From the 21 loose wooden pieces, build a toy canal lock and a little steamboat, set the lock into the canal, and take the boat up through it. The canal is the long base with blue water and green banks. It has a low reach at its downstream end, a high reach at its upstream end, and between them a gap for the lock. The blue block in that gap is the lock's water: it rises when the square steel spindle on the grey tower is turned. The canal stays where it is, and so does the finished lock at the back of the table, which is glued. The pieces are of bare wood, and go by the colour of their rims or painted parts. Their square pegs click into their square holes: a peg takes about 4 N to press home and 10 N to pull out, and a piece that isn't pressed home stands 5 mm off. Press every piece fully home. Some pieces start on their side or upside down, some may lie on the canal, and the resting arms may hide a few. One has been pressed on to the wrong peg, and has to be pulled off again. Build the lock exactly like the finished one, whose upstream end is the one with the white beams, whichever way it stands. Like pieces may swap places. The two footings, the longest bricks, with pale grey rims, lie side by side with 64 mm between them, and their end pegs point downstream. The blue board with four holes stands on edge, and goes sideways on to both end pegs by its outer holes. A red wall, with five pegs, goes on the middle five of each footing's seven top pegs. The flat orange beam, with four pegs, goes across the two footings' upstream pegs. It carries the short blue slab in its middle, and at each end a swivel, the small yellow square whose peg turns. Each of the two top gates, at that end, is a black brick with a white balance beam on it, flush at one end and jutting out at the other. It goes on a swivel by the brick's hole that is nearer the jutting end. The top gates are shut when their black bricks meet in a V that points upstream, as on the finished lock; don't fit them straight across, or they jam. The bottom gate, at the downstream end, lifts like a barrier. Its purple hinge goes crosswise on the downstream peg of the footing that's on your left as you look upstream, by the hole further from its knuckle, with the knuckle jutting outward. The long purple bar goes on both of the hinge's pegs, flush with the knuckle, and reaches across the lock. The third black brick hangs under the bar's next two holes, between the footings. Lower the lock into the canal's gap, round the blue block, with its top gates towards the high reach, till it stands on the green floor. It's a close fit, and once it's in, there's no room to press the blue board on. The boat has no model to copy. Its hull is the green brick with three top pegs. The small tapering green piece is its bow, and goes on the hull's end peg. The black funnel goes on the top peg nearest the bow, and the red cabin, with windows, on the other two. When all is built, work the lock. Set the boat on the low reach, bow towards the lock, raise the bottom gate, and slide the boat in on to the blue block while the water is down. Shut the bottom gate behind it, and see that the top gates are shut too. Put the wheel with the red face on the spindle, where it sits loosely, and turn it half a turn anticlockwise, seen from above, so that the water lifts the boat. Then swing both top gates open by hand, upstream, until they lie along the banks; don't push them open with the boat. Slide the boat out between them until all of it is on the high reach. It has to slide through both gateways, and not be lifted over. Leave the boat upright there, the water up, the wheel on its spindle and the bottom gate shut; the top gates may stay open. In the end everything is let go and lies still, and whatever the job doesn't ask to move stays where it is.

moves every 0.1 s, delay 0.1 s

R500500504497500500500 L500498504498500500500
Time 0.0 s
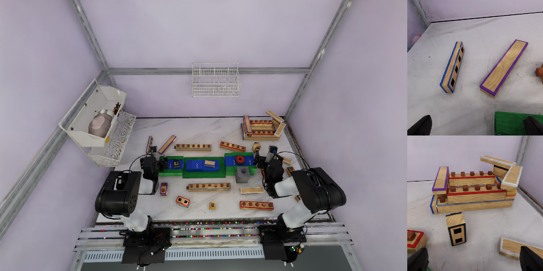C550 R587694382514522597599498486093 L432704381484539591598513512093

R500499509494499499500 L500497507495500499500
R498499514486498498500 L502493511488501498500
R495497518480496498500 L504487514483502498500
R496495511474495498500 L504480507480502497500
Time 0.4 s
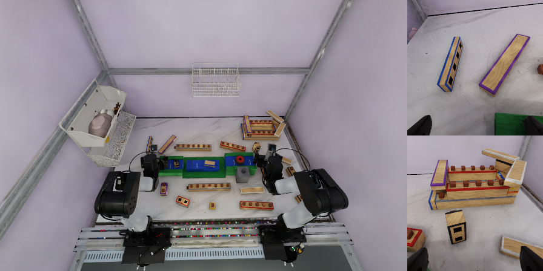C550 R587694385514529595599496487093 L433703384484545588599513511093

R498499501469495498500 L505482497476502496500
R500503484466495498500 L504486480472502495500
R501504474464495499500 L504486470470502495500
R502502460462494500500 L503485457469502495500
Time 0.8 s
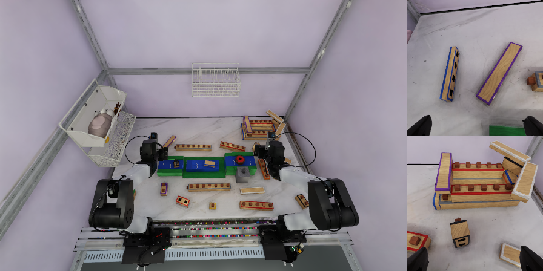C550 R586687389510549587599493492093 L434693387488560579599512506093

R502499451461495501500 L503483449468501494500
R502497437460495502500 L503484437467500494500
R500496428459495503500 L504483429465500493500
R500498420458496505500 L504487423465499493500
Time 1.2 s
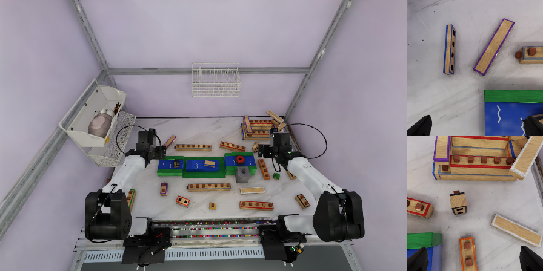C550 R587682378507574567600492497093 L436684376493579561600509501093

R499497417458497506500 L504488421465498493500
R498498422462498507500 L504493426468498494500
R497497429466498507500 L503494433471497494500
R496499445474498506500 L502495449479497495500
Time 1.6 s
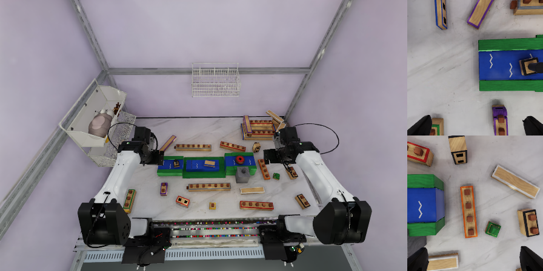C550 R589678360503592538600497501093 L437680357497593536600503499093

R496499459481499505500 L501495463485497496500
R497500474487499503500 L501495476491498497500
R498499484492499502500 L500494485495498498500
R498497491496499502500 L500493491498498498500
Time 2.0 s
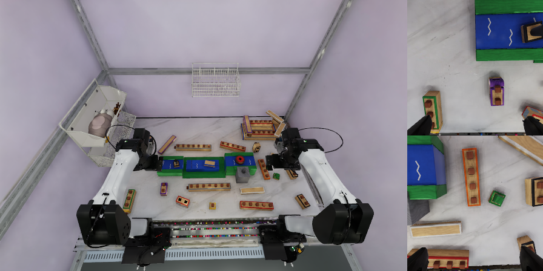C550 R588678349500598522600500501093 L438680348500598521600500499093

R499497494497499501500 L499493494
R499497496 L499492496
R499496496 L499492496
R499497497 L500493497
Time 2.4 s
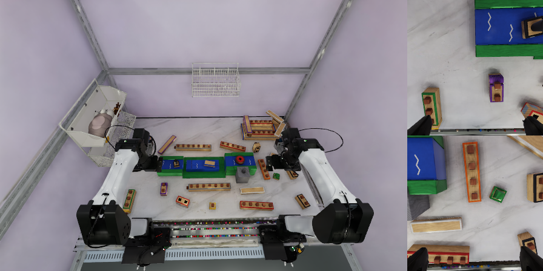C550 R588678348499598520600501501093 L438680346500598520600500500093

R499499498 L500496497
L500499498
hold
hold
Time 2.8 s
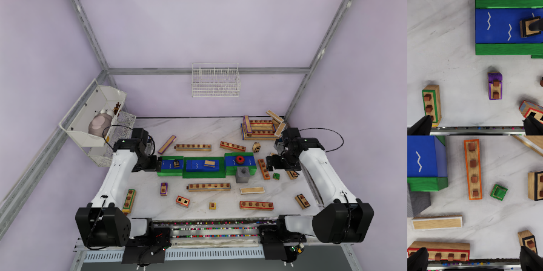C550 R588677347499598518600501502093 L438678346501598520600499501093

hold
hold
L508503500499508502460
L516506499499516502460
L528513496497533505479
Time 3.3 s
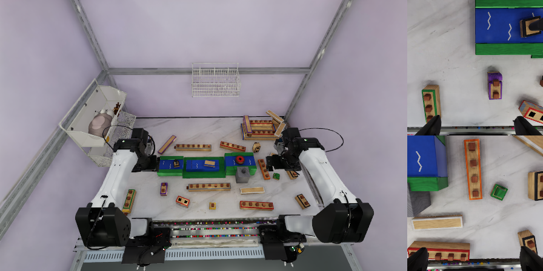C550 R588677347499598518600501502093 L439678346501598520600499500064

L536520492496547507500
L542527487495556508500
L543529484495559509500
L542528482496560508500
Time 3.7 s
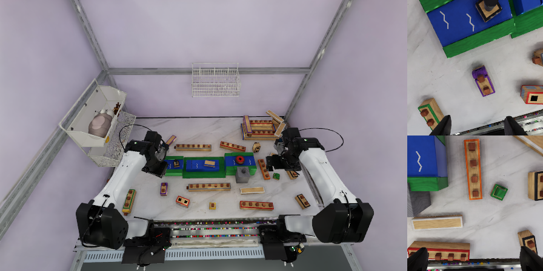C550 R588677347499598518600501502093 L450682342505599515591502458054

L541528480496561508500
L538529477496561508500
L537530475496561508500
L533530472496560508500
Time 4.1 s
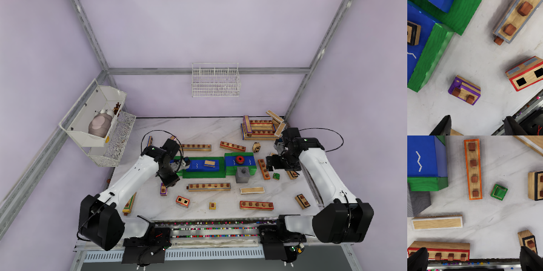C550 R588677347499598518600501502093 L463689335506599508550504414054

L530529470496559507500
L524527470497554506500
L520525472497549506500
L514522477498539505500
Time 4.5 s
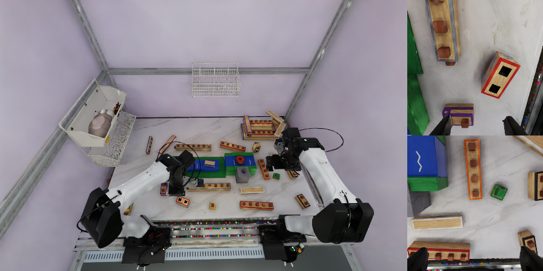C550 R588677347499598518600501502093 L473695326504600502496502400054

L511521481498532504500
L506522487498520504500
L503524490498512504500
L500520494498506503500
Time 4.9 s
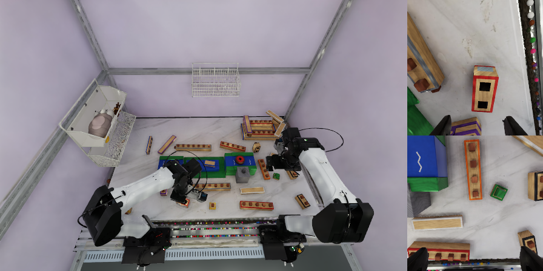C550 R588677348499598518600501502093 L477699321502600500469501405054

L499515495499505503500
L499510497499504502500
L499509496499504503500
L498509495498504503500
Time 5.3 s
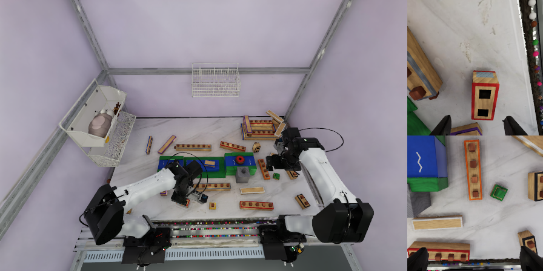C550 R588677348499598519600501502093 L477701321503600500468501405054

L497509495498504503500
L497508496498503503500
L498505497499502502500
L500502499
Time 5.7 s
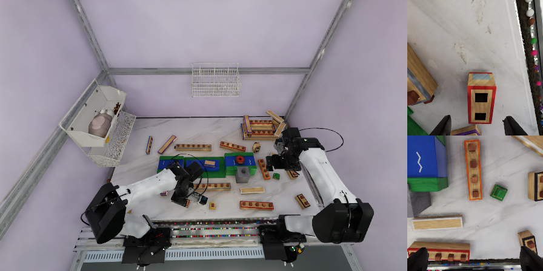C550 R588677348499598519600501502093 L477703320500600499465499406054

hold
hold
hold
L500506498
L500512497
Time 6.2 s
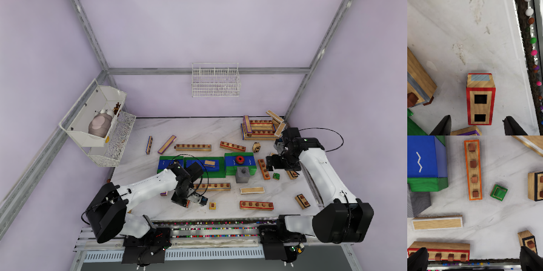C550 R588677348499598519600501502093 L477704320500600499465499407054

L500519497
L501522499
L503520502
L505516504501499498500
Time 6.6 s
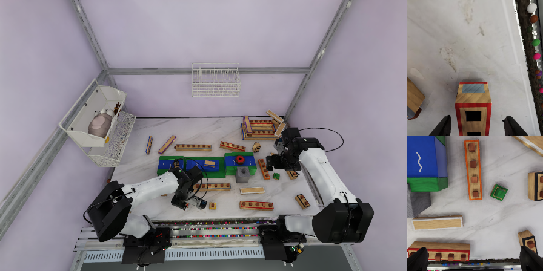C550 R588677348499598519600501502093 L476710318498600498464497407054

L505510505502498497500
L505506504501498497500
L503503503
L503501502
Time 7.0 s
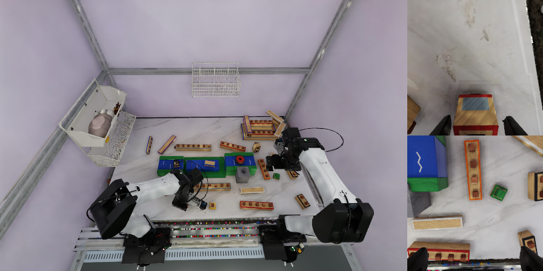C550 R588677348499598519600501502093 L476714319499600498464498407054

L502500501
hold
hold
hold
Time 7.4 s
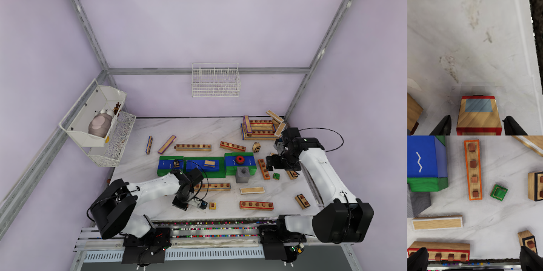C550 R588677348499598519600501502093 L477714319500600499464499407054

L501500500500499499460
L501500499500499499460
L501500499500499500465
L500500499500499500470
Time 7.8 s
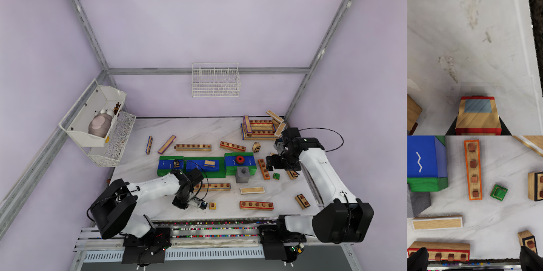C550 R588677348499598519600501502093 L477714319500600499464499407031

L500499500500499500470
L500500500500499500470
L501490500
L501481500
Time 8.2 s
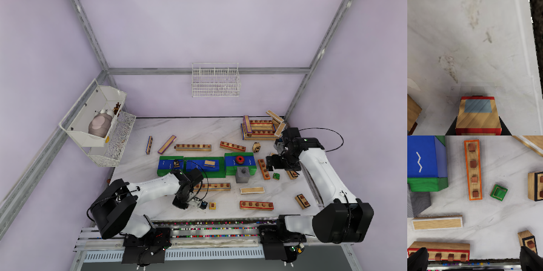C550 R588677348499598519600501502093 L477714319500600499465499406031

L496465504500494500490
L492452507499488500490
L480443514500472500490
L467442518499459501490
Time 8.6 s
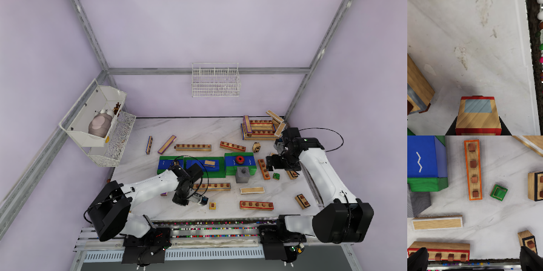C550 R588677348499598519600501502093 L477705322501600499472500404031

L457456519498449502490
L454468519497446501490
L453482517497444501490
L454487518499444501490
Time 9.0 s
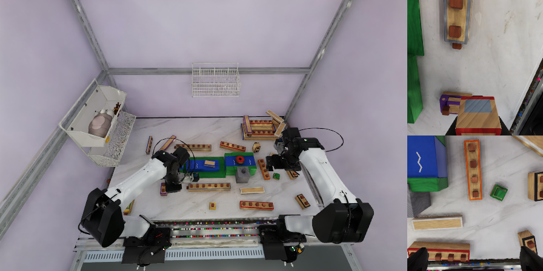C550 R588677348499598519600501502093 L465693330502600500523499403031

L455492519501444500490
L454494520502443500490
L453502520502443500490
L452508520503444500490
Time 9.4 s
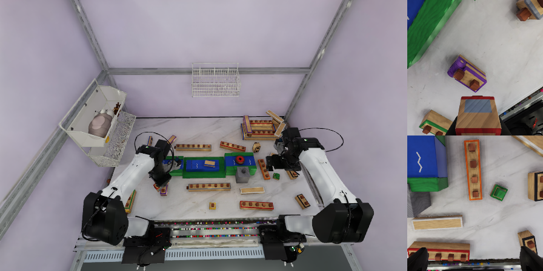C550 R588677348499598519600501502093 L450692335502600499575498434031

L456523518503448500490
L458537515502452500490
L467541510502463501490
L473538510503471501490
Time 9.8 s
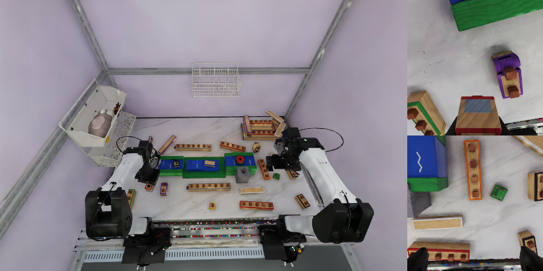C550 R588677348499598519600501502093 L436700337502600498598498482031

L482527510504484502490
L487520509504492502490
L492510508503497502490
L494504506503499502490
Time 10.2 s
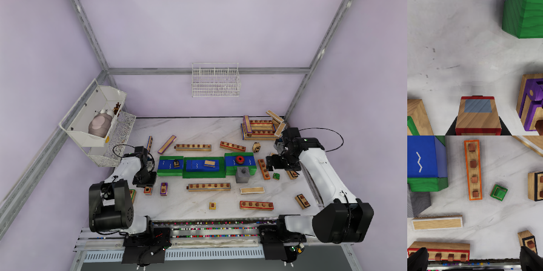C550 R588677348499598519600501502093 L432710338502600499600498500031

L495501505
L495500503
L496500501
L496500500
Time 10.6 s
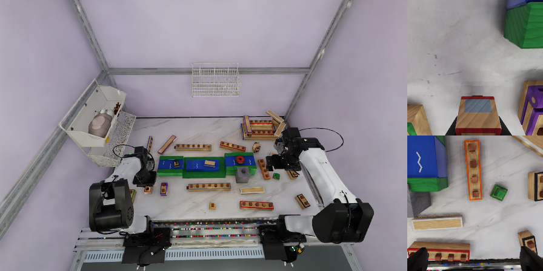C550 R588677348499598519600501502093 L431710339502600501600498501031

L496500500
L496500500
L497500500
hold
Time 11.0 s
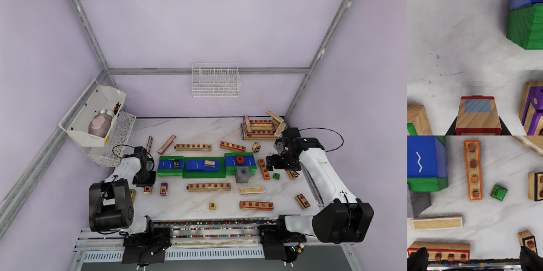C550 R588677348499598519600501502093 L431711339502600501600498501031

hold
hold
hold
L499502500499500500490
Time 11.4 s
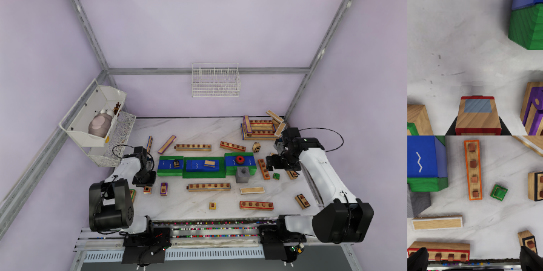C550 R588677348499598519600501502093 L430711339501600501600499502031

L498504501
L498506501
L499509501498500500490
L500509500
L500508500
L500505501
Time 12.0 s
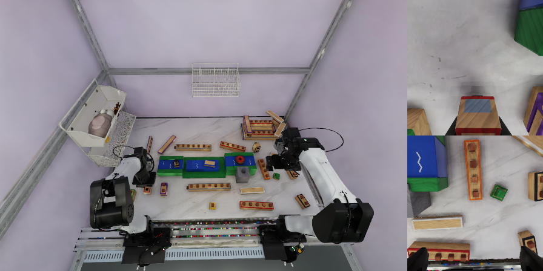C550 R588677348499598519600501502093 L430713339501600500600499502031

L500504501
L500503501
L500503500
L500502499
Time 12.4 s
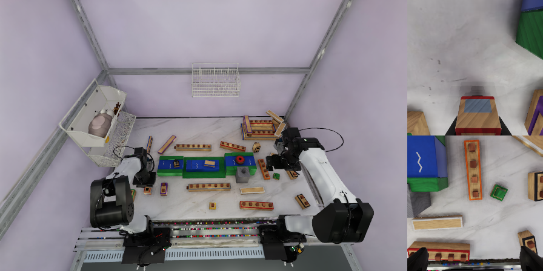C550 R588677348499598519600501502093 L430713339501600500600499502031

L500502499
L500502499
hold
hold
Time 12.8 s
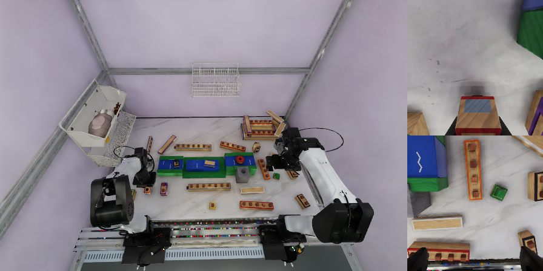C550 R588677348499598519600501502093 L430714339501600499600499502031

hold
hold
L500500500500500500526
L500500500500500500526
L500500500500500500523
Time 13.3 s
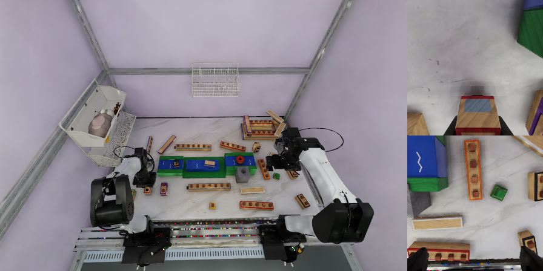C550 R588677348499598519600501502093 L430714339501600499600499502044

hold
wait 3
L501491500
L502482501500501500500
L502467501
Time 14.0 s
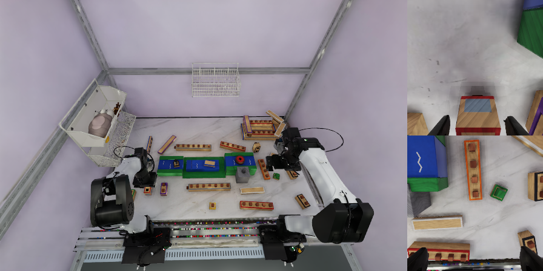C550 R588677348499598519600501502093 L430714339501600499600499502056

L502453501500501500500
L505455502501503500500
L508463500501504500500
L525476503499515499500
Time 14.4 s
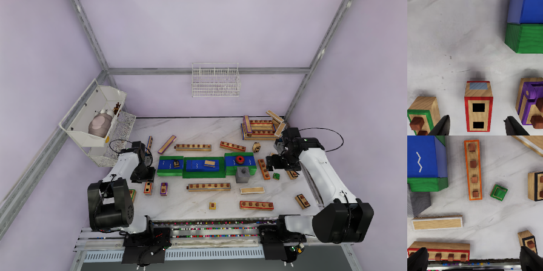C550 R588677348499598519600501502093 L429703342501600501600499502056

L542482509499526499500
L564486514501539499500
L577492514501545499500
L585497504500548499500
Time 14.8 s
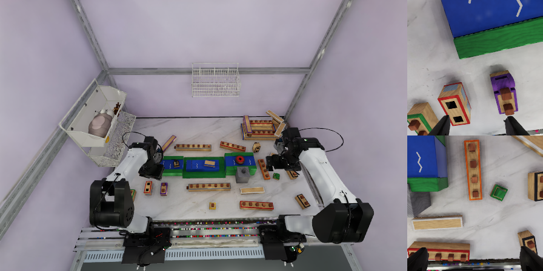C550 R588677348499598519600501502093 L443699345501600500596500472056

L586498499501548499500
L585498490501547499500
L585499484502546499500
L582500475502544498507
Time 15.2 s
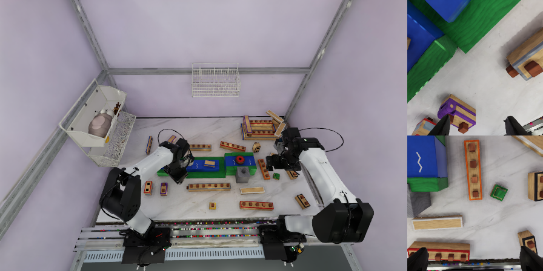C550 R588677348499598519600501502093 L471700342500600498568499427056

L580501468502543498507
L572501462502540498500
L568501459502538497500
L555501461502532497491
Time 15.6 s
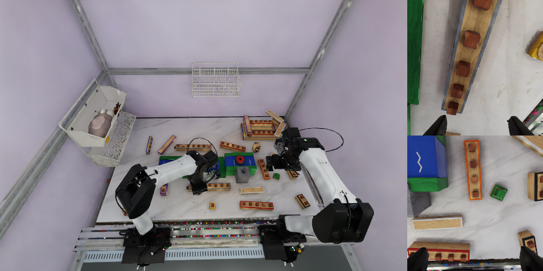C550 R588677348499598519600501502093 L495702331499600498527498404062

L546501464501527497491
L533504473501518498494
L524506480501512498500
L516510487501506498500
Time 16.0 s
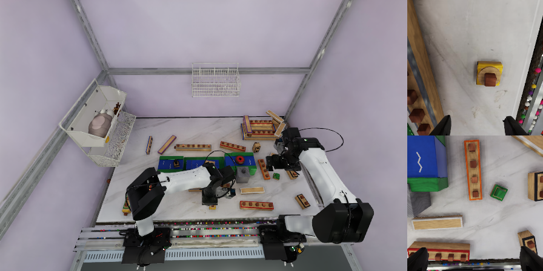C550 R588677348499598519600501502093 L507705320499600498499498400054

L512513491501503498500
L508511493
L505508495
L505502497
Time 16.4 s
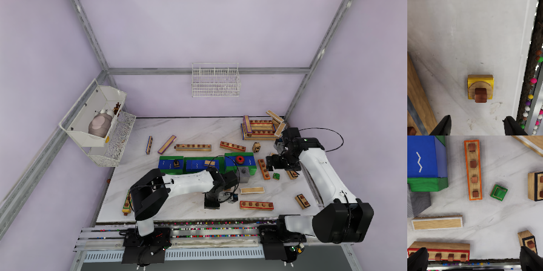C550 R588677348499598519600501502093 L509708318500600499495499400054

L504500497
L503500496
L503501496
L502501496
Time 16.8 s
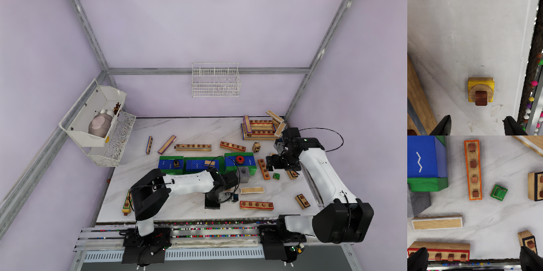C550 R588677348499598519600501502093 L510708317500600499495499400054

L502500498
L501500499
hold
hold
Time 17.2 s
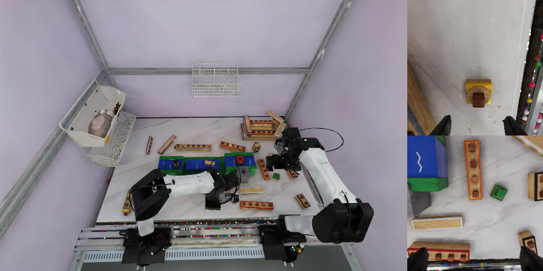C550 R588677348499598519600501502093 L511708317500600500495500400054

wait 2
L500505499
L501512499499499500500
L500519499
L500524499
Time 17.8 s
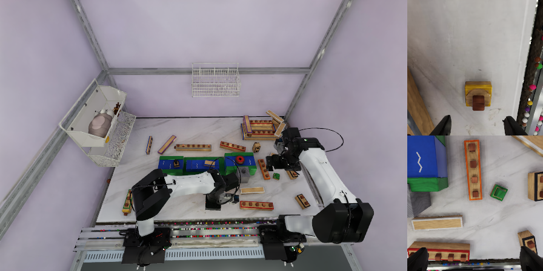C550 R588677348499598519600501502093 L511710317500600499495499400054

L500522499
L503518500
L504512501
L504508501
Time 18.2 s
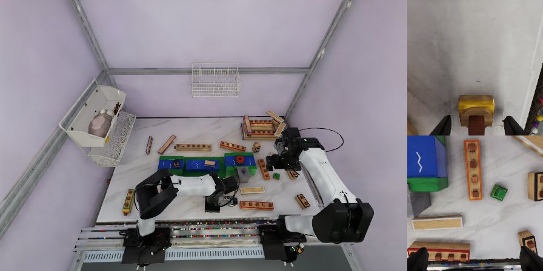C550 R588677348499598519600501502093 L510717316499600499496499400054

L502505500
L501503499
L500502499
L499502499
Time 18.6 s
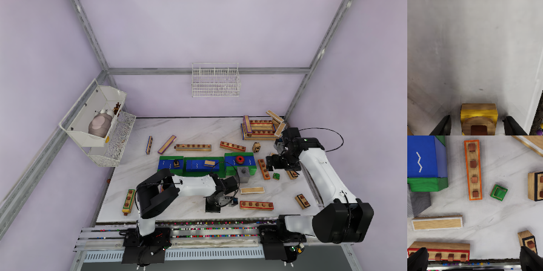C550 R588677348499598519600501502093 L511718317500600499496499400054

L499502499
L499502499
L500501499499500499460
L500500499500500499460
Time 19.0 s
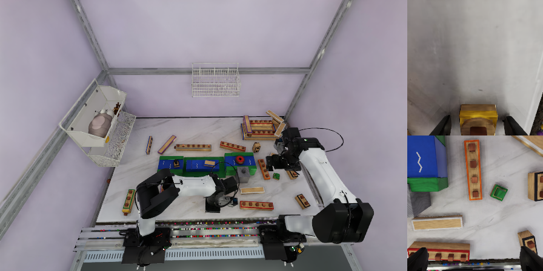C550 R588677348499598519600501502093 L511718317500600499496499400044

L499500500500500500465
L499500500500500500470
L499500499500500500470
L499500499500500500470
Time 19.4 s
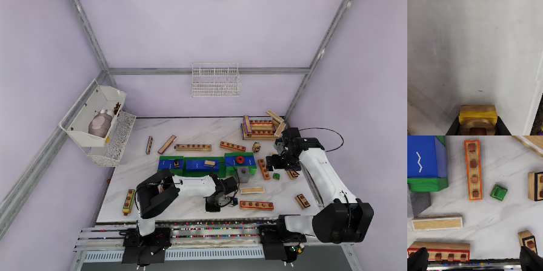C550 R588677348499598519600501502093 L511718317500600499496499400031

L499491499
L499482500
L499463499
L500444500499500501490
L503437505501499498490
L501440508501497497490
L482453520500489500490
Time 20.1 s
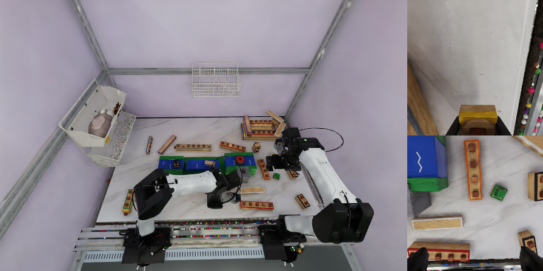C550 R588677348499598519600501502093 L513707317502600499496499400030

L470460534499481502490
L455467554500471502490
L448470564501465500490
L440475564502462499490
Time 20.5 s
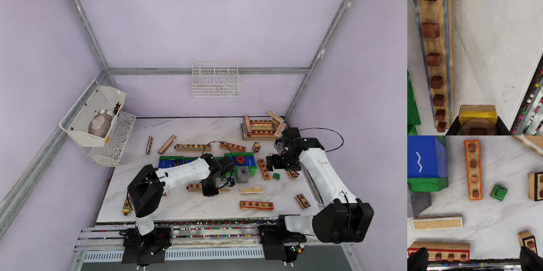C550 R588677348499598519600501502093 L504698329500600497517497402030

L437478561502461499490
L432481554503462499490
L429482549503462499490
L425483542503462499490
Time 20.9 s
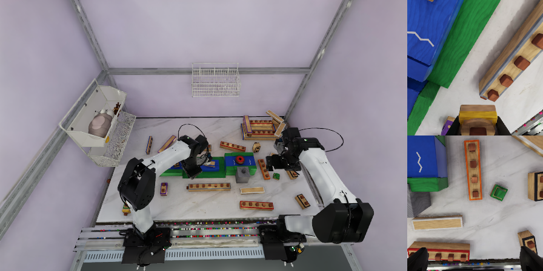C550 R588677348499598519600501502093 L482697349501600497558497418030

L421485536503461500490
L419486528504461500490
L417488522504461500490
L417492514505462501490
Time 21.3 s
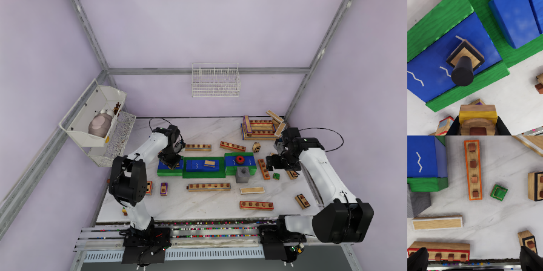C550 R588677348499598519600501502093 L456697360502600497587497451030

L417496508504463501490
L429503502504469501490
L438508500505473502490
L461517499504483502490
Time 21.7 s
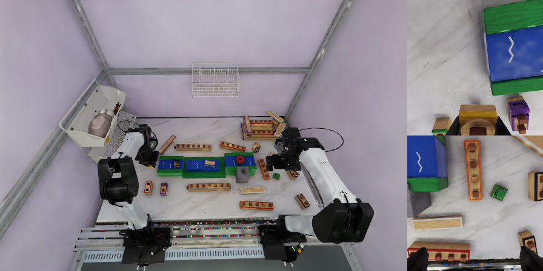C550 R588677348499598519600501502093 L430699361502600497599498489030

L477522500503490502490
L489529504504496502490
L492535507505498502490
L491531507504499502490
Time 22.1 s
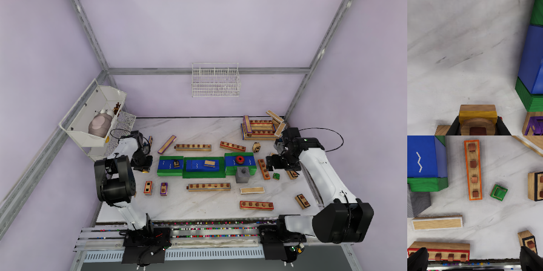C550 R588677348499598519600501502093 L423708358502600498600498500030

L489523507503499502490
L489509509504499502490
L491502508504499502490
L494499506
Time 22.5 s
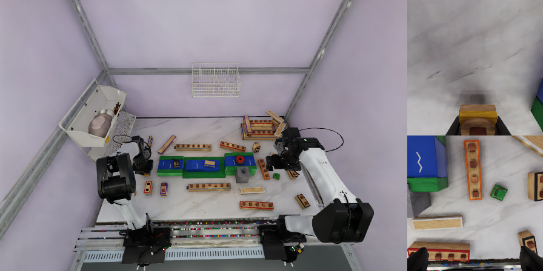C550 R588677348499598519600501502093 L422715359502600499600498502030

L495498503
L495498502
L495498502
L496498501
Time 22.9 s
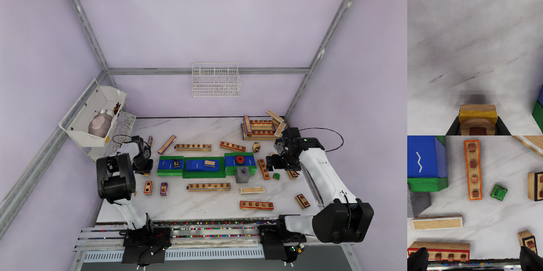C550 R588677348499598519600501502093 L422716359502600500600498502030

L496498502
L497498502
L498498502
L498498502
L499498502
L499498502
L499498502
hold
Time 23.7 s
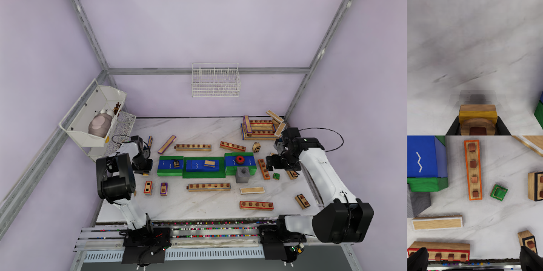C550 R588677348499598519600501502093 L421715359501600501600499502030

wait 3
L500502500
L499504500
L499507500
L499509501
L500510500
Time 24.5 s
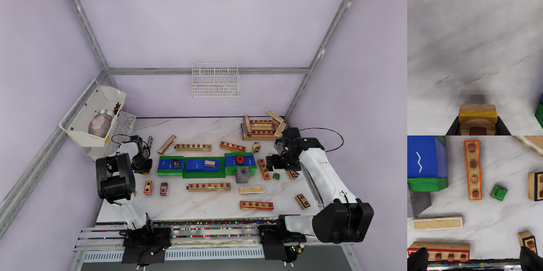C550 R588677348499598519600501502093 L421715360501600501600499502030

L501510500
L501509498
L501509497
L501508496
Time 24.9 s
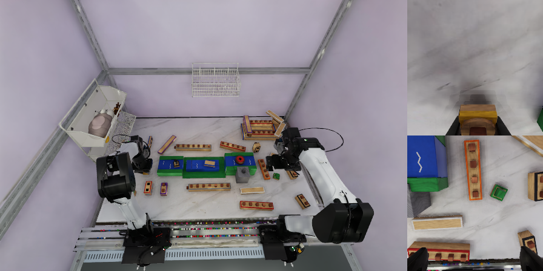C550 R588677348499598519600501502093 L420716361501600502600499502030

L502508495
L502508494
L502508494
L502507495
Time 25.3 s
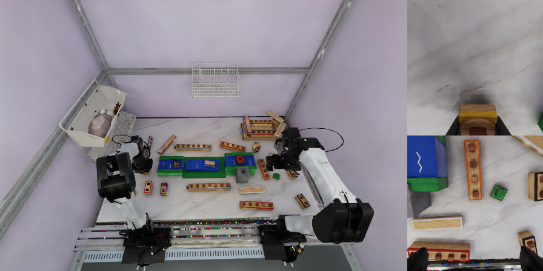C550 R588677348499598519600501502093 L420717361501600502600499502030

L501504498
hold
hold
hold
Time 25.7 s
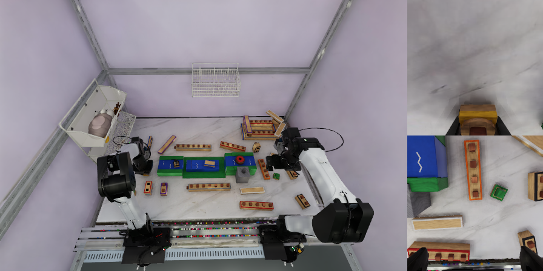C550 R588677348499598519600501502093 L421718360501600501600499502030

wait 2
L500500499500500500514
L500500500500500500514
L500499500500500500512
hold
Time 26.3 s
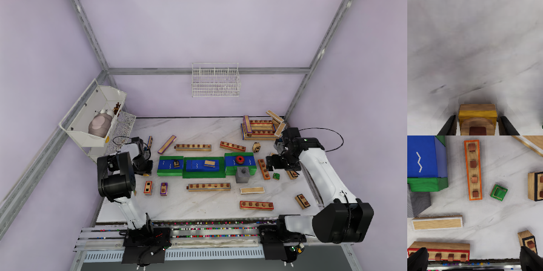C550 R588677348499598519600501502093 L421719360501600501600499502043

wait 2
L500490500
L500482501
L503471505501503499500
L506462509502505499500
L518447521504516495510
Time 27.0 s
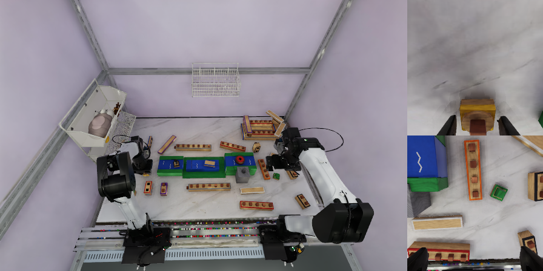C550 R588677348499598519600501502093 L421716360501600500600499502043

L528436528505526492510
L545437541508539488506
L557449544507547485500
L567473542505553484500
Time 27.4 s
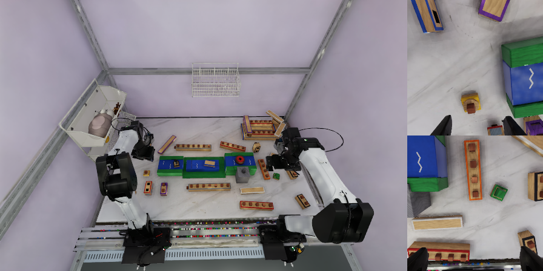C550 R588677348499598519600501502093 L427697374506599510597496476052

L571487539504556484500
L574495536507556483500
L575496536510556483500
L576500532513555482500
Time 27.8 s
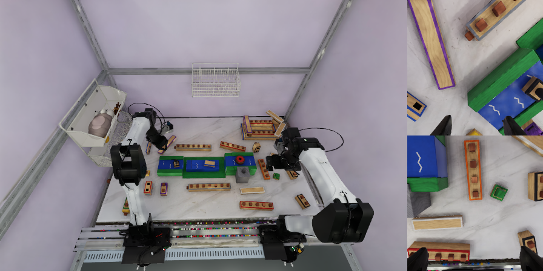C550 R588677348499598519600501502093 L446693391524597509570489429052

L577505529514554482500
L571514521513549483500
L564520517512544484500
L551523509509533486500
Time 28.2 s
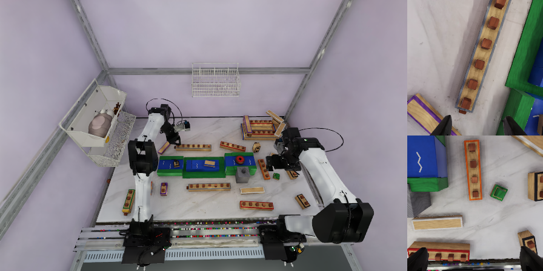C550 R588677348499598519600501502093 L466697403540591505525495403052

L541521506507525488500
L530515501504515491500
L524510502503508493500
L518503502503505494500
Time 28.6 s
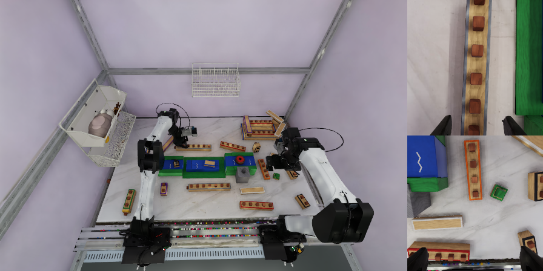C550 R588677348499598519600501502093 L476706404547588499502497400052

L514502500501503495500
L512501498500502495500
L511500498500502496500
L511499497499502496500
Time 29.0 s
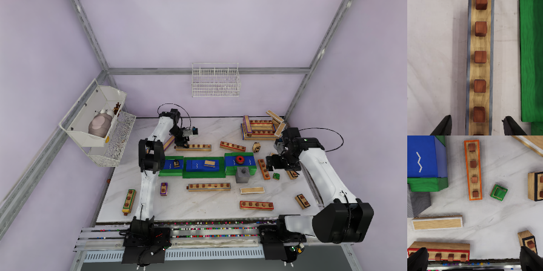C550 R588677348499598519600501502093 L477707405547588500500499400052

L511497498500502496500
L510497498500502496500
L507498499500501497500
L503499500
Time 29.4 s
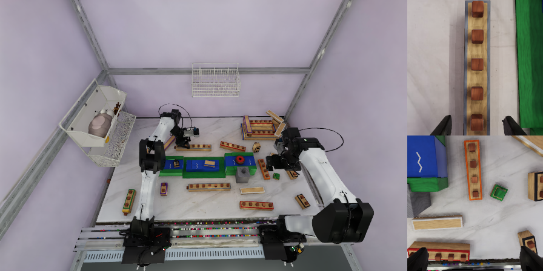C550 R588677348499598519600501502093 L479707405550587499499499400052

hold
hold
hold
hold
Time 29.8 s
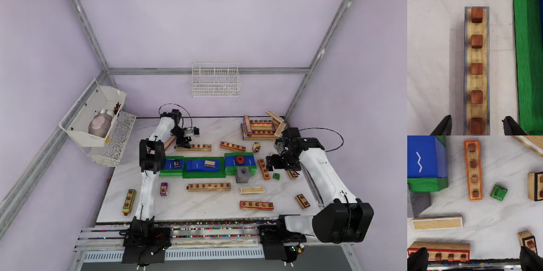C550 R588677348499598519600501502093 L480707405551586499499499400052

L502507500
L506514500
L511522500
L515525500499500500500
L515524502
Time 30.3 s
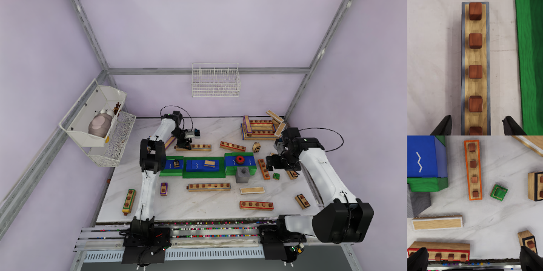C550 R588677348499598519600501502093 L482710404551586498498499400052

L512523502
L508519501
L505514500498497501500
L503509500
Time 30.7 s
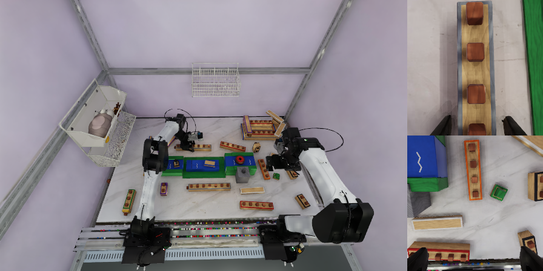C550 R588677348499598519600501502093 L485716405551586498496500400053

L501507500
L500506499
L500506499
L500506499
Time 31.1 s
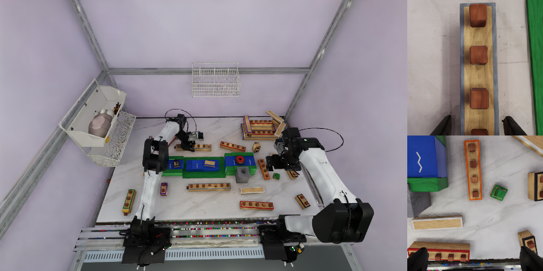C550 R588677348499598519600501502093 L486716405551586499497500400053

L500506499
L500505499499499501460
L500502499500499501460
L499501500500500501466
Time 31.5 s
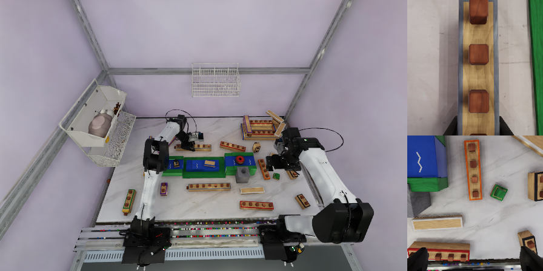C550 R588677348499598519600501502093 L486717405551586498498498400033

L499501500500500501469
L499501500500500501469
L499501500500500501469
L499491500
L499482500
L499463500502500500490
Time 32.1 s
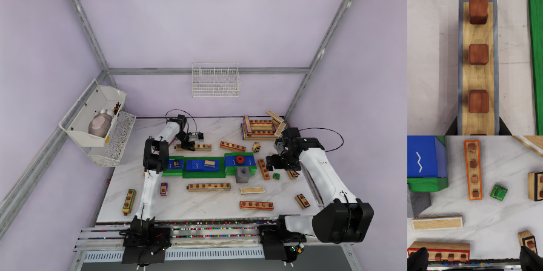C550 R588677348499598519600501502093 L486717405551586498498498400031

L500446500503500498490
L502440498505499497490
L504437496507499497490
L518436481506498498490
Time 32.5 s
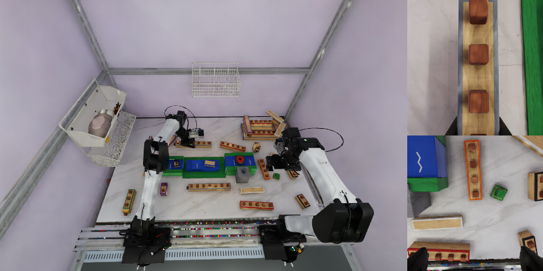C550 R588677348499598519600501502093 L486710405550586499499499400031

L532432468506498498490
L545434450505498499490
L553439443506498498490
L548449437506497498490
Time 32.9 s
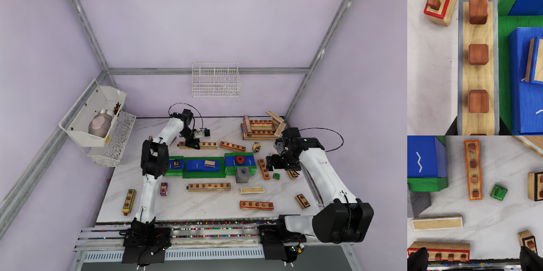C550 R588677348499598519600501502093 L496697392549587497499497400031

L541457436507495497490
L531465434507494497490
L526470433507493496490
L520476432507493495490
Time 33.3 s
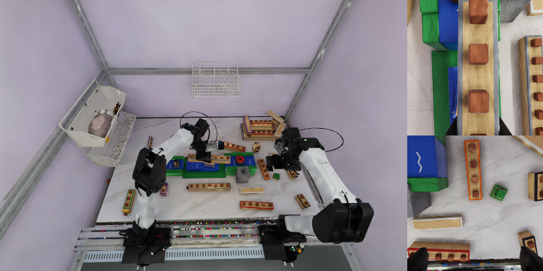C550 R588677348499598519600501502093 L510691365546589495498496400031

L516482431507493493490
L508492432507492492490
L504499435506492491490
L501506446506493489490
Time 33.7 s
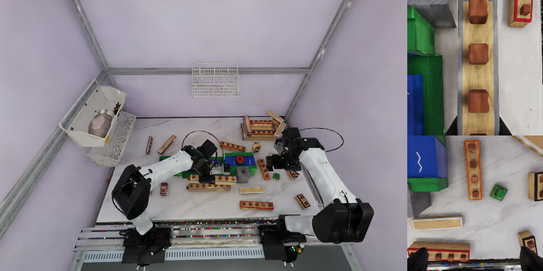C550 R588677348499598519600501502093 L513693335544589495499495400031

L502510456507494488490
L505515477508495488490
L510518492508496487490
L514519507508496488490
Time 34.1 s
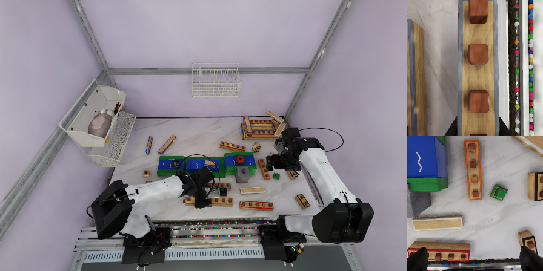C550 R588677348499598519600501502093 L508705315545589495500494400031

L515519512508497488490
L517513512507498490490
L517509509506499491490
L517498509506499492490
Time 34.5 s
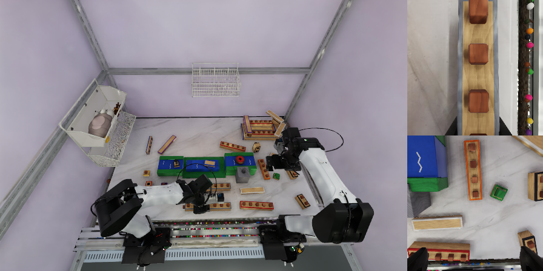C550 R588677348499598519600501502093 L508715314547588497503495400031

L515492509506499492490
L511490509505499494490
L509490509505499494490
L508490508504500495490
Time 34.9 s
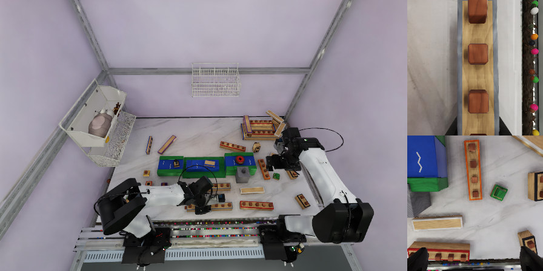C550 R588677348499598519600501502093 L509717314549587499503497400031

L508491508504500495490
L507491507504500495490
L506492506503500496490
L504493504502500497490
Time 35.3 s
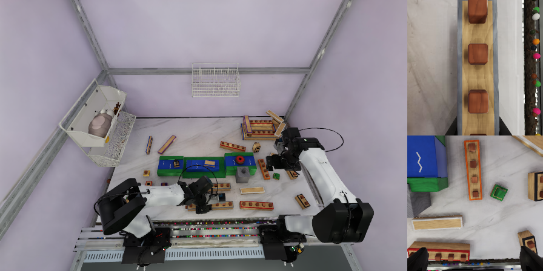C550 R588677348499598519600501502093 L511716315551586501503499400031

L502494502
L502495501
L501497501
hold
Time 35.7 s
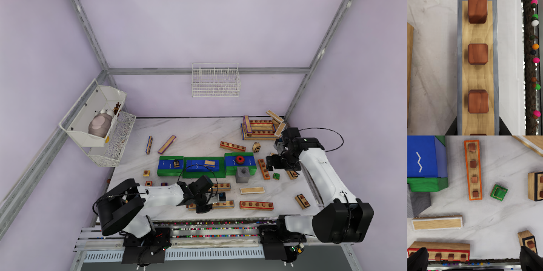C550 R588677348499598519600501502093 L512715316553585502504500400031

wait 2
L500500501501501500490
L499500502501502501490
L498502502
L498504501500501502490
L497506501
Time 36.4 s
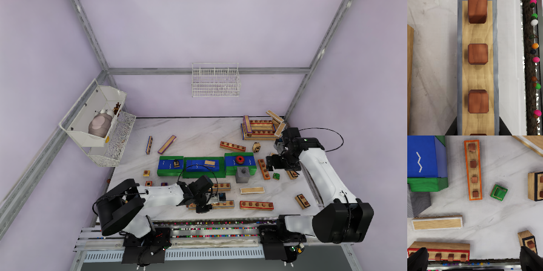C550 R588677348499598519600501502093 L511715316553585502502501400031

L497507500498500503490
L497507500498500503490
L497508500498500503490
L497508500498500503490
L497508499498500503490
L497507499498500503490
L497507499498500503490
L498506500498500502490
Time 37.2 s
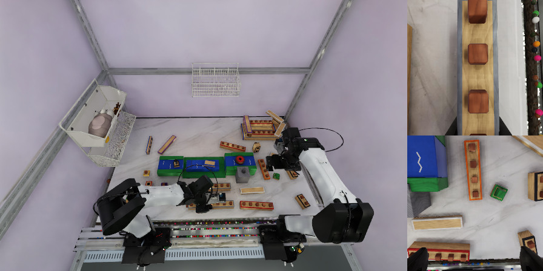C550 R588677348499598519600501502093 L511716316552585501502501400031

L498503500
hold
hold
L501499498
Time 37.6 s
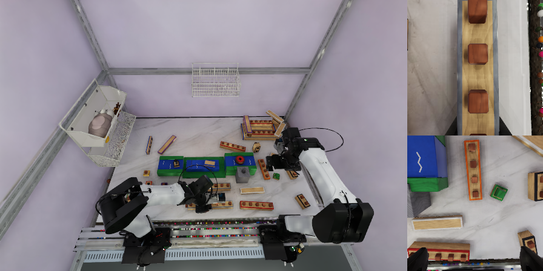C550 R588677348499598519600501502093 L510717316551586501502500400031

hold
hold
hold
hold
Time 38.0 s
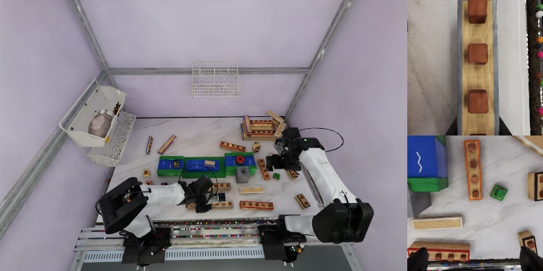C550 R588677348499598519600501502093 L511717316551586500502499400031

L501500498
L501500497
L501500498
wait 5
L500500499500500501526
L500500499500500501526
L500500500500500501523
L498502500
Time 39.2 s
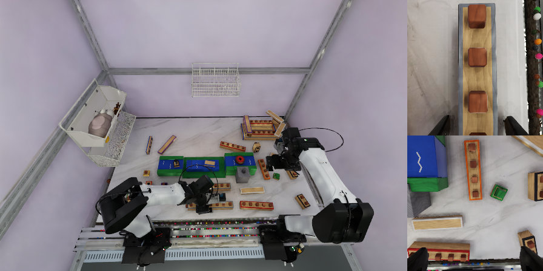C550 R588677348499598519600501502093 L511716316551586500501500400056

L498503499
L497503499
L498503499
R500507509498499500461 L493495501
R499515519496499501461 L489486502
R498533538494497501480 L484475503501499500500
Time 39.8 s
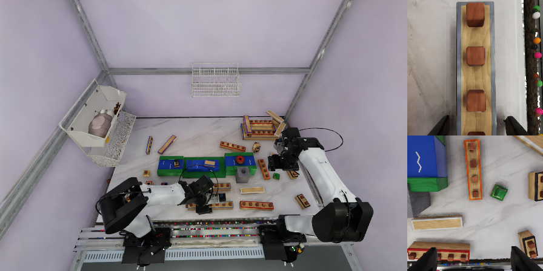C550 R588679348499599517600501502065 L510716315550587499501498400056

R497544555494495500500 L483464505
R497549555495494501500 L479451511500494502500
R497548549496494501500 L476442516497489506500
R498537534497496501500 L470434521495482508500
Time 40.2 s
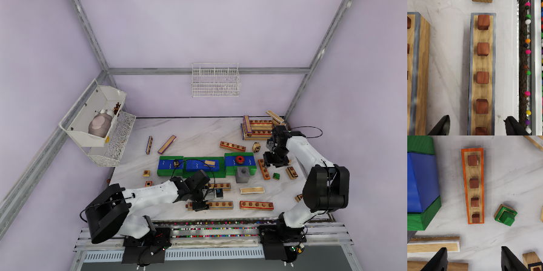C550 R588695361499600503600501504055 L507704318551586503505500400056

R498528524498497501500 L460432522493476509500
R500521515 L442446525491467511500
R503517509 L430458528489461513500
R502511505 L418478530488454514500
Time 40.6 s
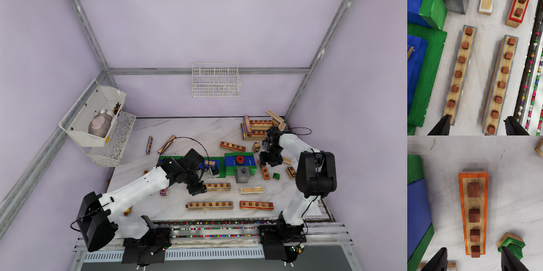C550 R588704367499600500600501507055 L499680329547588513531498405056

R501509501 L413489531488450513500
R500508498 L409499526488447512500
R499507496 L408502523489446511500
R499507495497499501500 L412503517491448509500
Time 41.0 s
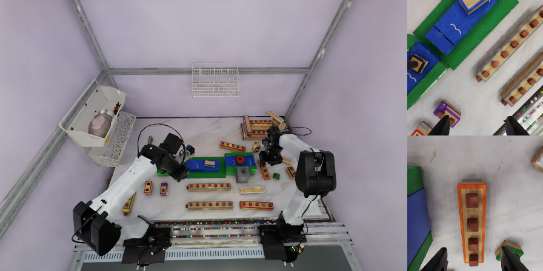C550 R588705369499600503600501507055 L473676341527594522576494435056

R499507495497499501500 L416505512492450508500
R500506495 L429507506493458507500
R500503497 L440508502493464506500
L457507500495475504500
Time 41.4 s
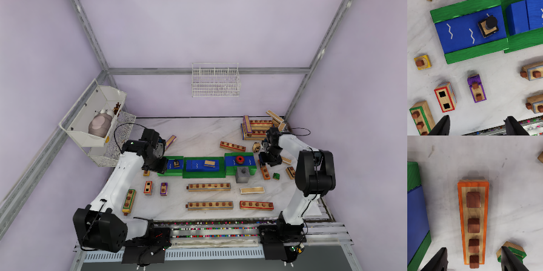C550 R588707368498600500600502508055 L448677346508597523598496481056

L468505499496481503500
L481503498498489502500
L489502498498494502500
L493501498499497502500
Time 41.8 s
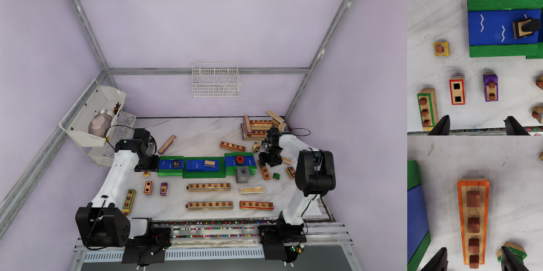C550 R588707368498600500600502508055 L440679346503598521600497499056

L494501498499498502500
L494501497
L494501497
L495501498
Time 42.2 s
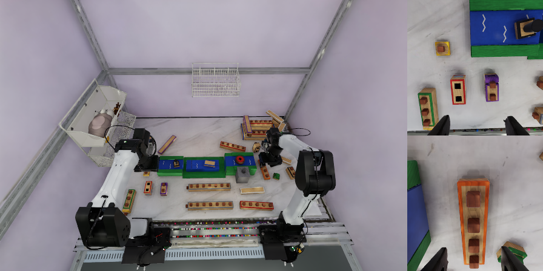C550 R588707368498600500600502508055 L440679346502598521600498500056

L497501498
L498500498
hold
hold
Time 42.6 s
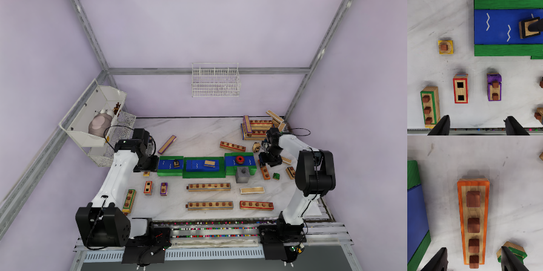C550 R588707368498600500600502508055 L439679346501598520600499501056

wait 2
R500506501
R500511502501501500500
R499519501
R499525500
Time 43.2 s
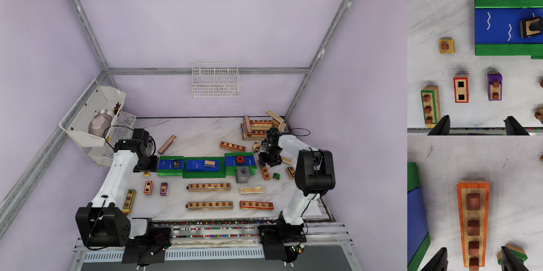C550 R588708369498600500600502508055 L438679346501598520600499501056

R499524499
R499520500
R499513501
R499510501
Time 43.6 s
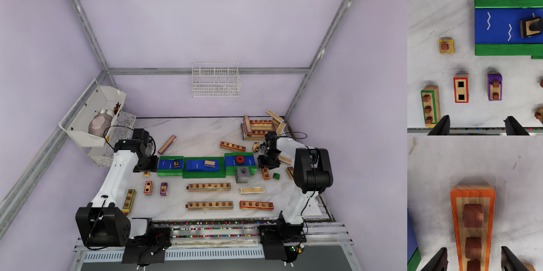C550 R588715368498600500600502508055 L438679346501598520600499501056

R499507500
R499506499
R499504498
R499504497
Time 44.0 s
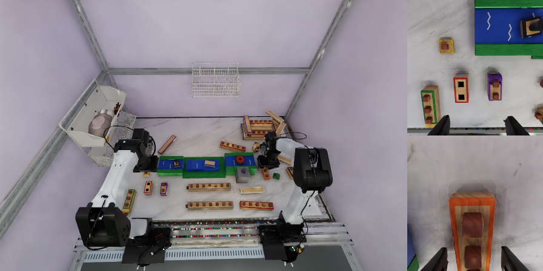C550 R588716369498600501600502508055 L438679346501598520600499501056

R499504496
R499504496
R499503497500501501460
R500501498500501501460
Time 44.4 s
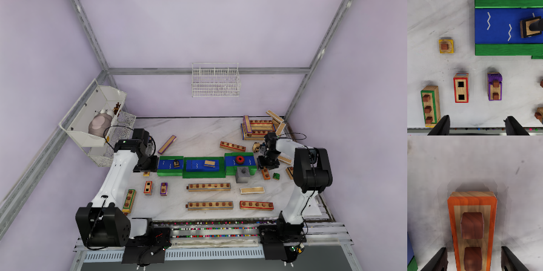C550 R588716369498600501600502508045 L438679346501598520600499501056

R500500500501501500465
R500500500501500500470
R500500500501500500470
R500500500501501500470
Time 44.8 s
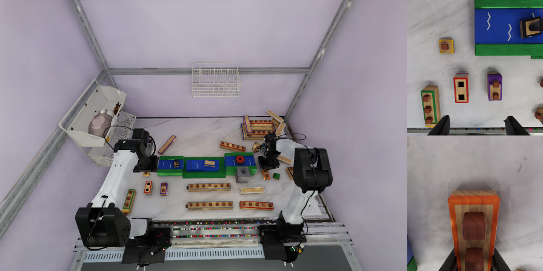C550 R588717368497600500600503508031 L438679346501598520600499501056

R500491500
R500482500
R500463499500500500490
R500444501499500500490
R498425504
R497418501
R486428489500502500490
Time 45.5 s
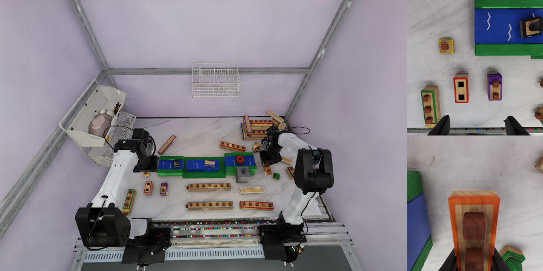C550 R588703372497600501600502507031 L438679346501598520600499501056

R477439480498503500490
R454454470497504500490
R438461467499504500490
R429470461500505501490
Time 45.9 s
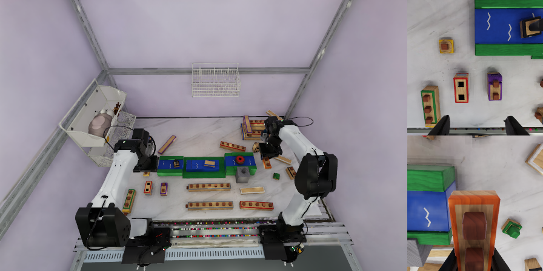C550 R578688368497600501600503506031 L438679346501598520600499501056

R428475459502507501490
R433482454502509501490
R437490448502510501490
R443497443501510502490
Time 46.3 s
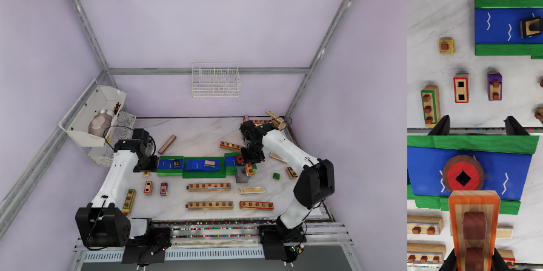C550 R553683355496600502600504507031 L438679346501598520600499501056

R448501443502509502490
R458507452503508503490
R465512461504507504490
R479522478505506504490
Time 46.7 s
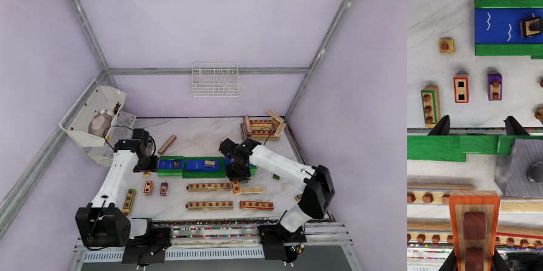C550 R536687335496600499600504505031 L438679346501598520600499501056

R487529491506504504490
R494529500505503503490
R495526504506502503490
R493518505506500504490
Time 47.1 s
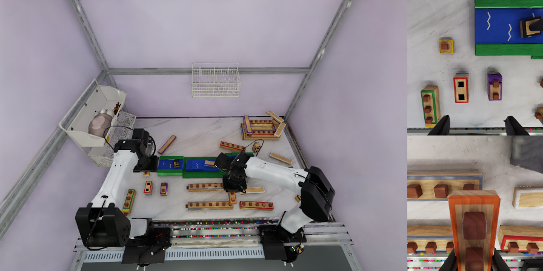C550 R534698328497600499600503501031 L438679346501598520600499501056

R492516503505500503490
R492507504505499502490
R493501505504499501490
R495499505504499501490
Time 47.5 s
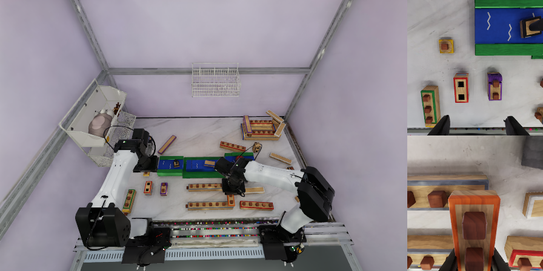C550 R533704328494600501600506501031 L438679346501598520600499501056

R498498504503499500490
R499498503
R500498502
R501498502
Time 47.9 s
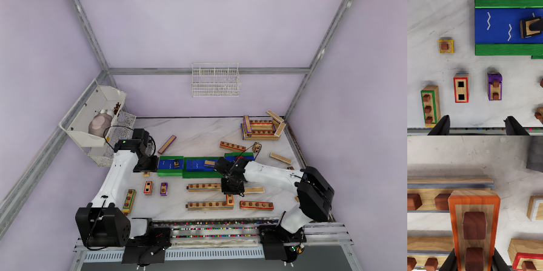C550 R532704328493600502600507501031 L438679346501598520600499501056

R501498502
R501498502
R500498501
hold
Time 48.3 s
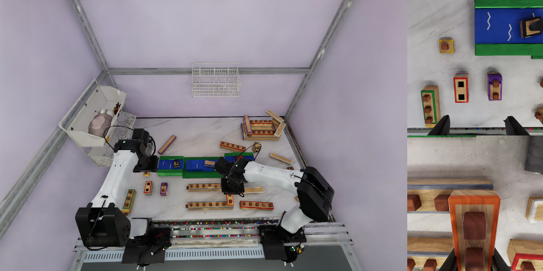C550 R532704329494600503600506502031 L438679346501598520600499501056

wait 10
R499499501
hold
hold
hold
R501499501
R502500501499499499490
R502502501
R502504501498499498490
R503507499497500498490
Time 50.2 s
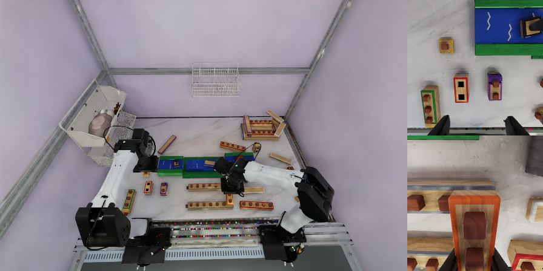C550 R532703329493600504600506503031 L438679346501598520600499501056

R503509499497500497490
R504511498496500496490
R504512498496500496490
R504513498496500496490
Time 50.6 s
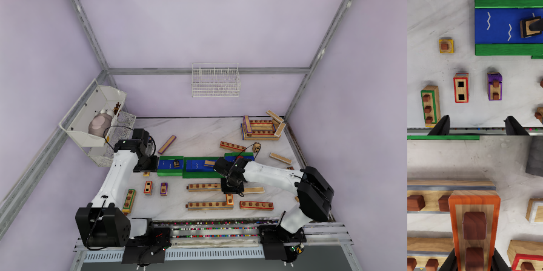C550 R532704329494600503600506503031 L438679346501598520600499501056

R504512497496500496490
R503511498496500496490
R503510498496500497490
R503509498497500497490
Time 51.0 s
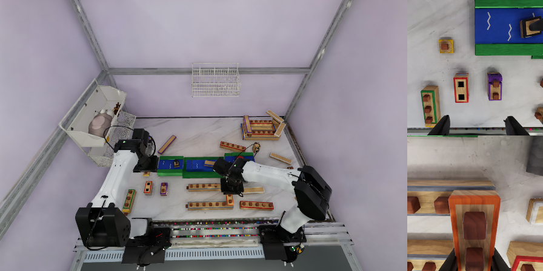C550 R532705329496600502600504503031 L438679346501598520600499501056

R503508498497500498490
R503508498497500498490
R503507498497500498490
R503505498
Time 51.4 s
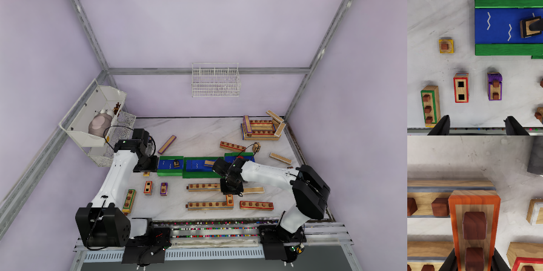C550 R532706329496600501600504503031 L438679346501598520600499501056

R502505498
R502505498
R502504498
R502504498
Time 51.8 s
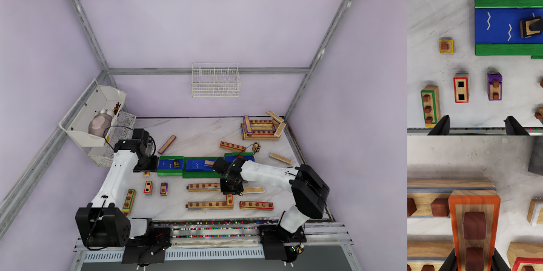C550 R532706329496600500600504503031 L438679346501598520600499501056

R502504498
R499491502
R496478505
R496478505
R498482503
R503495497502500501490
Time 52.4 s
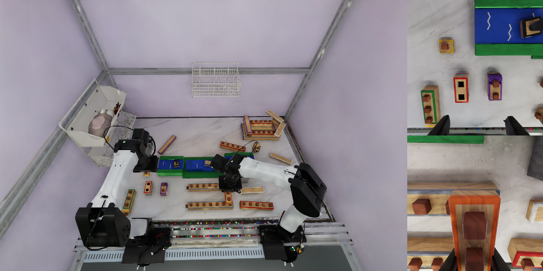C550 R530702331497600500600503503031 L438679346501598520600499501056

R504501495504500503490
R503501496504500504490
R502497499505500504490
R499495501505500505490
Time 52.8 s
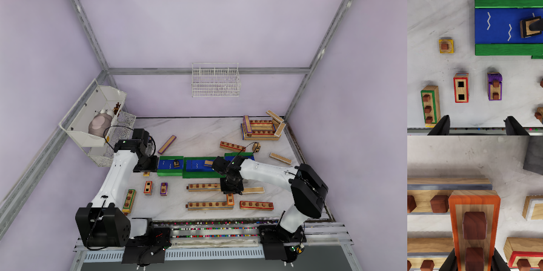C550 R532704329499600499600501503031 L438679346501598520600499501056

R499496500505501504490
R500495500504500503490
R499493501504500503490
R499492501504500503490
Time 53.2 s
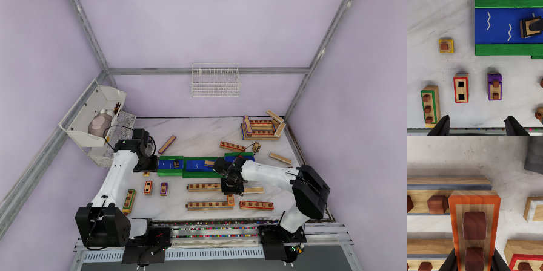C550 R533705329497600499600503503031 L438679346501598520600499501056

R499492501504501503490
R499492501504501503490
R499493501503500502490
R499496501
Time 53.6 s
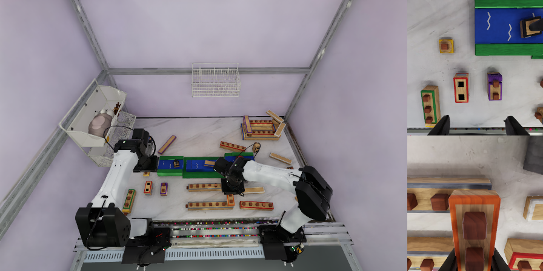C550 R532704329495600501600505503031 L438679346501598520600499501056

hold
hold
hold
R499500500
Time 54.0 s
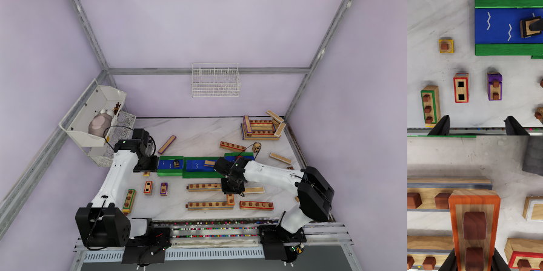C550 R532703329495600503600505503031 L438679346501598520600499501056

R497500500500500501490
R498503499499500500490
R499506499498500499490
R500507499
R501508499497500498490
R501511498497500497490
R502512498496500497490
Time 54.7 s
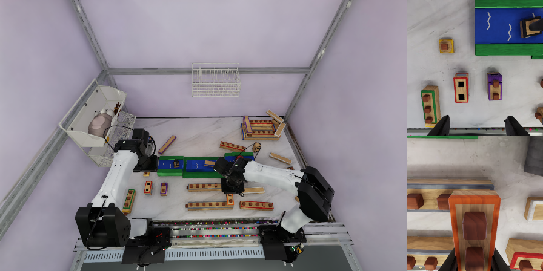C550 R532703329495600503600505503031 L438679346501598520600499501056

R502512498496500497490
R502511497497500497490
R502511497497500497490
R502510497497500497490
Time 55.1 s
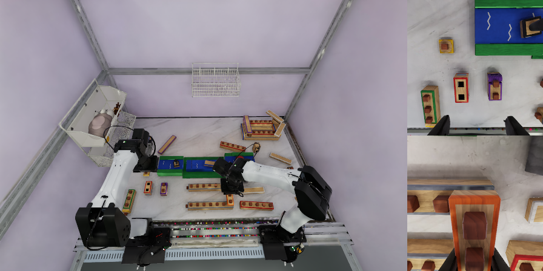C550 R532705329496600502600504503031 L438679346501598520600499501056

R502509498497500497490
R502508498497500497490
R501507498497500498490
R501506498497500498490
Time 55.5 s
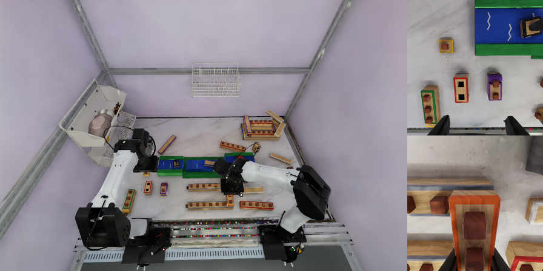C550 R532706329497600501600503503031 L438679346501598520600499501056

R501506498498500498490
R501505499
R500503499
hold
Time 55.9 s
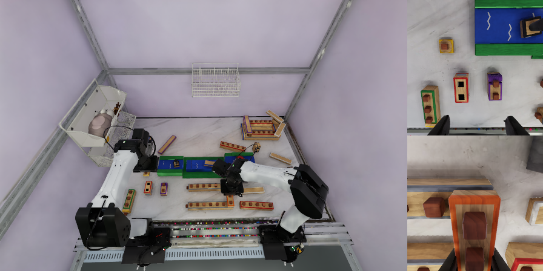C550 R533707328499600500600501503031 L438679346501598520600499501056

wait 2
R501505499
R503511499499500499490
R507516496497500496490
R510520493496500494490
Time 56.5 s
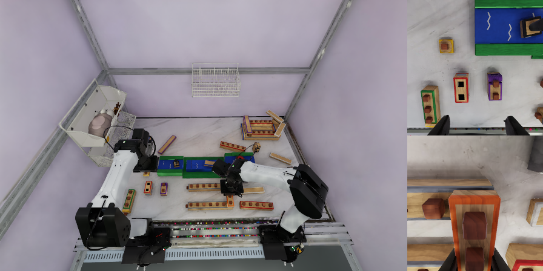C550 R532707328498600500600502503031 L438679346501598520600499501056

R514525490494500492490
R518529487493500491490
R521531485492500489490
R525535482491500488490
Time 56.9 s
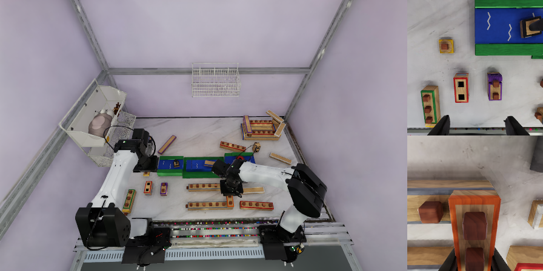C550 R533709328499600500600501503031 L438679346501598520600499501056

R524534483491500488490
R522532484491500489490
R522531484492500489490
R522531484492500489490
R515521489495500493490
R508511495497500496490
R503504499499500499490
R500498501501500501490
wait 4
R502499499501500500514
R505499497501500500514
R504490497500500500513 L495508508498500500507
R502478499 L490517515495500501507
R503468504 L479535530492501501500
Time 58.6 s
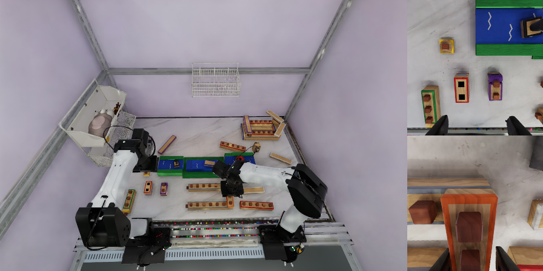C550 R533709328500600499600500503044 L438680346501598519600499502061

R505462509502501502500 L471549542490503501500
R519452517502499502500 L468552542491503500491
R534443523502496501500 L468549538494503500491
R550437527503495502500 L475537527497503500494
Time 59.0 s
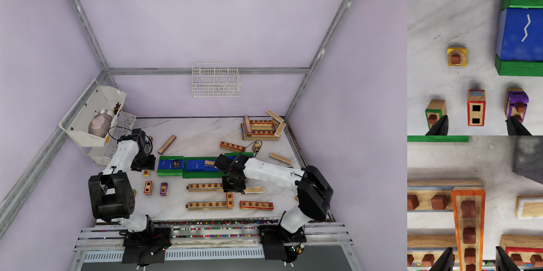C550 R535699331497600501600503502044 L428696354500600503600499504057

R559436526504494502500 L480529520498502500500
R570448521506493501500 L487522513
R575460519507492500500 L490519510
R577475513507492499500 L494513507
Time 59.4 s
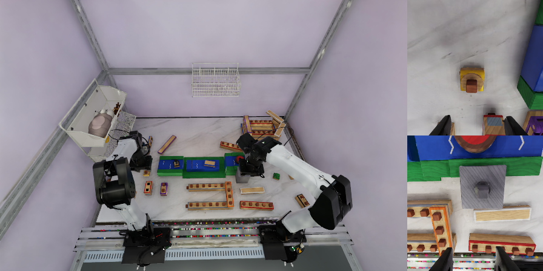C550 R554681343493599509600507499044 L422705358501600500600499504054

R575485511508492498500 L497511503
R563494506508492498500 L499509500
R552500502507493497500 L500508498498502499500
R534500503506494498500 L500508498497502499500
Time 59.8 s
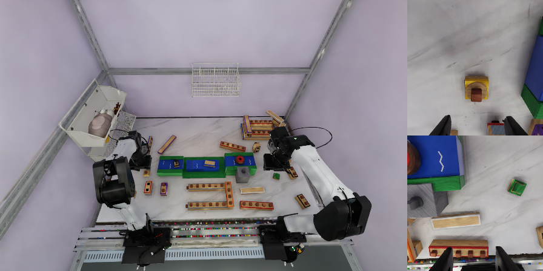C550 R581677347497599516600504495044 L421706360500600503600500503054

R522499504506495499500 L500508497497501499500
R510497505505495500500 L501507498
R503496504504496501500 L501504499
R499496504504497501500
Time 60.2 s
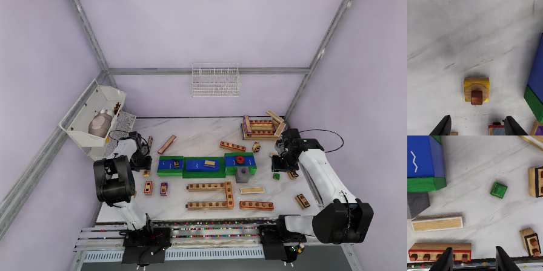C550 R588678347499598518600501498044 L421708360501600501600499502054

R498496503503497502500
R498496503503498502500
R499496502503498502500
R499496502503499501500
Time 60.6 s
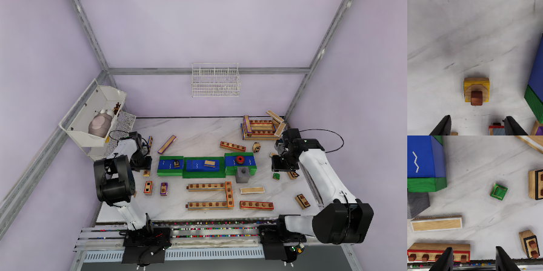C550 R588678347498598519600502500044 L421708360501600500600499502054

R499497501
hold
hold
hold
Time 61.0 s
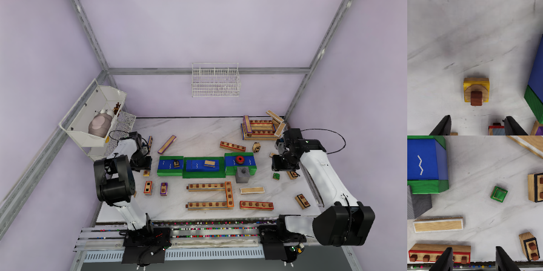C550 R588677348497598521600503501044 L421708360501600500600499502054

hold
L499506500
L499512501
L498519502
L498523502
L498521503
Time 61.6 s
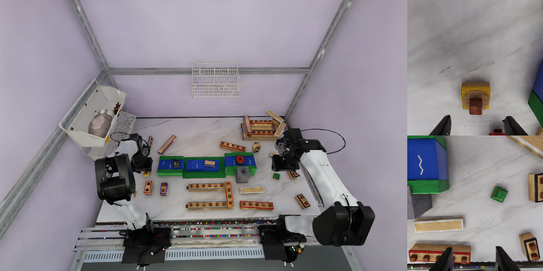C550 R588677348497598521600503501044 L421712359501600499600499502054

L498517504
L498510506
L498506506
L498503504
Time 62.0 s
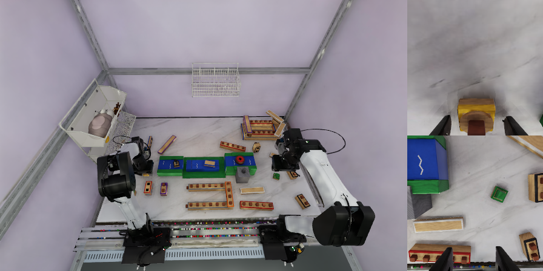C550 R588677348497598521600503501044 L421718359501600499600499502054

L499502502
hold
hold
hold
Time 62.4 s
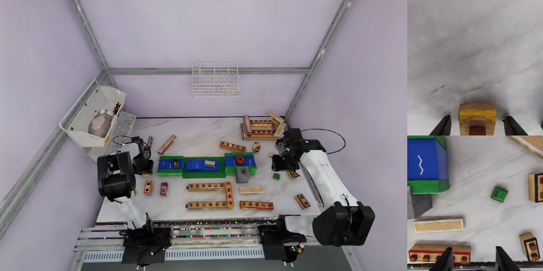C550 R588677348497598521600503501044 L421718360501600500600499502054

hold
L499500499500499499460
L499500499500499499460
L499500500500500500465
L500500500500500500470
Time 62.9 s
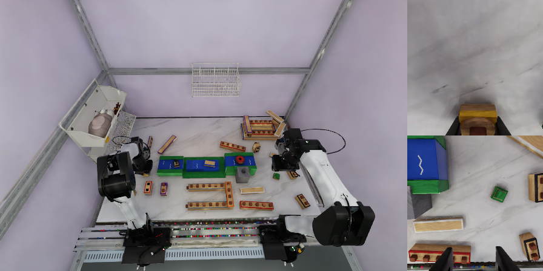C550 R588677348497598521600503501044 L420718360502600501600498503030

L501500500500500500470
L501500500500500500470
L501490500
L501481500
L506471502
L511461506
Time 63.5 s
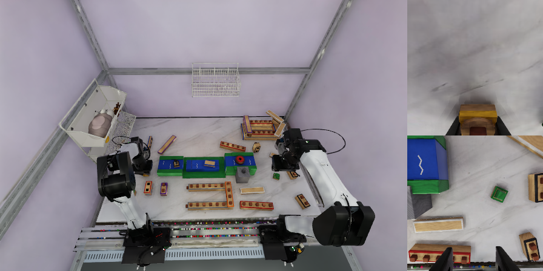C550 R588677348497598521600503501044 L420718359502600499600498503030

L528445505502498500490
L545432502501496500490
L563431498501495500490
L572436494501494500490
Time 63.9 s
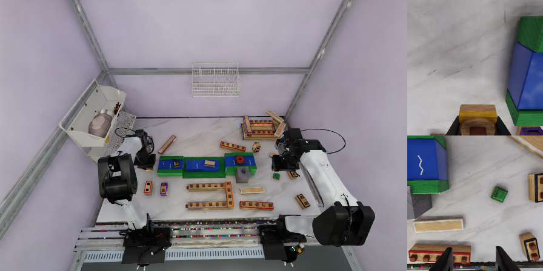C550 R588677348497598521600503501044 L429705363502600501600498501030

L579452487499492500490
L583463485499491500490
L583473481500491500490
L583479480500490500490
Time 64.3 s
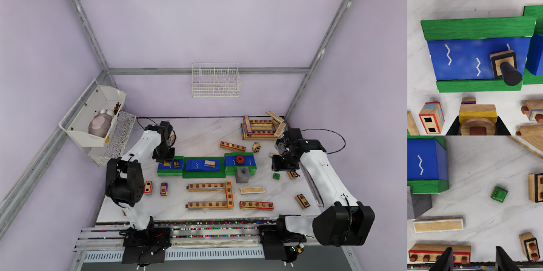C550 R588677348497598521600503501044 L457692362502600502600498499030

L581487475500490500490
L580492472500490500490
L577496464500490501490
L575496460500490500490
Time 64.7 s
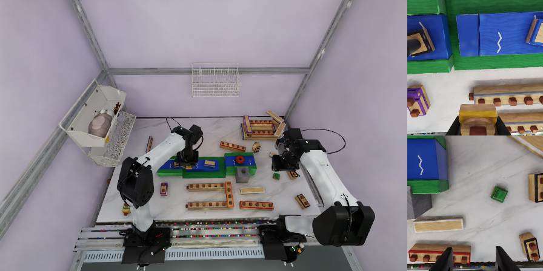C550 R588677348497598521600503501044 L486689354504600502600496498030

L572497455500490500490
L569498452500490499490
L566503449501491499490
L563506447501492499490
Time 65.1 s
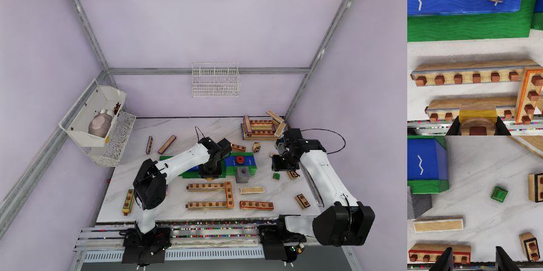C550 R588677348497598521600503501044 L512690338504600501600496499030

L556511452501492499490
L550514459501493499490
L537513470502494499490
L527511477502495499490
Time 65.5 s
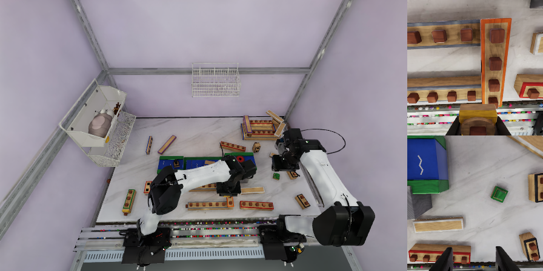C550 R588677348497598521600503501044 L530696321503600500600497499030

L517509486502496498490
L512510492502496498490
L507507497502496499490
L502506498501497500490
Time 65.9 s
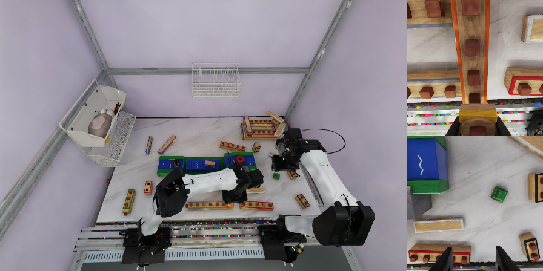C550 R588677348497598521600503501044 L535700316504600500600496501030

L501502498
L500501498
L500500498
L500500498
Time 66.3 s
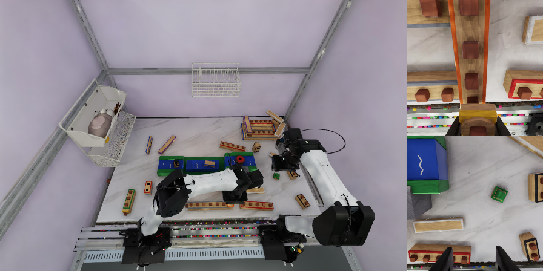C550 R588677348497598521600503501044 L536701316505600500600495502030

L499499498
hold
hold
hold
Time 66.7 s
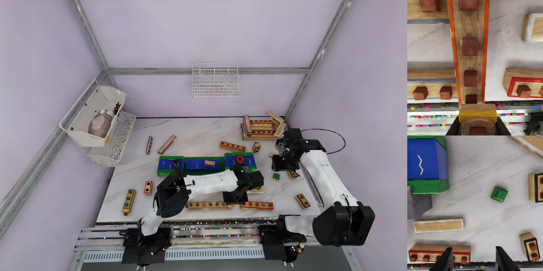C550 R588677348497598521600503501044 L536701316505600500600495503030

hold
hold
hold
hold
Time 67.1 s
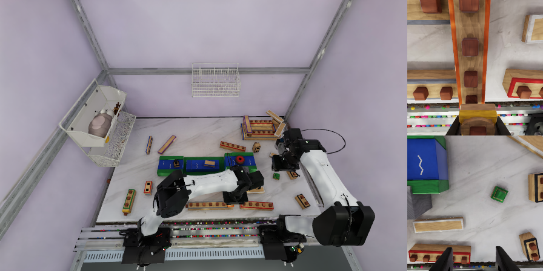C550 R588677348497598521600503501044 L536701316504600501600496503030

hold
hold
hold
hold
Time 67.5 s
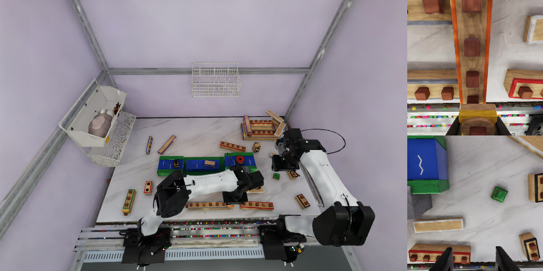C550 R588677348497598521600503501044 L535701316504600501600496503030

hold
L498499500501500500490
L496499500502500500490
L496499500
L499497500
L502496501
L503498501501499498490
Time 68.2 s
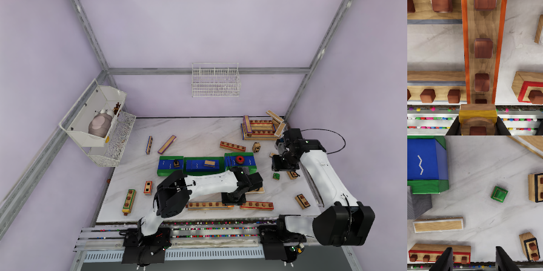C550 R588677348497598521600503501044 L533703316501600501600499503030

L503499501
L504500501501500498490
L504501501
L504502501500500499490
L504503501
L503504501
L503504500
L503504500
L503504500
L503504501
L503504501
L503504500
L502504500
L502504500
L506500500500500498490
L511497499500500495490
L516496500501500493490
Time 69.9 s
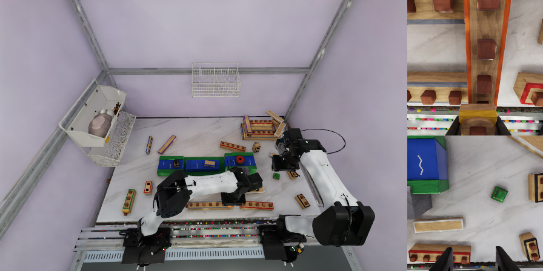C550 R588677348497598521600503501044 L533703316500600502600500503031

L519495501501500492490
L517495500500500493490
L518494501500500492490
L507499501500499497490
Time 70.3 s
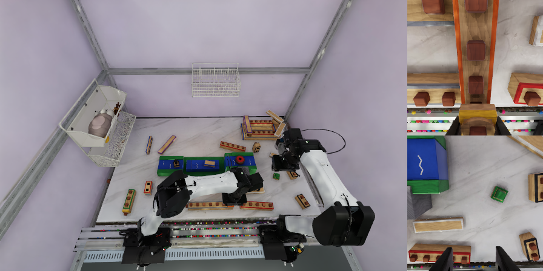C550 R588677348497598521600503501044 L535703316503600503600497503031

L495505502499499502490
L493505501499499503490
L493505501499499503490
L494504500
L494504500
L494504500
L495504501
L495504501
L495504501
L488503499499499505490
L481501498498499507490
L475502496497499510490
L469503494496499513490
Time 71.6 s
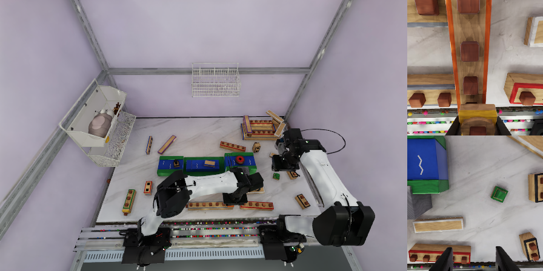C550 R588677348497598521600503501044 L536703316504600503600496503031

L468503493496499514490
L469502494496499514490
L487502496498500506490
L509501499501500497490
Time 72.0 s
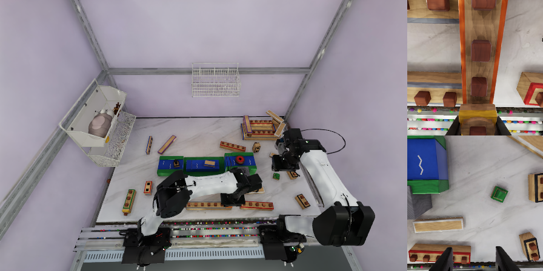C550 R588677348497598521600503501044 L532704315499600501600501503031

L511501500501500496490
L509501502501500497490
L508501502501500497490
L508501502501500497490
L508501501501500497490
L508501502501500497490
L508501502501500497490
L506500501
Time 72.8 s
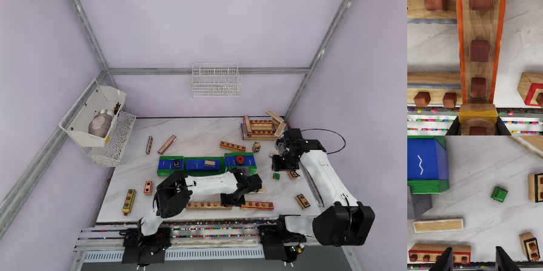C550 R588677348497598521600503501044 L533705315500600501600500503031

L504499500
L503498500
L503498500
L502499500
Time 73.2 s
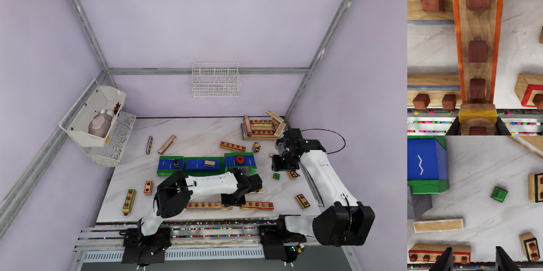C550 R588677348497598521600503501044 L533705315501600502600499503031

L502499500
L502499500
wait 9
L495511498499500503490
L491522496498500506490
L486531495496500509490
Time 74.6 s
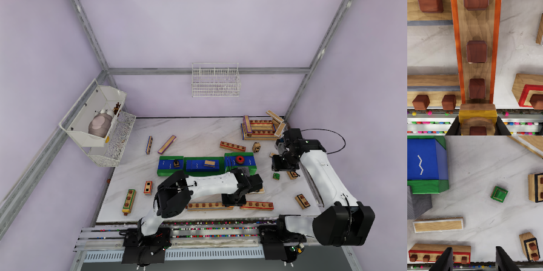C550 R588677348497598521600503501044 L534705315501600502600499503031

L481539494495500512490
L477540493494500513490
L474546492494500515490
L474545492494500515490
L474545492494500515490
L474545492494500515490
L474545492494500515490
L481532496496500511490
L488520499498500506490
L493509500500500503490
L499498501501500499490
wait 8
L493497502501500500514
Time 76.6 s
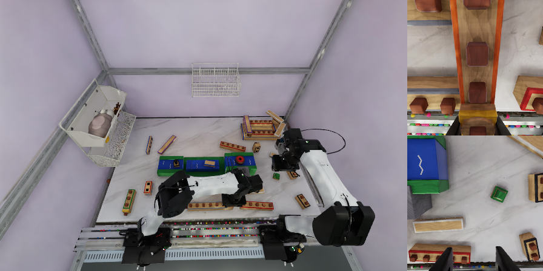C550 R588677348497598521600503501044 L534706315501600502600499503030

L487495504501500500513
L488486502500500500512
L488475500
L490463499
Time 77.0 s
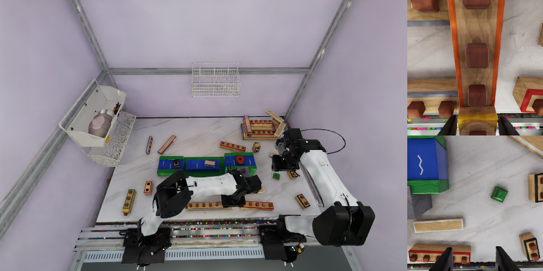C550 R588677348497598521600503501044 L534707315503600503600496503042

L489457499500501503500
L481462510499500504511
L471471520499500506511
L453481535498502507506
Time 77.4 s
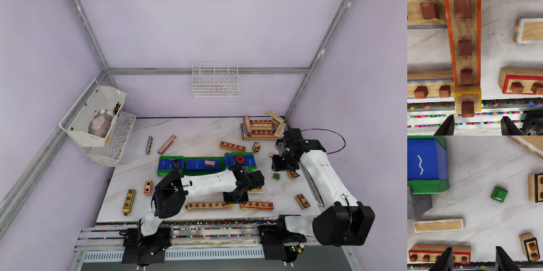C550 R588677348497598521600503501044 L536698317507600504600493503050

L441485549498505507500
L429486554498506507500
L424487551497507506500
L421489543497508506500
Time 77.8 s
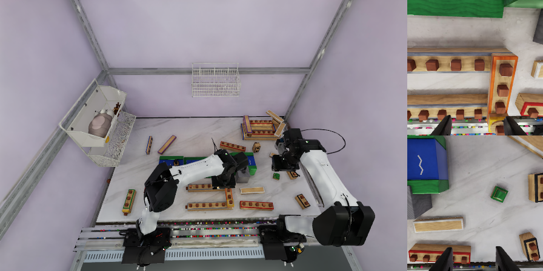C550 R588677348497598521600503501044 L521695334505600505600495505053

L419491538496509506500
L417493530496509505500
L415493524496509504500
L413495515496509503500
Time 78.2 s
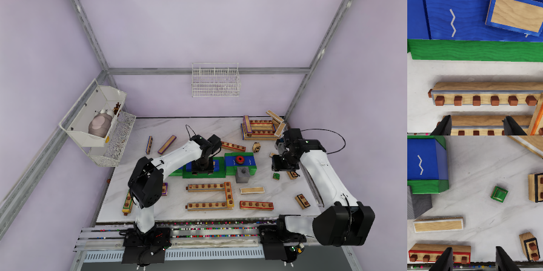C550 R588677348497598521600503501044 L497694350502600504600497505053

L414494510497509502500
L414496501497509502500
L414497495497510501500
L415499485496510501500
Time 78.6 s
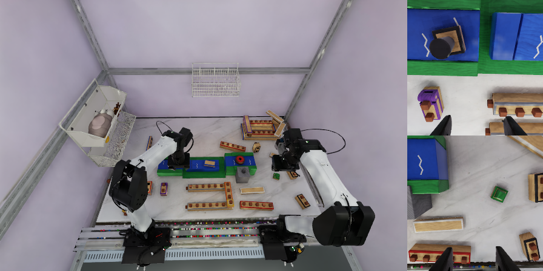C550 R588677348497598521600503501044 L469694355501600503600499504053

L416500479497510500500
L420502468497510500500
L423504461497511500500
L430506451497511499500
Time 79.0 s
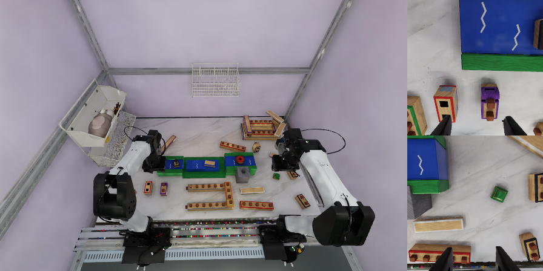C550 R588677348497598521600503501044 L440695349500600502600500504053

L436508446497511499500
L447510440497511498500
L456511438498511498500
L469511443499510498500
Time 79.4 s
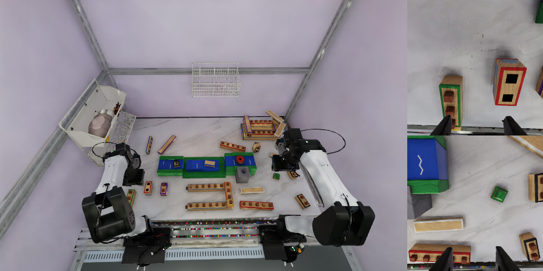C550 R588677348497598521600503501044 L417699333499600501600501504053

L478511449499509498500
L489510464499507498500
L495511474499505497500
L499513484499505497500
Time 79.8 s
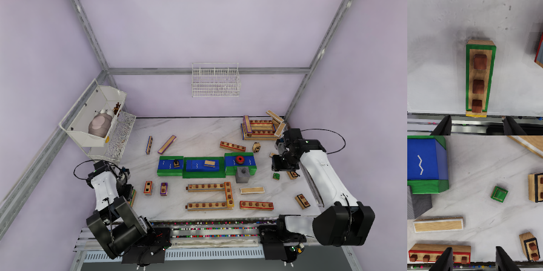C550 R588677348497598521600503501044 L408703318498600501600502503053

L501515489499504497500
L503510493500503497500
L504505495500502497500
L504501496499501496500
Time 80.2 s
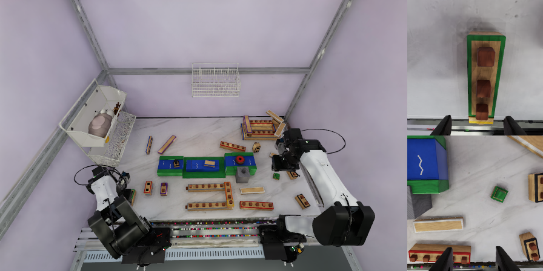C550 R588677348497598521600503501044 L407707316498600502600502500053

L506500495499501496500
L507500494498501495500
L507500494498501495500
L507500494498501495500
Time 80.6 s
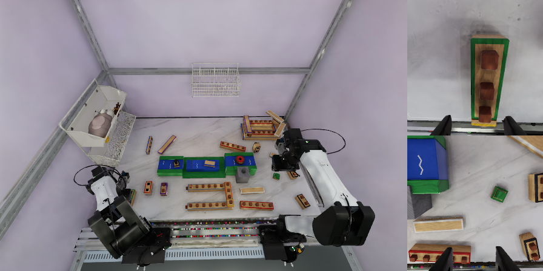C550 R588677348497598521600503501044 L407707316497600503600503500053

L506500495498501496500
L505500496498500497500
L503499497
hold
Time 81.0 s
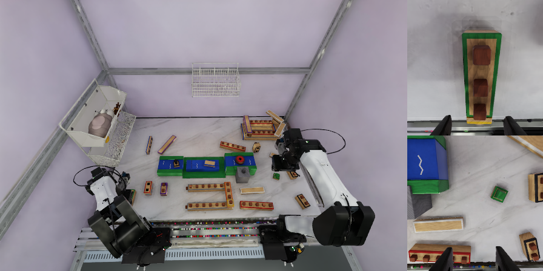C550 R588677348497598521600503501044 L408708315501600502600499499053

hold
L498499501
L498499502
L498499502
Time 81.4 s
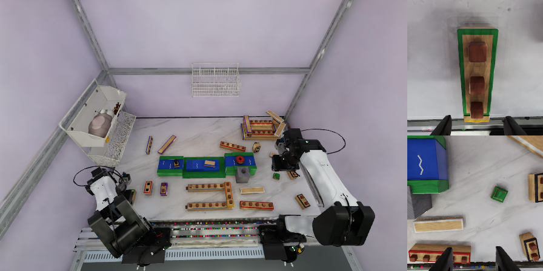C550 R588677348497598521600503501044 L409707314502600501600498499053

L498499502
L498499502
L498499502
L499499501
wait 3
L499506501
L500512502
L501520501
L502527499
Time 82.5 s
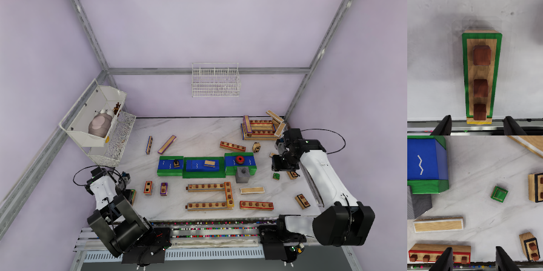C550 R588677348497598521600503501044 L408708315501600501600499499053

L502526498
L501522500
L500516501
L501512500
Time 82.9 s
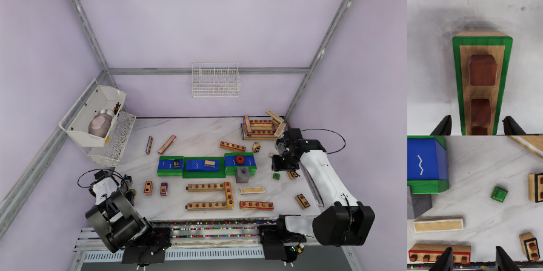C550 R588677348497598521600503501044 L408715315502600501600498499053

L501509499
L503507498
L504506497
L504506496
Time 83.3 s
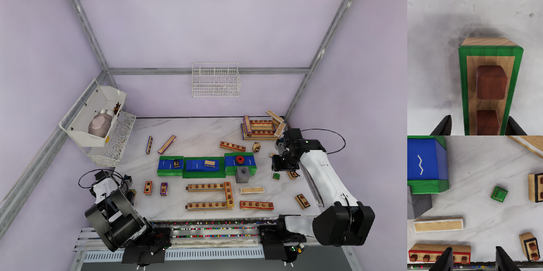C550 R588677348497598521600503501044 L407716316501600502600499499053

L505506495
L504505496
L502503498498500500460
L501501500499500500460
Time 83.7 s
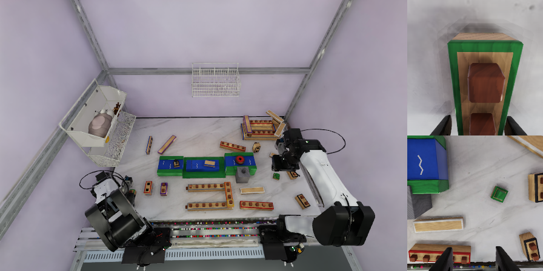C550 R588677348497598521600503501044 L408717315502600501600498500044

L500500500499500501466
L500500500500500501469
L499500500500500501469
L500500499500501501469
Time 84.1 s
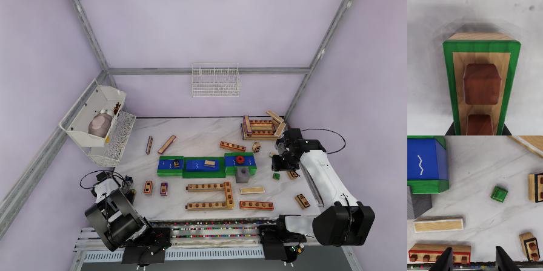C550 R588677348497598521600503501044 L409717315502600501600498500031

L499491500
L499481500
L497474503500507501490
L493468508501514501490
L486473517501530501490
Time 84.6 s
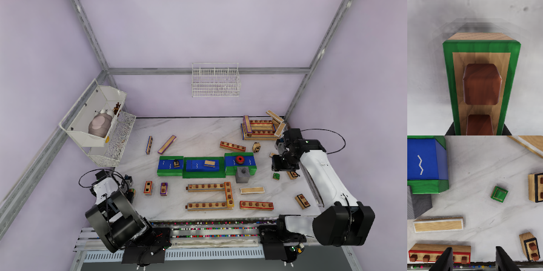C550 R588677348497598521600503501044 L408714315501600500600499498031

L482479522500543501490
L478489527499554500490
L476494530499561500490
L477498529500559501490
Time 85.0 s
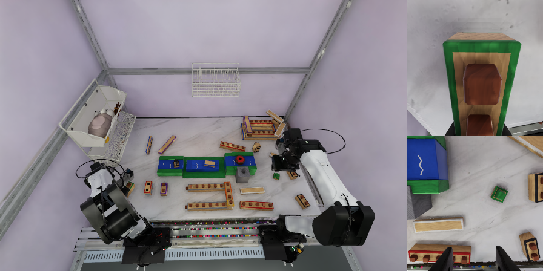C550 R588677348497598521600503501044 L401709322500600500592500462031

L478500528501555501490
L481502523501544501490
L482504518501535501490
L487507510502522501490
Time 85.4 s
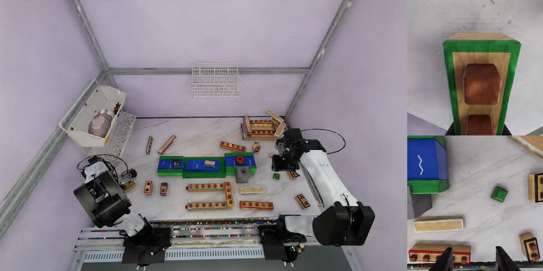C550 R588677348497598521600503501044 L395711329501600499564498424031

L491510504501512500490
L494506501501507500490
L497505499500504499490
L498502498
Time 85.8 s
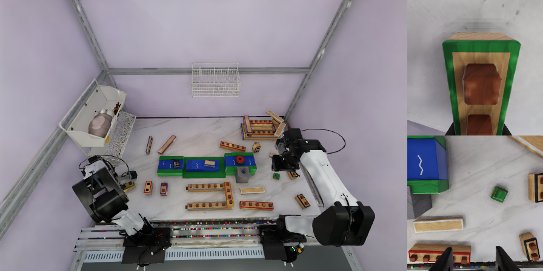C550 R588677348497598521600503501044 L392714332500600500554500416031

L498501497
L499501497
L499500497
L500500497
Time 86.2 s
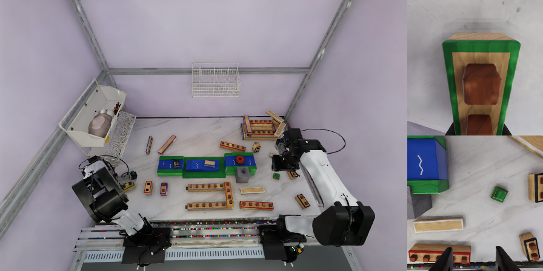C550 R588677348497598521600503501044 L392714332500600500553500415031

hold
hold
hold
hold
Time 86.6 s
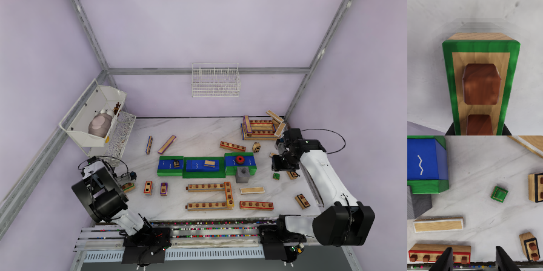C550 R588677348497598521600503501044 L391714331500600499552499414031

hold
hold
hold
hold
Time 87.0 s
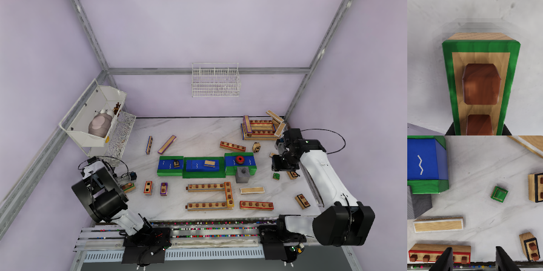C550 R588677348497598521600503501044 L392714331501600499552499414031

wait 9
L499502501501500500490
L499505500502500500490
L499507500
L499510500
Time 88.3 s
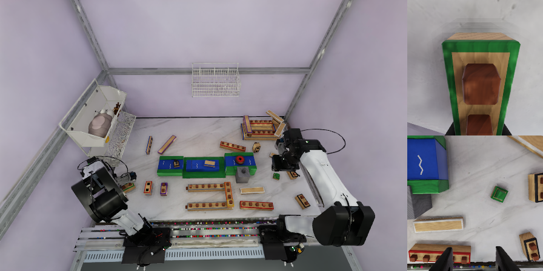C550 R588677348497598521600503501044 L392714331501600500552499415031

L501511500
L502510499
L502508499
L502506499
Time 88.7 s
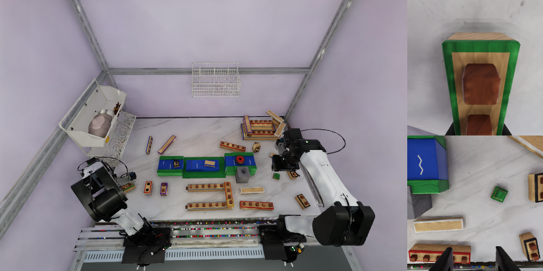C550 R588677348497598521600503501044 L391715332501600501553500415031

L503506498
L503505498
L503506498
L502504498
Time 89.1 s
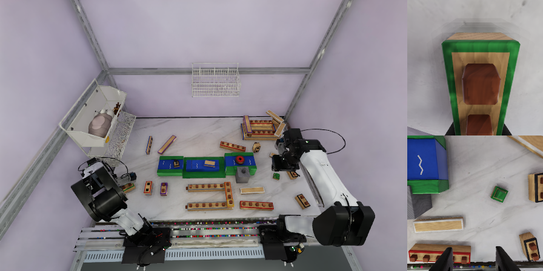C550 R588677348497598521600503501044 L391716331501600501553500415031

L501502500
hold
hold
hold
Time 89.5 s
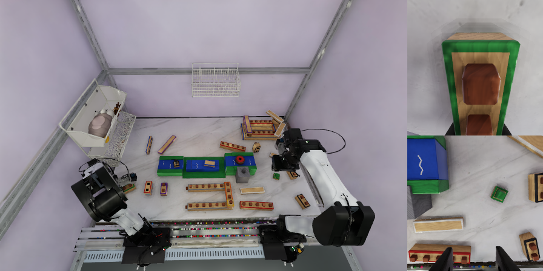C550 R588677348497598521600503501044 L391717331501600501552500415031

hold
hold
L501500500500501500526
L501500500500501500526
L500500500500500500523
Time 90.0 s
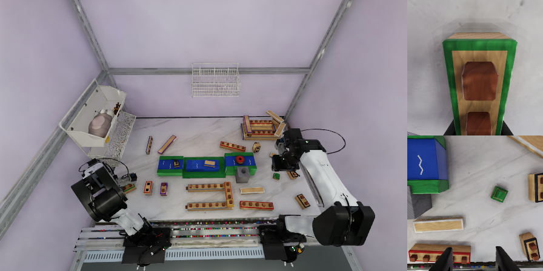C550 R588677348497598521600503501044 L392717331501600501552500415044

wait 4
L500491500
L500482500
L503464496499498499500
L505446493498496498500
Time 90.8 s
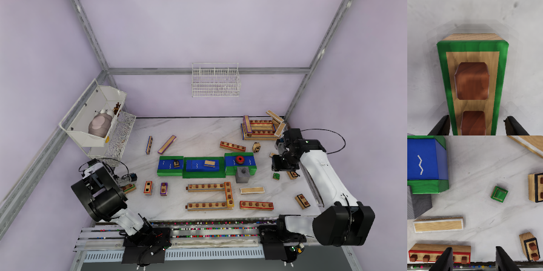C550 R588677348497598521600503501044 L392716331502600500552499414056

L514428483495489498500
L525420471490482496500
L534422458486470497500
L538426449484461498500
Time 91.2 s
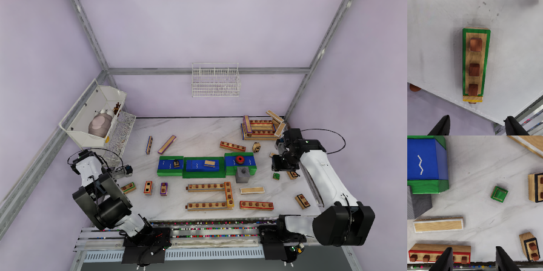C550 R588677348497598521600503501044 L394695329502600500560499420056

L533445450485451503500
L525460454486444509500
L515476464489440513500
L506484472492438517500
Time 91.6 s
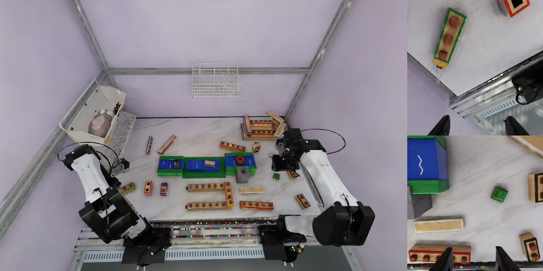C550 R588677348497598521600503501044 L403679318502600490588494453056

L500488480495437521500
L498490484498438522500
L499492489500439523500
L498493492502439523500
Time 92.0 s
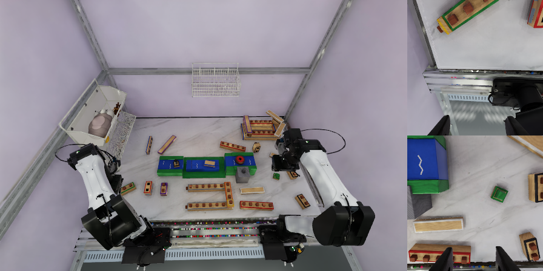C550 R588677348497598521600503501044 L405677315494599485599508508056

L498493497504441523500
L498493500506441523500
L499493504507443523500
L500494506508444523500
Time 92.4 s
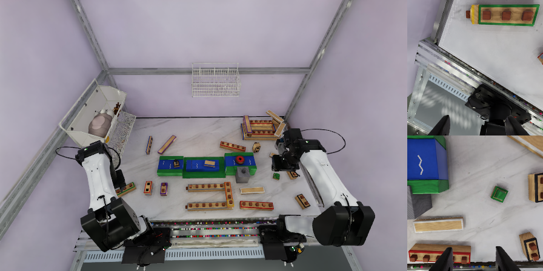C550 R588677348497598521600503501044 L407676316485597482579523557056

L500497508508444523500
L500500509507444523500
L500503510507444523500
L500505510507445524500
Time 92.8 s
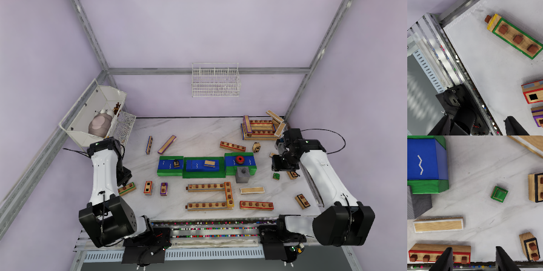C550 R588677348497598521600503501044 L410678321479595479538528588056

L500510513508446526507
L499515516509447527507
L494531527513451529500
L490545536516455530500
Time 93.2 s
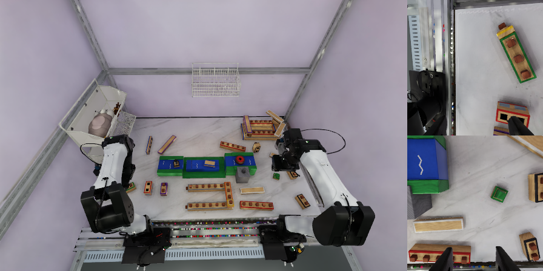C550 R588677348497598521600503501044 L412683327474592471487526596062

L486551540517467527491
L482550542518477524491
L481539534516485520494
L482531527514490517500
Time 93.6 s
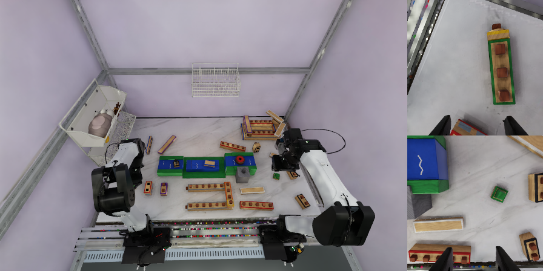C550 R588677348497598521600503501044 L411701337465589470455512588054

L483521515509494513500
L484515505504496510500
L486506501502498508500
L488501499500498507500
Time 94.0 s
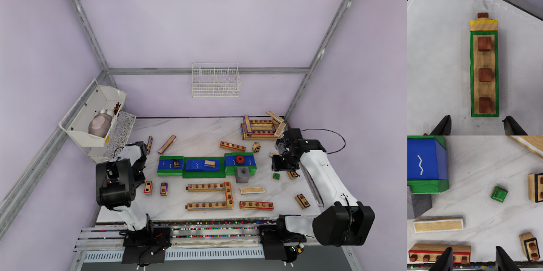C550 R588677348497598521600503501044 L409709341461589476449501586054

L489498498499498506500
L489497497499498506500
L490496496498499506500
L490496496498499506500
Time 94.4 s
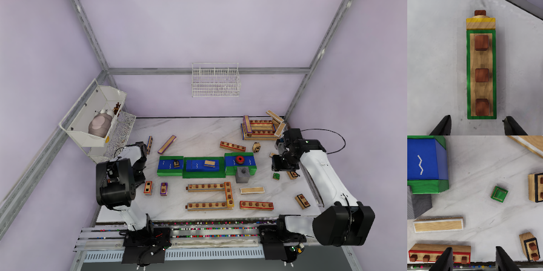C550 R588677348497598521600503501044 L408710342460589477449500586054

L492497496498499505500
L494498497498499504500
L497499497
L499499498
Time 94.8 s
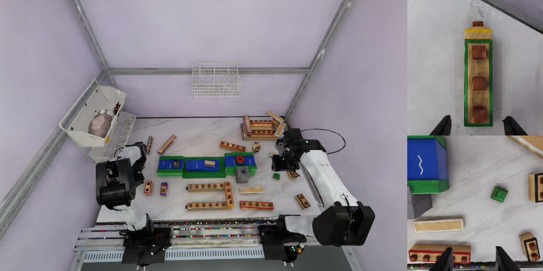C550 R588677348497598521600503501044 L406709341456587476448498586054

L500499498
L501499498
hold
hold
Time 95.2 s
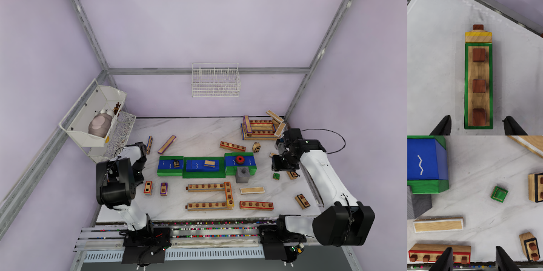C550 R588677348497598521600503501044 L406709341455586475448498585054

hold
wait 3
L497505500
L494510499
L491514497
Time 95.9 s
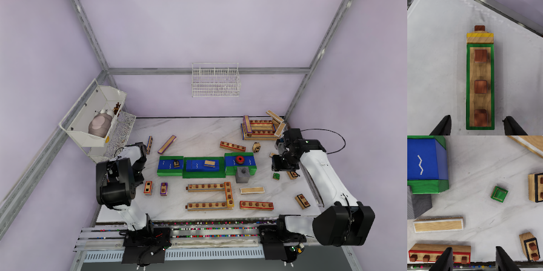C550 R588677348497598521600503501044 L406709340456586474448499585054

L491516498
L492516501
L493513503
L493512503
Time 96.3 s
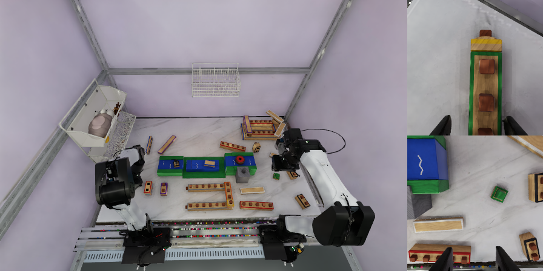C550 R588677348497598521600503501044 L404713338457586473446500584054

L493511503
L493511502
L495509503
L495508503
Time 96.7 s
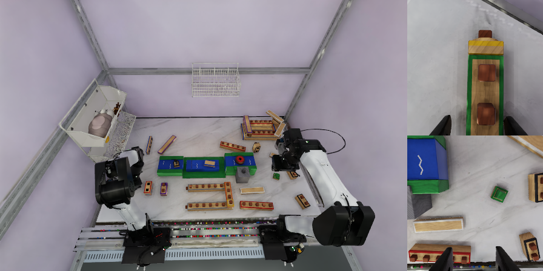C550 R588677348497598521600503501044 L402715338457586473446499584054

L496507503
L496506502
L497505502
L497504503
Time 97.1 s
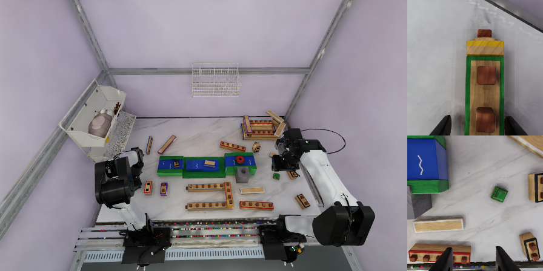C550 R588677348497598521600503501044 L402717338457586474447499585054

L497504503
L497503502
L497503502
L498501501
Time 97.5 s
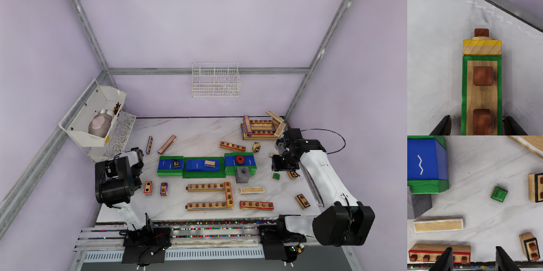C550 R588677348497598521600503501044 L401717338456586474447499585054

hold
hold
hold
hold
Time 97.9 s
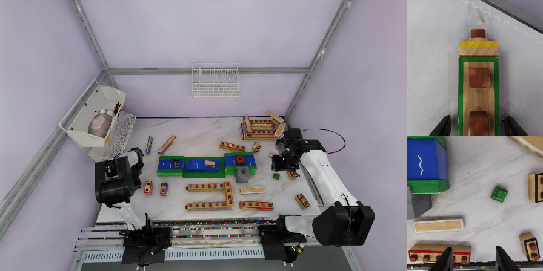C550 R588677348497598521600503501044 L401717339456586475448498585053

L501500499500499499460
L501500499500499500460
L501500500500499500466
L501500500500500499469
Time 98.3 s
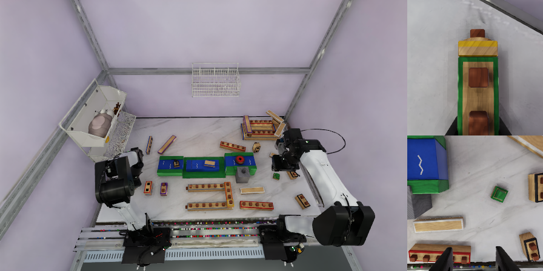C550 R588677348497598521600503501044 L401717338456586475448498585031

L501500500500500499469
L501500500500500499469
L501495500
L501490500
L503484502
L504478505502501499490
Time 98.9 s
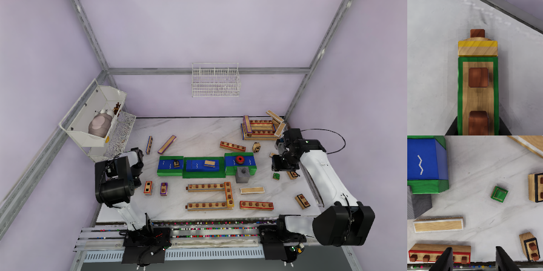C550 R588677348497598521600503501044 L401717338456586474448500585031

L513473516508503498490
L523471523512506496490
L534468531516509494490
L541467535518510492490
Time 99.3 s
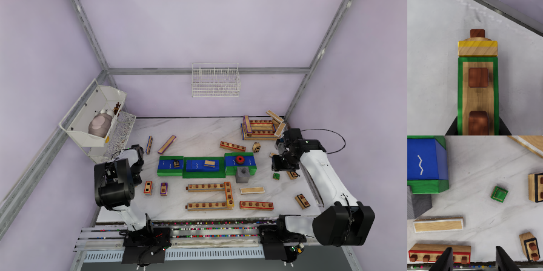C550 R588677348497598521600503501044 L404712341457588479451497587031

L545466533519510491490
L547466531519510490490
L549465527518511489490
L550465526518511488490
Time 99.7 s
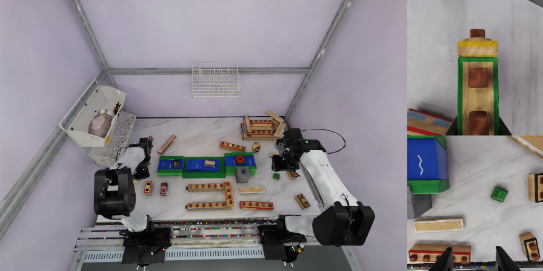C550 R588677348497598521600503501044 L417703351462592499463485592031

L552463523517514487490
L553462521516517487490
L551462518514524488490
L549462517513530490490
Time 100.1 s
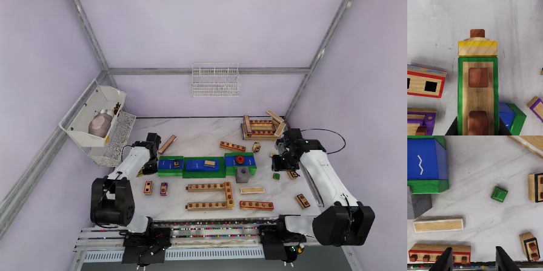C550 R588677348497598521600503501044 L432695357472595517475476594031

L538468515509535494490
L529473516506538498490
L514481517503538502490
L505487517502538505490
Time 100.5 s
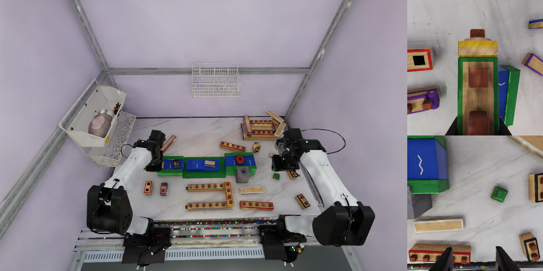C550 R588677348497598521600503501044 L441689359484595527503474596031

L497493517500537507490
L490497519499536508490
L488499522498536509490
L488499524499537508490
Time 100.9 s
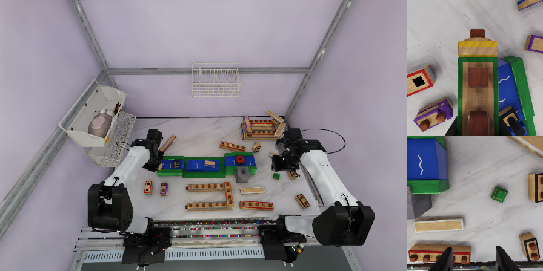C550 R588677348497598521600503501044 L439691359486596524536482592031

L491497526501537507490
L492496527502538506490
L495494530503539504490
L497492533504539503490
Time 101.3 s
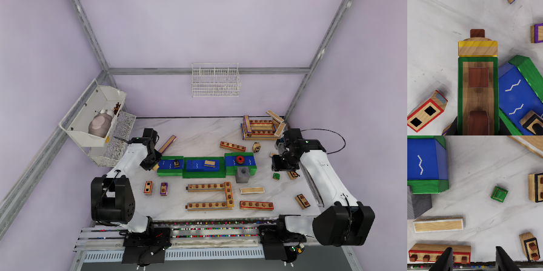C550 R588677348497598521600503501044 L434694361487597520565493576031

L501490536506540502490
L505488538507541501490
L511485542510542500490
L515482544512541499490
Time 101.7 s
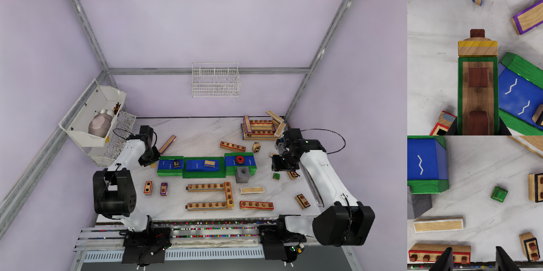C550 R588677348497598521600503501044 L433695367493598521588496548031

L521480545513542498490
L525479545514542497490
L528481545514542497490
L530483543513541497490
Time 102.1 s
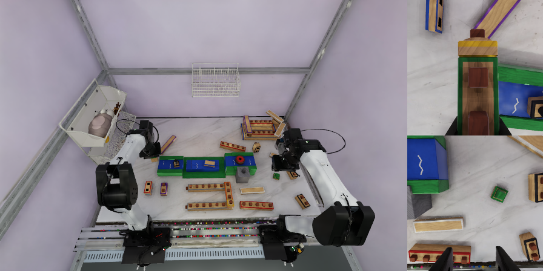C550 R588677348497598521600503501044 L436693375502597525599494512031

L533485541513541497490
L536486539512542496490
L540488535511542496490
L542490532511543495490
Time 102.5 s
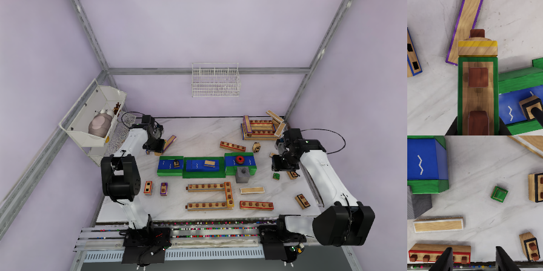C550 R588677348497598521600503501044 L441693384513596526597493476031

L544494528510542495490
L546496525509542494490
L547497524510542493490
L548498522510542492490
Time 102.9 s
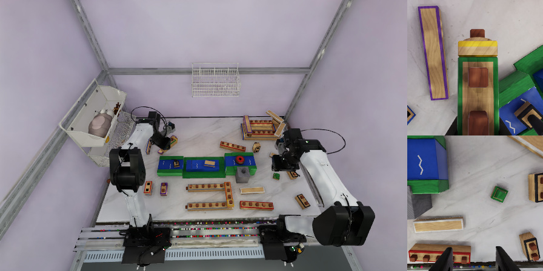C550 R588677348497598521600503501044 L450695391524595522581493442031

L548499520510542492490
L549500520510542491490
L550502519510542490490
L549503517510541489490
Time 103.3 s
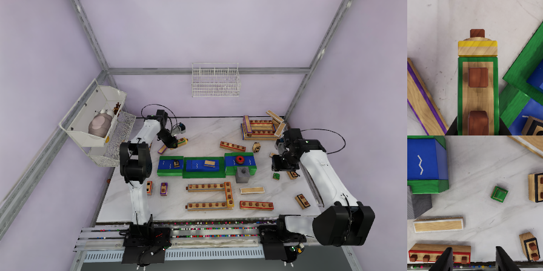C550 R588677348497598521600503501044 L460699397534593514553493416031

L547507515510539488490
L545509514509538488490
L540512512508532488490
L537514510507528489490
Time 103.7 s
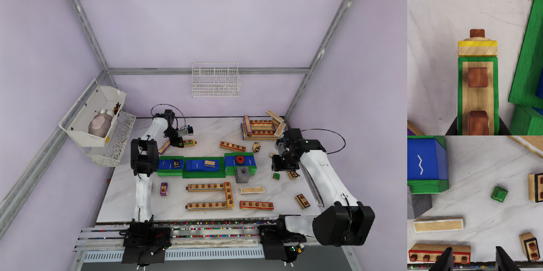C550 R588677348497598521600503501044 L470706403542591505521496402031

L530513503505518490490
L525510500504511492490
L522505500504506492490
L520504503504504492490
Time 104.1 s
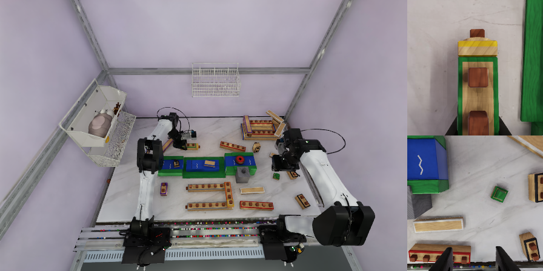C550 R588677348497598521600503501044 L474714403544590498505495400031

L519498506505503492490
L519493507505503492490
L518492506505503492490
L518492505504503492490
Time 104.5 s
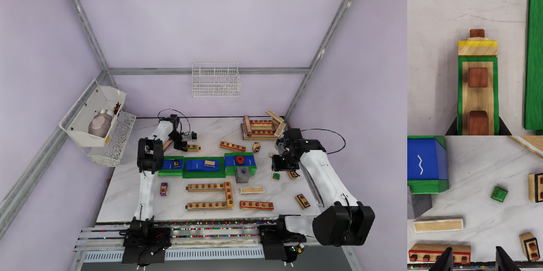C550 R588677348497598521600503501044 L474716403545590498504495400031

L518492504504503492490
L517492504504503492490
L515492503503503493490
L511493502502502495490
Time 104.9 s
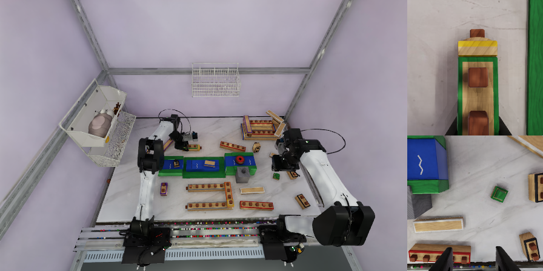C550 R588677348497598521600503501044 L477716403547588499503497400031

L506494502502501497490
L502495503
L500496502
L499497501
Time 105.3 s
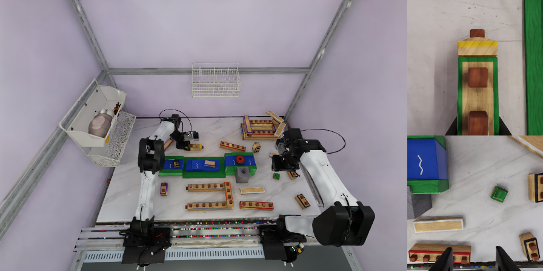C550 R588677348497598521600503501044 L479715404551586499501498400031

L499497501
L499497501
L499497501
L499497501
L499497501
L499497501
L499497501
L499497501
L499497501
L499497501
L499497501
L499498501
L499498501
L497500501501500499490
L496503500
L497506499500500498490
L498508498
L498508498
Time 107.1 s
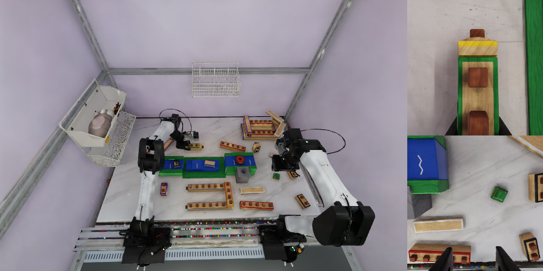C550 R588677348497598521600503501044 L479715404551586500501499400031

L498508498
L498507498
L498506497
L498505497
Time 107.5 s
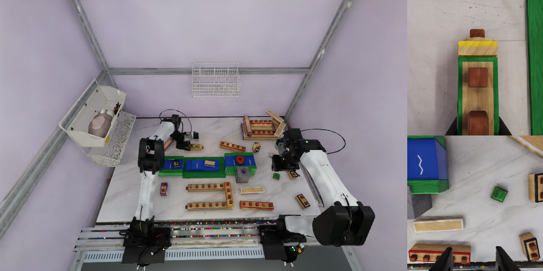C550 R588677348497598521600503501044 L479716404551586500501500400031

L498505497
L498504498
L499503499
L499501499
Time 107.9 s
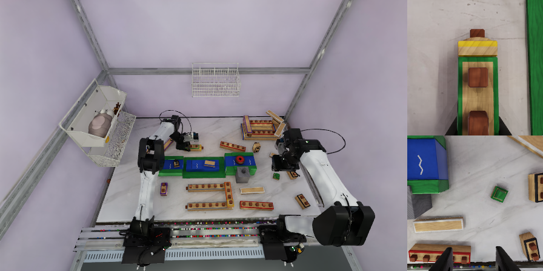C550 R588677348497598521600503501044 L479717404551586500501499400031

hold
hold
hold
hold
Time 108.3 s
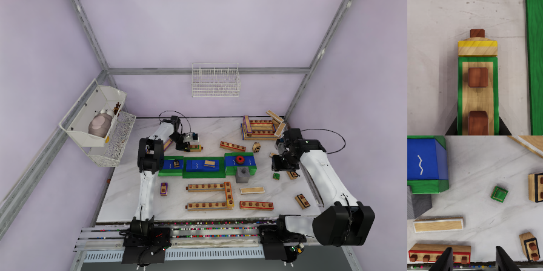C550 R588677348497598521600503501044 L479717403552585499501499400031

R491497510501494503510 L500499500501500500526
R481495520502488506510 L500499500501500500526
R461486542506475512505 L500499500501500500523
R443479559512464517500
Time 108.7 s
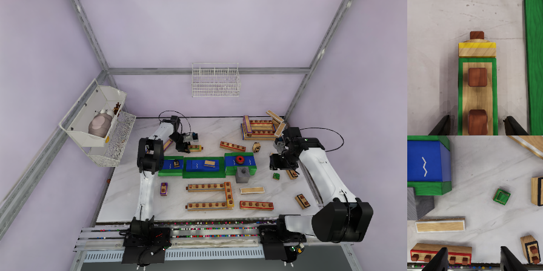C550 R586677351494598520600505506054 L479716403553585500501500400055

R431477569516457521500 L500503500
R426479569517455522500 L499504499
R422482565519453522500 L495497499
R419484562520453523500 L491489499
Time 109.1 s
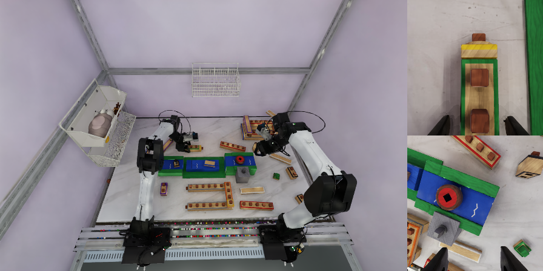C550 R569673371468592523588520543054 L479716404553585501501500400056

R417488557523452524500 L492482498498501492500
R416491555525452525500 L495474499499502482500
R417503550527453526500 L501476500499502470507
R417513546528454526500 L505481500500502461507
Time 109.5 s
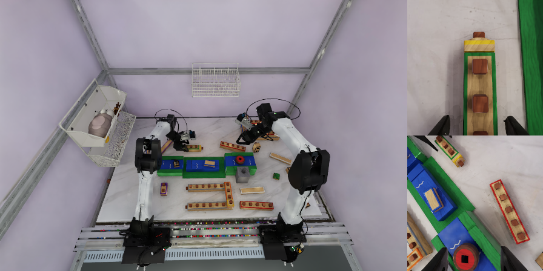C550 R546674390441579517555524580054 L476713404560580501501500400058

R426532537526459525500 L508489499500501462500
R434545531524464524500 L509498498499501466500
R448550521520471521500 L516505498499501478491
R458548515518477518500 L522513498498502488491
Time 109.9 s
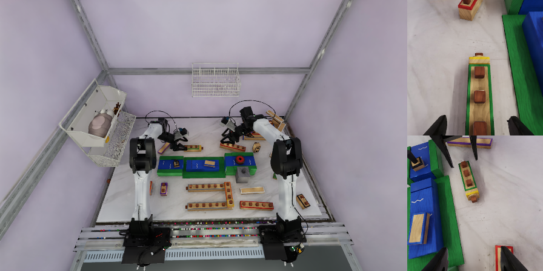C550 R527690402422562504517516597054 L476707404583556502502501400061

R467535509515483515500 L518518497497502494494
R472524506513487513500 L513516498496501497500
R475514501509491510500 L510516497495501498500
R476510498504493507500 L507518496494500499500
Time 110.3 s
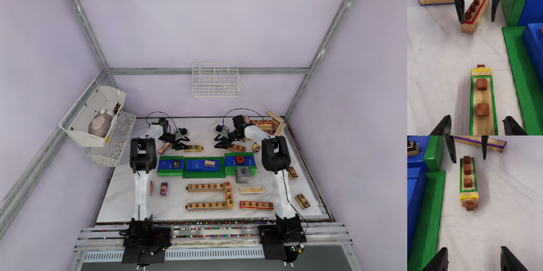C550 R519705405416554499502505600054 L479707405586550503501505400054

R482507496501495505500 L506518495493500499500
R487506495499496504500 L506518495493500499500
R491503497499497504500 L506516495494500499500
R493501498499498504500 L504512496496500499500
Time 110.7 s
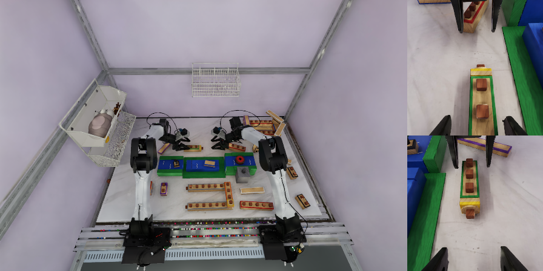C550 R515707405415553498499502600054 L480709404587550502501502400054

R494501498499497504500 L502505498
R495501497499498503500
R496501497
R497500497
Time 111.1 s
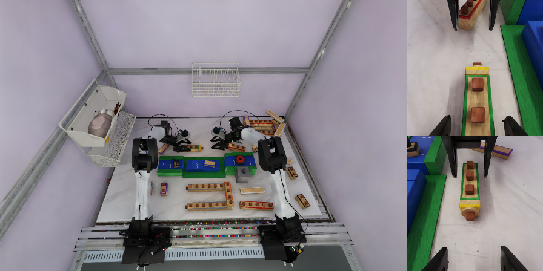C550 R514707405414550496497502600054 L481711403587549500501499400054

R498500498
hold
R501502499
R501502500
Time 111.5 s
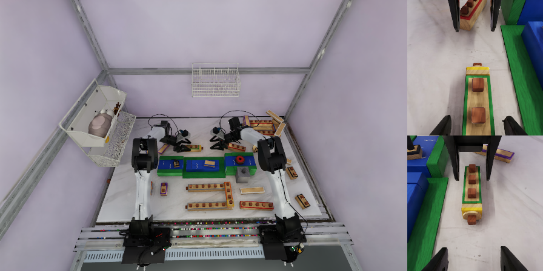C550 R513707405413549496496502600054 L481711404587549501501499400054

R501502500
R501502499
R501502499
R501502499
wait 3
R494503500 L504503500
R487505499500500501500 L508506500499500501500
R477511499 L513509500
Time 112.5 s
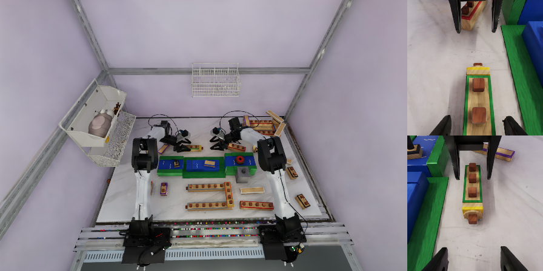C550 R512707404413549496497503600054 L481711404587549501501500400054

R472515498 L516511498
R475516500 L515512498
R480515502 L511511498
R485512506 L507510500
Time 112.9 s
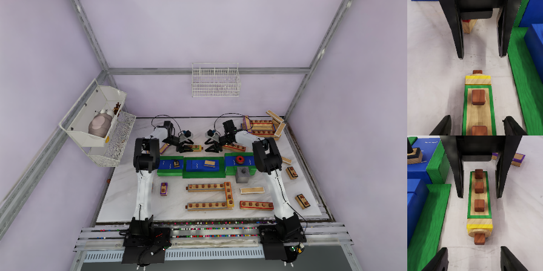C550 R504711402412548493494505600054 L485712404587549500500500400054

R488509509502503499500 L506510500
R489507509503503499500 L506509499
R491504509503502499500 L505509499
R491502509504502499500 L504509498
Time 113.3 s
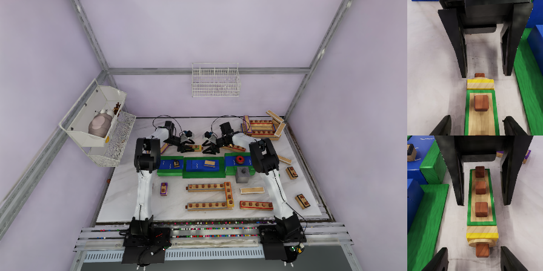C550 R501714402412548493495506600054 L486713404587549501501500400054

R492501509504502499500 L503508498
R491502509503502499500 L503508498
R492502508503501499500 L503509498
R492502508503501499500 L503508498
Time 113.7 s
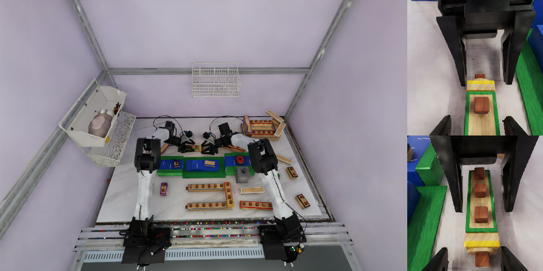C550 R499715402412548493495506600054 L487713404587548501501500400054

R494502508503502499500 L502508498
R495500508503502499500 L502508498
R497499508504502499500 L502508498
R498499508503501499500 L502507497
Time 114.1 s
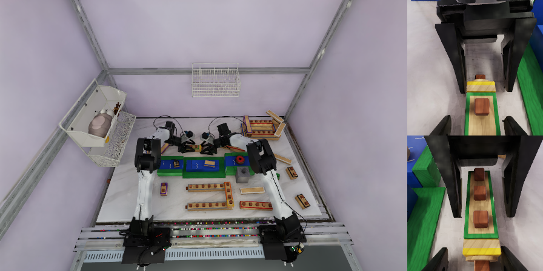C550 R497716402412548493495506600054 L487714404587548501501500400054

R498500507503501499500 L500506498
R498500507503501499500 L499503500
R499500505 L499501501
R499500503502501499460 L499500501501500500460
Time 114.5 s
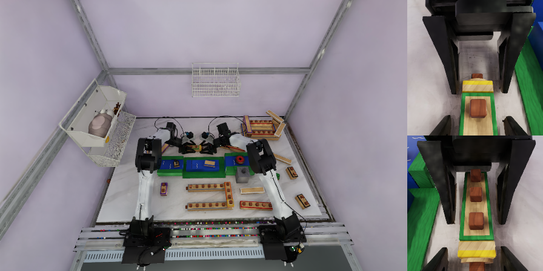C550 R497716403412548494496504600054 L488715403587549500501498400053

R499500502501500500460 L499500501501500500460
R499500501501500500466 L499499501501500500466
R499500500501500500470 L500500500500500500469
R499500500500500500470 L500500500500500500469
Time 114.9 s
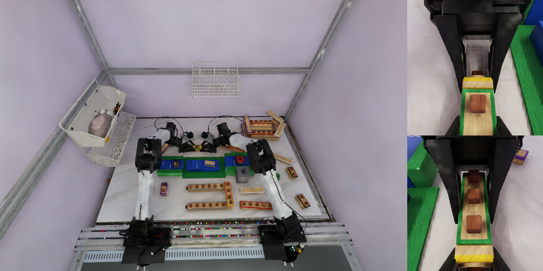C550 R497716404413549495497503600030 L488715404587550500501499400031

R499500500500500500470 L500500500500500500469
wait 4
R509504505499502498490 L491502503500498502490
R518508510498505497490 L482505506500496504490
R525511512497507495490 L476508507499495506490
R530515513496508493490 L471510508499494508490
R534519515495510492490 L465513509498492509490
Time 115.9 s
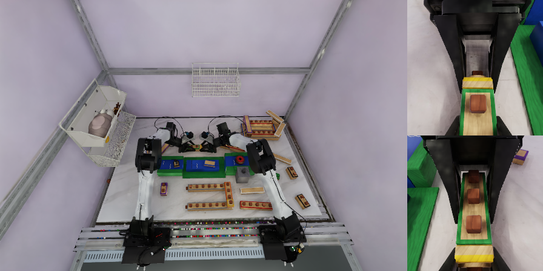C550 R497716404413549495497503600030 L488715404587550501501499400031

R540521516494511491490 L460515511498491511490
R543523517493512490490 L457515512498490511490
R546525518493513490490 L454516513498490512490
R546525518493512490490 L454516513498490512490
R546525517493512490490 L454516513498490512490
R546524517493512490490 L454516512498490512490
R546524517492513490490 L454516512498490512490
R546524517492513490490 L454517512498490512490
R546525517493512490490 L454516513498490512490
R546524517493512490490 L454516512498490512490
R546524517492512490490 L454516512498490512490
R549526519492513489490 L451518513498489513490
R552527520492514488490 L448519513498489514490
R555529522492515488490 L445520513497488514490
R559530523492516487490 L442522513497488515490
R561531524492517486490 L440523513496487516490
R564533525492517486490 L437524513496486517490
R565533525491518486490 L436524513496486517490
R567534526491518485490 L434525513496486517490
R567534526491518485490 L435525513496486517490
R567534526491518485490 L435525513496486517490
R566534525491518485490 L435525513496486517490
R560534521491517486490 L441525510495487517490
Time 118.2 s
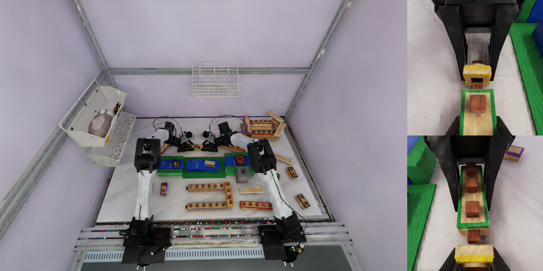C550 R501716407413549498500504600030 L483715406587550504505499400031

R542534508491512486490 L461525503495492517490
R529534499491509487490 L475525498494495517490
R528533499491509487490 L477524498495495516490
R528534498491509487490 L477525498495495516490
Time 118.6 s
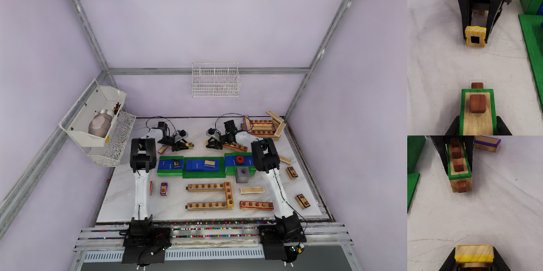C550 R507716411413550503505503600030 L476716408586550508510499401031

R528533498491509487490 L477525498495495516490
R527527500492507489490 L478521499495497514490
R525521501493505491490 L479517500496499512490
R516508500495499495490 L487510501498503507490
R507496498497494500490 L497503501499507500490
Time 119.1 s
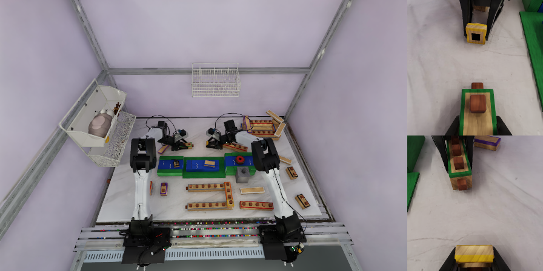C550 R507716412414552503505503600030 L475715408584553508510499401031

R503491497499492503490 L502500500500509496490
R499485494499490505490 L504498498501509495490
R500486492498492505490 L504498496501506496490
R502490492497494504490 L503497495500504497490
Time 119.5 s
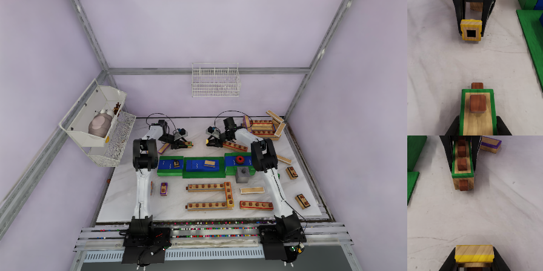C550 R507714414414552500500500600030 L475715410585552503503500400031

R506497491496497503490 L503497495499503497490
R506499492496498503490 L503497496499502497490
R506499494496498503490 L503497497499502497490
R506499494496498503490 L503497497
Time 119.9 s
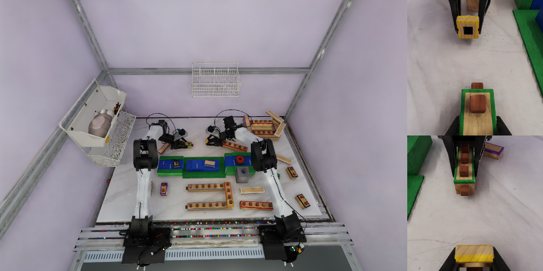C550 R507712413414551498497500600030 L475715409586552501501500400031

R504499494497499502490 L503497498
R504499497 L503497498
R504500498 L502497499
R501495501 L502497500
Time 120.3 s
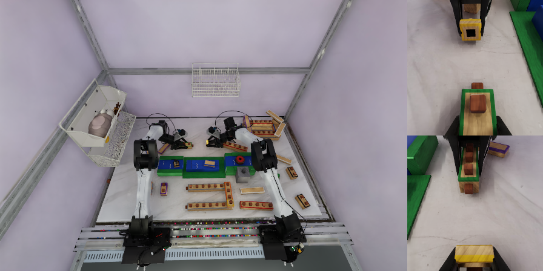C550 R507713411413549495496504600030 L475715409586550500500499400031

R500494501 L501497501
R499494501 L501497502
R499494501 L501497502
R499494502 L501497502
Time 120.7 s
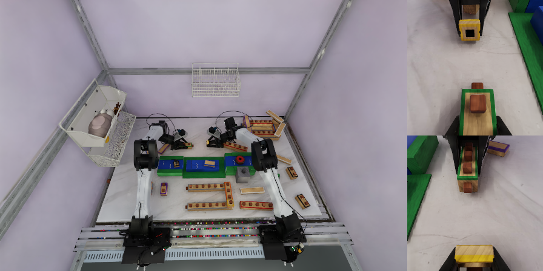C550 R508714411413549494496505600030 L476715408587550499500498400031

R499494501 L501497502
R499494502 L500497502
R499494502 L500497502
R499494502 L500498502
R499494502 L501498502
R500494502 L501498502
R500494502 L500498502
R500495502 L500498501
R499496501
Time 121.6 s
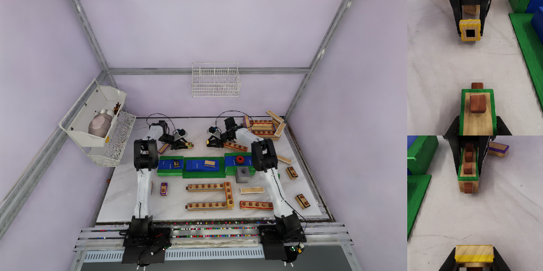C550 R508713411413549495496504600030 L476715409587550499500498400031

hold
hold
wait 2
R501491501 L500499500500499500523
R500483501 L500499500500499500523
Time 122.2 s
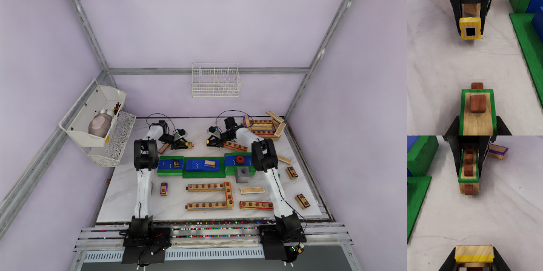C550 R508712412413549495496503600030 L476715409587549500500499400032

R501465500 L500499499500500500520
R502451499 L499498499
R504447498502500502490 L499497500
R505450496503501503490 L500497499
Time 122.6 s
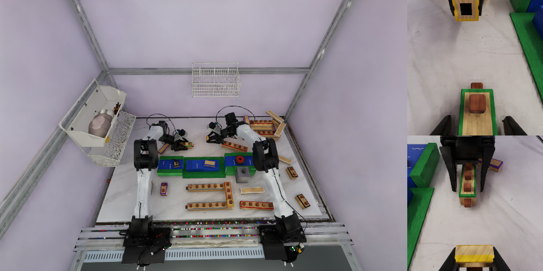C550 R507702413412548496496500600030 L476716409587549500500499400053

R521459495500505502490 L491493500
R536467495497509500490 L481489501500499501500
R556470494496515499490 L470480500502500501500
R569468493496519499490 L460478498503500501500
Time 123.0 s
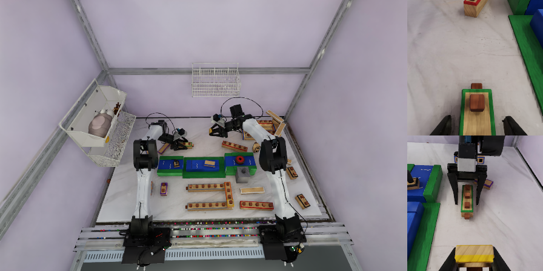C550 R513684411411546503501496600031 L474713409587549500500500400053

R575470486496522499490 L459481496503500501500
R575471482498523498490 L464488494502500501500
R572482472497524498490 L472488481489495509500
R570491466496525498490 L478484470478490516500
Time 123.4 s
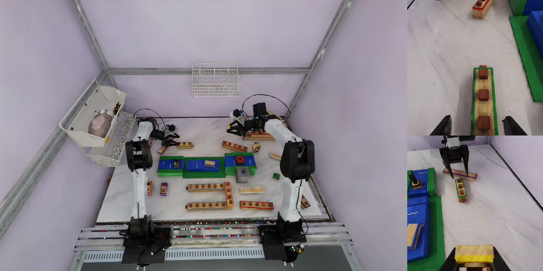C550 R538671405414546522524499597031 L462705410587549505504504400053

R567504459495526498490 L482471456469481525500
R565510456496527498490 L482456450466474532500
R561521451496528499490 L479455445467467535500
R557528449496528499490 L477463444469462536500
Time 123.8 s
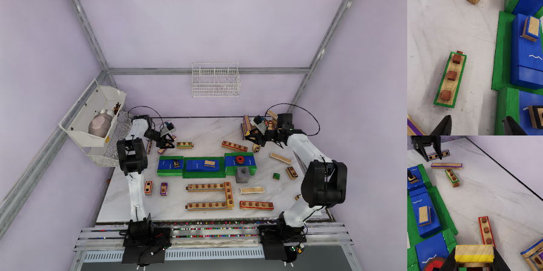C550 R560668388423548542549501587030 L457694396575566503522479405053

R551540449497528500490 L473478438471456535500
R546548452497528500490 L468487439474452535500
R540557457498526500490 L463492440481448534500
R536561463500525500490 L461492442486446533500
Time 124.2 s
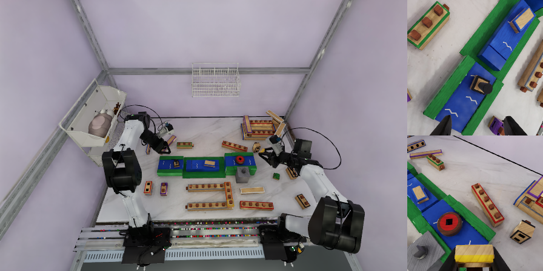C550 R576678367438549562572503570030 L453682374550587505563467430053

R527561477502519499490 L460495446493447530500
R519560487503514499490 L460497452497449528500
R510551498503507498490 L464501463501456523500
R505544501504504497490 L468502473503462520500
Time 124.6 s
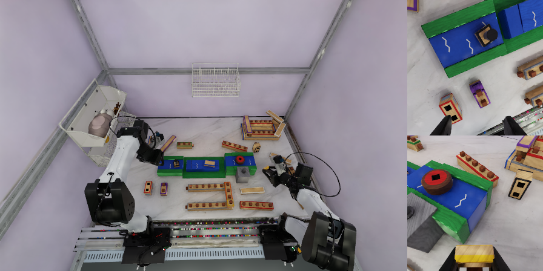C550 R582698356449549571583505556030 L445678352522597513594482471053

R506533504503503497490 L474503485504471515500
R508527503502503498490 L479502492504479512500
R510520504502503498490 L484502500504486509500
R508518502501502498490 L488502504503492508500
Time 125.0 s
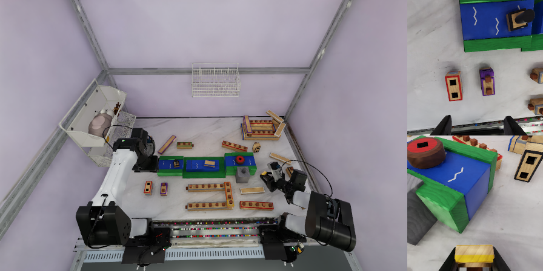C550 R582709355450549571584505554031 L441678344508598518600493496053

R504513500 L490502506503495507500
R502509499 L491502507502497506500
R501508497 L491502506502498506500
R500510496 L492501506502498506500
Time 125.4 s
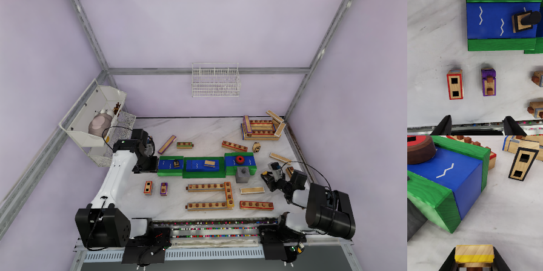C550 R584711357452548573585503553031 L440678344506598518600494500053

R499511495 L493501505502499505500
R499511494 L495501504501499503500
R499510495 L497501502
R500506497
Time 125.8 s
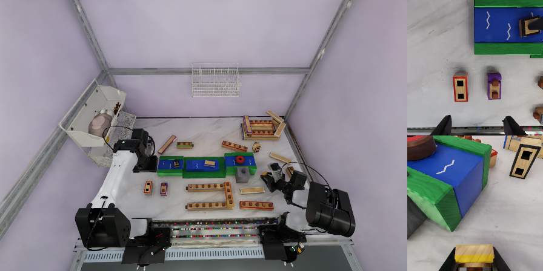C550 R584712356452549573584504553030 L438679345501598520600498501053

R501503499
hold
hold
hold
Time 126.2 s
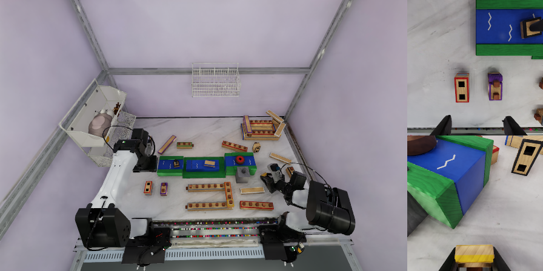C550 R584713356452549572584504554030 L438679346501598521600499502053

R501503500
R502505500500501500490
R502508500
R501507500
R501504502
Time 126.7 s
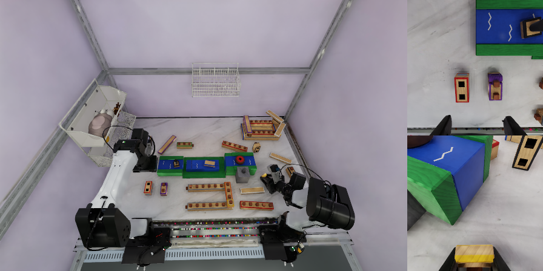C550 R584715355452550572585505553030 L438679346501598521600499502053

R501501503
R501500502
hold
hold
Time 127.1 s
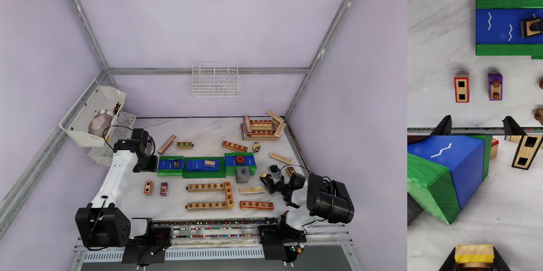C550 R584716356452549573585504553030 L438679346501598520600499502053

hold
R500500500500501500518
R500500500500501500518
R500500500500501500516
hold
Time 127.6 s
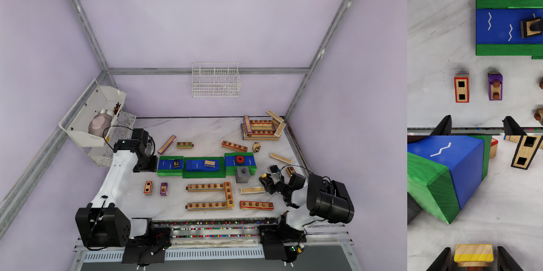C550 R584716356453549573585503553047 L438679346501598520600499502053

hold
hold
R501498497
R503496495
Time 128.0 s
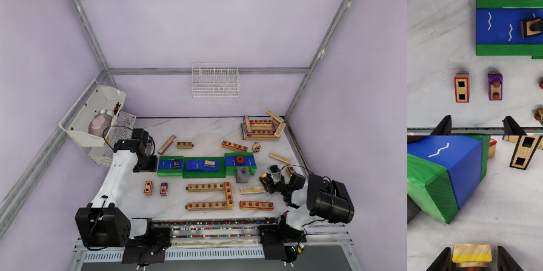C550 R584716356454549574585503552047 L438679346501598520600499502053

R505494491
R506494488
R504494483498496501500
R501494480497495502500
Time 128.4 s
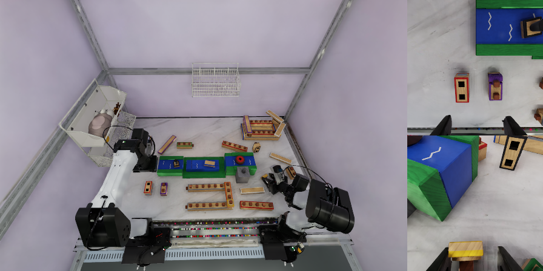C550 R588714354457549576587501549047 L438679346501598520600499502053

R501492478498494502500
R501489478498494503500
R501491478487495503500
R500492479476495503500
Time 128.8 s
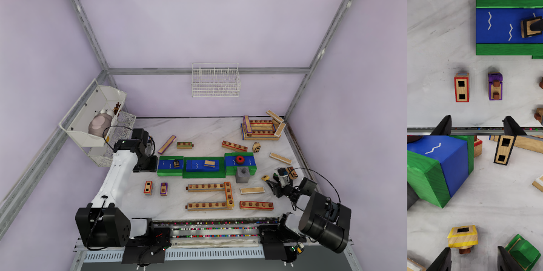C550 R593711349459551576588501547047 L438679346501598520600499502053

R495493489462497496500
R492498494449499489500
R484501496449500482513
R489503493452504477513
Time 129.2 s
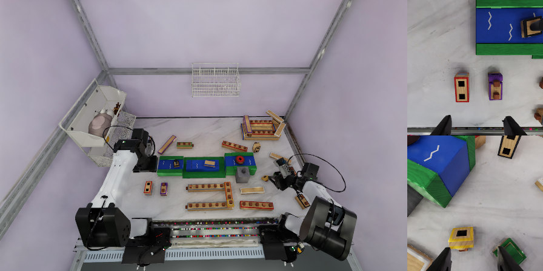C550 R592704353460573556585506553050 L438679346501598520600499502053

R492505487463506477507
R495503487472505478500
R498509488482504485494
R498514490488503492494
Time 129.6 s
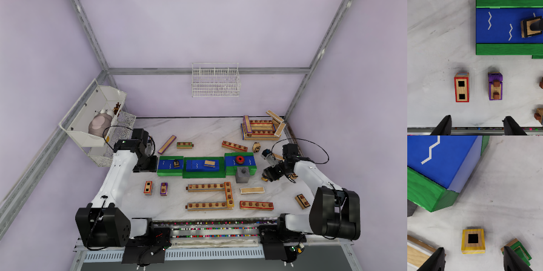C550 R586703355478593529585503553059 L438679346501598520600499502053

R501513492493502496500
R500508493495501498500
R499504494497500499500
R498502495
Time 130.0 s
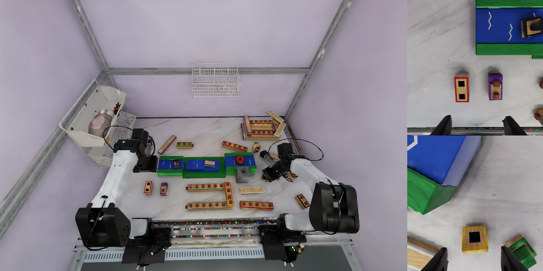C550 R586706354483596524586502551054 L438679346501598520600499502053

R498502495
R498502495
R498502495
R499502495
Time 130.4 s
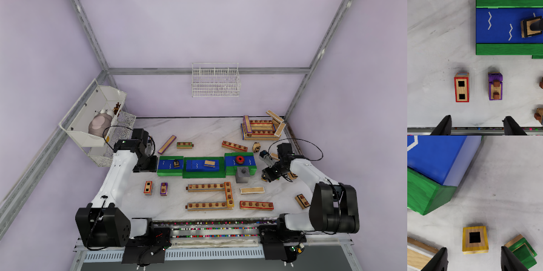C550 R586706354484596524586502551054 L438679346501598520600499502053

R499502496
R500502496
R500501498
hold
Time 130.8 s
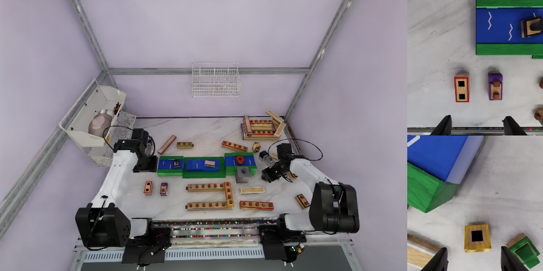C550 R586706353484596523586503551054 L438679346501598520600499502053

hold
hold
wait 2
R501504504495499499500
R502510507489498497500
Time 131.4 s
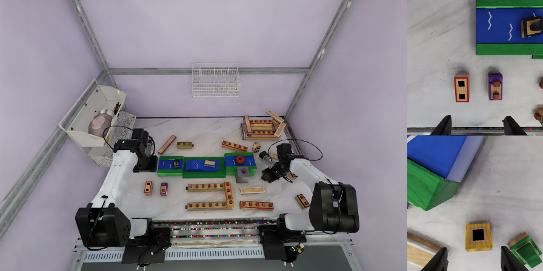C550 R586707352484596521586503551054 L438679346501598520600499502053

R501514509489498497500
R500514509492498497500
R500511505497498498500
R500509506
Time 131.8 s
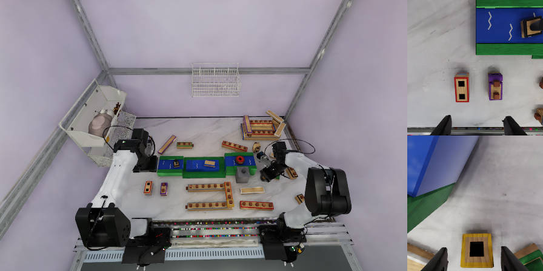C550 R586712353486599508585508551054 L438679346501598520600499502053

R500504507
R500503507
R500502505
R500502504
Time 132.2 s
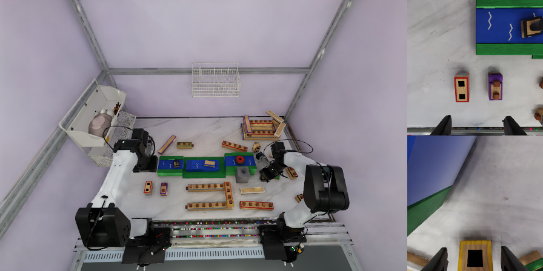C550 R586714354486599508585508552054 L438679346501598520600499502053

R499501502
hold
hold
hold
R500501501500500500460
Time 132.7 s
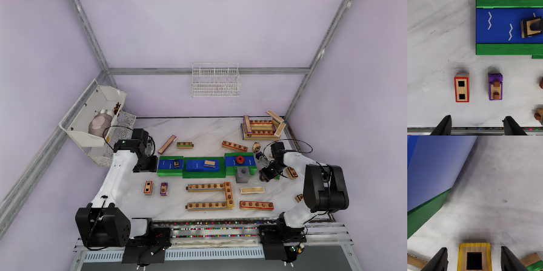C550 R586714355486599509585507552054 L438679346501598520600499502053

R500501501500500500460
R500501500500500500466
R500501500500500500470
R500501500500500500470
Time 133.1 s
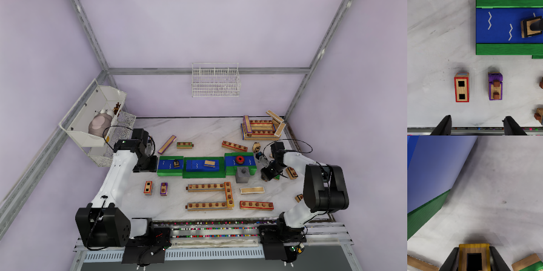C550 R586714355486599509585507552030 L438679346501598520600499502053

R500501500500500500470
R500492500 L512497512504498494500
R500483500 L524493524508496488500
R499472502500501501490 L544486540513494478500
R497462507501502502490 L560477554517493470500
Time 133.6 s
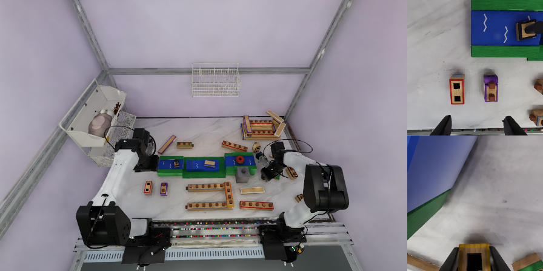C550 R586714354486599508585508552030 L441679348505598521600494503053

R490441514501508505490 L574466560518494464500
R482425517500514509490 L581459561518495460500
R474412516499520514490 L586453554514497457507
R470408509497524517490 L587449547511499456507
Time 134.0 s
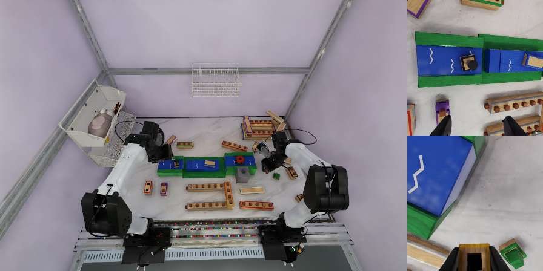C550 R583698362484598512588509546030 L461675362532589533593464505054

R461414502492530523490 L586446538508502457500
R453420500488535528490 L584444529505505459500
R442440503482540534490 L574448520503507464490
R435456507477543538490 L564452515503508469490
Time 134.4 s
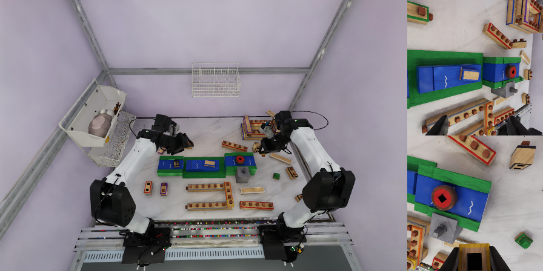C550 R572670370470593520594526522031 L485665372562570535574433503057

R431472510471544540490 L550464511503506477494
R430478515468543540490 L540474509503505483500
R430481517465541539490 L531482510504503489500
R430481520464538538490 L526487512505502492500
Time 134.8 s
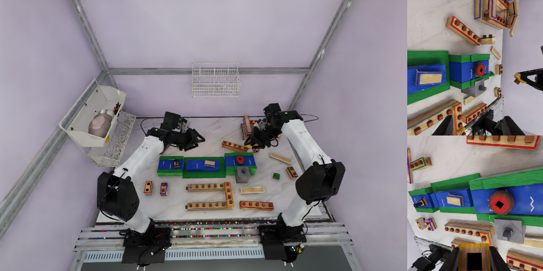C550 R552664374447584513580554474031 L499660373576558530560420501050

R430481519461534536490 L519486511506501494500
R431481517459531535490 L513484510506501494500
R435482514458526531490 L508483509506500495500
R439483510458521529490 L506484508506501496500
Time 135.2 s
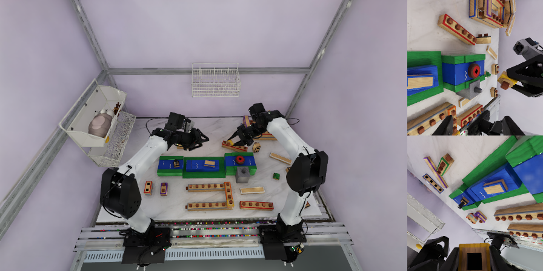C550 R531664379427569504547553429030 L503661375578556529558419501050

R449485508463515523490 L506485507505501496500
R458486506468511520490 L506485507505501496500
R470485504477507515490 L505486506505501496500
R479485502484504511490 L504489503504501497500
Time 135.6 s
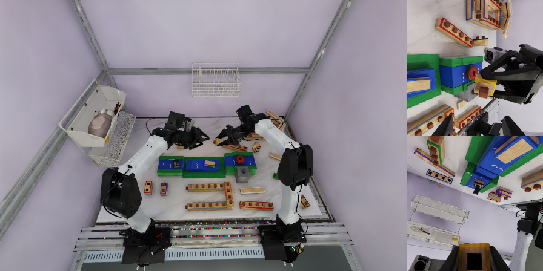C550 R517666381416555494525528407030 L504659376578554531557418499050

R487484502491502508490 L503494501
R492484502496501507490 L502497500
R495485502499500506490 L501498499
R496486501500500505490
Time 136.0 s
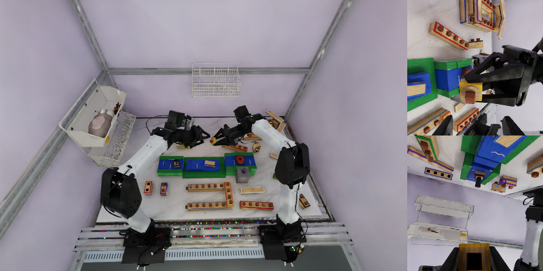C550 R513666382414550491521519404030 L505657377580551532555417497050

R497487501500499504490
R497488500500499504490
R498489500501499504490
R499494499
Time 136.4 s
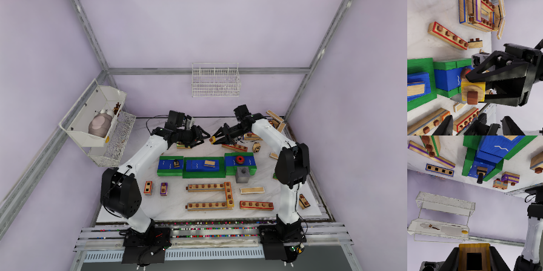C550 R513664382413548491520520404030 L505657377580551531555417496050

R500496500
R500498500
hold
hold
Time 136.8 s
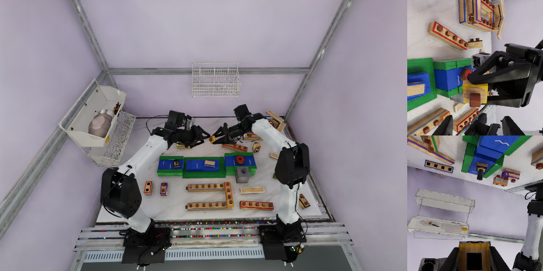C550 R512663382412546491521520404030 L505657377580551531555417496050

hold
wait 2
L504504502
L509508504
L513511507500500499500
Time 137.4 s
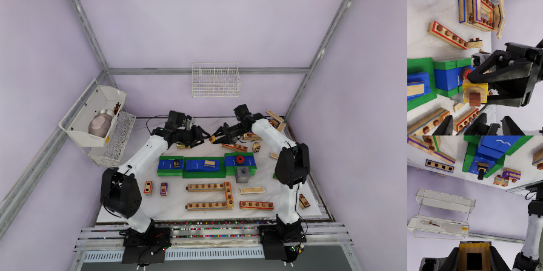C550 R512663382412546491521520404031 L506657376580551531555416496050

L514514510
L512516511
L509515510
L507514509
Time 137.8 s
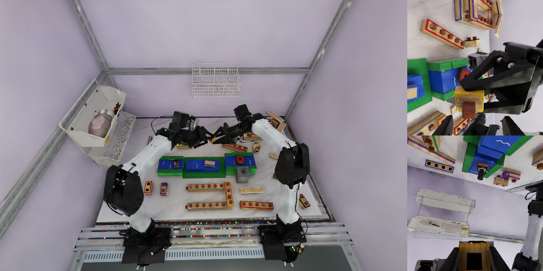C550 R512663382412546491521520404031 L510658377581550530553416495050

L506514509
L506515509
R501498500 L505515508
L504513507
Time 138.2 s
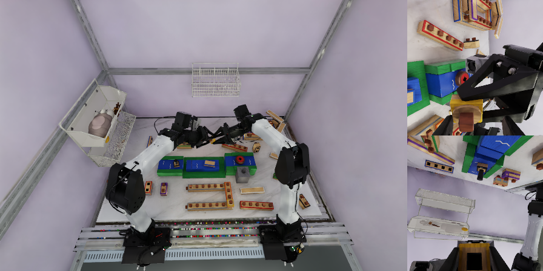C550 R512663382412546491521520404031 L512660378582550530553415495050

L503512507
L502511506
L502511506
L501510505
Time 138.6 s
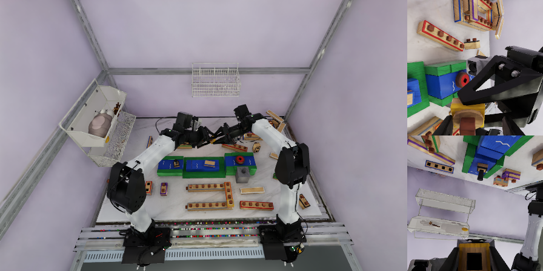C550 R512663382412546491520520404031 L513660379581550530553416495050

L501510505
L500510505
L500510504
L499508502499499501460
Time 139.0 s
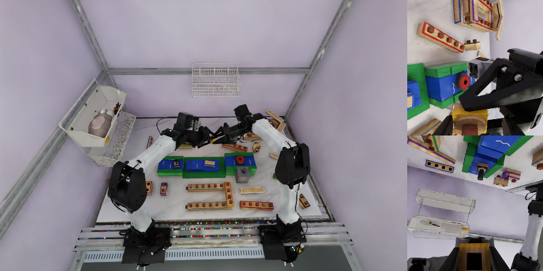C550 R512663382412546491520520404031 L514661380581550531554416495050

L499505501499500501460
L500502500499500500469
L500501499499500500470
L500501500499500500470
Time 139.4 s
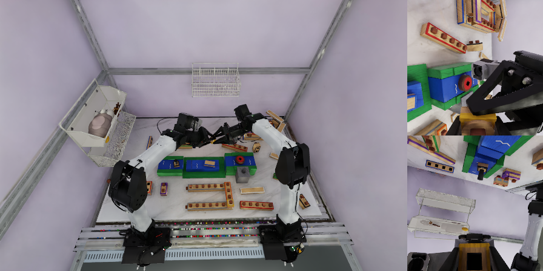C550 R512663382412546491520520404031 L513663380580551532554416496031

L500501500499500500470
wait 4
R503502504500500500516
R507504507500501500516
R514499508501501500515
R519496507 L499498499
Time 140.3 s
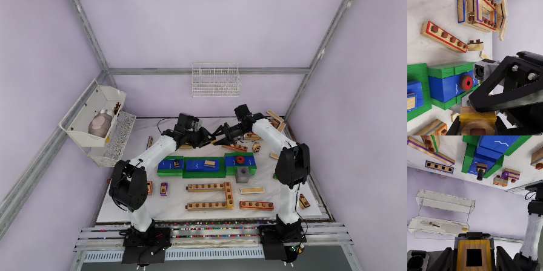C550 R513663382412547491520519404045 L514664380580551531554416497030

R527491508 L499496499
R532490506 L499496499
R534498500505496496500 L499496499
R534509495510494491500 L499496499
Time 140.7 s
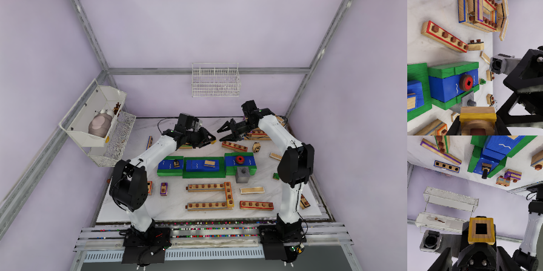C550 R521657385412547495518524405046 L514664380580551531554416498030

R543522488520490482500 L504506496496499505490
R553529484530487474500 L510515492492498510490
R565529476538482468500 L522530481485498519490
R573527473542478463500 L531547472480498527490
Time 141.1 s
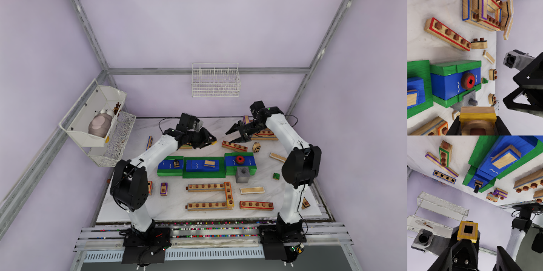C550 R533660381420560498530538413046 L516665379577556529558419501030

R576528470541473460500 L530562458478499536490
R578532469538470457500 L522569448477499543490
R579534466531467454500 L510566440481500547490
R580534464527465453500 L501560438485501549490
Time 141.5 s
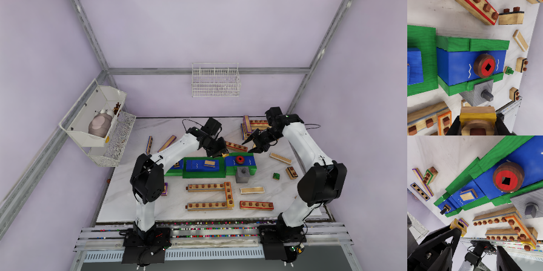C550 R554665369443581512563552443046 L531679367557581514580441510030

R576531464521465454500 L490550440491503546490
R574528463516465455500 L484542445494504543490
R563523470511470460500 L480534458497503535490
R554520475507474465500 L482527470499502528490
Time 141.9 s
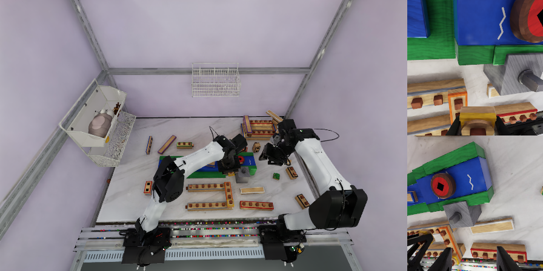C550 R575672354474595519593530478046 L536692347523597503597477506030

R540515484503481474500 L484524481499500519490
R531512490501487480500 L488522488499499512490
R521509497500492487500 L490517494499499508490
R514508500499495491500 L490515495498499507490
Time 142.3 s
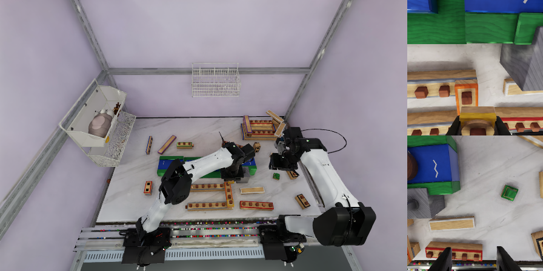C550 R585675348492597522600509497046 L535697341509600502600491504030

R510507502499498494500 L491512496499499506490
R508507502499499496500 L492511496499499506490
R507507502499500497500 L492511496499499506490
R507507502499500497500 L492511496499500506490
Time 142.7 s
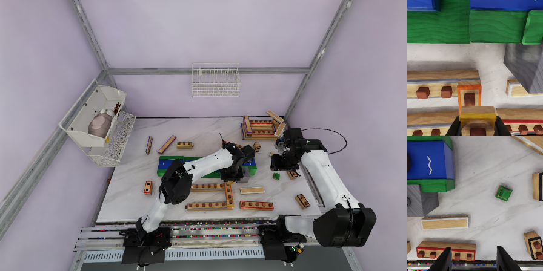C550 R586676347494597522600506500046 L535698341508600502600492505030

R505506502 L493511496498500505490
R503505502 L494509497498500504490
R502504501 L496505499499500503490
R501503501 L497501499
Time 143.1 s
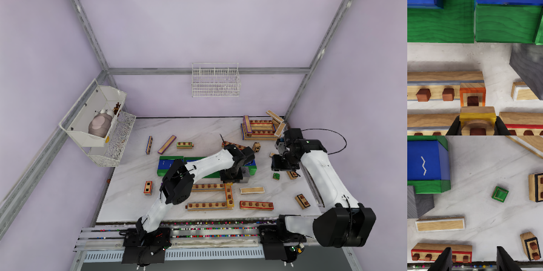C550 R588676348497597522600503500046 L534701341505600502600495505030

R500502500 L498499499
hold
hold
hold
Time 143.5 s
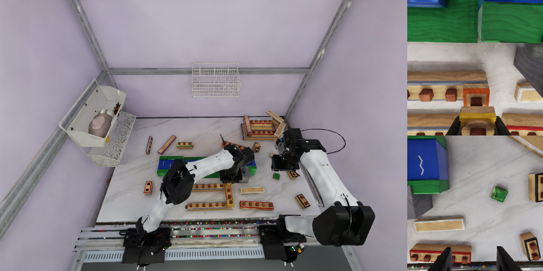C550 R588677348497598521600503500046 L533701340503600501600497505030

hold
hold
hold
hold
L501499501
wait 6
L500499503
L500499505
L500499505
L499500504
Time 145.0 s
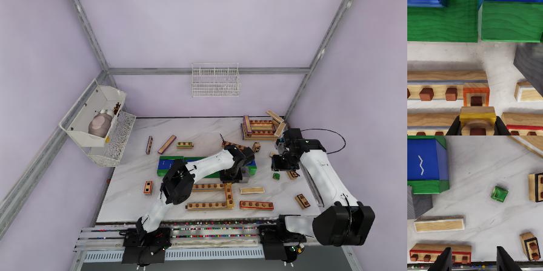C550 R588677348497598521600503500046 L533700340504600502600496505030

L499504502499500501490
L498506502
L498508501
L497508501498500502490
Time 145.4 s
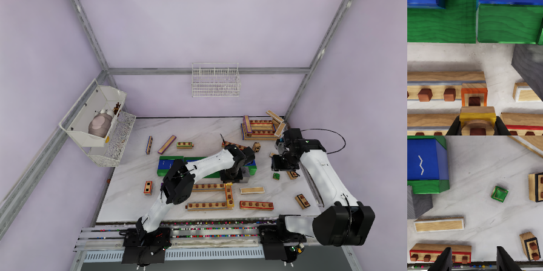C550 R588677348497598521600503500046 L534701341504600502600496505030

L497509501498500502490
L497510501498500503490
L497509501
L497507501
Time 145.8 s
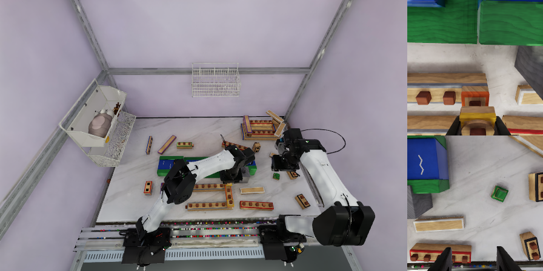C550 R588677348497598521600503500046 L534703340502600501600498505030

L497504501
L498504501
L497504501
L497504501
L498504501
L498504501
L498504501
L498504501
L498504501
L498504501
L498504501
L498504501
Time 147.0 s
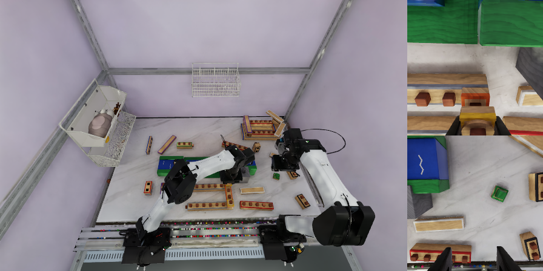C550 R588677348497598521600503500046 L534703340502600500600498505030

L498504501
L498504500
L496502499499500502490
L494500498
L491500499499500504490
L488500500500500505490
L487500500500500506490
L488498500500500505490
L497497498501501501490
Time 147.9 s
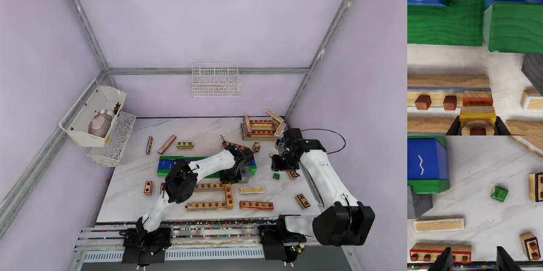C550 R588677348497598521600503500046 L533704341500600499600500506030

L504498496501502498490
L504498496
L503498497
L503497497
L503497497
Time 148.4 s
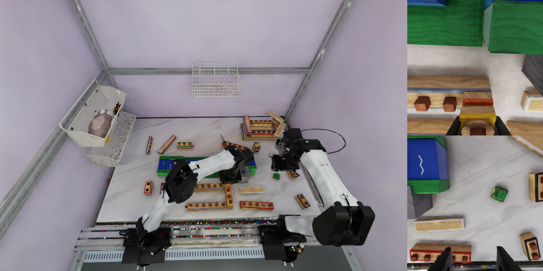C550 R588677348497598521600503500046 L533705341500600499600500505030

L503496497
L503496497
L503495497
L502495498
L502494499
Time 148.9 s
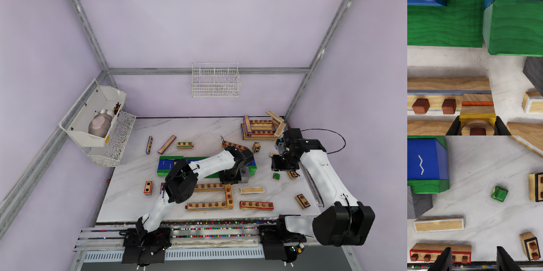C550 R588677348497598521600503500046 L533706341500600499600500505030

L502494499
L498507497499500502490
L494519496497500505490
L489530495495500508490
L485540493494499511490
L482546492493499513490
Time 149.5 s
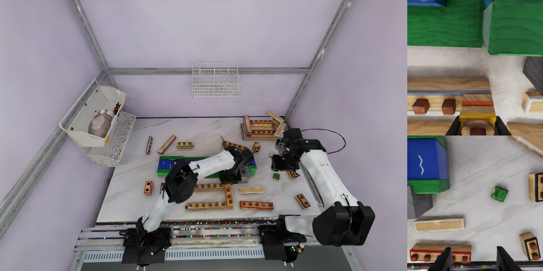C550 R588677348497598521600503500046 L533706341501600499600499505031

L480552490492499515490
L480552490492499515490
L481551491492500515490
L482550491492500514490
L481550491492500514490
L486537494494500511490
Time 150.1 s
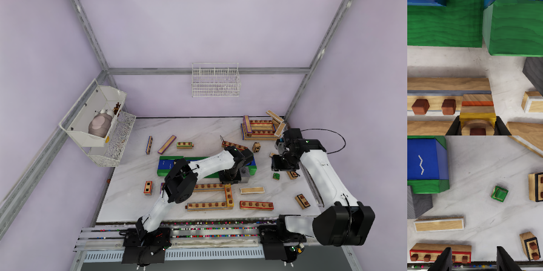C550 R588677348497598521600503500046 L533706341501600498600499505031

L493521498497500507490
L497509498499500504490
L501497498500500501490
L501498499
L501498499
L501498499
L501498499
L501498499
L501498498
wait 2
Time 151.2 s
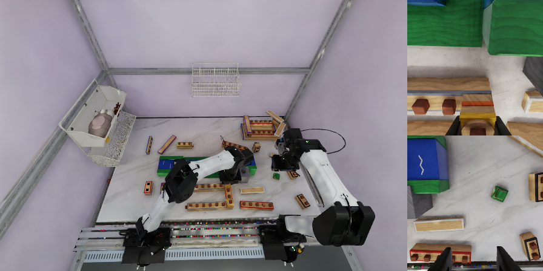C550 R588677348497598521600503500046 L533706341501600498600500505031

hold
hold
hold
hold
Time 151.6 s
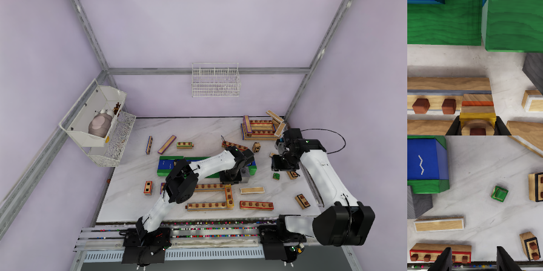C550 R588677348497598521600503500046 L533706340500600498600500504031

L498502502500500499514
L496505503500499499513
R491494511500492499508 L497496503500499499512
R483488522499484498508 L497487502
R465486539498472497500 L497476504
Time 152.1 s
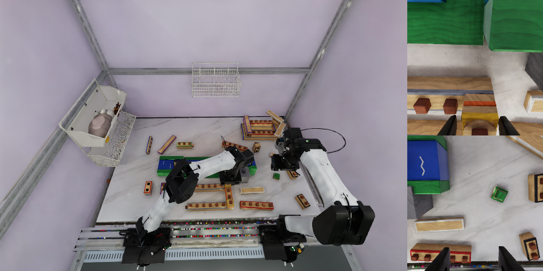C550 R587676349497598521600503503051 L532706340499600498600501504042

R452489547496464495500 L495468506502500497500
R439497546494458494500 L480457510503501496500
R433504543493457494500 L465447515504502495500
R428512533492457493500 L447437523506502492500
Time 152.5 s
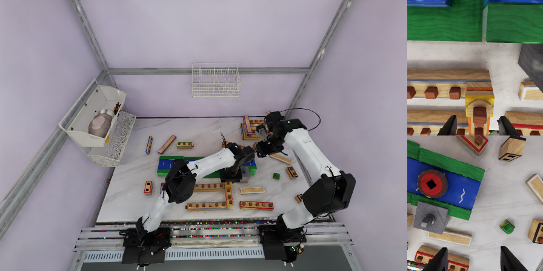C550 R571671366493598518593500538053 L531698341500600499600500504042

R425518527492457493500 L436435526508503491500
R424526516492458493500 L426450525508504494500
R424531509493458493500 L424464524507505496500
R426536498493460493500 L420480520506506499500
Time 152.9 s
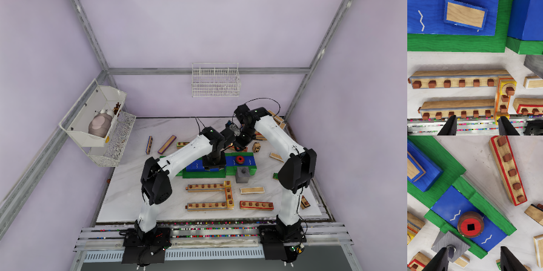C550 R545676378491599510567498574053 L511679349509599506599491505042

R427539493493461493500 L418487518506506500500
R437540486493466493500 L417492511506507501500
R447540483494471493500 L418494507507508501500
R464536482494478494500 L420498501508508501500
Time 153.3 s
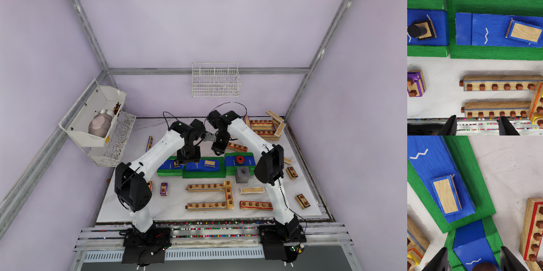C550 R520686378493600504534498594053 L483675353506600507600493506042

R475530485495484495500 L421501498509508501500
R486526488496491496500 L426505494510508502500
R493524490497495496500 L431507492510508502500
R498519491497497497500 L443508493510507502500
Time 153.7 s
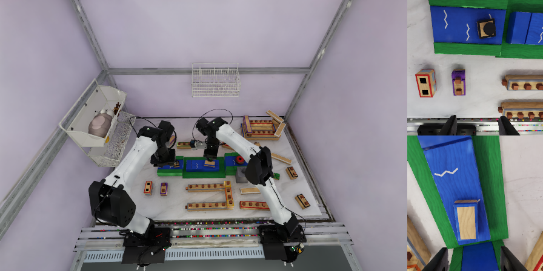C550 R511693374495600501519500598053 L456676349504599510600495506042

R500516493497498497500 L452507495510506502500
R500510495498498498500 L467505499509505502500
R500508496 L477503501509504501500
R500508496498498498500 L488502505508504501500
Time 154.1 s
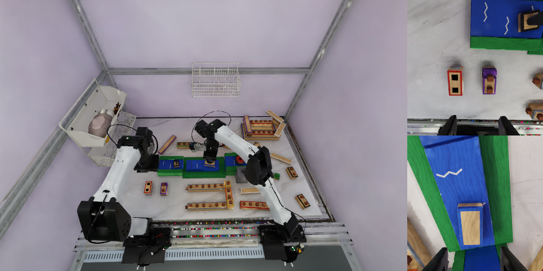C550 R511696373496600499518501598053 L440679344502599514600497505042

R500508495498498498500 L494501506507503500500
R501508495498499498500 L498500507506503500500
R501508495498499498500 L498500507506502500500
R501505497 L498501506505502500500
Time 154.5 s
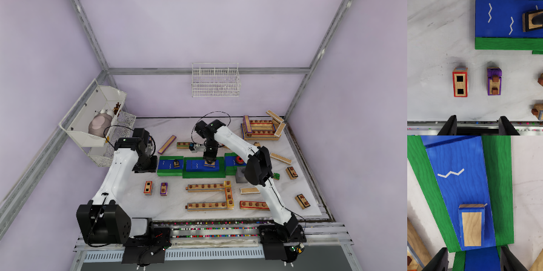C550 R511697372497600499517502598053 L439679344501599515600498503042

L498501506505501500500
L498500505505501499500
L499499504504500499500
L500499503
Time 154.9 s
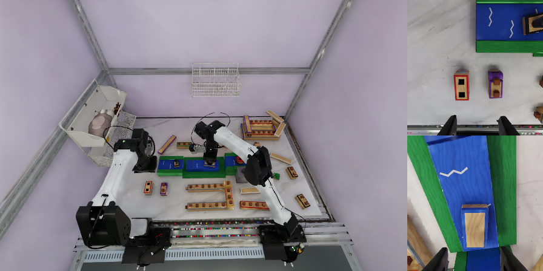C550 R511697372498600498517502599053 L438679345501598519600498502042

hold
hold
hold
hold
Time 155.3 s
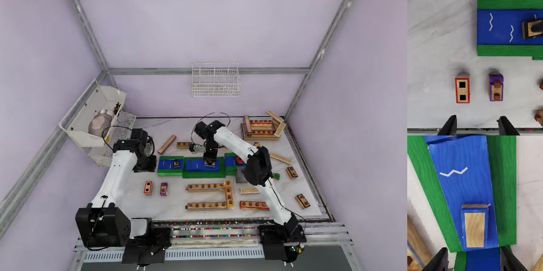C550 R511697372498600498517502599053 L438679346501598521600498502042

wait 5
R499506501
R499512502
R499520502
R499524501
R498521502
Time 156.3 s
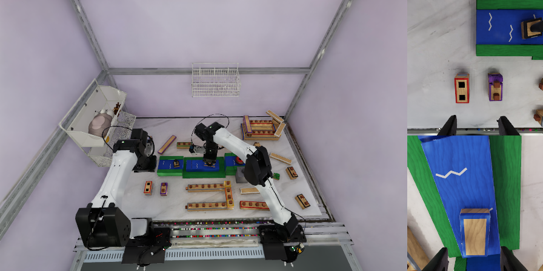C550 R511702372499600497517503599053 L438679346501598521600498502042

R497517503
R496510504502500502500
R497506503
R498502503
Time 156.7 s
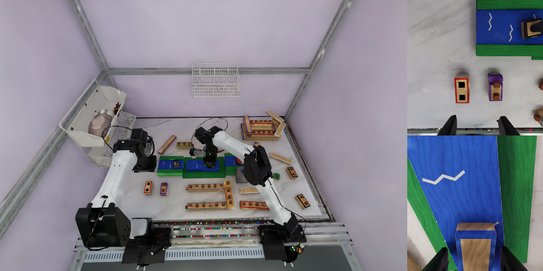C550 R511707372499600497517503599053 L438679346501598521600498502042

hold
hold
hold
hold
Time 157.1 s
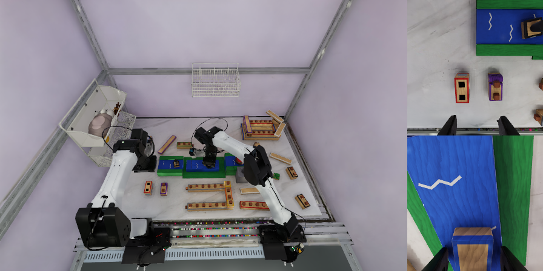C550 R510708372498600498517503599053 L438679346501598520600498502042

hold
R500498500500500501460
R500498500500500501460
R500498499500501501466
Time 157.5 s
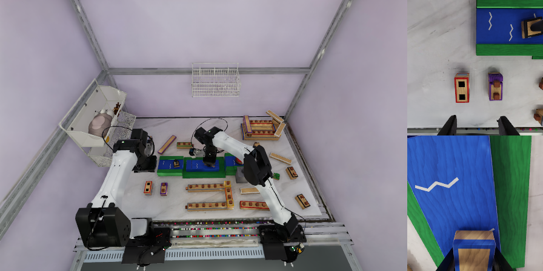C550 R510708373498600499517502599033 L438679346501598520600498502042

R501498498499501500469
R501498498499501500470
R500498498499501500470
R501489498
R501481498
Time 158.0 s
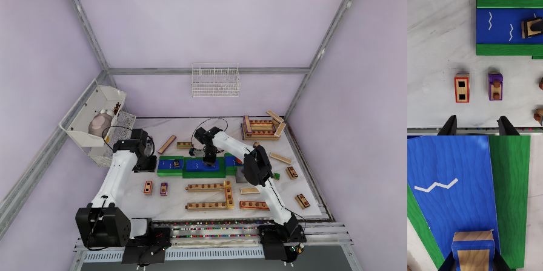C550 R510708373498600499517502599031 L438679346501598520600498502042

R500471498
R498462501
R501467494500509501490
R505476485498518500490
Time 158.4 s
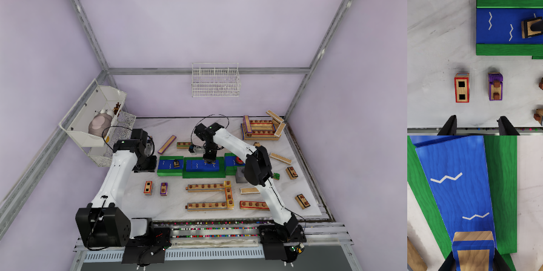C550 R510700373497600500517501598031 L438679346501598520600498502042

R513484469497532499490
R514477459499543501490
R516470452503551504490
R514468454508556506490
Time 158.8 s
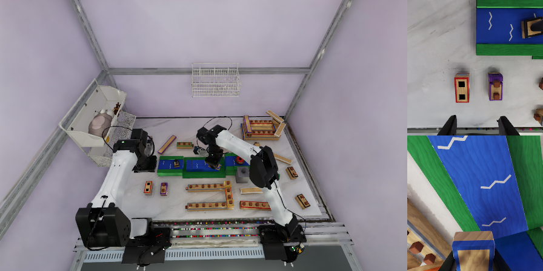C550 R517698361503600493545505589031 L438679346501598520600498502042

R517476455508559506490
R518485457507560506490
R519493461506557506490
R518496464506554506490
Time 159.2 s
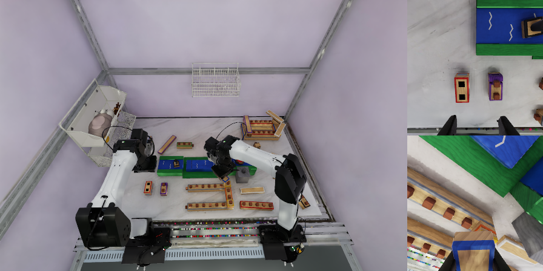C550 R526693342500600495584502554031 L438679346501598520600498502042

R513497473506546506490
R510498480507539506490
R503503490506528505490
R498507495506520505490
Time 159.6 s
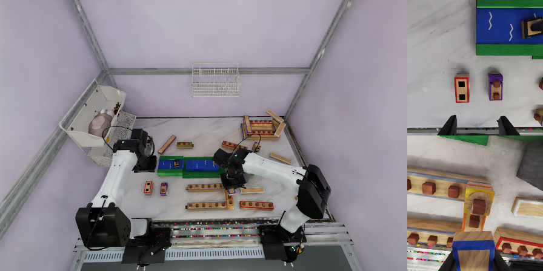C550 R533694329498600498599503515031 L438679346501598520600498502042

R493509501506511504490
R491509503506506503490
R490503506506503503490
R491498508506502503490
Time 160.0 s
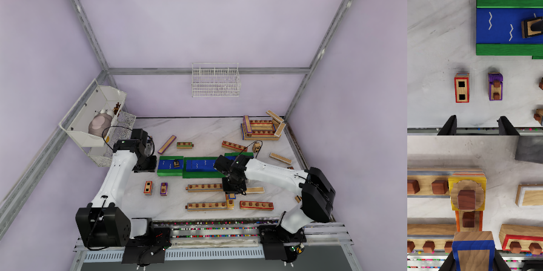C550 R533699326497600499600503504031 L438679346501598520600498502042

R493496508505502502490
R495496507505501502490
R496496507505501501490
R496496507505501501490
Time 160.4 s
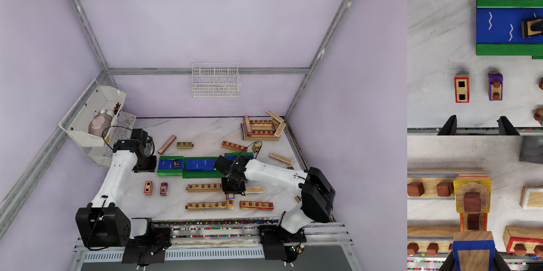C550 R532699327495600500600505503031 L438679346501598520600498502042

R497496506504500501490
R498496505503500501490
R498497504
R499497503
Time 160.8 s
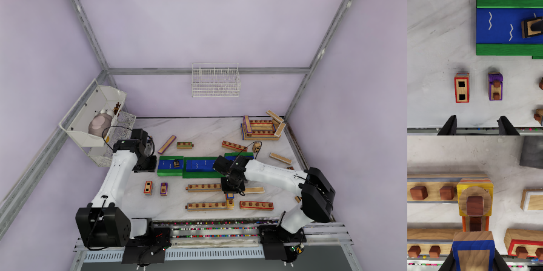C550 R532699328495600502600505503031 L438679346501598520600498502042

R499497502
R499497501
R499498501
hold
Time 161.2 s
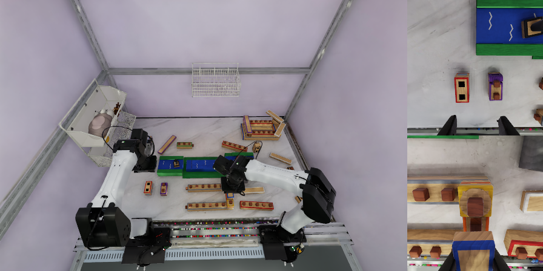C550 R532698328495600503600505503031 L438679346501598520600498502043

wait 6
R501504502499502500490
R501508504498503500490
R501508503498503500490
R500508502
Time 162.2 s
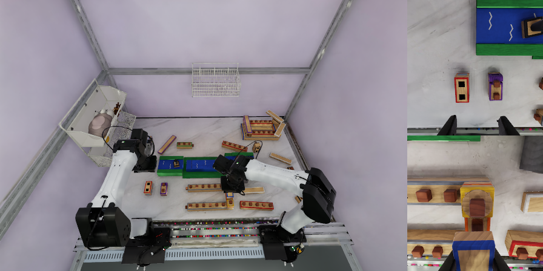C550 R531698329494600504600506502031 L438679346501598520600498502043

R500508500
R501511498497501498490
R501514498496501497490
R502514497495501497490
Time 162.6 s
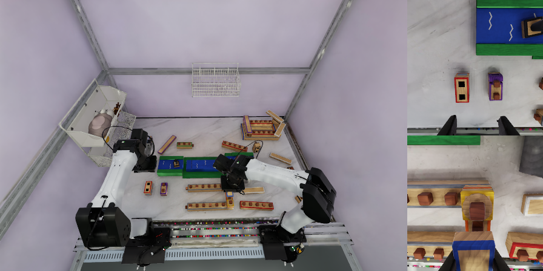C550 R531698329493600504600507502031 L438679346501598520600498502043

R502515497495501496490
R502515497495501497490
R502514497495501497490
R502514497496501497490
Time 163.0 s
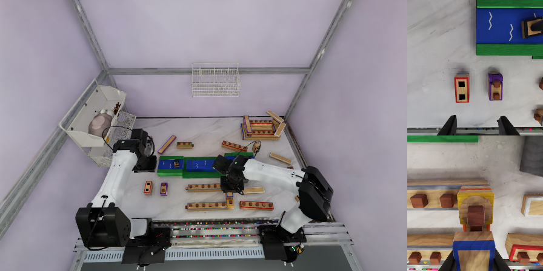C550 R531700329496600503600504502031 L438679346501598520600498502043

R502513497496500497490
R502513496496500497490
R502512496496500497490
R502511496496501498490
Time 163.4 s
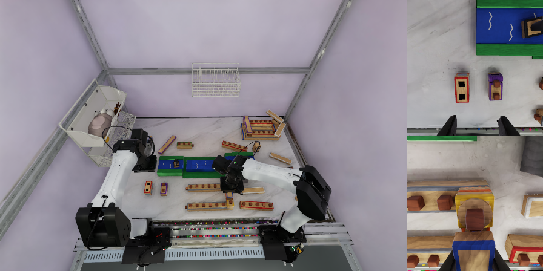C550 R531701329497600502600503502031 L438679346501598520600498502043

R502510497496501498490
R502510497496500498490
R502510496496500498490
R502510496496500498490
R501508497497501498490
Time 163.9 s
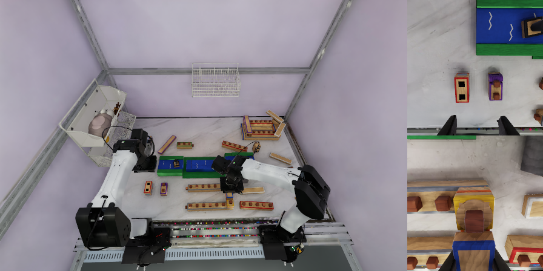C550 R531702329498600501600502501031 L438679346501598520600498502043

R502507498
R502505498
R502504499
R506504495498500497490
R511504491496500495490
R513504490495500494490
R515504489495500493490
R516504489495500493490
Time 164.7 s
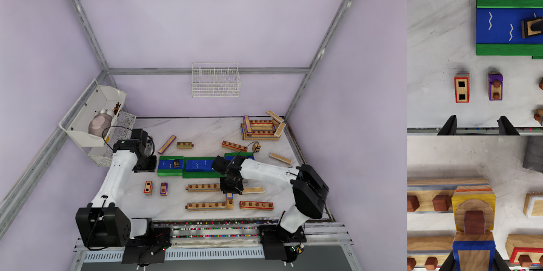C550 R532703329499600499600501501031 L438679346501598520600498502043

R516503489496500493490
R506501496499500498490
R497501503502499503490
R497501503502499503490
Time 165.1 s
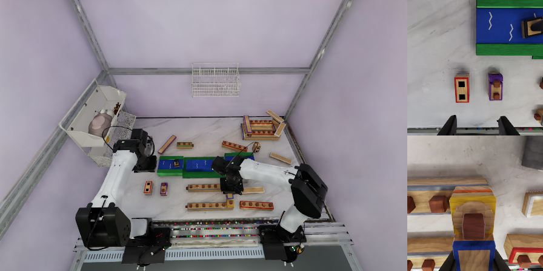C550 R532704328500600498600500501031 L438679346501598520600498502043

R498501502502499502490
R499499502
R499499502
R499499502
R499499502
R499499501
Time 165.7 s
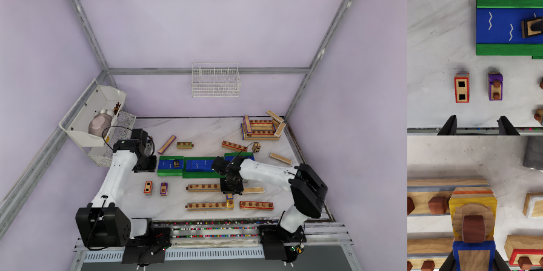C550 R532704328499600498600501501031 L438679346501598520600498502043

R499499501
R499499502
R501504500500500500490
R503509499499500498490
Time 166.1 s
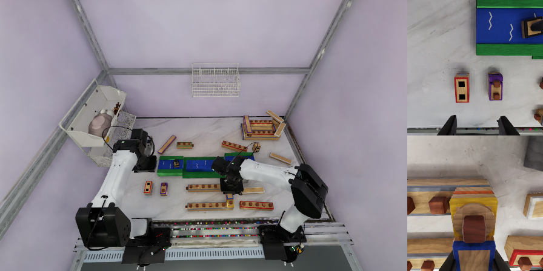C550 R532704328499600498600501502031 L438679346501598520600498502043

R505515497498500496490
R509520495497500494490
R512524493495500492490
R515528490494500490490
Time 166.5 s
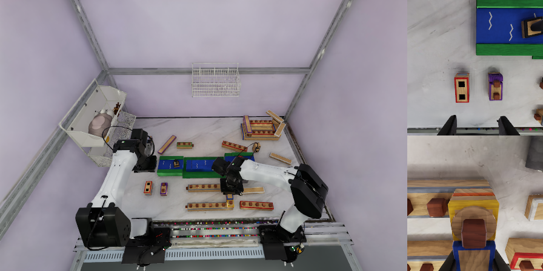C550 R532705328498600498600502502031 L438679346501598520600498502043

R518531488493501488490
R521535486492500487490
R521535487492501487490
R520533488492501488490
R519532488493501488490
R519531488493501488490
R512521492495501492490
R506511496497500495490
R502505498498500497490
R499498500499501499490
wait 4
R500499500499501499514
R500499500499501499514
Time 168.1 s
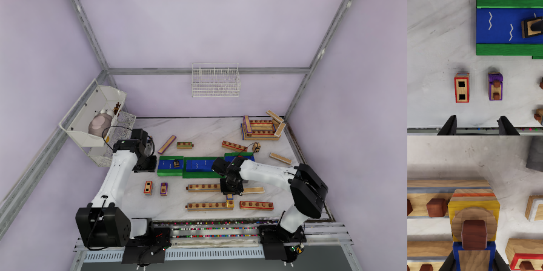C550 R532705328499600498600501502031 L438679346501598520600498502043

R500499500500500500513
hold
hold
hold
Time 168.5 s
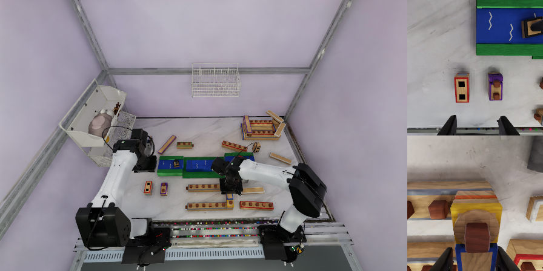C550 R532706329499600498600501502044 L438679346501598520600498502043

R500489500 L499506517506500499495
R500480500 L498513535511500498495
R501471501 L494524558520500497500
R504467501 L490530577527499496500
R518467509501498501500 L484530585533499496500
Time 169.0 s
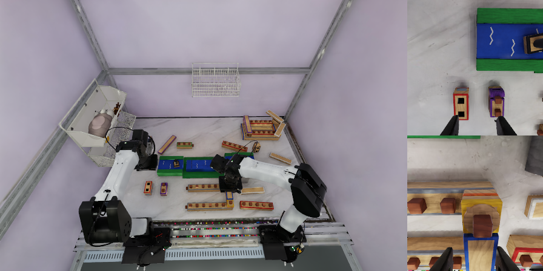C550 R530701330498600499600502502044 L437686353503596527600496503038

R532468518502496502500 L481525590538500497500
R554469528504495502500 L477517585542501499511
R566469534506494502500 L474509579543502501511
R575469531508493502500 L472500568543502503507
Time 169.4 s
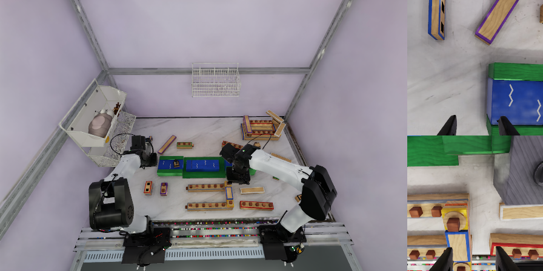C550 R541692339495600502600505499044 L430702372504587549600492505046

R579471525510491501500 L471493560544502505500
R579475514510490499500 L474487546540503507489
R577479505509491497500 L476482536537503507488
R565486496507491495500 L480476529532503507493
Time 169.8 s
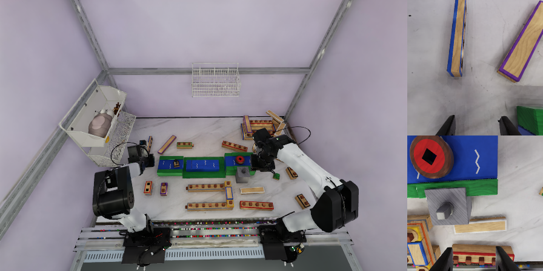C550 R568682350493599514600508496044 L422711383502570572600493505041

R554489492505492495500 L483475524527502507500
R537494490503493496500 L486480523519502506500
R526496490502494497500 L487487522513502504500
R512500492501495499500 L490490518509502503500
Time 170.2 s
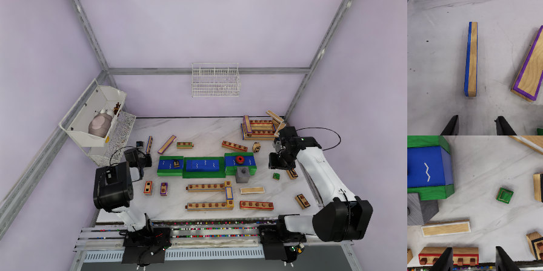C550 R586677350497598521600504496044 L417710387499556583600496504038

R504502493500495499500 L492486515508502503500
R499503495500496500500 L495481514509502503500
R498503495500497500500 L496481513509502503500
R498502495 L495482512508501502500
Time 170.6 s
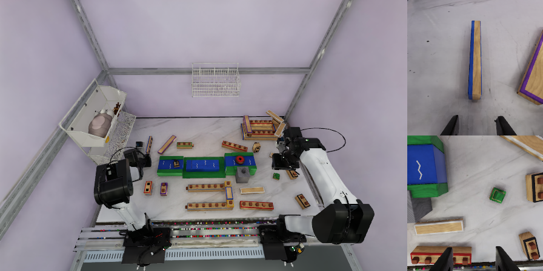C550 R588677349498598521600502498044 L416712388499556583600497503038

R498502496 L496483512507501502500
R499501497 L496486510506501502500
R499500499 L498491506504501501500
L499497502
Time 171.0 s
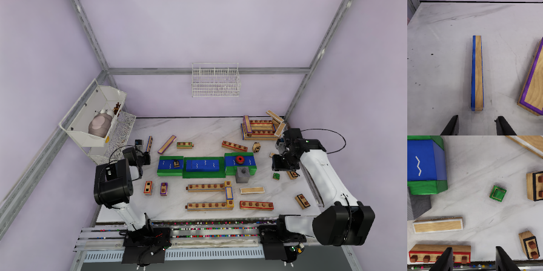C550 R588677348498598521600502499044 L415708391499551586600498502038

hold
hold
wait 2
L502504505
L503507510
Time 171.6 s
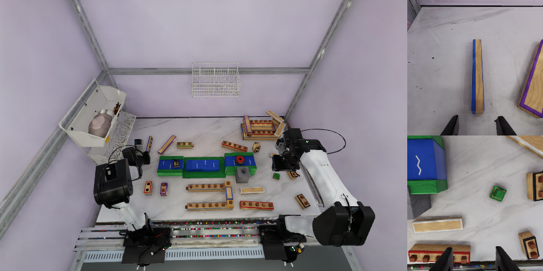C550 R588677348498598521600502500044 L415707392499550587600498502038

L503511519
L502513524
L503512525
L503510524
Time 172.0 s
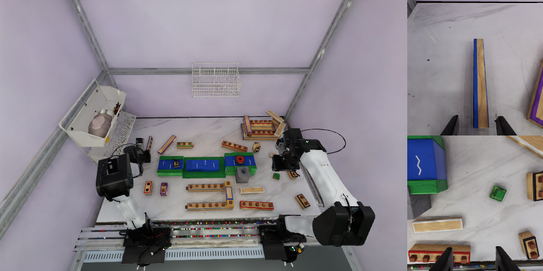C550 R588677348498598521600502500044 L414712397500551586600498501038

L502507519
L502505515
L503503510
L503503506
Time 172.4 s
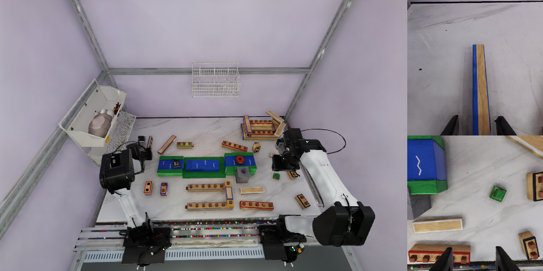C550 R588677348498598521600502500044 L414715403500550586600499500038

L503502504
L503501502
L503501501
L503501501
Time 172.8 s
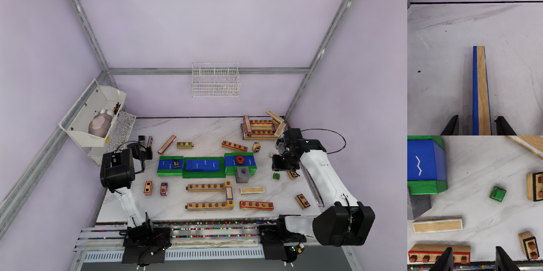C550 R588677348498598521600502500044 L414715404500550587600500501038

L503501501
L503501501
L502501500500499500462
L500501500500499500462
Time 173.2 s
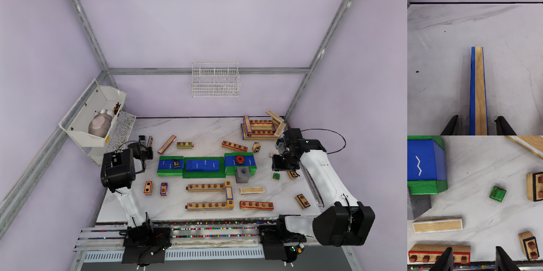C550 R588677348498598521600502500044 L415715404499550587600499502027

L500501500500499500485
L500501499500500500485
L500501499500500500485
R488501510506493502500 L501492499
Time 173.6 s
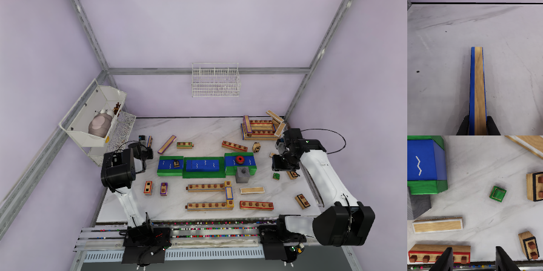C550 R588677348498598521600502500044 L415715404498550587600499503015

R477502520513486503500 L501482499
R456501528522475505500 L505474501499501498490
R441497534530467507500 L509467502499502495490
R428488533536462508500 L527456505494504483490
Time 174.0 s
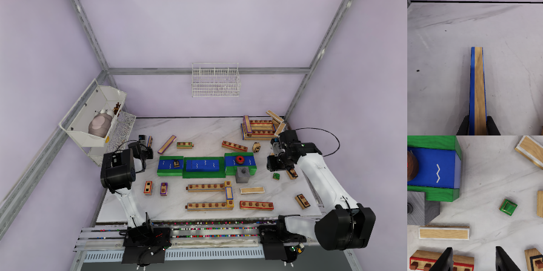C550 R581679351491595531599504515044 L415713404499551586600498503015

R421481532540460510500 L545452504488506472490
R417472522542459511500 L563444496482507463490
R415466514543459513500 L573441485478508459490
R416460500544459514507 L575444468473507458490
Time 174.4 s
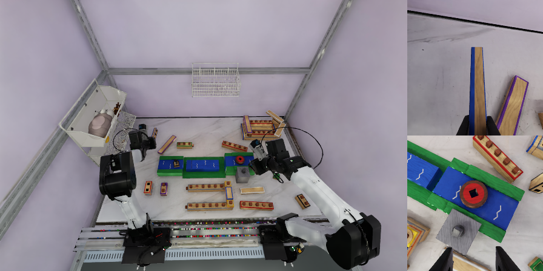C550 R559679355465579551584502555044 L427696410515554583597475498015

R418455490544459516507 L574447457469506459490
R425452479543462516500 L573454446465505460490
R432450471541465517500 L574458439463504460490
R445453469536470517490 L574464431460503461490
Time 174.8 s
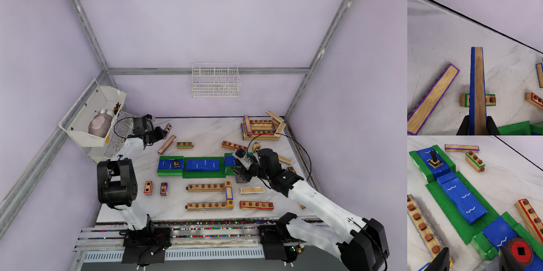C550 R536674349433552553555486583050 L449678403542560568581441502015

R456456470531475516490 L573467426457502462490
R467465481524483513494 L571469422454502464490
R471472489518489510500 L569470420451501466490
R476483499511494507500 L566472416448501469490
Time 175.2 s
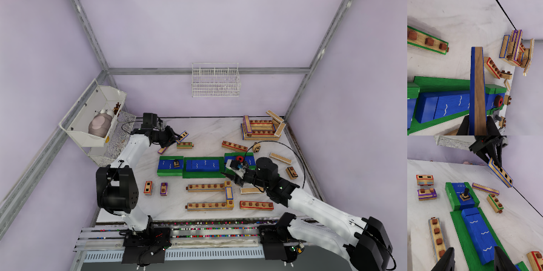C550 R523666340416530544536470589041 L473670386565562543557422527015

R479494505506497504500 L563473414444500472490
R487496506504499503500 L555475416444500477490
R492492505504500503500 L549477420445500481490
R496488503505500504500 L537479430452501486490
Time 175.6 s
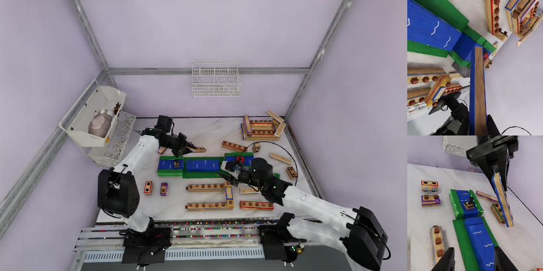C550 R518666340413528541532468589040 L494666366581558512539432563015

R496489503504500503500 L528482438458501489490
R497491502504501503500 L517486451467501493490
R497492502503501502500 L510489460474501495490
R497493502503500502500 L504490471482501496490
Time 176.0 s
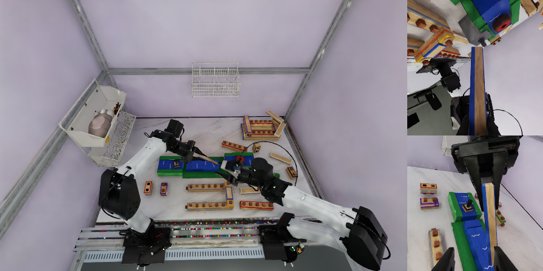C550 R517665340412525541532467589040 L504663352586551492535454582015

R498496502 L500491477488501497490
R499497502 L497492480491501498490
R500498501 L497492481492501498490
R500498501 L497492481493502498490
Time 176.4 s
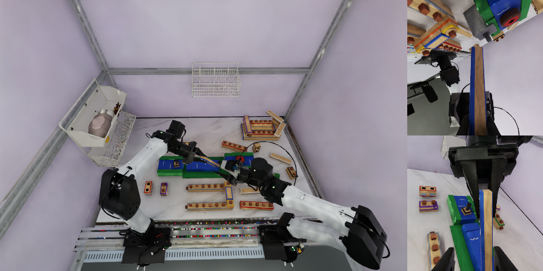C550 R516664341412523541532466588040 L505663351586549489534460585015

L497492482493502498490
L497492484495502498490
L498495489496501499490
L499498494
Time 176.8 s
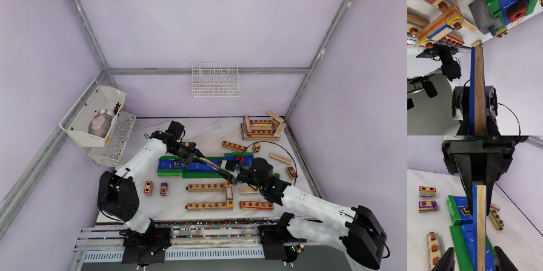C550 R516664341412523541532466588040 L505661347587547486534463586015

L500500498
hold
hold
hold
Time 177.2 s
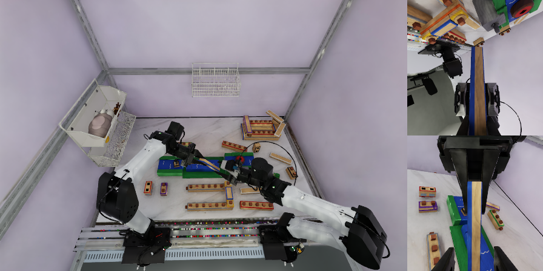C550 R516664341412523541532466588040 L505660346587547485534464587015

hold
hold
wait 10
R495503503499501500500
R490504506
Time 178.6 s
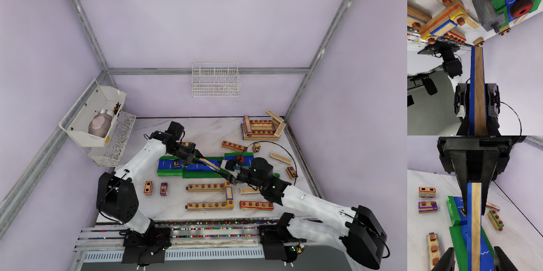C550 R516664341412523542533466588040 L505660346587547485534464587015

R486504508499501501500
R484500507
R486495506501500504500
R488491504501500505500
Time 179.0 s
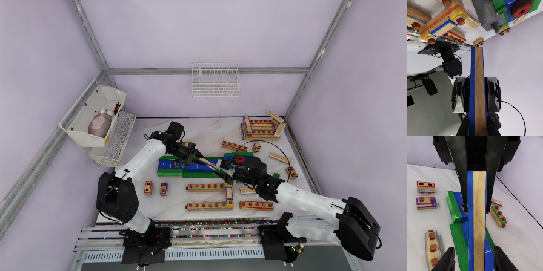C550 R513668343413527542532467589040 L505660346587547485534464587015

R490491503501500505500
R489491503501500505500
R489493503501500504500
R491494502501500504500
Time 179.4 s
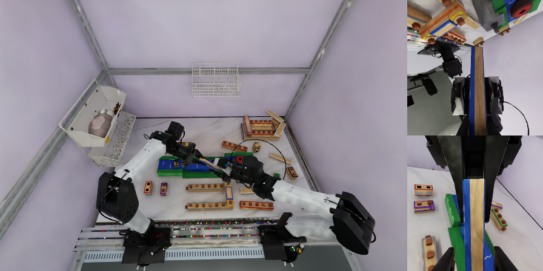C550 R510668345413526542533467589040 L505660346587547485534464587015

R493494501501500504500
R494493501501500503500
R495493500501500503500
R496493499501500503500
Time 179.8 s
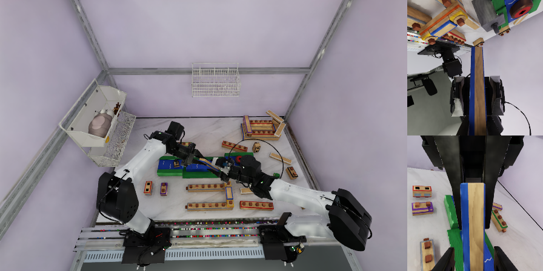C550 R508668346413526542533467588040 L505660346587547485534464587015

R497495498501499503500
R497495498
R497496498
R498497498
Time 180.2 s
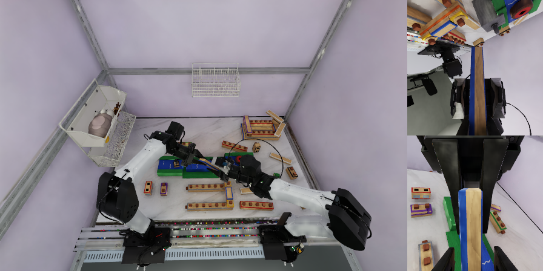C550 R508667346413524543534467588040 L505660346587547485534464587015

R498499498500499501460
R499500499500500501460
R499501499499500500484
R500501500500501500486
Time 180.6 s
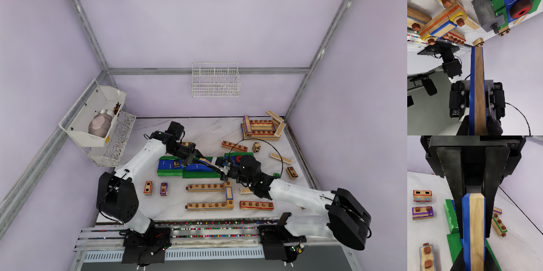C550 R507666346412523542533467588015 L505660346587547485534464587015

R500501500500501500486
R500501500500501500486
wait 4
L496501503500500500515
L493501507500500499515
L487498508500499500513
R502501501 L483493507
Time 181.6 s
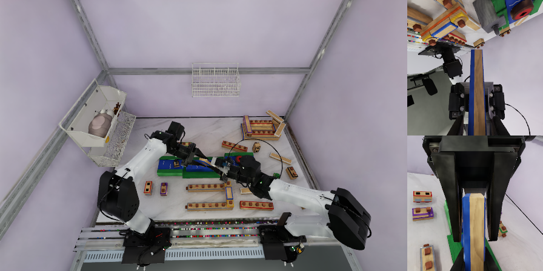C550 R507666345412523542534467588015 L504661347587547485534465587029

R502502501 L476486506
R502502501 L473483504
R502502500 L471486501501501500500
R502502500 L472489497501502500500
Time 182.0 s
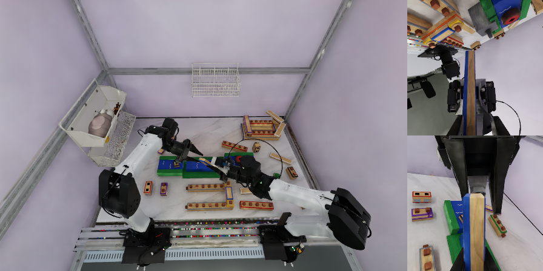C550 R507666346412522542534467588015 L498658351587548488532463587029

R493506505489502499490 L460503495512504509500
R483510509478505498490 L447516496523506517500
R467517513463511495490 L429529495532508528500
R456520513453515494490 L416533491538510535500
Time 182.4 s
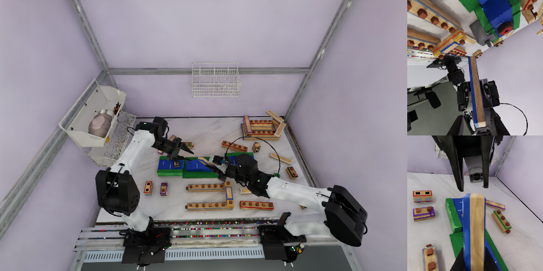C550 R504668347414529542536477590015 L486660353582557494537455582029

R452531506447521491490 L409533483536513540500
R456544500444527486490 L407532480533515544500
R464555490445533481490 L407531476526518547500
R471560482447537477490 L407530471520519549500
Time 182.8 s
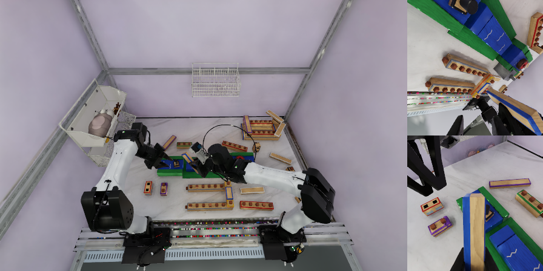C550 R484672350423553536551516585015 L460669349556582513560449562029

R483563473453543473490 L412525467513519547500
R492565467458547470490 L416520464509518546500
R505565461467548468490 L429513468505516540500
R515563458475547466490 L439509470501514535500
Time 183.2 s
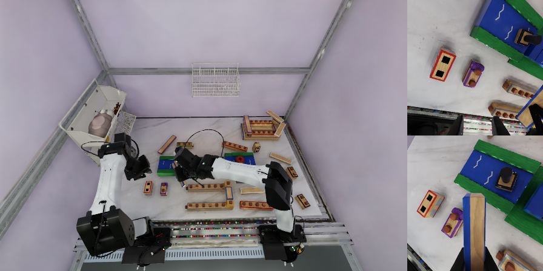C550 R469687342450581529581533549015 L435677338520596520584473546029

R524556461484541468490 L455505478500511526500
R527547465491535471490 L467503483499507519500
R529540475496524477490 L479501490500505513500
R525534483499515482490 L487500494500503508500
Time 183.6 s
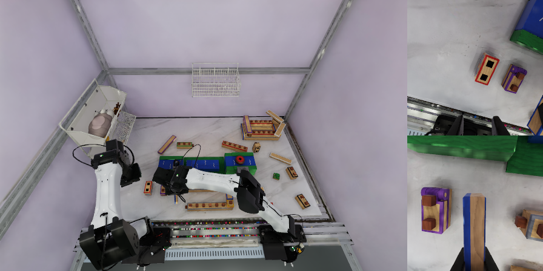C550 R466703330481595525598516513015 L424679332500598519592493539029

R521529491500508487490 L491500496500502506500
R516526495501505491490 L493500496501501504500
R514520497501502492490 L493500496501500504500
R513515497501501493490 L494500496501500503500
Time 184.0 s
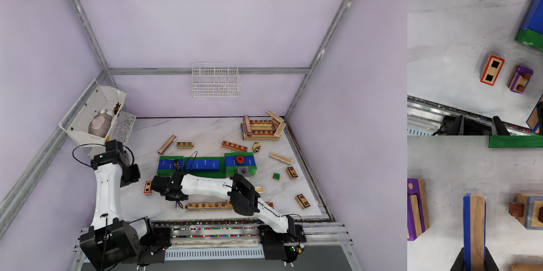C550 R468710327490596525600509503015 L422679331497598519593496537029

R510509498501500494490 L495499497
R510508498501500493490 L497499499
R511507498501500493490
R511507498501500493490
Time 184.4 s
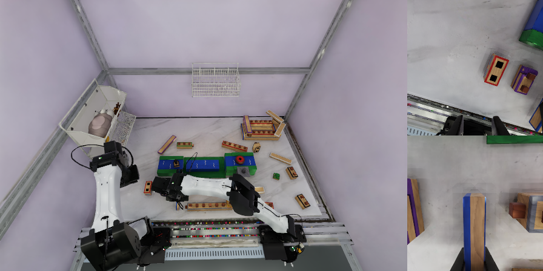C550 R469712327490596525600509503015 L421679331495598519593498536029

R510506498501500493490
R508504498501500495490
R505501499501500497490
R502498501
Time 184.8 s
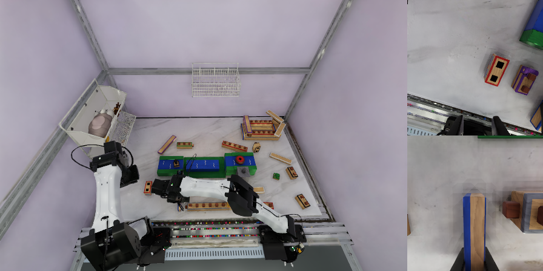C550 R471714326495596526600504503015 L421679331495598519593498536029

R500498501
R499498501
R498498501
R498498501
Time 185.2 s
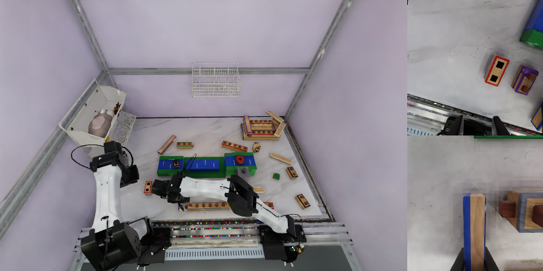C550 R471714326497596527600503503015 L421679331495598519593498536029

R499498501
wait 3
R503499502
R505499504501500501490
R508499505501500502490
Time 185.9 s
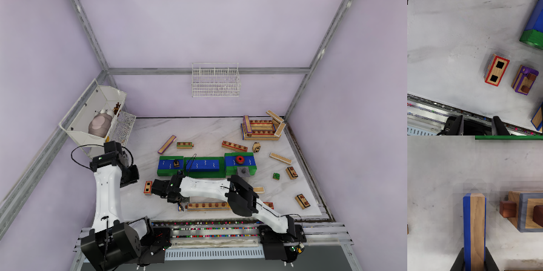C550 R471714326496596527600503503015 L421679331495598519593498536029

R507496505
R503491503501500503490
R501491503
R502491503
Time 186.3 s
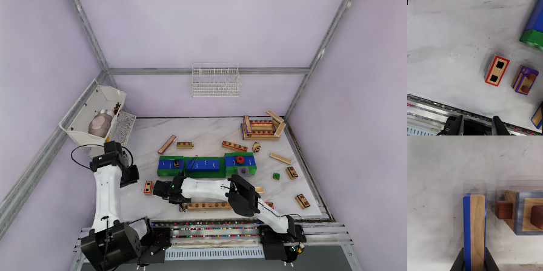C550 R473715326496596527600503503015 L421679331495598519593498536029

R502493503
R503495502501500500490
R503497502
R503498502
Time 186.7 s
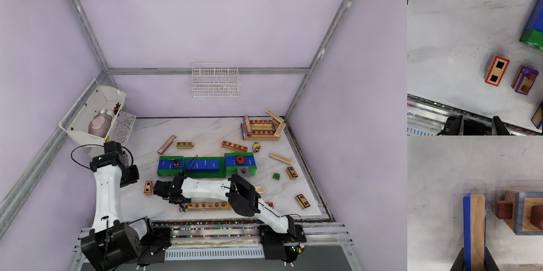C550 R473715326496596527600504503016 L421679331495598519593498536029

R503499502
R503500502
R503499502
R503499502
R503499502
R503499502
R503499502
R503500502
R503500502
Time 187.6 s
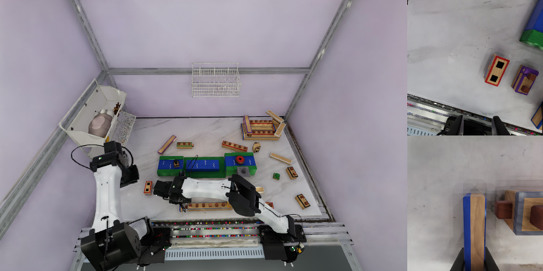C550 R473715326495596527600504503015 L421679331495598519593498536029

R503500502
R502500502
R502500502
R501499502
R501500502
R501500502
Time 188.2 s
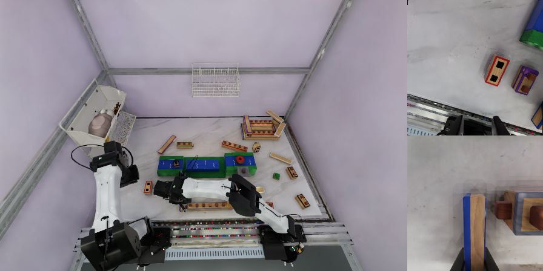C550 R473715326495596528600504503016 L421679331495598519593498536029

hold
hold
hold
R499500498
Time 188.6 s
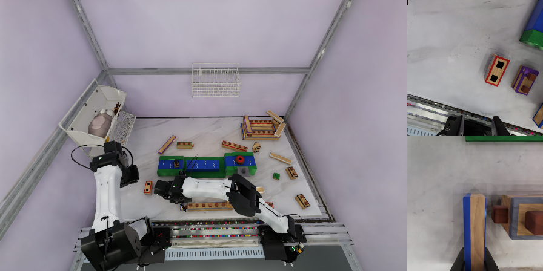C550 R473715327496596529600504503016 L421679331495598519593498536029

R499501497
R499501497
R498500497
R498500497
R498501497498500500514
R498502497498500500509
R499501498498500501508
R499501498
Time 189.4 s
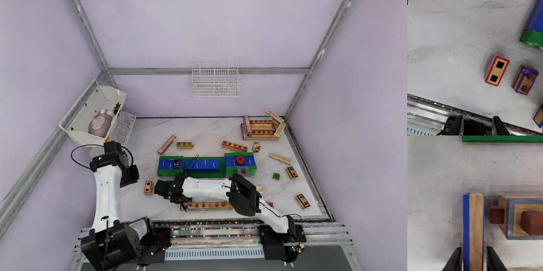C550 R474715327497596529600503503025 L421679331495598519593498536029

R501501498
R503501498
R502499498
R500495498499500503500
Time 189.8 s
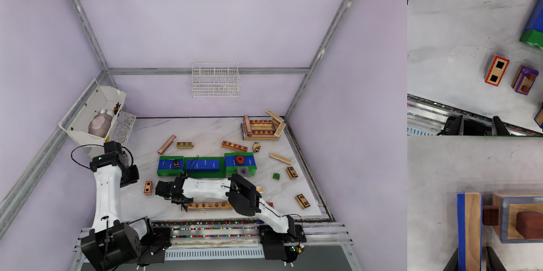C550 R476717327499596528600500503025 L421679331495598519593498536029

R500494498499500503500
R500494498499500503500
R501494499499500503500
R502494499499500503500
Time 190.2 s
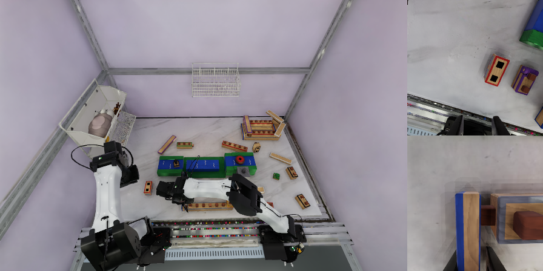C550 R476717327498596529600501503025 L421679331495598519593498536029

R504494499
R506494499
R506494499
R505494499
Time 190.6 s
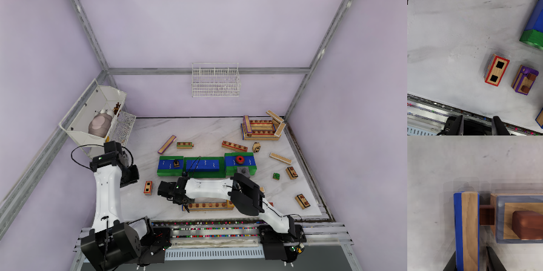C550 R477717327496596529600503503025 L421679331495598519593498536029

R504494499
R504494499
R504494499
R503494499
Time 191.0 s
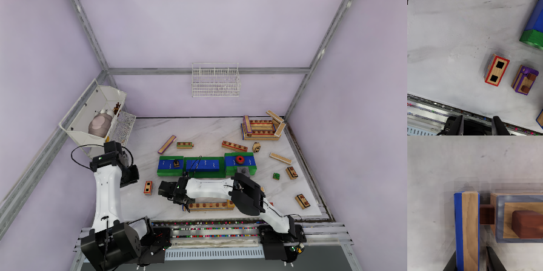C550 R477717327496596528600504503025 L421679331495598519593498536029

R502496500
R502498499
hold
hold
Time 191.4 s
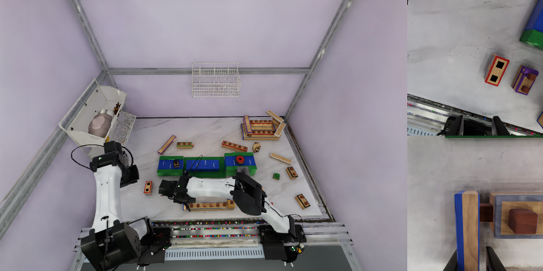C550 R478715327495596528600504502025 L421679331495598519593498536029

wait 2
R498501498
R496500496500499499500
R496500497
R496501498
R496502500
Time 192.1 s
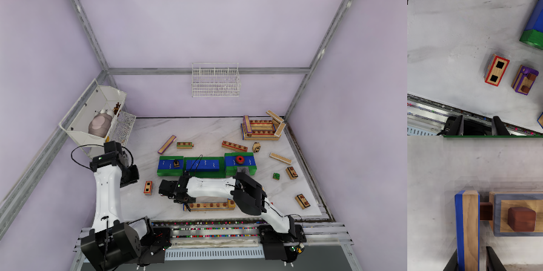C550 R478715327496596527600503503025 L421679331495598519593498536029

R495502500
R495502500500499500476
R495502500500499500476
R497504500500500500485
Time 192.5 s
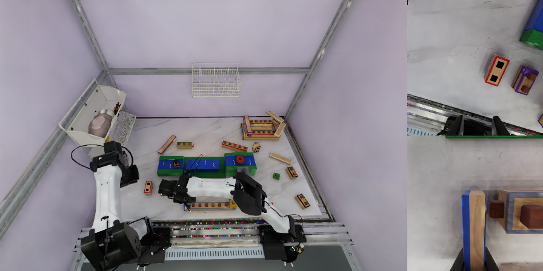C550 R478714326496596527600503503015 L421679331495598519593498536029

R496505501500500501485
R495505501501500501486
R491502501
R487499500
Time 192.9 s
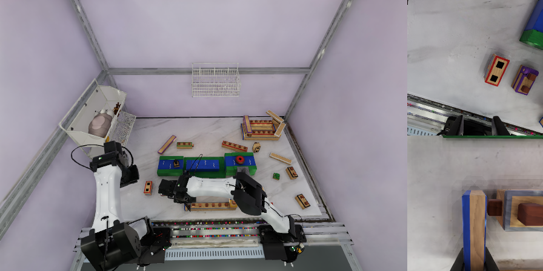C550 R478714326497596527600503503015 L421679331495598519593498536029

R490498500
R496499498
R502502497
R502503497
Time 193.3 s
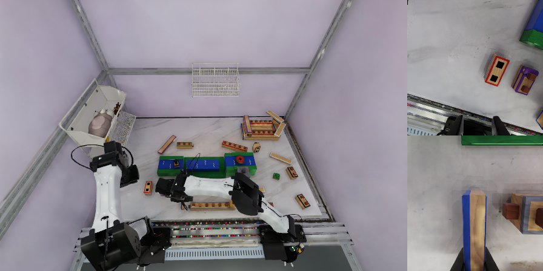C550 R475713327495596527600505503015 L421679331495598519593498536029

R501503497
R500503497
R500503498
R501503499
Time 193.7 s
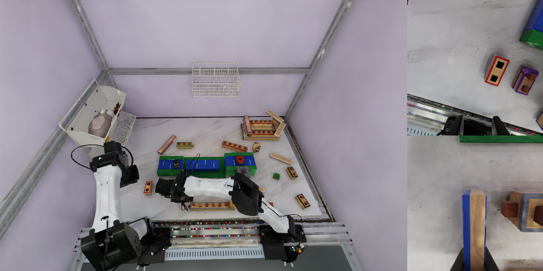C550 R475713327495596527600504503015 L421679331495598519593498536029

hold
hold
hold
hold
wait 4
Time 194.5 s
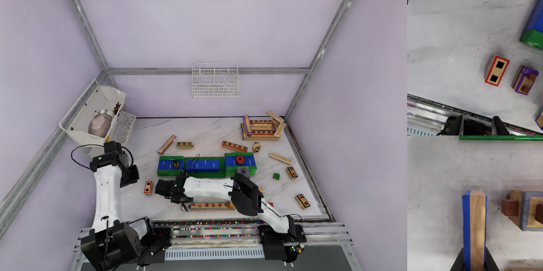C550 R475714326496596528600503503015 L421679331495598519593498536029

hold
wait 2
R503499502499500501490
R505498503
R506496503499501502490
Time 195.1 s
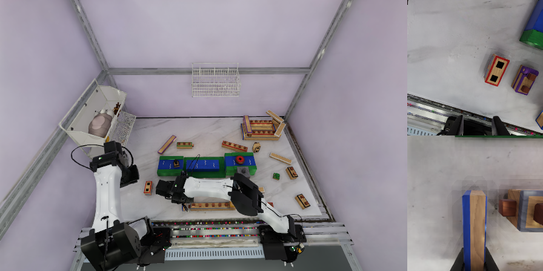C550 R476715326497596528600502503015 L421679331495598519593498536029

R505495502
R503495501
R503495501
R503495501
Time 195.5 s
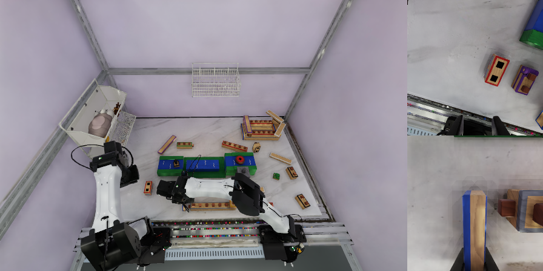C550 R476715326495596528600504503015 L421679331495598519593498536029

R503497501
R503499501498500499490
R503501500
R503501500
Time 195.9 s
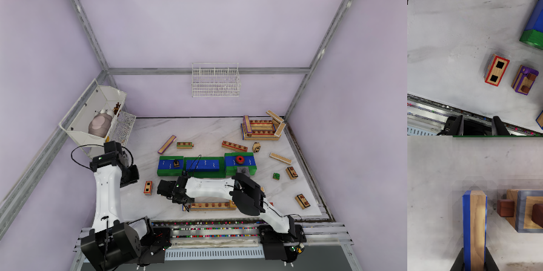C550 R476715326495596528600504503015 L421679331495598519593498536029

R501502500
R501502499
R501502499
R501502499
R501502500
R501502499
R501502499
R501502499
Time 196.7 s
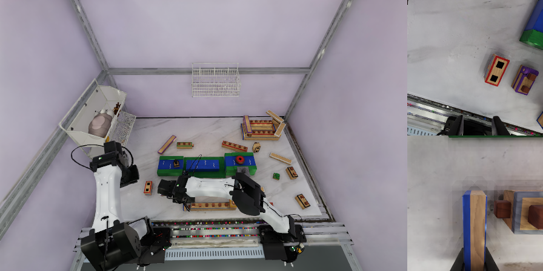C550 R477715327496596527600504502015 L421679331495598519593498536029

R501502499
R501502499
R501503499499500499514
R500504499499500499509
R502504499499499499508
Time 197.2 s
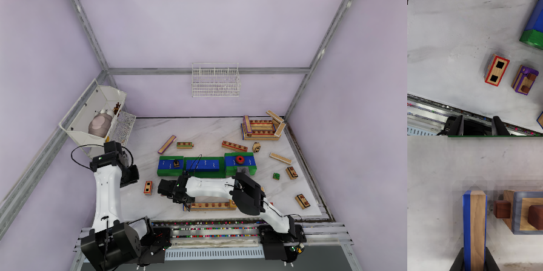C550 R477715327496596527600504502021 L421679331495598519593498536029

R501503500
R502502500
R500499501
R499496501
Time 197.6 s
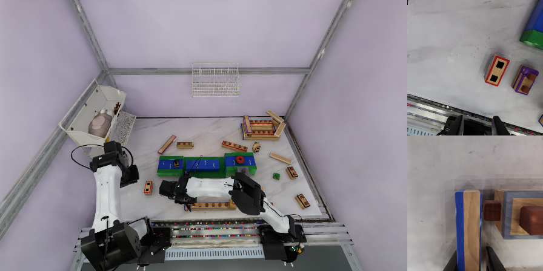C550 R480717326499597526600500502025 L421679331495598519593498536029

R501496501
R501496501
R502496501
R503496501
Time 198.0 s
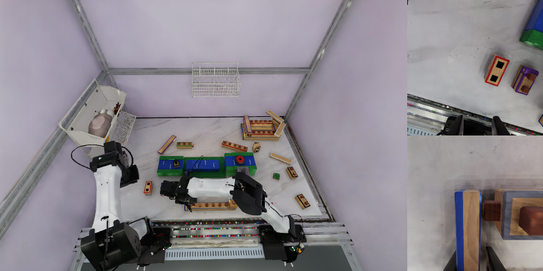C550 R480717326497596526600502503025 L421679331495598519593498536029

R504496501
R506496501
R508496501
R506496500
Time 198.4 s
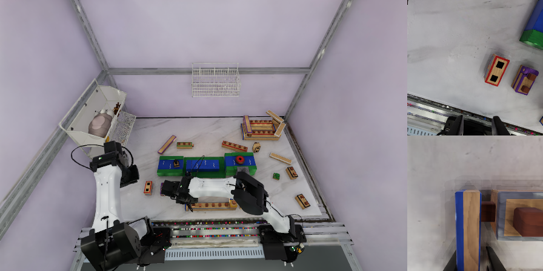C550 R481717326496596527600503503025 L421679331495598519593498536029

R504496500
R502496500
R502496500
R502496500
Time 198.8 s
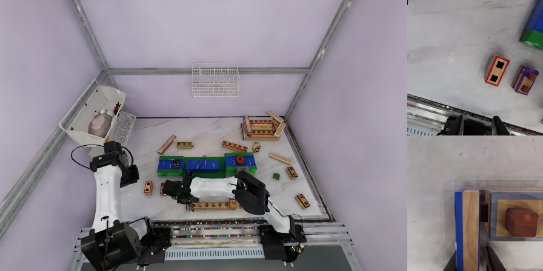C550 R482717327496596527600503503025 L421679331495598519593498536029

R502496500
R501496500
R502496500
R501496500
R501496500
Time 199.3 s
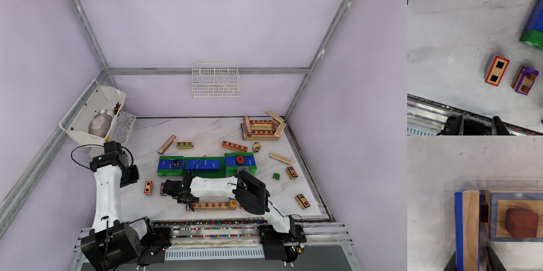C550 R482717327496597526600503503025 L421679331495598519593498536029

R501496500
R501496500
R500496500
R499496500
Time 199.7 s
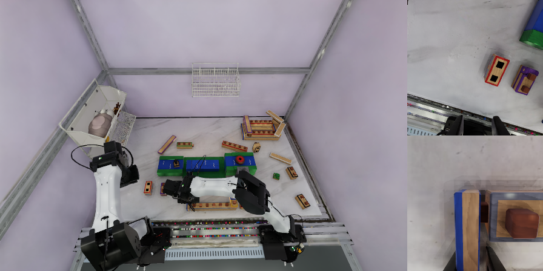C550 R482717326497597525600502503025 L421679331495598519593498536029

R498496501
R498497501
R497497501
R497497501
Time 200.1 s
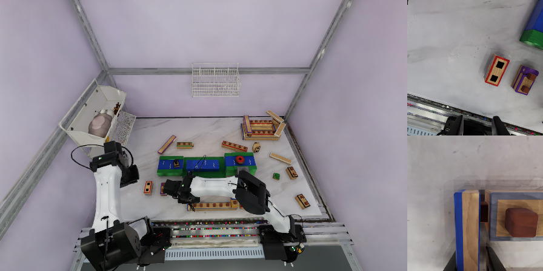C550 R483717326498597525600502503025 L421679331495598519593498536029

R497498501
R497499501
R497500501
R497500501
R497500501
R497500501
R497500501
R497500501
R497500501
R498500501
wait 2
R498491497 L510505509501502497533
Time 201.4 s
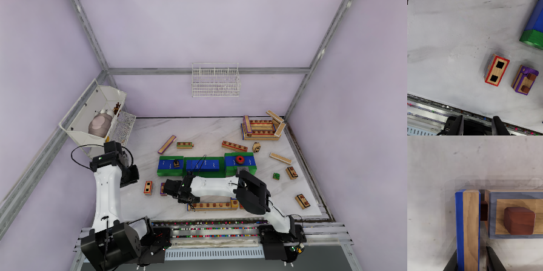C550 R483716326497597525600502503025 L421679331495598519593498536029

R497482494 L519509519503503494533
R498471491 L537517530504506490518
R501463489 L552525539504508486500
R508464493 L566530538502510482500
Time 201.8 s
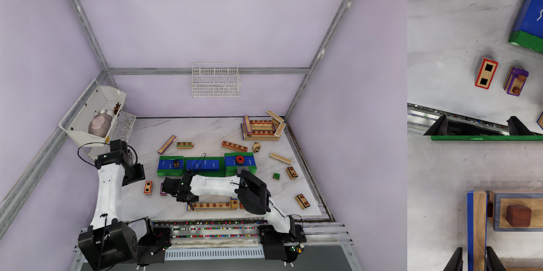C550 R481711327495597526600504503025 L427682335500598521595494531062

R513470499 L573531536502509481500
R529475515498500495500 L578530527500509480500
R540478529497498494500 L582530519499509480500
R555476543496498494500 L581528508497509481500
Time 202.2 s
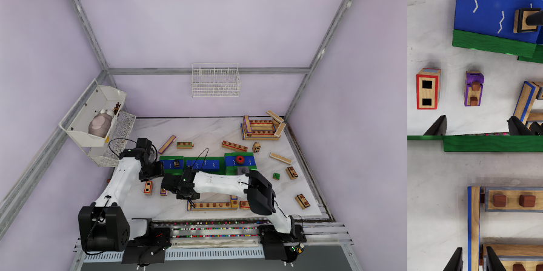C550 R484701327495596526600505503025 L449691343519597517596478516062

R565476548495497495500 L580528500495509482500
R571479542493496495500 L571525493494508485500
R570482535493494496500 L562522489494507487500
R572486526492493497500 L547518488494505490500
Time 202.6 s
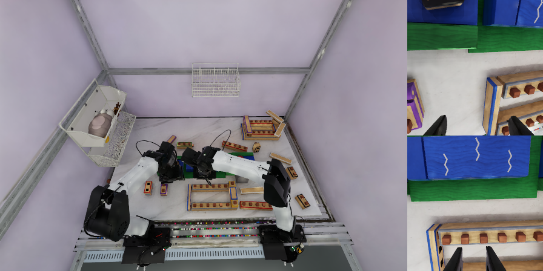C550 R504690347498597526600502499025 L472700342534594508594465505062

R573488521492493498500 L536515489495504492500
R575489514492493498500 L525516494496501495500
R576490511493493499500 L518519496498500497500
R577492502493492500500 L512515498498499498500
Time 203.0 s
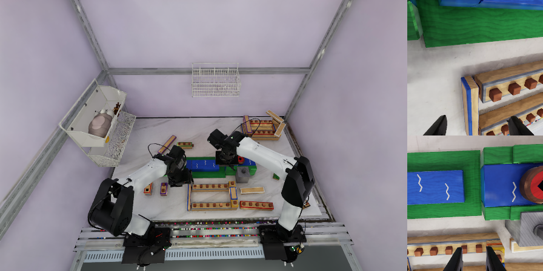C550 R530683358500597523600501498025 L482704339540592502592460502062

R578494496493492501500 L508510499
R577496487494491501500 L506506500
R575497482495491502500 L505505499
R568501474496491502500 L505505498
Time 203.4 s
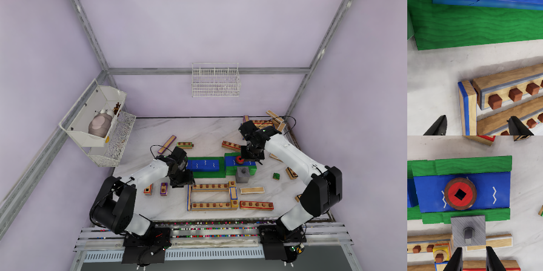C550 R559678360500598521600501497025 L483706339540591503591460502062

R562503471497492503500 L505506497
R548505471497492503500 L504505497
R537506473498492503500 L503504497
R522507479498493503500 L501501498
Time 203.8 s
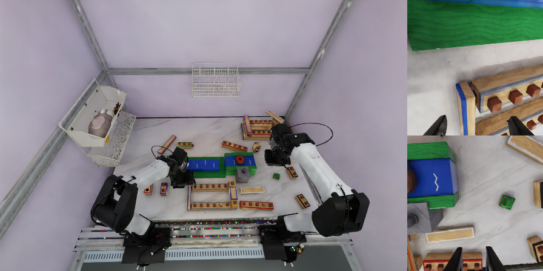C550 R583676353501597523600500495025 L484707339541591502591459503062

R513508483497495503500 L501500499
R502508490497495504500
R497509495497496504500
R494510496497496504500
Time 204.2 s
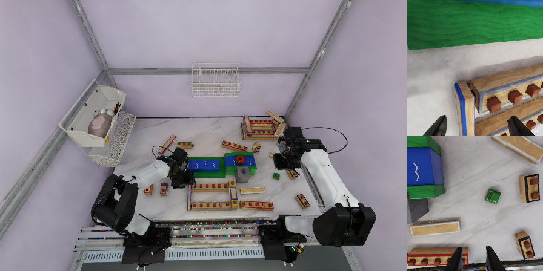C550 R590675349501597524600499498025 L484707339541591501591459503062

R493509497497497504500
R493508497497498505500
R493508498497498505500
R494507498497499504500
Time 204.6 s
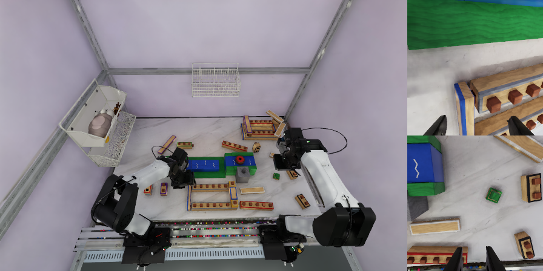C550 R589676348500597523600500500025 L484707338541591501591459503062

R495505499498499503500
R497503500
R499503501
R500502501
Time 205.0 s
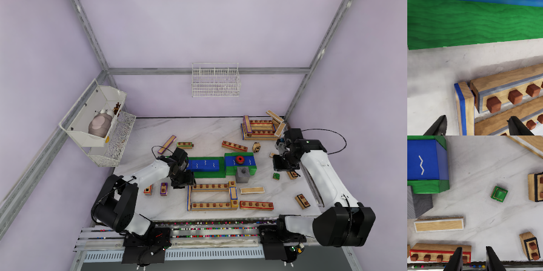C550 R588677348497598522600503500025 L484707338541591501591459503062

hold
hold
hold
hold
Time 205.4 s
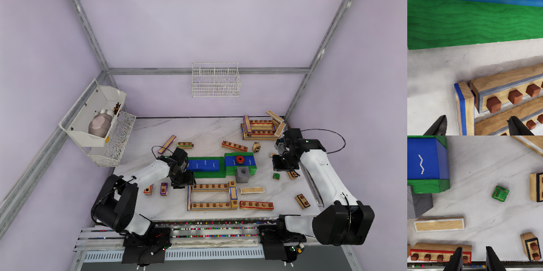C550 R588678348496598521600504501025 L484707338541591501591459503062

L502503500
L504507501500500499500
L505509502
L505510503
L506509504
L505506504
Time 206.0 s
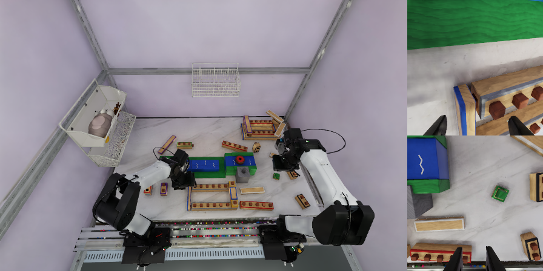C550 R588678348496598521600504501025 L485710338541591500591459503062

L505506504
L505507504
L504506503
L504505503
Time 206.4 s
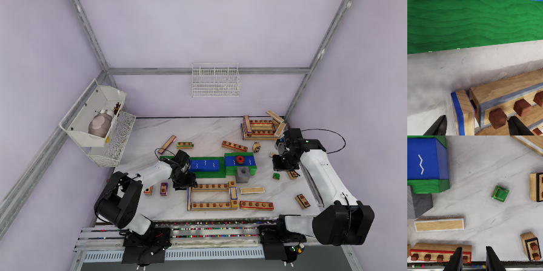C550 R588678348496598521600504501025 L486712338542591501591458503062

L503503503
L502502503
L501502503
L501501502
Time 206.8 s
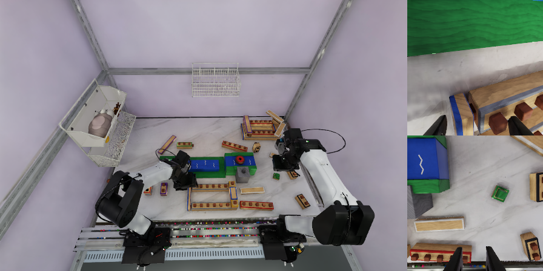C550 R588678348496598521600504501025 L487712338542591501591458503062

L501501502
L501501502
hold
hold
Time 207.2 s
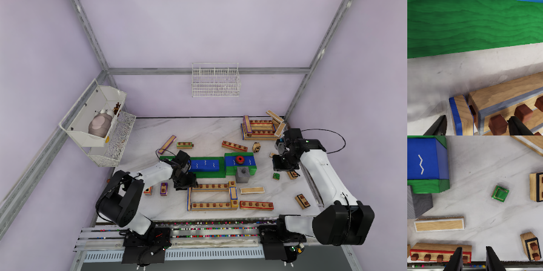C550 R588678348496598521600504501025 L487713339542591501591458503062

hold
hold
L500499500500500500472
L500500500500500500472
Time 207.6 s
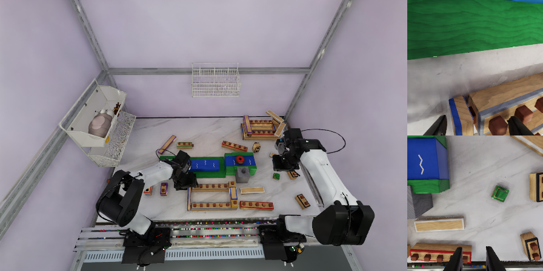C550 R588678348496598521600504501025 L487713339542591501591458503056

L499500500500500500485
L497501500500500501489
L497501500500500501489
L498501500500500501489
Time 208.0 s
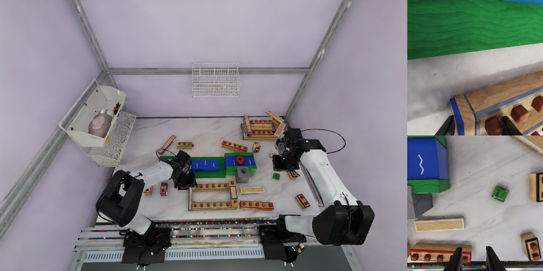C550 R588678348496598520600504501025 L488712339543590501590457503046

L498501500
L498501499
L498501499
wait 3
L504496501500501501514
L510491504500501501514
R494493513501492499529 L505482506500500500510
R487486526501483500529 L501473508
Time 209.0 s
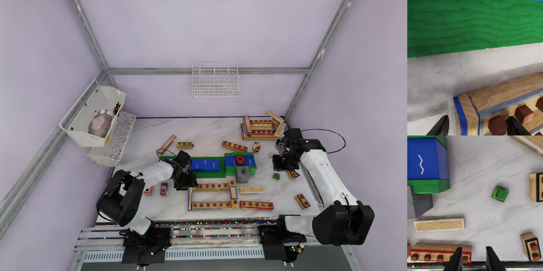C550 R588677348496598521600504501031 L487712339541591500591459503058

R477483548502471500515 L492465510502499499500
R468484560501461500500 L487459511503499500500
R458495567500454500500 L473441516507500504500
R453505568500451501500 L459429518509501509500
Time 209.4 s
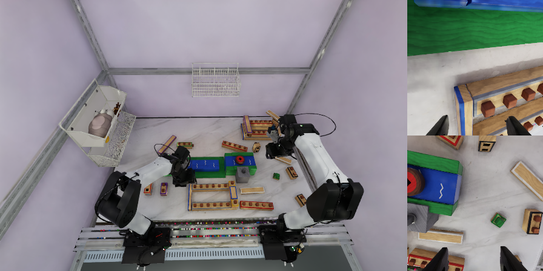C550 R583672366492597522596502526053 L485705341539592501592461504058

R451521563500451501500 L443426515511502514500
R450531560500452502500 L432430509511502518500
R452544553501454502500 L421452499509502521500
R453551549502456502500 L415469494507501523500
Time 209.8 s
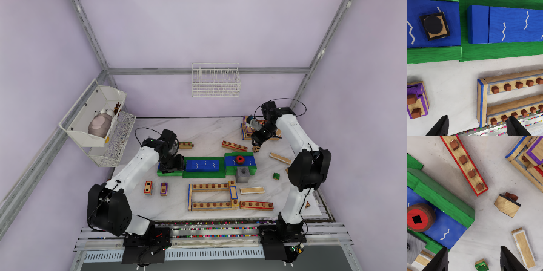C550 R570678390483597517574501567053 L469683349528595514596472501058

R458554538502462503500 L422486491505501522500
R461551532502467503500 L433492493504502519500
R468542521502475504500 L453496495504502514500
R473534515502480504500 L466499496503501510500
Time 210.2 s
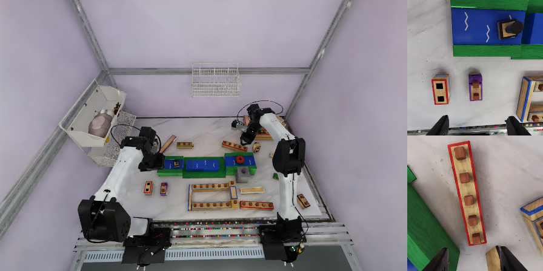C550 R560696403478597510546502589053 L445679347508598518600491504058

R478525505500488503500 L481499496503502505500
R480520501500493503500 L490497499503502502500
R484513498499496503500 L496495501504501501500
R487510496498497502500 L498494502504501500500
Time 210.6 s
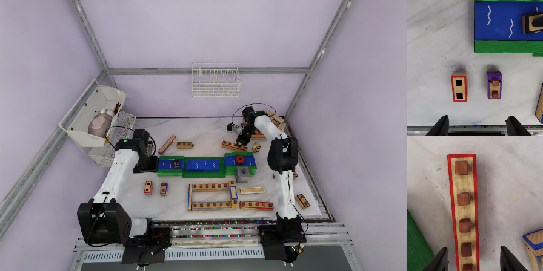C550 R556703407476597509536500593053 L439681345502599516600498502058

R491510493497498502500 L499494503504500500500
R492511493496498502500 L499493503504500500500
R492511492496498502500 L499493503504499500500
R492511492496498502500 L499494503504499499500
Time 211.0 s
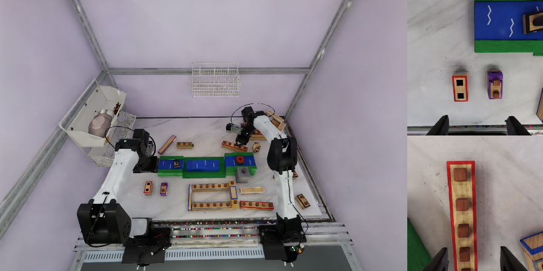C550 R555703408475596511536499593053 L438681345502599517600498501058

R493510492496498502500 L499495503503499499500
R495508494497499501500 L500497503
R497505496 L501498503
R500502498 L501499503
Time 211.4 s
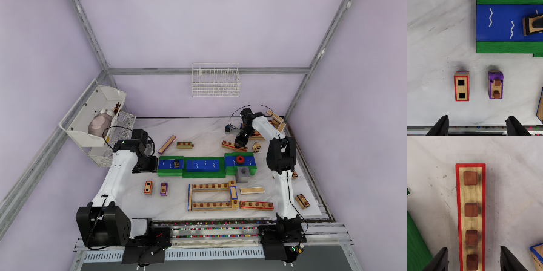C550 R553705406474596507534502594053 L438680345501598519600498502058

L501499503
L501499502
hold
hold
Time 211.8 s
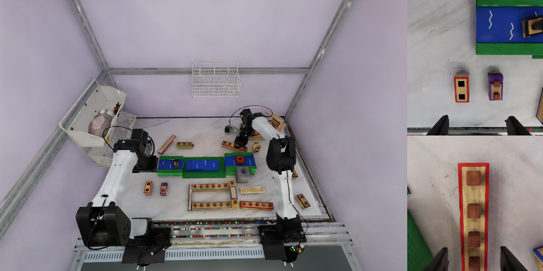C550 R553706405474596507534503594053 L438679346501598520600498502058

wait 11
R499504501
R497510502
R495517503
R494522504
R493523504
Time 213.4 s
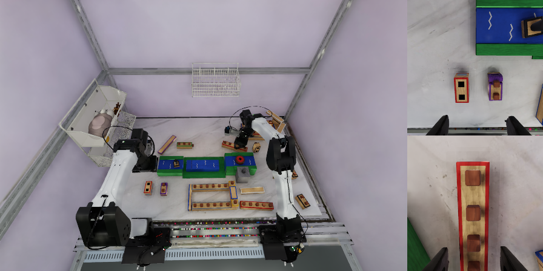C550 R553708406474596507534502594053 L438679346502598520600498502058

R492524503
R493520502
R494516501
R496511501
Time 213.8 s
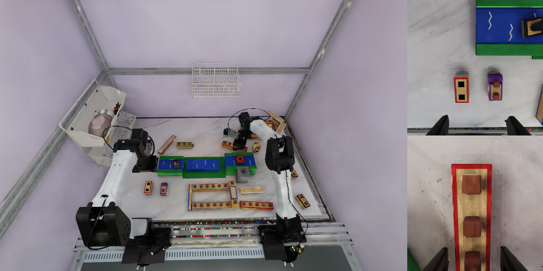C550 R551712406473596508534502594053 L438679346502598520600498502058

R497510501
R498510500
R498510499
R498510499
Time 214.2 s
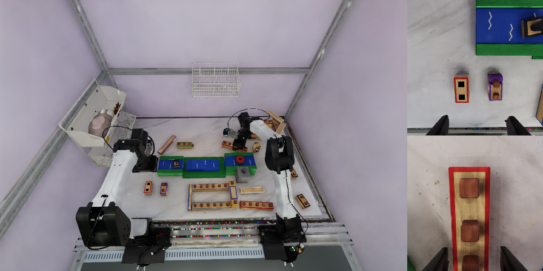C550 R551713407473596508534501594053 L438679346502598520600498502058

R498509499
R498508499498501499460
R498504499499501500460
R499500501500500500466
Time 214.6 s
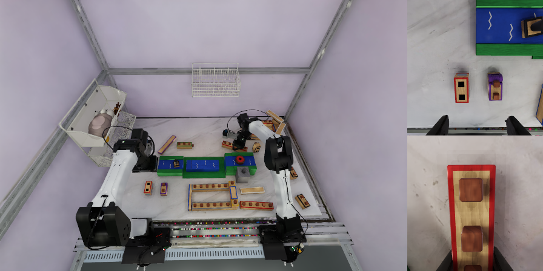C550 R551715406474596507534503594033 L438679346502598520600498502058

R500499501501500500470
R500499501501500500470
R500499501500500500470
R500490501
R500481501
R501462501502501500490
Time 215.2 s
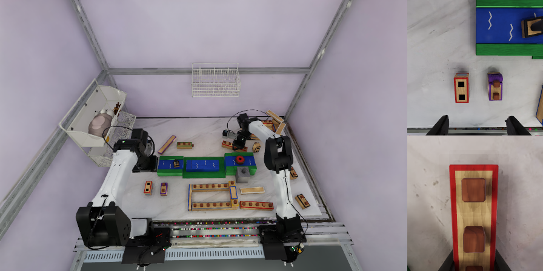C550 R551715406474596506534503594031 L438679346502598520600498502058

R503445501503501501490
R500437498505501502490
R498432496506500502490
R486434483506499502490
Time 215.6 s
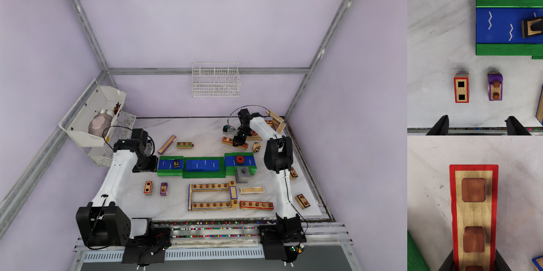C550 R550706407473596507535502594031 L438679346502598520600498502058

R473434474507497502490
R455438457506495502490
R445445444505493502490
R446457435503493502490
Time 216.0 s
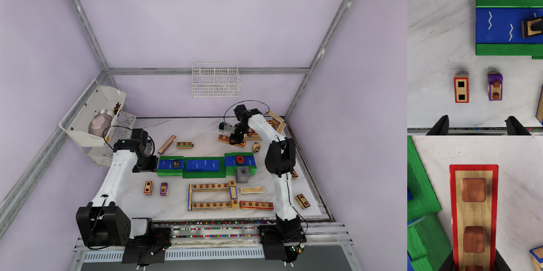C550 R540693399472596509531500595031 L438679346502598520600498502058

R450464433502494501490
R458470433503495502490
R462472433504495502490
R469476428504495502490
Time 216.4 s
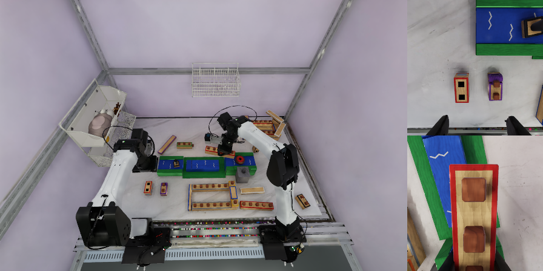C550 R523688374472596502520504598031 L438679346502598520600498502058

R473478427505495503490
R480483425505494504490
R486486425504494504490
R492490430504495505490
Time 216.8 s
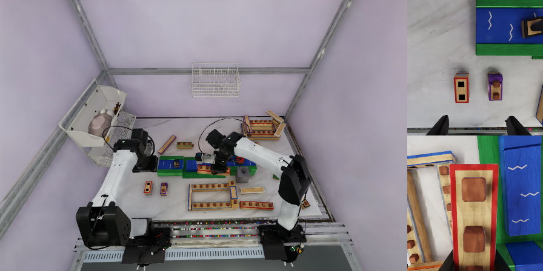C550 R514687346474597497508505600031 L438679346502598520600498502058

R496493434504495505490
R500497446505496506490
R501498457505497506490
R500501477505499506490
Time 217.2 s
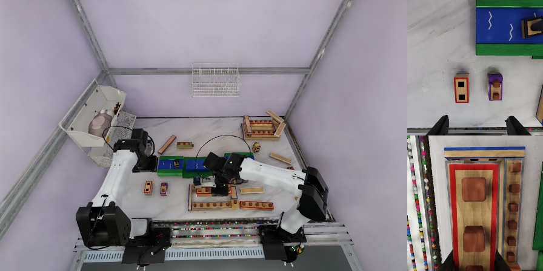C550 R515690321475597494498506600031 L438679346502598520600498502058

R498504491505500506490
R494514501505501507490
R492523503505501507490
R492519503505501507490
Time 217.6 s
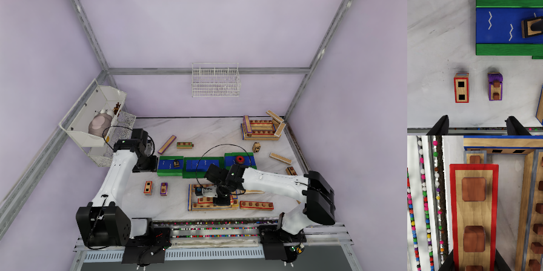C550 R516697315475597494497505600031 L438679346502598520600498502058

R490512504505500507490
R491503505504500505490
R493498505504500504490
R493495505503500504490
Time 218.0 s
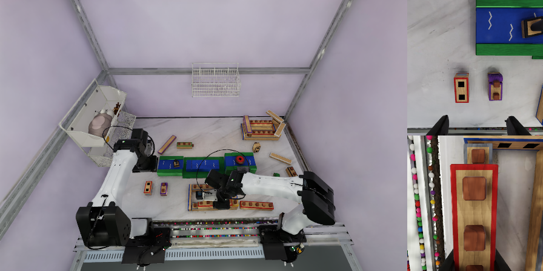C550 R516703314473596495497504600031 L438679346502598520600498502058

R495494505503501504490
R497495505503501503490
R498495504502500503490
R498495503502500502490
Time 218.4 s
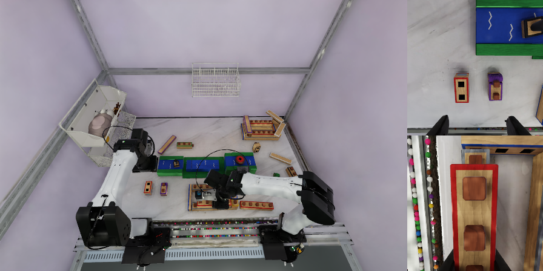C550 R515703315472596496497503600031 L438679346502598520600498502058

R499495503
R499495502
R499495502
R499495502
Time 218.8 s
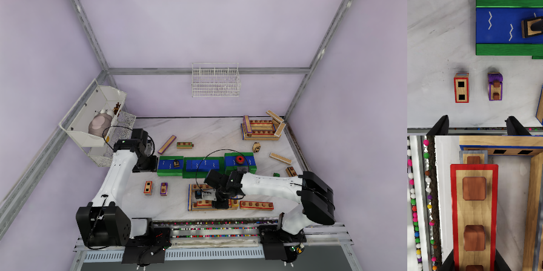C550 R515703315471596497497502600031 L438679346502598520600498502058

R499496501
R500497501
hold
hold
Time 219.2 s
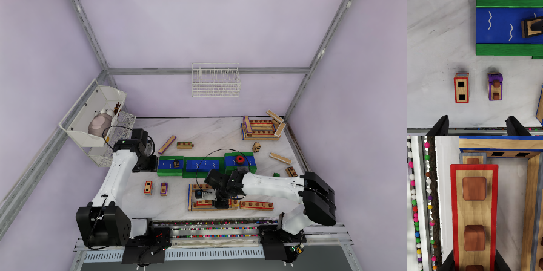C550 R514702315470595498497502600031 L438679346502598520600498502058

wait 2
R502500501499500500490
R505500501497501500490
R504500500
R504500498
R503502495497499499490
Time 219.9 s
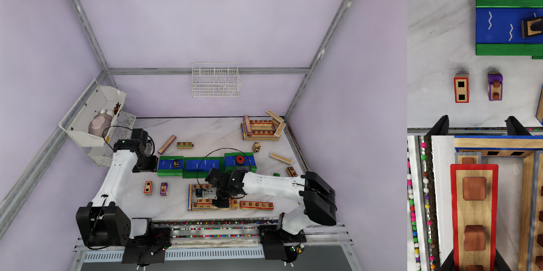C550 R515702317470595498498501600031 L438679346502598520600498502058

R503504494497499499490
R503506494496499498490
R503508494496499498490
R503509494496499497490
R504511494496499497490
R504512494495499496490
R504513494495499496490
R504513494495499496490
R504512494495500496490
R504511494495500496490
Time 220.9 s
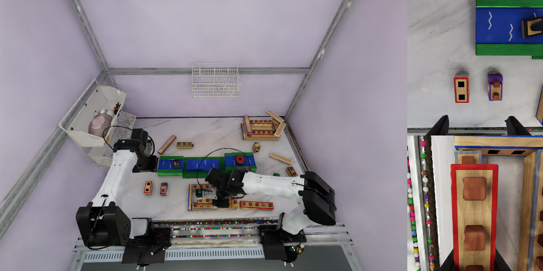C550 R515702317470596498498502600031 L438679346502598520600498502058

R504511494495500497490
R504509495496500497490
R503505496497500498490
R502503497
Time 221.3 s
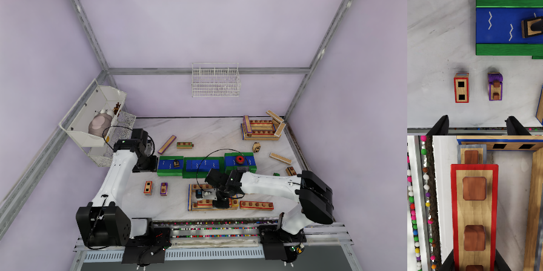C550 R516704316473596495498505600031 L438679346502598520600498502058

R501502498
R501502499
R501502499
R501502500
R501502500
R501502500
R501502500
R501501500
R502501500
R502501500
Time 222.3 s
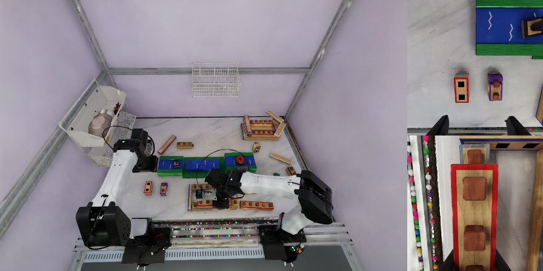C550 R515704315472596494497506600031 L438679346502598520600498502058

R502501500
R502501500
R502501500
R502501500
hold
R505509499500500497490
R509517498499500495490
R521525494497500490490
R533533490496500484490
R548543484494500477490
R562552479492500471490
R573556475491499466490
R586560470489499461490
R594562467488499458490
R602565465487499454490
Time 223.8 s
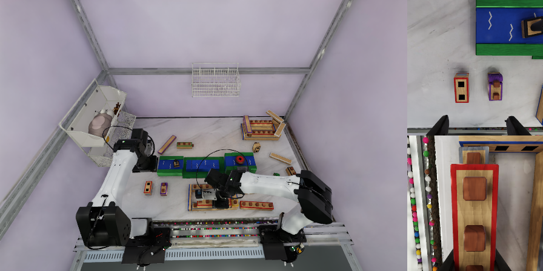C550 R515704315471596494497506600031 L438679346502598520600498502058

R602565465487499454490
R602564465487499454490
R601564465487499454490
R602564465487499454490
R582556471489499462490
R562547478492500471490
R542534485494500480490
R521521493497500490490
R510511497498500495490
R498501500500500501490
R501505499
R502506500
R503506499
R503506499
R503506499
R503507499
R503507499
R503506499
R497485500
R491464500
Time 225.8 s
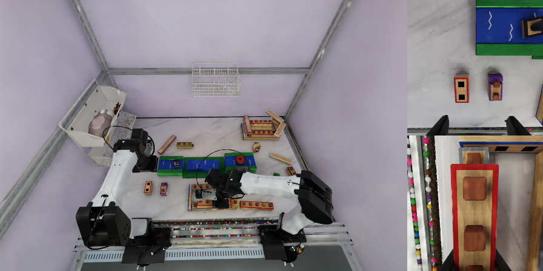C550 R515704315471596494497506600031 L438679346502598520600498502058

R491465501
R492471502502500502490
R498489500503499504490
R500497499504499505490
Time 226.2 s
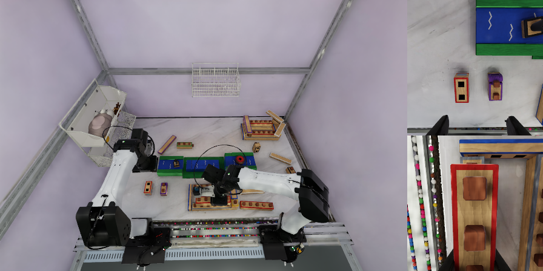C550 R514698316476597492498508600031 L438679346502598520600498502058

R497498501506499508490
R495495503506500509490
R493491505506500510490
R495495504505500508490
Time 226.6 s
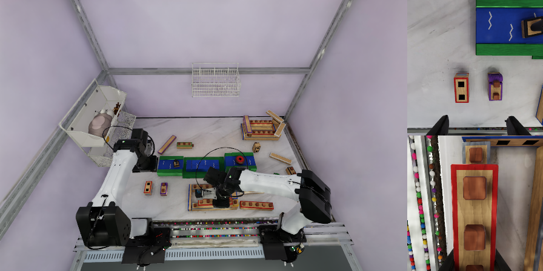C550 R516702315476597492498507600031 L438679346502598520600498502058

R496496504504500507490
R496493505504501507490
R495489505504500507490
R495489504504500506490
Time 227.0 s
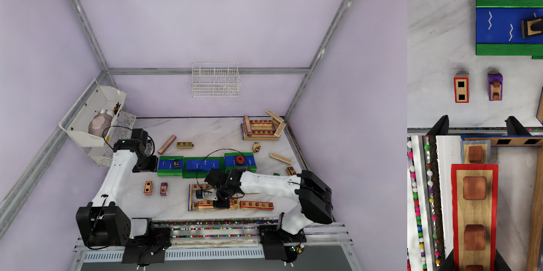C550 R516704315475597493498507600031 L438679346502598520600498502058

R495489503504500506490
R495489503504500506490
R495489504504500506490
R495489504503500505490
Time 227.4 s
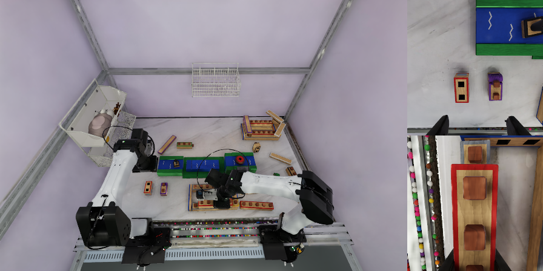C550 R517703315474596494498506600031 L438679346502598520600498502058

R495490503503500504490
R495493502502500503490
R495496502
R496498502
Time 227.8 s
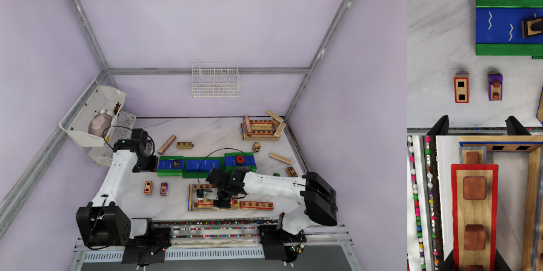C550 R516702315471596496498504600031 L438679346502598520600498502058

R496498502
R497498501
R498499501
R498499500
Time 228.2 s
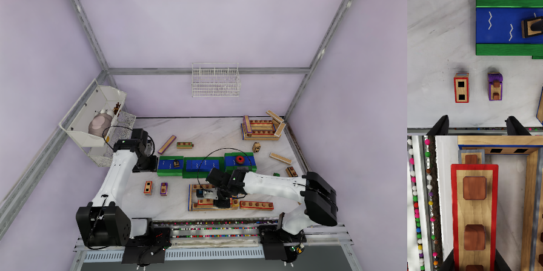C550 R516701316470595496498503600031 L438679346502598520600498502058

R498499500
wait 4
R499499499499499501490
R500500498
R501503497
R501505496498499500490
R502507496497499499490
R503509496497499498490
R503510495496499497490
R503512494496499496490
R504513494496499496490
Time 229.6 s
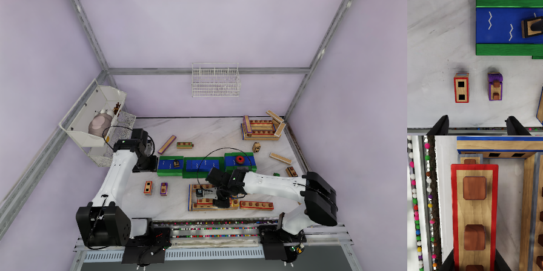C550 R515701316470595497498503600031 L438679346502598520600498502058

R504512494496499496490
R504510495497499497490
R503509495497499497490
R504509495497499497490
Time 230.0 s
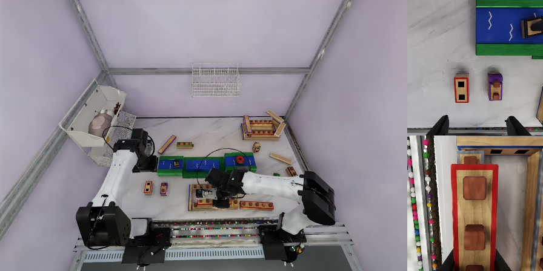C550 R515702316471596496498504600031 L438679346502598520600498502058

R504509496497499497490
R504508496497499498490
R503507496497499498490
R503505496
R503504496
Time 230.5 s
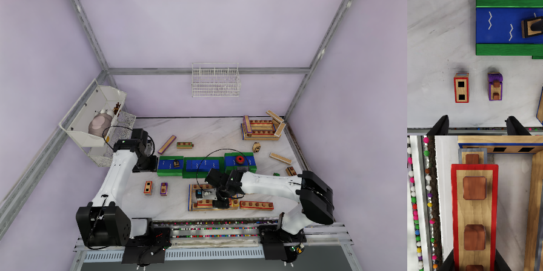C550 R515704315472596494497505600031 L438679346502598520600498502058

R503503497
R503503498
R503503499
R502502499
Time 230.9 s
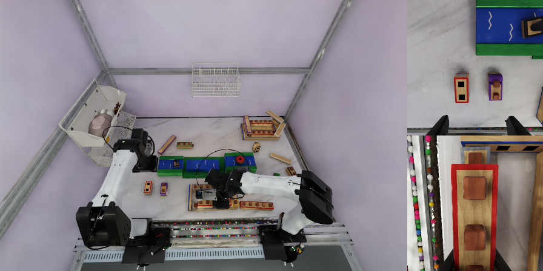C550 R515704315472596493497506600031 L438679346502598520600498502058

R502501499
R502501499
R502501500
R502501500
R502501499
R502501499
R502501499
R502501499
R502501499
R502501500
R502501500
R502501500
R502501499
R507509498499500497490
R511518497499500494490
R524527493497500488490
R537536489495500481490
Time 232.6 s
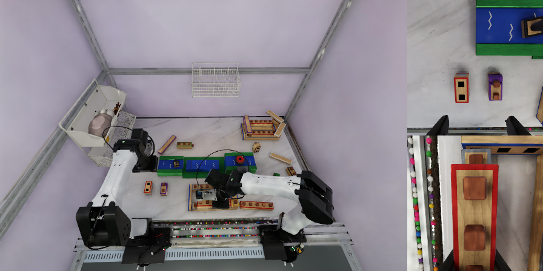C550 R515704315471595493496506600031 L438679346502598520600498502058

R554546483493500474490
R570555477491500466490
R584560471489499460490
R599564466487499453490
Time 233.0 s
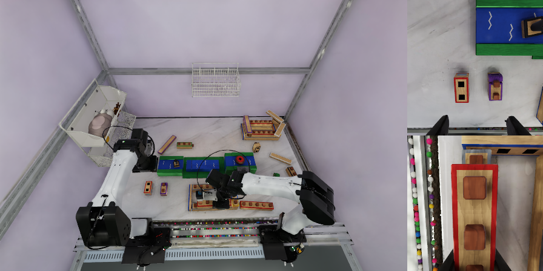C550 R515704315470595494496505600031 L438679346502598520600498502058

R608567463486499449490
R617569460485499445490
R617569460485499445490
R617569460485499445490
R617568460485499445490
R617568460485499445490
R594560468487500455490
R572551477490500465490
R547537485493500476490
R523522492496500486490
R510510497498500493490
R498500502500500499490
R500504501
R501505501
R501505502499501497490
R501505502499501497490
R501505502499501497490
R500505501
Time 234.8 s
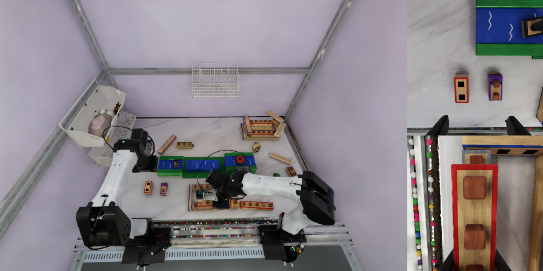C550 R515705315469595494496506600031 L438679346502598520600498502058

R501505501
R502505500
R502505501
R498486501
R493468502500500497490
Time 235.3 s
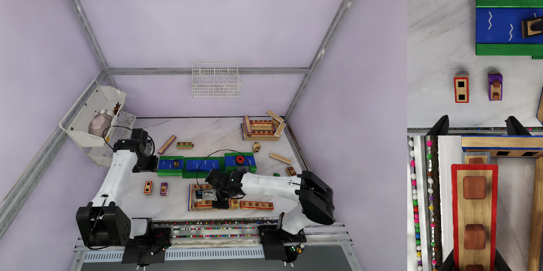C550 R514704315469595493496506600031 L438679346502598520600498502058

R493469502
R492475504
R497489504504501504490
R499495504505501506490
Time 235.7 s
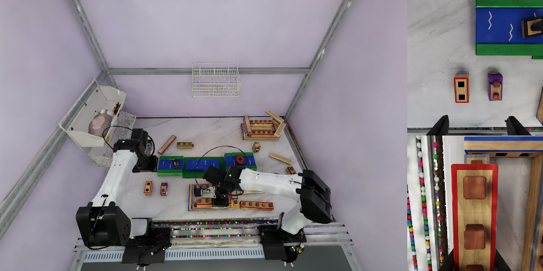C550 R515699315475596491496509600031 L438679346502598520600498502058

R498496506506501508490
R494490508507501510490
R494491508506501509490
R495495506505501507490
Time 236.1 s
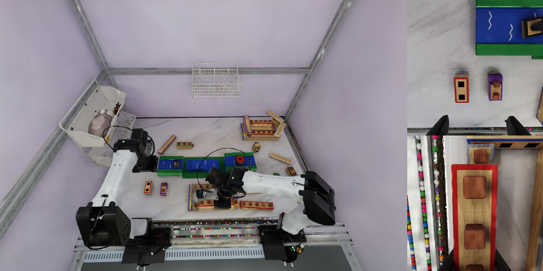C550 R517701314473596492496507600031 L438679346502598520600498502058

R496498505504501505490
R497499505503501504490
R496495505503501504490
R495493505503501504490
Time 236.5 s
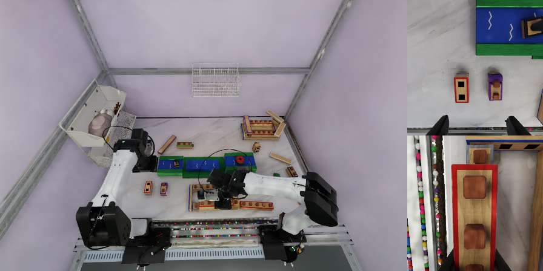C550 R517703314471595493496507600031 L438679346502598520600498502058

R495492505503501504490
R495492506503501504490
R495492506503501504490
R495492505503501504490
R495492505503501504490
R495492505503501503490
R496494504502501503490
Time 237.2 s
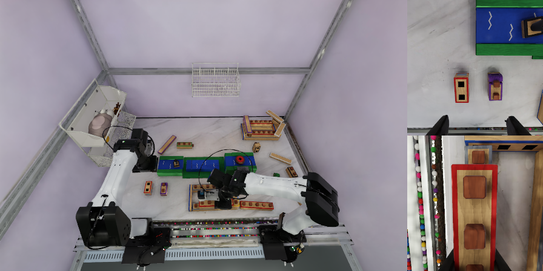C550 R517702314470595494496505600031 L438679346502598520600498502058

R496496503
R496497502
R497498501
R498498500
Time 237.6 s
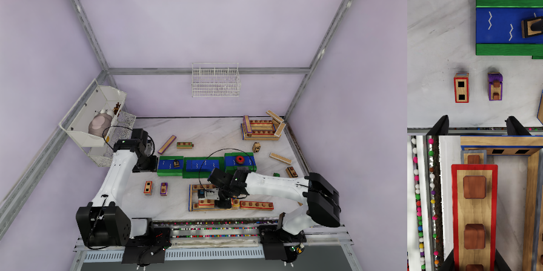C550 R517701315469595495497504600031 L438679346502598520600498502058

R498498500
R498499499
R498499499
R499499500
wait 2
R498499500500499502490
R499501500499499501490
R499504499
R501506498498499499490
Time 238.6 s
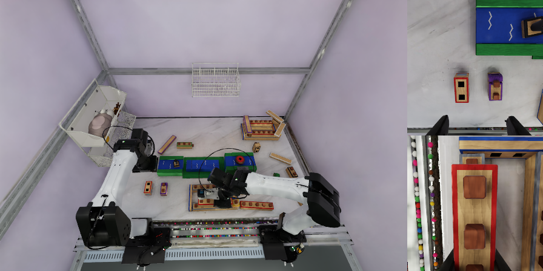C550 R516701315467594496497503600031 L438679346502598520600498502058

R501509497498499498490
R502510497497499497490
R503512497497499496490
R503513497497499496490
R503514496497499496490
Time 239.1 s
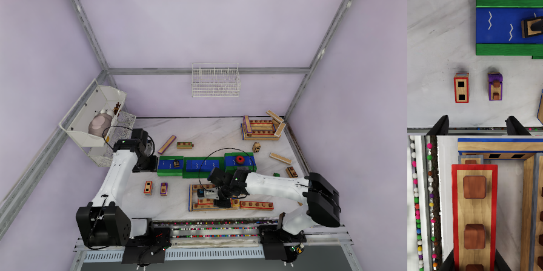C550 R516701316467594496497503600031 L438679346502598520600498502058

R503512496497499496490
R503511497497499496490
R503511497497499497490
R503511497497499497490
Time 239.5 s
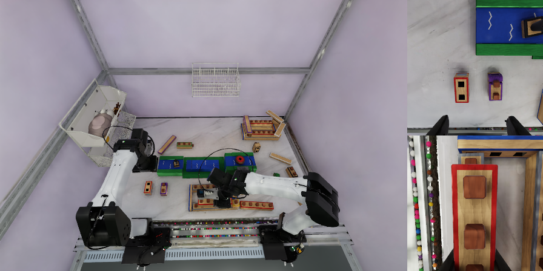C550 R516702316468595496497504600031 L438679346502598520600498502058

R503510497497499497490
R503509497498499497490
R502506497
R502503498
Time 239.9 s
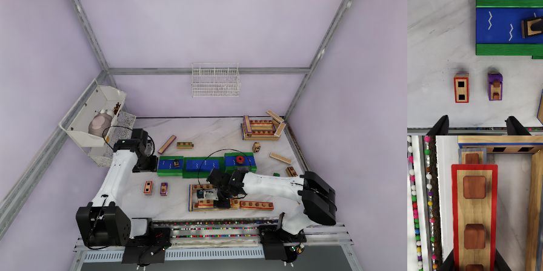C550 R516704315470595494497505600031 L438679346502598520600498502058

R502502498
R502502498
R502502498
R502502499
R502501499
hold
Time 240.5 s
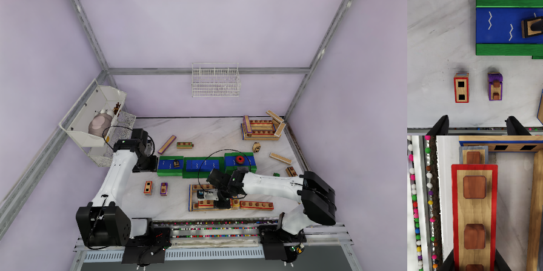C550 R516704315470595494497505600031 L438679346502598520600498502058

hold
R506510499499500497490
R512519498499500494490
R525529492497500487490
R540538487495500480490
R559547481492501471490
R576557475490500464490
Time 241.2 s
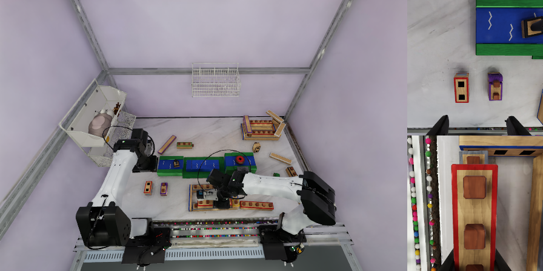C550 R515705315468595494496505600031 L438679346502598520600498502058

R590562469489500458490
R605565463487499451490
R615567460486499447490
R625570457484499442490
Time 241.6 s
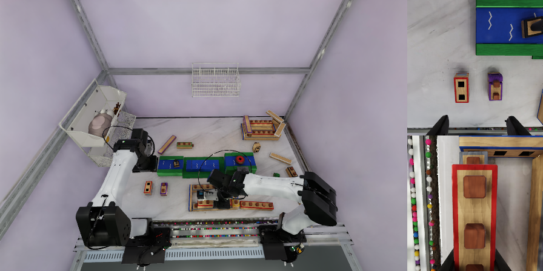C550 R515705315467594495496504600031 L438679346502598520600498502058

R625569458484499442490
R624569457484499442490
R624569457484499442490
R624569457484499442490
R600561465487500453490
R577553473489500463490
R552538483492500474490
R527523492496501485490
R512511496498501492490
R500502500499500498490
R502504501
R504505501499501496490
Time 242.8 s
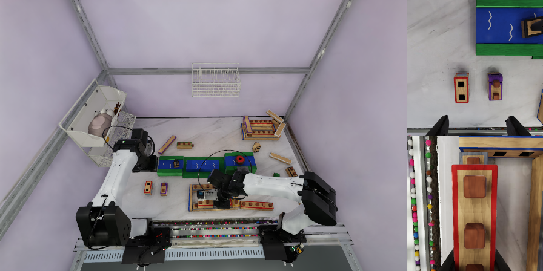C550 R515705315467594494496505600031 L438679346502598520600498502058

R505506500499501496490
R505506499499501496490
R505506499499501496490
R505506499499501496490
R505506500499501496490
R505506500499501496490
R499487500500500496490
R494468500500500496490
R495469501500500497490
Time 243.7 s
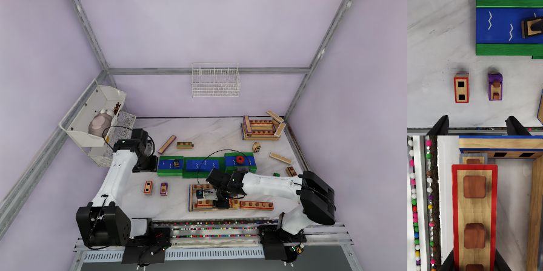C550 R515704315469595493496506600031 L438679346502598520600498502058

R495476503
R503493500502501501490
R506500499503501503490
R505501501504501505490
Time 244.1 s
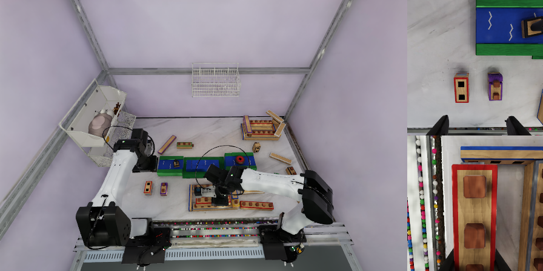C550 R514699316471595492496507600031 L438679346502598520600498502058

R502497502504501507490
R497491506505501508490
R496492505505501507490
R496492504504500506490
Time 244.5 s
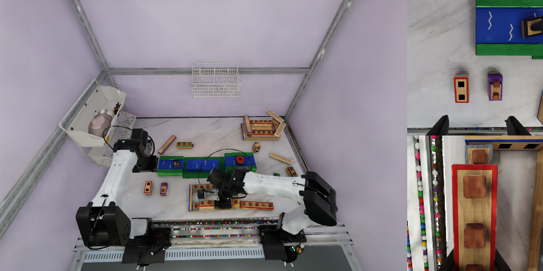C550 R517703314471595492496507600031 L438679346502598520600498502058

R496491504504500506490
R496490504504501505490
R496489504504501505490
R496489504503501505490
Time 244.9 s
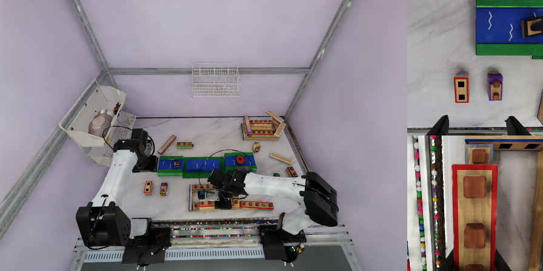C550 R517703314470595492496507600031 L438679346502598520600498502058

R496489505503501505490
R496490505503501504490
R497494504502501503490
R498497503
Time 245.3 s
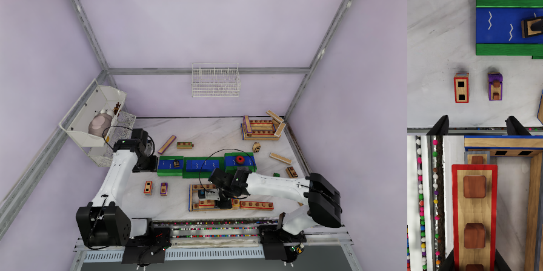C550 R517701314467594494496505600031 L438679346502598520600498502058

R499499502
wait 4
R499500502
R499500503
R500503502500500499490
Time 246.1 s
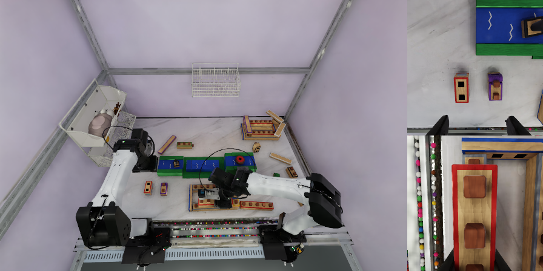C550 R516701315466594495496504600031 L438679346502598520600498502058

R500506501499500498490
R499506500
R500508499
R500510499499499497490
R500511499498499496490
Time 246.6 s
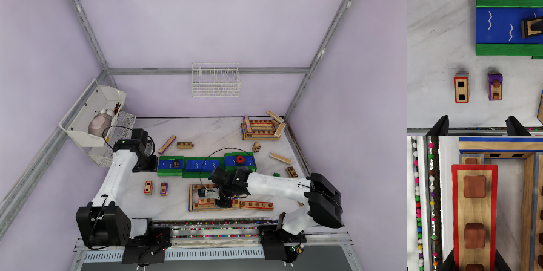C550 R516701316466594496497503600031 L438679346502598520600498502058

R501513498498499495490
R502513498498499495490
R502511498498499496490
R501509499498500497490
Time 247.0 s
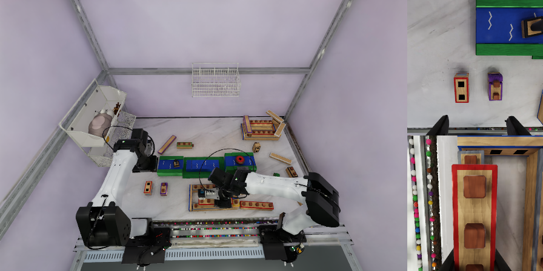C550 R517702316468594495497504600031 L438679346502598520600498502058

R501509498498500497490
R501509498498499497490
R501509498498499497490
R501509498498499497490
R501507498499499497490
R500503498
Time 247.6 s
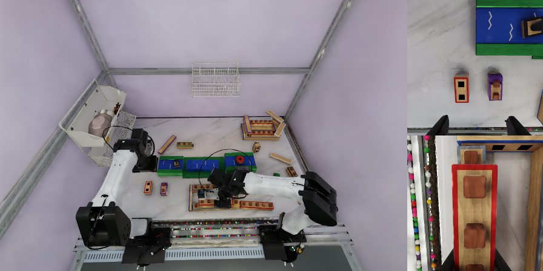C550 R517704316470595494497505600031 L438679346502598520600498502058

hold
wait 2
R502492500
R503483499
R503484499
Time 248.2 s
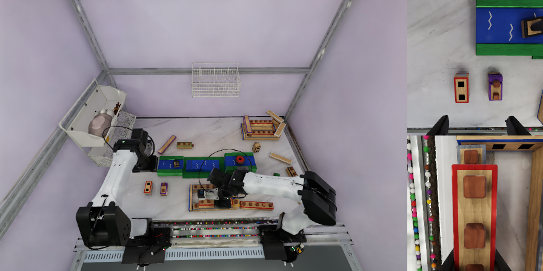C550 R517704316471595494497506600031 L438679346502598520600498502058

R502486499
R499491498501499504490
R496492497503499507490
R496492497503499507490
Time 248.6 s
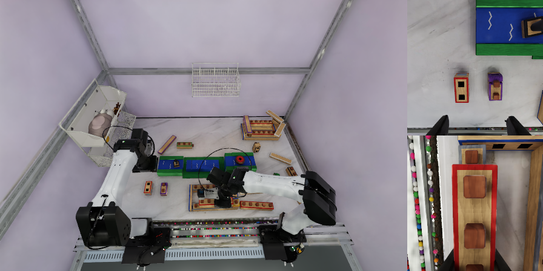C550 R517702316472596493497506600031 L438679346502598520600498502058

R496492497503499507490
R495492498502499506490
R495492498502499505490
R496492497501499504490
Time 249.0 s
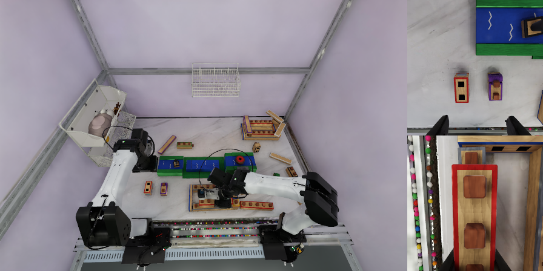C550 R517703316469595494497505600031 L438679346502598520600498502058

R497492497501499504490
R497492497501499504490
R497492497501499504490
R498492497501499504490
R498494498
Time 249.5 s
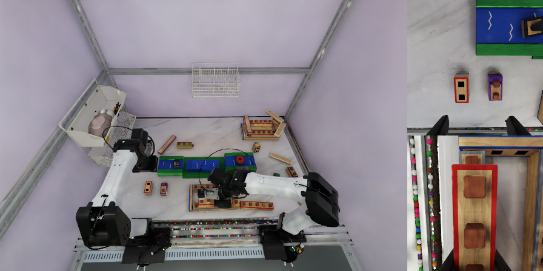C550 R516702315468594495496504600031 L438679346502598520600498502058

R499498498
hold
hold
hold
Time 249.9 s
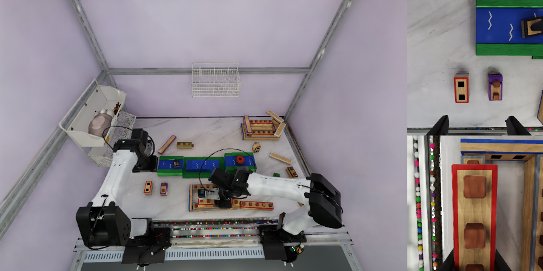C550 R516701315466594496496503600031 L438679346502598520600498502058

hold
hold
R501500501
R502500503501501499490
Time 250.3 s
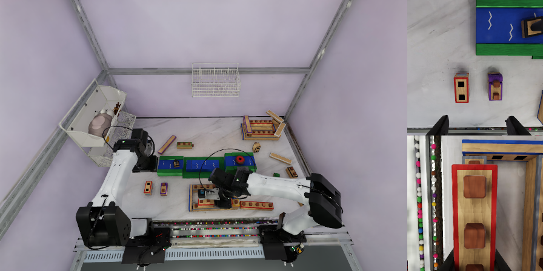C550 R516701315466594495496503600031 L438679346502598520600498502058

R503503503500501498490
R503506503500501497490
R504507503499501496490
R504509502499501496490
R504511502499501495490
R505512502499501495490
R505513502499501495490
R505512502499501495490
R504511502499501495490
R504510502499501495490
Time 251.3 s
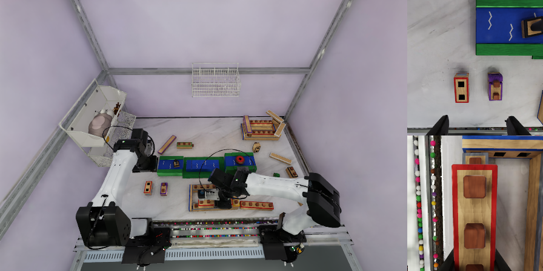C550 R516702315467594494496504600031 L438679346502598520600498502058

R504508503499501496490
R503507503499501496490
R503507503500501496490
R503506502500500497490
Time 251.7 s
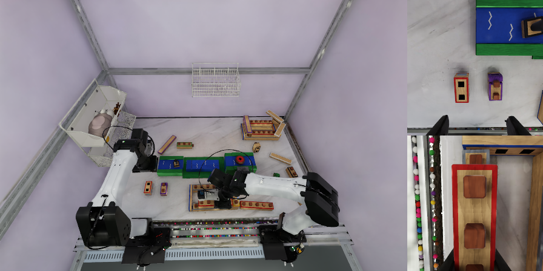C550 R517704315469595494496505600031 L438679346502598520600498502058

R502502503
R503501503
R502501502
R502501501
R502501501
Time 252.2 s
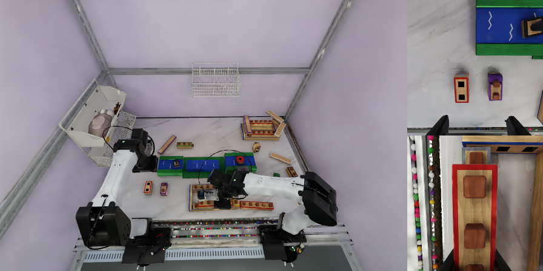C550 R516704315469595493495505600031 L438679346502598520600498502058

R502501500
R502501500
R502501500
R502501500
R502501499
R502501499
R502501499
R502501499
R502501499
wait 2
R506509498499500497490
R511518497498500494490
R525528492496500488490
R538538487494500481490
R556548480492500473490
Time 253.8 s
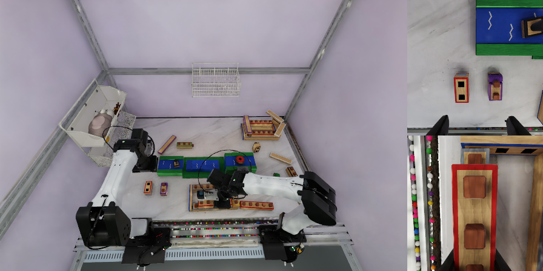C550 R516704315469595494495505600031 L438679346502598520600498502058

R574557473490500465490
R588561468488500459490
R603565463487500453490
R613568460486499449490
R622570456484499444490
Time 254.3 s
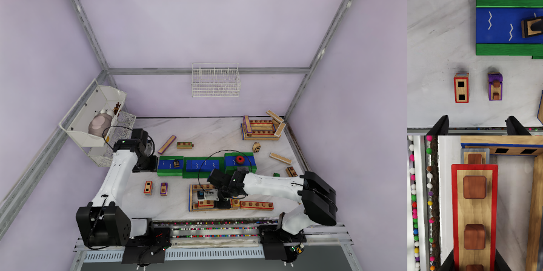C550 R516705315468595494494504600031 L438679346502598520600498502058

R622569456484499444490
R622569457484499444490
R622569457484499444490
R622569457484499444490
R598561464487500455490
R575552473490500465490
R550538482493500476490
R525523492496501487490
R511511496498501494490
R499501500500500500490
R500504500
R501504500
R501505500
R501505499
R502505499
R502505499
R502505499
R502505499
R502495499
R502486499
R503472499
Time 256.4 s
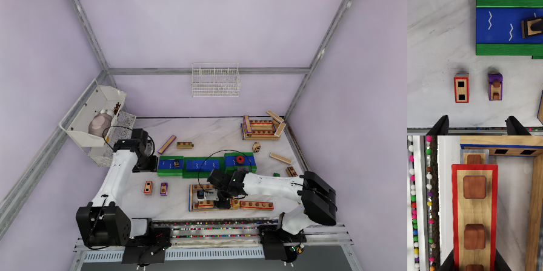C550 R516704315469595494495505600031 L438679346502598520600498502058

R503458498499500499490
R504455502
R507456505501500505490
R521465506501499506490
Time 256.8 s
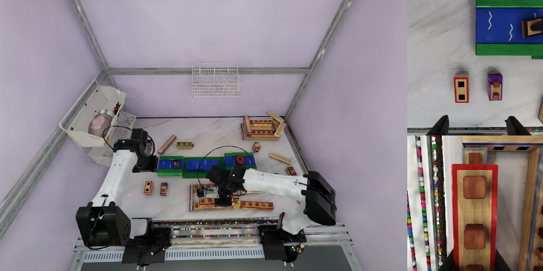C550 R519698315476597493495507600031 L438679346502598520600498502058

R531469507501497506490
R533473505501496506490
R526480499500494506490
R521485496499494506490
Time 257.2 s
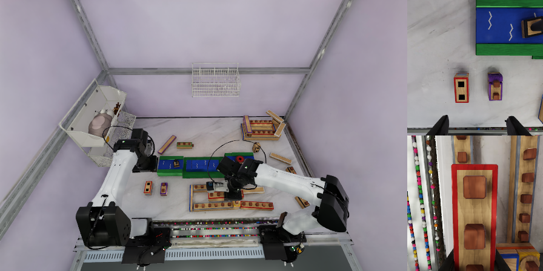C550 R529691320477597494498505600031 L438679346502598520600498502058

R516487496499495507490
R513487497500496508490
R510486498501497509490
R505486498501497509490
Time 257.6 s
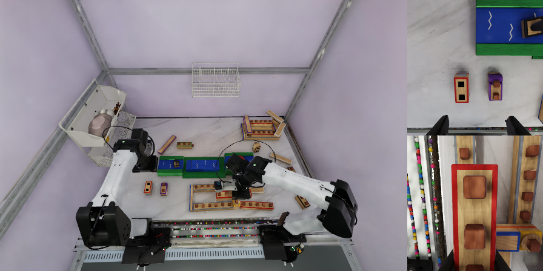C550 R538690320479597492496507600031 L438679346502598520600498502058

R502487497501497509490
R500488498501498509490
R500489498501499509490
R500488499501499509490
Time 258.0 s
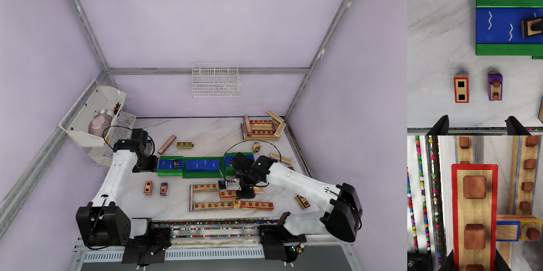C550 R541690321478597492496507600031 L438679346502598520600498502058

R500487499502499509490
R497488499502499509490
R494488497502498509490
R492489497501498509490
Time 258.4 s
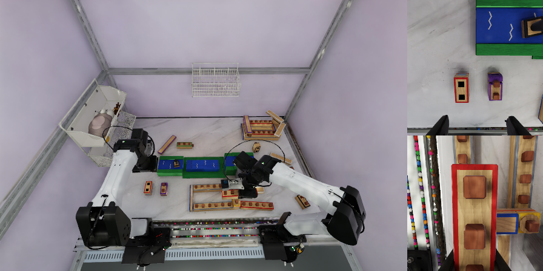C550 R543689321477597493497507600031 L438679346502598520600498502058

R492489497501498509490
R492489498501499509490
R492489498502499509490
R492491499502499508490
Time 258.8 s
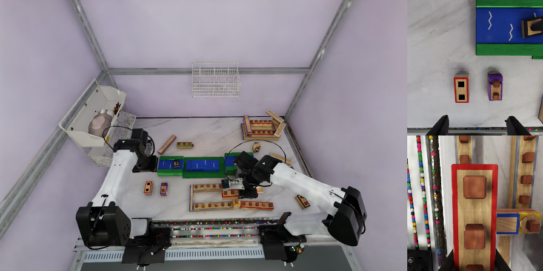C550 R543689321475597492496507600031 L438679346502598520600498502058

R493494500501499505490
R495498501501499503490
R496499502
R498500502
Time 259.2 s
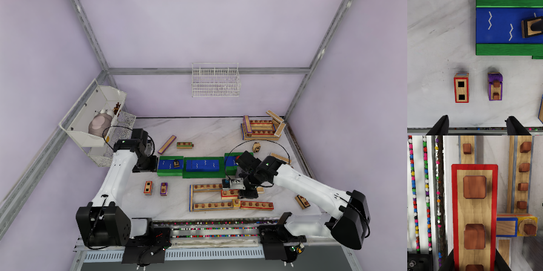C550 R542687320470595493495506600031 L438679346502598520600498502058

hold
hold
hold
hold
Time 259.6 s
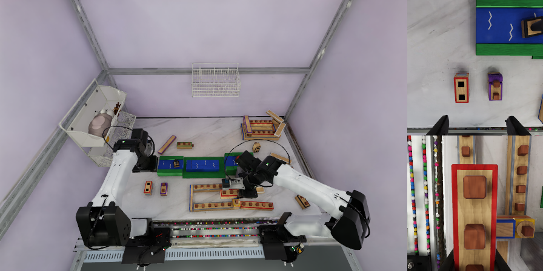C550 R541687320469595494495505600031 L438679346502598520600498502058

L512505499501500498500
L524509497501500495500
L548521491501498488500
L565526487502494482500
L575529477501493478509
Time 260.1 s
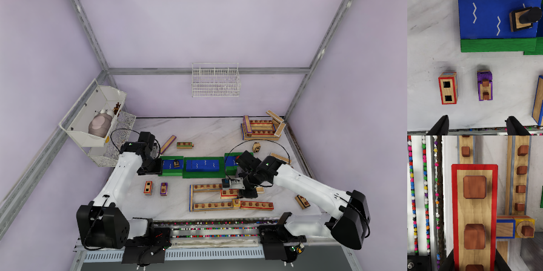C550 R541687320469595494495505600031 L447685343507598517600493500058

L577528473499492477509
L572527465496492477505
L568526459494493477500
L556523457492494480493
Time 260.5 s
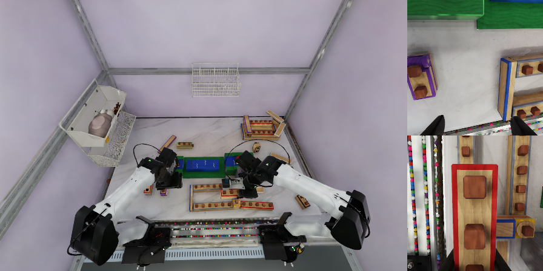C550 R541687320469595494495505600031 L469696330524596512597476500067

L548519459491495482493
L537513469493495486500
L529510474494496488500
L521509487497496492500
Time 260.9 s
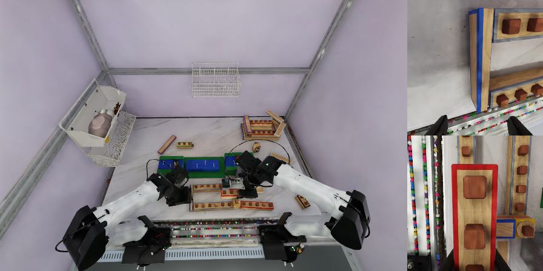C550 R542687320470595494495505600031 L482704316537593503593463503060

L515510495499497495500
L511507501500498496500
L507504502
L505502502
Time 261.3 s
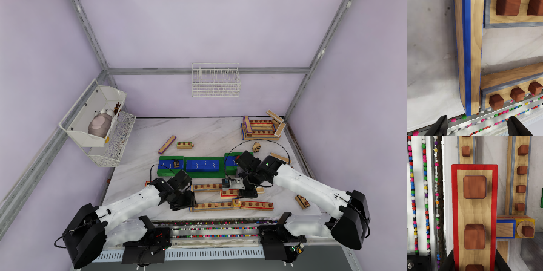C550 R542687320470595494495505600031 L486707313540591502591460505060

L504501500
L502502499
L502502499
L501502499
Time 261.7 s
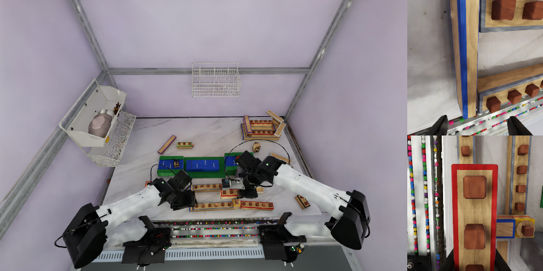C550 R542687321470595494495505600031 L487707314541591503591458505060

hold
hold
hold
hold
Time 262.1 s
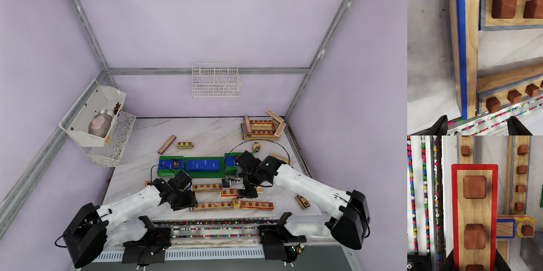C550 R542687321470595494495505600031 L487707314542591503590458505060

L502503500
L503506500
L505509500
L505509500
L506508502
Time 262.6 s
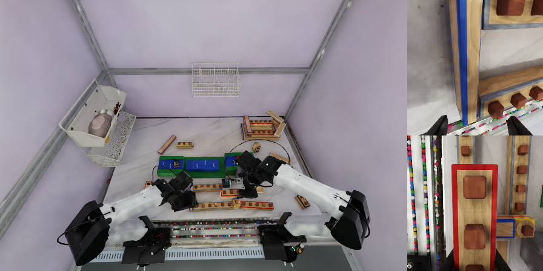C550 R542687321470595494495505600031 L488709313542591502591458506060

L505504503
L504504503
L504505503
L503505502
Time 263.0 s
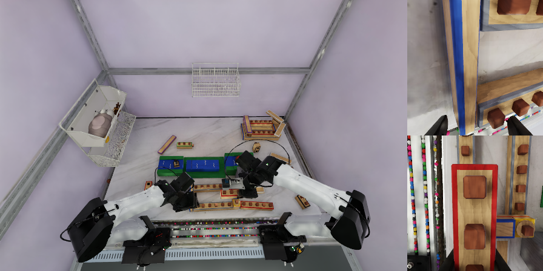C550 R542687321470595494495505600031 L489711313542591502590458506060

L502504502
L502501503
L501500502
hold
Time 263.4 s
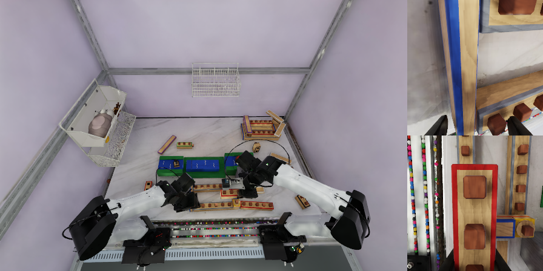C550 R542687321470595494495505600031 L490712314543590502590457506060

hold
hold
hold
hold
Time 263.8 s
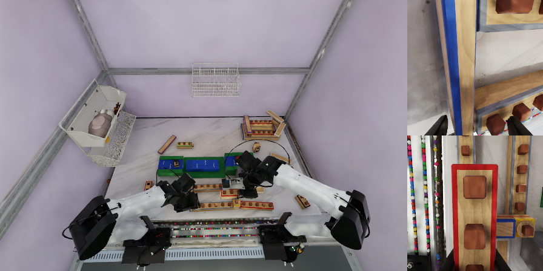C550 R542687320470595494495505600031 L490712313543590502590457505060

hold
hold
hold
L500500500500500500472
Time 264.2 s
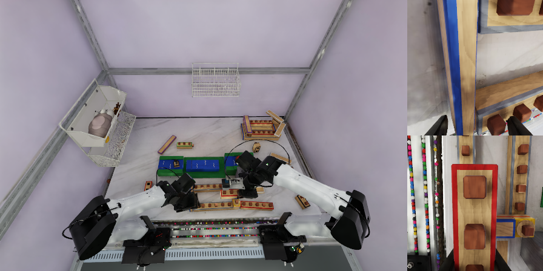C550 R542687320470595494495505600031 L490712314542591502590458505060

L500500500499500500472
L499500500499500500485
L498501500499500501488
L498501500499500501488
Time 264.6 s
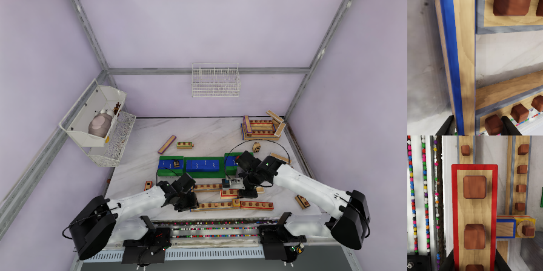C550 R542687320470595494495505600031 L491712314543590502590457506045

L499501499500500501488
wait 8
L504496502499500501514
L509491505499500501512
R488501500 L505482505500499500508
R477502499501499501490 L500473506
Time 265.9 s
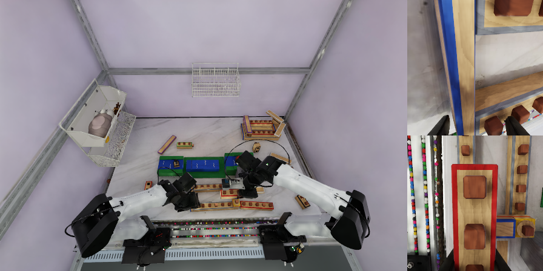C550 R542687320470595493495505600031 L491712314541591501591459506057

R455502501503501503490 L493469507502499499500
R437499504506504507490 L490466509502499500500
R435497503507505509490 L479456520505501504500
R440497502506505510490 L470446528508503508500
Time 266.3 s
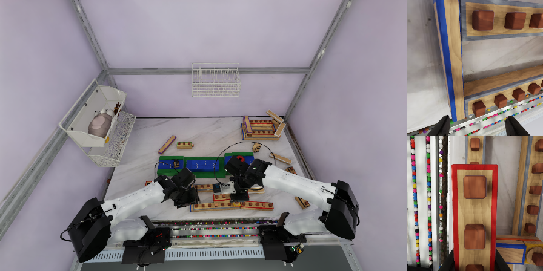C550 R531691317473596491491506599031 L490703317542591503591458507056

R458500501505504509490 L458439536511504512500
R469503501504503507490 L448438536512505515500
R479512503503503506490 L434452534510505519500
R485523501503503504490 L424465533507506523500
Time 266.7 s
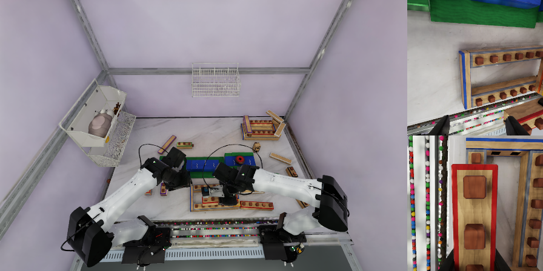C550 R520694315468595494492503600031 L479683332535592517593464504056

R489526501502502503490 L419484528503506524500
R489520501502502504490 L419493525502507524500
R487509503503502505490 L429501517500507520500
R489508502502501505490 L439502514500507517500
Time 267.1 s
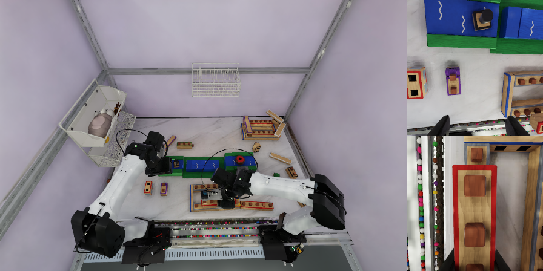C550 R520701315469595496494503600031 L454678343514597521599484506056

R489506502501500504490 L455502509500506512500
R490505501501500504490 L467501507500504508500
R490504501501500504490 L481498505501503505500
R490504501501500504490 L491496504501503503500
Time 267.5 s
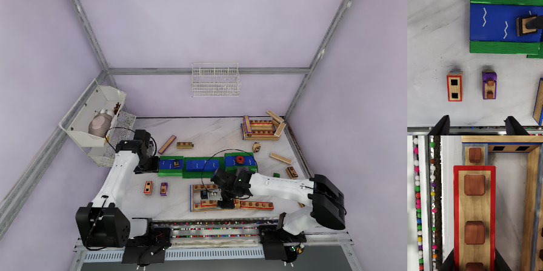C550 R520701315468595496494502600031 L440680345503598519600496504056

R490504501501500504490 L496495504502502502500
R490504501501500504490 L497495503
R490504501501500504490 L498495503
R490504501501500504490 L498495504
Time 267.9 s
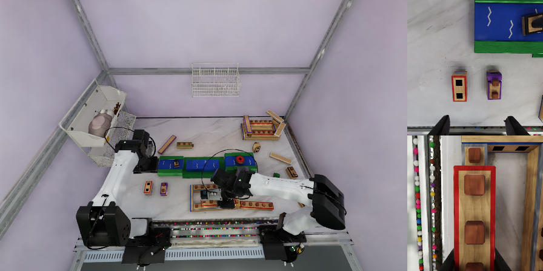C550 R520701315468595497494502600031 L439681345502598518600498503056

R490504501501499504490 L498495503
R490504501501499504490 L499496503
R490504501501499504490 L499498501
R490504501501500504490
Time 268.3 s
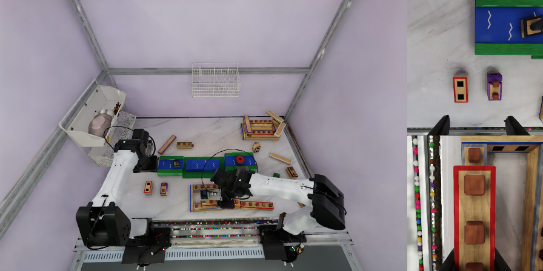C550 R520701315468595497495502600031 L438680346501598519600498502056

R490504501501500504490
R494490500500500502490
R498476500500500500490
R498476499
R496479500
R492488501500499507490
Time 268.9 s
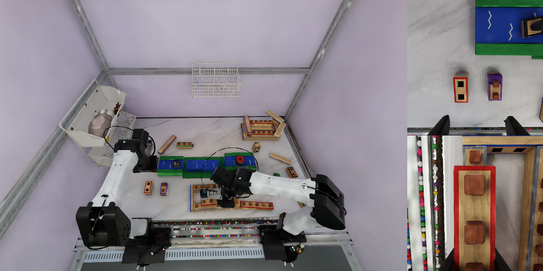C550 R520698315470595496495503600031 L438679346501598519600498502056

R488492502499499512490
R487493503500499512490
R487493502500499511490
R488491502501499509490
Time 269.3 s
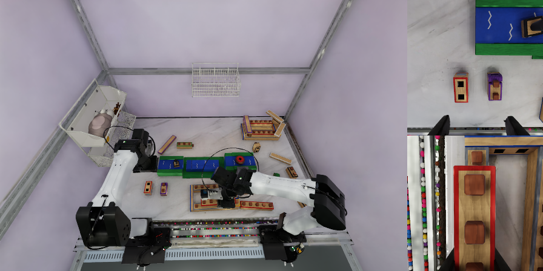C550 R520699315468594494494504600031 L438679346501598519600498502056

R489491502501499509490
R491493502501499507490
R492495501501499507490
R491496501502499507490
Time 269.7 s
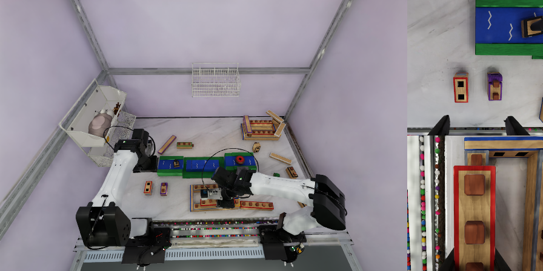C550 R519700315466594494494504600031 L438679346501598520600498502056

R492498501502499507490
R491499502501499506490
R492502502501499506490
R492505502501499505490
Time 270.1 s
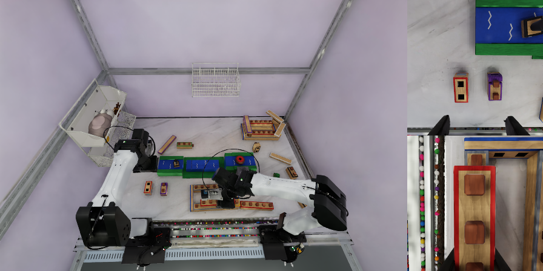C550 R519701315464593494494504600031 L438679346501598520600498502056

R492507502501499505490
R492506502501499505490
R492505502500499504490
R492504502500499504490
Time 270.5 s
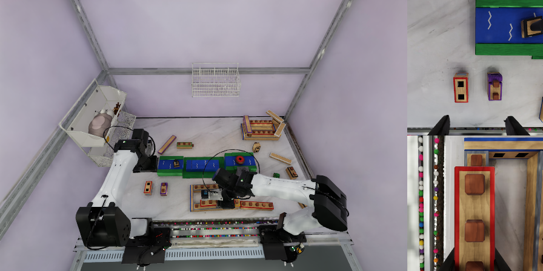C550 R519701315463593495494503600031 L438679346501598520600498502056

R492504501500499504490
R492504501500499504490
R492504502500499504490
R492503502500499504490
R492503502500499504490
R493490499500499502490
R494476497500500500490
R494476498
R494479500
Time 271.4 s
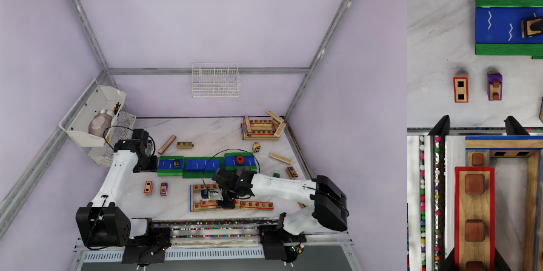C550 R519699314464593494494504600031 L438679346501598520600498502056

R493489502501500506490
R491494504500500510490
R490495504501500511490
R490494503501500510490
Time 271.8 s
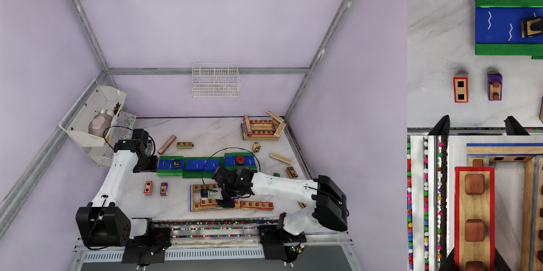C550 R519699314464593494494505600031 L438679346501598520600498502056

R489491503502500509490
R489490503502499509490
R491492503501499508490
R492493503501499507490
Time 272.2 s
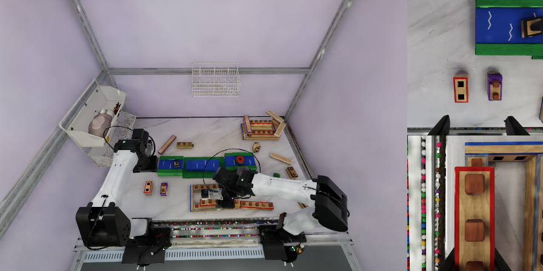C550 R518700315462592494494504600031 L438679346501598520600498502056

R492495502501499507490
R492497502502499507490
R492498502501499507490
R493501502501499506490
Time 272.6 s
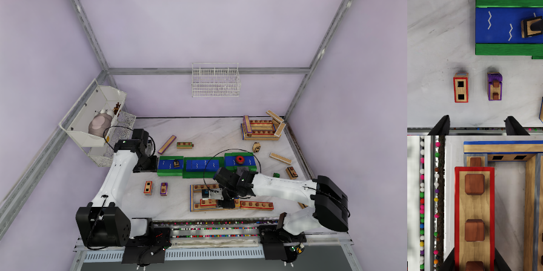C550 R519701315461592494494504600031 L438679346501598520600498502056

R493503502501499505490
R493506502501499505490
R493506502501499505490
R493505502501499504490
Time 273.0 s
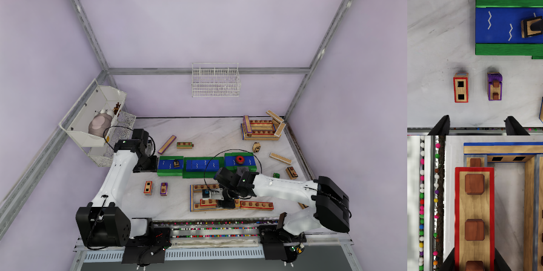C550 R519701315460591494494504600031 L438679346501598520600498502056

R494503502501499504490
R494503502500499504490
R494503502500499504490
R494502502501499504490
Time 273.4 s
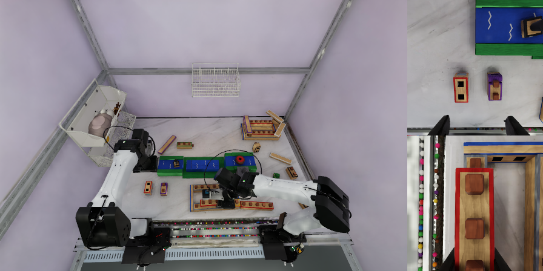C550 R518702315459591494494504600031 L438679346501598520600498502056

R494503502501499503490
R494503502501499503490
R490489501501499504490
R485475500500499505490
R487470501501499507490
R490467504501500509490
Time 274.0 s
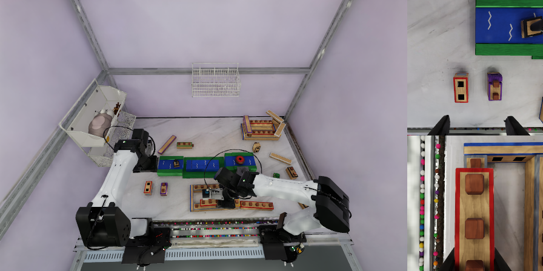C550 R518700315459591494494504600031 L438679346501598520600498502056

R495474502501500509490
R498477500500500509490
R494483499500499508490
R491490498500499506490
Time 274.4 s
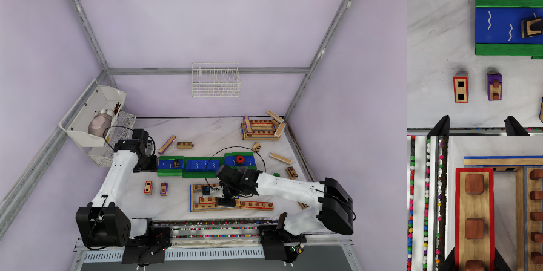C550 R518695315455589495494503600031 L438679346501598520600498502056

R489495497500498505490
R488497498500499505490
R489499500500499505490
R491500501500499505490
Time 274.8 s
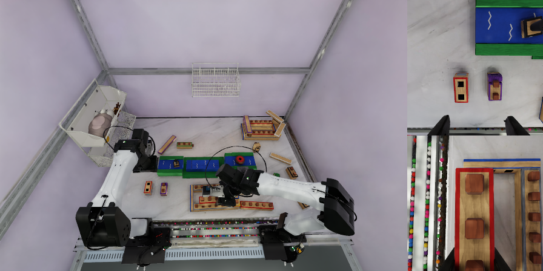C550 R517695316454589495494503600031 L438679346501598520600498502056

R492502500500500505490
R493503500500500505490
R493505501500500505490
R492505502501499505490
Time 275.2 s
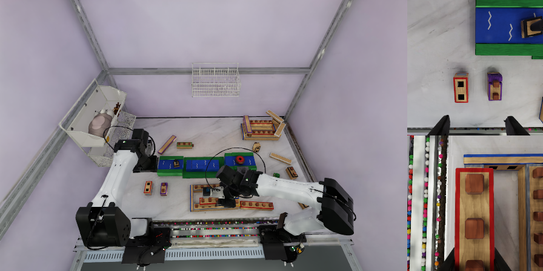C550 R518698315455589494494503600031 L438679346501598520600498502056

R491503502501499506490
R491502502501499506490
R491501502501499506490
R491502502501499506490
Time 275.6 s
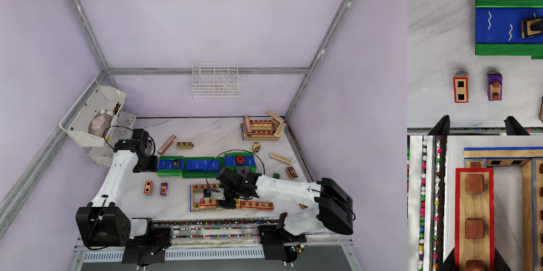C550 R519701315455589494494503600031 L438679346501598520600498502056

R491503502501499506490
R491504502500499505490
R492505502500499505490
R492505502500499505490
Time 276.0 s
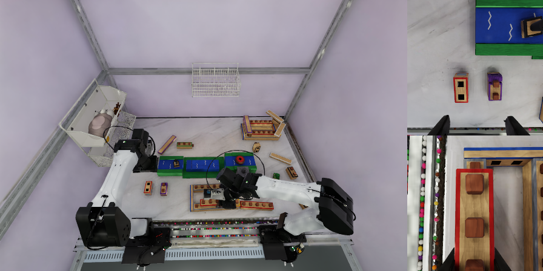C550 R518701315454589495494503600031 L438679346501598520600498502056

R492504501500499505490
R492504501500499504490
R492503501500499504490
R492503502500499504490
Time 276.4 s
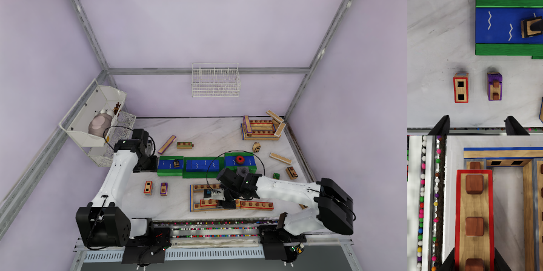C550 R518702315454589495494503600031 L438679346501598520600498502056

R492503502500499504490
R492503502500499504490
R492502501500499504490
R490489499500499505490
R488476497500498506490
R490470499500499507490
R493465502500499509490
R494468502501499510490
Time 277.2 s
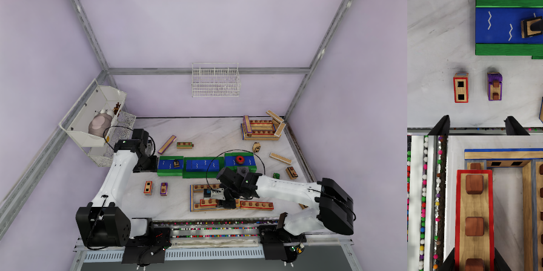C550 R518700315454589494494504600031 L438679346501598520600498502056

R495474501500499510490
R492482501501499508490
R489489500501498507490
R489490499501498507490
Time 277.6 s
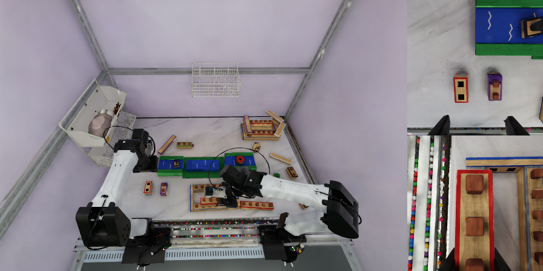C550 R519696315451587494494504600031 L438679346501598520600498502056

R488492501501499507490
R487495501501499506490
R488495501501499506490
R490498501500499506490
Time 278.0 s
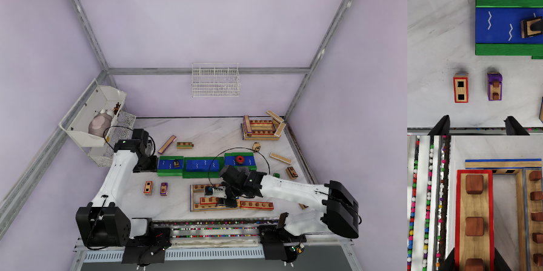C550 R518696315450586494494503600031 L438679346501598520600498502056

R492500501500499505490
R492500502500499505490
R491498502500499505490
R490495502501499506490
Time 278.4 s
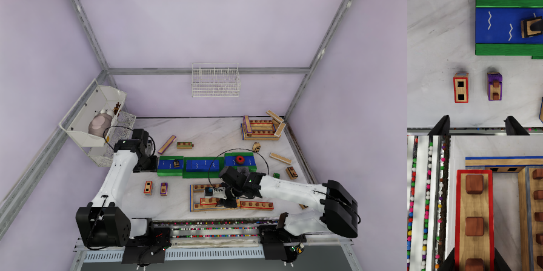C550 R518698315450586494494504600031 L438679346501598520600498502056

R490494501501499506490
R491494501501499506490
R491493501501499505490
R491492501501499505490
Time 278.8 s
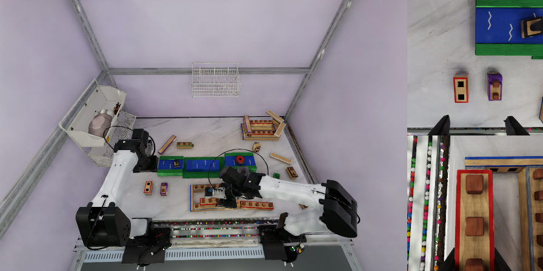C550 R518698315450586494494504600031 L438679346501598520600498502056

R492493501500499505490
R494494502500500504490
R496495501
R498496500
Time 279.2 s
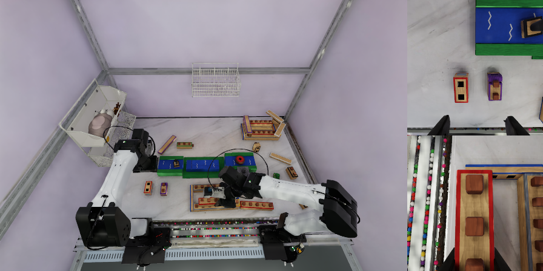C550 R516698315447584494493503600031 L438679346501598520600498502056

R499498500
R500498501
R500498501
R500498501
hold
R499498500
hold
hold
R500498501
R500498501
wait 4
R499502499
R499505498
R499509499
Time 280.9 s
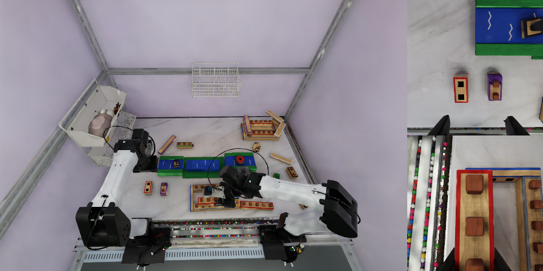C550 R516697315446584494493503600031 L438679346501598520600498502056

R499512500
R500513499
R502516498
R503518498
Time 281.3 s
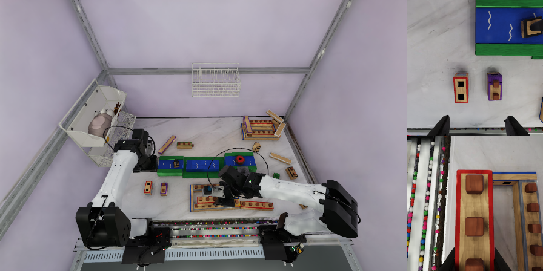C550 R515697316444583495494502600031 L438679346501598520600498502056

R505519498
R506520499500500497490
R507520499499500497490
R508520499499500497490
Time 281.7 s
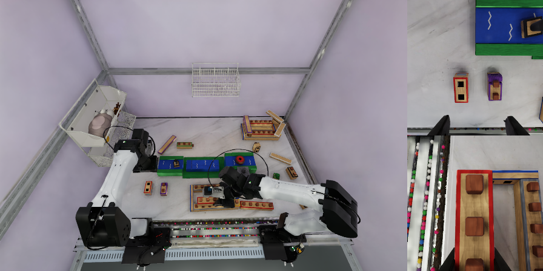C550 R515698316444582495494502600031 L438679346501598520600498502056

R506517499500499497490
R505516499500499497490
R505514499
R505514499
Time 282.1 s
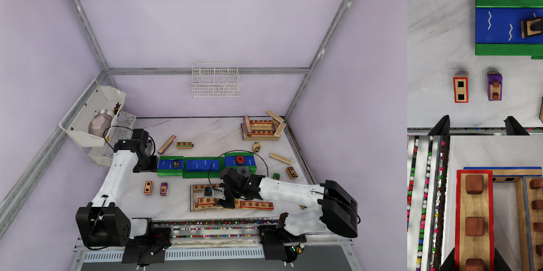C550 R515699315444582495494502600031 L438679346501598520600498502056

R505514499499499497490
R505514499499499497490
R505512499499499497490
R503508498
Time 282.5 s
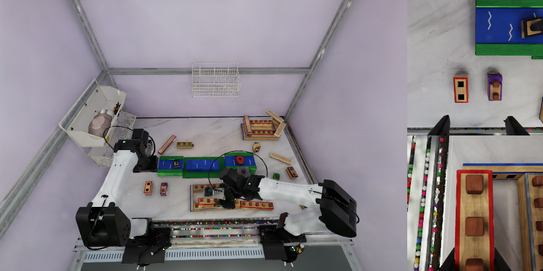C550 R516701315445583494494502600031 L438679346501598520600498502056

R501503499
hold
hold
hold
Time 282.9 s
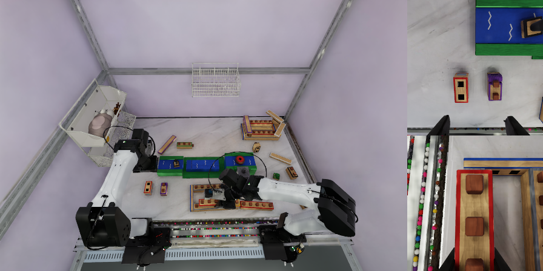C550 R517702315446584494493503600031 L438679346501598520600498502056

hold
R502500500501501502490
R503500501502501503490
R503501501
R500499502501500502490
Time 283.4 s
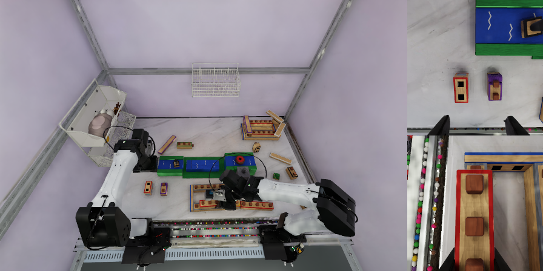C550 R518705315446584494493503600031 L438679346501598520600498502056

R500499502
R500500501500500500490
R500502500
R500503500499500499490
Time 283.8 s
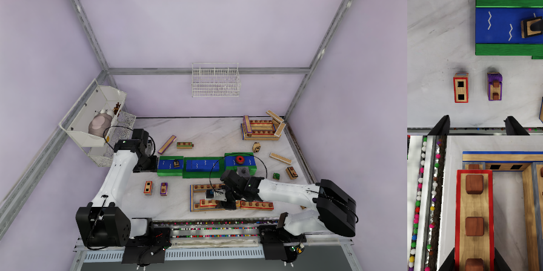C550 R518705315445584495493502600031 L438679346501598520600498502056

R501504499
R501504499499500498490
R501503499
R501502500
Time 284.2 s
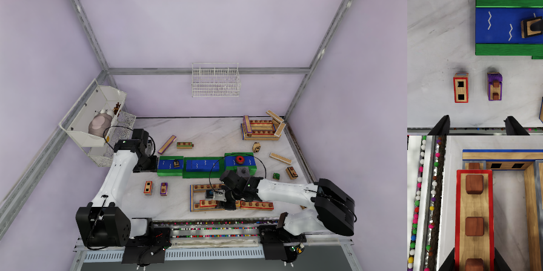C550 R518706315446584494493503600031 L438679346501598520600498502056

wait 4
R507509498499501496490
R513519496498501493490
R527531490495502485490
R542543484493502478490
R562555476490503468490
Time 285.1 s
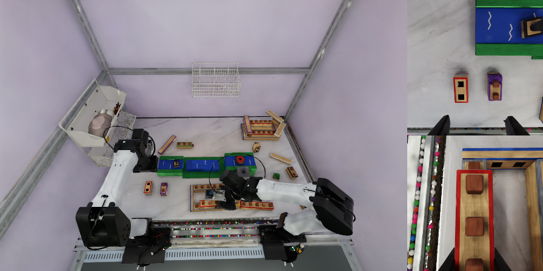C550 R518706315446584493493504600031 L438679346501598520600498502056

R582565469487504459490
R600571461485504451490
R616575454483503444490
R627577449482503439490
R638579445480503434490
R638577445480503434490
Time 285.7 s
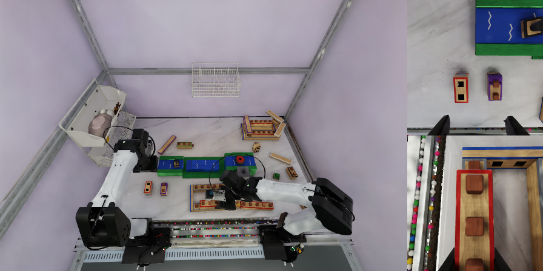C550 R518707315446584493493504600031 L438679346501598520600498502056

R638575445481503435490
R500500500500500500490
R500500500500500500490
R502502499
R504503499
R504503499
R504503499
R504503499
R504503499
R504503499
R499494499
R494485500
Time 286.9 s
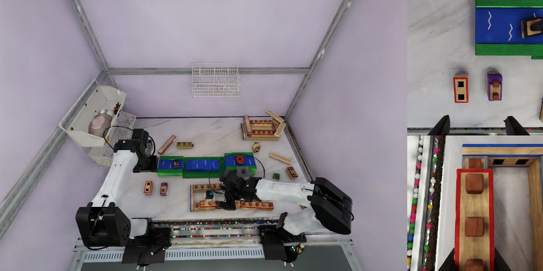C550 R518708315447584493493504600031 L438679346501598520600498502056

R486468505503500503490
R478454509506499509490
R479449510507499511490
R480444511507500513490
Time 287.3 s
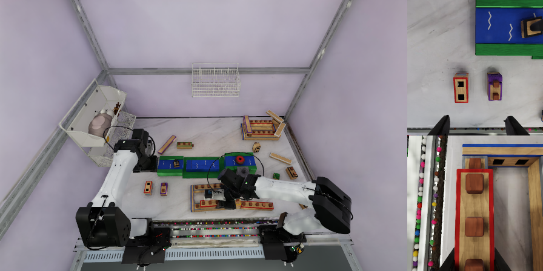C550 R518704315451587491493506600031 L438679346501598520600498502056

R482435511507500512490
R484429511506499511490
R480428522506499511490
R477431531506499511490
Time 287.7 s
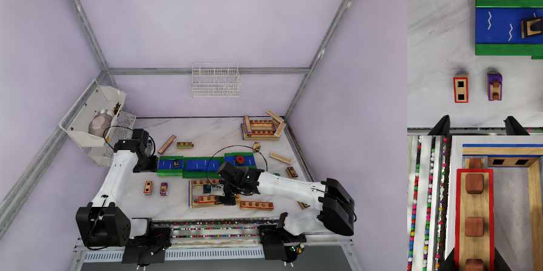C550 R516692317450586492493505600031 L438679346501598520600498502056

R475445539506499510490
R473460541505498508490
R477473530504497508490
R478476531504496508490
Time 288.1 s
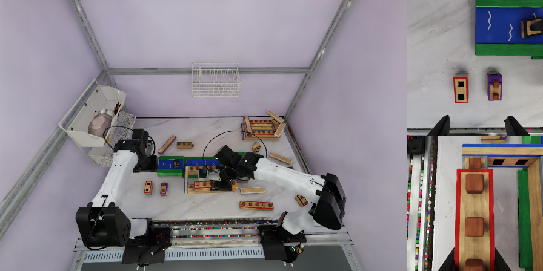C550 R511681328449586496496503600031 L438679346501598520600498502056

R476475535505496510490
R475472534506497511490
R474475539507497512490
R475479540507497512490
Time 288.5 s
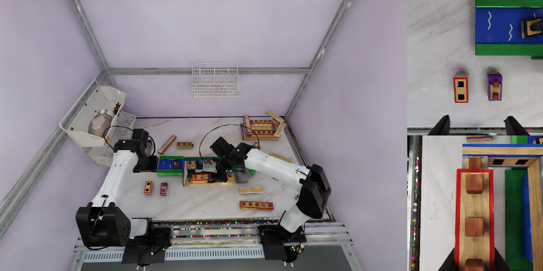C550 R509682337452587495496504600031 L438679346501598520600498502056

R475479536506497512490
R477486538506497511490
R478490539506497511490
R478489534506497511490
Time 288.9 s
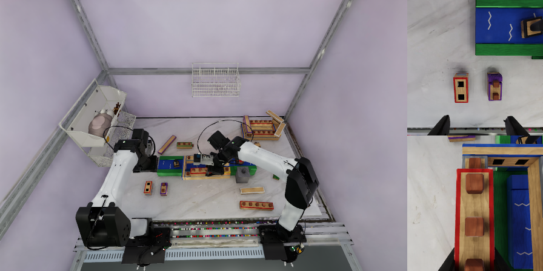C550 R506685347452588494497505600031 L438679346501598520600498502056

R481494531506498510490
R482495526506498510490
R481493525506498511490
R481492523507498511490
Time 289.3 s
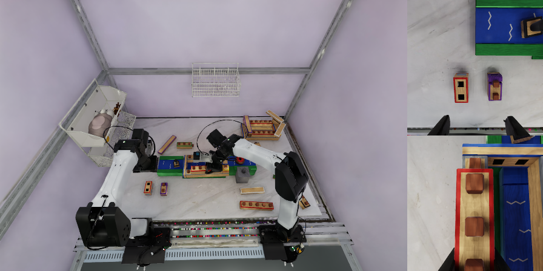C550 R506692353455589492499508600031 L438679346501598520600498502056

R482492522507498511490
R484496522506498510490
R484498522506498510490
R486499523506498510490
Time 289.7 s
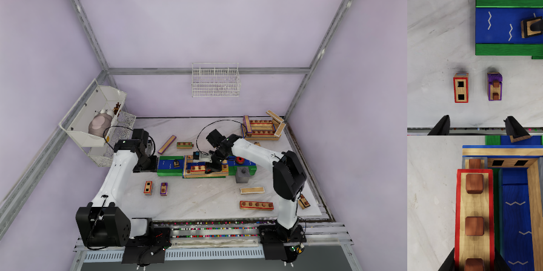C550 R506693354455589492499509600031 L438679346501598520600498502056

R487501523507498510490
R488504523507498509490
R489506523507498508490
R490507523506498508490
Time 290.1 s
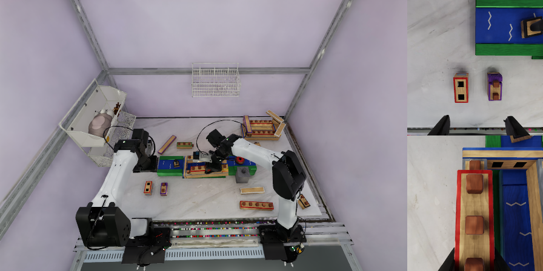C550 R506693354454588491499510600031 L438679346501598520600498502056

R490507523507498508490
R490507523507498508490
R490507523507498508490
R490507522507498508490
R490508523507498508490
R490508523507498508490
R490508523507498507490
R490508522507498507490
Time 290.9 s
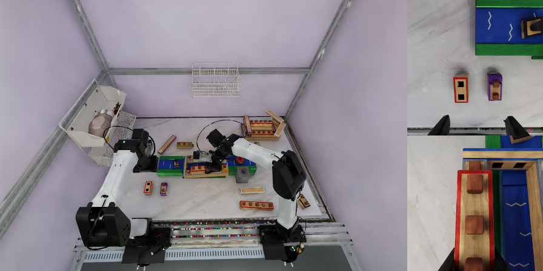C550 R506693354454588490499510599031 L438679346501598520600498502056

R492495509505498505490
R493482496503498503490
R497481491501499500490
R501480487499500498490
R503481491500501501490
R503482496501501503490
R502480498503501506490
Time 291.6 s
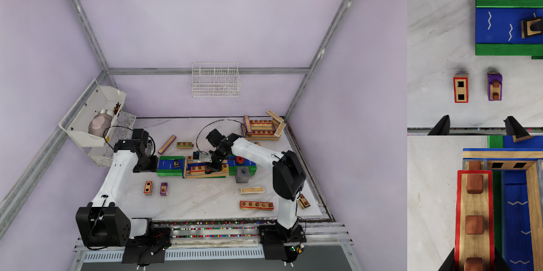C550 R506692353455589490498511599031 L438679346501598520600498502056

R502477499504501509490
R501475499505500511490
R499473502507499513490
R496472505507499514490
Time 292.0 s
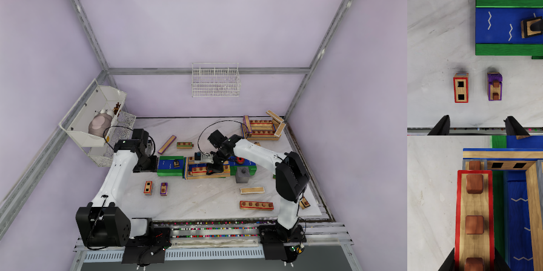C550 R508692351454588490498510599031 L438679346501598520600498502056

R493472507507499514490
R491475510507499513490
R489478512507499512490
R486480517507499511490
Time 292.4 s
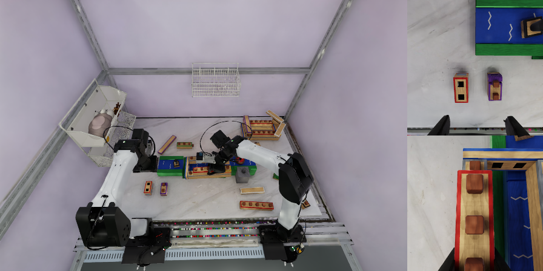C550 R509692351452587491498509600031 L438679346501598520600498502056

R485482520507499511490
R483482519506499511490
R481483520506499511490
R480485520506498511490
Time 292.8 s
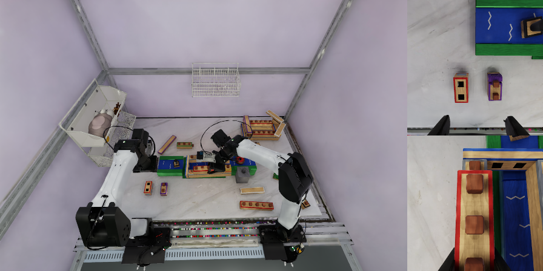C550 R509692353451587492499509600031 L438679346501598520600498502056

R480486520506498510490
R480486520506498510490
R479486522507498511490
R479486523508498511490
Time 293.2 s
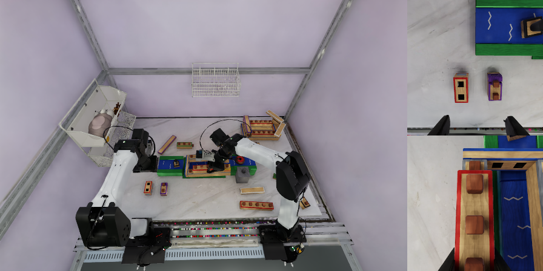C550 R508692354452587491500510599031 L438679346501598520600498502056

R479486522508497512490
R480486522509497512490
R480486521509497512490
R480486521509497512490
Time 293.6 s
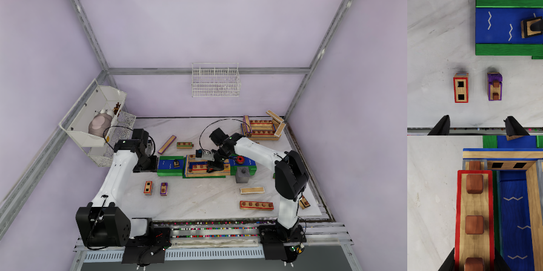C550 R508692354452587490501512599031 L438679346501598520600498502056

R480486521509497512490
R480486521509497512490
R480486521509496512490
R480486521509497512490
R480482518509497513490
R480477515508497513490
R479474511507497513490
R478470507506497513490
R479467508508497515490
R481464509509497517490
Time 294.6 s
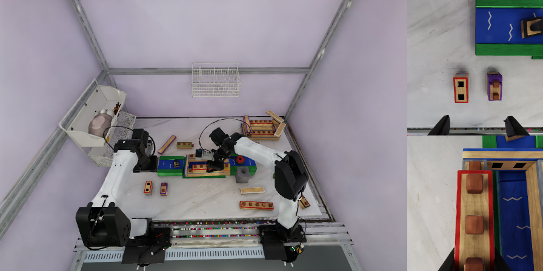C550 R508691355452587490501512599031 L438679346501598520600498502056

R482458510512496520490
R482452507514495522490
R483448506515494522490
R483446506515494522490
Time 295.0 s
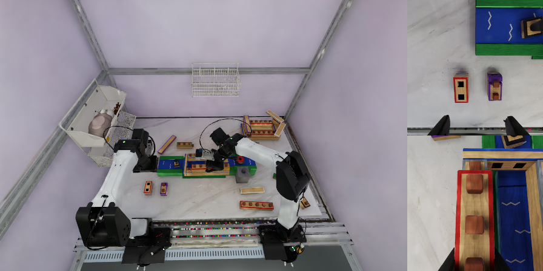C550 R507690355448585491499510600031 L438679346501598520600498502056

R483451509514495520490
R483458509512496517490
R483465510510496513490
R482470509509496511490
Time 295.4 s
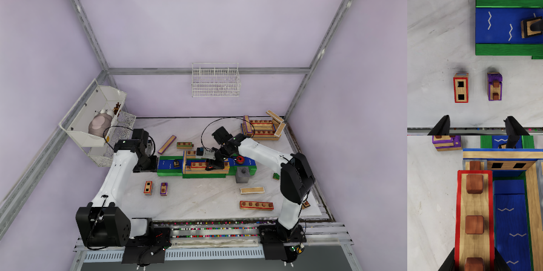C550 R506687355443582494498506600031 L438679346501598520600498502056

R481473511508497510490
R481475514507497509490
R482476516507498508490
R483479516507498507490
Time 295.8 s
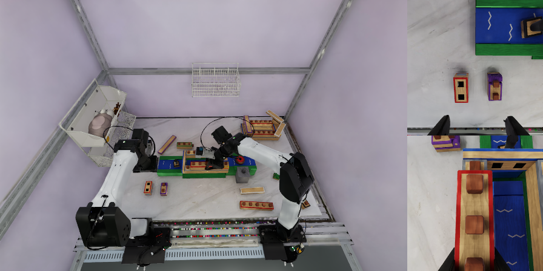C550 R505687356444582493497506600031 L438679346501598520600498502056

R484480514507498507490
R485480514507499507490
R485479514507499507490
R485479514507499507490
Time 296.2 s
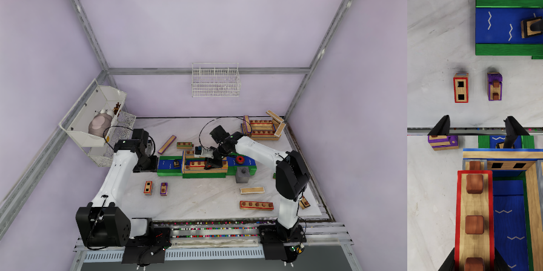C550 R505688357445583492498508600031 L438679346501598520600498502056

R485477514508499508490
R486476513508498508490
R486475512508498508490
R486475512508498509490
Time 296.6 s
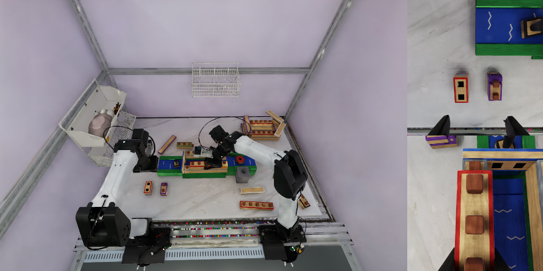C550 R504689357446584492498509600031 L438679346501598520600498502056

R486476512509498509490
R486476511508498509490
R487477511508498509490
R488479509507499508490
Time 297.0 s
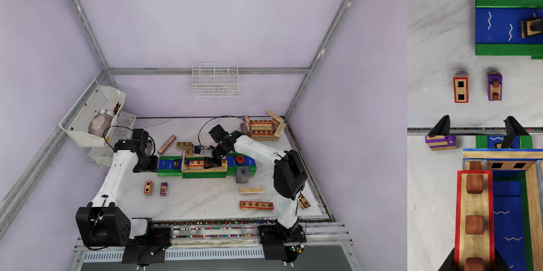C550 R503688359445583493497507600031 L438679346501598520600498502056

R491485505505499506490
R495489501502499504490
R497491499501499503490
R498492498
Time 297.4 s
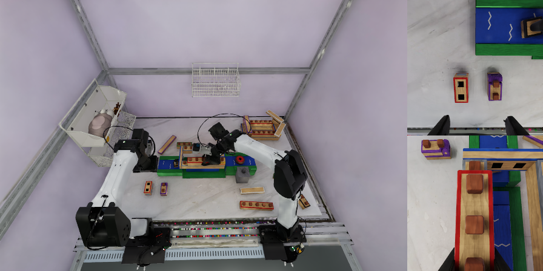C550 R501685361442581496497502600031 L438679346501598520600498502056

R499494498
R500495498
R501495499
R501497499
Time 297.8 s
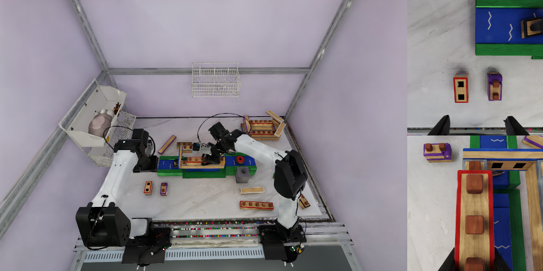C550 R501684361440580496496502600031 L438679346501598520600498502056

hold
hold
R501502499
R501503499
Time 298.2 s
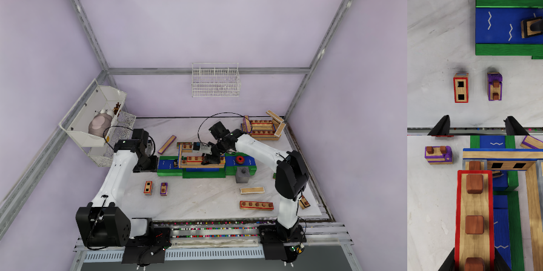C550 R501683361440580497496501600031 L438679346501598520600498502056

R501503500
R501503499
R501502499
R501502499
R501502500
R503505500
R505508501499501499490
R506514501499501498490
R507517500499501497490
R506515500
R505514501
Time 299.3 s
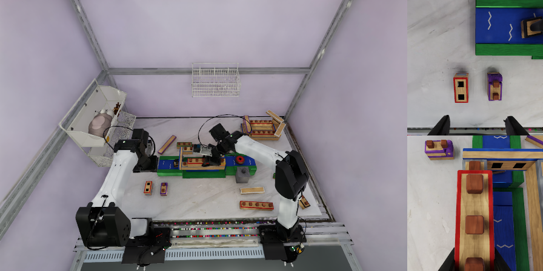C550 R502686360441581495496503600031 L438679346501598520600498502056

R504511502
R503509503
R503510503
R503512503
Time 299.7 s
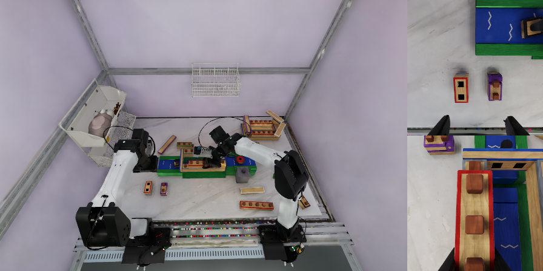C550 R502689359441581495495503600031 L438679346501598520600498502056

R503511503
R503510503
R503510504
R503512504
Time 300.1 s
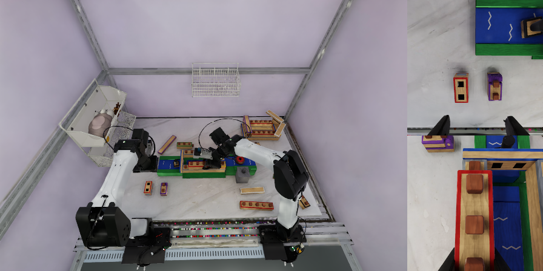C550 R502692359441581495495502600031 L438679346501598520600498502056

R504513503
R504512503
R504510503
R503508504
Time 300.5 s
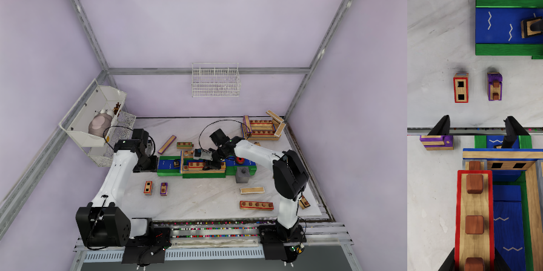C550 R502693359441580495495502600031 L438679346501598520600498502056

R503507504
R504507503
R504508503
R504508503
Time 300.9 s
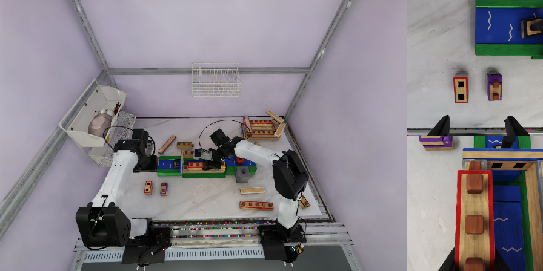C550 R502694359441580496495502600031 L438679346501598520600498502056

R503507502
R502506501
R501506500
R501506500
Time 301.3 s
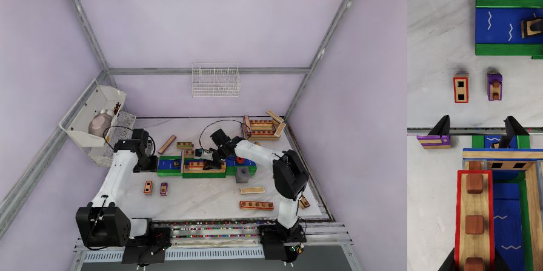C550 R503694360441580496496502600031 L438679346501598520600498502056

R501505500
R500504500
R500504500
R500504500
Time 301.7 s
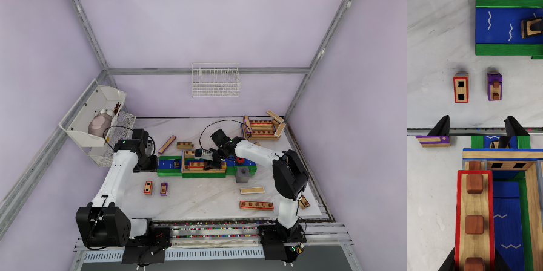C550 R503694360441581497496501600031 L438679346501598520600498502056

R500503500
hold
hold
hold
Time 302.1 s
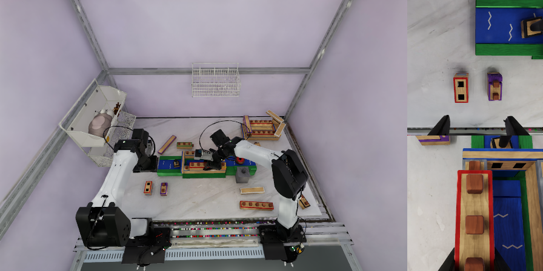C550 R503695360442581496496502600031 L438679346501598520600498502056

hold
R501500500
R502501500
R504502500
R505503500
R504501501
R502499501
R500497501
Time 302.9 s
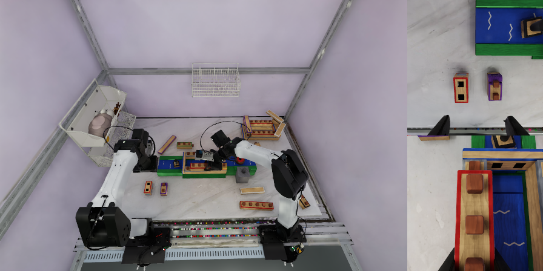C550 R505697360443582496496502600031 L438679346501598520600498502056

R500497500
R500497500
R500497500
R500497500
R500498500
R500498499
R500498499
R500498499
R500497499
R499497499
R499497499
R499497499
R500497499
R500497499
R499497499
R499497499
R499497500
R500497500
R500497500
R500497500
R500498500
hold
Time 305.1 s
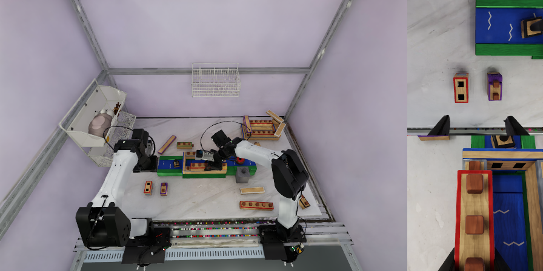C550 R505697360442581496496502600031 L438679346501598520600498502056

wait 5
R501502501500501500490
R501502501
R501504501
R500506501
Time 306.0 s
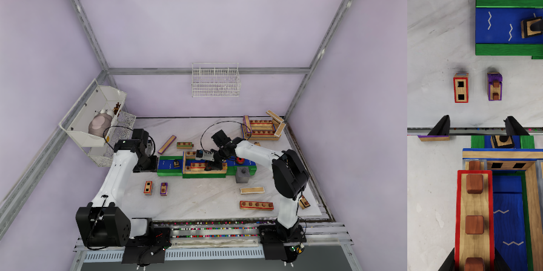C550 R505697360442581496496502600031 L438679346501598520600498502056

R500507501
R500510501
R499512502
R499514502
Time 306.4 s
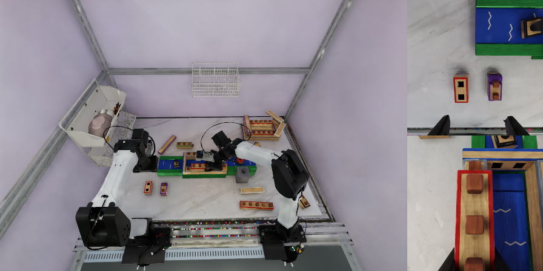C550 R505698359442581496496502600031 L438679346501598520600498502056

R499516503
R499515502
R499516502
R499517502
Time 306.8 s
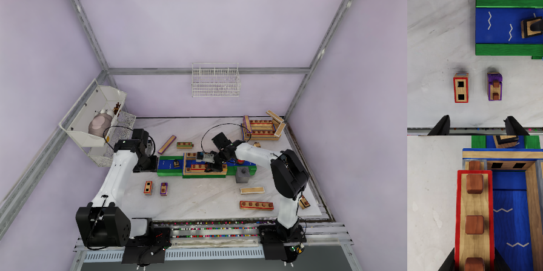C550 R505700359441581497496501600031 L438679346501598520600498502056

R499518502
R499520502
R499522502
R499521502
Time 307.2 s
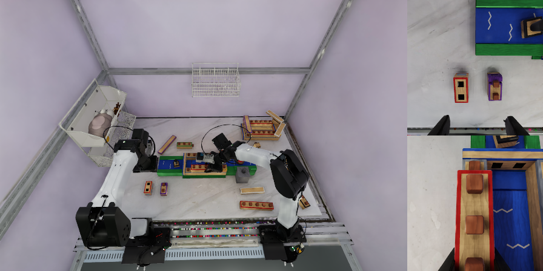C550 R505701360441580498496500600031 L438679346501598520600498502056

R500522501498501498490
R500522501497501498490
R500522501497501497490
R500521501497501497490
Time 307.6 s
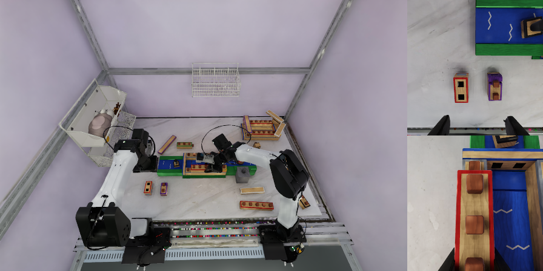C550 R505702360440580498496499600031 L438679346501598520600498502056

R500521501497501497490
R500520501497501497490
R500520501497501497490
R501518500497501497490
R501510500
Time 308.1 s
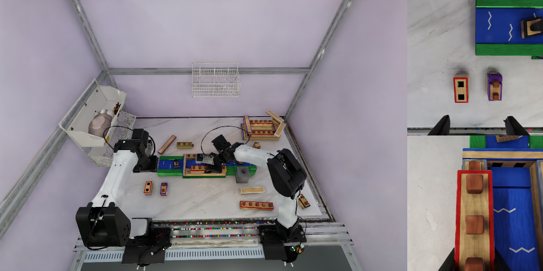C550 R505705360441581497496501600031 L438679346501598520600498502056

R501503501
hold
hold
hold
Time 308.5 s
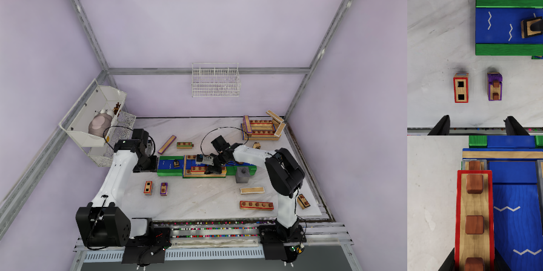C550 R505707360442581496497502600031 L438679346501598520600498502056

hold
R502505494500500500514
R504509487500499500513
R510501489500500500512
R518491491
R528476490497500497500
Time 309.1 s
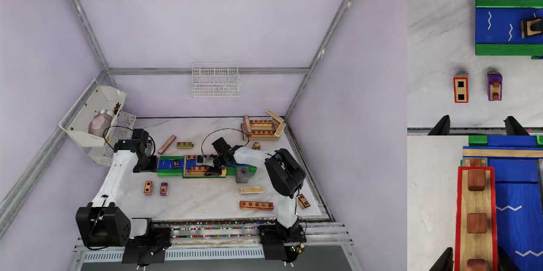C550 R505708360440580499497500600044 L438679346501598520600498502056

R536469485495499495500
R549465475494500492500
R556462467494500489500
R566469453493501486510
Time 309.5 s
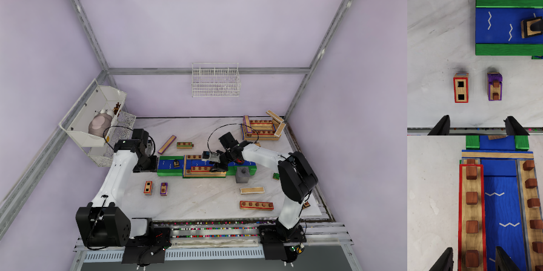C550 R513696360440580502499497600043 L438679346501598520600498502056

R577481443492502482510
R585498434491503479506
R588508431490503477500
R585516429489502477500
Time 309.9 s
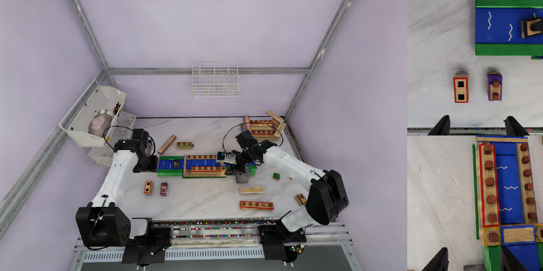C550 R532684349446584506502494600053 L438679346501598520600498502056

R582521428489501478500
R576532428489500479500
R571539428489500480500
R558546438489500483500
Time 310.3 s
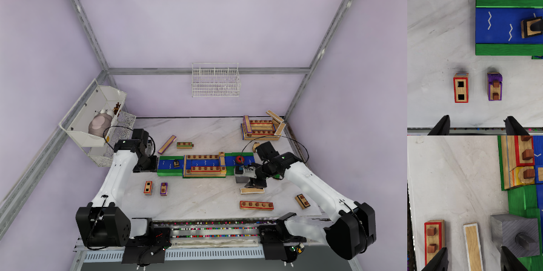C550 R555687333459591507505494600054 L438679346501598520600498502056

R548548448489499486500
R535542460490499489500
R526535467491499491500
R514527476493498493500
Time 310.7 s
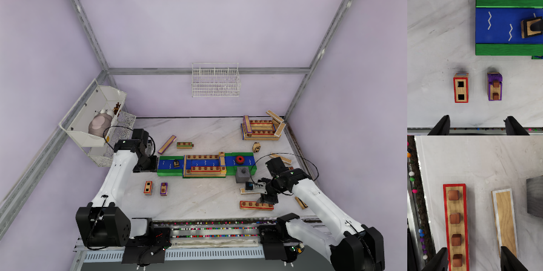C550 R567699321467594504507498600054 L438679346501598520600498502056

R507525481494498494500
R506519484494499495500
R506514484493499495500
R508510484493500495500
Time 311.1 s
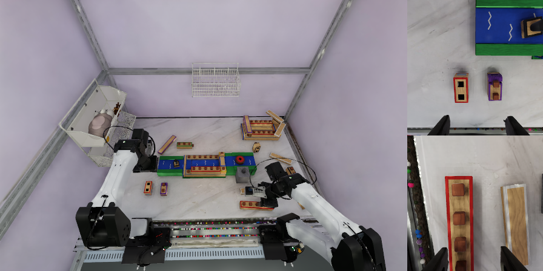C550 R568704320469595505506497600054 L438679346501598520600498502056

R508509483492500495500
R508509482491500495500
R509509481491500495500
R508508481491500495500
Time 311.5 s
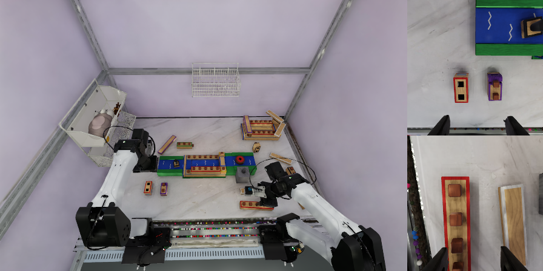C550 R568704320469595505506496600054 L438679346501598520600498502056

R506506484493500496500
R504503489495500498500
R503502494497501499500
R501500498
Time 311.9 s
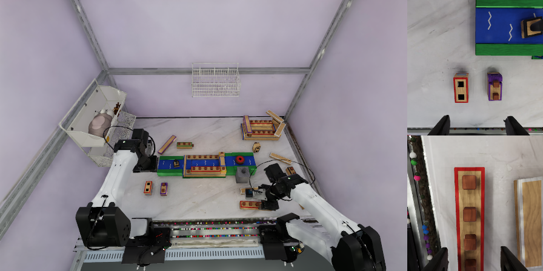C550 R569706317472596500505502600054 L438679346501598520600498502056

hold
hold
hold
hold
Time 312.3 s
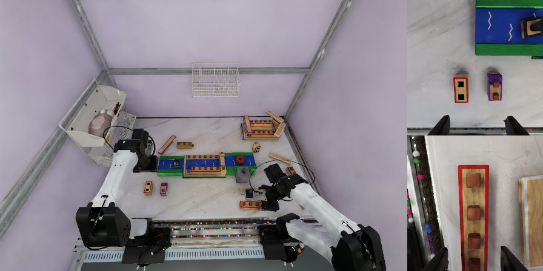C550 R570706316473596498506503600054 L438679346501598520600498502056

R498506501
R497512500
R496519500
R493522502
R492519506503500501500
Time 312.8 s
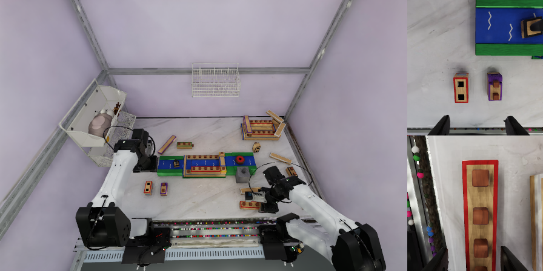C550 R570710314474596496506506600054 L438679346501598520600498502056

R492516508504501502500
R493509510505501502500
R494506509504500502500
R495502507503500501500
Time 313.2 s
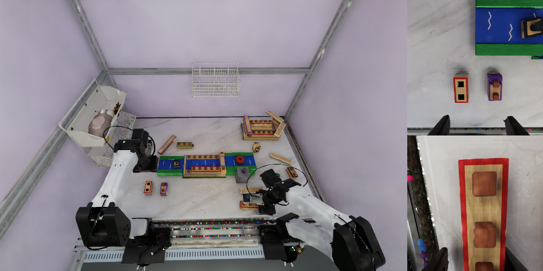C550 R569715314473596496507506600054 L438679346501598520600498502056

R497501505
R497501503
R498501503
R498501502
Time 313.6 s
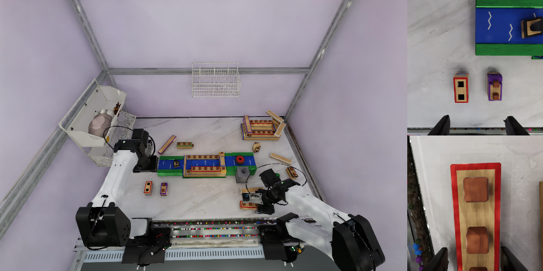C550 R568716315473596498507505600054 L438679346501598520600498502056

R499501502
R499500501501499500460
R500500501501499500460
R500500500501499500466
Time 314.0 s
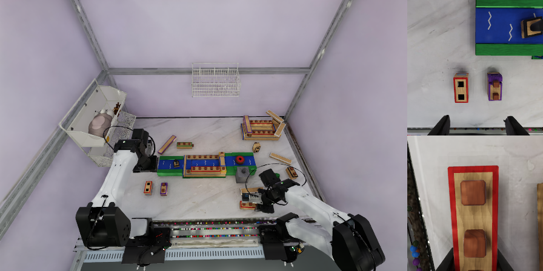C550 R568716316473596499507503600033 L438679346501598520600498502056

R500500500500499500470
R500500500500500500469
R500500500500500500469
R500491500
R500482500
R498471503
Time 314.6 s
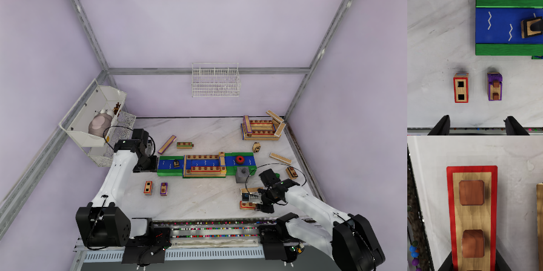C550 R568716316473596498507504600032 L438679346501598520600498502056

R495462508
R487447520
R480436529500500501490
R471432540
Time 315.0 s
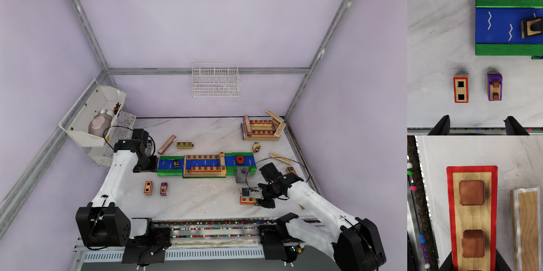C550 R565703320472596501505501600032 L438679346501598520600498502056

R466436545500501501490
R462448547
R458455550499501500490
R454467554
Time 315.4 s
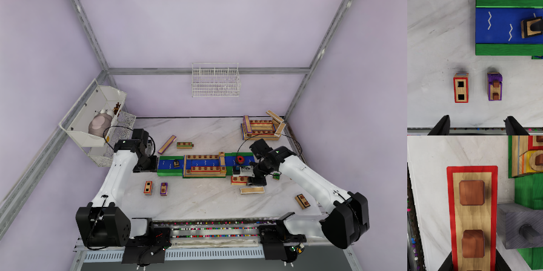C550 R552684337471596502503499600032 L438679346501598520600498502056

R450476557499501500490
R447488557499500500490
R445495557500500501490
R443506554
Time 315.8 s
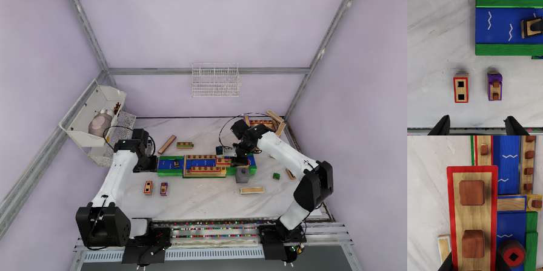C550 R534678357471596501501500600032 L438679346501598520600498502056

R441512552501501502490
R441520547503500503490
R441525544504500505490
R450526536503500504490
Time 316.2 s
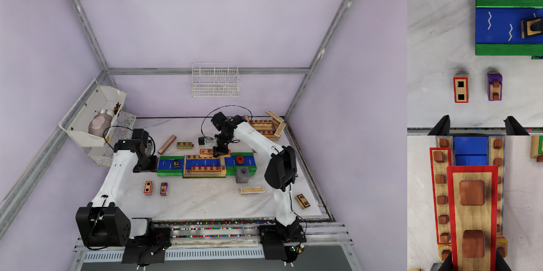C550 R514684373470595501499499600031 L438679346501598520600498502056

R456525534504500504490
R476526525500501501490
R494528518496502497490
R503524512496502497490
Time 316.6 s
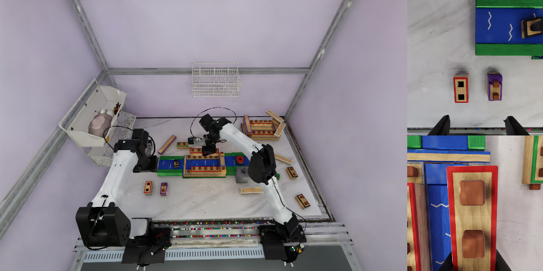C550 R502695382469595501498498600031 L438679346501598520600498502056

R507521508497502498490
R506512505
R505506506
R502499508
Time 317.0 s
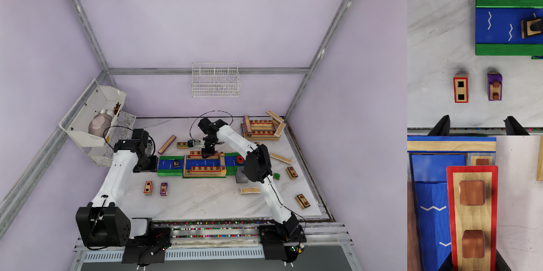C550 R502702382472596497498502600031 L438679346501598520600498502056

R501499507
R501499506
R501499506
R501499506
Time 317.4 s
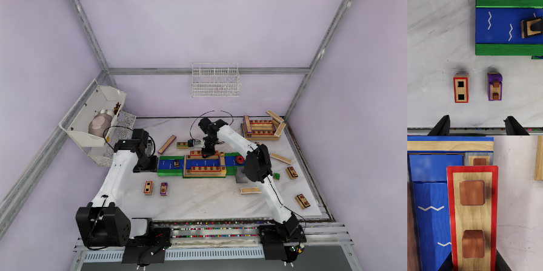C550 R503702383472596498498502600031 L438679346501598520600498502056

R501499504
R500500502
hold
hold
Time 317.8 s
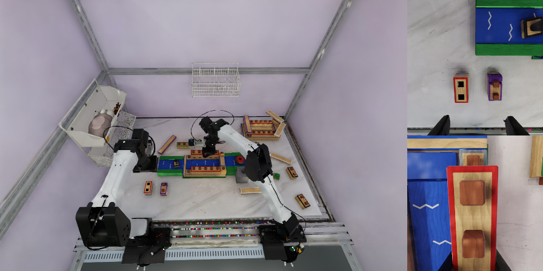C550 R503701384471596499499501600031 L438679346501598520600498502056

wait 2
R502500500
R504500501499500499490
R504500500
R503500500
R503504499
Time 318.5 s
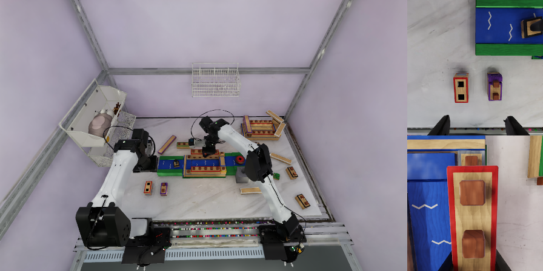C550 R503701384471596499500501600031 L438679346501598520600498502056

R503507499498500498490
R503507499
R503509499
R503509499498500498490
R503508499
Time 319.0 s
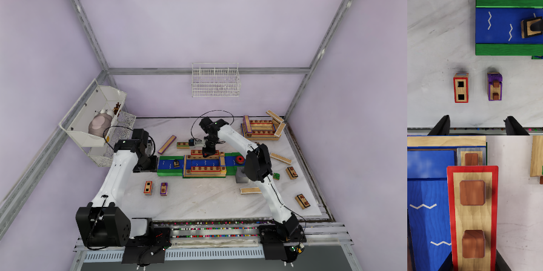C550 R503702384471596499500501600031 L438679346501598520600498502056

R503509498498500498490
R503510498498500498490
R503511498498500497490
R503511498498500497490
R503510498498500498490
R503508499
R503506499
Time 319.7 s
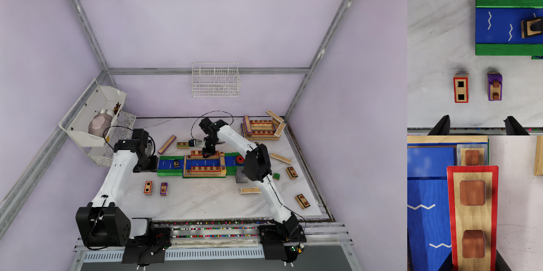C550 R504704384472596498500502600031 L438679346501598520600498502056

R503506499
R503505499
R502505499
R502504500
R502504499
R502504499
R502504499
R504499499
R506495499
R509496499499501497490
R512497500499501496490
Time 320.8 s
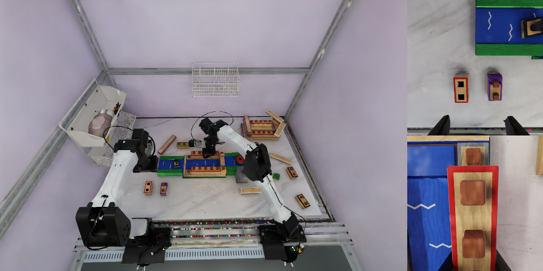C550 R504704384473596497500503600031 L438679346501598520600498502056

R512497500499502496490
R511497501500502496490
R502500499500500498490
R493503497500498501490
R494503498
R496503497
R498501499
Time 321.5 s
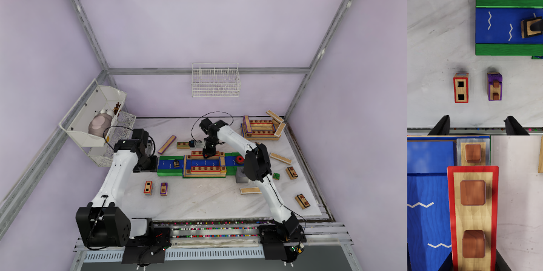C550 R504705384473596497499503600031 L438679346501598520600498502056

R498499498
R498499499
R498499499
R499499499
R499499499
R499499499
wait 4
R502509497498500498490
R506520495496500495490
R513535489493500491490
R520550484489501486490
R529567475485500481490
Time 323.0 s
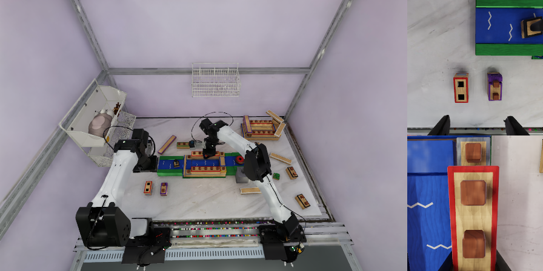C550 R504706384473596497499503600031 L438679346501598520600498502056

R538584468480500476490
R547597460476500471490
R556608452473500467490
R561614447471500464490
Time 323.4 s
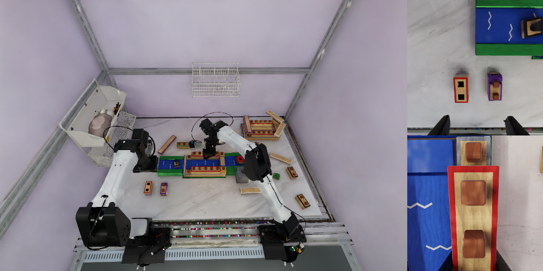C550 R504707384473596496499503600031 L438679346501598520600498502056

R567615442469499461490
R566612443469500462490
R566612443469500462490
R566612443469500462490
R566612443469500462490
R552593455475500469490
R538573467481501477490
R524548479487501485490
R510525491493501493490
R503511496496501497490
R497496501500501501490
R497497501
R499498501
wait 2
R499498500
hold
R499498500
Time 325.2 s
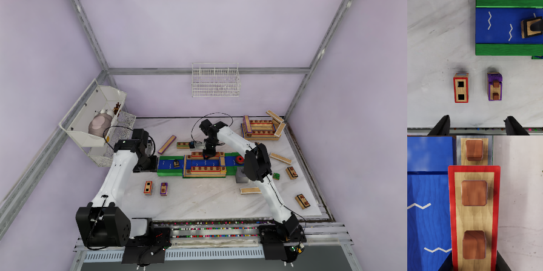C550 R504707384473596497498503600031 L438679346501598520600498502056

hold
hold
hold
hold
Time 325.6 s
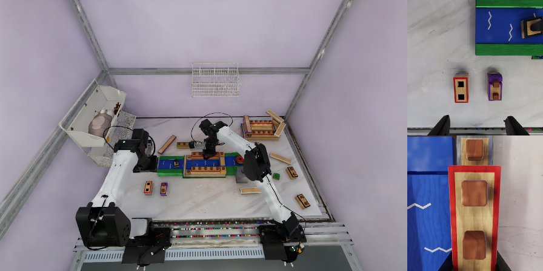C550 R504707384474596496498503600031 L438679346501598520600498502056

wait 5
R505503499500501501514
R511508497500501501513
R513499497500501501512 L502505500499510501529
R513484499 L505509499498520503529
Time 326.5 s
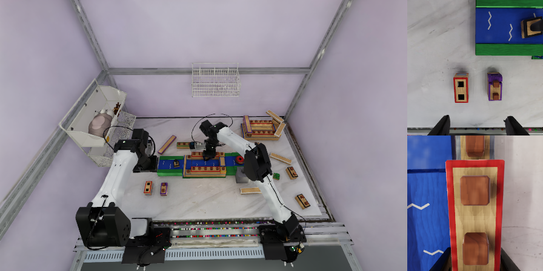C550 R505708383473596496500504600043 L438679346501598520600498502063

R514472500502499502500 L508518498497533505516
R515459500504498503500 L510525497495543507500
R520453502506501504500 L512530496494551508500
R524450503506504504500 L513532496494556508500
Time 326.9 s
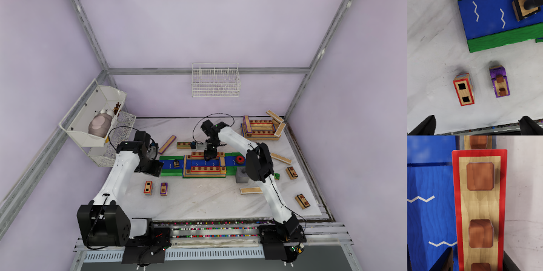C550 R507706383474596496501504600043 L439684344502599515596502474085

R541450502504513503500 L513532495495559507500
R557453503502522501500 L512531494495559506500
R575456499500531499500 L512530493495559505500
R583455497500536499500 L511530492495557504500
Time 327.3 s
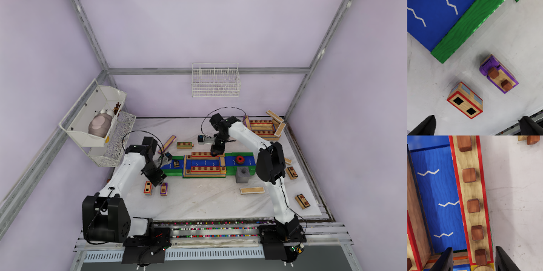C550 R519693383473596502517503599043 L442693341502600507568504427085

R586458488499539499500 L510527491495552503500
R585462481499541499500 L509525491496546502500
R583470471499542498500 L508521493497536502500
R581476465498543498500 L507519494497529501500
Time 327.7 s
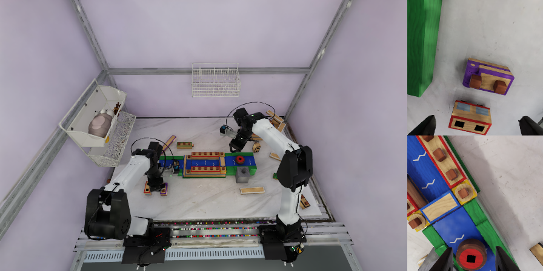C550 R545682380477597510556504583043 L444701338501600501527501404085

R578482457498544498500 L506518496498518501500
R576487453499545498500 L505518496498510500500
R569494448499544498500 L504514496498505500500
R563498446500542498500 L503509497498503500500
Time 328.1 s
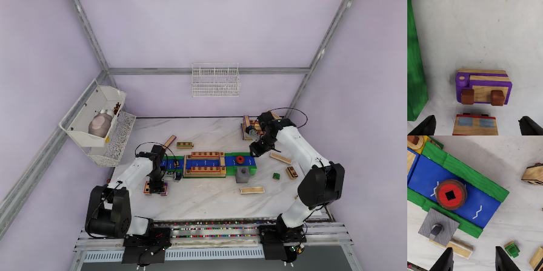C550 R569677366486598516588505548043 L445706338501600501510501401085

R551502452501536499500 L503506498498503500500
R542504458501531499500 L503505497498503500500
R529504470502522499500 L503505496497502500500
R521503479502515499500 L502504495497502500500
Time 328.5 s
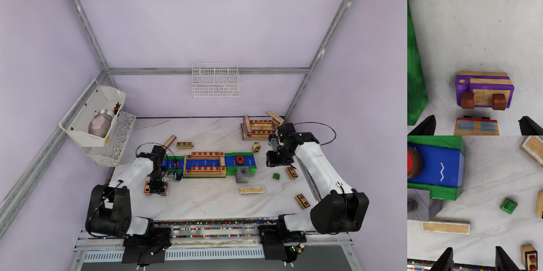C550 R584676352493598519599505511043 L446707338501600501509501400085

R513502488502508498500 L502504495
R508502493502504498500 L501503496
R505502495 L501501498
R505502495
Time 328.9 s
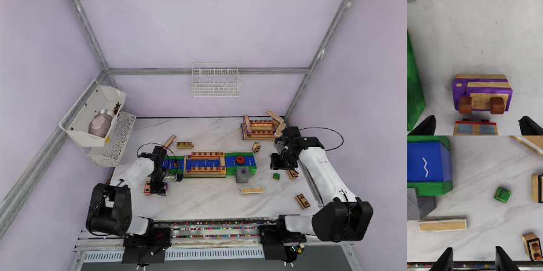C550 R587677349496598519600504500043 L446708338501600499508499400085

R505501496
R505500497502499499500
R504499498502498499500
R503499501
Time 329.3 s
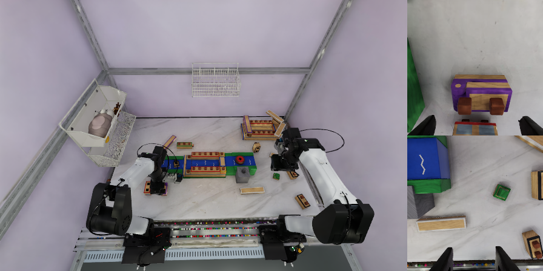C550 R587677348496598520600504499043 L446708338500600499508499400085

R501501501
hold
hold
hold
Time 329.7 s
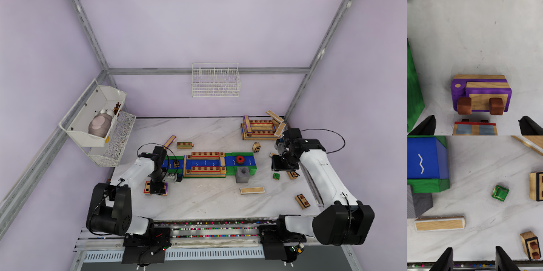C550 R588677348497598520600503501043 L446708337500600499508499400085

hold
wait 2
L501506500
L502512499
L502519499
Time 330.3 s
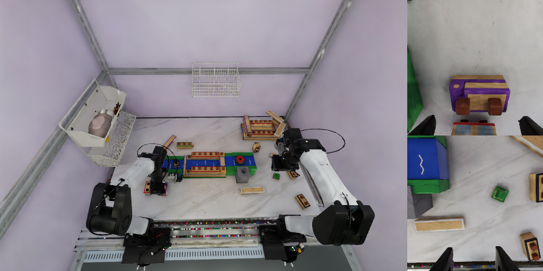C550 R588677348497598521600503501043 L446708337501600498507498400085

L501525499
L500524501
L501521504
L501514505
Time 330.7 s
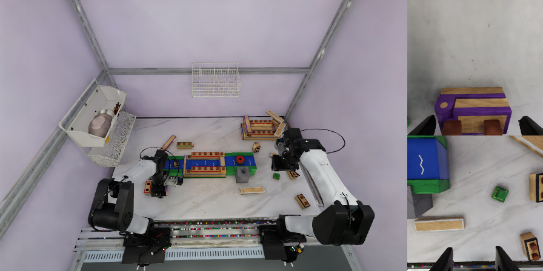C550 R588677348497598521600503501043 L447714336500600496507496400085

L501510505
L500507503
L500506502
L500505500
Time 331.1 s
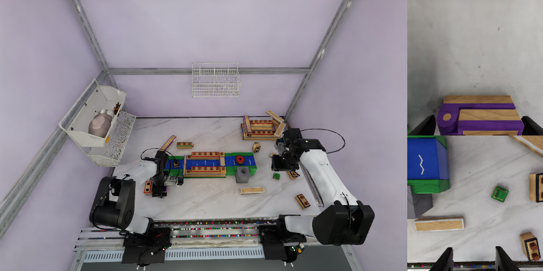C550 R588677348497598521600503501043 L447716337501600498507498400085

L500504499
L499504499
L499504499
L499503499500500500460
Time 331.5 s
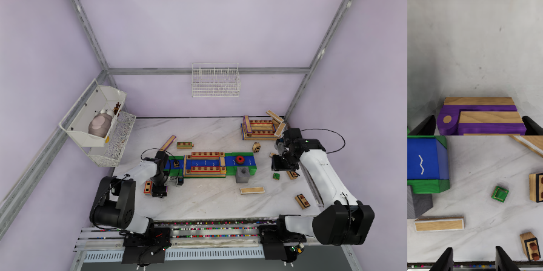C550 R588677348497598521600503501043 L447717337501600498507498400085

L500502500500500500460
L500501500500500500460
L500501500500499500460
L500501500499500500460
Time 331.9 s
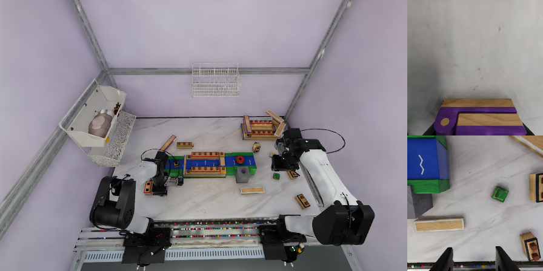C550 R588677348497598521600503501043 L447717337501600499507498400063

L499501499499500500460
L500491500
L500482500
L501466504
L503451509499499500490
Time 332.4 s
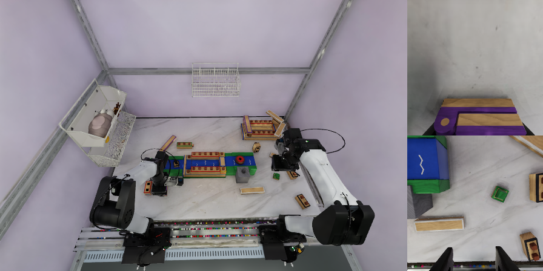C550 R588677348497598521600503501043 L447716337501600497507497400063

L508433521501499499490
L512422527
L520426539500500500490
L524438545497500500490
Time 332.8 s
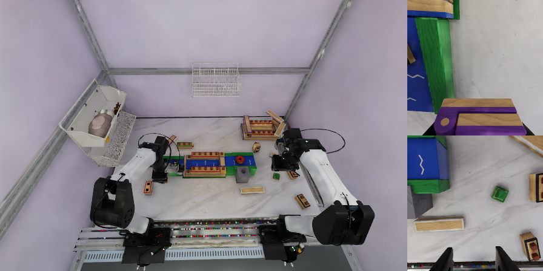C550 R588677348497598521600503501043 L450696349502600504506504400063

L531463551496501501490
L534479557496500501490
L538498557497500501490
L540511558498500501490
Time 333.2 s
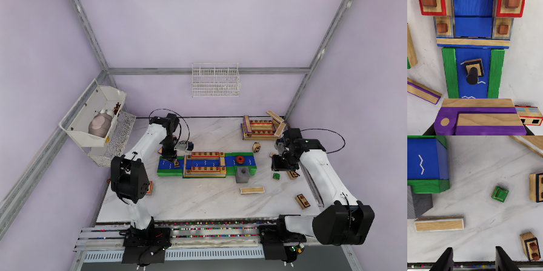C550 R588677348497598521600503501043 L462684371503600504503504400063

L534523546
L528530538498500501490
L517531518
L511529507498499501490
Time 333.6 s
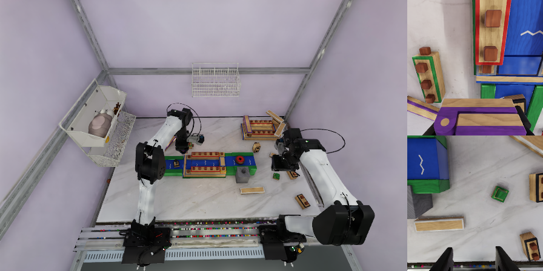C550 R588677348497598521600503501043 L473694388502600502501502400063

L507521500
L507519501
L505513503
L503506504
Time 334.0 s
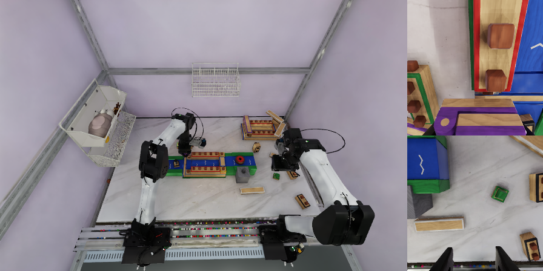C550 R588677348497598521600503501043 L475702387501600499501499400063

L502501505
L501500503
hold
hold
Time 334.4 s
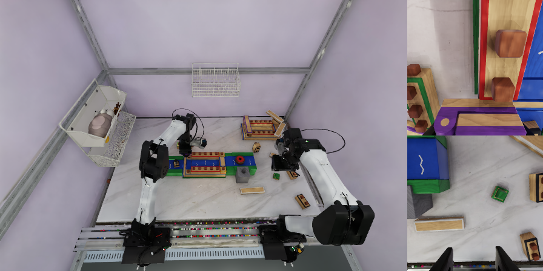C550 R588677348497598521600503501043 L476703388502600500501500400063

hold
L501500500
L503500500
L504500500501500500490
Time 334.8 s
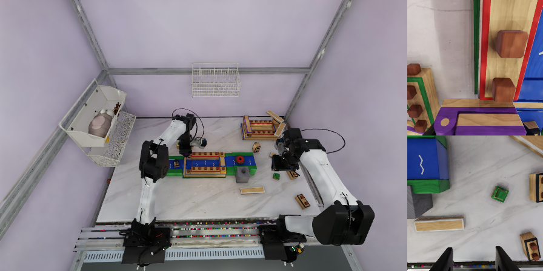C550 R588677348497598521600503501043 L476703388502600500502500400063

L505499501
L503499502
L501499501
L500499502
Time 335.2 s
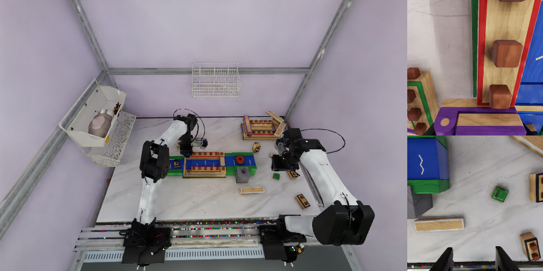C550 R588677348497598521600503501043 L477703388502600500502500400063

L500499502
L499499502
L500499502
hold
L500499501
L500499501
L500498501
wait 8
L500500501
L500500501501501500490
L500503500500501500490
L500506499499501501490
L500508498
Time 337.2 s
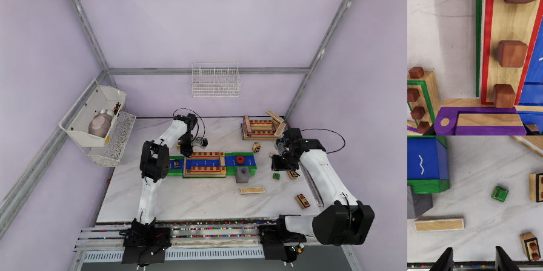C550 R588677348497598521600503501043 L477703388502600501502501400063

L499510498497501501490
L499512497497501501490
L499512497496501501490
L499510498497501501490
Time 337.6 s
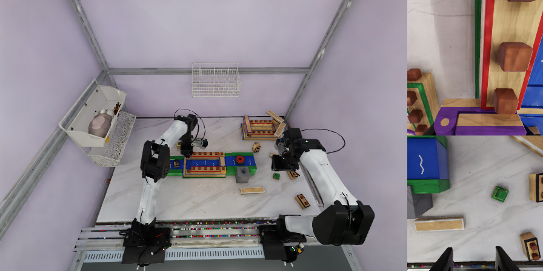C550 R588677348497598521600503501043 L477704388501600500502500400063

L499509498
L500506499
L500505499
L500505498
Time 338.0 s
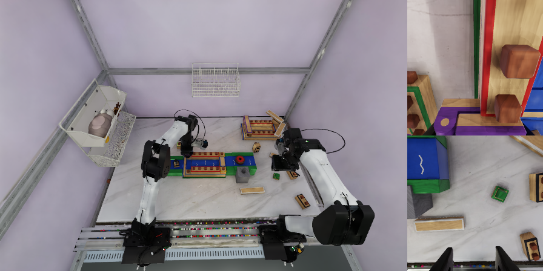C550 R588677348497598521600503501043 L477706388501600499502499400063

L500505498
L499505498
L499505498
L499505498
L499505498
L499505498
L499505498
L499505498
L499505498
L499504498
L501500495498500499490
L502497492497500499490
L501497489495500499490
L501498487494501499490
L501497486494501499490
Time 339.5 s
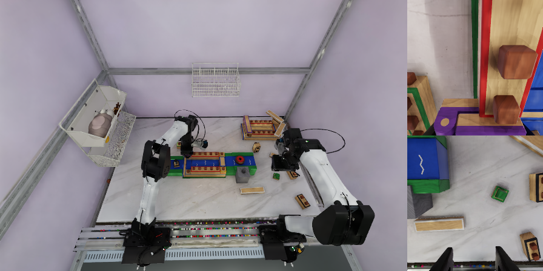C550 R588677348497598521600503501043 L477706388501600498501498400063

L501495485494500499490
L499497494499499499490
L497500504502499499490
L498498504
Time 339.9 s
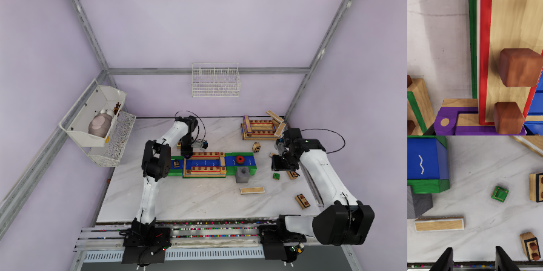C550 R588677348497598521600503501043 L477708388501600498501498400063

L498495503
L499495502
L499495501
L499495501
L499495501
L499495501
L499495501
L499495501
L499495501
L499495501
L499496501
L499496501
L499496500
L500497501
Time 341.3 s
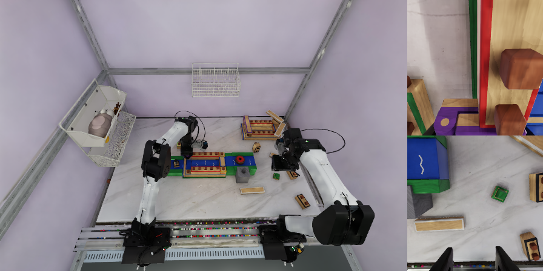C550 R588677348497598521600503501043 L477708388501600498501498400063

L500498501
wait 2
L498512498498500501490
L496524495496500503490
L494535492493500504490
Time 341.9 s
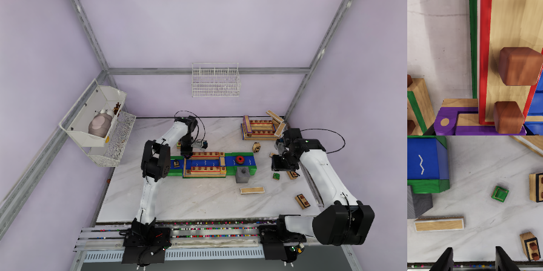C550 R588677348497598521600503501043 L477708388502600498501498400063

L491542490491500506490
L490547487489500507490
L488553484487500508490
L488553484487500508490
L488553484488500508490
L489553484487500508490
L489552485488500508490
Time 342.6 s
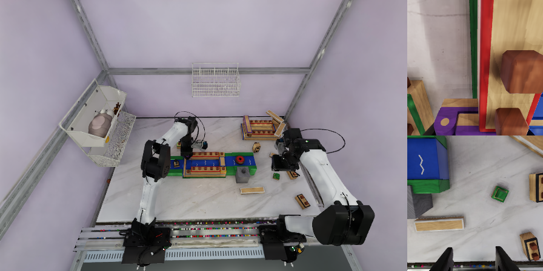C550 R588677348497598521600503501043 L477708388502600498501498400063

L492537489491500505490
L496523494494500503490
L500510496497500501490
L503498499500501500490
L503498499
L502499499
L503499500
L503499500
L503499500
L503499500
L503499500
L502499500
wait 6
L501499501500500500514
L501499501500500500513
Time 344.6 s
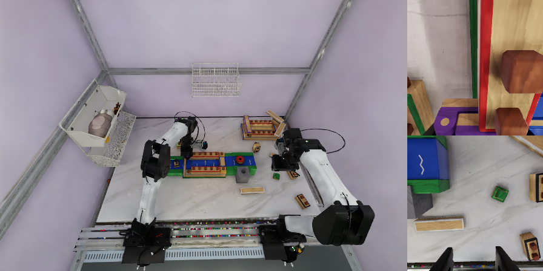C550 R588677348497598521600503501043 L477708388502600499501499400063

L501499501500500500512
hold
hold
hold
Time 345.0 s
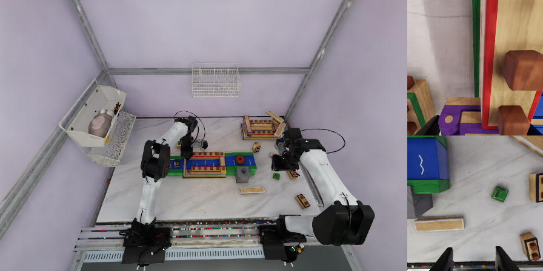C550 R588677348497598521600503501043 L477708388502600500501500400075

R498500511501499500510 L500493499
R496499523501497500510 L500485499
R495500550503495500506 L499475498
R495503572505494500500 L498470496
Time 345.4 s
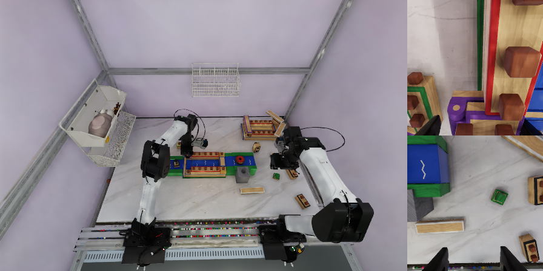C550 R588676351497598521600503501053 L478704389503600501501501400075

R494511585507492500500 L494472495498497501500
R493517588507491500500 L489477492497495501500
R491525582506491501500 L474480481495480501500
R490530579506491501500 L463473475496466500500
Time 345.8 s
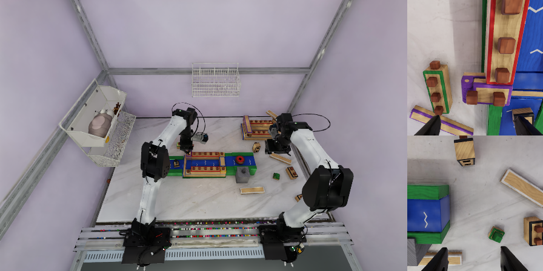C550 R588680376496597524600502506054 L478694390503600503502503400075

R489533566505492501500 L448463468500452498500
R489532556504492501500 L441455464504444497500
R489529541503493501500 L442461458506440496500
R489525530502495501500 L447470459507439495500
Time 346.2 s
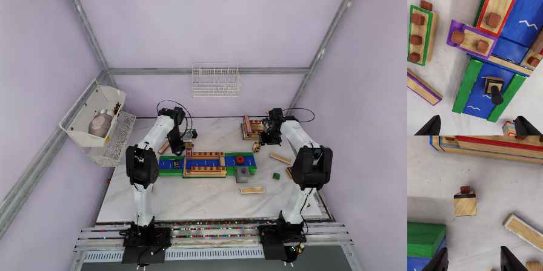C550 R586690395495596526599502512054 L463684378503600502542501409075

R488523519501496501500 L453484456507440495500
R487521514501497501500 L456492456507440494500
R489517510 L461499456508443494500
R491513507 L465502459508446494500
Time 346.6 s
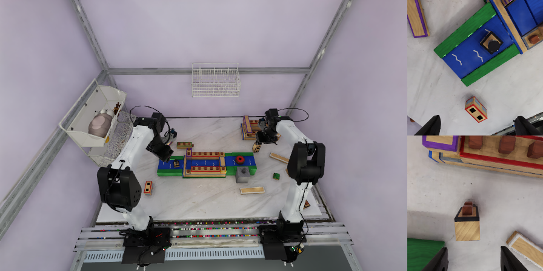C550 R585695400494596527599502514054 L448677360503600509585502447075

R493512504 L473505468508454494500
R494512503 L478507475507461495500
R494513502 L485507485506471496500
R494513501 L489506490505479497500
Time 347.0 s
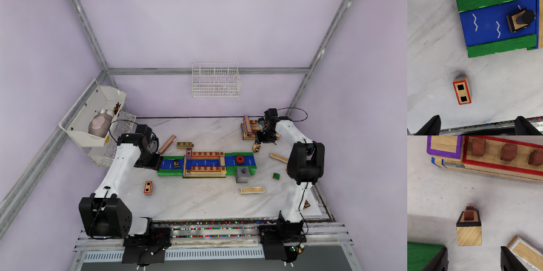C550 R584695401494596528599502515054 L440678347502599516599500487075

R495511501 L493504498504486498500
R496508499 L495504501503491499500
R498505498 L496503503503494500500
R499503498 L497504502502495500500
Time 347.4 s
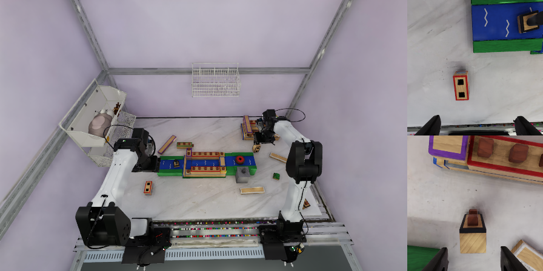C550 R583698402493596528599502516054 L439678345502598518600498498075

R500502499 L497503502502496500500
L497503502502496500500
L497502502502497500500
L497501502
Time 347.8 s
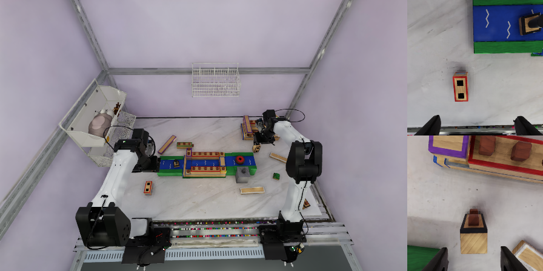C550 R583698402493596527599503516054 L438679345502598519600498500075

L498500501
hold
hold
hold
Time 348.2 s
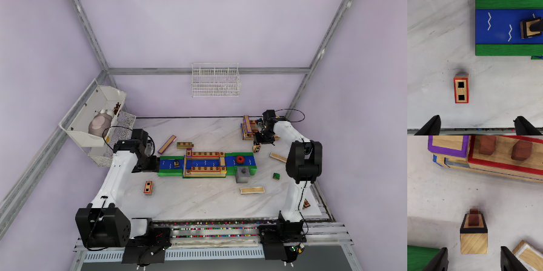C550 R583698402493596527599503516054 L438679346502598521600498502075

R500506501
R499512502
R498518504
R498521507
R498518508
R498514509
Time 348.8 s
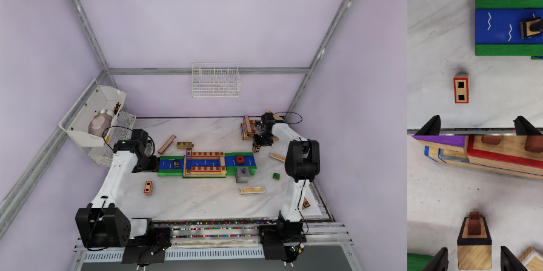C550 R582705402493597525599503516054 L438679346502598521600498502075

R499508507
R499504507
R500501505
R500499503
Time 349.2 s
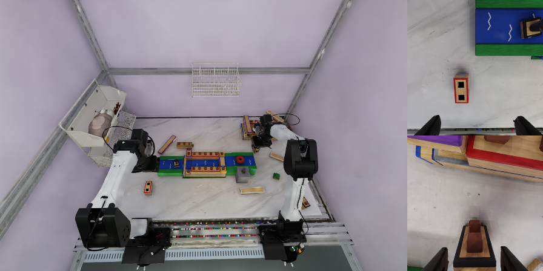C550 R582708403493596526599503516054 L438679346502598521600498502075

R500499502
R500499502
hold
hold
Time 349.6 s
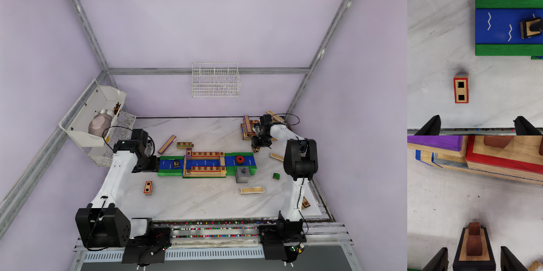C550 R582708404493596526599503516054 L438679346502598521600498502075

R500499501500500500460
R500499501500500500460
R500499501500500500466
R500499500500500500470
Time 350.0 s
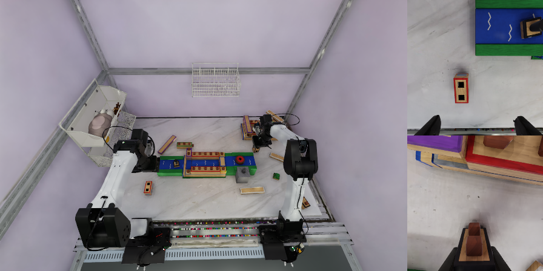C550 R582708404493596527599503516031 L438679346502598521600498502075

R500499500500500500470
R500499500500500500470
R500490500 L513499504502510496480
R499481500 L527497508504520491480
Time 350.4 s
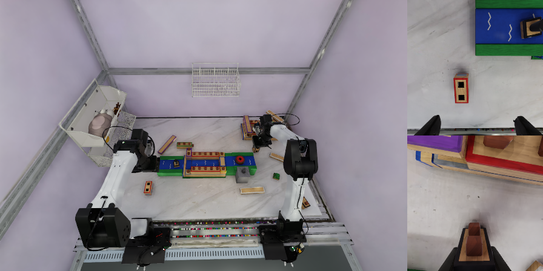C550 R582708404493596527599503516031 L438679346502598521600498501070

R496472500501499501490 L545493513509535485489
R492466500502497502490 L559489518514546480500
R476454495506490506490 L569483519520553478500
R460441491510484510490 L573478518523556476500
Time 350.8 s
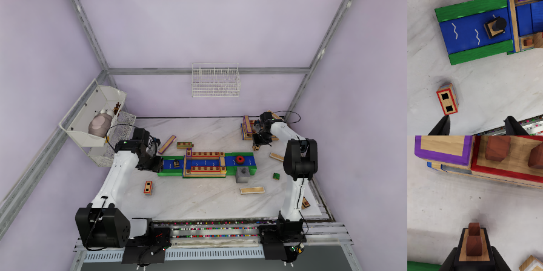C550 R581704404492596526598504517031 L448678348520595524595487473056

R445423486516478513490 L574473513527557476500
R437410483520474514490 L573469510530557475500
R434410476522471515490 L570464505533555475500
R435418469522470515490 L568462501535554474500
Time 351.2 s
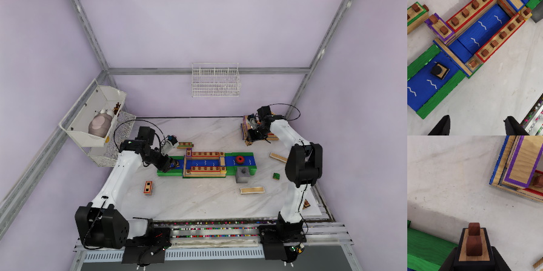C550 R565686401475590535592511537031 L466671350552581525564482426056

R433431463522467516490 L562460496536551474500
R430439460524465517490 L558460493535548474500
R426445456528462519490 L549464492531540477500
R425448452531461521490 L542468491528533479500
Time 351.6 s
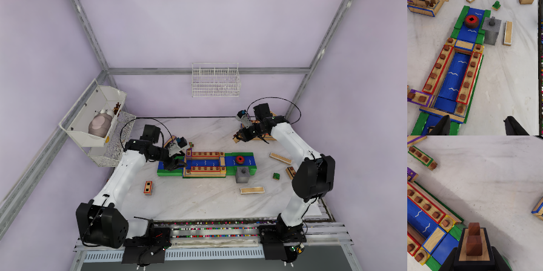C550 R545669390450578538574515566031 L482663349577561517521500402056

R427453446533459522490 L535477495521523483500
R430454442536459524490 L531486498515516487500
R439459438535460524490 L527494498508511491500
R447463434535462524490 L525497498505508494500
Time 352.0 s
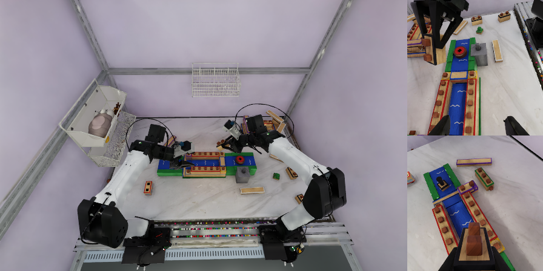C550 R524664371424559527540509591031 L491658348587549510502517401056

R460466441531468522490 L519497500503506495500
R470468447528472520490 L514497501501504495500
R481470462523480517490 L509497502500502496500
R488473472519485514490 L508498501499502496500
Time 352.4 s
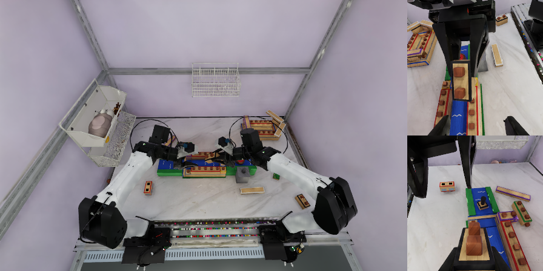C550 R512663353409540510509495599031 L494658348588547509499521402056

R494475483514491510490 L508498500499503497500
R498477490511495508490 L508498499499503497500
R500479493509497506490 L507498499499503497500
R501482494508497505490 L504498500500502497500
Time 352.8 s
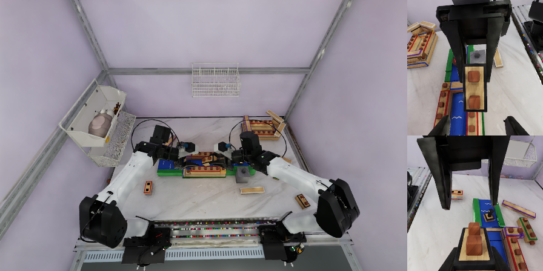C550 R509661349406534506502488599031 L495658348589546508498520402056

R502483494507497505490 L502498500
R502484494507497505490
R502486495506498504490
R501491497504499502490
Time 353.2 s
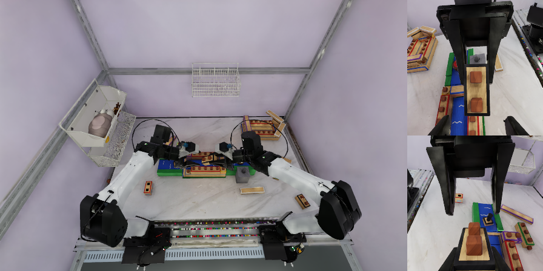C550 R509658348405531505500484599031 L496657348590543507497521402056

R501497500
hold
R500502501
R500502501
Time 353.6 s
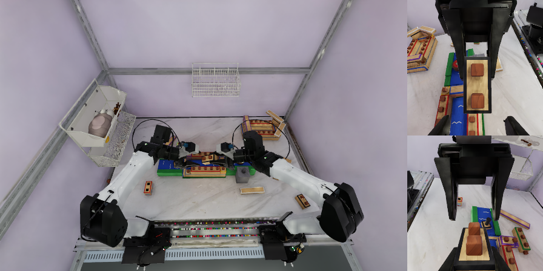C550 R509656347404529505499481598031 L496658348590543506497521402056

R500502501
R500502501
R500502501
R500502501
R500502501
R500502501
R500502501
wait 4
L506502500
L512504500499499500500
L516506501
L516505504
L514503507502497500500
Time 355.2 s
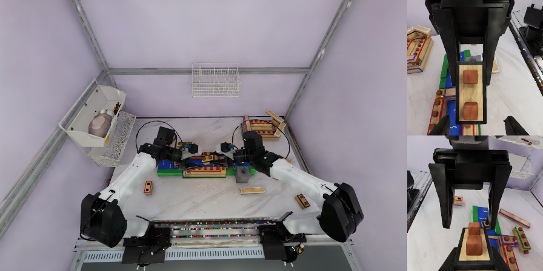C550 R509657347405529505499481598031 L500660346590543504496518402056

L511502508502497500500
L510502507502497501500
L509502507502497501500
L509502506502498500500
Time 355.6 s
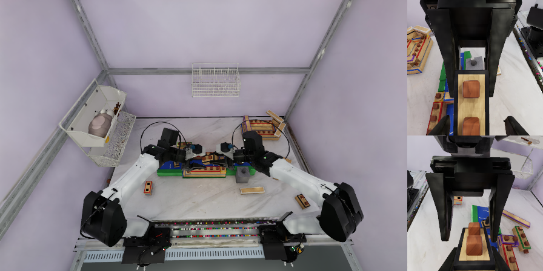C550 R509657347405530505500481598031 L503661347590544505496518402056

L507502506
L506501506
L505500505
L504499504
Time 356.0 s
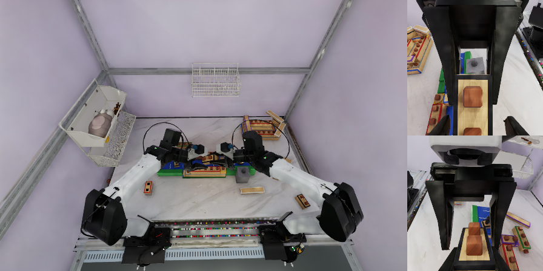C550 R509657347405530505500481598031 L505662348590544505497518402056

L503499504
L502499504
L502499504
L502500503
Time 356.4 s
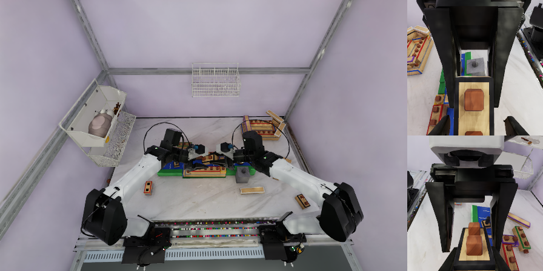C550 R509657347405530505500481598031 L506662348590543506497519402056

L501499503
L500499502501499501460
L500499501501499500460
L500499500501500500463
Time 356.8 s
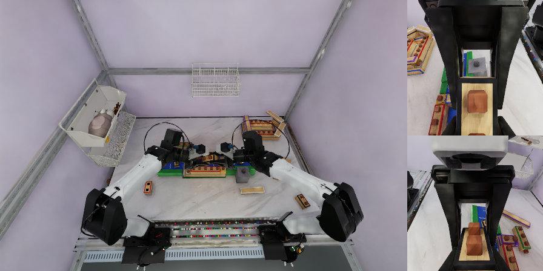C550 R509657347405530505500481598031 L506662349590544507498520402034

L500499500500500500469
L500499500500500500469
L500499500500500500469
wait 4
R502499504500501501515
R504499508500501501515
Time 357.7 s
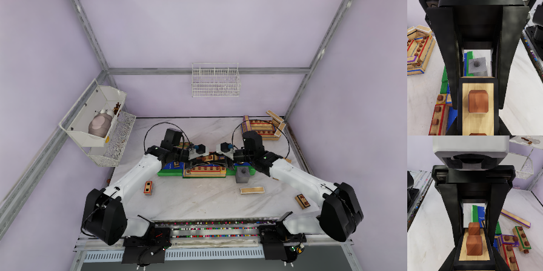C550 R509657347405530505499481598031 L506662349590544507498520402031

R513496507500501500514
R521493503
R529488498
R535484493
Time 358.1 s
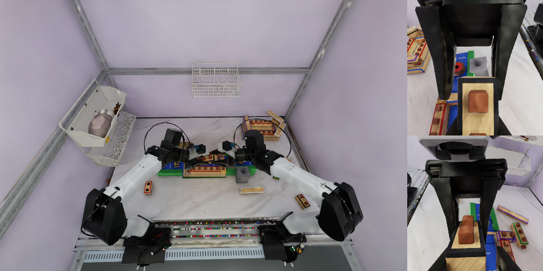C550 R513658349405531506501483598045 L506662349589544508499520402031

R537490498496505497500 L497513498499499504490
R536498504490511494500 L493527497497498508490
R541515512479521488500 L486549495495496515490
R549530519471530484500 L479569492493494520490
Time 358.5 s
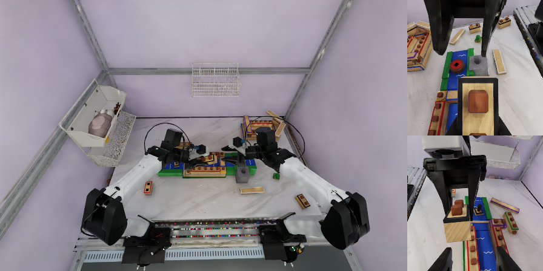C550 R524655352407534513509486599045 L505665349588547509500519402031

R561539521465539480500 L472581487492494525490
R568542517463544479500 L468585484491495528490
R574542507462547479500 L465579480492497528490
R578541499462548479500 L462574477493498528490
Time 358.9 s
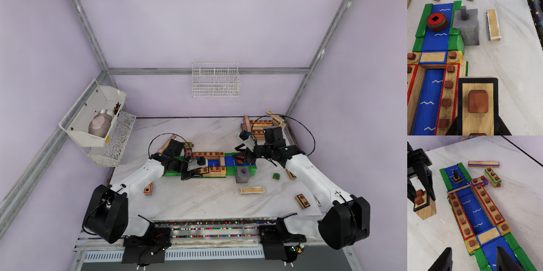C550 R540664360424557532544509589045 L498687344575566507502508400031

R582538488463550478500 L464563476494500525490
R584534480465550478500 L466553477495501522490
R583529470467548478500 L472541483497501517490
R581524463469547478500 L476533486498501513490
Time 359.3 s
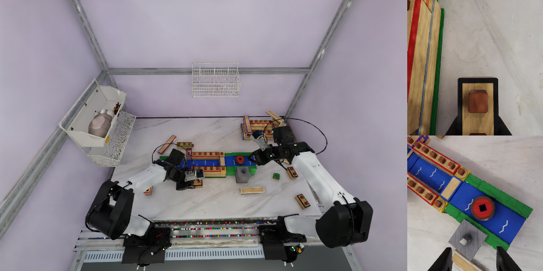C550 R563673360457582538583519553045 L488705337557582502503500400031

R569516461474540480500 L483527492498501508490
R559511462478534482500 L488523496499501505490
R543507469483525487500 L493517499
R532504475487518491500 L494510500
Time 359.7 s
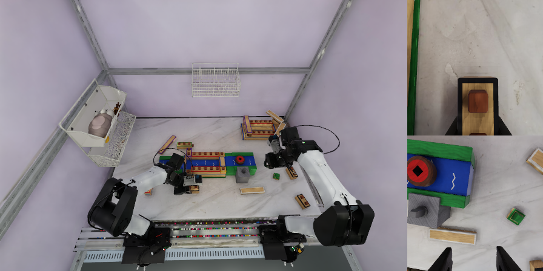C550 R582677353487595529599509514045 L484712334551586499502497400031

R518502482491511494500 L495506501
R510502487494507497500 L495506500
R506502490496504498500 L494506499
R504502492496503499500 L494506499
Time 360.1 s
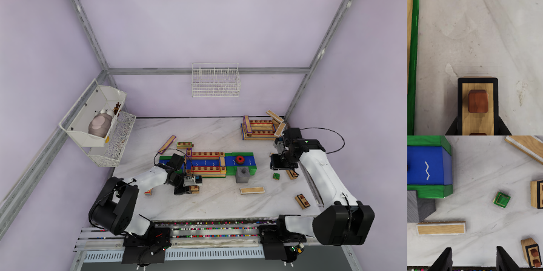C550 R587677350495597524600504503045 L484713335551586500502499400031

R503502492497502499500 L495505499
R503502492497502499500 L497503499
R502501494497502499500 L499502499
R502501495 L499501499
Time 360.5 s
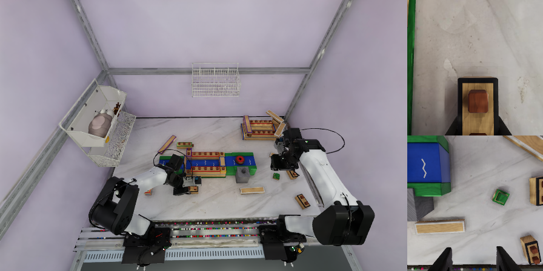C550 R587677349496597522600503502045 L483714335550587500501499400031

R501500497
hold
hold
hold
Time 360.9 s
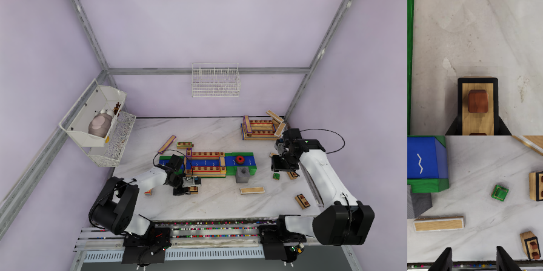C550 R588678347497598520600503500045 L483714334550587500501499400031

hold
L500502501
L501503501
L501506501
L501507501
L501507501
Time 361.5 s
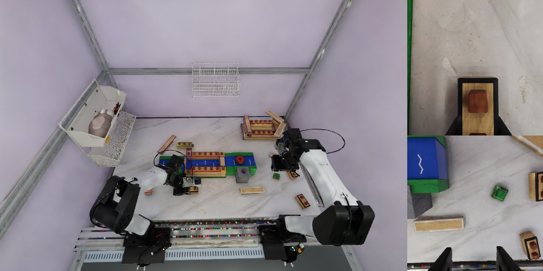C550 R588677348497598520600503500045 L483715335550587499502498400031

L501505501
L501503502
L501502501
L501502501
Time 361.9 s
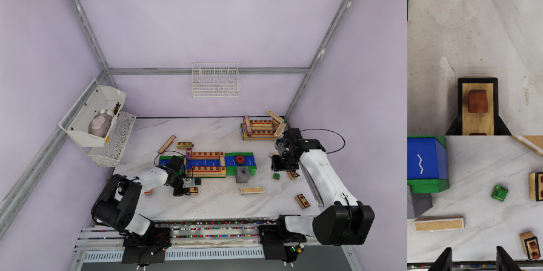C550 R588677348497598520600503500045 L483717335550587499502498400031

hold
hold
hold
hold
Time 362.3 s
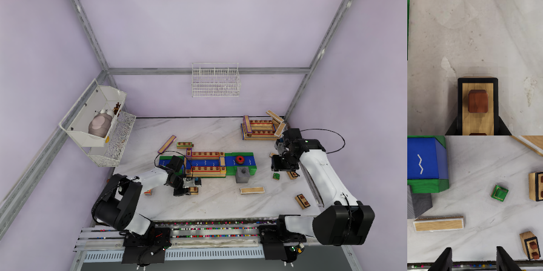C550 R588677348497598520600503500045 L483717335550587500502499400031

L500501499500501500526
L500501499499501500526
L500501499499501500523
hold
hold
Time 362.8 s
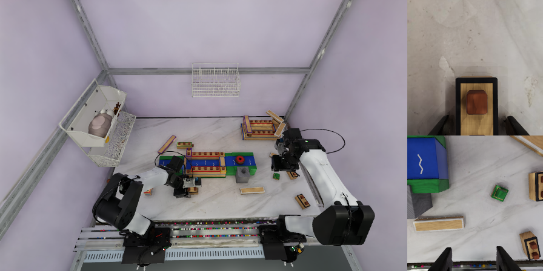C550 R588677348497598520600503500045 L483718335550587499501498400056

L500498500
L500498500
L497491500
L493484500
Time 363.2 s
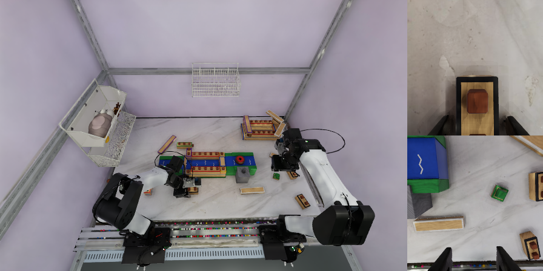C550 R588677348497598520600503500045 L483718335549587499501498400056

L488473501500500501500
L486462502501500501500
L488465501498499517500
L490474498494497533500
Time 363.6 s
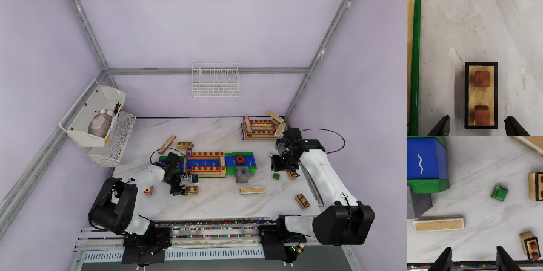C550 R588677348497598520600503500045 L479711336548588500502499400056

L496485496495497540507
L496495493496496541507
L492503491499494534500
L492504493502495527500
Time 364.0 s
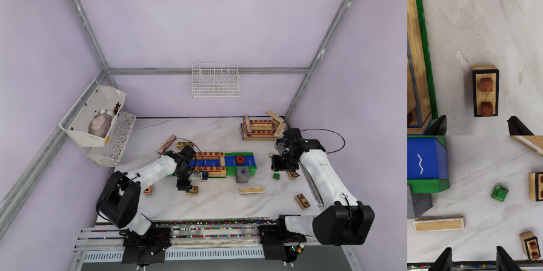C550 R588677348497598520600503500045 L483705338520598497499498400062

L493507495502496517491
L496510496502497510491
L498507499501497506494
L498504499501497504500
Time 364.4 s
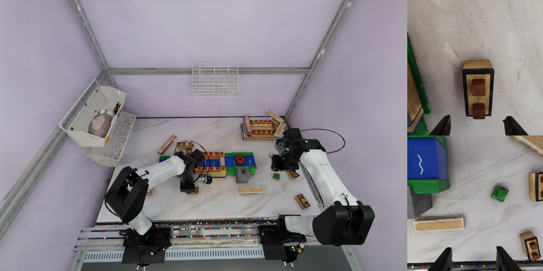C550 R588677348497598521600503500045 L482707335504600497501497400054

L498503499501498503500
L498502499501498503500
L498502499501498503500
L498502498501499503500
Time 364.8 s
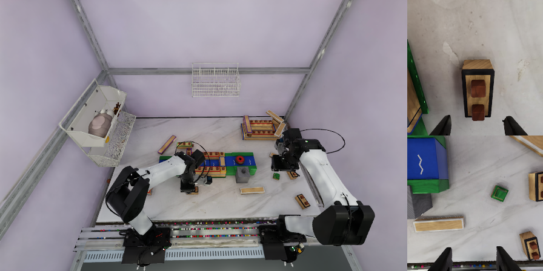C550 R588677348497598521600503500045 L482707335503600497502497400054

L498502498
L498502499
L499501499
hold
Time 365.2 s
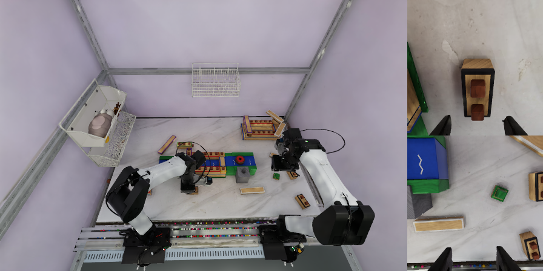C550 R588677348497598521600503500045 L482707335501600498502498400054

hold
hold
hold
L500507500
L499512501
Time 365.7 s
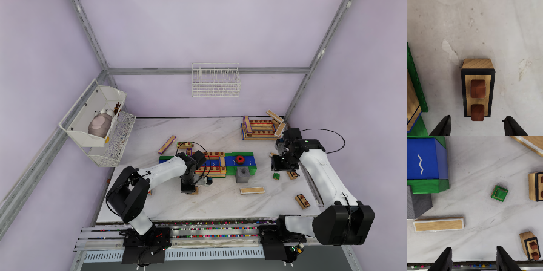C550 R588677348497598521600503500045 L482708335501600498503498400054

L499519500
L501521502
L503519504
L504516506
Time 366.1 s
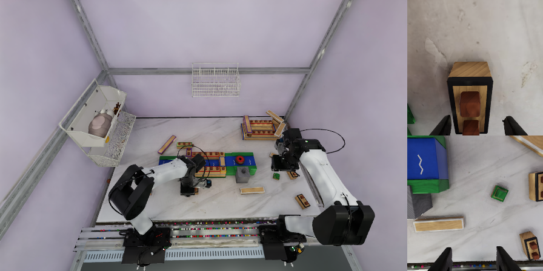C550 R588677348497598521600503500045 L481714333499600496503496400054

L504510506502500498500
L503506505
L503503505
L502501504
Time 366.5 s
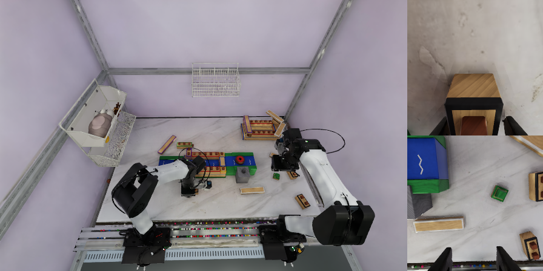C550 R588677348497598521600503500045 L481717334500600497503497400054

L501501503
L500500502
L500500502
hold
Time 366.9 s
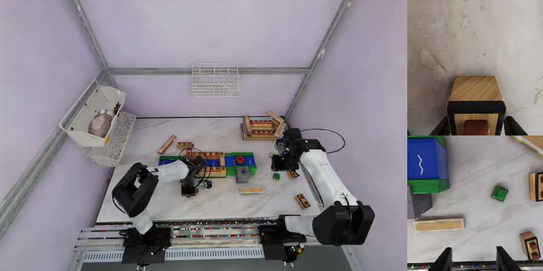C550 R588677348497598521600503500045 L482718335500600498503498400054

L500499501501500500460
L500499501501500500460
L500499501500500500465
L499499500500500500470
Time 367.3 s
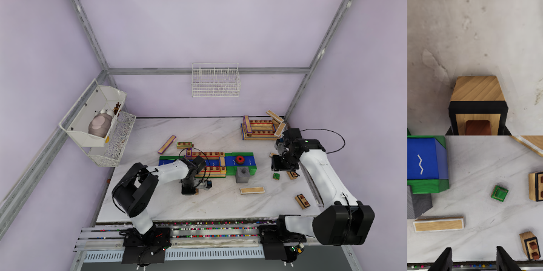C550 R588677348497598521600503500045 L482718335500600498503498400031

L500499500500500500470
L501499500500500500470
L500492500
L500485501
L500477502
L500469504
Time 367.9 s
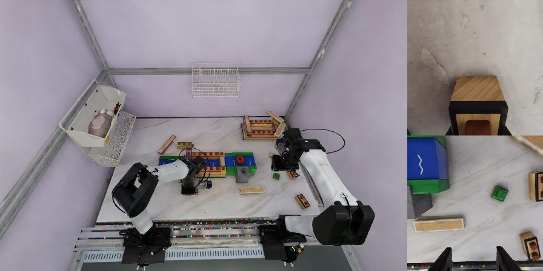C550 R588677348497598521600503500045 L481717334499600497503497400031

L500476504
L499487503
L497497501
L498500501
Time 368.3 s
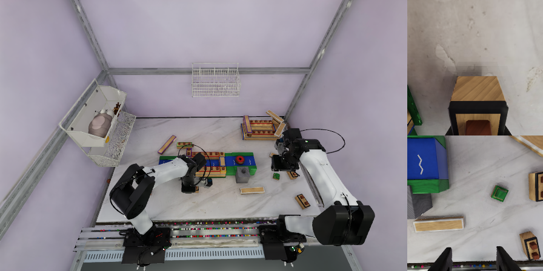C550 R588677348497598521600503500045 L482713335500600498503498400031

L500503499
L501505499501501499490
L502505499
L502503501
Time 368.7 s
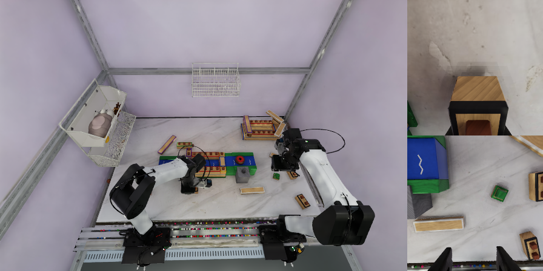C550 R588677348497598521600503500045 L481714334499600497503497400031

L503501502
L502500501
hold
hold
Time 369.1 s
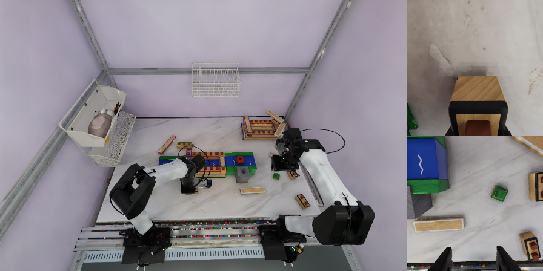C550 R588677348497598521600503500045 L481715335500600498503498400031

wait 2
L501501501500501499490
L500503502501501498490
L500506502501502498490
L500508502500502498490
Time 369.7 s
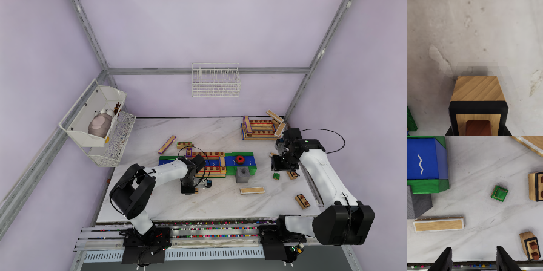C550 R588677348497598521600503500045 L481715335500600499502498400031

L502506502500502497490
L502506503
L501505502
L501504501
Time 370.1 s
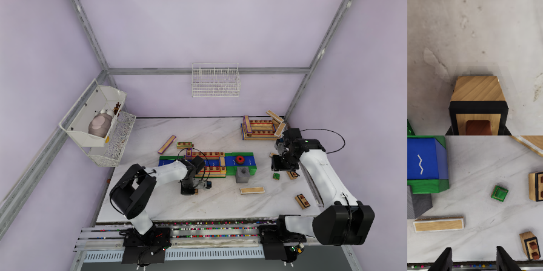C550 R588677348497598521600503500045 L481717335501600500500500400031

L501503501
L500503500
L500503499
L500503499
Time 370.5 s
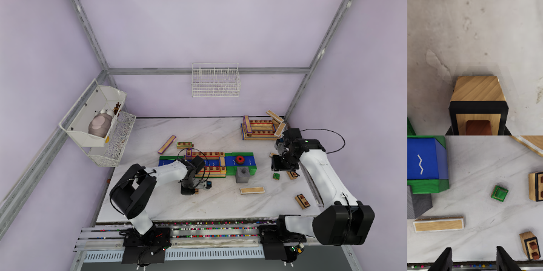C550 R588677348497598521600503500045 L482717335502600500500500400031

L500502499
hold
hold
hold
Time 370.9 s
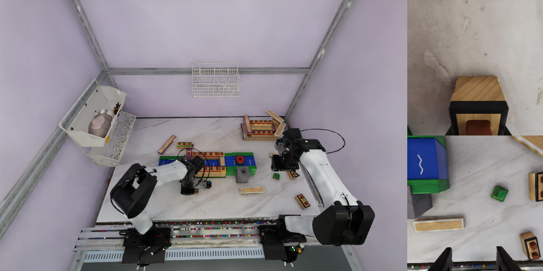C550 R588677348497598521600503500045 L482718335503600499500499400031

L503497501500500500526
L506493502500500500526
L506484502500500500523
L507475503
L503466503
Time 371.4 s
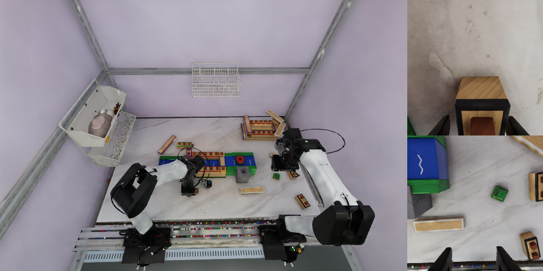C550 R588677348497598521600503500045 L482717336503600499500499400056

L499459502500499500500
L496445512500494499500
L494434522501489497500
L487433540502481496500
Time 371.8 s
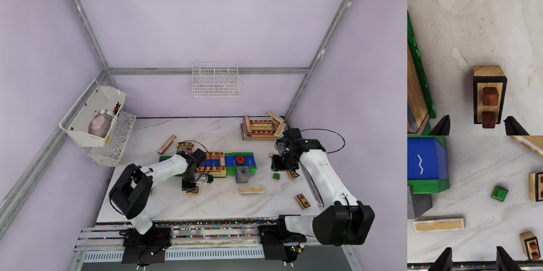C550 R588677348497598521600503500045 L484706340504600499502499400056

L481438548501476495500
L474456556500471495500
L471473561498468495500
L466489563498467494500
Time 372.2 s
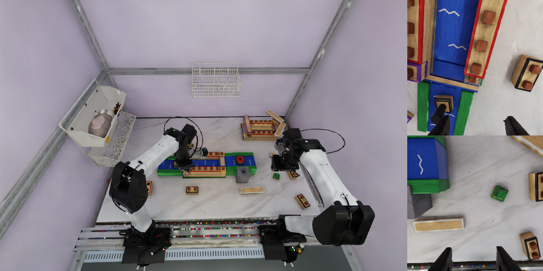C550 R588677348497598521600503500045 L478687360511599507528504404056

L464494566499467493500
L459500565501468493507
L456504565503468493507
L453514561504469493500
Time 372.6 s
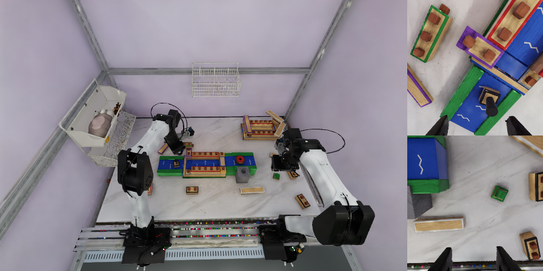C550 R588677348497598521600503500045 L464687382513598511559501419061

L453521561505470493500
L459529555506474494491
L466534550506478495491
L476530538506484496495
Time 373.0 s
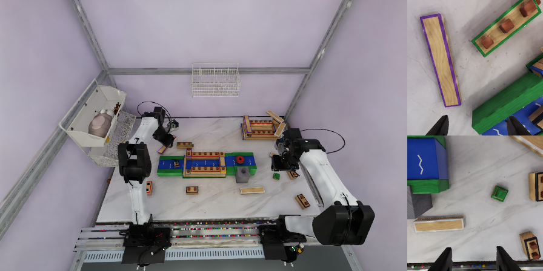C550 R588677348497598521600503500045 L447698398514598516580498440056

L482525532506488497500
L487515524506492498500
L490511518505495499500
L495507512504497499500
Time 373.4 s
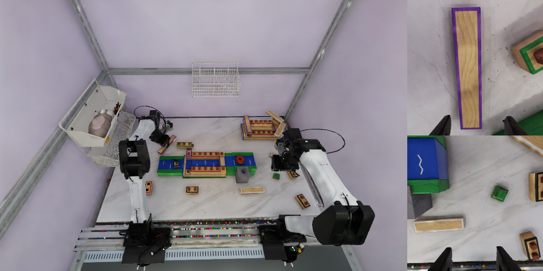C550 R588677348497598521600503500045 L440707404514597519586498449054

L499504508502498499500
L501503505
L501502504
L500501504
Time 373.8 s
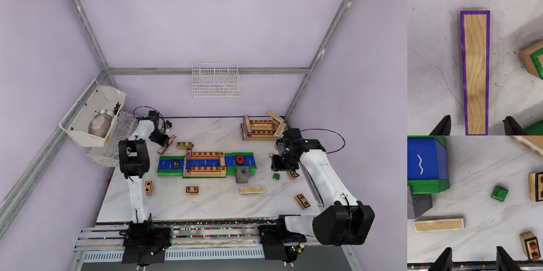C550 R588677348497598521600503500045 L439708406515597521586498450054

L500501504
L500501504
L500500504
L500499503
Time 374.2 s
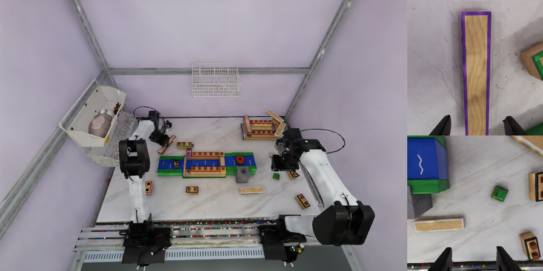C550 R588677348497598521600503500045 L439709406515597521587498450054

L500497503
L500496503
L500496502
L500498501
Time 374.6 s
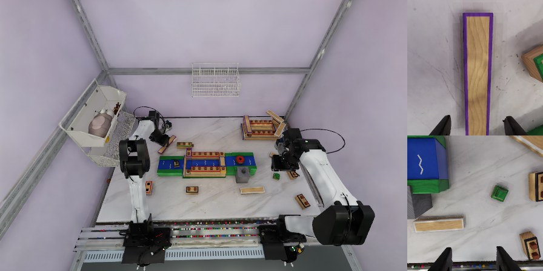C550 R588677348497598521600503500045 L439709407515597521587498451054

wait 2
L503504501
L505510503
L506518504
L506526504
L506528502
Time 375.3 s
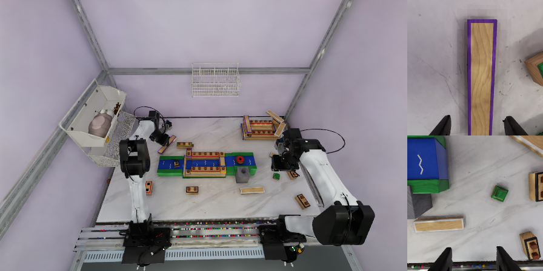C550 R588677348497598521600503500045 L439710409515596524587499452054

L506526500
L506520498
L506515497
L506511496
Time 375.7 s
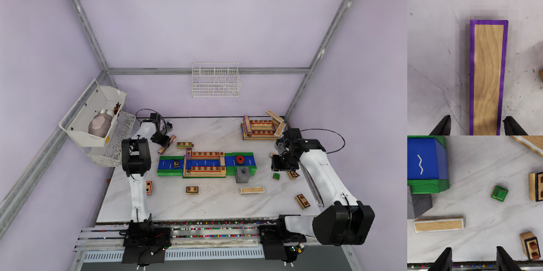C550 R588677348497598521600503500045 L439715410515596524588498452054

L506511495
L506510494
L505511493
L505510493
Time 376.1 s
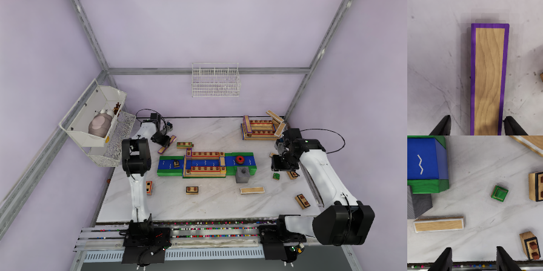C550 R588677348497598521600503500045 L440716411515596525588499452054

L505510493
L505509494498501501460
L503506496499501501460
L500503498500500501465
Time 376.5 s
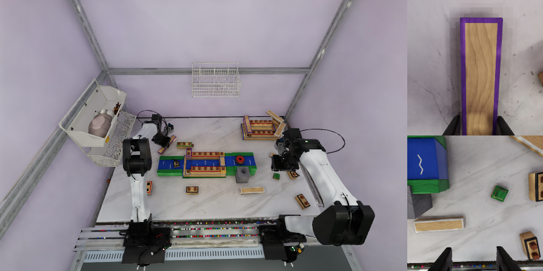C550 R588677348497598521600503500045 L441718410515596523587498451033

L499502499500500501470
L499502499500500501470
L499502499500500501470
L499492498
L499483498
L503468493499502501490
L508454487498504501490
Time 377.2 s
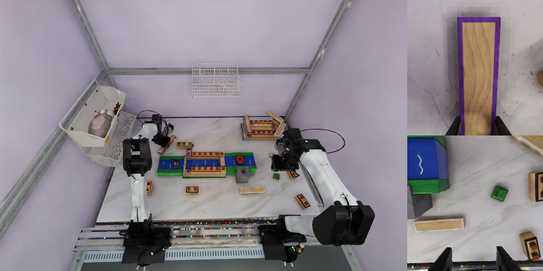C550 R588677348497598521600503500045 L441717409515596522587498451031

L518434478500509501490
L527417469502514501490
L538410456504520500490
L545412449505524500490
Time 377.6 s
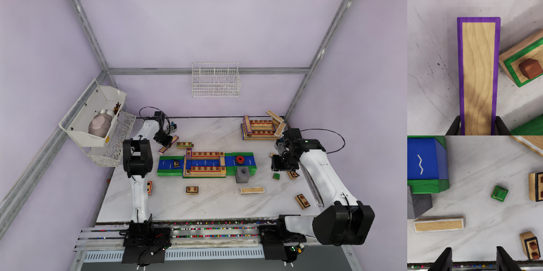C550 R588677348497598521600503500045 L448706403516597516583496445031

L549431436504527499490
L551453426501529500490
L548473418500531500490
L545480418502532499490
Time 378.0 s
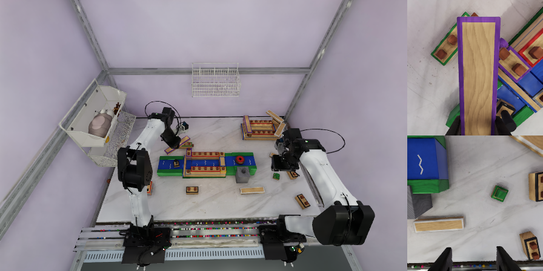C550 R588677348497598521600503500045 L465688385520597515565498424031

L539487417504532498490
L535491420506532496490
L530502425508531495490
L527511428508531495490
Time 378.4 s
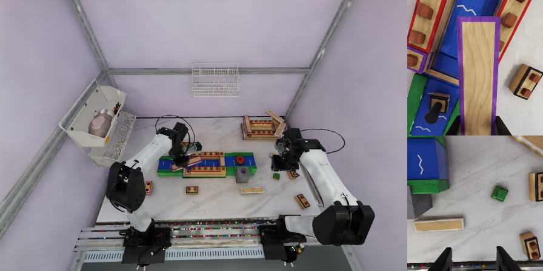C550 R588677348497598521600503500045 L478689356522597504537496407031

L522520441508526494490
L520524453507523494490
L516521470507516493490
L515516480507513493490
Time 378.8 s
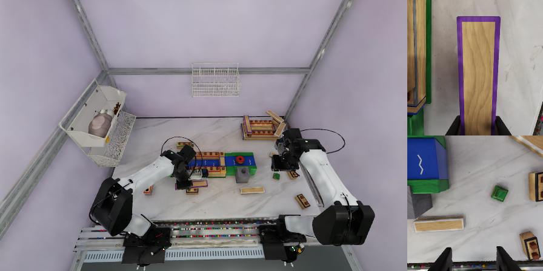C550 R588677348497598521600503500045 L483700333523597498511496401031

L513508492507508493490
L512504498506505494490
L509498503506503494490
L507494504505502495490
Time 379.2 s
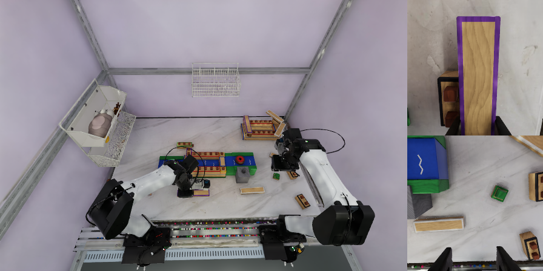C550 R588677348497598521600503500045 L485707328525597499503498400031

L505492503504501496490
L504491503503501496490
L503491502503501497490
L502491501503501497490
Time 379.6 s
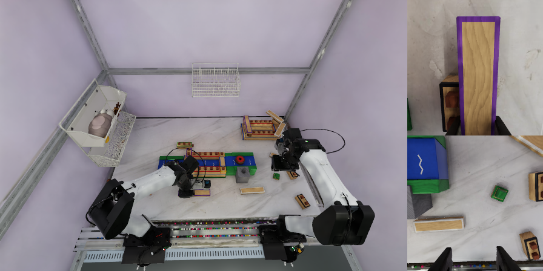C550 R588677348497598521600503500045 L486707329526597500502499400031

L502492501502501497490
L501494501
L501497500
hold
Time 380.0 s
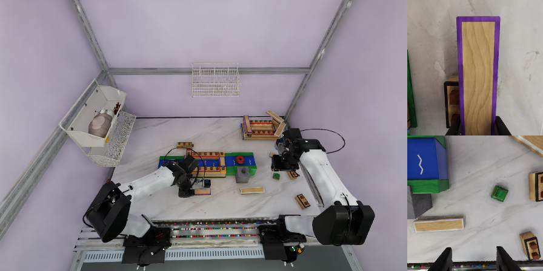C550 R588677348497598521600503500045 L487705329528596502502502400031

hold
hold
L500494504
L500490508
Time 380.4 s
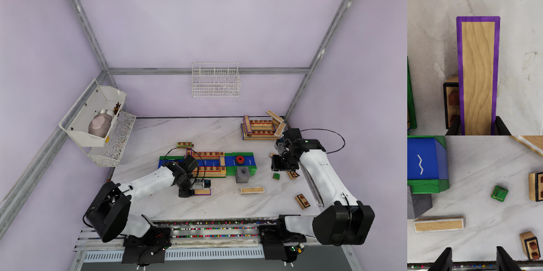C550 R588677348497598521600503500045 L487705329528596502501501400031

L500490514
L500494517500499499490
L499500515
L498504511
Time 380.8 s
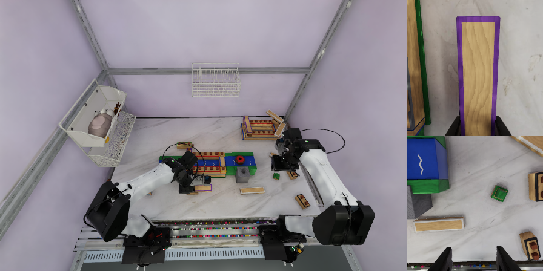C550 R588677348497598521600503500045 L487702333531595504501503400031

L500503510
L500505507
L500508505
L499511504
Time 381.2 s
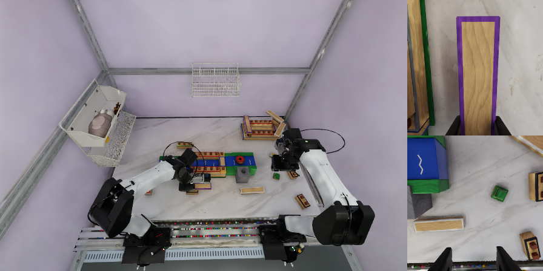C550 R588677348497598521600503500045 L487702335530595503501503400031

L499511504
L499509503
L498509501
L498509500
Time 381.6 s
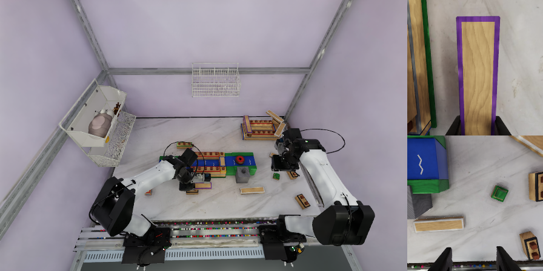C550 R588677348497598521600503500045 L488703336531595503501503400031

L498509500
L497509500
L497507500
L498504500
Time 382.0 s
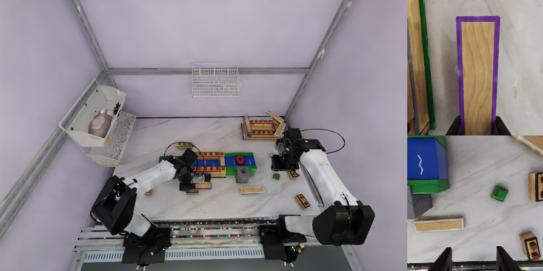C550 R588677348497598521600503500045 L487704336530595502501502400031

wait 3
L500500499500501500490
L501500498
L501502498500502501490
L500504497499501501490
L500506497498501502490
L500507497498501502490
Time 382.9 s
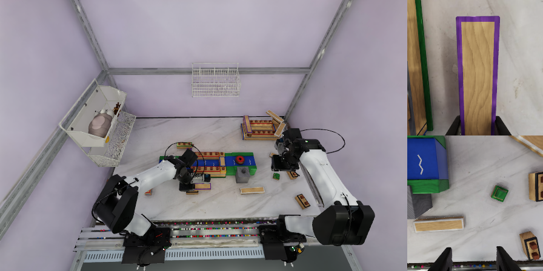C550 R588677348497598521600503500045 L487706336529596501501501400031

L500506497
L500505498499501502490
L500504498
L500504498499501502490
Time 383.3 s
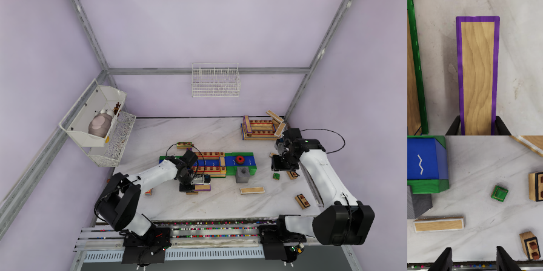C550 R588677348497598521600503500045 L487708335528596499501499400031

L500502499
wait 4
L494511494497500504490
L487520490495500507490
L480527484493499511490
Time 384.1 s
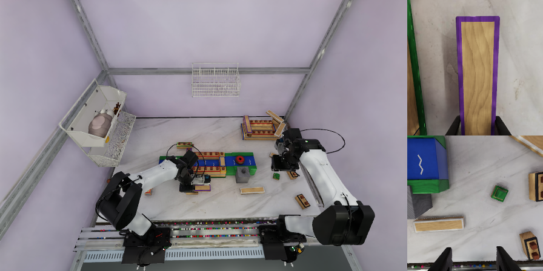C550 R588677348497598521600503500045 L487708335527596499501498400031

L473532478490499514490
L469532475489499516490
L464535471487499518490
L466534472488499517490
L467531473488499517490
L468530473489499516490
L468530473489499516490
L478521482493499511490
L489512491496499505490
L497505496499500501490
L504500500501501498490
L502500499
L501501499
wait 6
L498504497499500501490
L495508496498500503490
L489514491496500506490
L482520486493500510490
L474527480491499514490
L466533473488499518490
L460538468485499521490
L453542462483499524490
L451541460483500525490
L447543456481500527490
L447543456481500527490
L447543456481500527490
L447543456481500527490
L447543456481500527490
L458536465485500522490
L469529474489500516490
L480519484493500510490
L491509493497500504490
L498503497499500501490
L503500500501501499490
hold
hold
hold
hold
L497505497499500502490
L493510495497500504490
L485517488494500508490
L477525482492500512490
L466533473488500518490
L456541465484499523490
L448546457481500527490
L440547451479500530490
L434549446477500533490
L429552441475501536490
L429552441475501536490
L429552441475501536490
L429551441475501536490
L429551441475501536490
L443544453480500529490
L457537465485500522490
L472525478490500514490
L487514490496500506490
L496504497499500502490
L504499500501501498490
L502501499
hold
hold
hold
L501496500500500500514
L501492501500500500513
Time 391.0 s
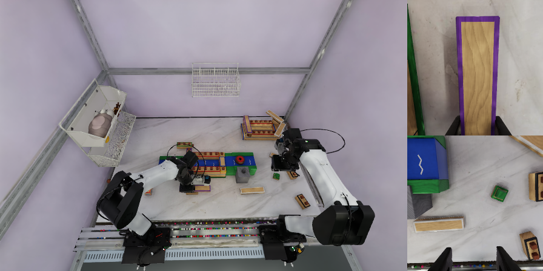C550 R588677348497598521600503500045 L487709335527596498501498400031

L499484501500500500512
L496476503
L496470503
L496466501
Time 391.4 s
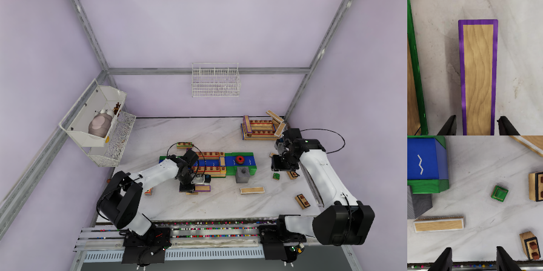C550 R588677348497598521600503500045 L487707335526596498500497400043

L506467500501498499500
L514470500502497499500
L519475499501497500500
L514482498501497501500
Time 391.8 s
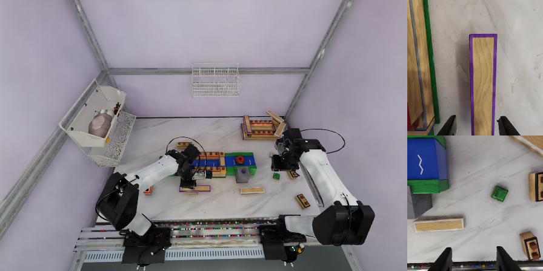C550 R588677348497598521600503500045 L489699337528596499500499400043

L510492498500497501510
L508499497499497502510
L509500497500498502506
L508498499
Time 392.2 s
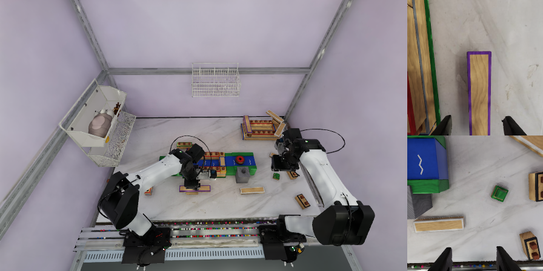C550 R588677348497598521600503500045 L493697336527596498499498400052

L506498502502497500500
L505500504502497500500
L505502504502497500500
L505505503502498500500
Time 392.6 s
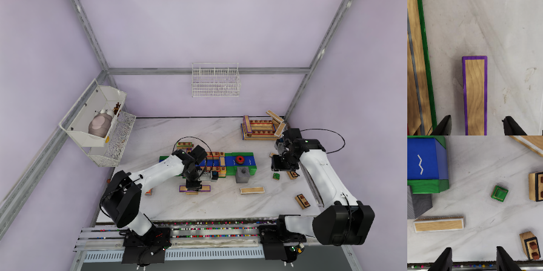C550 R588677348497598521600503500045 L495698335526596498499498400053

L504505503
L502504502
L501503501
hold
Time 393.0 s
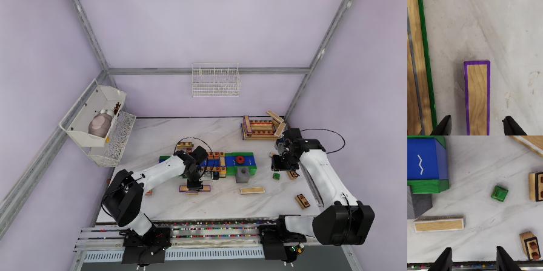C550 R588677348497598521600503500045 L496700335527596498499498400053

hold
hold
hold
hold
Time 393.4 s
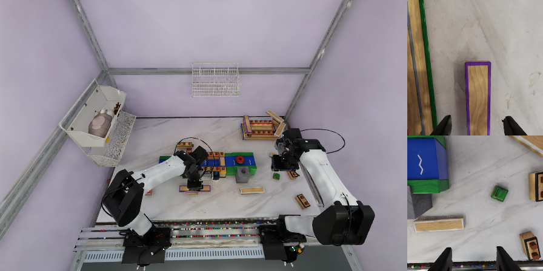C550 R588677348497598521600503500045 L496700335527596499500499400053

hold
hold
hold
hold
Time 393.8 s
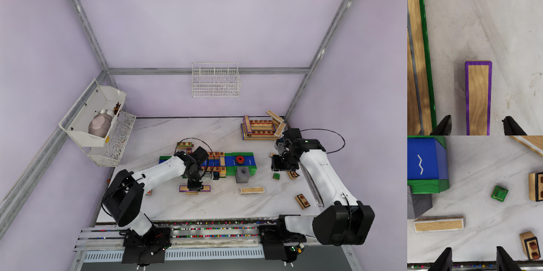C550 R588677348497598521600503500045 L496700336526596499501499400053

hold
L501505500
L502511499499499500500
L504517499
L505522500
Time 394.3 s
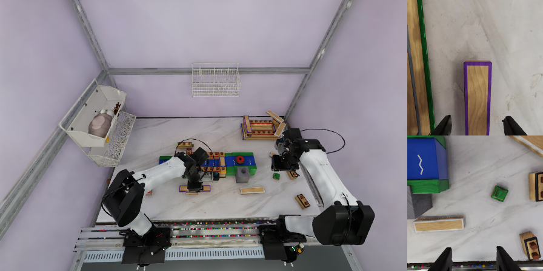C550 R588677348497598521600503500045 L496702335526597499502499400053

L506521502
L507518503
L507511504
L506507503
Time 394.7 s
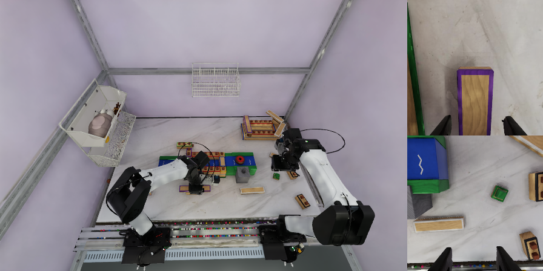C550 R588677348497598521600503500045 L497708335525597498502498400053

L503504502
L502503502
L501503501
L500503501
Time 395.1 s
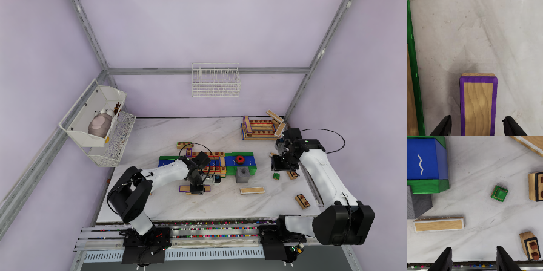C550 R588677348497598521600503500045 L498709335527596500502499400053

L500503500
L500502500
L500501500500500500460
L500500500500500500460
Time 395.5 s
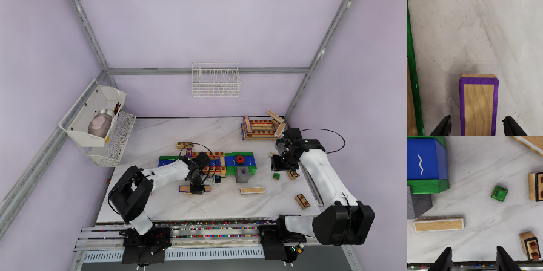C550 R588677348497598521600503500045 L498710335526596499502499400043

L500500500500500500466
L500500500500500500470
L500500500500500500470
L500500500500500500470
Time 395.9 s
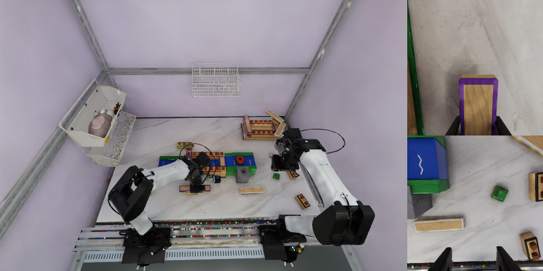C550 R588677348497598521600503500045 L498710335526596499502499400031

L500491500
L500483500
L498467504499496501490
L497452509500492501490
L495434520500482501490
L490424525500474502490
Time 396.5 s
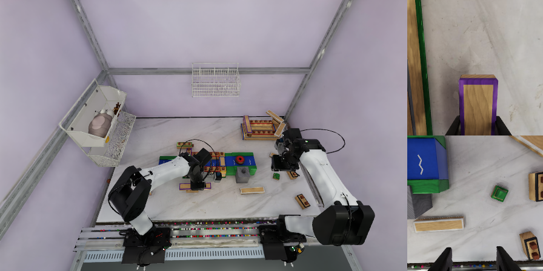C550 R588677348497598521600503500045 L499702337525597499506498400031

L482428536499461502490
L475440542498452503490
L469466546495445504490
L468485548494442504490
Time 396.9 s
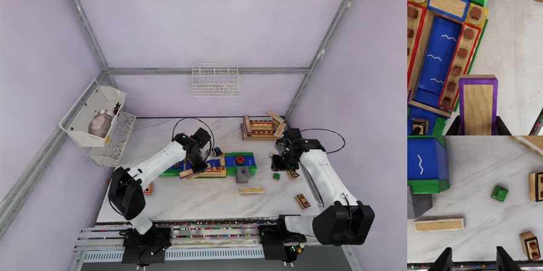C550 R588677348497598521600503500045 L498680351526596512541501409031

L466497550496441502490
L466499552499440500490
L467501554502441498490
L468503555504443497490
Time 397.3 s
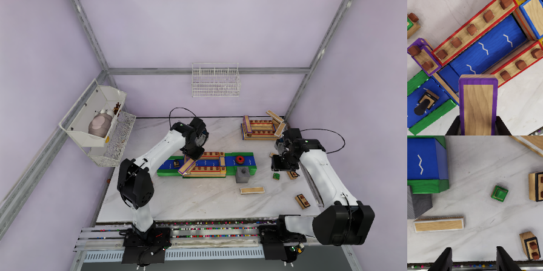C550 R588677348497598521600503500045 L490680366514597518584498446031

L472512550505450497490
L475519546507457497490
L481522533506471498490
L485525521505483499490
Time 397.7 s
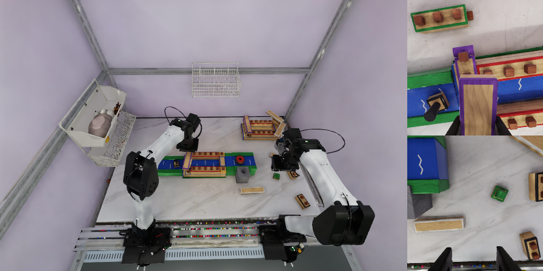C550 R588677348497598521600503500045 L482687379505597524599497490031

L489523513503491500490
L492519511504495500490
L494509512504497499490
L494502511504497500490
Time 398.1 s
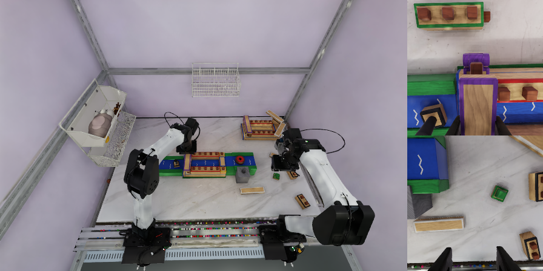C550 R588677348497598521600503500045 L480695381503597524600497499031

L495497510504497500490
L495497508503498500490
L495497507503498501490
L494497506
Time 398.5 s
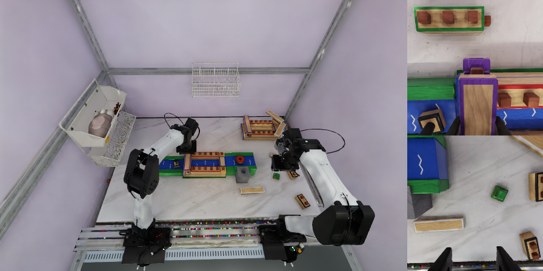C550 R588677348497598521600503500045 L480696382504596526600496500031

L494498505
L496498504
L497498502
hold
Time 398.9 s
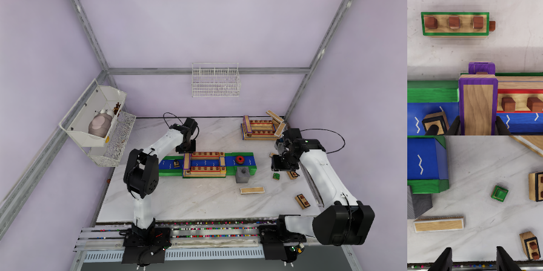C550 R588677348497598521600503500045 L479696383502596528600497501031

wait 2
L503499501
L506499501500501499490
L508499503
L509499504
L509499504
L507499502
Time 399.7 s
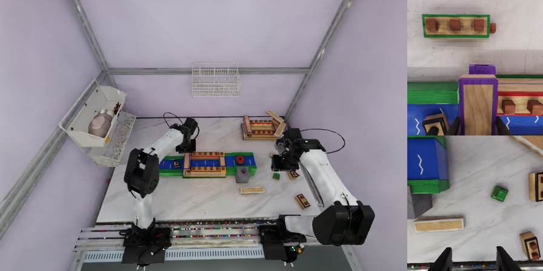C550 R588677348497598521600503500045 L479696384502596528600498502031

L506498501
L506498501
L506498501
L505499500
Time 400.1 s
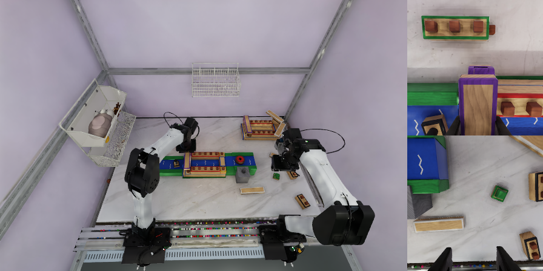C550 R588677348497598521600503500045 L479696385502596528600497502031

L505499500
L504499500
L503499500
hold
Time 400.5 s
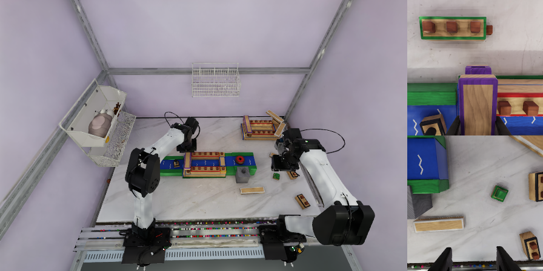C550 R588677348497598521600503500045 L480695385502596528600497501031

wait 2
L499500501
L498500502499501500490
L498504502
L497507501498501501490
L497506501
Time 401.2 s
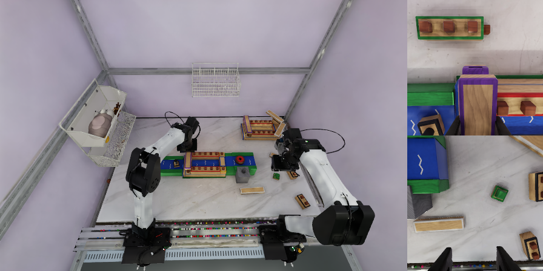C550 R588677348497598521600503500045 L481696385503596527600497501031

L497506501
L497505501498500501490
L497505500
L497506500
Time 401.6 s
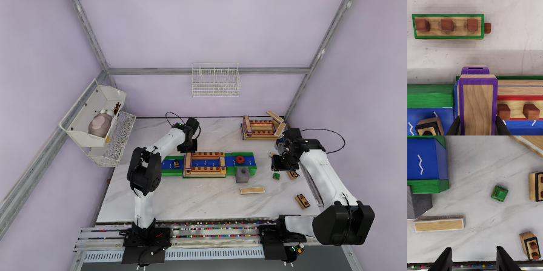C550 R588677348497598521600503500045 L481697385503597526600497501031

L497505499
L496506499499501501490
L496506500
L496506500
L497506499
L497506499
L496506499
L497506499
L497505499
L497505499
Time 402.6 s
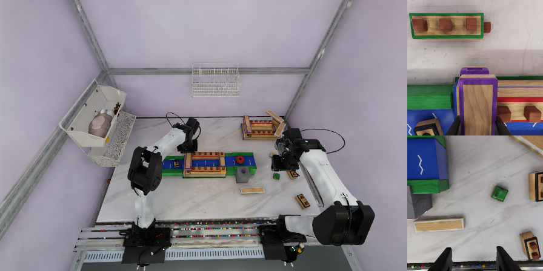C550 R588677348497598521600503500045 L481698385502597525600497500031

L497505499
L497504499
L492500497499499503490
L487497496499498505490
L484498494498497506490
L481498493497497507490
L479499492497497508490
L478499492497496508490
L489502495498498504490
L501505498500501500490
L500505498
L500505498
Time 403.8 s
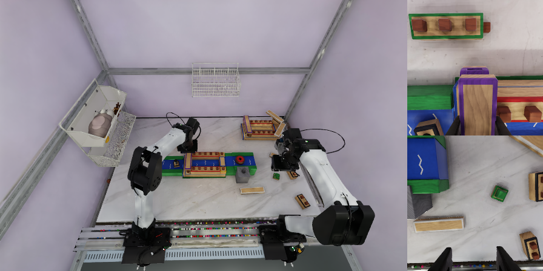C550 R588677348497598521600503500045 L481698385503597526600497500031

L500504498
L500505498
L500505498
L500505498
L500505498
L500505498
L494498498501499503490
L489492498502498504490
L484493496501497506490
L480494495500496508490
L477495494499496509490
L475495493499495510490
L488500495499498505490
L501505498499500501490
L500505498
L500504498
L500504498
L500504498
L500504498
L500505498
L500504498
L499504498
L503486501
L506468505
L505469505
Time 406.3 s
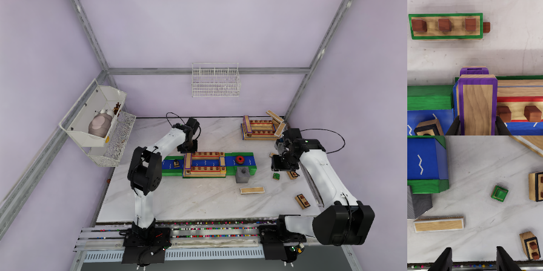C550 R588677348497598521600503500045 L481698385502597524600498499031

L503472504
L499482503505499499490
L497489503507499498490
L495492503507498498490
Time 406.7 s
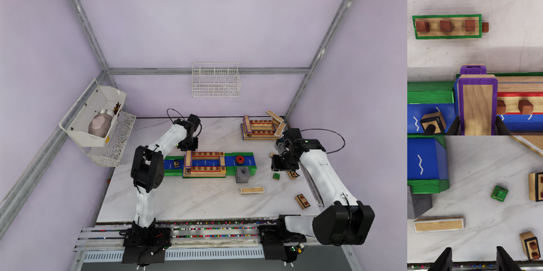C550 R588677348497598521600503500045 L481695385501598521600499499031

L497488503508499498490
L497483502507499498490
L497486501506499498490
L496489500505499499490
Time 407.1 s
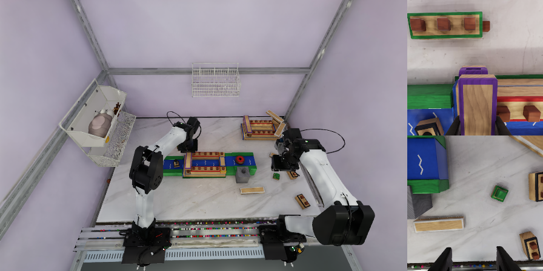C550 R588677348497598521600503500045 L481698385502597523600498499031

L496491499505499499490
L496490500504499499490
L496490500503499500490
L496490500
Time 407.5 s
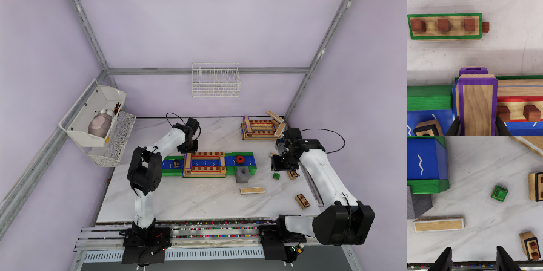C550 R588677348497598521600503500045 L481698385503597526600497499031

L496490500
L496490500
L496490500
L496490500
L496491500
L497491500
L498491500
L500493500
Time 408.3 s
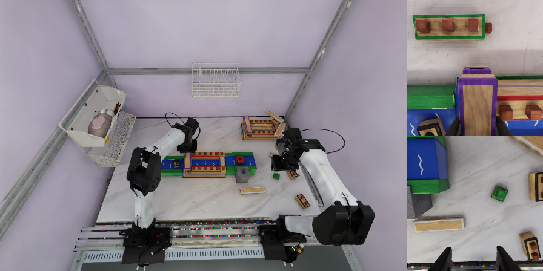C550 R588677348497598521600503500045 L480697385502596527600498500031

L500496500
L501498500
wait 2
L503499500
L505500499499501499490
L505502499
L504504499498501500490
L504506499
L504508499497501500490
L505509499497501500490
L505510499497501500490
L505512499496501501490
L504513499496501501490
L504513499496501501490
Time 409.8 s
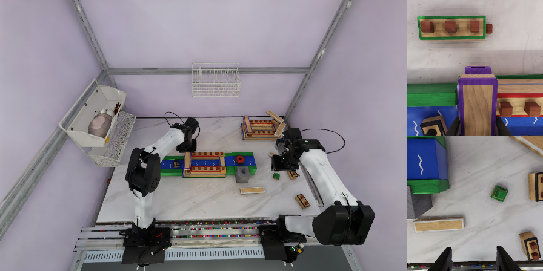C550 R588677348497598521600503500045 L480696385502596527600498500031

L504513499496501501490
L504513499496501501490
L504514499496501501490
L503512499496500500490
L502508499
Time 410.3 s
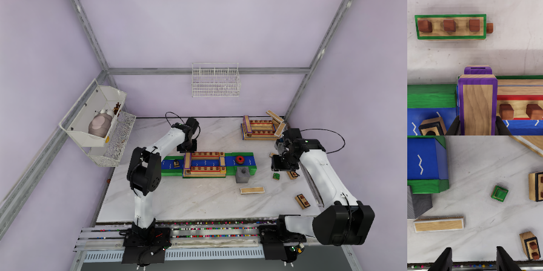C550 R588677348497598521600503500045 L480698385501597526600499500031

L502504498
L502503498
hold
hold
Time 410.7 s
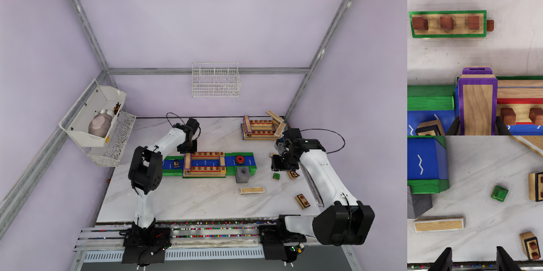C550 R588677348497598521600503500045 L480699385501597524600499500031

hold
L497516490494500502490
L493532480488500504490
L488543469482500506490
L483553458476500508490
L482558451472500509490
L500500500500500500490
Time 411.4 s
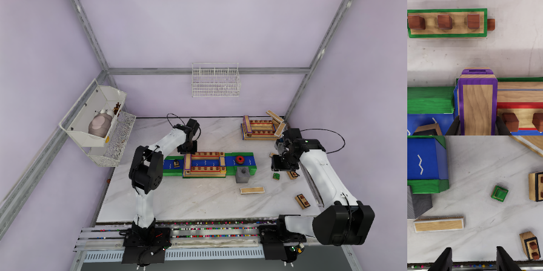C550 R588677348497598521600503500045 L480701385501597524600499500031

hold
L500500499
L499501497
L499501497
L499501497
L498501498
L499501498
L499501498
L499499500499500500514
L498497502499500500506
R508505508499498500508 L500488500499500501505
R516509515497497499508 L502480500
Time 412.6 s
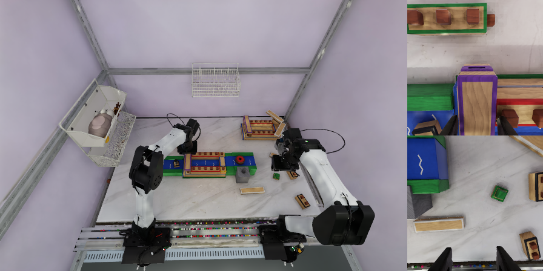C550 R588678348497598520600503500047 L480700384501598521600499500039

R534519530495492497505 L501473498
R547525543495487496500 L499470495
R558532544495485497500 L484471488500501501500
R562537539495485498500 L471470482500501500500
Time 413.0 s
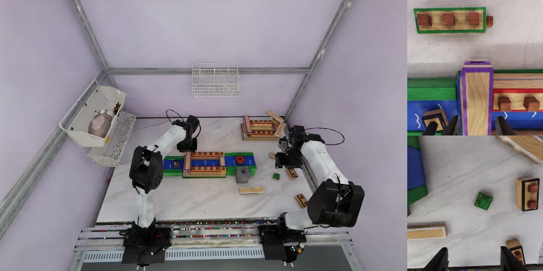C550 R600685355499599511600500502053 L480695383501598520600500500037

R556536527496486500500 L452466470500501500500
R549533519496487501500 L436463463500501500500
R536526511498490501500 L431465454
R527521507498493502500 L433470449501503500500
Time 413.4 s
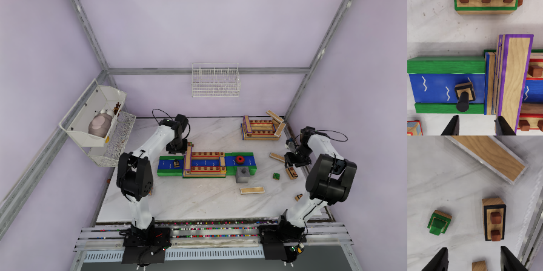C550 R619698363499600502600501510053 L465687374500599517600500502037

R516517504500494501500 L442479445501504500500
R510516503501496501500 L449485445501504499500
R504511502501497501500 L461491451501504499500
R500510500500498502500 L470495457502504499500
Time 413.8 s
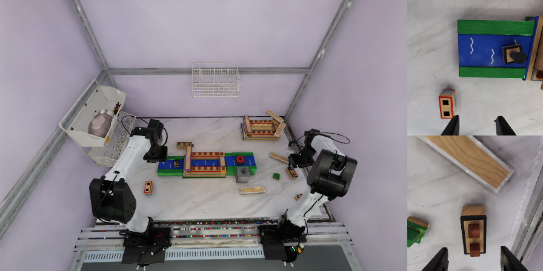C550 R625703364499600502599501514053 L445680356500599516600499504037

R498508498498498503500 L481497470503504500500
R497508497498499503500 L486498478503503500500
R497508496498499503500 L493498490503503500500
R497506497498499503500 L496498496503502500500
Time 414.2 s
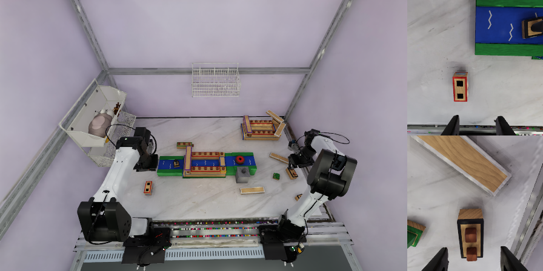C550 R626703365499600503599500515053 L438679346500599517600499504037

R497506497498499502500 L499499499502502500500
R497505497
R498502498
R498500499
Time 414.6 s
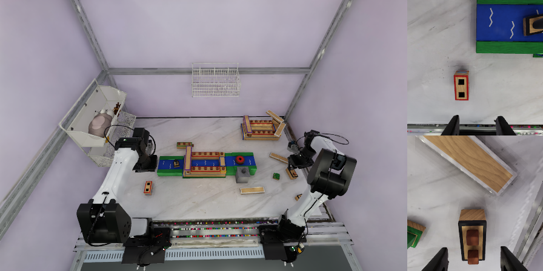C550 R625705364498600502599502516053 L438679345501599517600499503037

L499498500
L499497501503500500500
L499498502
L499500503
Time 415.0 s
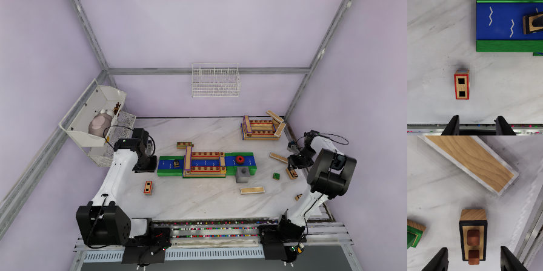C550 R625705364497600502599502516053 L438679345501598518600499502037

L500500503
L500500502
hold
hold
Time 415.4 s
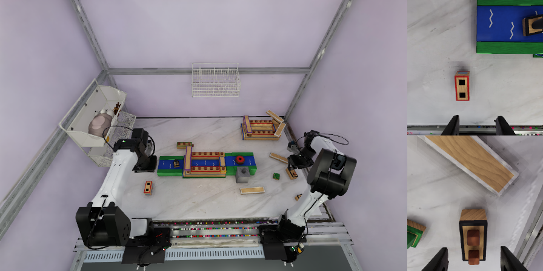C550 R625705364497600502599502516053 L438679345501598519600499502037

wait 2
R500506499
R500512499
R500520499
R501524500500500501500
R502523502
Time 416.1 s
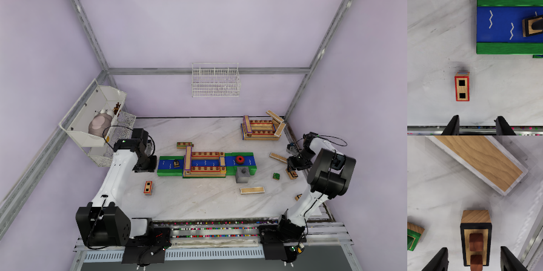C550 R625708363497600500599503516053 L438679345501598519600499502037

R502519503
R502513504
R502508504
R501505503
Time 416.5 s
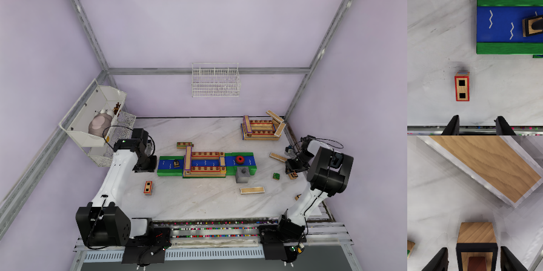C550 R625714363496600500599504516053 L438679345501598519600499502037

R500504501
R500503500
R500503499
R500503499
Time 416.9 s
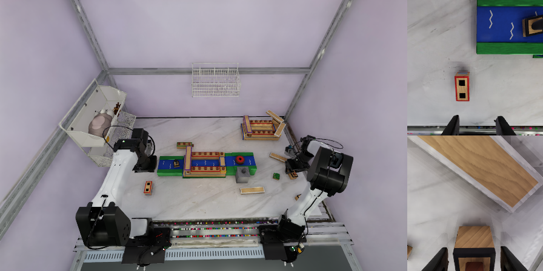C550 R625714364497600501599503516053 L438679345501598519600499502037

R499503499
R500502499499500500460
R500501500500500500460
R501500500500500500466
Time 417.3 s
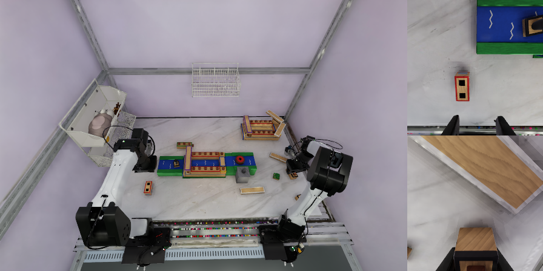C550 R625715363496600501599504516033 L438679345501598519600499502037

R501499500500500500470
R501499500500500500470
R500499500500500499470
R500491500
R501482500
R497471503500498499490
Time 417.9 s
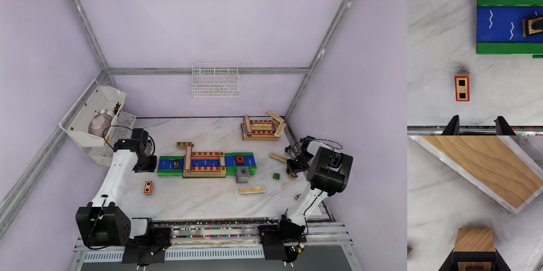C550 R625715363496600501599504516031 L438679345501598519600499502037

R494460507501496499490
R482442510501488499490
R469428509500481499490
R452421509501472499490
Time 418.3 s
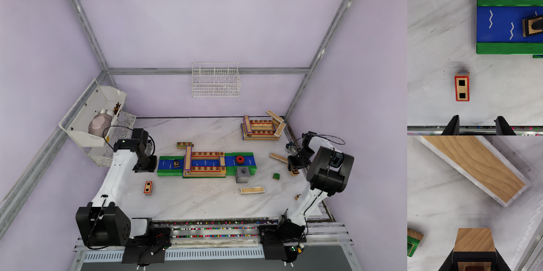C550 R623706366496600500598504521031 L438679345501598519600499502037

R443423506501466499490
R432439502500461499490
R425453501499457499490
R419468499499454498490
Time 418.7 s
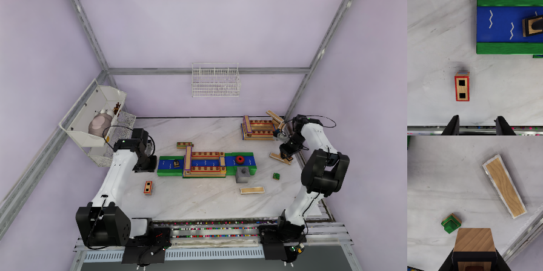C550 R606687373496600502584502554031 L438679345501598519600499502037

R417475500501452498490
R418483497501452498490
R420489495502453498490
R421496491501453498490
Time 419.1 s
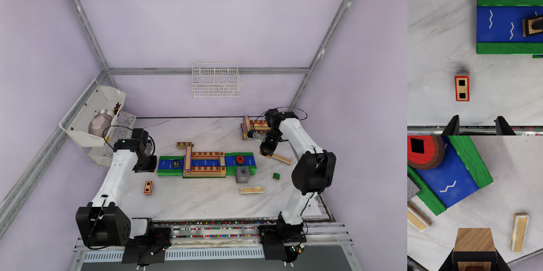C550 R578680373496600501546501589031 L438679345501598519600499502037

R421501488501453498490
R423505485502454498490
R425507483503455499490
R436511485503461499490
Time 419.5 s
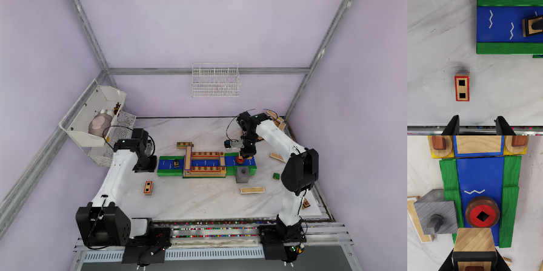C550 R552683369497600498498502600031 L438679345501598519600499502037

R444514489504467500490
R459515493504476500490
R469513495504483500490
R482513496503490500490
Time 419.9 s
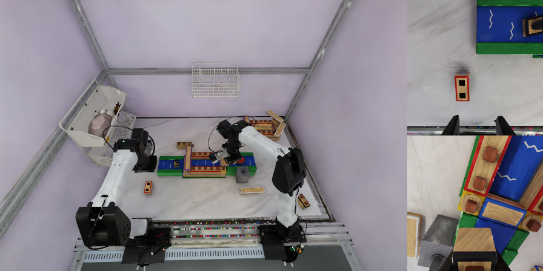C550 R534688364497600498465501594031 L438679345501598519600499502037

R490514495501495499490
R496511497
R497505499
R497501499
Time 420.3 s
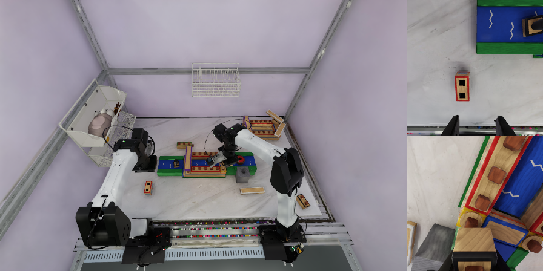C550 R531692363497600498460500592031 L438679345501598519600499502037

R498500498
R498500498
R499500498
R499500498
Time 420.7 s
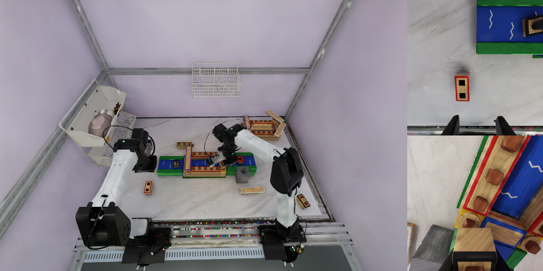C550 R531692363496600499459499591031 L438679345501598519600499502037

hold
hold
hold
hold
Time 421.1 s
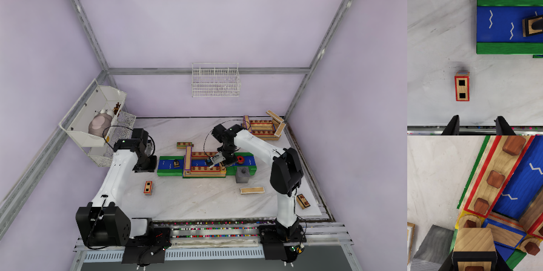C550 R531692363497600500459499591031 L438679345501598519600499502037

R501501498
R501502496500499501490
R501502496
R500499498
R497497501501499502490
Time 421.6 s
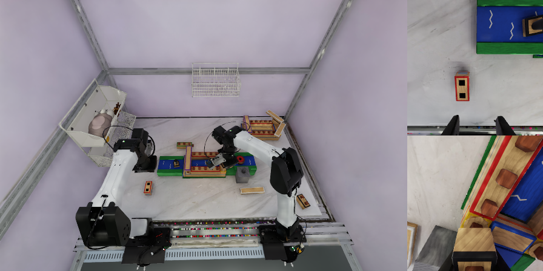C550 R532694361499600498458502591031 L438679345501598519600499502037

R497499501
R498499501501500501490
R498500501
R498502501499500500490
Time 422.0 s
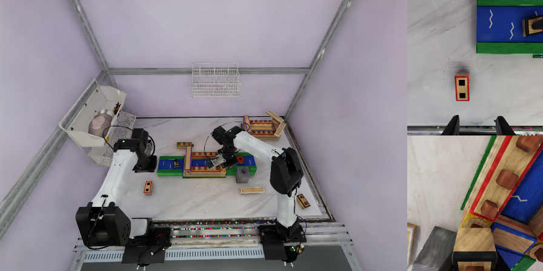C550 R532695361499600498458502591031 L438679345501598519600499502037

R498503500
R498504501
R498503501
R498504501499500500490
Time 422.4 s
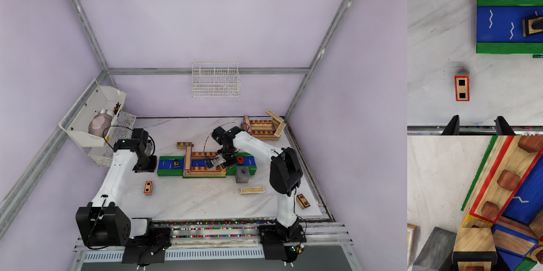C550 R532695361499600497458502591031 L438679345501598519600499502037

R498504501
R498504500
R498504501
R498504501
R498504500
R499504500
R499504500
R499504500
R497500502500500501490
R495496504502500503490
R492496505502500504490
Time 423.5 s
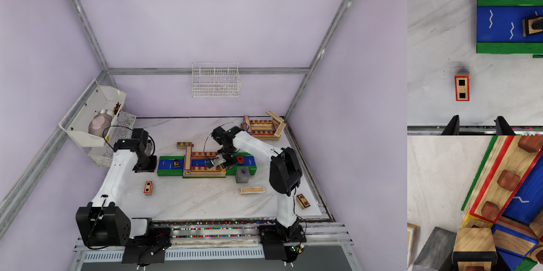C550 R532695361500600497458503591031 L438679345501598519600499502037

R489495506503499505490
R488495506503499506490
R487495507503499506490
R495500504501500503490
R504505500499501499490
R504504500
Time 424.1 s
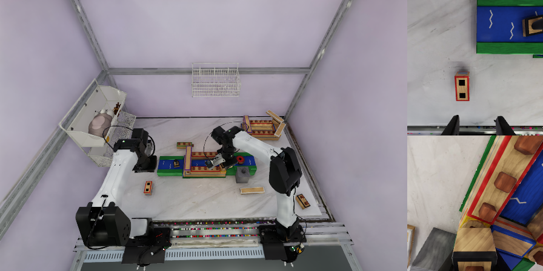C550 R531695362499600497458502591031 L438679345501598519600499502037

R503504500
R503504501
R503504501
R502504501
R502504501
R502504501
R502504500
R502504499
R501502495498500500490
R501499490496500500490
R501500487495499500490
R500500486494499501490
R500500484493499501490
R500500482492499501490
R501502493496500501490
R502504504500501500490
R502504504
R501504502
R501504501
R501504500
R501504500
R501504500
R501504500
R501504500
R501487501
R501471502
R500471503
R502474501
R504485495501500502490
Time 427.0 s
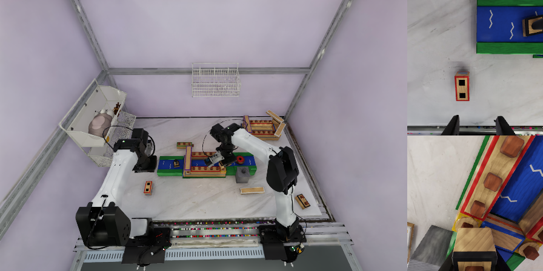C550 R530692364499600497458502591031 L438679345501598519600499502037

R503492494502500502490
R500494495503499503490
R498488498505499504490
R497484502506500505490
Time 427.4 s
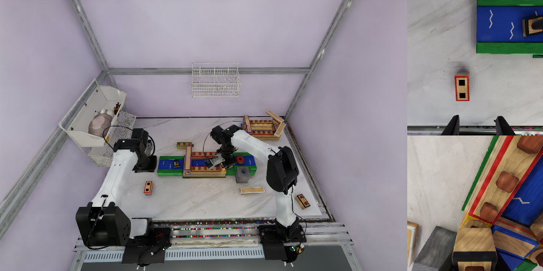C550 R531695362501600495458505591031 L438679345501598519600499502037

R499487501505500505490
R499490501505500505490
R499490501504500504490
R498490501503500503490
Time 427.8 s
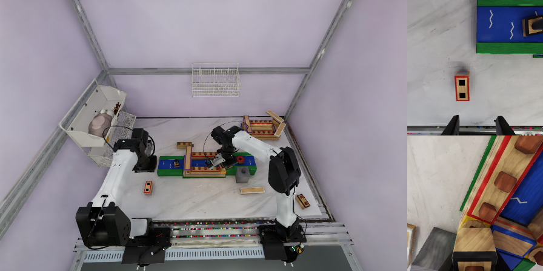C550 R531695362499600497458503591031 L438679345501598519600499502037

R498490501503500503490
R499489500503500503490
R499490500503500503490
R500490500502500503490
R499490500502500502490
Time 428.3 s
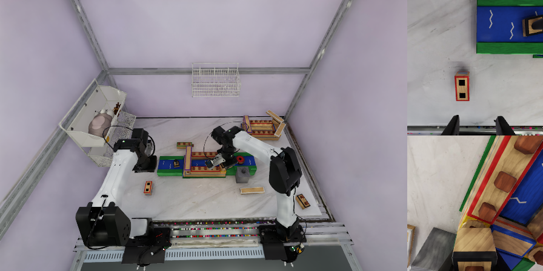C550 R531695362499600498458502591031 L438679345501598519600499502037

R499490501502500502490
R498490501502500502490
R499490501
R499492500
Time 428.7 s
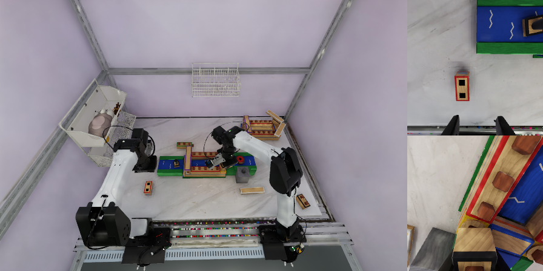C550 R531695362498600499458501591031 L438679345501598519600499502037

R499495500
R499497500
hold
hold
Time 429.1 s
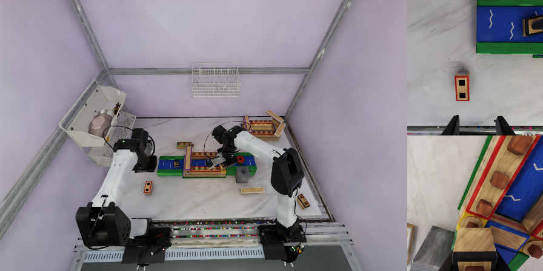C550 R531693362497600500458499591031 L438679345501598519600499502037

R500500499
R501501498
R501503497
R501505497498500499490
R501507497
R501509497497500498490
R502511497497500498490
R502512497497500498490
R502513497496500498490
R502514497496500497490
R501514497496500497490
R501514497496500497490
R502514497496500497490
R502514497496500497490
R502514498496500497490
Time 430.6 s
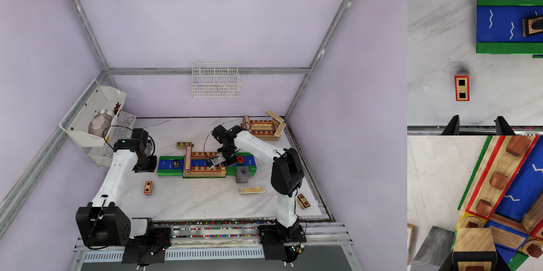C550 R531693362497600500458499591031 L438679345501598519600499502037

R502513498497500498490
R501509498
R501504498
R501504498
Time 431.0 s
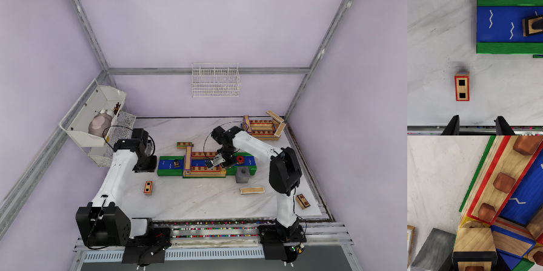C550 R531695362499600497458502591031 L438679345501598519600499502037

R503500496498500499490
R504497493
R505498489496499498490
R507498486495499498490
R507499486494499497490
R506499486495499498490
R504502496498500499490
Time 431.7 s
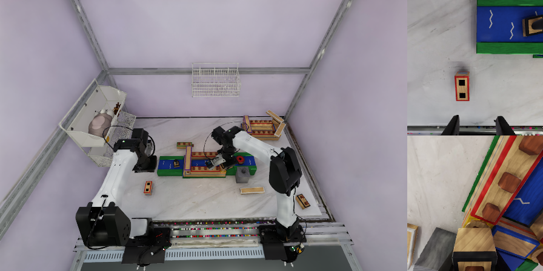C550 R531695361499600496458504591031 L438679345501598519600499502037

R501505507502501500490
R501504507
R500504505
R500504504
R500504504
R500504504
R500504504
R500504503
R501504503
R500501507503501501490
R499498511505501501490
R497497515507501503490
R495496519509501504490
R495496520509501504490
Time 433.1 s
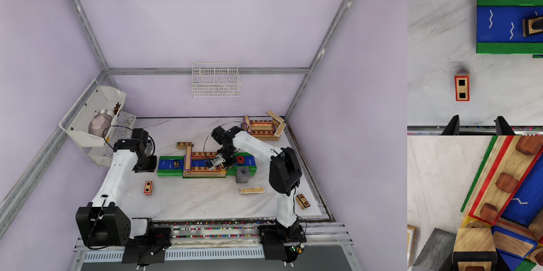C550 R531695362498600497458502591031 L438679345501598519600499502037

R495495517508501503490
R497500506504500501490
R500505494499499498490
R500505495
R501505496
R502504497
R502504497
R502504497
R502504497
R502505497
R502505497
R501488500
R500472503
R499473504
R501478501
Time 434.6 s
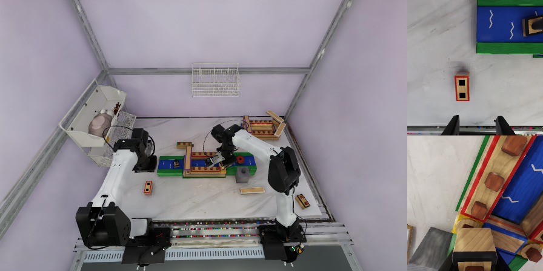C550 R529692364497600499459500591031 L438679345501598519600499502037

R506494493500499498490
R507500492501499498490
R507502494503499499490
R504497497504499500490
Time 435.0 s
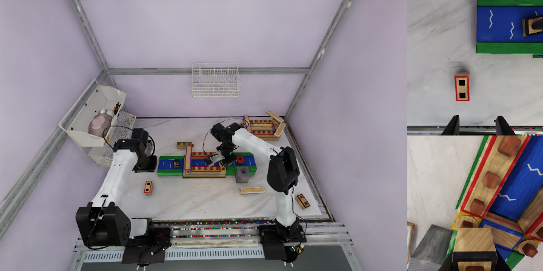C550 R530693363499600497459503591031 L438679345501598519600499502037

R501492499506499502490
R500490499506499502490
R500490499505499502490
R500490499504499501490
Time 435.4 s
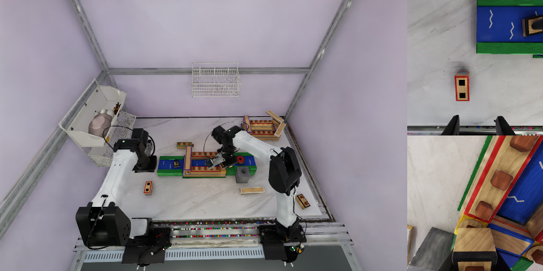C550 R531695363499600498459501591031 L438679345501598519600499502037

R500490499503499500490
R500490498503499500490
R500490499503499500490
R500490499503499500490
R500490499503499500490
R500491499
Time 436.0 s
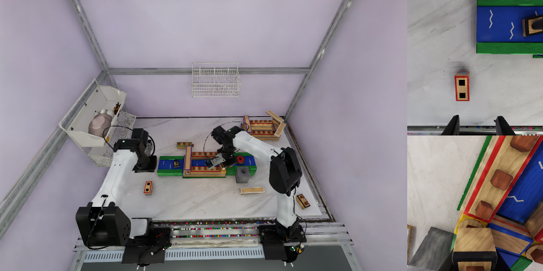C550 R531695363499600499458500591031 L438679345501598519600499502037

R500492499
R500496499
hold
hold
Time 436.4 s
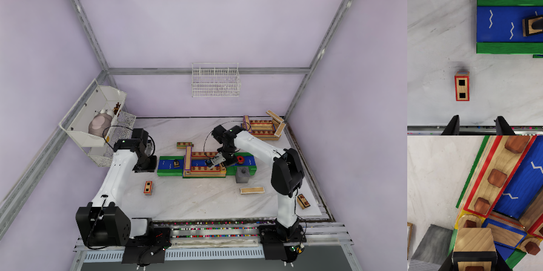C550 R531693363498600502458498591031 L438679345501598519600499502037

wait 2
R501501498
R501500496499499500490
R500500497
R500500497
R500502498499500500490
R500505499498500500490
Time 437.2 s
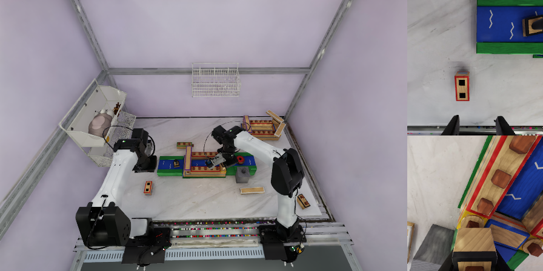C550 R531693362499600501457499590031 L438679345501598519600499502037

R500505499
R500507499
R501509499497500499490
R500510499497500499490
R500511499497500499490
R500512499496500499490
R500513499496500498490
R500513499496500498490
R500513499496500499490
R500512500497500499490
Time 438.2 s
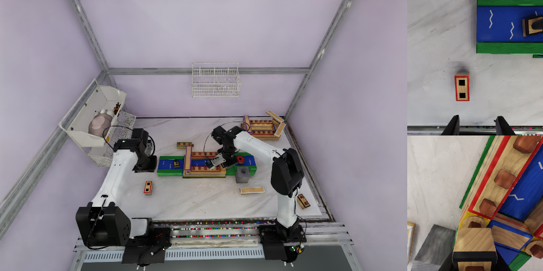C550 R531694362499600500457500590031 L438679345501598519600499502037

R500511500497500499490
R500510500497500499490
R500507500
R499505500
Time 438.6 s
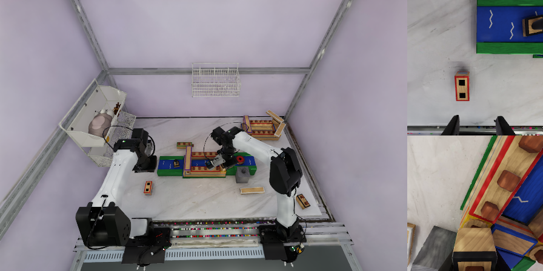C550 R531695362501600499457501590031 L438679345501598519600499502037

R499505500
R498501506501500502490
R496497511504501504490
R491496511504500505490
R487496510505499505490
R487495510505499505490
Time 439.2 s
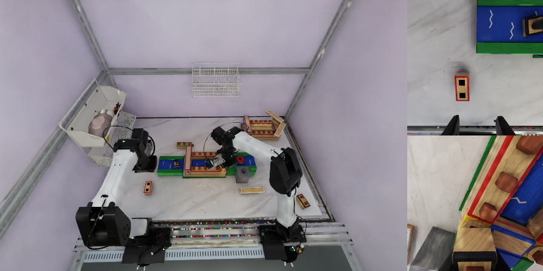C550 R531695362500600499457501590031 L438679345501598519600499502037

R487495511505500506490
R497500506502501502490
R505505500498501499490
R504505500
R503505499
R502505500
R502505500
R502505500
R502505500
R502505500
R501505500
R506503497498501497490
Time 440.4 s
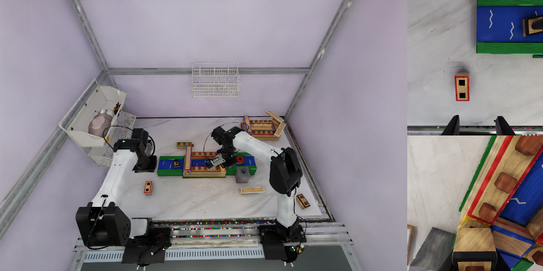C550 R531695362499600498457501590031 L438679345501598519600499502037

R511501493497501495490
R514502491496501494490
R517502488495501493490
R519502486494501492490
R520503485493501491490
R509504493497501496490
R497505500500500500490
R498505500
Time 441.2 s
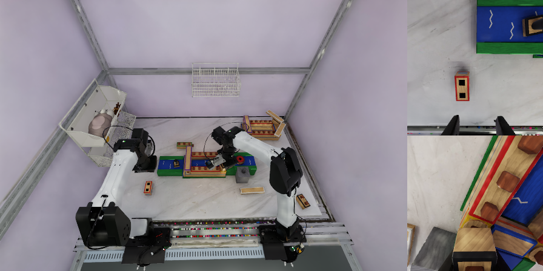C550 R531695362499600498457502590031 L438679345501598519600499502037

R498505500
R499505500
R499505500
R499505500
R500505500
R500505500
R500505500
R501488502
R503472504500501499490
R503472504
R503475503
R503486499503500501490
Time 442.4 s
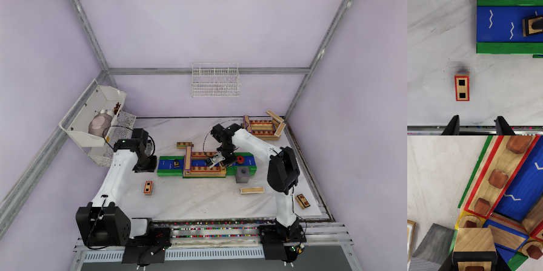C550 R531692363500600497457503590031 L438679345501598519600499502037

R501491498504500502490
R499494500505500503490
R497493501506500503490
R496489503507500504490
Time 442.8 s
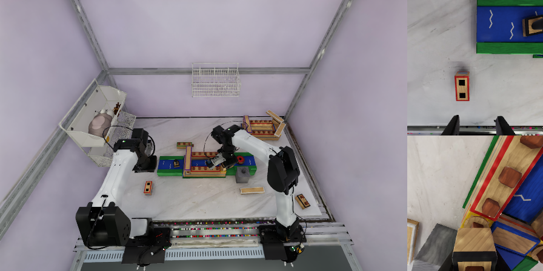C550 R532695362502600495458506590031 L438679345501598519600499502037

R496491503507500504490
R496490503506500504490
R496490504506500503490
R496490503505500503490
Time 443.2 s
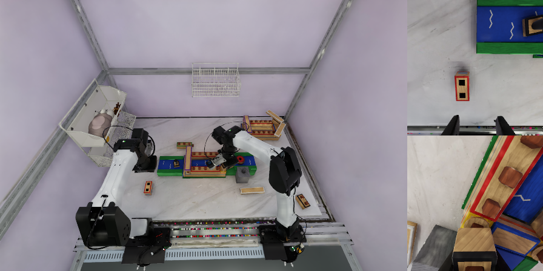C550 R532695362500600496458504591031 L438679345501598519600499502037

R497490502505500502490
R497490503505500502490
R497490503504500502490
R497490502504500502490
R497490503504500502490
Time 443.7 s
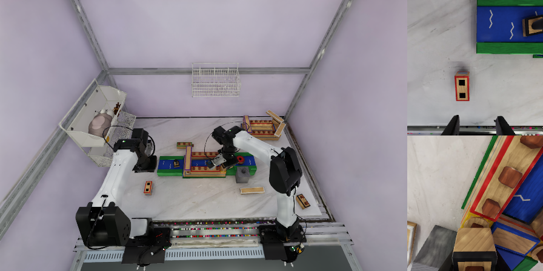C550 R532695362500600497458503591031 L438679345501598519600499502037

R498491502503500501490
R500491501
R502493500
R502495500
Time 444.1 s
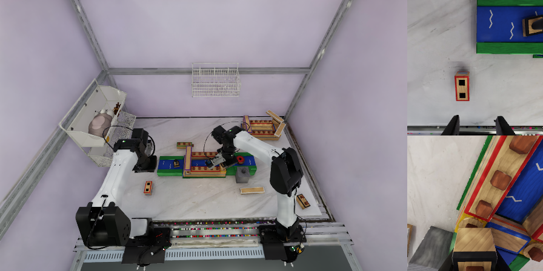C550 R531694363498600500457499590031 L438679345501598519600499502037

R501496500
R501497500
R500498500
hold
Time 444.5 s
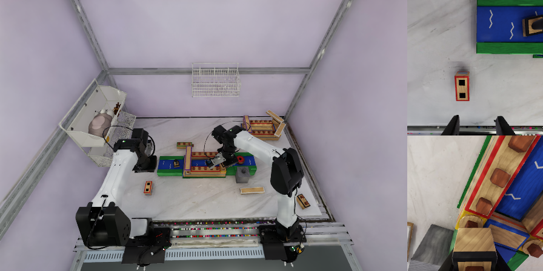C550 R531693363498600500457499590031 L438679345501598519600499502037

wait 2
R499500499
R498500498
R498503498
R499505498499499499490
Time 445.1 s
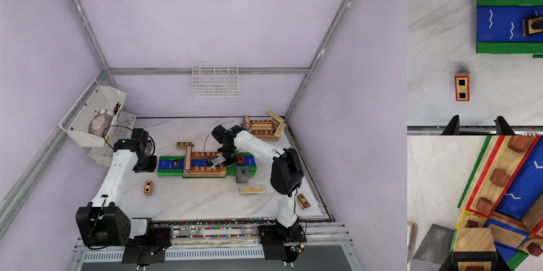C550 R531693362499600500458499591031 L438679345501598519600499502037

R500507499
R500509499498500499490
R500511499
R500512499497500498490
R500513499497500498490
R501514499497500498490
R500514499497500498490
R500514499497500498490
R500514499497500498490
R501514499497500498490
R500514499497500498490
R500513499497500498490
R500511499
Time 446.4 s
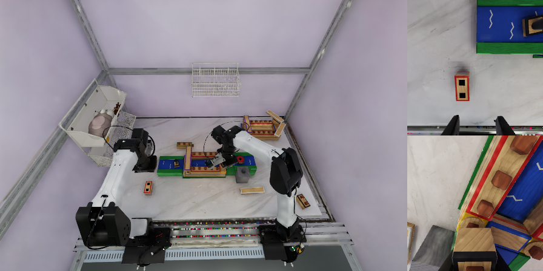C550 R531694362499600499458501591031 L438679345501598519600499502037

R500506499
R500504499
R500504499
R505501496498500498490
R511499494497500497490
R512499491495500496490
R513500487494500496490
R512500485493499495490
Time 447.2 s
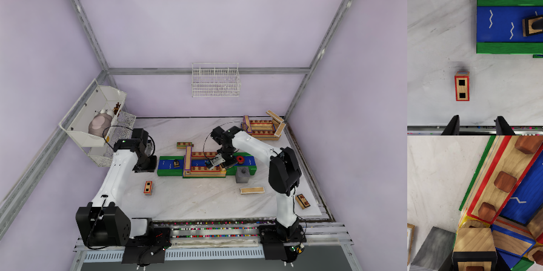C550 R531695362501600498458502591031 L438679345501598519600499502037

R511500484494499495490
R505503493497500498490
R499505501501500501490
R499505501
R499505501
R500505499
R500505499
R500505499
R500505500
R500505499
R500505499
R498501502502500502490
R497498504503500503490
R493497506504500505490
R490496509505499506490
R490495509505499506490
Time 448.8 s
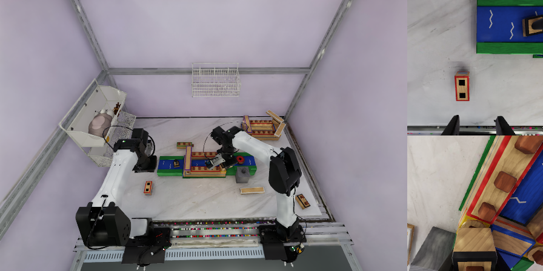C550 R531695362500600498458502591031 L438679345501598519600499502037

R488495510506499507490
R496500505503500503490
R505505500499500499490
R505505500
R504505500
R504505500
R503505500
R503505500
R503505500
R503505499
R503504499
R502487501500500500490
R501470503
R500471504
R500477503
R505494497499500500490
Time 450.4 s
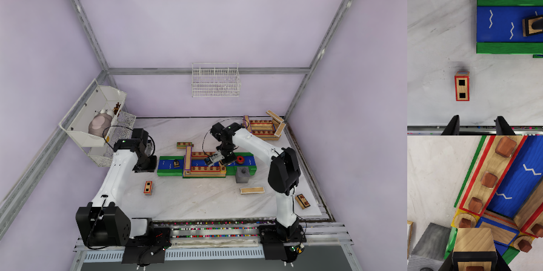C550 R529690364498600500458499591031 L438679345501598519600499502037

R505501496500500500490
R504503497
R502501499
R500497502504500503490
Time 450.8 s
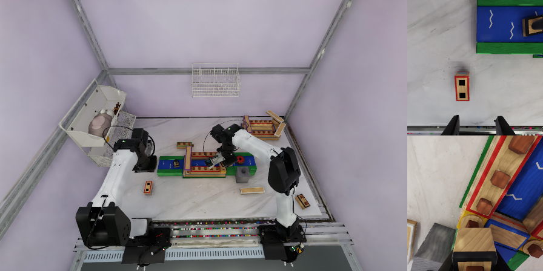C550 R531693362501600497458503591031 L438679345501598519600499502037

R500496502504500504490
R500493502504500503490
R500490502504500503490
R500490502503500503490
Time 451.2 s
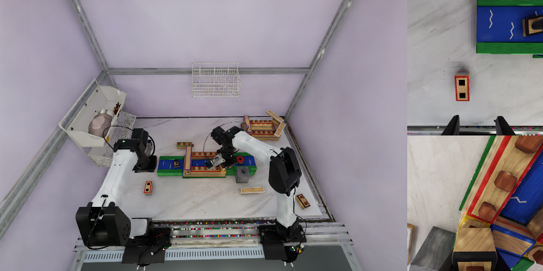C550 R531695362500600498458502591031 L438679345501598519600499502037

R500490502503500503490
R500490502503500502490
R500490502503500502490
R500490502502500502490
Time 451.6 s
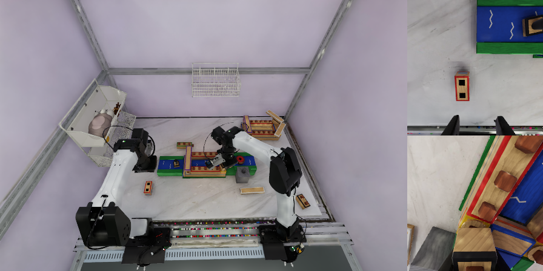C550 R531695362500600499458501591031 L438679345501598519600499502037

R500491501
R501492501
R500495500
R500497500
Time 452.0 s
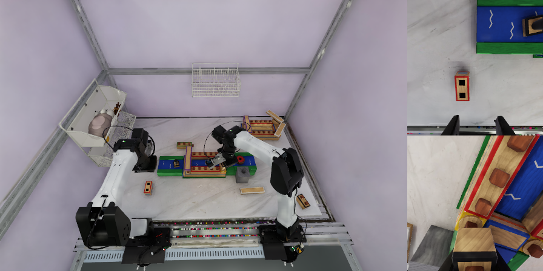C550 R531693363498600501458499591031 L438679345501598519600499502037

hold
hold
hold
hold
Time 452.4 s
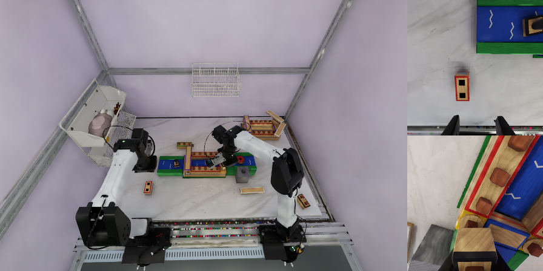C550 R531693363498600501458499591031 L438679345501598519600499502037

hold
hold
hold
hold
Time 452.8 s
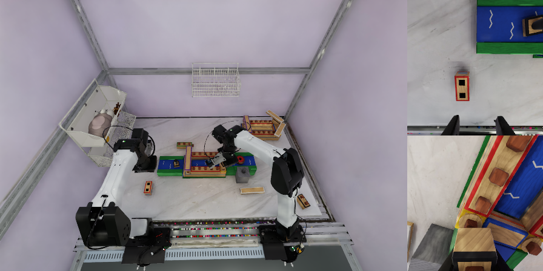C550 R531693363498600501458499591031 L438679345501598519600499502037

hold
R498500498
R497500496
R497500496
R498500497
R499503498499500499490
R499506497
R499506498
R499508498498500499490
R499510498497500498490
R499511497497500498490
R499513497497500498490
R499514498497500498490
R499515497496500497490
R499515497496500497490
R499515497496500497490
R499514498497500498490
R499512498497500498490
R499511498498500498490
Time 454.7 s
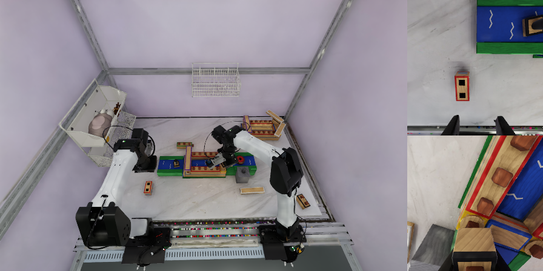C550 R532694362499600499458501591031 L438679345501598519600499502037

R499508498
R499504498
R499504498
R499504498
R499504499
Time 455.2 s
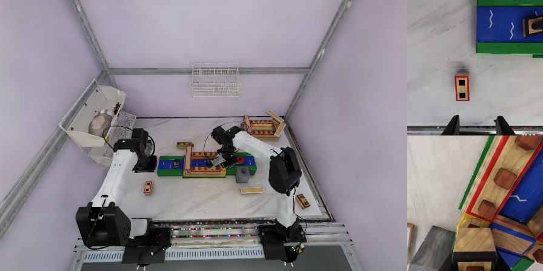C550 R532695362500600498458502591031 L438679345501598519600499502037

R499504499
R503501499
R506499499
R503499495498499499490
R501499492497499500490
R500499490496499500490
R500499489496499500490
R500502494498499500490
R500505500501500500490
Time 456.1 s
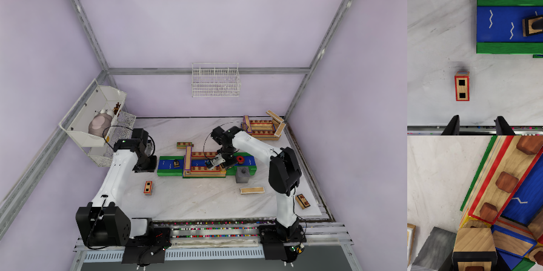C550 R531695362500600497457502590031 L438679345501598519600499502037

R502505502
R502505501
R503504500
R503505500
R503505500
R503505500
R503505500
R503505500
R509500504502501498490
R516495508504502496490
R517495511505502495490
R518495513506502495490
R517495514507502495490
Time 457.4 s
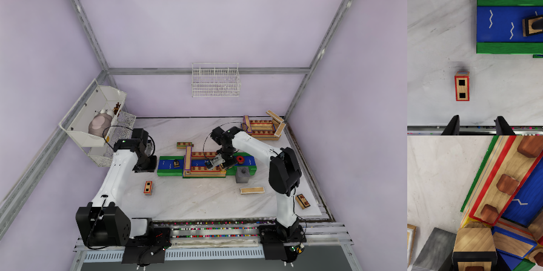C550 R531695361500600498457502590031 L438679345501598519600499502037

R518495515508502494490
R506500506503501499490
R495505497499499503490
R495505496498499503490
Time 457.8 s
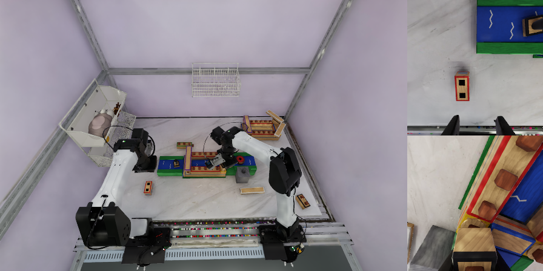C550 R531695362501600499457501590031 L438679345501598519600499502037

R499505497
R500505498
R500505498
R500505498
R500505498
R500505498
R501505498
R501497498
R501489498
R502480499499508501490
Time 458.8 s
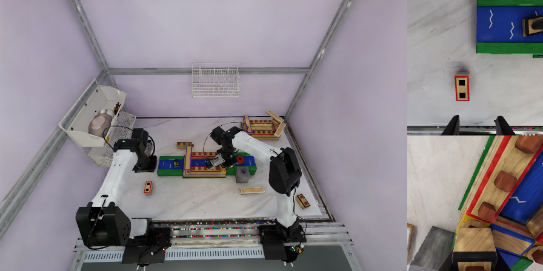C550 R531695362501600499457501590031 L438679345501598519600499502037

R504472502500515502490
R506477503501526502490
R508486503501534502490
R507494500501532502490
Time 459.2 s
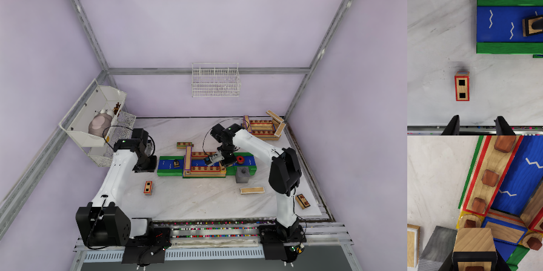C550 R530691362499600499470501596031 L438679345501598519600499502037

R504498499502528503490
R502501498502517503490
R499499500504510503490
R498492503505505504490
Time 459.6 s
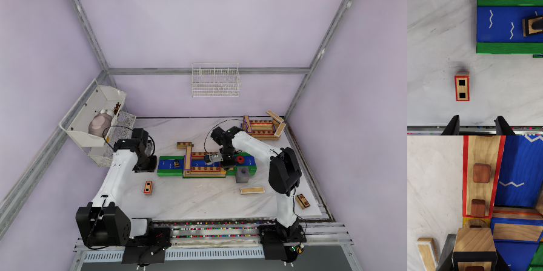C550 R531695360501600497494503600031 L438679345501598519600499502037

R499491503504502503490
R500489502504501503490
R500488502504501503490
R500488502504501503490
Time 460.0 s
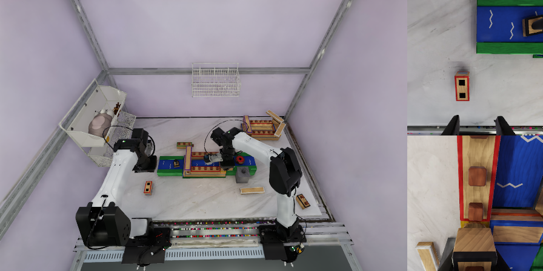C550 R531696360500600498496502600031 L438679345501598519600499502037

R500487502504500503490
R500487502503500502490
R500489502503500502490
R500494502
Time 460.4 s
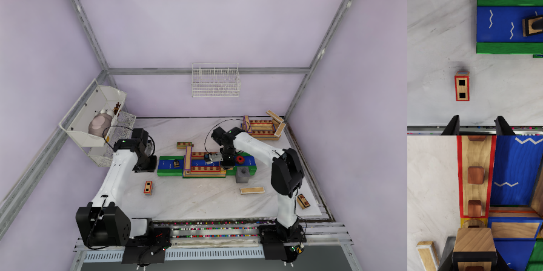C550 R531694360498600500497500600031 L438679345501598519600499502037

R500498502
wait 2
R502500501
R503500502499501500490
R503502501
R502504501498501499490
R501506500
R501508500
R502509500497500498490
R502511500497500498490
R502512500496500498490
R501513500496500498490
R501513500496500498490
R502513500496501498490
R501513500496500498490
R501513500496500498490
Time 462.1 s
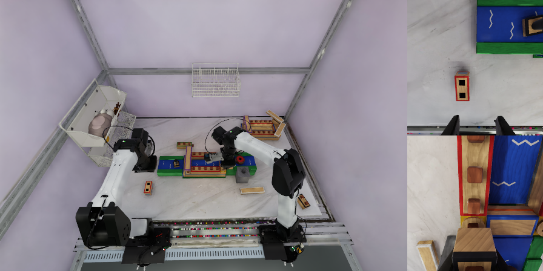C550 R531693360498600500497500600031 L438679345501598519600499502037

R501511500497500498490
R501505500
hold
hold
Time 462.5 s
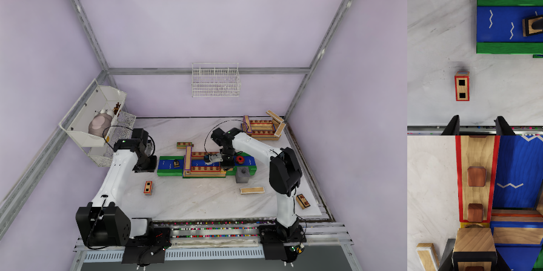C550 R531697360500600497497503600031 L438679345501598519600499502037

hold
R504510498498500498490
R507522495496500495490
R510530491493500493490
R514538488491500491490
R516539486490500490490
R518543483488500488490
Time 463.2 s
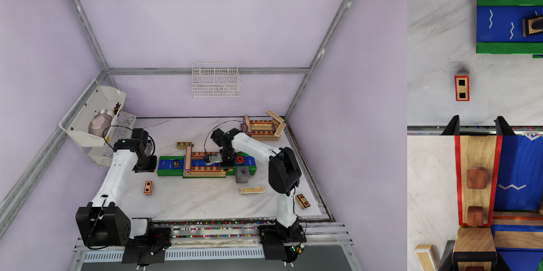C550 R531698360500600497497503600031 L438679345501598519600499502037

R518543483489501488490
R518542483489501489490
R518542483489501489490
R518542484489501489490
R512530489493501492490
R507518494496501496490
R504509497498501498490
R501498501501501500490
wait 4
R499499499501500500514
R498498498501500500513
R498488498501500500512
R498479498
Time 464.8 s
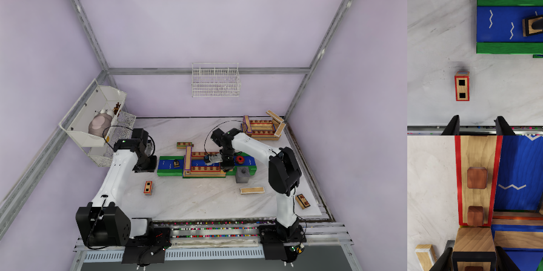C550 R531698360500600496497504600043 L438679345501598519600499502037

R501470500
R504467500500501500500
R520472498499505500500
R535478497497509500500
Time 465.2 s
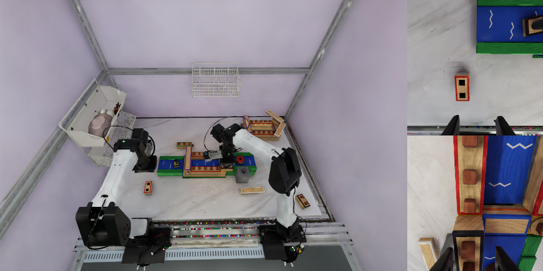C550 R530690362498600498497502600043 L438679345501598519600499502037

R559482496497515502511
R574482495498520505511
R582485489499523507505
R581488486501524508500
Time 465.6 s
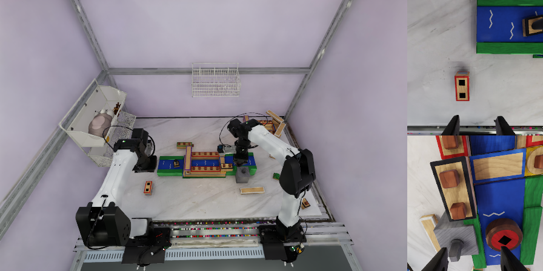C550 R550686363497600496517505598054 L438679345501598519600499502037

R576496480503524508500
R573502478504524508500
R571509474505524508500
R569512474507524508500
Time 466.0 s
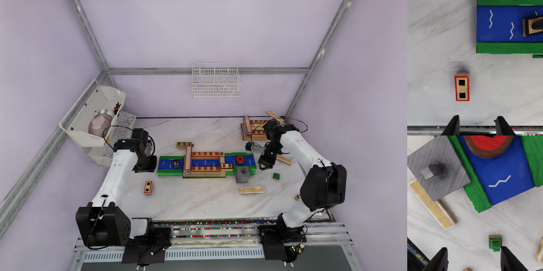C550 R580685356490599498548507587054 L438679345501598519600499502037

R567518470508524507500
R564521468510524506500
R560524464511524505500
R558525462512524503500
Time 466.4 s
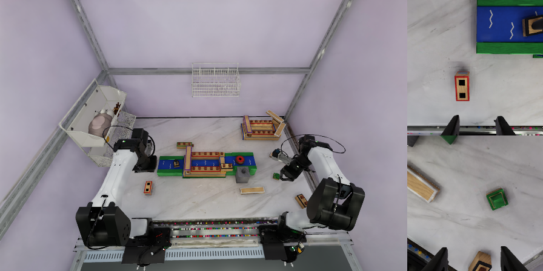C550 R605692343485599506576508565054 L438679345501598519600499502037

R548524463512522501500
R540523465512520499500
R527519473511514498500
R520516480509510498500
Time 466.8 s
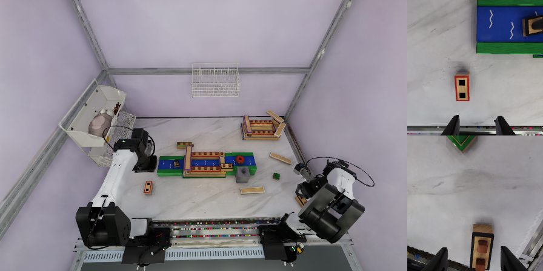C550 R622701327487597518593506537054 L438679345501598519600499502037

R512514492507504498500
R507514499505500498500
R502510503504498499500
R499507504503498500500
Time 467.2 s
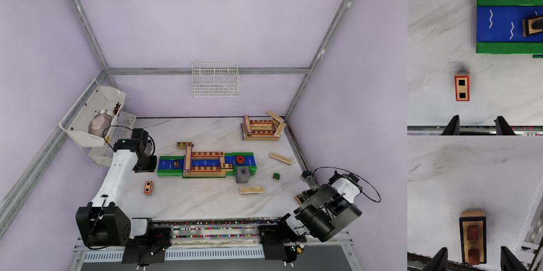C550 R626705322490597523596503529054 L438679345501598519600499502037

R497504504503498500500
R496504503
R495504502
R496503502
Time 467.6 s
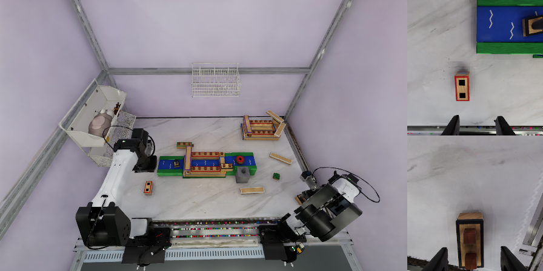C550 R626706323491597524596502530054 L438679345501598519600499502037

R497502502
R498500502
hold
hold
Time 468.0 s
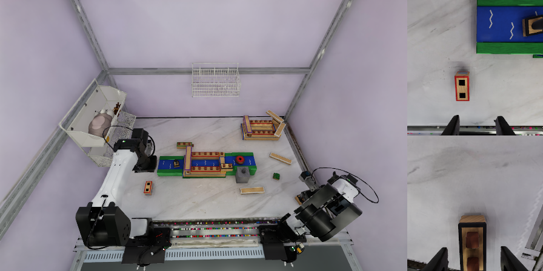C550 R626706323489596525595503530054 L438679345501598519600499502037

hold
hold
R499505502
R497511504500499500500
R498519505
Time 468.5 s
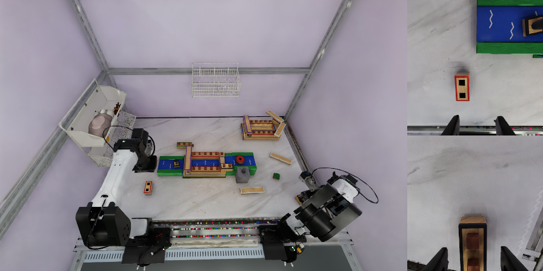C550 R625707323489596525595502531054 L438679345501598519600499502037

R499522507
R501522508
R502518508
R503512507
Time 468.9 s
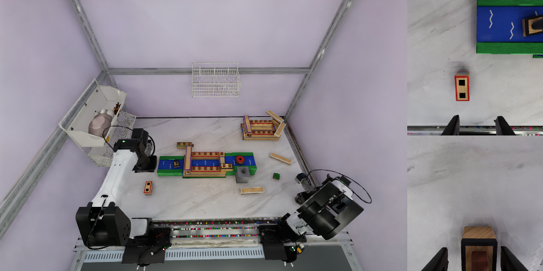C550 R624713324488596525595503533054 L438679345501598519600499502037

R503509505
R502506503
R501504502
R500503502
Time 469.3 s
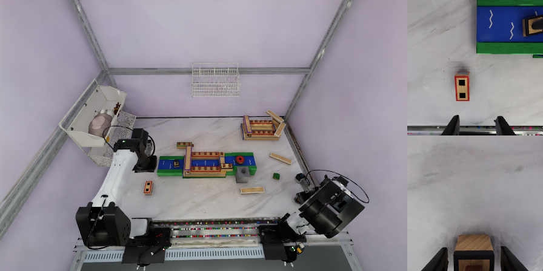C550 R625715325490596526595501532054 L438679345501598519600499502037

R499503501
R499503500
hold
R500501500499501500460
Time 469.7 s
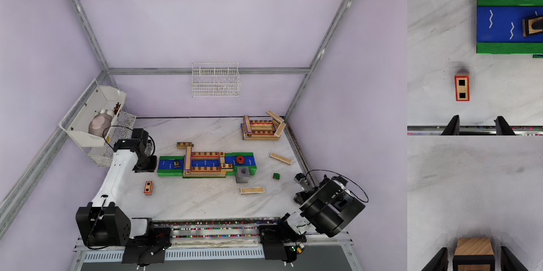C550 R625716326489596526595502532054 L438679345501598519600499502037

R500500500499500500460
R500500499499500500466
R501500499499500500470
R501500499499500500470
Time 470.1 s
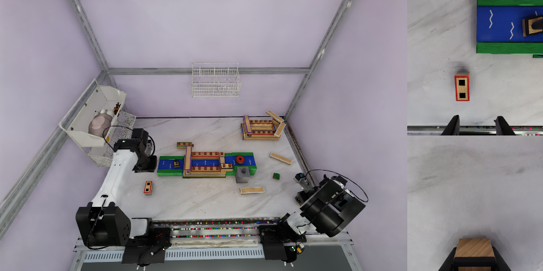C550 R624716326489596526595502531031 L438679345501598519600499502037

R501500499499500500470
R502491499
R503482499
R502475503
R500471507500497499490
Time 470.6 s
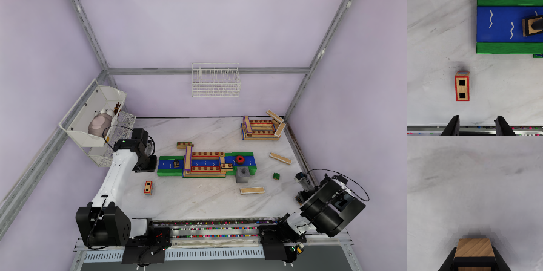C550 R625714326488596525595504531031 L438679345501598519600499502037

R492465522500492499490
R486460537500487499490
R473458551500481499490
R464460557499479500490
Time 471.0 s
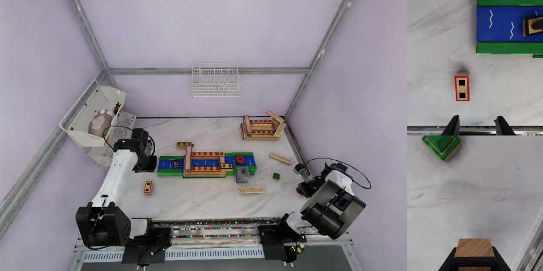C550 R623704336488596525590500543031 L438679345501598519600499502037

R452466554498478501490
R447468551498479501490
R442471547498479501490
R439472545499479501490
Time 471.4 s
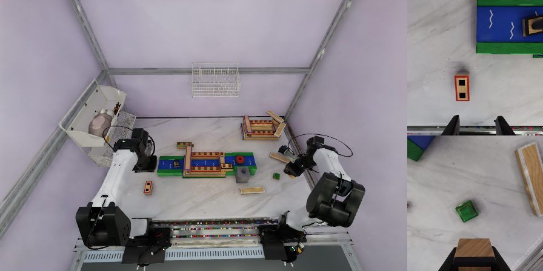C550 R607693356481596521574500567031 L438679345501598519600499502037

R436477542499479500490
R434479540499479500490
R431484537499479500490
R430488535500479500490
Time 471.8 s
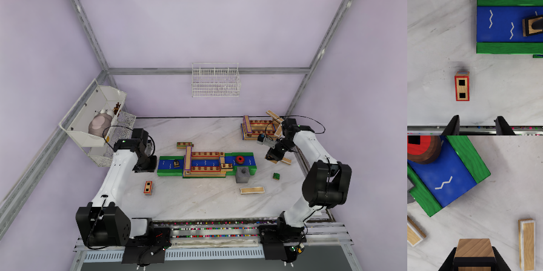C550 R584686372475596514552501585031 L438679345501598519600499502037

R428494529500479500490
R426498526500478500490
R425503520500479500490
R425507515500479500490
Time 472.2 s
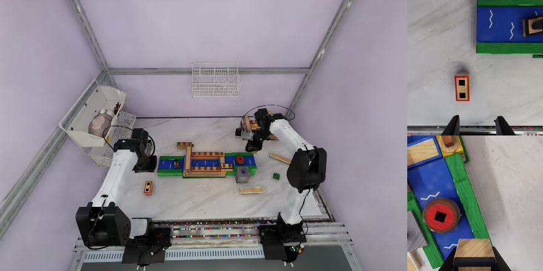C550 R558685383472596508528500596031 L438679345501598519600499502037

R433510507499482500490
R440510503500484500490
R456510498500488500490
R467509496500491500490
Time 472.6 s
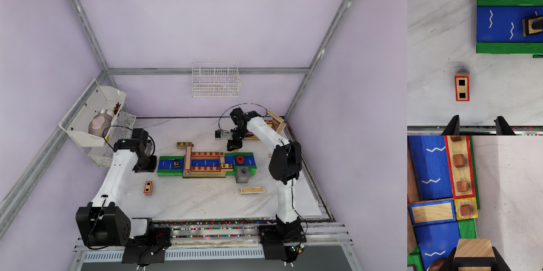C550 R535689386471596501509501600031 L438679345501598519600499502037

R481510497500494500490
R489511499501497500490
R495508502
R498505503
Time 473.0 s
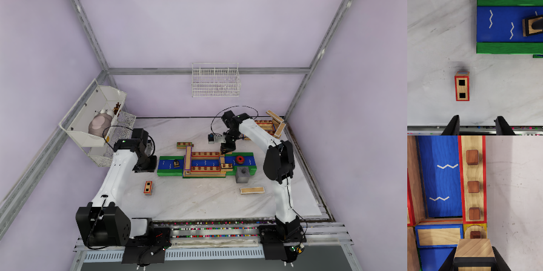C550 R529693384472596498503503600031 L438679345501598519600499502037

R498502503
R499501503
R499501502
R499501502
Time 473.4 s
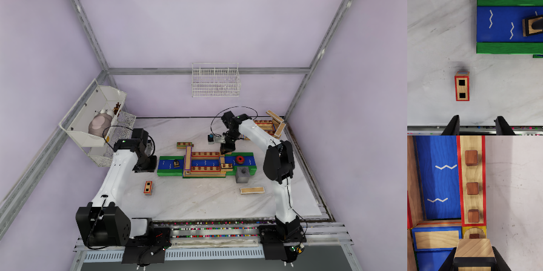C550 R528693384471596499502502600031 L438679345501598519600499502037

hold
hold
hold
hold
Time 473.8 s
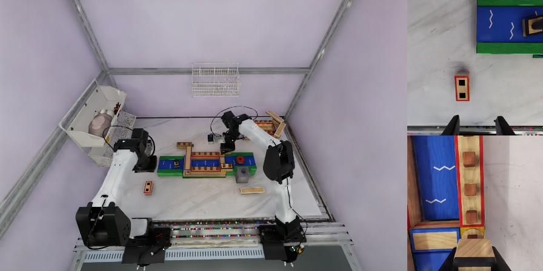C550 R528693385471596499502501600031 L438679345501598519600499502037

hold
R500501498500499499490
R499501498501499498490
R499504498
R499506499500499499490
R500504500
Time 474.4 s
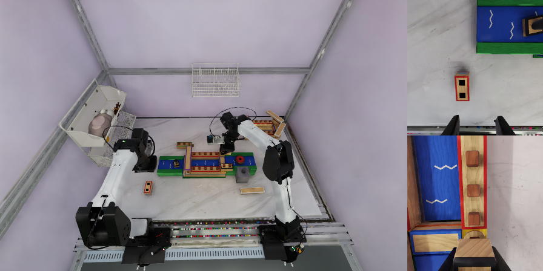C550 R528695384473596499501501600031 L438679345501598519600499502037

R501503502499500500490
R501505501
R501506501
R501505501499500499490
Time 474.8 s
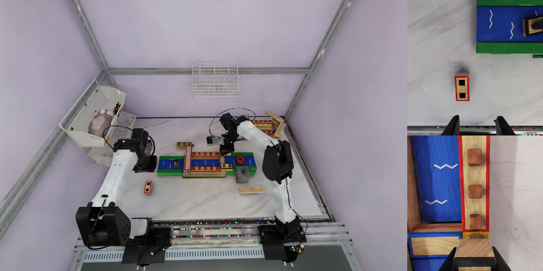C550 R528696384473596498501502600031 L438679345501598519600499502037

R501505501
R501506501
R501506501
R501506501
R501506500
R502506500
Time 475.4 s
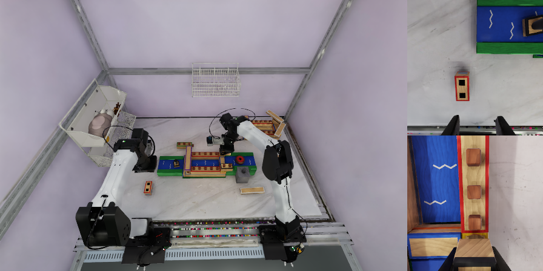C550 R528696384473596499501502600031 L438679345501598519600499502037

R502505500
R502505500
R502505500
R502505500
R507502500498502498490
R512500500498503497490
R514500500498503496490
R513499500498503496490
R513494501500503497490
R514494501500503496490
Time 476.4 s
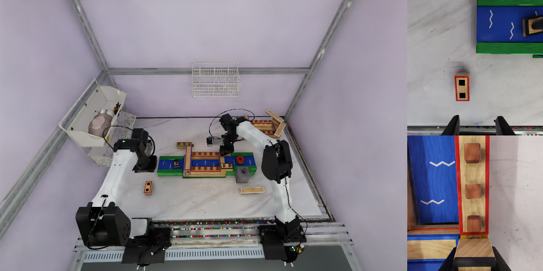C550 R528698384474597498501502600031 L438679345501598519600499502037

R504497500499501500490
R495499498499500503490
R496499498
R498499498
hold
R500498499
R500498499
R499498499
R498498498
R498498498
R499498498
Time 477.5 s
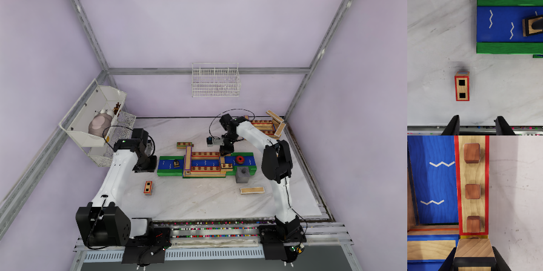C550 R528698384474596498501503600031 L438679345501598519600499502037

hold
hold
hold
hold
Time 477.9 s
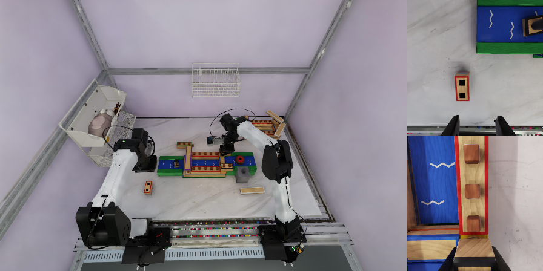C550 R528698384473596497501503600031 L438679345501598519600499502037

R505514496497500496490
R510529492494500493490
R516542486490500489490
R521550481487500486490
R525557477484500483490
R529563473482500481490
R527562473482500482490
R527561474483500482490
R527561474483500482490
R527561474483500482490
R518543483488500488490
R510526491493500493490
R504511497498500497490
R499498501501500500490
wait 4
R500495501501500500514
R500490502501500500513
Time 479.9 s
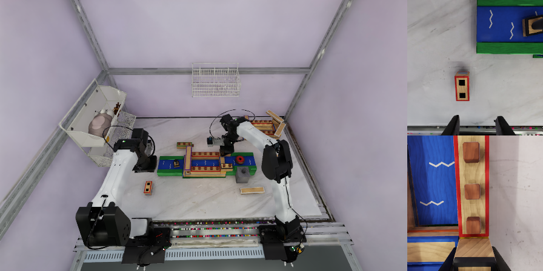C550 R528699384473596497501504600031 L438679345501598519600499502037

R503482503501500500512
R507474506
R509461504
R512453501502500500500
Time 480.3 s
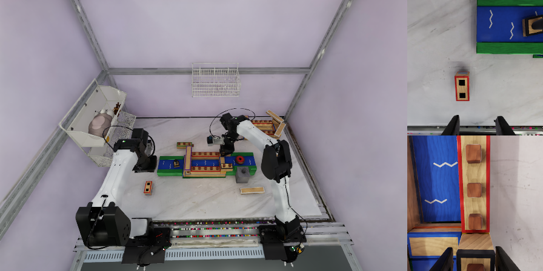C550 R528696384473596496501505600043 L438679345501598519600499502037

R518457502
R522463504502501499500
R543477506501504496511
R561485508501506493511
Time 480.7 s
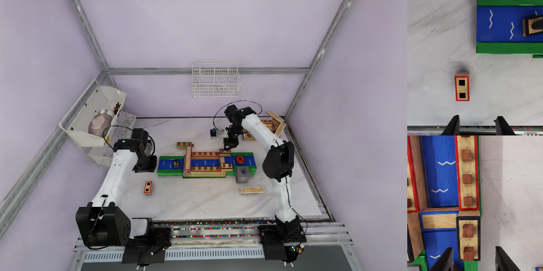C550 R533685386472596498503503600046 L438679345501598519600499502037

R578488511502509492505
R588488511504510490500
R590488508505510490500
R589486507507509490500
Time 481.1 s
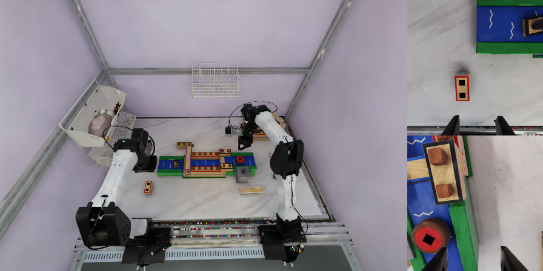C550 R556687390478597496517508598054 L438679345501598519600499502037

R587491504507508490500
R586497504507508489500
R585505502507508489500
R584509502507507488500
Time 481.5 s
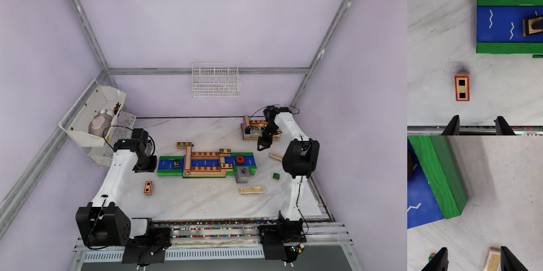C550 R584691390484599496531509595054 L438679345501598519600499502037

R582511498506507489500
R580510497506507488500
R571509494505506489500
R563509492504505490500
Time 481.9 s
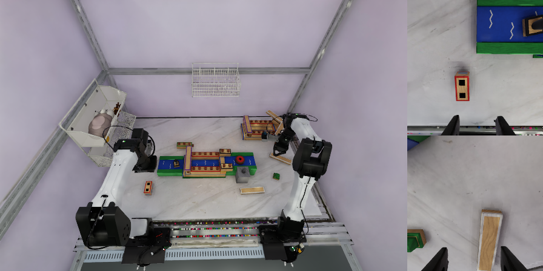C550 R609700387490599496543508590054 L438679345501598519600499502037

R548506493504503491500
R538504495503501492500
R526504498503499493500
R521505501503498494500
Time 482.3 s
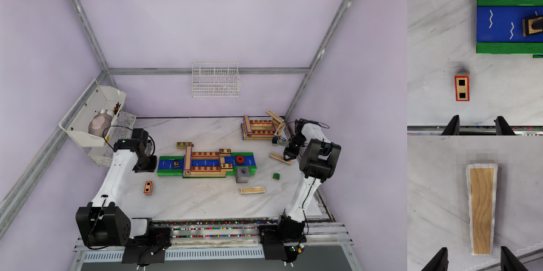C550 R623706383493600496549506587054 L438679345501598519600499502037

R514503501503498495500
R510498502502498495500
R508496503502499495500
R508494503502499495500
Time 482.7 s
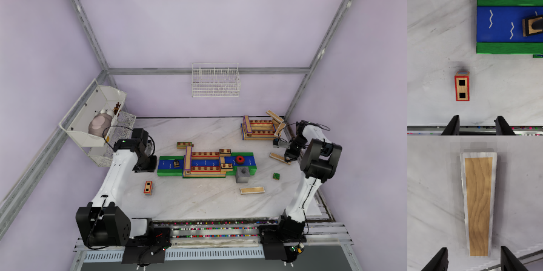C550 R625708383494600497548505587054 L438679345501598519600499502037

R508494502502499496500
R508494501501499496500
R507494501501499496500
R505494501501499497500
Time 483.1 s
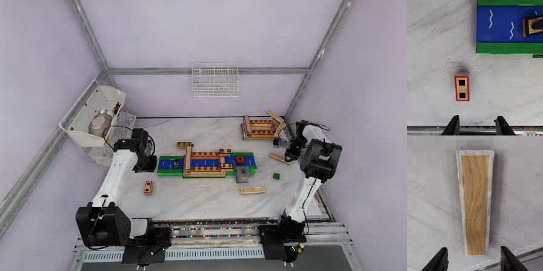C550 R625708383496600498548504588054 L438679345501598519600499502037

R504494501
R502494502
R501494502
R501494502
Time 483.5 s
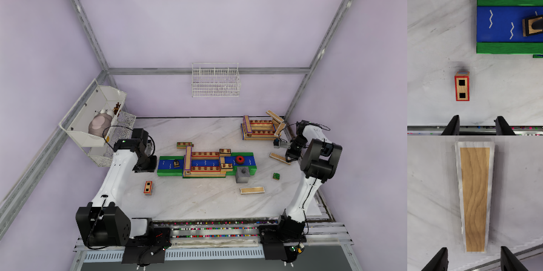C550 R626708383498600497547504588054 L438679345501598519600499502037

R500495502
R500495502
R500495502
R500495502
R500497502
R500498501
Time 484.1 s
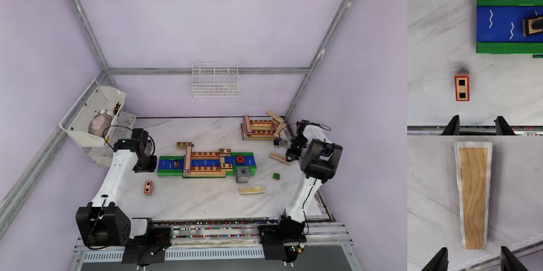C550 R627707383498600498547502588054 L438679345501598519600499502037

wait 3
R499506500
R498512500500501501500
R497520500
R494528499
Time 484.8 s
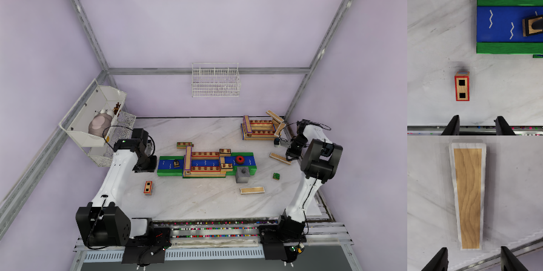C550 R627707384499600500547500588054 L438679345501598519600499502037

R494529498
R495528499
R496524498
R496523497497501502500
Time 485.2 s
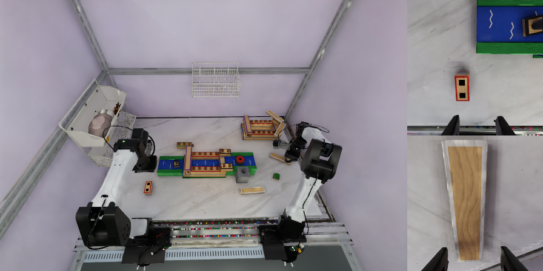C550 R627711384499600502547499588054 L438679345501598519600499502037

R495521496496501503500
R495520495496501503500
R494520494495501503500
R494520493495500503500
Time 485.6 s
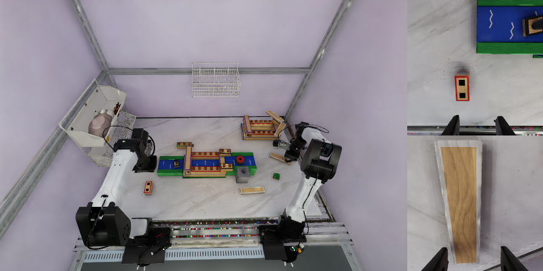C550 R627712385500600503547497588054 L438679345501598519600499502037

R494520493495500503500
R494520493495501503500
R494519493495501503460
R496514495496501502460
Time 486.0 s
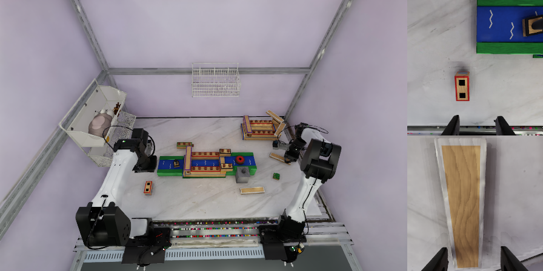C550 R627714384499600501547499588044 L438679345501598519600499502037

R497507498499500501466
R498506498499500501470
R497506498499500501470
R497506498499500501470
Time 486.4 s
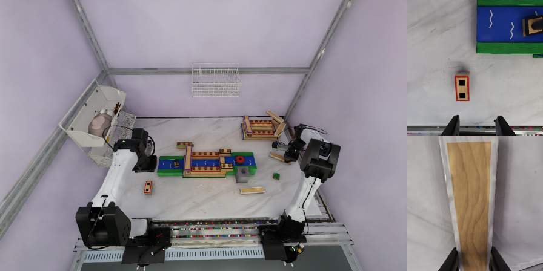C550 R627715384499600500547501588031 L438679345501598519600499502037

R497496498
R497487498
R492471497498500502490
R487456497497500502490
R473436501499497501490
R459424500500495501490
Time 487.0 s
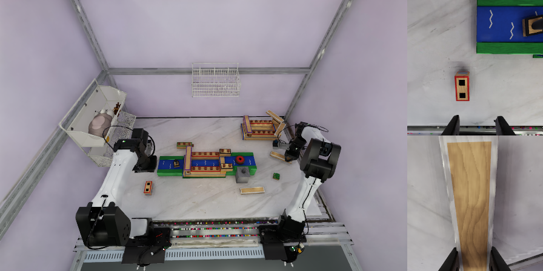C550 R626710384498600498548503588031 L438679345501598519600499502037

R440421496500493501490
R430420492501492501490
R421435488501491500490
R416450484501490500490
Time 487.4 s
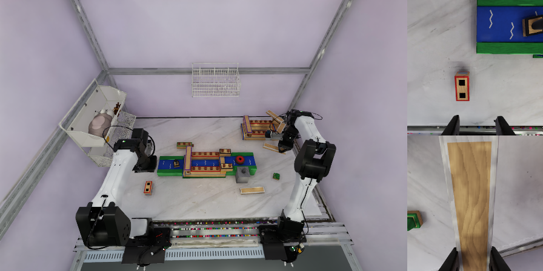C550 R608691387498600498539502592031 L438679345501598519600499502037

R413467480501490501490
R413475479502490501490
R415481474502490501490
R416484470503490501490
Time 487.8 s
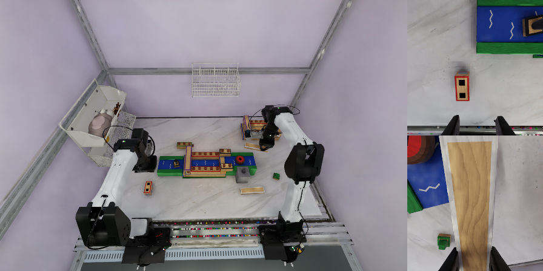C550 R578684383498600497523503597031 L438679345501598519600499502037

R419486465503490501490
R421487463504490502490
R430488466505491503490
R438490470506492503490
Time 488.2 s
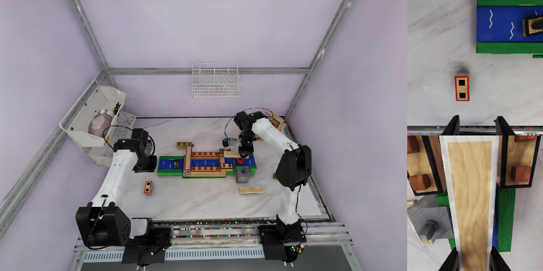C550 R550684371499600495507505600031 L438679345501598519600499502037

R454492477505494503490
R465493482505496503490
R479497489505499503490
R488502493504500503490
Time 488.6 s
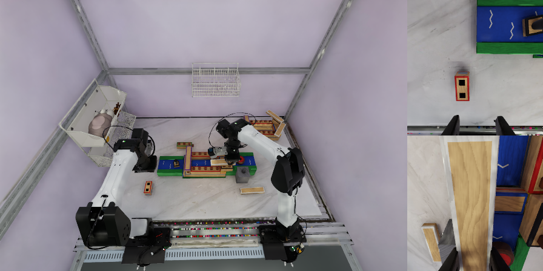C550 R535686362499600496497504600031 L438679345501598519600499502037

R494498498505501503490
R495497499504500503490
R495496499503500502490
R496497498
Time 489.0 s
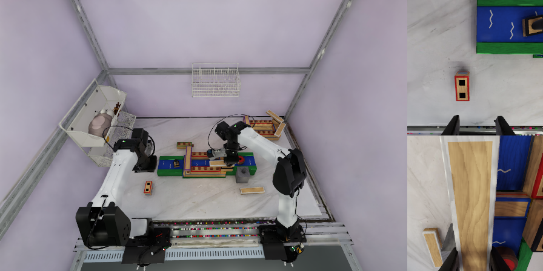C550 R534687361498600498498502600031 L438679345501598519600499502037

R496497498
R496497498
R496496498
R496497498
R500490501
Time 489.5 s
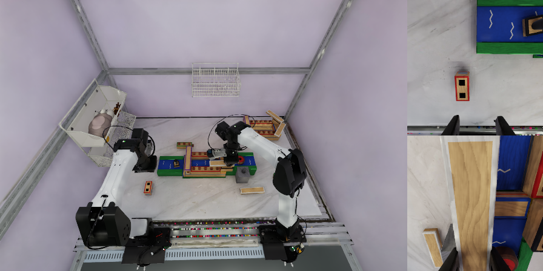C550 R534687361498600498499502600031 L438679345501598519600499502037

R504483503
R504483504
R503483505
R501487500
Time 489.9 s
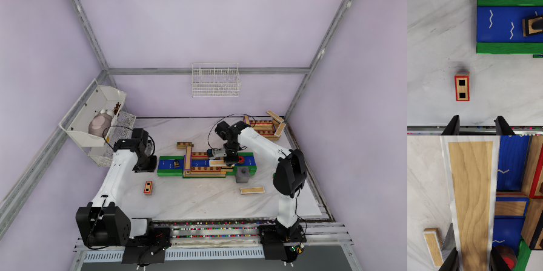C550 R534686361497600499498501600031 L438679345501598519600499502037

R500490496
R500491492
R500492489
R500491490
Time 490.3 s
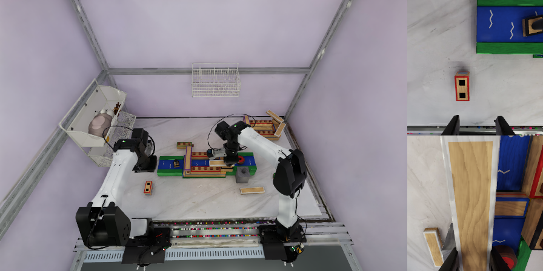C550 R534687360498600498498502600031 L438679345501598519600499502037

R499488493503501502490
R499488494503501502490
R500489493503501502490
R500488495503501502490
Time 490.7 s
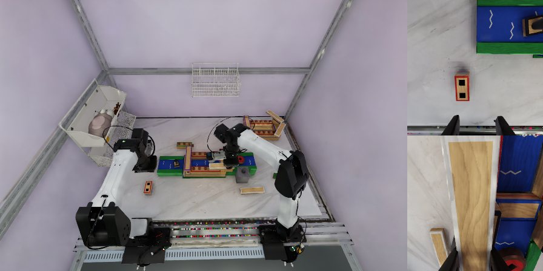C550 R533687357498600497498503600031 L438679345501598519600499502037

R500489495503501502490
R499490495503501502490
R500490496503501502490
R500490498
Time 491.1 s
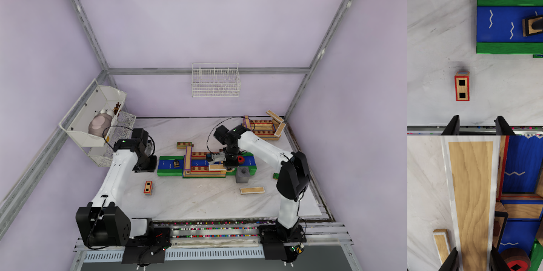C550 R533687355498600498498502600031 L438679345501598519600499502037

R501490500
R501489501
R501490500
R501490500
R501490501
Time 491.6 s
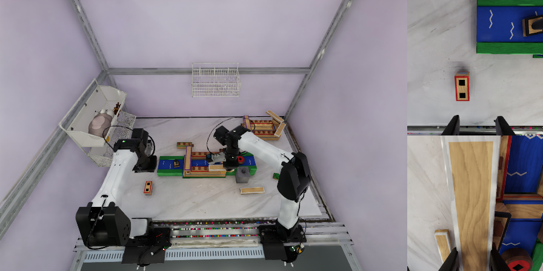C550 R533687355498600498499502600031 L438679345501598519600499502037

R501492501
R501495501
R500498501
hold
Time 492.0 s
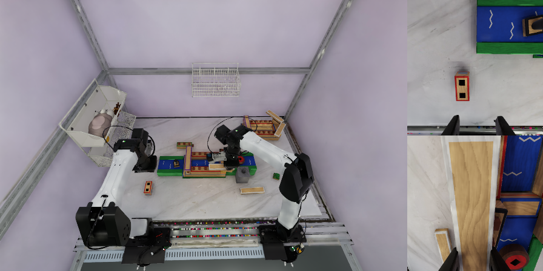C550 R533685354496600500499500600031 L438679345501598519600499502037

hold
hold
hold
hold
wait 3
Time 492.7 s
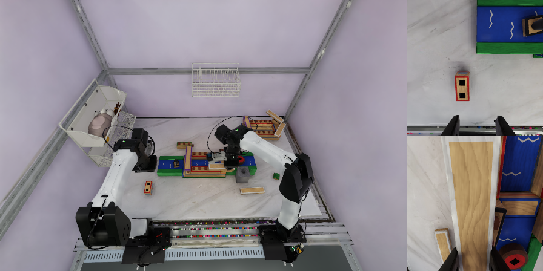C550 R533684355496600500499500600031 L438679345501598519600499502037

hold
R501501505499503499490
R502501509499506499490
R502502511499509500490
R503507510498509499490
R505510510497510498490
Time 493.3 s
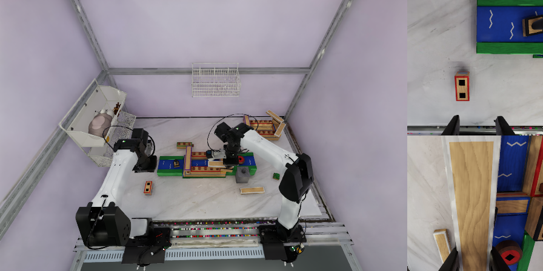C550 R532682356494600502503498600031 L438679345501598519600499502037

R504510508497508498490
R502509508497507499490
R502508508497507499490
R501508506497506499490
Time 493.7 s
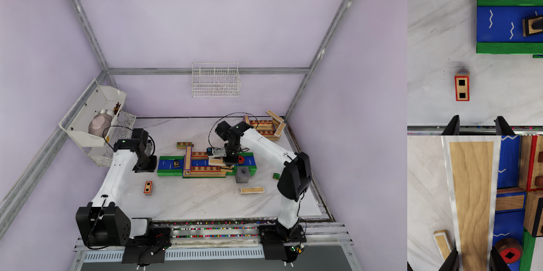C550 R533682358495600502510499599031 L438679345501598519600499502037

R502509504497504499490
R502509502497503499490
R502509501497502499490
R501509502497502499490
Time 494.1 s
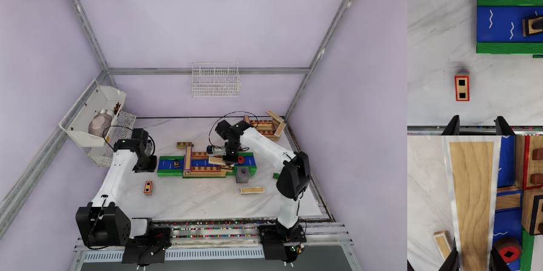C550 R533682359495600502513499599031 L438679345501598519600499502037

R501509502
R500508501
R500505500
hold
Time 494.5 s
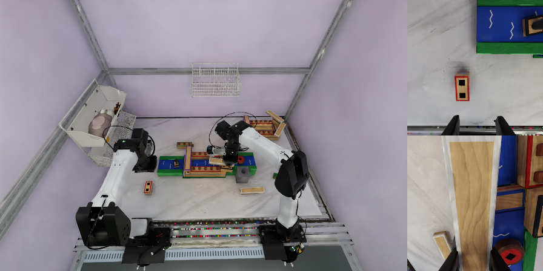C550 R533684360496600500515501599031 L438679345501598519600499502037

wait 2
R498501498500499500490
R498501498500498500490
R498504498499498499490
R499507498
R499508498
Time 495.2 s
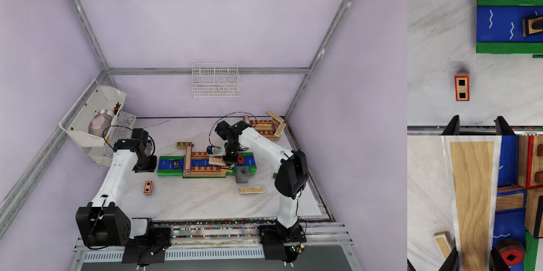C550 R533684360496600499515501599031 L438679345501598519600499502037

R500508499498498498490
R500510498497498498490
R500510498497499498490
R499508499
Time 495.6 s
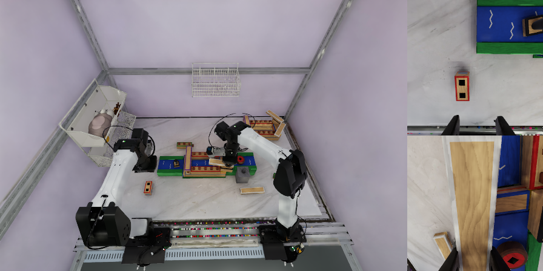C550 R533686360497600498515503599031 L438679345501598519600499502037

R499506499499499499490
R499506499
R499506499
R500505499
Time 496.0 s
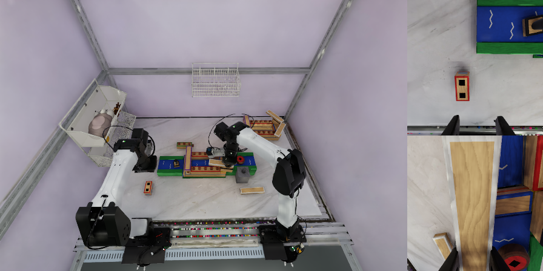C550 R533687360498600497515503599031 L438679345501598519600499502037

R500505499
R500505498
R500505498
R500505498
R501503499
hold
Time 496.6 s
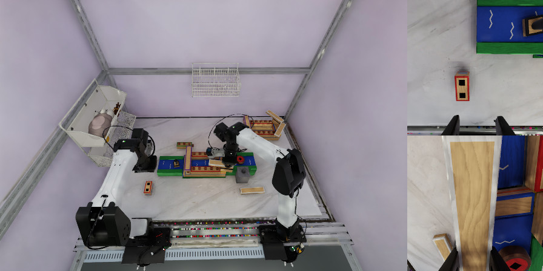C550 R533688360498600496515504599031 L438679345501598519600499502037

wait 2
R500506499499499499490
R501512499498500499490
R503518497496500497490
R505525494494500495490
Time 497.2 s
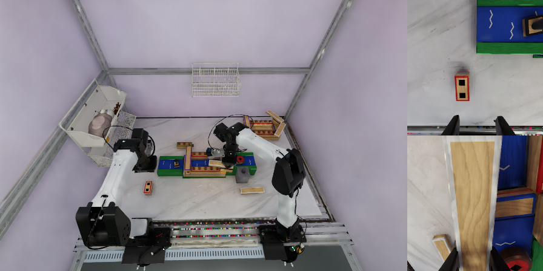C550 R533689360498600496515504599031 L438679345501598519600499502037

R508532492492500493490
R509537490490500491490
R510541488488500490490
R512547485487500489490
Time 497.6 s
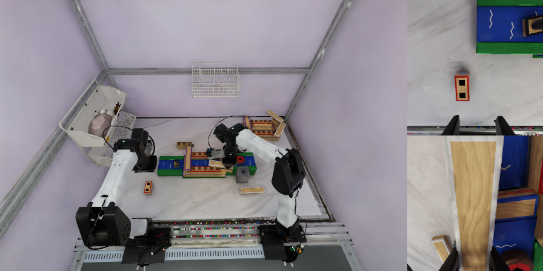C550 R533690360499600496515504599031 L438679345501598519600499502037

R512546486487500489490
R511545486487500490490
R512544486487500489490
R512544486487500489490
R508531490491500493490
R503518495495500496490
R501507498498500499490
R500498499500500500490
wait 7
R500499501500498500490
R501499503500496500490
R502499504500487500490
R502498505501479500490
R501498505501471500490
R500498505500467500490
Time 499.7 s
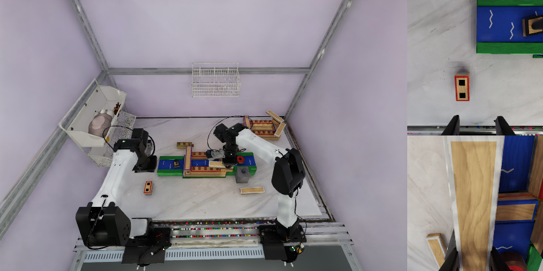C550 R533690360499600497502503600031 L438679345501598519600499502037

R499498506500463500490
R499498506500461500490
R498498506500460500490
R497498506500459500490
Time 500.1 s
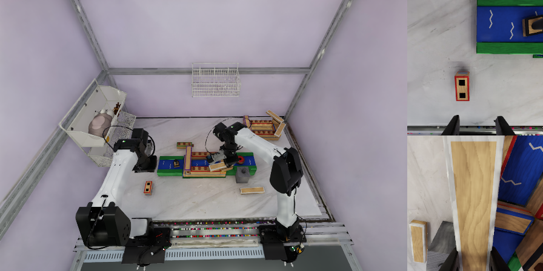C550 R533690362501600496469504595031 L438679345501598519600499502037

R496498505500460500490
R495498503501461500490
R496499503501466500490
R497499504501470500490
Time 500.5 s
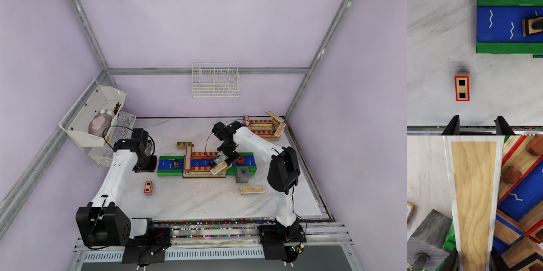C550 R533690364502600497437504578031 L438679345501598519600499502037

R497499503500478500490
R497499502500484500490
R498499502500490499490
R499499501500493499490
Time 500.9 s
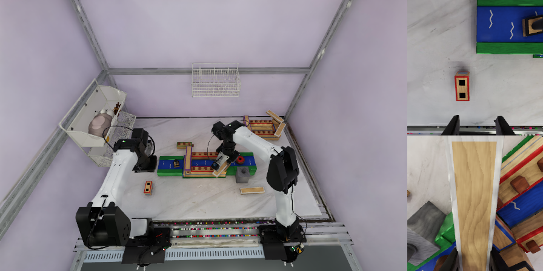C550 R532690365502600497423503564031 L438679345501598519600499502037

R499499501500495499490
R499499501500496500490
hold
hold
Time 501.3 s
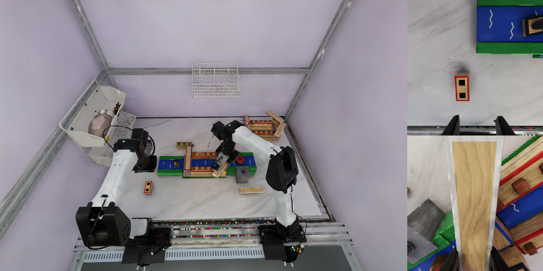C550 R532690365502600497421504561031 L438679345501598519600499502037

hold
hold
R501499497501501500514
R502500493501501500514
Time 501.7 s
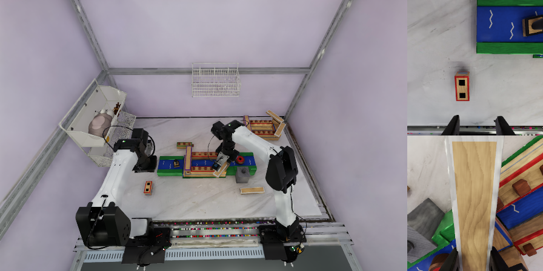C550 R532690365502600497420504560031 L438679345501598519600499502037

R501491494501501500513
R502481494
R507470496501504501500
R513466495500506501500
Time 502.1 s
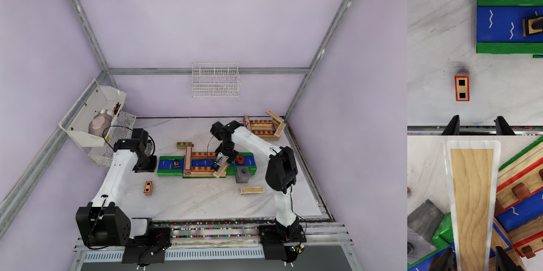C550 R531689365502600497419503559043 L438679345501598519600499502037

R533474485496516503510
R550480476493525505510
R569482467492535509506
R574482464493540512500
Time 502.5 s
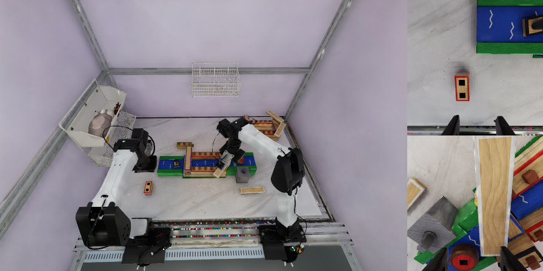C550 R540684362500600493427505568053 L438679345501598519600499502037

R567491460496542514500
R559501460497542515500
R545522463498538514500
R535536470500534513500
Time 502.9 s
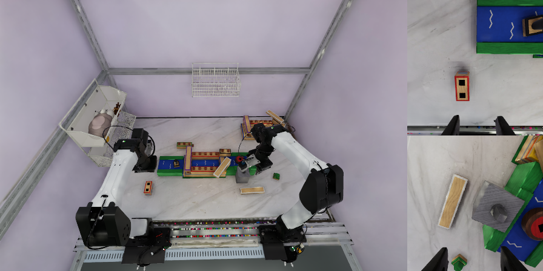C550 R566683348487599490461504592054 L438679345501598519600499502037

R522546479501526511500
R514547487503521509500
R507537496505515507500
R505528499505512506500
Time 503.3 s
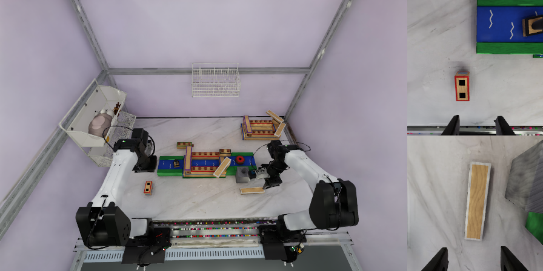C550 R576699337478597489485508599054 L438679345501598519600499502037

R503518504506509504500
R502515505505507504500
R500509504504505503500
R499504502503504503500
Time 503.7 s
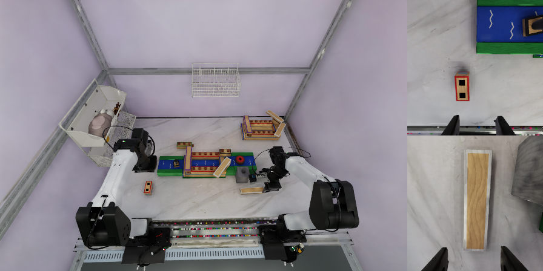C550 R578706337475597493490504599054 L438679345501598519600499502037

R498502500501504503500
R498502497500504503500
R498502496499504503500
R498502495499504502500
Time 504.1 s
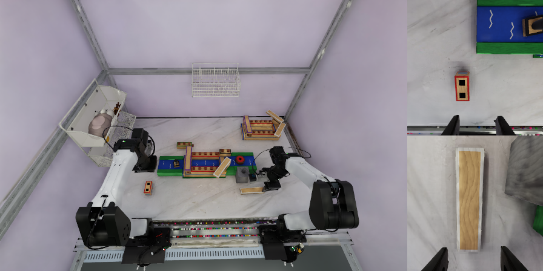C550 R578707339475597496491502600054 L438679345501598519600499502037

R498500496499503502500
R499499498
R499498500
hold
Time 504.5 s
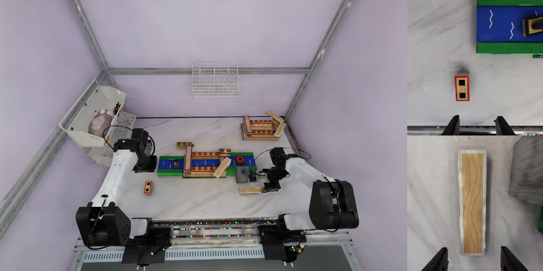C550 R577707338473596495493503600054 L438679345501598519600499502037

hold
hold
hold
hold
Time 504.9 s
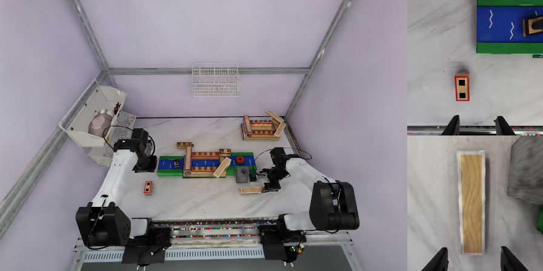C550 R577707338472596496494503600054 L438679345501598519600499502037

R498506499
R496512498
R494518498
R493521501
R493520503
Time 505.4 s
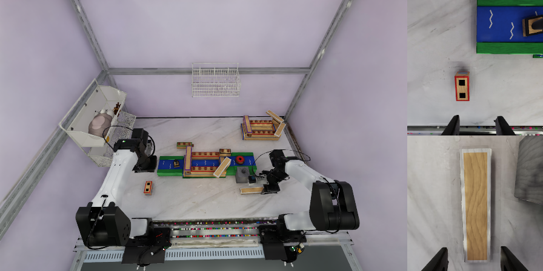C550 R577711336472596496495503600054 L438679345501598519600499502037

R494519505
R496514505
R497510504
R498506503
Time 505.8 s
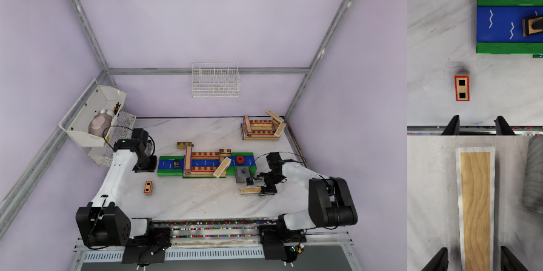C550 R575715337472596496495502600054 L438679345501598519600499502037

R498505502
R498504500
R498504500
R498504499
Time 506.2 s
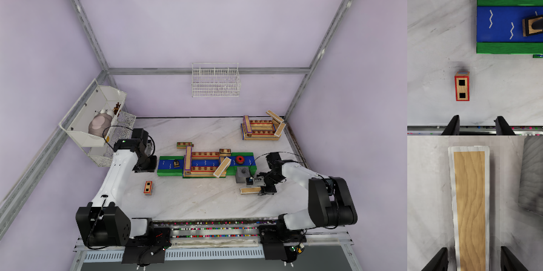C550 R575716337472596498495501600054 L438679345501598519600499502037

R499503499
R500502500500499500460
R500500500500500500460
R500500500500500500466
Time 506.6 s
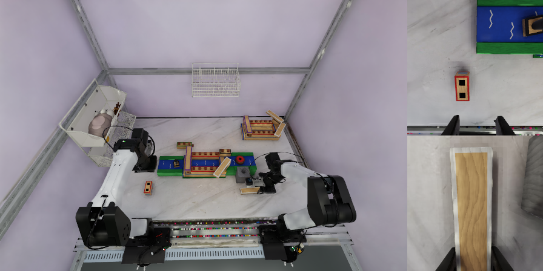C550 R575717337472596496494502600033 L438679345501598519600499502037

R500500499500500500470
R500500500500500500470
R500500500500500500470
R500491500
R500482500
R501462500499500500490
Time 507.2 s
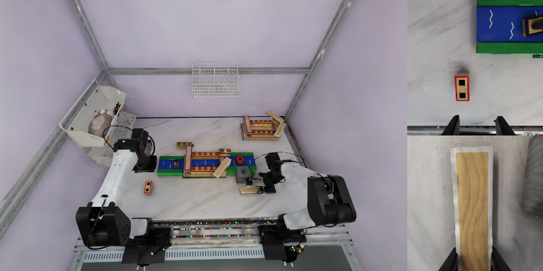C550 R575716337472596496494503600031 L438679345501598519600499502037

R501443503499500500490
R501422505
R501412500498501500490
R497413502498502500490
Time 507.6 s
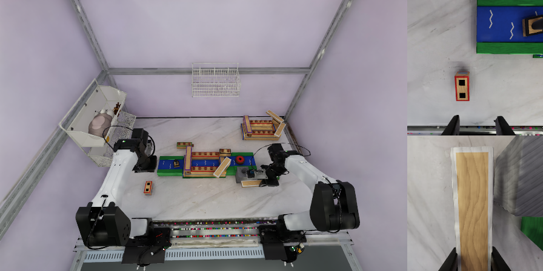C550 R574699342472596499494500600031 L438679345501598519600499502037

R492419506498503500490
R480435523498504500490
R470450539498505501490
R460471553499507501490
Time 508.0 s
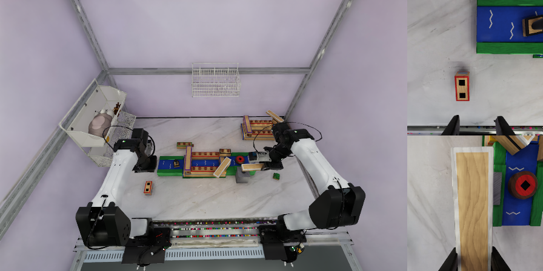C550 R570673351471596504495494600031 L438679345501598519600499502037

R455483560501508502490
R448493561502508502490
R445499562503508503490
R447507553502507502490
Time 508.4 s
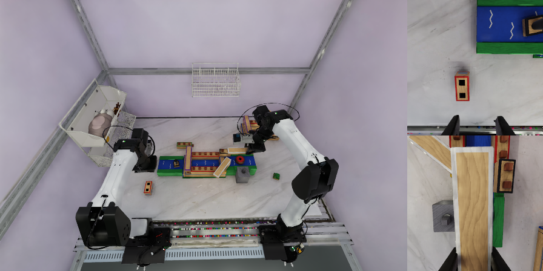C550 R552669370469595504498495600031 L438679345501598519600499502037

R451512546502506502490
R463516534501505500490
R472518526500504499490
R486523517498504497490
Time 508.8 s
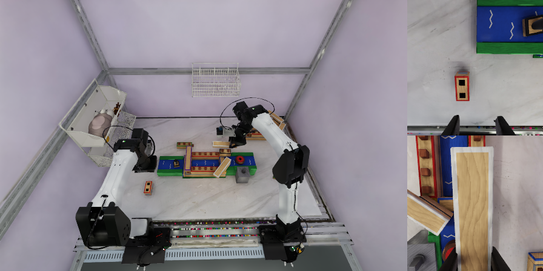C550 R536676382468595502500497600031 L438679345501598519600499502037

R494527512497503496490
R497524507499503496490
R496520505501502497490
R497512504
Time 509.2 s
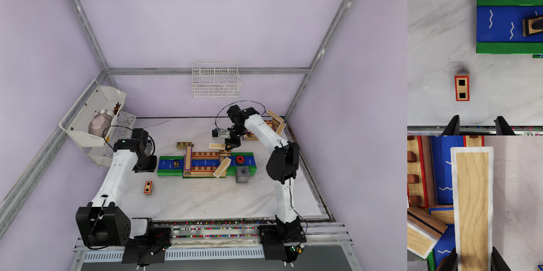C550 R533684383470596498502503600031 L438679345501598519600499502037

R498504506503501499490
R500499508504501500490
R501498507504501500490
R502498506503501499490
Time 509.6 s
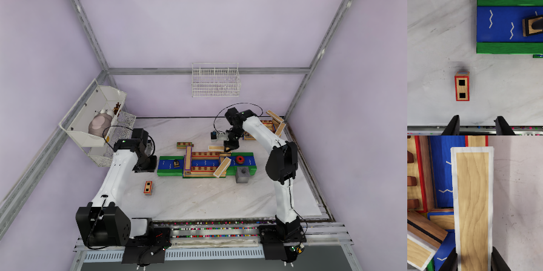C550 R532687383471596497502503600031 L438679345501598519600499502037

R502498506503501499490
R502497505503501499490
R501496505
R501496503
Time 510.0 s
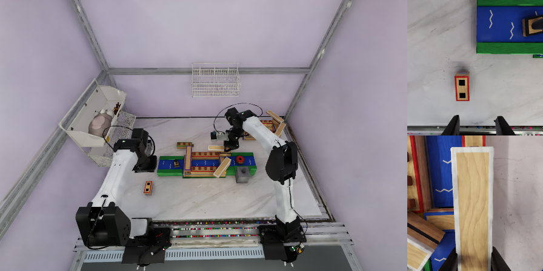C550 R532687383472596499503502600031 L438679345501598519600499502037

R501496502
R500496502
R500496501
R500497501
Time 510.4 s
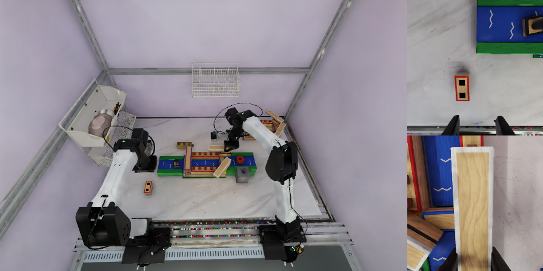C550 R532687384472596499503501600031 L438679345501598519600499502037

R500497501
R500497501
R500497501
hold
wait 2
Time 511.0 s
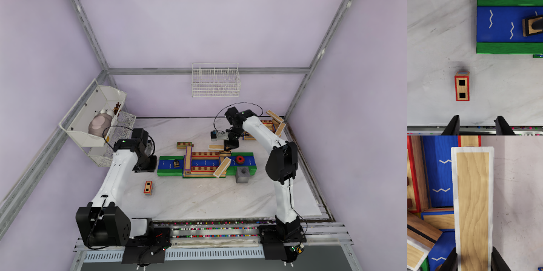C550 R532686384472596500503501600031 L438679345501598519600499502037

hold
R502499500
R503499500500500501490
R503502500
R501505499499500500490
R501507499
R501509498498500500490
R502510498
R502511497497500499490
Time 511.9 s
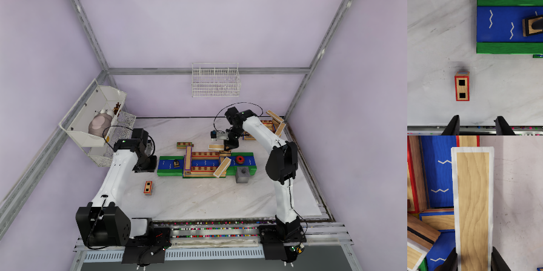C550 R532687385472596501503500600031 L438679345501598519600499502037

R502511497496500499490
R502512497496500499490
R502512498496500499490
R502512498496500499490
R502512497496500499490
R501512497496500499490
R501512497496500499490
R501512497496500499490
R501511497497500499490
R501509497
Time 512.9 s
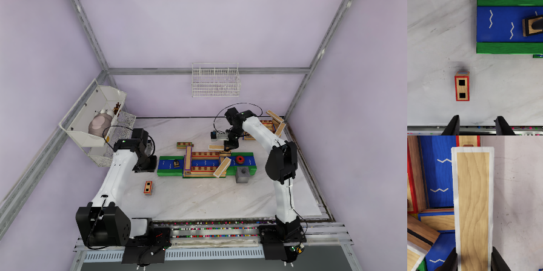C550 R532688385472596500503501600031 L438679345501598519600499502037

R500505498
R500502500
hold
hold
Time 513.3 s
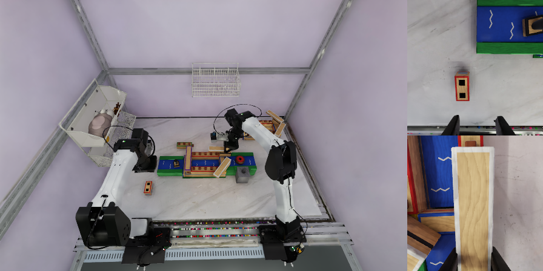C550 R532690384472596498503503600031 L438679345501598519600499502037

hold
hold
R502508498499500499490
R504516497497500497490
R508526493494500494490
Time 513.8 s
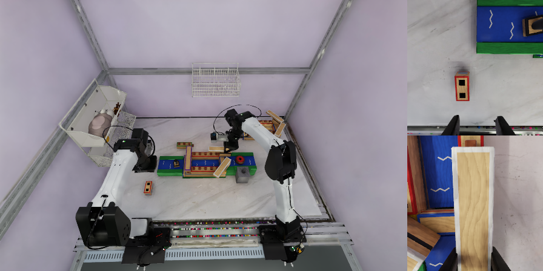C550 R532690384472596498503503600031 L438679345501598519600499502037

R512535489491500491490
R517546484487500488490
R522554480485500485490
R525560475482500482490
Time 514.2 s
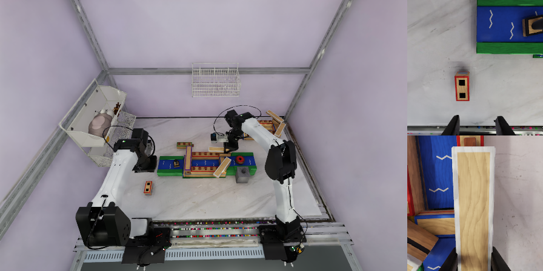C550 R532692384472596497503504600031 L438679345501598519600499502037

R528567471479500480490
R528565472480500480490
R528565473480500481490
R528565473480500481490
R527565473480500481490
R518546481486500486490
R509527490493500492490
R504511496497500497490
R499496501501500501490
R499497501
R499498501
R499498500
hold
hold
hold
hold
hold
hold
R500498501
R500498501
R500498501
R500498501
hold
hold
R500498501
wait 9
R499499500501503500490
R498499499501506500490
R499500499501515500490
R501501499500524500490
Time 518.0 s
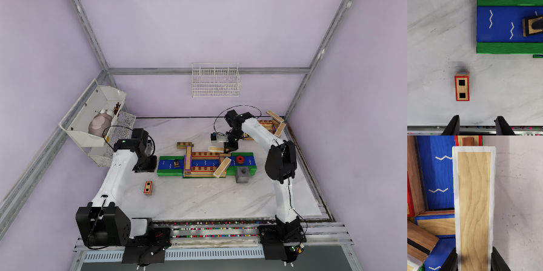C550 R532692384472596498507504600031 L438679345501598519600499502037

R501502499501531500490
R501501499501535500490
R501501498501538500490
R501501498501540500490
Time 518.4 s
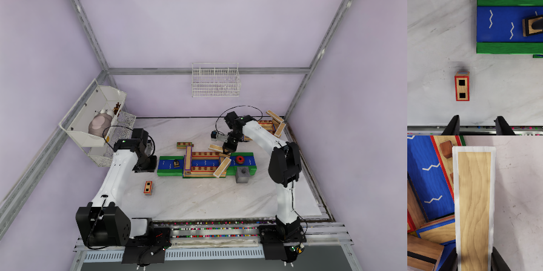C550 R532692383473596506534504594031 L438679345501598519600499502037

R501501498501540500490
R501500498501539501490
R501500499501535501490
R501500498501531501490
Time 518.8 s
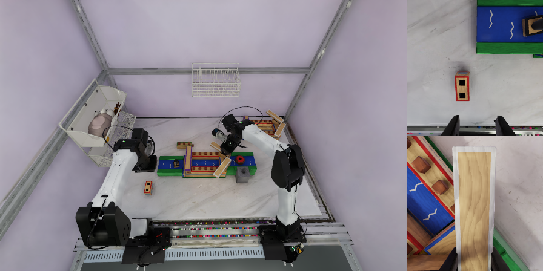C550 R530692381478596515565503576031 L438679345501598519600499502037

R500500498501523501490
R500500498501516501490
R501500498501509501490
R501500499502505501490
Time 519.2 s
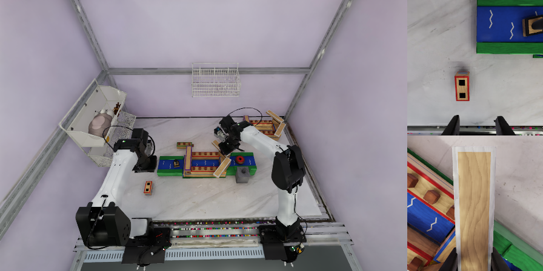C550 R530691381482597518580504560031 L438679345501598519600499502037

R501500499502503501490
hold
hold
hold
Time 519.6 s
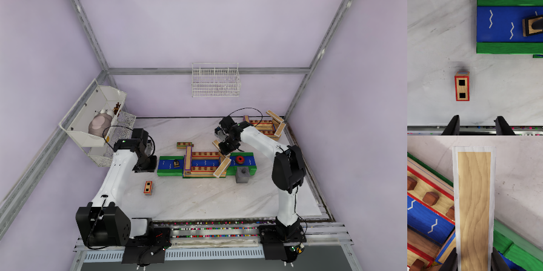C550 R530692381481596519582504558031 L438679345501598519600499502037

hold
hold
hold
hold
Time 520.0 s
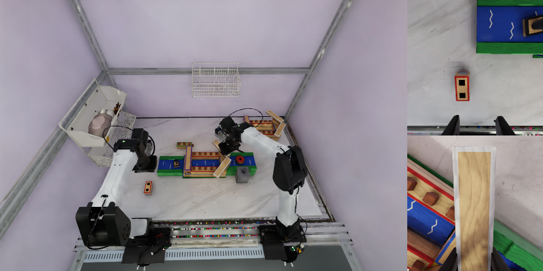C550 R530692381481596521582504557031 L438679345501598519600499502037

hold
R501500499500500499514
R501500499500500499514
R501500500500500499513
hold
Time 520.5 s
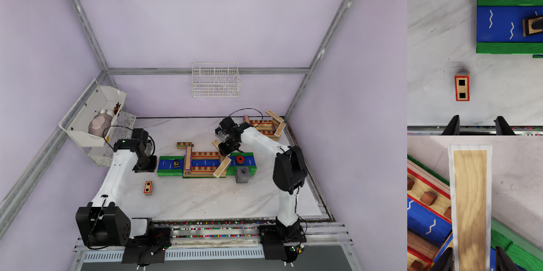C550 R530692381482596521582503557043 L438679345501598519600499502037

R498499499
R498499499
R499491497 L507497515501512498517
R500483495 L515493529502523497517
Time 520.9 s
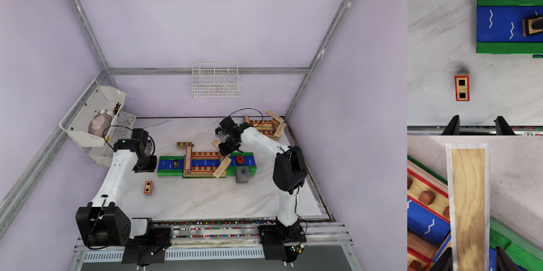C550 R530692381483596521582502557044 L438679345501598519600499502040

R502473495 L525493554503539494509
R504465496 L532495571505550493500
R516467494501503501500 L538504580507558491500
R528475490499505500500 L542511582510562490500
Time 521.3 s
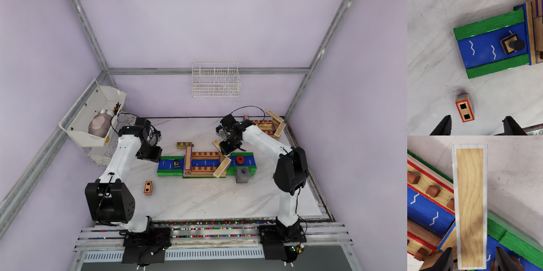C550 R531686379483596521582502557044 L442678362511598517595495469053

R548482484497510499500 L543520580513564489500
R566487481495515499500 L544526578515564487500
R576492473494519499500 L544535571517563486500
R576493468495520499500 L545542565518561486500
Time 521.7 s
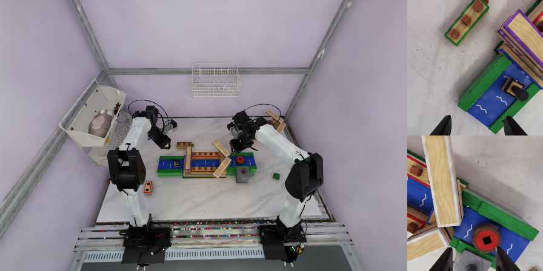C550 R546678375486596522588502547044 L451686390530594514561492421053

R571496461496521500500 L542545549516554486500
R568499457496521500500 L539545537514548486500
R561503456496520500500 L531534517507534489500
R554506456496519500500 L524524505500522492500
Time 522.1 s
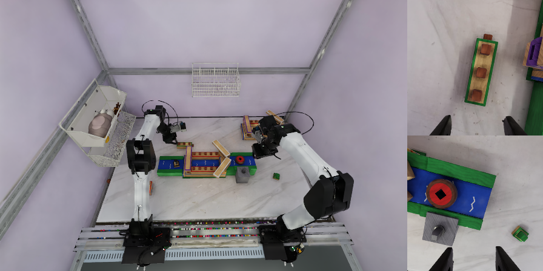C550 R571675363492597523597503524044 L460702409545589510516503401053

R541509461496516500500 L519516494495512494500
R533510466496514500500 L518514491494507496500
R522508476497511501500 L515513488493504496500
R516507483498508501500 L513511490494503496500
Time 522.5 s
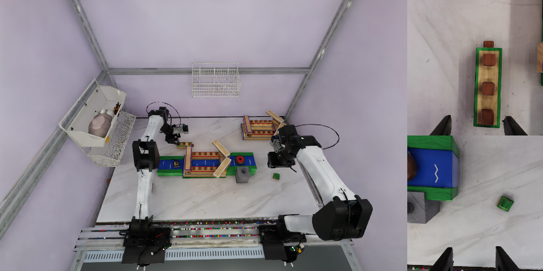C550 R585676351496597523600503506044 L463707411547588505504504400053

R508505491498504501500 L510510491494502496500
R503505496 L509509492495502496500
R501504499 L509508492495502496500
R500505499 L509507493495502496500
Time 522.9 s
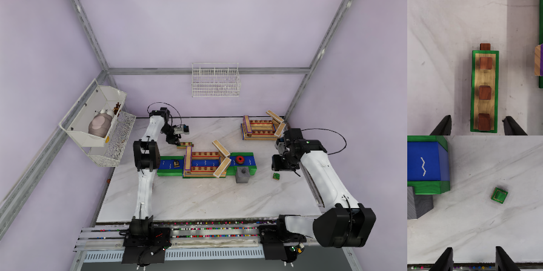C550 R588677348497597523600503501044 L464707411548588504503502400053

R500505499 L508507494496502497500
R500505499 L506504496497501498500
R500504499 L503499497
R500504500 L501497499
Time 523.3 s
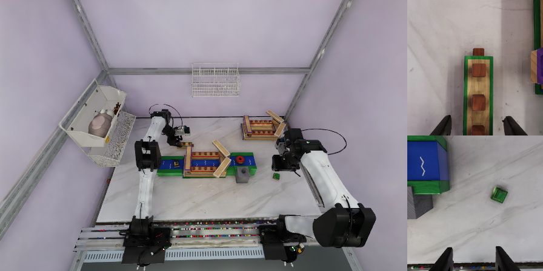C550 R588677348497597523600503501044 L466710409550587499502498400053

R500503500 L499498501
R500503500 L499498501
L499498501
L499498501
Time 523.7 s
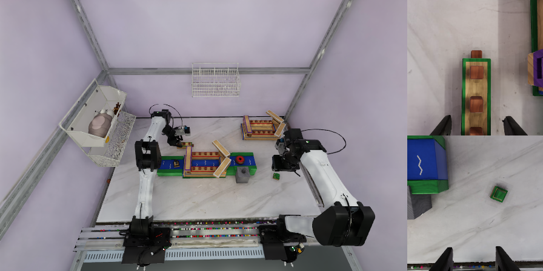C550 R588677348497598521600503500044 L466710409551586499502497400053

L499498501
L499498501
L499498501
L499498501
L499499501
L499498501
L499499501
L499499501
L499499501
L499499501
L499499501
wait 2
L503503501501501500500
L506508502
L509514501
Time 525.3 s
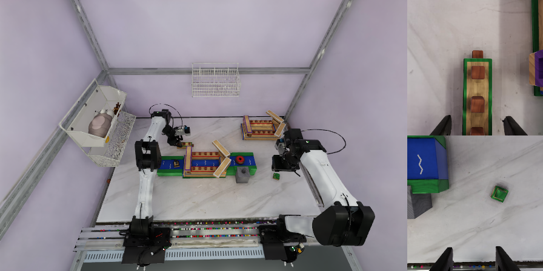C550 R588678348497598521600503501044 L466710409551586500502498400053

L513519500501501500500
L514519499
L513513502
L509502506503499499500
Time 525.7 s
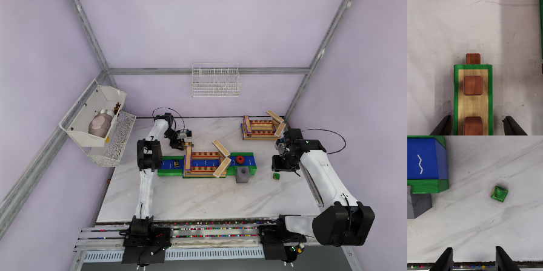C550 R588678348497598521600503501044 L469717408550586497500496400053

L506499505503499499500
L503499502
L503498500
L503495500
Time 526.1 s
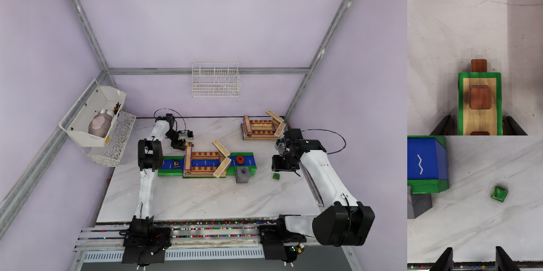C550 R588678348497598521600503501044 L470719409551586499500499400053

L503495499
L503495499
L503495499
L503495499500500500460
L502496500500500500460
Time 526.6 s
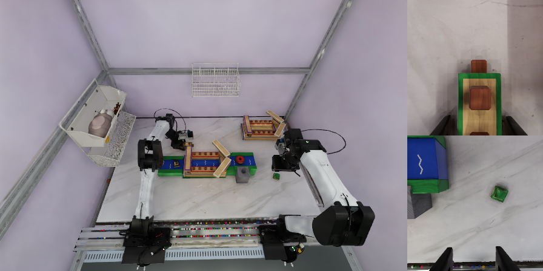C550 R588678348497598521600503501044 L471718409551586499501499400044

L501496500500500500466
L500497501501500500470
L500497501501500500469
L500497501501500500469
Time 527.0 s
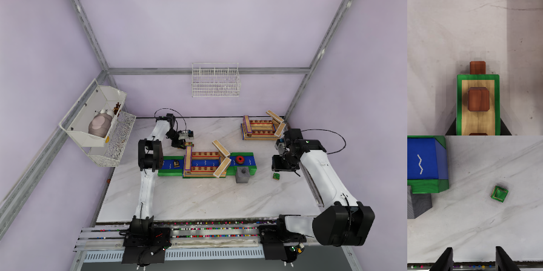C550 R588678348497598521600503501044 L471718409551586499501499400031

R488492509501505507512 L500490501
R476485517501510514512 L500483500
R459472531501518524506 L502476501501499500490
R447461540501523532500 L504472501502499500490
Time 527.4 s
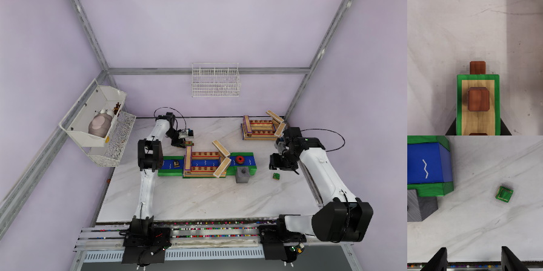C550 R585676350491598520599510495055 L471715410551586501501500400031

R435454543496526539500 L517464503507497498490
R430453541491527543500 L529457506512494497490
R426452537484527545500 L543444502518493494490
R423451532479525546500 L551435503523492491490
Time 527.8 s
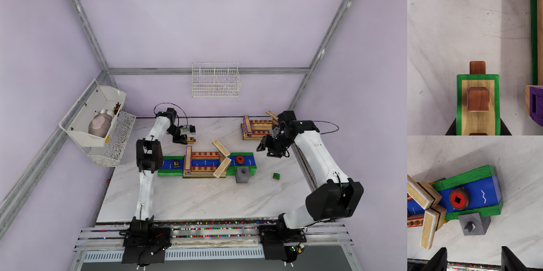C550 R568664366464590523586542472055 L476704409552585507504506400031

R422450527472523546500 L552432498525491487490
R422449522468521546500 L549431497526491485490
R427453515465516542500 L544434489525491482490
R433456509463512538500 L542434484525492480490
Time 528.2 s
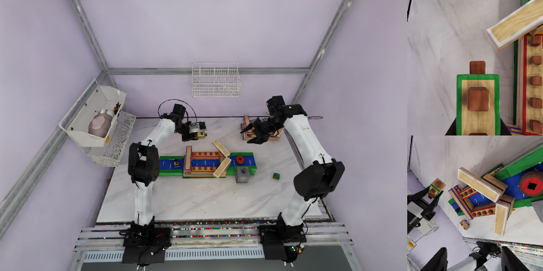C550 R546651378433573516554562443055 L493682401560576526510525404031

R444464505467508531500 L536438478522493478490
R454471502471505526500 L532439476521494478490
R464483497478503517500 L523448480519495480490
R469489496486501512500 L518456483516496482490
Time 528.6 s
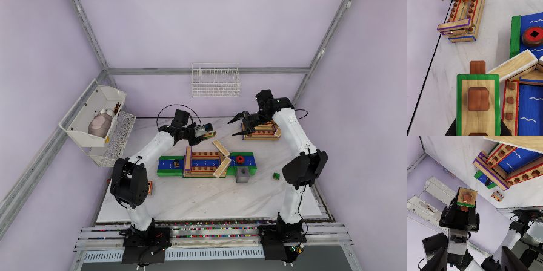C550 R531643382416555504530553421055 L505665387571557540519539410031

R474495497494500507500 L513468492513497486490
R476499499498499505500 L509476497510497489490
R484498500500499504500 L506485505508497493490
R489493500502499503500 L504492508506497496490
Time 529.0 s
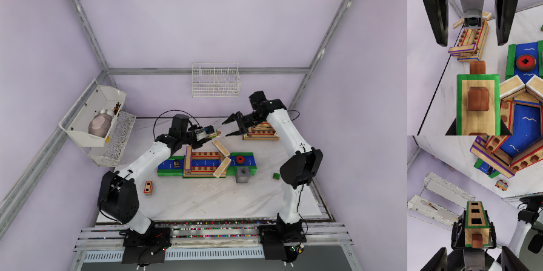C550 R525644382414551500527546415055 L509656380578544545525545414031

R493491500502499503500 L502494511505497497490
R494491499502499503500 L502497511505498498490
R494491498502499503500 L501498510505498498490
R494492498502499503500 L501498510504498499490
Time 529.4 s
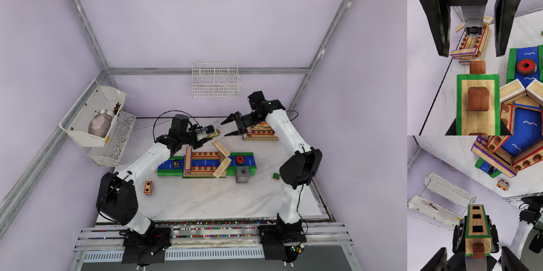C550 R524644382413550500526546415055 L509655380578542546526545415031

R495493498502499502500 L501499509504498499490
R497494497 L501499508503498499490
R499495497 L501501506
R500495498 L500504504
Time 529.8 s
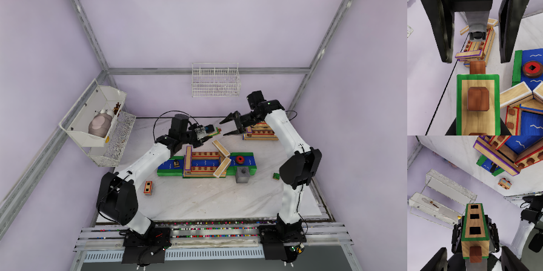C550 R522643382413549500526547416055 L509653381578539549528548417031

R500496498 L500506502
R500496498 L500506501
R501496498 L500506501
R501497498 L500505501
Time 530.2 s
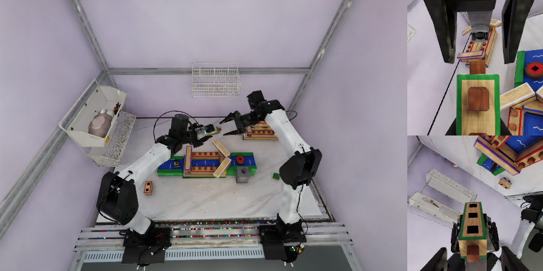C550 R522643382412548500526547416055 L509653382578538549528549418031

L500503500
hold
R500502501
R500502501
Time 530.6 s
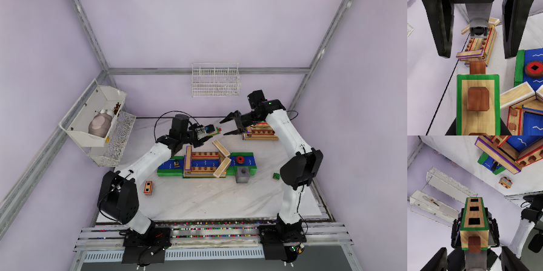C550 R522641382412548500526548416055 L510654382578539549528548417031

R500502501
hold
R500502501
R500502501
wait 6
R494503499
R488505498500499500500
R484508498
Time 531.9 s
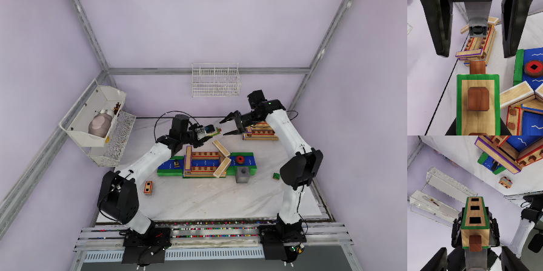C550 R522642381412548500526548416055 L509654382578539549528548417031

R484508499
R487506502
R491502503503502500500
R493500504504503500500
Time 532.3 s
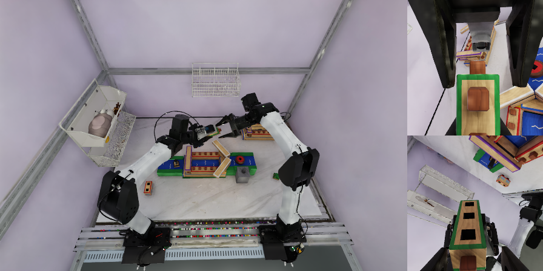C550 R516645380412548497528546416055 L509654382578539549528548417031

R493500503503503500500
R493498503504502500500
R495495502504502500500
R497496502504502500500
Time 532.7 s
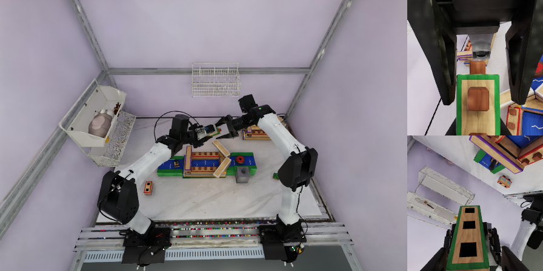C550 R514647380412547497528546416055 L509654382578539549528548417031

R498497502503502499500
R499497502503502499500
R500495501503502499500
R501495502503502500500
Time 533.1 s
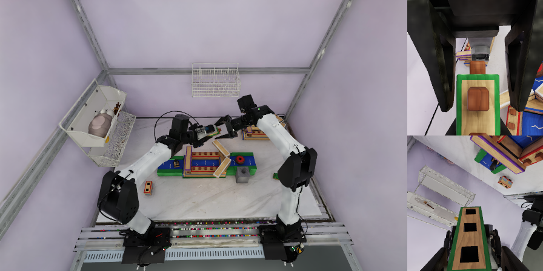C550 R513647380412547497528546416055 L509654382578539549528548417031

R501495502503502500500
R501495502503502500500
R501496501503502500500
R501496500502501500460
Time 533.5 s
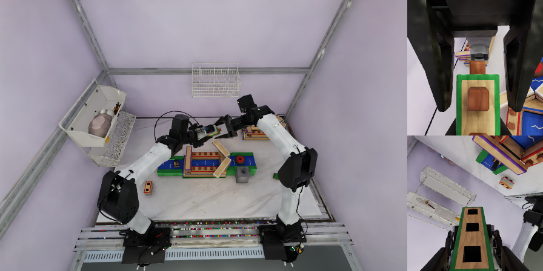C550 R513647381412547499527548416055 L509654382578539549528548417031

R501498500501500500460
R500500500500500500464
R500500500500500500470
R500500500500500500470
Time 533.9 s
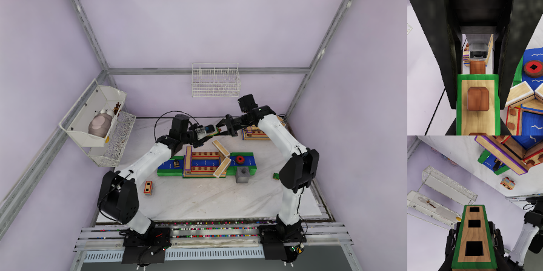C550 R513646381412547500526549417031 L510654382578539549528548417031

R500500500500500500470
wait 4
L500499500500500500515
L500499500500500500515
L500499500500500500513
hold
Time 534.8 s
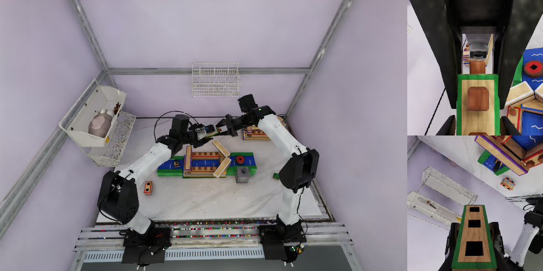C550 R513646381412548500526549417031 L510654382578539549528548417045

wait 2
L491495497
L482492493
L470487482498499501500
L460483473495499501500
R494501492505497493490 L453479472484490503500
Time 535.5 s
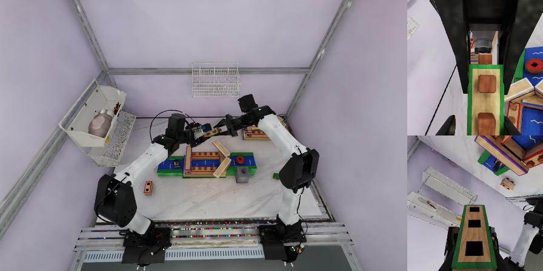C550 R513646381412548500526549417031 L504651380577539550530547417045

R489502484510495486490 L449478478473481504500
R479506468519487475490 L441486482463470504500
R474514458524482468490 L431497481457461505500
R477534452525476461490 L421517472453455505500
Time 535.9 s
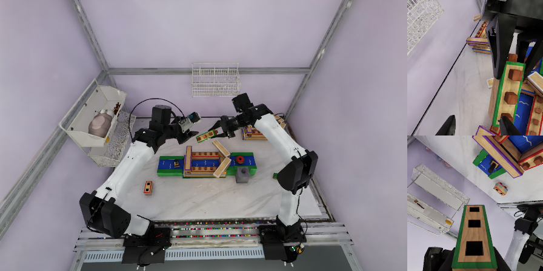C550 R507644373418558500539555426031 L489638376566549557547533418045

R482557453523474456490 L417526464452452505500
R492581461519474454490 L417540457453450505500
R497594468517474454490 L418546452455449505500
R505598473514475456490 L425561451459452506500
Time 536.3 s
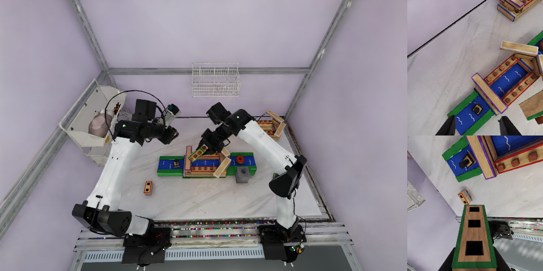C550 R495654353443582496575550458031 L465640369537573557581505441045

R509597476513476459490 L431569452462456507500
R513585479512478464490 L444577454468464507500
R514573482511479469490 L454578458472470507500
R511555489510483476490 L467566464479478506500
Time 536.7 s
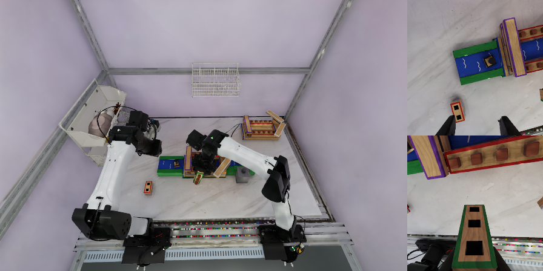C550 R496680340478597495597521485031 L446660356512592537598495481045

R509545493509487482490 L474552472486483505500
R506537497506492487490 L482533483493488504500
R505532498503496490490 L487523488496492503500
R504524502502498493490 L492512493498495502500
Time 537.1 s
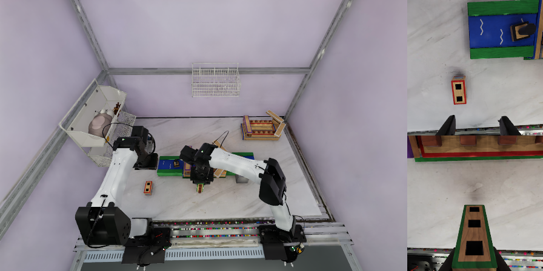C550 R496691334491600499600509499031 L439677347504598522600497498045

R505520504501499493490 L494507494498497501500
R507517504501500493490 L496505495
R508516503501499493490 L496505494
R508515503501499493490 L497505494
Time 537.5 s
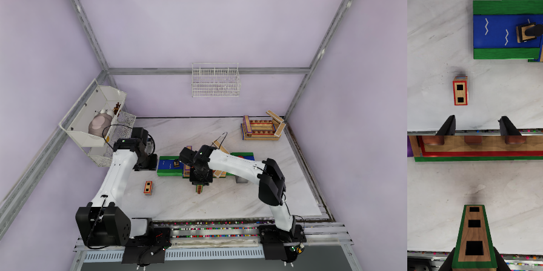C550 R495693334491600500600509500031 L439678347502597522600497501045

R508515502500499493490 L497505493
R508514502500500493490 L497504494
R507510501500500495490 L498503495
R505504500500500497490 L499501496
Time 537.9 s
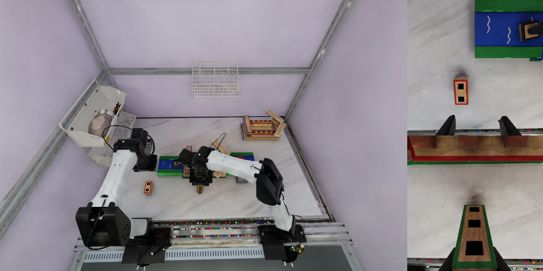C550 R496696335494600501600506500031 L438679347502598521600498502045

R503500500 L500501496
R501498500 L500501497
L500501497
hold
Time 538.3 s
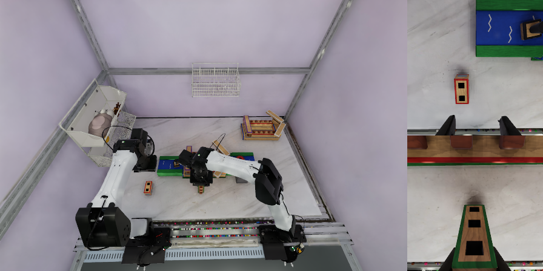C550 R497697335496600501600504500031 L438679346502598521600498502045

hold
hold
R499498500
R498498500
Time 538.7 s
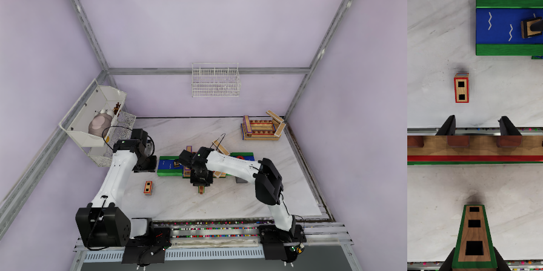C550 R497697335497600501600503500031 L438679346502598520600498502045

R498499500
R498499500
R499499500
R498499500
R499499500
R499499500
R499499500
hold
R499501501
R499502501500499499490
R500505501
R500507501
R501510501
R501511501
R502512500
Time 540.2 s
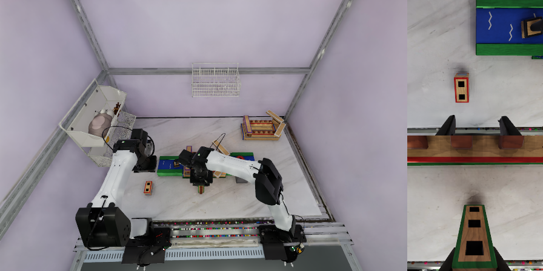C550 R497697335496600501600504500031 L438679346502598520600498502045

R503512500
R503511499
R504511499
R504511499
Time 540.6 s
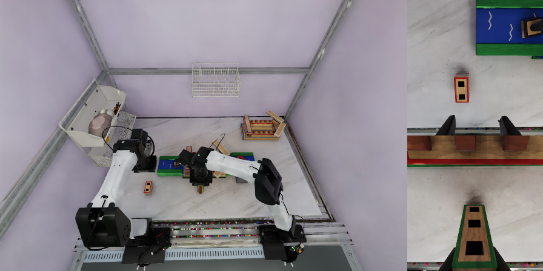C550 R496697336496600502600504500031 L438679346502598520600498502045

R504509499
R503505500
R502501500
hold
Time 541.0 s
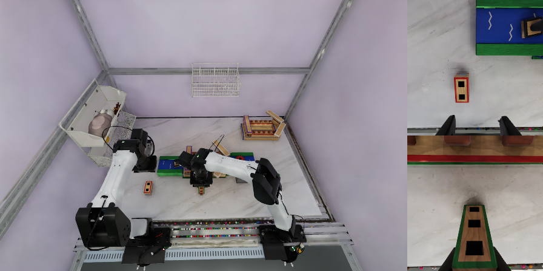C550 R497700335498600500600502501031 L438679346502598520600498502045

hold
R501499501501500500526
R501499501501500500526
R501499501501500500523
R500498501
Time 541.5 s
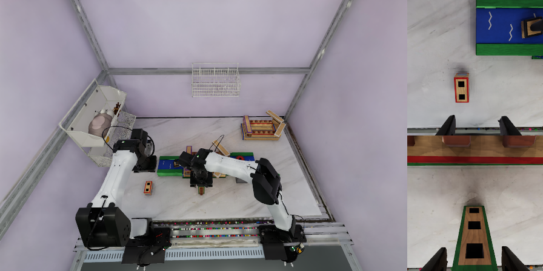C550 R497700335498600501600502501056 L438679346502598520600498502045

R499497500
R499497500
R499488500
R499479500
R499460499501500502500
R500446499501500503500
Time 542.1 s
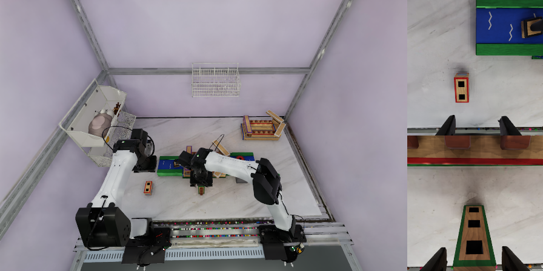C550 R497698336498600501600502501056 L438679346502598520600498502045

R502443498503500507500
R504445497505500509500
R517453506505501508500
R525458518505501508500
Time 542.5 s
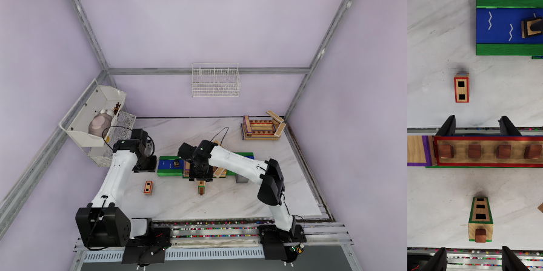C550 R496684336491599505600509502056 L438679346502598520600498502045

R543468533504503505500
R560477546503505502500
R572484547502506499500
R575486542501505498500
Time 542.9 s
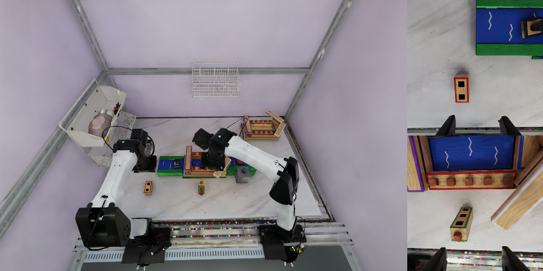C550 R510675348488599510599513495056 L438679346502598520600498502045

R578488533500504498500
R580490527499503498500
R583492519498503498500
R583493513498503498500
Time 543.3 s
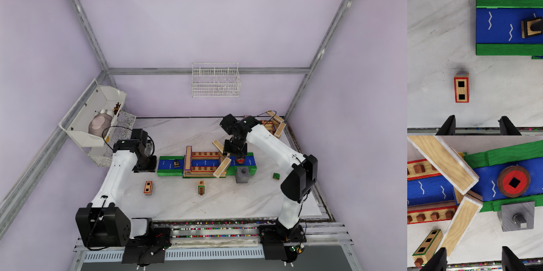C550 R538673363493599511598509484056 L438679346502598520600498502045

R582496504497503499500
R582498498496503499500
R581502490496503500500
R580505485496504501500
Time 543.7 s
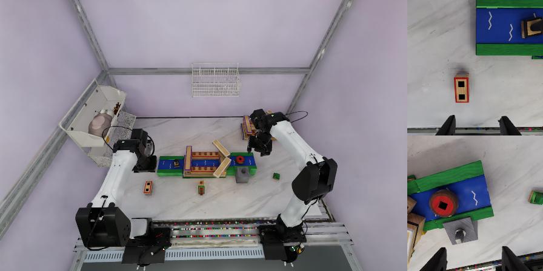C550 R568673367498600508596504473056 L438679346502598520600498502045

R574514480497504502507
R568520479498504502507
R549532484500502503500
R534539493503501503500
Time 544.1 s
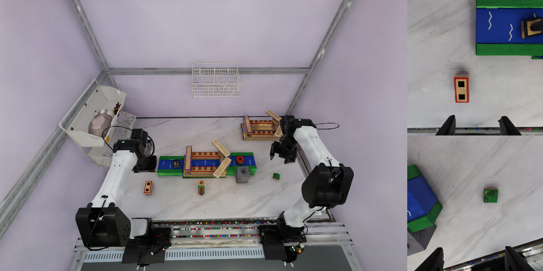C550 R595680359500600500593500462063 L438679346502598520600498502045

R513548501505499502491
R500553507507498502491
R496544508508498502495
R497533509508499502500
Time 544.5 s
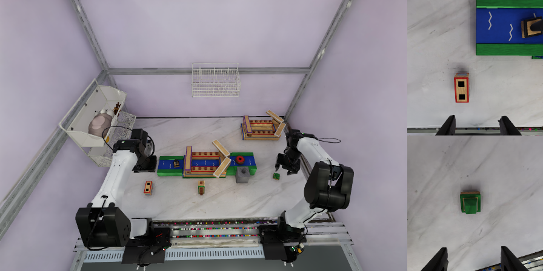C550 R602698354500600495592499460054 L438679346502598520600498502045

R500522512508499502500
R502518513507500502500
R501511511506500502500
R499506509504500503500
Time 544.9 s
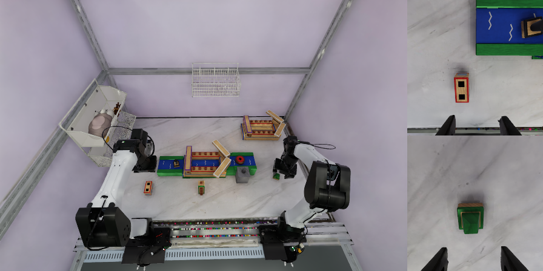C550 R602706354500600499592499462054 L438679346502598520600498502045

R498503506502500503500
R497502504501500503500
R497502503501500503500
R496502503501500503500
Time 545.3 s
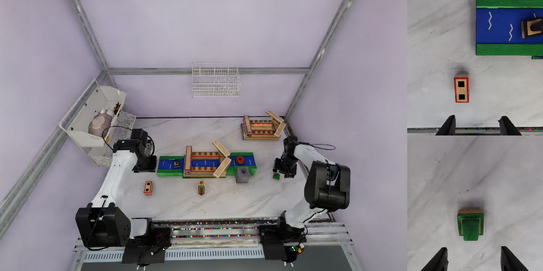C550 R602706355501600502592500462054 L438679346502598520600498502045

R497502502501500503500
R497502501
R498502500
hold
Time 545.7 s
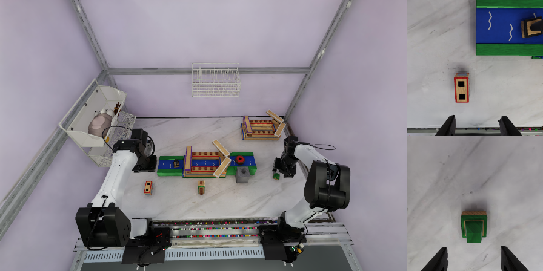C550 R602707356498600503592502462054 L438679346502598520600498502045

hold
hold
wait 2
R501506500
R502512500499501500500
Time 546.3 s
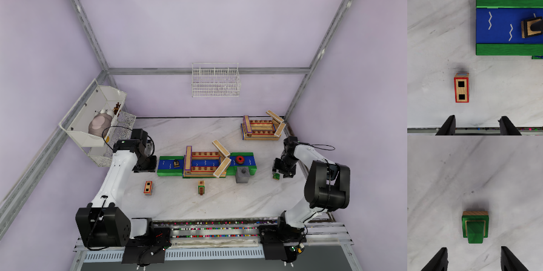C550 R601707356498600503592503462054 L438679346502598520600498502045

R502518500
R502522501
R502519503
R502516505
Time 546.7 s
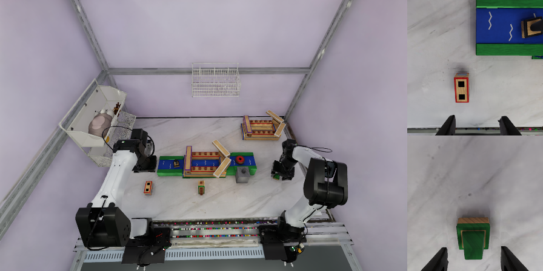C550 R601713354497600500592503462054 L438679346502598520600498502045

R502509506
R502506505
R502502504
R501501503
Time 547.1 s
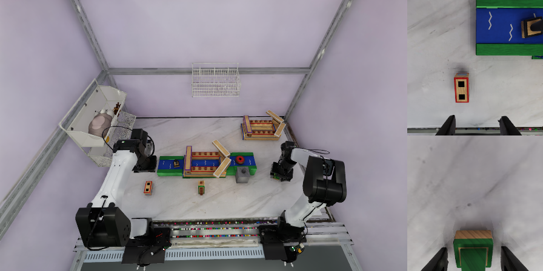C550 R602717355497600501592503462054 L438679346502598520600498502045

hold
hold
hold
hold
R501500500500501500460
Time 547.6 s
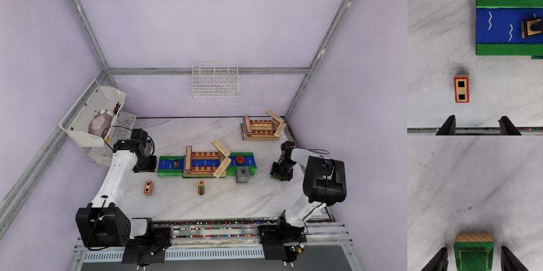C550 R602717356498600502592503462054 L438679346502598520600498502045

R501500500500501500460
R501500500500500500466
R501500500500500500470
R501500500500500500470
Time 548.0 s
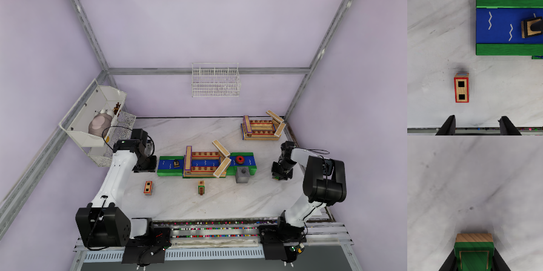C550 R601717356497600502592504462031 L438679346502598520600498502045

R501500500500500500470
R501491500
R501483500
R497472502500498500490
R494461506501496499490
R483442510502489499490
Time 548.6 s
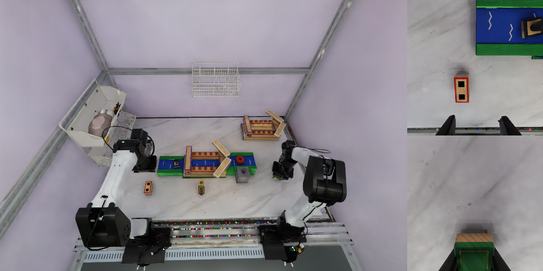C550 R602714356496600500592504461031 L438679346502598520600498502045

R473427510501482499490
R460419507500475499490
R453419500499471499490
R443431493498465499490
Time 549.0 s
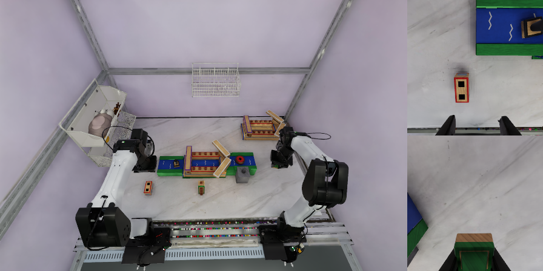C550 R594694363496600505597504477031 L438679346502598520600498502045

R435442490497460498490
R427457489498455498490
R423470490498453497490
R421486487497453497490
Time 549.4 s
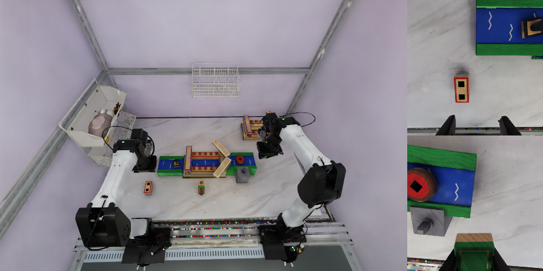C550 R571676363495600505598504520031 L438679346502598520600498502045

R420493486498453497490
R421496481500453498490
R421497478501454498490
R423499473502455499490
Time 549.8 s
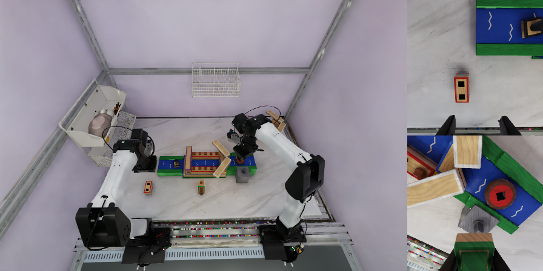C550 R544675359495600501576504565031 L438679346502598520600498502045

R423501470502455499490
R428506466502456500490
R430509464502457500490
R440513467502462500490
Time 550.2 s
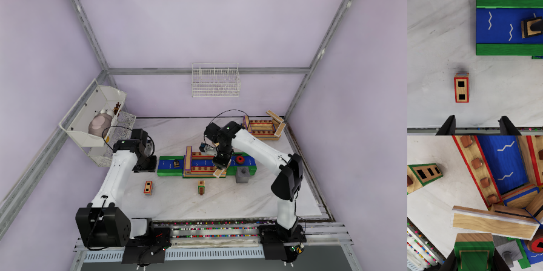C550 R520678349495600499538503592031 L438679346502598520600498502045

R447515471502467501490
R461515478502476501490
R470513484502482502490
R480510489502489502490
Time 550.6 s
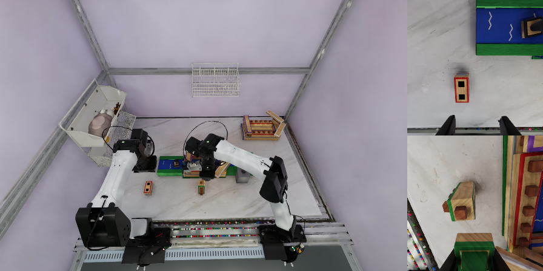C550 R505684339498600497508504600031 L438679346502598520600498502045

R487510492502494502490
R493508494502496501490
R496505495
R495499497501498501490
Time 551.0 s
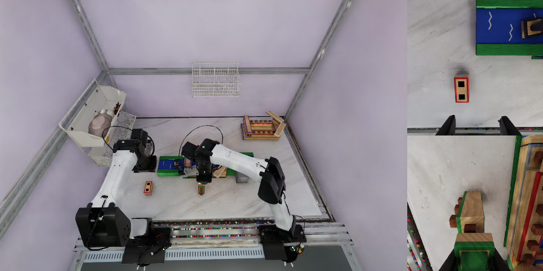C550 R502688337497600497502503600031 L438679346502598520600498502045

R496497497
R497497496
R497496497
R497497497
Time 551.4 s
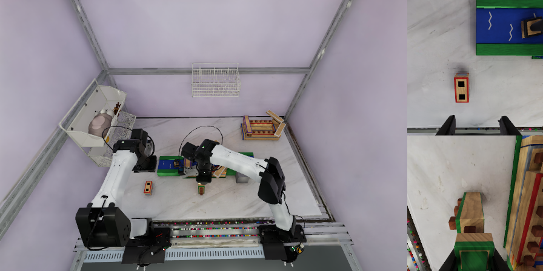C550 R502688337497600497502503600031 L438679346502598520600498502045

R497497498
R498497499
R499497500
R499497501
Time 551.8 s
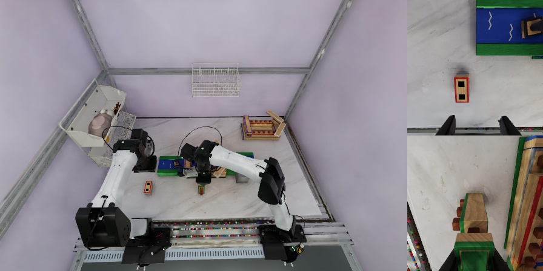C550 R502688336497600498500502600030 L438679346502598520600498502045

R499497501
R500498501
hold
hold
hold
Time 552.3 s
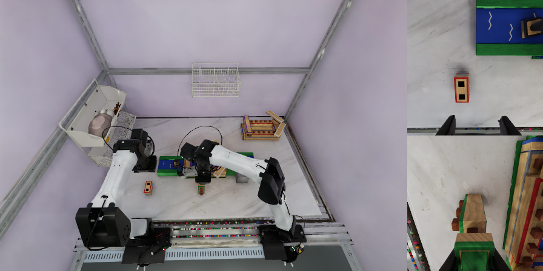C550 R501688336496600498500502600030 L438679346502598520600498502045

R502500499501500500490
R503500498
R503500498
R502499498
R501500498
R500503498500499500490
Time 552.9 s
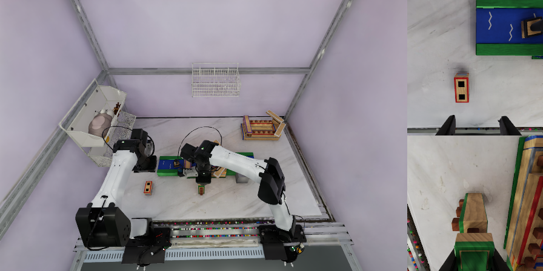C550 R502689336497600498500502600030 L438679346502598520600498502045

R501503498
R500503499
R500504499500499499490
R500505498
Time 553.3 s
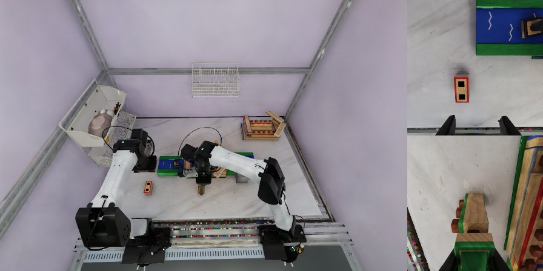C550 R502690336498600498500502600030 L438679346502598520600498502045

R500506498
R500507498499500499490
R500507498
R501507498
R501507499
R501507499
R501505499
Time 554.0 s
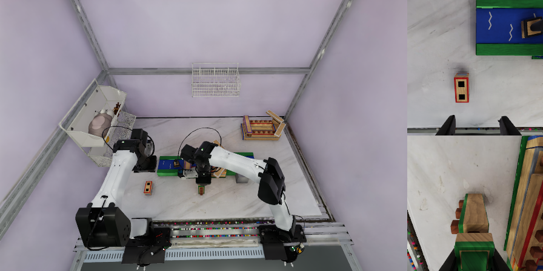C550 R502690336498600498499502600030 L438679346502598520600498502045

R500504499
R500503500
R500503500
R500503500
R500502499
hold
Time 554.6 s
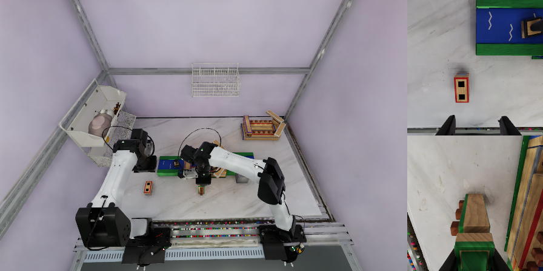C550 R502691336498600498500502600030 L438679346502598520600498502045

hold
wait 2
R503511499498500497490
R506521498497500495490
R509527496496500493490
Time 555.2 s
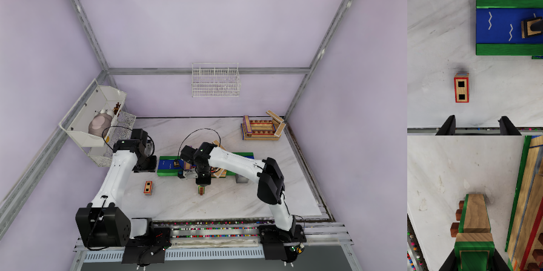C550 R502692336499600497499503600030 L438679346502598520600498502045

R512533495495500490490
R500500500500500500490
R500500500
R500500500
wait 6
R499495500500500499514
R497490499500500499514
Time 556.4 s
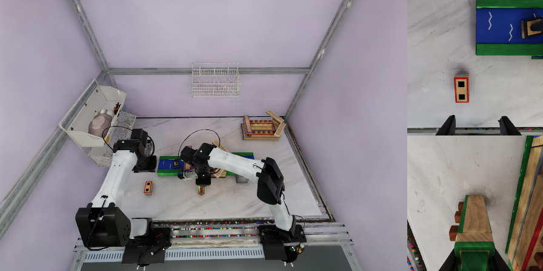C550 R502693336499600498499502600031 L438679346502598520600498502045

R497482500500500500513 L505490506499500500508
R498474500 L511481512498499499509
R501460500502500503500 L523469526497493497505
R504451500504499504500 L533463534495488496500
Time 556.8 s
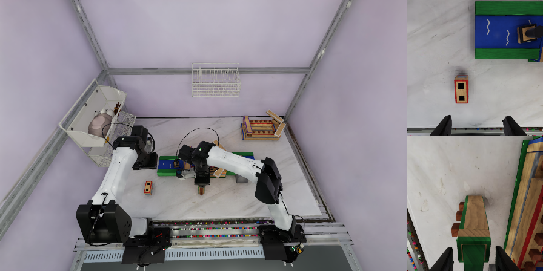C550 R500689336499600498499502600043 L439675349502598521600497503053

R506455498510487501500 L541481537493485495500
R507460496515475498500 L544501536492484496500
R506470493520462491510 L539532526488486498500
R504474493522454488510 L535549523487488500500
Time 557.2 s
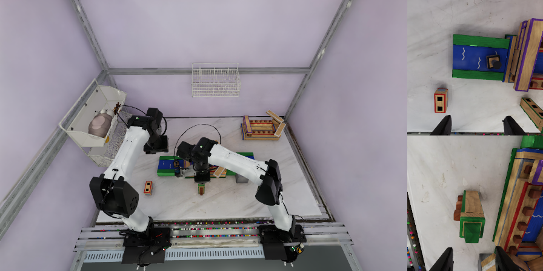C550 R500681335500600505485495599046 L452669365505598519599493512053

R502481496524451485506 L525559517488490501500
R501487499524450483500 L519562513489492502500
R500495500525450481500 L513555505491494502500
R496500501526451481500 L511547501492496502500
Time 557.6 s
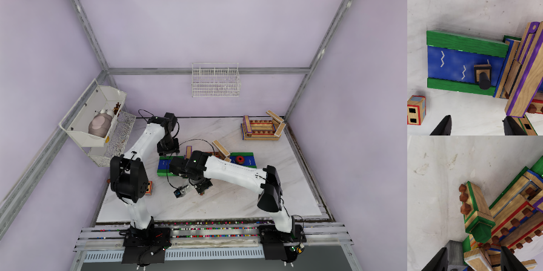C550 R500681331510596526438485577054 L460686370503600506598495520053

R495506500527452482500 L510534499496498502500
R493508499527453484500 L510527498
R494506499525459486500 L508519497
R493502500523464489500 L505513498
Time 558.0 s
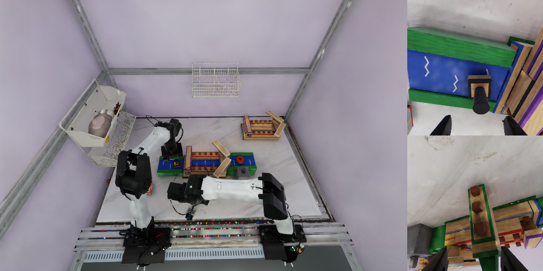C550 R501691327513586550406494534054 L462696370503600503597497522053

R492496503520472494500 L502509498
R494492505516479496500 L501508496497499502500
R493489512511488501500 L501508495496499502500
R494488518507495504500 L501508494496499502500
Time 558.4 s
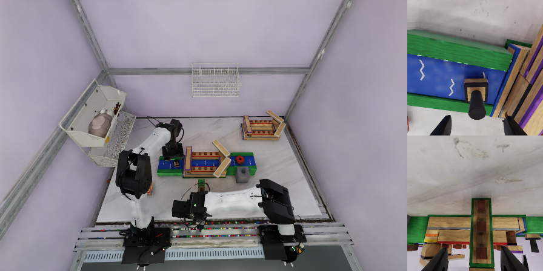C550 R501698325507576565400504506054 L463697371503600504597496523053

R496486516505498505500 L501507495496500502500
R498484512504499504500 L500504495
R499482510504500504500 L499502496
R500482508504500503500 L499500498
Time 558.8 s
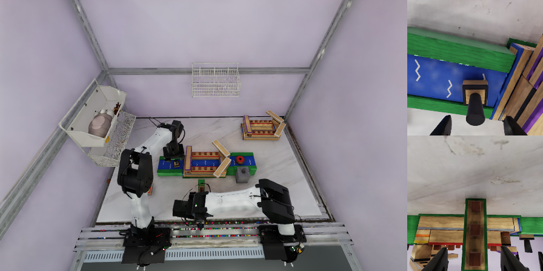C550 R500699327503575566400503502054 L464699371502600502597498523053

R501482507503500503500 L499500498
R501482507503500503500 L499500498
R501485506503501503500
R501490504
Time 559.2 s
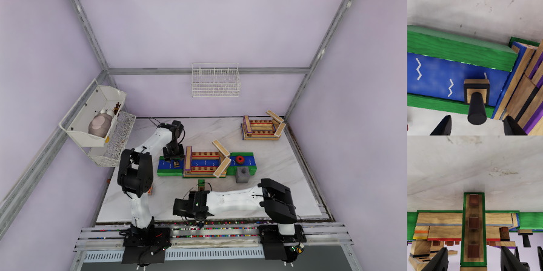C550 R499696328502574568400501501054 L463699370501600501597498523053

R501497502
hold
hold
hold
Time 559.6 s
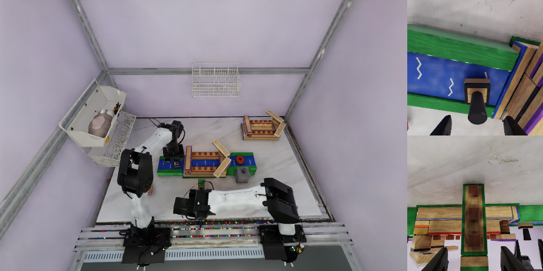C550 R500694329501572569400500502054 L463699370501600501597498523053

L499506501
L498512501500499500500
L498520501
L498524503
L500522505
L500518507503499499500
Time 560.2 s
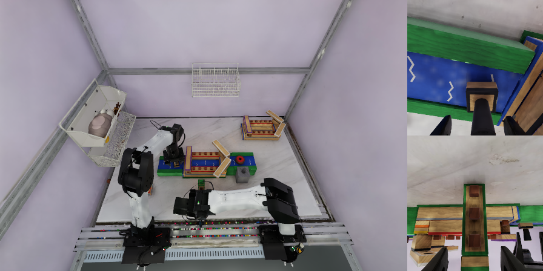C550 R500694329501572569400500502054 L463704368500600497597500523053

L501512508504500499500
L501508508504500499500
L501505507503500499500
L500503506
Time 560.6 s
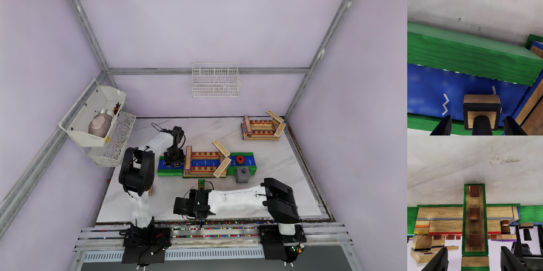C550 R500694329501572569400500502054 L463708368501600499597500523053

L499503505
L499502504
L500502503
L500502502
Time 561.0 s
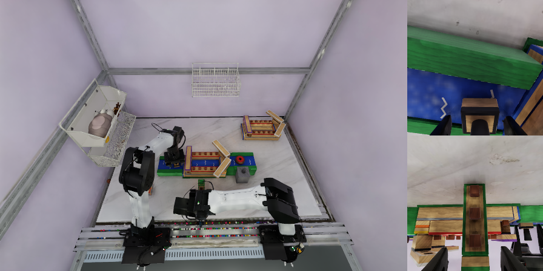C550 R500694329501572569400500502054 L463708369501600500597499523053

L499501501501500499460
L499500501500500500460
L499500501500500500466
L499499501500499500470
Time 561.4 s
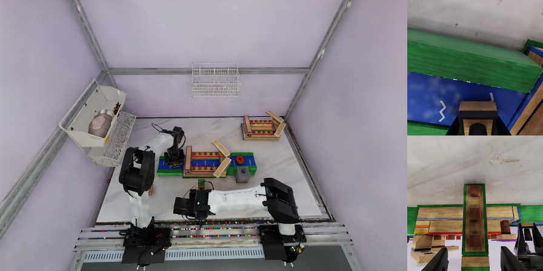C550 R500694329501572569400500502054 L463709369501600500597499523030

L499499501500499500470
L499499501500499500470
L499491501
L500483501
L497475501
L495471499
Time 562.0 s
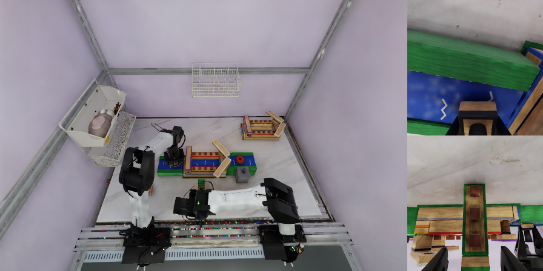C550 R500694329501572569400500502054 L463707370501600501597499523030

L480468488501500500490
L467462479503500500490
L453454467506499500490
L445451458507499500490
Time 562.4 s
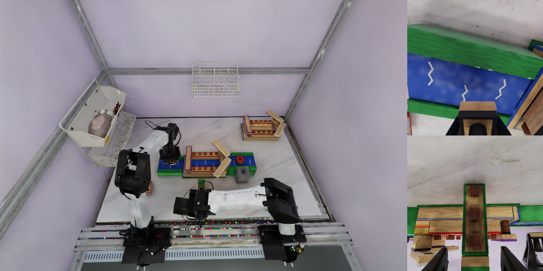C550 R500694329501572569400500502054 L456701368501600501597498526030

L444456450508499501490
L446463446508499502490
L455472443507499503490
L461478444507500504490
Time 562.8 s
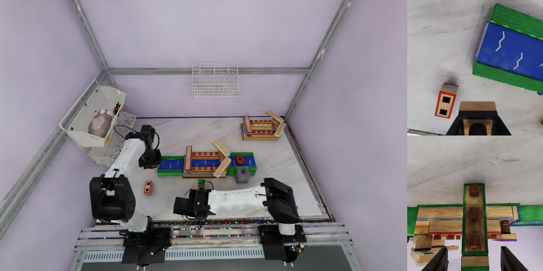C550 R500694329501572569400500502054 L438688353501599511594496533030

L471485451506500504490
L478489457505500504490
L486493469504501503490
L491495477503501503490
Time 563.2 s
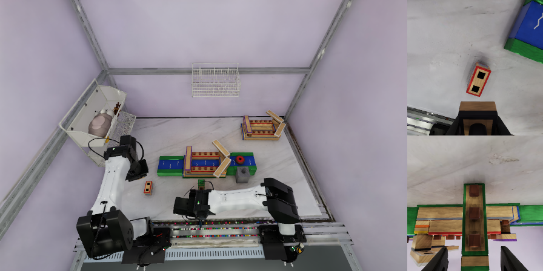C550 R500694329501572569400500502054 L427683338496598517593497537030

L496496486502501502490
L499497492
L500498496
L500498497
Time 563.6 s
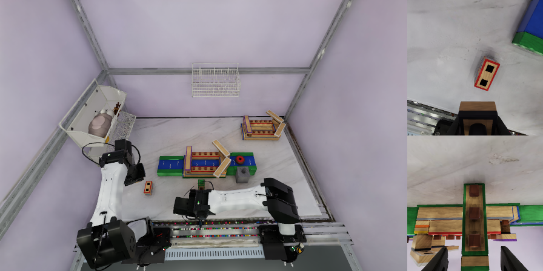C550 R500694329501572569400500502054 L426682334495598518593498537030

L501498497
L501498497
L501498498
hold
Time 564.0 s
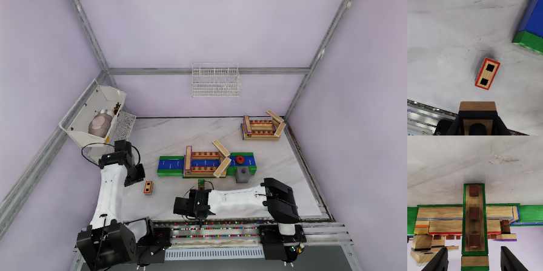C550 R500694329501572569400500502054 L426682333495598519593498537030

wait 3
R500505506
R500510512501500500500
R500516518
R500523520
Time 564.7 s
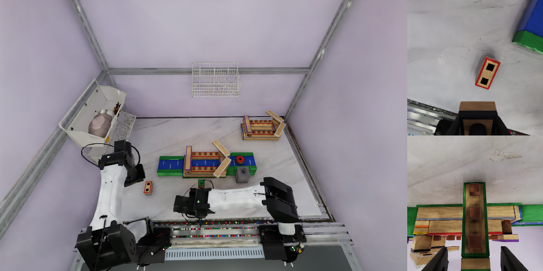C550 R500695331502572569400500503054 L426682333494598519593498537030

R500523518
R499520515
R498514509
R498510505
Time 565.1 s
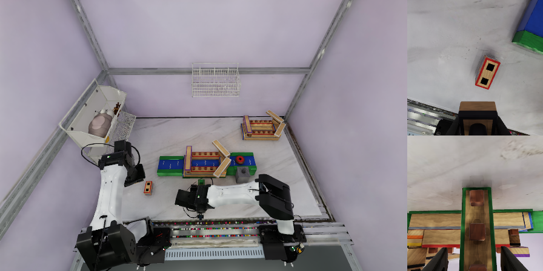C550 R500701337503572569400500504054 L426682333494598519593498537030

R499508501
R500507500
R502507499
R503507499
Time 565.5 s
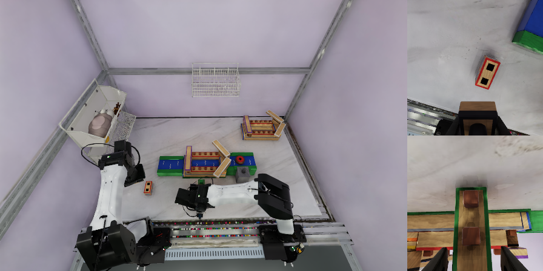C550 R499701338502571570400499503054 L426682333494598519593498537031

R503507499
R503507499
R503505499499500498460
R501503499499500499460
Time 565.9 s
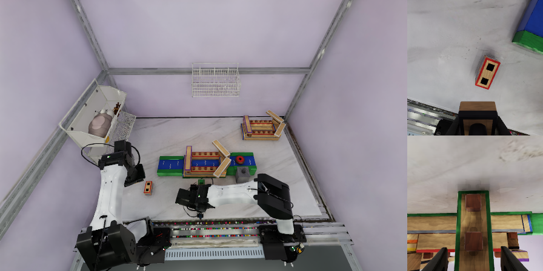C550 R500702338502572570400500503044 L426682333494598519593498537031

R500501499500500500466
R500501499500500500470
R501501499500500499470
R501501499500500499470
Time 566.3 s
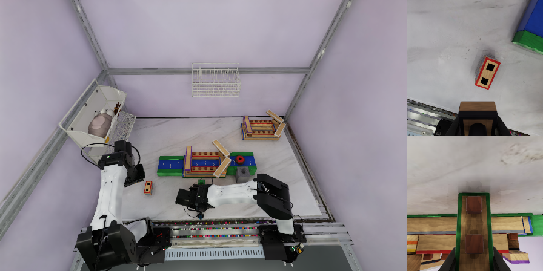C550 R500703338502572570400500503031 L426682333494598519593498537031

R501492500
R501483500
R494471501496503505490
R487460501494506510490
R472454508487514523490
R464454512481521532490
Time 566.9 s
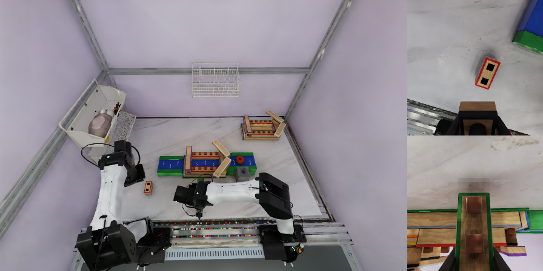C550 R497697338502575566400498505031 L426682333494598519593498537031

R458467516476527538490
R456483516472529541490
R454496515468529541490
R450498515467529542490
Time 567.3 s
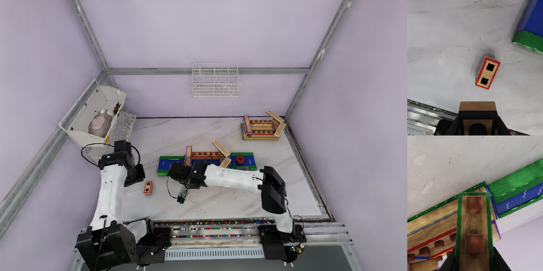C550 R486688345487586550412467534031 L426682333494598519593498537031

R444491518466529545490
R440483521466529547490
R440477524464529547490
R439473527463528547490
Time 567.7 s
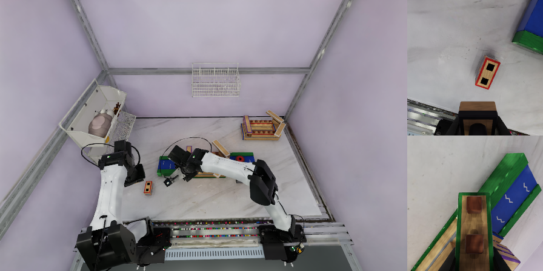C550 R474692353468591528443458571031 L426682333494598519593498537031

R443473530461526544490
R447474531459524541490
R454486528460520534490
R461498525462517527490
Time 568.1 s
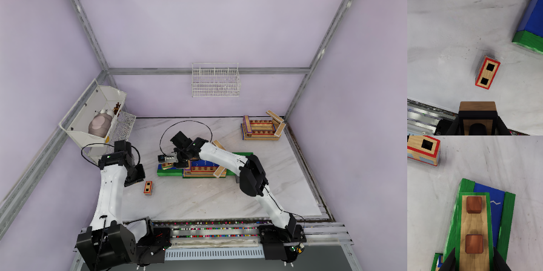C550 R461693364443581510482476595031 L426682333494598519593498537031

R474511516472511519490
R484518510482506513490
R491512504491502509490
R488503503497500510490
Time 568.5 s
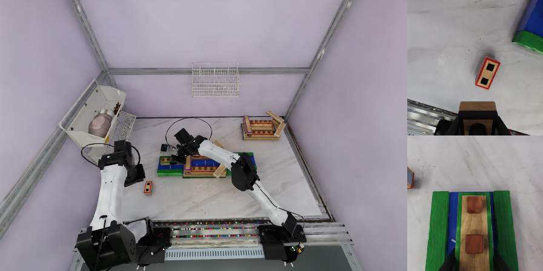C550 R457703372435576498499502600031 L426682333494598519593498537031

R487493502500499510490
R488490502501499508490
R491489501501499506490
R492488501501500505490
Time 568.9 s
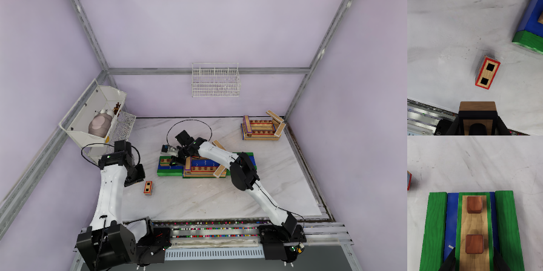C550 R456705372432573496499503600031 L426682333494598519593498537031

R493489501500500505490
R493489501500500505490
R493489501501499505490
R494490501501499505490
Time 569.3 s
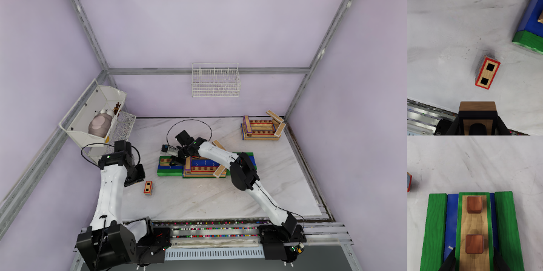C550 R456705372431572496499504600031 L426682333494598519593498537031

R495491501501499504490
R497493501
R499495500
R500496500
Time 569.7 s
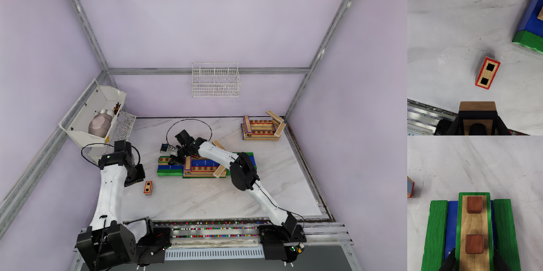C550 R454704372428570496498503600031 L426682333494598519593498537031

R500497500
R501498500
R501498500
R501498500
R500496500
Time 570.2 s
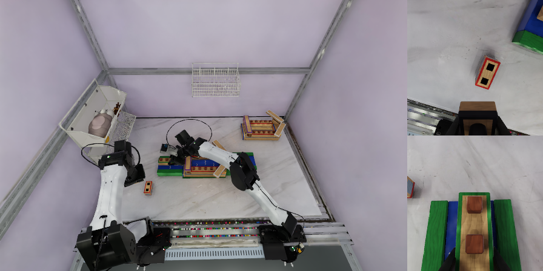C550 R454704372428570496498504600031 L426682333494598519593498537031

R500496501
R500496501
R500496501
R500496500
R500496500
R500496500
R500496500
R500496500
R499498499
R497500498501499500490
R497502497
R497503497
R497504497
R497504497
R497504497
R497504497
R497505497
R497505497
R498504497
R499503499
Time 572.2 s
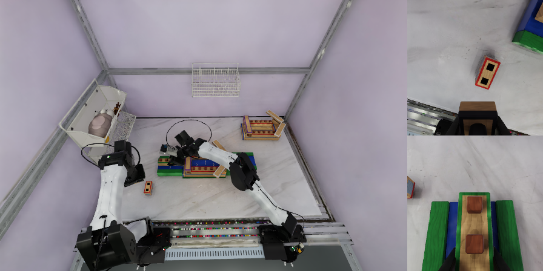C550 R453704371428569496497503600031 L426682333494598519593498537031

R500503501
R501503502
R501503502
R501503502
R501503502
R501502502
R501502501
R501502502
R501502501
R501502501
R501502501
R501502501
R501502501
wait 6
R500501499500500500526
R500501499500500500526
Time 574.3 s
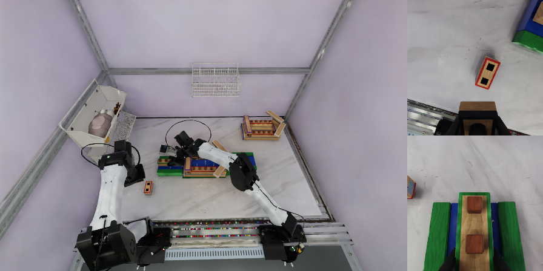C550 R453704371428569496497503600032 L426682333494598519593498537031

R500502500500500500523
R501502500
R501502499
R501502499
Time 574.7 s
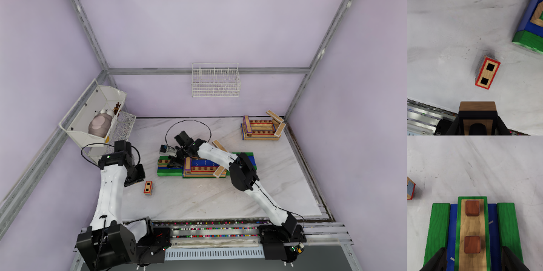C550 R453704371428569496497502600056 L426682333494598519593498537031

R508495501
R515487504
R524477501
R531459501501500501500
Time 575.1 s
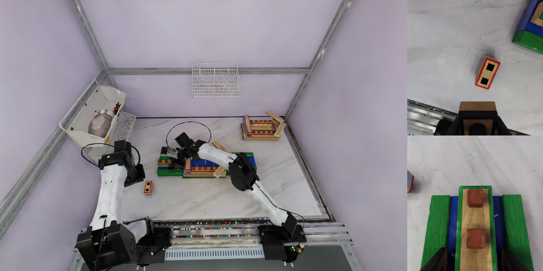C550 R455707370430571495497504600056 L426682333494598519593498537031

R529443501502500503500 L503498509501493498490
R524435504503501504500 L506496517501485495490
R513423502504500507500 L513494531501473492490
R504415497505499509500 L517490543502464491490
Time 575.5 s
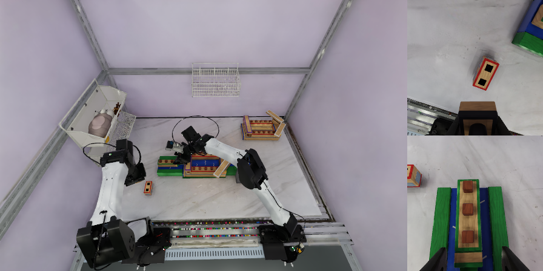C550 R463696373429570498499501600056 L427682335496599517590497543031

R504416497505500509500 L525492550501456490490
R506418496504501509500 L529496552500451489490
R529425502500508505500 L534502551499449490490
R547431510497514502500 L538506550499448490490
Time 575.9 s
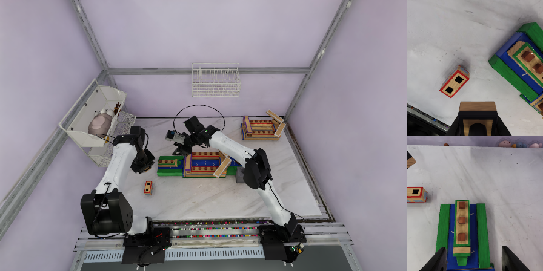C550 R464677375424565503500495600056 L435682351498599512569492572031

R569441517494521498500 L542510546498449492490
R583450523492526495500 L545514543498450493490
R590465518490528493500 L543516535498456495490
R590475511489529492500 L540517529498461496490
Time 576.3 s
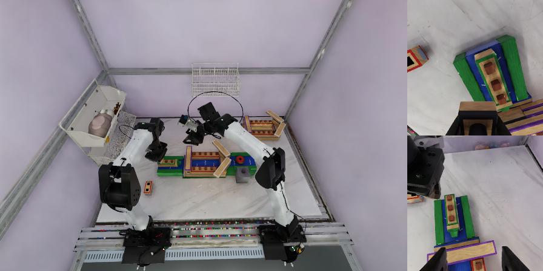C550 R483660382426565516520498598056 L448687366500600507531493595031

R591484501487529491500 L531515521498469497490
R591485497487530491500 L525513516499476498490
R591487490488530492500 L517513507499484498490
R593489486488531492500 L512513502500491499490
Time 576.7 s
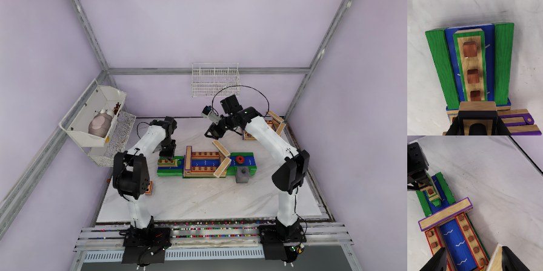C550 R511655386439574529548505588056 L458693373500600505505495600031

R593494478487531492500 L507509501500495499490
R591496473487531492500 L504507499
R588501465487531492500 L503504499
R586505460487532492500 L502504498
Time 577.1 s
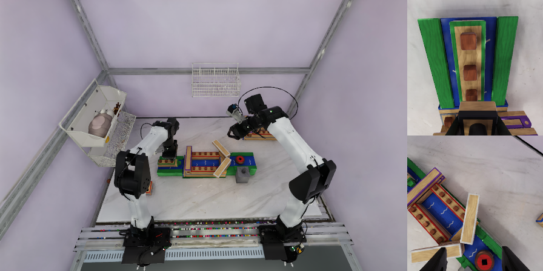C550 R539653382456582537573509568056 L459695374500600506500494600031

R582509453486532492500 L502504498
R580512449486532492500 L502504497
R574519445486532492500 L502504497
R570525441485532492500 L502503497
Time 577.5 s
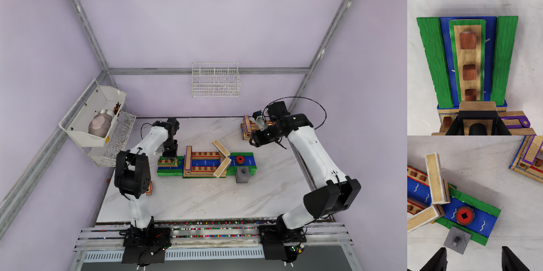C550 R565656370475589537591509539056 L460695374500600506499494600031

R559532442485529492500 L501502498
R551535446486526493500 L500501498
R536536458488520494500
R526535468491515495500
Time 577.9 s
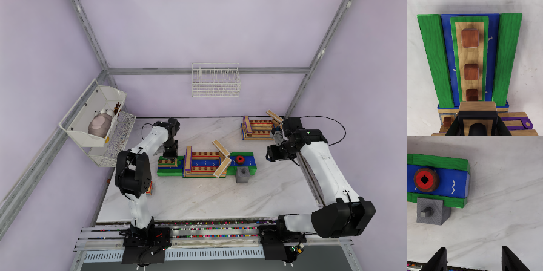C550 R583667354491595528599506511056 L460696374501600505499495600031

R514525481494509497500
R509517490497506498500
R505505497500504499500
R504500498501503499500
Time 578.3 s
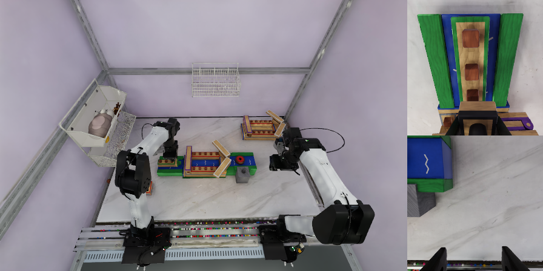C550 R587677348495598520600504502056 L460696374501600505499495600031

R503497497
R503497497
R503497496
R503497495
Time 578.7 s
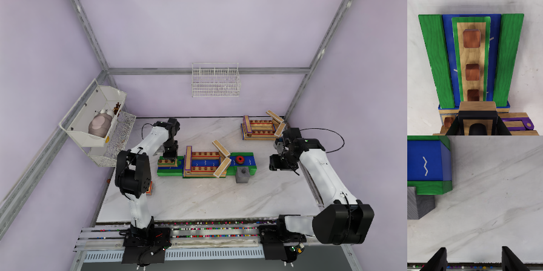C550 R587677349495598521600504502056 L460696374500600505499495600031

R503497495
R502498496
R501500496
R501501497
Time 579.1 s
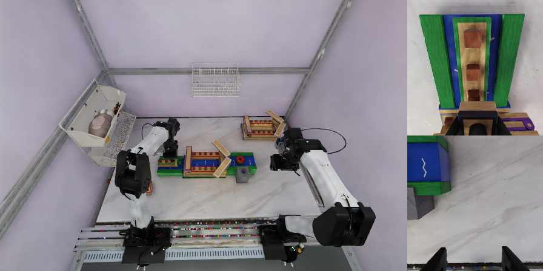C550 R588677348496597522600504500056 L460696373500600505499495600031

R500501498
hold
hold
hold
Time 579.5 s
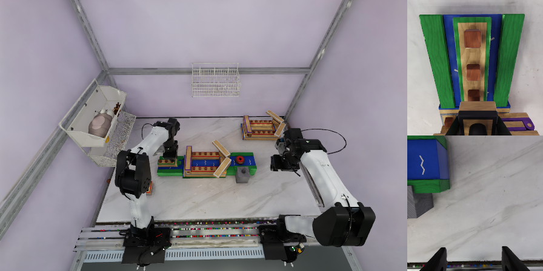C550 R588677347497598521600503500056 L460696373500600505499495600031

hold
L498500499
L495500498
L496499499
L497497501
L498496502
L498496502
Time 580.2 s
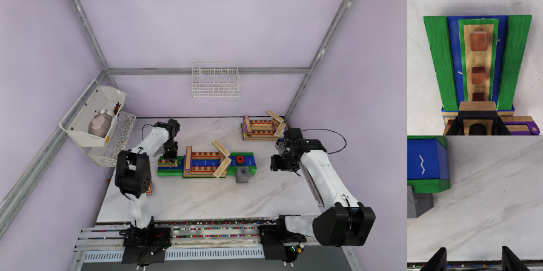C550 R588677347497598521600503500056 L460697372500600503499497600031

L498495502
L499495503
L498495503
L498495503
L499495503
L500495502
L500496502
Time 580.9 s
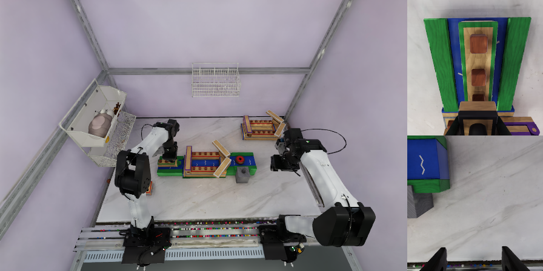C550 R588677347497598521600503500056 L459697372500600503499497600031

L500497502
L500499502
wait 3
L501500502
L501500503500499499490
L501502502499499500490
L500506502
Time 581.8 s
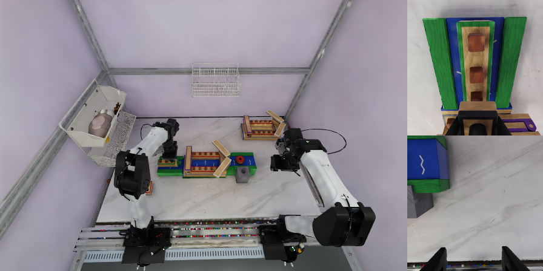C550 R588677347497598521600503500056 L459696373501600505499495600031

L500509500497499500490
L500511500496499501490
L500512499495499501490
L500514499495499501490
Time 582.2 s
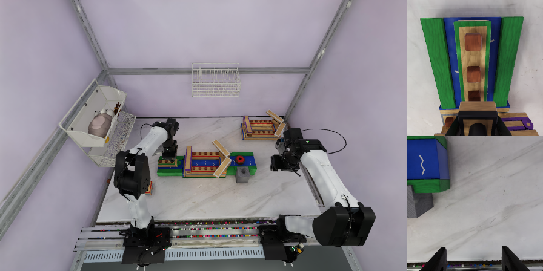C550 R588677347497598521600503500056 L459695373501600505499495600031

L500515498495499501490
L500515497495499501490
L500514498495500501490
L500514498495500501490
L500513498495499501490
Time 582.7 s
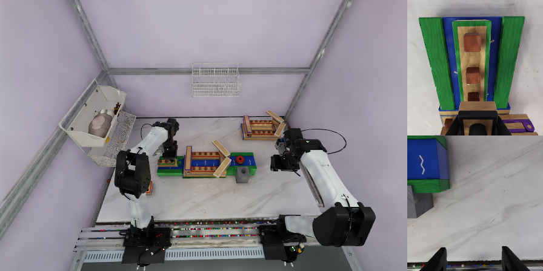C550 R588677347497598521600503500056 L459696373501600504499496600031

L500512498496499501490
L500511498496499501490
L500509498496500501490
L500506498
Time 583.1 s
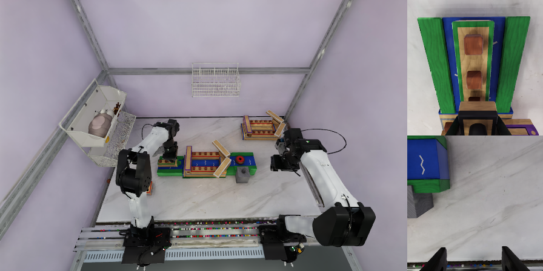C550 R588677347497598521600503500056 L459698373501600502499498600031

L500504498
L500504498
L500504498
L500504498
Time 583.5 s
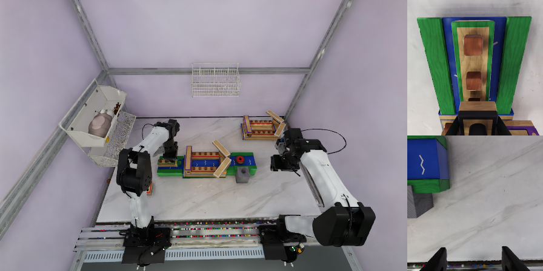C550 R588677347497598521600503500056 L459698373500600501499499600031

L500504498
L500504498
L502490499
L504476499
L504476499
L503479497
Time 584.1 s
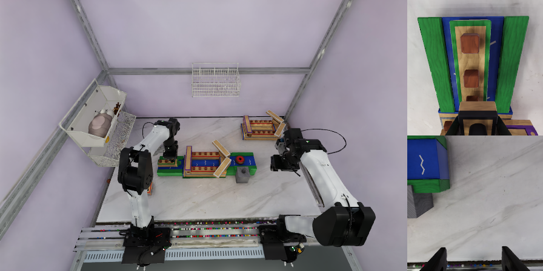C550 R588677347497598521600503500056 L460697375500600500499500600031

L499491494502499500490
L498497494504499500490
L498498496505499499490
L499494499507499499490
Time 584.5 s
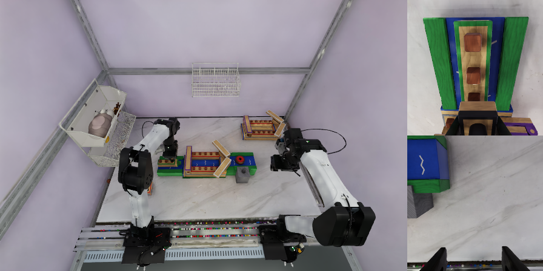C550 R588677347497598521600503500056 L459697373500600498499502600031

L500490503509499499490
L500489502507500499490
L500488502507500499490
L500486502506500499490
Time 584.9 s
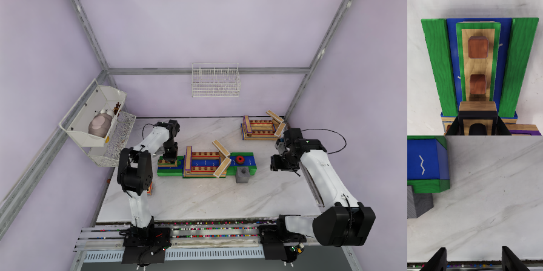C550 R588677347497598521600503500056 L459699373500600499499501600031

L500486502506500499490
L500485502506500499490
L500485501506500499490
L500486501505500499490
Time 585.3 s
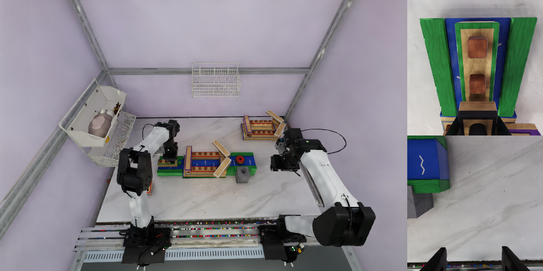C550 R588677347497598521600503500056 L459699373500600501499499600031

L500491501503500500490
L500498500
hold
hold
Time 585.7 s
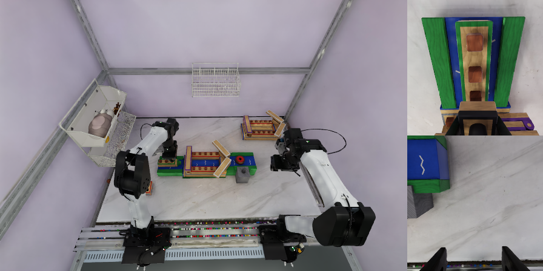C550 R588677347497598521600503500056 L459695373501600505499495600031

L501501500
L503500500
L502504500
L501507499498499501490
L501507499
L501509499497500501490
L501511499496500501490
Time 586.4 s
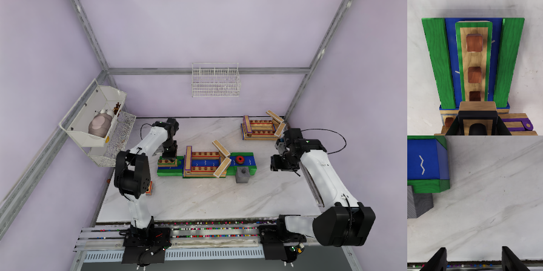C550 R588677347497598521600503500056 L459695373501600505498495600031

L501512498496500501490
L501513498496500501490
L501513498496500501490
L501514498495500501490
L501514498495500501490
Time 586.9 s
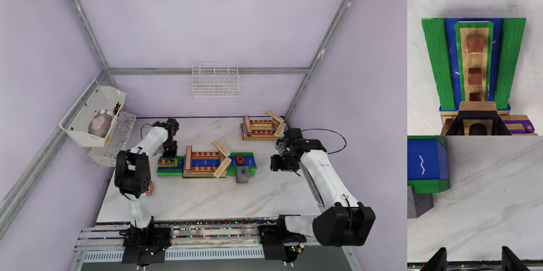C550 R588677347497598521600503500056 L459696373501600504498496600031

L501512498496500501490
L501509498497500501490
L501508498497500501490
L501508499
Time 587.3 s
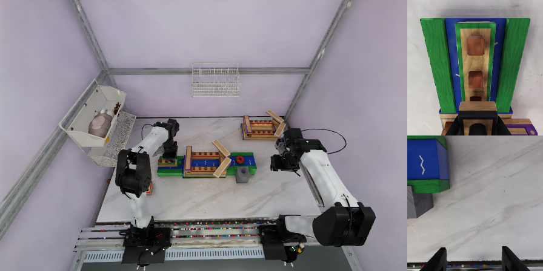C550 R588677347497598521600503500056 L459698373500600502498498600031

L501506499
L501503499
hold
hold
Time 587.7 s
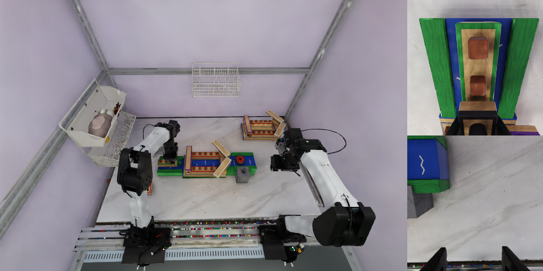C550 R588677347497598521600503500056 L459700373499600500498500600031

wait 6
L500509497498500500490
L500520494495500500490
L499527491492500501490
L497533487489499501490
L497534485488499501490
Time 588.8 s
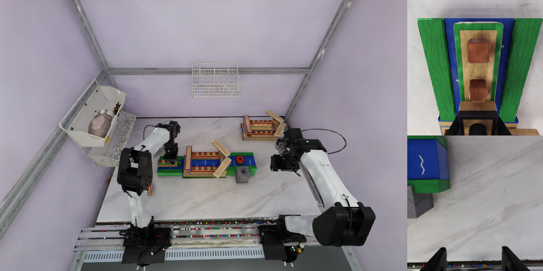C550 R588677347497598521600503500056 L459701373499600500498500600031

L497539482486499502490
L497539482486499502490
L497539482486499502490
L497539482486499501490
L497539482486499502490
L497528488490500501490
L498517494494500501490
L498507498497500500490
L498498502501500500490
L498499502
L498499502
L498499501
L498499501
L498499501
L498499501
L499499501
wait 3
R488498506502495500530 L501498500500500500514
R476496513504490501530 L502496499500500500513
R453489527508482503515 L502496499500500500512
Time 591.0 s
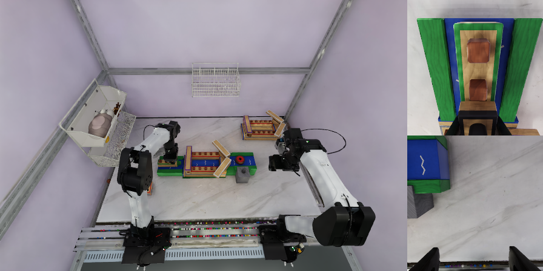C550 R587677348496598521600503502078 L459701373499600500498500600037

R436482539511477505500 L501496499
R422477545514474507500 L501496499
R415476543515473508500 L501496499
R411479535513473509500 L501488500
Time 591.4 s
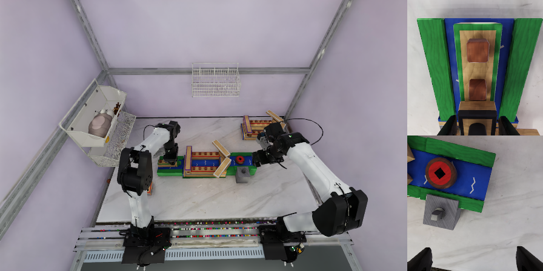C550 R567675357487596526596505528086 L459701373499600500498500600043

R409480530512473510500 L502480500
R407481524512474510500 L501464499
R406482519512473510500 L500453496499500500500
R404484512511473511500 L497445493499502500500
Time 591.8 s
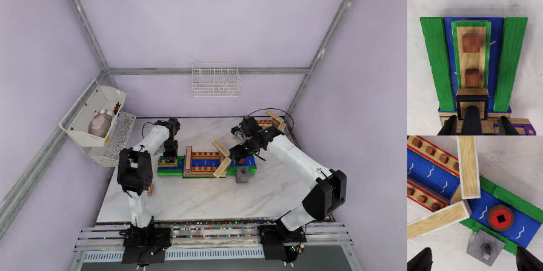C550 R539672364473592528583508555086 L460695374499600501498499600043

R404485508511473511500 L494442490499503500500
R404489501511474511500 L485454480501509499500
R403491496510474512500 L476466471504514498500
R403495489510474512500 L466479451502526497500
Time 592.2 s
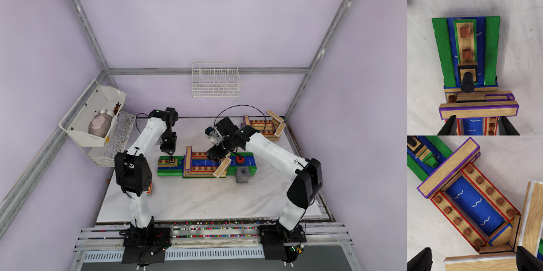C550 R511672364458587525564509576086 L459679374500600506502494600043

R404497486509474513500 L461487440499535496500
R406501480509475513500 L462494434497541495500
R406504475509475513500 L463498431495542495500
R409511471509475513500 L463501429496539496500
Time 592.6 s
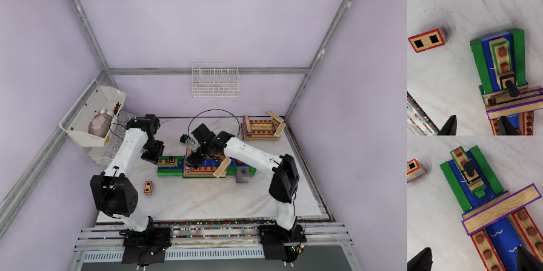C550 R483677358446582517542508591086 L445675354504600506528493596043

R411517469508475514500 L463502430498535497500
R419528470507476514500 L454503438503530501500
R425536471507478514500 L445503447507527506500
R435537473506480513500 L440504460509523511500
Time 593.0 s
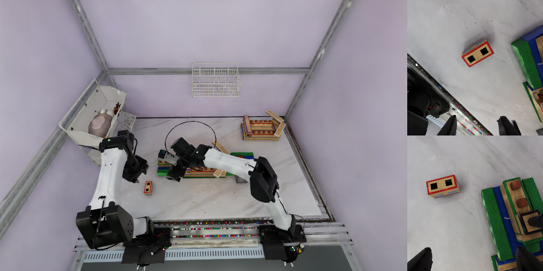C550 R459689347437578506518507598086 L429675332506600505551493586043

R442534475506482513500 L439505469509521516500
R453523479505486512500 L450508478507520516500
R461514482504489511500 L458510485505518515500
R467503488503493510500 L471508492504515511500
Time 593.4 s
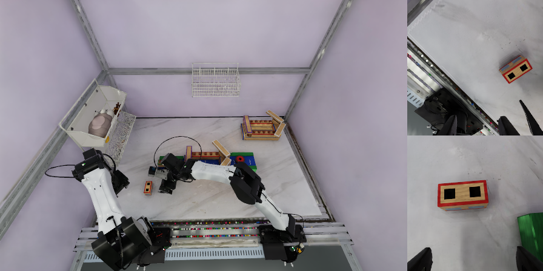C550 R447706339434575497502506600086 L413677318495599511561495579043

R469498492503495509500 L479506497504511509500
R475494495502497507500 L486503502504508506500
R482493496502497506500 L491501504503505504500
R488494497501498505500 L493499506503503503500
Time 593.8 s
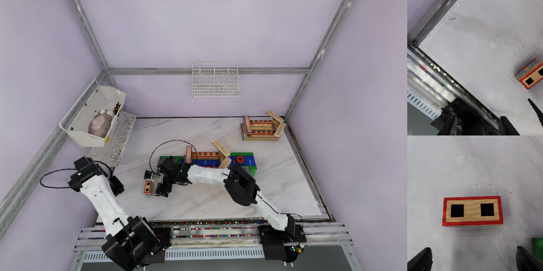C550 R441709337431573496499504600086 L408679315489599513568498574043

R490494498501498504500 L494499506503502502500
R490495497501498504500 L495499505503501502500
R491495497501498504500 L495499505503501502500
R491495497501498503500 L496500505
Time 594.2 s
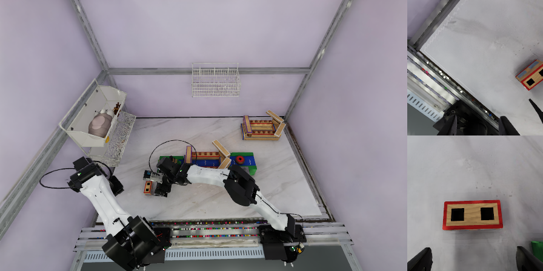C550 R440708337430572497499503600086 L407679315488598514569498572043

R493497497500498503500 L498500503
R496498498 L499500502
hold
hold
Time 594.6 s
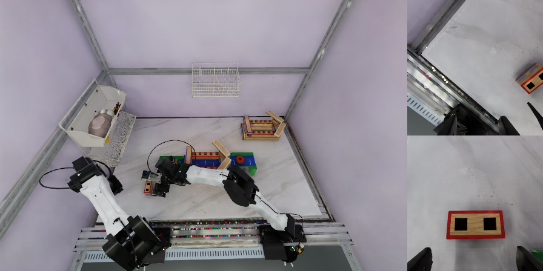C550 R438707336428569496497503600086 L406679316487598515569498572043

R501502500
R502502500
R502502501
R502502500
R502502500
R502502500
R502503500
R501502500
hold
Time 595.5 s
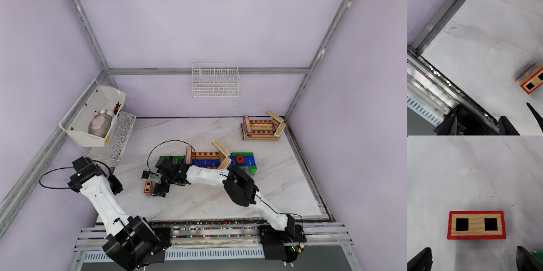C550 R438707336428569495496503600086 L406679316487598515569498572043

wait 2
R496504502
R492508503
R486513503
R483514503500501499500
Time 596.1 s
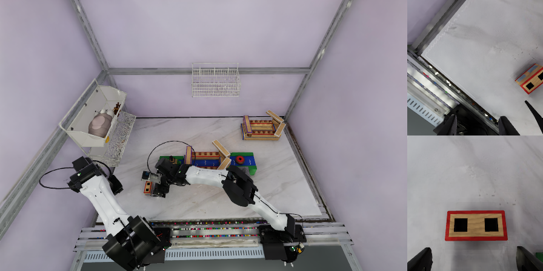C550 R437709337428570495496503600086 L406679316487598515569498572043

R484510501
R487507499
R491503497
R494502498
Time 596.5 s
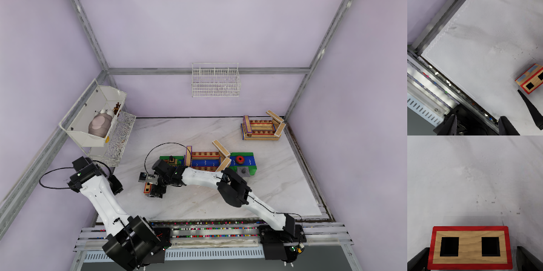C550 R432714337428569495496503600086 L406679316487598515569498572043

R497501499
hold
hold
R499499501
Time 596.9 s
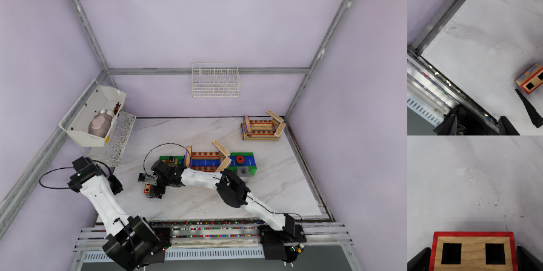C550 R432714337428569494495503600086 L406679316487598515569498572043

R499499501
hold
R499500500500501500460
R500500500500500500460
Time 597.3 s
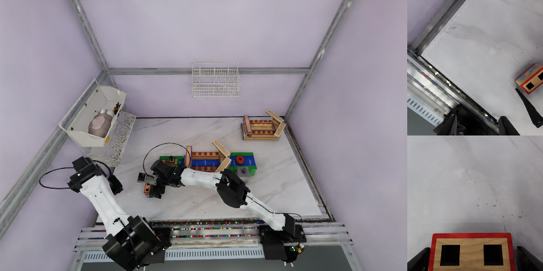C550 R431714337429570495497503600076 L406679316487598515569498572043

R500501500500500500460
R500500500500500500460
R500500500500500500460
R500500501500500500460
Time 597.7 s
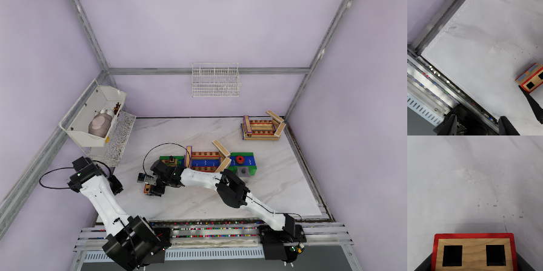C550 R431714337429570496497503600063 L406679316487598515569498572043

R500491500
R500482500
R502473505499502501490
R503465509498503502490
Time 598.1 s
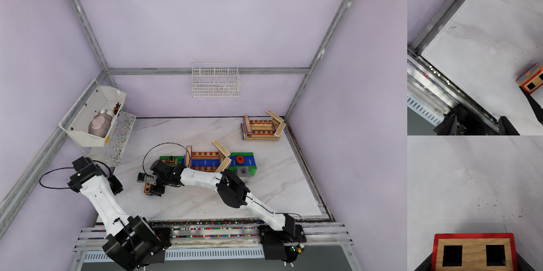C550 R431713337429571495497503600063 L406679316487598515569498572043

R510449517491509504490 L500487509505501502513
R516430524485515506490 L500473519510503504513
R524408531481519510490 L503449533518506508507
R529386537479522514490 L505431545525508510500
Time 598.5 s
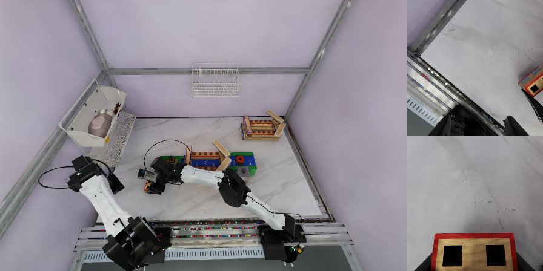C550 R434709339431572495506513599063 L406676318485597519571496571055

R532372536478523518490 L515422551530511509500
R536375530477523518490 L522422552532512507500
R541387521475521517490 L532425553533516503500
R546400517473520515490 L538425556534518501500
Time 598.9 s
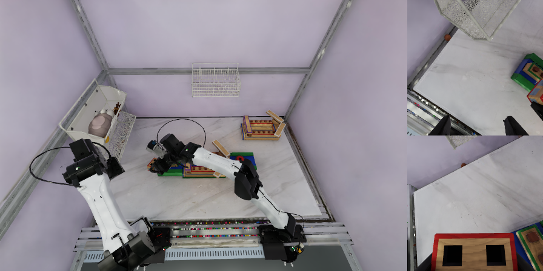C550 R443678353422562502529534589063 L411654332481586548581486558055

R553411515470520515490 L547430558534521498500
R558416513468521515490 L554433561534524495500
R566422512465522515490 L563445561531526491500
R571423514464523517490 L569451561529527489500
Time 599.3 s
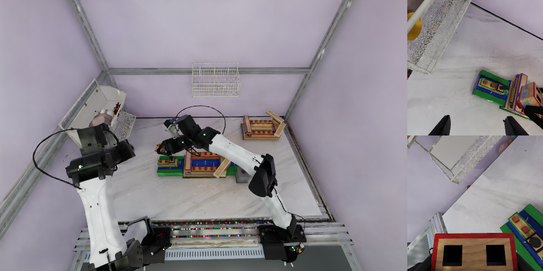C550 R456654360415553505543561567063 L427636347498568573591472529055

R577431511461524518490 L577462556526529487500
R580438507459524519490 L582472552523529486500
R583448502457524521490 L587479542520530485500
R584453499456524523490 L591479535520530484500
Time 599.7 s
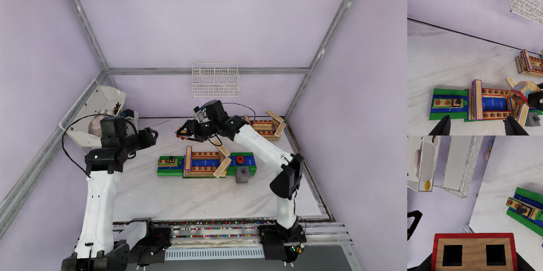C550 R481639368412546513548585522063 L451631361530553579591458493055

R581463494458523523490 L594477523520531482500
R575469490461521523490 L596475514520532481500
R561476485468517521490 L594476504521533479500
R551481484474514519490 L591477498521534479500
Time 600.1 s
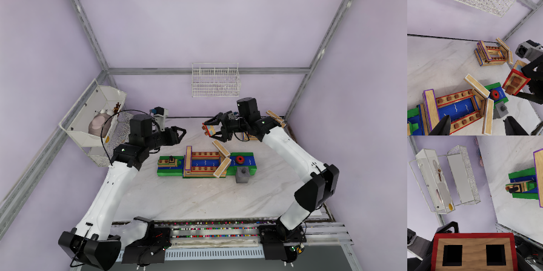C550 R508633372411539522531590469063 L480632366563538568575448460055

R535482485484509516490 L578480494520531480500
R525483487491505513490 L567479492520528481500
R514481489498501509490 L551480495517520485500
R507481490502499507490 L541482498513514489500
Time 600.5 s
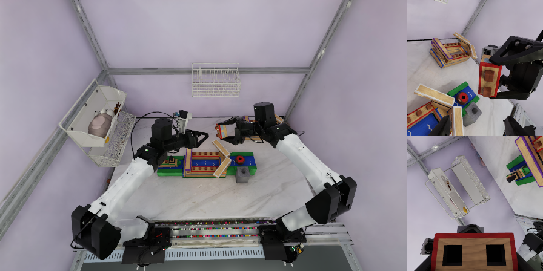C550 R519633370410534526516582445063 L504635364585521548551443435055

R504482491505499505490 L533481504511508492500
R504483491506498504490 L528483507509504493500
R504484491506498504490 L519483507508502494500
R504484491506498504490 L511479506507501495500
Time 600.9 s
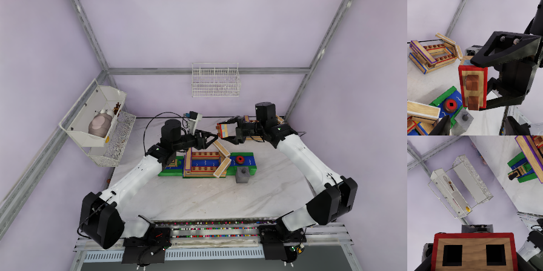C550 R520632370409533525514581443063 L513636364590516541542444429055

R504485492506499503490 L506477505508500495500
R502490495504499502490 L505477504507500495500
R501496499 L505480504507500495500
R500502501 L505481504506500496500
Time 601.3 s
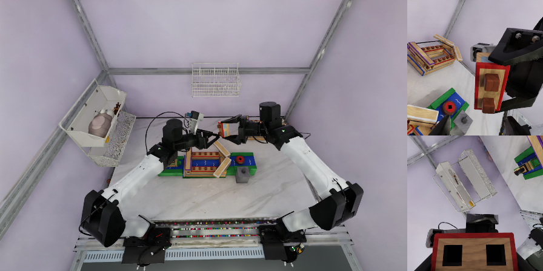C550 R521628367408528526511585448063 L514635365590514541541444428055

R500504502 L505483503506500496500
R500504502 L504488502504500497500
R500504502 L502495501
R500504502
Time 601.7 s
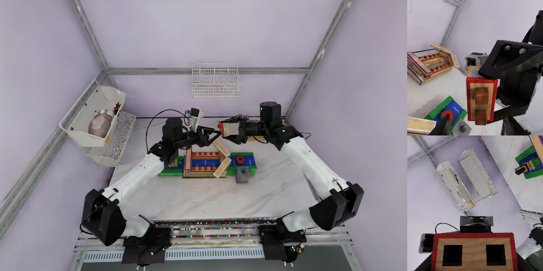C550 R521627367407528526511585448063 L515631365591509541539447425055

R499504502
R499504501
R500504501
R499504501
R499503501
R500503501
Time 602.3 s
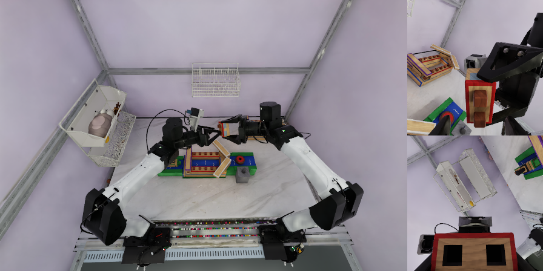C550 R521628368408528526512585448063 L515630366591508542539447425055

hold
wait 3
L506501502
L511502505499501500500
L516502508
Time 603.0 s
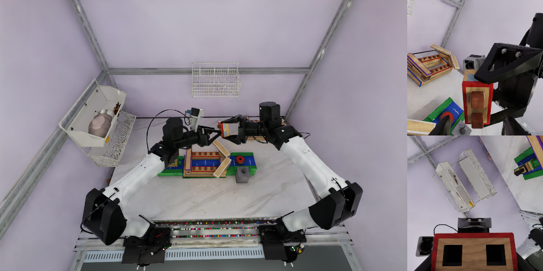C550 R521628368408529525512584448063 L516631366591508541539447425055

L515500508
L512497507
L509494505
L508494505
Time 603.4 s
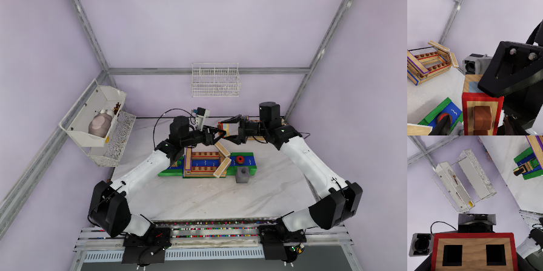C550 R521629368408529525512584448063 L521633368591510540539445426055

L508495505
L508495505
L506495505
L504495504
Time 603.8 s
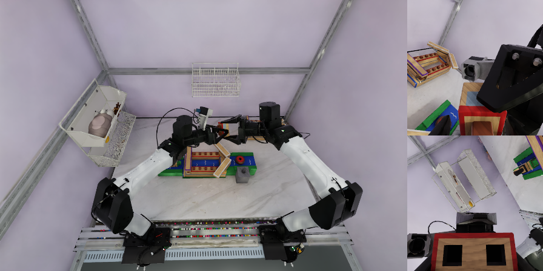C550 R521629368408529525512584447063 L523633369591510540539446426055

L504495503
L503495502
L502495502
L501495502
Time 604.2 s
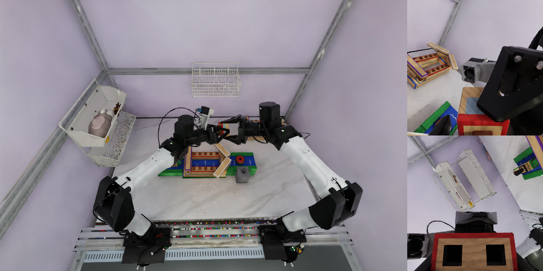C550 R521629368408529525512584447063 L524633370591510540539446426055

L500495502
L500495501
L500495501
L500495501501500498460
L500496501501500499460
L500498501501500499463
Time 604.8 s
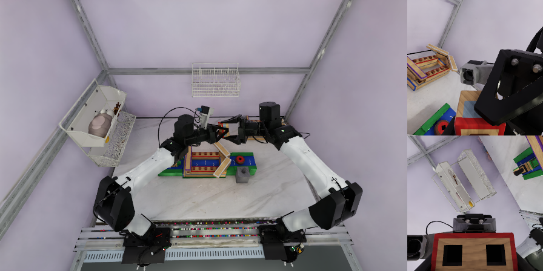C550 R521629368408529525512584447063 L525632370591509540538446425034

L500499501500500500469
L500499501500500500469
L500499501500500500469
hold
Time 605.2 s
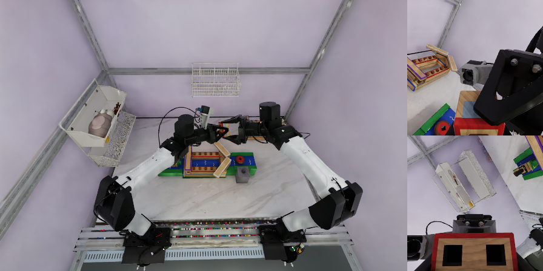C550 R521629368408529526512584447063 L525632370591509540538446425031

hold
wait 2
R500499500500500500515
R500499500500500500515
R500499500500500500514
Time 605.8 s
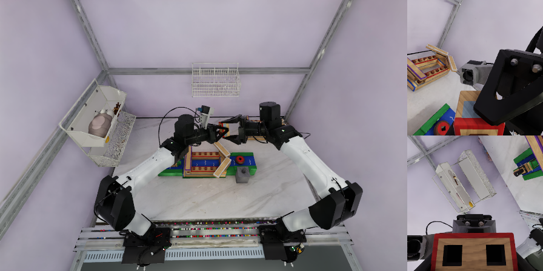C550 R521629368408529526512584447070 L525631370591509540538446425031

hold
L499503499
L499503499
R508497498 L499503499
R516494496 L500503499
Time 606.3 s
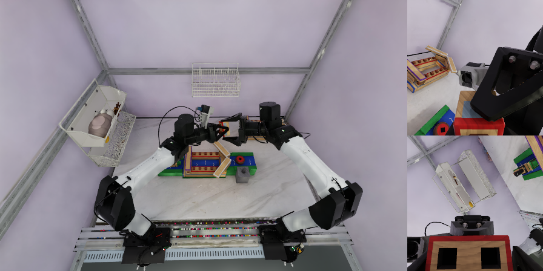C550 R521629368408529526512584447077 L525631370591508540538446425031

R525491492 L500503499
R531485487 L499503499
R531492487505500495500 L499503500
R529501490509501491500 L499503499
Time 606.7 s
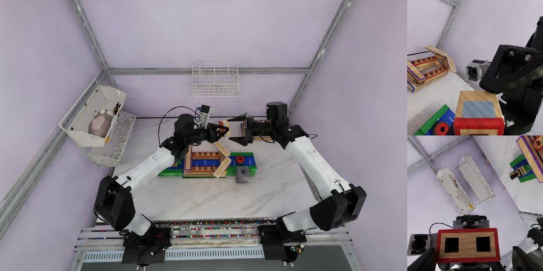C550 R529629368409531528511583446077 L525631370591508540538446425031

R534524496514502479500 L492503506502497507490
R542543503517505470500 L485503513504494514490
R554561503518505459500 L469499521510491526490
R562572499517503451500 L455493528515489535490
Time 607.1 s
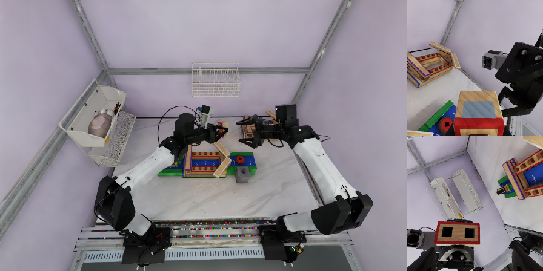C550 R540634368417542536525587456077 L523632371590514542543449425031

R567573490514497446500 L440498528518490545490
R571571483511492443500 L430512523517492554490
R573566473505485443500 L422527515513496560490
R574562466500481443500 L416533508510500564490
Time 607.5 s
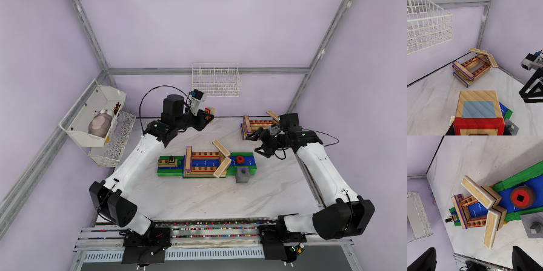C550 R558655366444571543564570468077 L505622381574533559566487426031

R570553460495477447500 L413539498505506565490
R566546456491475450500 L411542491501511566490
R555534459489477459500 L415556484492517563490
R546525462489479467500 L419567481485520560490
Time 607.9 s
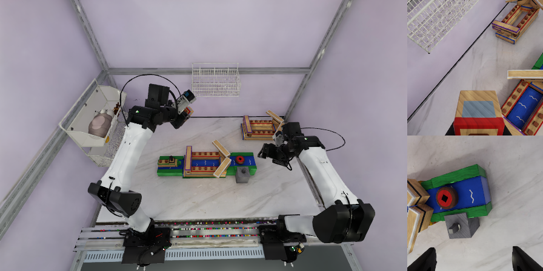C550 R577671357476591533594530484077 L479627385544562565560533427031

R534517471490485476500 L432582480476522550490
R525512476492489483500 L442589481471522542490
R515507483494493489500 L455593480468521532490
R510505487495497493500 L463596478467519525490
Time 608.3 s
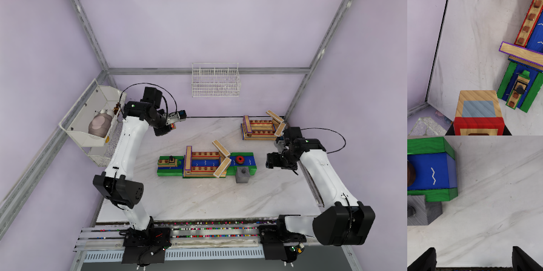C550 R586676350493597525600508498077 L457648382517588545529539413031

R507503490496499496500 L469589475469517519490
R505503491497500497500 L472580474472516515490
R504503492497500498500 L477565477478512510490
R504503492497501498500 L482554483484510506490
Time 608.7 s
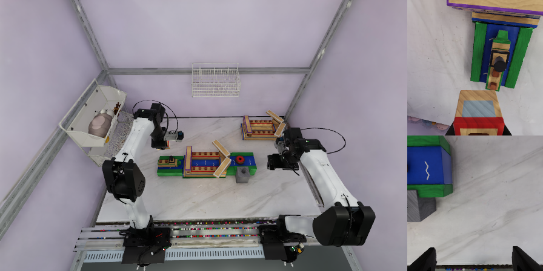C550 R587676349496597524600504501077 L448675375503599514510513401031

R503502493497501499500 L488545489490506503490
R502502495 L492541492493504501490
R501501497 L494535494495502500490
L495529496496502500490
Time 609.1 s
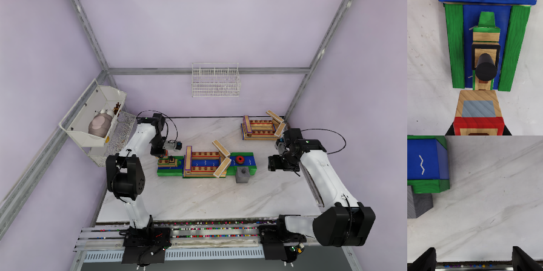C550 R588677347497598521600503500077 L444689372500600505505505400031

L496519497497501500490
L497513496496501500490
L498509493495501500490
L498508491494501500490
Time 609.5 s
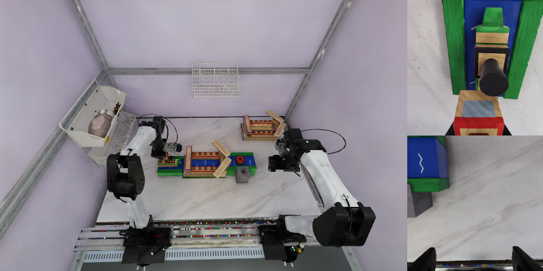C550 R588677347497598521600503500077 L444693373500600507504507400031

L497508489494501500490
L498508489493501500490
L498508489494501500490
L499505492495500500490
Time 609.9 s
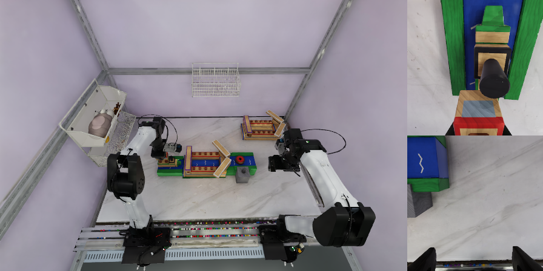C550 R588677347497598521600503500077 L444694373500600506504506400031

L499502493497500499490
L500500496
L500500498
L502499498
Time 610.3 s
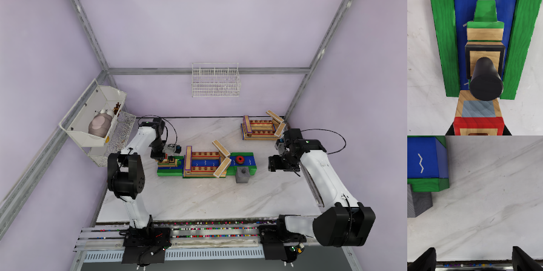C550 R588677347497598521600503500077 L443695372500600503504503400031

L502499499
L502499500
hold
hold
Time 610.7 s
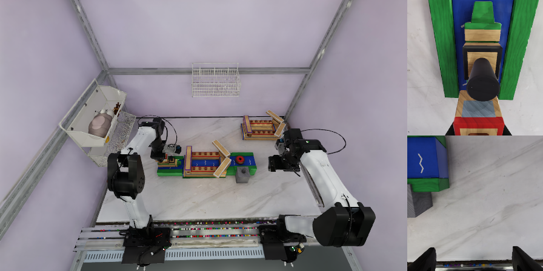C550 R588677347497598521600503500077 L443695371500600502504502400031

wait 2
L502499500500501501490
L504500499
L505500499500502501490
L504500499
L504500499
L503500499
L503500499
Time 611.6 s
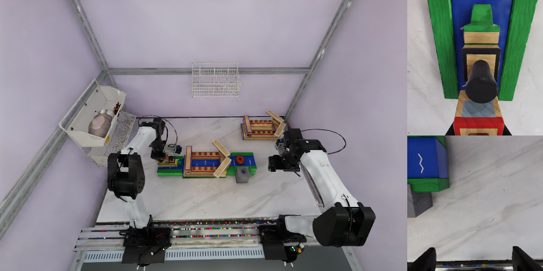C550 R588677347497598521600503500077 L444695371501600502503502400031

L502500499
hold
hold
hold
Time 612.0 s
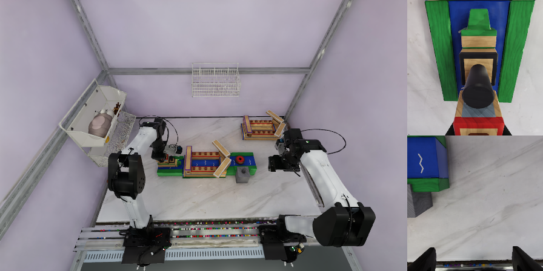C550 R588677347497598521600503500077 L444695371501600502502502400031

hold
hold
hold
hold
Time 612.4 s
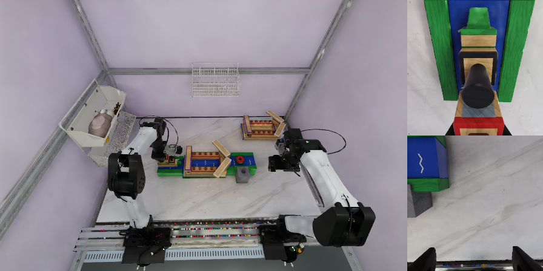C550 R588677347497598521600503500077 L444696371500600502502502400031

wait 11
L501499501
L502499501501501499490
L502501501500501499490
L501503501
L501505501499500499490
L501507501498500499490
L501507501
L501508501497500499490
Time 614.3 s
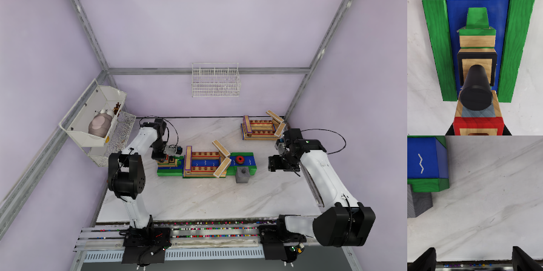C550 R588677347497598521600503500077 L444696371500600501502501400031

L501510501497500499490
L501511501496500499490
L501511501496500499490
L501511501497500499490
L501510501497500499490
L501509501497500499490
L501508501
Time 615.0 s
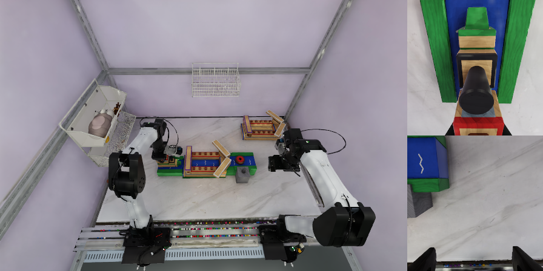C550 R588677347497598521600503500077 L444697371500600500502500400031

L501505501
hold
hold
hold
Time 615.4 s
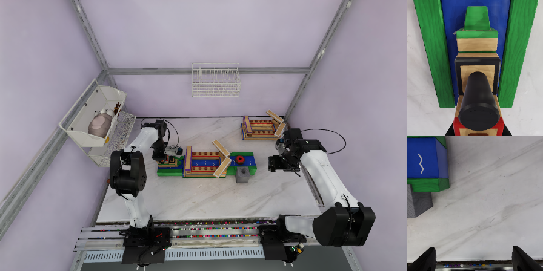C550 R588677347497598521600503500077 L445699371500600498502498400031

hold
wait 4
L499506499499500501490
L499512497498500501490
L499520493495500501490
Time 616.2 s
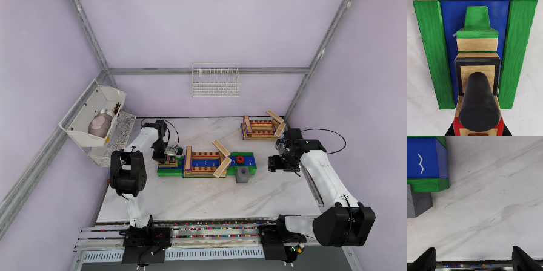C550 R588677347497598521600503500077 L445699371501600498502498400031

L498526488492500502490
L497534482488500502490
L497541477485500502490
L495543474484499502490
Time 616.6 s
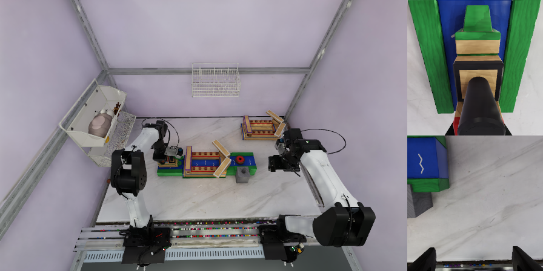C550 R588677347497598521600503500077 L445700371501600497502497400031

L494549469481499502490
L495547471482499502490
L495547472482499502490
L495546472482499502490
L495545472482499502490
L496531481488499502490
L497517490494499501490
L498508496498500501490
L500497500502500501490
L500498500
hold
L498498500
L498498500
L498498500
L498498500
L498499500
L498499499
L498499499
L498499500
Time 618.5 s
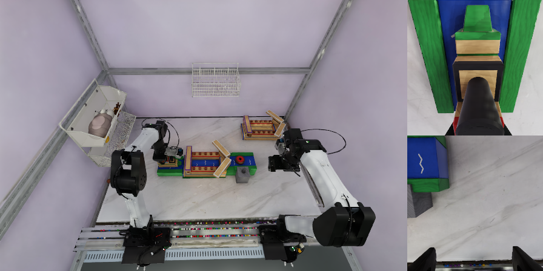C550 R588677347497598521600503500077 L445700371501600498501498400031

L499499500
L499499500
hold
L499499500
L499499500
hold
L499499500500500500514
L500499500500500500513
L500499500500500500512
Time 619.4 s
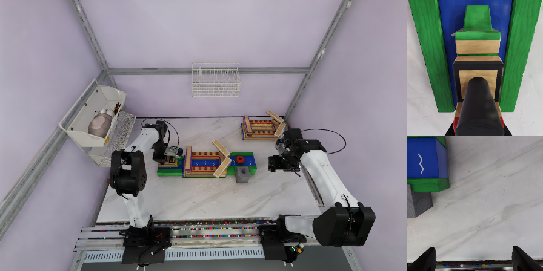C550 R588677347497598521600503500077 L444700371499600498502498400037

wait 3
L501490500
L499480500
L500462499500498499500
L502449497
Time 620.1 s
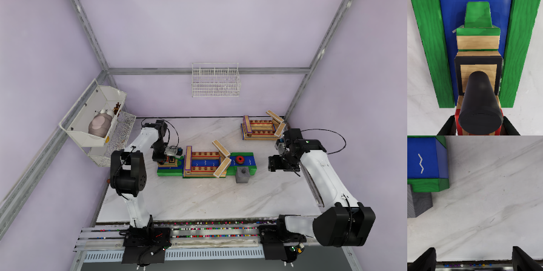C550 R588677347497598521600503500077 L444698371499600499502499400043

L508454496502488500500
L513466493504478501500
L522487491507464500510
L529499495511455499510
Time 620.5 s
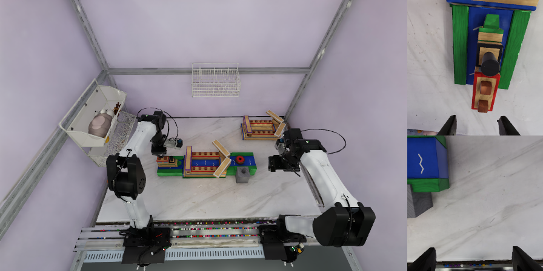C550 R588677347497598521600503500077 L446684372499600506513506401045

L532504497515448496506
L533503503519444494500
L533500507523442489500
L534498508525441486500
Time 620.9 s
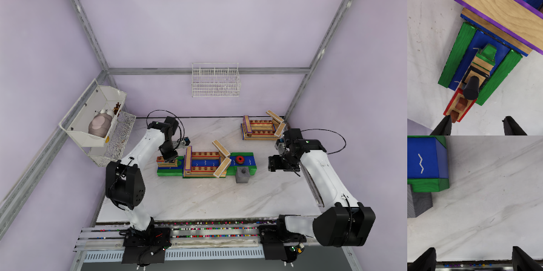C550 R588677347497598521600503500077 L458685367496599515554515417053

L534499507525442481500
L535500508525443477500
L532506507523447475500
L530510508521451474500
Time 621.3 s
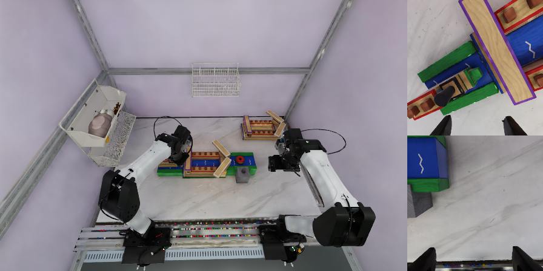C550 R588677347497598521600503500077 L469687363498594533589517457053

L525513509518460477500
L522513510516468480500
L519511513512479487500
L517509515509488492500
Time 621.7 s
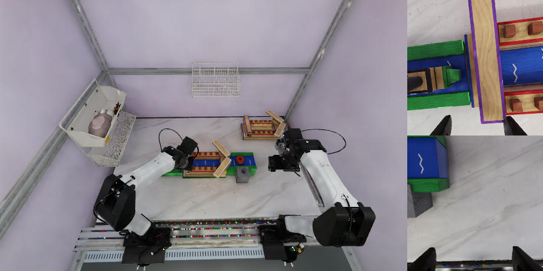C550 R588677347497598521600503500077 L477693361501590544600503492053

L512503516507494496500
L506505513505496499500
L503507509503497501500
L502508508502498501500
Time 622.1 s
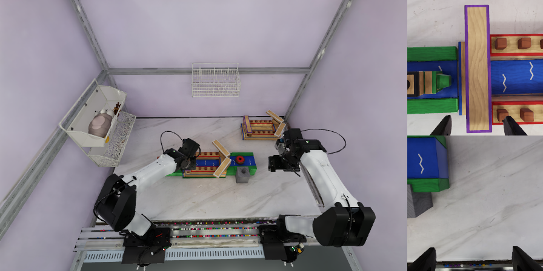C550 R588677347497598521600503500077 L480693363503587549600497499053

L502508507
L501508506
L501507505
L501504503
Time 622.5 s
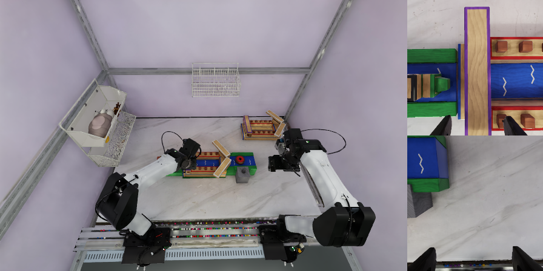C550 R588677347497598521600503500077 L480694364502587549600498500053

L501501502
hold
hold
hold
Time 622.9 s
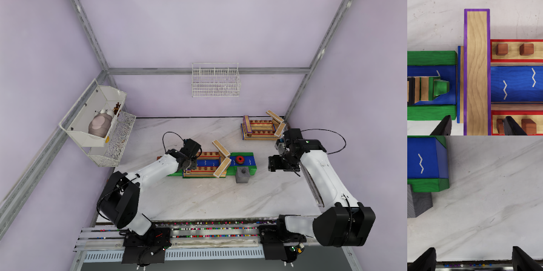C550 R588677347497598521600503500077 L481695365502586550600498500053

hold
L498505503
L498509506500499500500
L498515509
L499517511
L498515512
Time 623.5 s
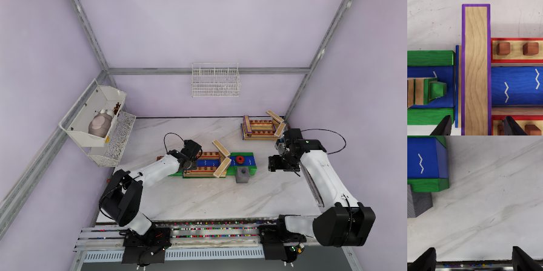C550 R588677347497598521600503500077 L481698366501587550600499500053

L498511512
L499506510
L499503508
L499501506
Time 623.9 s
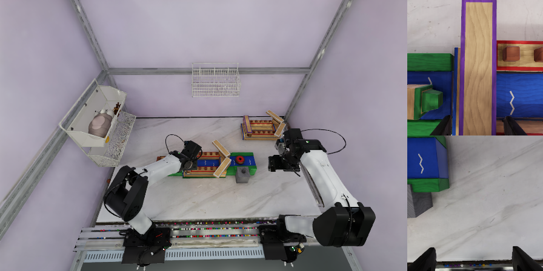C550 R588677347497598521600503500077 L481702368501586550600498502053

L498501504
L498501503
L498501502
L497501502
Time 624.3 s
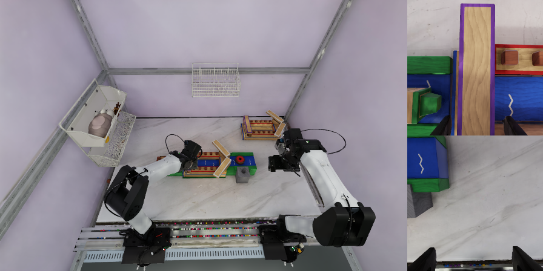C550 R588677347497598521600503500077 L481702369501586551600498502053

L498501501
L500501500499501500495
L501501500499501500495
L501500500499500500495
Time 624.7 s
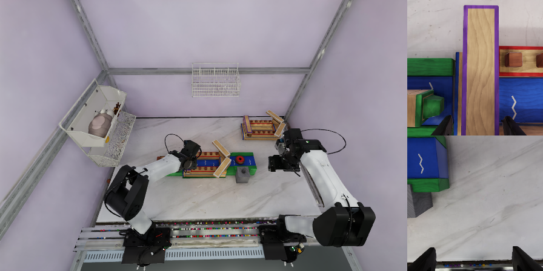C550 R588677347497598521600503500077 L480702369501586551600498501050

L501499500500500500495
L500498500500500500495
L500498500500500499495
L500498501500500500495
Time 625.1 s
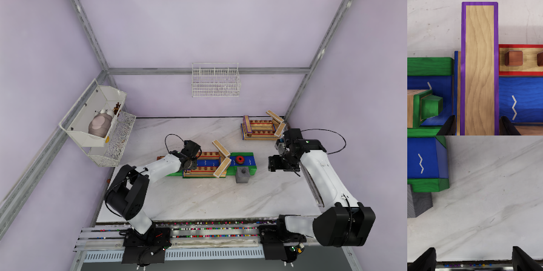C550 R588677347497598521600503500077 L480703369501587550600498501043

L500498501500500500495
L500498501501500500495
L500498501500500500495
L500498501500500500495
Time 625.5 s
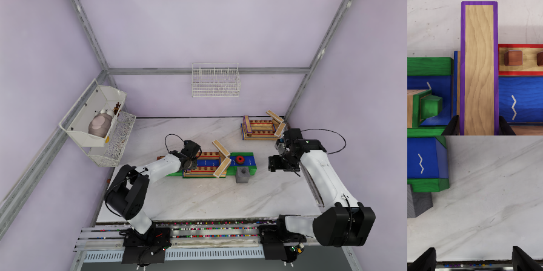C550 R588677347497598521600503500077 L480703369501587550600498501036

L500498501500500500495
L500498501501500500495
L500498501501499500495
L500498500501499500495
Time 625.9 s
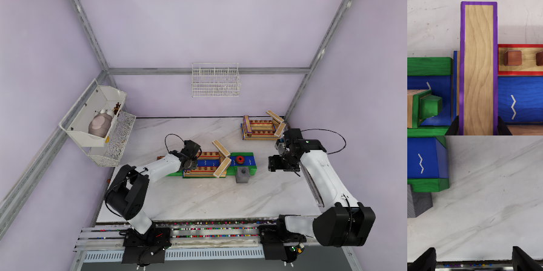C550 R588677347497598521600503500077 L480703369502587550600498500032

L500498501501499500495
L500497501501499500508
L500495501
L499492502
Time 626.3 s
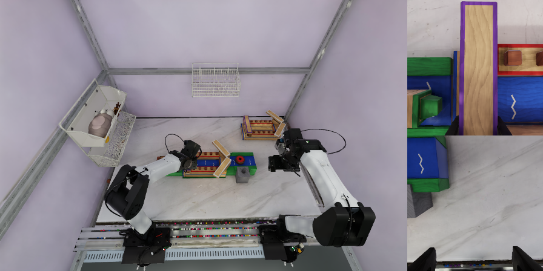C550 R588677347497598521600503500077 L480703369502587550600498500032

L500488503
L500483505
L500479507
L500475510
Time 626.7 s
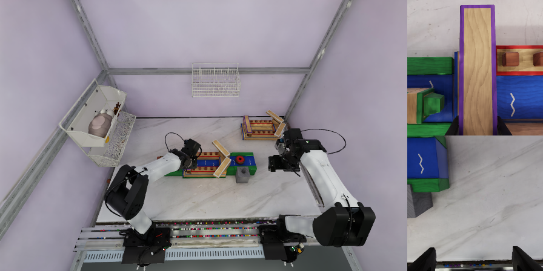C550 R588677347497598521600503500077 L480701369501588548600499500032

L500472513503500499500
L500469517503499499500
L500468520504499499500
L500471523504499499500
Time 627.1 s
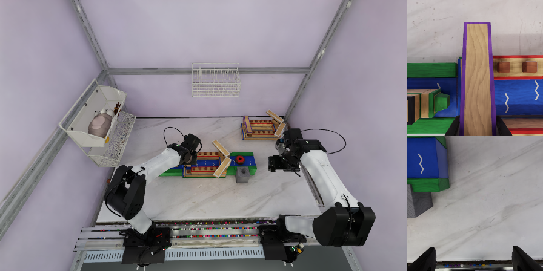C550 R588677347497598521600503500077 L480694371501588548600499501032

L500474525503500499500
L500476528503500499500
L500475531504500499500
L500477534505499499500
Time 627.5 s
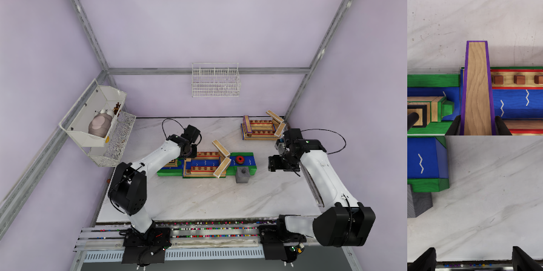C550 R588677347497598521600503500077 L480687377501588547600499500032

L501479536505499499500
L500484536504499499500
L500487536504500498500
L500491535504500498500
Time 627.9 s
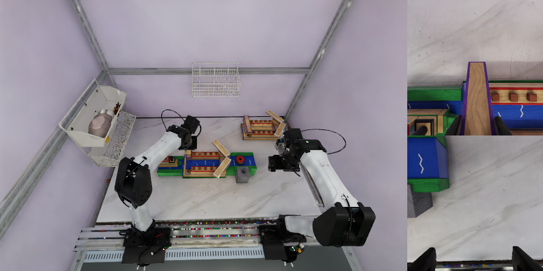C550 R588677347497598521600503500077 L480681385500588547600499500032

L501495532504500499500
L501497525504499499500
L501499523504499499500
L501500521503499499500
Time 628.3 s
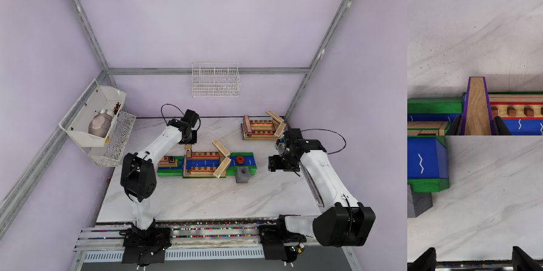C550 R588677347497598521600503500077 L480680392501588548600499500032

L501500522503499499500
L501501519503500498500
L501502518503500498500
L501502518503500498500
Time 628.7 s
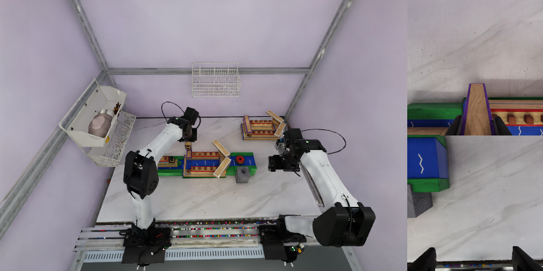C550 R588677347497598521600503500077 L480679395501588548600499500032

L501503519503499499500
L501503518503499499500
L501503516503500499500
L501503514503499499500
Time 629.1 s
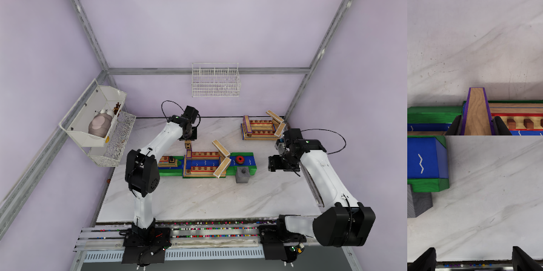C550 R588677347497598521600503500077 L480679397501588548600499500032

L501503512503500499500
L501503511503500499500
L501503511
L501503511
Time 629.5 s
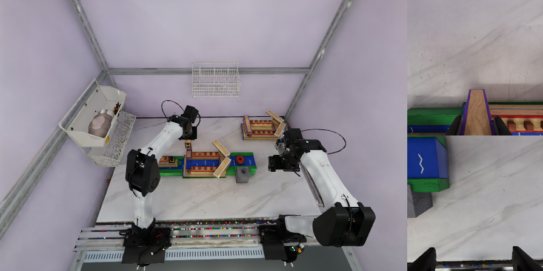C550 R588677347497598521600503500077 L480679398501588548600499500031

L501503510
L501503508
L501503505
L501503503
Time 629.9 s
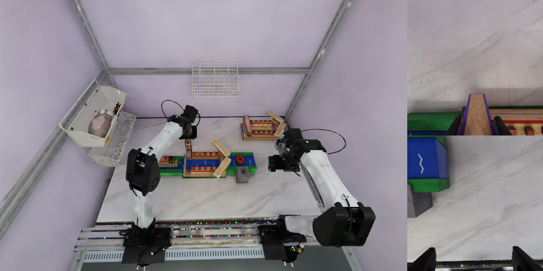C550 R588677347497598521600503500077 L480679400501586550600499500032

L501502500
L501502498
L501502497
L501502496
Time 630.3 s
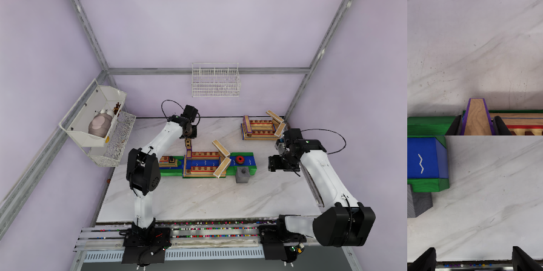C550 R588677347497598521600503500077 L480680402501586552600499500032

L501502496
L501502496
L501502496
L501502496
L501502496
L501502496
L501502496
L501502496
L500502497
L499502497
L499502497
L499502497
L499497502498499500514
L499492508498499500514
L501482504499500501508
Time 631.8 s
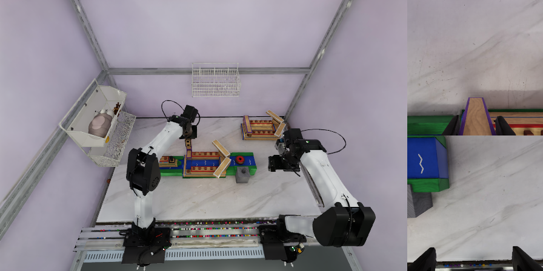C550 R588677347497598521600503500077 L480680401502587550600498501041

L503472499
L499458484
L497448475501501502500
L495441469501508505500
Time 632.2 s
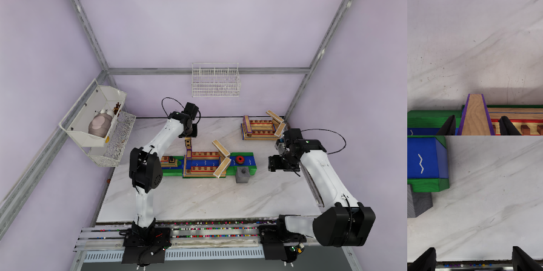C550 R588677347497598521600503500077 L480678400501589546600499501045

L492435467502514507500
L477447468500528514509
L466462471497540521509
L461481473493551525505
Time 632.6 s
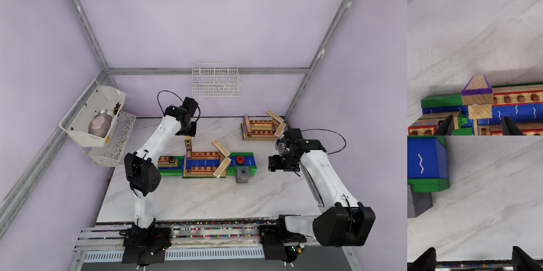C550 R588677347497598521600503500077 L478665391501590544599505487051

L457492477491556526500
L459505476488559524500
L462513473485562521500
L466523470483563516500
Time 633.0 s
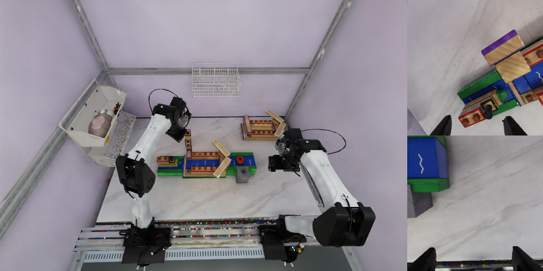C550 R588677347497598521600503500077 L464668385498595530578520441053

L467528469482563512500
L472528469483557507500
L476523472485552502500
L482515479490542499500
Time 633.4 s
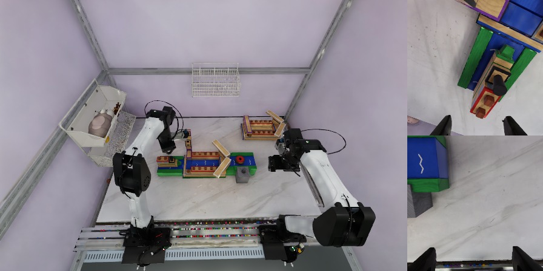C550 R588677347497598521600503500077 L453681375497600507535507407053

L486510484493534497500
L490506492498522497500
L493503499502513497500
L496497502504507498500
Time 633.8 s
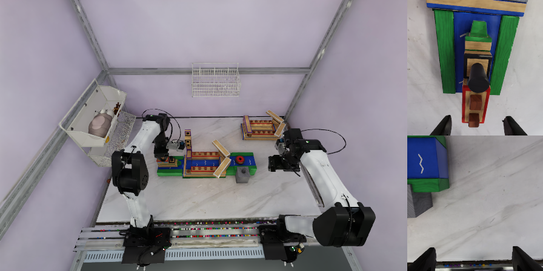C550 R588677347497598521600503500077 L447689370498600495508495400053

L498491504505505498500
L500487504505504498500
L500487503505503498500
L500487502504503498500
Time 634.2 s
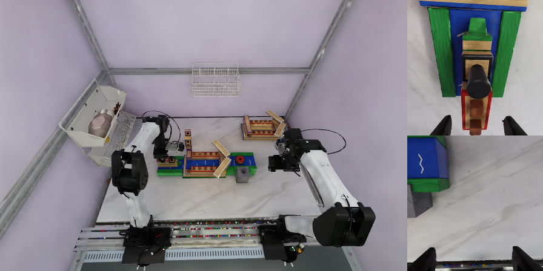C550 R588677347497598521600503500077 L447691370499600495506495400053

L500486501504503498500
L500488501503502498500
L500491501503502499500
L500495501
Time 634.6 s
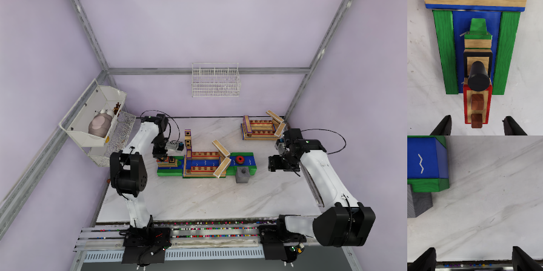C550 R588677347497598521600503500077 L447689371500600498504498400053

L500497501
L500498501
hold
hold
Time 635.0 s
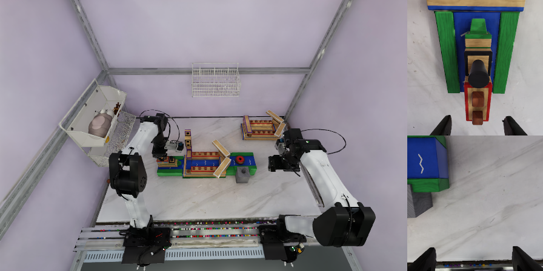C550 R588677347497598521600503500077 L447688371500600499502499400053

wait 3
L500508499499499499500
L501515499
L501522499
L501526499
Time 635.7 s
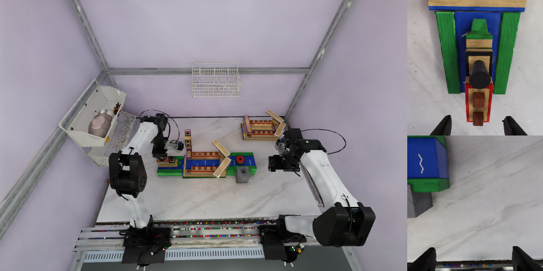C550 R588677347497598521600503500077 L447689371501600499503499400053

L501523501
L501519503
L501517503
L500516503
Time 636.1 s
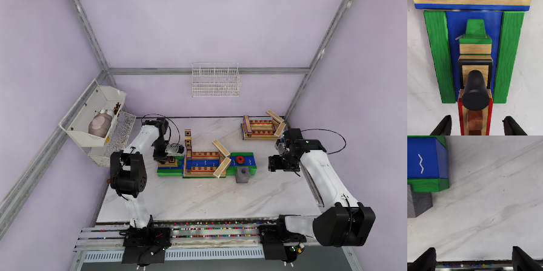C550 R588677347497598521600503500077 L447695370501600498503498400053

L500516502
L500516501
L500516500
L501516499
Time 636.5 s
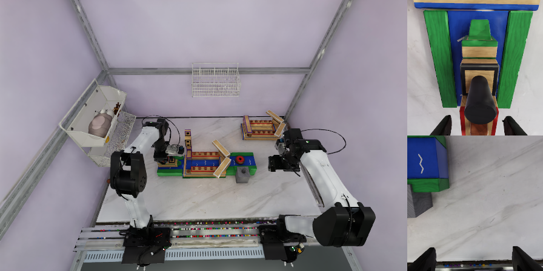C550 R588677347497598521600503500077 L447697371501600500503500400053

L500513500
L500511500
L500510499
L500510499
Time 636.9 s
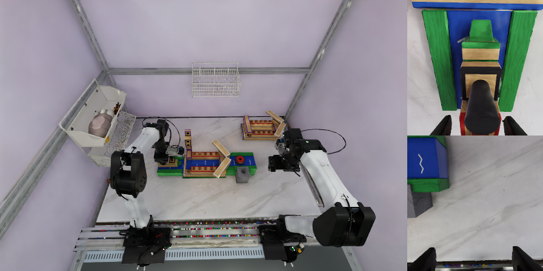C550 R588677347497598521600503500077 L447698371501600500503500400053

L500510498
L500508498
L500507499498500500460
L500505500498500500460
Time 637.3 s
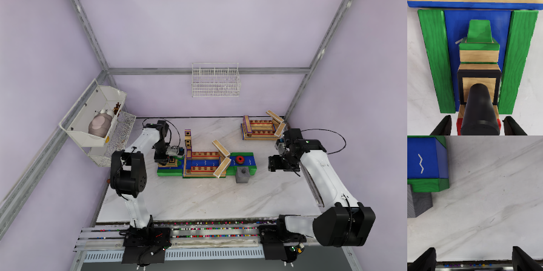C550 R588677347497598521600503500077 L447699371501600500503500400044

L500504500498500500466
L500504500498500500469
L500504500499500500469
L500504500499500500469
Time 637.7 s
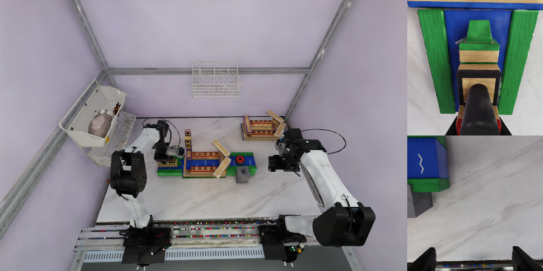C550 R588677347497598521600503500077 L447699371501600500503500400031

L500504500
L500504500
L500504499
L500504500
L500504500
L500504500
L500504500
L500504500
L503496499499501499490
L506488499
L509488499499501497490
L513488499500501496490
L517489499501501497490
L521491500501501497490
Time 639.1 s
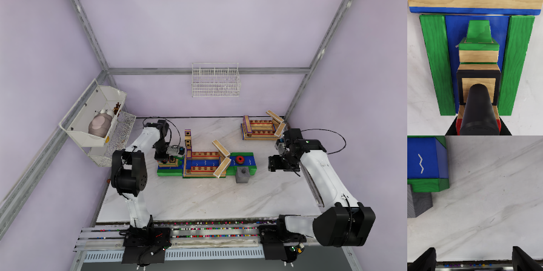C550 R588677347497598521600503500077 L448699371503600498503498400031

L526491500
L529492501
L532493501
L533494501
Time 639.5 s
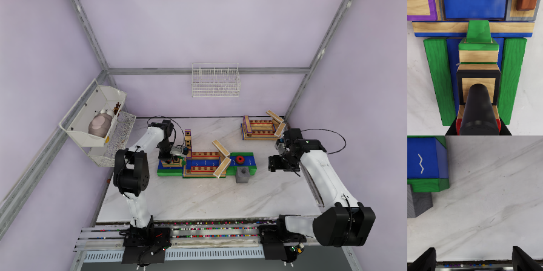C550 R588677347497598521600503500077 L454699371504600498501498400031

L535494501502499498490
L537495500502499497490
L538495501502499497490
L540496502502499497490
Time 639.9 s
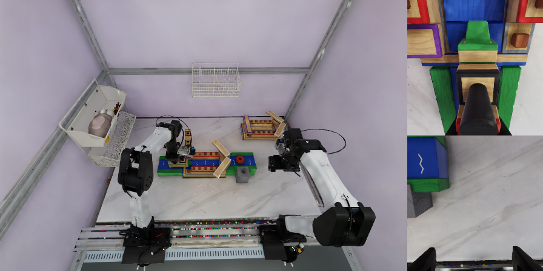C550 R588677347497598521600503500077 L463699371504600498500498400031

L542497503502499497490
L542497501501499497490
L542498500501499497490
L542499500501498497490
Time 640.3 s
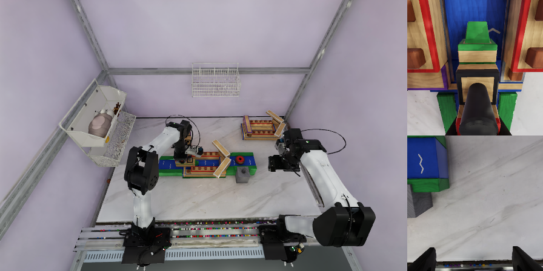C550 R588677347497598521600503500077 L473699372504600499500499400031

L541499499500498497490
L542498499500499497490
L541498499500499497490
L539498498
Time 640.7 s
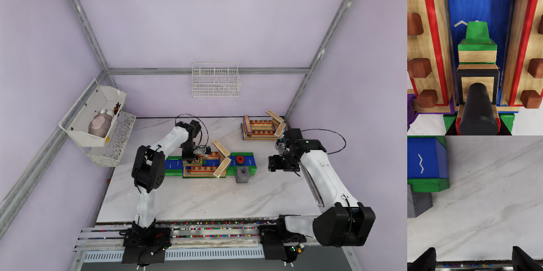C550 R588677347497598521600503500077 L483700373504600499501499400031

L536498497
L532498496
L525498496
L522498497
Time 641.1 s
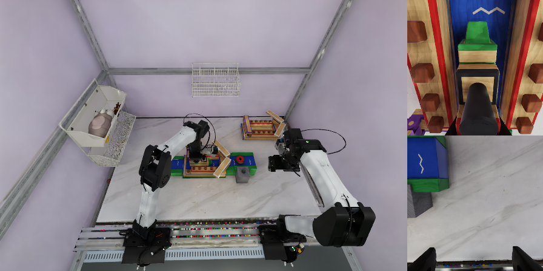C550 R588677347497598521600503500077 L491700373505600499501499400031

L520498497
L521498497
L517498496
L516498496
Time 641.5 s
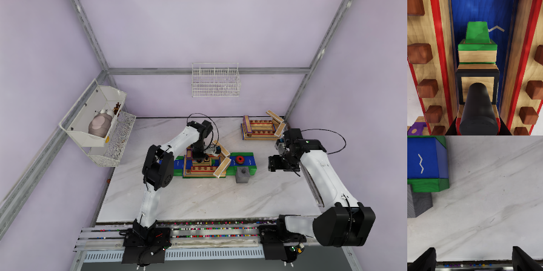C550 R588677347497598521600503500077 L495700373505600499502499400031

L516498496
L518498497500501500490
L517499496
L515499496500501502490
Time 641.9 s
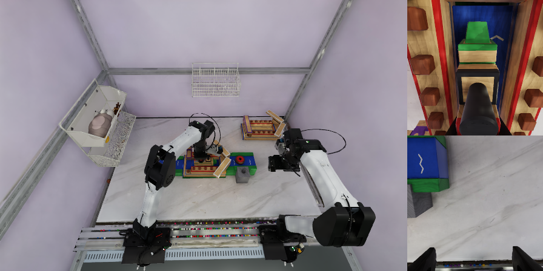C550 R588677347497598521600503500077 L497700373505600499502499400031

L511499495
L510499496
L507499495
L506499497
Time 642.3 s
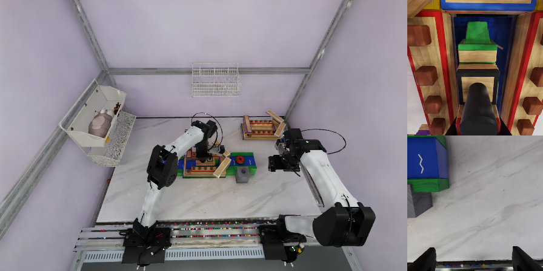C550 R588677347497598521600503500077 L499700373505600499502499400031

L506499497
L507499497
L506499497
L504500497
L501500498
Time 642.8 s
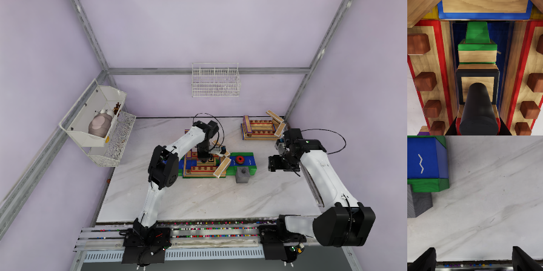C550 R588677347497598521600503500077 L501699373504600499501499400031

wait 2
L497498499
L495497500
L492496501500499500490
L491495501
L492497499
L493499497
L494500496
L493500497
L493499497
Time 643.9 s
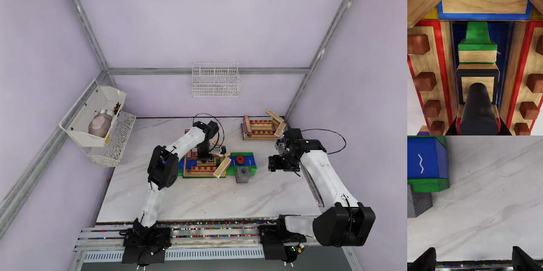C550 R588677347497598521600503500077 L501699373504600500502500400031

L493499497
L493499497
L493499497
L493499497
L493499497
L493499497
L493494500500500500490
L492489504501499500490
L491490503
L491490502502499499490
L493490503503499499490
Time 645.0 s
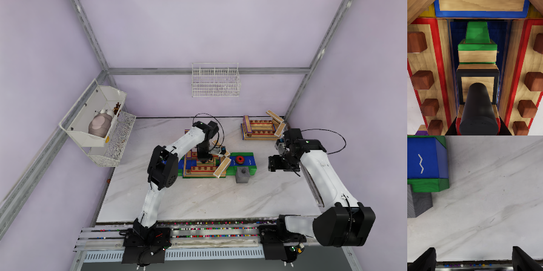C550 R588677347497598521600503500077 L501699372504600499502499400031

L493491503503499499490
L493490503503499499490
L492490503503499499490
L492490502
L492490502
L494490503
L495491503
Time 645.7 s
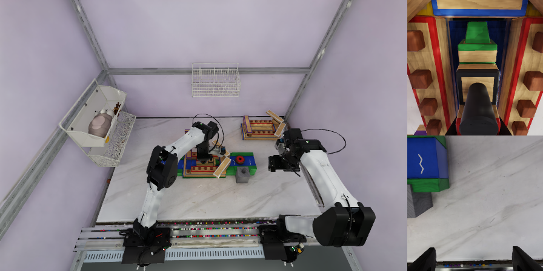C550 R588677347497598521600503500077 L500699372504600500502500400031

L496491504
L498491503
L500493502
L501496501
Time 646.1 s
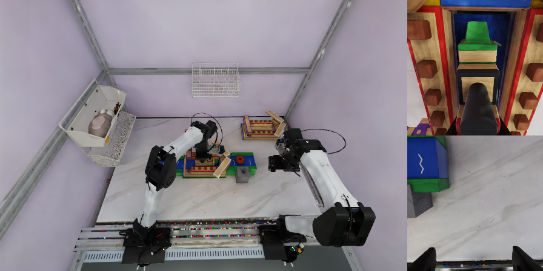C550 R588677347497598521600503500077 L499698373504600502503502400031

L501498500
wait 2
L501502500499501499490
L501505500498501499490
L501506500
L502508500497500498490
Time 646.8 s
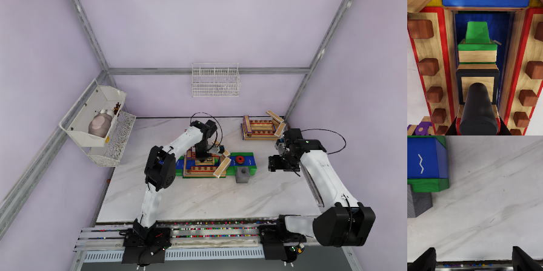C550 R588677347497598521600503500077 L499697373504600502502502400031

L502508500497500498490
L503509499497500499490
L503509499497500499490
L503509499
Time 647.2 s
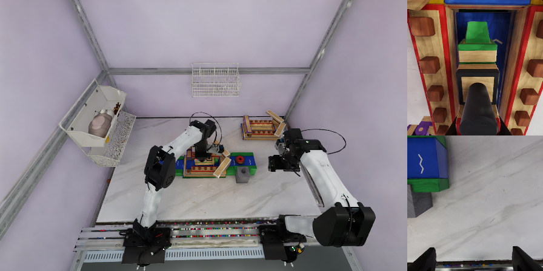C550 R588677347497598521600503500077 L498697373505600502503501400031

L503509499
L503509499
L503508499
L501508499
L501508499
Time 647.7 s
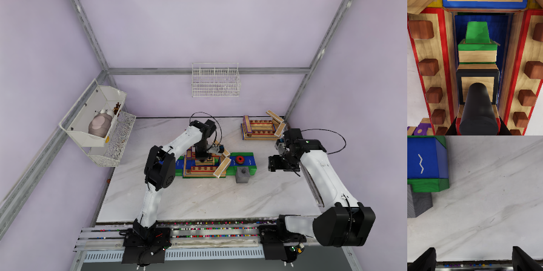C550 R588677347497598521600503500077 L499697373506600501503500400031

L500507500
L500505500
L500502500
hold
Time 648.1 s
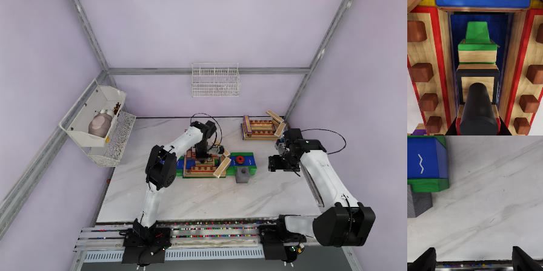C550 R588677347497598521600503500077 L499699372506600499503498400031

hold
L500500500500500500514
L500500500500500500513
L500499500500500500512
hold
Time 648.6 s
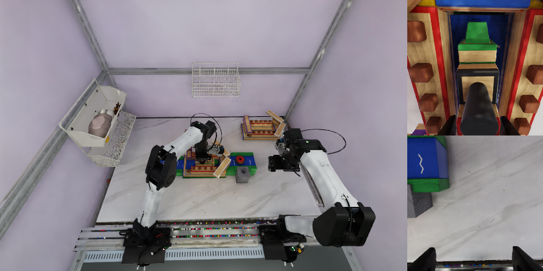C550 R588677347497598521600503500077 L499700372506600499503498400043

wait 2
L500491501
L499482501
L498466501501498500500
L494456498501497501500
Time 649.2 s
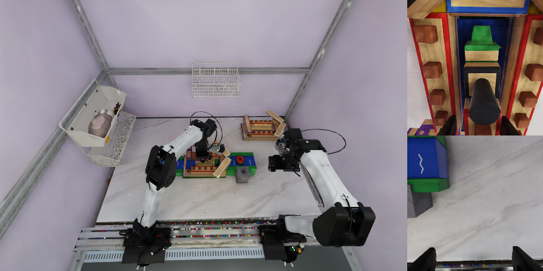C550 R588677347497598521600503500077 L500696374507600501503501400043

L491442501505488498510
L488434504509480496510
L481430507513468493506
L476424508516459490500
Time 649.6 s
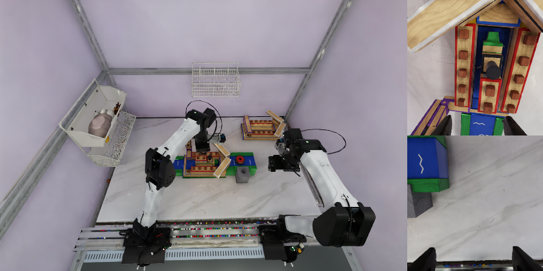C550 R588677347497598521600503500077 L500679377512599509512508401052

L471434511515450488500
L470446514513444487500
L469467518509440487500
L471482522507439487500
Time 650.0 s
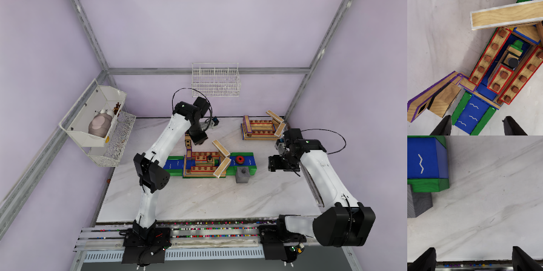C550 R588677347497598521600503500077 L493662380513595527555516418053

L473489524509440486500
L474491524511441484500
L476492521513446484500
L479488521516452483500
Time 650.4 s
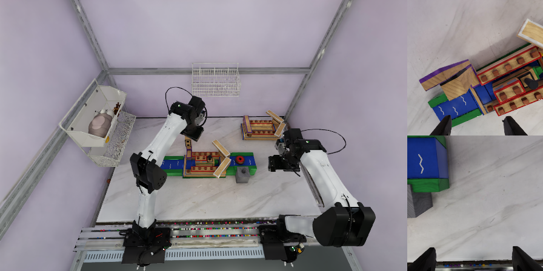C550 R588677347497598521600503500077 L486664384505594534591509459053

L483487519517462485500
L485489518517470487500
L489491518514480491500
L491494518512488495500
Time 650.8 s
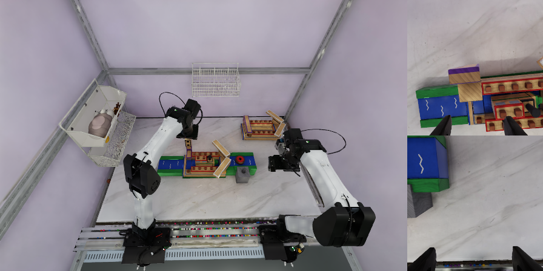C550 R588677347497598521600503500077 L482666387502591541600501492053

L494491515510493497500
L495489510508495499500
L496486507508496499500
L496486506507496499500
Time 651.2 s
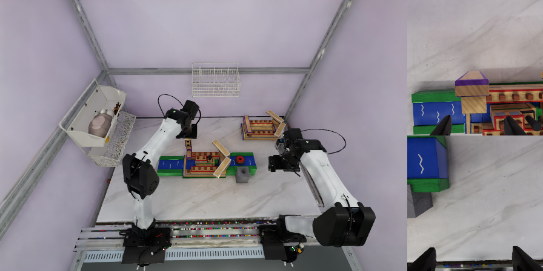C550 R588677347497598521600503500077 L481668390503590544600499497053

L496486505507496499500
L495486504507496500500
L496487503506496500500
L496490502505497500500
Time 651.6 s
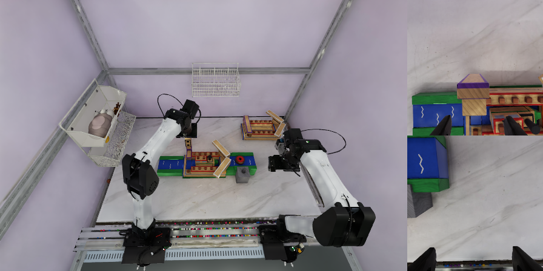C550 R588677347497598521600503500077 L481666391502588547600498499053

L498495501
hold
L501503500
L501503499
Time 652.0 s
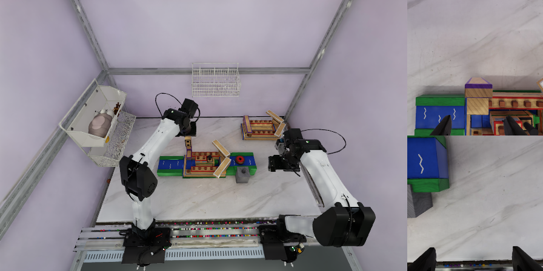C550 R588677347497598521600503500077 L480664392501586551600498502053

L502503499
L502502499
L501502500
L501502500
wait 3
L500508504
L501514508
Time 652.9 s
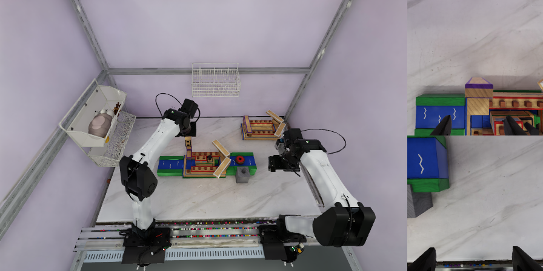C550 R588677347497598521600503500077 L480664392501586551600498502053

L501524514
L502531519
L502536522
L502538524
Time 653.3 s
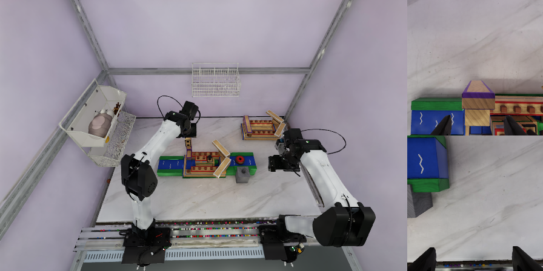C550 R588677347497598521600503500077 L480669394500586551600498502053

L502531521
L502524518
L502517513500503499500
L502514509500503500500
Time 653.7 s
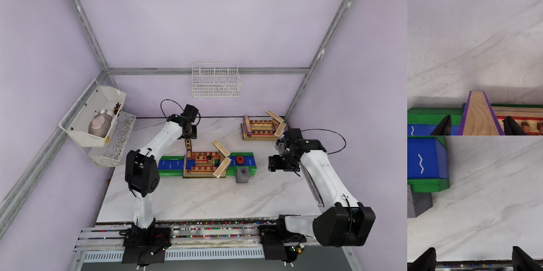C550 R588677347497598521600503500077 L480677399500586551600498503053

L502513506499503500500
L502512505498503500500
L501511504498502500500
L501511503498502501500
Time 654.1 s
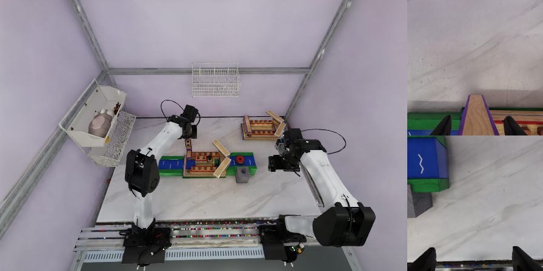C550 R588677347497598521600503500077 L480678400501585552600497502053

L500511503498502501500
L500511503497502501500
L500510502497502501495
L500506501498501500495
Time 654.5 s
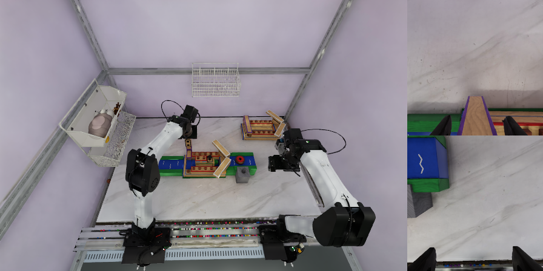C550 R588677347497598521600503500077 L480680401501586551600498501052

L501500500500501500495
L501496500501500500495
L500496500501500500495
L500496500501500500495
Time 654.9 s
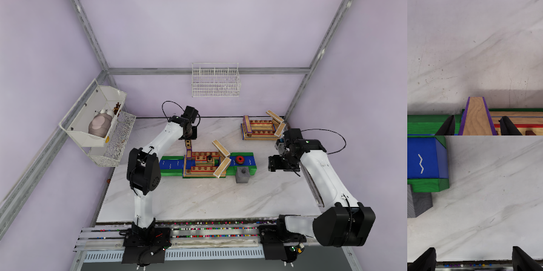C550 R588677347497598521600503500077 L480681401501587550600498501045

L500496500501500500495
L500496500501500500495
L500496500501500500495
L500496500501500500495
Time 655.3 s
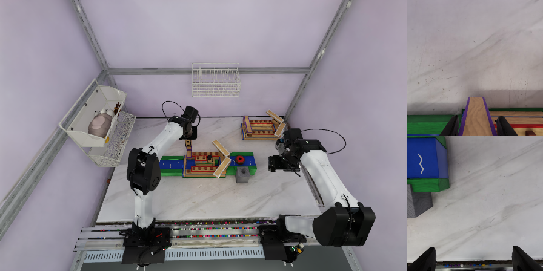C550 R588677347497598521600503500077 L480681401501587550600498500038

L500496500501500500495
L500496500501500500495
L500496500501500500495
L500496500501500500495
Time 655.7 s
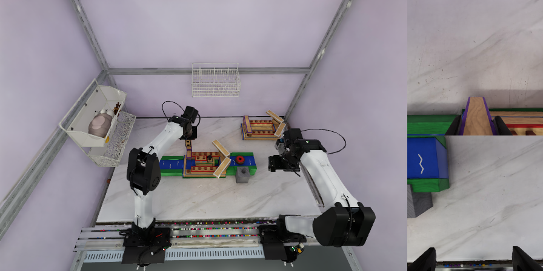C550 R588677347497598521600503500077 L480681401501587550600498500032

L500497500501500500495
L500497500501500499495
L502496498501500499508
L504496496
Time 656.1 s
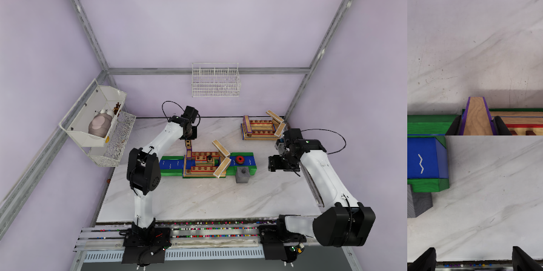C550 R588677347497598521600503500077 L480681401501587550600498500031

L503496492
L501496489
L501496483
L501496479
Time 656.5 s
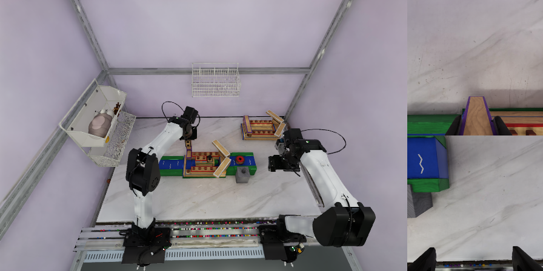C550 R588677347497598521600503500077 L480681400501586550600498500031

L502498475
L503500471
L503504468
L502506467
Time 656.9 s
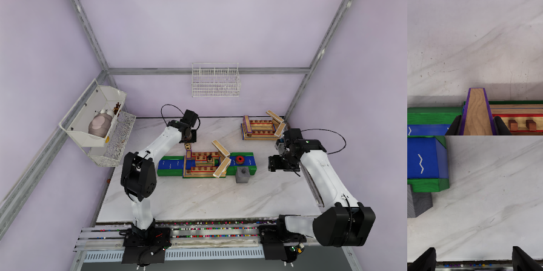C550 R588677347497598521600503500077 L480681394501585552600499500032

L502511466
L502514465497500499500
L502519465496500499500
L503523465495500499500
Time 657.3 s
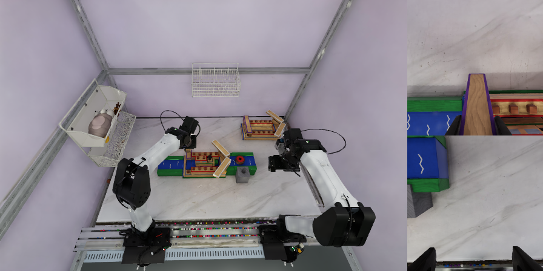C550 R588677347497598521600503500077 L480682387501584554600499500032

L502528467494500500500
L501532467494499500500
L501536468493499500500
L501540469492500500500
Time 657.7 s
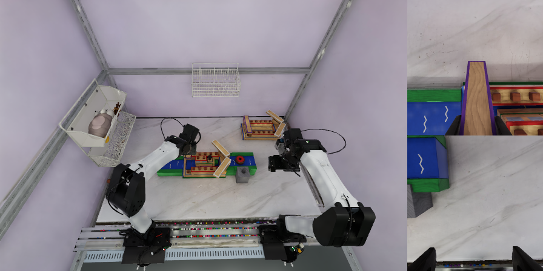C550 R588677347497598521600503500077 L480685380501582557600499500032

L501542473491499500500
L501541477492499499500
L501536482492499499500
L501532485493500499500
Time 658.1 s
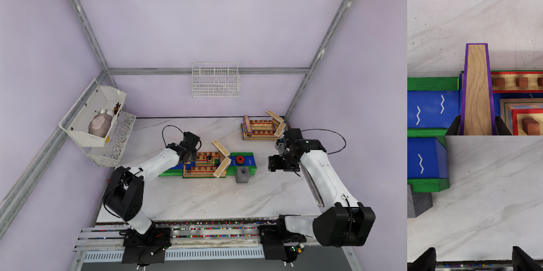C550 R588677347497598521600503500077 L480692374501584555600499500032

L501528488494500499500
L501528489495500499500
L501526490495500499500
L502524491495499499500
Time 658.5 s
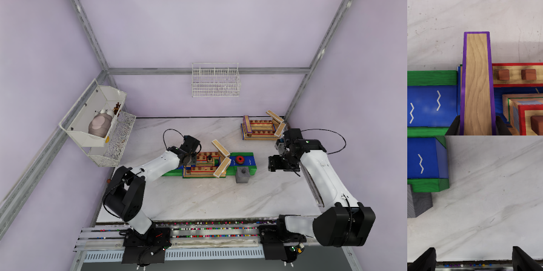C550 R588677347497598521600503500077 L480696372501584554600499500032

L502524492495500499500
L501524492495500499500
L502524492495500499500
L502524493495499499500
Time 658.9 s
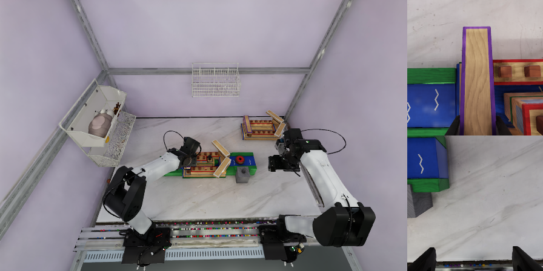C550 R588677347497598521600503500077 L480698372501584554600499500032

L502522493495499499500
L501521493495499499500
L501520494495499500500
L501519494495499500500
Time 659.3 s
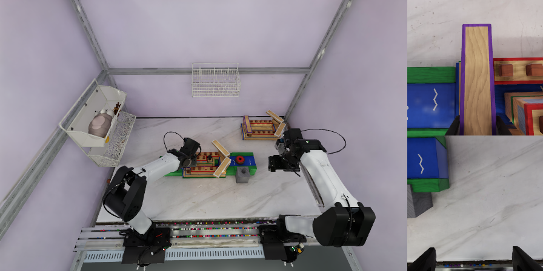C550 R588677347497598521600503500077 L480699372501584554600499500032

L501519494495499500500
L502519494495499500500
L501518494496499499500
L501514495497500499500
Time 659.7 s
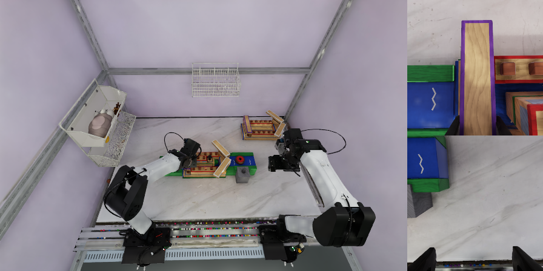C550 R588677347497598521600503500077 L480701371501585552600499500032

L501506497
L500505497
L500505497
L499500500498500500514
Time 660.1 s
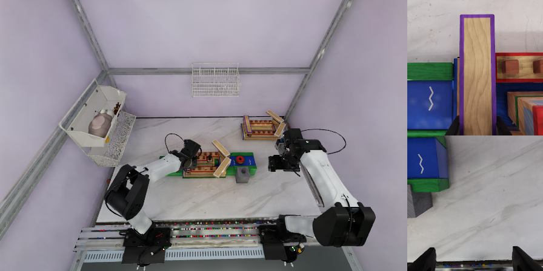C550 R588677347497598521600503500077 L480702371500585552600499501031

L498495504498500500514
R492497511499504501500 L499487499499500500508
R483493522498508503500 L500475495
R467494539495514504507 L500463489
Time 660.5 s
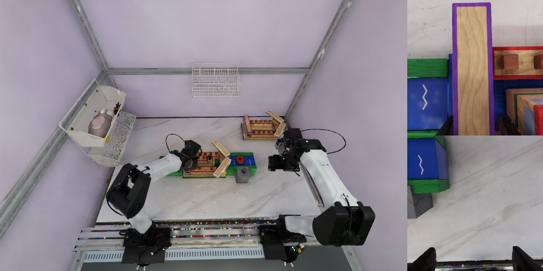C550 R587677349497598520600504498077 L481704370502587549600498500045

R454498549493518505507 L498453485
R444509549490520504500 L494451485502500500500
R441517544489521502500 L487457487
R445522532489520500489 L467467484495501505500
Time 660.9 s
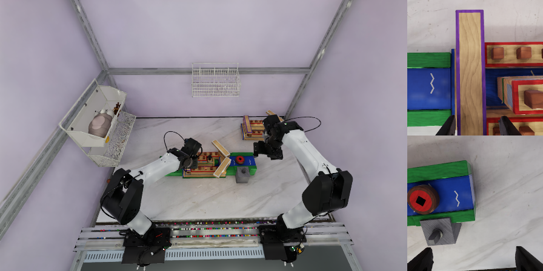C550 R571677365494599514599508487084 L482695366503587549600497500045

R450523523490518499489 L450473480489503508500
R464521511492514498494 L431471477485504508500
R473519505494510497500 L422469472483505506500
R485518499496507497500 L425469464483506503500
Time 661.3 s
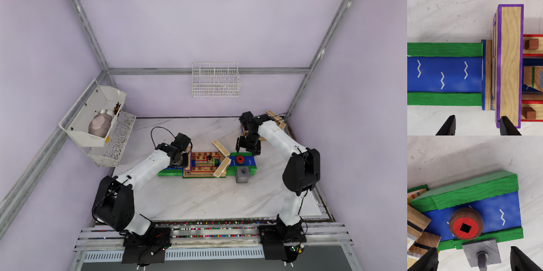C550 R554684374495600506596507474073 L467690362498592539600500503045

R490517498497505497500 L432472458483507501500
R496513498498503497500 L448476456485507499500
R500512498498502497500 L459478458488507497500
R501511497498501497500 L473481466492506497500
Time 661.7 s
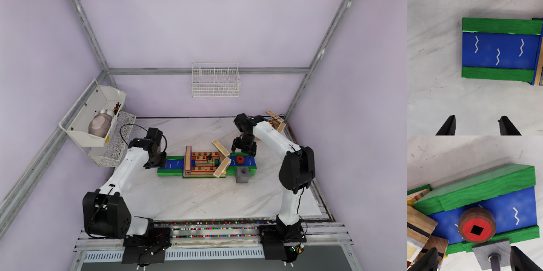C550 R550687374495600504595506470073 L444684354498597525600501506045

R502510497498501497500 L481482473496505498500
R502509498498500497500 L491484482499505499500
R501508498498500497500 L496485488500504500500
R501507498498500497500 L498486491501504500500
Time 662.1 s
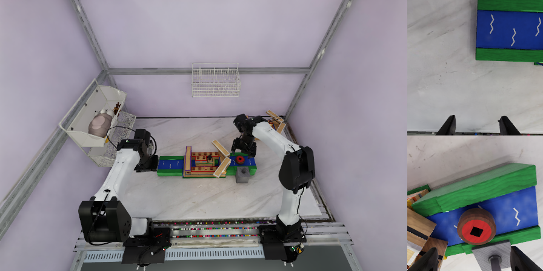C550 R550688374496600504595505469073 L438683348501598519600498505045

R501506498 L498487493501503501500
R501503498 L497486494502503501500
R501501499 L497486494502502501500
L497488495
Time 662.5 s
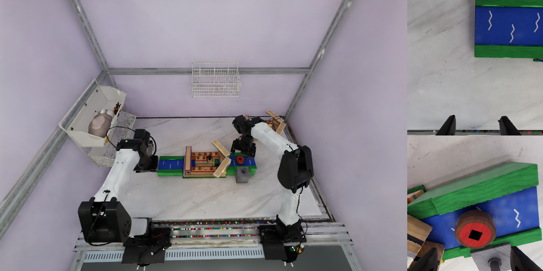C550 R550689374498600503595503469073 L438682347502598518600498503045

L498492497
L499498498
hold
hold
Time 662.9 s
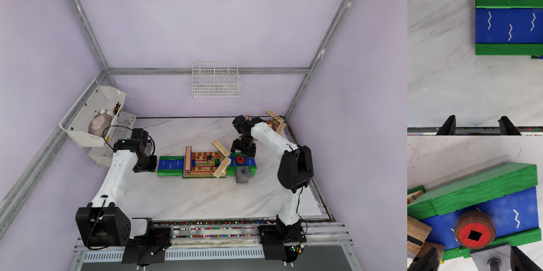C550 R550690374498600503595503469073 L438679346501598520600498502045

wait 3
R501505501500497500500
R503511502500493500500
R503519501499493500500
R503524502500493500500
R502522504500495501500
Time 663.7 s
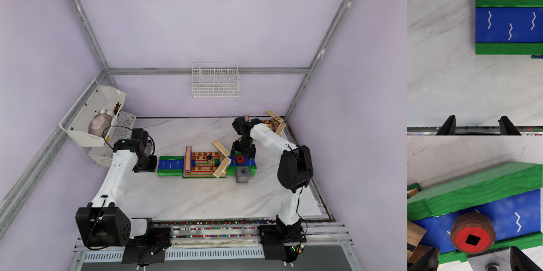C550 R551693373499600501596501473073 L438679345501598520600498502045

R501518505501497501500
R500512506502498501500
R500508504
R501505503
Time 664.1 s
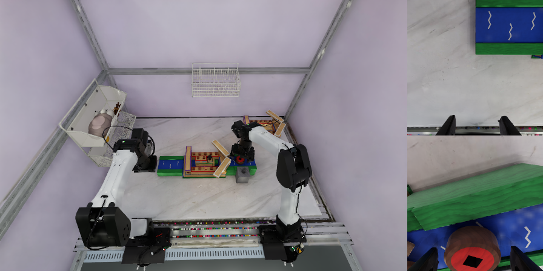C550 R551698373499600501597501476073 L438679345501598520600498502045

R502503503
R503502502
R503501502
R503502501
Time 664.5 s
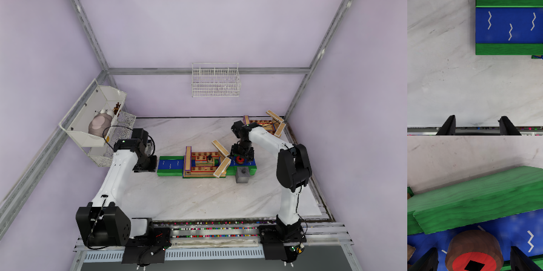C550 R550699373499600502597502476073 L438679346501598520600498502045

R502501500
R501501500500499500460
R501500501500500501460
R501499501500500501460
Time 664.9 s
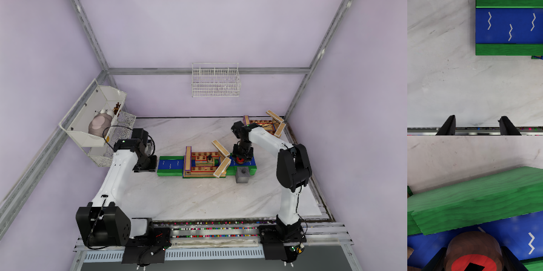C550 R550700373499600502597502477053 L438679346501598520600498502045

R501499500500500501460
R500499499500500500460
R498499499500500500460
R499491499
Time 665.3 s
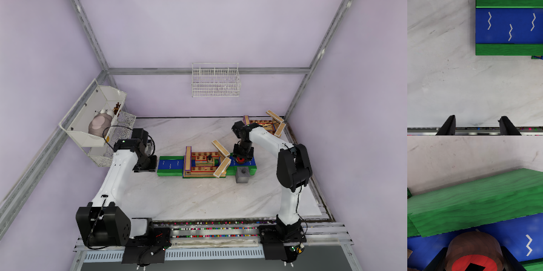C550 R551700374498600502597502477051 L438679346501598520600498502045

R499483499
R499471495500506501490
R498459491500512501490
R500454480500526501490
R503450470501539502490
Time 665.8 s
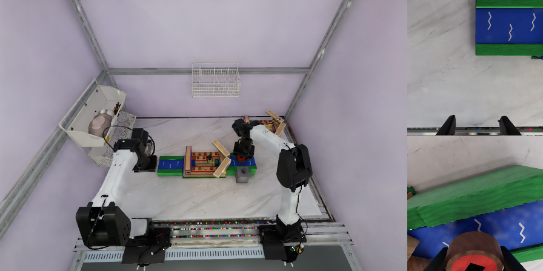C550 R551695373499600501596501471051 L438679346501598520600498502045

R504457463503546503490
R504467461504550503490
R505485463502546503490
R504498470501541503490
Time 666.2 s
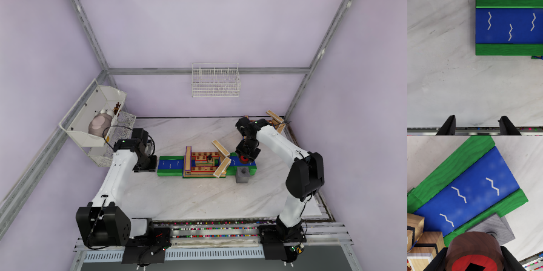C550 R552684364498600504577504436051 L438679346501598520600498502045

R502504480502532503490
R498505487503524503490
R494503495504514503490
R492503498504507502490
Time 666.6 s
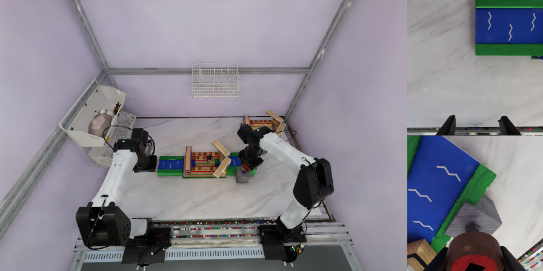C550 R554688357499600502555502416051 L438679346501598520600498502045

R493500500504504502490
R495496500504502502490
R496493500504502501490
R497492500503501501490
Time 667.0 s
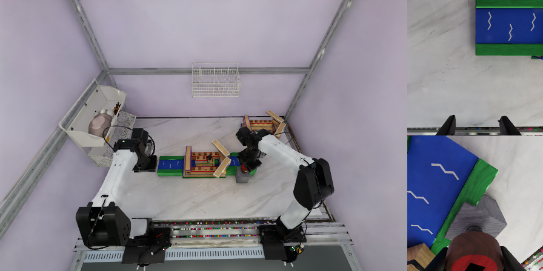C550 R553690357498600504551504414051 L438679346501598520600498502045

R498492499503501501490
R498492499503501501490
R498493499
R499495499
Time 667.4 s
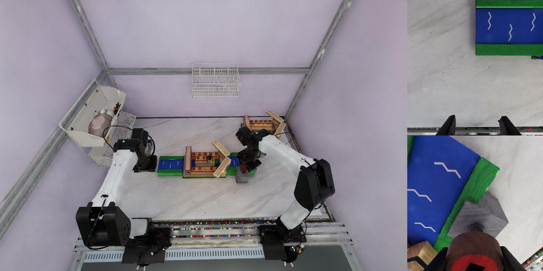C550 R552689357498600505551506414051 L438679346501598520600498502045

hold
hold
hold
R502501500499500500490
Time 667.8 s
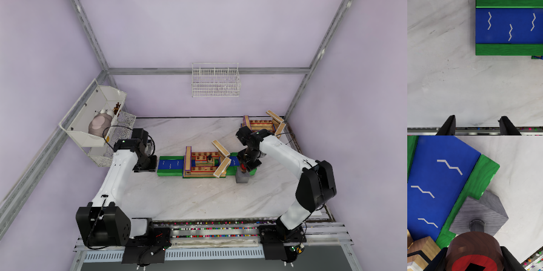C550 R552688357497600506550507414051 L438679346501598520600498502045

R503500499
R503503499497500500490
R503506499496500499490
R502507499496500499490
R501508498496500499490
R501510499495500499490
R501512499495500499490
R501513499494500498490
R501512498494500498490
R501512498495500499490
R502509499495500499490
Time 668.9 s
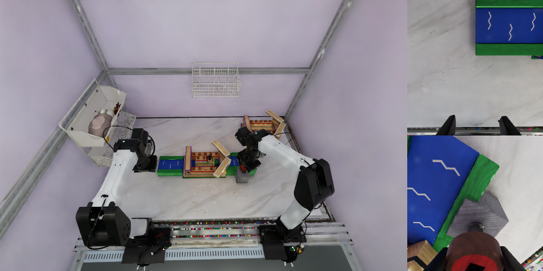C550 R552690357498600504550505414051 L438679346501598520600498502045

R502508499496500499490
R501507499496500499490
R501507499496500499490
R501507499496500499490
R501507499496500499490
R501505499497500500490
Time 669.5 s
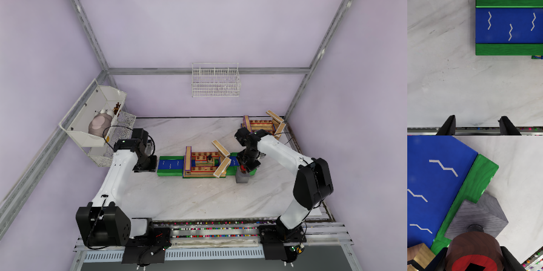C550 R552691356499600502550503414051 L438679346501598520600498502045

hold
hold
hold
hold
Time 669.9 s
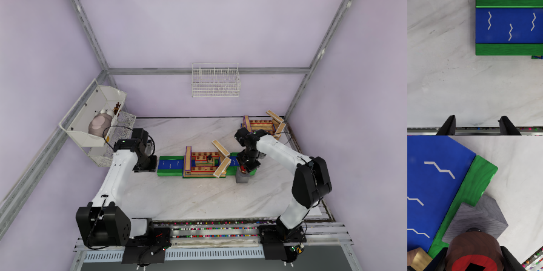C550 R553692357499600501550501413051 L438679346501598520600498502045

hold
R500501500500500500507
R500503501
R500506501
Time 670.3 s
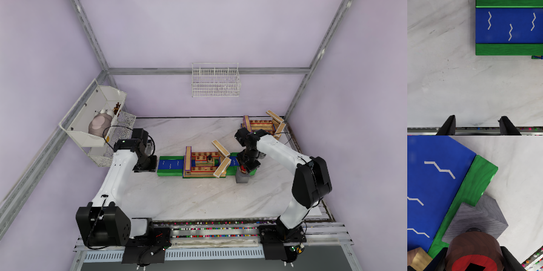C550 R553692357499600501550501413051 L438679346501598520600498502045

R500509501
R500511501
R501512501
R501511501
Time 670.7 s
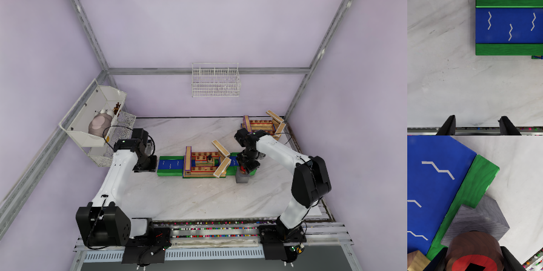C550 R552693357499600500550501413052 L438679346501598520600498502045

R501510501
R501508501501499499500
R501506501501497499500
R500505500502489499500
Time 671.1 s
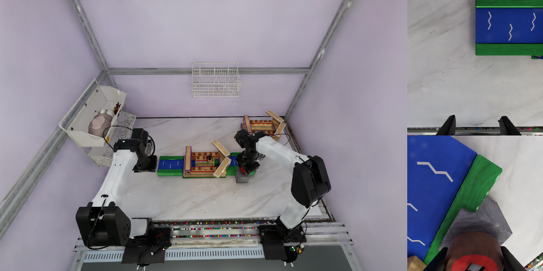C550 R552695357499600500551501414052 L438679346501598520600498502045

R499504500502483499500
R499504500502476499500
R501504501502472499500
R501504501502467499500
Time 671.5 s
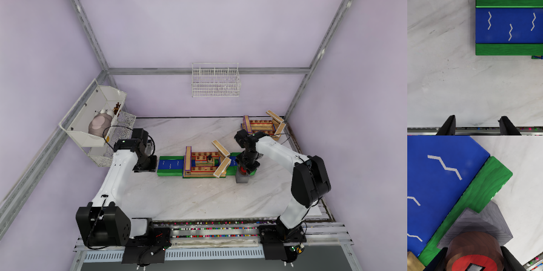C550 R552695356499600500563501422052 L438679346501598520600498502045

R501504501502463499500
R500504501502458499500
R500504501502455499500
R500504501502451499500
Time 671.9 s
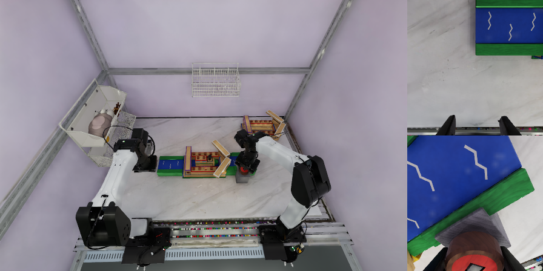C550 R552695356498600500585501448052 L438679346501598520600498502045

R500504501503448499500
R500504501503445499500
R500504501503443499500
R500504500503441499500
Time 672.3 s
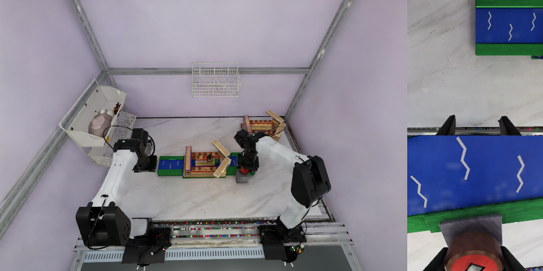C550 R553695355498600499600502493052 L438679346501598520600498502045

R500504500502439499500
R500504500503438499500
R500504500502438499500
R500504500502438499500
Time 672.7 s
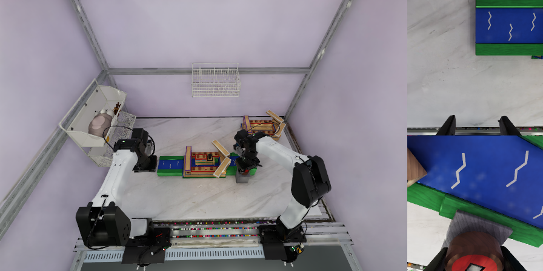C550 R554695355498600498588502547052 L438679346501598520600498502045

R500504500503438499500
R500504499502439499500
R500504499502440499500
R501504500502443499500
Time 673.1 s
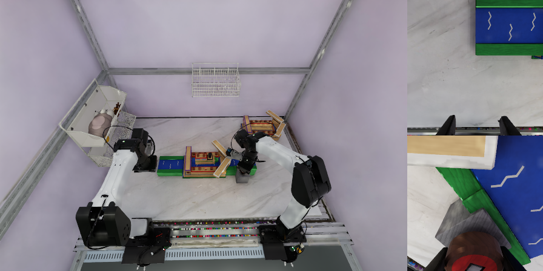C550 R555695355499600498549503587052 L438679346501598520600498502045

R502504500502445500500
R502504500502448500500
R501504500502449500500
R500504500502453500500
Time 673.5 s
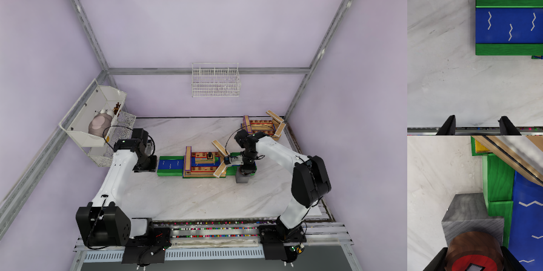C550 R555695355500600497499503600052 L438679346501598520600498502045

R500504500502457500500
R500504501502462500500
R500504501502466500500
R500504501502471500500
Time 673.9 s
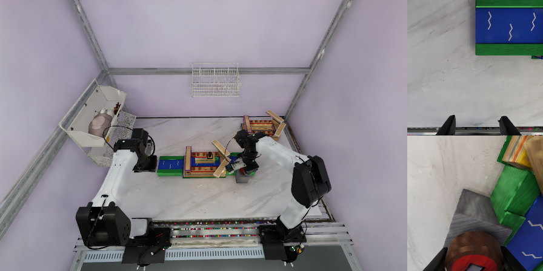C550 R556695356500600498460502592052 L438679346501598520600498502045

R500504501502476500500
R500504501502483500500
R500504501502486500500
R500504501502487500500
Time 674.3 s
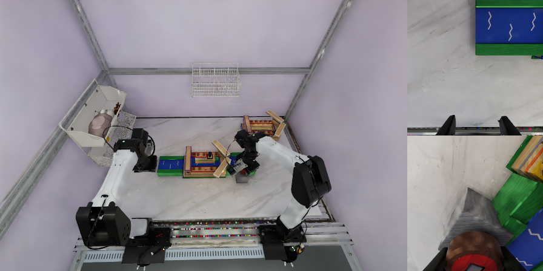C550 R556695356500600497446502584052 L438679346501598520600498502045

R501504502502489500500
R501504501502490500500
R500504501502491500500
R500504501502493500500
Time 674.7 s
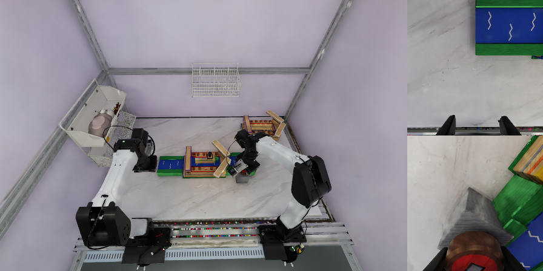C550 R556696356500600498442502582052 L438679346501598520600498502045

R500504501502494499500
R501504501502494499500
R501504500501494499500
R499499500501495500514
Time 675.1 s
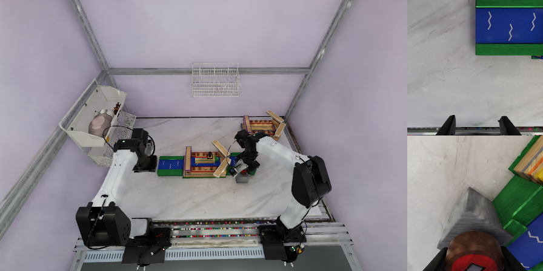C550 R556696356500600498441502581052 L438679346501598520600498502045

R496494499501495500512
R497485499501497500507
R497476499
R498464498501507500500
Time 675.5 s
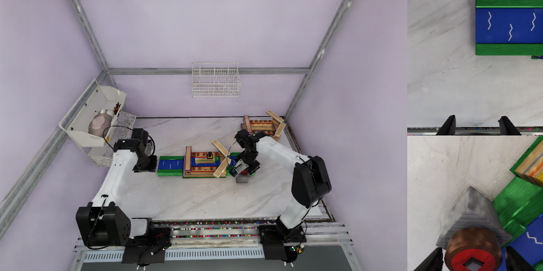C550 R556694357500600498437501578064 L438679346501598520600498502045

R499458495500514500500
R502467494499531500500
R504478494498547501500
R504488494498557501509
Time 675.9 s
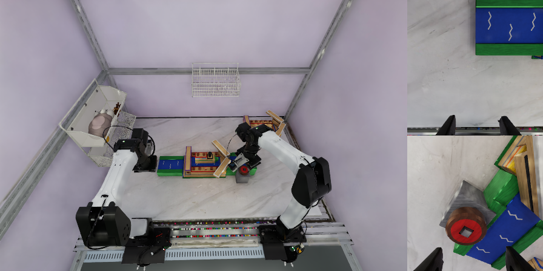C550 R555685358499600500448500586064 L438679346501598520600498502045

R504491497499562501509
R502492500500564502506
R501493501501564502500
R501494502501561502500
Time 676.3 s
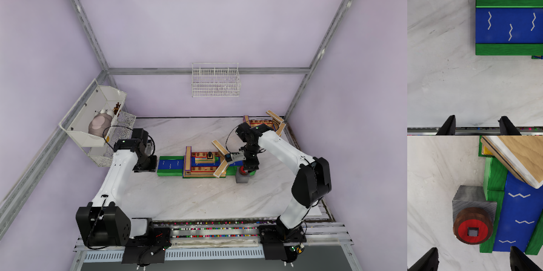C550 R555685355500600497499503600073 L438679346501598520600498502045

R501496502502558502500
R499499502502549502500
R498501501502541502500
R496506501503527501500
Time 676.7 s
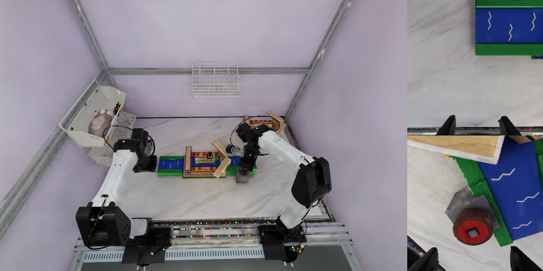C550 R555685355499600497546503589073 L438679346501598520600498502045

R495510500503516501500
R496507501503509501500
R495501503504506502500
R495497504505505502500
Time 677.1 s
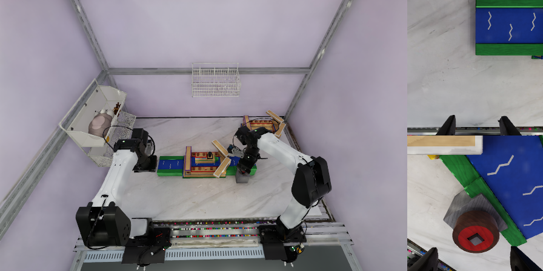C550 R555689354500600495559504581073 L438679346501598520600498502045

R496496503504504502500
R496496502503504502500
R496495502503503502500
R497495501503503501500
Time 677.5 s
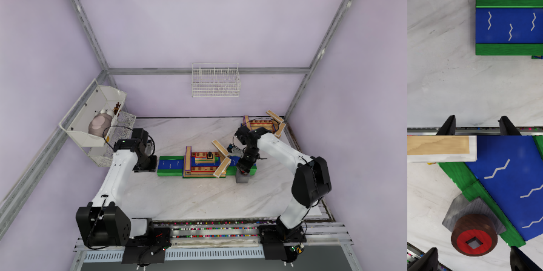C550 R555689354499600497561503579073 L438679346501598520600498502045

R498496501503502501500
R499497500
hold
hold
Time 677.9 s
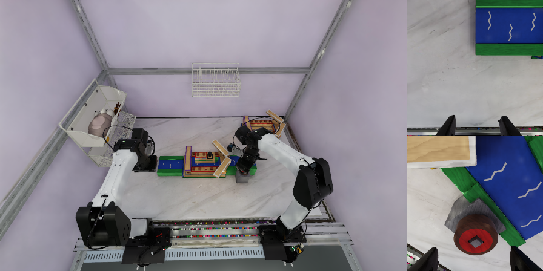C550 R554688354497600499562502578073 L438679346501598520600498502045

hold
hold
R500506500
R500511501
R500514501
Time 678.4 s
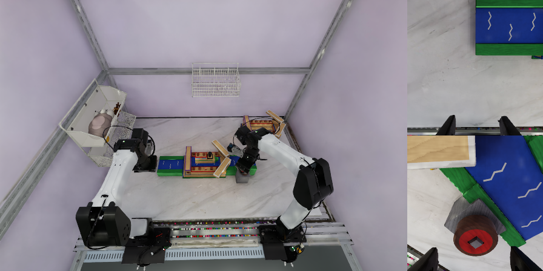C550 R554689354497600499563502578073 L438679346501598520600498502045

R499514502
R498513503
R498511503
R498510503
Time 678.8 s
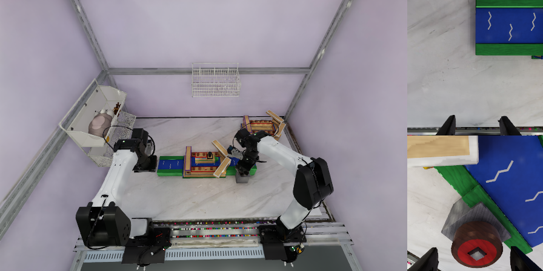C550 R554693354497600499563502578073 L438679346501598520600498502045

R499511503
R499511502
R499510502
R499509501
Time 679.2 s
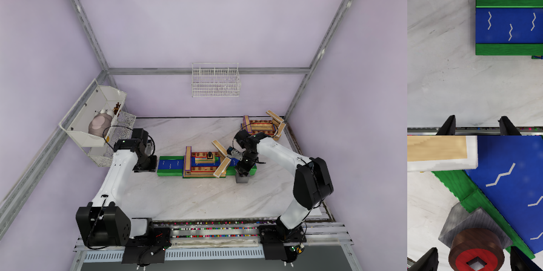C550 R554695354497600500563502578073 L438679346501598520600498502045

R499507501
R500507501
R500506501
R500505500
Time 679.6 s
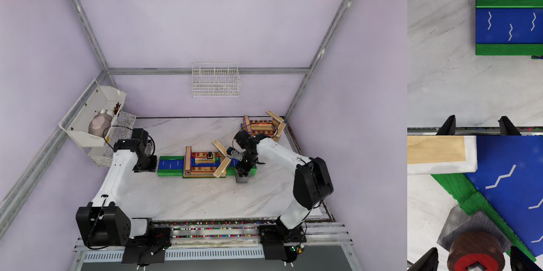C550 R554696355497600501563502578073 L438679346501598520600498502045

R500506500
R500506500
R500505500498499499460
R500505500498499499460
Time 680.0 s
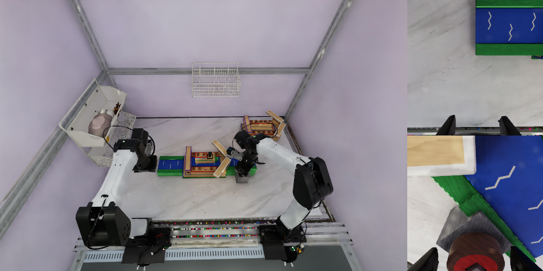C550 R554696355497600500563502578064 L438679346501598520600498502045

R500503500499500499460
R500502499498500500460
R500502499498500500460
R500502499498499500460
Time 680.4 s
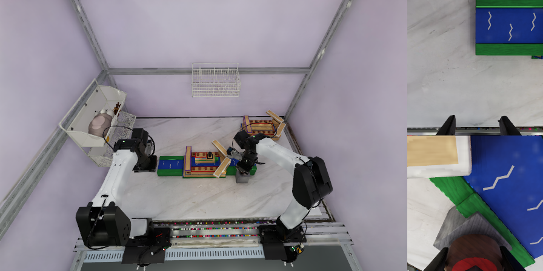C550 R554696355498600501563501578051 L438679346501598520600498502045

R499502499
R499502499
R499502499
R499502499
R500502499
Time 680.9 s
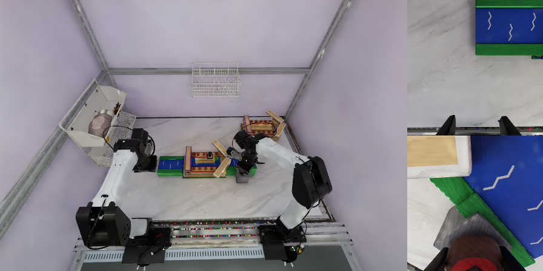C550 R554696355498600500563501578051 L438679346501598520600498502045

R499502499
R499502499
R499502499
R499502499499496500505
R499502499499493500500
R499502499499481500500
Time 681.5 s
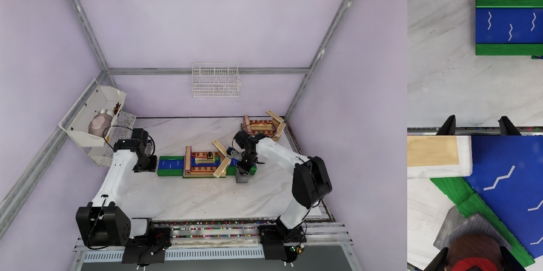C550 R554696355498600500562501579051 L438679346501598520600498502045

R499502498499470500500
R500502498500461499500
R500502498500452499500
R501502498500442499500
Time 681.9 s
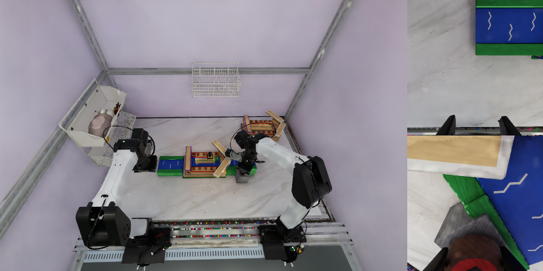C550 R554696355497600499547502588052 L438679346501598520600498502045

R502502497501437498500
R503502498501434498500
R505502498501433498500
R505501499501435498500
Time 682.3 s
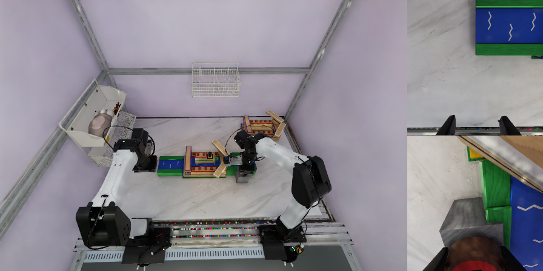C550 R554697355497600498504502600052 L438679346501598520600498502045

R505501499501437498500
R504501499501444498500
R504500500502449498500
R503500500501459498500
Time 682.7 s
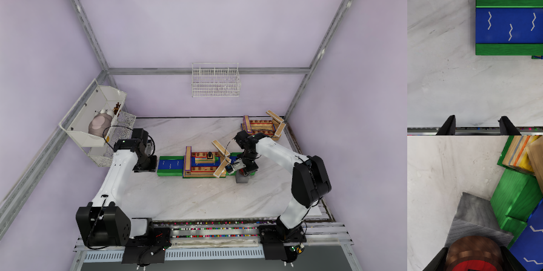C550 R555697355498600497460502591052 L438679346501598520600498502045

R503500500501467498500
R503500500501475499500
R502500500501479499500
R502500500501481499500
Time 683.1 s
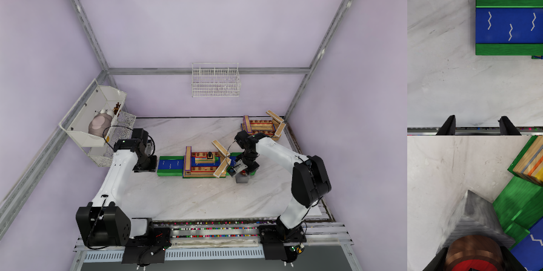C550 R555697356499600497444502583052 L438679346501598520600498502045

R502500500501484498500
R502500500501486498500
R502500500501488498500
R502500500501490499500
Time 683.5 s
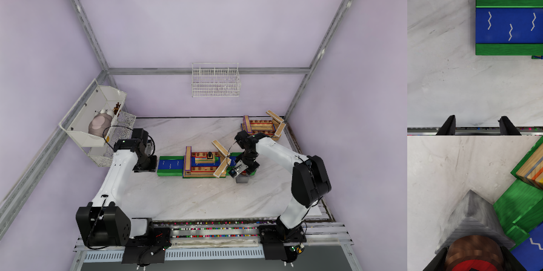C550 R555697356499600497438501578052 L438679346501598520600498502045

R501500500501492499500
R501500500500494499500
R501500500500496499500
hold
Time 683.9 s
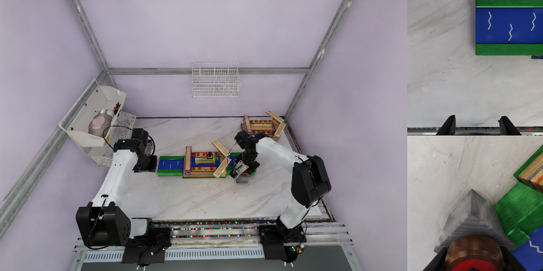C550 R556697356499600497433501574052 L438679346501598520600498502045

hold
hold
hold
R498498499500501500514
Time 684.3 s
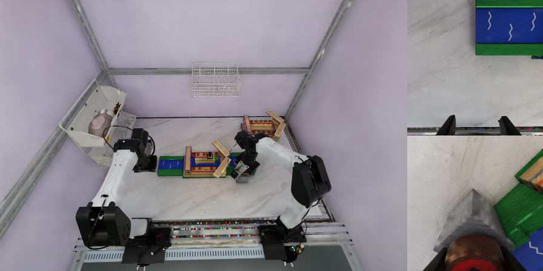C550 R556697356499600498431501572052 L438679346501598520600498502045

R496496498500501500514
R497487498500504500510
R497477499500508502500
R500465500500518502500
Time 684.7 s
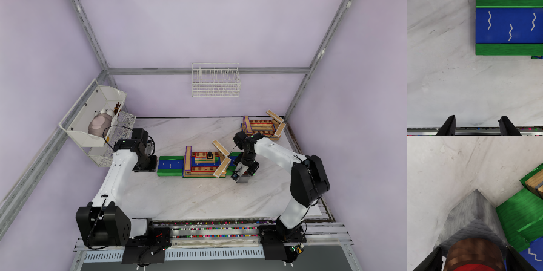C550 R555697356503600498424503565065 L438679346501598520600498502045

R503457498499526502500
R504465496498543503500
R505475494498557503500
R505485493498568504508
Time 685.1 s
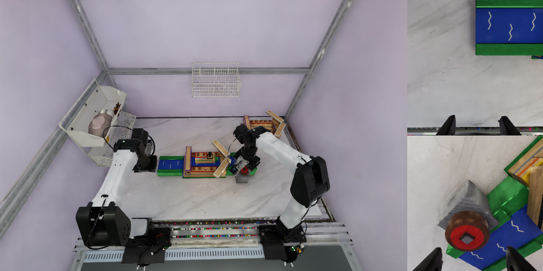C550 R555688357503600500434502575065 L438679346501598520600498502045

R504487495499573504508
R503487498501575505500
R503487500501576505500
R503488501502576505500
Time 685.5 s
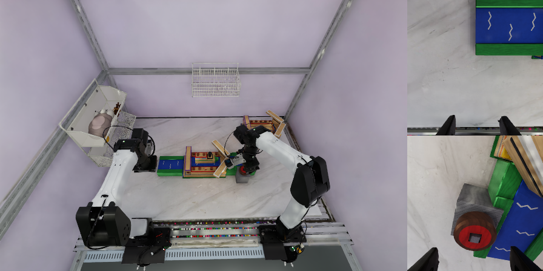C550 R555687355503600497481504598073 L438679346501598520600498502045

R503488501503576505500
R502488500503573505500
R502489500503569505500
R501492500503560506500
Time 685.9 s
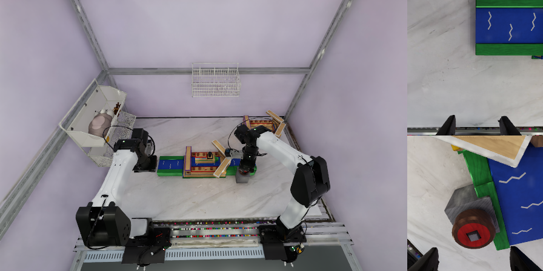C550 R555687355502600497537502593073 L438679346501598520600498502045

R500494499504552506500
R497499499504538506500
R495502500504527506500
R495499502504520506500
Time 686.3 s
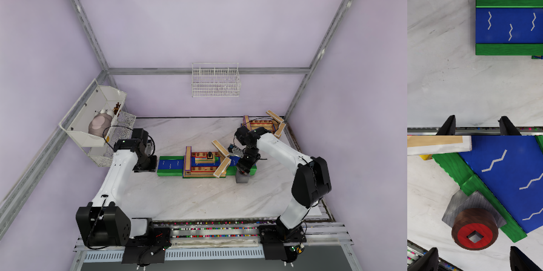C550 R555689353502600496565501576073 L438679346501598520600498502045

R495494503505517506500
R495491504505516506500
R495490503504515506500
R495490502504515506500
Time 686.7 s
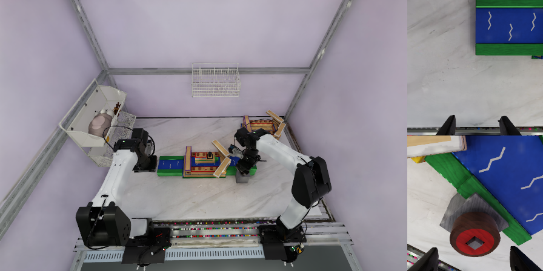C550 R555691353502600496568501573073 L438679346501598520600498502045

R495490502504515506500
R497491501503514505500
R497494501502512504500
R498498500500509503500
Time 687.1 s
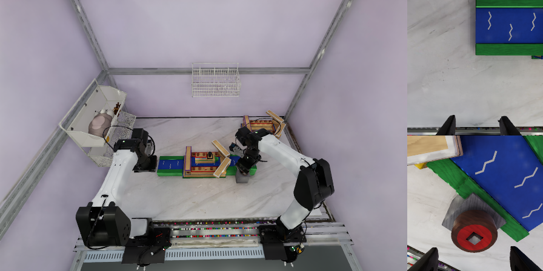C550 R555689354499600500572500569073 L438679346501598520600498502045

R499501500499507502500
R500501500499505501500
hold
hold
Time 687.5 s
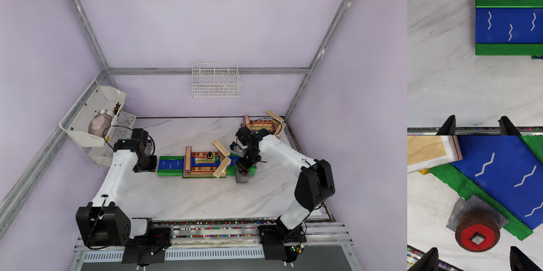C550 R554688353497600500576502565073 L438679346501598520600498502045

hold
hold
R501506501
R502511502500500500500
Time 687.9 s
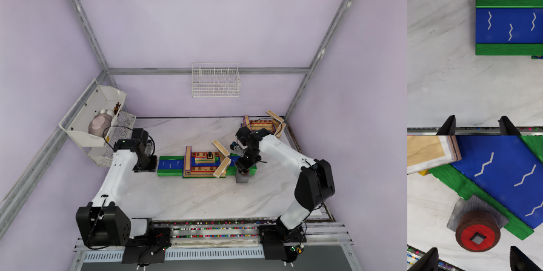C550 R554688353497600500577502564073 L438679346501598520600498502045

R501515503
R501515503
R499513504
R499512504
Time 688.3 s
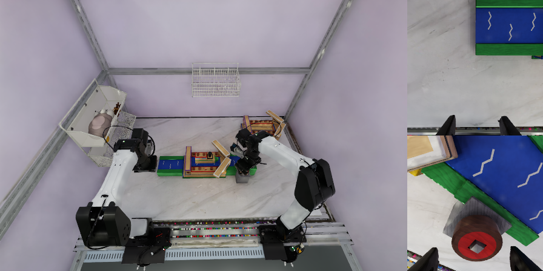C550 R554692353497600500577502563073 L438679346501598520600498502045

R499511504
R500512503
R500512502
R500511502
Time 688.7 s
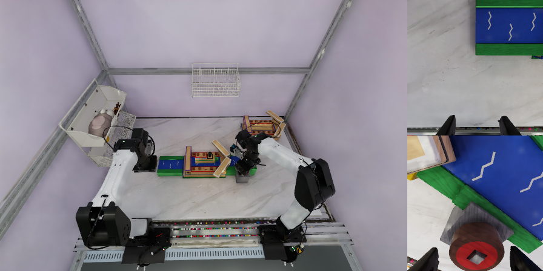C550 R554694354497600501577502563073 L438679346501598520600498502045

R500510502
R500508502
R500508501
R501507501
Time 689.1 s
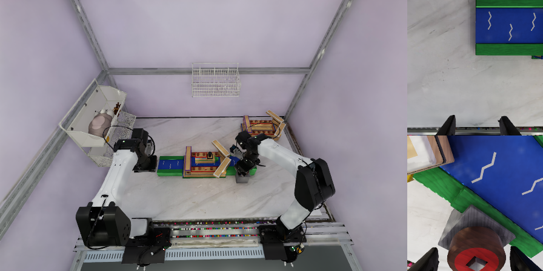C550 R554695354496600501577502563073 L438679346501598520600498502045

R501506501
R501506500
R501506500
R501506500498500499460
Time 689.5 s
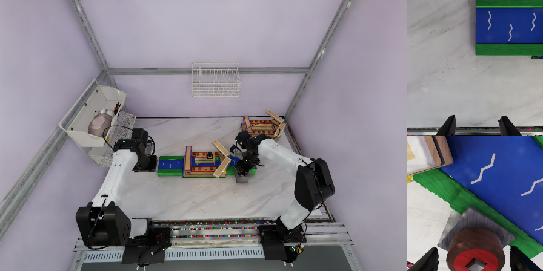C550 R554696354496600501577502563073 L438679346501598520600498502045

R500504500499500499460
R500502500499500500460
R499501499499500500460
R499501499499500500460
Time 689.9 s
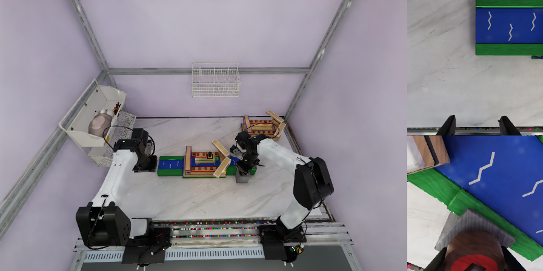C550 R554697354497600500578502563051 L438679346501598520600498502045

R499501500499500500460
hold
hold
hold
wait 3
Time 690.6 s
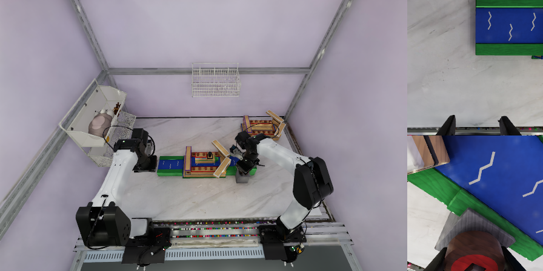C550 R554697354497600500578502563051 L438679346501598520600498502045

R498501499500495500490
R497501498500491500490
R499501499500480500490
R501501500500470500490
R502501500501457500490
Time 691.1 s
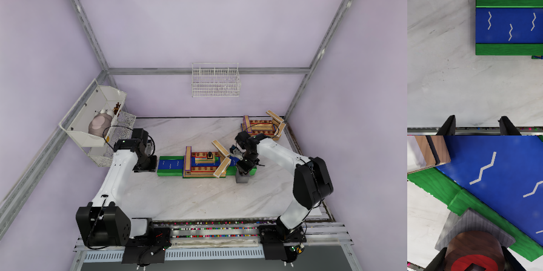C550 R554697354497600500577502564051 L438679346501598520600498502045

R501501499501444499490
R501501499502433498490
R501501498502426498490
R500501498502423498490
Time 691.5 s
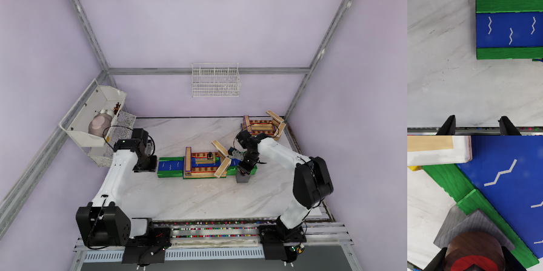C550 R555697355496600499558503582052 L438679346501598520600498502045

R500501498502419498490
R499501499502420498490
R499501499502418498490
R498500499502422498490
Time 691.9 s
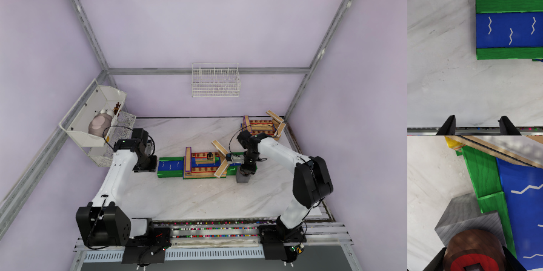C550 R557697355497600498521503598052 L438679346501598520600498502045

R497500499502425498490
R497500499502435499490
R495500499502443499490
R496500498501455499490
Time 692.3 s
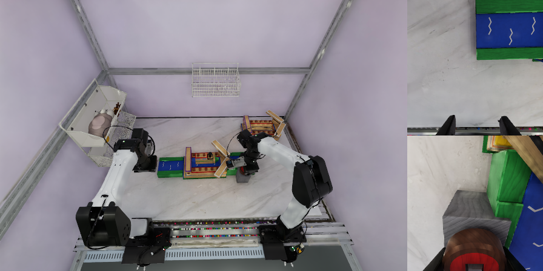C550 R558697356498600498482502598052 L438679346501598520600498502045

R496500498501465499490
R496500498501472499490
R496500497500476499490
R496500497500477499490
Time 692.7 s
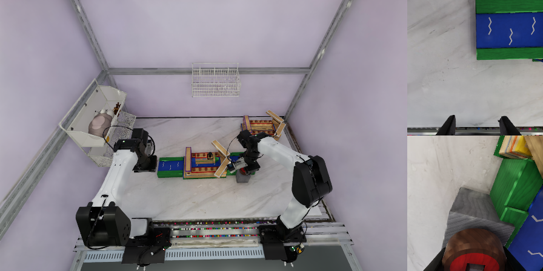C550 R558697357499600498468502595051 L438679346501598520600498502045

R496500497500478499490
R496500497500479500490
R496500497500481500490
R496499497500483501490
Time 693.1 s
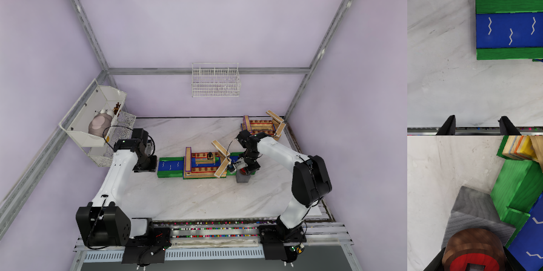C550 R558697357500600498463502593051 L438679346501598520600498502045

R496499497500485501490
R496500497500486501490
R496500497499487501490
R497500497499490501490
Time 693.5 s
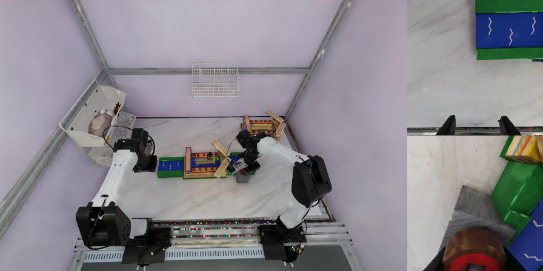C550 R558697357501600499457502590051 L438679346501598520600498502045

R497500497499493501490
R498500497499496501490
R498499497
R498500497
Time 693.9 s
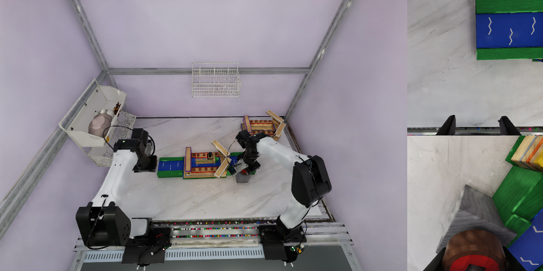C550 R558697357501600499449501586051 L438679346501598520600498502045

R498500497
R503497502499502502515
R507495507499502502515
R507486507499502502514
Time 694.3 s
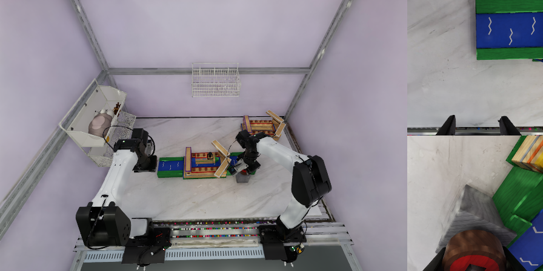C550 R557697357500600498444502583058 L438679346501598520600498502045

R513476511501513499500
R517462510502527498500
R520456507501538496500
R518465505500557496500
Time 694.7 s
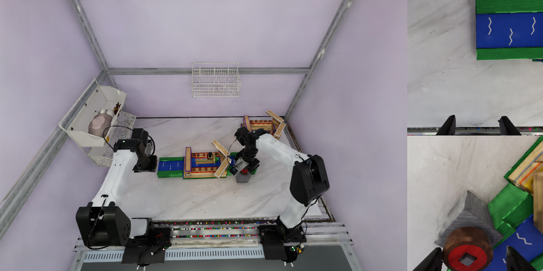C550 R554691357497600496434501575065 L438679346501598520600498502045

R516476502499572496500
R516489499499579496508
R514493500500581496508
R513495504502575497500
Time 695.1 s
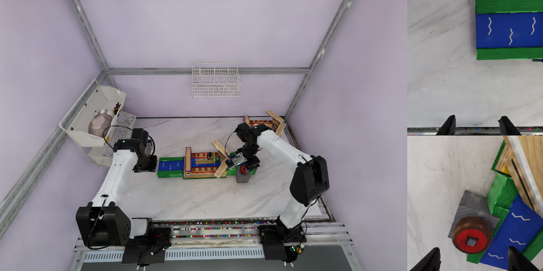C550 R553686356497600494465505594071 L438679346501598520600498502045

R514497505503570497500
R518503507504556497500
R520506510505543497500
R520502512506534498500
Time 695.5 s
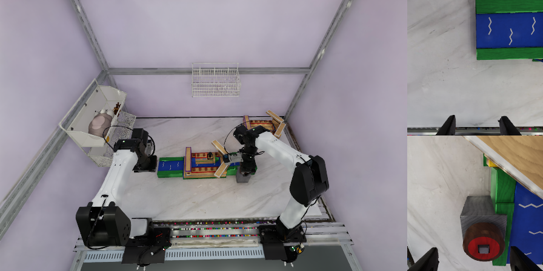C550 R553689353498600491502509600073 L438679346501598520600498502045

R518496514508530498500
R517492515508529498500
R517490515508528498500
R518490514507528498500
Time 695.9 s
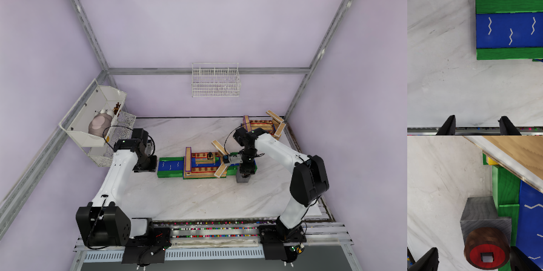C550 R553691352498600491506509599073 L438679346501598520600498502045

R518490514507528498500
R516491512506526498500
R512495508504522498500
R506499504502518498500
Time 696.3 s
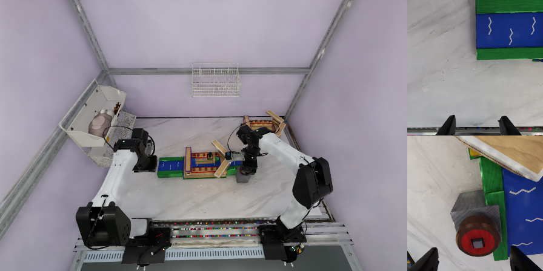C550 R556688355497600497515504599073 L438679346501598520600498502045

R503502502500515498500
R501501501500513499500
R500501500500511500500
R500501500499509500500
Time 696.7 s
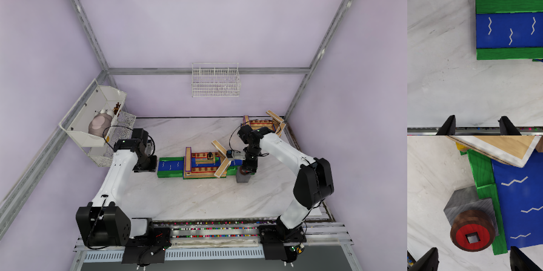C550 R557688356498600499523502597073 L438679346501598520600498502045

R499501500499506500500
R499500500499504500500
hold
hold
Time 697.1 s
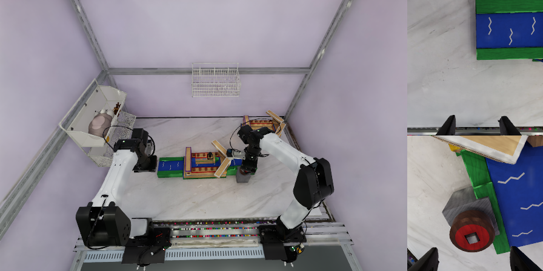C550 R557688356498600499529502596073 L438679346501598520600498502045

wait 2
R500505500
R500510501499499501500
R500515501
R500519501
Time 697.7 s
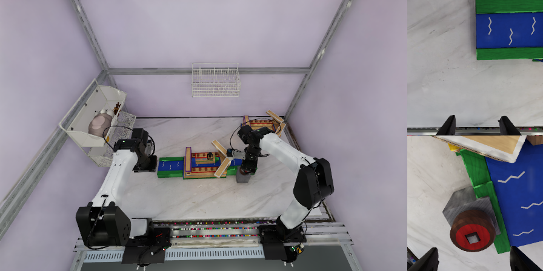C550 R557689355499600498530502595073 L438679346501598520600498502045

R499519500
R499516501
R498515501
R498515501
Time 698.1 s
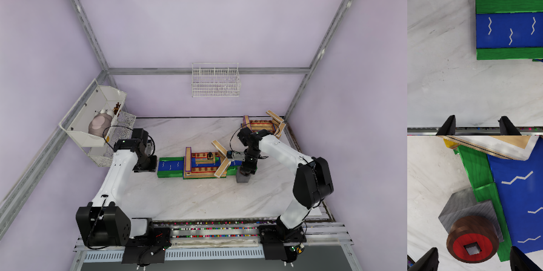C550 R557692355499600498530502595073 L438679346501598520600498502045

R499515501
R499513500
R499512500
R499509500
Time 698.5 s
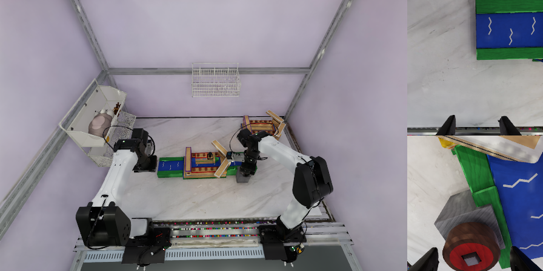C550 R557695355499600498530502595073 L438679346501598520600498502045

R499508500
R499507499
R499507499
R499507498
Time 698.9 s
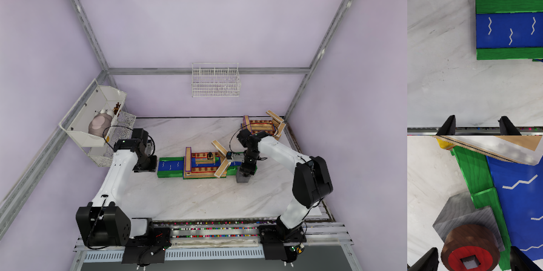C550 R557695356499600498530502595073 L438679346501598520600498502045

R500506498
R500504499499499501460
R499501500500499501460
R499501500500499501460
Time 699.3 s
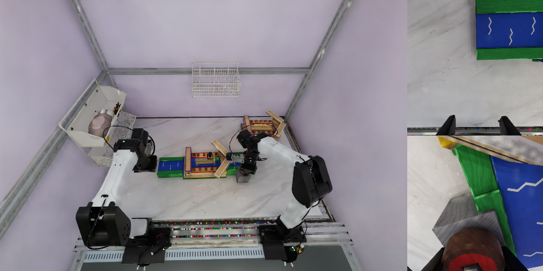C550 R557697355498600497529504596053 L438679346501598520600498502045

R500500501501500500460
R500500501501500500460
R500500501501500500460
hold
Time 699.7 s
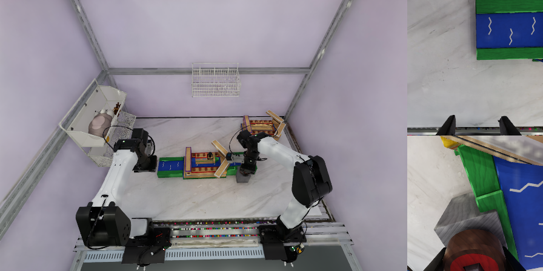C550 R557697355498600496529504596051 L438679346501598520600498502045

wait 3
R500500501501496500490
R500500501501491500490
R500500502501477500490
R500500503501466500490
R499500503502453499490
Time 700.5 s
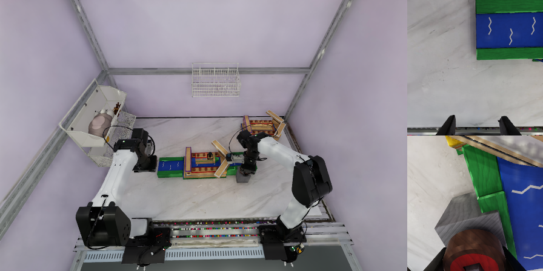C550 R557697355498600497525504597051 L438679346501598520600498502045

R498500503502440499490
R496500503502432499490
R494500503502427498490
R494500502502430498490
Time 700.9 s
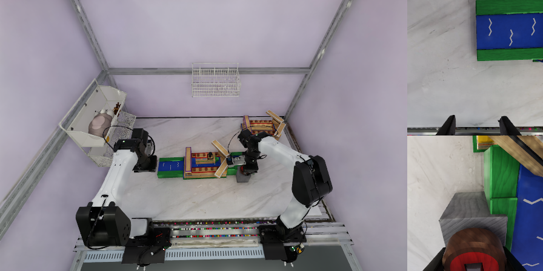C550 R558697356497600496495504600052 L438679346501598520600498502045

R494500502502433498490
R494500502502443498490
R493500501501453498490
R494499501501463498490
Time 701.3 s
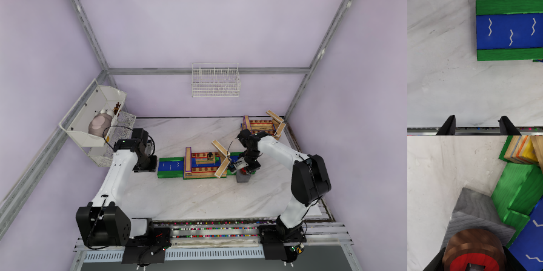C550 R558697357498600496457503590052 L438679346501598520600498502045

R494499501501470498490
R493499501501475499490
R493499501501478499490
R493499501501478499490
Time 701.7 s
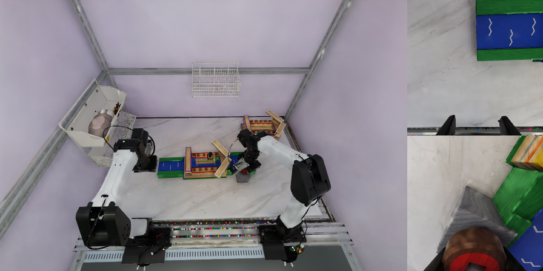C550 R558697358499600496448502586051 L438679346501598520600498502045

R493499501501478499490
R493499501501479499490
R493499501501479499490
R493499500501480500490
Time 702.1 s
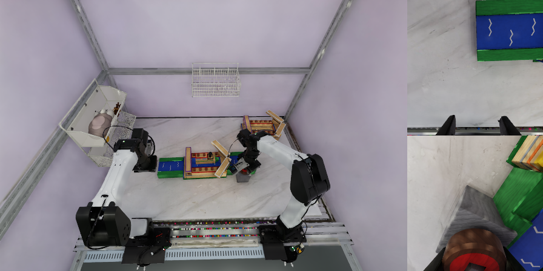C550 R558697358500600497447503585051 L438679346501598520600498502045

R493499499500481501490
R493499498500482501490
R493499498500483502490
R493499498500484502490
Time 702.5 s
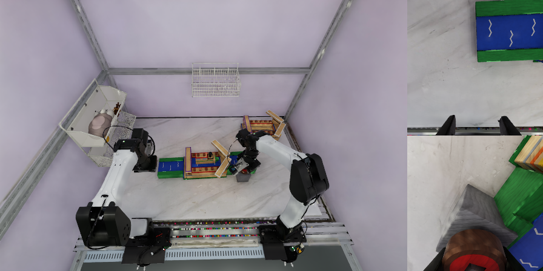C550 R558697359502600497444503583051 L438679346501598520600498502045

R493499498500484503490
R494499498499485503490
R494499498499487503490
R494499498499489503490
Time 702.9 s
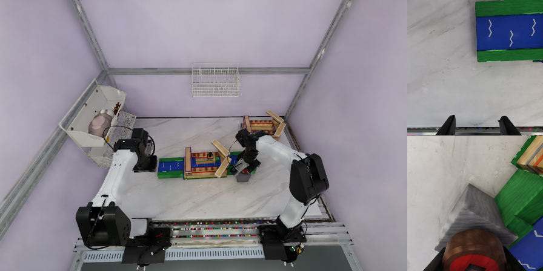C550 R558697359503600498440504580051 L438679346501598520600498502045

R494499498499492503490
R495499498499495503490
R495499498499498503490
R495499498
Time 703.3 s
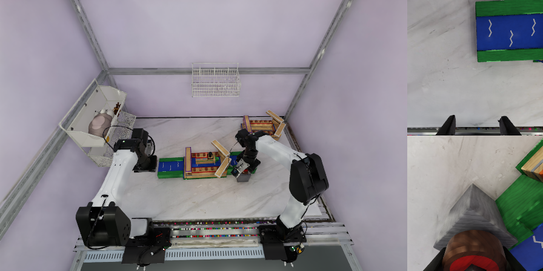C550 R558697359503600498432504573051 L438679346501598520600498502045

R495499498499502503490
R500502495499502503515
R505506491499502502515
R505496490499503502514
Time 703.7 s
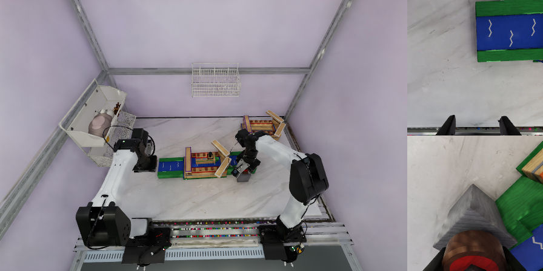C550 R556698359501600498427502569058 L438679346501598520600498502045

R516485494499514499500
R518471496499529498500
R520458497499540497500
R519460500499559496500
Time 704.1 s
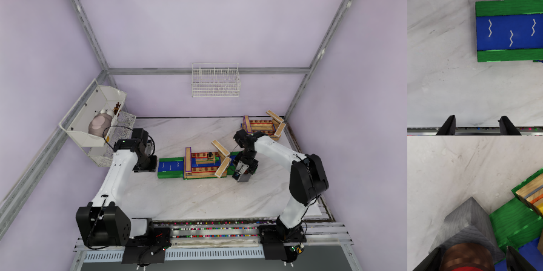C550 R553695357497600495420501560066 L438679346501598520600498502045

R517469501500575496500
R519481500498585495508
R521488498496591495508
R522489501496594495500
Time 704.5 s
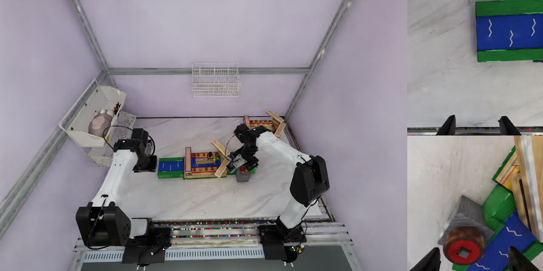C550 R552688357494600496446500584071 L438679346501598520600498502045

R521489505497596495500
R521491506498591495500
R521493507498586495500
R524500508499572495500
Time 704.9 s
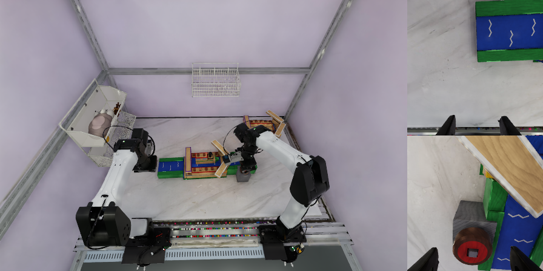C550 R551687356493600496489503599073 L438679346501598520600498502045

R527506510499558494500
R527506509500546494500
R527505507499537494500
R527505504499533494500
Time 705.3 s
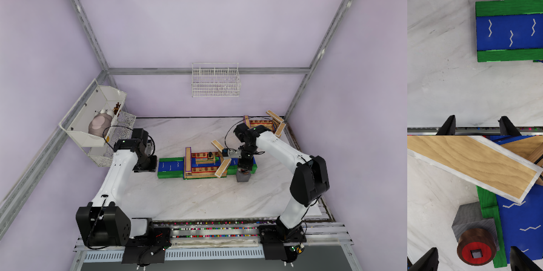C550 R550687357492600497517504598073 L438679346501598520600498502045

R527505504499531493500
R527504504499530493500
R527504504499529493500
R524503504499527494500
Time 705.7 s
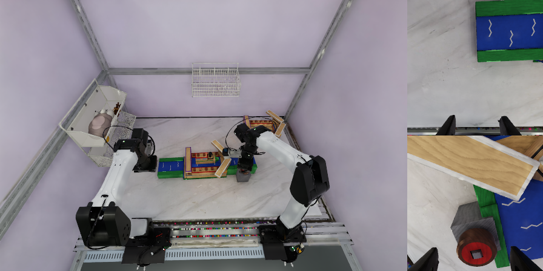C550 R552688357493600497523504597073 L438679346501598520600498502045

R517501502500523495500
R509499501500520497500
R504498500500516498500
R501497500500514500500
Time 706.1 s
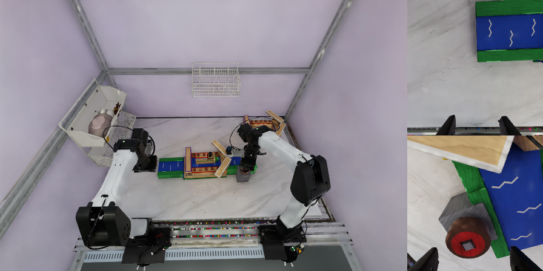C550 R556689358497600498533503594073 L438679346501598520600498502045

R500497499500512500500
R500497499500510501500
R500497499500507501500
R499498499500505501500
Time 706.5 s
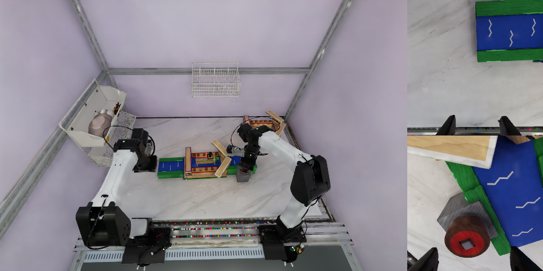C550 R556689358498600498540502592073 L438679346501598520600498502045

R499498499500503501500
R499498500
R499498500
R499498500
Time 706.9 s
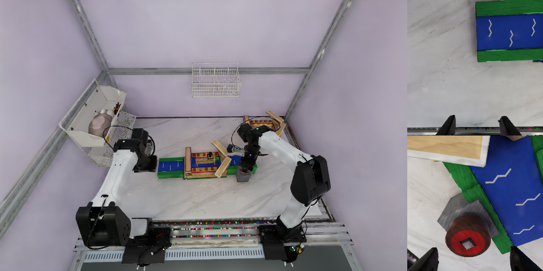C550 R556689358498600498544503590073 L438679346501598520600498502045

hold
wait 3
R500505501500498501500
R500510502500497501500
R500514502500497500500
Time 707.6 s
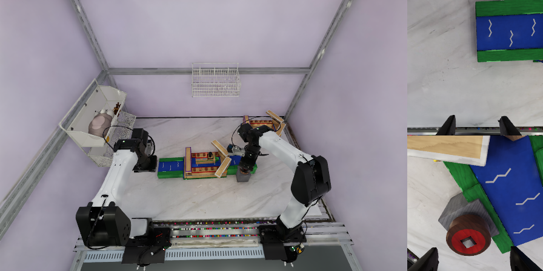C550 R557689358497600498544503590073 L438679346501598520600498502045

R500517502500497500500
R499516503
R499515503
R499515503
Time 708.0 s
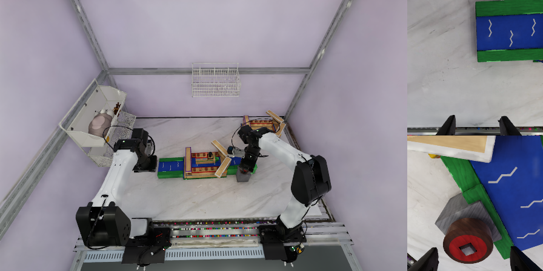C550 R557692358497600498542503590073 L438679346501598520600498502045

R499515502
R499515502
R499514502
R499512502
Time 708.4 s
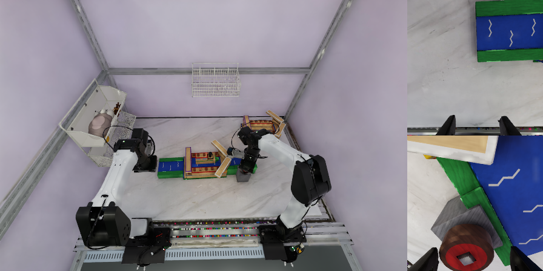C550 R557694358497600498542503591073 L438679346501598520600498502045

R499511501
R500510500
R500510500
R500509500
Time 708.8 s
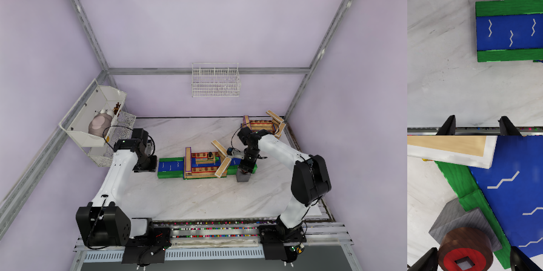C550 R557695358497600499542502591073 L438679346501598520600498502045

R500509500
R500508500
R500507500498499499460
R500505500499499499460
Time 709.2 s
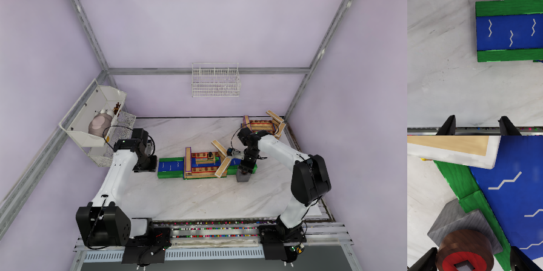C550 R556696357496600497541504591064 L438679346501598520600498502045

R501503504501500499460
R503503507503500498460
R503503507503500498460
R503503507503500498460
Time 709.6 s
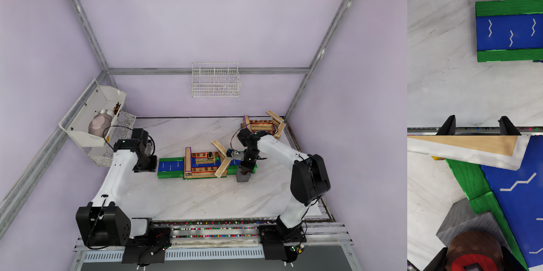C550 R556696356495600495541506591052 L438679346501598520600498502045

R502503507502501498490
R502503507502501498490
R502503507502501498490
R502503507502501498490
R502503507502501498490
R502503507502501498490
R502503507503501498490
R502502507503501498490
R502503507503496498490
R502503507503492498490
R499502507503478498490
R497502506503466498490
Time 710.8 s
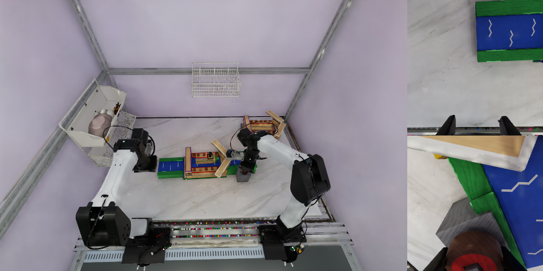C550 R556696356495600495536506593052 L438679346501598520600498502045

R496502506503456498490
R495502506504446498490
R495502506504436499490
R495502506505432498490
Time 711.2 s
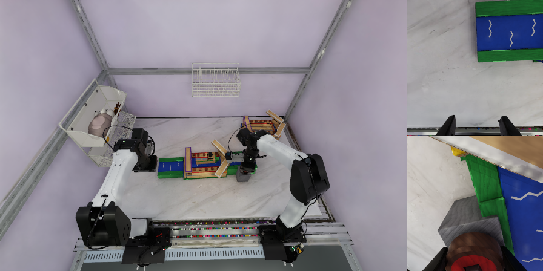C550 R556696357496600494517506598052 L438679346501598520600498502045

R495502505504432498490
R496502505504437498490
R496502505504447498490
R497502505504457498490
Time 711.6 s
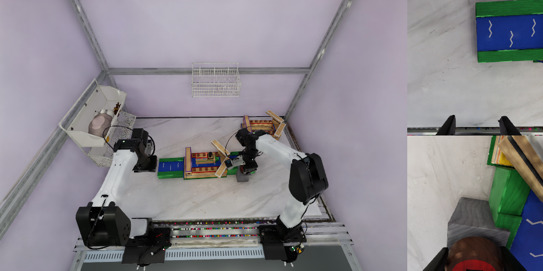C550 R555696357497600493475506597052 L438679346501598520600498502045

R497502506504466498490
R497502507504473498490
R497502507504476498490
R497501506504477498490
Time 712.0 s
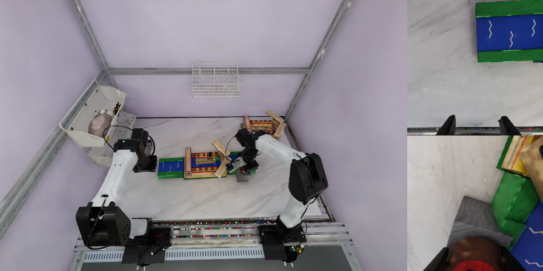C550 R555697357497600493462505592051 L438679346501598520600498502045

R497501506504478498490
R497501506504478498490
R497501506504478498490
R497501506504478498490
R495499500504478498515
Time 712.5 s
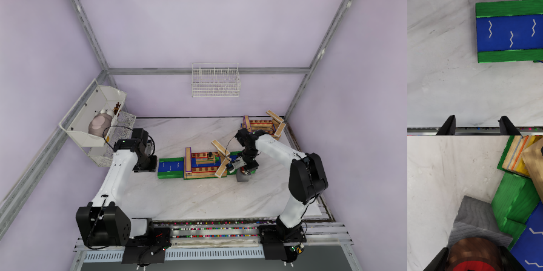C550 R555697357497600493461505592051 L438679346501598520600498502045

R493497493504477498515
R494488494504478498513
R497479491501488499500
R502463493500500500500
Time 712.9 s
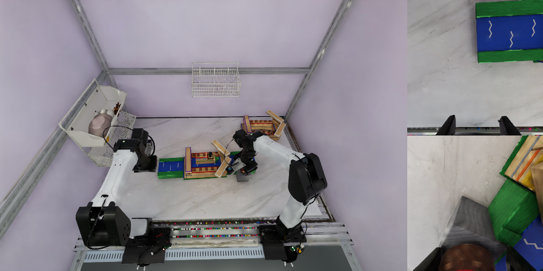C550 R554697358500600497446502584065 L438679346501598520600498502045

R504450493499508500500
R504455495500525500500
R504466496500540500500
R507480493498551500508
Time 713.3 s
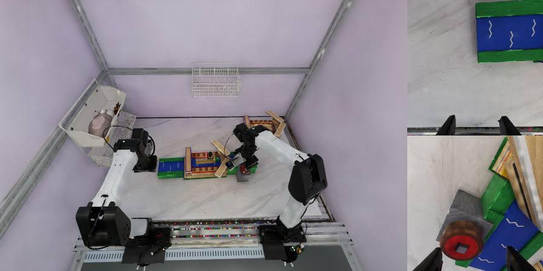C550 R553688360499600499454500589065 L438679346501598520600498502045

R508486493497556500508
R506487496498554501505
R504488497499552501500
R502491498500543501500
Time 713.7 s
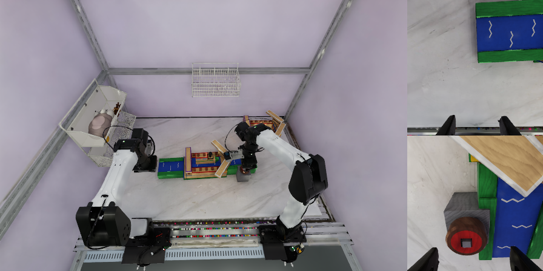C550 R554687359499600498501502600073 L438679346501598520600498502045

R501494499500536501500
R497500498500522501500
R495505496500511501500
R496505494499505500500
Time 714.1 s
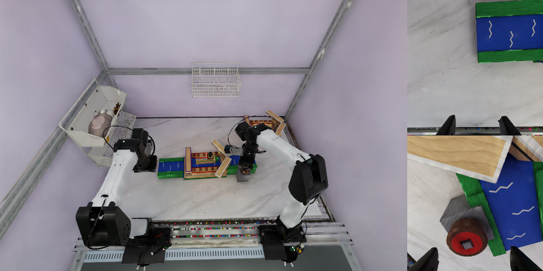C550 R554688360498600499531501595073 L438679346501598520600498502045

R498502494499503500500
R498498495
R498497494
R499497493
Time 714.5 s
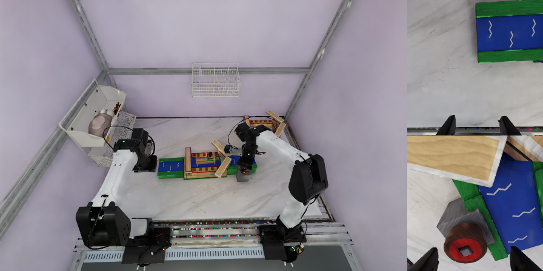C550 R554689360498600500534500594073 L438679346501598520600498502045

R499497492
R499497493
R499497494
R500497495
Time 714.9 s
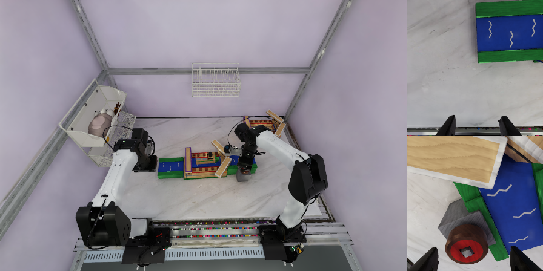C550 R553689360498600500535501594073 L438679346501598520600498502045

R501497497
R500498498
R500497499
R500497500
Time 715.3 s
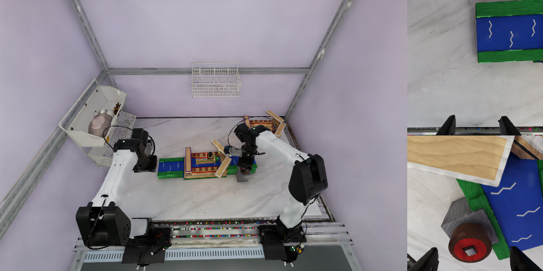C550 R554689359499600499535502594073 L438679346501598520600498502045

R499498500
R499498500
hold
hold
hold
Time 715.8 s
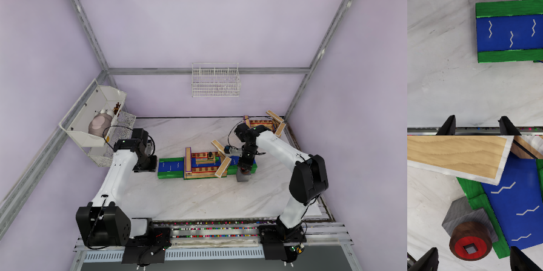C550 R554688359498600499535501594073 L438679346501598520600498502045

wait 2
R500505500
R500510500499499501500
R500514501
R499513503
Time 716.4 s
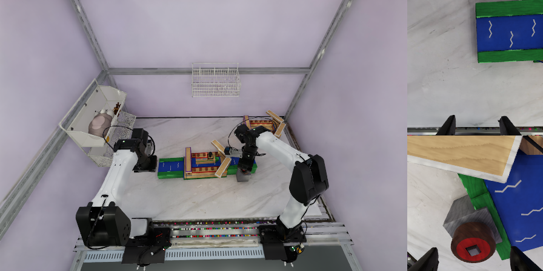C550 R554690357499600498535503594073 L438679346501598520600498502045

R499512505
R499510506
R499510506
R499511505
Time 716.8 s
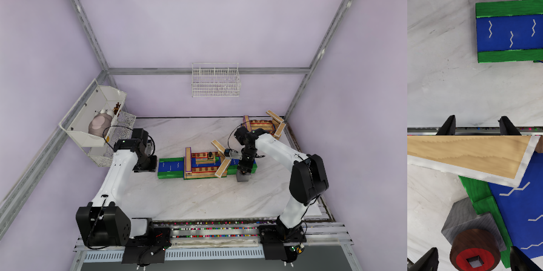C550 R554693357499600498535503594073 L438679346501598520600498502045

R499510505
R499509504
R499508505
R500507504
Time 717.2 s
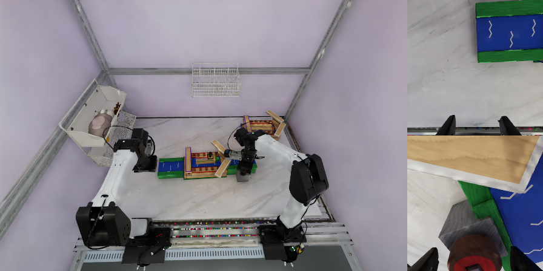C550 R554695357499600498535502594073 L438679346501598520600498502045

R500506504
R500505503
R500505503
R500505503
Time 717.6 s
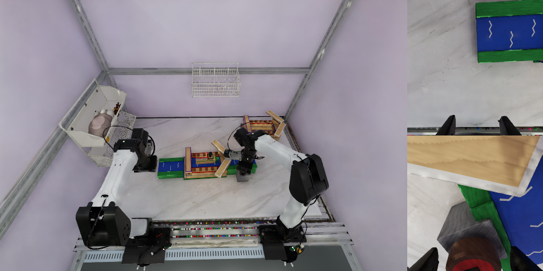C550 R554695358498600499535502594073 L438679346501598520600498502045

R500505503
R500505502499499501460
R500505501499499501460
R500505500499500500460
R501504501499500500460
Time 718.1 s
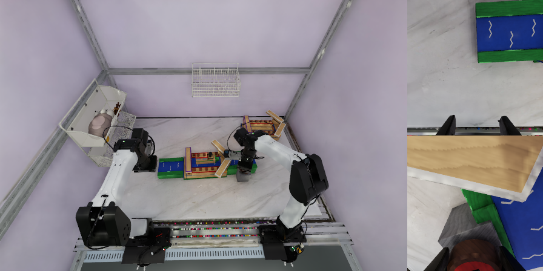C550 R553696358497600498534502594051 L438679346501598520600498502045

R501504501499500500460
R501504501499500500460
R501504501
R501504501
R501504501
R501504501
R501504501
R501504501
R501504501
R501504501
R498499500500500499516
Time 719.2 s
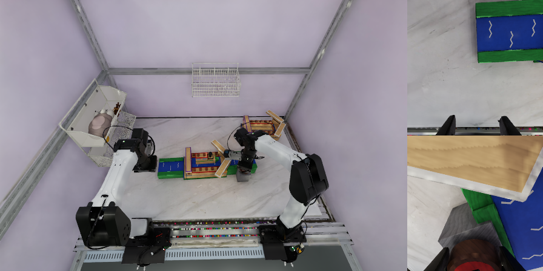C550 R553696358497600498533503594051 L438679346501598520600498502045

R495494499500500499516
R496486499500500499515
R497477501
R497467501
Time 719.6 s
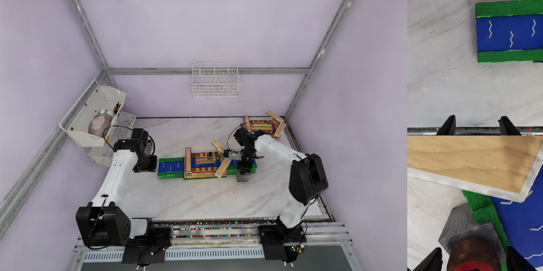C550 R553695358497600498533503594066 L438679346501598520600498502045

R498462498500499499500
R491463493499487498500
R484466489498474497500
R473474485498460496488
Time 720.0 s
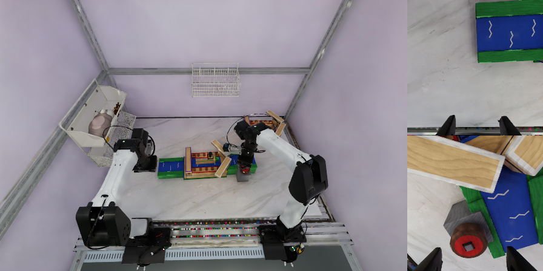C550 R551684360495600501528500596066 L438679346501598520600498502045

R467481483498451496488
R465489481499446496493
R464492481500444496500
R465498482500445497500
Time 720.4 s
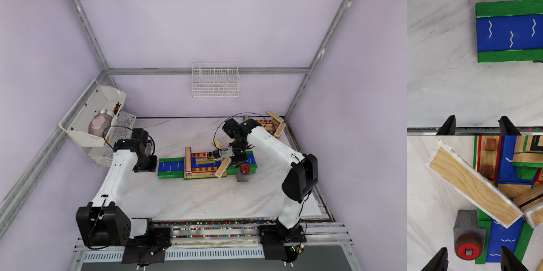C550 R539679357497600499481500598054 L438679346501598520600498502045

R465502484501447497500
R470506486501453497500
R473507487501459498500
R479508490502468498500
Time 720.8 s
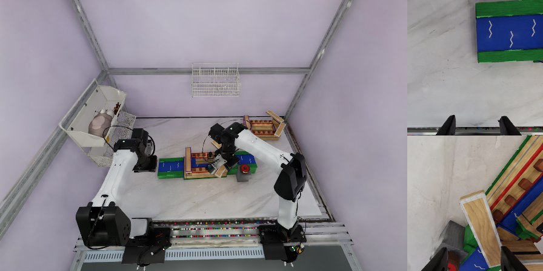C550 R527681352499600497435501576054 L438679346501598520600498502045

R483508493502476499500
R488510495502485499500
R493513495501492499500
R498511496501497498500
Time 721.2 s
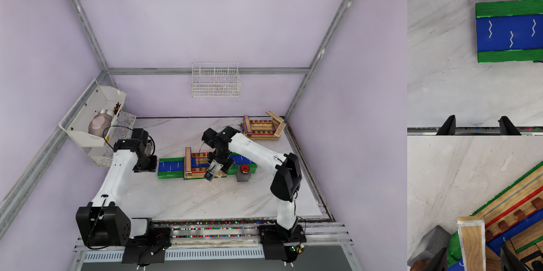C550 R522684350499600498419501559054 L438679346501598520600498502045

R500506497
hold
hold
hold
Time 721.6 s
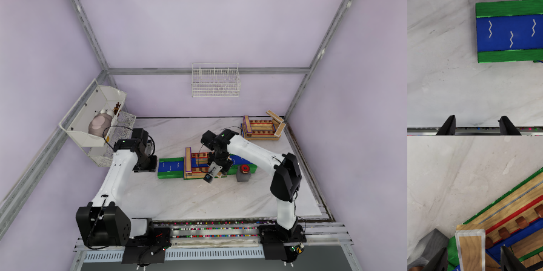C550 R521686349499600498418500557054 L438679346501598520600498502045

R502500498
R502500498
R502500499
R502499499
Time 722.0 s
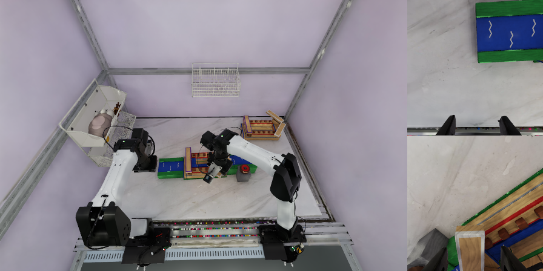C550 R521686349500600498418501557054 L438679346501598520600498502045

R502499499
R502499499
hold
hold
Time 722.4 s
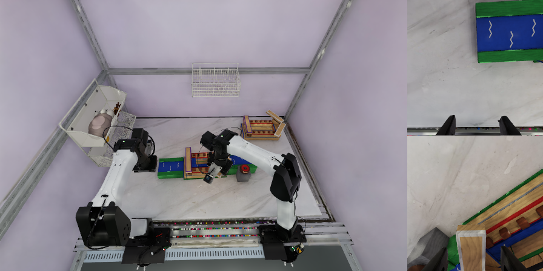C550 R521686349501600499418501557054 L438679346501598520600498502045

hold
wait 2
R501504501
R502510502499500500500
R502516502
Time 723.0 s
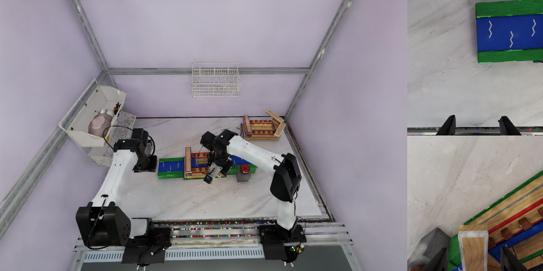C550 R522687349502600498418503557054 L438679346501598520600498502045

R500519504
R498518505
R496515506501499503500
R495510506502499503500
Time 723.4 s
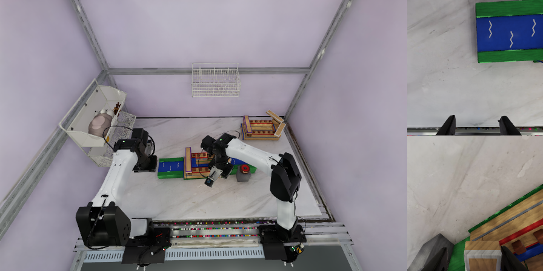C550 R523692347504600496418505557054 L438679346501598520600498502045

R495507506502499503500
R496504505
R497502506
R498502505
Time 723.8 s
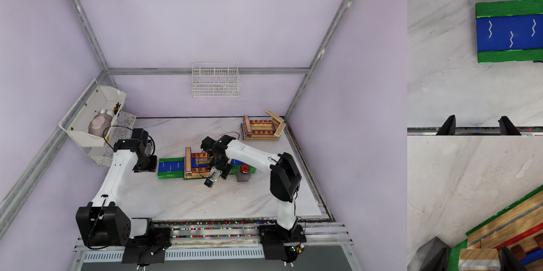C550 R522694348503600497418504557054 L438679346501598520600498502045

R499502504
R499502504
R499501503
R498500502500499501460
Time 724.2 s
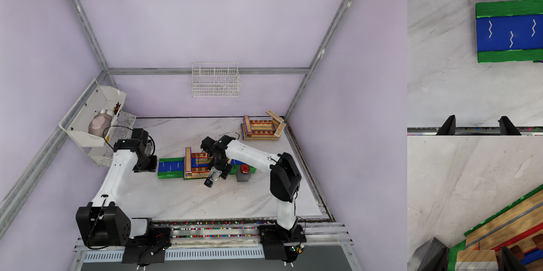C550 R522694348502600498417503556054 L438679346501598520600498502045

R499500501500500501460
R500500500499500500466
R500500501499500500470
R500500500500500500470
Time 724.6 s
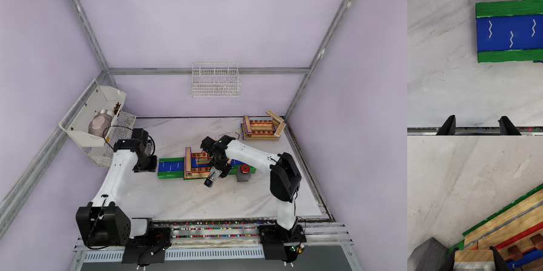C550 R522694349502600498417502556031 L438679346501598520600498502045

R499500500500500500470
R496499501500506501490
R493499502500511501490
R489498505499521501490
R486498509499529501490
R486498514499537501490
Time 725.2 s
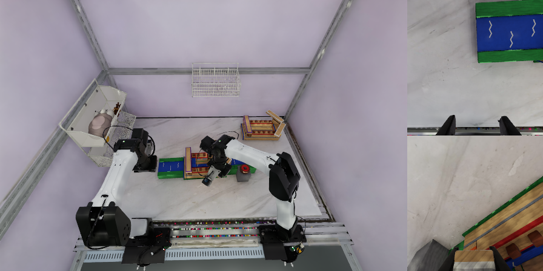C550 R520694349501600498423502564031 L438679346501598520600498502045

R486497517500542501490
R487498520500544501490
R489498521500545501490
R491498520500542501490
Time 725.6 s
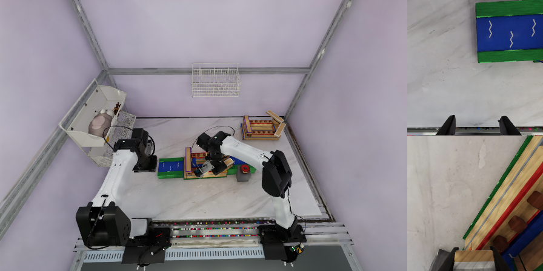C550 R516694353500600497452503587031 L438679346501598520600498502045

R494499520500538500490
R496500516500529500490
R498500512501521500490
R499500507501513500490
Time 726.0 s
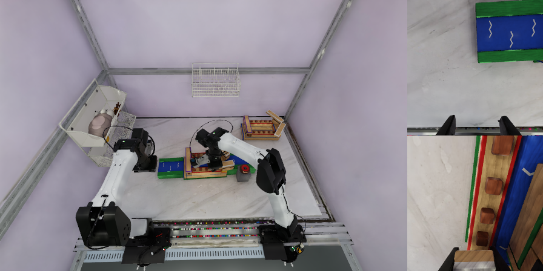C550 R514694358498600497483503598031 L438679346501598520600498502045

R499501505501508500490
R500501503501506499490
R499501503500504499490
R500501502500503499490
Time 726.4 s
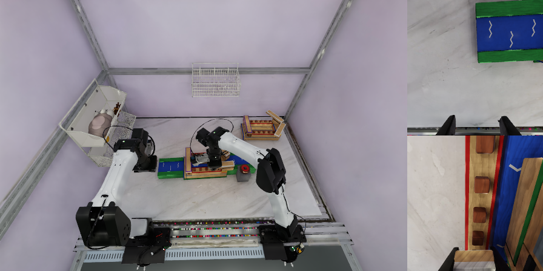C550 R514694359498600497489503599031 L438679346501598520600498502045

R500501502500503499490
hold
hold
hold
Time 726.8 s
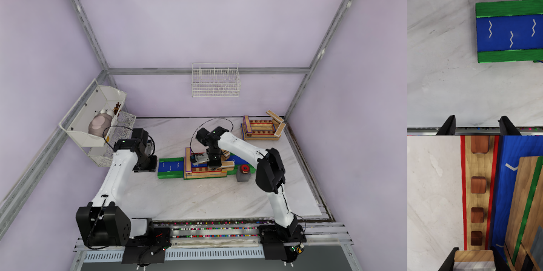C550 R514694359498600497492503600031 L438679346501598520600498502045

hold
hold
R500500500500499500515
R500500500500499500515
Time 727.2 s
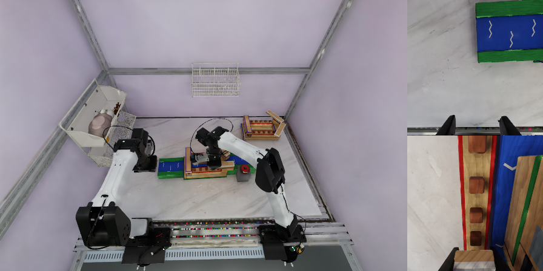C550 R514694359498600497492503600031 L438679346501598520600498502045

R500500500500499500514
hold
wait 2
R499490500
R499481500
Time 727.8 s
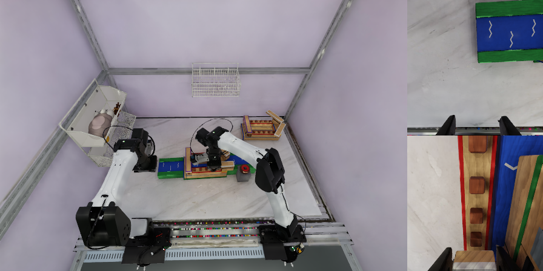C550 R514694359498600497492503600045 L438679346501598520600498502045

R499464499
R500452495
R502452493502500501500
R505458491503501502500
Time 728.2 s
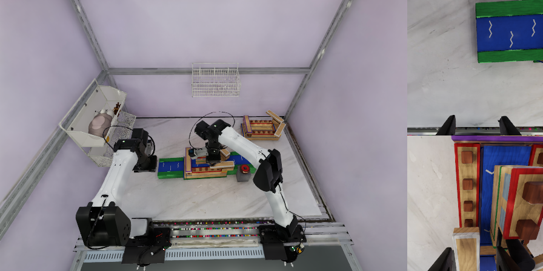C550 R512682362494600501492498600045 L438679346501598520600498502045

R512475499502512503509
R513478511504522507509
R515481526506537512500
R519485538506549515500
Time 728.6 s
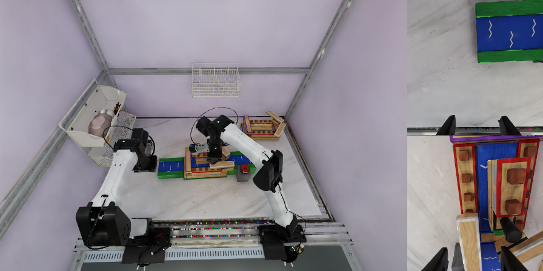C550 R514677362494600502503498600054 L438679346501598520600498502045

R520490545506555517500
R518494547506556518500
R514495540505549517500
R511492535506542516500
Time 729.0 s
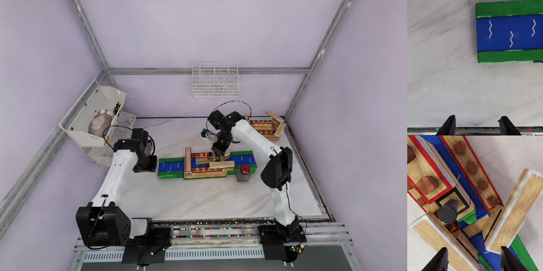C550 R523679374488599509553498585054 L438679346501598520600498502045

R507491528506531514500
R505493523506521512500
R502495517506512509500
R500498513506506507500
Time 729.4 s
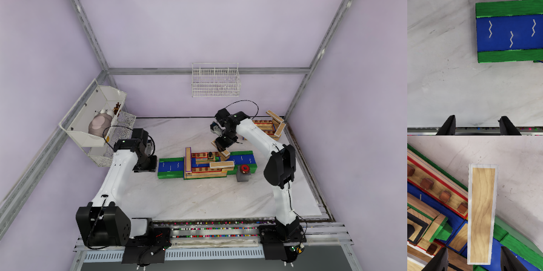C550 R527683382486598515577501564054 L438679346501598520600498502045

R497493509506503506500
R495489506506501506500
R494485505506501506500
R495485503505501505500
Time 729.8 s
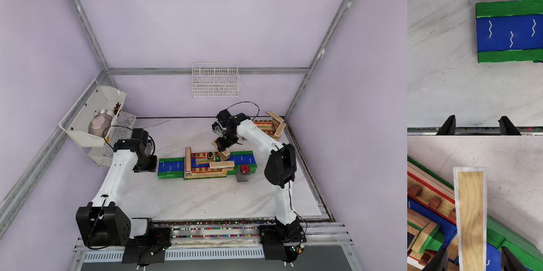C550 R528686384485598516579502562054 L438679346501598520600498502045

R496485502505501505500
R496485502505501505500
R497486502504500504500
R497489502503500503500
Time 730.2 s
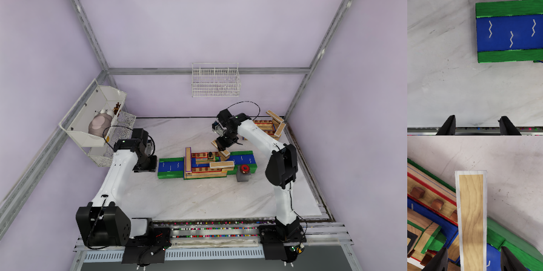C550 R527684385483597518579502561054 L438679346501598520600498502045

R498495502
R499499501
hold
hold
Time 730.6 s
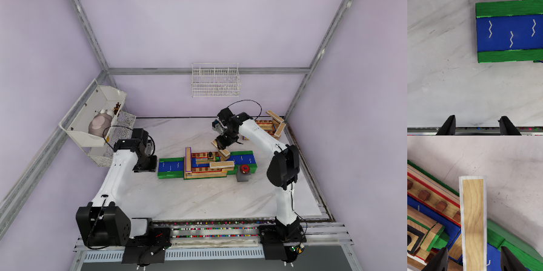C550 R527682385481596520579503561054 L438679346501598520600498502045

R498507503
R497514505
R494523506
R492533505499499500500
R492535505
R493534506
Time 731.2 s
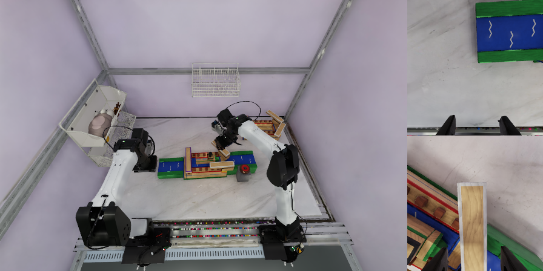C550 R526685386480595522579503561054 L438679346501598520600498502045

R494528506
R496528504498499498500
R498526501497499498500
R499524500496499497500
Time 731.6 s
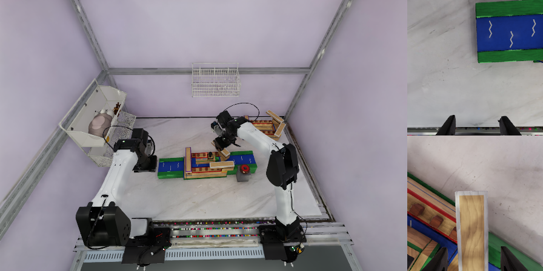C550 R524688388478595524579503562054 L438679346501598520600498502045

R499522499496499497500
R499521498496499497500
R499520499496499497500
R500520499496499497500
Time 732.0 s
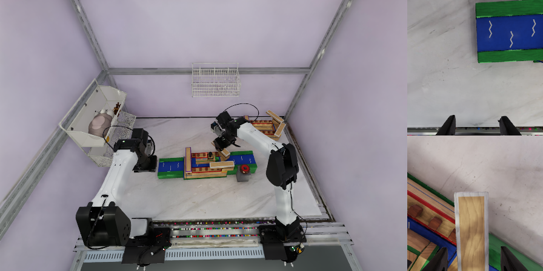C550 R524689388478595523579503562054 L438679346501598520600498502045

R500518499496500498460
R500510499498500499460
R500503499500500499466
R501502499500500499470
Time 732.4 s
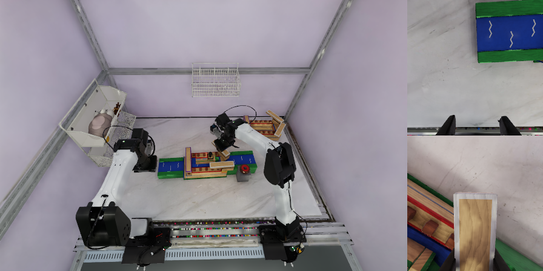C550 R524693388479596520579504562031 L438679346501598520600498502045

R501502499500500499470
R501502499500500499470
R502502499500496499490
R503502500500492499490
R501502498500484499490
R499502496500477499490
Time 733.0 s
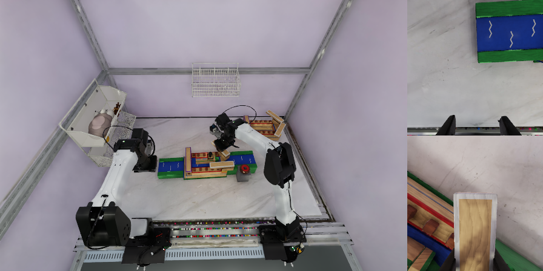C550 R524693388479596520576503565031 L438679346501598520600498502045

R498501494500470499490
R497501493500466499490
R497501492500462498490
R498501492500460498490
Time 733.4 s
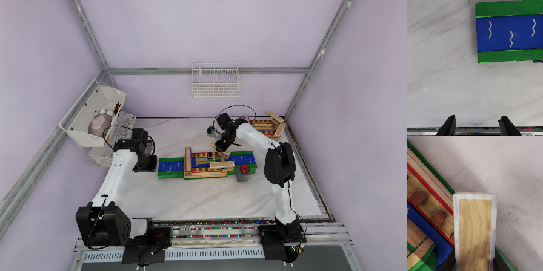C550 R523693387475596515557503582031 L438679346501598520600498502045

R499501491500460498490
R500501491500461499490
R501501492500465499490
R501502493499469499490
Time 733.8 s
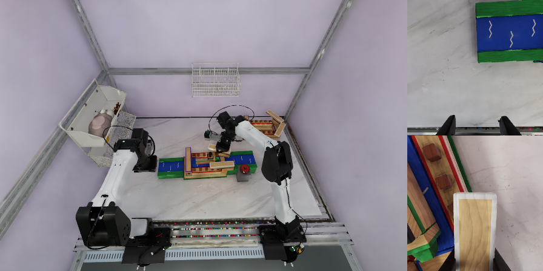C550 R523693386472596505524502597031 L438679346501598520600498502045

R502502495499477499490
R502502496499484499490
R502502497499490499490
R502502498499494499490
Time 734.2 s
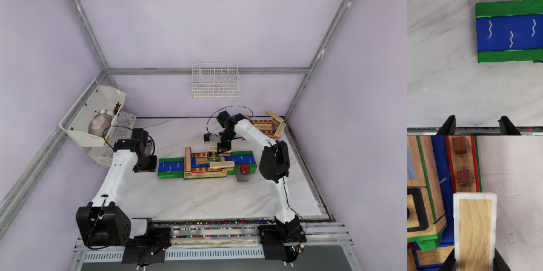C550 R523693385472596499503502600031 L438679346501598520600498502045

R502502499499496500490
R502502499499497500490
R502502499
R502502499
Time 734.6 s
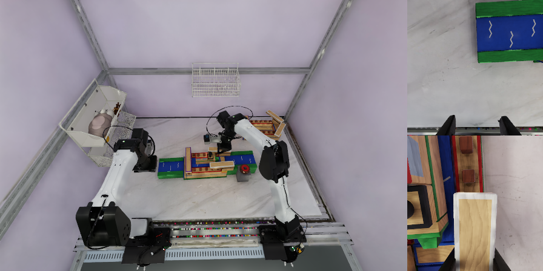C550 R523693385472596498499502600031 L438679346501598520600498502045

R502502499
R502502499
R502502499
R502502499
R502502499
R502502499
R502502499
R502502499
R502502499
R501502499
R501502500
R501502500
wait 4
R495496501500500499515
R488491502500500499515
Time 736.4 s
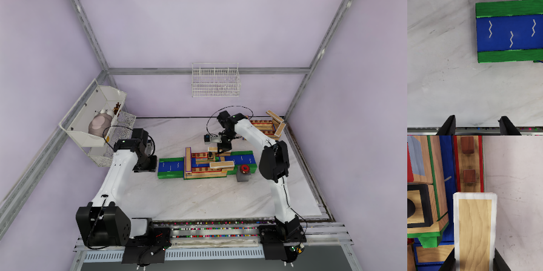C550 R524693385471596497498502600031 L438679346501598520600498502045

R492482503500500499514
R498468502
R504446497502500503500
R508432494503500504500
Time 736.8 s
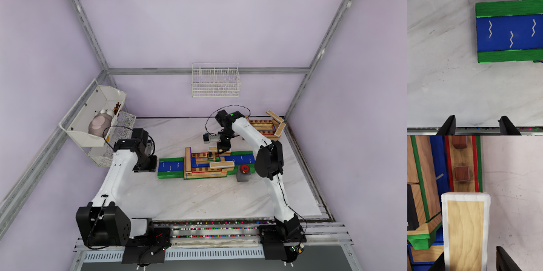C550 R524693387475597495499505600045 L438679346501598520600498502045

R500422491508499507500
R493420487512499510500
R480432476512498511509
R470439469512497512509
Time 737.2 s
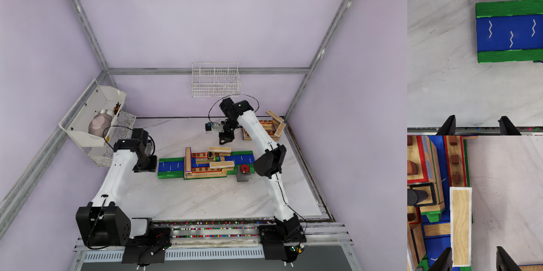C550 R525675389471595504501496600047 L438679346501598520600498502045

R458449466510496511500
R452457470509496510500
R460469478506497508500
R471489484501499504500
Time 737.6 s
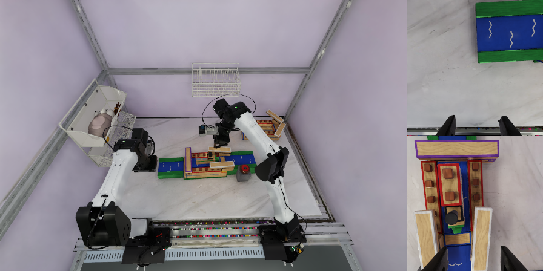C550 R515669379467594505496494600054 L438679346501598520600498502045

R480507489497499500500
R483519489494499497500
R485515490495499497500
R485507489497499499500
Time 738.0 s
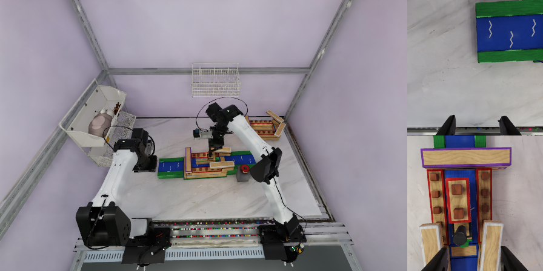C550 R510675376471596499495499600054 L438679346501598520600498502045

R487498489
R488495491501499502500
R488494493501499503500
R485484496504499506500
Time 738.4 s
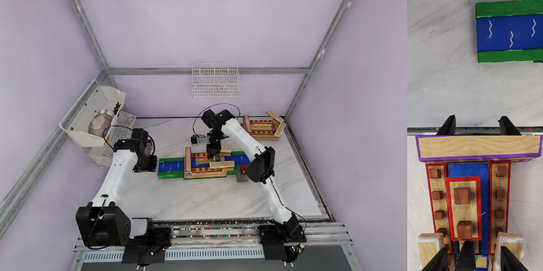C550 R509683374477597493495506600054 L438679346501598520600498502045

R486488496503498505500
R487488495503498505500
R487490494503498505500
R486493493503498505500
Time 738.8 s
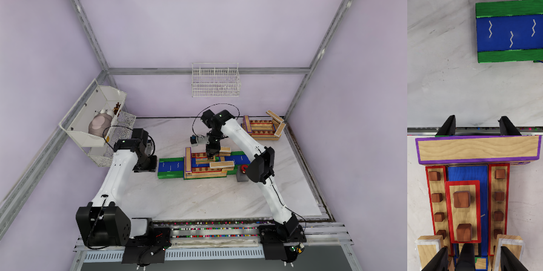C550 R509684374477597493495506600054 L438679346501598520600498502045

R486490493504498506500
R485481495506498507500
R485471497507499508500
R486464498508499509500
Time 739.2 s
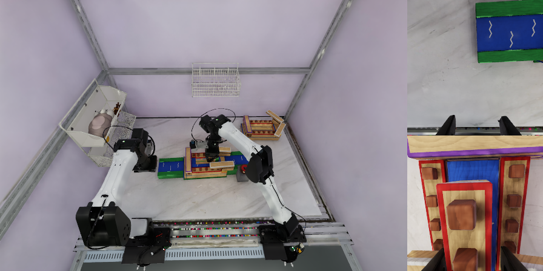C550 R508691373481597489495511599054 L438679346501598520600498502045

R487464498508499509500
R488464498508499509500
R488464497507499509500
R490467496506499508500
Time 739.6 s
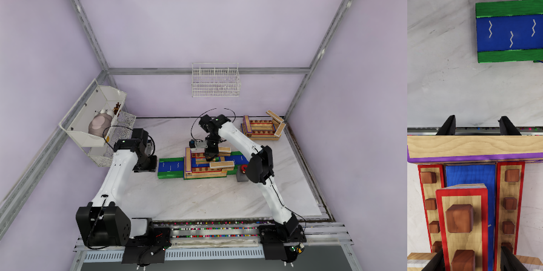C550 R507690373479597491495508600054 L438679346501598520600498502045

R493476496504499506500
R496487498502500504500
R498497500
R499504500
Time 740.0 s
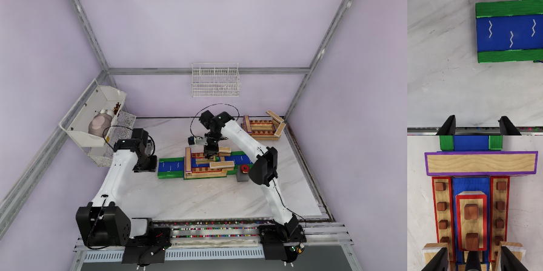C550 R505682372473596497494502600054 L438679346501598520600498502045

R500505499
R500505499
R501505500
R501503500
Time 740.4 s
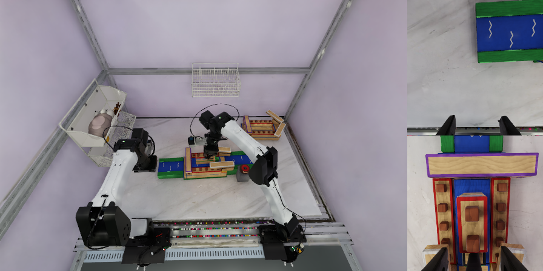C550 R505682372473596496494502600054 L438679346501598520600498502045

R500502501
R501502501
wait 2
R499506501
R497511500500499500500
R496516500
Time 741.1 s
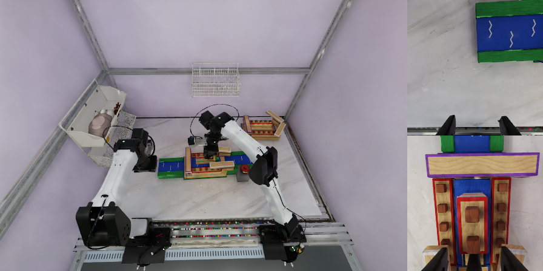C550 R505683372473596496494503600054 L438679346501598520600498502045

R495514500
R493507501
R493503502503499502500
R493503500
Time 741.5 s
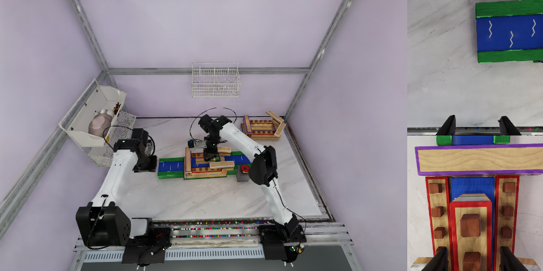C550 R505689372474596494494505600054 L438679346501598520600498502045

R494503499
R494501499
R495498499
R495496499
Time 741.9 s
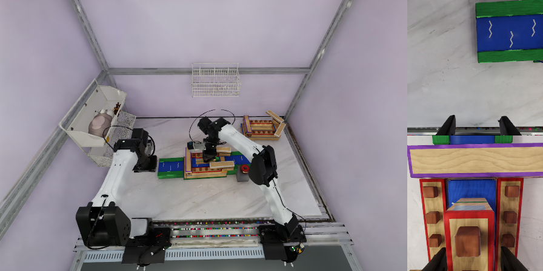C550 R504692372474596494493504600054 L438679346501598520600498502045

R496495499
R497494498
R498494498
R498494498
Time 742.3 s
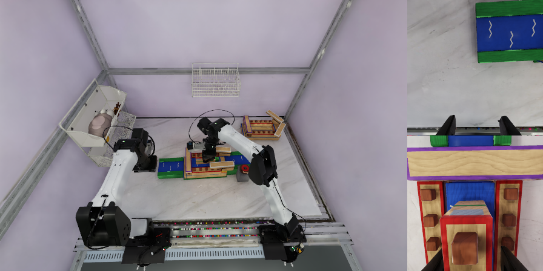C550 R503693373474596494493504600054 L438679346501598520600498502045

R498493498
R498493498
R499493499501500500460
R500495500501500500460
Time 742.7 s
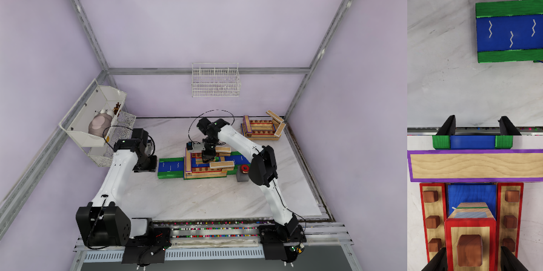C550 R503692372473596495493503600044 L438679346501598520600498502045

R501498501500500500466
R501499501500500500470
R501499501500500500470
R501499501500500500470
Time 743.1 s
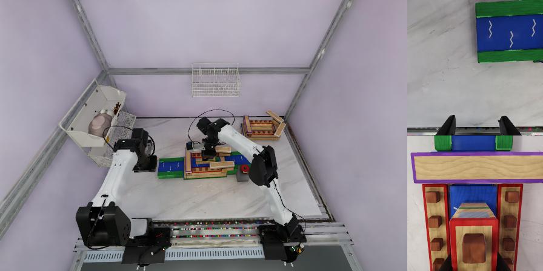C550 R503691372473596495493503600031 L438679346501598520600498502045

R501499501
R500499502
R500499502
R500499502
R501502501
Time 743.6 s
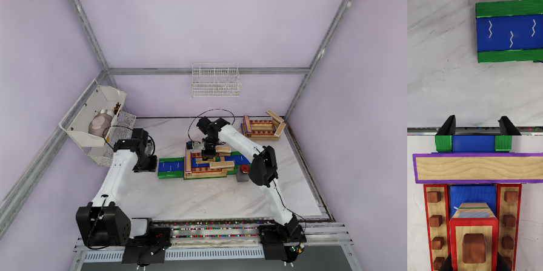C550 R502691372473596495493503600031 L438679346501598520600498502045

R501502501
R500502500
R500502500
R500502500
R500502500
R500502500
hold
R500502500
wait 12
R501503500500500499490
R502504499501500498490
R507504501501501497490
R513503502501501496490
R519501503502502496490
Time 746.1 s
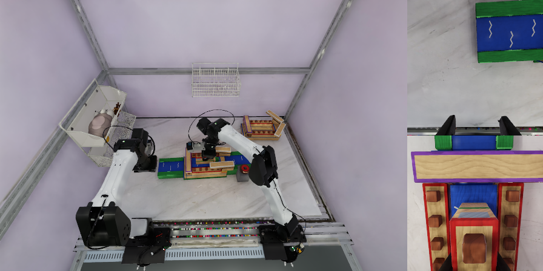C550 R503691371473596495493503600031 L438679346501598520600498502045

R523501500502501496490
R530501501502501495490
R535502502501502494490
R538501503501501495490
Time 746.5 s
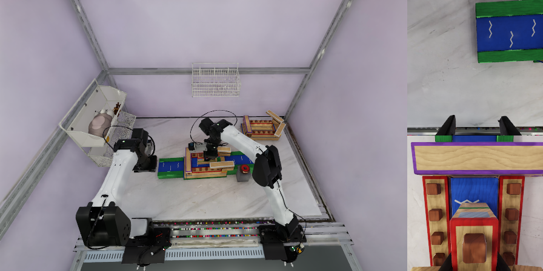C550 R506692371473596496493502600031 L438679346501598520600498502045

R539501502500501495490
R541502501500501495490
R542502501500500495490
R542502499500500495490
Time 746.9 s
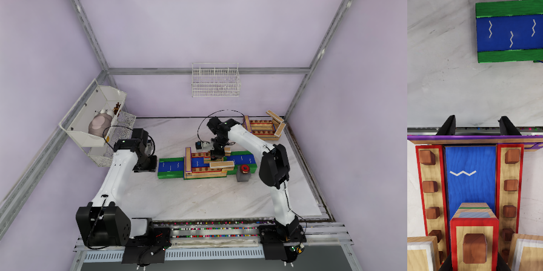C550 R515692373473596497494502600031 L438679346501598520600498502045

R542502499500500495490
R542502499500500495490
R542502499500499495490
R542502498500499495490
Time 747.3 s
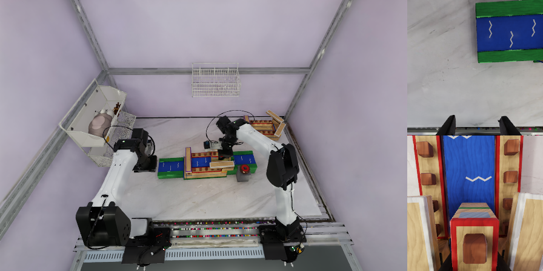C550 R525692374473596497495502600031 L438679346501598520600498502045

R541502498500499495490
R541501497500499495490
R540501497500499494490
R538501496500499494490
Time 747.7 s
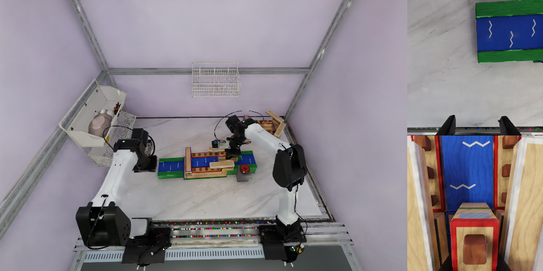C550 R535692375473596498496501600031 L438679346501598520600498502045

R534501495500499495490
R527501494499498495490
R524501494499498495490
R522501495499499495490
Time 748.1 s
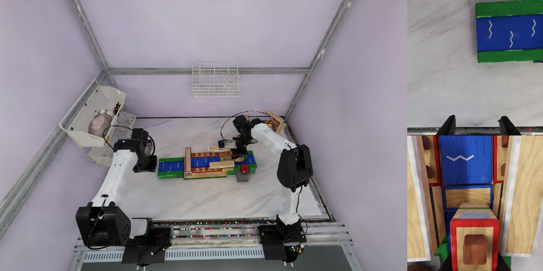C550 R542692375473596498496501600031 L438679346501598520600498502045

R522501494499499495490
R520501494499500495490
R519501493499500496490
R519501493498499496490
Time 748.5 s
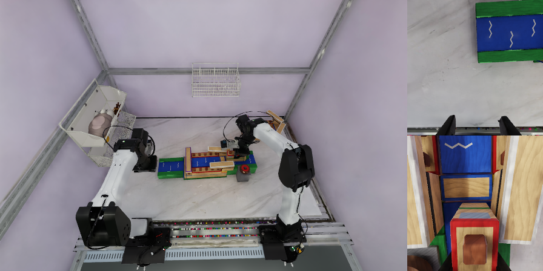C550 R545692376474596499495500600031 L438679346501598520600498502045

R519501493498499497490
R518502494
R516502493498500498490
R513502492
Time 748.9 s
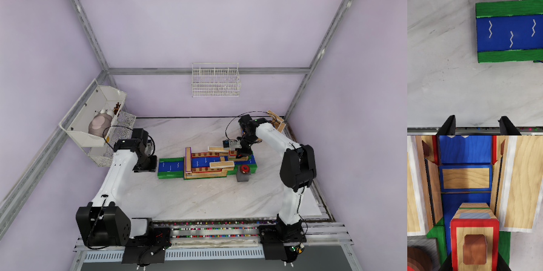C550 R548692376473596499495500600031 L438679346501598520600498502045

R511502492
R510502493498500498490
R509502493498500498490
R509502493498500497490
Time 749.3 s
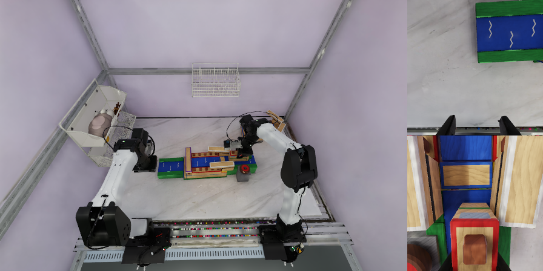C550 R549692376473596499495500600031 L438679346501598520600498502045

R508502493498500497490
R506502494498500497490
R505502494498500498490
R504502496
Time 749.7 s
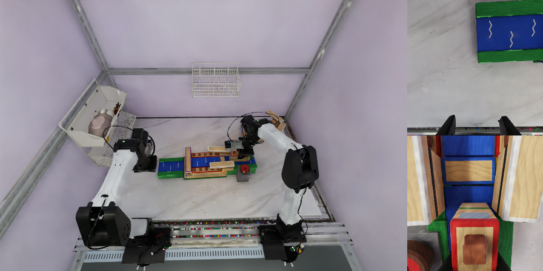C550 R550692375473596499494499600031 L438679346501598520600498502045

R503502496
R502501497
R501501497
R500501497
R500501497
R500501497
R500501497
R500501497
R500501497
R500501498
R500501498
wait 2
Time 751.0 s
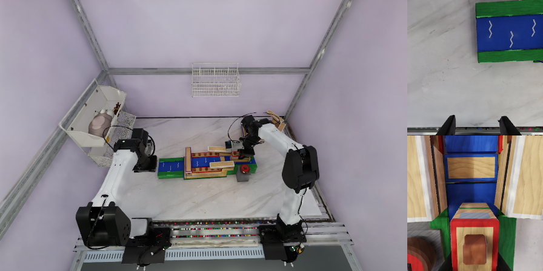C550 R551692375474597498495500600031 L438679346501598520600498502045

hold
R497496504499500499514
R494491509499499499513
R497482512500500500512
R498475520504501502500
R501462516506500504500
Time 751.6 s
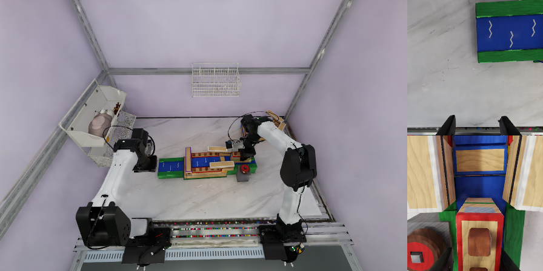C550 R553690373479597492495507600043 L438679346501598520600498502045

R503452513505500504500
R505455513506501504500
R505462512506502504500
R513477504503515502500
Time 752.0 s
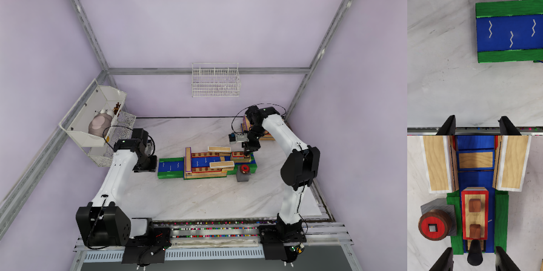C550 R555677374478597494496506600043 L438679346501598520600498502045

R521481499502529500500
R531484494504544499500
R536481490507553498500
R537483490510558499500
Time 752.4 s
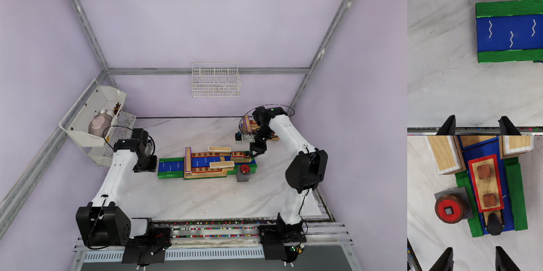C550 R565675366482598490524514596043 L438679346501598520600498502045

R535487495513560499500
R533495497514561499500
R532499498514561499500
R530501500516558500500
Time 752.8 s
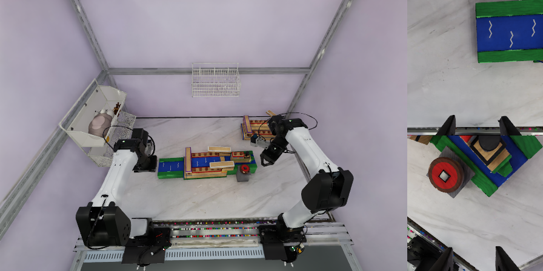C550 R577675353488599498573510567043 L438679346501598520600498502045

R528501502517555500500
R523499507518547501500
R518497512518540501500
R512494519518529501500
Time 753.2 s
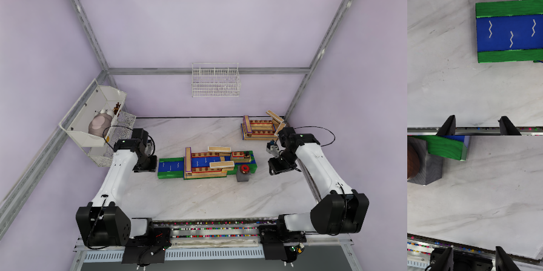C550 R586679343495600505597504523043 L438679346501598520600498502045

R508492523517521501500
R504489527517513501500
R502488529516507501500
R500488529515504501500
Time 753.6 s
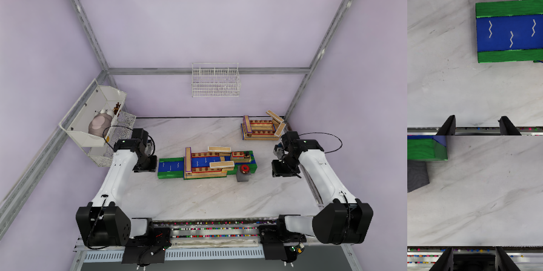C550 R588680341498600508600502503043 L438679346501598520600498502045

R500488529515503501500
R500488528515502501500
R499488528515502501500
R499489526514501501500
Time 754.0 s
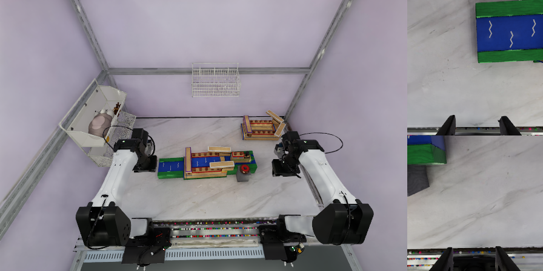C550 R588680342498599510600502501043 L438679346501598520600498502045

R499490523511501501500
R499492519509500501500
R499494514506500501500
R499496509504500501500
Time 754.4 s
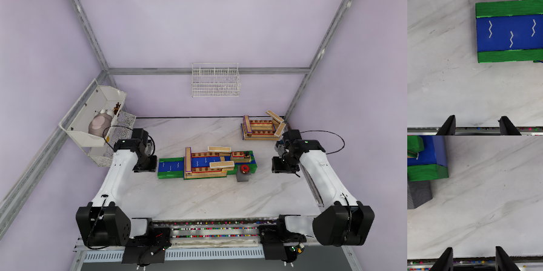C550 R588678346498598518600502500043 L438679346501598520600498502045

R499498505
hold
hold
hold
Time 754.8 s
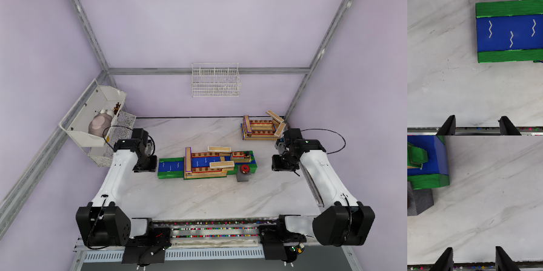C550 R588677348498598522600502500043 L438679346501598520600498502045

R499501499
hold
hold
R500502498
R500502498
R500501498
R500501498
R500501498
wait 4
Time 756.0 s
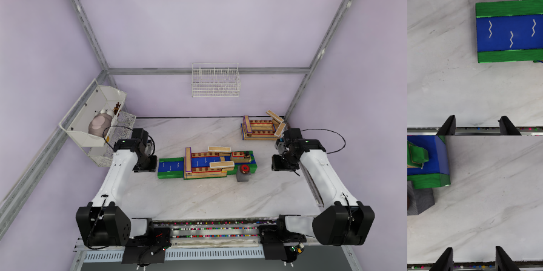C550 R588677348497598521600503500043 L438679346501598520600498502045

hold
hold
hold
hold
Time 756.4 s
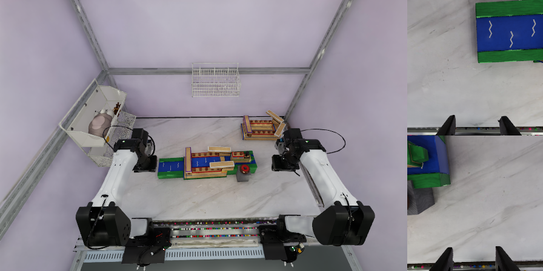C550 R588677348497598521600503500043 L438679346501598520600498502045

hold
hold
hold
hold
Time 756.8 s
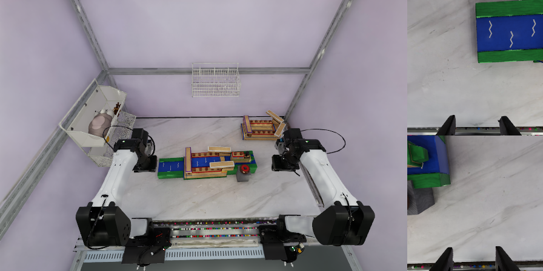C550 R588677348497598521600503500043 L438679346501598520600498502045

hold
hold
hold
hold
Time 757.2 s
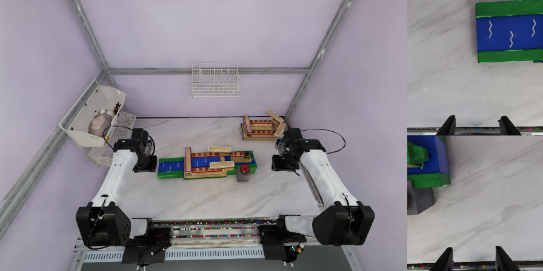C550 R588677348497598521600503500043 L438679346501598520600498502045

done
